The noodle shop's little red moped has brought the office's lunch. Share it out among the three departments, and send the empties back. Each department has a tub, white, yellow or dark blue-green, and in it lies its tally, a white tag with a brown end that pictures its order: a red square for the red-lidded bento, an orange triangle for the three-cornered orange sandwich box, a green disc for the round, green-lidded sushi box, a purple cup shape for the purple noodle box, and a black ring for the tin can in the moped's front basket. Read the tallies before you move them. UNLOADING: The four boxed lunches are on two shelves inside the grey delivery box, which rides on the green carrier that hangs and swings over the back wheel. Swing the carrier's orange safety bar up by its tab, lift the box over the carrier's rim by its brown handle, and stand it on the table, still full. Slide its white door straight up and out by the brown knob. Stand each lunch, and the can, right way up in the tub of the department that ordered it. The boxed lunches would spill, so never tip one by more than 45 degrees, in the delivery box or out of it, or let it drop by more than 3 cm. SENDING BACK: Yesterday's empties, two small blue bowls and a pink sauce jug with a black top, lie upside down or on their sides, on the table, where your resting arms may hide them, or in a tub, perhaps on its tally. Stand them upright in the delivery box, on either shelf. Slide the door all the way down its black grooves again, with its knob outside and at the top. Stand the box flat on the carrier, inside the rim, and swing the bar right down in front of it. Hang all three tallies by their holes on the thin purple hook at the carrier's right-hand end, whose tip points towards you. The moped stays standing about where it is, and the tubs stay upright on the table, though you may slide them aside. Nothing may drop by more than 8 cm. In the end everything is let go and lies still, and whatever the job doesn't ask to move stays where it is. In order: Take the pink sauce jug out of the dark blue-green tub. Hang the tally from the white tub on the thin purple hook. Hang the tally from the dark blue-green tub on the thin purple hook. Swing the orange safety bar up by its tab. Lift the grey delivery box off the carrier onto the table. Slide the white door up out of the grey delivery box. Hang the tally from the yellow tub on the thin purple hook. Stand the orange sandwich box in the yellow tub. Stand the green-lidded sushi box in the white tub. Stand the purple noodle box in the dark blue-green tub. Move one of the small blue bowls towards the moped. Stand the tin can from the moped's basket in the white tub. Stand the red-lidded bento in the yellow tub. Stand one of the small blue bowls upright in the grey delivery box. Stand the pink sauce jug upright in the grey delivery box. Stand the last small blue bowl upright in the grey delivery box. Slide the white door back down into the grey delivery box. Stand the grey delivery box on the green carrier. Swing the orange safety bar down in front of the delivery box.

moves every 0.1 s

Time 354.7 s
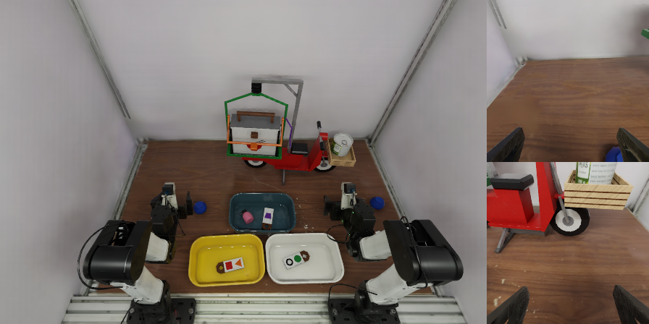C551 R584707373501534594600497500092 L431701375496522597600507502093

R497484495496497498500 L499488495494497499500
R494469490492493496500 L498475490487493498500
R488460486492487493489 L509467487483489495482
R483469483491481490489 L521476486479486494482
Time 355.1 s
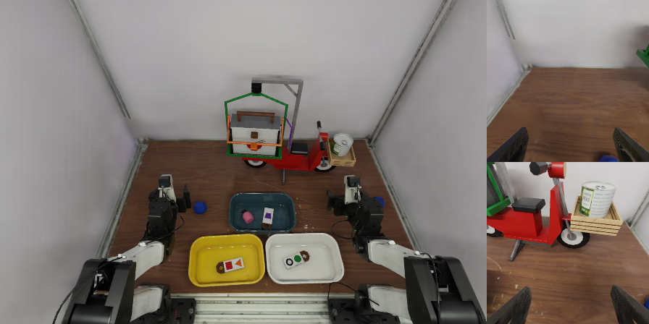C551 R582692372496531595600493506084 L434685375494523597600503506080

R481502476484479488484 L530514481468485494478
R480518471481478486490 L528536477462484496487
R483514477485481489494 L514533479469484499492
R483502479490481489491 L514520480475484499495
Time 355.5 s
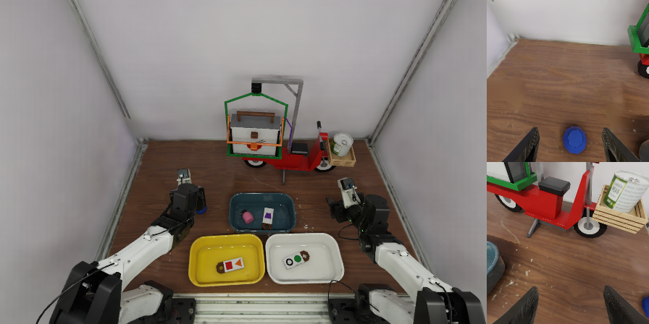C551 R577694365484546588596485525070 L447689371489550586599501512062

R483496480492481489491 L518510481478484498495
R485494482494483491500 L519502484483487497500
R484493482494482491495 L522501484483488496500
R483494481493481491495 L522505482482488496500
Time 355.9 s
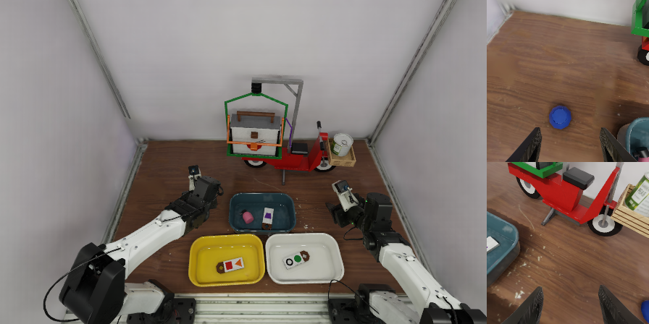C551 R573693360475553581589479541060 L458690368486565574598499519058

R483494482494481491500 L523505484482489496500
R483495480493480491500 L528504482481489496500
R482499478491479490500 L528504480479487495500
R485500481492482491500 L524504482482489496500
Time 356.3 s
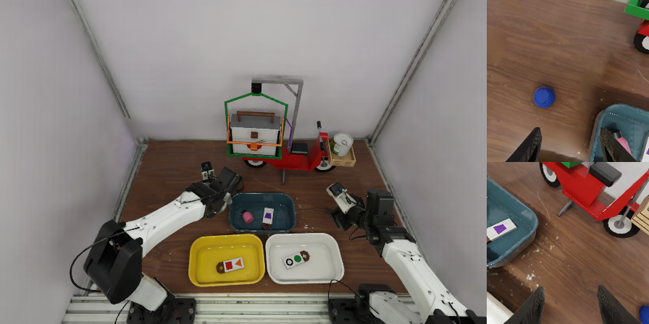C551 R570692356468562572579475556059 L470690366484577561596498527058

R484501480492481491500 L525507480481489496500
R483502477491480491500 L527509477479489496500
R484500480492482492500 L525507481481490497500
R486498480493482491500 L527509480480490496500
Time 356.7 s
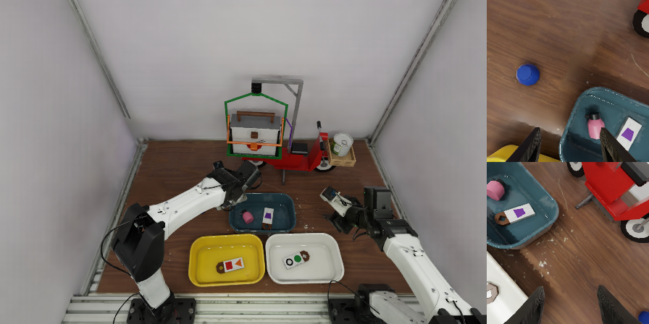C551 R566693351464570561567474569059 L481691363485587547593497536058

R488499479493482489500 L527511477479490496500
R490499481493484490500 L524509479481491497500
R490499480493483490500 L528511480481492497500
R490499479492483489500 L530511482481491496500
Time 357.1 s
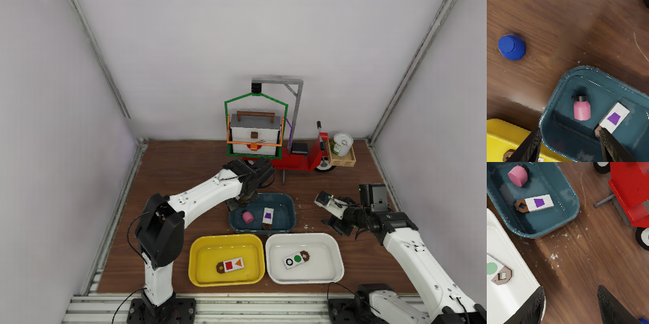C551 R562693346461577551553473581059 L491694361487594531590498543058

R491499480493484490500 L528509485484492496500
R489499478493483489500 L521520490489495497500
R489500476492481488500 L514530493493497498500
R492500480493485491500 L507525495496498499500
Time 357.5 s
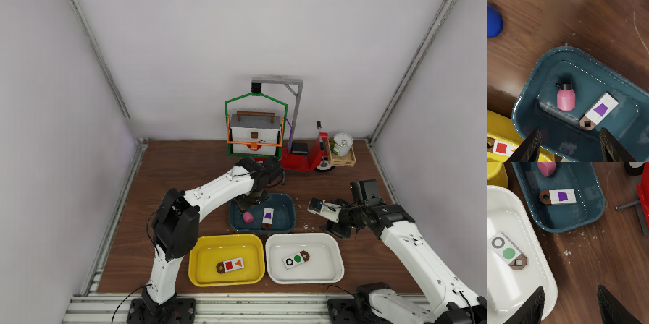C551 R558693341461584539535475590059 L499699361491597523588497547058

R492500480492484490500 L501516495497499501500
R491500477492482489500 L496504494498500503500
R487500474491478487500 L495499494498500503500
R487501472490477486500 L495499494498500503500
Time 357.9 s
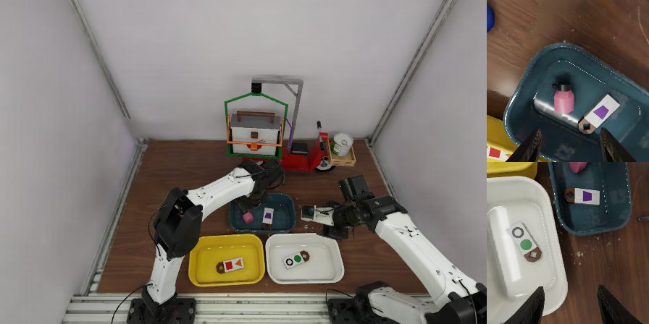C551 R553693336464590526516479596059 L500701361492597523588496548058

R489503471489477485500 L495499494498500503500
R490505470489477485500 L495499494498500503500
R491506470489477485500 L495499494498500503500
R491506470490478485500 L495499494498500503500
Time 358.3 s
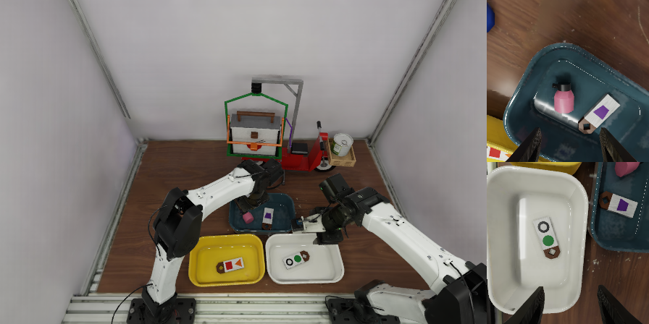C551 R548695329472596509490488599059 L499701360492597523588496548058

R490507476492480487500 L495499495498500503500
R491508482494482489500 L496499496
R492508488496486492500 L498499498
R496505492498490494500
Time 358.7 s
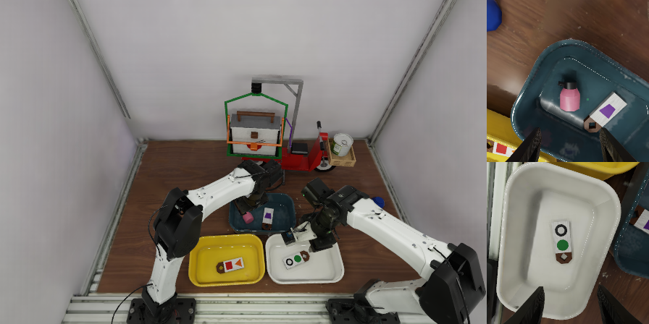C551 R543699324480598499472495596059 L498701359489597521588500547058

R499504493498493496500 L501499501
R500503493498496497500 L501499502
R500505493497496498500
R500507491497497498500
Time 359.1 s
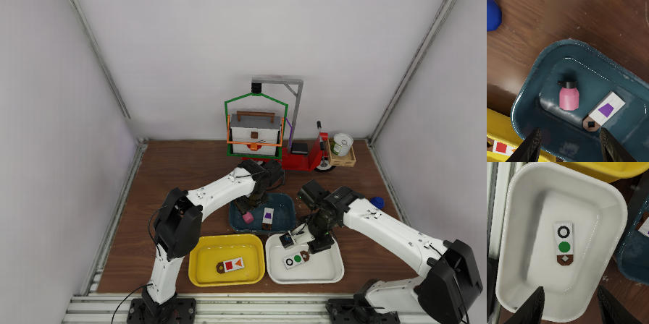C551 R542700323482598498468496595059 L499701359490597521588499548058

R501509490497497498500
R501511488496497498500
R502509490496498498500
R502506492496498498500
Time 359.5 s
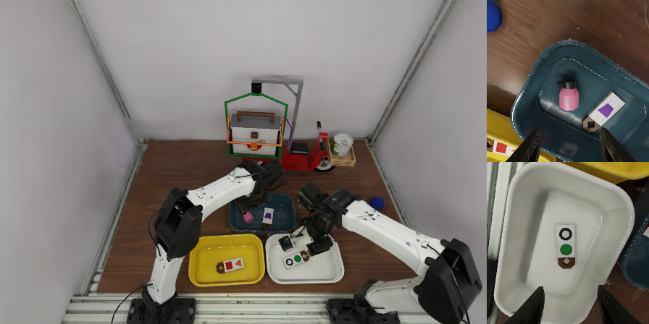C551 R542702322482598498467496594059 L499701359490597521588499548058

R502504492496498498500
R503504492496498498500
R503503492497499498500
R503503492497499498500
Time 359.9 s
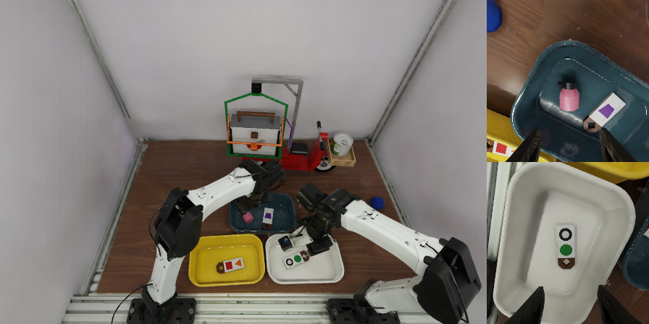C551 R542702322482598497467497594059 L498701359489597521588499548058

R503503492497499498500
R503502494497499499500
R502501496
R502501497
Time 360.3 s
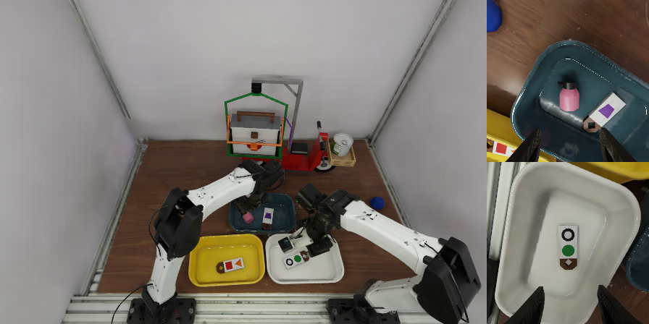C551 R542702321483598496466498594059 L498701359489597521588499548058

R501500497
R501500498
hold
hold
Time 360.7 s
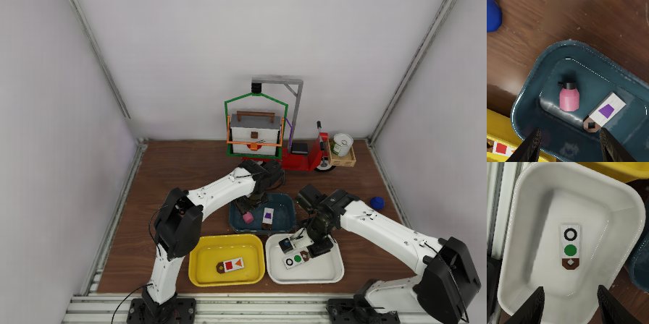C551 R542703321483598495465499594059 L498701359489597521588499548058

hold
hold
hold
R495512508502507501500 L502513506502501498500
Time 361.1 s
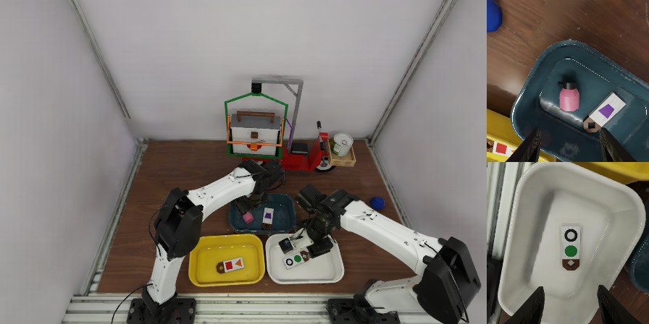C551 R542703320483598494465499594059 L499701359489597521588499548058

R491525515505513502500 L505526513504501496500
R490529519505516502500 L505532514504501496500
R490533520507517502500 L503537510502502498500
R490531519508516502500 L501537508502502499500
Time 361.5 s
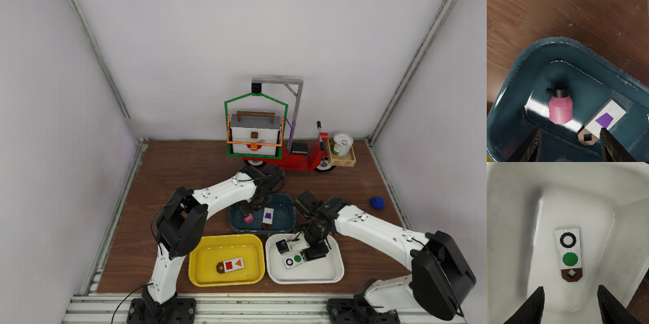C551 R542713321483598495476501597059 L501709361492597524588495547058

R493531515508514502500 L498535505
R493526513506509502500 L496531503
R493520513506506502500 L495525502500501500500
R493516512505503502500 L495521502
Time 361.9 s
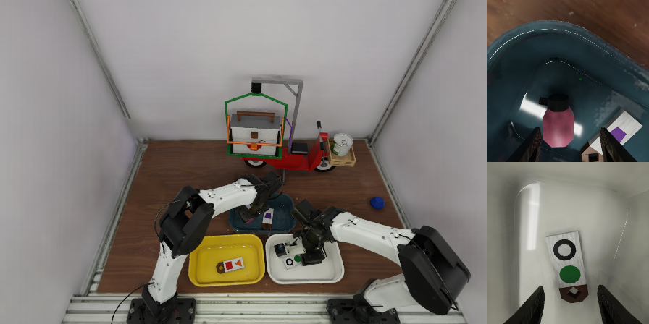C551 R542722321483598497483500599059 L501718361493597524588495546058

R494511510505502501500 L495517501
R495509508504501501500 L494515500
R496507507504501500500 L493515499498500502500
R498507506503502500500 L493516498
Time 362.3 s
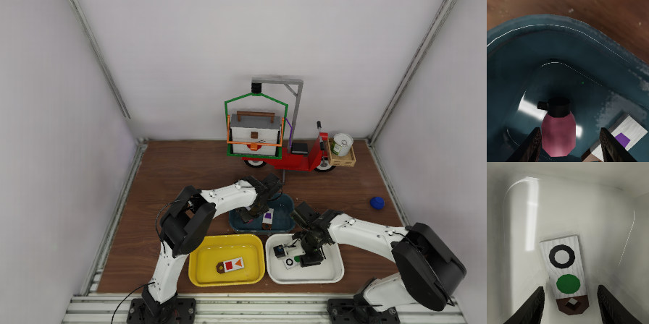C551 R541725321482598498483499599059 L501720362493597525588495546058

R499506505502502499500 L491515496497500502500
R500504504 L489511494496500503500
R501503503501502498495 L489508494496500503495
R502502501501502498495 L489507494496500503495
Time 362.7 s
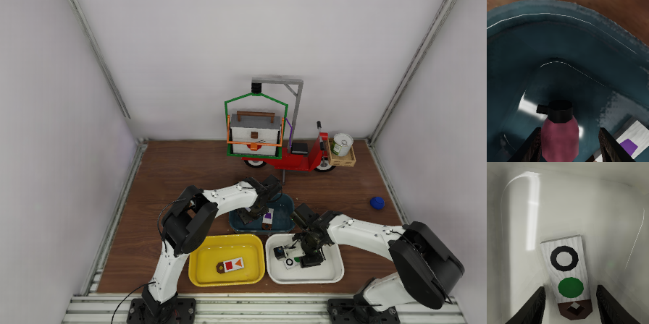C551 R542727321483598497483500599055 L500722361492597524588496546055

R502501502 L490507495497500503495
R502501502 L490506495497500502500
R501500503 L490506495497500502500
R501500503 L490506495497500502500
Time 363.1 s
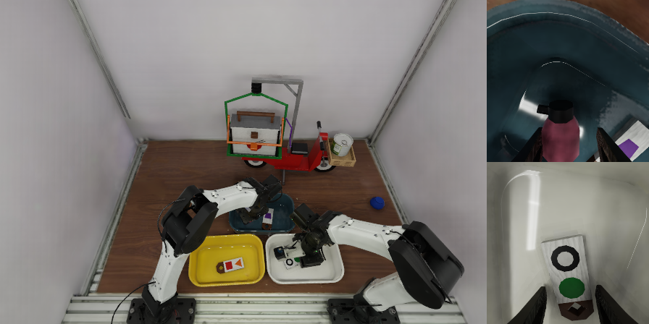C551 R542727320483599497483501599054 L500722361491597524588496547052

R501500503 L490506495497500502500
R500500504 L492504496497500502500
R501500503 L495502498
R501500503 L498501498
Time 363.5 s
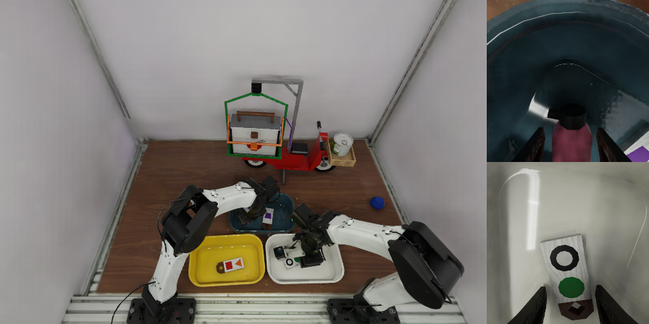C551 R542727321484599497484500599054 L498723360489597522588499547052

R500500502 L500501499
hold
hold
L501500499500501499494
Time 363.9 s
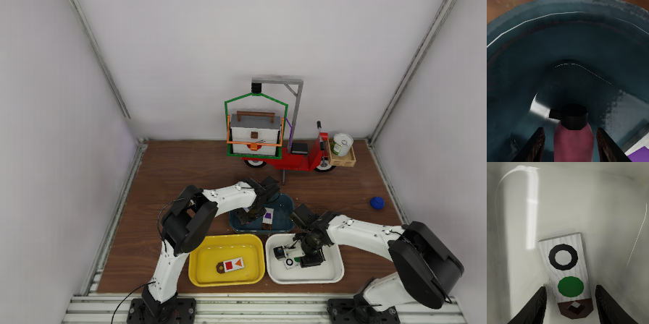C551 R542727321485599498485500599054 L498723360489597522589500547051

L501500499500500499494
hold
L502499501
L502499501
L502499501
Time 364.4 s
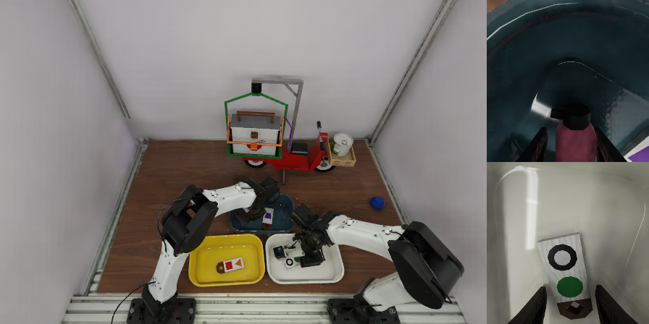C551 R542727321485599498485500599054 L497724360489597521589500546047

R500500501500500500467 L501499501501500499474
R500500500500500500467 L501499501501500500474
R500500500500500500483 L500499500500500500486
R500500500500500500484 L500499500500500500488
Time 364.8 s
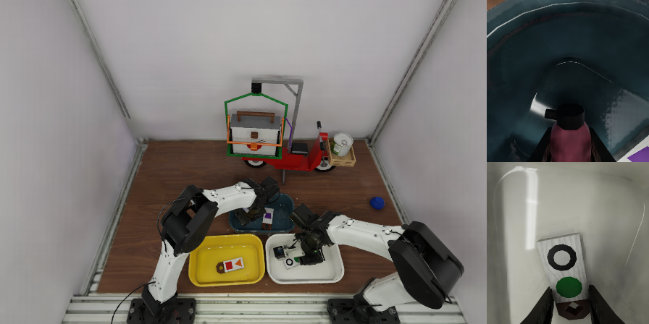C551 R542727321485599498485499599039 L498724360489597521589500546033

R500500500500500500484 L500499500500500500488
L500499500500500500488
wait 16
R503475499500501499490 L498474499
R505450497500502499490 L496449497500501500490
R503430503503507500490 L492426501
R502424507505512502490 L489412505502500498490
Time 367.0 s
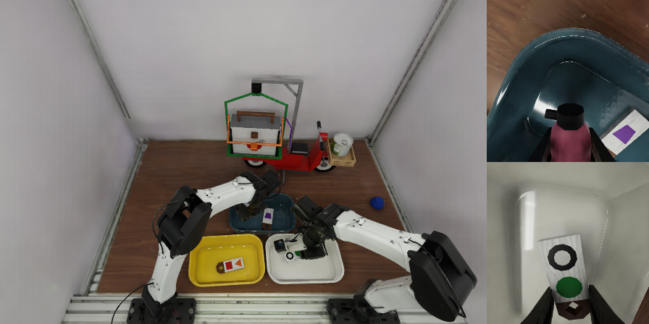C551 R541713323482598503487495599039 L498711361490597522589498546033

R503446508504515502490 L477432513500498499490
R503468509503517501490 L466459516496496502490
R501481512504517502490 L460482519493495505490
R499483514505518503490 L465492524496495503490
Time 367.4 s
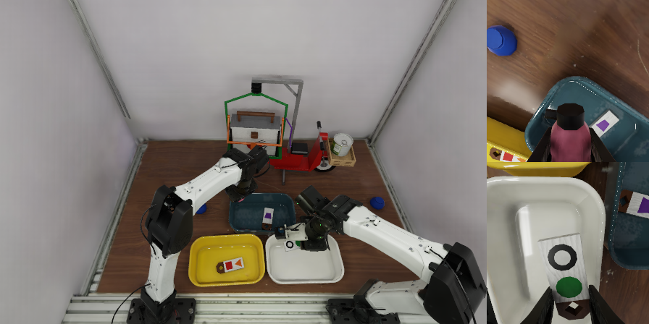C551 R541703326482598509502491600039 L489695369491597522585496552033

R498481517507518504490 L472497529499496501490
R498479517508519505490 L476502532501497500490
R498481516508516505490 L484502528502498499490
R497481516508516505490 L482509527501497500490
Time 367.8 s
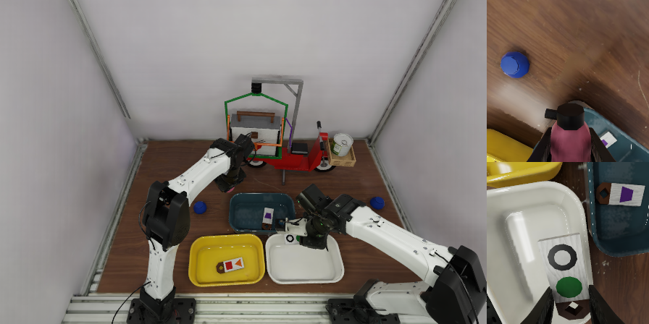C551 R541700329483597516517487598039 L480694378489597522581496558033

R496480517508516506490 L480515527501497500490
R495479517509517506490 L475520530500496500490
R495480516508515506490 L479518526500496500490
R495478517509517506490 L485526523501498500490
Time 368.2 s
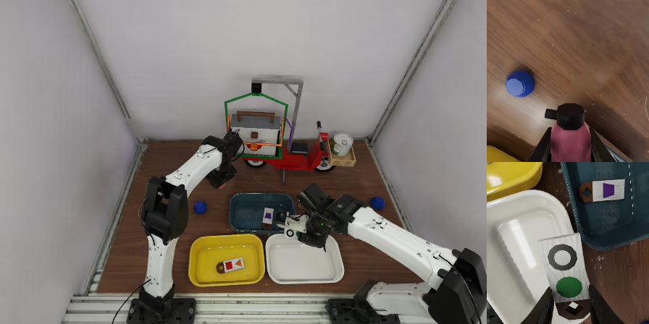C551 R542698331484596521531485594039 L471699385487597521577496563033

R495477519509519507490 L492533521503499500490
R495477519510519507490 L495536518503500500490
R495476519510520508490 L496546512
R495475520511521509490 L498550508501499501490
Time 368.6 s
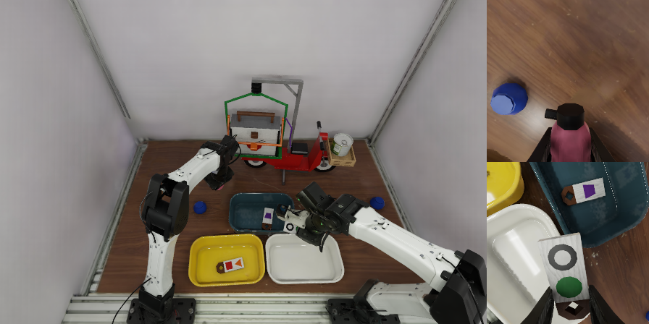C551 R541696334485595528547482587039 L469708388487597522577495564033

R495475519510520509490 L501546506
R495473521511523511490 L501540504500500501490
R495471523512525512490 L501534504
R495471525513527513490 L500526501500500501490
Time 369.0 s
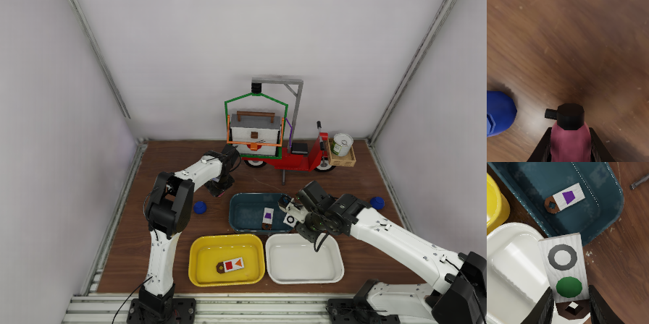C551 R541693337487592536564480574038 L469719388487597521577496564033

R495470526513529514490 L498522498498500502490
R495471526513529514490 L498516496497500502490
R496471526513529515490 L497513494497500502490
R495472527513529515490 L497511495497500502490
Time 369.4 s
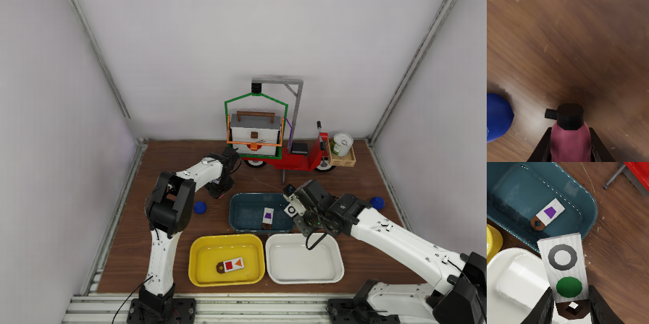C551 R541689341490589545582482554038 L469721387487597520577497564033

R496473527513528515490 L497511495497500502490
R495472527514528516490 L498509496
R495473527514527516490 L498509496
R496476523512521513490 L498510496
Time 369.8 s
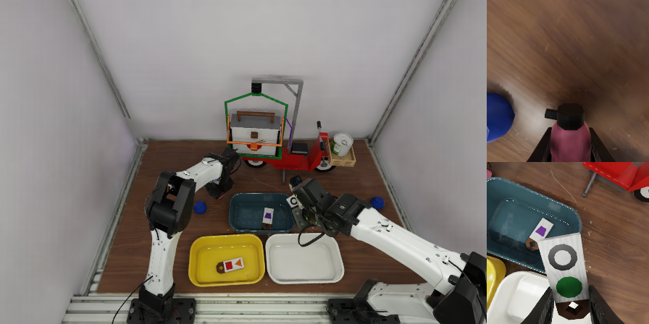C551 R541685346493584554594488532038 L469721387487597520577497564033

R496476522511519513490 L498509496
R496476520511517512490 L498509497
R496476520511517512490 L498507497
R496478518510514510490 L498504498
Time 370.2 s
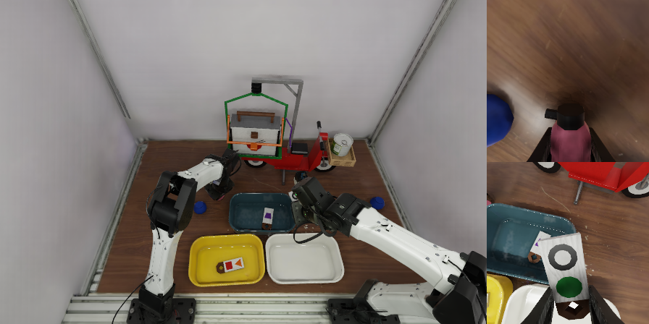C551 R541683348494581558598494517038 L469724386486597518577499564033

R498483515509512509490 L499501499
R499488512507512507490
R500491510506511506490
R500492509506509505490
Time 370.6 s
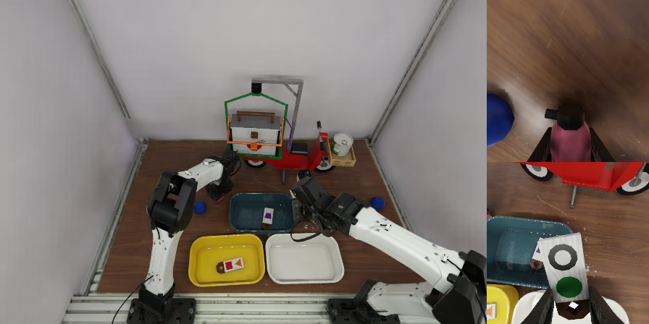C551 R541683349496580560600499508038 L468724386485597518577500564033

R500491509505506504490
R500491508505504503490
R500492508505503502490
R500492508505503502490
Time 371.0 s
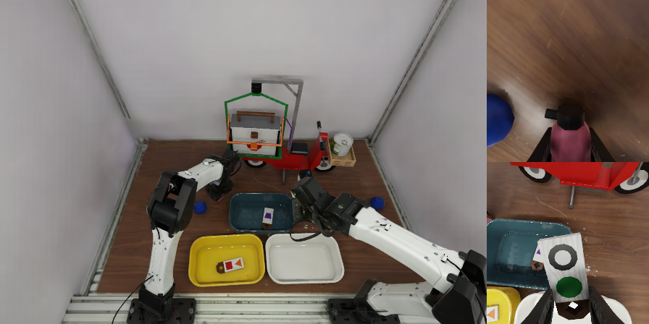C551 R541683350496579561600500506038 L468724386485597518577500564033

R500492508505503502490
R500492507505503501490
R500494505504502501490
R500496503
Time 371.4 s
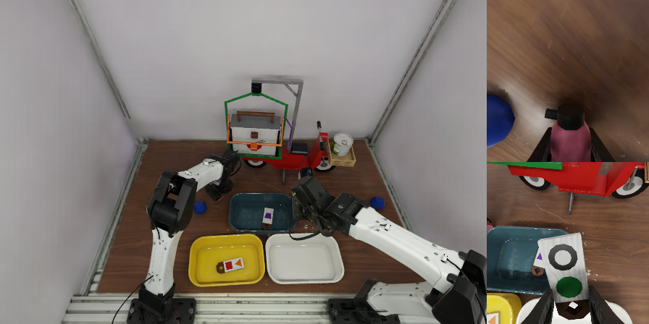C551 R541681351497577564600501504038 L468724386485597518577500564033

R500497501
hold
hold
R499495507502506505490
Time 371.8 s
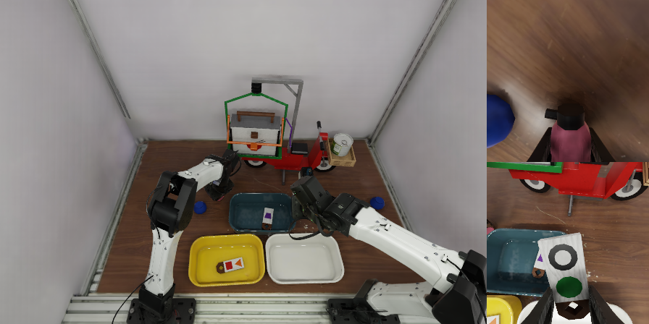C551 R541681352497576565600501503038 L468724386485597518577500564033

R498490516505513509490
R498486519508518514490
R497483521510521516490
R497481520511522518490
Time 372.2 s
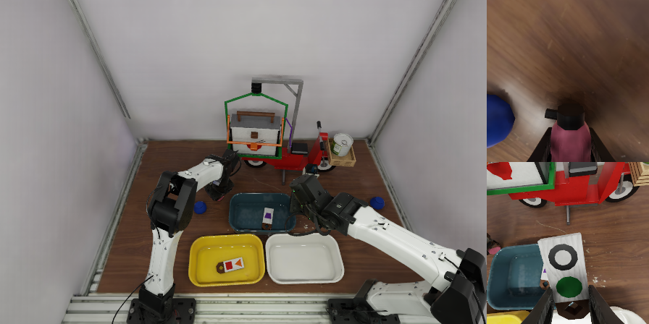C551 R541678356499571570599512488038 L468724386485597518577500564033

R498481520511523519490
R497481519511522520490
R497480519511522521490
R496480518511521521490
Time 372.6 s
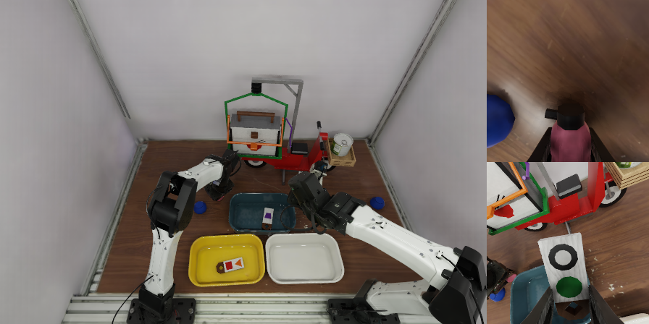C551 R541674360503564577590531470038 L468724386485597518577500564033

R496480518512521522490
R496480518512520522490
R497481518512520522490
R498481518512519522490
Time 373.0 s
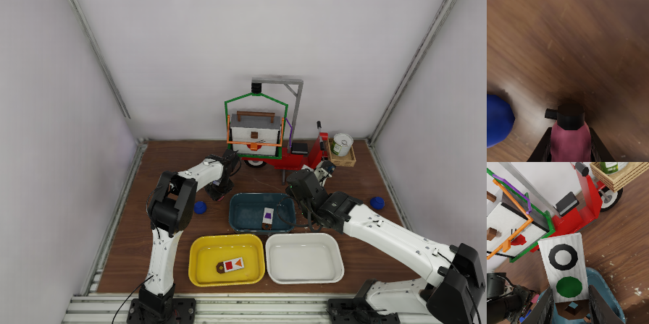C551 R541670365507556582575552458038 L468724386485597518577500564033

R498481518512519523490
R499480518512519523490
R500480519512519523490
R500480518512518523490
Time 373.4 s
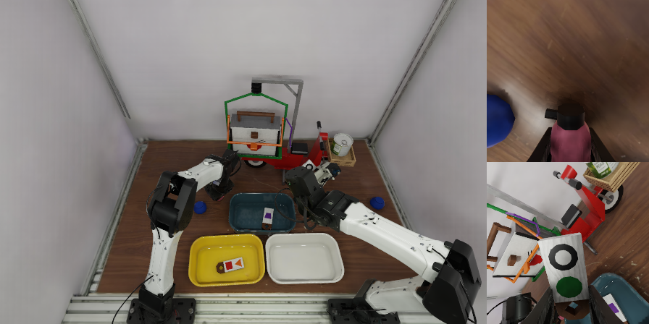C551 R541666369511549587553571453038 L468724386485597518577500564033

R500481518513518523490
R500482517513517523490
R500482517513517524490
R500482517513517524490
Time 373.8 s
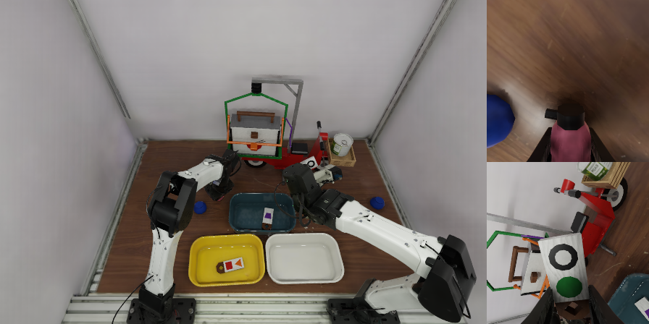C551 R541662373516541590529585456038 L468724386485597518577500564033

R500481517513517524490
R501482518513517524490
R502483518513517524490
R498485520512513523490
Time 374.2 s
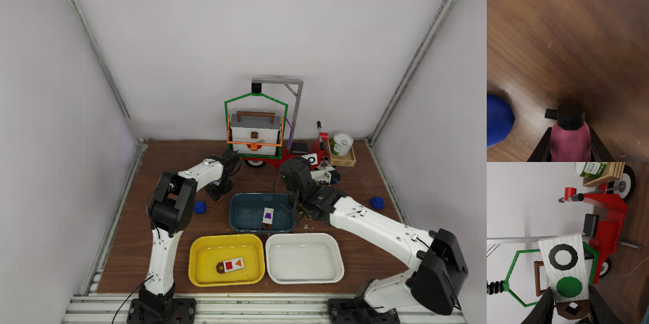C551 R540658377521534592502594465038 L468724386485597518577500564033

R496487522510510521490
R496491518507507515490
R499492517504505509490
R502494515502503504490
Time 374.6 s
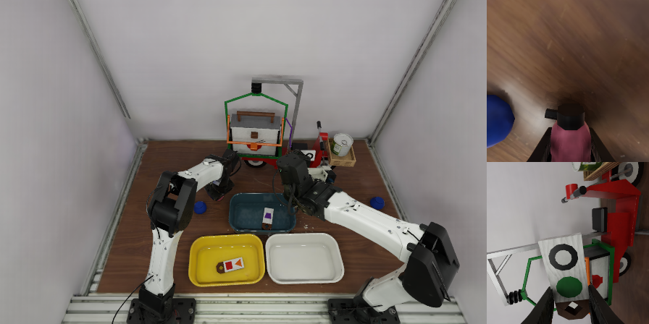C551 R539656382523530592486595472038 L468724386485597518577500564033

R505494516501503501490
R504496515
R502498514
R501499514
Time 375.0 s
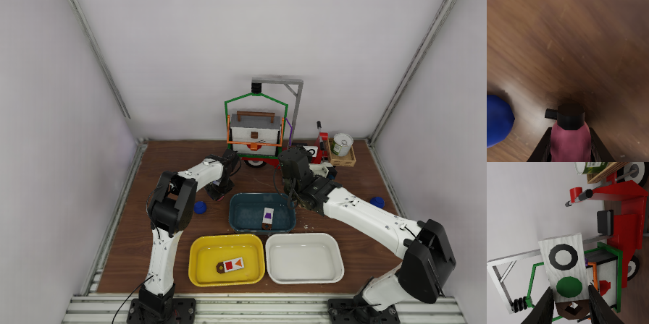C551 R541654385526529592484595474038 L468724386485597518577500564033

R501499514499500498490
R499499513
R497499510
R497500507498498498490
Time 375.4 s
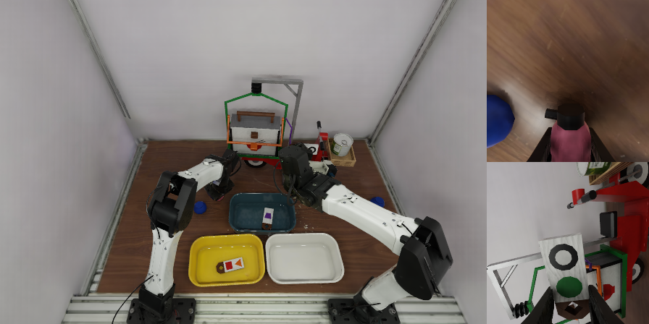C551 R542654387527529592483595475038 L468724386485597518577500564033

R497501506498498498490
R498502506498498498490
R498503505498498497490
R498503504498498497490
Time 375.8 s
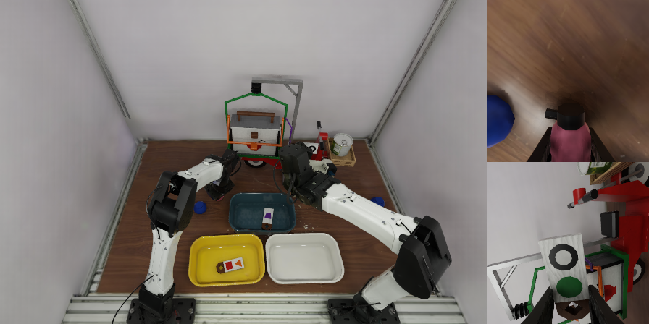C551 R542654388527529592484595475038 L468724386485597518577500564033

R497502502498498498490
R498500501
hold
R501502500
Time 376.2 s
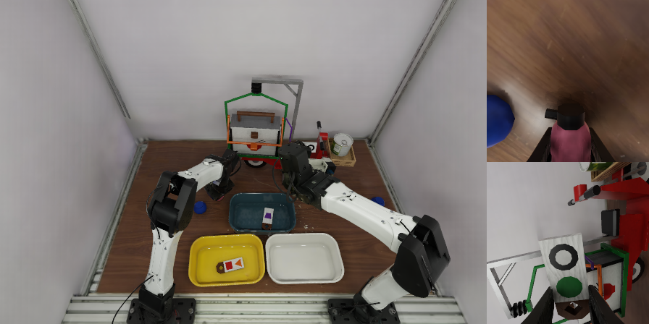C551 R541654388526530592485595474038 L468724386485597518577500564033

R501503499
R501502500
hold
hold
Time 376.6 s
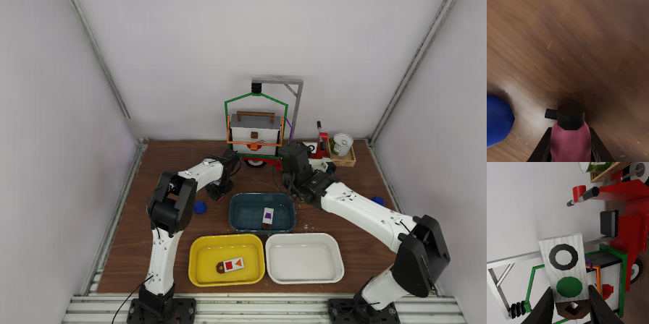C551 R542654388526530592485595473038 L468724386485597518577500564033

hold
R499512503501499500490
R498521506502499500490
R498527507502498499490
R498526510
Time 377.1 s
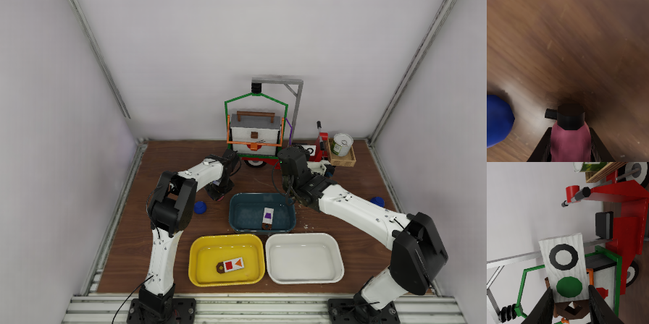C551 R542660390526530592487595472038 L468724386485597518577500564033

R498518511
R499511510503499501490
R499508507503499501490
R500506506
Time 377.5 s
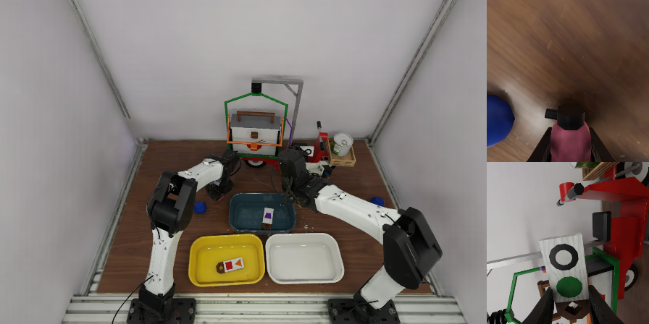C551 R542663393525529592487596473038 L468724386485597518577500564033

R501505507502500501490
R502504508501501501490
R503504508
R502502509501501501490
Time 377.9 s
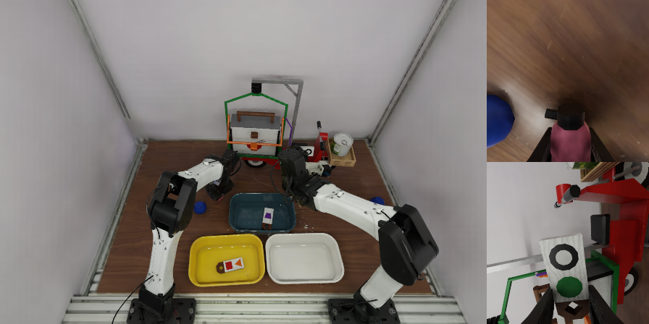C551 R543666395526530592488595472038 L468724386485597518577500564033

R501498507
R499495505
R498493503503500502490
R497492503503500502490
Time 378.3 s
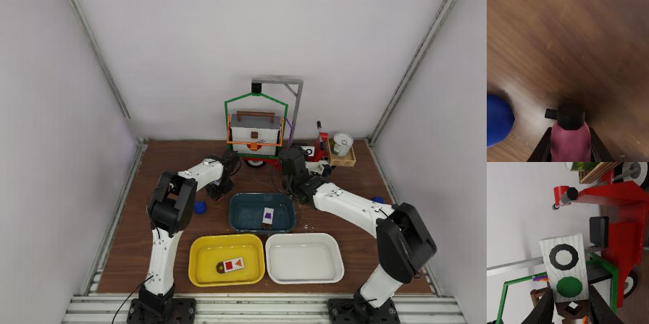C551 R544667396527530591488595472038 L468724386485597518577500564033

R498493503503500502490
R498494502503500502490
R498495501
R499497501
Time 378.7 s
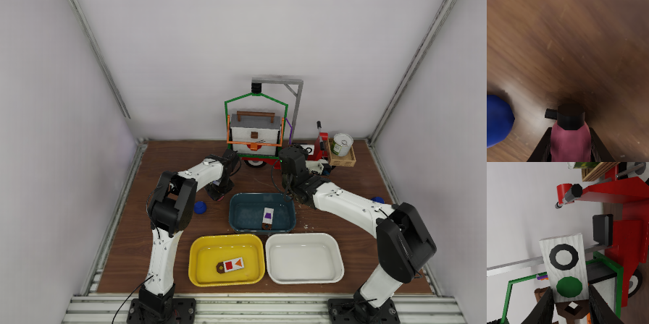C551 R543665396527529592486596474038 L468724386485597518577500564033

hold
hold
hold
hold
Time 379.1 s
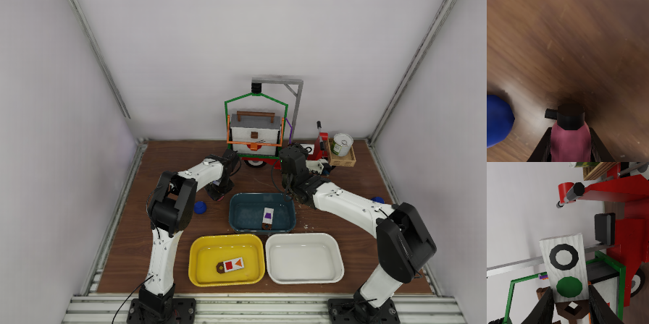C551 R543665397526528592486596475038 L468724386485597518577500564033

hold
R498500504500499500490
R496499509501498500490
R496500512
R498500513
R500500512
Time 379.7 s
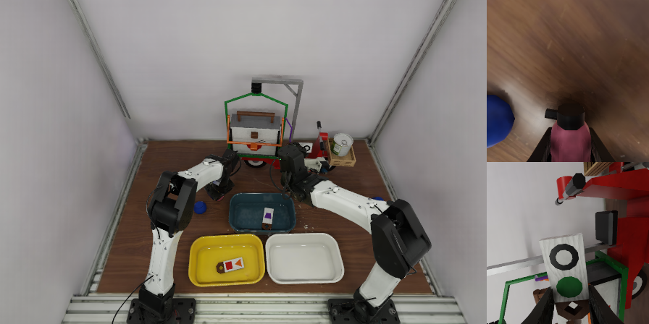C551 R542666400526528593487596475038 L468724386485597518577500564033

R500500511
R500501510
R500502510
R500502512
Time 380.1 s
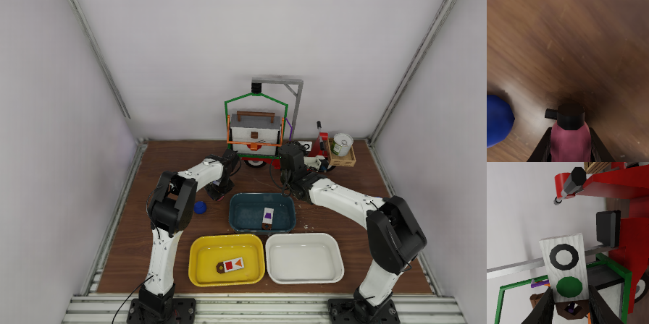C551 R543667403526528593487596475038 L468724386485597518577500564033

R500501513
R501501514500499500490
R501502512
R501502511498499499490
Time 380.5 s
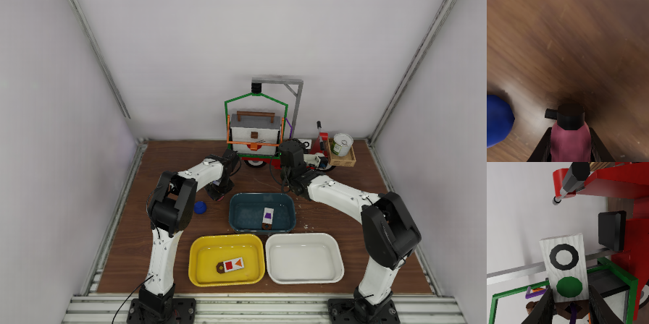C551 R543668406526528593487596475038 L468724386485597518577500564033

R501501509499500500490
R501500509
R503501508499501500490
R504501507
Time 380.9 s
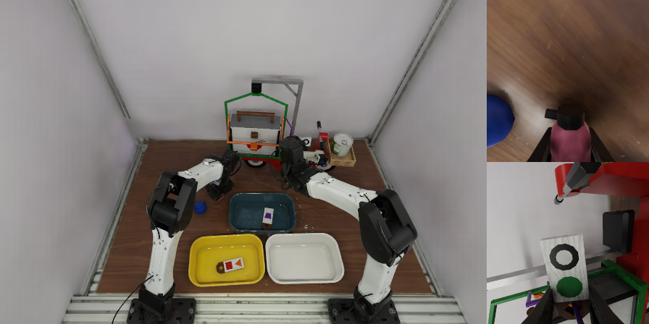C551 R544668409526527593486596476038 L468724386485597518577500564033

R503502505
R502502502
R501503500
R500503500
R501503500
R501503500
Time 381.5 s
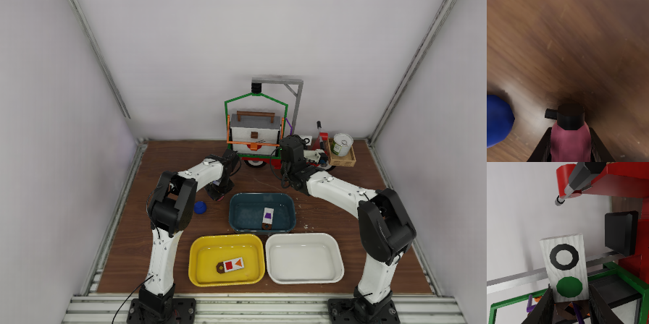C551 R544668410527527592486596476038 L468724386485597518577500564033

R501503500
R500502500
hold
hold
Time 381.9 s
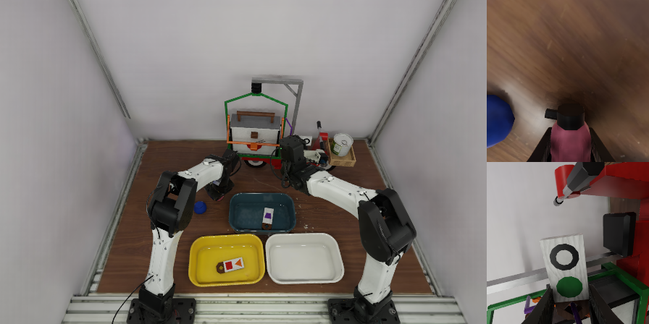C551 R544668410527528592487596475038 L468724386485597518577500564033

hold
hold
R497500499501500501514
R494499499502500502505
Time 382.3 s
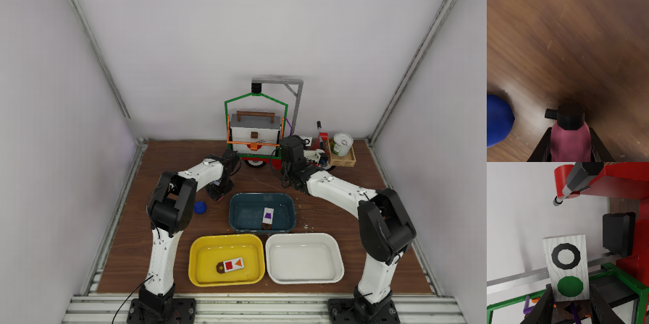C551 R544668410527528592487596474043 L468724386485597518577500564033

R493499499502500502521
R494500499502501501515
R495499500502501502530
R494498499502501502520
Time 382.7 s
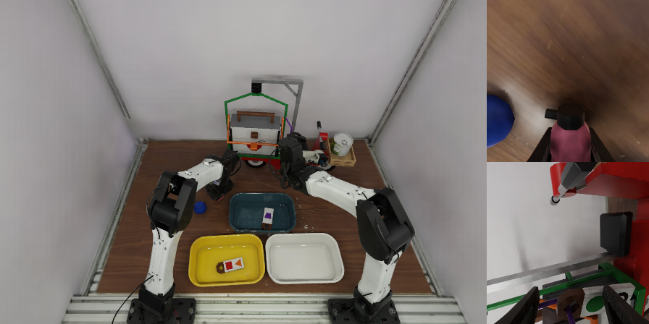C551 R544670411527529592487596473075 L468724386485597518577500564033

R497494495503502502522
R500492490503502503512
R502494480502503502506
R504497469500503501500
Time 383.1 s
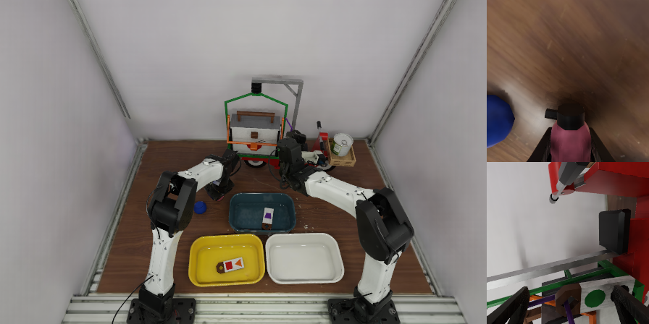C551 R543670409526529592487595473091 L468724386485597518577500564033

R500499457498499498500
R496499451497495497500
R496498456497495496500
R495504463494491493500
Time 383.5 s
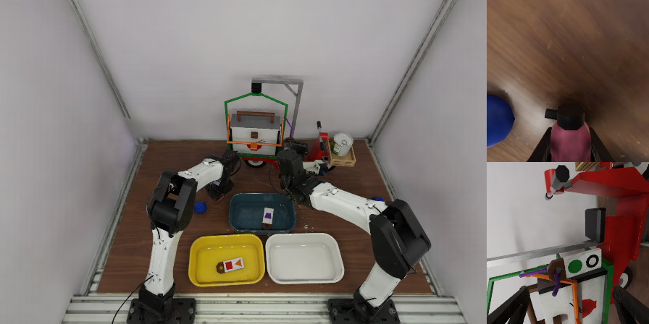C551 R540670397522532592491595469091 L468724386485597518577500564033

R494511468491488489500
R494517471488484486500
R492519472486481485500
R489511476487479486494
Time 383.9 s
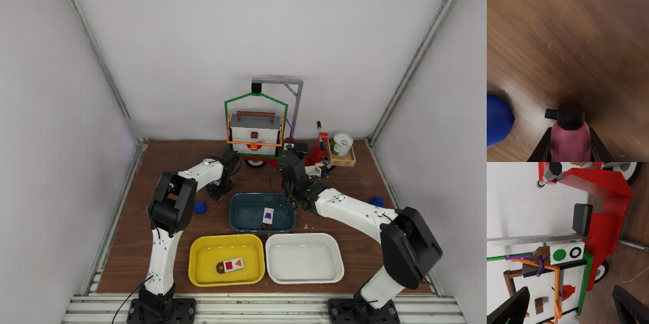C551 R538674390513540591507591459090 L468724386485597518577500564033

R487505478488478486494
R487507477487478486494
R488509476487478485500
R488514476486478485500
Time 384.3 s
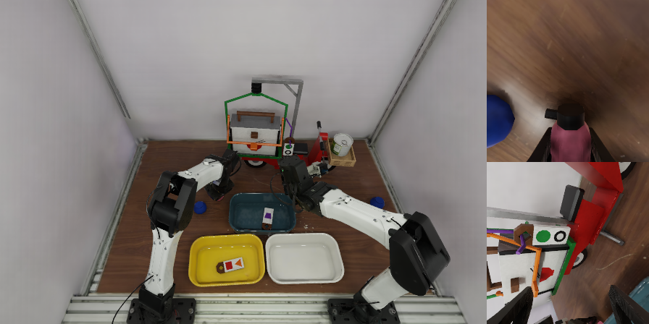C551 R535678385501552585528582450083 L468724386485597518577500564033

R487516476486478485500
R487517476485478485495
R486517475485479485495
R486515475485478485495
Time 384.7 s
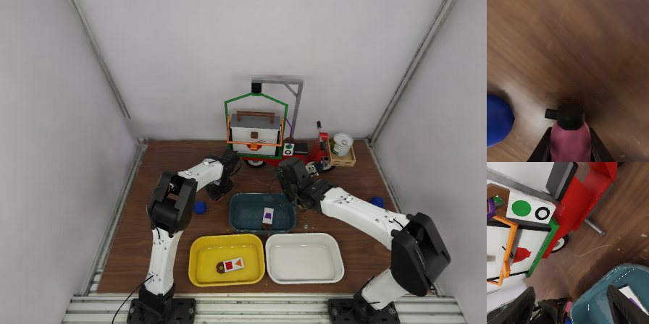C551 R531683380493564576549569446078 L468724386485597518577500564033

R486516474485477485500
R488519473484477484500
R489520473484477484500
R490519472484477484495
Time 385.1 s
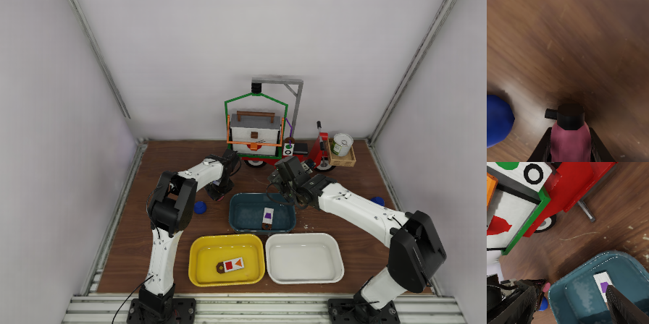C551 R527687374488576564568553450076 L468724386485597518577500564033

R491518472484477484495
R491517472484477484495
R492517472484477484500
R493517472484478484500
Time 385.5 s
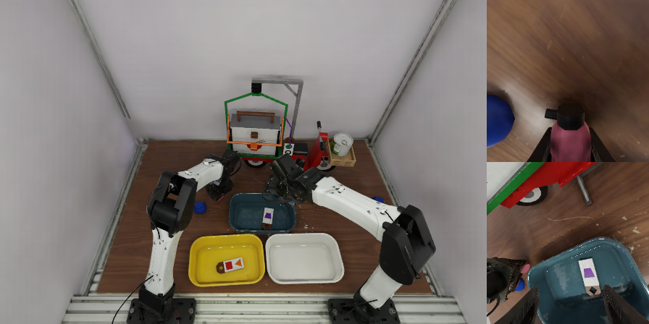C551 R524691369487586549584536459070 L468724386485597518577500564033

R494517471483478484500
R494516471483478484500
R495516471483478484500
R496515470484478484493
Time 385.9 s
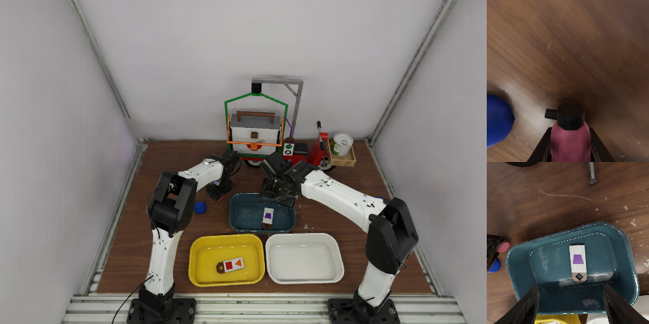C551 R521695364491594534595519474068 L468724386485597518577500564033

R497515470484479484493
R496514472485480485494
R495514476486481486500
R498511481490486490500
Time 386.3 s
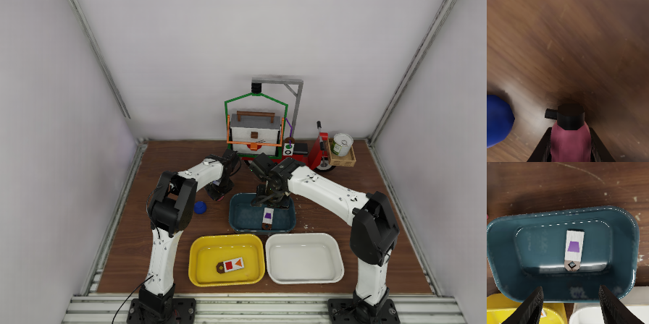C551 R517699359497598521599505491061 L468724386485597518577500564033

R501511485493491493500
R503511489496496495500
R502511493497498497500
R501514494498499497500
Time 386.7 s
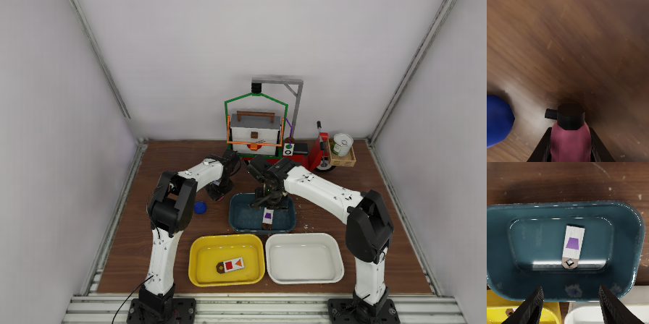C551 R517700358499598518600502495061 L468724386485597518577500564033

R501515495498499497500
R501516495
R501517495499499497500
R502515494499499497500
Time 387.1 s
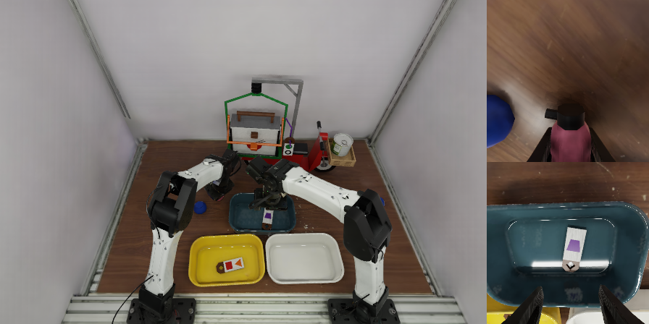C551 R517703358499598518600502496061 L468724386485597518577500564033

R502511494
R502509494
R503508493
R503508493499500497500
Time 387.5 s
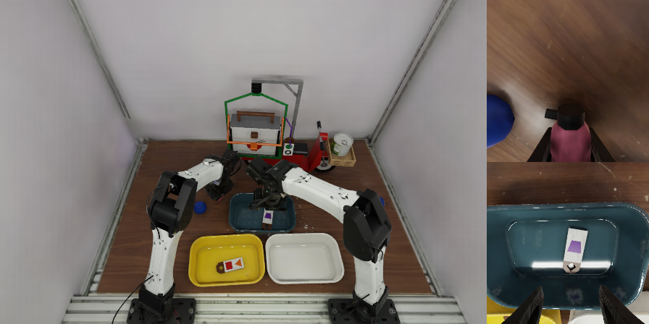C551 R516703358499598518600502496061 L468724386485597518577500564033

R503508493498500497500
R503507494
R503504497
R504503498
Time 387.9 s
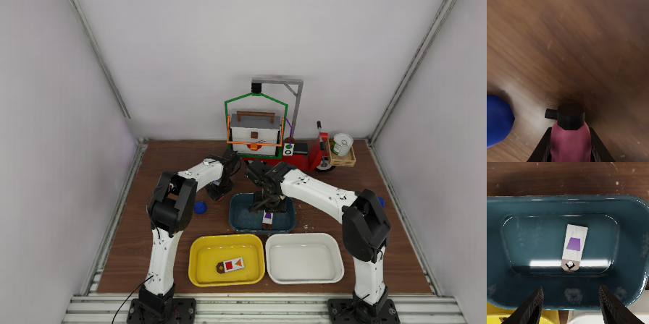C551 R517705357500599517600500497061 L468724386485597518577500564033

R503501499
hold
hold
hold
R498513506502507501495
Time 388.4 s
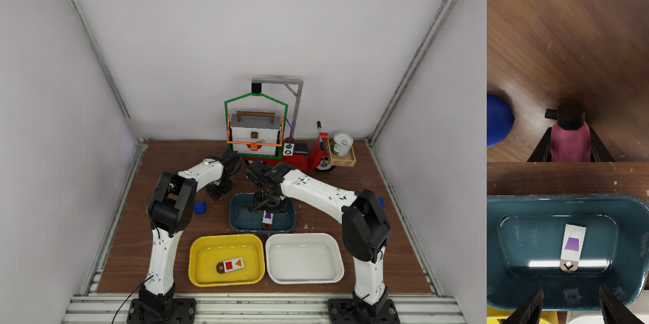C551 R517705357501599517600500496060 L468724386485597518577500564033

R495527512504514503495
R493531514504515504500
R492533512504513504500
R491527510504509505500
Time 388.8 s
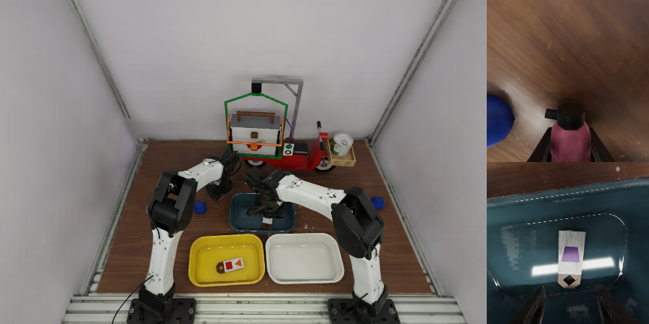C551 R517716358504599517599499485057 L468724386485597518577500564033

R492523508504507505500
R493520507504505504500
R493517506503503504500
R494513504502501503500
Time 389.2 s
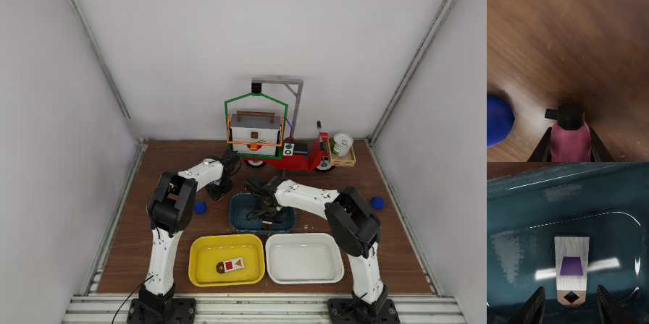C551 R517723358503598518598500480057 L468724386485597518577500564033

R495511504
R496509503501499502500
R498508501500499501500
R499508499
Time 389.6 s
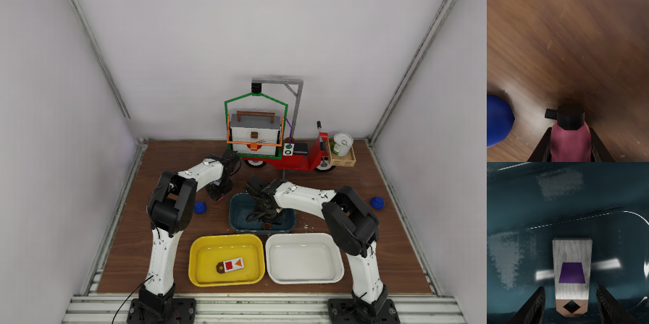C551 R517726358503598518598501480057 L468724386485597518577500564033

R499506499500499500500
R500504498499500500500
R500501499499500500500
R500500499499499500494
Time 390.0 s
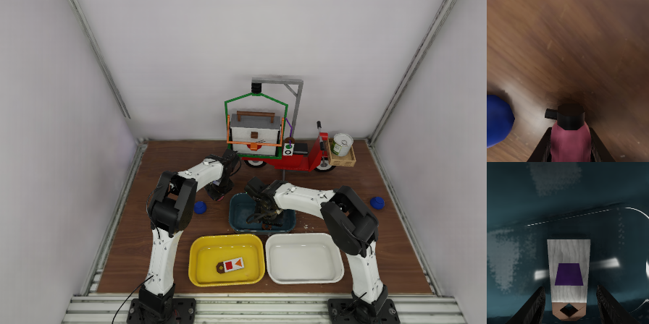C551 R518727357504598517598500480056 L468724386485597518577500564033

R500500499499499500494
hold
hold
hold
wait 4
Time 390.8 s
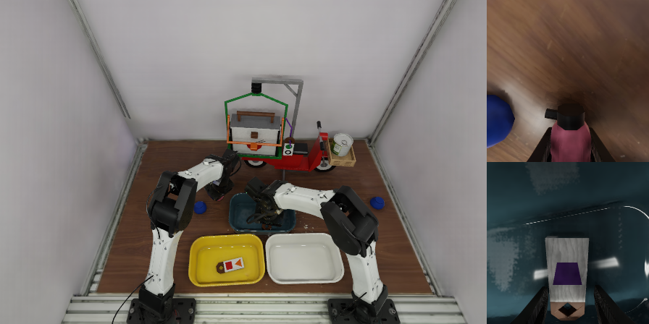C551 R518727357504599516598499480051 L468724386485597518577500564033

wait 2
R498499501500500501495
R498499501500500501495
hold
R499499501
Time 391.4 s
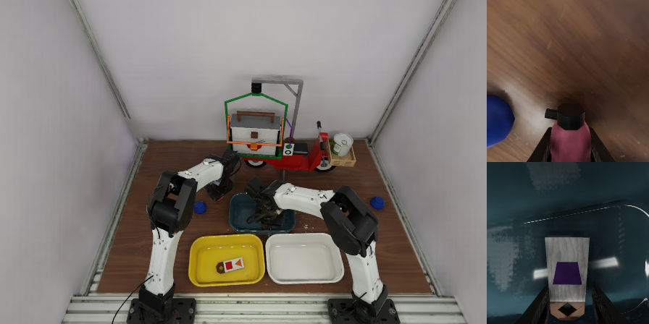C551 R518727357504599516598499481047 L468724386485597518577500564033

R499499501
R498499501
R498499501500500500475
R498499501500500500475
R499499501501500500486
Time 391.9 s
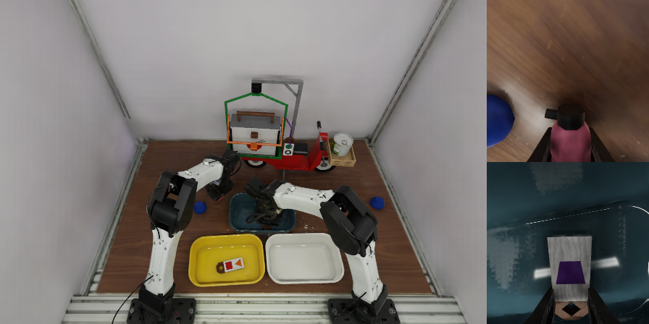C551 R517727357504599516598500481035 L468724386485597518577500564033

R501499500501501500487
R501499500500501500487
R501499500500501500487
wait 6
R502485499 L500500500500500500514
R504470499 L500500500500500500511
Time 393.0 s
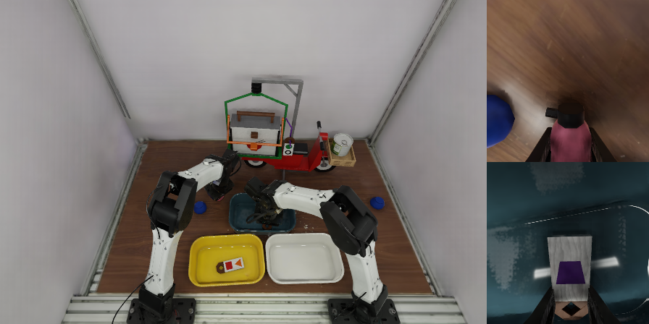C551 R518727357504599515598499481035 L468724386485597518577500564040

R504455499501502500490 L500500500500500500508
R502454500502501501490
R505450501503502502490 L500500500500500500506
R510451499502503501490 L500500500500500500507
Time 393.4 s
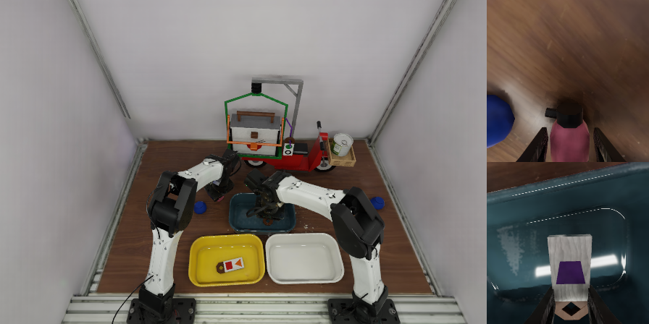C551 R518715357504599516598500480035 L468724386485597518577500564048

R513450499502504501490
R512456500502504501490
R522462498502506500490 L499485499501500501500
R531469495500507499490 L499470499502501501500
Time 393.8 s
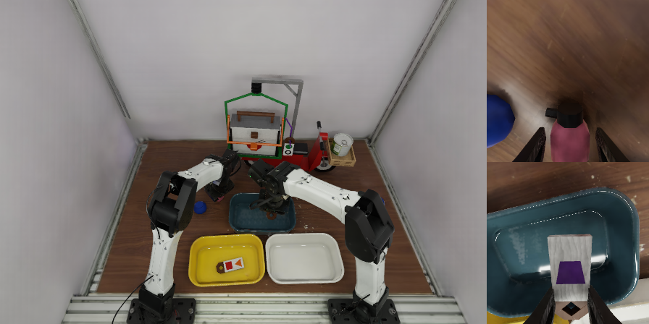C551 R521704357503599516597501476035 L468723386485597517577500564050

R539472494499509498490 L498456499503502502500
R534477495500507498490 L498454501504502501500
R538470495501509499490 L500446502506505504500
R543462496502510500490 L503444503508509507500
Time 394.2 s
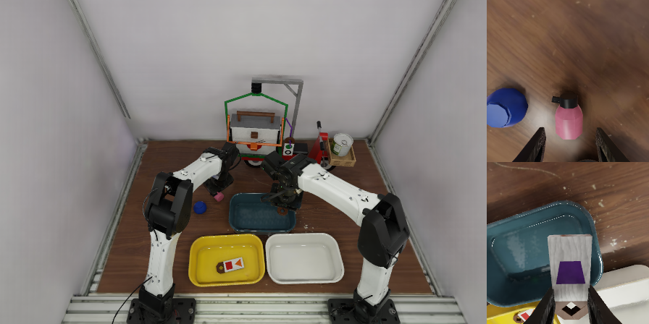C551 R531695356505599516595501468035 L468713387483597520578500563050

R549462495501511500490 L507456504510512510500
R550464494501510499490 L509468505511513512500
R541471493500508499490 L507479506511513512500
R538474494499507498490 L506482507511513513494
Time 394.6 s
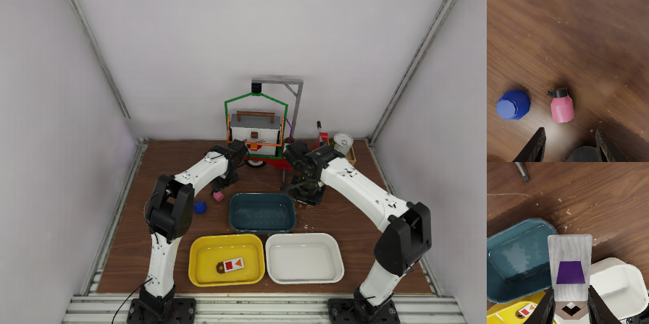C551 R546686355507599515590500456035 L472706388477593529585504553049

R539474498500509499490 L505481507512514513494
R535476499501508499490 L504481505511512512500
R521486500501504499490 L506478505511514514500
R507496501 L507475506513515515500
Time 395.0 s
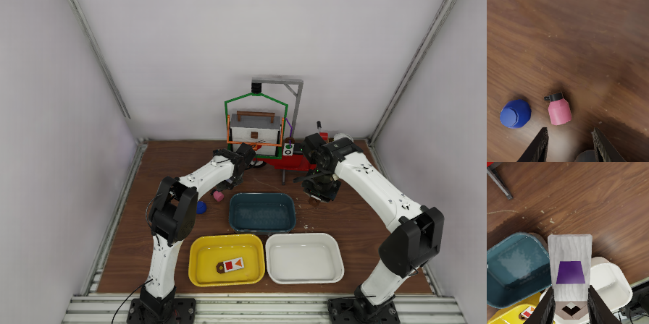C551 R555682355509599513585499447035 L475705388471587539590512541045

R500500502 L509475506513517517494
R500500503 L509474505514518518494
R500500503 L510473507515518518493
R500500502 L509472506515518518500
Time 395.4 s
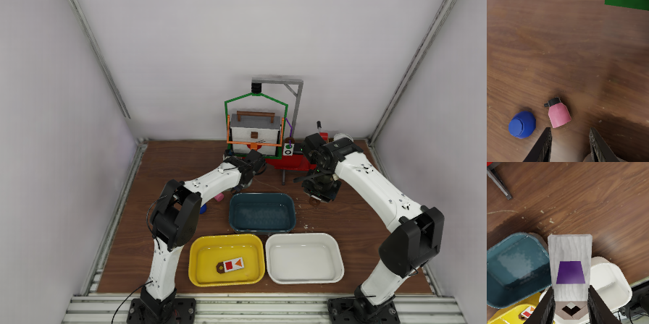C551 R555682355509599513585499447035 L478702388465578552594525525037

R500500503 L510471507515518518495
R500500503 L511470508516518518500
R500500502 L512470508516518518500
R500500502 L512469508516518517500
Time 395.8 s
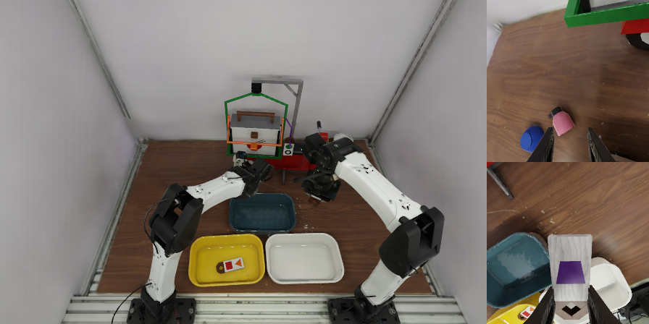C551 R555682355509599513585499448035 L482699388464566566591540510034

L513468508516518517494
L514466508517517517494
L515466508517517516494
L515465507517517516500
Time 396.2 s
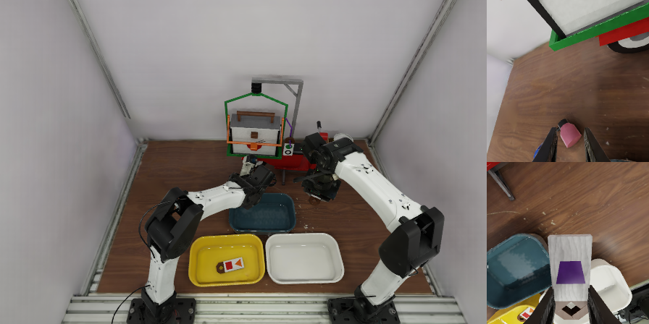C551 R555681356509599514586499448035 L485696388467553578583556497026

L515465506517518516500
L515463506517518515500
L519464506517519514494
L522464506517521513494
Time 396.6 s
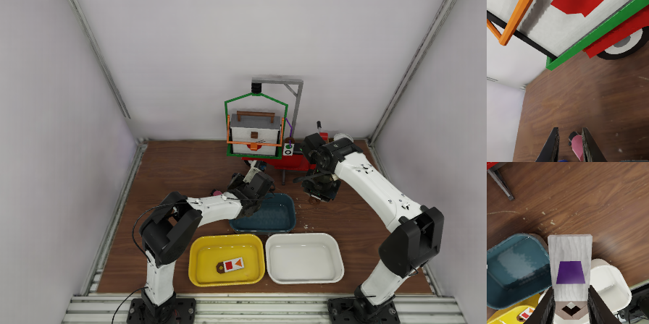C551 R555682356509599514586499449035 L489694388475540588569571487022

L521464505517521513494
L519464505517520513500
L519469506516521513500
L520476506515521514500
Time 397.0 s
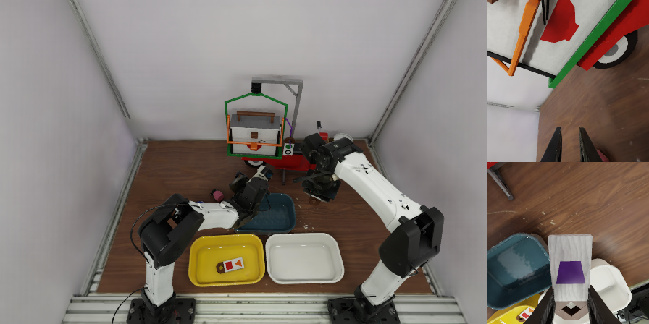C551 R555682356509599514586499449035 L492692389486529595551584482018

L520475504515522514494
L521474503516523515494
L522475501515523515494
L521475501515523515500
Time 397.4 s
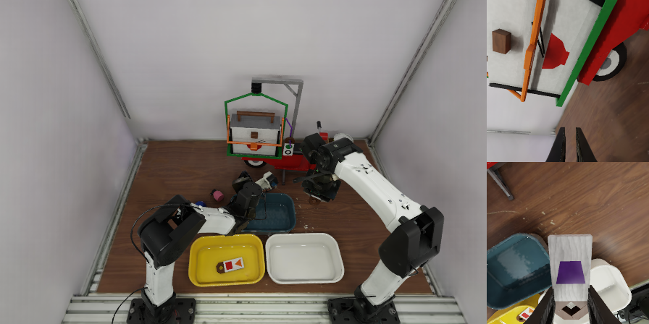C551 R555682356509599514586499449035 L497689388501519598531593482010

L519470501516523514500
L517465500517523513500
L517473499516523514500
L519479498515523515500
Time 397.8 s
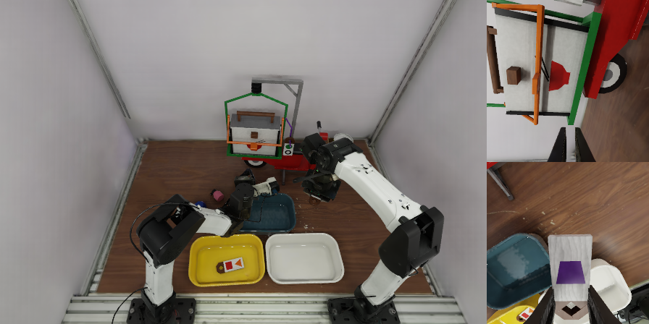C551 R555682356509599514586499449035 L500686389518512598511598486009

L520482502512522515500
L520485506510521514500
L513486510508515509500
L509486513507510503500
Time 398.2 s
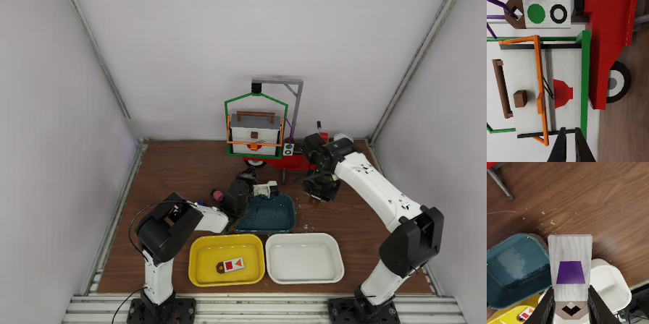C551 R555682356509599514586499449035 L503685391531511595495599490009

L507488512505506499500
L505490511504504498500
L503490510504503497500
L502490511504502496500
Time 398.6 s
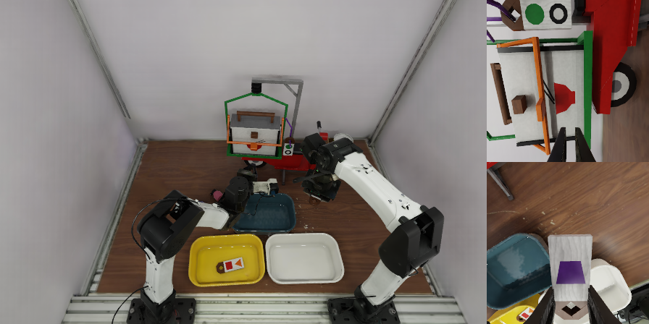C551 R555682356509599514586499449035 L504685394532510594494599491009

L501490511504502496500
L501489509504502496500
L502488506504502496500
L503488504504502496500
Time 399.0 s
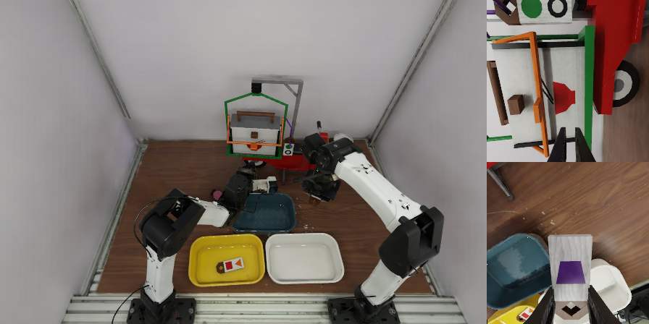C551 R555682356509599514586499449035 L503685396531510594494599491009

L503489503504503496500
L503490503504503496500
L503490502504503496500
L502489502504502496500
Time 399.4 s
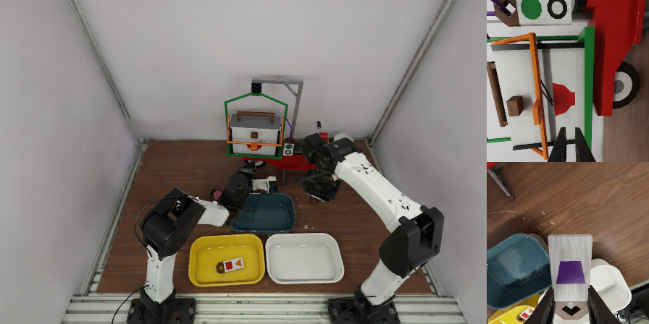C551 R555682356509599514586499449035 L504685397533510594495600492009

L502488501504501496500
L502490501503501497500
L501494501
L500498500
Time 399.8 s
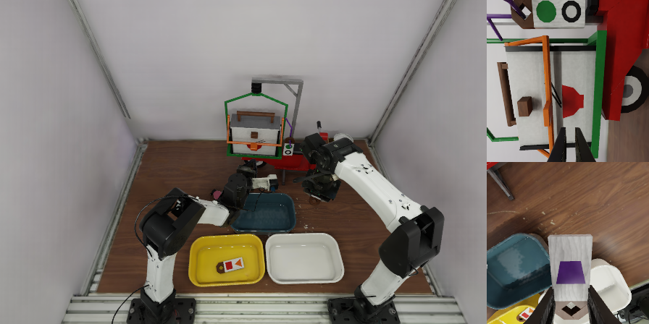C551 R555682356509599514586499449035 L504682397534505594497600495009

hold
L499502500
L499502500
L499502500
L499502500
L499502500
L500502500
L499502500
L500502499
L500502500
hold
L500502499
hold
L500502500
hold
L502507512497501502500
L504512525496502504500
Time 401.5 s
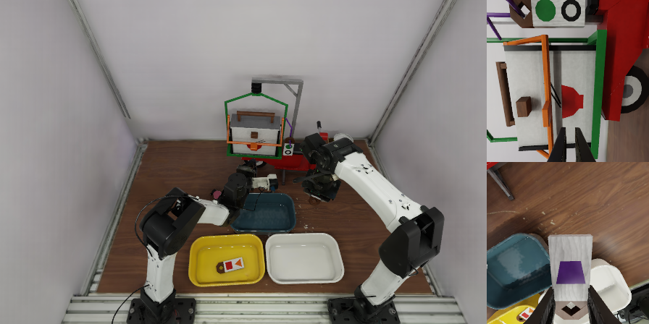C551 R555682356509599514586499449035 L504683399534506594497600494009

L505509535496502503500
L504504537497502502500
L505499528
L507495520500502500500
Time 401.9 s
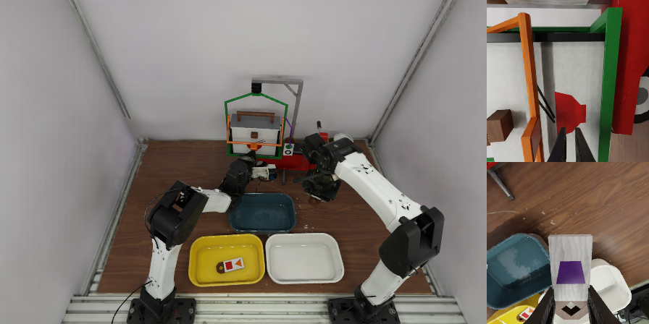C551 R555682356509599514586499449035 L505684410533509594496600492009

L505483509502501499500
L502472502503500498500
L501477495502500499500
L501480490500500500500
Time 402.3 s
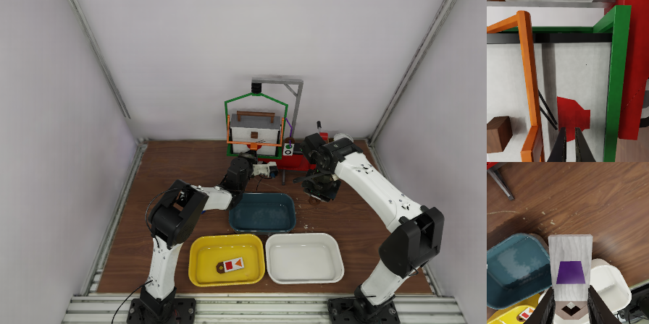C551 R555682356509599514586499449035 L505683412533510594495599491009

L500474487
L499470484
L498471482
L499473481
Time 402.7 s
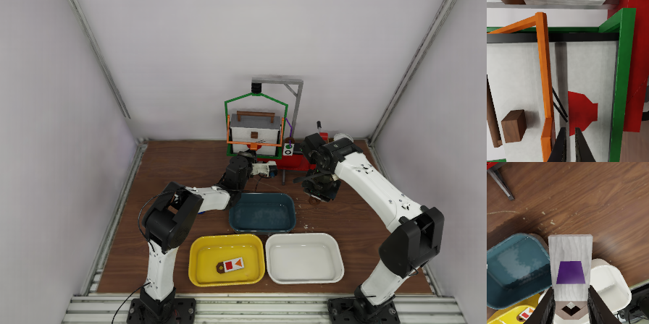C551 R555682356509599514586499449035 L504680409534512593494599489009

L499469479503499498500
L498465478503499498500
L499451477505499497500
L499438478506500496500
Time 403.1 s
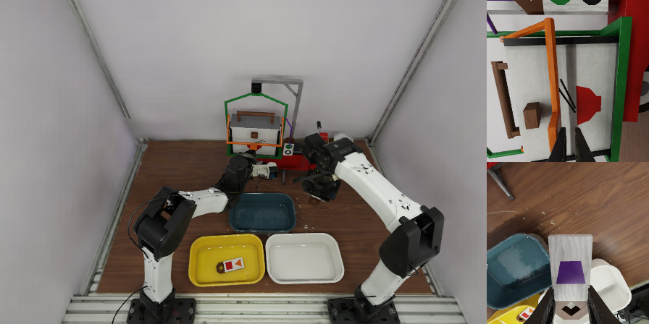C551 R555682356509599514586499449035 L504675404533514593493599488009

L500434479506500496500
L499432481506500496500
L500434486506501496500
L501434491505502497500
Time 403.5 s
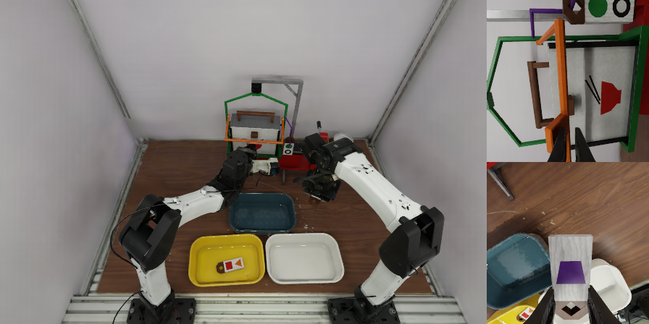C551 R555682356509599514586499449035 L504663400534514593493599488009

L502443500504501498500
L503452507502501499500
L504453511
L504455514
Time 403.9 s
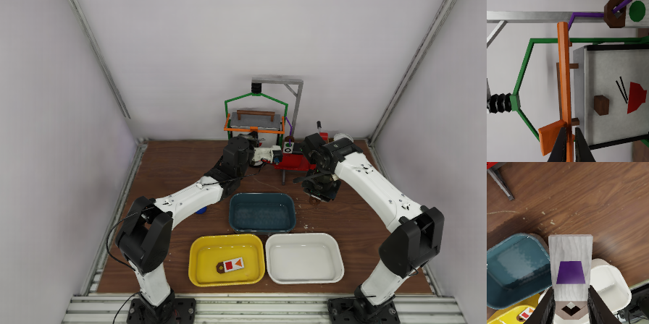C551 R555682356509599514586499449035 L505649402534512593494599490009

L503459520
L503467524
L503476525
L502481525499501501500
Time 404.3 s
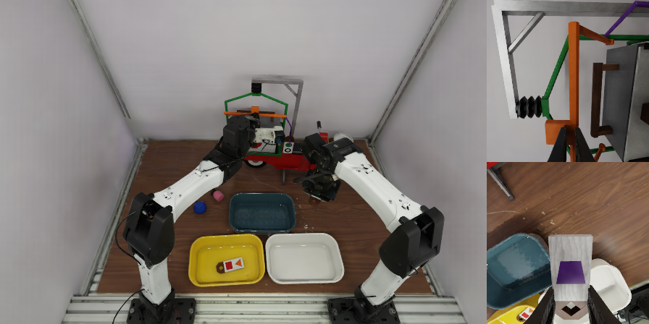C551 R555682356509599514586499449035 L507636410534508594496600492009

L502488521
L502492519
L501495516
L501496515499501501500
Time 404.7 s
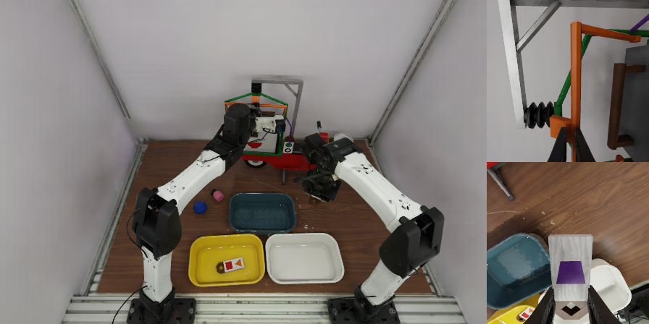C551 R555682356509599514586499449035 L507631416535508593497600492009

L497487505503499499500
L493476498507498497500
L491474488508498496500
L490472479508499495500
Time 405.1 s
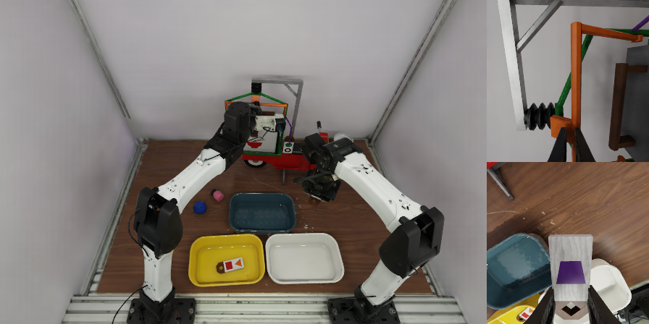C551 R555682356509599514586499449035 L507632416535509593496600492009

L487478467508501495500
L484480458508503495500
L487491469507503496517
L493502486505502497517
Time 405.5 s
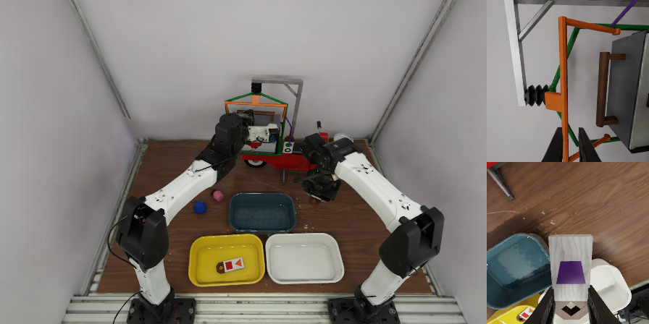C551 R555682356509599514586499449035 L502634408535508593497600493021

L499515499502502499510
L502519502
L503520511501502500511
L504520518502502500511
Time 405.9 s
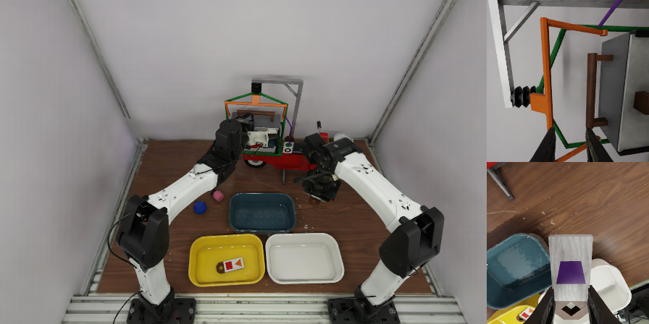C551 R555682356509599514586499449035 L502640409536508593497600492033

L505520521502501500506
L505516518
L505503511504502499500
L504492509505501498508
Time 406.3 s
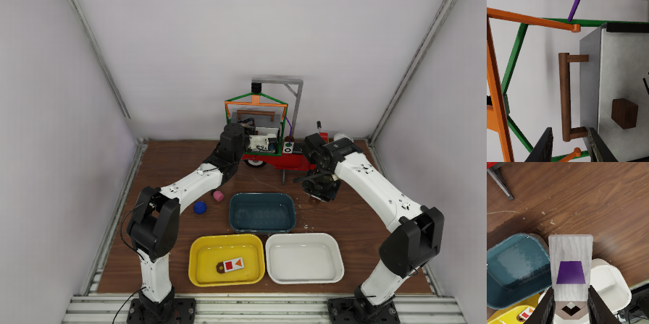C551 R555682356509599514586499449035 L503650414536512593495599489038

L503486510505501498508
L504486511505500498500
L503490511504500499500
L503493510503500499500
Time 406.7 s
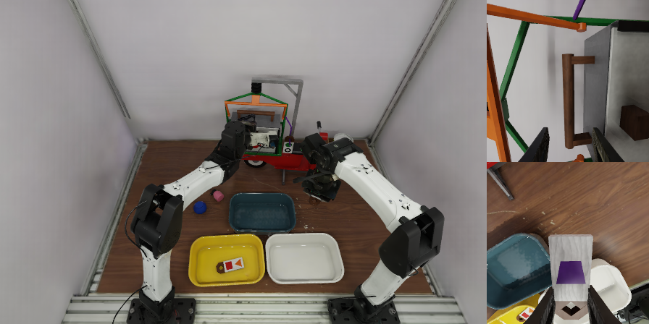C551 R555682356509599514586499449035 L504650417535511593496599490043

L502494510
L502493510
L502493508
L502492505
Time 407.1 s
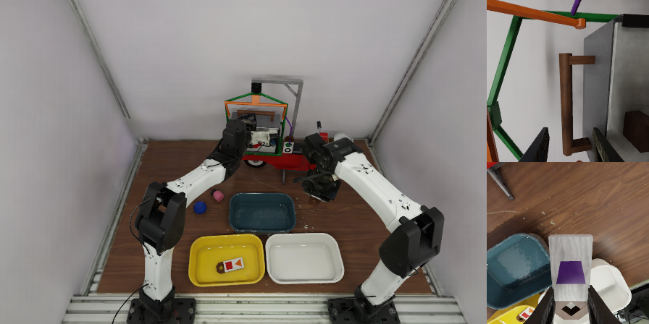C551 R555682356509599514586499449035 L504651420535511593496599490043

L502491503
L501490502
L501490502
L501492501
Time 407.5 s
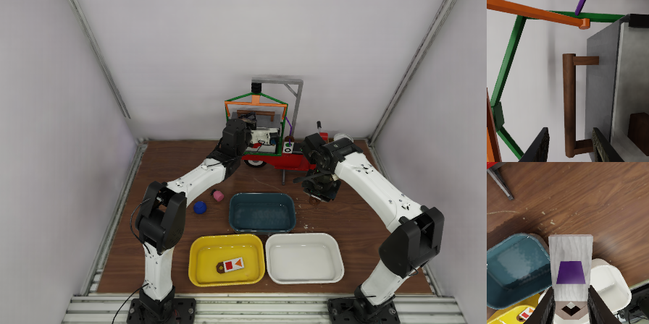C551 R555682356509599514586499449035 L505649420535510593496600491043

L501495501
L501497501
hold
hold
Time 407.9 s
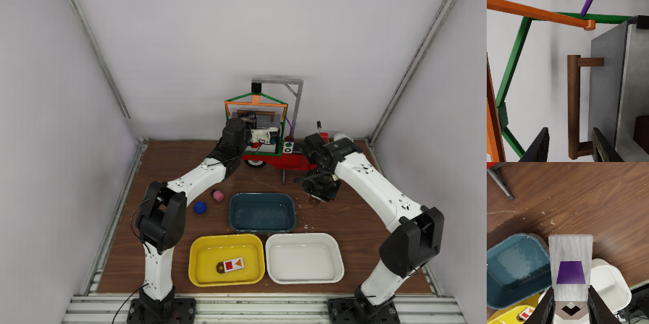C551 R555682356509599514586499449035 L505649421536508593497600492043

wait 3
L503497506504501500500
L506494512508502500500
L507497517508502500500
L506501518506501500500
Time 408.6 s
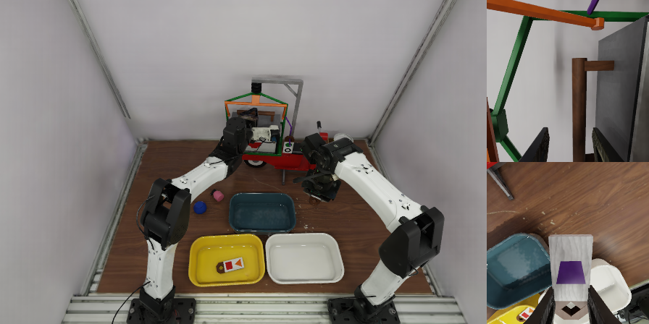C551 R555682356509599514586499449035 L506648425537503593497600498043

L505505515502500500500
L504506511499500501500
L503507507
L501509506496500501500
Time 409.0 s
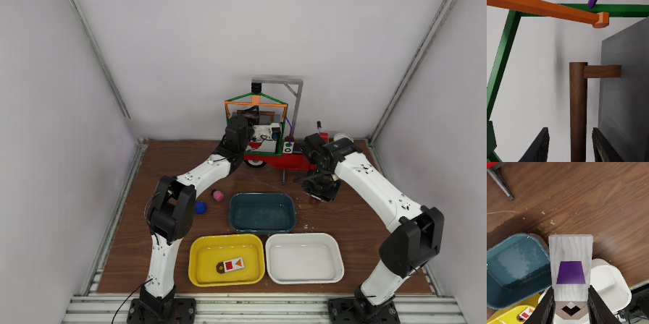C551 R555682356509599514586499449035 L508649428537501593497600500043

L501513505495500502500
L501509506496499501500
L501505508498499500500
L500504506
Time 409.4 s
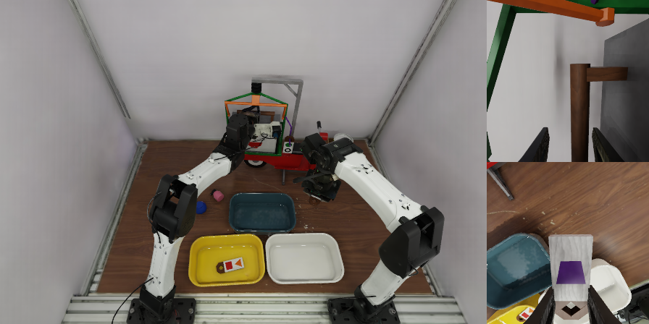C551 R555682356509599514586499449035 L508648431537501593497600500043

L499506503
L499508501
L499508501
L500508500
L500508500
L500508500
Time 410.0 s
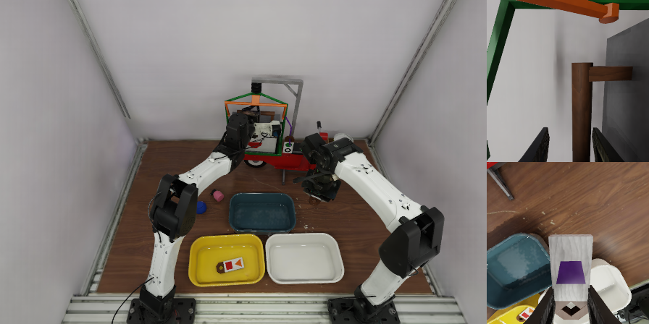C551 R555682356509599514586499449035 L508648431536501593497600500043

L500507500
L500506500
L500505500
L500503500
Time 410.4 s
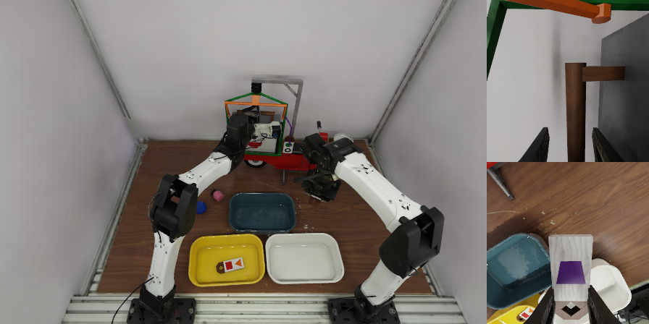C551 R555682356509599514586499449035 L508650431536502593497600499043

L500502500
hold
hold
L500501500500500500483
L500501500500500500483
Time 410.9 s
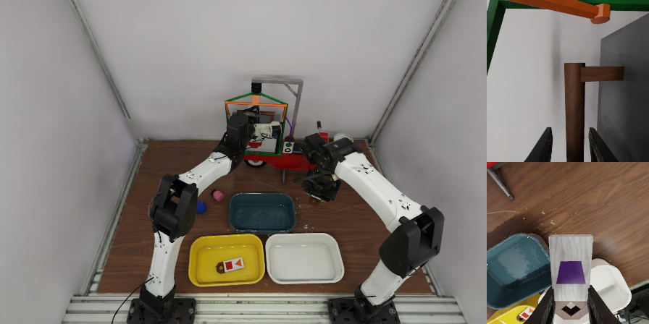C551 R555682356509599514586499449035 L508650431536503593497600498032

L500501500500500500491
hold
hold
hold
L500501500500500500473
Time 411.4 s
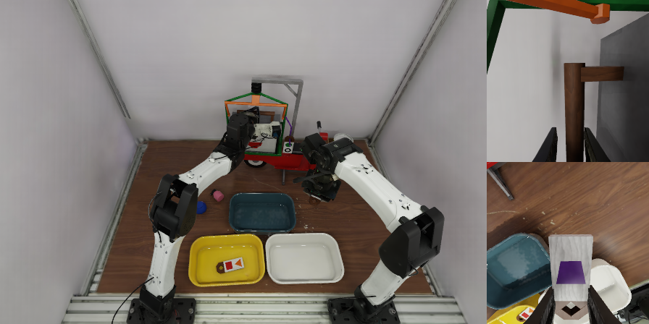C551 R555682356509599514586499449035 L508650431536503593497600498021

L500501500500500500473
L500497499501500500486
L500498499501500500486
L500498499501500500486
L500498499
L500498499
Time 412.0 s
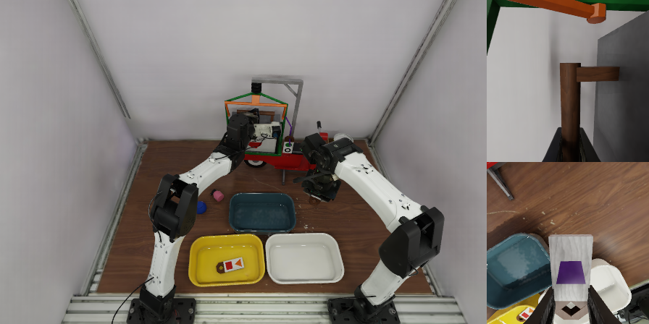C551 R555682356509599514586499449035 L508651431536503593497600498015

L500498500
L500498500
L500498500
L500498500
L500498500
L500498500
hold
L500498500
L500498500
hold
L500498500
hold
L500498500
hold
hold
hold
hold
L500498500
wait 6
L499483495502501498490
L497468491502502495490
L496462491504501494490
L494456492505501494490
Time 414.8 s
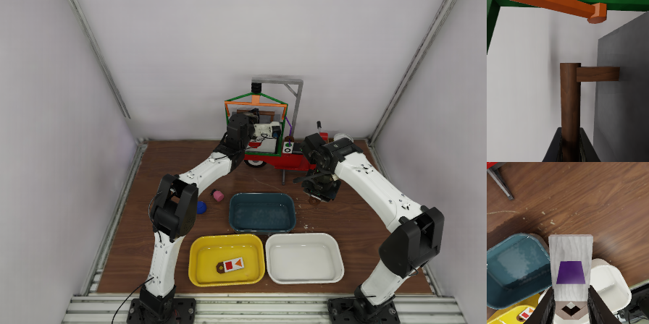C551 R555682356509599514586499449035 L508651431536504593497600497015

L495459493505500494490
L495462494506500494490
L496464495506500495490
L496464495507500495490
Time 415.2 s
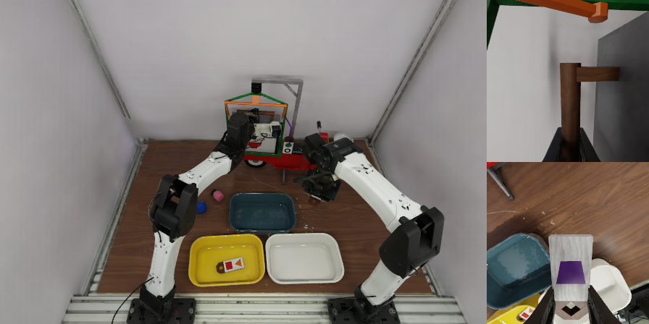C551 R555682356509599514586499449035 L508651431536505593497600496015

L496464495507500494490
L496464495507500494490
L496464495507500494490
L496464495507500494490
L496464495507500494490
L496465495507500495490
L496465495507500495490
L496466495507500495490
L496466495507500495490
L496467495507500495490
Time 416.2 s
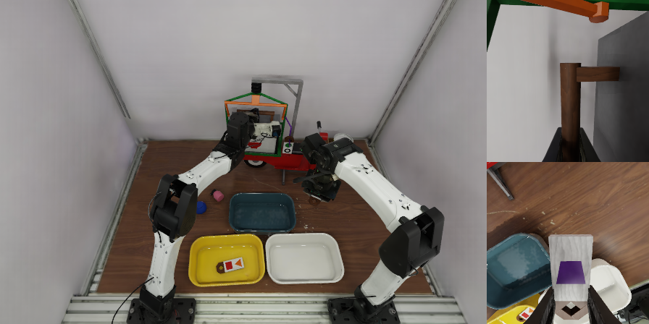C551 R555682356509599514586499449035 L508650431536505593497600495015

L497468495507500495490
L497471496507500496490
L498479498505500497490
L500489500504500498490
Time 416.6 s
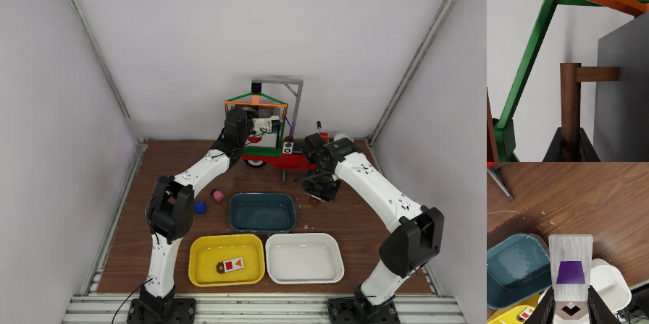C551 R555682356509599514586499449035 L507642430536499593501600500015

hold
L501505502
L501508502
L502508502
L502509495496500505490
L502509489492499509490
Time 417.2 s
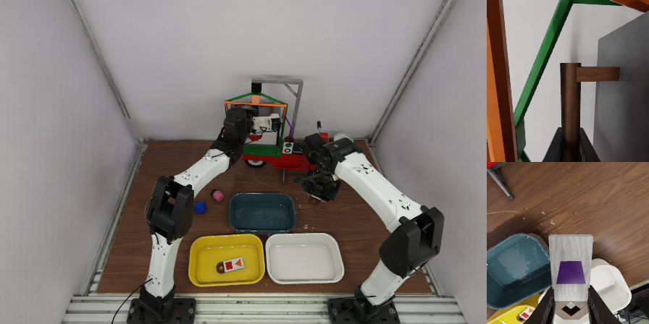C551 R555682356509599514586499449035 L507641430536498593502600502015

L501500481495499506490
L500490474498499502490
L498489471
L499494472
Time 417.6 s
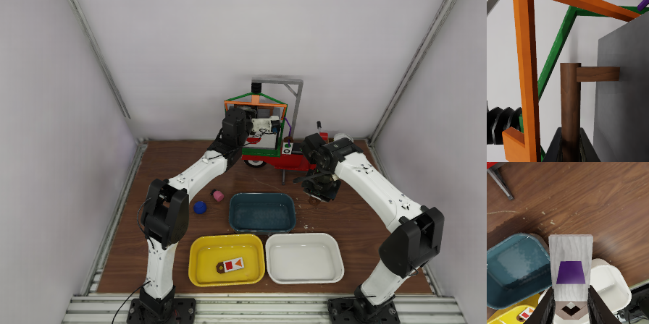C551 R555682356509599514586499449035 L506639424536501593500600499015

L499497477
L500502483499499501490
L502506487
L503509489498500502490
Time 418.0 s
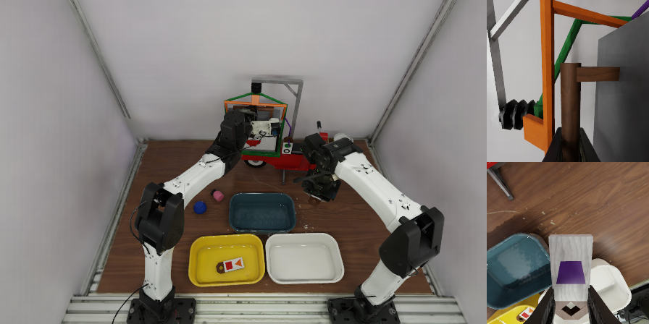C551 R555682356509599514586499449035 L505637420536500593500600500015

L503512488497500503490
L504515488496501504490
L504516488496501504490
L505515491496500504490
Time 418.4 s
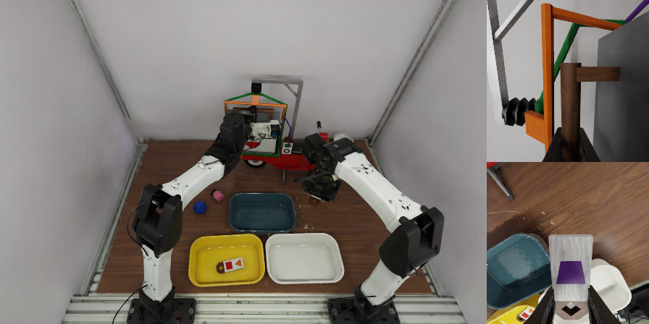C551 R555682356509599514586499449035 L505638419536501593500600499015

L505514492496500504490
L505513494496500503490
L504513494496500503490
L503513494496500504490
L503513494496500504490
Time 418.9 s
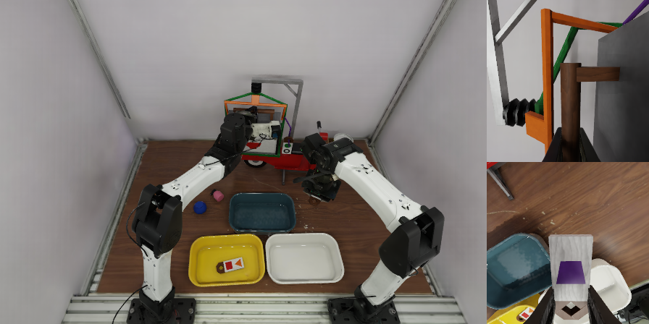C551 R555682356509599514586499449035 L506638418536501593500600499015

L503513495496500503490
L502513497497500503490
L501511499498500503490
L499508501
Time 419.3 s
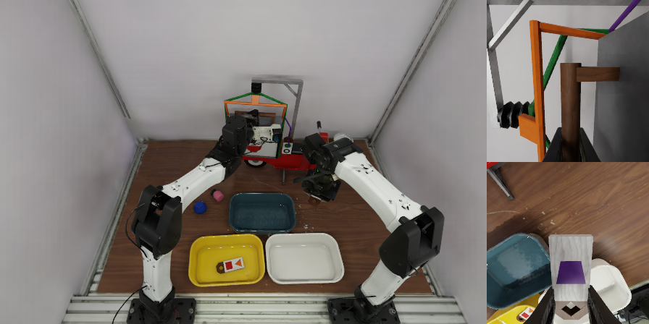C551 R555682356509599514586499449035 L507641416537504593497600496015

L499503501
hold
hold
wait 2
R495498507506506504490
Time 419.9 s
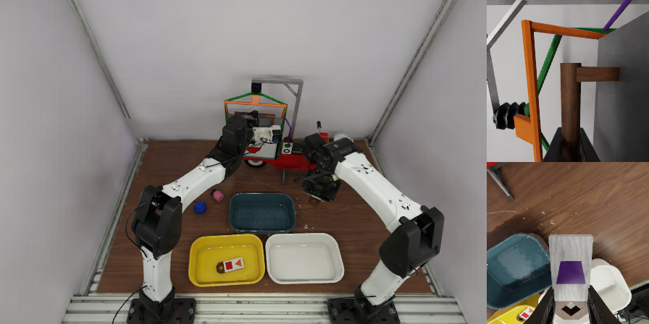C551 R555682356509599514586499448035 L506641416537505593496600496015

R490497514512511507490
R488493517517515510490
R487489519521517512490
R489485520522519513490 L498494491499499500490
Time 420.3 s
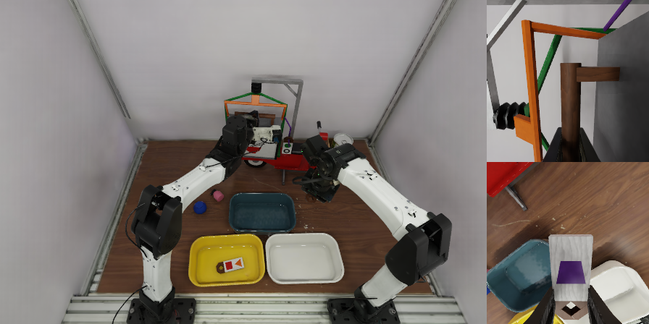C551 R553681358504597526579513439035 L506641416536505593496600496015

R490483522523520514490 L496490483498497500490
R491483523523520514490 L493482471501497498490
R491484524523519513490 L494476462504498496490
R493487521519515510490 L497481469504499496490
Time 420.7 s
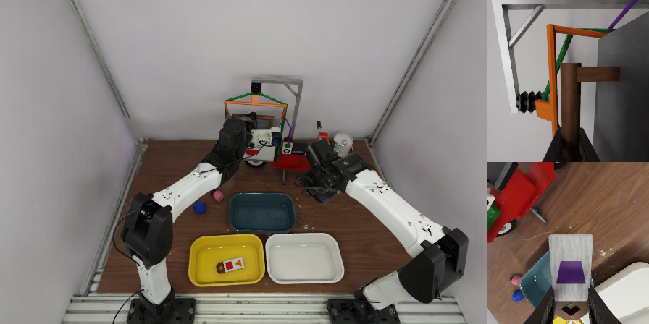C551 R550677361499590543565533432035 L504636408535504594496600497015

R493486522519516510490 L498488469503499496490
R494485522520517511490 L497497467502499497490
R496486519517514509490 L496505473
R496483519519515511490 L496507470500500498490
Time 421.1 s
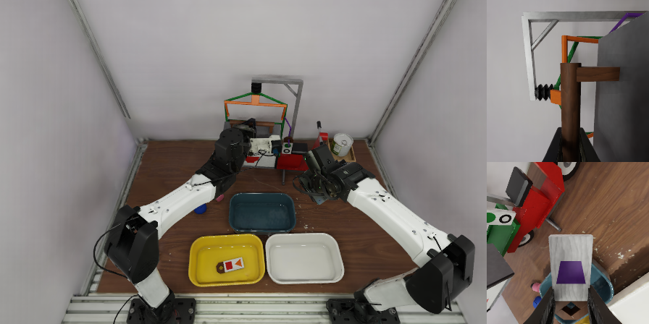C551 R549676364498584554553547430035 L503634397535502594498600499015

R495480521521517512490 L495505468501501498490
R493480521523519513490 L483511471500502498490
R493478522524520514490 L473513478
R496480520520516511490 L478508490501502498490
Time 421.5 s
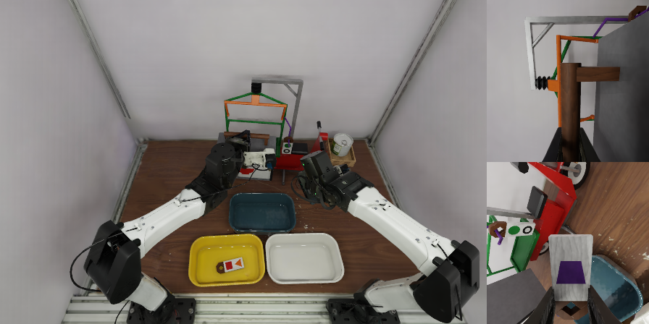C551 R546673367499574567538562432035 L497638387536503593497600498015

R498480519519516511490 L473510497
R498479519520517512490 L471514500501501498490
R498481516518515511490 L476516499
R496486517517515510490 L473518501500502500490
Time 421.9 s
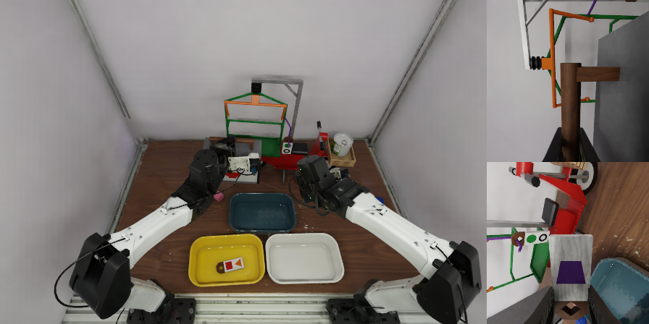C551 R545671370502565576525574437035 L486641386533503594497600498015

R495490520517516509490 L473517504
R496493518515514508490 L478514504501503499490
R497493517515514508490 L479518509499502500490
R498491516515514508490 L482523513498503501490
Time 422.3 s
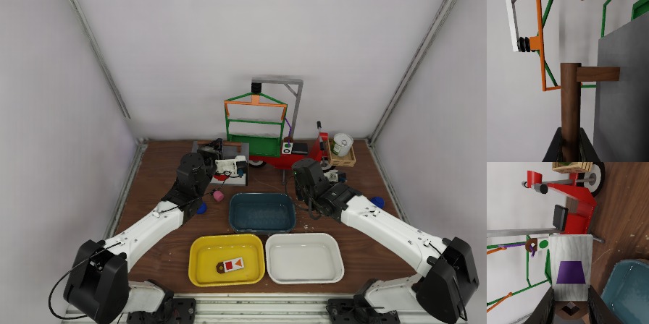C551 R544670373507556583513582444035 L476646388532504595497600497015

R497488515517514509490 L481529516497503501490
R496487515518515509490 L475531519497502501490
R497488515518516510490 L473532522497502501490
R497488514516515509490 L478530522497503501490
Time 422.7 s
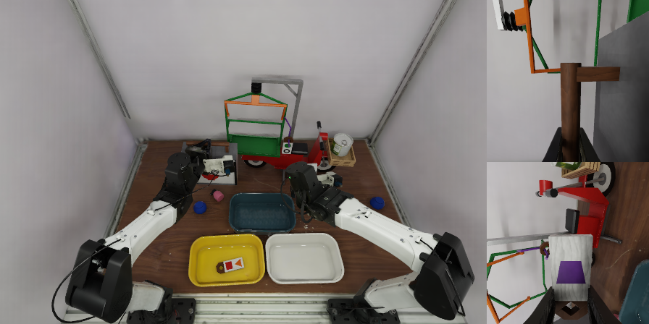C551 R542667376513545588502589455035 L465650393530505595497600496015

R497483514517515511490 L478526525499503501490
R496478515519515512490 L478521527500503501490
R496478514518514511490 L481517526501504501490
R497481515516513510490 L479519527500503501490
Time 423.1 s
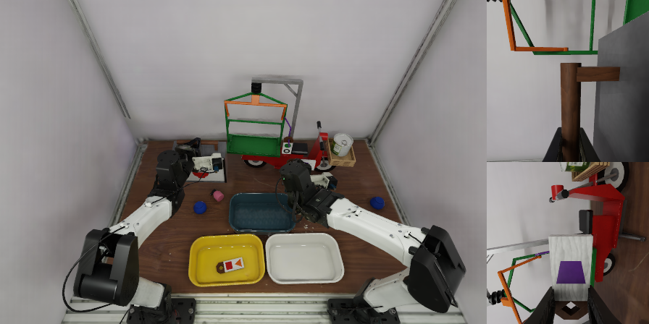C551 R540664379520534592490594467035 L456655399528506596496600495015

R498484517515512509490 L478518529500503500490
R499485517514511508490 L481515528500503500490
R499485524512508507490 L479514532500502500490
R500484531509506506490 L478513534
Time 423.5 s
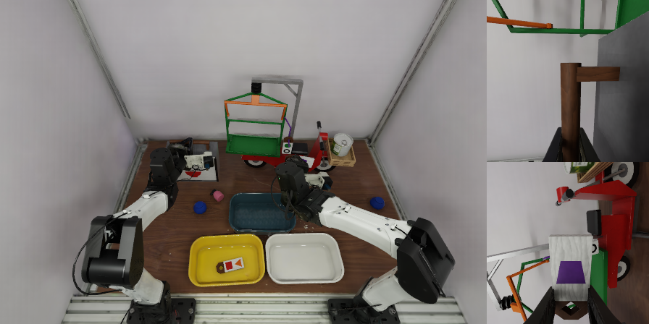C551 R539663383525527593484596476035 L447661406527508596496600492015

R501484533508504505490 L480512532501502500490
R504484524506503504490 L479515534
R504486511505502503490 L479518536500502500490
R501486505504501502490 L483517534499502500490
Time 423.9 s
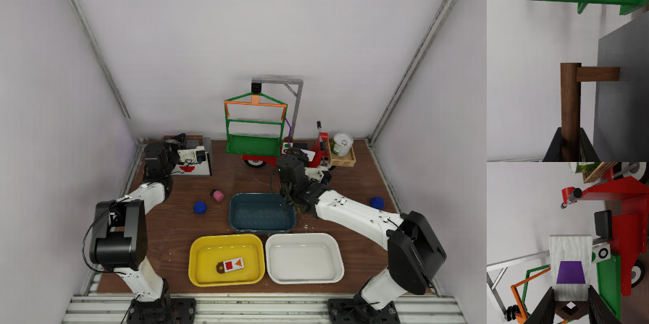C551 R541661388528525593481596480035 L440664415525508596496600492015

R500487504504500502490 L483523534497502500490
R500487504504500502490 L483528534494502499490
R500487504504500502490 L484532535493502499490
R500487504504500502490 L482535538492501499490
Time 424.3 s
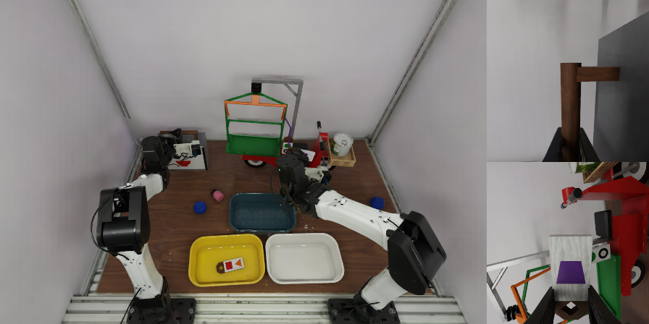C551 R541661388528525593481596480035 L434667425524509597496600492015

R500487504504500502490 L480537539492501499490
R500488504503500502490 L483535535493501499490
R500490503 L482528536497501499490
R500493502 L481521536500501499490
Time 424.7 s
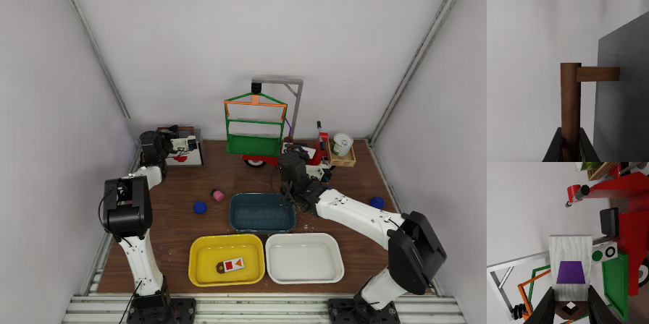C551 R541658389528523593480596483035 L428671436522510597496600491015

R500498501 L485517531501502499490
L490526520
L496534510498501499490
L500539506497502499490
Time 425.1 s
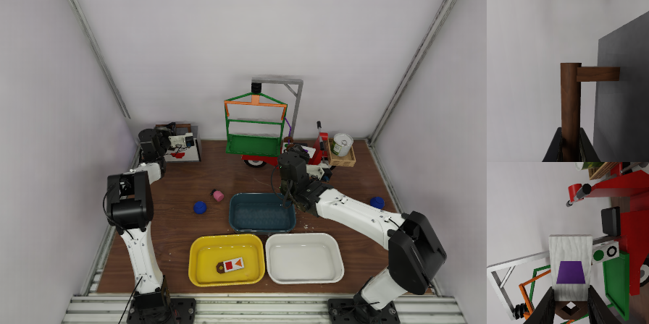C551 R541658389528523593480596483035 L425674441521508597496600493015

L501541505496502498490
L501538504496502498490
L501538502496502498490
L502538501496501498490
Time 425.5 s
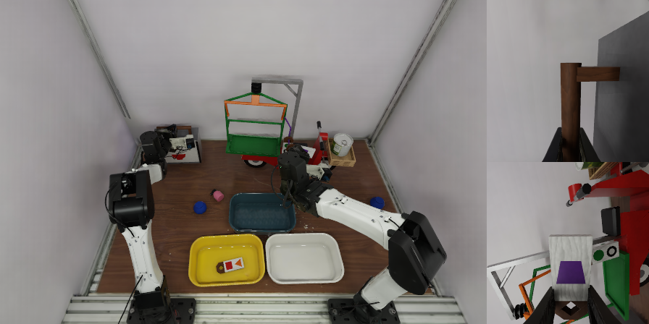C551 R541658389527523593479596483035 L425677442521507597496600494015

L502539501496502498490
L502540501495501498490
L503535500495502498490
L503529498495502498490
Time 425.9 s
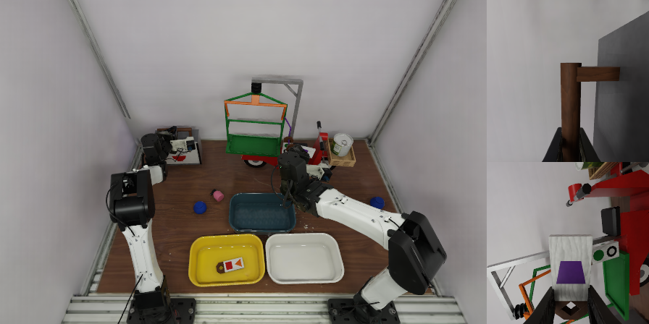C551 R541658389527523593479596483035 L425679441521507597496600494015

L502526499495501498490
L503525499495501498490
L503524500495501498490
L502524500496501498490
L501524500496501498490
L501524500496501498490
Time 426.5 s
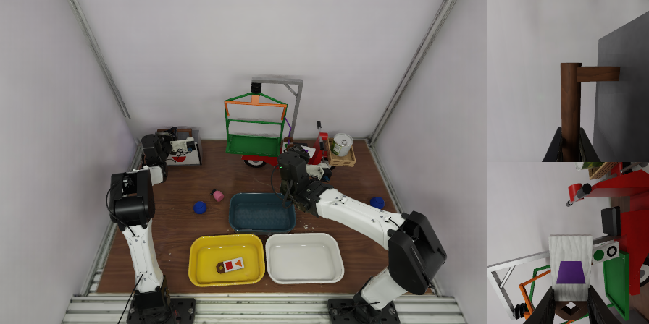C551 R541658389527523593479596483035 L425680441521508597496600493015

L502523500496501498490
L502521500496501498490
L502515500496501499490
L502512500497501500490
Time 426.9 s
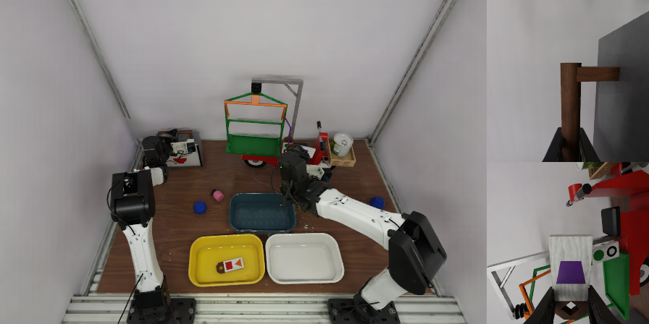C551 R541658389527523593480596483035 L425682441521508597498600492015

L501512499497501500490
L501511499497501500490
L501511499496501500490
L501511499496501500490
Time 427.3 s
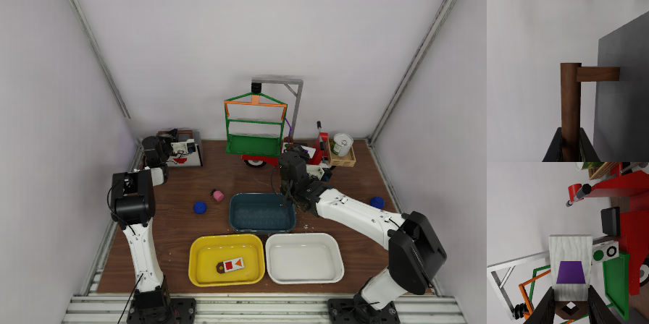C551 R541658389527523593480596483035 L425682441522507597498600493015

L501511499496501500490
L501511499496501500490
L502510499496501500490
L502510499496501500490
L502510499497501500490
L501510499497501500490
L501510499497501500490
L501510499497501500490
L502509500497501500490
L501509500497501500490
L501509500497500500490
L501509500497500500490
R499511504499499499490 L501497500498500500514
R498521507498497498490 L499487500499500500509
R496527509497496497490 L499480501500500500507
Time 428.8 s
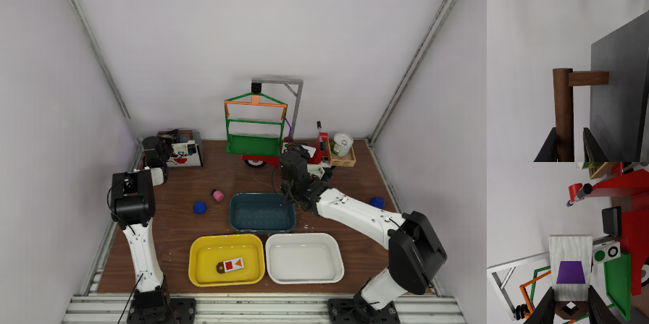C551 R542658390527522594479596483035 L426684441524510596497600491025

R495528513497496497490 L496479501501498500517
R493526516497497497490 L496482500501497499518
R494522517498497497490 L495484500501497499511
R496518515498498497490 L495492499499496498500
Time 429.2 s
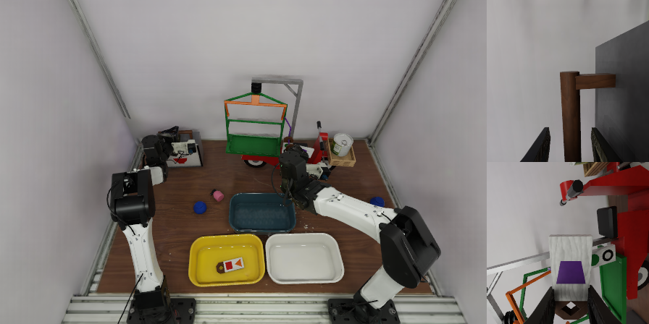C551 R542663394526524594480596481035 L427682441526509596495600492041

R497513513 L495493500499496498500
R498511512499500498490 L495495500499496498500
R498511511 L494497500499496498500
R498512511499500497490 L494499500499496498500
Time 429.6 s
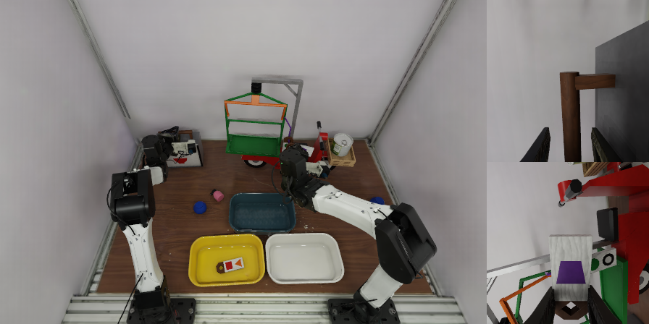C551 R542664396526524593480596481035 L427682441526509596495600492041

R499513510498500497490 L494499500498496497500
R498511508498500497490 L494499500499496497500
R496509506 L494499500499495497500
R496510505 L494499500499495497500
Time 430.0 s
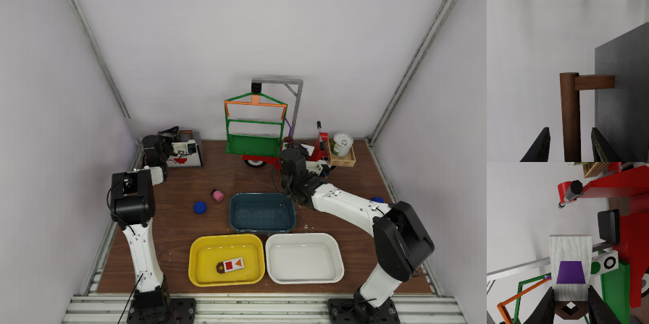C551 R543664398527524593479596481035 L427682441526509596495600492041

R496511504498499497490 L494499500499495497500
R496512504498499497490 L493499500499495497500
R496510503 L493499500499495498500
R497505502 L494499500499496498500
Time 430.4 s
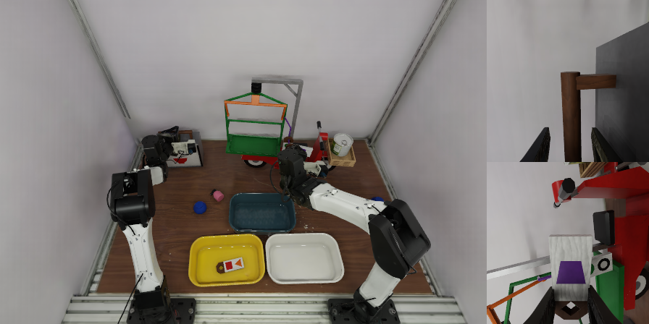C551 R542667398527526593482596479035 L427682441526509596496600492041

L495500499499497498500
L496500499499497499500
L497500499
hold
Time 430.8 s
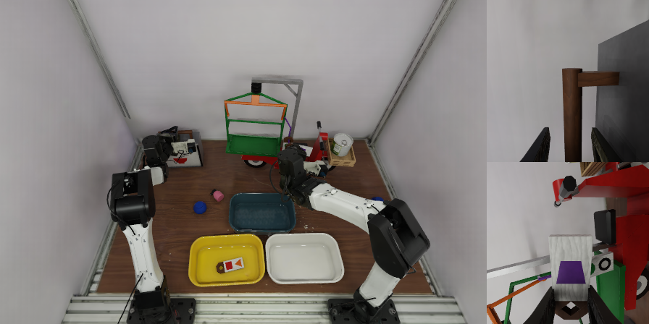C551 R542667399527525593482596479035 L426682441523509597497600492041

hold
hold
hold
hold
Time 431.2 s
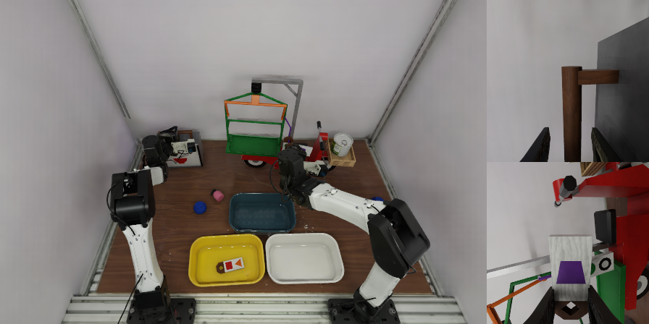C551 R542667399527525593482596480035 L425682441523510597498600491041

hold
hold
hold
R498500504501499500490 L514499493500509500500
R496499509502498500490 L528499487500518499500
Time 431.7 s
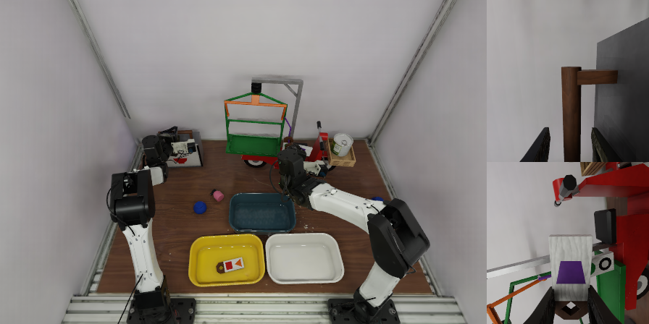C551 R542667399527525593482596480035 L426683440524510596498599490042

R496500511 L533497481501525498500
R498499512 L534493478503530498500
R500497512 L526489470504528498500
R501496512 L520485464504525497500
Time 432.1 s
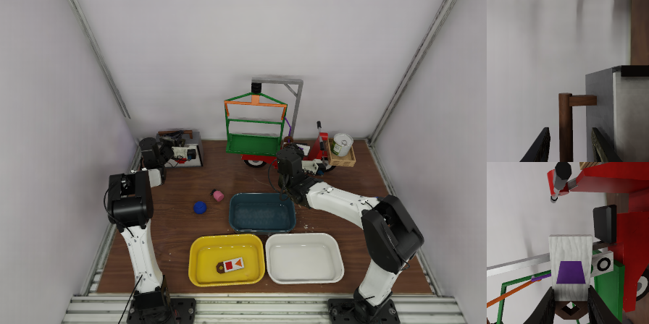C551 R541669402525525594483596479035 L433684434545511589498599489042

R501498513 L512482459504515497500
R502499513 L505479458504506496500
R502500514500500500490 L504479468503500491500
R503502514499500499490 L503478481502496487500
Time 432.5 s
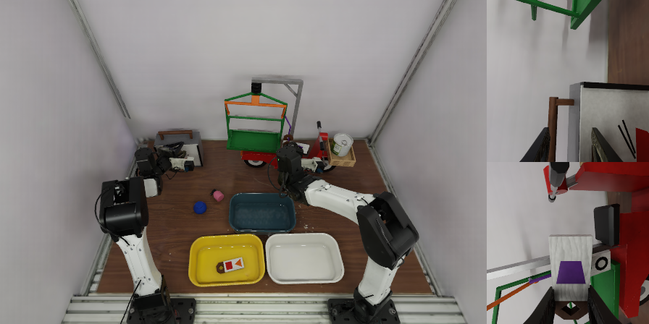C551 R541670405526525593483596479035 L435686421550514585505598481042

R504500515 L499479494501493483500
R505501515 L497482499499490480500
R505498511500501500490 L495481501499489479500
R504496507500502501490 L496479501499489478500
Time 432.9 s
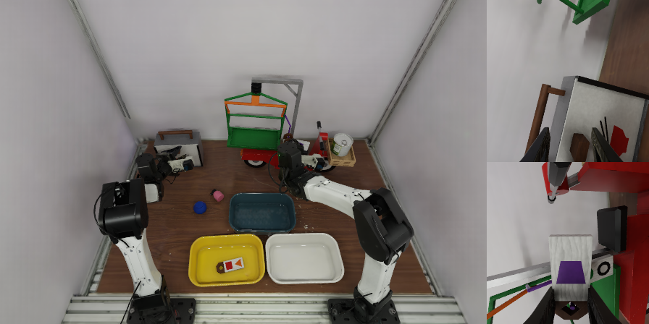C551 R543671409526525593483596479035 L433690418543515589526592471042

R502496502 L496478501500489478500
R501496501 L496478501501488477500
R501496501 L496478502502488477500
R502496501 L496478502502488477500
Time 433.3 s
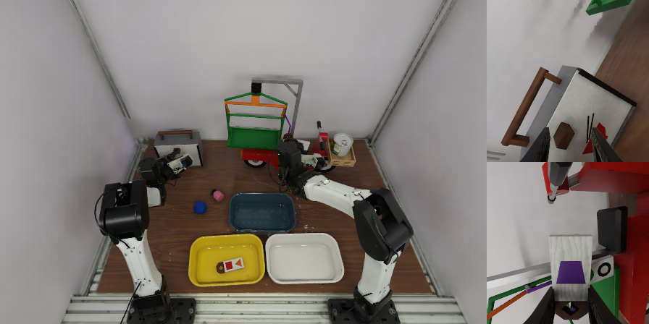C551 R543671409527526593484596478035 L431693417535517592550580467042

R502496501 L495479503503488477500
R502496501 L495481502503487476500
R501496501 L495486502503487476500
R501496501 L495491503502487476500
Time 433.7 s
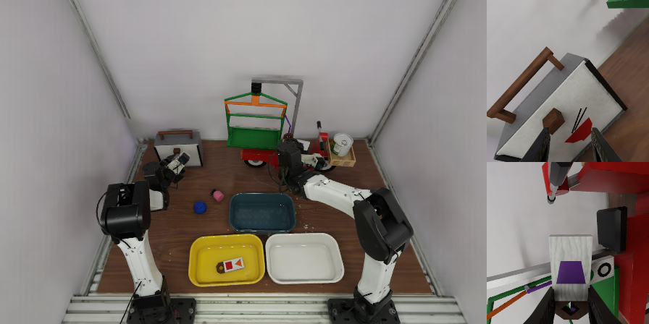C551 R543671409527526593484596478035 L430696416525518595571563469042

R501496501 L494491503503487476500
R501496501 L494493503503487475500
R501496501 L494494503504487475500
R501496501 L495494503504487475500
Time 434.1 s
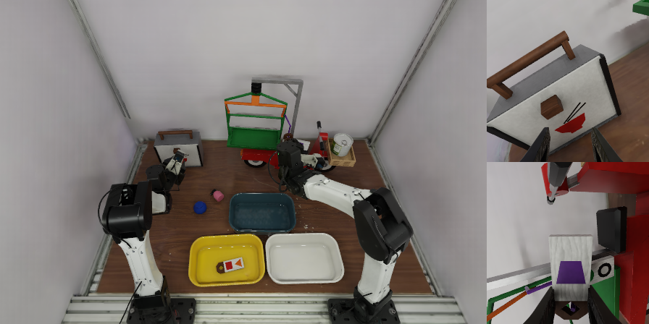C551 R543671409527526593483596478035 L428698414516518597587543477042

R501497501 L495495503505486475500
R501497501 L495495502506487476500
R500497501 L496493504507490482500
R500497500 L495491504507490482500
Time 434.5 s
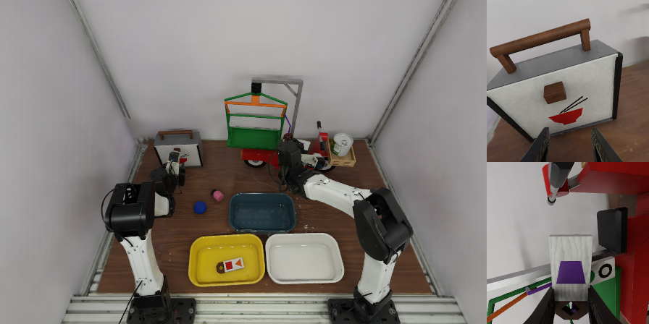C551 R543671410527526593483596478035 L427701413507519598597522488042

R500498500 L495488504508489481500
R500497500 L497484504509490481500
R500498500 L498481504509492483500
R500498500 L499480505509494488500
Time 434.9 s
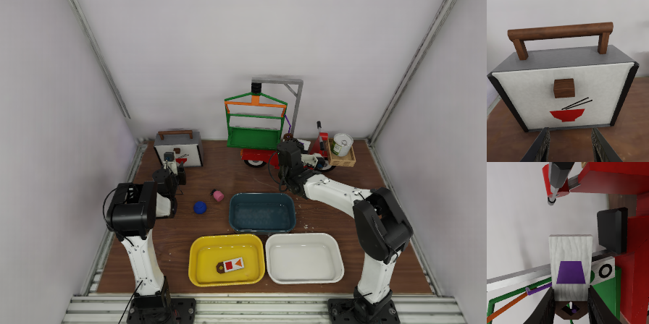C551 R543671410527526593483596478035 L426701413501519598600505498042

R500498500 L500480505509497493500
R500498500 L502480505509498496500
R499498500 L502480505509500499500
R499498500 L503480505509500500500
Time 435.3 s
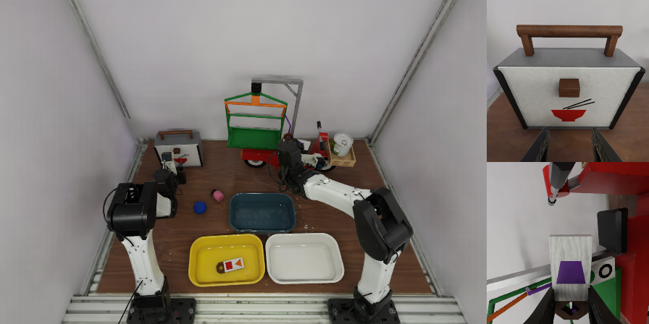C551 R543671410528526593483596478035 L425701413499518598600500502042

R499498500 L503480505509501501500
R499498500 L503481505508501501500
L502484504507501501500
R499498500 L501488504505500501500
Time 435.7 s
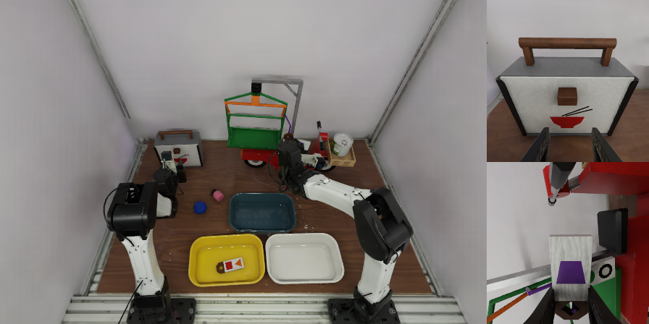C551 R543671410528526592483596478035 L426698414499513599600500501042

R499498500 L501492503504500501500
R499498500 L501496503
L500498502
L499501502
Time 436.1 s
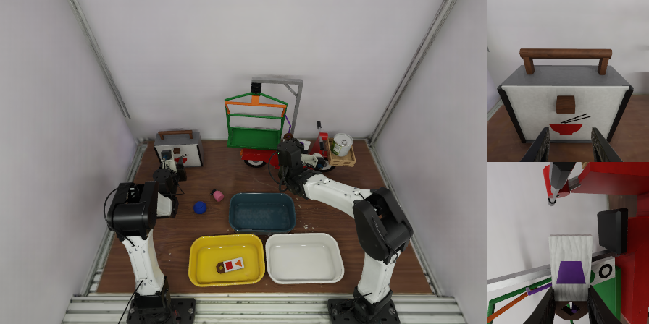C551 R543671410528526592483596478035 L426695414499510600600500501042

L499503501
L499504501
L499505500
L499505500
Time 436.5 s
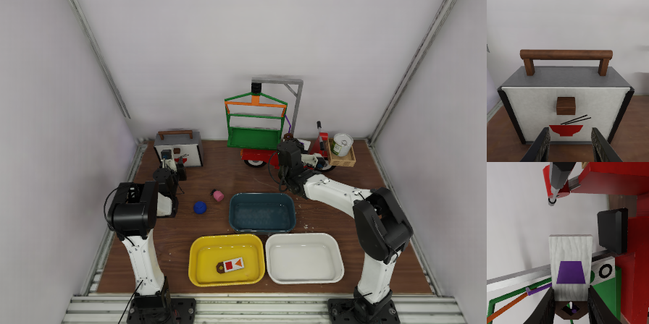C551 R543671410528526592483596478035 L426695415499510600600500501042

L499504500
L500502500
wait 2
R500502500
R500505500501499500490
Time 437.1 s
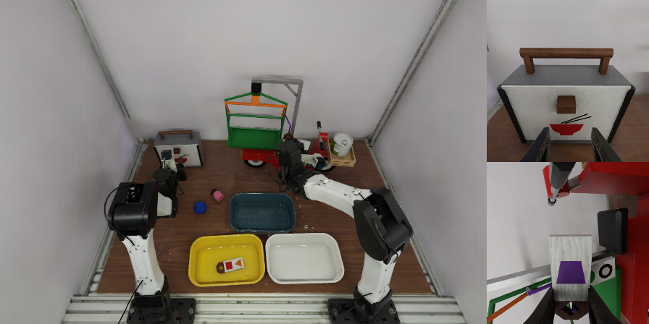C551 R543671410528525593483596479035 L426696415499510599600500501042

R500507500
R499508500
R499507501
R500507502
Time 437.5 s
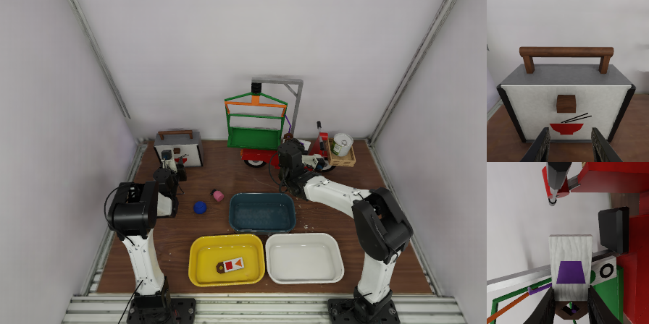C551 R543671410527524593481596481035 L426696414499510599600500501042

R500507502
R500506503
R499506502
R498506502498499498490
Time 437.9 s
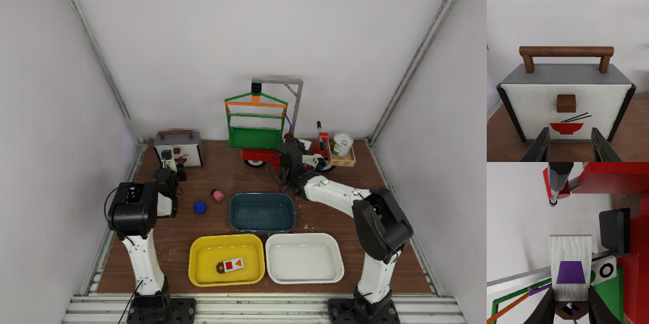C551 R544671410528523593481596481035 L426696414499511599600500501042

R498506502497499498490
R498506502497499498490
R498506502497499498490
R498506502497499498490
R498506501497499498490
R498506501498499498490
R499505500
R499505500
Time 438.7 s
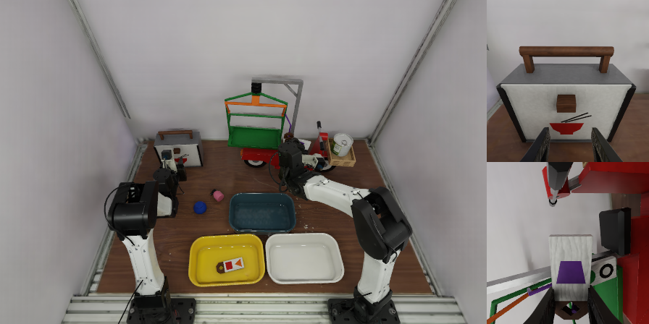C551 R544671410528523593482596481035 L426696414499511599600500501042

R500505500
R500505500
R500504499
R500504499
R500504499
R500504499
R500504499
R500504499
R501504499
R501504499
R501504499
R500504499
R501503499
R501503499
R501503499
R499504498499500500490
R498505497500500501490
R498506497
R499507498
R500507498499500500490
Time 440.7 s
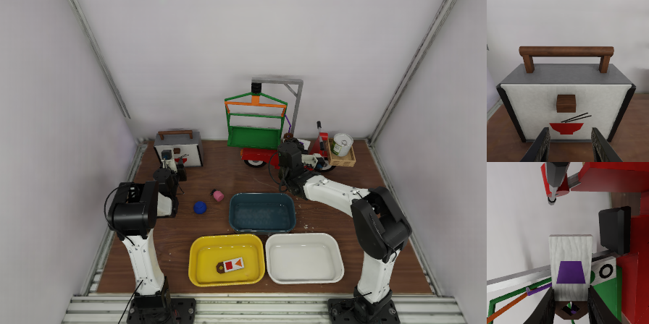C551 R543671410527524593482596481035 L426696414499511599600500501042

R500507498
R500506501
R499505503499499500490
R500504505
R502503505
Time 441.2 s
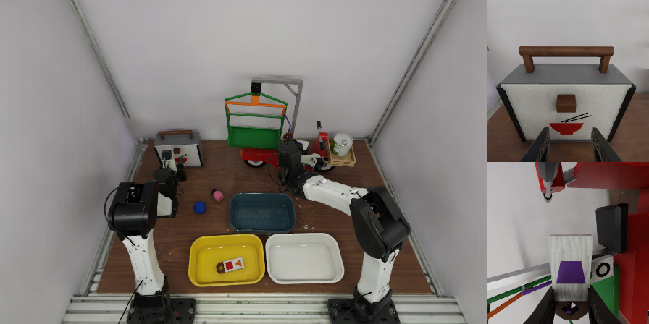C551 R542673411525525594482596479035 L426696414499511599600500501042

R504503505500502500490
R505502505
R504501504
R504499503
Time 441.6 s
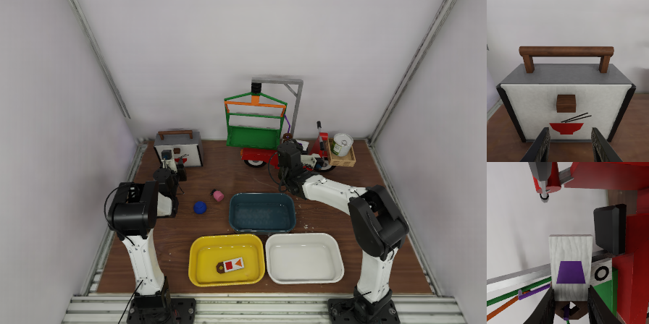C551 R543674412525525593483596479035 L426696414499511599600500501042

R503498502
R503498502
R503498502
R503498501
R504498501
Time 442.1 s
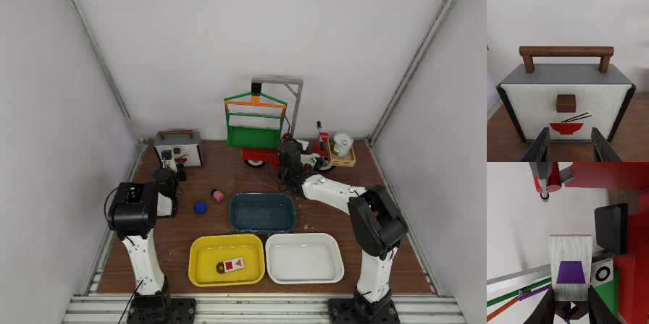C551 R543674412526525593482596479035 L426696415499511599600500501042

R503498500
R503498500
R503499500
hold
hold
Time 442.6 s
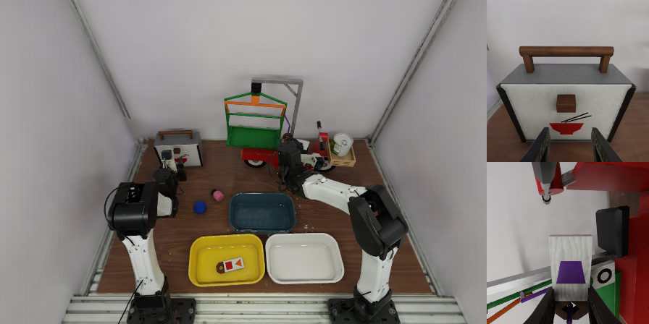C551 R543673412527525593482596479035 L426696415499511599600500501042

hold
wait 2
R499503502498499499490
R498506504496498497490
R499505507496498498490
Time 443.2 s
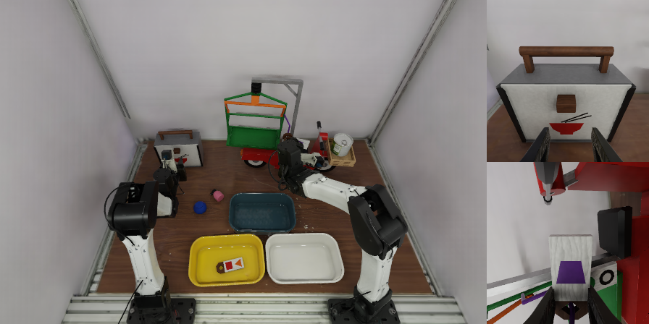C551 R544673413527525593482596480035 L426696415499511599600500501042

R500505507496498498490
R500500499498499499490
R499494490
R499492486499500500490
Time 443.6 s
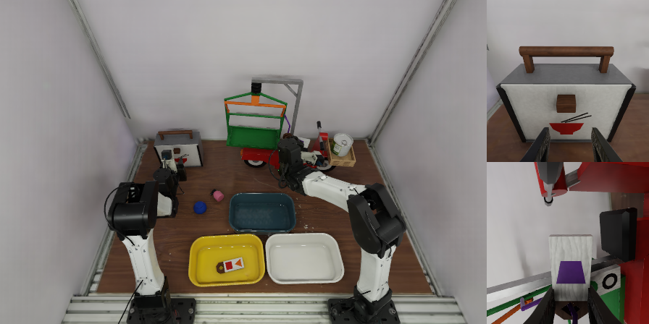C551 R544673414528525593482596479035 L426696415499511599600500501042

R500491483
R502491484
R501492483
R501492483
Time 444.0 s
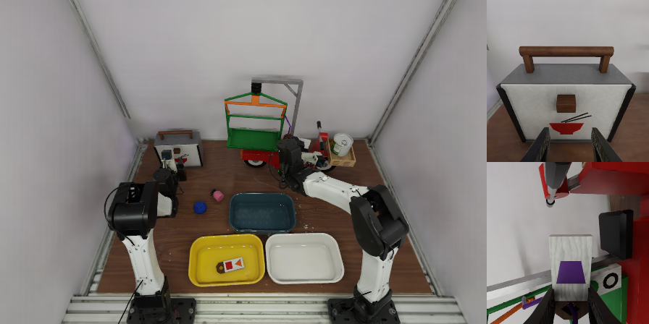C551 R544672412528526592482596478035 L426696415499511599600500501042

R501492483
R498491485501499500490
R496491488
R496492490
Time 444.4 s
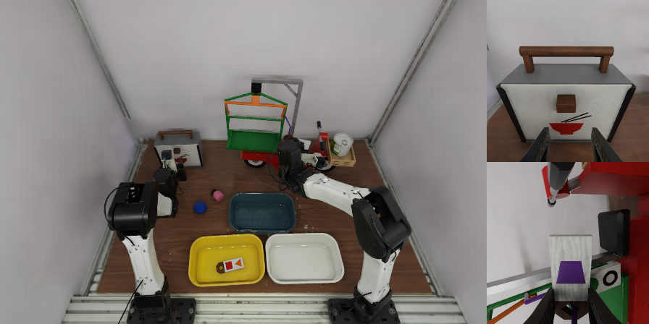C551 R544671411529526592483596479035 L426696415499511599600500501042

R497493491
R498493492
R499493492
R498493492
R498493492
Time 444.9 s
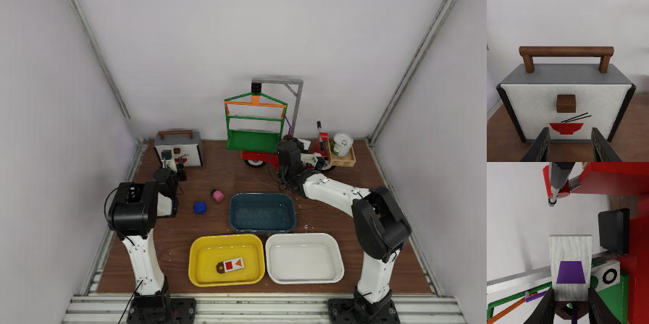C551 R543671410529526592483596479035 L426696415499511599600500501042

R499494493
R499494495
R499495497
R499496499
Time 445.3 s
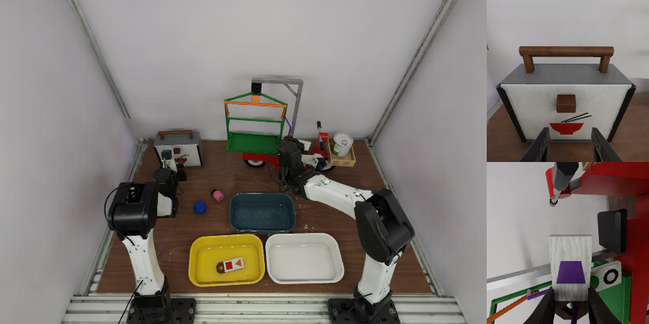C551 R543670408528526592483596478035 L426696415499511599600500501042

R499497500
R499497501
R499497501
R499497501
R499497501
R499497501
R499497501
R499497501
R499497501
R499497501
R499497501
R499497500
R499497500
R499497501
R499497501
R499497500
R501495497502500501490
R502493494502501502490
R500495494503500502490
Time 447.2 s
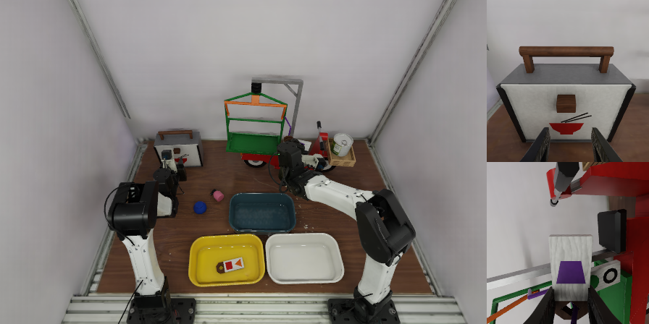C551 R543670408528526592483596478035 L426696415499511599600500501042

R498496495503500502490
R498506500502500502490
R499514503500500501490
R499517504
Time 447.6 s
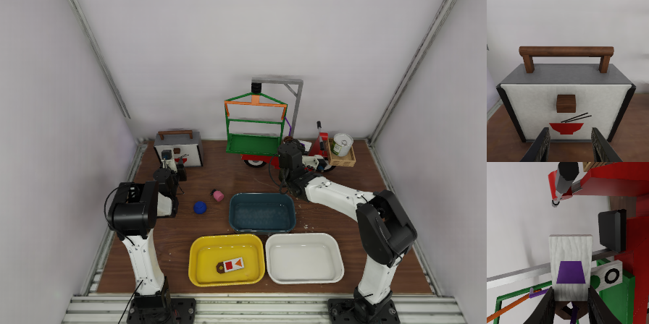C551 R543669407528524593483596480035 L426696415499511599600500501042

R498513506
R498510509499498500490
R498513509497498498490
R499516510495498497490
R499516510495498497490
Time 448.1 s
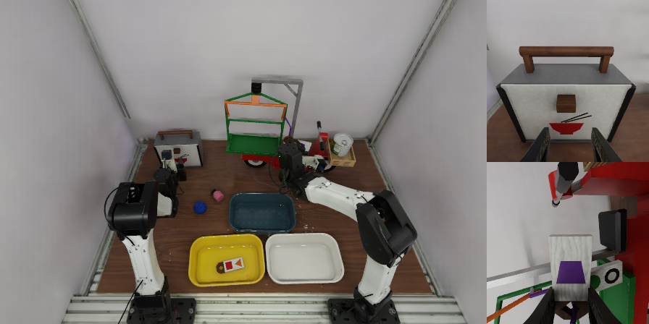C551 R543669407528524593483596480035 L426696415499511599600500501042

R500510509497499499490
R500504508499499500490
R501504508
R500504508
R500504508
R500504508
R500504508
R500504508
R500504507
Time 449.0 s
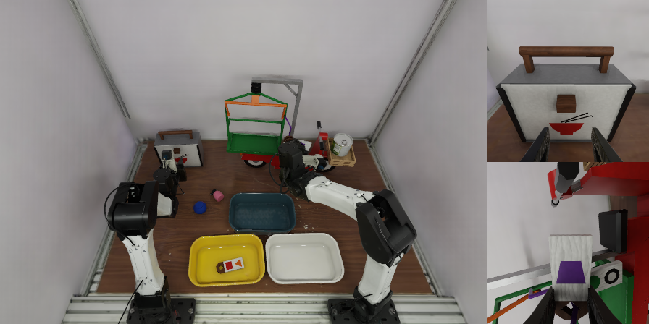C551 R544670408528525593483596480035 L426696415499511599600500501042

R499503505
R499502503
R499502501
R499502500
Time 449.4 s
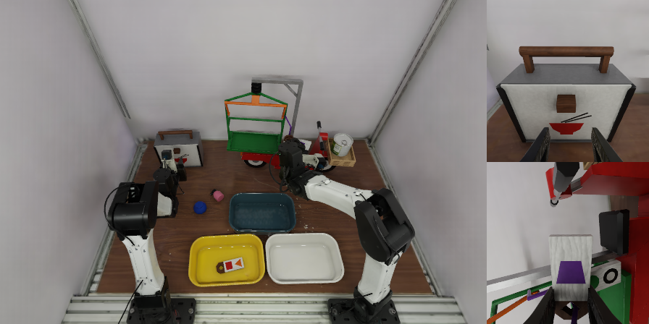C551 R544670409528525593483596479035 L426696415499511599600500501042

hold
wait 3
R496501499501500501514 L493501513499499500500
R493500499502500501507 L487501526498497500500
R494501499501501501524 L489503534498498500500
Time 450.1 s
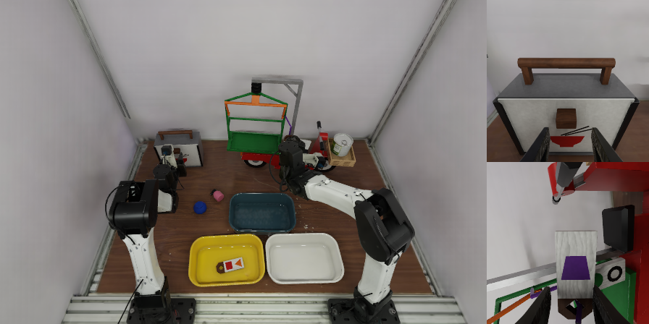C551 R543669410526523594481596481048 L426692420499507600600500501042

R496506498499501500516 L493513532496499499500
R497508497498501499530 L496520522494499499500
R499515496496502498520 L498521516494500499500
R502515492496502498522 L498516508495500500500
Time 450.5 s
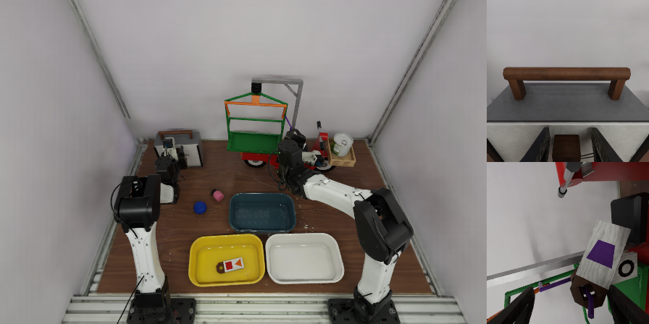C551 R541666410525520595479597485083 L426693428499508600600500501042

R505513488496503498512 L498512505497500500500
R507517477494504497506 L498513500497500500500
R509522465491504495500 L498515498496500499500
R508524452490502491500 L499514498497500499500
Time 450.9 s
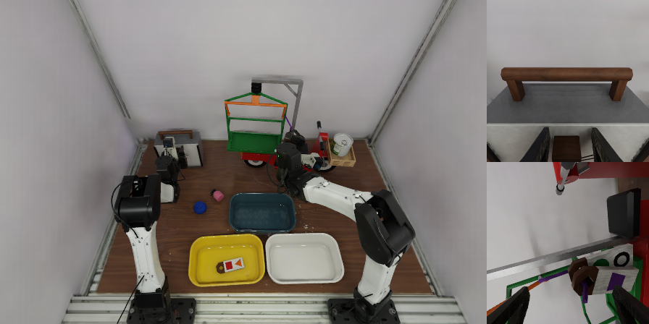C551 R539666407524520595479597485091 L426694428499508600600500501042

R508523445489501487500 L499514498497500500500
R509522452490501487500 L499514498497500500500
R504526460488496482494 L498514498497499500494
R499532465485492478494 L498514498497499500494
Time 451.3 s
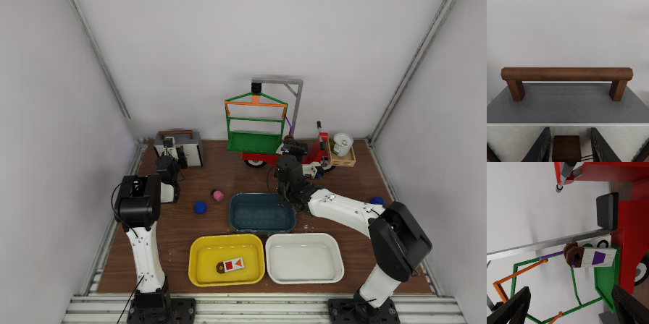C551 R536666395520521596485597481087 L426694428499508600600500501038

R498535467483489473491 L498514498497500499471
R495535467482486471494 L498512498497500500474
R497534468482485470491 L499509498498500500486
R498534469482484469494 L500509498497500499486
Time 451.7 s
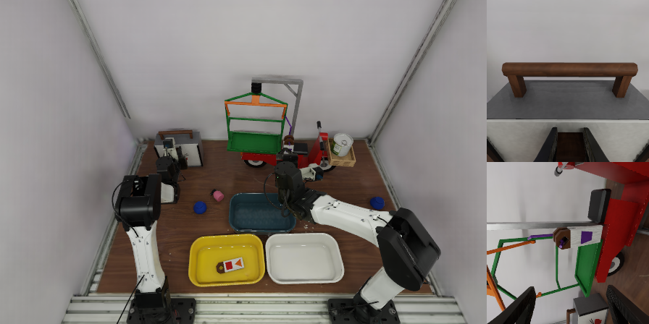C551 R532669389510527596507596472076 L425695428498508600600500502025

R497530470483484469492 L500509498497500499486
R495527471484483469495 L500508498
R495527470484483469492 L500508498
R495527470485483469495 L500508498
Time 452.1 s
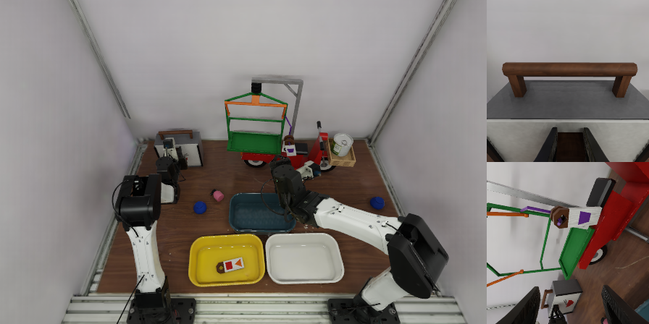C551 R527670383500534594532589468067 L425695428498508600600500502025

R496527470485483469494 L500508499
R497527470486483470500 L500508499
R498525470487482470495 L500508499
R498524470488482471500 L500508499
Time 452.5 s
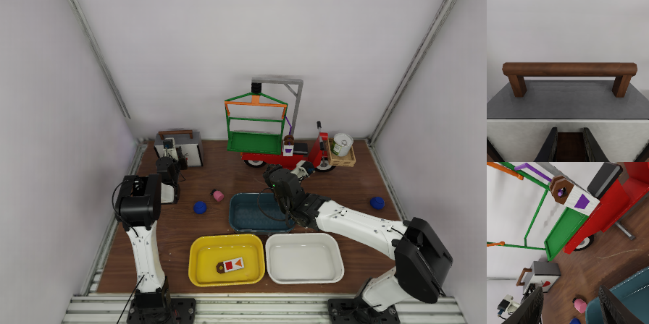C551 R522673377492542590556577469060 L425695428498508600600500502025

R498523469488482471500 L500508499
R498522470489482472500 L500508499
R503520475491487477500 L500507499
R506522478491489479500 L500507499
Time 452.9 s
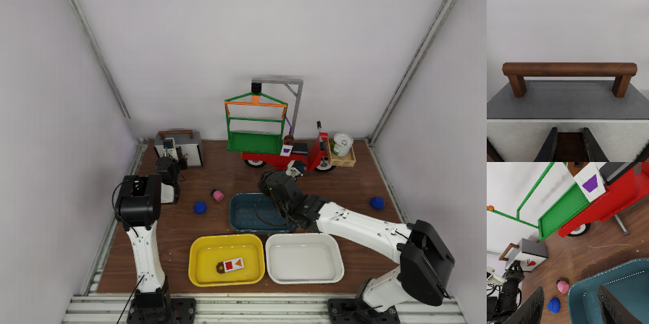C551 R517676372485549586574564476060 L425695428498508600600500502025

R507523480491491481500 L500507499
R507523481491492482500 L500507499
R507523482492493483500 L500506499
R508523484493494484500 L500506499
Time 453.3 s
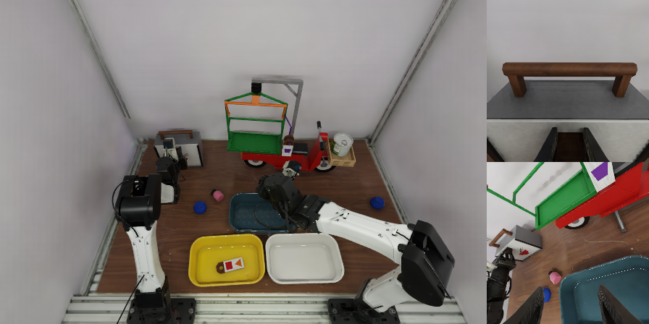C551 R516677369482554582581556481060 L425695428498508600600500502025

R507522485493494485500 L500505499
R505520486494494485500 L500506499
R504519486494493485500 L500506499
R505519487494495486500 L500505499
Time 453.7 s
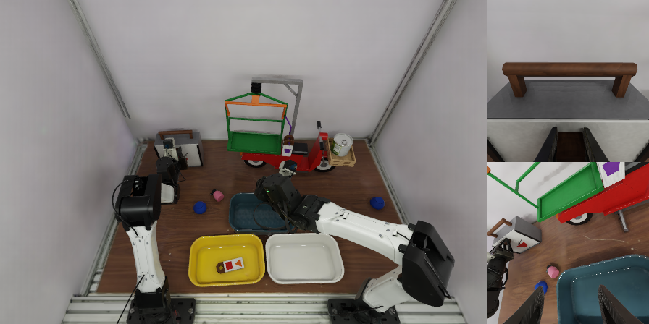C551 R514677368479555581585551487060 L425695428498508600600500502025

R508522489494497487500 L500505499
R510523490494499489500 L500506499
R512523490494500489500 L500505499
R512523490494501490500 L500505499
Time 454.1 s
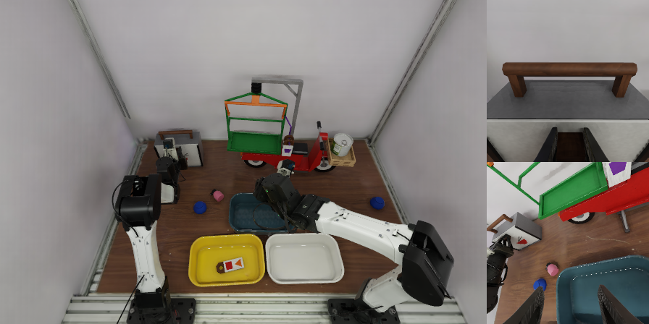C551 R513677367479556580587549489060 L425695428498508600600500502025

R512523491494501490500 L500506499
R512521492495502491500 L500506499
R511518494496502493500 L500505499
R510513496497502495500 L500506499
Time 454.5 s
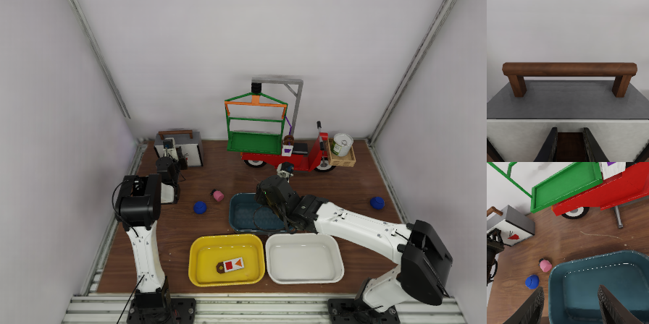C551 R514681365482560578589544487060 L425695428498508600600500502025

R508510497498502496500 L500506499
R505505499 L500505499
R503502500 L500505499
L500506499
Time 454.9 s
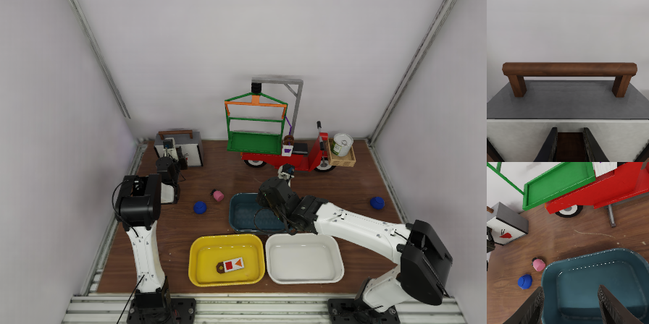C551 R516683365485562577590540486060 L425695428498508600600500502026

L500506499
L500506499
R495511492498495496500 L500505499
R492524484495490490500 L500505499
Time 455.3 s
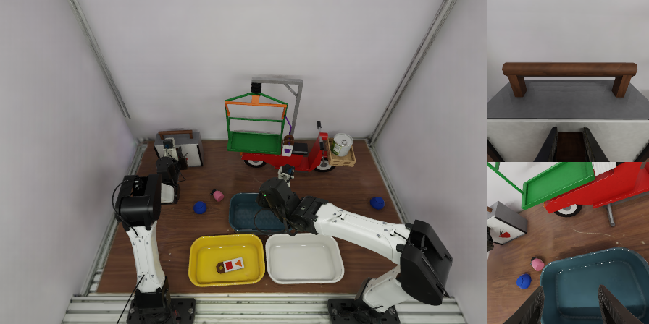C551 R516684364485563577591539486060 L425695428498508600600500502026

R492524484495489490500 L500506499
R490519482494485487500 L500506499
R488510482493482486500 L500505499
R484506479492478485500 L500506499
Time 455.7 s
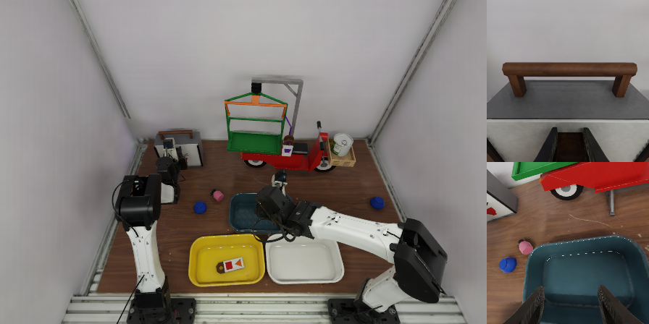C551 R514691359485569570597525496060 L425695428498508600600500502026

R481503479492475484500 L500505499
R480501479493474485500 L500506499
R481501478493473485500 L500505499
R481502477493472485500 L500505499
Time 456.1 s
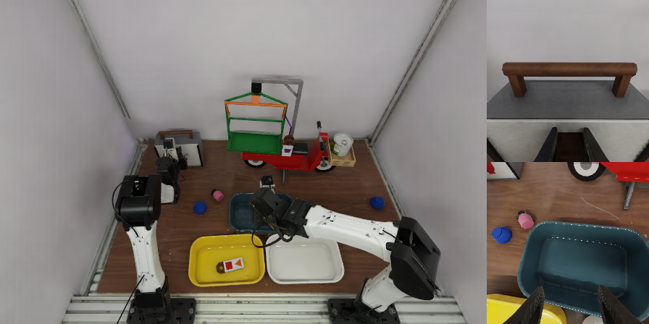C551 R510693353482577562598509516060 L425695428498508600600500502026

R481502476493472486500 L500506499
R481501476493471487500 L500506499
R481501476493471487500 L500505499
R481501476493471488500 L500506499
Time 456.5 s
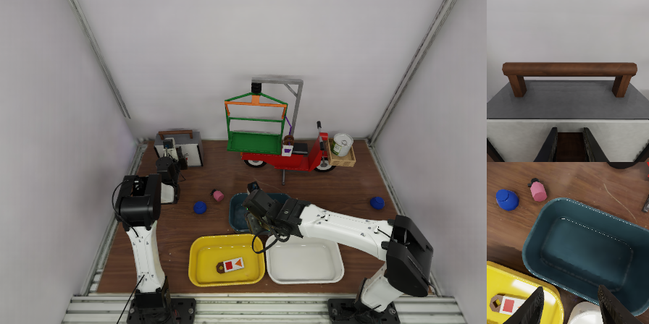C551 R505695347480583552592497540060 L425695428498508600600500502026

R481501476492470488500 L500506499
R481502475492470489500 L500506499
R482502475492470489500 L500506499
R482502473492470490500 L500505499
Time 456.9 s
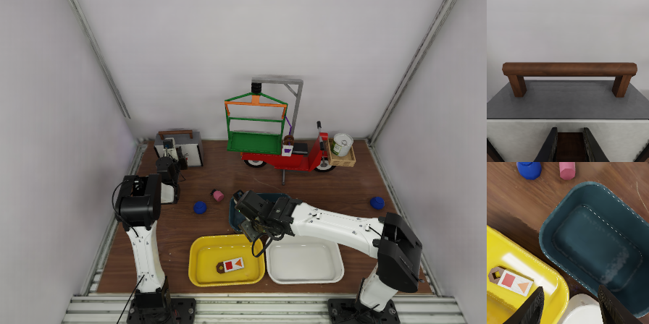C551 R500697341479589541577490563060 L425695428498508600600500502026

R482501473492469490500 L500506499
R482501473492469491500 L500505499
R482501473492469492500 L500505499
R483502472491469492500 L500505499
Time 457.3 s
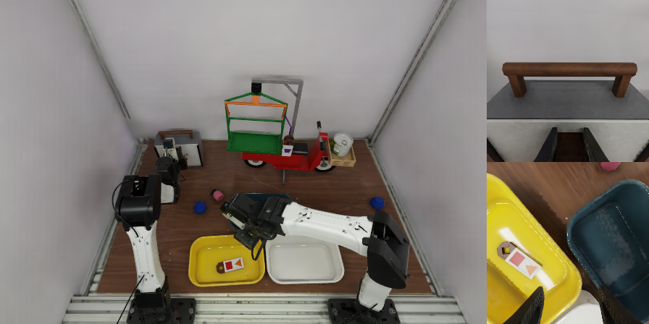C551 R496699334479593529556487582060 L425695428498508600600500502026

R483501472491469492500 L500505499
R483501472490469493500 L500506499
R484501471490469494500 L500506499
R486502470489469494500 L500505499
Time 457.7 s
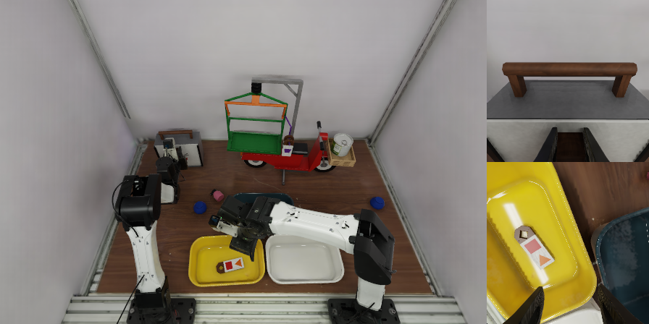C551 R491701328481597518531488595060 L425695428498508600600500502026

R486502469489469494500 L500506499
R485502469489468494500 L500506499
R486502470489469494500 L500505499
R491500476490477496500 L500505499
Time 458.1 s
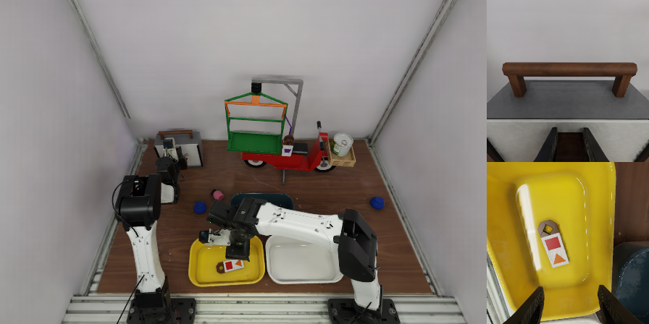C551 R486703322485599507503494600060 L425695428498508600600500502026

R492498479491480498500 L500505499
R491496482492483500500 L500505499
R488495483493484501500 L500505499
R487496484493485501500 L500506499
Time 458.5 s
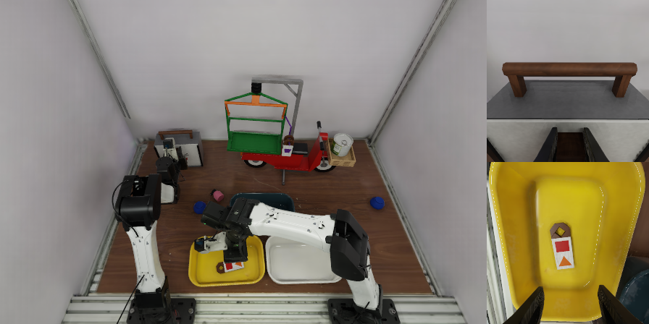C551 R483704319486599502488497599060 L425695428498508600600500502026

R491497485493488501500 L500505499
R493499488494492502500 L500505499
R494501490496494502500 L500506499
R493503490496495503500 L500505499
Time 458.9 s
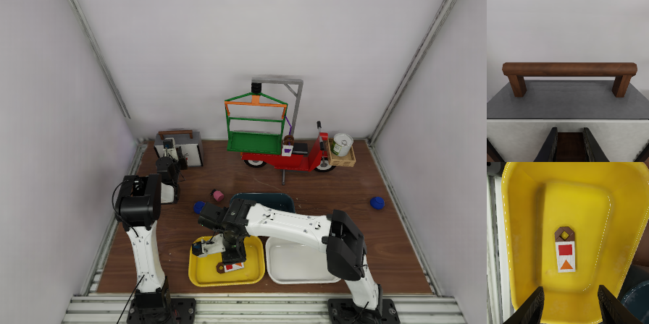C551 R482704318486599500482497598060 L425695428498508600600500502026

R493505491497496503500 L500505499
R495505492496497503500 L500506499
R496502493496497502500 L500505499
R496499493496497502500 L500506499
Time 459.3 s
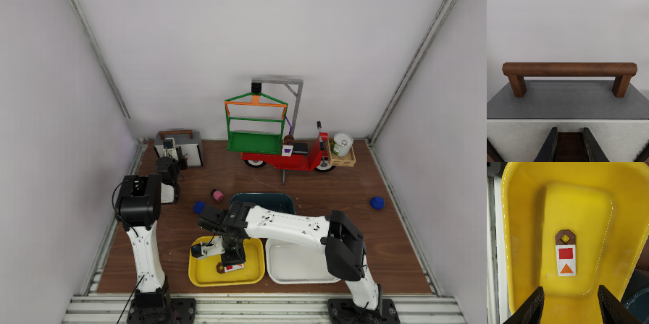C551 R481706318485599500481497598060 L425695428498508600600500502026

R496498493496498502500 L500505499
R496498493496498502500 L500506499
R496498493496498502500 L500506499
R497498493496498502500 L500506499
R497499495497498502500 L500506499
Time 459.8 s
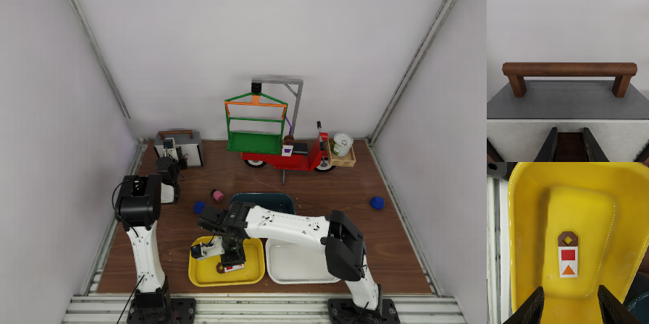C551 R480705317484599498480499598060 L425695428498508600600500502026

R498499496 L500505499
R499499498 L500506499
L500506499
L500505499
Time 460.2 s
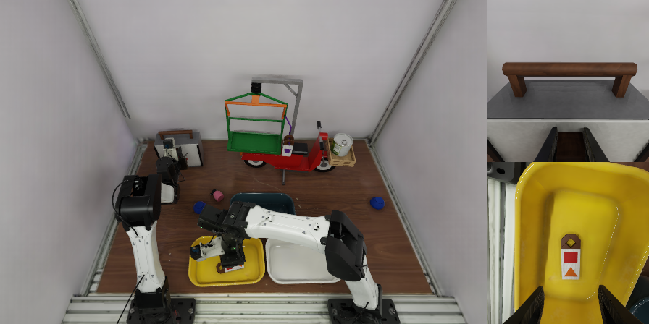C551 R480705316483598496479500598060 L425695428498508600600500502026

L500505499
L500505499
R495513503501500502500 L500499499
R489527505502499504500 L500493498
R484538506503498506500 L500487498
R487545506502498504500 L500491499
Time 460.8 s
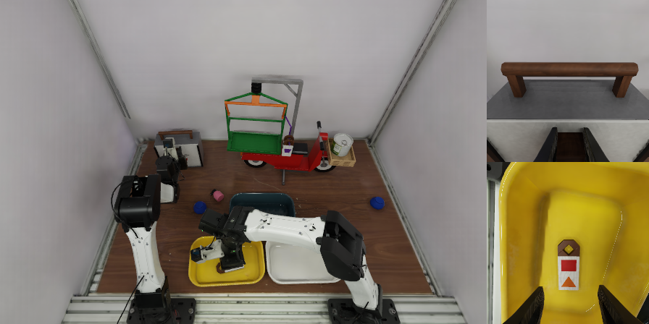C551 R478713317481598497477498597060 L425695428498510599600500502026

R490548505501499502500 L500496500
R493534503 L500496500
R496524502 L500496500
R497517502500501501500 L500496500
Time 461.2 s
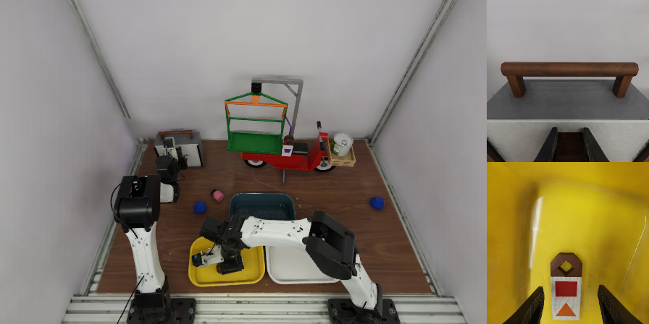C551 R477723317480598497477498597060 L425695428498511599600500502025

R500514501 L500497500
R504514500499501498500 L500497500
R507512498499501496493 L500495501
R508510498498501495493 L500493501499500500490
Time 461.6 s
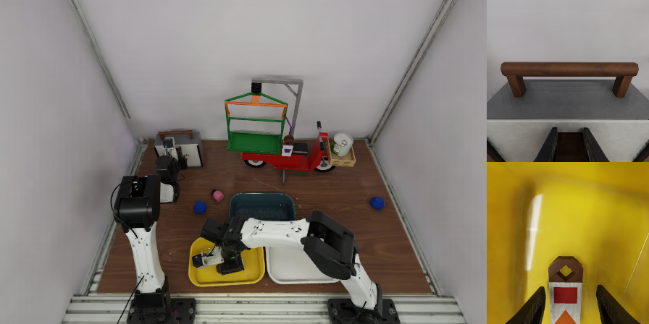C551 R477725317480598497477498597055 L425695428498511599600500502025

R508509498499501496494 L500483501
R507508498499501496500 L500474501498500500490
R507507499499501496500 L499465501
R507507499499501496500 L499457502
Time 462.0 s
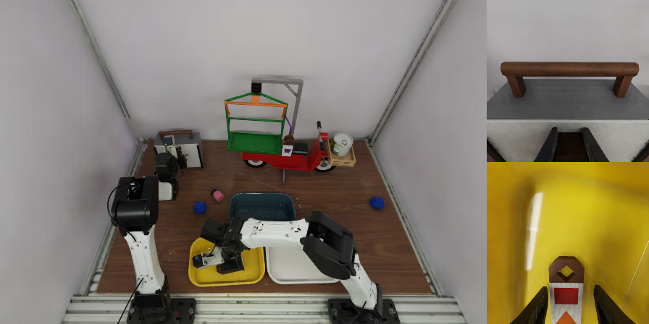C551 R477725317480598497477498597051 L425694427498518598600500502025

R506507499499501497500 L499450503504500500490
R506507499499501497500 L499442504506500501490
R506506499499501497471 L499434505509500501490
R505505499499501497471 L499426506511500501490
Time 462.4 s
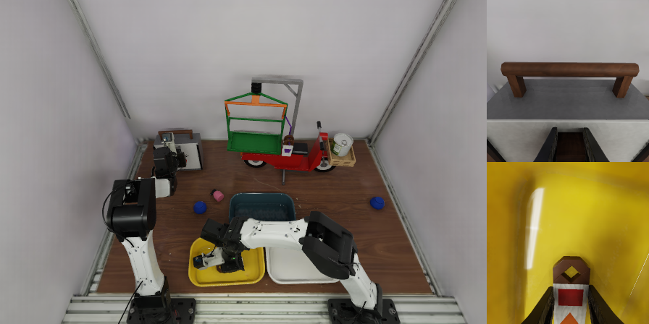C551 R478726317481598497477499597037 L426692426498527596600500502025

R504503500499501498484 L499428507514500502490
R504503500500501498487 L499420508517500502490
R504503500500501498487 L498422509519500502490
R503503500500501498487 L498423509520500502490
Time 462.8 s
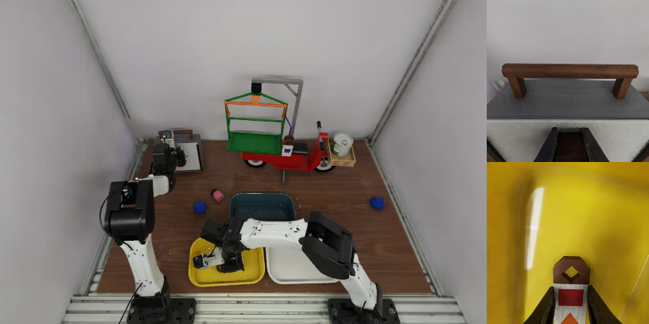C551 R478726317482598497477499597035 L426691425498532595600499502025

R503503500 L498424510521500502490
R502502500 L498424510522500502490
R502502500 L498424511522500502490
R502502500 L498424510523500502490
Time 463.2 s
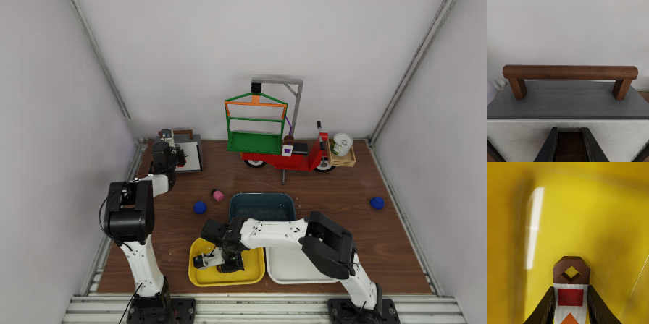C551 R478726317482598497477499597035 L426689425498533595600499502025

R502502500 L499427510523500502490
R502502500 L499427509521500502490
R502502500 L499435508517500502490
R502502500 L499442506513500502490
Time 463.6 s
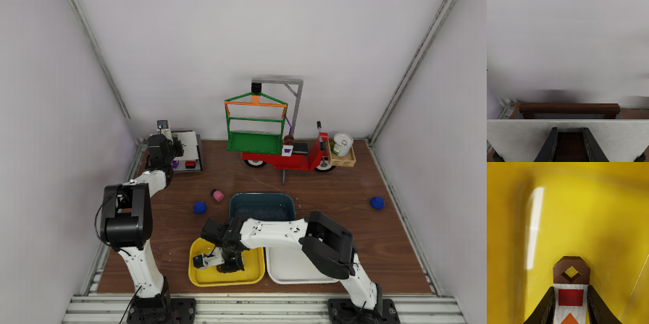C551 R478726317482598497478499597035 L426675427498523597600499502025

R501502500 L499452505511500502490
R501502500 L499459504511500501490
R501502500 L499471504509500501490
R501502500 L499479504507500501490
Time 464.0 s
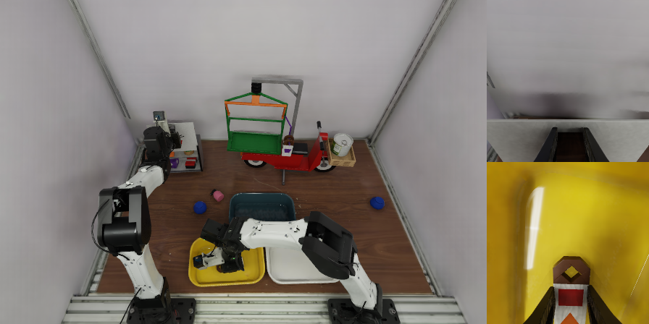C551 R478726317482598497478499597035 L426665428498518598600499502025

R501502500 L499480503507500501490
R501502500 L499478503508500501490
R501502500 L499476503509500501490
R501502500 L499474504509500501490
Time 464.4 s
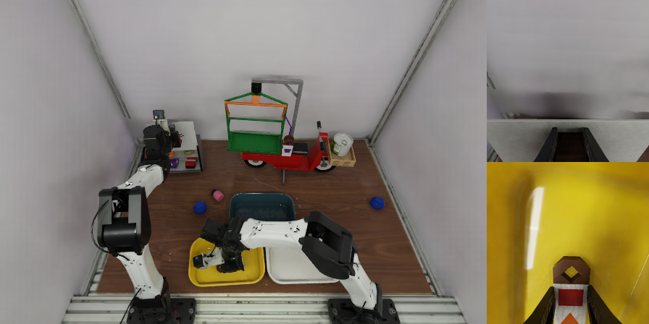C551 R478726317482598497478499597035 L426663428498518598600499502025

R501502500 L499473504509500501490
R502502500 L499475503509500501490
R501502500 L499478502509500501490
R501502500 L499482502508500501490
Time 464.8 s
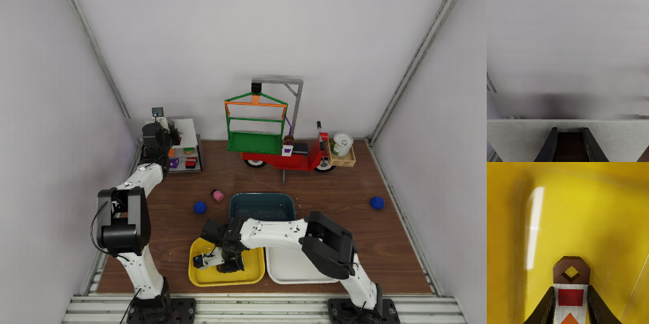C551 R478726317482598497478499597035 L426661428498516599600499502025

R501502500 L499484503508500501490
R501502500 L499484503508500501490
R501502500 L499484503508500501490
R501502500 L499484503508500501490
R501502500 L499485503507500501490
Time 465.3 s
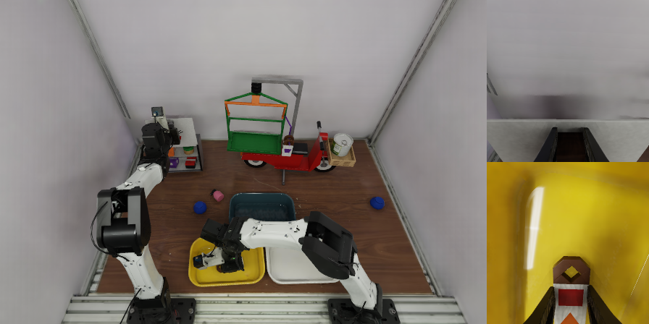C551 R478726317482598497478499597035 L425659428498514599600499502025

R501502500 L499488502506500501490
R501502500 L500492502504500501490
R501502500 L500496501
R501502500
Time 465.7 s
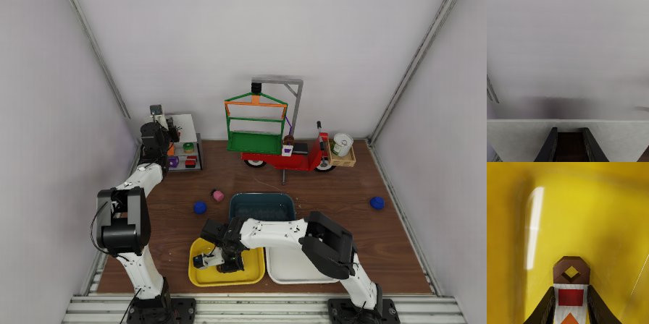C551 R478726317482598497478499598035 L425656429498508600600500502025

R501502500 L500503501
R501502500 L500506500
R501502500 L500506500
R501502500 L500506500
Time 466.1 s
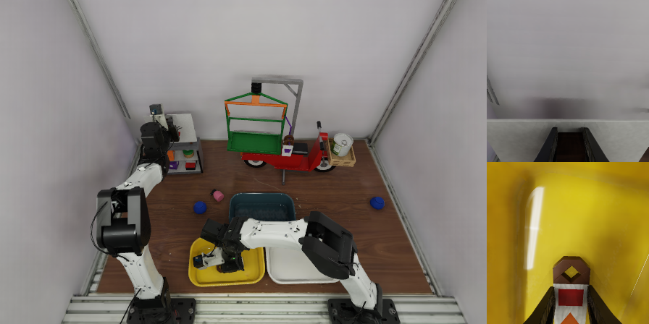C551 R478726317482598497478499598035 L425655429498508600600500502025

R501502500 L500506500
R501502500 L500506500
R501502500 L500506500
R501502500 L500506500
R501502500 L500505500
R501502500 L500505500
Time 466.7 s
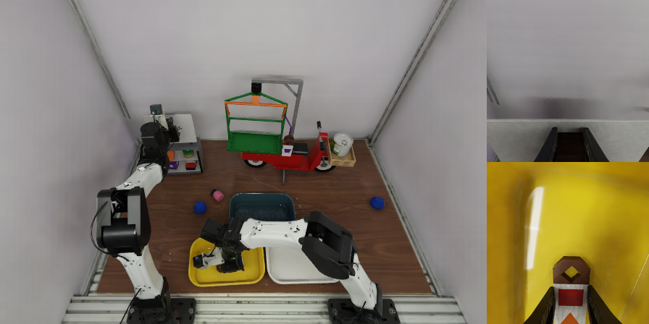C551 R478726317482598497478499598035 L425655429498508600600500502025

R502502500 L500504500
R501502500 L500503500
R501502500 L500503501
R501502500 L500502501
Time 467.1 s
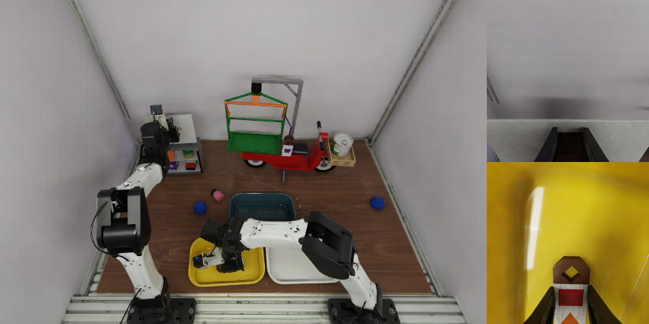C551 R478726317482598497478499598035 L425656429498509600600500502025

R501502500
R501502500
R500490500500499501490 L500508487497500500490
R499478501 L500513473493501501490
R499474501501499502490 L500516467492501501490
R498484501501499502490 L501515461489503502490
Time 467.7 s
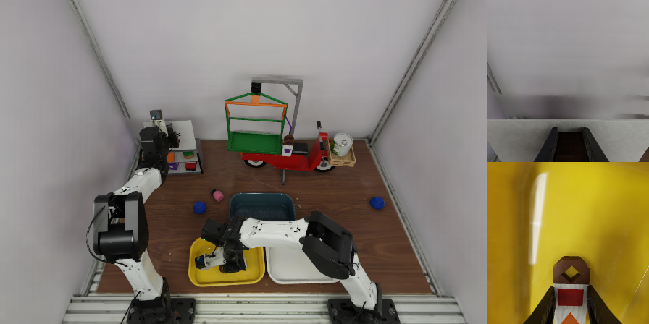C551 R481726316487599495478502598035 L425659423498514599600501502025

R494494502501499504490 L502520459486505503490
R491494503502499505490 L503519469487505503490
R491494503501499505490 L502527468484505503490
R492494503501499504490 L502532467480507504490
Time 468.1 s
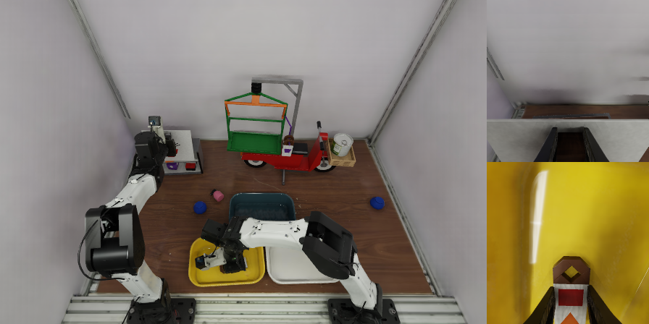C551 R481726316487599495478502598035 L424663414501526597600503498025

R492494503501499504490 L502532469481506504490
R492494503501499504490 L501525467481507505490
R492494503501499505490 L501521466480508505490
R496480503502500503490 L502522465480508505490
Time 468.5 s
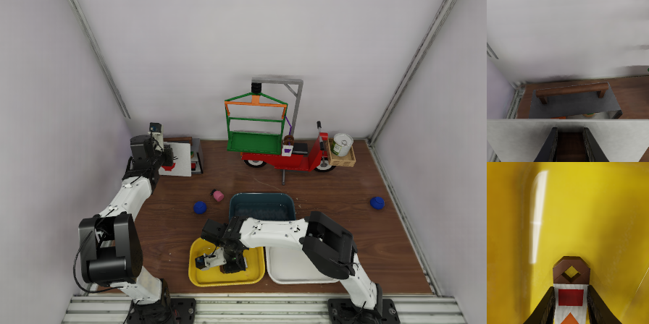C551 R481726316487599495478502598035 L423670406504544590599507492025

R499465504502501502490 L502521466481508505490
R503451504502502501490 L503518469483508504490
R502449505502502502490 L503512476487507503490
R499445513506506509490 L501514472485507504490
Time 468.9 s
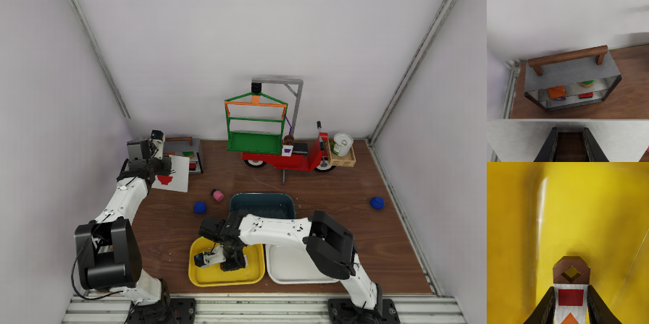C551 R482720316490599495479502598035 L422677398506559580598509485025

R496442520509509515490 L501517467482507505490
R495450519509508515490 L501513471485506504490
R499457523510510517490 L499519471484506504490
R502467525511512517490 L497526470483505504490
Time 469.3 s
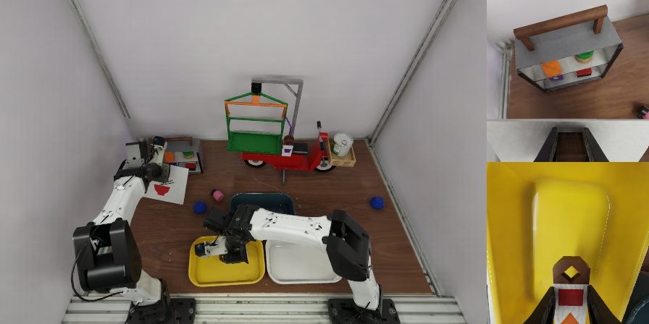C551 R483710320481598503486494599035 L421683391507571570597511479025

R504472524510513516490 L496527471483504504490
R504467529513515519490 L497529466479506505490
R504464533516518523490 L497531461475507506490
R509463535517520524490 L497534457471508507490
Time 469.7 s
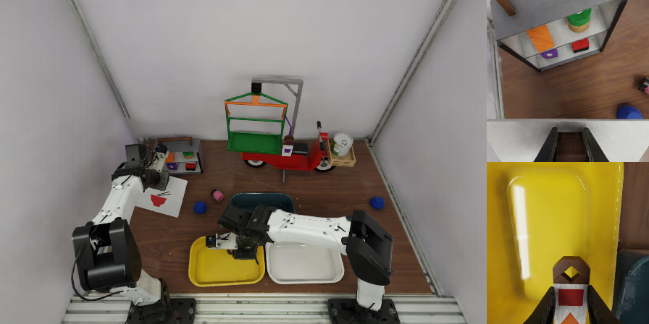C551 R489709325474595515500485599035 L420689383507582557595512472025

R509461538518521525490 L497537454469508507490
R506459540519522526490 L498539451468509507490
R507460541519522526490 L499539448467509507490
R506460538518520525490 L499538447469509506490
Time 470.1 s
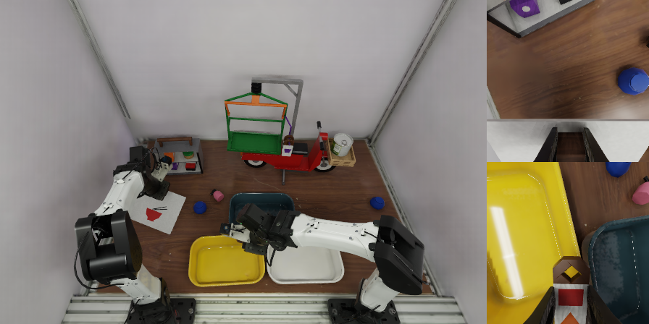C551 R496705333465588533522473594035 L419698373504594534592510462025

R505460537518519524490 L500537447470508506490
R502460533517516522490 L501533450474507505490
R505459534517517523490 L500535448471508505490
R509458535518519524490 L500537444468508505490
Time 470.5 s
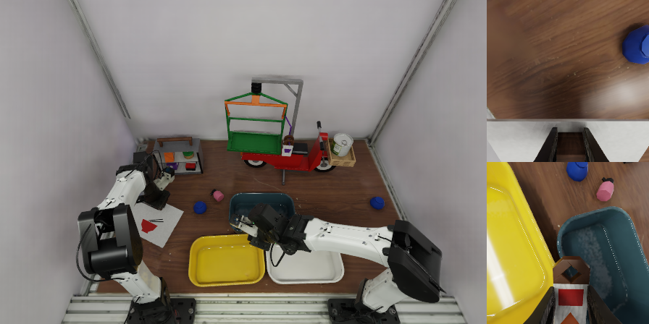C551 R501703340462579548539467586035 L417705365500599515590507456025

R513456538519521526490 L499541451469509506490
R514454539521522526490 L499541458473509507490
R514453539521522527490 L499545464479507506490
R515451539522522527490 L500548467483505504490
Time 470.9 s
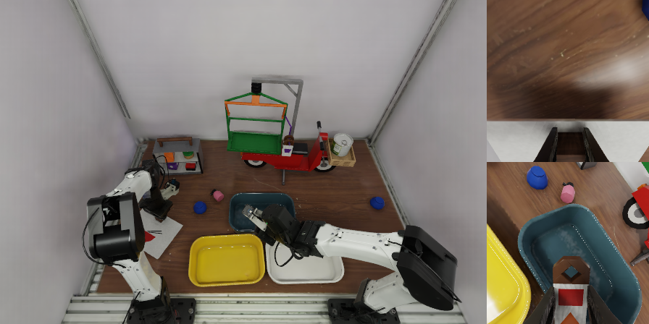C551 R508700348463567565559463572035 L416716358495600498586503450025

R509454531518517523490 L501537472487503503490
R509459531518517522490 L503530478490502501490
R511464532518518521490 L505524482493501500490
R518465534519521522490 L505519481493501499490
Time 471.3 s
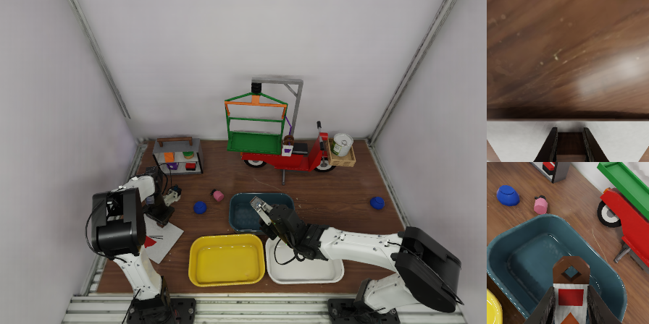C551 R513698355467555577573463558035 L416724358494600497586504449025

R521462536520522524490 L506514479491501499490
R522458536521522525490 L506506479491501499490
R523456536522522526490 L505502480492501500490
R523455534523523526490 L505502480492501500490
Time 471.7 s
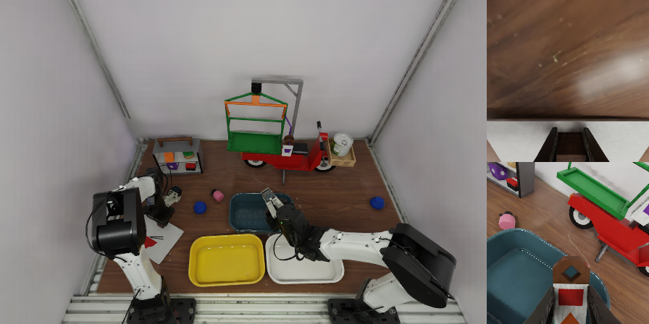C551 R520695363477540589586466538035 L416724358494600497586504449025

R524455533523523526490 L505502480492501500490
R523448533524522527490 L505502480492501500490
R523442535524522528490 L505502480492501500490
R525443533525522528490 L505502481492501499490
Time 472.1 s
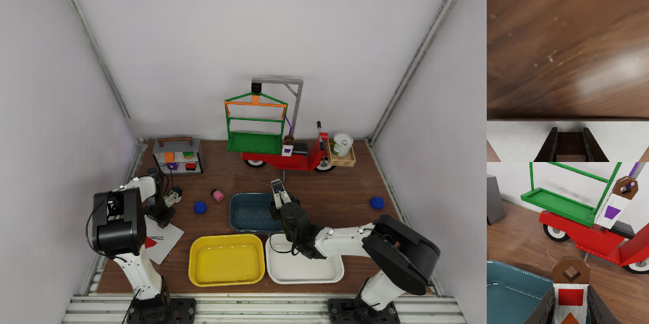C551 R527691372491524597596475515035 L417724357494600495586503448025

R526447531525523527490 L503502483493500499490
R522450532524520526490 L501501487495500500490
R518452531522516525490 L500501493
R513454523519511521490 L499500497
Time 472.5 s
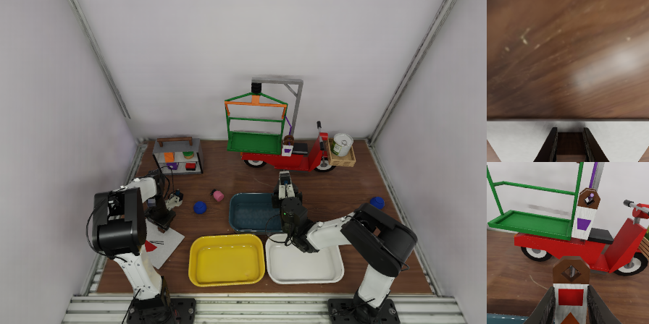C551 R533688381506511599599487496035 L417725353494599490585499448025

R510456519516507517490
R507461516513505513490
R507465517511504511490
R506469516510504509490
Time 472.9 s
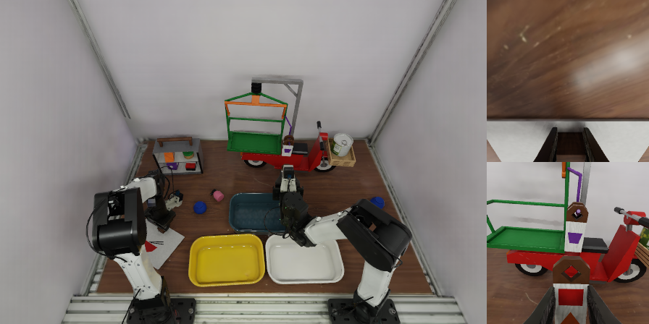C551 R535684386510506599599493491035 L417725353494599489585500448025

R505471514509503508490
R503472512508502507490
R503471512508501507490
R503472512508501507490
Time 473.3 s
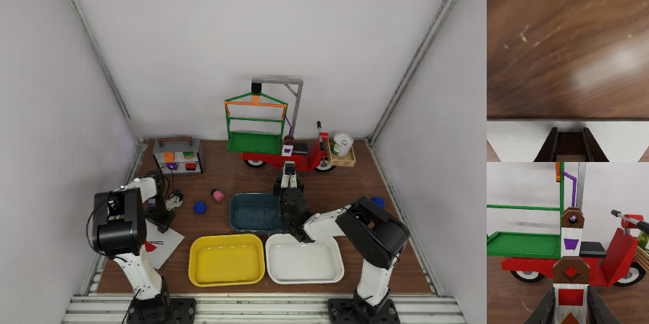C551 R536683389512505599599495488035 L417725353494599489585500448025

R502475511507501506490
R500478507507500505490
R499478505506500505490
R500478504506500505490
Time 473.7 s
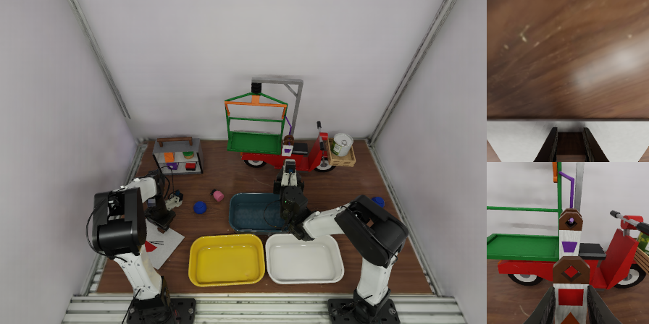C551 R537683390513505599599495487035 L417725353494599489585500448025

R500477504507500505490
R500477503507500506490
R500478503507500505490
R500481501506499504490
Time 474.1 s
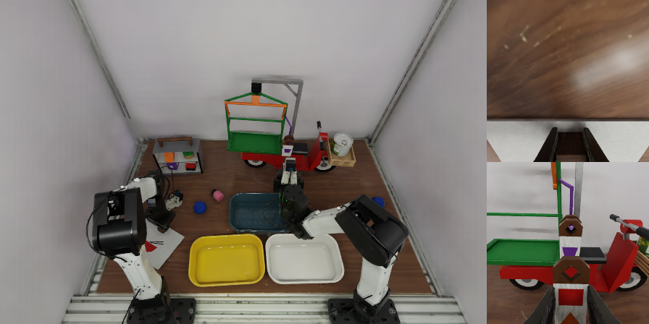C551 R536680391513502599599497487035 L417725353494599489585500448025

R501485500504499503490
R501490499503500502490
R501492499
R500494499
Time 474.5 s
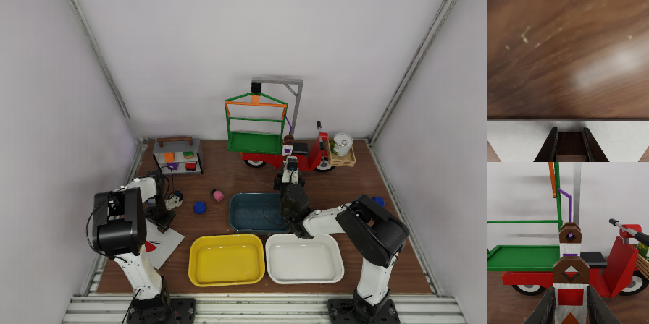C551 R536678392513500599599500487035 L417725353494599490585500448025

R500496499
R500498499
hold
hold
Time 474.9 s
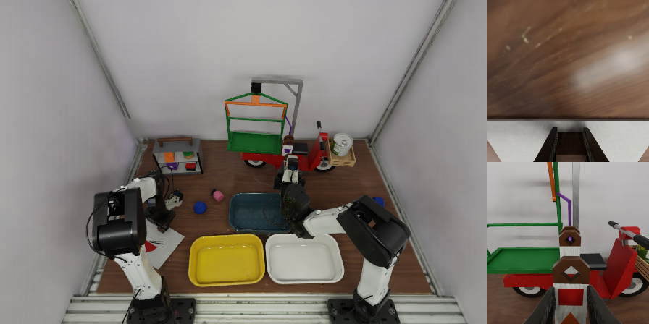C551 R537677392513499599599501487035 L417725353494599490585500448025

hold
hold
R498497508498499496490 L500500500500500500519
R497494516497497492490 L500500501500500500519
R499493524498498494490 L500500500500500500517
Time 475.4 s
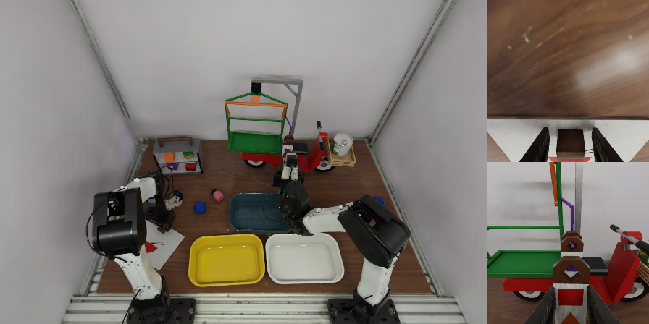C551 R536674394513498599599499487035 L417725353494599490585500448043

R503496528498499496490
R502503519498499498490 L501485501502498499500
R499510511497499497490 L501470503503497498500
R497518504496499497490 L501457504504497498500
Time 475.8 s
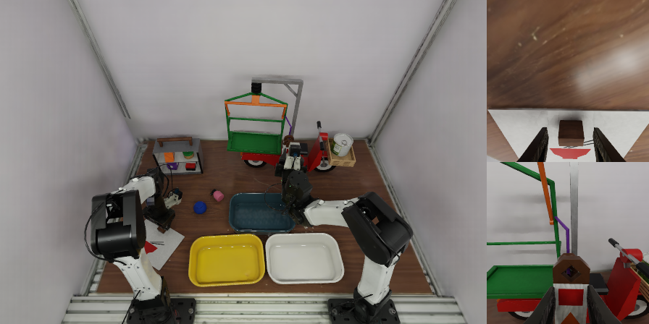C551 R538668399514494599599501486035 L417720354493600493585502448045

R497519503496499497490 L501462503504497498500
R497519503496499497490 L501473511508495496500
R497519503496499497490 L501483521513493494500
R497519503496499497490 L501491521512494494500
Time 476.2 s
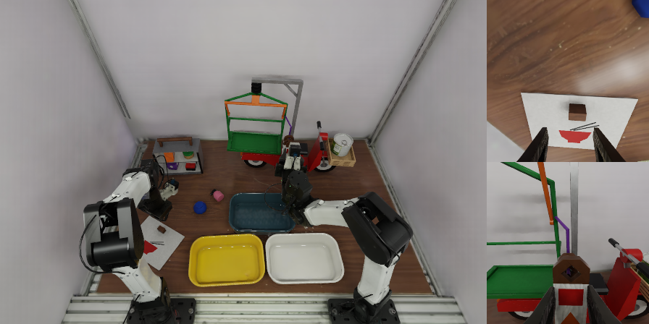C551 R538668399514494599599501486035 L417711357494600502587506451045

R497519503496499497490 L500490529517493494500
R497517503496499497490 L500487536522492493500
R498510501497499498490 L499485541526490492500
R500504500 L499486542528489491500
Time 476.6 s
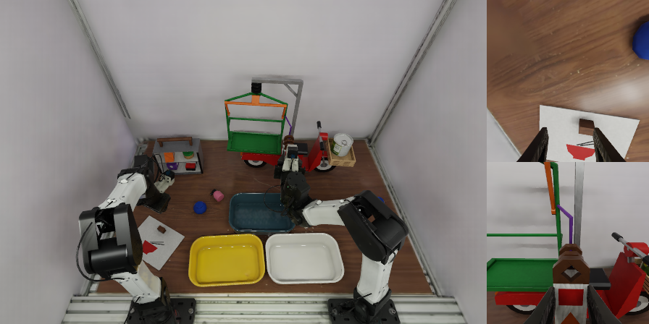C551 R537672400513497599599499487035 L416706366498598521590511459045

R500503500 L500488540528490490500
R501502500 L500489541528490490500
L499486543529490490500
L499483545530491490500
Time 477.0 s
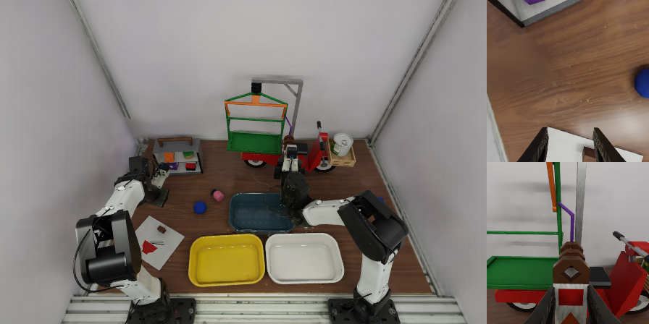C551 R537673400512498599599498488035 L416704375501590543595513470045

L500488546529491490500
L501493546527491490500
L501491545528492490505
L502488545529492490505
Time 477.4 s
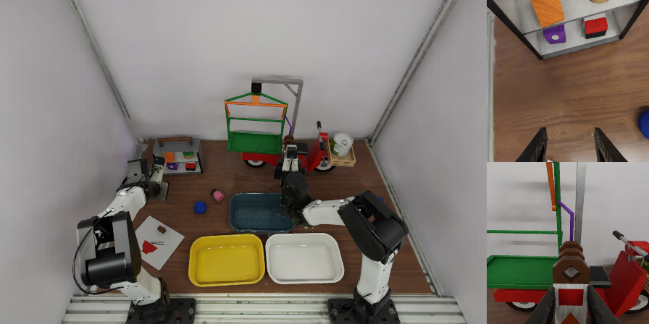C551 R537673400513498599599497487035 L416702384503578563598511482048

L499487545530491491500
L496485544530490493500
L495484543530490493500
L496482542530490493500
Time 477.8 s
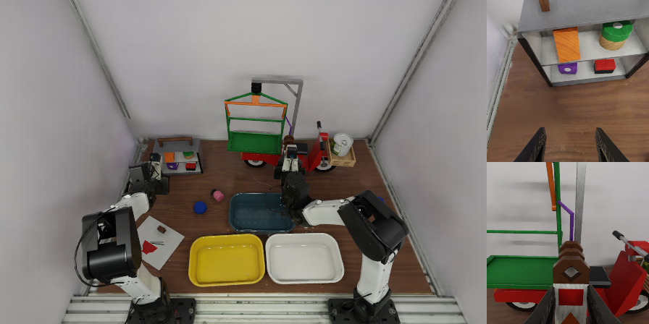C551 R537673400513498599599497487035 L415700394500560580600507495049

L497481543529491493500
L498480540526492494500
L498481535522494495500
L499488527516496497500
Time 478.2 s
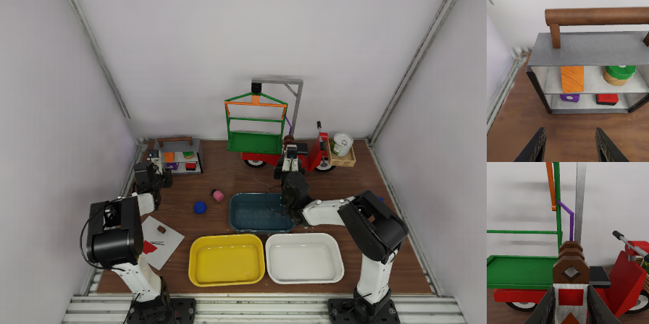C551 R537673400513498599599497487035 L415698403497545589600502502049

L500495521510498498500
L501499518507500499500
L501500517505500500500
L502501515504501500500
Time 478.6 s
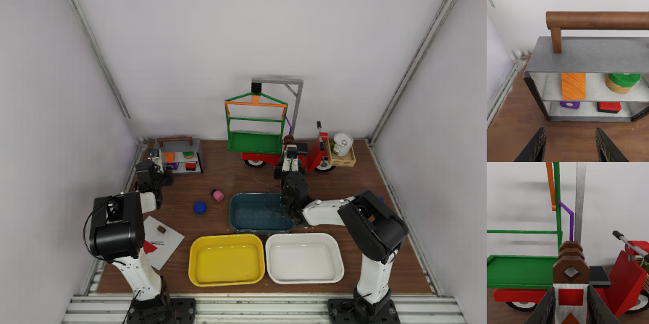C551 R537673400513499599599497487035 L415700406497543590600500503049

L503502514503501500500
L503504513503501500500
L503505513
L502504511
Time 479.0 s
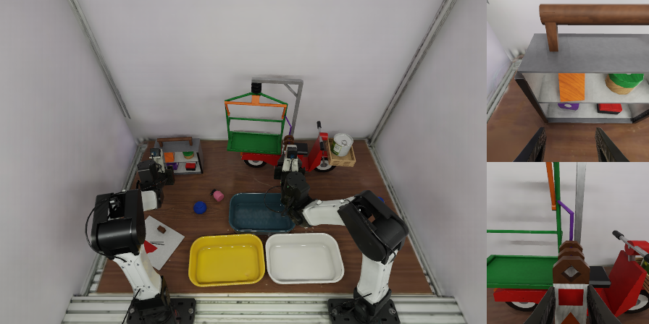C551 R538673400513498599599497487035 L415702408498544590600500502049

L502501510503501500500
L501497510504501500500
L501496510504501500500
L501498508504501500500
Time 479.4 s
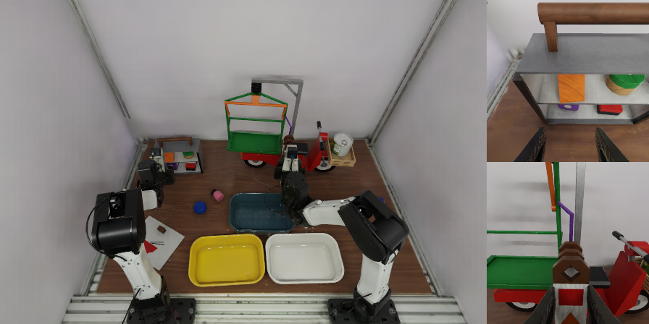C551 R538673400513498599599497487035 L415701409498544590600500502049

L501499508504500500500
L501499507503500500500
L501497505
L501495504
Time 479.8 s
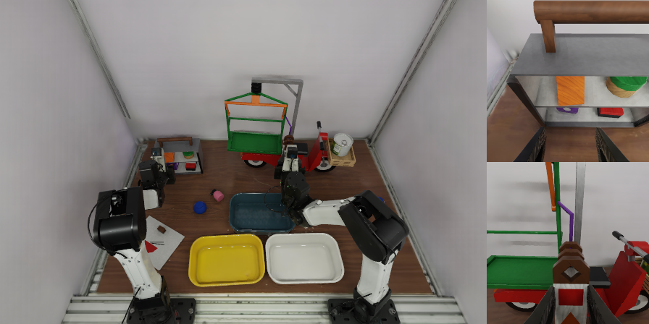C551 R538673400513498599599497487035 L416702410498542591600500502049

L500496502
hold
hold
hold
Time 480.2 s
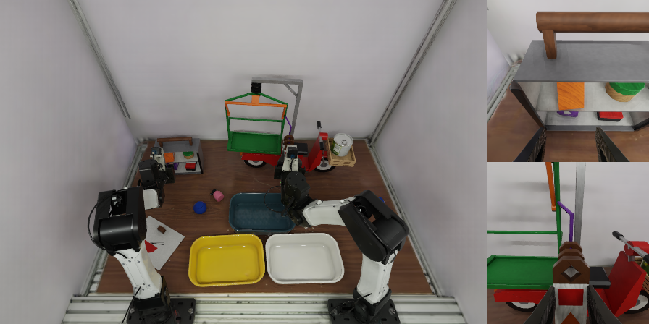C551 R538673400513498599599497487035 L416701411498541591600500502049

hold
hold
L500502499
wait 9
R499500501 L496498511505494500500
R498501502 L492494523510487500500
R498502502500499500490 L494503530507489500500
R497503503 L496508531503492500500
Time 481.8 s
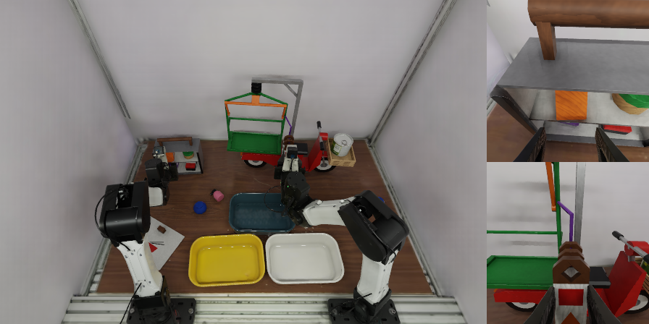C551 R538673400513498599599497487035 L416705416492539592600500509049

R497502506 L495505528502496500500
R497502508 L496502525
R497502511501498501490 L498499520502499501500
R497501514502498501490 L499497517503500501500
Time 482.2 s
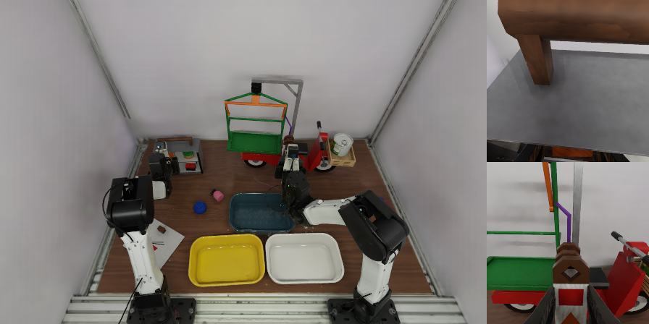C551 R539673401513498599599498487035 L415706425490537592599500511049

R495503515 L500497511
R494506516 L500498508
R493512515499498499490 L500498504
R494514515497498498490 L500497503
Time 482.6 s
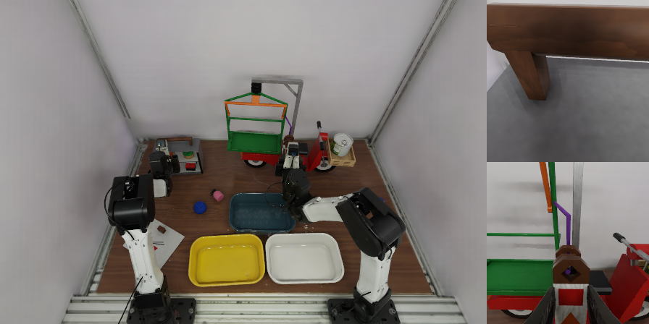C551 R539673404513497599599498487035 L415705427490536593599500511049

R495515513496498498490 L500498502
R495512513497499498490 L500499502
R495510514497499498490 L500499502
R495509515
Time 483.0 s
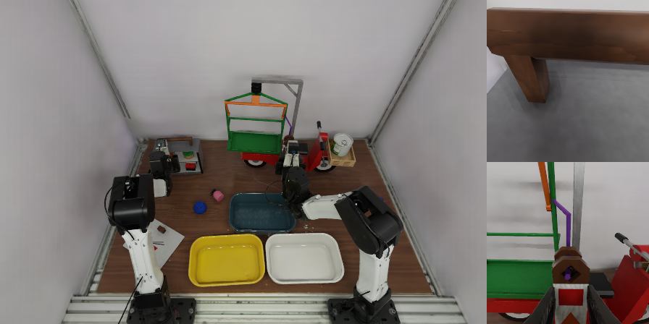C551 R539674406513498599599497487035 L415705427490536593599500510049

R496508512498499499490
R497506510499500500490
R498504508500501500490
R498505507 L500499500501500500472
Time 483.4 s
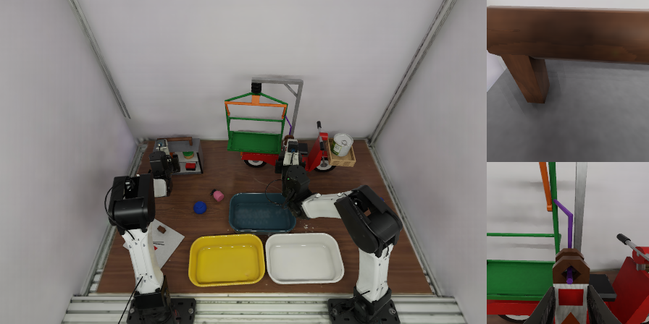C551 R539674407512498599599497488035 L415705427490536593599500511044

R498505507 L500499500501500500472
R498505507 L500499500501500500485
R498505507 L500499500501500500488
R498505507 L500499500501500500488
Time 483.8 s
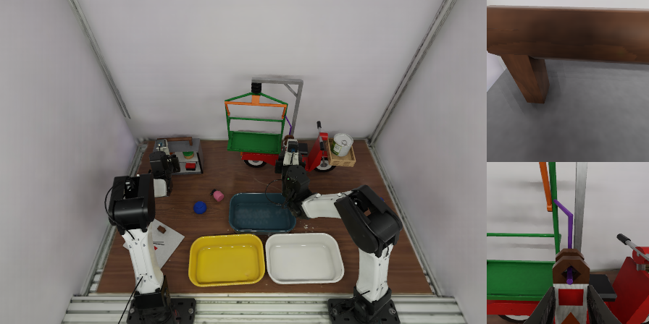C551 R539674407512498599599497488035 L415705427490535593599500511035

R498505507 L500499500501500500488
R498505505
R499504502
hold
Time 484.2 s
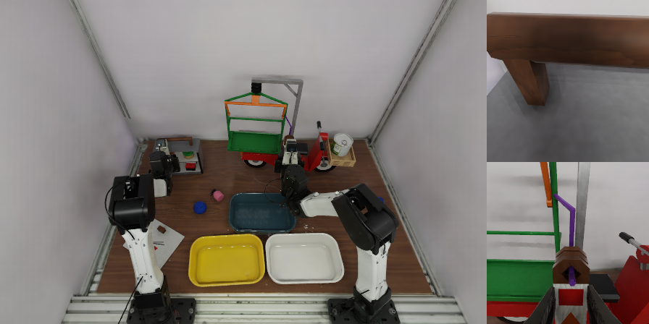C551 R539675409513498599599497487035 L415705427490535593599500511035

hold
hold
hold
hold
L500502499
L500502499
L500502499
L500502499
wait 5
L498489493502500500490
L497478486504500501490
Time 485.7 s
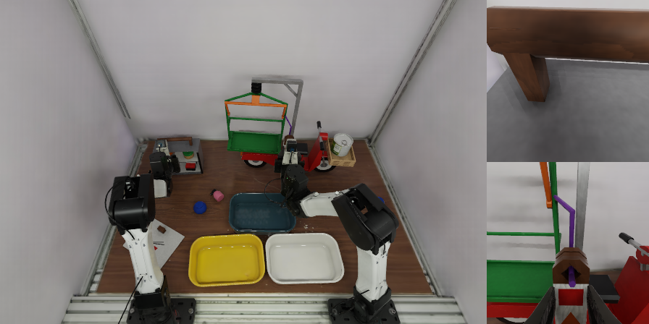C551 R539675409513498599599497487035 L415705426490534593599500511035

L497475476505500501490
L500472469504501501490
L500472464505501501490
L499471462506501502490
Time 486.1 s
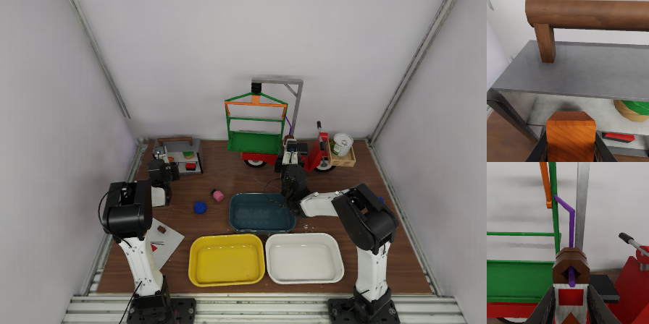C551 R539675409513498599599497487035 L416704415490536593599500511035

L498473473507502502490
L501474473507504502490
L505476471507507502490
L507479469505508502490
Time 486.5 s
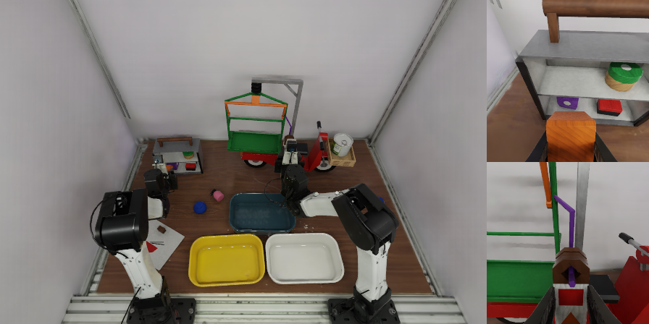C551 R539675409513498599599497487035 L417704404492536593600500508035

L511481469504511502490
L514484470503514502490
L518491465500516502490
L516492472500515502490
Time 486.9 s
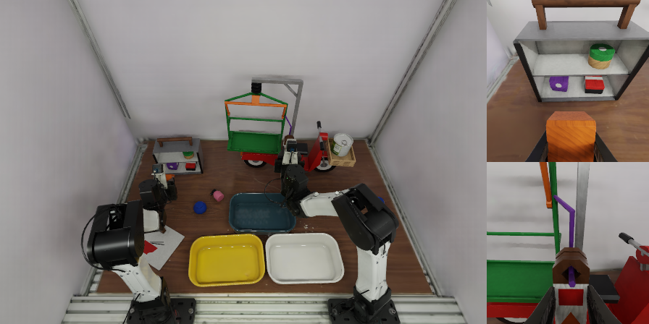C551 R539675409513498599599497487035 L421703393502537593600500497035

L517492470500516502490
L518494466499517502490
L520497459498519501490
L518496467499517501490
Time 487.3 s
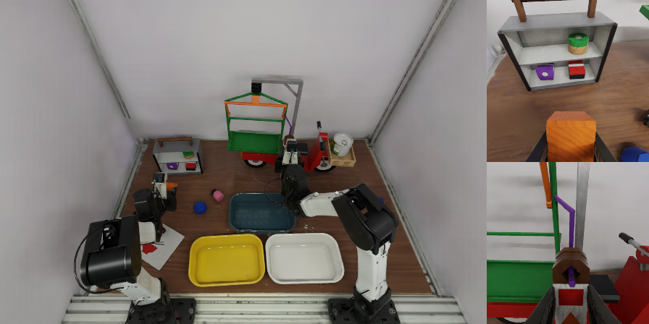C551 R539675409513498599599497487035 L425703382514538591599501484035

L520497467499517501490
L523499464499518501490
L525500457498519500490
L521499465499516500490
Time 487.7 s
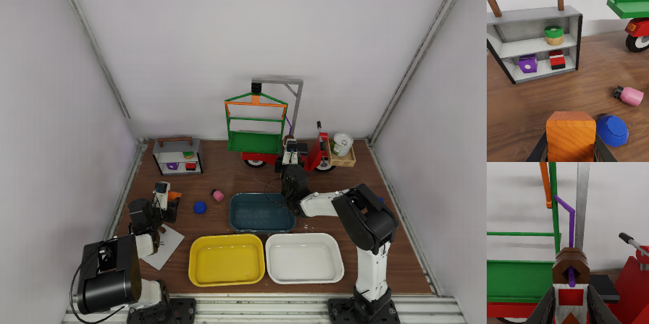C551 R539675409513498599599497487035 L430703371527539588595502470035

L522500465498517500490
L525502462498518500490
L527503456497520499490
L523503466498516499490
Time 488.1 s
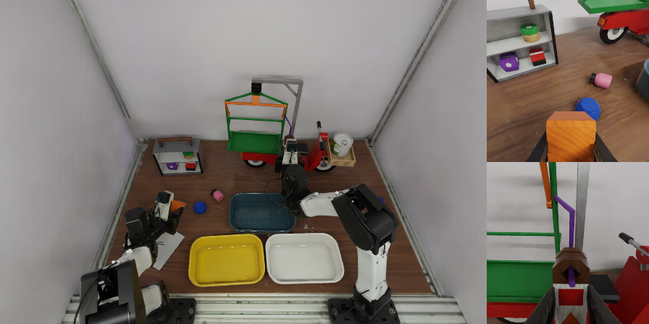C551 R539675409513498599599497487035 L435702361538539584590503457035

L525503466497518499490
L528504462496520499490
L527501462497519499490
L531497460498522499490
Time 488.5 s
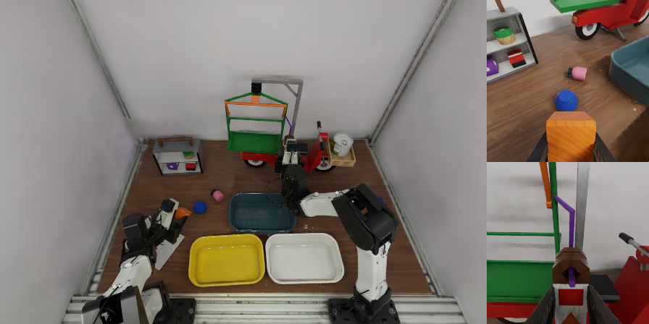C551 R539675409513498599599497487035 L441702353550540577583505444035

L535496459498524499490
L531496464498522499490
L532494463498522498490
L534493461498524498490
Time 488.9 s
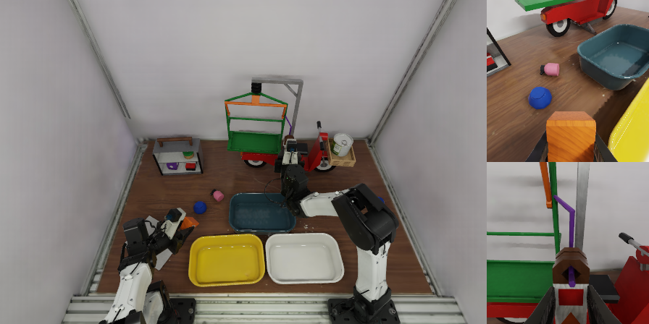C551 R539675409513498599599497487035 L448702343562542566572505430035

L530491467499520498490
L533489466500522498490
L535489464499523498490
L528488471499519498490
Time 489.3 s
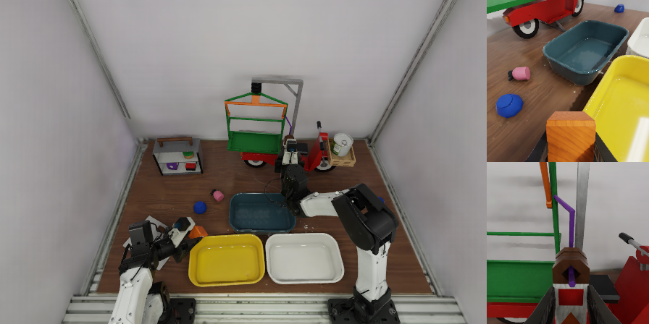C551 R539675409513498599599497487035 L456702334573544553557505418035

L529491472497519498490
L530495472494519499490
L539491474497523499490
L541486480501524500490
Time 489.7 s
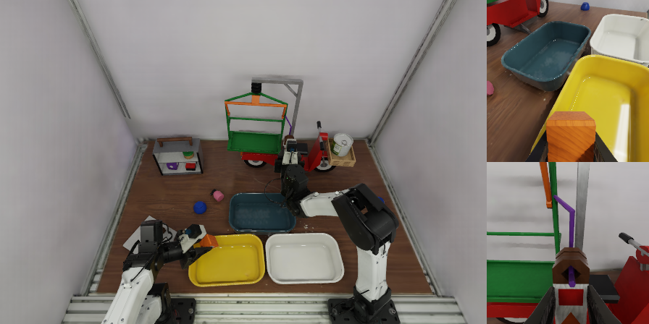C551 R539675409513498599599497487035 L466702326582546533536503407035

L541485485503523500490
L541484489503522499490
L529486495503514499490
L530486496503514499490
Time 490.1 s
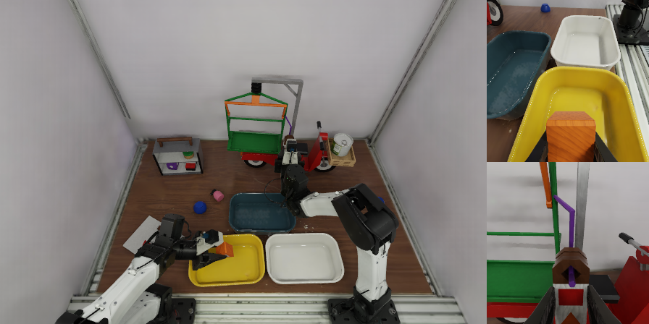C551 R539675409513498599599497487035 L478702320587548512512502401035

L534485496504516499490
L531484497504515498490
L530492494502517497490
L530499489501518496490
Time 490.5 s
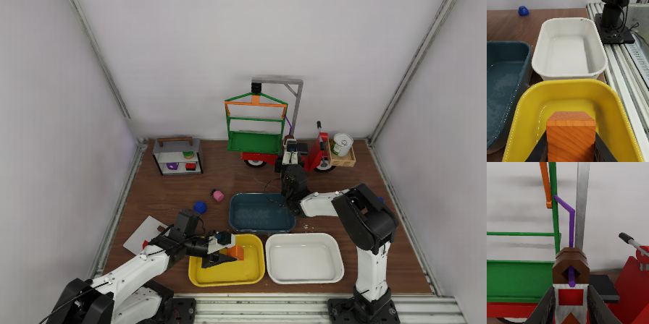C551 R539675409513498599599497487035 L488703318587549496495501400035

L524497490501515496490
L519505495504512495490
L514510501506508493490
L512511501505507494490
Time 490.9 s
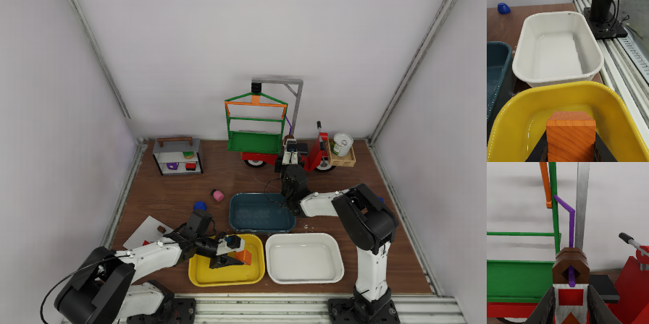C551 R539675409513498599599497487035 L493709317586550488486501401035

L507514496503506495490
L505511496503504494490
L503512496501503495490
L502511495500503496490
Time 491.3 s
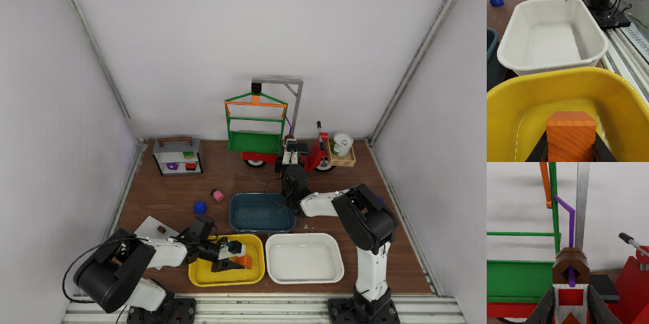C551 R539675409513498599599497487035 L493717316586550488485502401035

L503503497501503496490
L503501496500503496490
L502502495499503496490
L501504493498503497490
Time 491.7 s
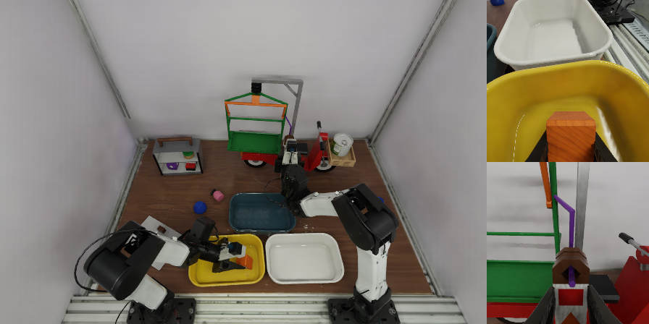C551 R539675409513498599599497487035 L493720317586549488485504401035

L500504492497503498490
L501502493498503497490
L502501495497503498490
L502501495496503499490
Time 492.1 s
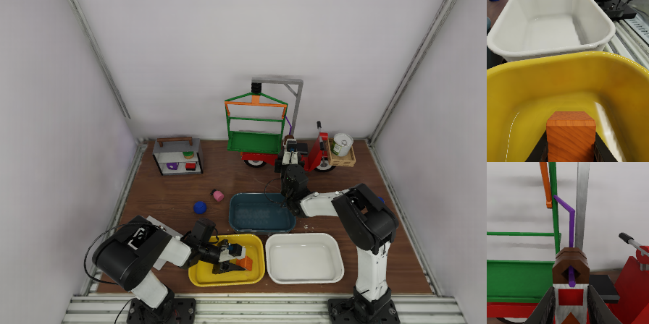C551 R539675409513498599599497487035 L493722316586549488485503401035

L502498495496503498490
L503496496497503498490
L503494497497503497490
L503494497498503497490
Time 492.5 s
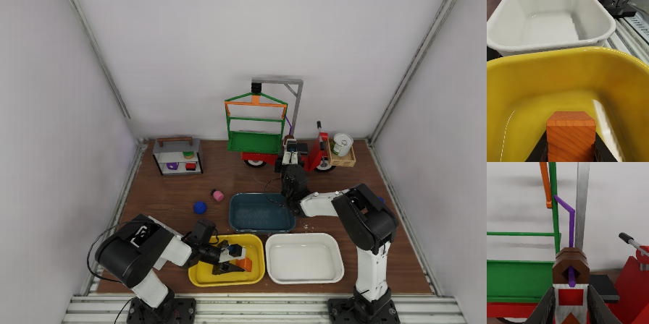C551 R539675409513498599599497487035 L493723316586550487485501401035

L503493497498503497490
L503493497498503497490
L503494497498503498490
L502495497498502498490
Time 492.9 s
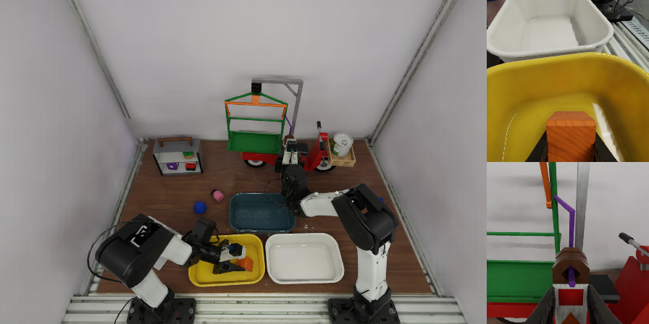C551 R539675409513498599599497487035 L494722316587548486483501401035

L500498497
L500499497
hold
hold
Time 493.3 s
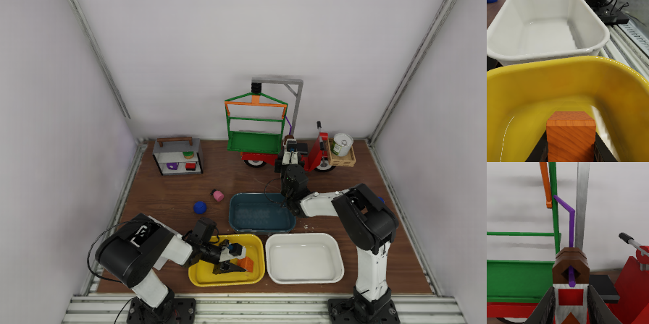C551 R539675409513498599599497487035 L494722315587547484482500402035

hold
L499500500500500501514
L499500500500500501511
L500500500500500500508
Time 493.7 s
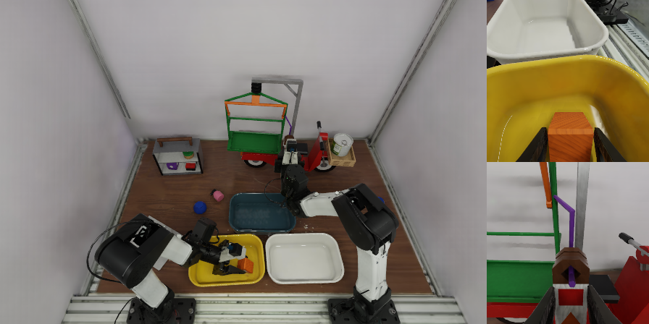C551 R539675409513498599599497487035 L494722315587547484482499402046

hold
hold
hold
hold
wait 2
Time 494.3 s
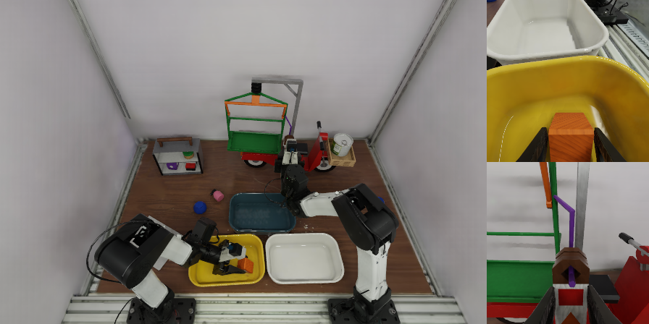C551 R539675409513498599599497487035 L494722315587547484482500402046

hold
hold
L495476499
L490452498498501500500
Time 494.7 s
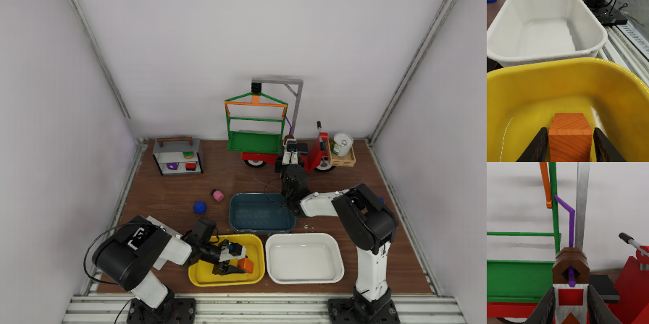C551 R539675409513498599599497487035 L494718315587547484482501402046

L485437508500496500500
L480440516498490501500
L474474519494485503500
L472499523493483503500
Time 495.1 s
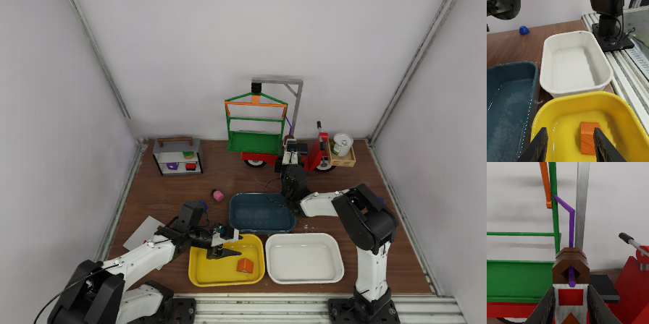C551 R539675409513498599599497487035 L490698324590543497492511401046

L476509524495484502500
L476511528495482501500
L475512531495479500500
L478511528496481500500
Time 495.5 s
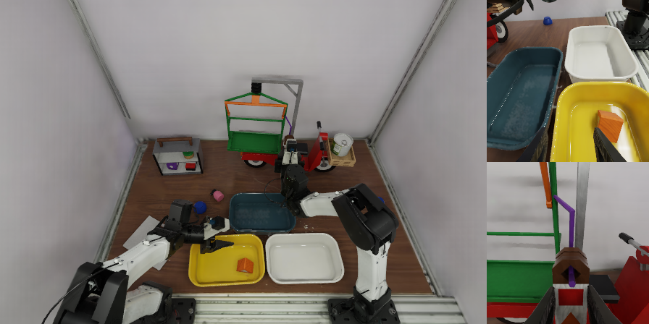C551 R539675409513498599599497487035 L483700332590543511509507401046

L477507532497479500504
L476504537499477500500
L477503534499479500500
L475504535499477500500
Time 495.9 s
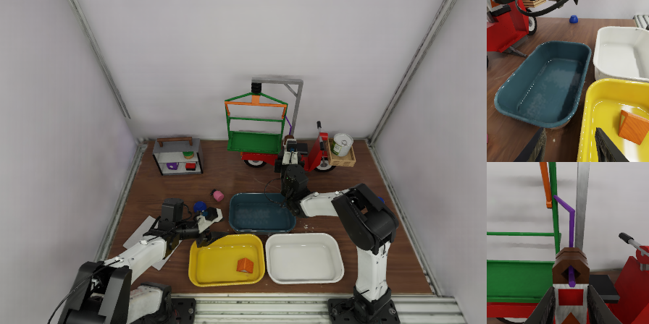C551 R539675409513498599599497487035 L477700341587541527527507404049

L473503538499476499500
L475503534499478500500
L473502537500476499500
L470500539501474499500
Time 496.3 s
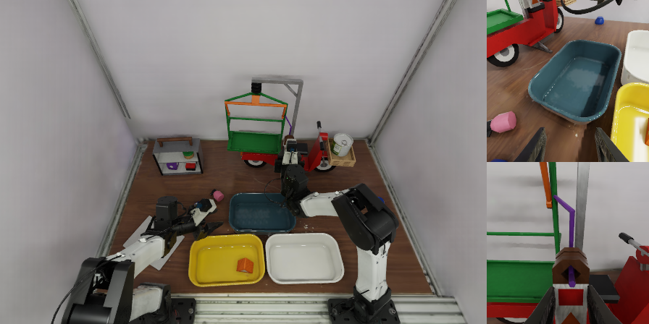C551 R539675409513498599599497487035 L472699350581539543544507410049

L473502534500477499500
L472497537502477499500
L472492540503477498500
L471488543504476498500
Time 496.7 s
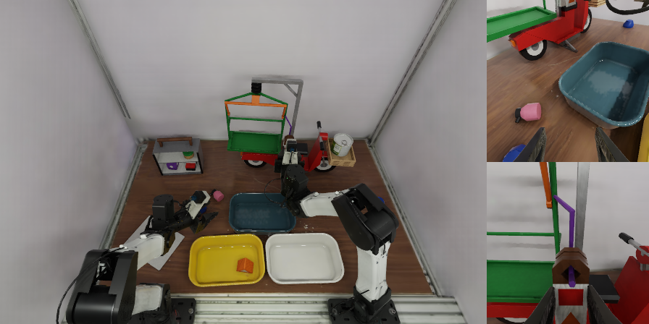C551 R539675409513498599599497487035 L466700359573538557559506420049

L467488546504473497505
L465486550506471497505
L468488542505475498500
L468488543505473497500
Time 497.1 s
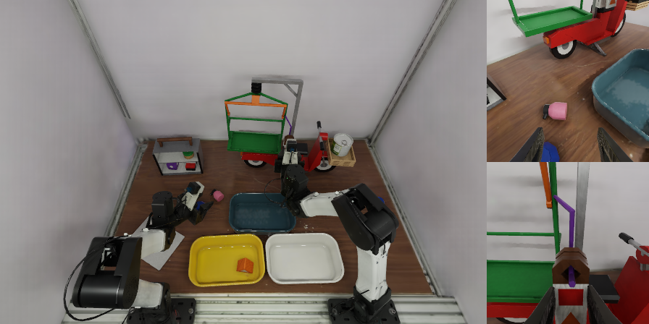C551 R539675409513498599599497487035 L460699369561536570574505433054

L466486546506470497500
L462487550505467496500
L460487551505466496500
L468486539506473497500
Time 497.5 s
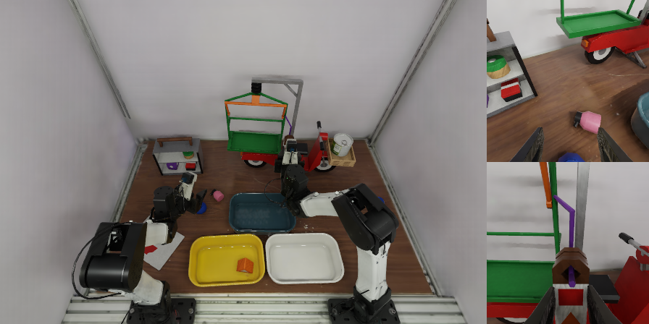C551 R539675409513498599599497487035 L452699381542534584589504454054

L467487538506474497500
L465488539505472496500
L470489534505476497500
L469489535504475497505
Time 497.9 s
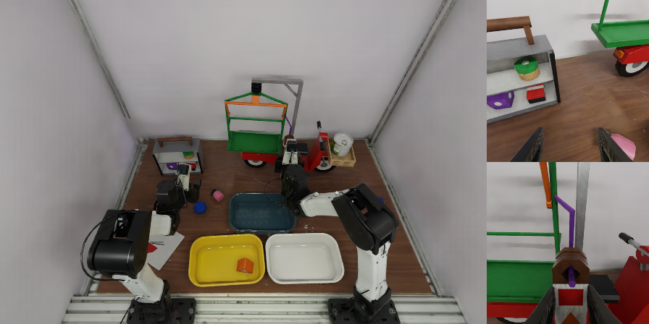C551 R539675409513498599599497487035 L446698391526532591596502471055

L467491535504473497505
L471493530503477497500
L472499527501478498500
L474503523500480498500
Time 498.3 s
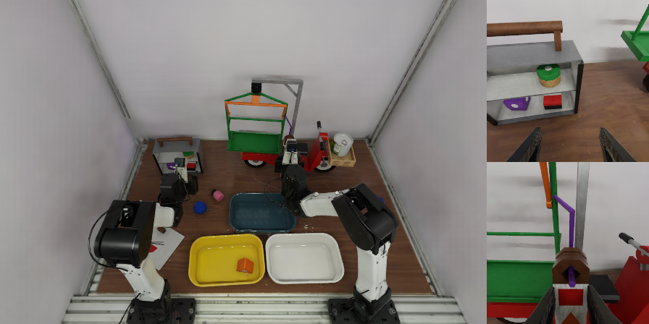C551 R539675409513498599599497487035 L441698399511531594599500488058

L476505523499481499500
L479506517498484499500
L483505514498487500500
L486504513500491500500
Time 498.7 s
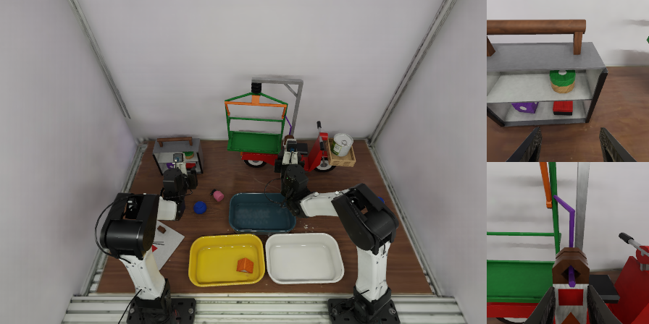C551 R539675409513498599599497487035 L438699405502532595600500497058

L489504513500493500500
L490504512500494500500
L490500512501494500500
L490499512502494500500
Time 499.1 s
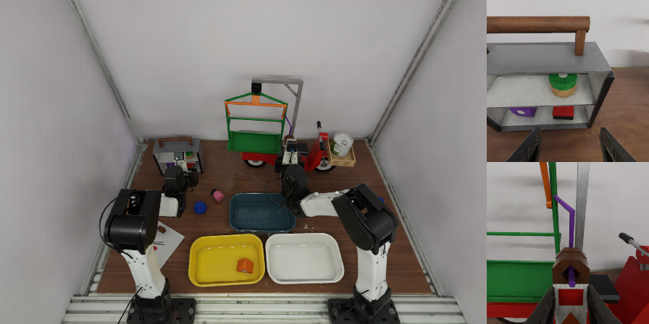C551 R539675409513498599599497487035 L438701408502532595600500498058

L490501512502495500500
L490502509501495500500
L491499507502495500500
L491495505502495500500
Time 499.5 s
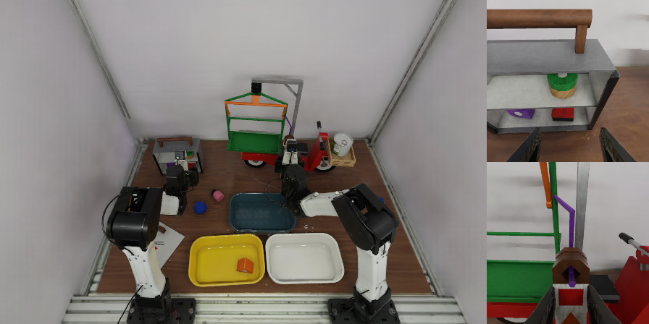C551 R539675409513498599599497487035 L438702409502533594600500498058

L491495505502495500500
L491495505502495500500
L491495504502495500500
L491497503502495500500
L492499502501496500500
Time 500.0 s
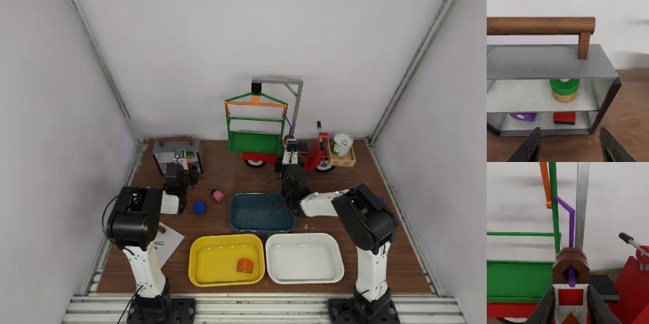C551 R539675409513498599599497487035 L437701410500532595600500500058

L494500501501497500500
L496498501
L497498501
L498498501
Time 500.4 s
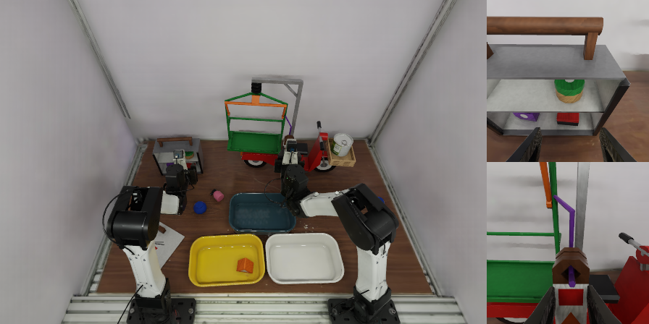C551 R539675409513498599599497487035 L436701411498532595600500502058

hold
hold
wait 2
L500506508497501500500
L500512517495501501500
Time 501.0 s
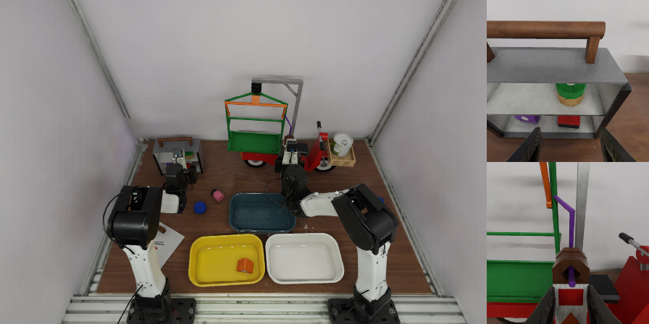C551 R539675409513498599599497487035 L436701412497531595600500503058

L500513525495501501500
L500514526495501501500
L500514523495501500500
L499513520495501500500
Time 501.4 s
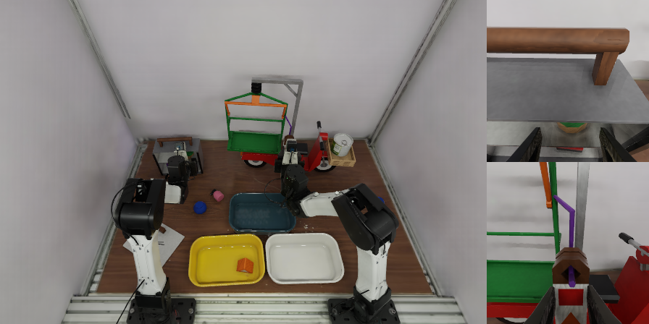C551 R539675409513498599599497487035 L435702422497531595600500504058

L500513515496501500500
L501513511496502501500
L502513508496502501500
L502512507496502501500
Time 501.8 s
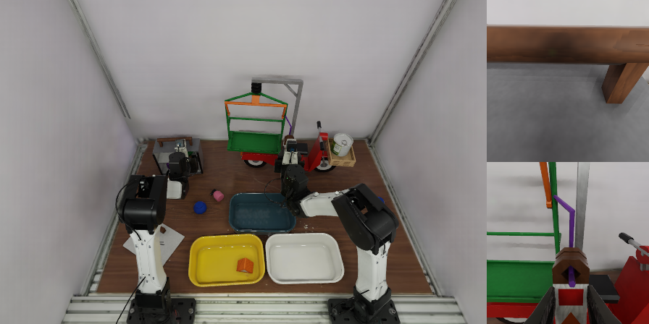C551 R539675409513498599599497487035 L434704427496532595600500504058

L502510506497502500500
L502506506499502500500
L502503507500501500500
L503502505
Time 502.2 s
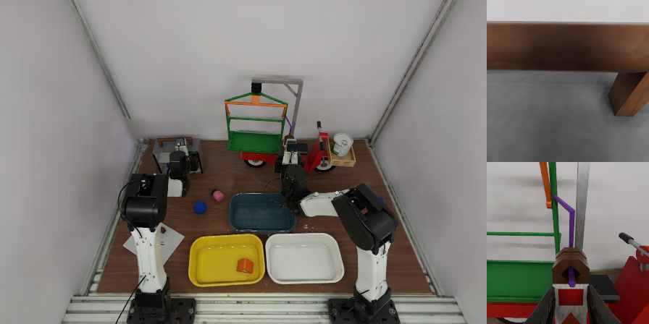C551 R539675409513498599599497487035 L434704429496531595600500505058

L503501503
L503502501
L503502500
L503502500
L503502500
L503502500
L503502500
L503502499
L503502499
L502502499
L502502499
L502502499
L502502499
L501502499499501500472
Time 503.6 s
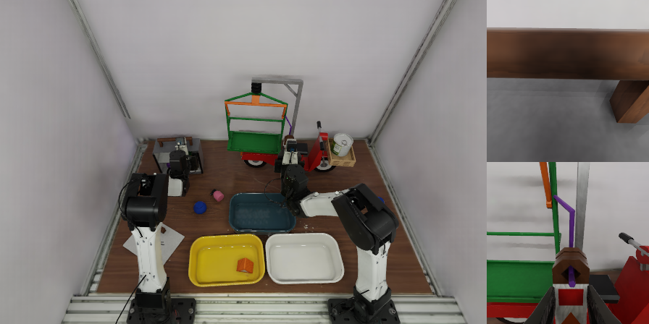C551 R539675409513498599599497487035 L434704430496531595600500504052

L501502499499501500472
L499502499500500500484
L499502499500500501487
L499502499500500501487
L500501499500500501487
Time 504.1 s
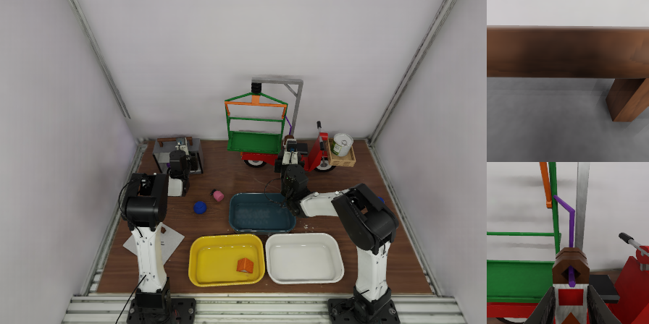C551 R539675409513498599599497487035 L435704430497531595600500503044

hold
hold
hold
hold
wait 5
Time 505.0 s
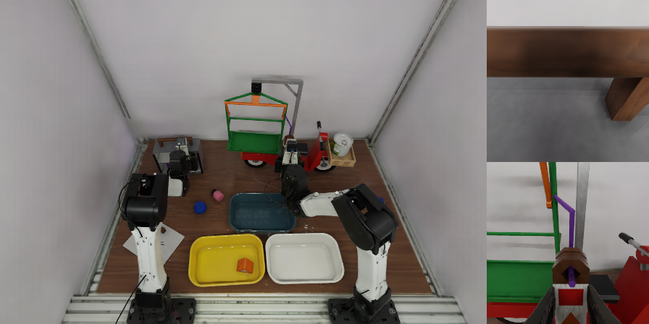C551 R539675409513498599599497487035 L435704430497531595600500503044

hold
hold
hold
hold
R500499500501500501514 L501490493502499499490
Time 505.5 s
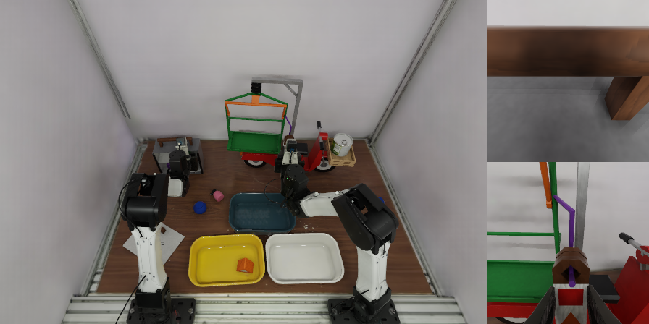C551 R539675409513498599599497487036 L435704430497530595600500503044

R500498499502500502500 L504478486504499499490
R500500500502500501512 L504475475504499499490
R500502500501500501500 L504472469504499499490
R500505501499500500500 L506471464505501499490
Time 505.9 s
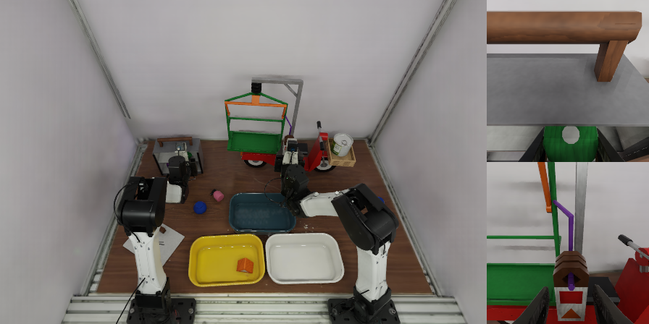C551 R539674409513496599599499487049 L435704421498532595600501502044

R500507501 L508470463506502500490
R500507501 L507469473507502500490
R498509486497500499500 L508469477508504500490
R497510471496500499500 L507468478509505500490
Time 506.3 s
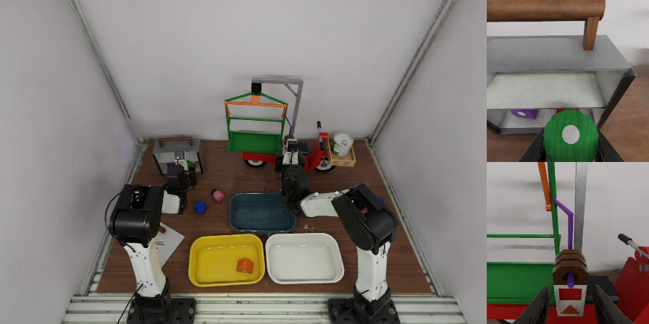C551 R539676408513498599599497487049 L436704409499534594600501501044

R499510458496501500500 L507469473509506500490
R498498462 L508468480509505499490
R497489474498498503500 L511468478510509500490
R497490484495496502500 L514470473509512500490
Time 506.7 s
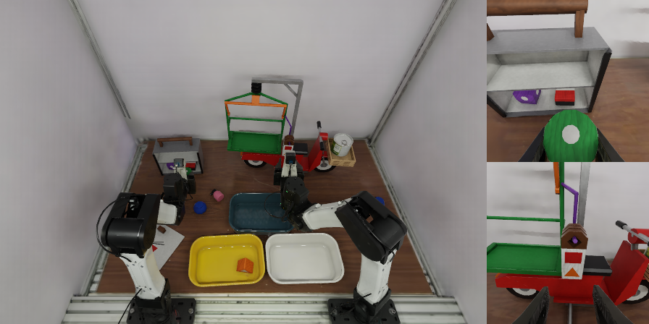C551 R537678397511502599599495489049 L438704400504534594600502495044

R495496486491493501500 L517473464508515500490
R493502489491492500500 L516472473508513500490
R492510491488491498500 L516476475507513500490
R493515493485490497500 L514482473504513500490
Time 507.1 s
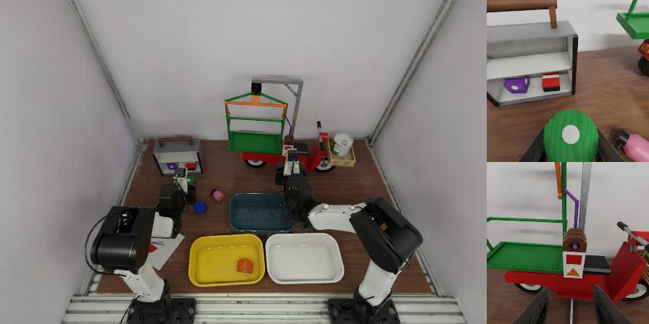C551 R536676395506509599600495495049 L442703388515535593598502483044

R494515493483489497500 L515489465501514500490
R496509494486491498500 L512489472501512500490
R496506496486491499500 L514491471501513500490
R496503498485491499500 L517493468501514500490
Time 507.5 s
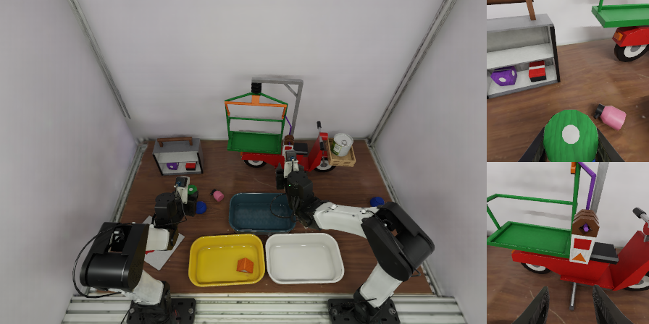C551 R535680393498523597600492504049 L445704377526537589596502471044

R496500498485490499500 L520495462500516500490
R497498497487492500500 L518492470501513500490
R496501496487491499500 L520491471501513500490
R496505496486491498500 L522494467501514500490
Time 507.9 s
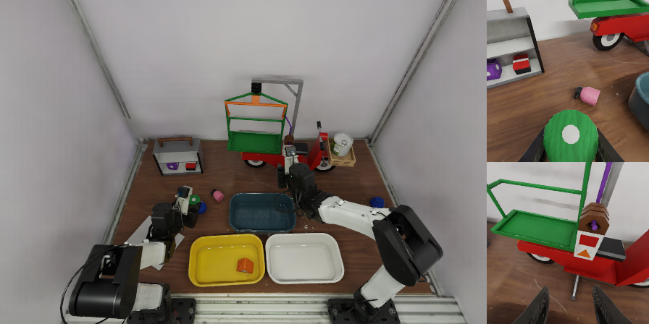C551 R534681393491535593599492513049 L449704367536538585592502461044

R496506496485490497500 L525496461500515500490
R497502496488491497500 L523497467500514500490
R496503496487491497500 L525497469500514500490
R496505495485490497500 L528498468499515500490
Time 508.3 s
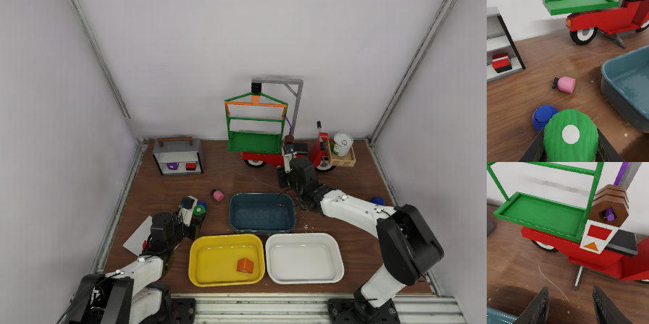C551 R533684393485547587597492521049 L455704356546539580586503449044

R497506496484490497500 L532499463499516500490
R497507496481489497500 L535493465500516499490
R497510494479487496500 L536490469500515499490
R496513492479488496500 L531490476499512499490
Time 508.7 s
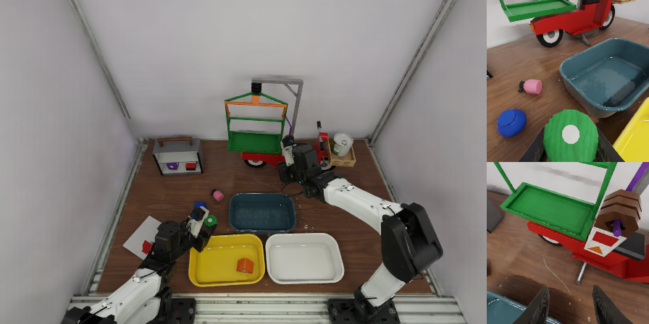C551 R533682394479558578595495530049 L467702345560538570575504434044

R497512492480488496500 L530490480500511499490
R497510493481489496500 L531488483501510498490
R497506497482489497500 L536483483503511497490
R498505496486491498500 L527481491503507496490
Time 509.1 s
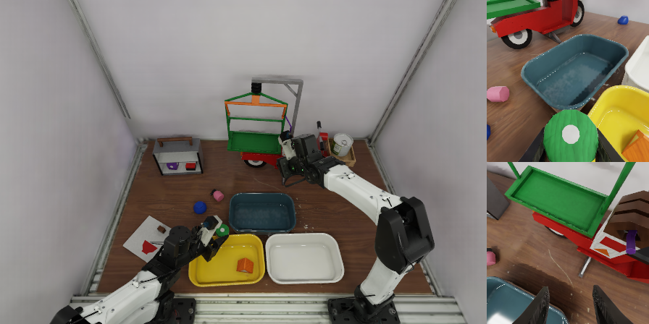C551 R532681395474569567592498538049 L477703336570540559563504422044

R499504496491494499500 L527479492504507496490
R500504496496497499500 L531476492504508495490
R500500501499499500500 L540472488505512494490
R500497503 L534470493506509493490
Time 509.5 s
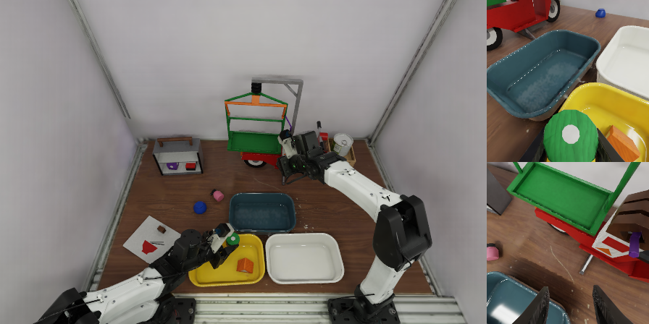C551 R532681395472572564592499540049 L486705329576544548552503415044

R500498503 L534469494506508493490
R499498503 L537470491506509492490
R500498503 L544471487505512493490
R500498503 L537471492505509492490
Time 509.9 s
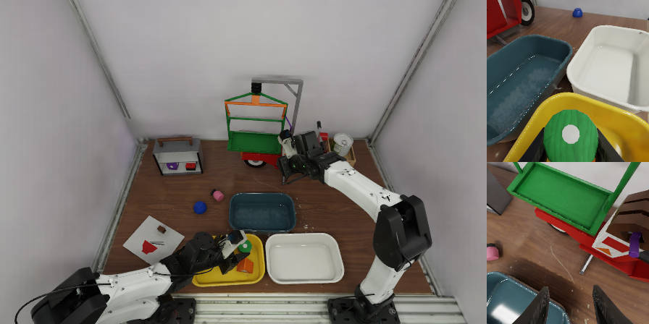C551 R532681395472571564592499540049 L496705323581545537540503408044

R499498503 L538470494505509492490
R499498502 L542470494504510492490
L549472491504513492490
R500502499 L542473493504511492490
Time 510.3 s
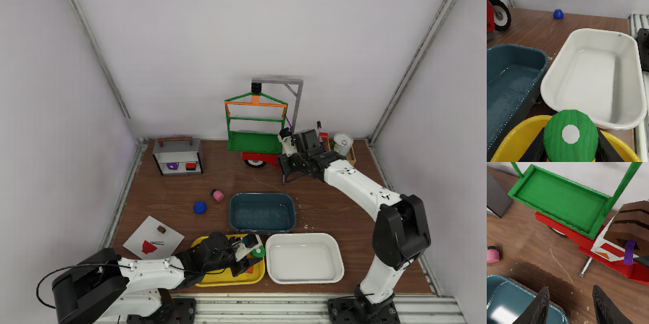C551 R532680396472571565592499540049 L506705319585546527529503404044

R500502499 L542476492502512493490
R500502499 L545479490501514495490
L551483488500517496490
L539483490501514496490
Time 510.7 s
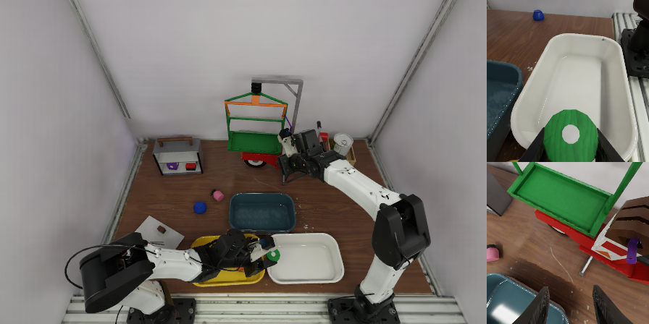C551 R532681396472571564591500541049 L518706316586548515517501401044

L538483491500514496490
L542483491500516496490
L551484491499518497490
L552486490499518498490
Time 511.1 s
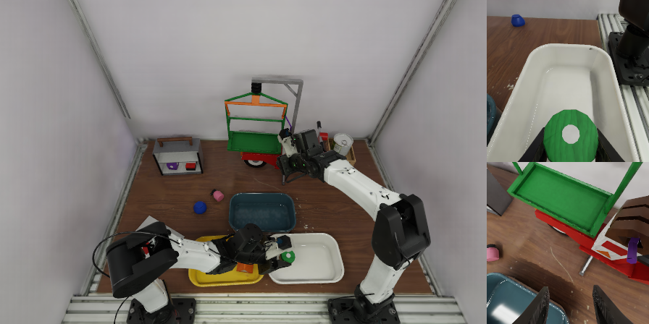C551 R532681396472572564591500541049 L530706315587549503504500400044

L550486489499518498490
L550485490499518498490
L535487491499514498490
L534483493500512496490
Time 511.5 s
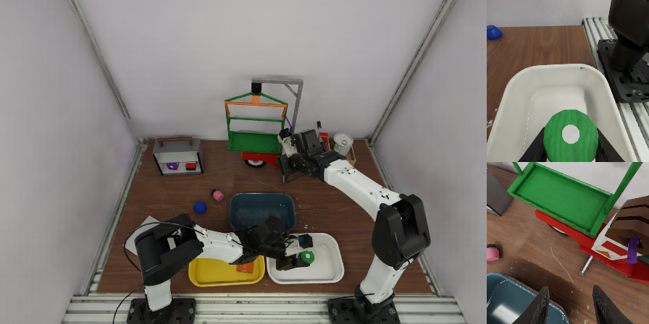C551 R532681396472572564591500541049 L544705314587549491490499400044

L536481493501512494490
L546477496502513491490
L540477496502511491490
L527494496501509493490
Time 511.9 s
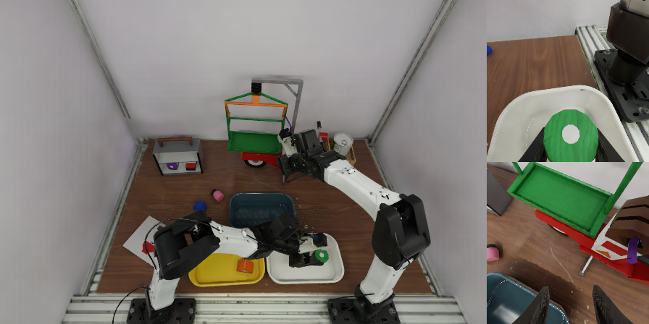C551 R532681396472572564591500541049 L555704314588545484482501402044

L518511495501507495490
L515517496500505496490
L512516498501503495490
L512505500501502493490
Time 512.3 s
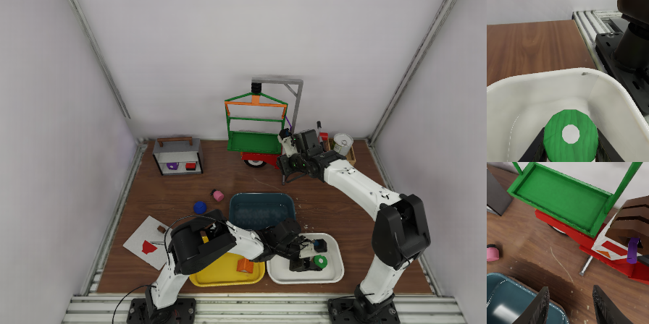C551 R532681396472572564591500541049 L556716314586548481480499402044

L511498501502501492490
L509499501501501493490
L507499500501501494490
L506500500500501495490
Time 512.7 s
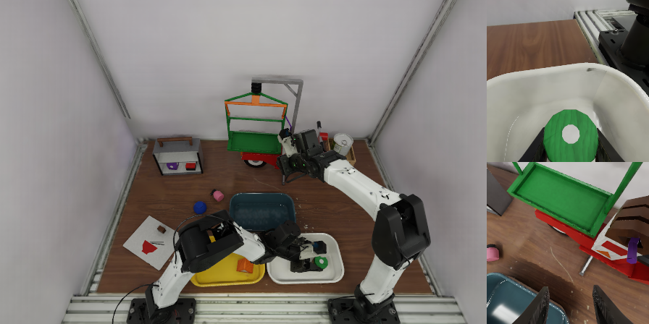C551 R532681396472572564591500541049 L557720314587546482480500402044

L505499500500501496490
L506498500500501496490
L506498500500501496490
L506496500500501496490
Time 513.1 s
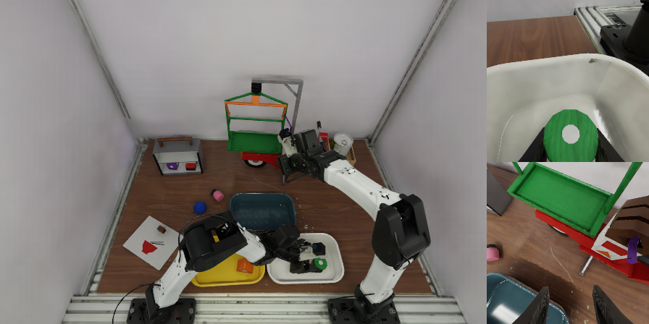C551 R532681396472572564591500541049 L558723314587546482480501402044

L507495500500501497490
L507496500
L507496500
L506496500
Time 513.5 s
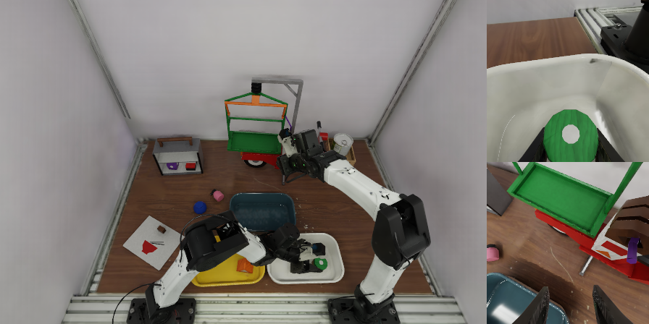C551 R532681396472572564591500541049 L558723314588544482480501402044

L506496500
L505496500
L505495500
L505496500
L505496500
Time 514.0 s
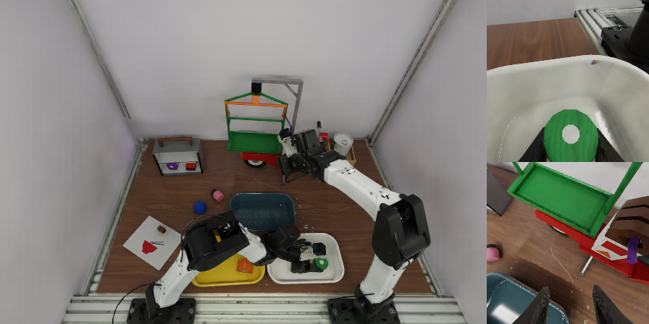C551 R532681396472572564591500541049 L559723315588544482479502402044

L504496499
L502496499
L501496498
L501496498
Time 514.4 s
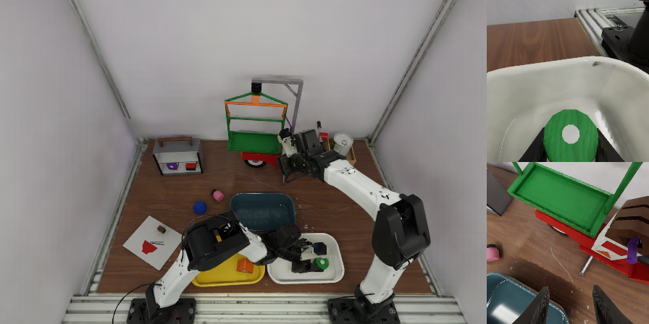C551 R532681396472572564591500541049 L559723315588544482479501402044

L501496499
L501496499
L501496499
L501496500
L501497500
L501497501
L501497501
L501497501
L501497501
L501497501
L501497501
L500498500
L500498500
hold
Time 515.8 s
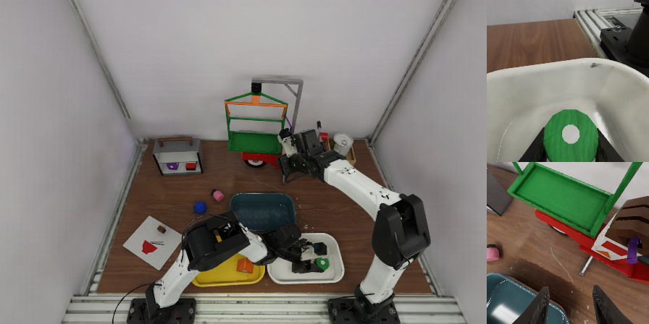C551 R532681396472572564591500541049 L559723314588544481479501402044

L500498500500500500514
L500498500499500500511
L500498500500500500508
hold
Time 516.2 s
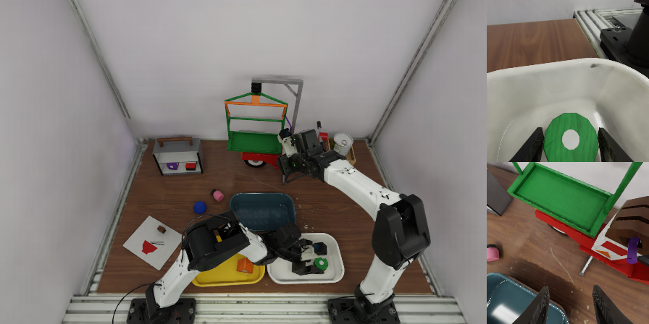C551 R532681396472572564591500541049 L559723314588544481479500402054

hold
hold
hold
hold
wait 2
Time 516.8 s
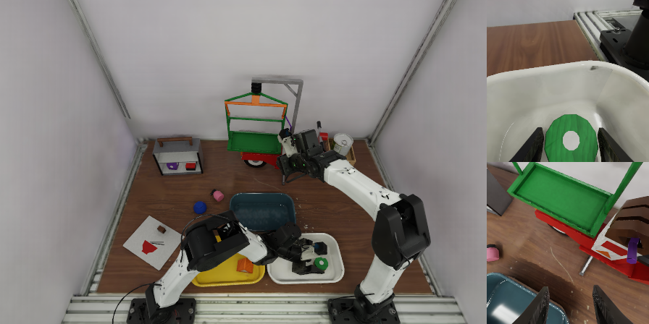C551 R532681396472572564591500541049 L560722314588544481479501402054

hold
L496487502500499501500
L493472505
L491459507500497501500
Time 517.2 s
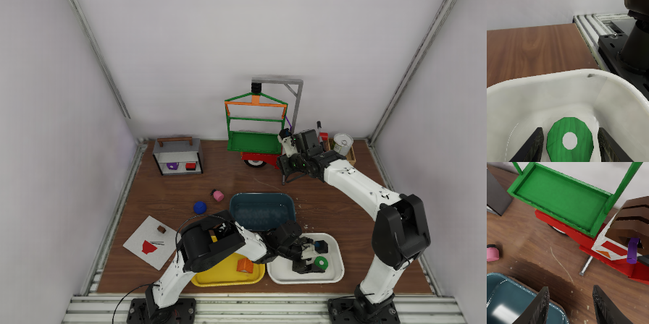C551 R532681396472572564591500541049 L559716314588543481479501402054

L491466506
L487474509499495501500
L483481513499493501500
L480479518500491500500
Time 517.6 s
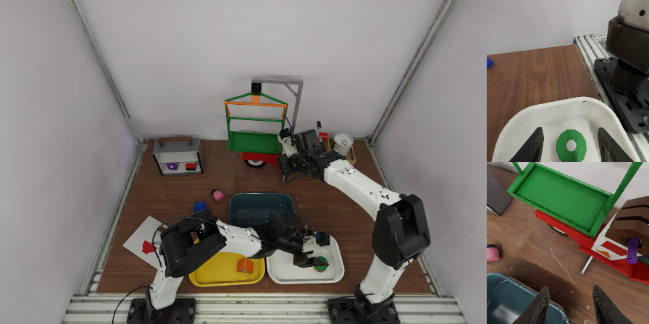C551 R532681396472572564591500541049 L558701315590539483480504402054

L481483517500491500500
L475489522501489499500
L468497526501486499500
L461501532501483499500
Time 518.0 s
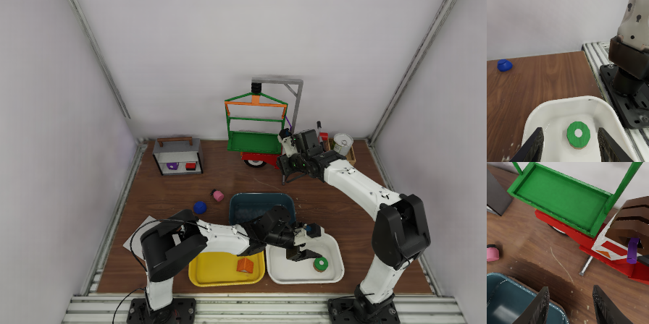C551 R532681396472572564591500541049 L550695319592537491488505401054

L469498530501484498500
L469494530502484497500
L466496529502484497500
L459500531502483498500
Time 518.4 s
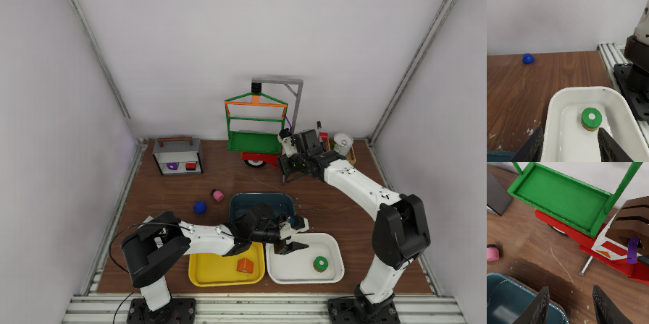C551 R532681396472572564591500541049 L540692326594535504501507400054

L468501527501485498500
L468501526501485498500
L466502526501484498500
L458503530501482498500
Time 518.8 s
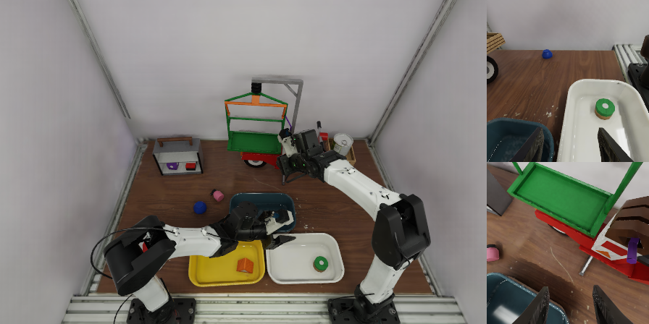C551 R532681396472572564591500541049 L530690333593533516514507401054

L468502526502485498500
L468502526502485498500
L466503526502485498500
L457505529501483498500
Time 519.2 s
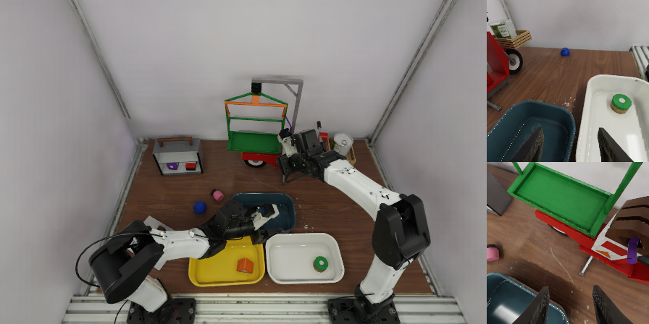C551 R532681396472572564591500541049 L520690339591530528527509404054

L467504524501486498500
L468504523501486498500
L465505524502485498500
L457507528502483498500
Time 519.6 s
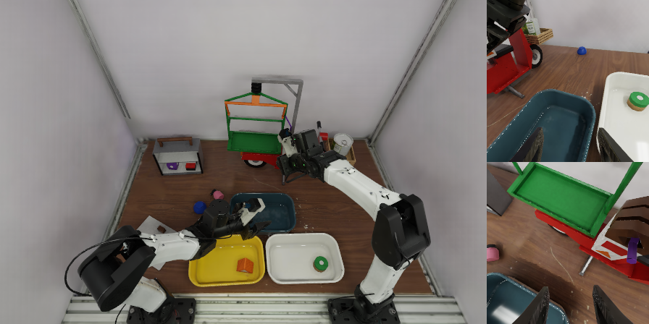C551 R532681396472572564591500541049 L511689345588528539538509408054

L466505523502486498500
L467507522501486498500
L465510522500486499500
L457514526500483499500
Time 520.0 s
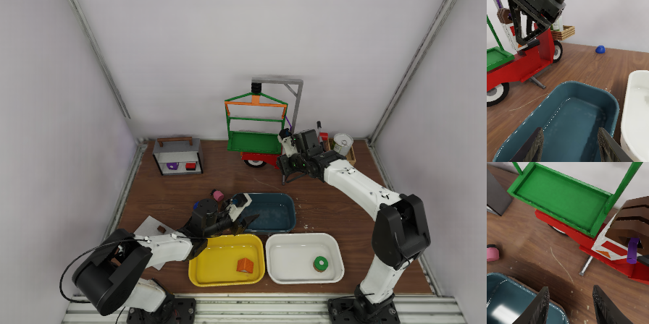C551 R532681396472572564591500541049 L501691352582526550550509414054

L466511521500486499500
L467510520500487498500
L464510521501486498500
L457513525500484498500
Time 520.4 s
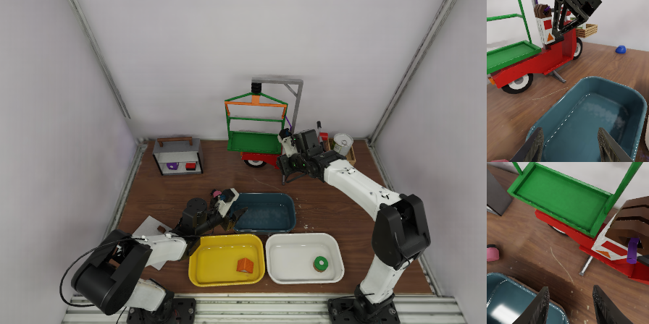C551 R532681396472572564591500541049 L491691359576524561561509421054

L467514518499488499500
L468514518499488499500
L465514518500486499500
L457515522500484498500
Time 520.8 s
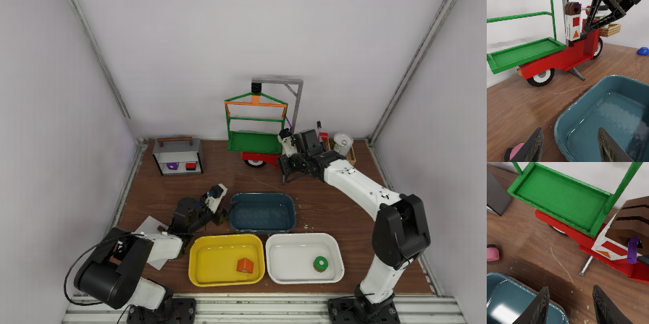C551 R532681396472572564591500541049 L481693365568522570570509429054

L464514518500486499500
R486503498501500501505 L464509521501486498500
R471505495502500501505 L464505523503485497500
R459508494 L458505528503483497500
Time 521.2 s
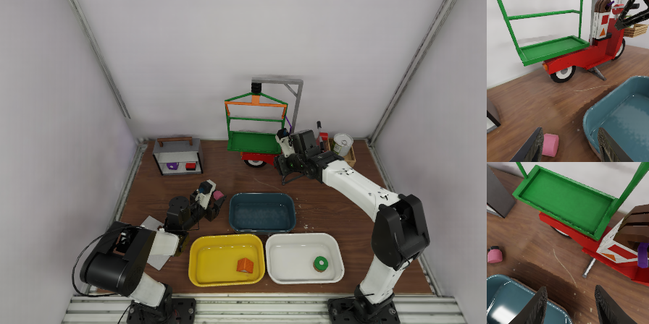C551 R527680395471570565591499542053 L471694372559520578578509438054

R463511495501500501500 L465504524503485497500
R467516496499500500500 L464504523503485497500
R469515496499500500500 L461504525504485497500
R464514495499500500500 L455507527503483497500
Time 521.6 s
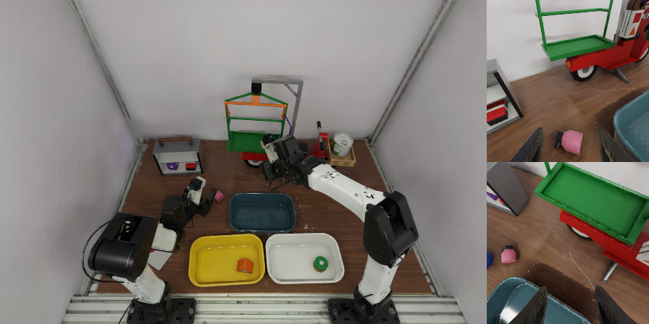C551 R515684392468570564589500545053 L461696378549517585586508449054

R467512494 L462506522503485498500
R467516490498499499508 L463506521503486498500
R471521489496500497508 L461508522503485497500
R468524487495499496500 L454512524502483497500
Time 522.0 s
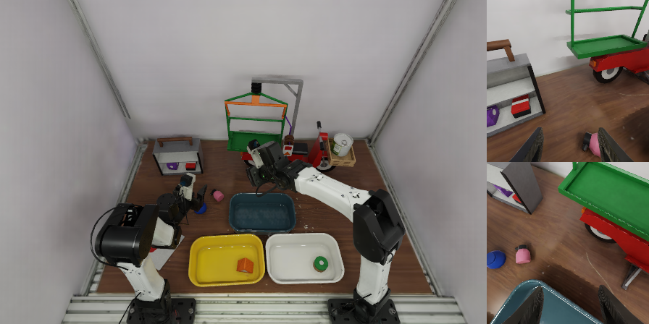C551 R503687389466571562588500548061 L451698385539515591591507460054

R474523487495499496500 L462512519502485497500
R474524486495499496500 L461511518502485497500
R473523487495499496500 L459512519503484497500
R466522488496499497500 L453515521502482497500
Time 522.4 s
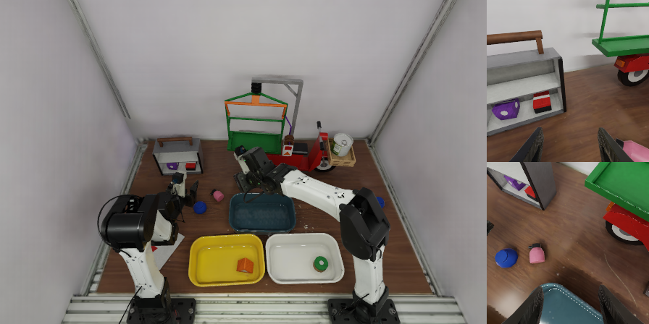C551 R493691386464573559585500552061 L442701391528513595596505471054

R473521489496499497500 L461514516501485498500
R474523487496499496508 L461514515501485498500
R473523488496499496508 L459516516502484497500
R467523488497499496500 L453522519501482497500
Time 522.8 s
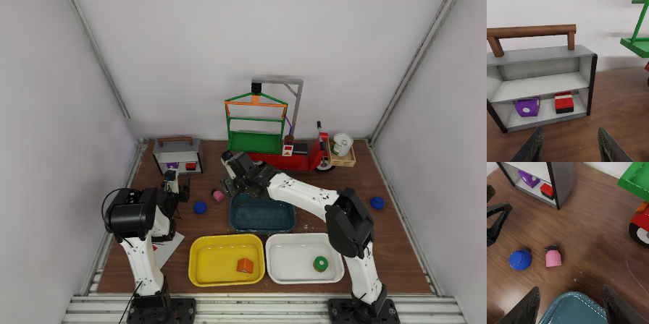C551 R481694383462574556583501555068 L432704397517511598598504483054

R473522488497499496500 L460521513500484497500
R475525486496499495500 L462523511498485497500
R475525488496499494500 L462526511497485497500
R470526488496499494500 L458535514495484496500
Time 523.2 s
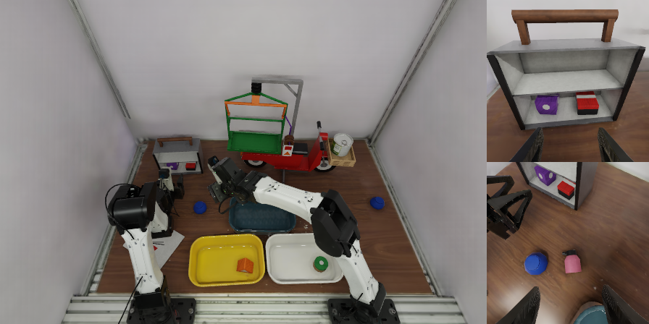C551 R470698380460574554581501558068 L423708403506511599600501494054

R476525487496499494500 L463534509494486497500
R477528485495499494508 L474530510494490498500
R480527486495499494508 L484525511495493499500
R479525489496500494505 L489524513496495499500
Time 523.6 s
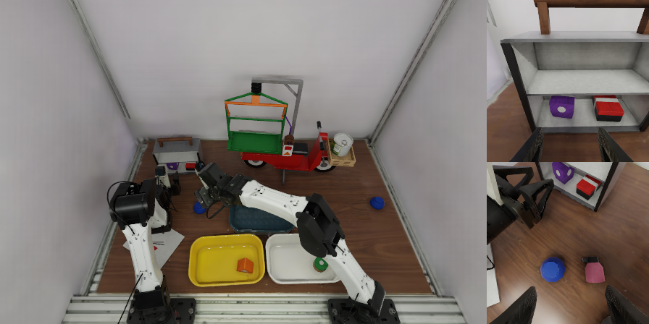C551 R459701377459575552579501561076 L418711409499511599600500500054

R483526488496499494500 L491526510495496499500
R487525488496500493500 L493527506494496499500
R492525492496500494500 L494525501495496499500
R495523496497500494500 L494522497495496499500
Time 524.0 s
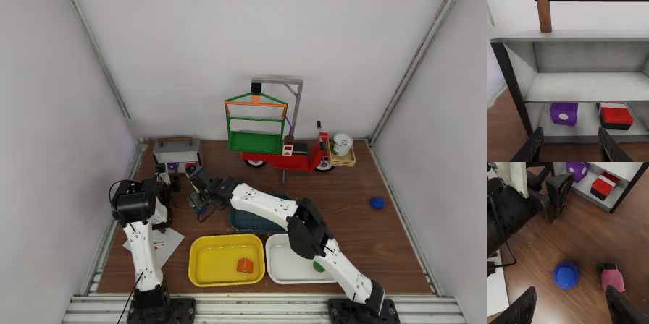C551 R453703375458576550578501563076 L417712412499511599600500501054

R498523497497500494500 L494522494495497499500
R498522498497500495500 L495521494496497499500
R498522497497500495500 L495520494496497499500
R497522496497500495500 L496520493496497500500
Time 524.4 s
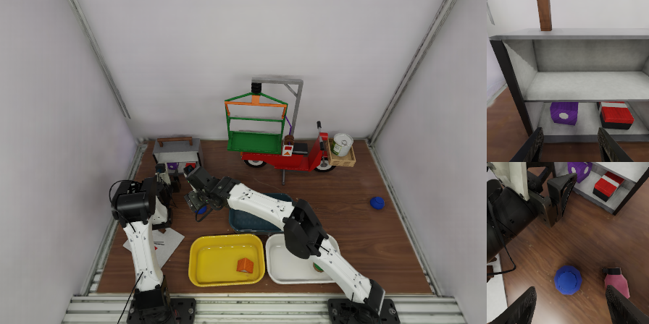C551 R450705377458576550577501563076 L417712412499511599600500501054

R496522496497499495500 L496520493496497500500
R499521495497499495500 L496519493497497500500
R502521493497499495500 L496520493496498500500
R504520493497500495500 L496519493497497499500
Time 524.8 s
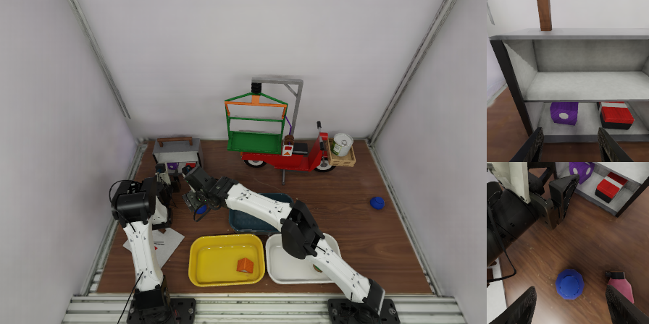C551 R449706377458576550577501563076 L417712412499511599600500501054

R504519493497500495500 L496519493497497499500
R503519493497500495500 L495520493496497500500
R503519493497499495500 L496517493497498500500
R503518494497500495500 L497511495
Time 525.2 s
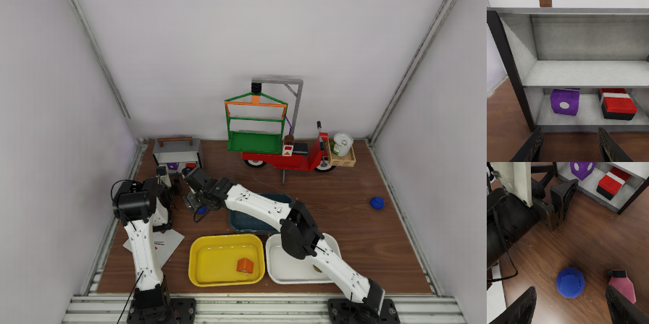C551 R449708376459577548577501564076 L417717410498514599600500502054

R503514496498500496500 L498503498
R503508498
L499498500
R500495502
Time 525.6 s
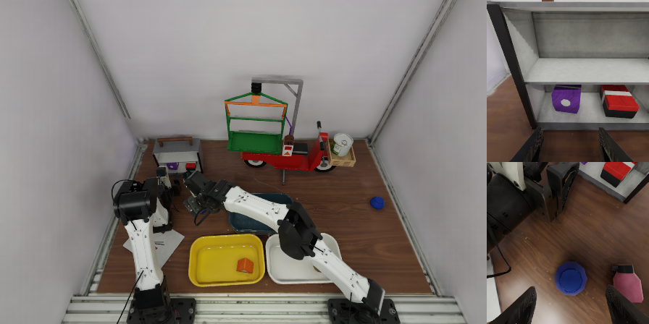C551 R450712375462580546577499564076 L416717410497514599600500503054

R500495502
R500495502
R500495502
R500495501
R499495501
R499496501
R499496501
R499496501
R499496501
R499496501
R499497501
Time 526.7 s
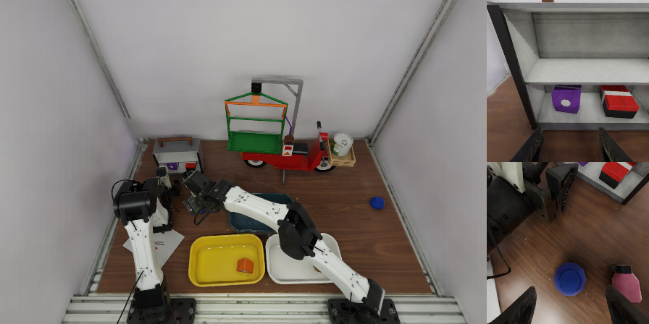C551 R450711375462580547577499564076 L416717410497514599600500503054

R500497500
hold
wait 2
R499514504501500501500 L501506505496506500500
R498528508501501502500 L501512510494512499500
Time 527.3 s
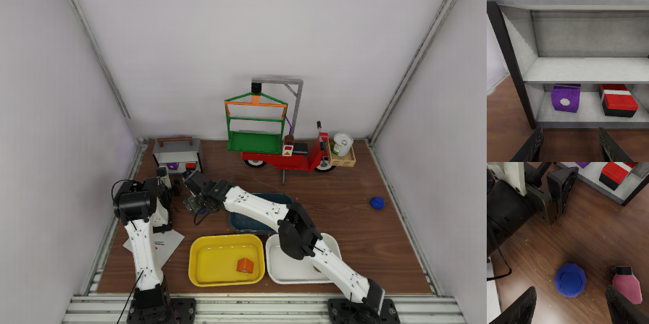C551 R450712375461579548577499564076 L417718410499515599600500501054

R498536510 L501514513493514500500
R498536507 L499510521494513500500
R497537505 L501511526494512500500
R500540502499500499500 L501513529494508500500
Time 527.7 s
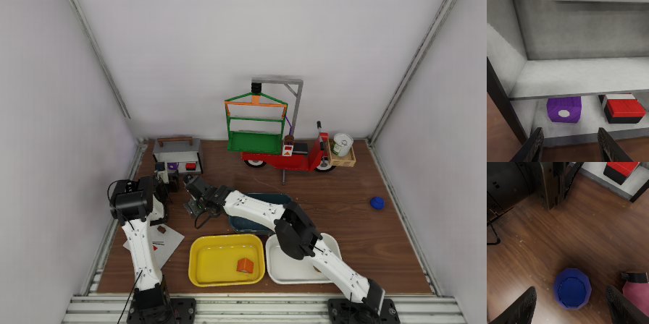C551 R449718376460578549577500564076 L416718417509518598600499491054

R502536501 L499513527495504500500
R501529502 L497515520496501500500
R502524501 L498515516497500500500
R503523500498500497500 L500512515
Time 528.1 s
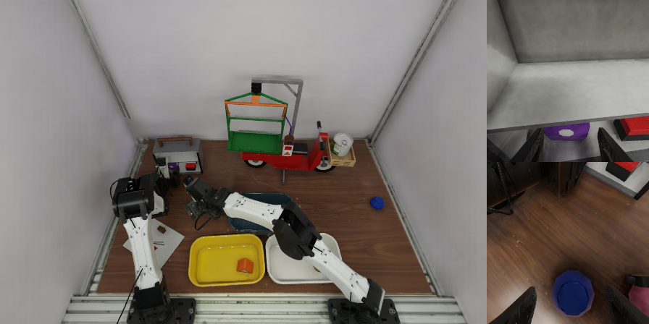C551 R448720377459577549577500564076 L415721424511520597599499490054

R504524500498500497500 L500508514
R505524500498500497500 L498505512
R505523499497500496500 L498505511499501500500
R505522499497500496500 L497505511500501501500
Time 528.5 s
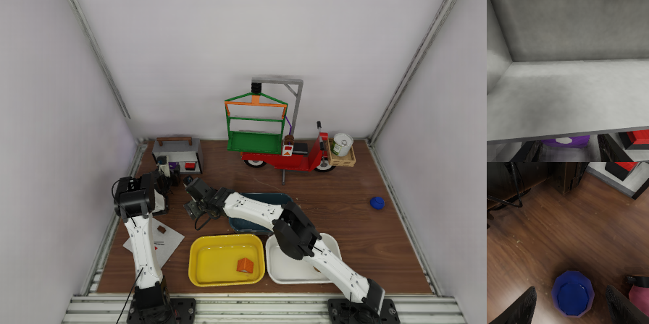C551 R448720377459577549577500564076 L415722426511520597599499489054

R505522499497500496493 L497502510501501501500
R505522500498500496493 L498498508502501501500
R504521500498500497493 L499498506
R504521500498500497500 L499497506
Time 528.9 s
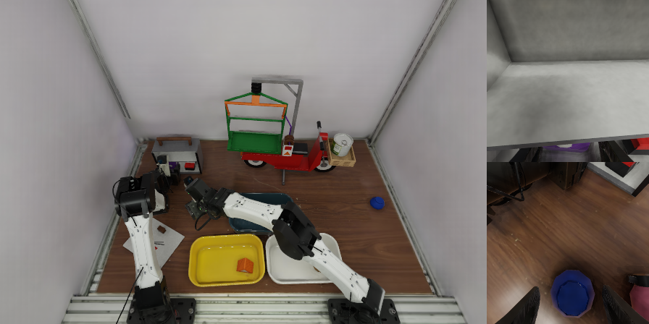C551 R448721376460578549577500564068 L415722427511520597599499489054

R504519500498500497495 L499497506
R503513500 L499497506
R502505501 L499498505
L499498505
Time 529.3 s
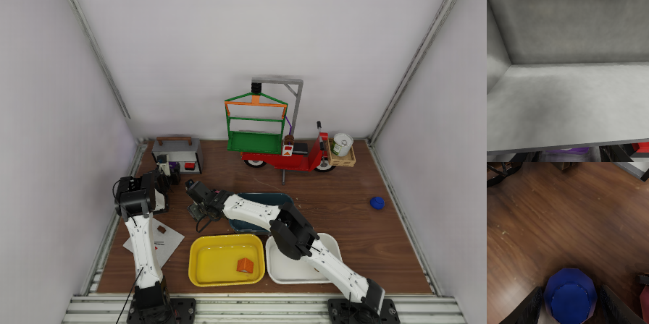C551 R449726376462579548577499563064 L415721428511519598599499489054

R500498500 L499499504
R500497500 L500500502
R500498499500500500475
R500498499500500500475
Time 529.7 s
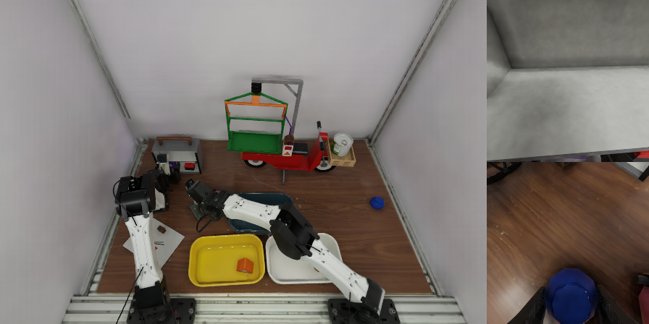C551 R449726376462579548577499563054 L415721429512518598599500488054

R500498499500500500486
R500498499500500500486
R500498499500500500486
R500498499 L499501499500500500474
R500498500 L500501499500500500474
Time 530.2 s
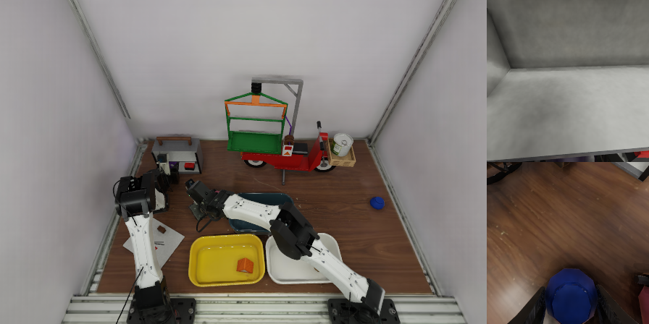C551 R449726376462579548577499563054 L415721429512518598599500488042

R500498499 L500501500500500500486
R500498499 L499501500500500500487
R500498500 L499501500500500500487
R500498500 L499501499500500500487
R500498500
R500498500
R500498500
R500498500
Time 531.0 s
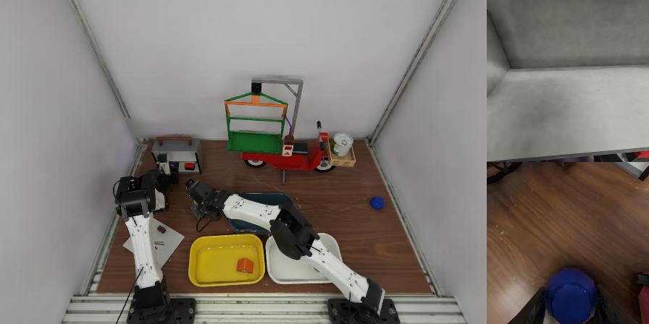C551 R449726376462579548577499563054 L415721429512518598599500488041

hold
hold
hold
hold
R499498500
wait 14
R504474501500497501490
R509450503500495501490
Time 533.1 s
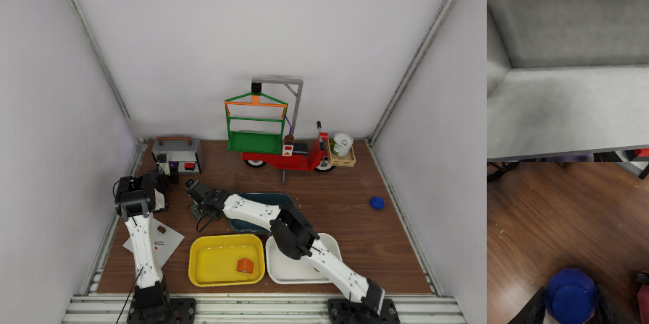C551 R450725376463580547577499564054 L415721429512518598599500488041

R519433516503491505490
R525421531507489509490
R533440536507488508490
R535468533506489504490
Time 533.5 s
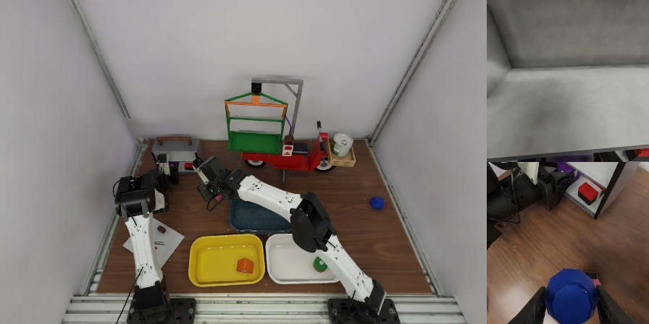C551 R460702386455574549574501567054 L415721429512518598599500488041

R532496524503488500490
R519511510500489498490
R517509508500488498490
R519501510502488500490
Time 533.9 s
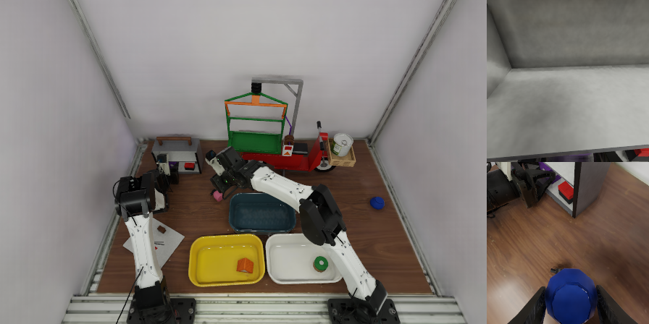C551 R470703392454576546570499571054 L415721429512518598599500488041

R527500516502488500490
R533505521502489500490
R532510523501489500490
R529518518500489499490
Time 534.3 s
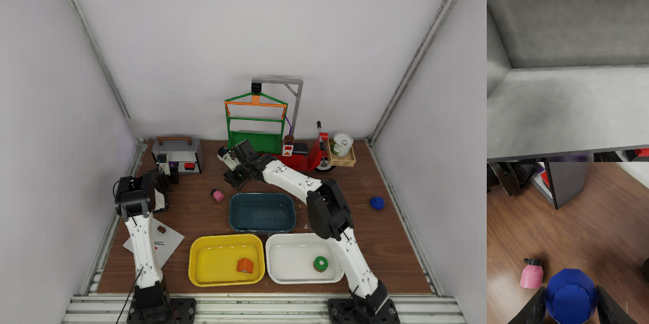C551 R482706400453577544567498574054 L415721429512518598599500488041

R517517509500489499490
R517520510500489500490
R521523513500490500490
R525527517500490500490
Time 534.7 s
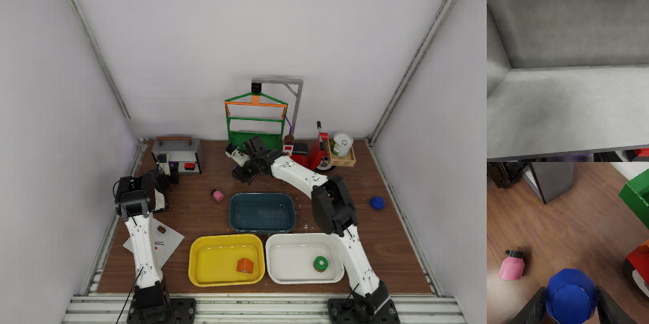C551 R490706405451577542562497578054 L415721429512518598599500488041

R522527514500492500490
R515537510499494500490
R506546503498494500490
R500551499497494500490
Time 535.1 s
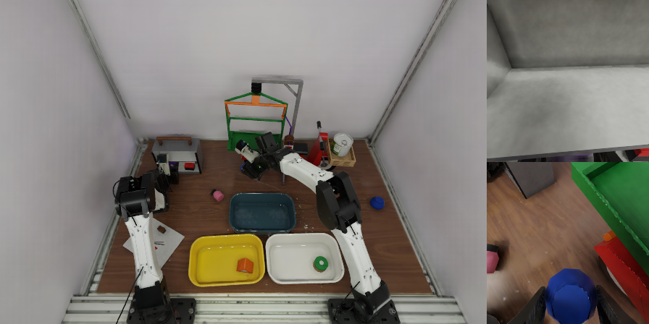C551 R497710411451576543562496578054 L415721429512518598599500488041

R498546497497494500490
R497541496497496500490
R496536495498497500490
R496534495498497500490
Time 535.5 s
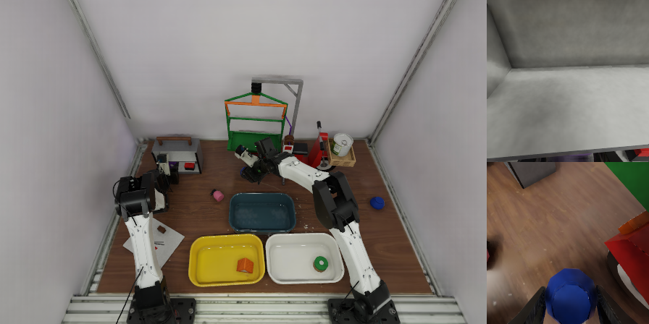C551 R497715411450576542561496579054 L415721429512518598599500488041

R497535494497498499490
R499536493495498498490
R501536491495498498490
R503536490494498497490
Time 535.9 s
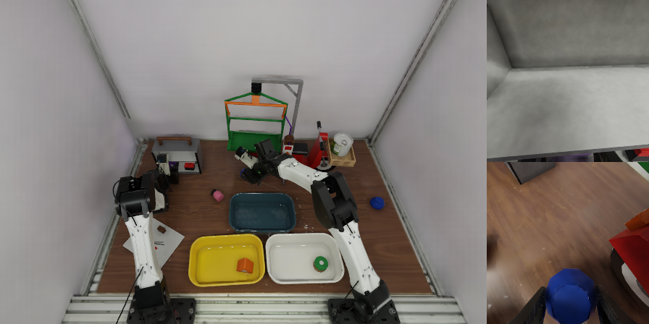C551 R497718410451576542561496579054 L415721429512518598599500488041

R503535490494498497490
R502532491494498498490
R502531491495498498490
R502531491495498498490
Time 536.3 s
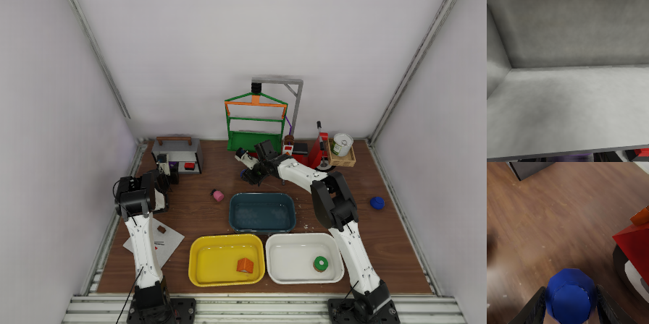C551 R497719410451577541561496579054 L415721429512518598599500488041

R501530491495498498490
R501529491495498498490
R501529492495498498490
R501526492496498498490
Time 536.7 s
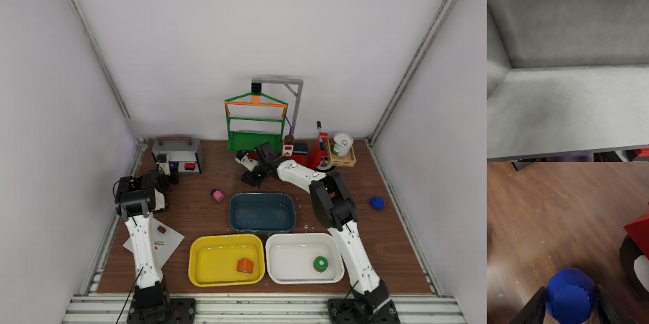C551 R498723409452579539561498579054 L415721429512518598599500488041

R500517495497498499490
R498505498
R498500499
hold
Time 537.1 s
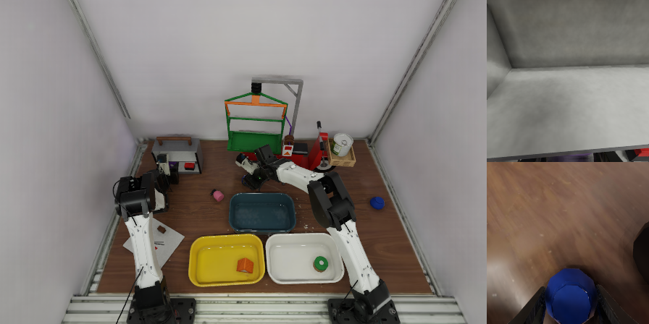C551 R498726408452580537560499580054 L415721429512518598599500488041

hold
hold
hold
hold
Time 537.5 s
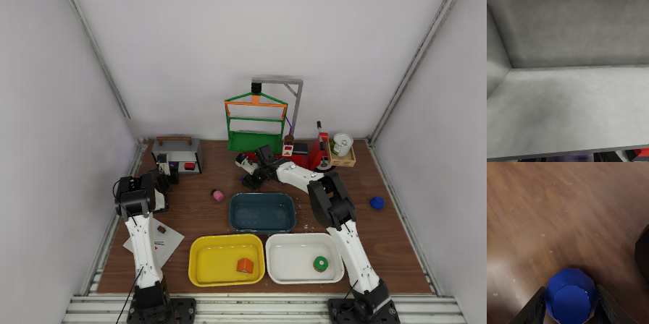C551 R498726408452580537560499580054 L415721429512518598599500488041

R500500500500500500514 L499488493503500501490
R500500500500500500511 L497475487505500502490
R500500500500500500515 L497471477506500502490
R500499501500501500506 L497468472506501502490
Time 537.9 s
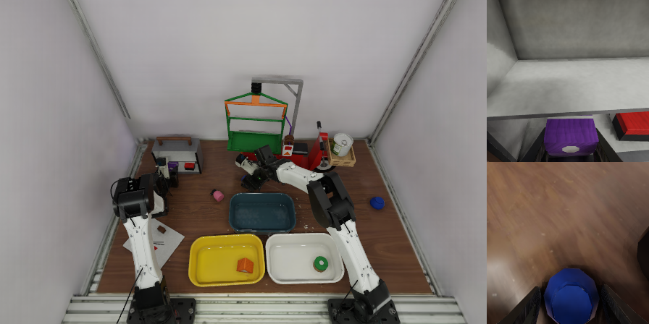C551 R498727408452580536559499580068 L415721423511519597599500489041

R501483500 L497467472508501503490
R503468499500502500500 L499467474509502503490
R504453498 L500467477510502503490
R504448499501503500500 L500467484510502503490
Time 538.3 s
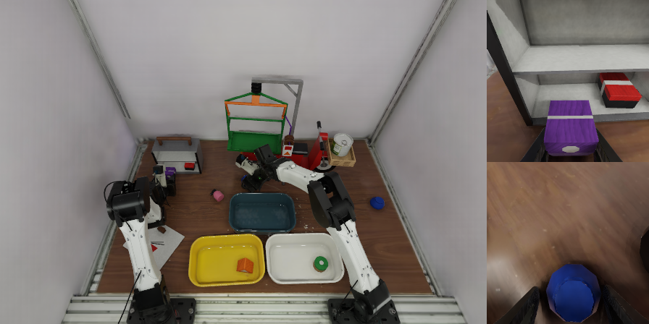C551 R499726406453582534559501580070 L414721412511522597599500489041

R507436501505505503500 L505469485507504502490
R510427501509506505500 L509468486506505502490
R513424500511508506500 L513470482504506502490
R512436500510507505500 L512471488505506502490
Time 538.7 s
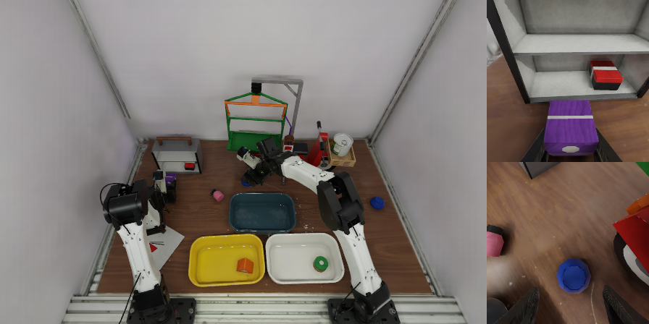C551 R500711405451578538561499579070 L416721404513526596599498487041

R519449495508509504509 L519463492505508502490
R528461488505511503509 L527455495506511502490
R537466481503513502505 L536448494506513502490
R531464489505511502500 L532451498507512502490
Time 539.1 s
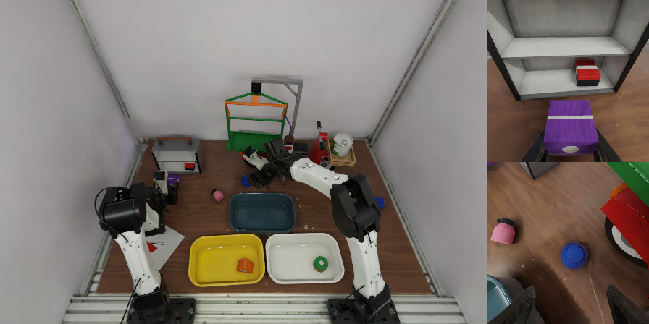C551 R507706398454578541565499576079 L422716399519529594598497481041

R530463490505511502506 L533453498507513502490
R531468487503511501506 L532456496506513502490
R537476478499512499500 L535454493505513502490
R532478482499511499500 L533454495507512502490
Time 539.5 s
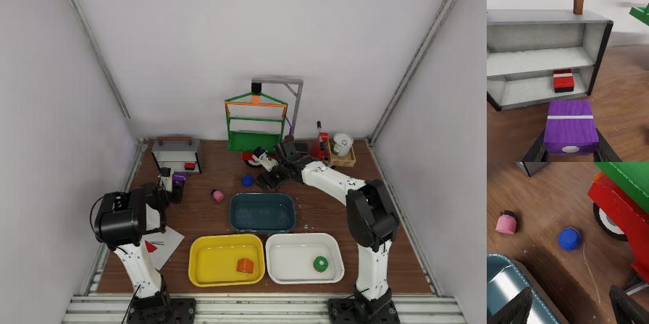C551 R515701392457579544570499571084 L430709396528531591596497472041

R535476481500512499500 L533452497508512503490
R538476479500513499500 L533452497508513503490
R544476475500514499500 L536448497508514503490
R537476481501512500500 L532449499509512502490
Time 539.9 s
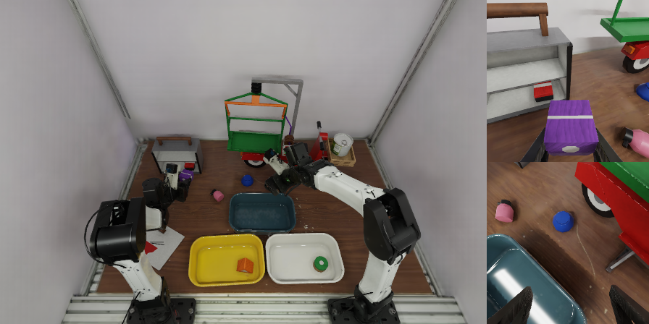C551 R524697385461580546576500565084 L438701393536532588593498462041

R538475484501512500507 L534451497509513502490
R540477484500513499507 L536452496509514501490
R546478480499514499500 L541449494509515501490
R539480483500513499500 L535450497510513501490
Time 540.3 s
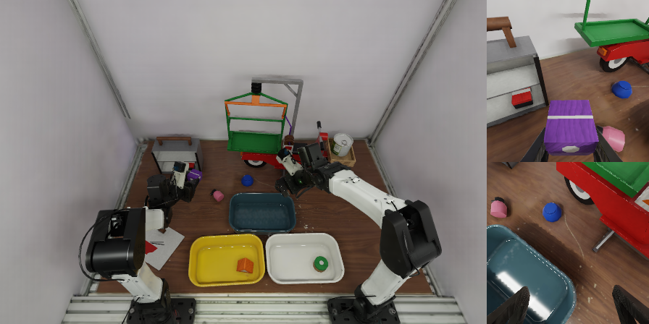C551 R535692380465580549582500557091 L448696390545534582588498452041

R538475487501513499500 L537451497511513501490
R539472492502514499500 L538454495510514501490
R545469493502516499500 L544454492509516501490
R539472494502514500500 L537453495511514500490
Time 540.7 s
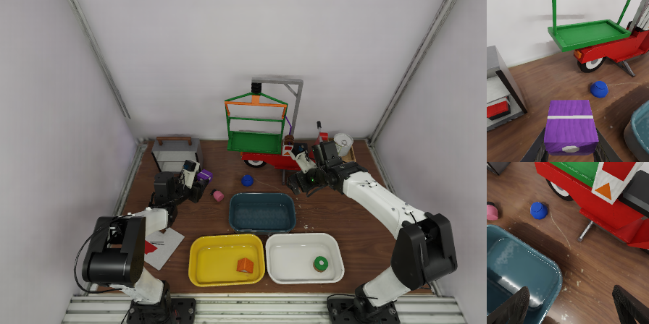C551 R545686379471580553588500548091 L458693386554536576582498443041

R539473494501514500500 L538453495511514500490
R540475495501515499500 L541455493510515500490
R546472496501517499500 L548454491510517500490
R536471497502514499500 L538454494511514499490
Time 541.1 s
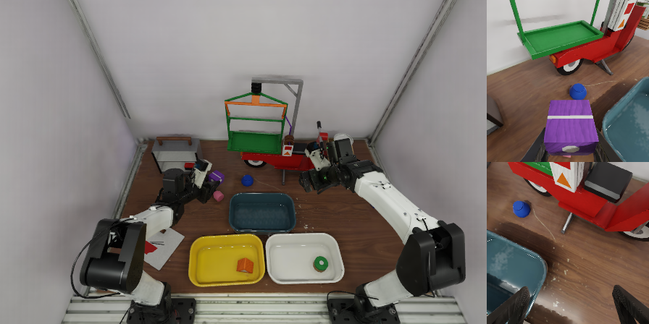C551 R556683378478581554593500537091 L469690382563538568574498432041

R535472502502514499500 L537460494510514498490
R537477505500515499500 L540467493508514499490
R543481508499518499500 L547470492507516499490
R536487506498515499500 L541470495508514498490
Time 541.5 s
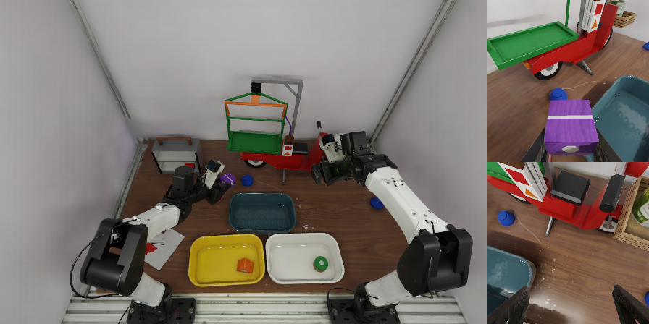C551 R567678381485581557597500525091 L480689378570540559565498424041

R533489510498515499500 L539473495508514498490
R533487514498515499500 L541475494507514497490
R538481520500517499500 L548474492508516497490
R530482514501514498500 L540471495509514496490
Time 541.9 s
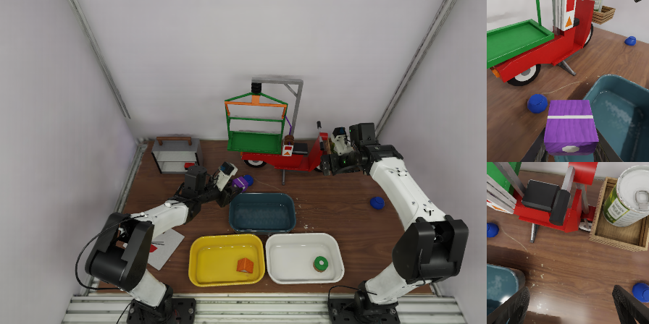C551 R576676386492582556599501513091 L491690374576542549555497417041

R528485516500514498500 L540470496511514495490
R527487520499514498500 L542470497512515494490
R532486529499516499500 L550470497514516494490
R535486532499517498500 L555474493513518493490
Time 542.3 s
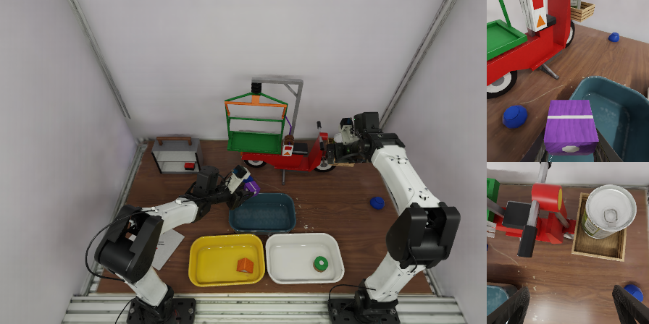C551 R583674395498583556600501503091 L502693371581543539545496411041

R533485531500517498500 L553477493513517493490
R530484531500516498500 L550480493512516493490
R524486520500513499500 L539477497512513493490
R520492519502511499500 L539478497512513492490
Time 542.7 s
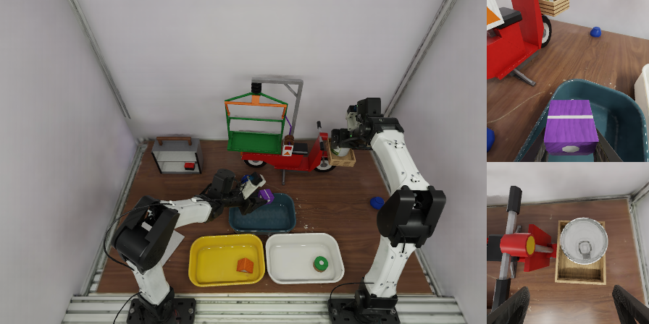C551 R590671407504582557600501492091 L513698366585544528533496406041

R517498519503509499500 L542480498512514491490
R516499526505507498500 L548484496511515491490
R513498520504506498500 L540494495510513491490
R511494510504505498500 L529500496509510491490
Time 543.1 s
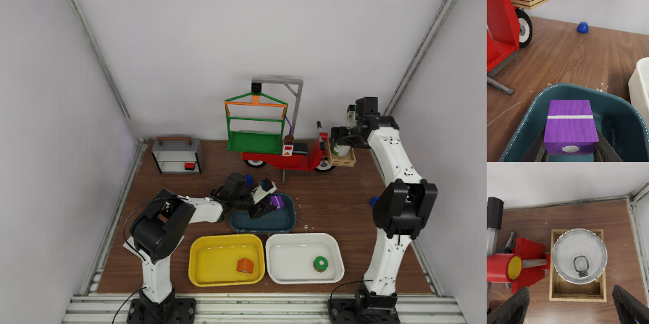C551 R592675413505583556599501489091 L522705363588544519523496403041

R508490500503504498500 L520505498509507491490
R507487499503504499500 L516499499509505492490
R507487498503504499500 L514499499509504492490
R507488498503504499500 L513496501509504492490
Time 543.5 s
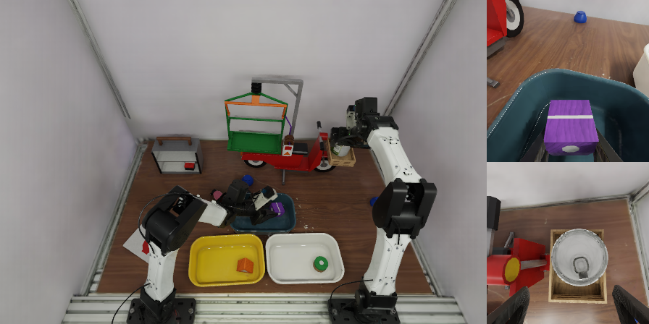C551 R592676413505583556599501489091 L523714362588545517522495402041

R508487498503504498500 L512496504509503492490
R508487498503504498500 L511496504508503492490
R507488498503504499500 L511491504509503492490
R507488498503504499500 L512487505509502492490
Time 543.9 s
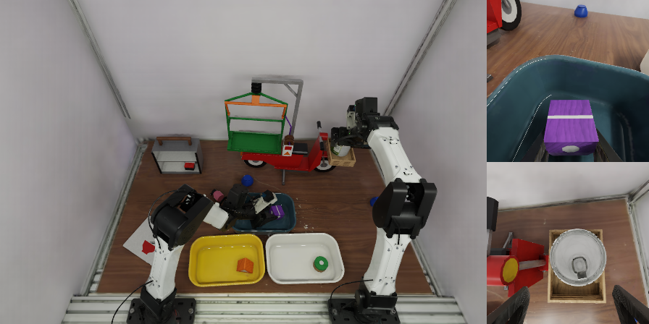C551 R593676413506583556599500488091 L524720362588544518521496402041

R506488499503503499500 L511487505508502493490
R504488499503502499500 L511489504507502494490
R501489499 L510492503506502494490
R500492499 L510492503505502495490
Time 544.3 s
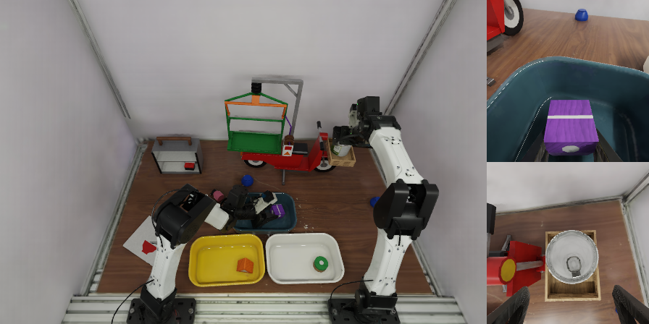C551 R594673412509582557599500486091 L524720363589541519521499402041

R499495500 L510494503504502496490
L509497502502502498490
R499503501 L509496502501502498490
R499504501 L509496502
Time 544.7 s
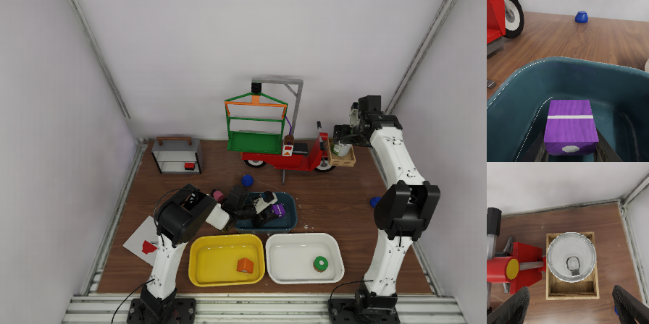C551 R594672412509581558599500485091 L525720364590539519521499402041

R499503501 L508496501
R499503501 L507496501
R499503501 L507496501
R499503501 L507496501
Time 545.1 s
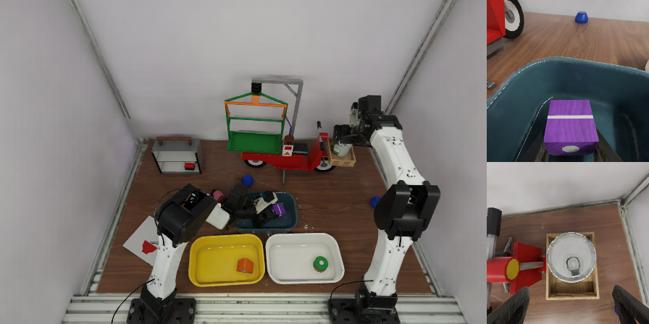C551 R594672412509581558599500485091 L525720364590539519521499402041

R499503501 L507496500
R499503501 L505497499
R499503501 L504497499
R500503500 L502497499
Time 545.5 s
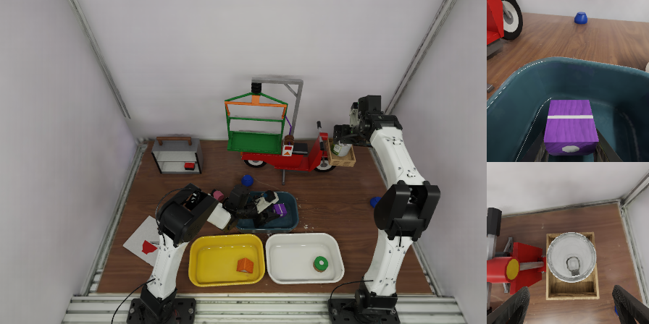C551 R594672412509581558599500485091 L526720364590539518520500402041

R500503501 L502497499
R500503500 L501497499
R499503500 L501497500
R499503501 L501497500
R500503501 L501497500
R500503500 L501497500
R500503500 L501497500
R499502500 L501497500
L501497501
L500497501
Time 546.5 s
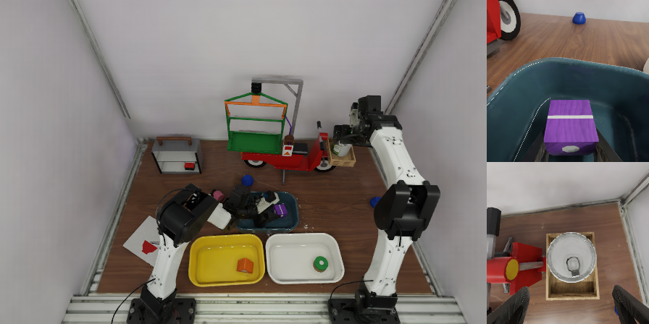C551 R594672412509581558599500485091 L527720364590539517519499402041

L500497502
L500497502
L500498502
L500497502
L500497502
R501510512501499500500 L500498502501500499514
R502519525503498500500 L500498502501500499511
R502519525504498500500 L500498502501500500508
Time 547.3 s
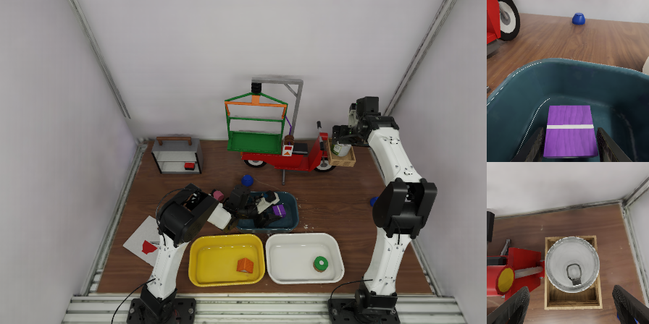C551 R595676416509581558599500486091 L527720364591539517519499402052

R503521525503499500500 L500498502
R504518522503499500500
R504513519503500499500 L495485500
R504509515 L491471500500499501500
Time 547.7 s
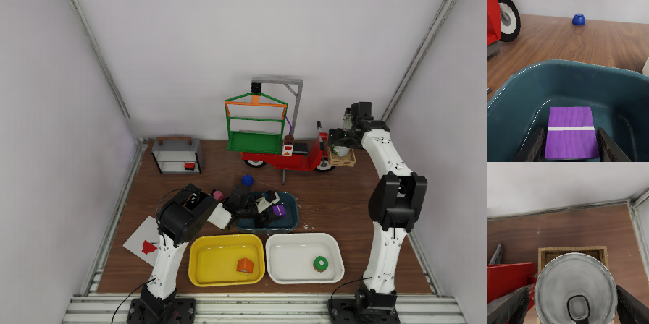C551 R595685422509581558599500486091 L527719364591539517519499402052

R504503512 L489457499499498501500
R504497509503500500500 L489457500
R504496507 L484462503501496500500
R504498505 L479470506500494500500
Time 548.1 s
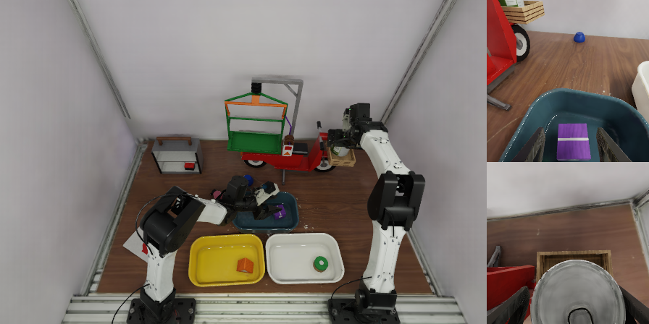C551 R595687423508581559599500486091 L526704365591536520520502402052

R504500505501500499500 L476469508501492499500
R504500504 L479473507501492499500
R504501502499500499500 L472481510502489499504
R504502501 L463491515501485499500
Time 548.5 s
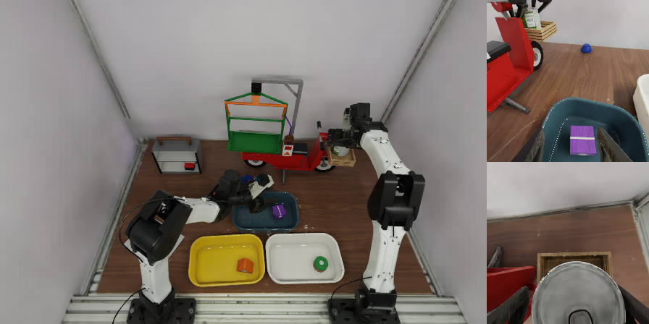C551 R595686423508580559599500486091 L520695367591532526526504404054

R504503500 L455496520502481498500
R504503499 L452494523503479497500
R504503499 L453490523505478497500
R504503499 L454489522505478497500
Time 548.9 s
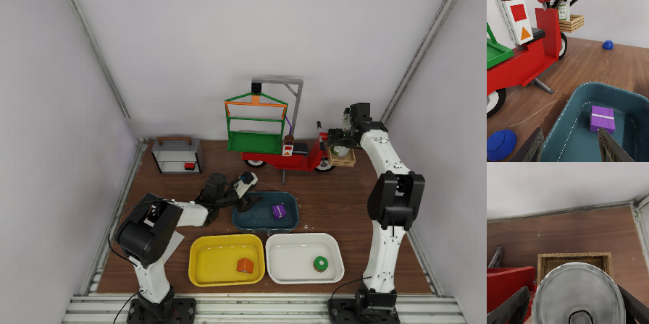C551 R595686423508580559599500487091 L507696373585531542543504410055

R504503499498501499495 L454495522504479497500
R504503499498501499495 L454503522502479498500
R504503499 L453509521501479499500
R503499499 L465507515501484499500
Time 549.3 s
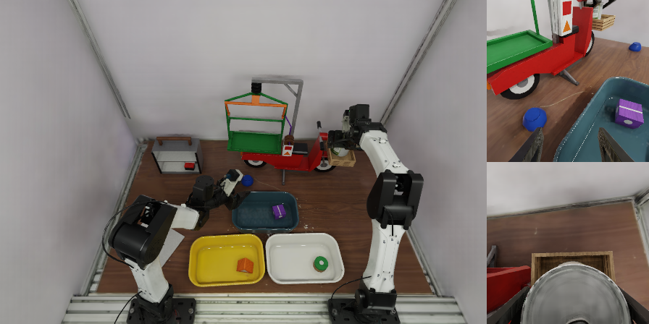C551 R596689423508582557599500486087 L494698379577529557558504419055

R501492499 L463505515502483499500
R500491500 L460505516502482498500
R500493500 L453508518502480498500
R499495500501500500473 L450509519501479498500
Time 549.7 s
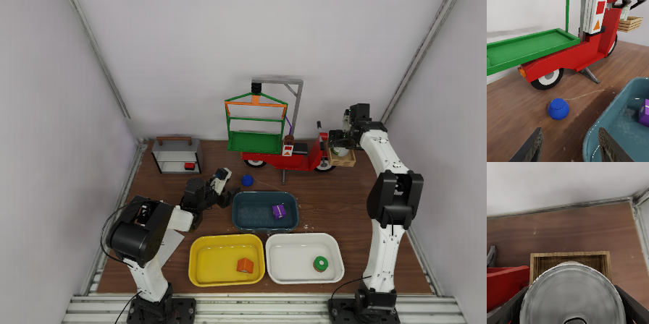C551 R596688423509582557599499486081 L484698384568526568570504429055

R499495500501500500473 L450510519501479498500
R499496500501500500486 L451511518501479498500
R499496500501500501486 L450512517502479498500
R499496500501500501486 L450513517502478498500
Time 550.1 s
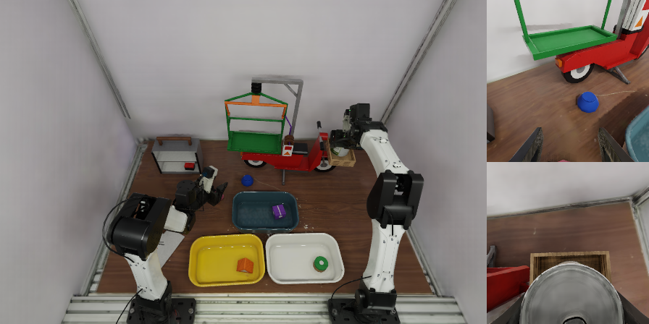C551 R596688423509582557599499486074 L471701390555524580582503442055

R499496500 L450511516502478498500
R499496500 L450507519503478498500
R499496500 L449504521504479498500
R499496500 L449503523505478498500
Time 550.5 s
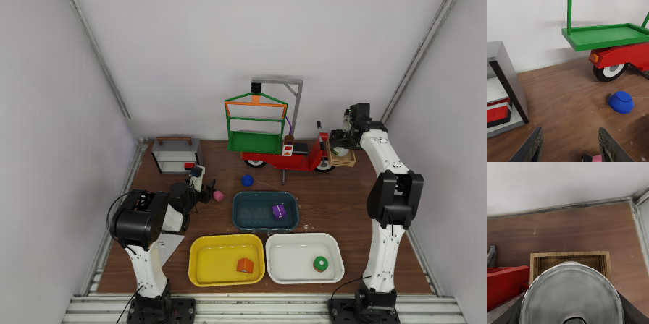C551 R596688423509582557599499486074 L458705395540522589591502458055

R499496500 L462500518505483498500
R500496500 L463501516505483498500
R500496500 L460504515504483498500
R500496500 L452510517504480498500
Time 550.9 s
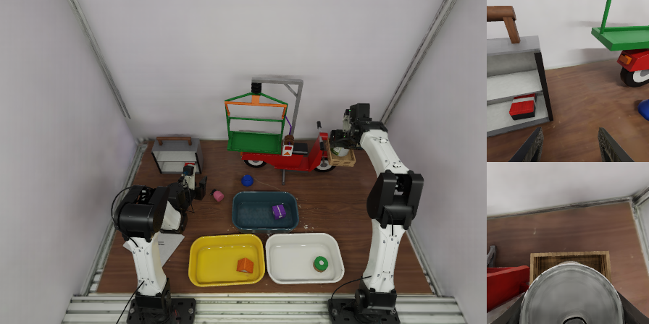C551 R596688423509582557599499486074 L448707400528519594596502471055

R500496500 L460508513503483498500
R500496500 L463509512502484498500
R500497500 L465508511502485498500
R500497501 L464510512502485499500
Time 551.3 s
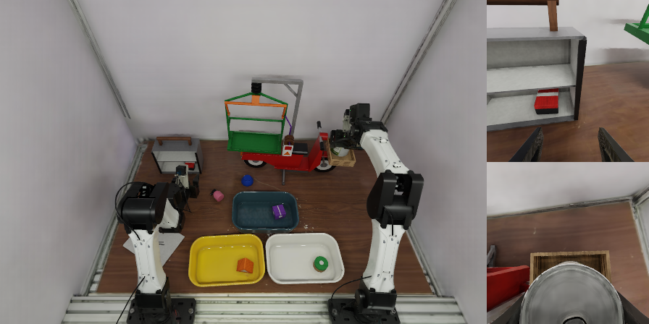C551 R596688423509582557599499486074 L440711405517518597599500483055

R500497501 L465512509501486499500
R500497501 L473509506501488499500
R500497501 L482507507500492500500
R500497501 L488507507499494500500
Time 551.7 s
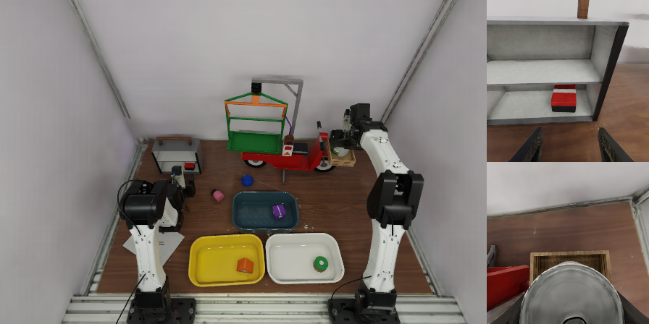C551 R596688423509582557599499486074 L434713407510517598599499490055

R500497501 L490509508498496501500
R500497501 L491513506497496501500
R500497501 L491516504496496501500
R500497501 L492518503495496501500
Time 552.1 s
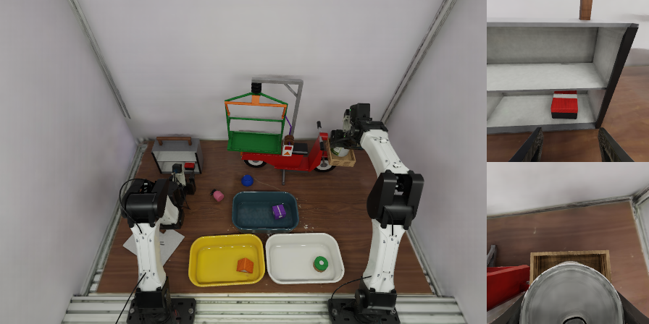C551 R596688423509582557599499486074 L434714410510517598600500490055

R500497501 L492517503495496501500
R500497501 L492515503495497501500
R500497501 L492514501495497501500
R500497501 L492512499496496501500
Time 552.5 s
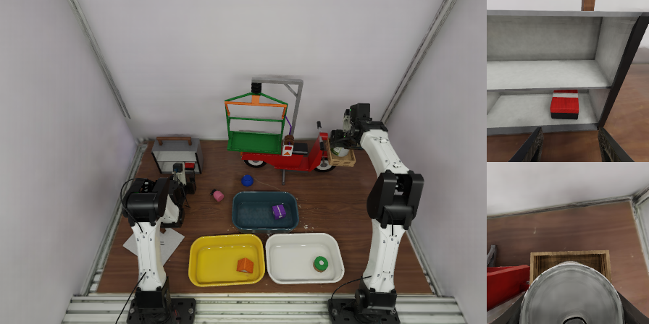C551 R596688423509582557599499486074 L434716412510518598600499490055

R500497501 L492512498496496501500
R500497501 L492511498497496501500
R500498501 L492510498497497501500
R500498501 L493509498497497501500
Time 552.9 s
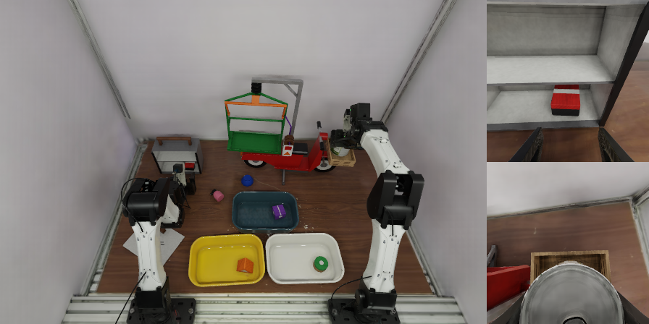C551 R596688423509582557599499486074 L434717411509520598600499491055

L494505499498497501500
L496502499
L497501499
hold
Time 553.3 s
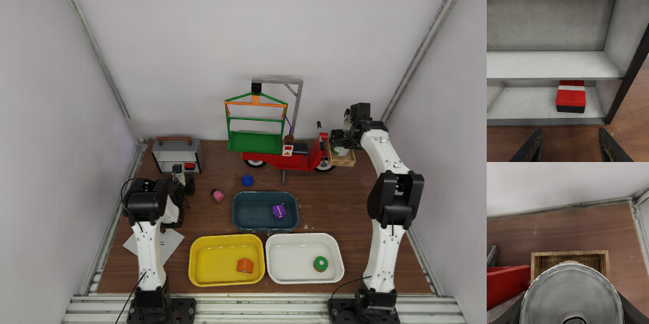C551 R596688423509582557599499486074 L433718411506521597600500493055

hold
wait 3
R500494495497500500490 L505505506498504500500
R499487489494500500490 L509511513495508500500
R500477490496500500490 L508510523495506500500
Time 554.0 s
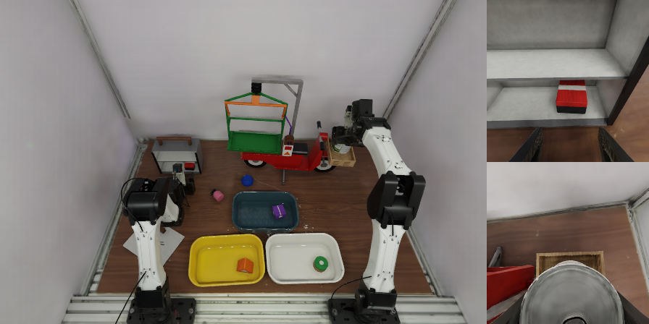C551 R596681423509581559599500486074 L432719414508523597600500492055

R500478492496500500490 L506508528496505499500
R500483492497500499490 L506508527498503499500
R500483492498500499490 L507510525498503499500
R500495494497500499490 L507510519498502499500
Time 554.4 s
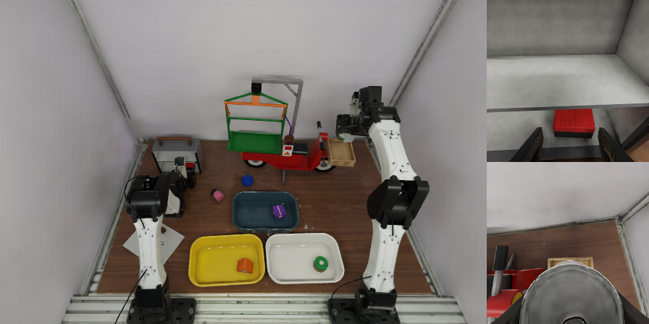C551 R596666423509576564599500486074 L433721422509524597600500491055

R500497497499500499490 L507508518
R500495502503500499490 L507505518
R497495500503500499490 L507502517501503499500
R494491497505500499490 L507501513502503499500
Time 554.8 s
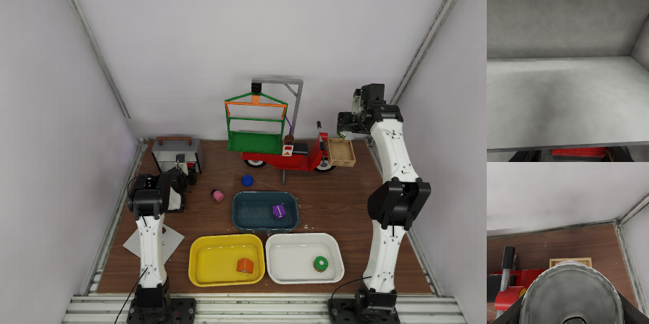C551 R596663422509575566599500486074 L433723427509524597600501491055

R493494483504499499490 L508499508502503499500
R493499470 L508496505503503499500
R492502467 L508493505503503499500
R489504468502497499490 L508492505503503499500
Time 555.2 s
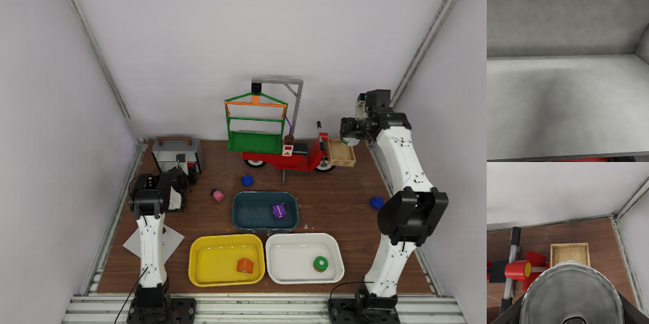C551 R595660411509573567599500486074 L433724428509524597600501491055

R487508469501495500490 L508493504503503499500
R486515469499494500490 L508493504503503499500
R484519468495490499490 L508493504503503499500
R482520467493487498490 L508493504503503499500
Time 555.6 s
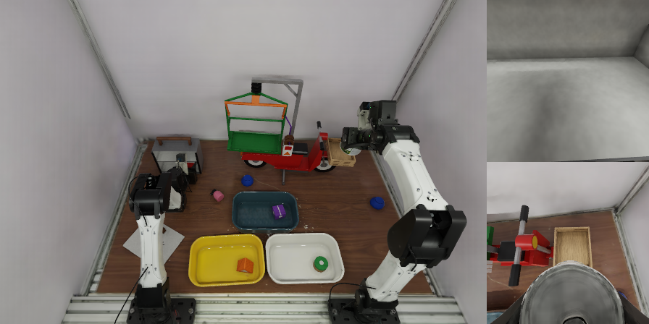C551 R592660399507573568599501489074 L433723429509524597600500491055

R480523464491484498490 L507494503503502499500
R483523473492486498490 L505496502
R479522470492482498490 L503498501
R475520467492478498490 L502499501
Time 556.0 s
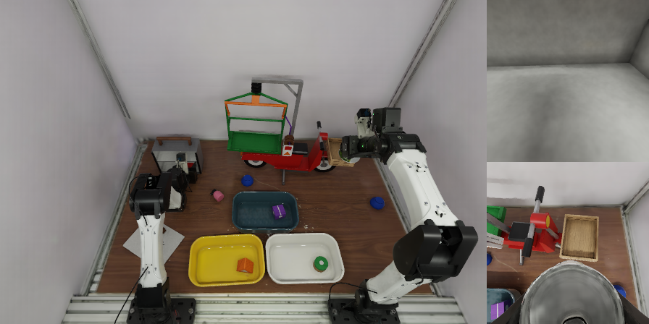C551 R588660390499574567600500501074 L433722429510522597599500490055

R476521470492479498490 L502499500
R473519467493476498490 L502499500500500500473
R470519465493474498490 L502500500500500500473
R473523469492477499490 L501501500500500500485
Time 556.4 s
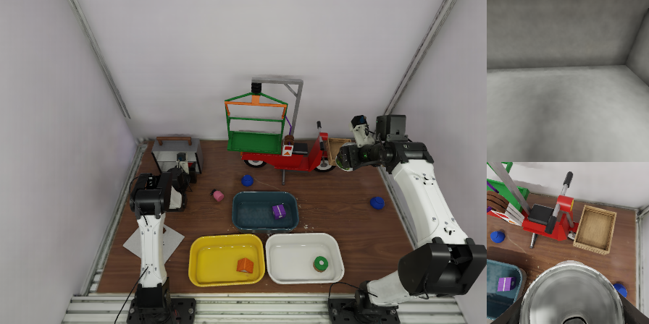C551 R582659381488575565598498520074 L434722429511521597599500489042

R472524465492476499490 L499500500500500500487
R471525463493474499490 L499501500499500500487
R475527468492478499490 L499501500499500500487
R473527465492476499490
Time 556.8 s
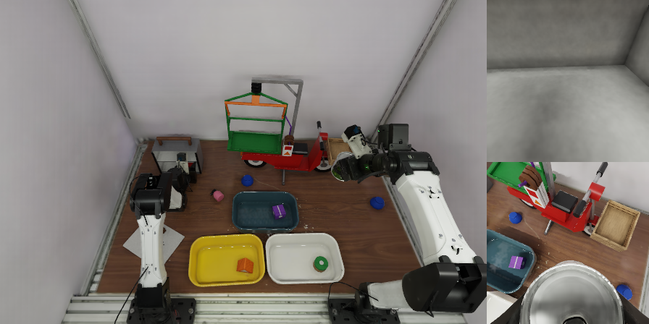C551 R576659372478575562593496538074 L434722429511521597599501489042

R471528464493474499490
R475529468492477499490
R473530464492476500490
R472530463492474500490
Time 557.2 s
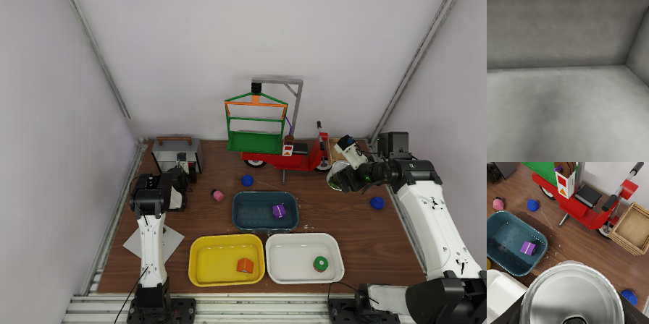C551 R570661363468576557584494554074 L434722429511521597599500489042

R475531467492478500490
R474531463491476500490
R473532460491474500490
R476531465491478501490
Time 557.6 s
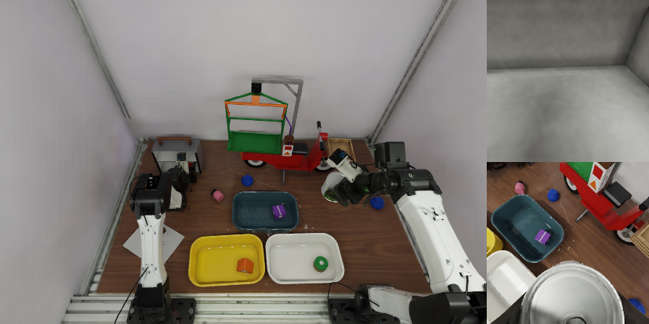C551 R564665354460577550572493569074 L434722429511521597599500489042

R474532461491476501490
R473533459491475501490
R476531464491478501490
R476533461491477501490
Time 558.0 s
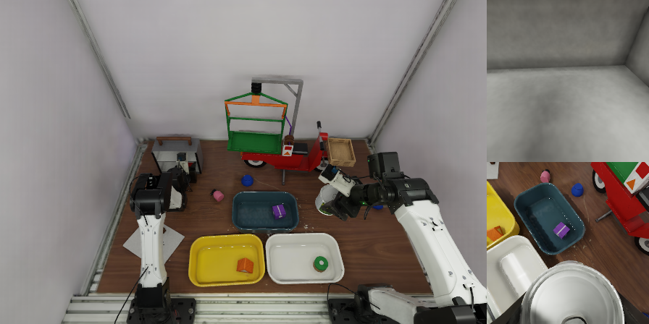C551 R558669346453578541558492581074 L434722429511521597599500489042

R475534459491476501490
R477533462490478501490
R474534464493476501490
R472535467497474501490
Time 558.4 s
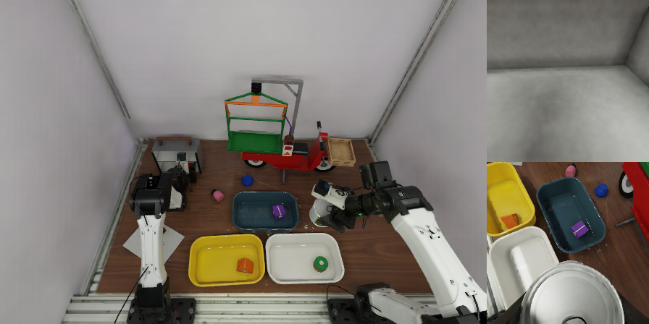C551 R552675338447579532541490591074 L434722429511521597599500489042

R470541463496473501490
R471541462495473501490
R476536467495477501490
R478539469493479501490
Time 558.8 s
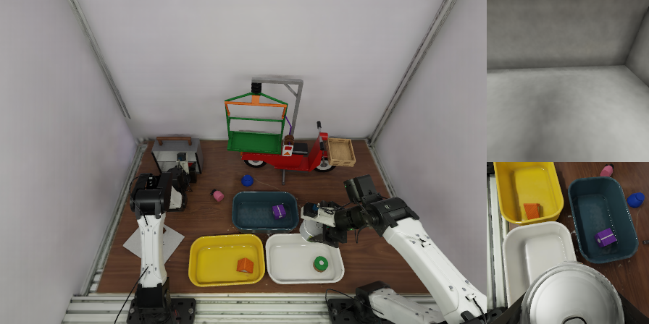C551 R544683329442579521519488597074 L434722429511521597599500489042

R479543470492481500490
R479545470490482500490
R484550475491486500490
R489554481492489500490
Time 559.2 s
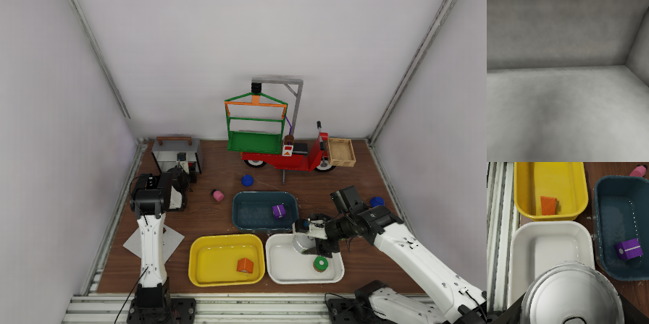C551 R539694323441580512505489599074 L434722429511521597599500489042

R492553484492492500490
R494549486492494500490
R496542488493496500490
R498538488493497500490
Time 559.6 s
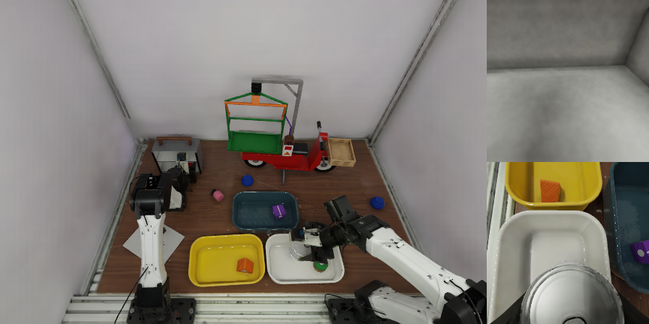C551 R539705322441580510503490599074 L434722429511521597599500489042

R499535486492497500490
R500532485491497499490
R500530484490497499490
R501528483490497499490
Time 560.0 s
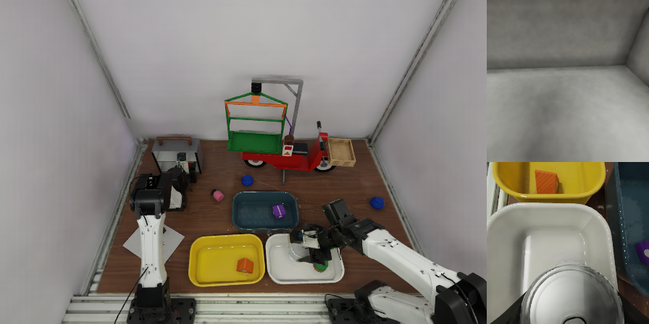C551 R538710323441580511503489599074 L434722429511521597599500489042

R501527481490497499490
R502527479489497499490
R502527479489497498490
R502526479488497498490
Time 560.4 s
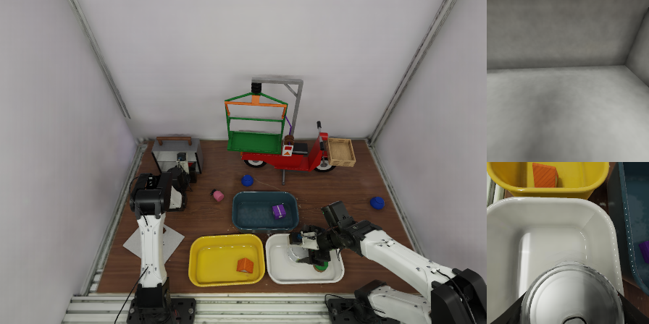C551 R538712323441580511503489599074 L434722429511521597599500489042

R502523478488497498490
R503520478487497498490
R503519477487497498490
R503519477487497498490
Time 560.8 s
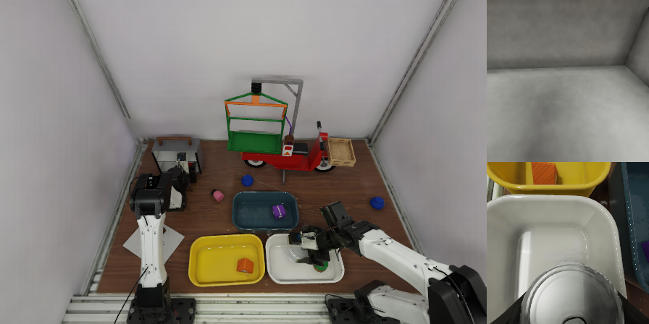C551 R538713323441580510503490599074 L434722429511521597599500489042

R503518477488497498490
R503515478489497499490
R502510482492498499490
R500504489495498500490
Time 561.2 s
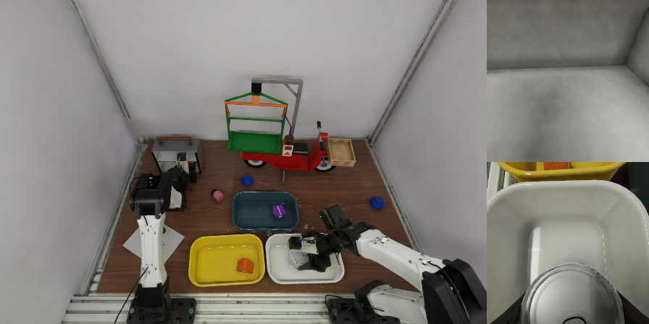C551 R539717319442582502501499600074 L434722429511521597599500489042

R500501495
R500501498
hold
hold
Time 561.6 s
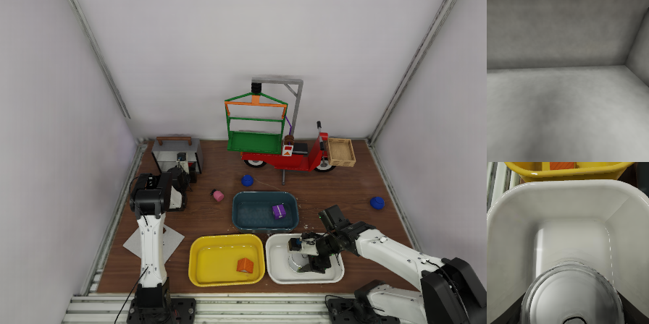C551 R539718317442581500500501600074 L434722429511521597599500489042

hold
R500500501501500500514 L500487493503500500490
R500500501500500500512 L501475487506500500490
R500500501500500500509 L499471476506500500490
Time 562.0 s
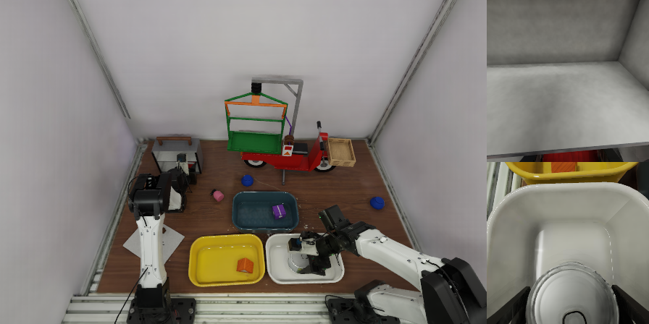C551 R538717317441581499500501600086 L435721426512523596599500488042

R502501502 L496467472508499500490
R505486500 L496468473510499501490
R508472498 L497468475511499501490
R510458496 L497468478513499502490
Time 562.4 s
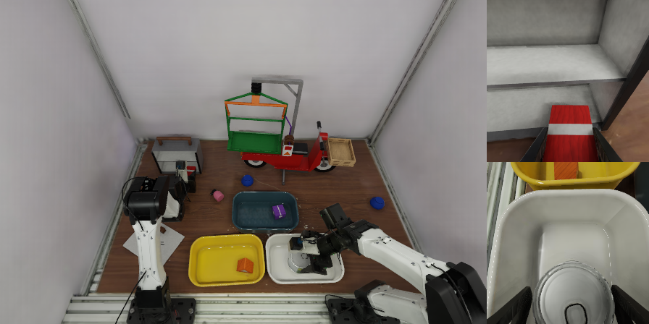C551 R539713318441580500499499600086 L436721415514527595599499486042

R509462496500500500500 L496468484513499502490
R517469498498504498500 L499471482509501502490
R525475502496509496500 L503474478505503503490
R527474507498512495500 L504473477503505503490
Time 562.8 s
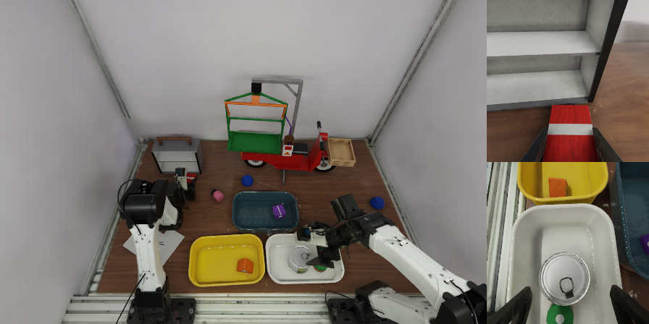C551 R543702320440580505505498600086 L437722405517531593599498483042

R527481510498513496500 L511464482503508504490
R527492510496514496500 L517455486503511505490
R529501511493516495500 L521449487504513505490
R521502508494512496500 L518457492505511504490
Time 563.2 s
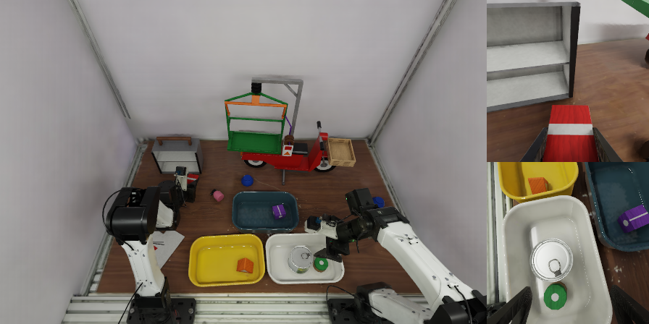C551 R551698324442581512520501598086 L441712399526535590596500473042

R521498510496512496494 L517461492504512505490
R523496512497513496494 L518463491503513505490
R527495515497516496500 L519454491504515506490
R523497512497514496500 L516452496507513505490
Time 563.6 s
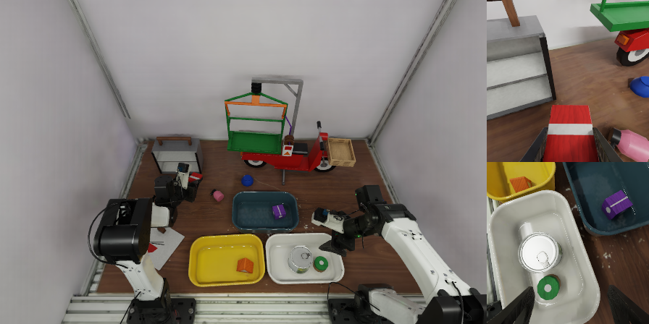C551 R557697329444581517533502595080 L446703394536539585592501460042

R525496517499515496500 L517458490506514505490
R529495524500518496500 L519464482504516505490
R531494528501519495500 L519467477504516505490
R532494527501520495500 L520470473504518505490
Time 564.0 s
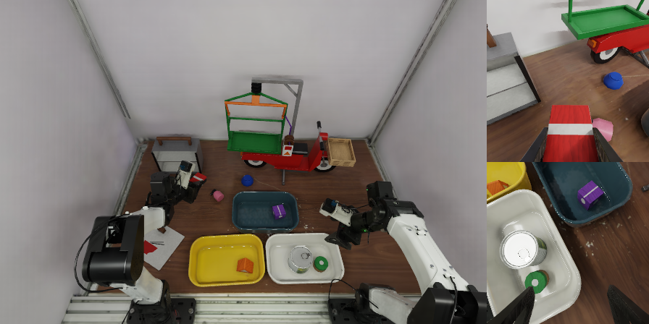C551 R564696335448582526547502588080 L451696386548542577585502447042

R533495525500520495500 L521478468503518506490
R534496523500521496500 L521485466502519506490
R535497523499522496500 L521489462502519506490
R535497523499522496500 L521492461502520505490
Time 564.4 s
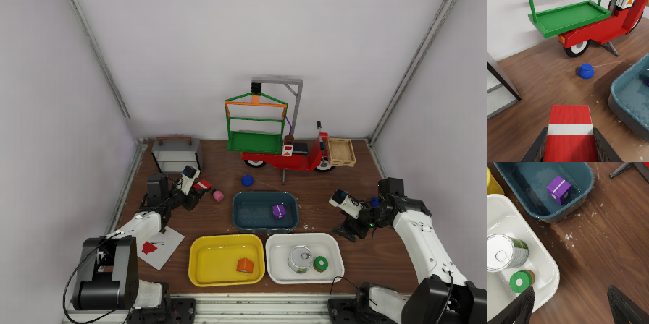C551 R573695341455582534562502578080 L456693374559547566574502433042

R534497523499522496500 L520493461502519505490
R535497523499522496500 L519493461503519505490
R536497523499523496500 L518494460503520505490
R537497523499523496500 L518495460503520505490
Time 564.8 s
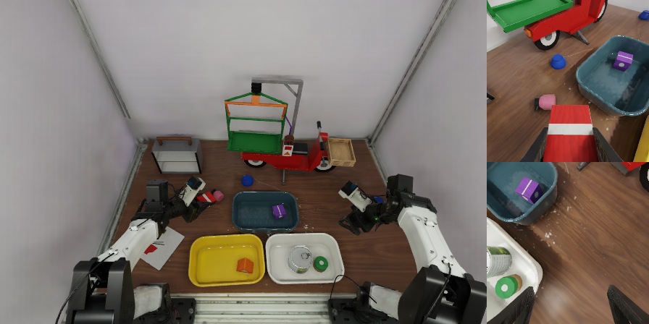C551 R581695346462583541576503565080 L461693361567551553561502421042

R537497523499523496500 L518498460502520505490
R537497523499523496500 L518500458502520505490
R537497522499523496500 L517501458502519504490
R538496523500524496500 L516501458502519504490
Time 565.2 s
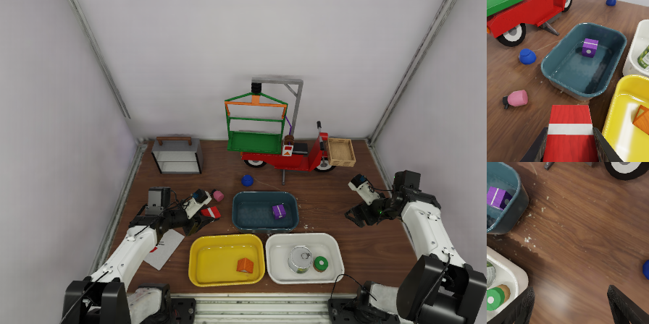C551 R590695351471584545587503549080 L466694347573556538545501411042

R539496523500524496500 L516500458502519504490
R539496523500524496500 L516500460502518504490
R541497524500525496500 L515503460501518505490
R542497524500526496500 L514505459501518506490
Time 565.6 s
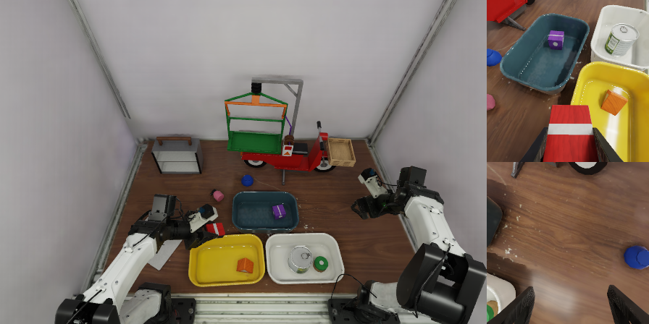C551 R599696357480585548595504531080 L470695333576561522528499404042

R539497522500524496500 L511505465501516506490
R543498524500527496500 L514504469505517505490
R548498526500530495500 L518503474510518504490
R550499527500531495500 L516517483509514503490
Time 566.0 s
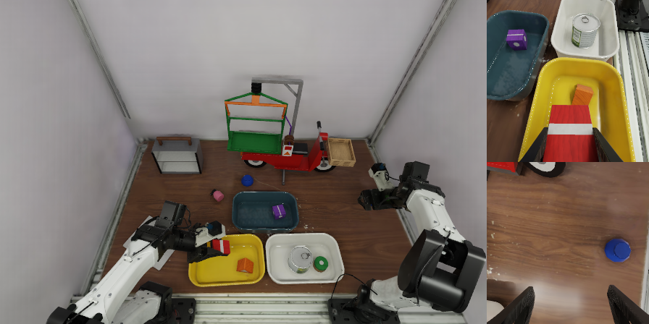C551 R608697363491587549599504510080 L475697320577564505509498400042

R549500526500531495500 L512530495507509502490
R543498522501527495500 L507533506506503501490
R544499522501528495500 L506533513509501500490
R547500523501529495500 L506532516511501498490
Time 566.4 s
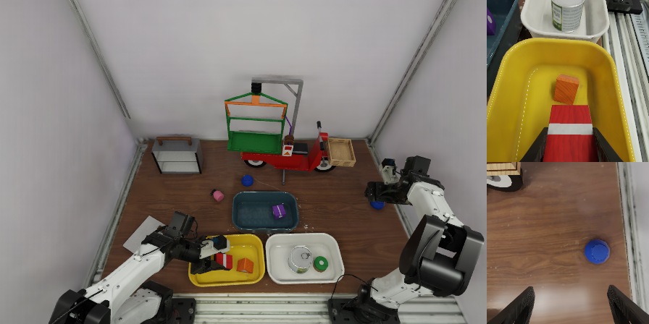C551 R618699368503588547599504488080 L476710314575566497503493400042

R542499520501525495500 L506523519512500497490
R543500522501527495500 L505517519511500497490
R541499522502527495500 L506510520512500497490
R539498521502525495500 L505507518511500497490
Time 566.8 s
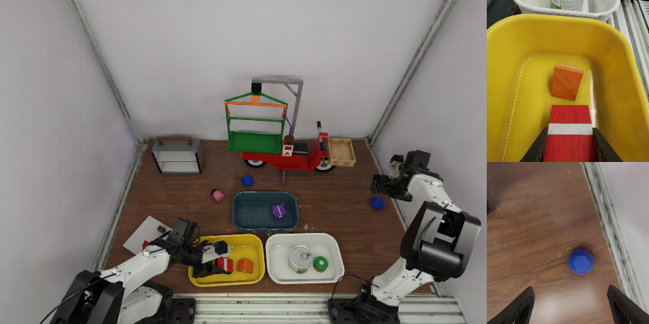C551 R626702374512589544595503468080 L476718314575566497503493400042

R528505512501518495500 L505503516510500498490
R519508504500513496500 L505498516510500498490
R514511500499509496500 L504497514509500499490
R511513499498507497500 L503498513507500499490
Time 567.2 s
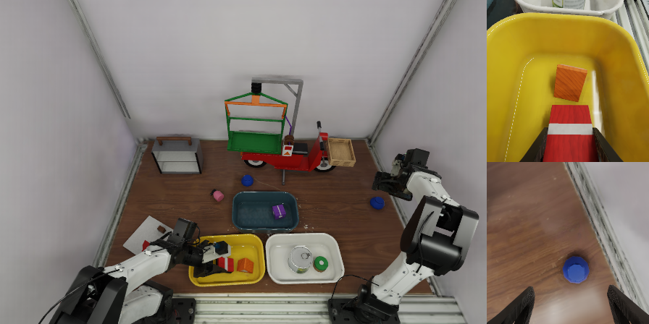C551 R630704376516589543592503460080 L477718315576565498503495400042

R509516497497506497500 L502498512507500499490
R508516497497505497500 L502498512507500499490
R508514497498505497500 L502497512507500499490
R509513497498505497500 L502498509505500500490
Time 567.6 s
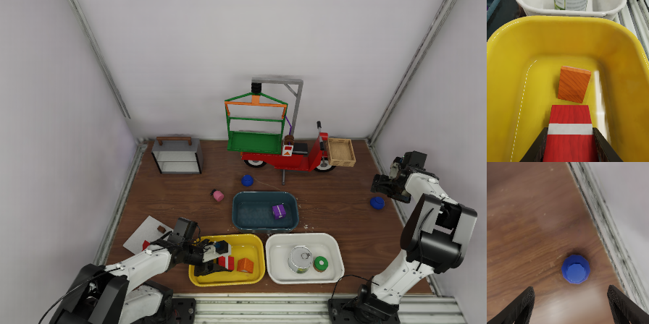C551 R629707375516590541591503459080 L477718317576565500502498400042

R508513497498505497500 L501499506503500500490
R508511498498505497500 L501499504
R508509498498505497500 L500499503
R509506498499505497500 L500499502
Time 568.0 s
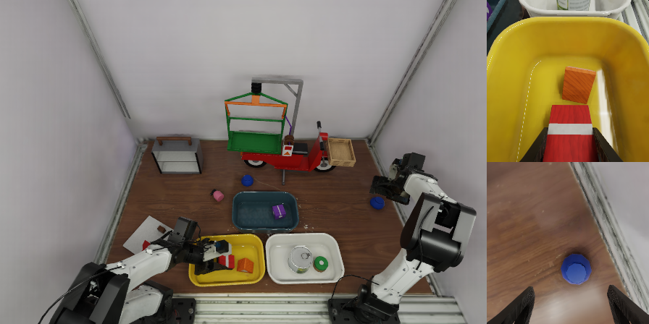C551 R629709375515590540591503459080 L477719318576565502502500400042

R510505498499505496500
R509505498499505496500
R509505498499505496500 L501498501
R508504498499504497500 L501498501
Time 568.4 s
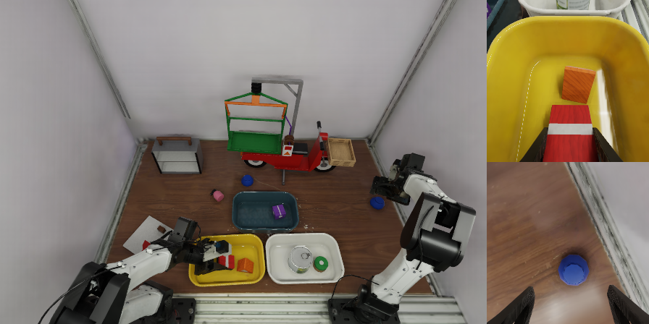C551 R630710375518590540590501457080 L477719318576565502502500400042

R506503499499503498500 L501498501
R503501500
hold
hold
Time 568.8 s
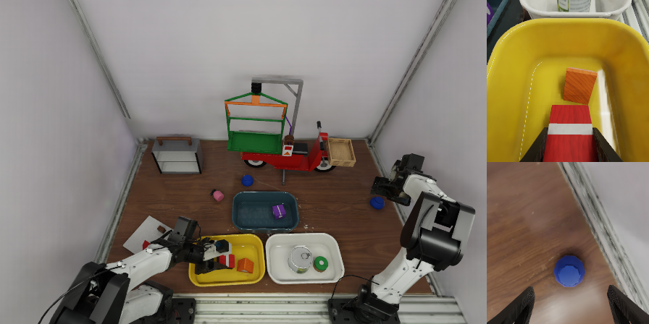C551 R632711374520590539589500455080 L478718318576565502502501400042

hold
hold
R501512508503499499500 L500500499499499500514
R502525515505498498500 L500500500499499500511
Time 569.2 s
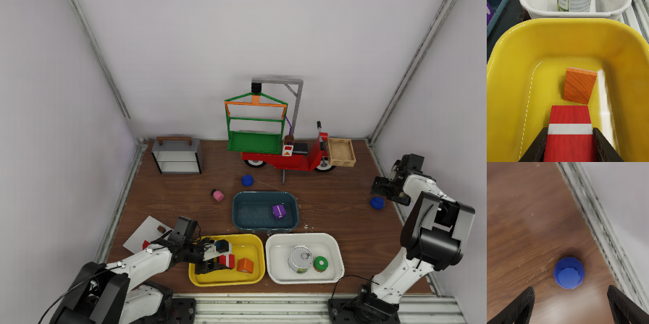C551 R632712375521589540589499455080 L478718318576565502502500400048

R502526514505498498500 L500500500500499500508
R500527510503499499500
R500521508503499499500
R500515507503499499500 L497486498500500500500
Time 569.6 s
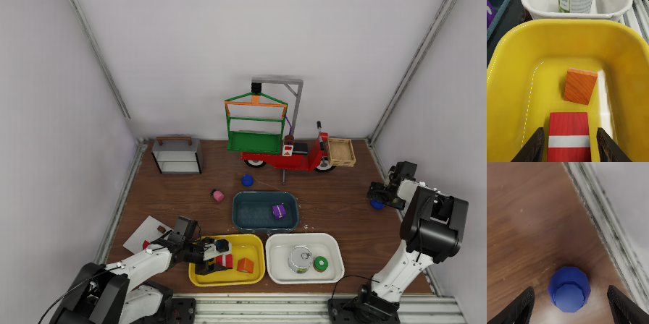C551 R633722376521589540589499455080 L478718318576565502503500400052

R499513504 L494472495
R498509503 L492459493498501500500
R498504503 L491467491497501500500
R497504501500499500500 L489474493491497503500
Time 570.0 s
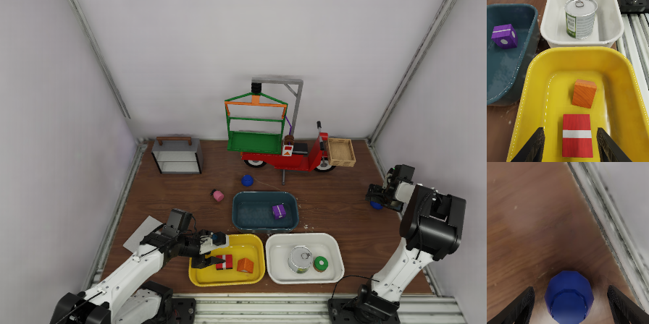C551 R633725377521589541589499455080 L476705320577564506505505400052

R496505498499499501500 L487476497487493505500
R496505498 L490479500489493504500
R495505497498499501493 L492485510489488504500
R495505496497499502493 L493495515486483504500
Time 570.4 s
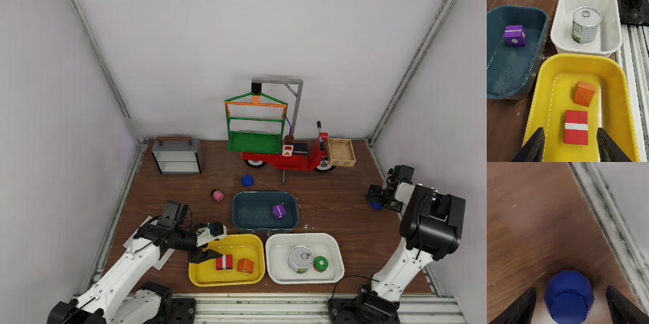C551 R633725376521589541589499455075 L474697322574566507512497401052

R495505497498499502493 L493495525485479504500
R495504497 L495492532486476503500
R495503497498499501495 L494495529485476504504
R495503497 L493498524483476505500
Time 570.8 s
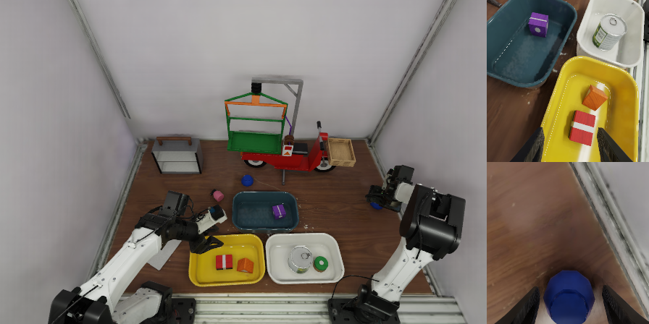C551 R632725376521589540589499455068 L474695330570570513533484407054

R495503497498499501495 L493499524482476506500
R495503497 L493500524481475506500
R496503497498499501473 L493500525482475506500
R497503497498499501474 L492501525483475505500
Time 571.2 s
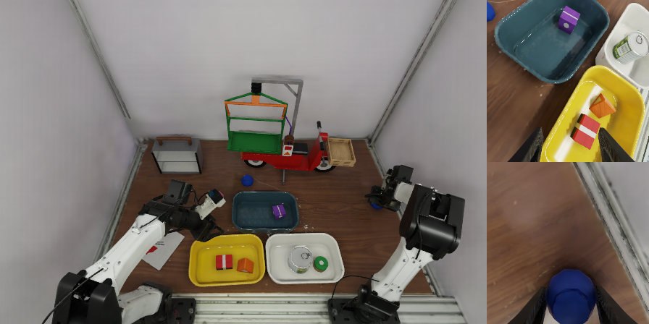C551 R632726376520589540590499455054 L473693338563576517554472421056

R498502497499499501486 L493502524483475505500
R498502498499500501486 L493503524483475506500
R498502498499500501486 L493504525483475506500
R499502497 L493504524483475506500
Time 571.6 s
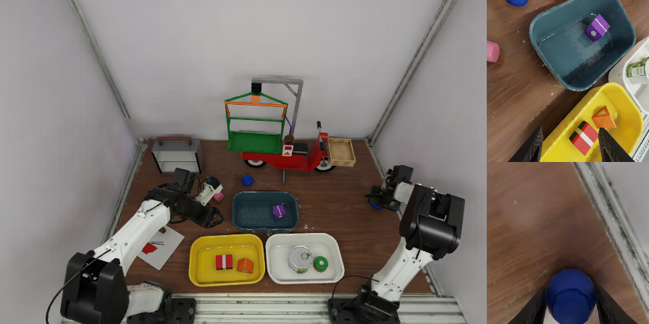C551 R632726376520589540590499455054 L472692346555581519572464441056

R499502497 L493505523484476506500
R499502497 L493505522484476506500
R499502497 L493506522483476506500
R499502498 L492506523483476506500
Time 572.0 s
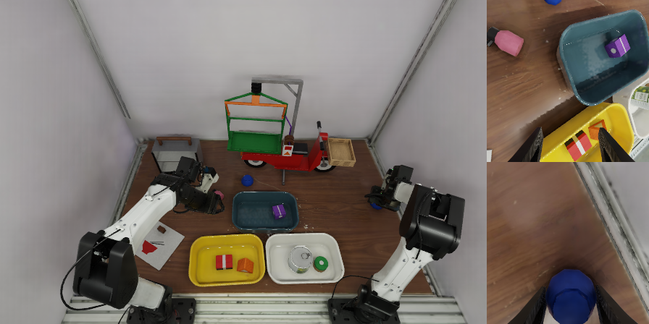C551 R632726376520589540590499455054 L471692355547586518585461465056

R499502498 L491507522483475507500
R499502497 L489508522483475507500
R499502498 L488509521482474507500
R499502498 L488510521482475507500
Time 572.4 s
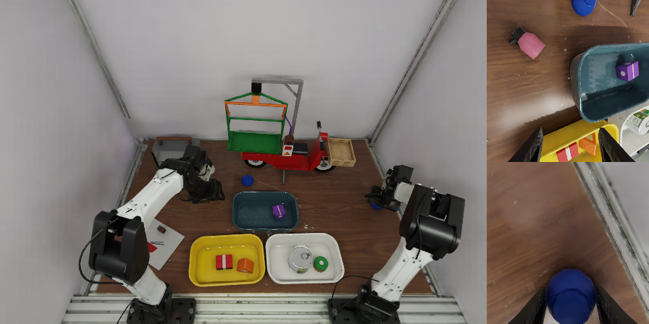C551 R632726376520589540590499455054 L470692363540590516592461491056

R499502498 L489511519482475507500
R499502498 L488512518482475507500
R499502498 L487512518481474507500
R499501498 L486513518481474507500
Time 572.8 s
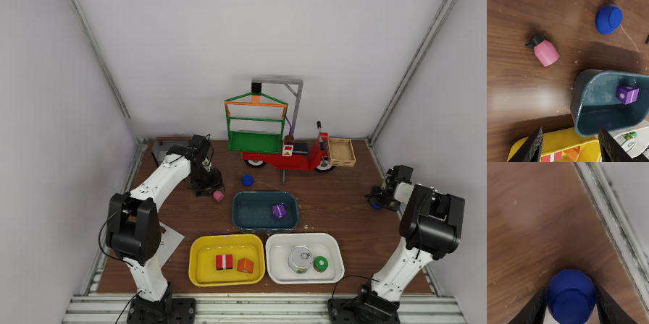C551 R632726376520589540590499455054 L470693372533594511592466517056

R499501498 L486515517481474508500
R499502498 L486516515480475508500
R499501498 L486517514479475508500
L486517514479475508500
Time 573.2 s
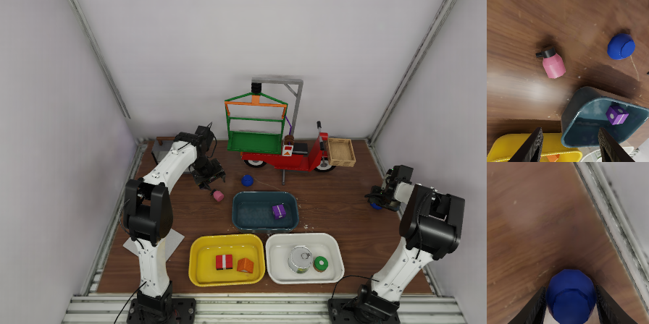C551 R632726376520589540589499455054 L470695380528596504587473542056

L486518514481477508500
L488518512483479507500
L488516506486484506500
L489519499489489505500
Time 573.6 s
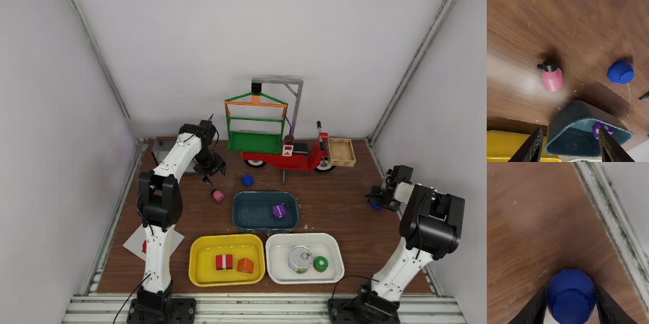C551 R632726376520589540589499455054 L470697388525597499578480559056

L490521494491494504500
L492523494493497504500
L493525495493498504500
L493527495493499504500
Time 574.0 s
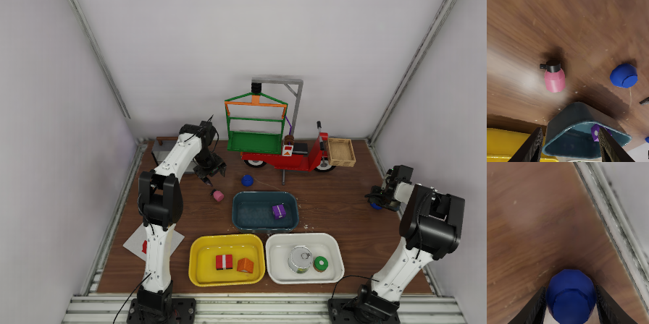C551 R632726376520589540589499455054 L470699388525597498576482562056

L493528496493499503500
L494527496494499503500
L494526496494499503500
L493523496494499503500
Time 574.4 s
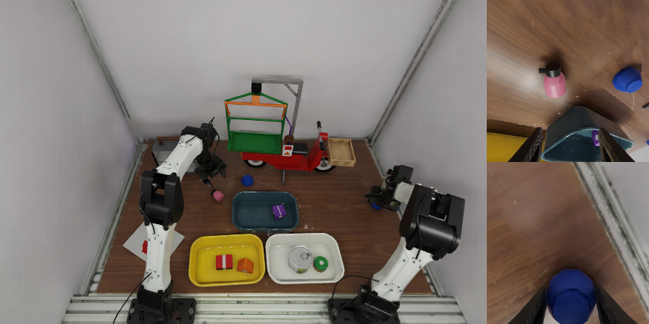C551 R632726376520589540589499455054 L470702388525597497576482563056

L493521495495499503500
L493519494495500503500
L493517494494499503500
L493515494495499503500
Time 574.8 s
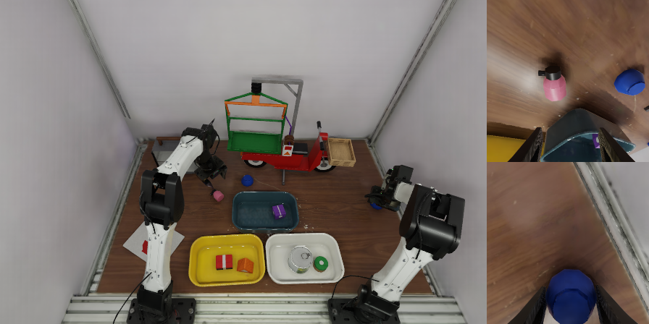C551 R632726376520589540589499455054 L470703388525597497576483563056

L493514495495500503500
L493513495495500503500
L494511495496500502500
L496506497
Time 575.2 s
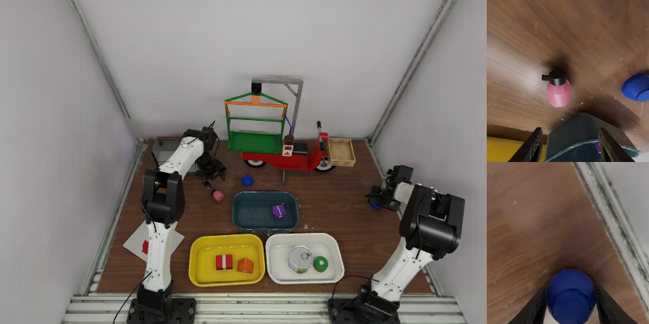C551 R632726376520589540589499455054 L469707388523597493576486564056

L497501497
L499499499
hold
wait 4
R501487501501500499490 L501512498495500503500
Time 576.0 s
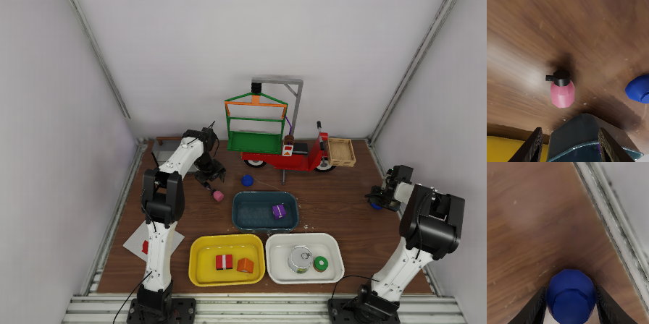C551 R632726376520590540589499455054 L468707387522597492576488564056

R502473504502500499490 L501526496490499505500
R501482502501500499490 L503539500490499505500
R502491504502499499490 L505545503493499503500
R505492511504499498490 L505530504497499502500
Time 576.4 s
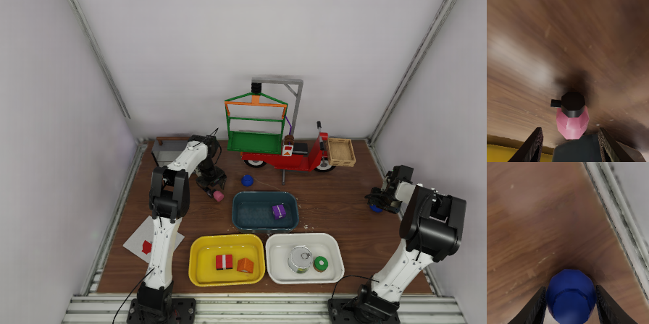C551 R630726373518592535589500455054 L467719386518597482576498565056

R505492511505499498490 L506518507
R506492511505500498490 L506513506503500499500
R506492511505500498490 L505512503501500499500
R506492511505500498490 L504512498
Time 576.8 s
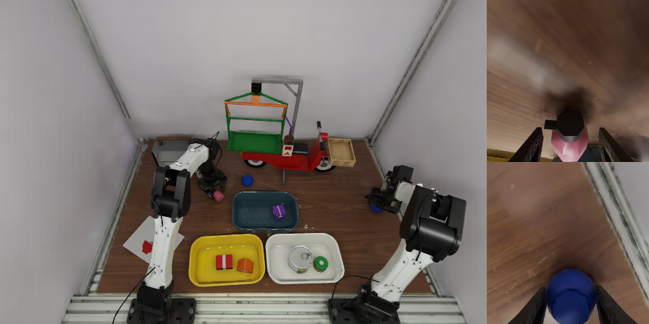C551 R630726373518592535589500455054 L467723387518597483576497565056

R493485506504496501490 L505508497498500500500
R481477501503491505490 L505505494
R479476499503491506490 L505503496
R473469510510488505490 L504502496
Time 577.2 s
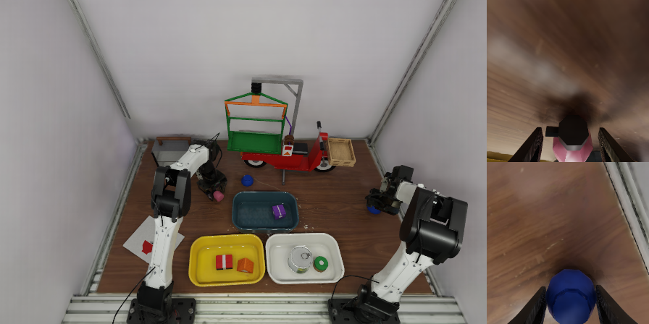C551 R625724370511594533591504459054 L467724387518597482576498565056

R471462523518486504490 L504501497
R476464527519487502490 L505501497
R473462528523484504490 L505501498499500500495
R469462526525482505490 L505501498499500500495
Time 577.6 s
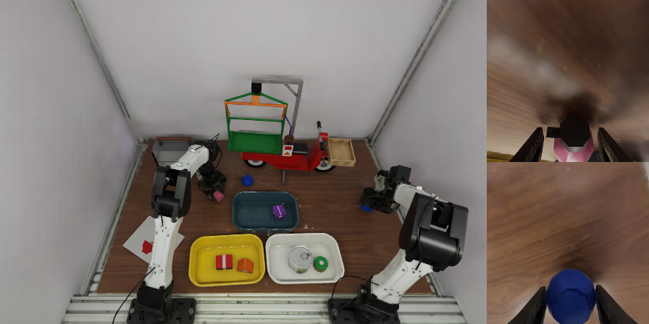C551 R616720371500591542594514469054 L467725386518597481576499565053

R476465523522485504490 L504500498
R471462525523483505490 L504500498
R468459527526481506490 L503500499
R459459524527478508490 L502500499499499500494
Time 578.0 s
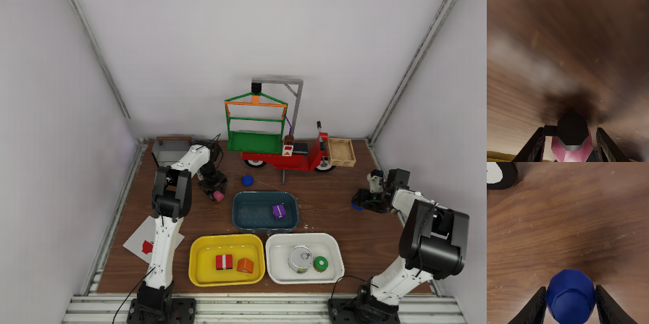C551 R606717372486585551595526484054 L468725386517597481576499565050

R455457522528476509490 L501500500499499500494
R454454523529475510490 L500500500500499500472
R454453523530475510490 L500500501500500500475
R453452521530476511490 L500499502501500500486
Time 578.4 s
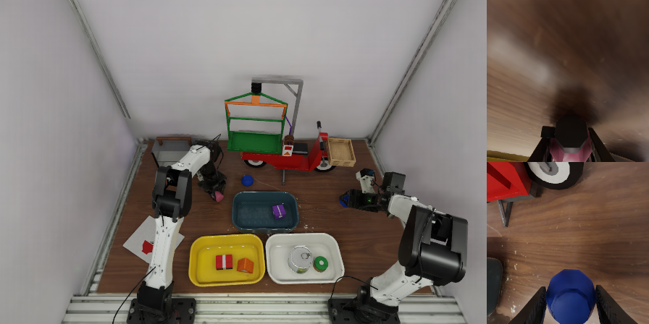C551 R592712373465573558592539507054 L468725386517596480576500565033

R452452520530477511490 L500499502501500499489
R452458518527478513490 L500499502501500499489
R453462518525478514490 L500499502501500500489
R453461517525478514490 L500499502
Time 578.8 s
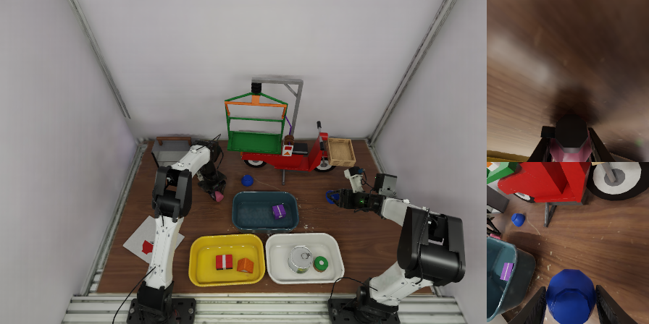C551 R578707375444558559582548530054 L468725386517596480576500565033

R453462515526478514490 L500499502
R453461512526479514490 L500499502
R453459512527479514490 L500499502
R455453514528479514490 L500499502
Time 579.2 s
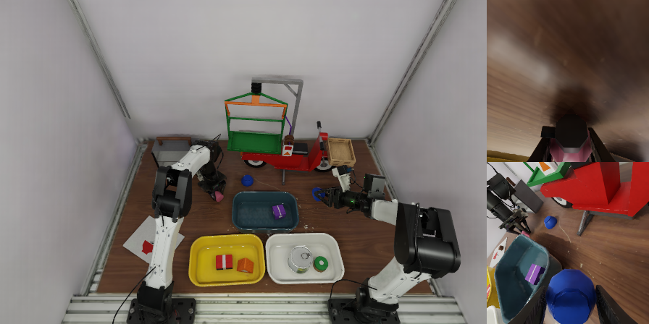C551 R563703376427541554568553551054 L468725386517596480576500565033

R457450516529479513490
R469454514525483510490
R472456512525485509490
R474456511524486508490
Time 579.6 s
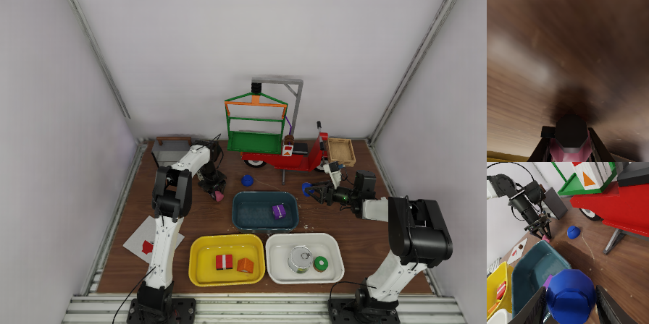C551 R553698377416526547554552566054 L468725386517597481576499565033

R474457510524486508490
R479460509522488506490
R483462509521490505490
R485464509519492504490
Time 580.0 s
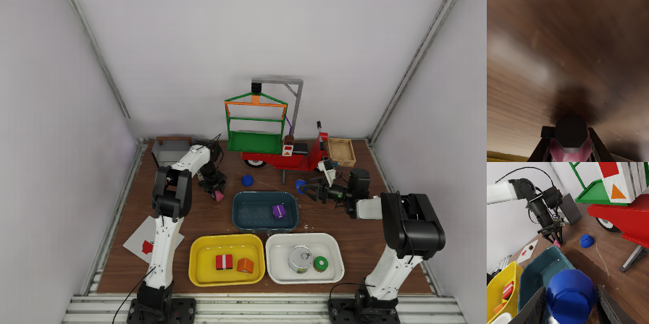C551 R547694378411517541544549575054 L468725386517597481576499565033

R485466509518493503490
R487469508517493503490
R488470508516494503490
R489472508516494503490
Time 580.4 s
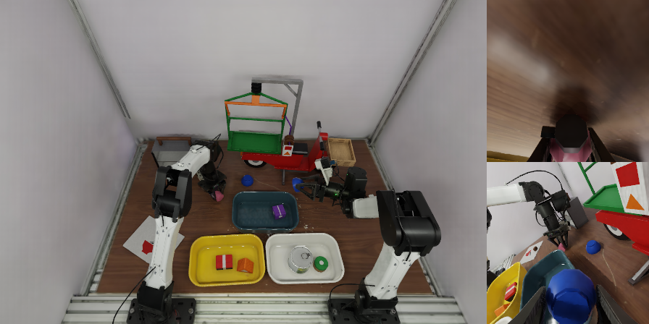C551 R543692378408513538539547579054 L468725386517597481576499565033

R489472507515494502490
R491472507515495502490
R494473506515496501490
R496476506514497501490
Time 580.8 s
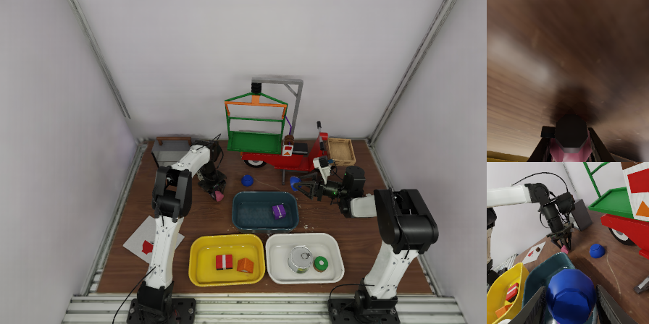C551 R541690378407511536537546581054 L468725386517597481576499565033

R497478506513498501490
R497479506512498501490
R497480506512498501490
R497481505511498500490
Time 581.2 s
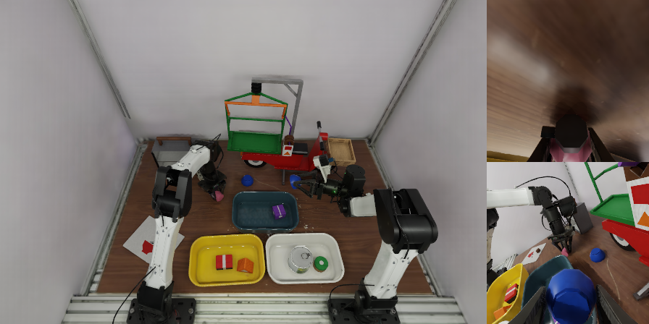C551 R541687379407509535536542584054 L468725386517597481576499565033

R498486504508498500490
R499492502505499500490
R500496500
hold
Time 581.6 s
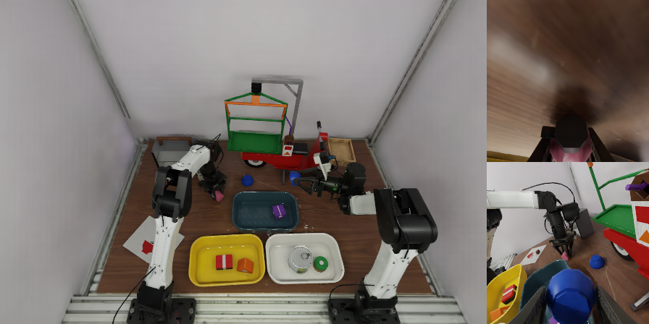C551 R540684380406506534534537587054 L468725386517597481576499565033

hold
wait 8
L499476507507502501490
L497452515515504502490
L494450520522506504490
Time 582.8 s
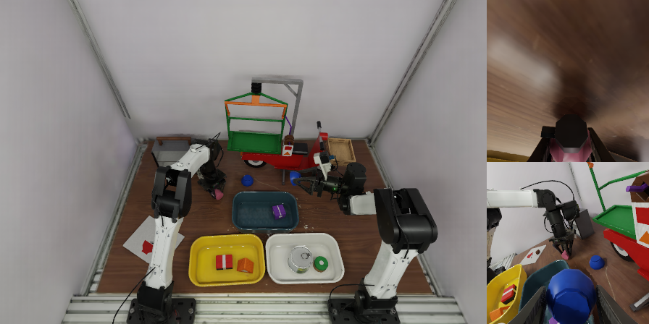C551 R540684380406506534534536587054 L468721388516598485576497565033

L491453522528508506490
L489469518530509508490
L487487514528510510490
L487496515528510511490
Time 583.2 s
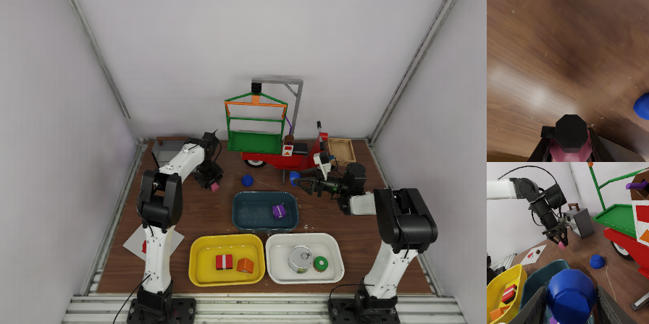C551 R540685380406507534534537586054 L464712389510599507581487557033

L487495520530510511490
L486489523532510511490
L486483525533510511490
L485481527534510511490
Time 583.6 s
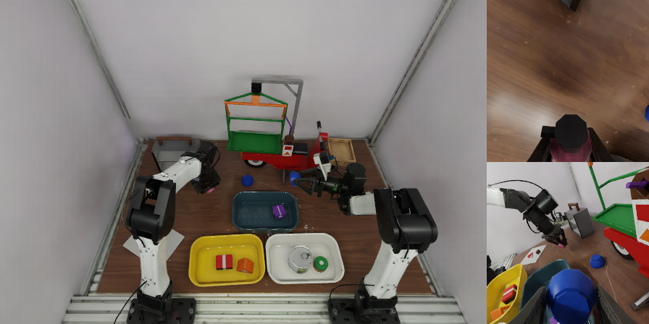C551 R540685380406507534534537586054 L459714390503596529587484547033

L484481526534509512490
L482482526534509512490
L481480526534509512490
L481478527535509512490
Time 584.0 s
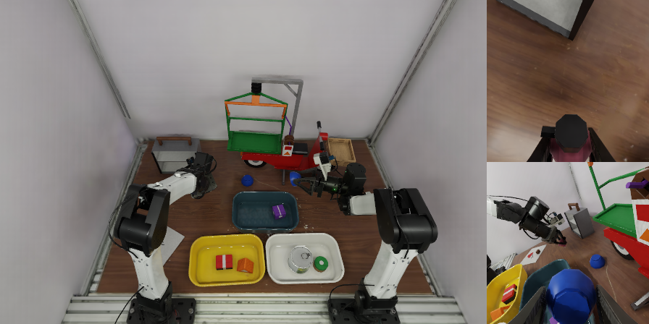C551 R540685380406507534534537586054 L455715391498587550592483534033

L481475527536509512490
L480481526535510511490
L480486525533510510490
L480483525534510510490
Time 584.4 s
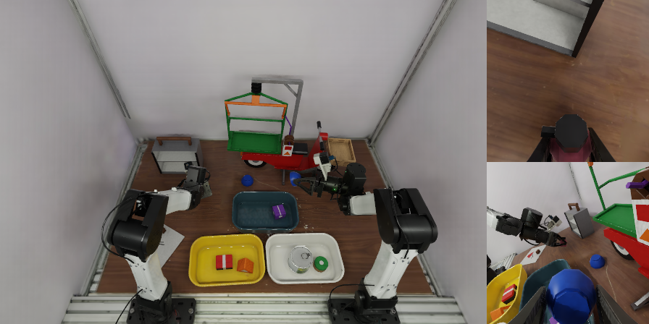C551 R540685380406507534534537586054 L449718392497573568596485521033

L480476525536511510490
L479473524537511511490
L479475521536512511490
L478476519535512512490
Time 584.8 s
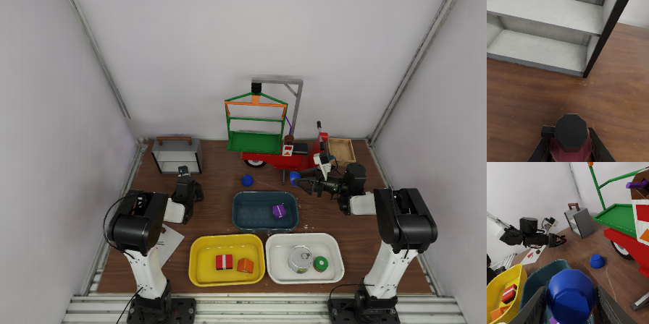C551 R540685380406507534534537586054 L441719395497554584599490510033

L478475517535513512490
L473473519534512511490
L472471520531511510490
L474469518528510509490
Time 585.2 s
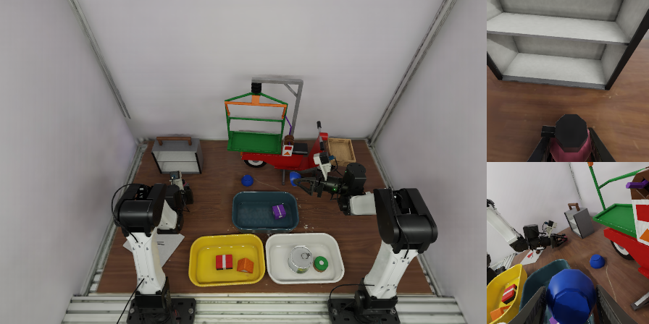C551 R540685380406507534534537586054 L430722399499537593600496502033

L484468515524509508490
L493473516518507506490
L498479515513505505490
L498487513509503503490
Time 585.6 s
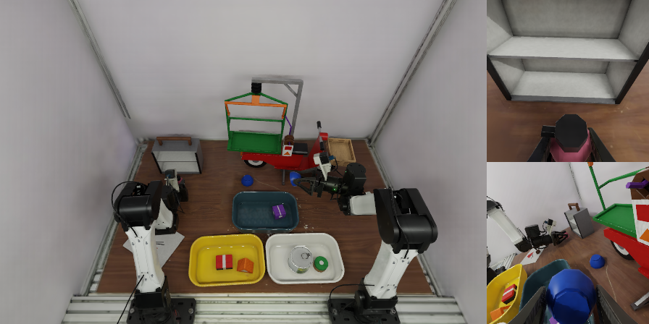C551 R540685380406507534534537586054 L426719404502527596600499498033

L496492509507501502490
L495496507505501502490
L495496506505500502490
L494496506505500502490
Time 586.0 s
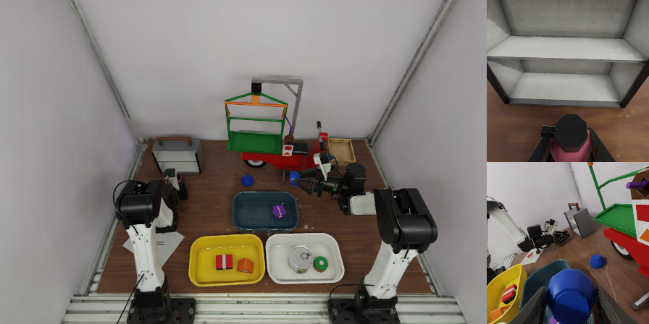C551 R540685380406507534534537586054 L426720406502527596600499498033

L494497506504500502490
L494497505504500501490
L495495503504500502490
L496494501504500502490
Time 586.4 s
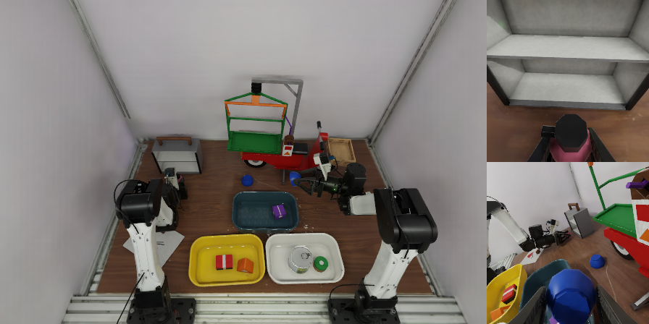C551 R540685380406507534534537586054 L425721407502527596600499499033

L497494500504501502490
L497494500504501501490
L497494501504501502490
L498494501504501502490
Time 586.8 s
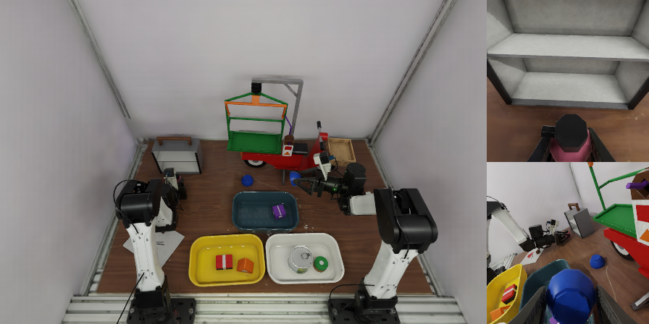C551 R540685380406507534534537586054 L424721407501527596600499499033

L500493501504501501490
L501493501503501501490
L501495500
L500498500
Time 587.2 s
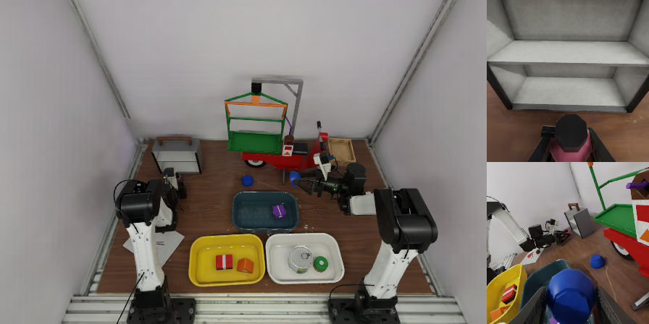C551 R540685380406507534534537586054 L424720408502524597600500498033

hold
hold
hold
L501506505496502499490
L502511510493505499490
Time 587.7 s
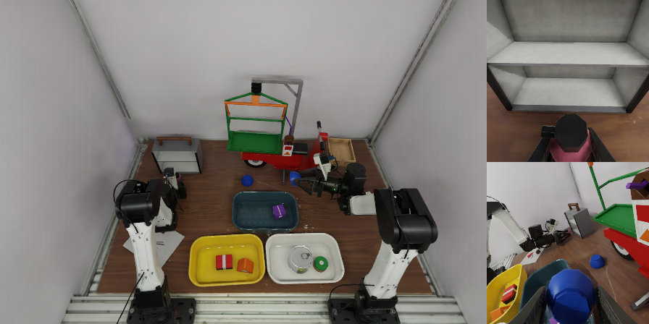C551 R540685380406507534534537586054 L424720408503524597600500497033

L502510521493503499490
L502509528494500499490
L504512530494499499490
L505515528494499499490
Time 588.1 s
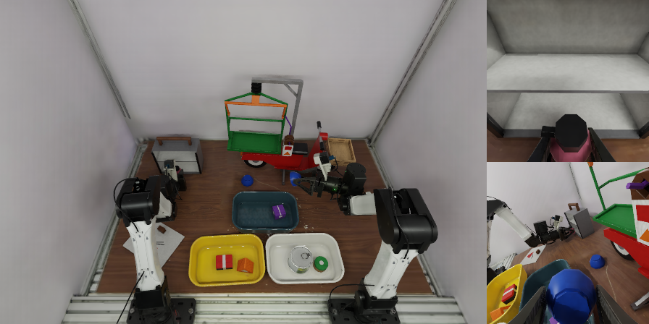C551 R540685380406507534534537586054 L423719418504525597600500496033

L504516517494499499490
L505515516495499499490
L505513515495499499490
L505511517496499499490
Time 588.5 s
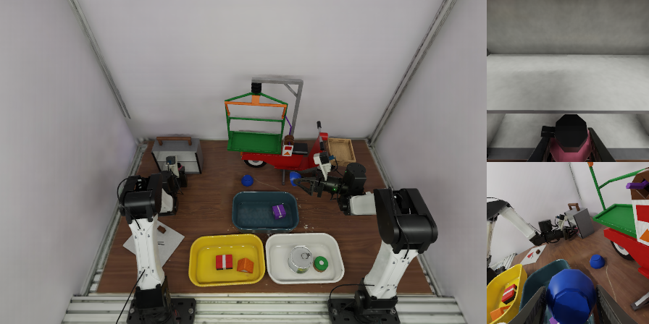C551 R540685380406507534534537586054 L424721423505526596600500495033

L505508515497499499490
L504508513497499499490
L504508511497499499490
L504508510497499499490
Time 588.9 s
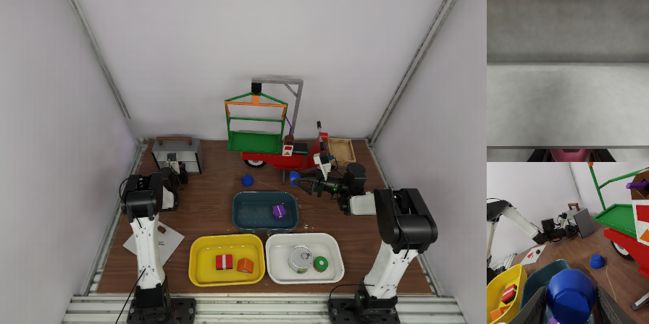C551 R540685380406507534534537586054 L424721427505526596600500495033

L504504509499499499490
L504501510501500499490
L504501507
L504501505
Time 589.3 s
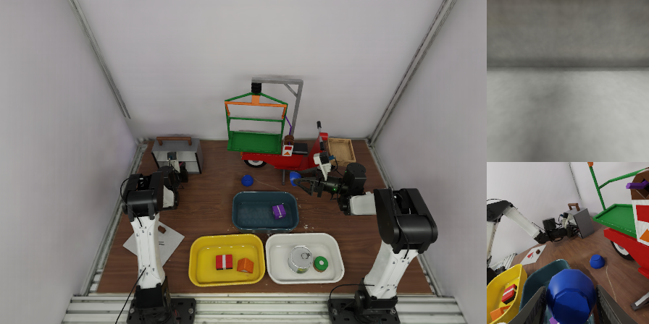C551 R540685380406507534534537586054 L424721429505525597600500495033

L504501503
L504501503
L504501503
L503500503
L503501502
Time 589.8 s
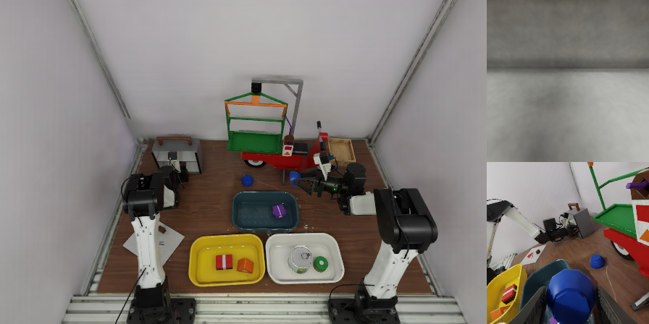C551 R540685380406507534534537586054 L424721430505525597600500494033

L502500501
hold
hold
hold
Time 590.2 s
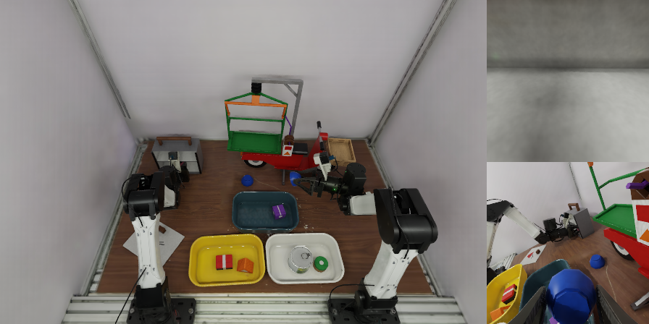C551 R540685380406507534534537586054 L425721430505525597600499495033

hold
R486497505502503503490 L500500500499500500514
R472494510503506505490 L500500500500500500508
R460492514505508508490 L500500500500500501505
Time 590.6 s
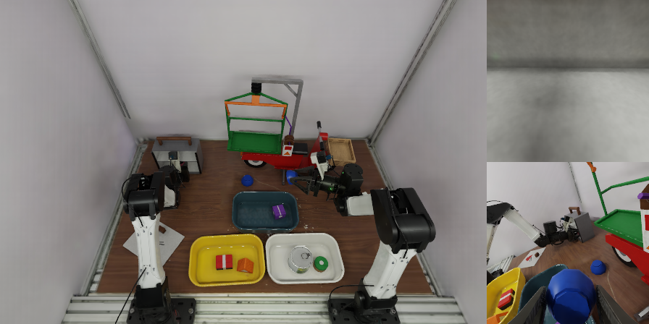C551 R535682380407504536535534587054 L425721430505525597600499495042

R470498513502507507490
R473502514500507507490
R470502513500507506490
R462503513500506507490
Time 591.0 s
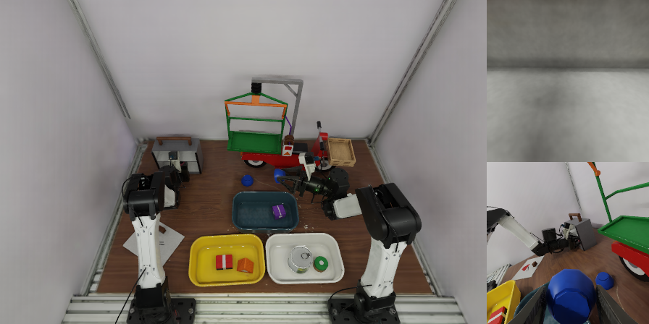C551 R524683382408499539536535586054 L425721430505525597600499495041

R468503511500504505490
R469501513500505506490 L498492495502500500500
R468500514501506506490 L497484490503500501500
R461501515501506507490 L496476485505500501500
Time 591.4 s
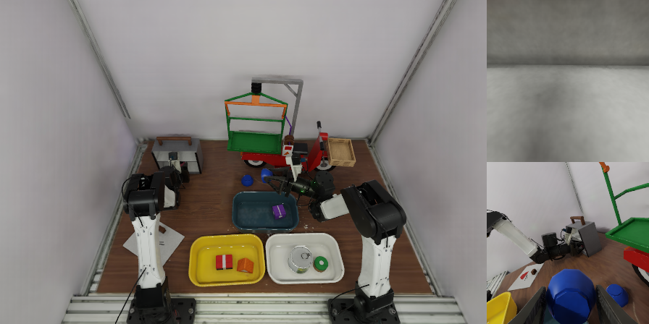C551 R513683383409495541537535586054 L425722428505526596600499495041

R467503511500504505490 L496474486506500501500
R468503511500504505490 L497471484507500500500
R467502513500505506490 L497474479506500499500
R461504515501505507490 L497480472504500498500
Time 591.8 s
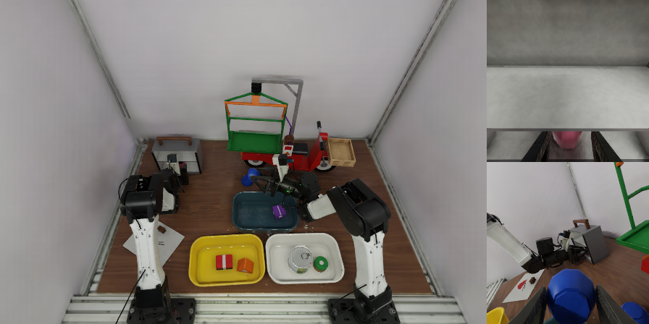C551 R501684385410490542536536586054 L425719423505524597600499495041

R467506510500504505490 L496482479504500499500
R468510510498504504490 L497481481504500497500
R468511512497505503490 L499482480504501495500
R461514515496505503490 L501484474502501493500
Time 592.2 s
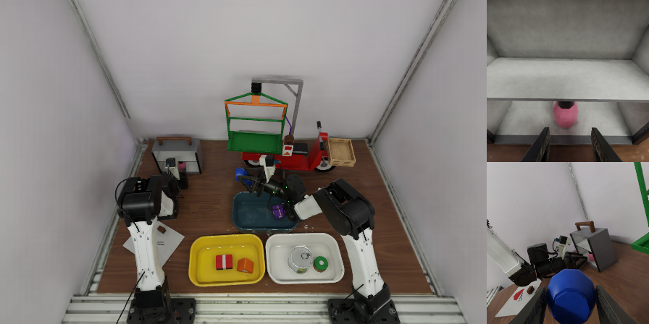C551 R490684386411487543537536586054 L426717417505524597600498495041

R466518511495504502490 L501484479502502493500
R464517508495503502490 L505486481501502490500
R463514509497503503490 L508489482499502487500
R457509510499503504490 L511493478496502484500
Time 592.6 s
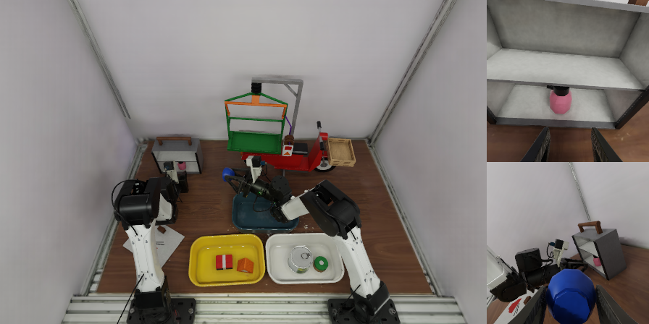C551 R478685388412484544536537586054 L427716411508526596599489495041

R464510507499502503490 L511494482497502486500
R479509503499501502490 L515491479496503482506
R492507502500500501490 L517489476495504477506
R497507503 L522480472496505472508
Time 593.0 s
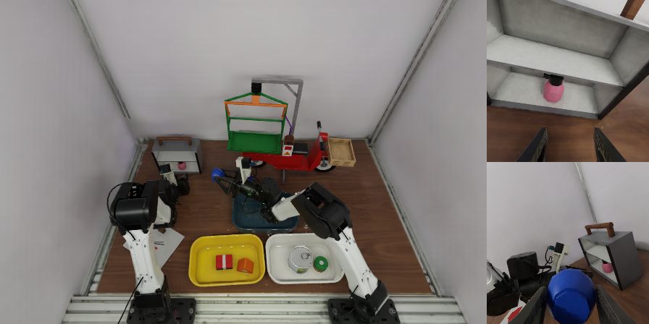C551 R471685386411482543534536587054 L430714406512527595596473496047

R498507504 L524472474499505470500
R498507504 L525473473500505469505
R498507504 L526477472499506468500
R499506503 L525480471498506467505
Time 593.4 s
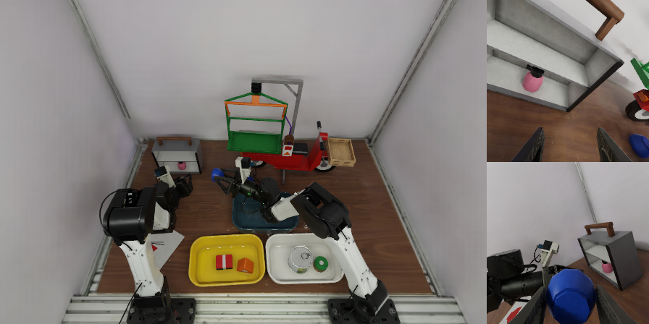C551 R470686387411482543534536587054 L436707399522524595584447494053

R500505502 L524478471498506467500
L524476471498506468506
R501498501 L524476471498506469500
R500497501 L524477471498506469506
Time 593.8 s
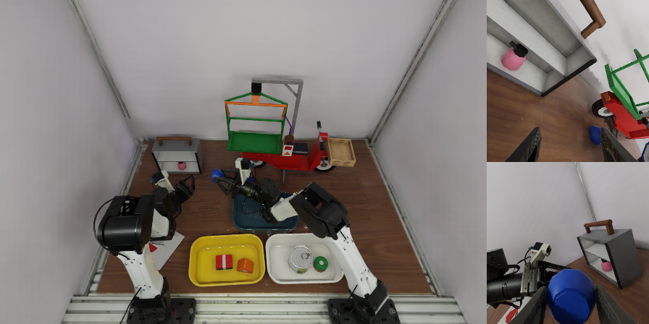C551 R470687387411481543534536587054 L442702391531519593565424494060

R500498501 L524478470498505469500
L523478470498505469505
L522477470498505469500
L519475472499503469505
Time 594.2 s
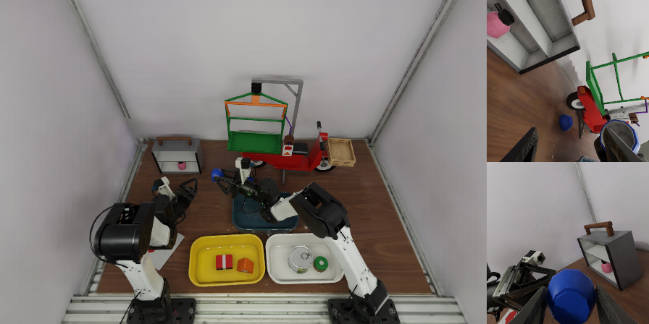C551 R470686387412481543534536587054 L448697383538513592541409497066

L516475473499502469500
L516476472499502469505
L515476472499502469500
L515476472499502469506
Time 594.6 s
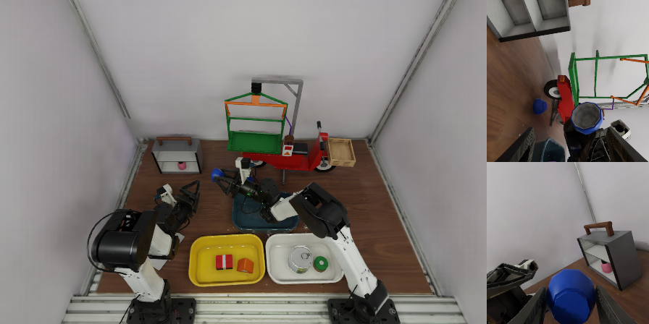C551 R470686387412481543534536587054 L454693375543505590513401500072

L513475473499501469500
L507479480500500477500
L508483485500500478500
L509487489498500479500
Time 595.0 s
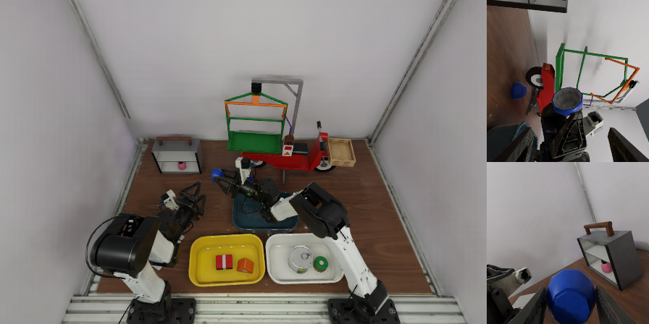C551 R470686387412481543534536587054 L459688370545498589490401502075

L508491490498500483500
L505494495499500488500
L503495499501500493500
L504495501502500496500
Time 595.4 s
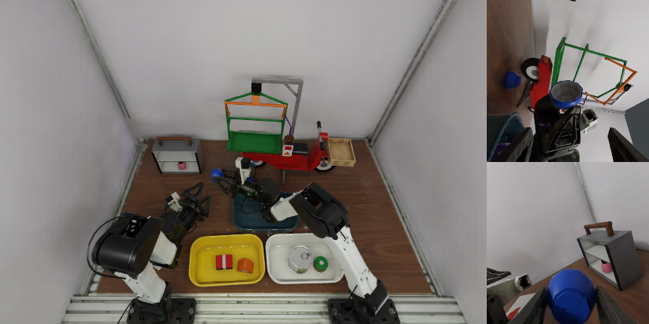C551 R470686387412481543534536587054 L461688370545497589480402507075

L506496503502501497500
L506496505502501498500
L506496505502501498500
L506496504
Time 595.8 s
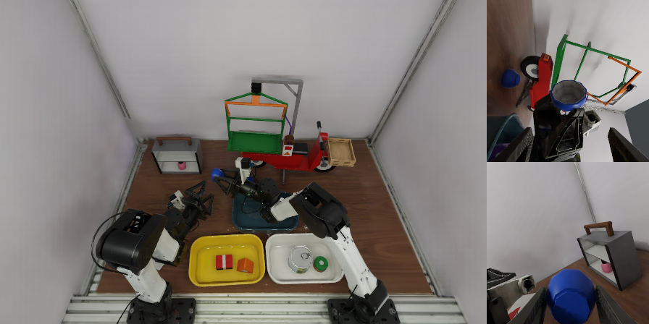C551 R470686387412481543534536587054 L464688372547497588479402508075

L504496502
L501495500
L499495499
L499495499
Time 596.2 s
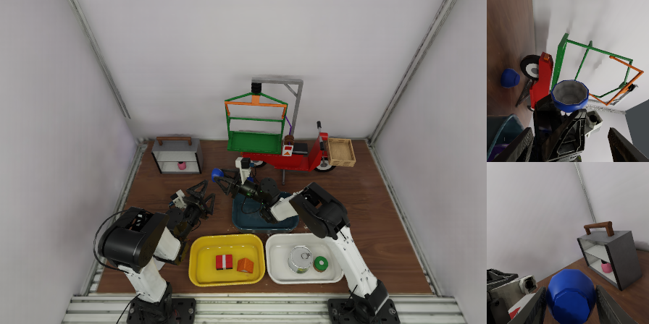C551 R470686387412481543534536587054 L465689372547497588479403508075

L499495499
L499495499
L499494498
L499494498503500499500
L499494498503500499500
L500494498503500499500
L499494498503500499500
L499494499503500499500
L500494498503500499500
L500494498503500500500
L500494499503500500500
L500493499503500499500
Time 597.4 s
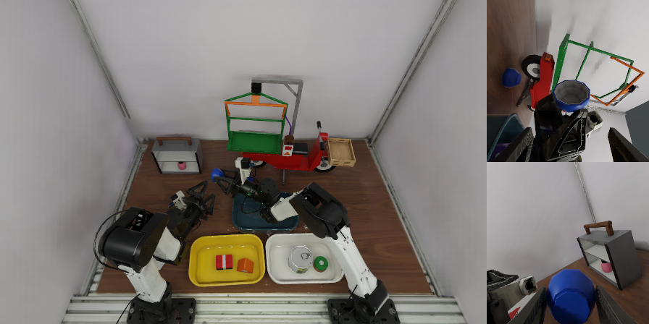C551 R470686387412481543534536587054 L465689372547498588479403509075

L500492499504500499500
L500492500504500499500
L500492500504500499500
L500492500504500499500
L500492500504500499500
L500492500504500499500
L500492500504500499500
L500492500504500499500
L500492500504500499500
L500492500504500499500
L499494503501501501500
L499496505499502503500
L500497506498502503500
L500500509496501503500
L500510511492501504500
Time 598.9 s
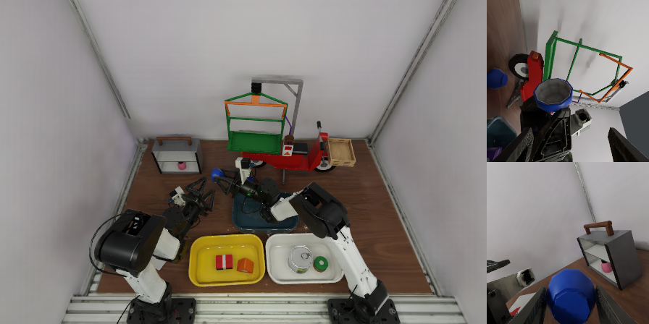C551 R470686387412481543534536587054 L465683373547491588477403502075

L500519512489500504500
L500524510487500505500
L500528507485501505500
L499531506485501505500
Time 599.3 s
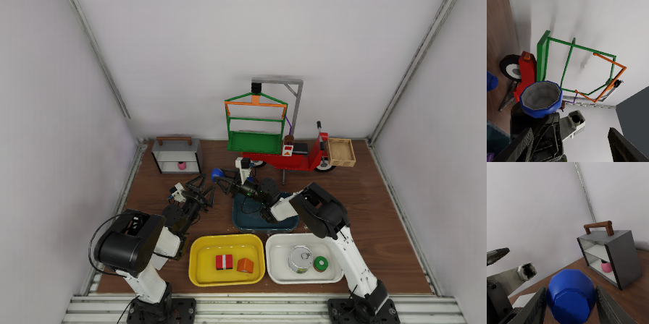C551 R470686387412481543534536587054 L465680375547488588477403499075

L499532505485501505500
L500531505485501505500
L501531505485501505500
L501532505485501505500
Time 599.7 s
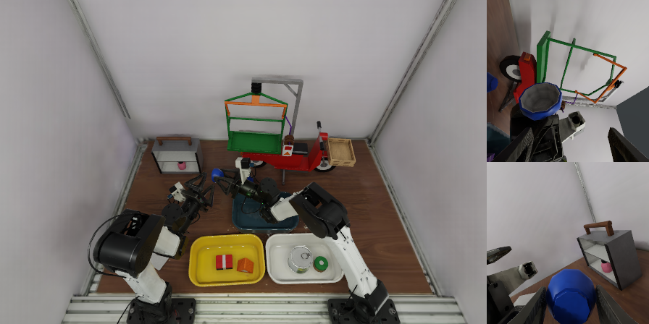C551 R470686387412481543534536587054 L465680375547489588477403500075

L500532503485501504500
L500532502485500504500
L500530501486500503500
L501526501488500503500
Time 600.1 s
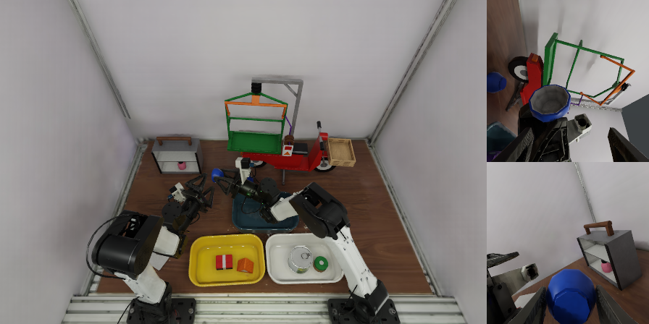C551 R470686387412481543534536587054 L465683376547495588479402505075

L501522501490500502500
L501518500492500502500
L501512500495500501500
L500508500497500501500
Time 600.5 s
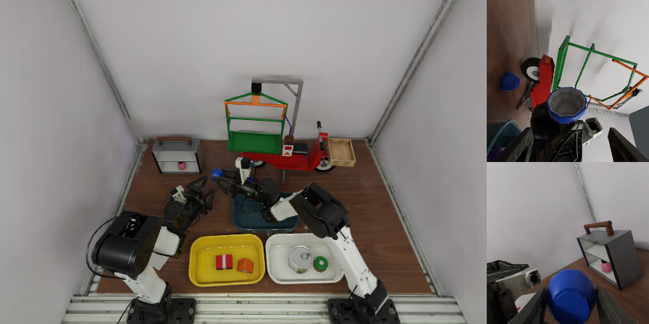C551 R470686387412481543534536587054 L465688376547501588481402512075

L500503500
hold
hold
hold
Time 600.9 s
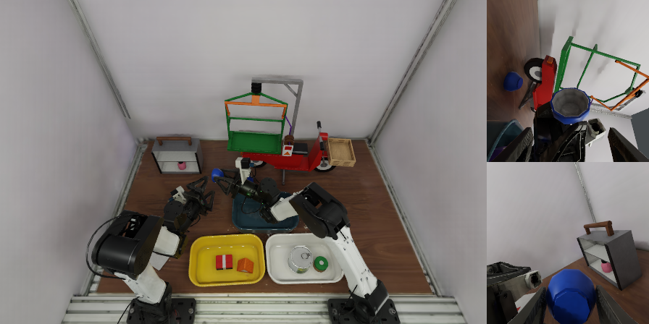C551 R470686387412481543534536587054 L465688376547503588482403513075

hold
L506510508496500500500
L511520516493500499500
L511523517492499500500
L512522517493499500500
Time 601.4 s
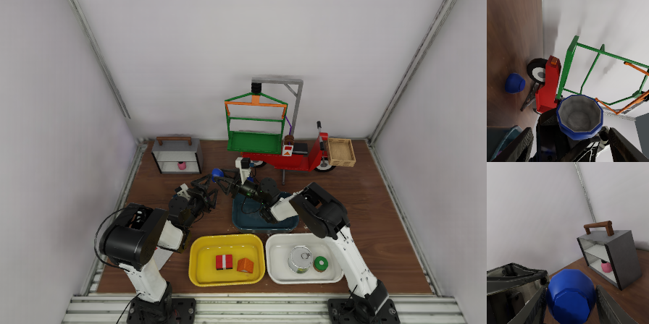C551 R470686387412481543534536587054 L468692380549506587483403516075

L510513517495499500500
L506508515497498499500
R499500497 L505507513497498499500
R497500496 L505508511497498500500
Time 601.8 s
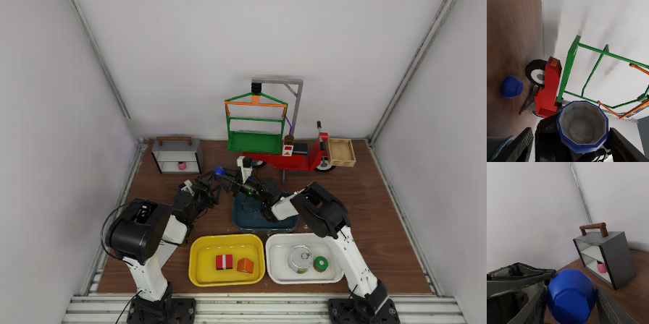C551 R471686389413481545536537586054 L470691384549506587483403516075

R497500496 L504508509497498500500
R498500496 L503503507499499499500
R498500497 L501498504501499498500
L500495502502500498500
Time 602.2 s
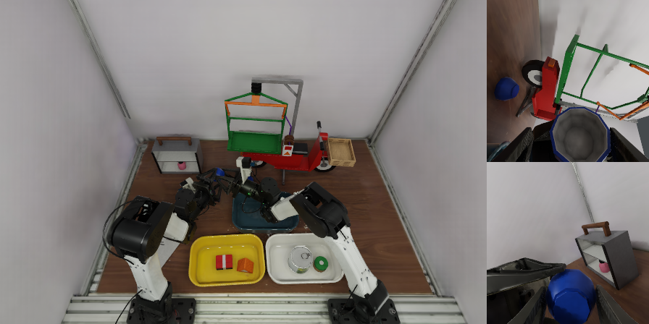C551 R471686388412481544535537586054 L471690386549505587483403515075

L500491502503500498500
L500493501502499498494
L501493501502499498494
L500494501
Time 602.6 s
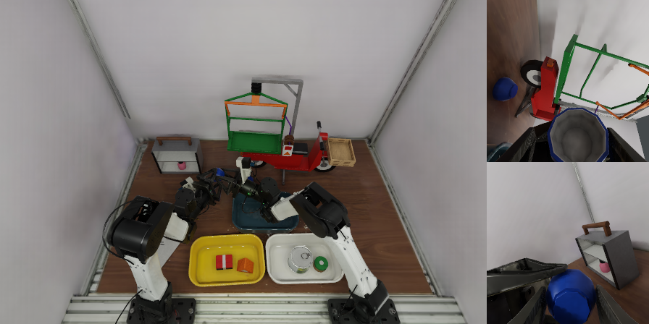C551 R471686388412481544535537586054 L471690386549504587482403515070

L499494501
L500494501
L500494501
L500494501502500498495
L500495500501500498495
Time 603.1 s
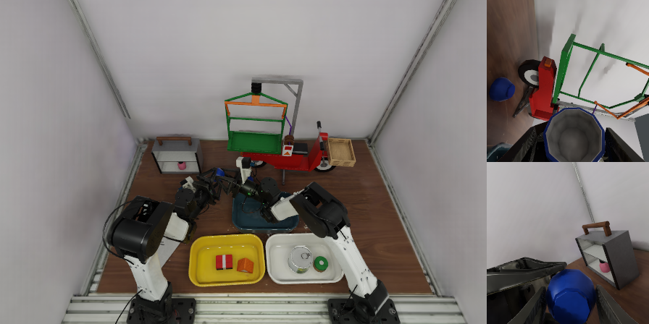C551 R471686388412481544535537586054 L471689387549503587482403513067

L500497500
hold
hold
hold
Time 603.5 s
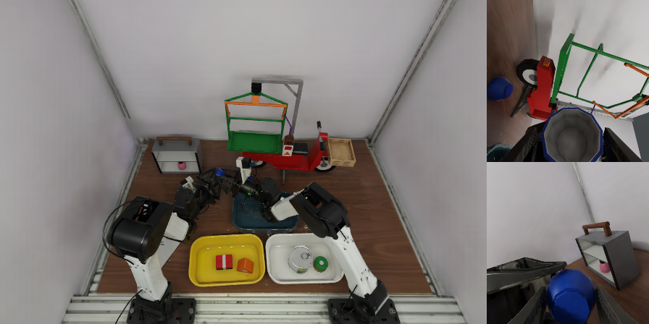C551 R471686388412481544535536586054 L471689387549502587481403513066

L500500500500500500474
L500500500500500500474
L500500500500500501485
L500501500500500501486
L500501500500500501486
L500501500500500501486
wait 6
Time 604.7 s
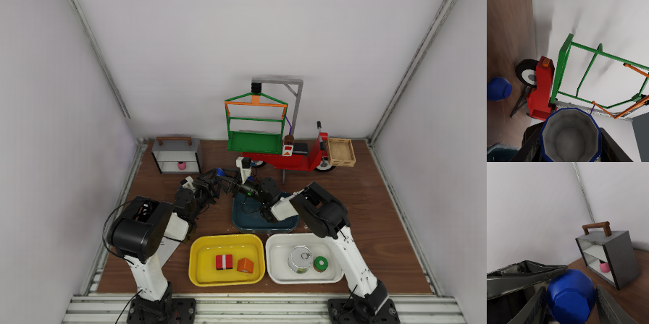C551 R471686388412481544535536586054 L471688387549502587480403513054

R501500501500500500516
R500500500500500500516
R500500500500500500512
hold
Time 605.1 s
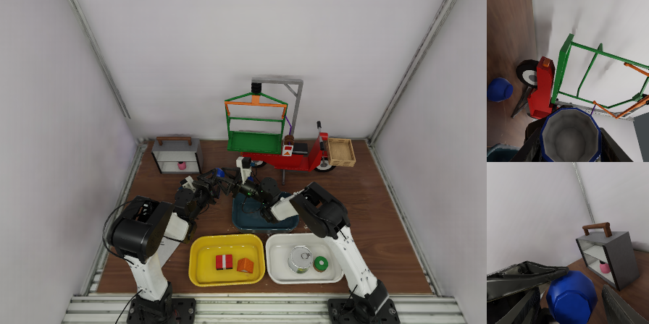C551 R471686388412481544535536586068 L471689387549502587482403513054

hold
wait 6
R513497494502500500500
R526492488504499501500
R532486485506499502500
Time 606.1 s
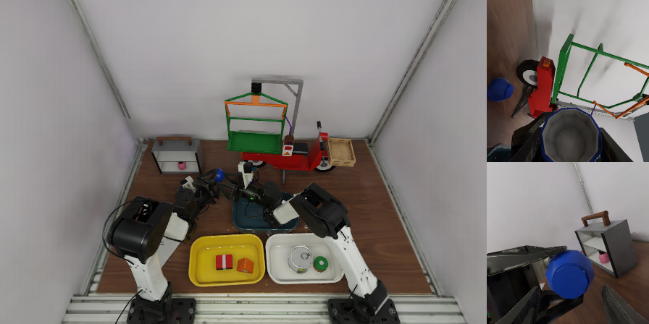C551 R474693385411486543535538585068 L471689387549502587482403513054

R532483491504500498500 L493495502500501501490
R529485498502500493500 L486491504501502502490
R519485499502500493500 L487491503501502502490
R512491507500500488500 L482495505502501508490
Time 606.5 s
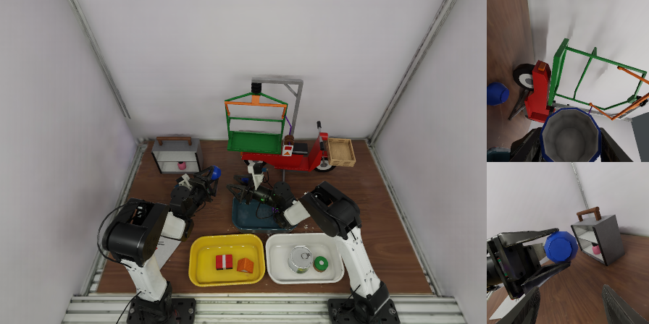C551 R482692384411491544538537585068 L468686388548502588482402512054

R509495513499501482500 L482503505502501514490
R513500518497502477500 L478507506503501521490
R517500523497504474500 L475507506505500526490
R517502523496504473500 L476508505505500528490
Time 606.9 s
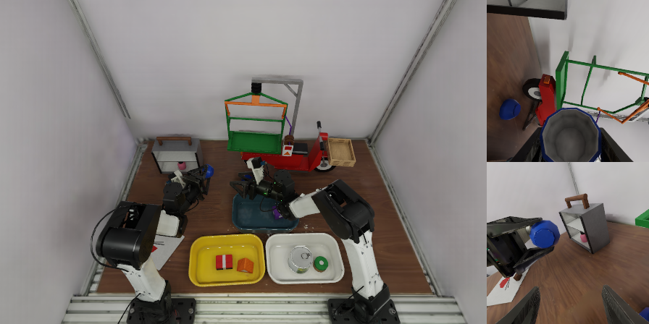C551 R486694388412512546547533582068 L461687390546507589499400509054

R516506520495503471500 L476508504505500530490
R516518517493502470505 L476508504505500530490
R518528516492502469505 L475508505505500530490
R520526515492502469500 L473508506505499531490
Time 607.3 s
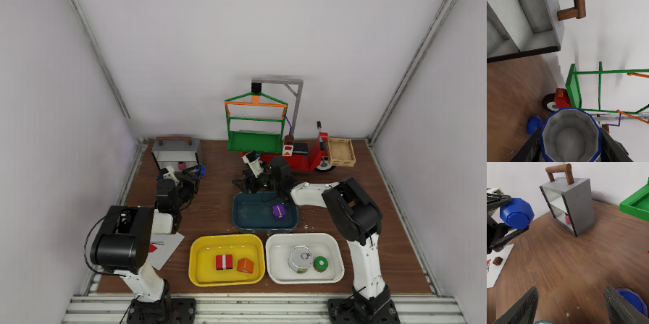C551 R489700394419538545556525579072 L453688392541514590525403504054

R521520514492502468500 L470508507505498531490
R521517514492502468500 L470515506503498531490
R522519512491501467500 L469521507501499531490
R523526509489501466500 L470519507502499531490
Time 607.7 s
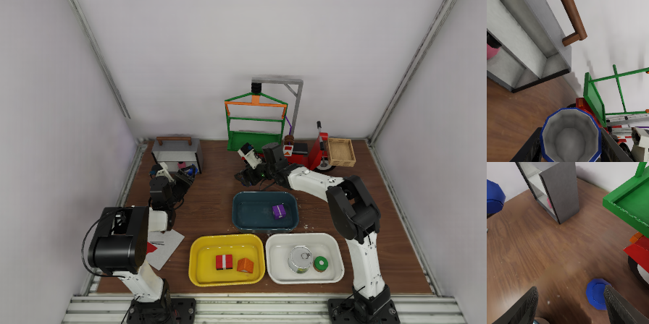C551 R492700400433559545563513577072 L444691394534520592551414501054

R524530506488501465500 L470517507502499531490
R525529505487501465505 L470516507502499531490
R525525504488501465505 L470517506502498531490
R519526503488500471500 L469510508505498530490
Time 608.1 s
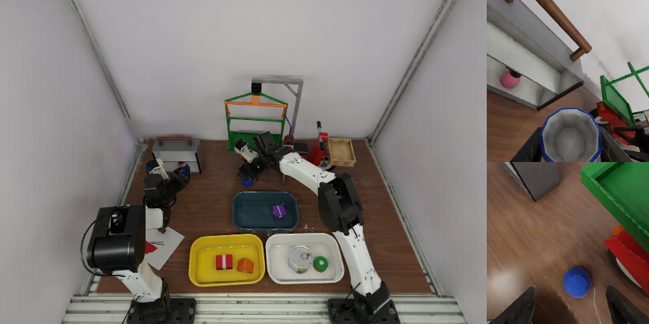C551 R496706407453579540567502574077 L437692396527524593572431497054

R513530500488499476500 L468504510508497530490
R507522496491499485500 L468502510508497530490
R504510495495499492500 L468502510508497531490
R504501492497499496500 L468503510507497532490
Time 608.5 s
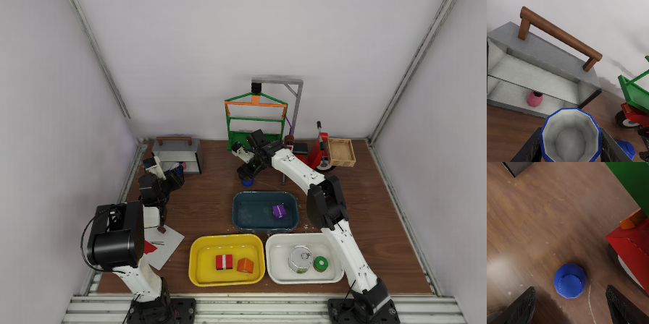C551 R497713408464587534567499574077 L429693399519523595588453494054

R501492497 L467505509507497533490
R500491498 L467506509506496532490
R500491498 L467506508506496532490
R500491498 L469506510506496529490
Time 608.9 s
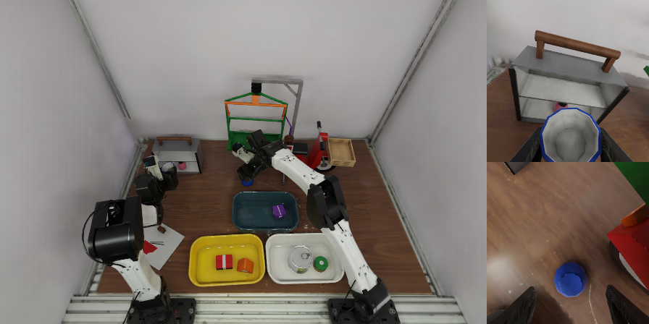C551 R498713408464587533567499574077 L421694401510522597598480495054

R500491499 L471506510505497526490
R500491499 L477505509504497520490
R500491500 L485505510502498513490
R500494500 L492505511501499507490
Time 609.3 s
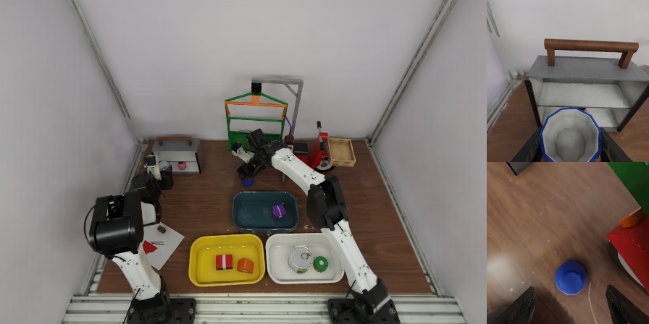C551 R498712408464587533566498575077 L416695404505520598600497496054

R500496499 L495507512501500504490
R500495500 L497509511
R500496500 L499511509499500502490
R500496500 L499510509
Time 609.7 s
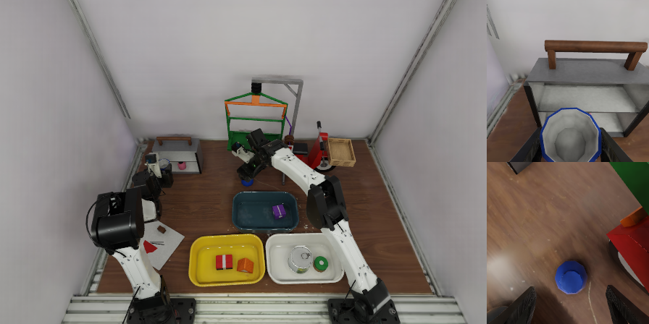C551 R498712408465587533566498575077 L415696407504520598600499496054

R500497501 L499509510499500501490
R500496500 L500511508
R500497501 L500512505
R500497501 L500512502
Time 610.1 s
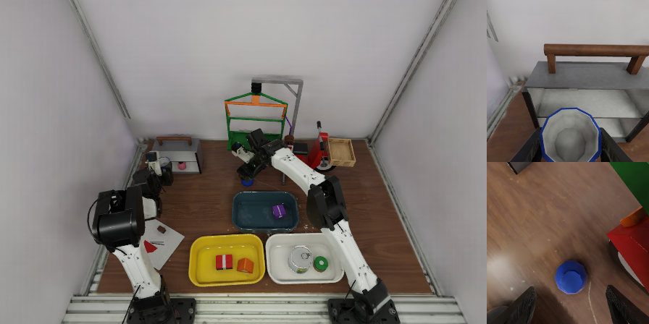C551 R498712408465587533566498575077 L415696409504519598600499496054

R500497501 L500512501
R500497500 L500511502
R500497500 L499511501
R500497500 L499509501
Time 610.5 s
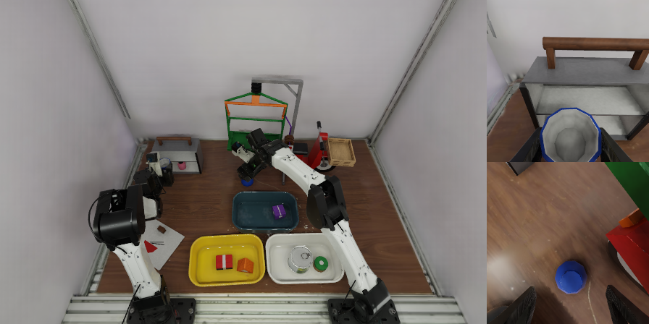C551 R498711408464587534566498575077 L415698409504521598600499496054

L499504501
hold
R500503500
R500503500
R500503500
R500503500
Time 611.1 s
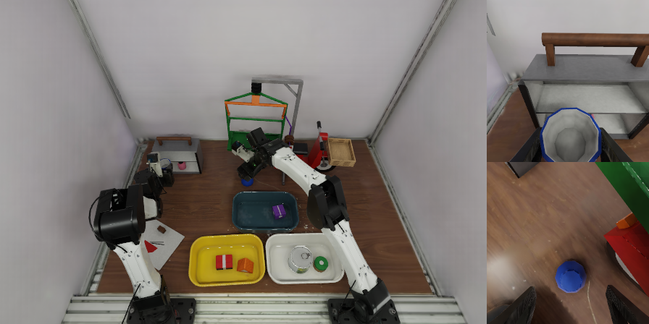C551 R498710408464587534566498575077 L415699409504521598600500496054

R500503500
R500503500
R500502501
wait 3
R502516504498501499500 L500506505498499499490
R504530508497501497500 L499513511496498498490
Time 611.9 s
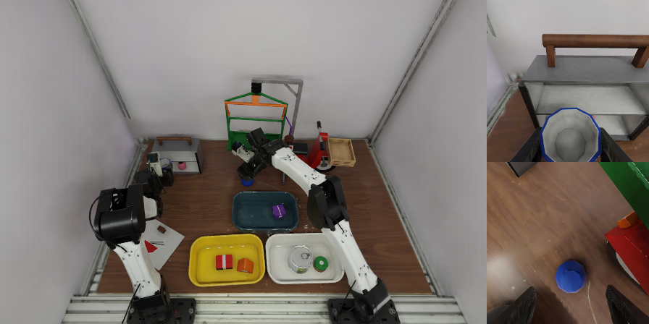C551 R498710408464587534566498575077 L414699410504521598600500496054

R504534508497502497500 L499514512496497498490
R504546505495501496500 L501514517495498498490
R504552500494501496500 L502511521496499498490
R504545500495501497500 L502509526496500498490
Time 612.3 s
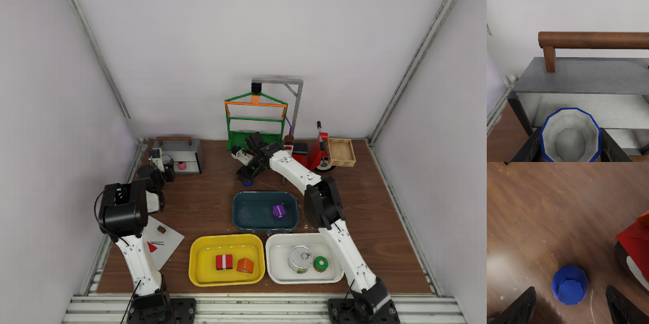C551 R497718409466588532566498575077 L414700417503521598600500497054

R504539499496500498500 L502510526496500498490
R504529500497500498500 L503512515496500498490
R504522500 L503514513496500498490
R504518500 L503515511496500498490
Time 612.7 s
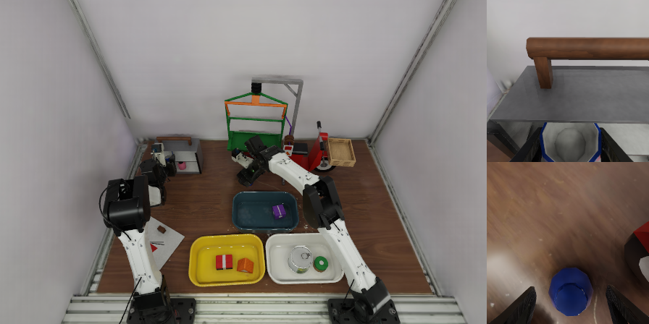C551 R497722409466589532566499575077 L414701424503521598600501497054

R504518499497500498500 L503512513496500498490
R505517498497500498495 L503510511496500498490
R505517498497500498495 L503509509497500498490
R505516498496500498500 L502510508497500498490
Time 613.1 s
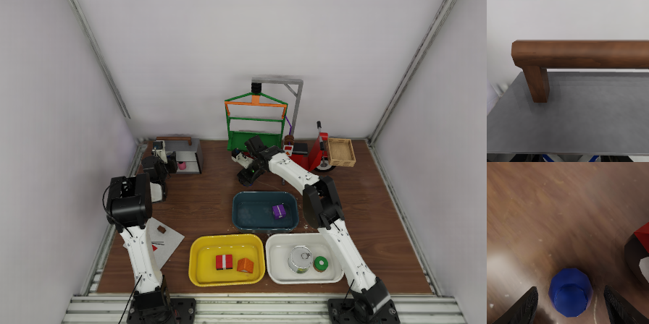C551 R497722409466589532566499575073 L415702428503521598600501497054

R505516498496500498500 L502511507496500498490
R505515498497500498500 L503508505498500498490
R505515498497500498500 L503503504499501498490
R505515498497500498500 L504502503500501499490
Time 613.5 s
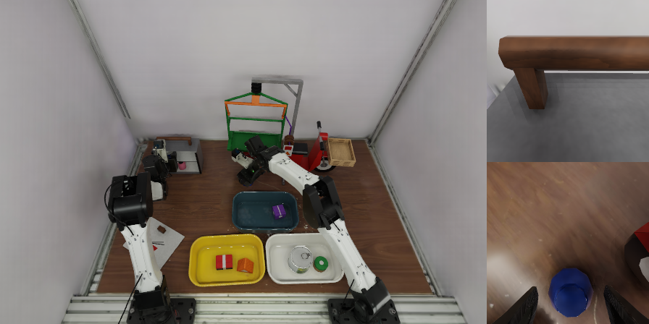C551 R497722409466589532566499575073 L415703430503521598600501497054

R505515498497500498494 L503501502
R505515498497500498494 L503502501
R505515498497501498494 L503502501
R504515498497501498500 L503502501
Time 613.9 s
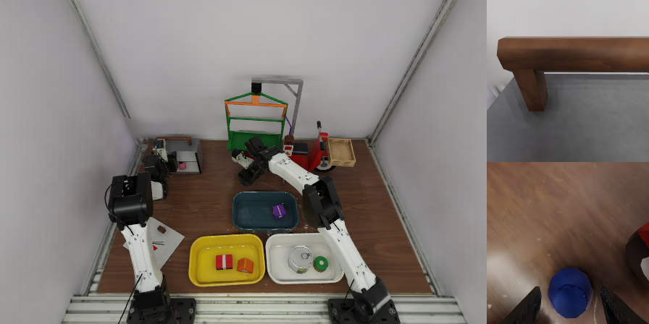C551 R498723409466589531566499575065 L414703430503521598600501497054

R503512498497500498500 L504501501
R502508498 L503501500
L502501500
R499494502
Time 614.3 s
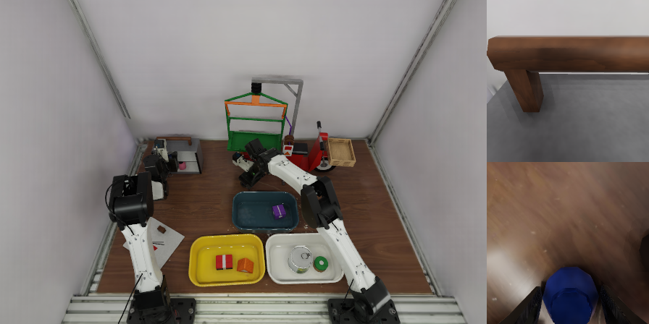C551 R499727407468591528566500575065 L415703431503521598600501497054

R499494502501500501474
R499494502501500501474
R499496501501500501485
R499496501501500501486
R499496501501500501486
R499497501
R499497501
R499497501
R499497501
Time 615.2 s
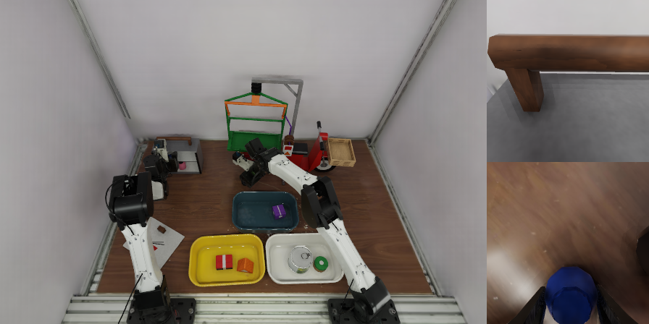C551 R499727408468590529566500575054 L415703431503521598600500497054

R499497501
R499498500
R500498500
R500498500
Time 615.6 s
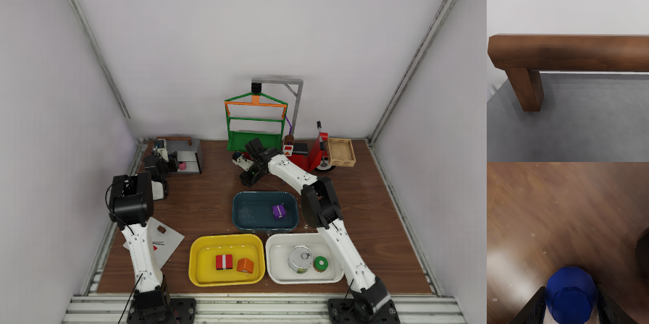C551 R498727408468590529566500575054 L415703431503521598600500497054

R500497499
R500497499
R500498499
R500498499
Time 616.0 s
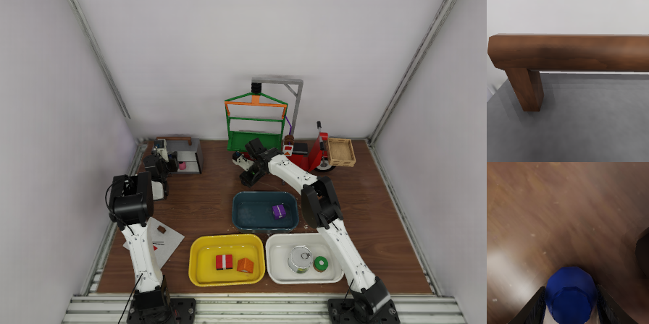C551 R498727408468590529566500575054 L415703431503521598600500497054

R500497499
R500498499
R500498499
R500498499
R500498499
R500498499
R500498499
R500498500
R500498500
R500498500
R500498501
R500498501
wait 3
R497483503504500504490 L500500500500500500514
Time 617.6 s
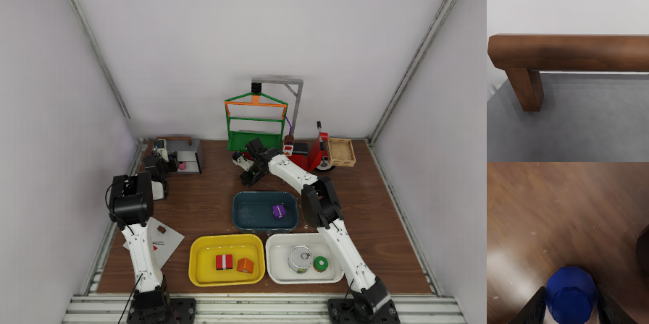C551 R499726408468590529566500575054 L415703431503521598600500497054

R494469504507500507490 L500500500500500500508
R492455506511500511490 L500500500500500500505
R490457510512500511490
R486458510511500513490
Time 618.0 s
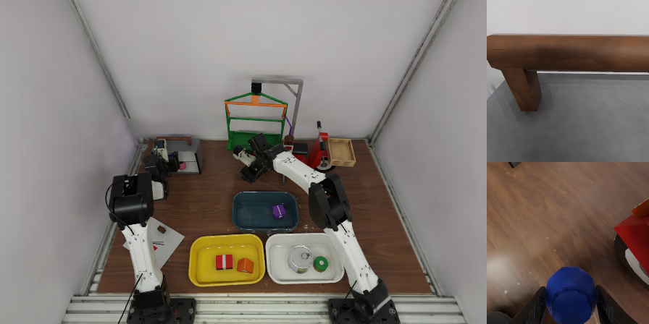C551 R498714408461585535566499575054 L415703431503521598600500496061

R483462509510500515490
R482464505508500516490
R484470504506500513490
R478467499508498518490 L498489490503500500500
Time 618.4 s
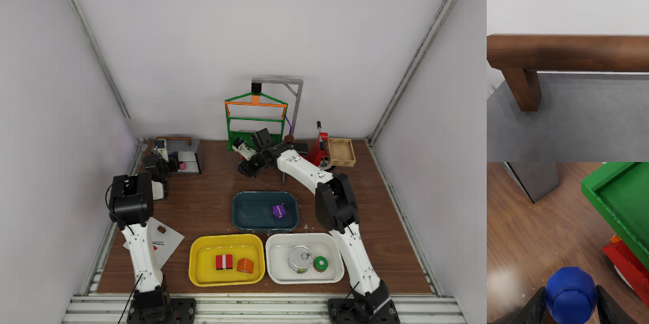C551 R494703408451577541565502576054 L415703431503521598600500496061

R473468491509497523490 L497477481505501501500
R471472485509496527490 L498476468505501500500
R469470488510496531490 L498469460506501499500
R467468491512496533490 L502472459504501495500
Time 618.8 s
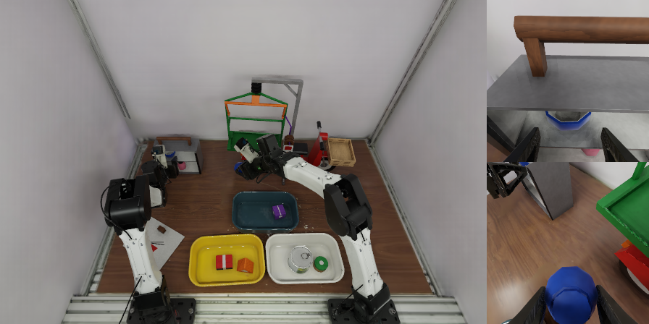C551 R491698403436563543563512577054 L415703421503523597600499497061

R467468490512495533490 L507482459500502491500
R472470494511496526490 L508489470499502492500
R473478494510496526490 L514491474498502486500
R474486492509497527490 L520490475497502480500
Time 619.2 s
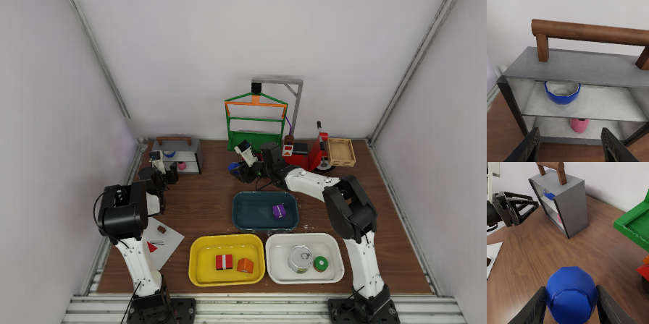C551 R485695400422544545557521579054 L417702412506525597599490497061

R474486486509497529490 L525488472496503474500
R474481483509496531490 L527486471496503471500
R474475486511498532490 L530486472496504469505
R478477488511500532490 L531489471495504469505
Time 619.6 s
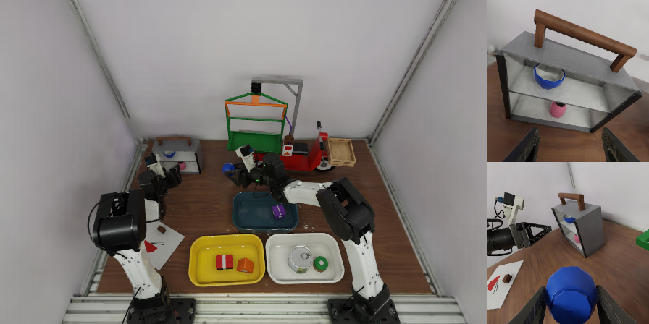C551 R479689395413518546549529582054 L423699404513526596594465497064

R479480488510500532490 L531489471495504469500
R480480487510499531490 L531487471496504469500
R481485485508499530490 L530482472498505470500
R483492483507499529490 L529478473500505470500
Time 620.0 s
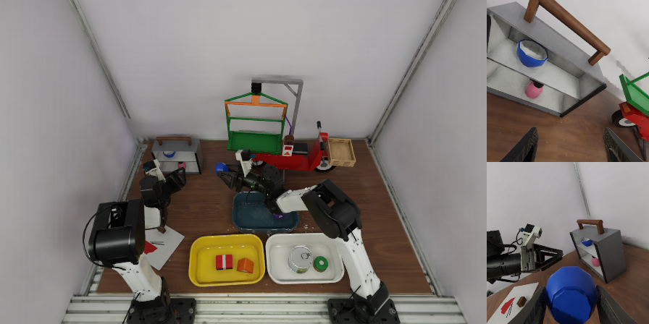C551 R472684390410491543538533586054 L431696397522525594580440498065

R489504488503500519490 L529479473500505470505
R494513494500501509490 L530480472499505470505
R500509500500502504490 L530482472499505470500
R501508502501503503490 L529482472498505470500
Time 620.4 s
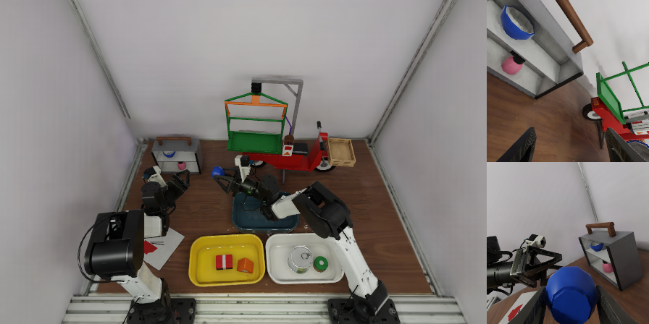C551 R470684387410483541533536587054 L439693389531521593560420499070

R501510502500503502490 L528482472498505470500
R500510502500503502490 L527482471498504470500
R501511503499503502490 L524481472499503470505
R501511503499503502490 L521482473499501470505
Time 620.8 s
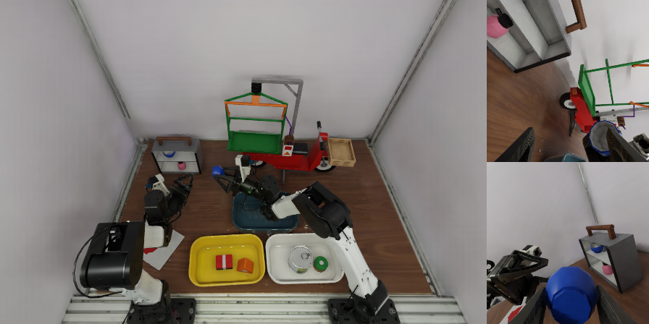C551 R470683388411481541533535588054 L446690381538516591535406502073

R501513503 L521482474499501470500
R499513502 L522481473499501470500
R499508500 L521480473499502469500
L519480473499501469500
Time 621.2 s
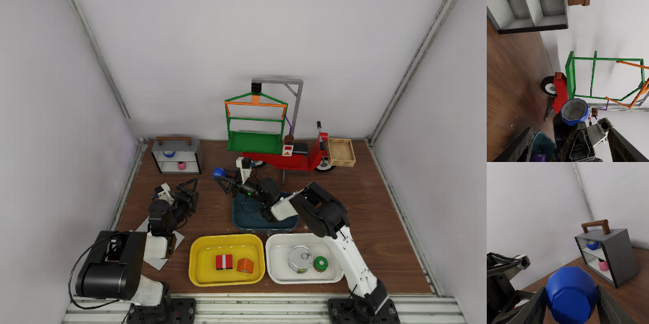C551 R471687389412482544535537586054 L454688373544509589507401507074

R499497498 L518482479499501470505
R498498498 L518485484498500473505
L512486491500499480500
L508493497499499487500
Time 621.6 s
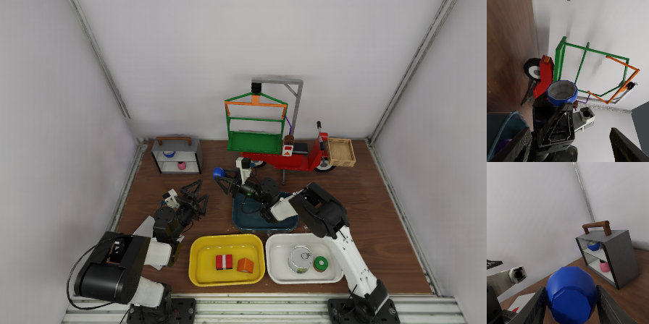C551 R470687388412481543535537586054 L460685369547501588485402510078

L505499501499499493500
L505501503499500496500
L506498504
L507494505502500498500
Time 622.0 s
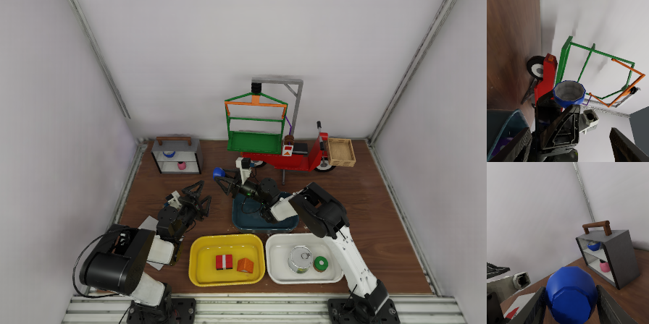C551 R470687388412481543535537586054 L462687370548503588481403514078

L507493505502501499500
L507494504
L505495504
L504497502
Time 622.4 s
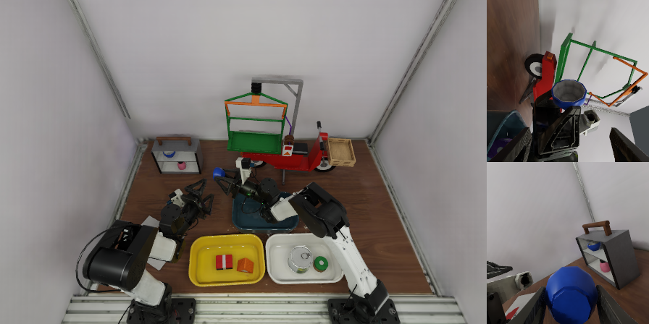C551 R470687388412481543535537586054 L464687372549503587481403514078

L502496501
L500494500
L500493500
L501493499
L500493500
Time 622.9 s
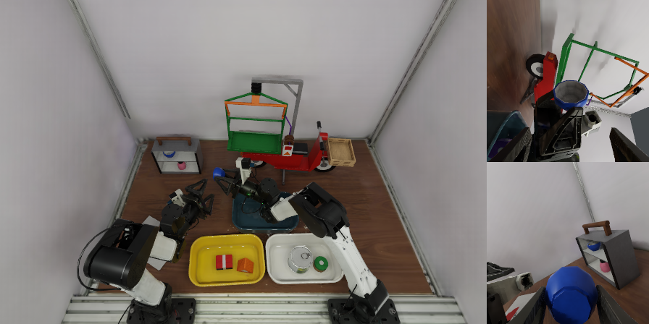C551 R470687388412481543535537586054 L464688372548504587481403514078

L500493499
L500494500
L500495500
L500496499
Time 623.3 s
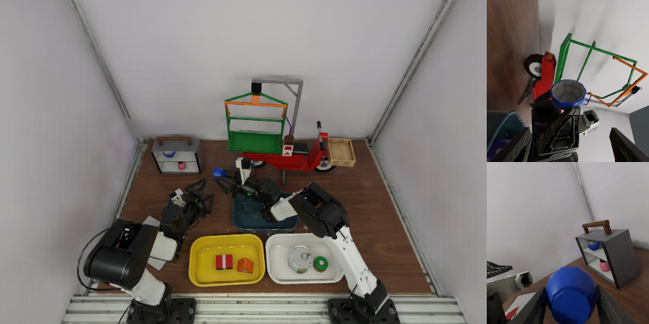C551 R470687388412481543535537586054 L464687372548503588481403513078

L500497499
L500497499
hold
hold
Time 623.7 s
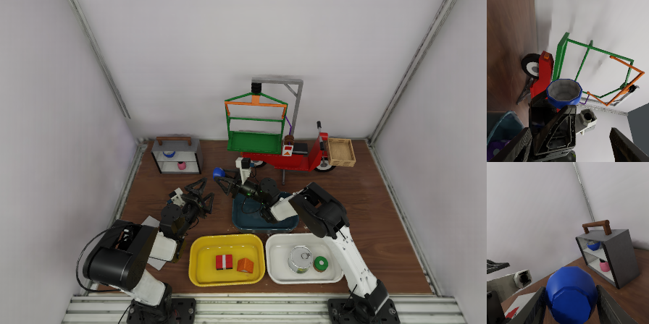C551 R470687388412481543535537586054 L464686372548501588480403512078

hold
L500502500
L500502500
L500502500
L500502500
L500502500
L500502500
L500502500
L500502500
L500502500
L500502500
L501503507500499500500
L501504515502498501500
L506511524499498501500
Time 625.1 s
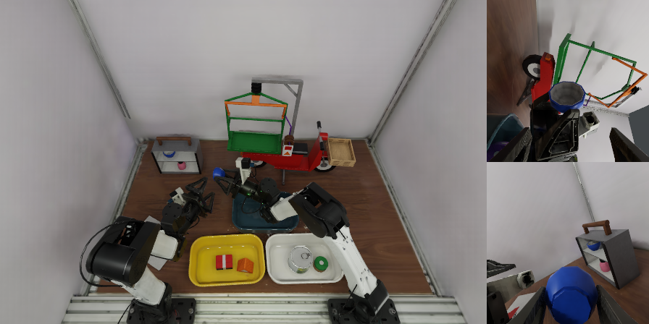C551 R470687388412481543535537586054 L465688374548502588481403513078

L509514527496498501500
L508509519497499501500
L508506518
L507508517497499501500
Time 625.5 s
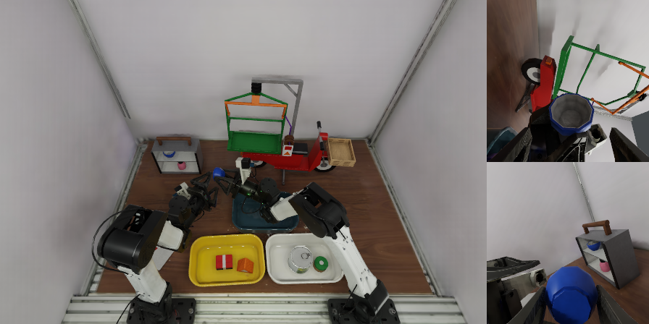C551 R470687388412481543535537586054 L468688381548503588481403514078

L508508518
L507507516
L505507513
L504508511
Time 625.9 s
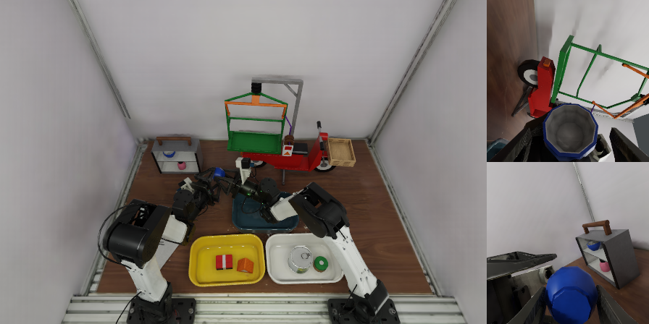C551 R470687388412481543535537586054 L470688385548503588481403514078

L503509509498499501500
L504506507499500500500
L505502507501501500500
L504498505502501500496
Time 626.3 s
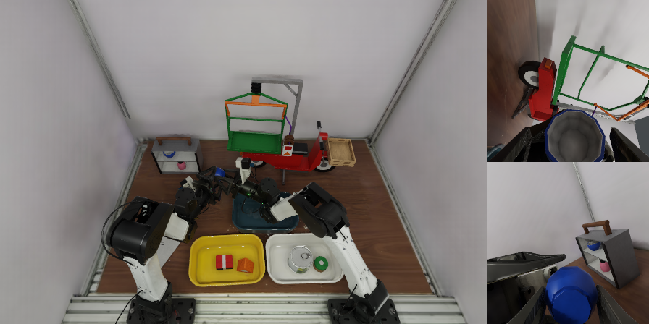C551 R470687388412481543535537586054 L471689387548504588481403514078

L504497503
L503498501502501500492
L502498501502500500494
L501498501
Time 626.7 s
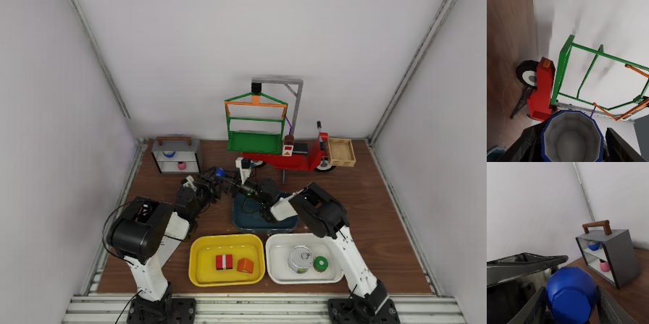C551 R470687388412481543535537586054 L472688388548503588481403514070

L501499501
L501500501
L501500502
L501501502501500500495
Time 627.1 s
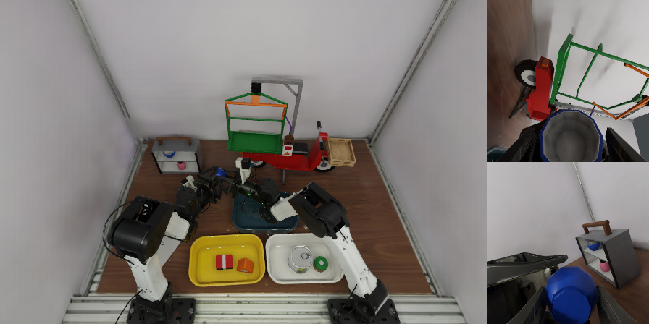C551 R470687388412481543535537586054 L472688388548502588481403513069

L501501501500500500495
hold
hold
hold
hold
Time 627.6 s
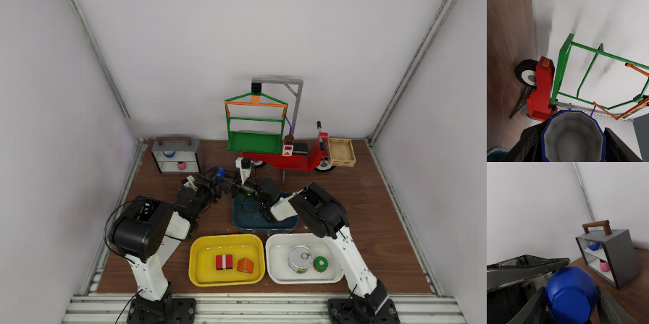C551 R470687388412481543535537586054 L472689388548502588481403513066

L499499500500500500474
L500499500500500500474
L500500500500500500485
L500500500500500500486
L500500500500500500486
L500500500500500500486
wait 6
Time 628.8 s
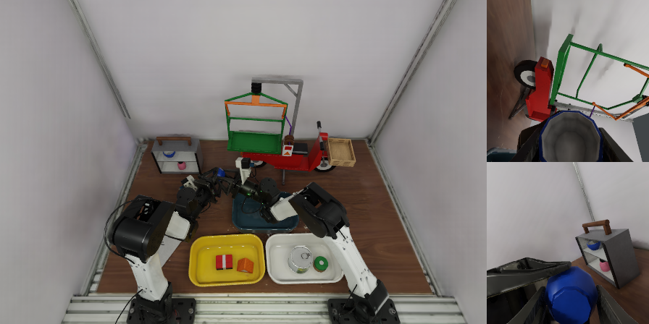C551 R470687388412482543535537586054 L472688388548502588481403512054

R501499500501500500514
R501499500501500500514
R501499500500500500512
hold
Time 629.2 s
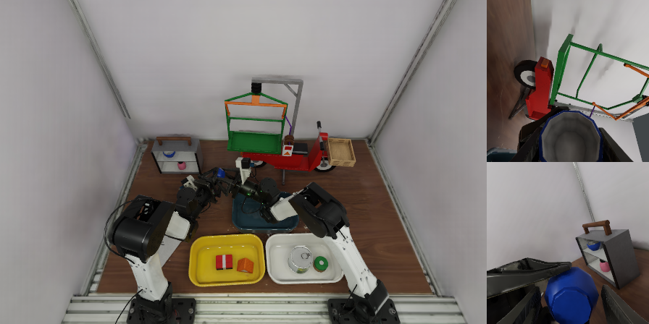C551 R470687388412481543535537586067 L472688388548502588481403512054

hold
hold
hold
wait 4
R512496494502499501500
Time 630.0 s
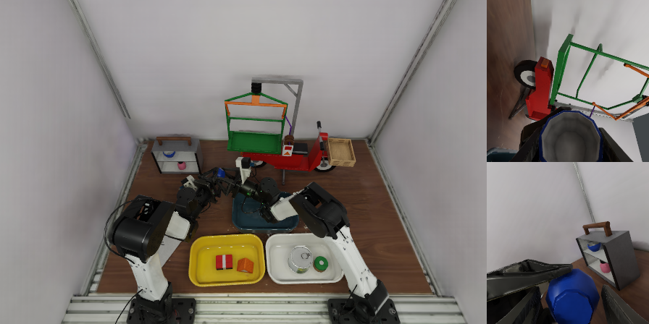C551 R470686388412481543535536586067 L472688388548502588481403512054

R525490488504499502500
R529487484505499503500
R535496490502502499500 L494496502500501502490
R536509494497505495500 L487492504501502503490
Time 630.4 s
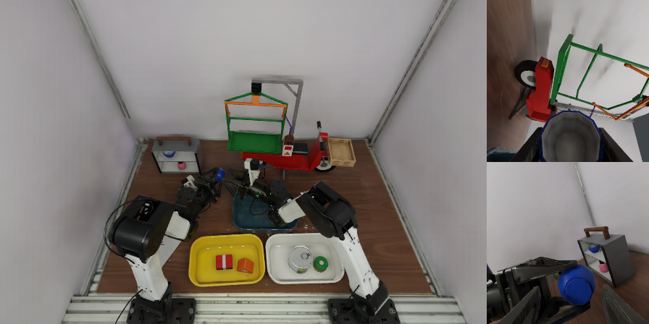C551 R479684384412480543535535587067 L472688388548502588481403513054

R529517496495505494500 L487491504501502504490
R531516496493507491500 L484491504503501507490
R535514496492508488500 L487494503503501511490
R538513496491509487500 L488498503503501512490
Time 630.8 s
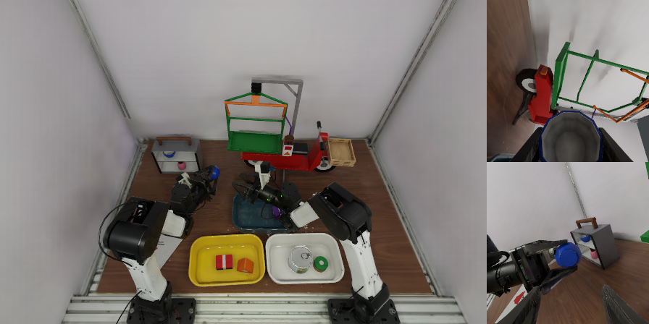C551 R489685381413489549542538583067 L467687390547504588487402511054

R542511498491511486500 L487500503503500515490
R543518498489512484500 L486500503504500518490
R542525496487511483500 L486499503504500519490
R544526496486512482500 L484498504504499520490
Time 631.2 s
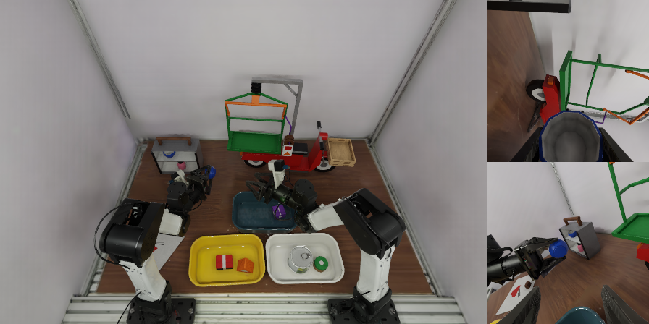C551 R502682378418501557553538575067 L463689391545509589502400509054

R545527495485512481500 L484499504504498521490
R544530494485512481500 L484500504504497520490
R545527494485512481500 L483501504504497521490
R546526495484512481500 L482501504504497522490
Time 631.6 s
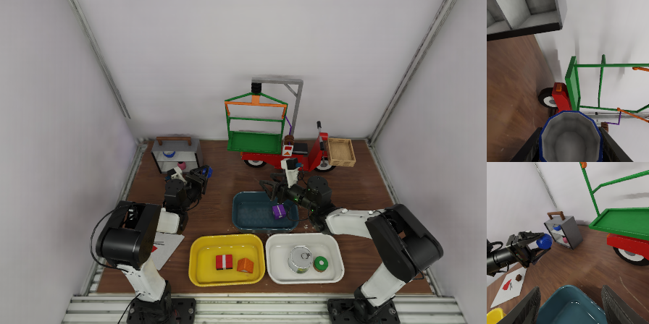C551 R515680377426515565566537566067 L460690392542514589520402506054

R543526495484511481500 L482499504504497520490
R545525493484511481500 L482498504505497521490
R545527491483511481500 L482498504505497521490
R543525492484511482500 L482498504505497520490
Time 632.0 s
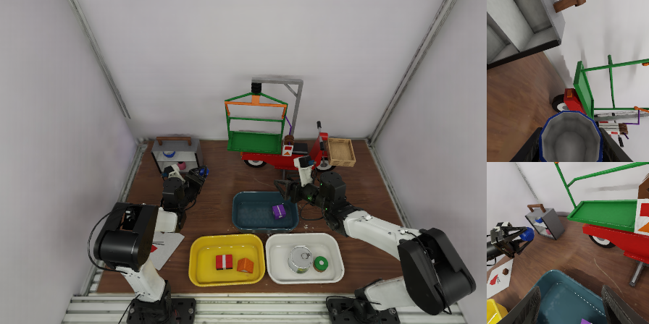C551 R529679374437531571577534554067 L457691393538518591538408502054

R545521492485511482500 L481500505504497521490
R546517492485511482500 L481504505503497521490
R544515492486510483500 L481505505502497520490
R545514490486510483500 L481506505502497521490
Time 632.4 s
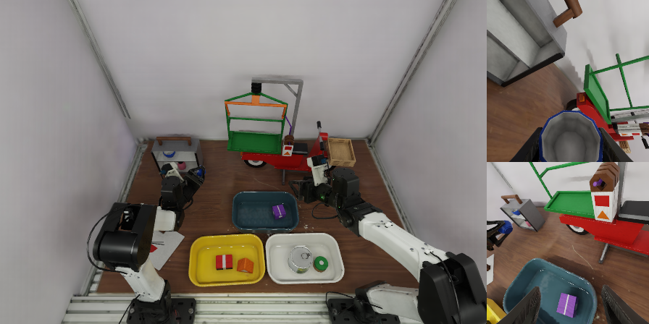C551 R542679372450545574586528542067 L453693395534522592554416500054

R545514489485510483500 L480507505502497522490
R543514489486509484500 L481508505502497521490
R544511489486509484500 L481507505502497521490
R546511488485509483500 L481506505503497521490
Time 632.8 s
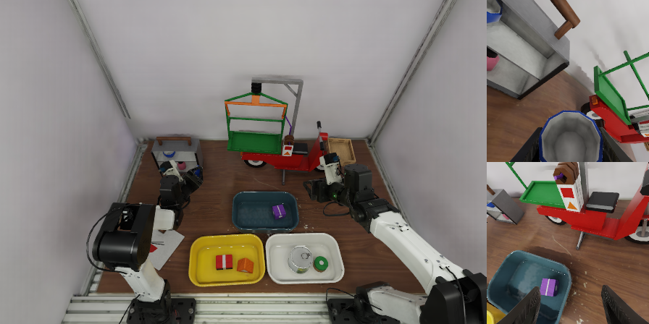C551 R555678370464557574593521530067 L449694396528524593569427498054

R543510489486509484500 L481506505503497520490
R544512488485509484500 L480502506504497521490
R546516488483509483500 L479497508507496521490
R543517489483508485500 L481494508507497519490
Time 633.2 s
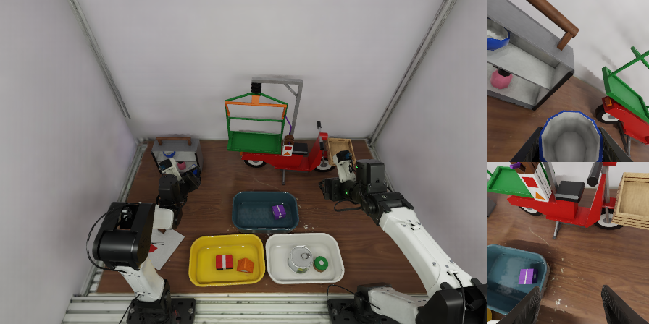C551 R569677368480567571598511518067 L446694397523524594581441496054

R543512491484508485500 L480496508507496521490
R543509492485509486500 L480498507507496522490
R538506493487508487500 L481499507506496520490
R523504498492505492500 L479500507506496522490
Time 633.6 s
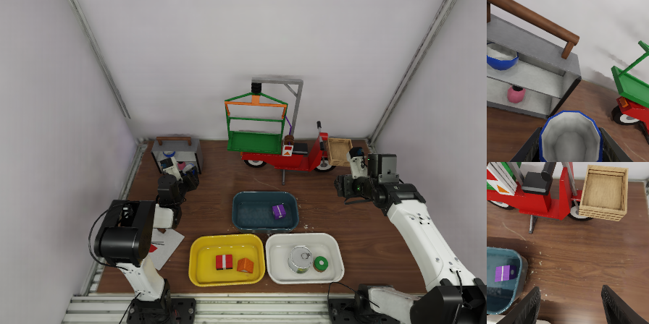C551 R581675366494574567600501508067 L442695399517523596590458494054

R508505502495501497500 L477499507506496525490
R502508503496500499500 L475499507506495527490
R502508503496500499500 L475499507506495529490
R502508503496500499500 L476501509506495527490
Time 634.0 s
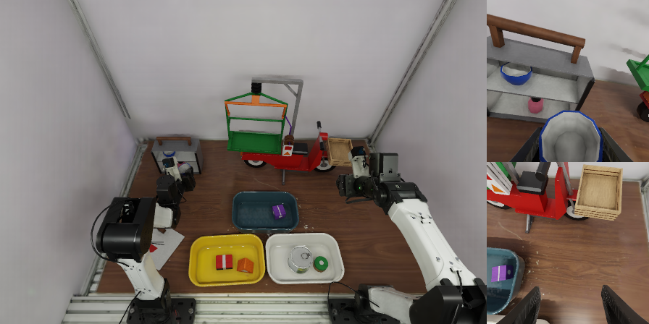C551 R581675366495575566600500507067 L437696400509522597598481495054

R502508503496500499500 L477504510505496526490
R502508503496500499500 L483504512504497518490
R502508503496500499500 L488502513503498512490
R502506501497500499500 L493499513502499506490
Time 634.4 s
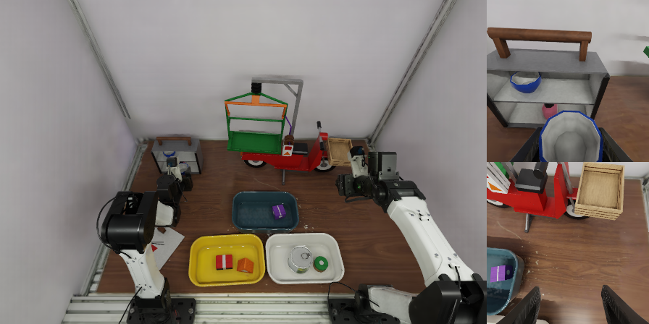C551 R581676367495576565600501507067 L434698404505521598600497495054

R502504500 L494499511502499504490
R501501499 L495502509
L495505508499499501490
L495506509
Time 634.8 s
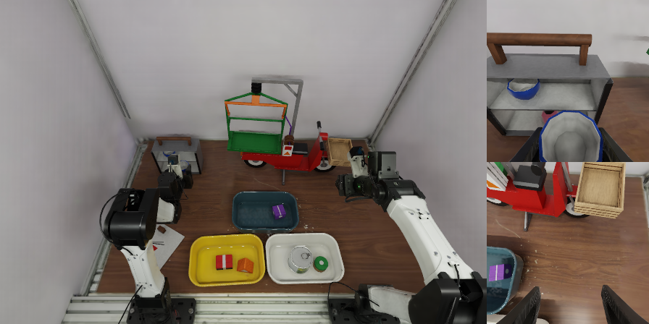C551 R582677367495576564600500507067 L434698407505520598600499495054

L495504507
L495506504
L495507500
L495506500
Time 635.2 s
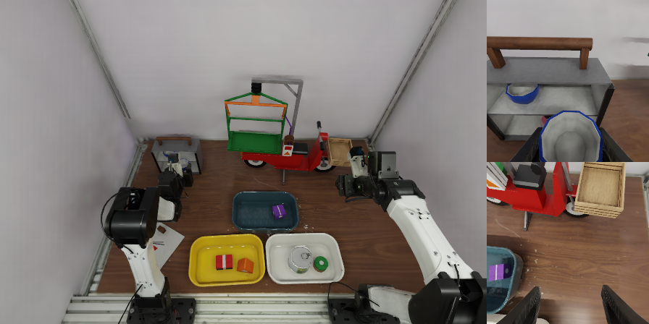C551 R582677367495577564600500507067 L434698408505519598600499495054

L495506500
L496506500
L496505500
L498502500
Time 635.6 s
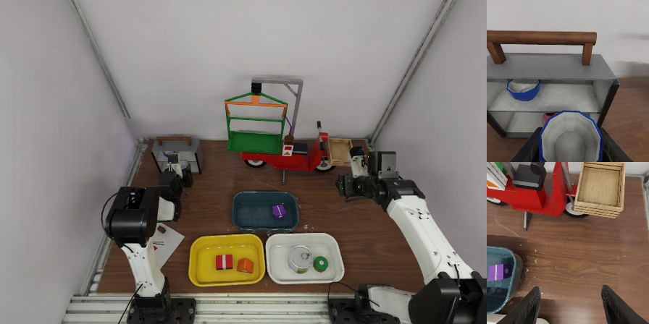C551 R582677367495577564600500507067 L433699408504521598600499496054

hold
hold
hold
L501505509498501500490
L502511518496502499490
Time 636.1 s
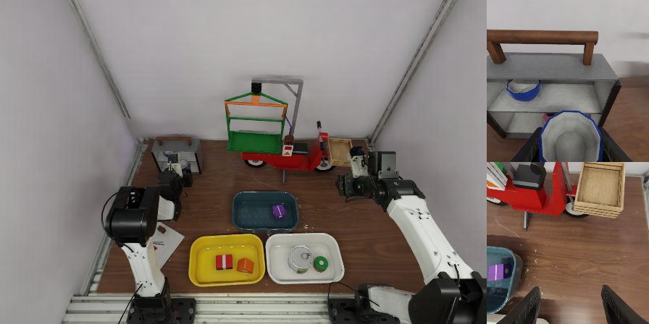C551 R582677367495577564600500507067 L433700410504521598600499496054

L502511527497502499490
L501511528497501500490
L501509527
L501507526
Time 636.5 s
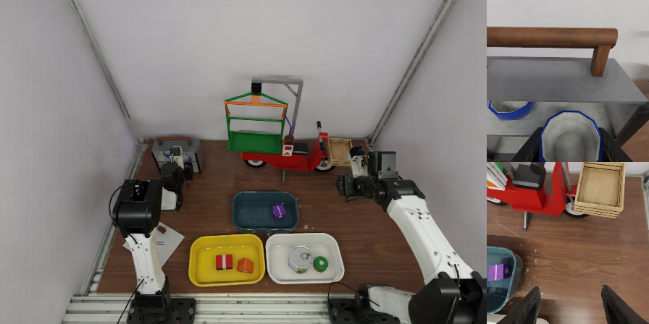C551 R582677367495577564600500507067 L433702420504522597600500496054

L501506516
L502508514
L504509512
L504507513
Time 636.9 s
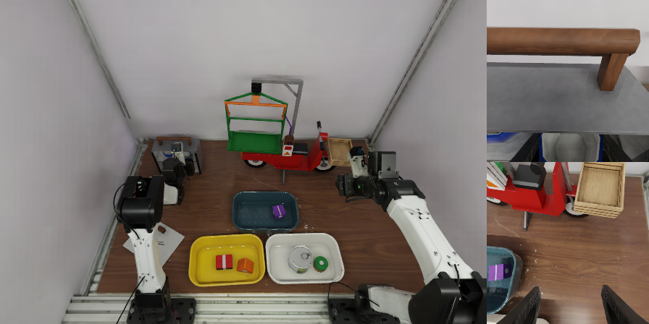C551 R582677367495577564600500507067 L433703425504523597600500496054

L504506511
L505505510500501500490
L505505509
L505506508
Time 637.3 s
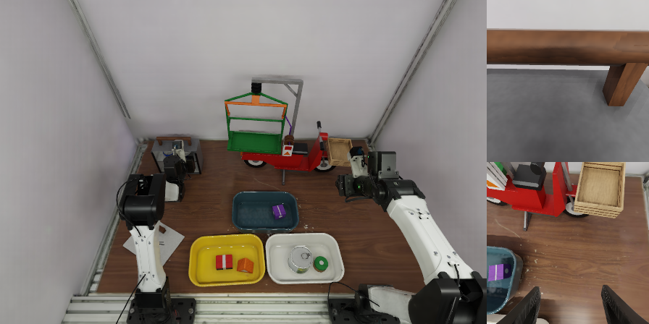C551 R582677367495577564600500507067 L433703429504522597600500496054

L506503506501501499490
L505499506503501499490
L505499504
L506500502
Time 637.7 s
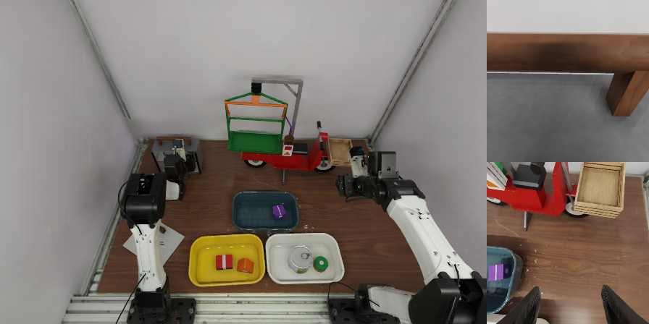C551 R582677367495577564600500507067 L433703431504521598600500496054

L505500501
L506499500
L506500500
L505500500
L504500500
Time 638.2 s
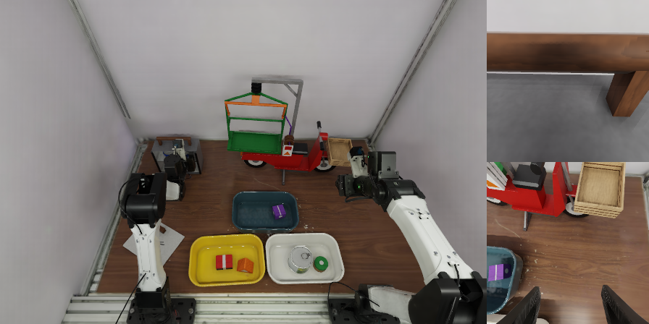C551 R582677367495577564600500507067 L433703431504520598600500496054

L503500500
L503500500
L502500500
L502500500
L502500500
L502500500
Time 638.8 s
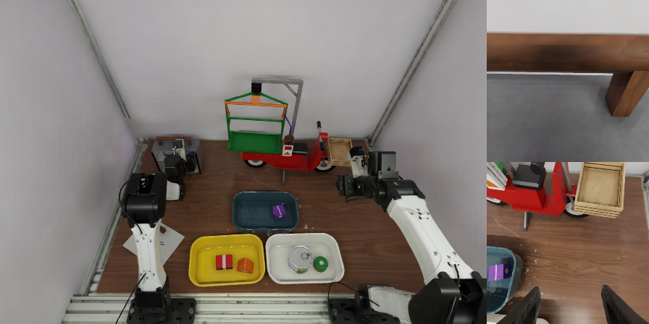C551 R582677367495577564600500507067 L433703431504519598600500496054

hold
hold
L500500500499500500514
L500500500499500500508
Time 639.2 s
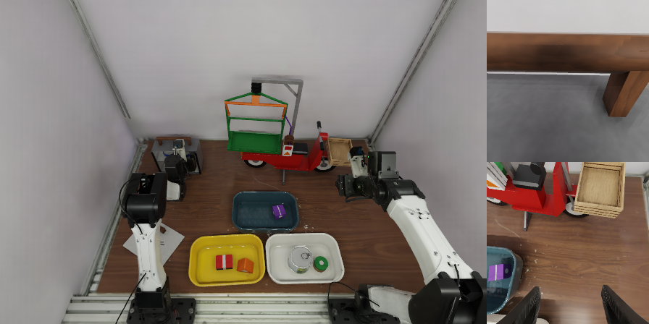C551 R582677367495577564600500507067 L433703431504519598600499496059

L500500500500500500505
hold
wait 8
L500488491502501501500
L501477482505501501500
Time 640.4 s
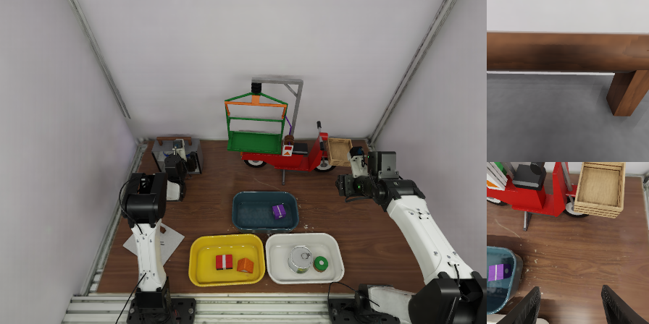C551 R582677367495577564600500507067 L433704430504520598600499496061

L500477468504502501500
L499472460505502502500
L498479459500502502500
L498491460494502503500
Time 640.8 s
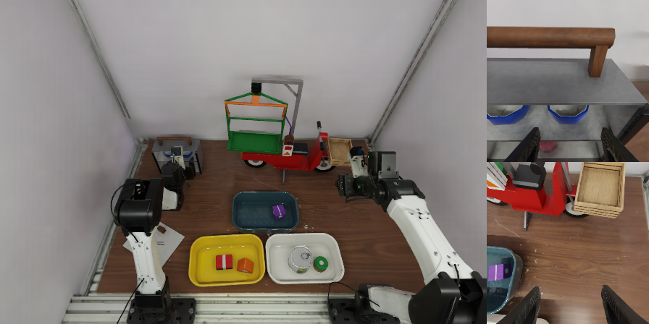C551 R582677367495577564600500507067 L434702418506522597600499494061

L498501467491502504500
L495503469485503506500
L492502469480504508500
L489502463475505509500
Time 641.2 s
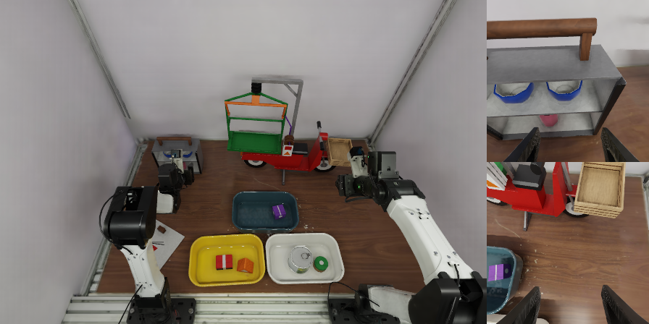C551 R582677367495577564600500507067 L434700410508533594600503491061

L487505458472505509500
L487514455469505509500
L487518454467505510500
L486515453467505511495
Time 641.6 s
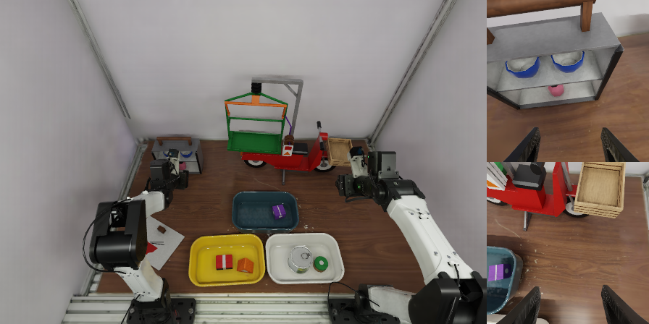C551 R582677367495577564600500507067 L430700400507556582599509485060

L484510452468504511495
L485510451468504511500
L485512450468504510500
L485515448467504510500
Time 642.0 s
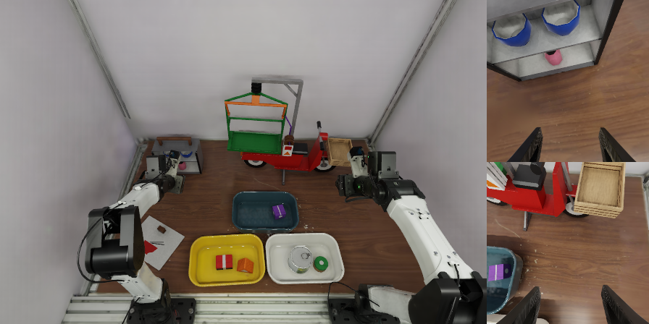C551 R582677367495577564600500507067 L428702390506577564597512477057

L484515447467504510500
L484509447467505510500
L484506448467505510500
L486506447466506511500
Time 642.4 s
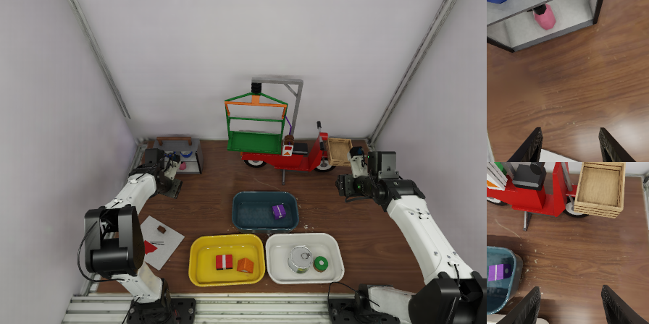C551 R582677367495577564600500507067 L425702381501591542594514469057

L487508445465506511500
L487508444465506511495
L487505444465507511495
L486501445466506511500
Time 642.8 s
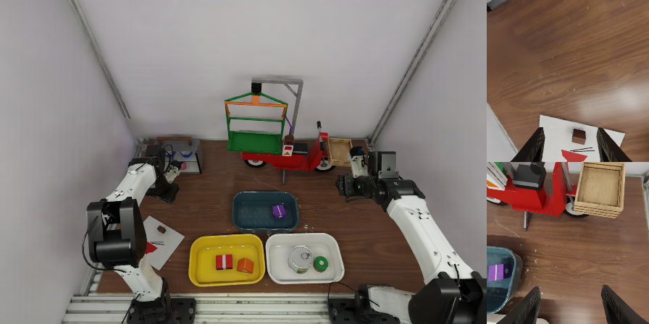C551 R582677367495577564600500507067 L422703371493598517591513461052

L487499445466507510500
L488498445466507510500
L487497445466507510500
L488497447467507510500
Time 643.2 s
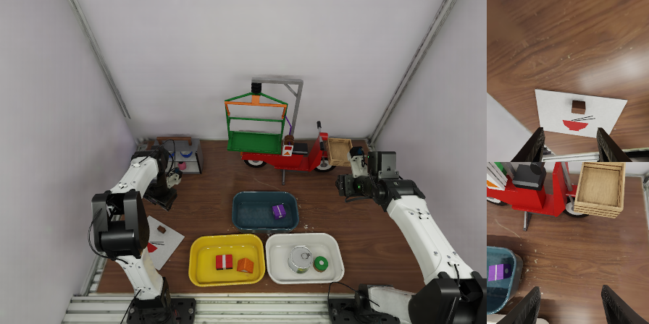C551 R582677367495577564600500507067 L419703362485599492588509453052

L488496451468506509500
L490495459475505507500
L492498469480503505500
L494501476485502503500
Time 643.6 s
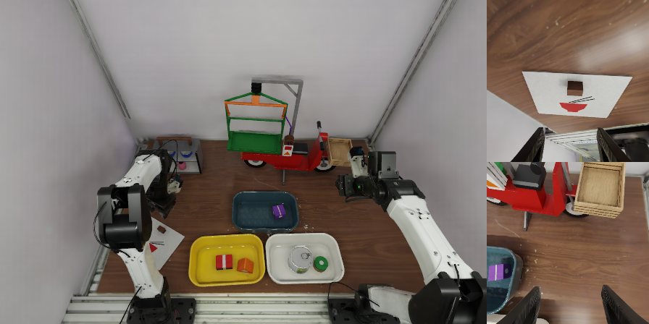C551 R582677367495577564600500507067 L417704356480595476586506449052

L495503481487501502500
L495504483488501501500
L495503484489501501500
L496503485490500501500
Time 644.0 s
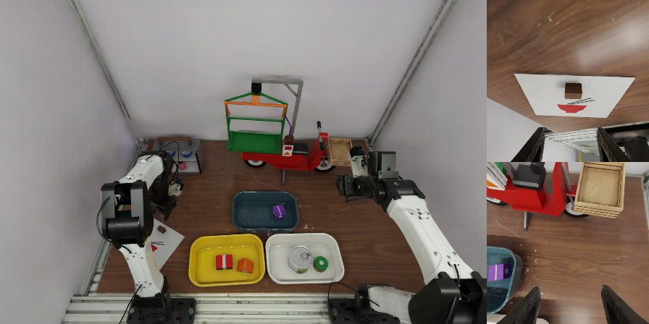C551 R582677367495577564600500507067 L417707355480594471586503449052

L496503486490500501500
L496501487491500501500
L496498487492500501500
L496496487493501501500
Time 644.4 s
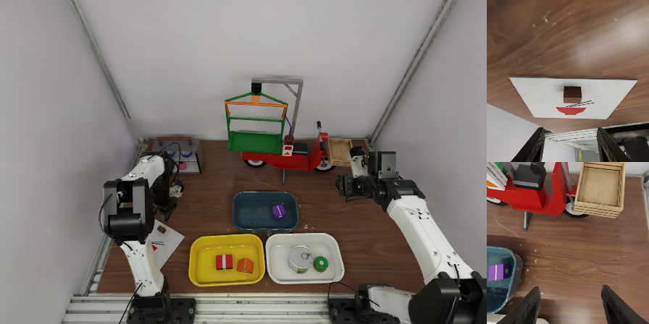C551 R582677367495577564600500507067 L417709355480593469586501449052

L496494487494501501500
L496494487494501501500
L497494486494501501500
L497494487494501501500
L497495488494500501500
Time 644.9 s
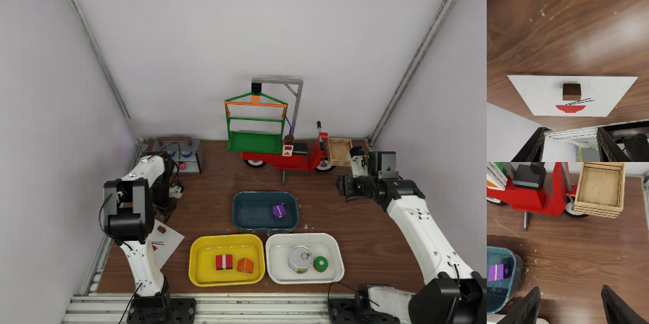C551 R582677367495577564600500507067 L417709354479592467586501448052

L498496491496500501500
L498497494
L498499497
L499499499
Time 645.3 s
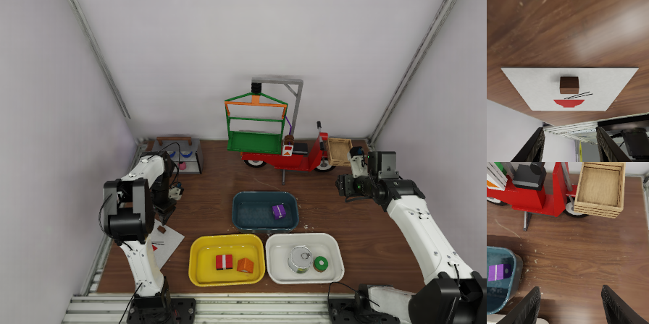C551 R582677367495577564600500507067 L417708352478591464585500448052

hold
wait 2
L497514500
L495526499502501500500
L494534499
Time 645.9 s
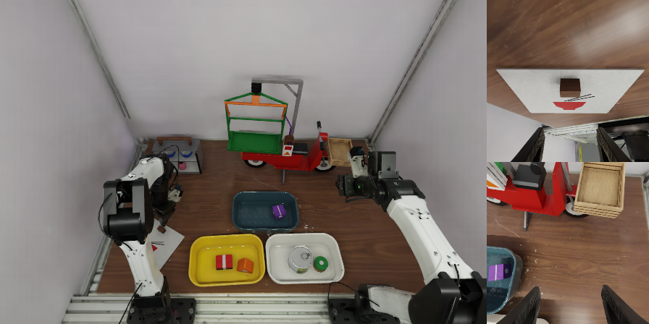C551 R582677367495577564600500507067 L416711350478590463586499448052

L495529502503501501500
L498526505503501500500
L499525504
L500526500
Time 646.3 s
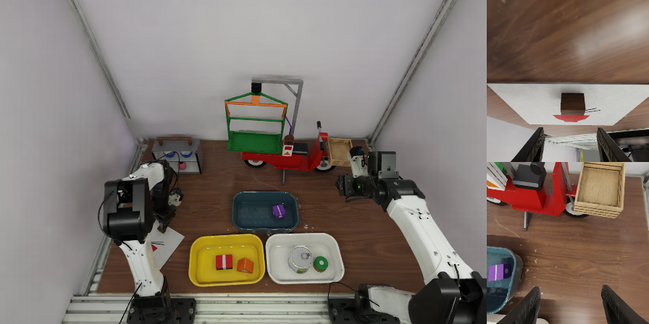C551 R582677367495577564600500507067 L415717350478591465585501448052

L500524499
L500518500
L501516501
L501516501
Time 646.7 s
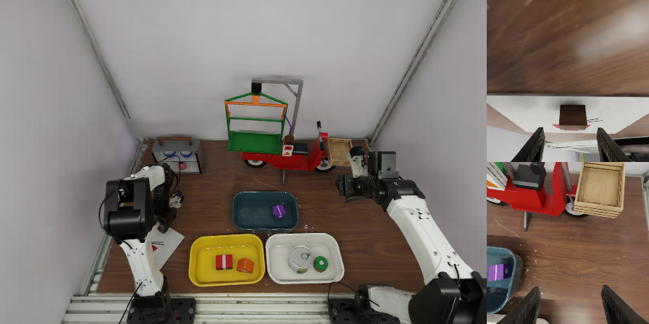C551 R582677367495577564600500507067 L415720350478591466585501448052

L502518499499499500500
L502517499
L502513500499499500495
L502510501499500500495
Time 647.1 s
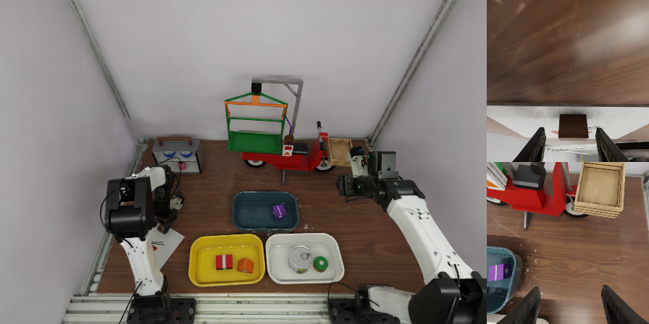C551 R582677367495577564600500507067 L415723350478591466585501448049

L502507500499500500494
L502506500498500500500
L502505500498499500495
L502505500
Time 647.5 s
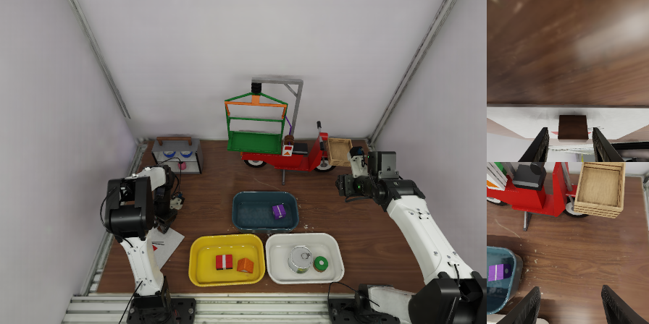C551 R582677367495577564600500507067 L415723350478591465585500448043

L502505500
L502504501
L502504501
L502504501
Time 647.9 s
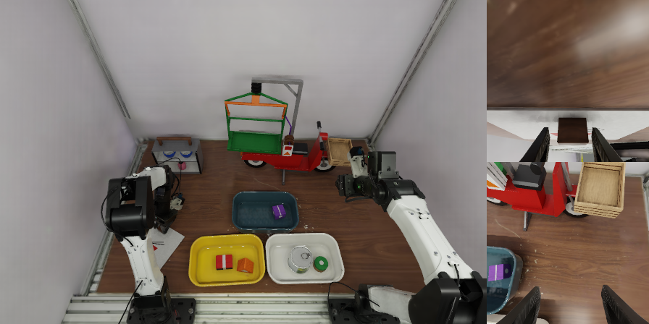C551 R582677367495577564600500507067 L415724350478591464585500448042

L502502501
hold
hold
hold
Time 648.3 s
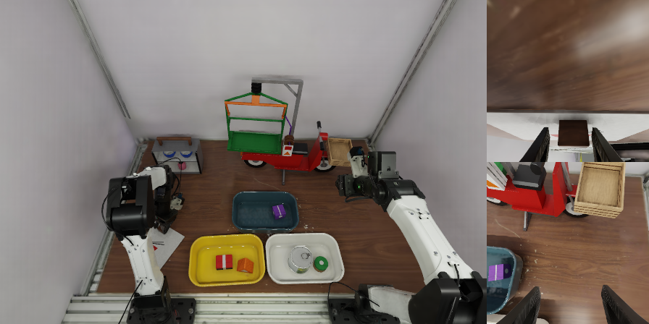C551 R582677367495577564600500507067 L415724350478591464586500449042

hold
L501500499500501499494
L501500499500501499494
hold
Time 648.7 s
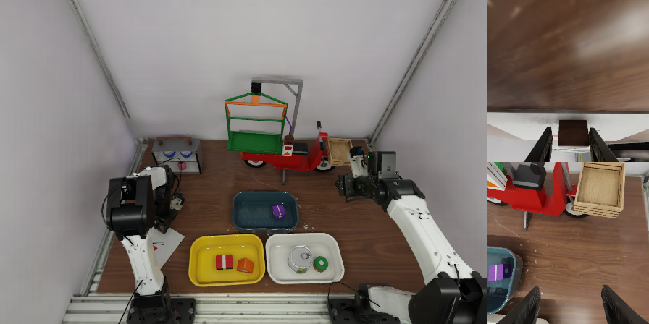C551 R582677367495577564600500507067 L415724350478591464586500449037

hold
hold
hold
L500500499500500500474
L500500499500500500474
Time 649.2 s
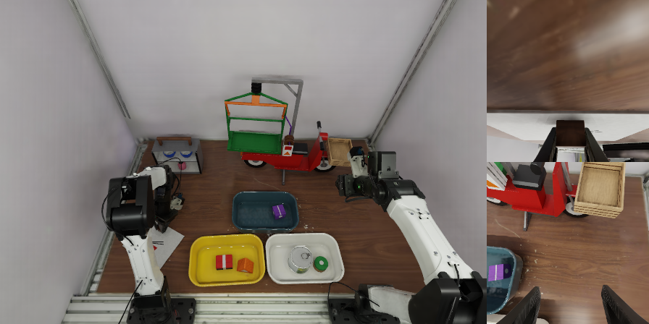C551 R582677367495577564600500507067 L415724350478591464586500449026

L500500500500500500486
L500500500500500500486
L500500500500500500486
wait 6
L501475501503499498490
L503451502505498497490
L504431514513496495490
L505419527521494495490
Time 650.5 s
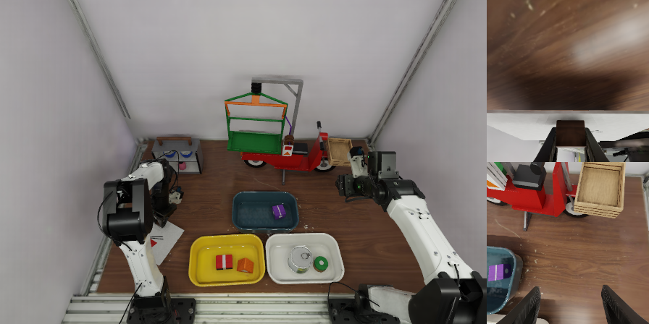C551 R582677367495577564600500507067 L416713353481594471586501450026

L504427538525494494490
L503439543524493494490
L503449541524493493490
L503451539525492493490
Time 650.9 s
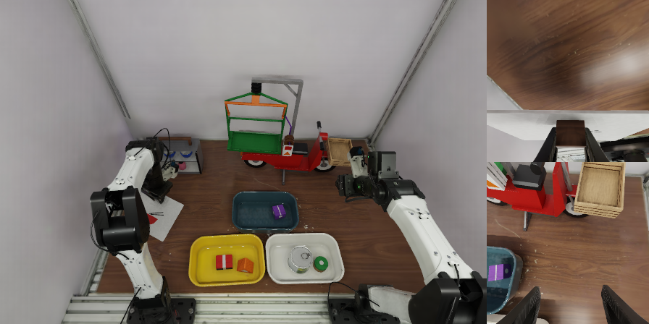C551 R582677367495577564600500507067 L418695366488599494588508454026

L503450537527492492490
L502445540530491492490
L502442543533491492490
L502442546534491491490
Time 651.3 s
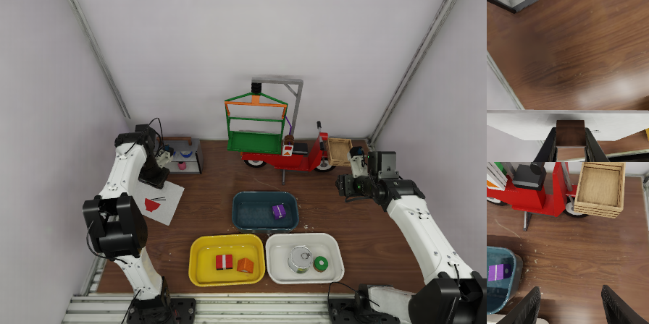C551 R582677367495577564600500507067 L419683374495599514592510462026

L503446546535491491490
L503449547536491490490
L503448548537491490490
L503447549537491490490
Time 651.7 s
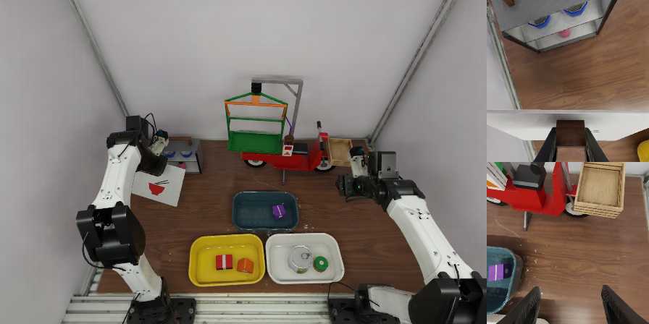C551 R582677367495577564600500507067 L421674384502592539595511471026

L505446550537492490490
L506443552538493490490
L505440552539493490490
L505436552541493490490
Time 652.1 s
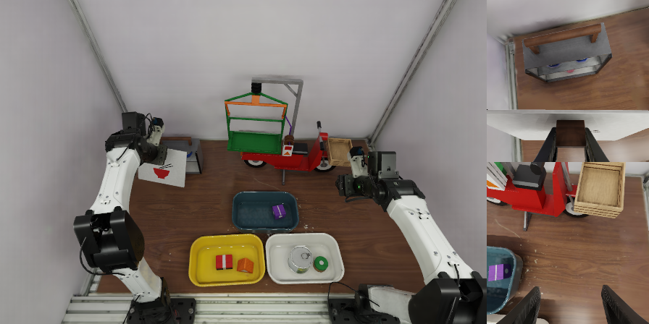C551 R582677367495577564600500507067 L422666395505580560598508481026

L502443554540491491490
L498450556540490492490
L499448555540491492490
L501443552540492492490
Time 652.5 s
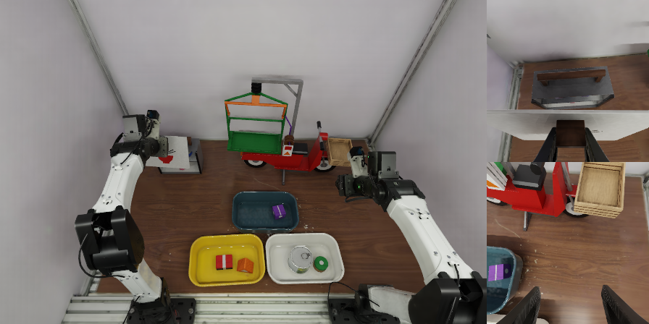C551 R582677367495577564600500507067 L422663406505563578600503491026

L502446546537493494490
L501455539533494495490
L500471527524496497490
L498480519517497498490
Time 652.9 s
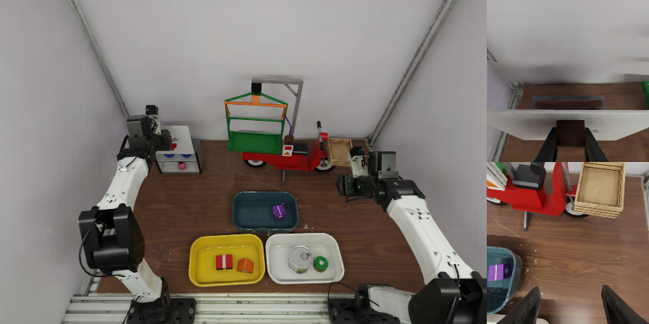C551 R582677367495577564600500507067 L424660413505548588600500495026

L498482514513498499490
L498481512512499500490
L499483512511499500490
L499484511511499500490
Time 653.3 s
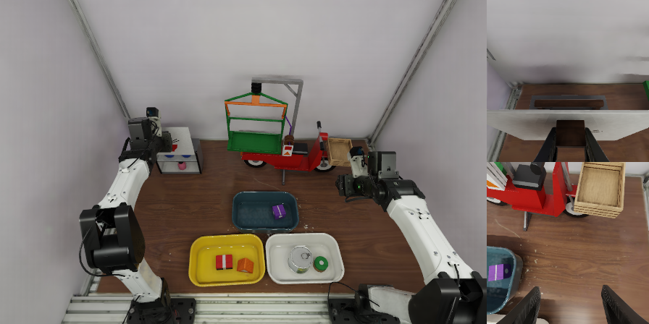C551 R582677367495577564600500507067 L424662413505548588600499495026

L499485511510499500490
L499486510510500501490
L499483511510500501490
L499480511511499501490
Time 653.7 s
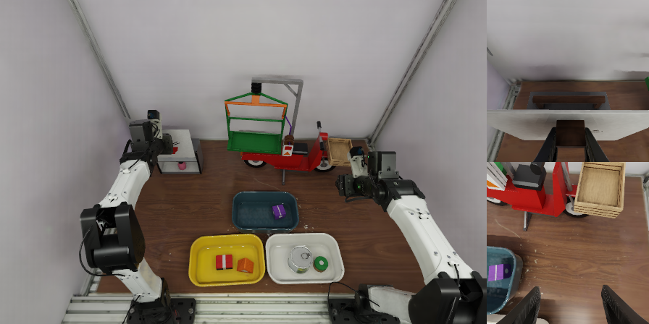C551 R582677367495577564600500507067 L424664413505549587600499495026

L498478512511499501490
L498477512512499501490
L498477512511499501490
L498477512511499501490
L499478511511499500490
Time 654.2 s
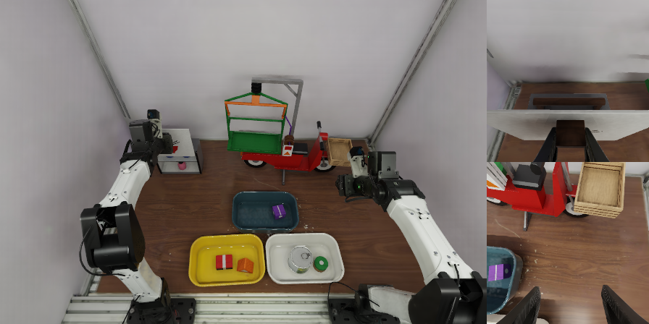C551 R582677367495577564600500507067 L424663414505547588600499495026

L499479509510500500490
L499482507508500500490
L500487505506500500490
L500492503503500500490
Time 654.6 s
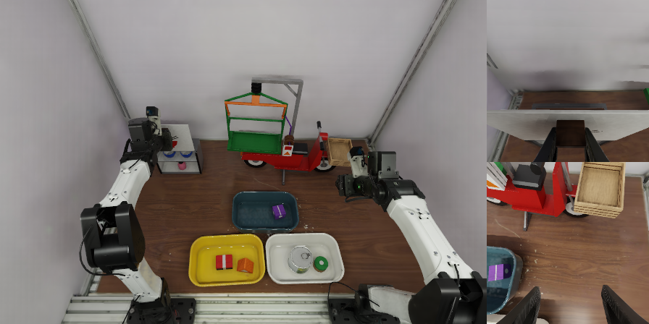C551 R582677367495577564600500507067 L424660416504541591600500495026

L500495502
L500498500
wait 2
L500502501
L500506502499500500490
L499510503498500500490
L499513504497500500490
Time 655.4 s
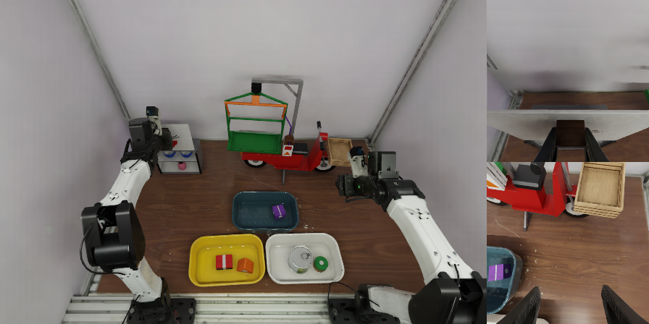C551 R582677367495577564600500507067 L423661416504541591600500495026

L500510503
L500508502
L500506502498500500490
L500505502
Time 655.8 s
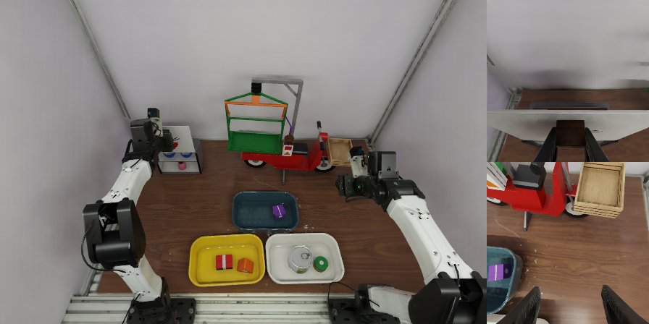C551 R582677367495577564600500507067 L423664417505543590600499495026

L500508502
L500508502498500500490
L500507502
L500506501
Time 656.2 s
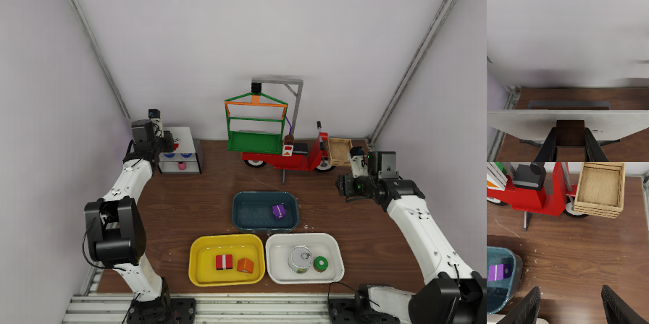C551 R582677367495577564600500507067 L424665418505544590600499495026

L500505501
L499504500
L500504500
L499504500
L499504500
L499504500
L500504500
L499504500
L499503500
hold
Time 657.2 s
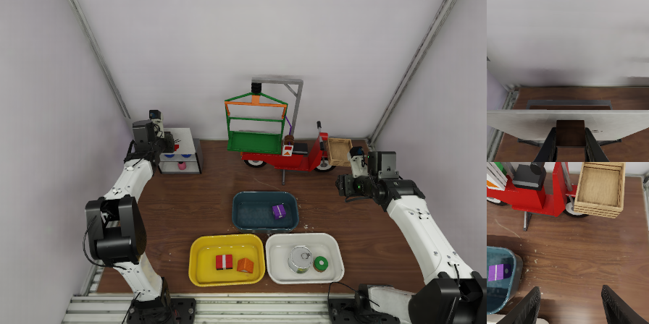C551 R582677367495577564600500507067 L424667418505545589600499495026

L500498499
L500497499
L500498499
L500498499
L500498499
L500498499
L500498499
L501498499
L500498499
L500498499
L500498499
L500498499
L500498499
L500498499
L499503500500499501490
L498508501501498502490
L498512501
L498516501
L499520501
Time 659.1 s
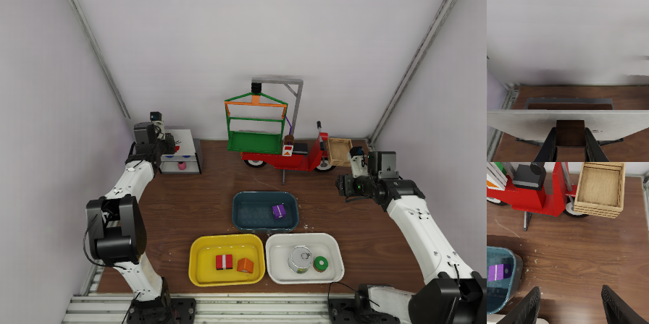C551 R582677367495577564600500507067 L424669418504545589600499496026

L500523501501500501490
L500527501
L500529501
L500532501
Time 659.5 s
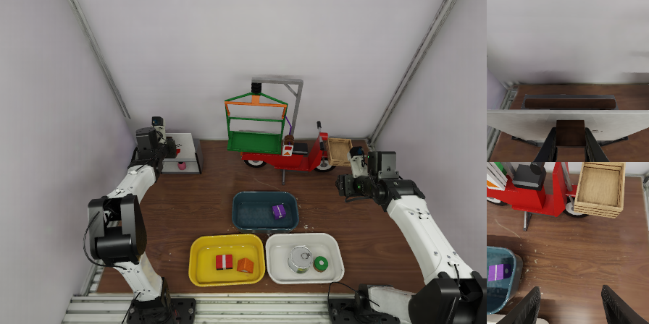C551 R582677367495577564600500507067 L424673417504544590600500496026

L500534501
L498538502500499500490
L497539502
L497540502
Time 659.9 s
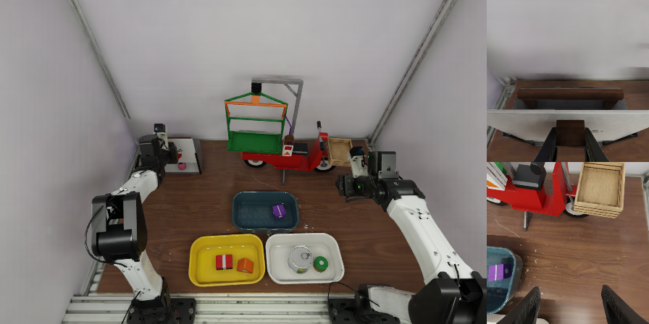C551 R582677367495577564600500507067 L424681417504543590600500496026

L498538502
L499535501
L499532501
L498527501
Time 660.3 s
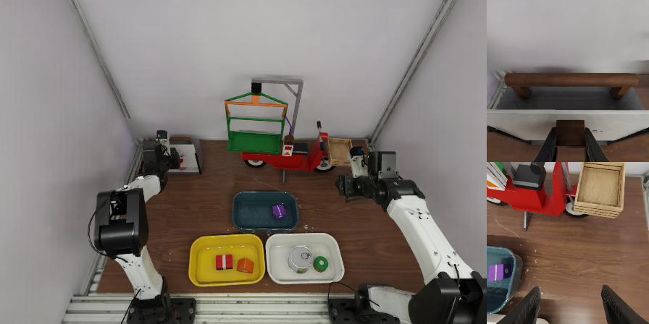C551 R582677367495577564600500507067 L424689417504543590600500496026

L498524501501499499490
L499522501
L500521502
L500520501
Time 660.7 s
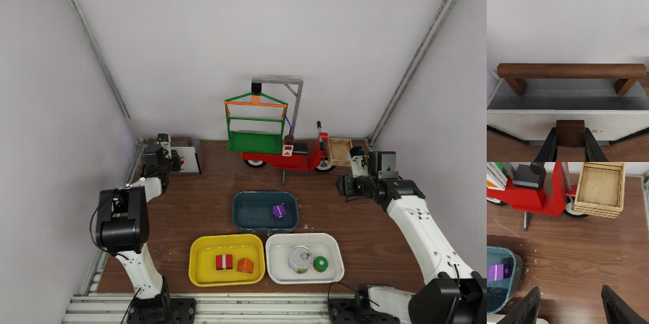C551 R582677367495577564600500507067 L424692417504543590600500496026

L499520501
L499521500498500500490
L499521499
L499519499
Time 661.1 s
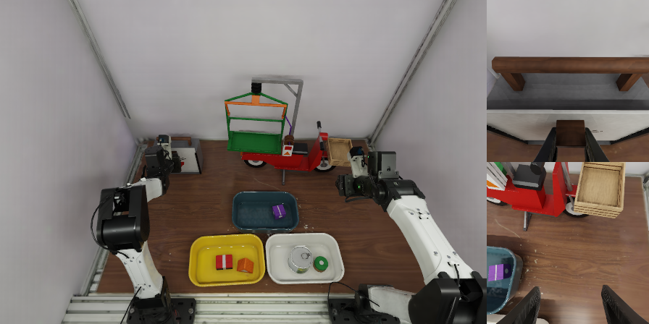C551 R582677367495577564600500507067 L424693417504543590600500496026

L500517499
L500517499
L500517499
L500517499
L500515499
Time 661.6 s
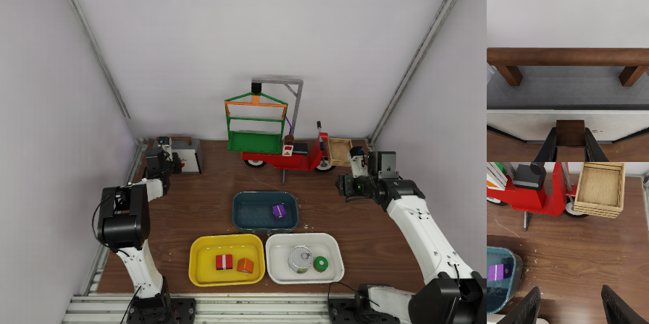C551 R582677367495577564600500507067 L424696417504543590600500496026

L500508499
L500503499
hold
hold
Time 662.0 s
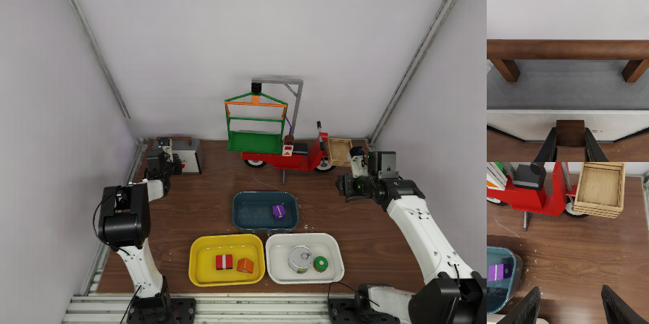C551 R582677367495577564600500507067 L424697417504543590600500496026

L500501499499499500518
L500501499499499500518
L500501499499500499515
hold
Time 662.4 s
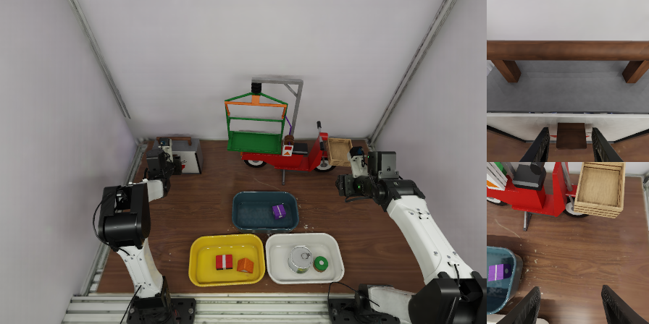C551 R582677367495577564600500507067 L424697417504543590600500496043

hold
hold
hold
hold
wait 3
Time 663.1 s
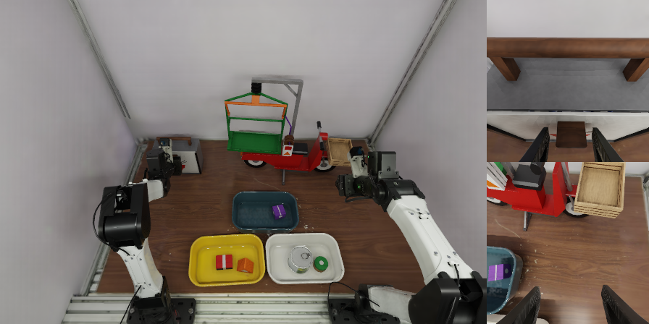C551 R582677367495577564600500507067 L424698417504544590600500496043

L499480488504501502500
L498459477508502503500
L498454471510503509500
L497452474513505514500
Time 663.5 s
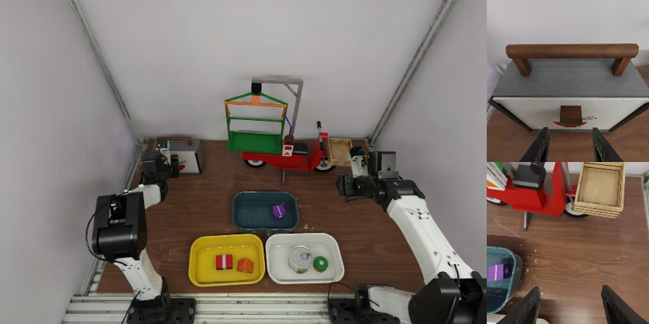C551 R582677367495577564600500507067 L423691410503541591600503495043

L498466479512508520493
L499481482511509524493
L499484485511510527492
L500478488513511529500
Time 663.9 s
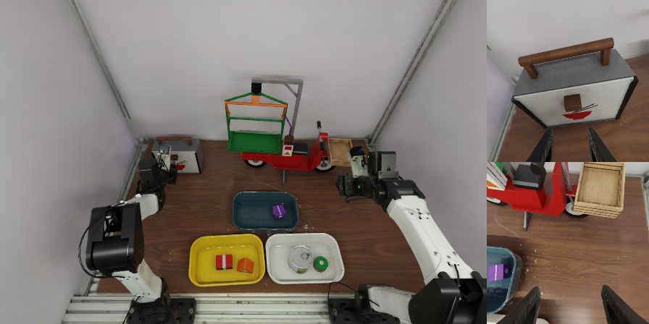C551 R582677367495577564600500507067 L423689403502536593597523489034

L499472491515511530495
L499469493515511530500
L499479496513512529500
L500488498511512529500
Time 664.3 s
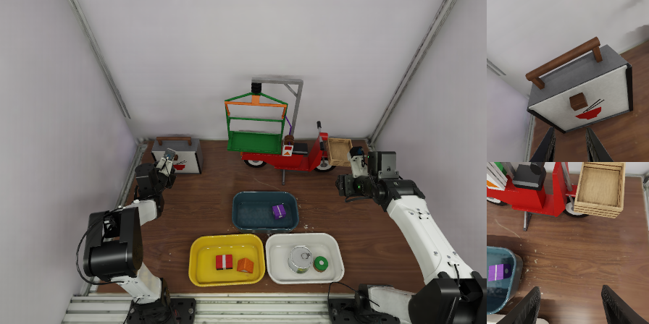C551 R582677367495577564600500507067 L422686401503529596586547483031

L500489499511512529500
L501488500511512529500
L500480504512512529500
L499474508514512529500
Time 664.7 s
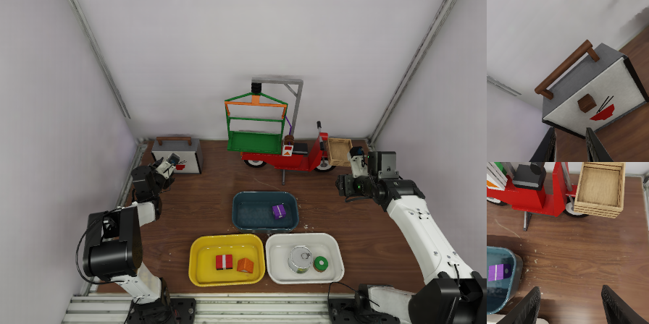C551 R582677367495577564600500507067 L421683401507522597569569480031

L499476508514512529500
L500477509514512529500
L500478510513512530500
L500477511514512530500
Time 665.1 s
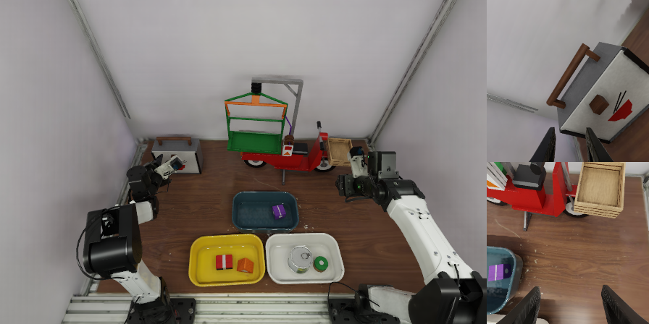C551 R582677367495577564600500507067 L420680403512516598548586480031

L499478514513512530500
L499480515513512530500
L499488517510512528500
L499495517507513527500
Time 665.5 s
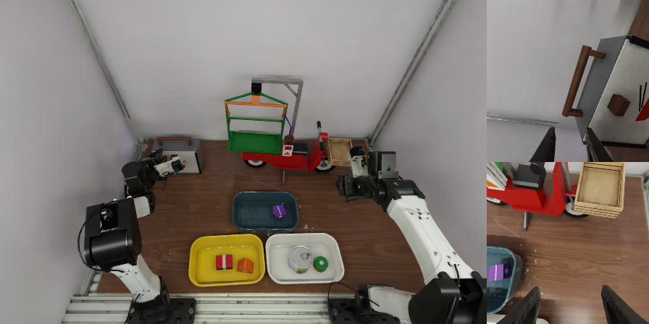C551 R582677367495577564600500507067 L418677407518511598522596485031

L501496520506512525500
L502494522506511524500
L504496526506508519506
L503499527506504514506
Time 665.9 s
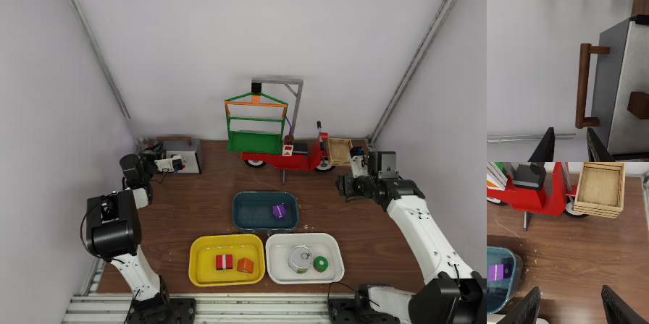C551 R582677367495577564600500507067 L418676414524510597501599490034

L503502524504502509500
L505503519503502505508
L508499516503502503508
L508499515503502502505
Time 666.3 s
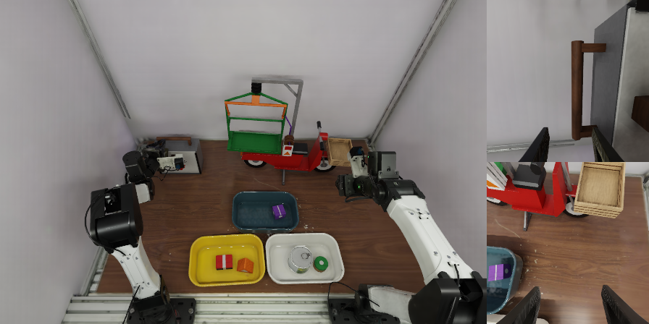C551 R582677367495577564600500507067 L419679419525511596497599490043

L507499513
L506500512502501501500
L506499512
L506498512
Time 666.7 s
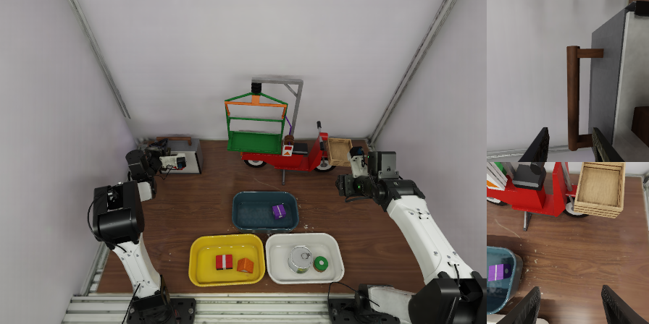C551 R582677367495577564600500507067 L420681421527511596497599489044

L506499511502501500500
L504498508
L503496507
L502495506
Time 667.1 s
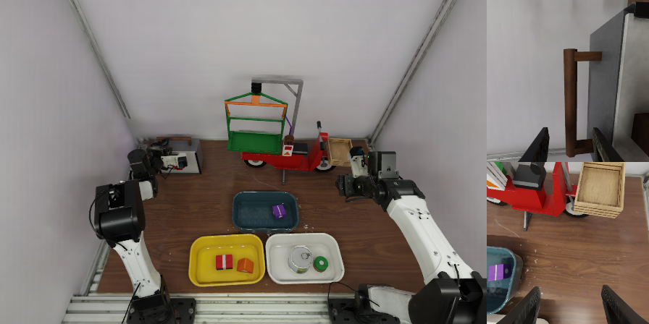C551 R582677367495577564600500507067 L421681422527511596497599489044

L502495506
L503496505
L502496505
L502496504
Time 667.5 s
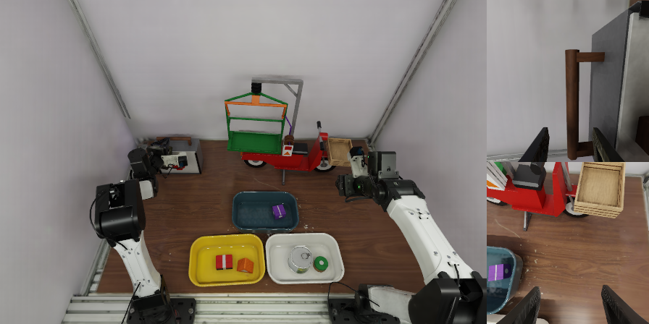C551 R582677367495577564600500507067 L421681423527511596497599490044

L501497503
L501497501
hold
hold
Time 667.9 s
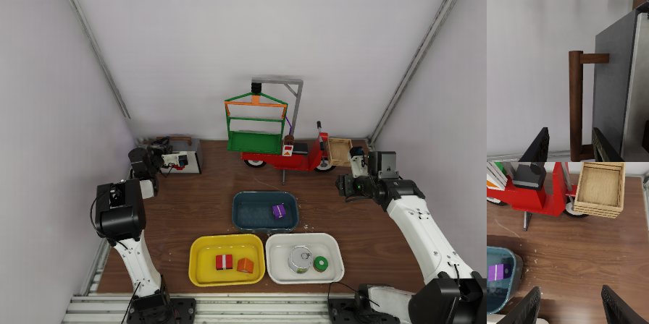C551 R582677367495577564600500507067 L421680424527509596497600491044

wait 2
L501506507498499500500
L502511512497498499500
L503513513496498499500
L503514512495499499500
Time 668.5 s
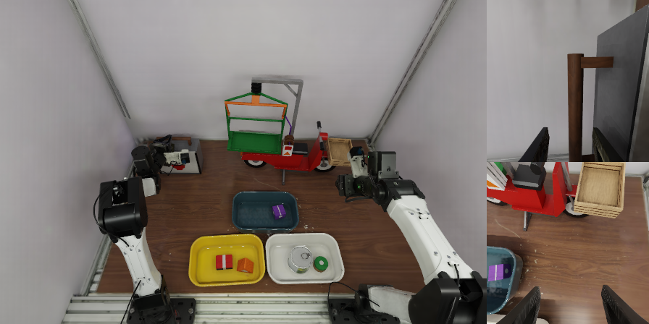C551 R582677367495577564600500507067 L423681427527510596498600491044

L502511511496499499500
L501508511497499500500
L501509509497499500500
L502508507498500500500
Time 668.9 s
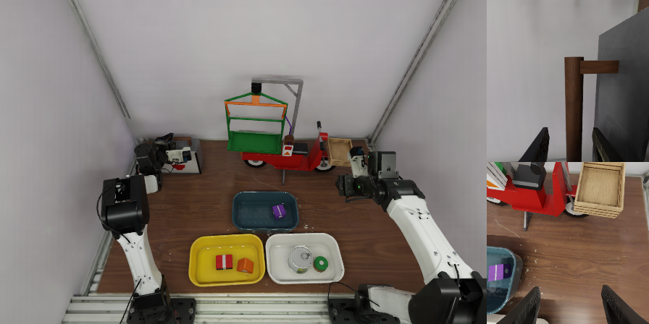C551 R582677367496577564600500507067 L424682431526510596498600491044

L503505506499501500500
L504503506500502500500
L504501506
L503501504
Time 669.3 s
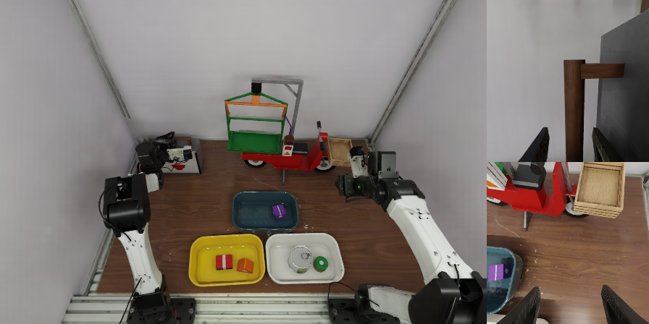C551 R582677367496577564600500507067 L424682433527509596497600492044

L502502501
L501504500
L501504500
L501504500
L501504500
L501504500
L501504500
L501503500
L501503500
L500503500
L501503499
L501503499
L500503499
L500503499
L500503499
L501503499
L500503499
L500503499
L501503499
L501503499
L500502499
L500502499
L500502499
L500502500
L500502500500500500483
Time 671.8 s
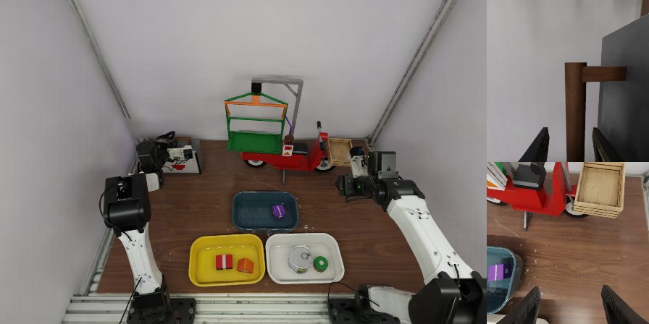C551 R582677367496577564600500507067 L425682433527509596497600491040

L500502500500500500483
L500500500501500501490
L500496500
L500494500
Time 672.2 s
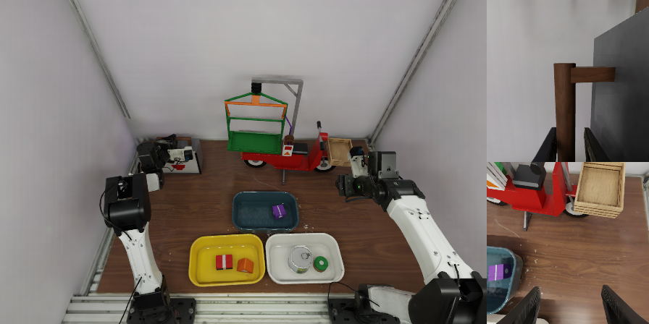C551 R582677367496577564600500507067 L425684433527511596498599489027

L499495500
L499494500502500501473
L500495500502500501473
L500499499500500500486
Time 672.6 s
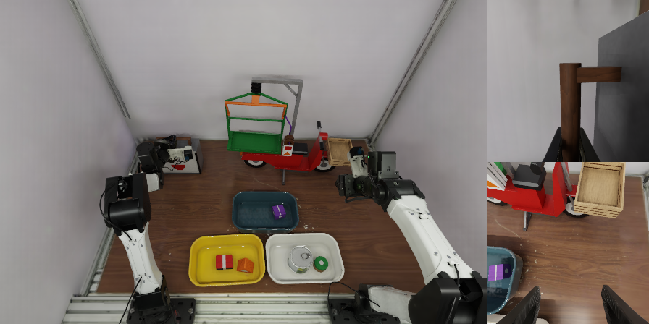C551 R582677367496577564600500507067 L425683433527509596498600491015

L499499499500500501486
L499499499500500501486
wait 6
L501483497499500500490
L502467495498500500490
L501459497
L500451501503500500490
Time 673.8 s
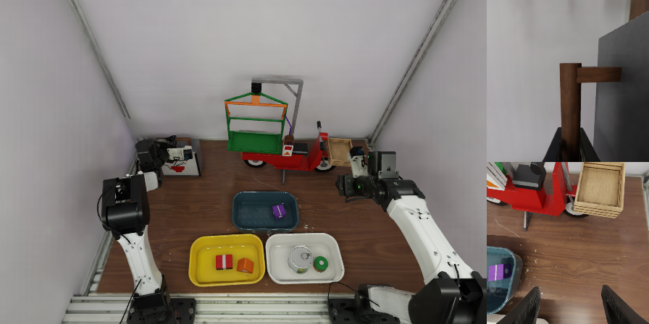C551 R582677367496577564600500507067 L425682431527517595497599483015

L499452505507500501490
L499453506510500500490
L500453505511500500490
L500453505512500500490
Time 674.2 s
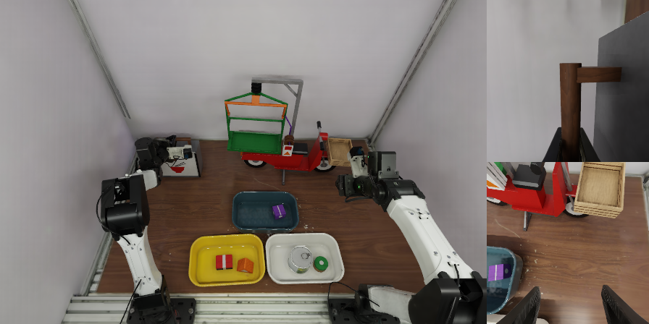C551 R582677367496577564600500507067 L425682431528520594497598480015

L500452505512500500490
L499452505512500500490
L499453504512500501490
L500454504513500501490
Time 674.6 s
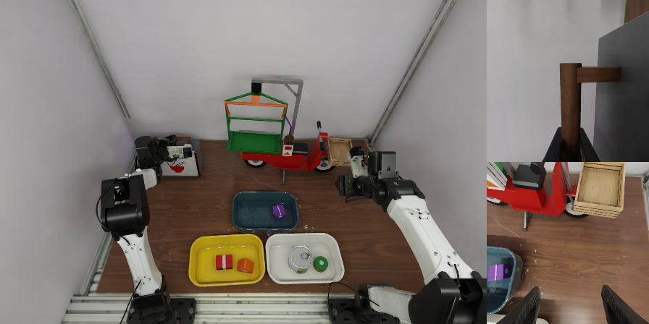C551 R582677367496577564600500507067 L425681432528520594497598480015

L500456503513500501490
L500464503511500500490
L500476502508500500490
L500489502505500500490
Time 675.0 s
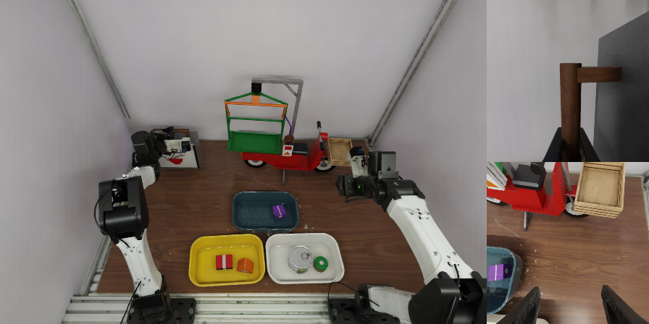C551 R582677367496577564600500507067 L425671433527512595497599489015

hold
L500502501
L500504500
L500505500
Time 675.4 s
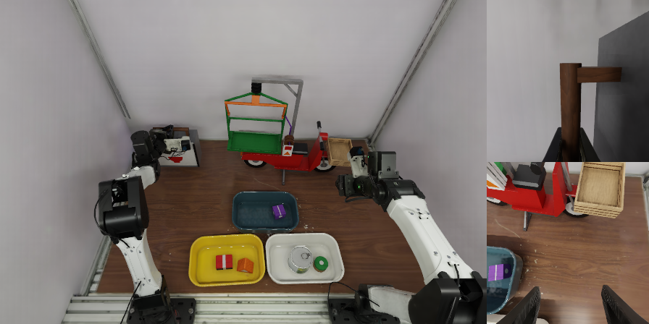C551 R582677367496577564600500507067 L425670433527510596497600491015

L500506500
L500506500
L499507500
L500507500
L504505492496498499490
L509502484494497498490
L516495475496497498490
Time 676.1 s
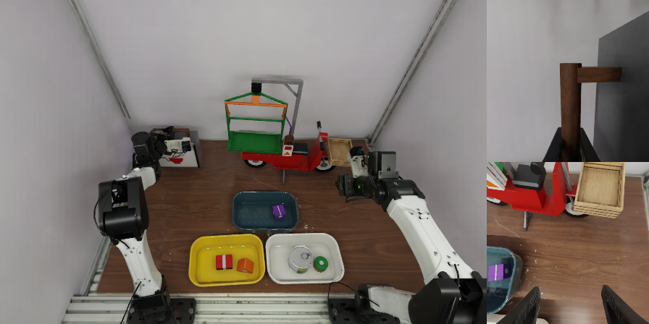C551 R582677367496577564600500507067 L426670431527511596498599489015

L524484469500498499490
L527475468505498500490
L518480477505498500490
L517487478503497500490
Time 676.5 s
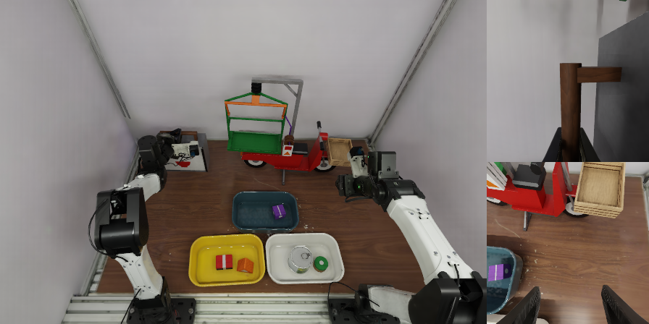C551 R582677367496577564600500507067 L436664422530508595498600492015

L519494476500497499490
L520500473498496499490
L526500472497497500490
L530500473496497500490
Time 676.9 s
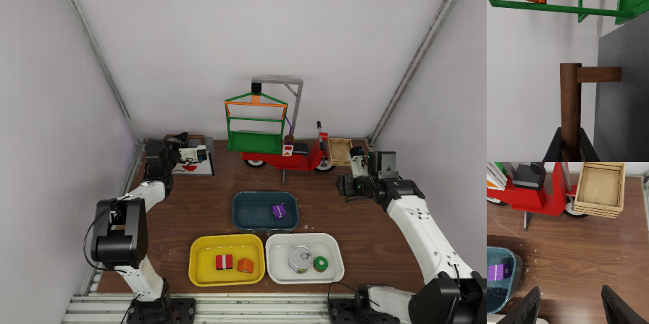C551 R582677367496577564600500507067 L444662414530508595498600493015

L526503476495496500490
L526504477495496500490
L526505479496495501490
L524506481496495501490
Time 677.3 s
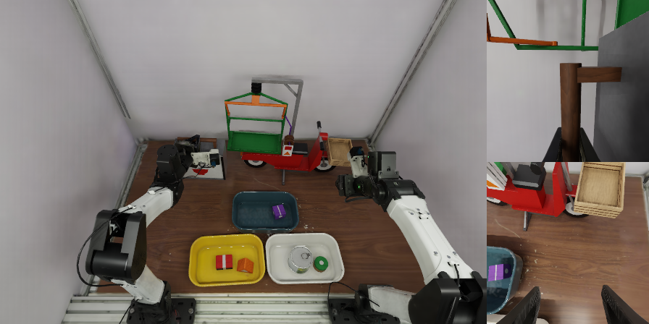C551 R582677367496577564600500507067 L456660406532508595498600493015

L525500483498495501490
L524493485499495501490
L524487486501495501490
L514491490500495501490
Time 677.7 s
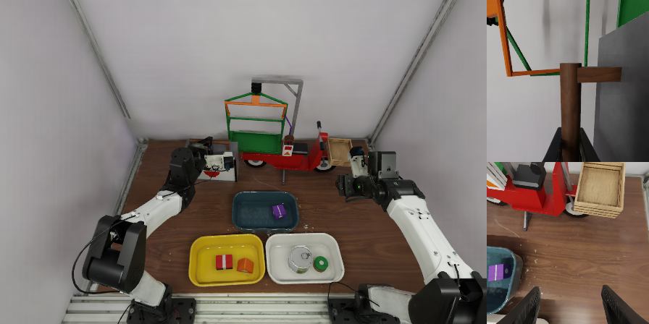C551 R582677367496577564600500507067 L468656401533506594497600494015

L517499493499495502490
L522506495497495504490
L528509496496495504490
L535504496497497505490
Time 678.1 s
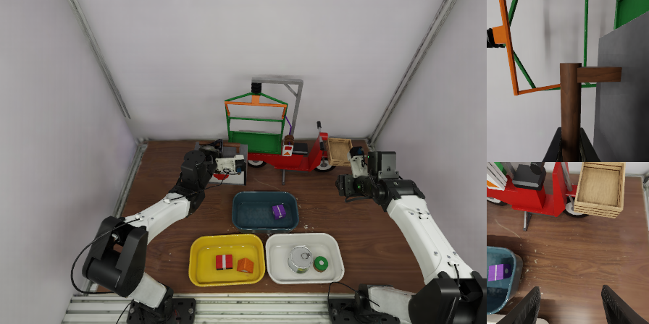C551 R582677367496577564600500507067 L478656397533508594496600493015

L537499498499497504490
L534496502500496504490
L534498504500495504490
L534500505500496505490
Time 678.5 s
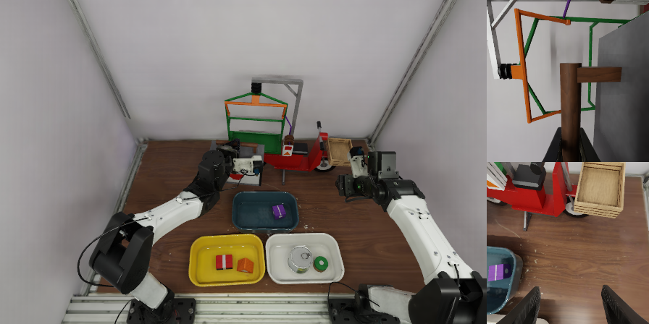C551 R582677367496577564600500507067 L492653394536506593496600495015

L535501506499496505490
L523503506499496505490
L518503512499498504490
L514503517499499503490
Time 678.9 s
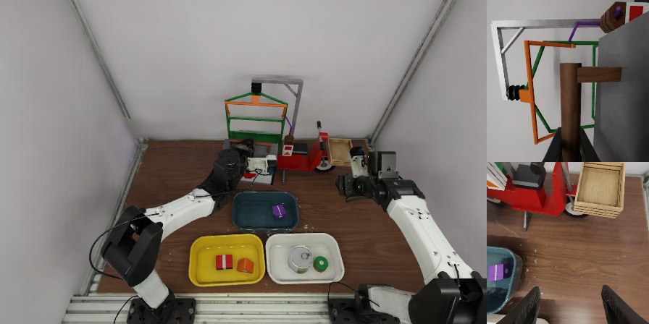C551 R582677367496577564600500507067 L502651394538505592496600497015

L512503519499499503490
L506492522502498501490
L498480525504496499490
L496482521504496499490
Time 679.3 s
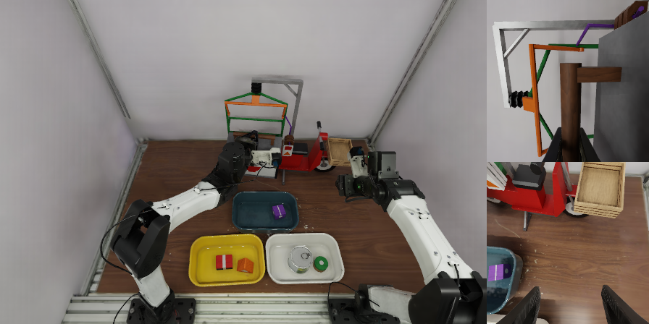C551 R582677367496577564600500507067 L505646399538502593498600499015

L495489516503497500490
L496500510
L498506508
L499506508
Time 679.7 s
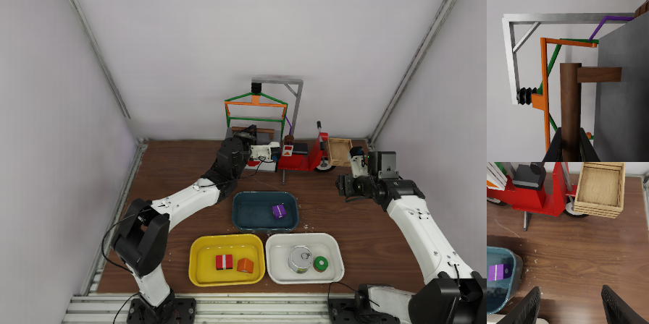C551 R582677367496577564600500507067 L504644401537499593499600501015

L499506508
L499504507
L498501505
L498497502
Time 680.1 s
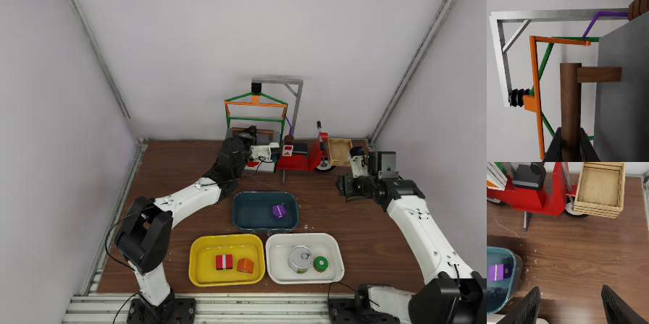C551 R582677367496577564600500507067 L504646403536501593497600500015

L499496500
L500498500
hold
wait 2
L503499506501501501490
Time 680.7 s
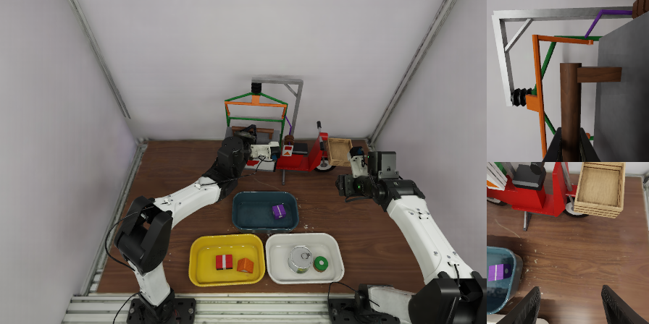C551 R582677367496577564600500507067 L504645403536500593497600501015

L506498512502502501490
L507502518501502502490
L506509520499502503490
L505511520498502503490
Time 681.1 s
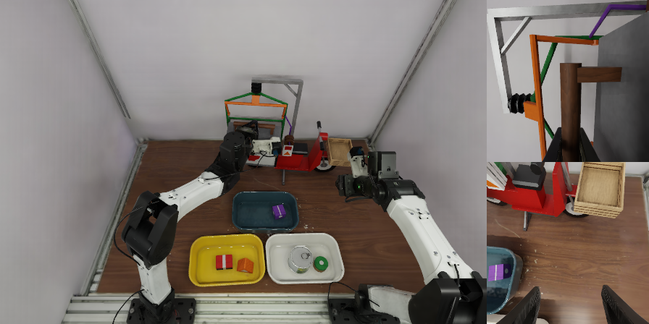C551 R582677367496577564600500507067 L506645408536499593496600503015

L505510520497502502490
L504508519497502502490
L504506517498502501490
L503505513
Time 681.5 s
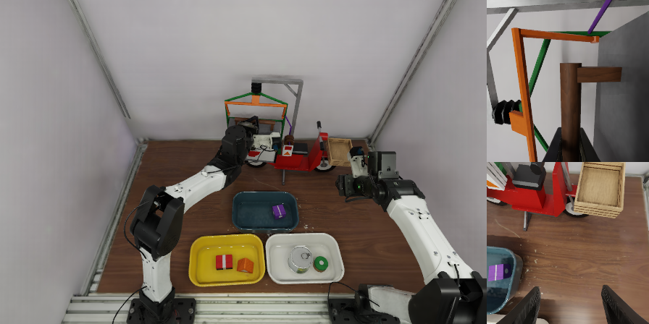C551 R582677367496577564600500507067 L506645415537500593495600502015

L502501514500500499490
L500496516501499498490
L500496513
L499498507
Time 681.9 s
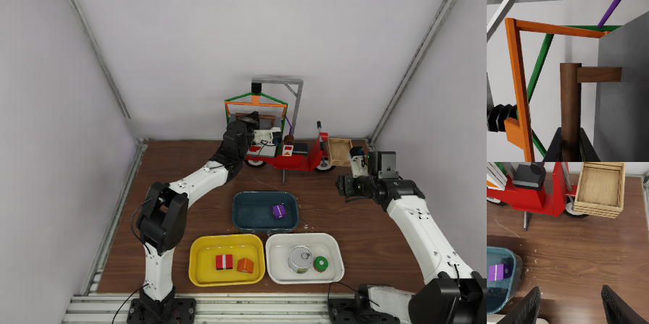C551 R582677367496577564600500507067 L507644419536498593496600504015

L499502502
L500503500
L501503500
L501503500
L500503500
L501503500
L501503500
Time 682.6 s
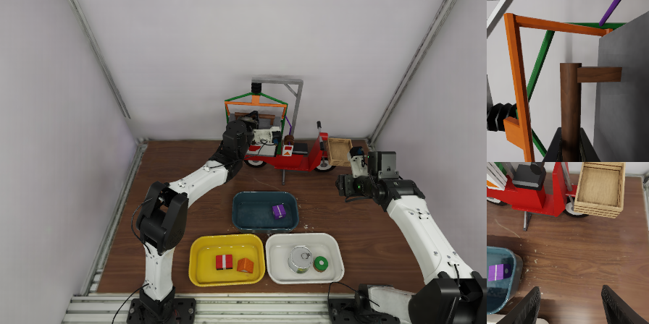C551 R582677367496577564600500507067 L507644419536498593497600503015

L500502500
L500502500
hold
hold
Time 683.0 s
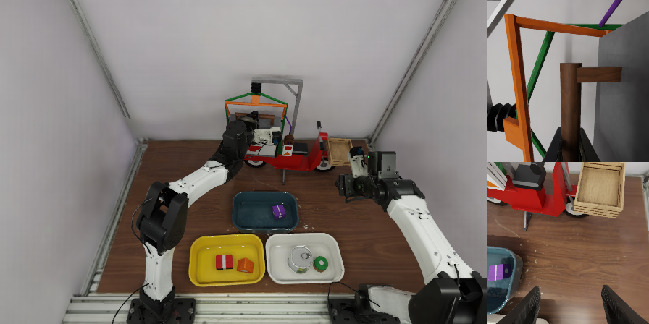C551 R582677367496577564600500507067 L507644419536498593497600503015

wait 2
L501504502499501502490
L502506504498501503490
L503508506498501504490
L503507506498501504490
L503503506499501503490
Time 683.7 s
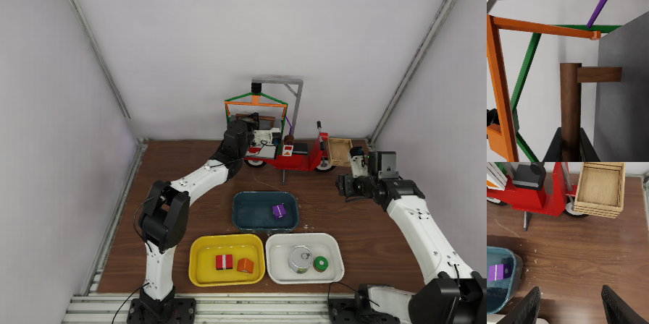C551 R582677367496577564600500507067 L507647421537502593495600500015

L502499507
L502495509
L501494509
L501495508
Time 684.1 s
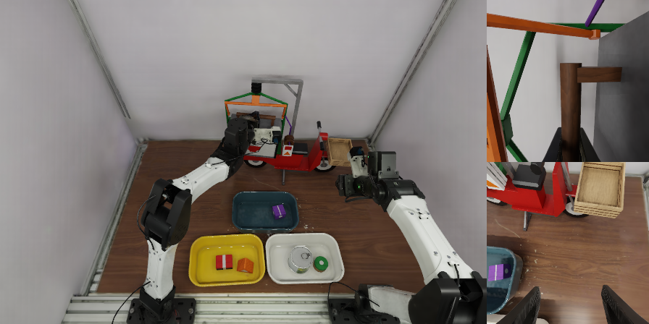C551 R582677367496577564600500507067 L508647423537502593495600499015

L501496507
L501497508
L502496509
L501496509
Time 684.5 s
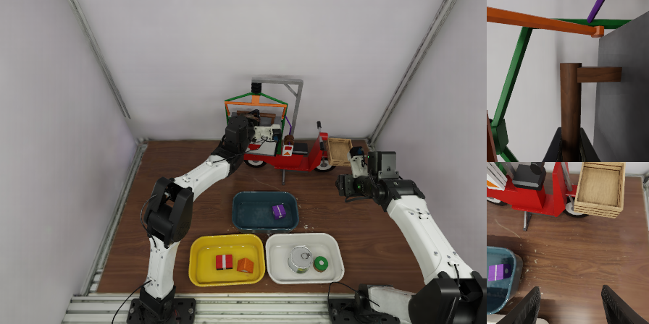C551 R582677367496577564600500507067 L508647426538502593495600499015

L501496508
L501496508
L501496509
L501496509
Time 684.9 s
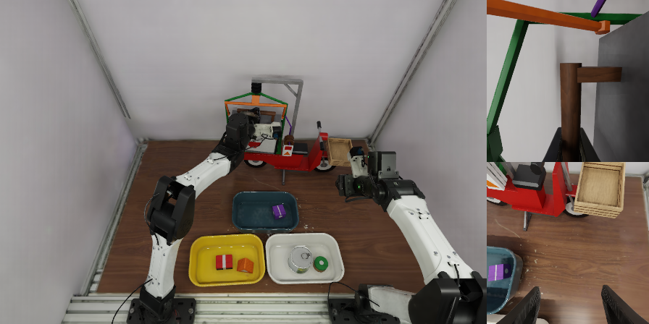C551 R582677367496577564600500507067 L509647429538502593495600500015

L501497508
L500495507501499500490
L500493507502499500490
L499491507503499499490
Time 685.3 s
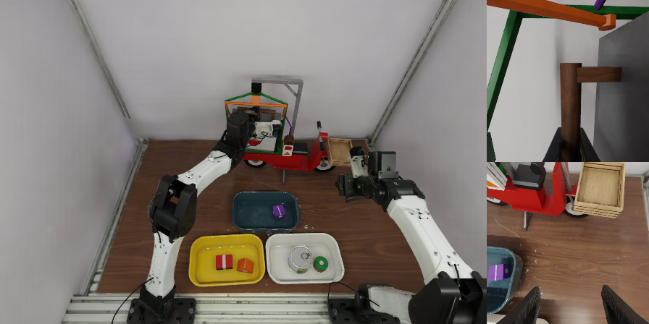C551 R582677367496577564600500507067 L509647431537502593495600500015

L498489507504498499490
L498490505504498499490
L498491503503499499490
L498491502503499500490
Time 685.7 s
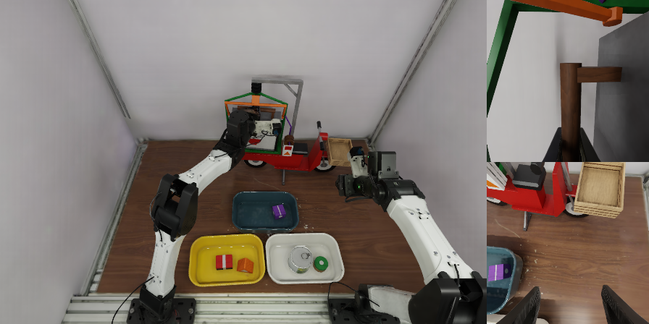C551 R582677367496577564600500507067 L509647432537502593495600500015

L499490501503499499490
L499490501503499499490
L499490501503499500490
L499491501503499500490
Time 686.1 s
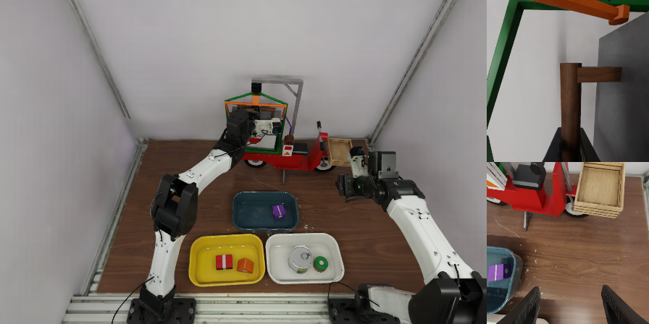C551 R582677367496577564600500507067 L509646433537501593496600501015

L499494500
L499496500
L499498500
hold
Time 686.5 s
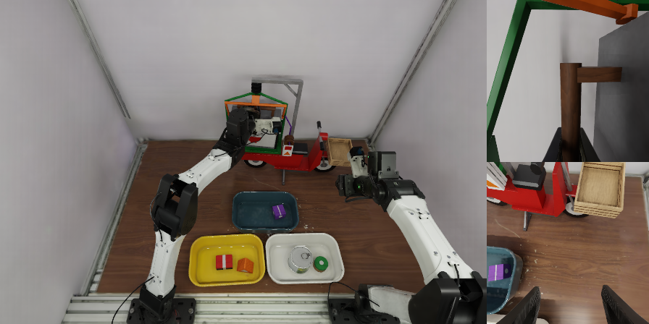C551 R582677367496577564600500507067 L509645433537500593495600502015

hold
hold
hold
hold
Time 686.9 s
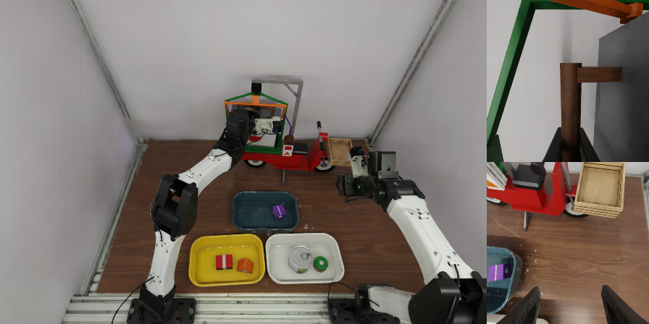C551 R582677367496577564600500507067 L509644433537498593496600503015

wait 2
L500507500
L500512500
L500516500
L501521501
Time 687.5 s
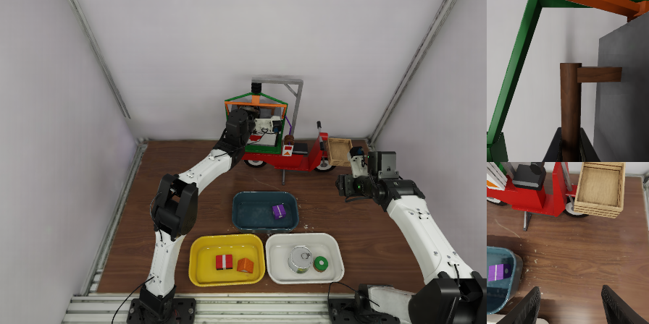C551 R582677367496577564600500507067 L508644433536496593497600505015

L501524501
L501522501
L501521501
L500520501
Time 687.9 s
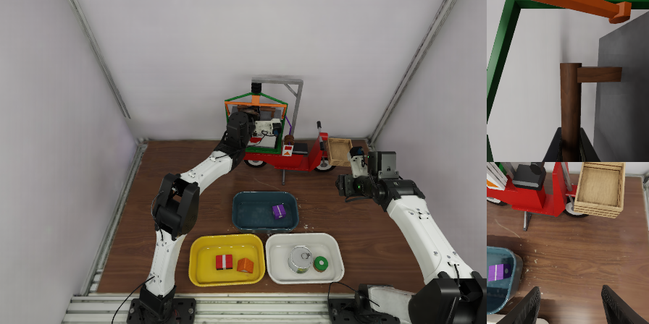C551 R582677367496577564600500507067 L509647433536497593497600505015

L500519502
L500519503
L500518502
L500516502
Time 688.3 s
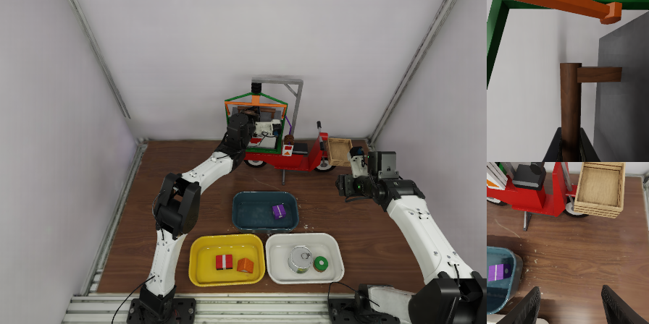C551 R582677367496577564600500507067 L509648433536496593497600505015

L499514501
L499514501
L499514501
L499513501
L499513501497500501490
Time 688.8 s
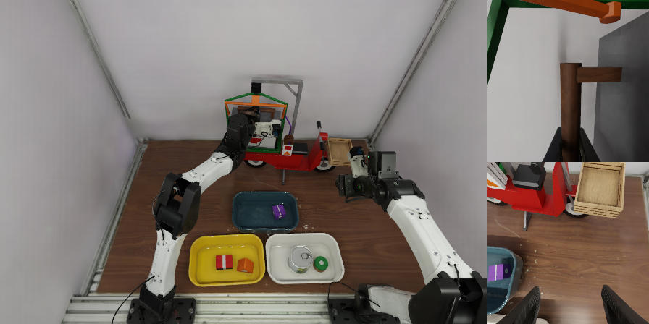C551 R582677367496577564600500507067 L509648433536496593497600506015

L500512501497500501490
L500511501497500501490
L501505500
L502505499
L502505499
L502505499
L502505499
L502505499
L502505499
L502505499
L502505499
L501504500
L501505500
L501504500
L501504500
L500504500
L500504500
L500504500
L500496499499500501514
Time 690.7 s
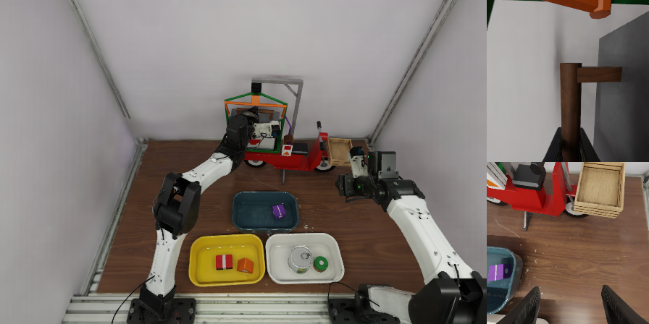C551 R582677367496577564600500507067 L508650434535497594497600505015

L500488499499500501509
L500492499499500501526
L500495500499500501517
L500499500498500501510
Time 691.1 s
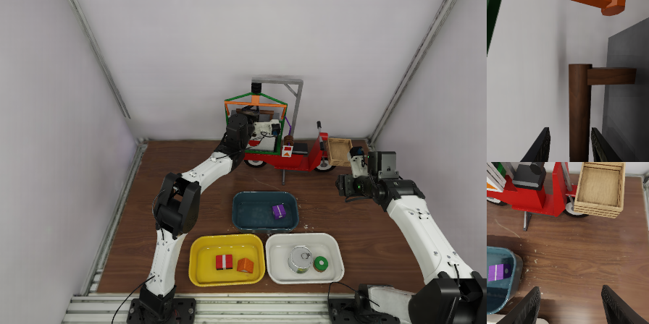C551 R582677367496577564600500507067 L508649434535496593497600505041

L500503500
L500505500
L500505500
L500505500
L500505500
L500505500
L500505500
L500505500
L500504500
L500504500
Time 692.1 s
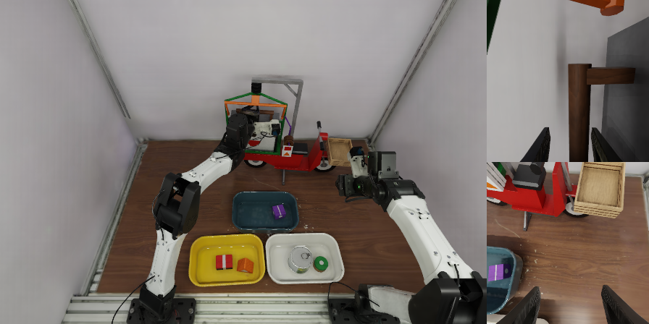C551 R582677367496577564600500507067 L508649434535497594497600505041

L500504500
L500503500
L500503500
L500503501
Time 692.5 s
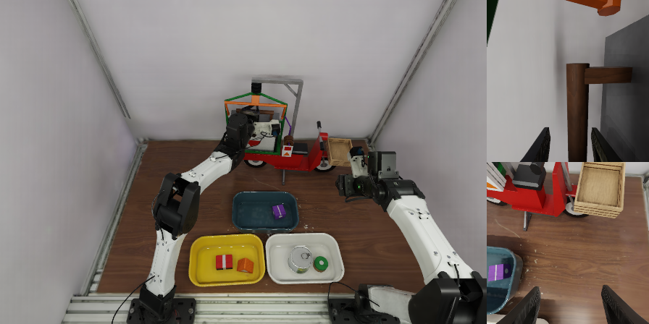C551 R582677367496577564600500507067 L508649434535498594496600504041

L500502501
L500502501
L500502500
L500502500
L500502500
L500502500
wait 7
L510490491503502499500
L519478481505504497500
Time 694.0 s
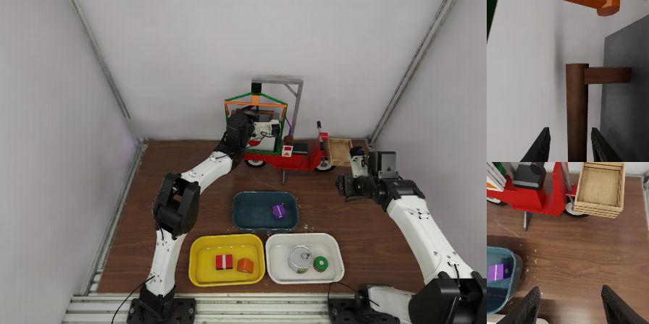C551 R582677367496577564600500507067 L508649434536498593496600503041

L523476473506504497500
L524472468507505496500
L512477463504503497500
L499480460502500497500
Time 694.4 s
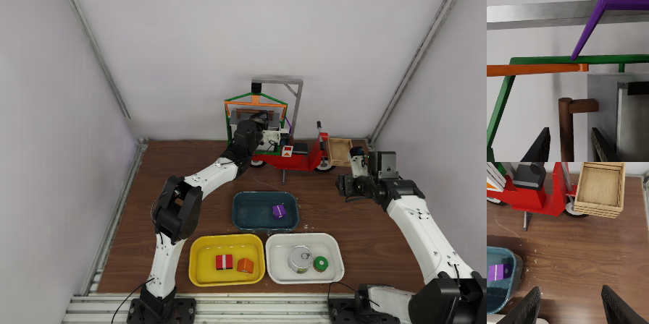C551 R582677367496577564600500507067 L516652424541502591494600500041

L492478467502499497500
L486469469502498497500
L483465470500499498500
L473450470497499498505
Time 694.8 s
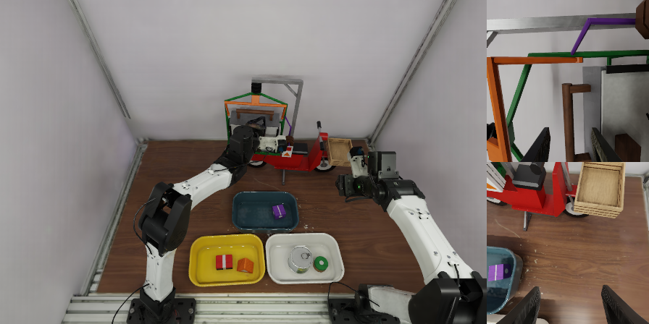C551 R582677367496577564600500507067 L512649414541507591493600496042

L468433472495500498505
L459430472494499498500
L451435473492498498500
L456466485490497500500
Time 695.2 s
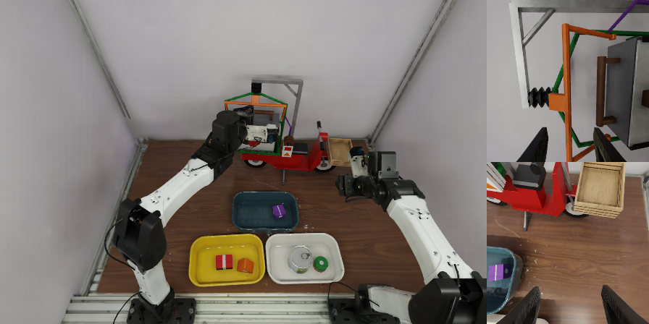C551 R582677367496577564600500507067 L499630406538512592494599490046

L469493495489498501500
L484512503490500502500
L495514509493501502500
L501503513498501500500
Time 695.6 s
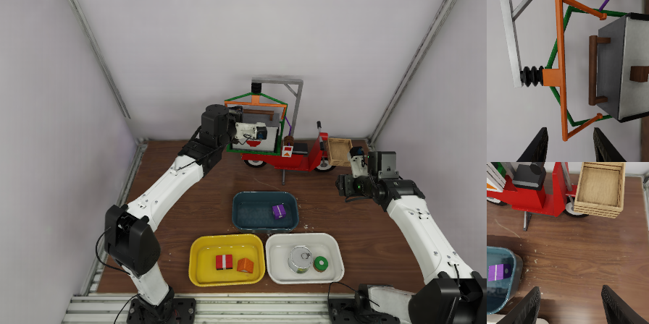C551 R582677367496577564600500507067 L493633406535522591492598480046

L504496516502501499500
L504492516504500499500
L503489515505500498500
L502484515506500498500
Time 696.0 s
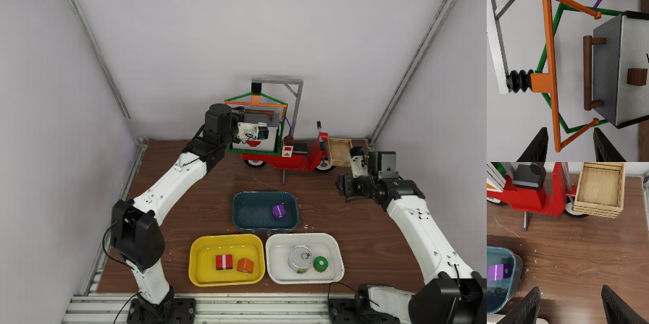C551 R582677367496577564600500507067 L494635409535524590491597478046

L502483516506500498500
L501482515507500498500
L501484512506500498500
L500485509506500498500
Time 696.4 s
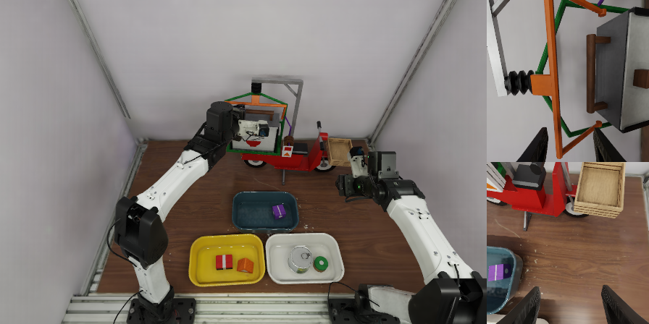C551 R582677367496577564600500507067 L495635411535524591491597478046

L500483508506500498500
L500483508506500498500
L500483507506500498500
L500484507506500498500
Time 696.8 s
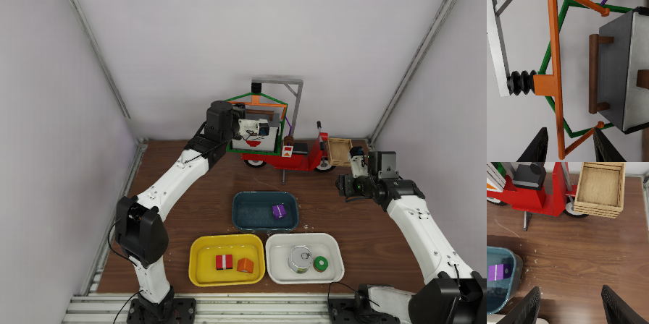C551 R582677367496577564600500507067 L495634412535522591492598479046

L500486506505500499500
L500490504504501499500
L501494502
hold
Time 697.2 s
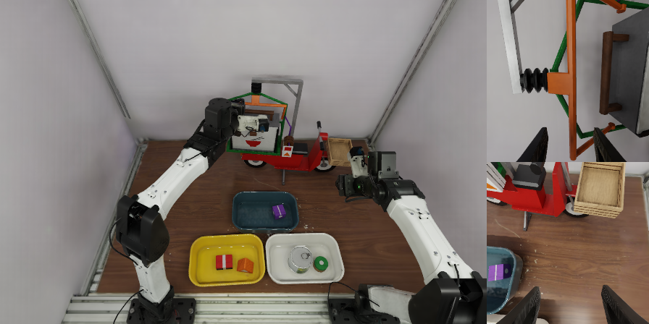C551 R582677367496577564600500507067 L495631413535518592494598483046

hold
L501502500
L501503500
L500502500
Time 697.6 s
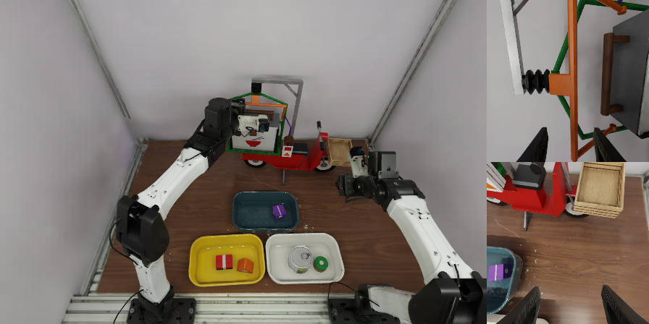C551 R582677367496577564600500507067 L495630413536517592493598484046

L500502500
hold
hold
L500502500
hold
L500502500
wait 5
L503510508498500501500
L507518516496500502500
L510518523496500502500
L511513525497501502500
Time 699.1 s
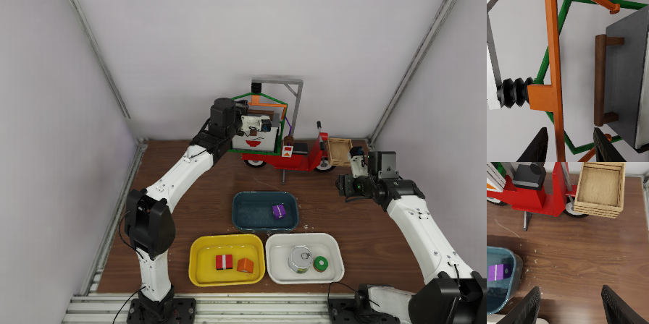C551 R582677367496577564600500507067 L498636419535521591491598481046

L507502521500500500500
L504493518
L501488510503499499491
L499486504504499498491
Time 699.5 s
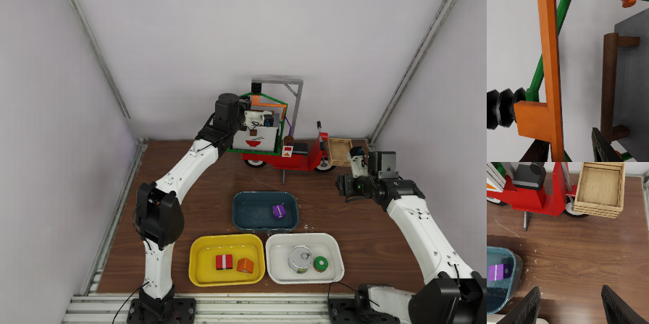C551 R582677367496577564600500507067 L500636424535520591492598481040

L497484495505499498491
L496479491507499497495
L497484487507499497500
L497486482506499497500
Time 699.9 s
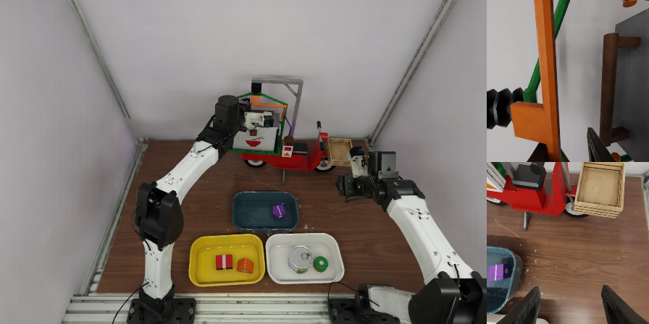C551 R582677367496577564600500507067 L499637424535518592493598484033

L497487478506499497500
L497489477506499497500
L497491476506499497500
L496492476507499497500
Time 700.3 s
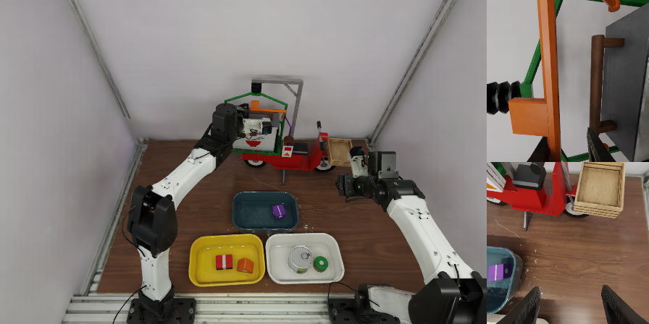C551 R582677367496577564600500507067 L498640420536516592494599486033

L496497474508499497500
L496502472508499496500
L496508474508499497500
L497511477508499497500
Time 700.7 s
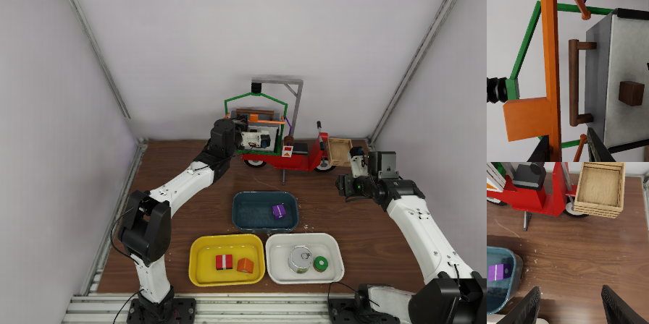C551 R582677367496577564600500507067 L497648413536513592495599488033

L498516485507499497500
L499520490506499498500
L500523494505499499500
L501513496504499499500
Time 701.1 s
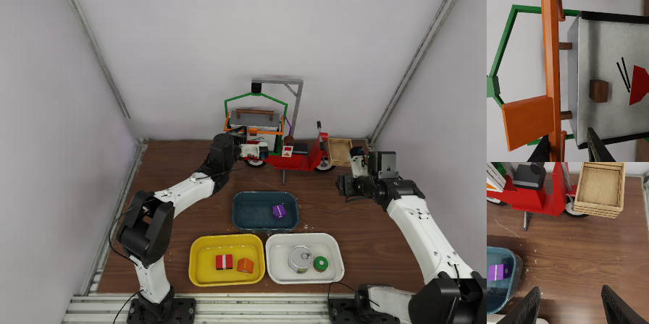C551 R582677367496577564600500507067 L496656410537510592496599491033

L502520499504500499500
L502528500504500499500
L501538503503500500500
L502542506503500500500
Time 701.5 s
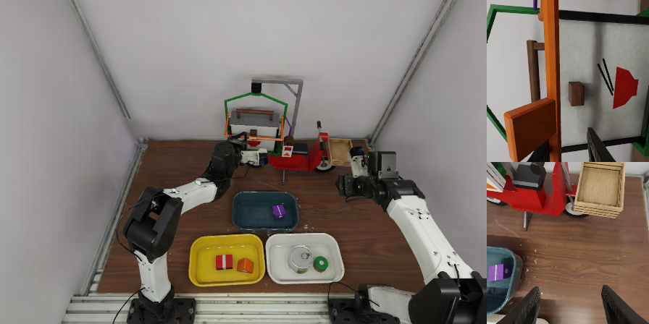C551 R582677367496577564600500507067 L497666411537508593496600493033

L503531512504500499500
L503519517507500497500
L502513518506501497500
L502511519505501498500
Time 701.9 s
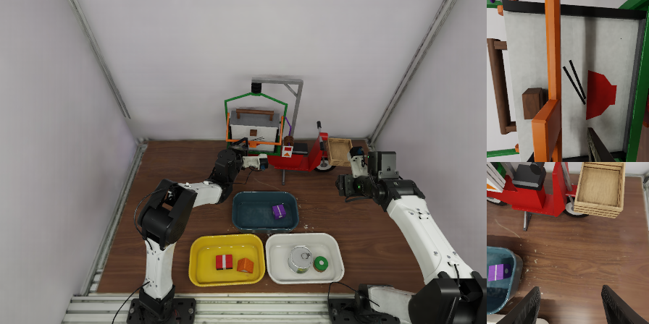C551 R582677367496577564600500507067 L498676416537505593498600495033

L501507516505501498500
L500506514504500498500
L499508508
L498510503501499500500
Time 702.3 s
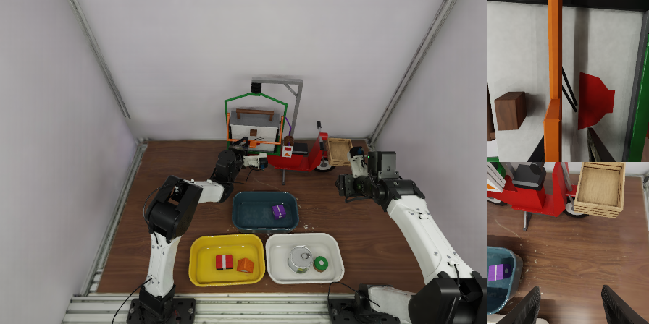C551 R582677367496577564600500507067 L498679420537501593499600499033

L497512500
L496515499498498501500
L496517499497498501500
L495519499497498502500
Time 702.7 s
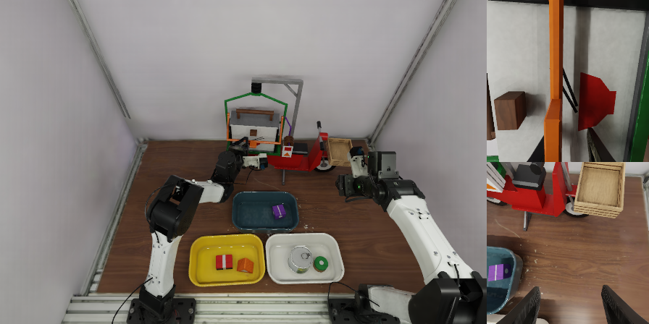C551 R582677367496577564600500507067 L498679420537500593500600500033

L496521500496498502500
L497524501495499502500
L498525502495499503500
L497524501494499503500
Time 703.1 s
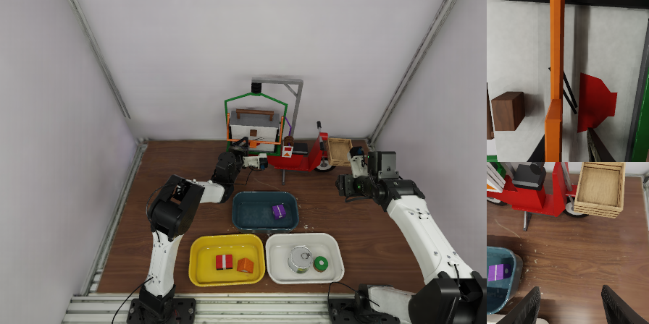C551 R582677367496577564600500507067 L498679421537498593501600502033

L497524501494498503500
L497524501494498503500
L497524501493498503500
L497523501493499503500
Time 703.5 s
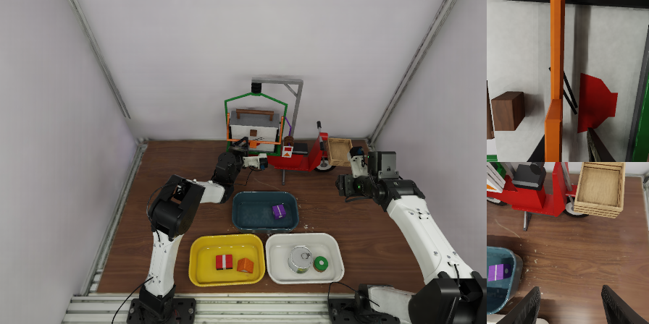C551 R582677367496577564600500507067 L498679421537497593501600502033

L498523501493499503500
L498523501493499503500
L498523501493499503500
L498522500494499503500
L497521500494499503500
L498521500494499503500
L499509496493499503508
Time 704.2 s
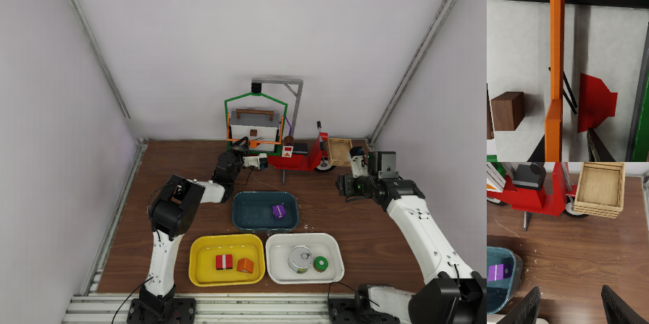C551 R582677367496577564600500507067 L498679421537498593501600502035

L501496492492499504508
L500479487496499501509
L499462482502498498505
L497461471505498496500
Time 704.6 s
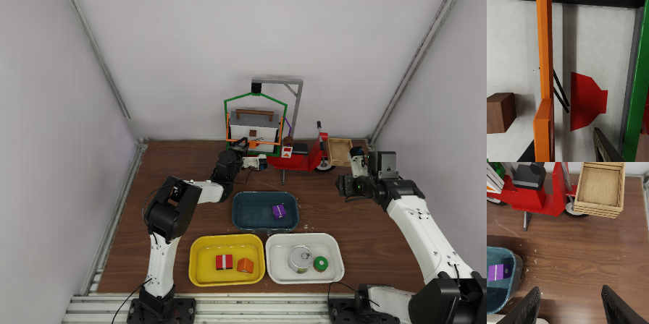C551 R582677367496577564600500507067 L497680419536506593497600495045

L496458460508499495500
L494459453508499495500
L494460455508500494500
L494462461508500494500
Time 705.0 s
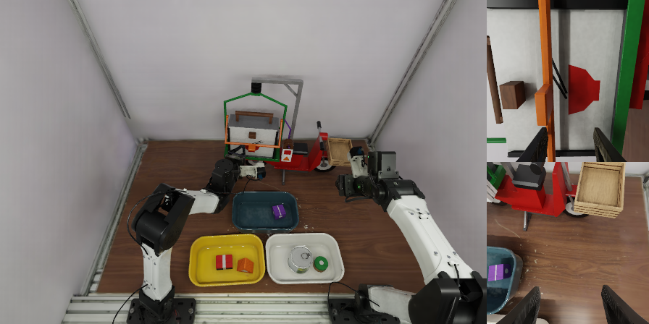C551 R582677367496577564600500507067 L494681407534509593495600492046

L496464469508501494500
L498457475510501493500
L500453480511501492500
L501453482512502492500
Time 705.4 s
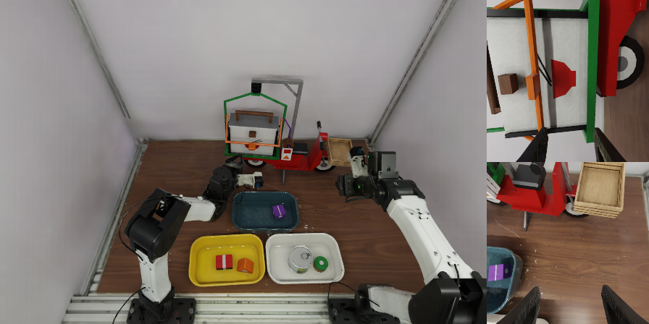C551 R582677367496577564600500507067 L492684400534514593492599488046

L502454484512502492500
L502454485512502492500
L503452486512502492500
L504451487512502492500
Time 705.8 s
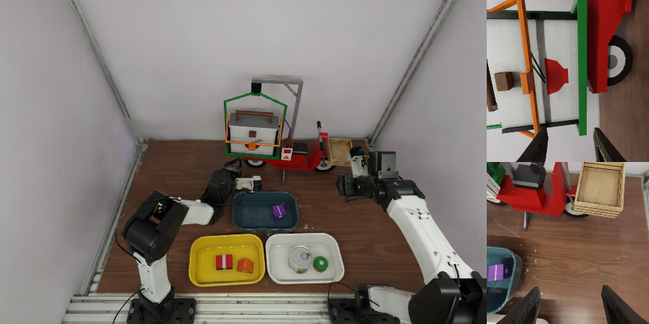C551 R582677367496577564600500507067 L490686398534517593491599486046

L504452487512502492500
L504452490512502492500
L505453492513502491500
L505451494513501491500
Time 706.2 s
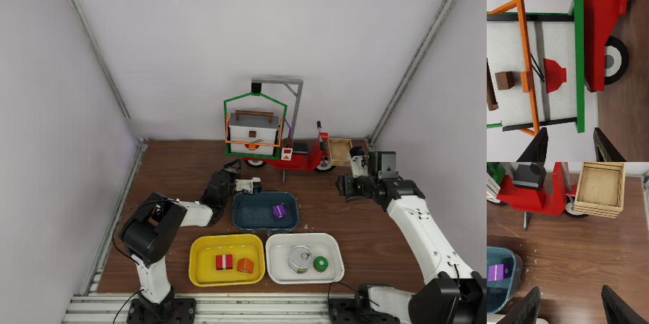C551 R582677367496577564600500507067 L490686396534518592490598485046

L505450494513501491500
L505450494513501491500
L506450494513502491500
L505453495513502491500
L503463497511501493500
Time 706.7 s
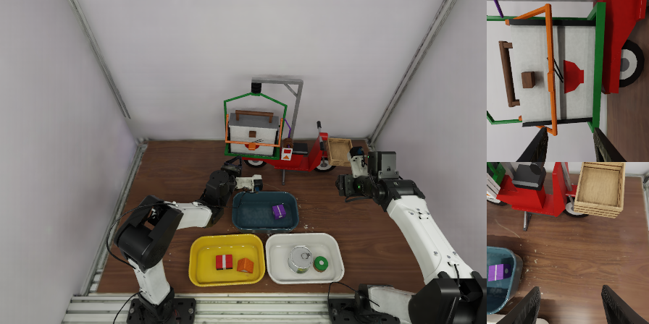C551 R582677367496577564600500507067 L491678395536510593494599491046

L501477499507500495500
L501489500504500497500
L500495500
L500498500
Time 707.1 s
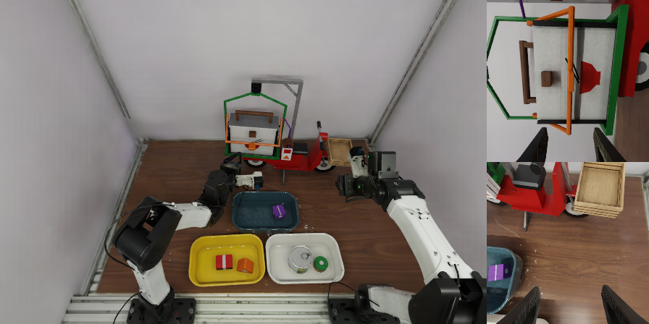C551 R582677367496577564600500507067 L492674395536504593498600496046

hold
L500502500
L500503500
L500503500
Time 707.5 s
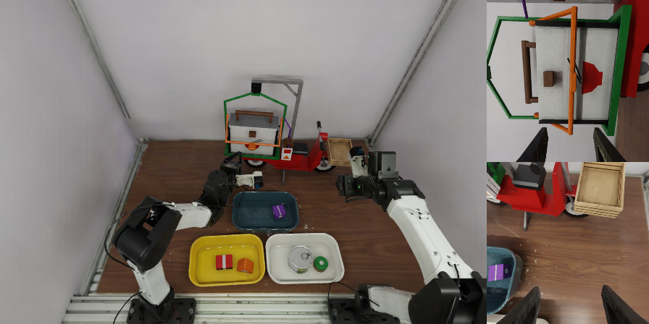C551 R582677367496577564600500507067 L492673395536503593498600497046

L500503500
L500503500
L500502500
L500502500
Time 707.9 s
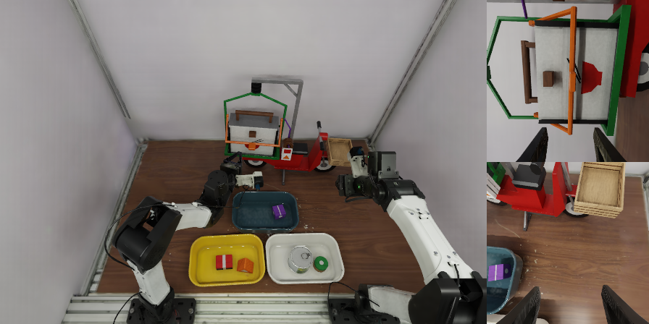C551 R582677367496577564600500507067 L492674395536503593498600497046

L500502500
L500502500
hold
L500502500
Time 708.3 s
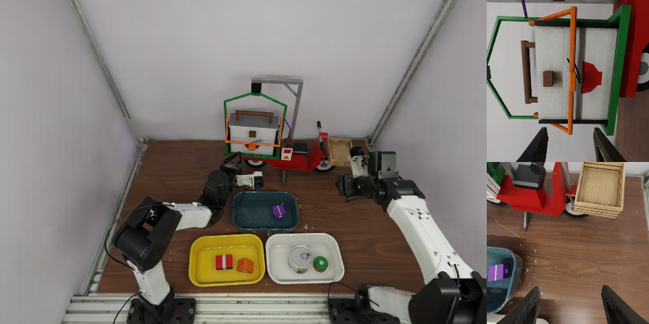C551 R582677367496577564600500507067 L492674395536503593498600497046

hold
hold
hold
hold
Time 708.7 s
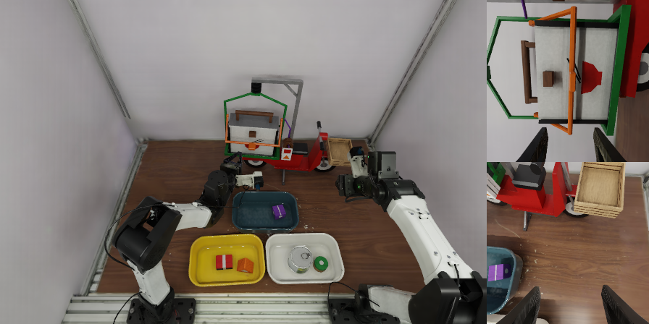C551 R582677367496577564600500507067 L492674395536504593498600497046

done
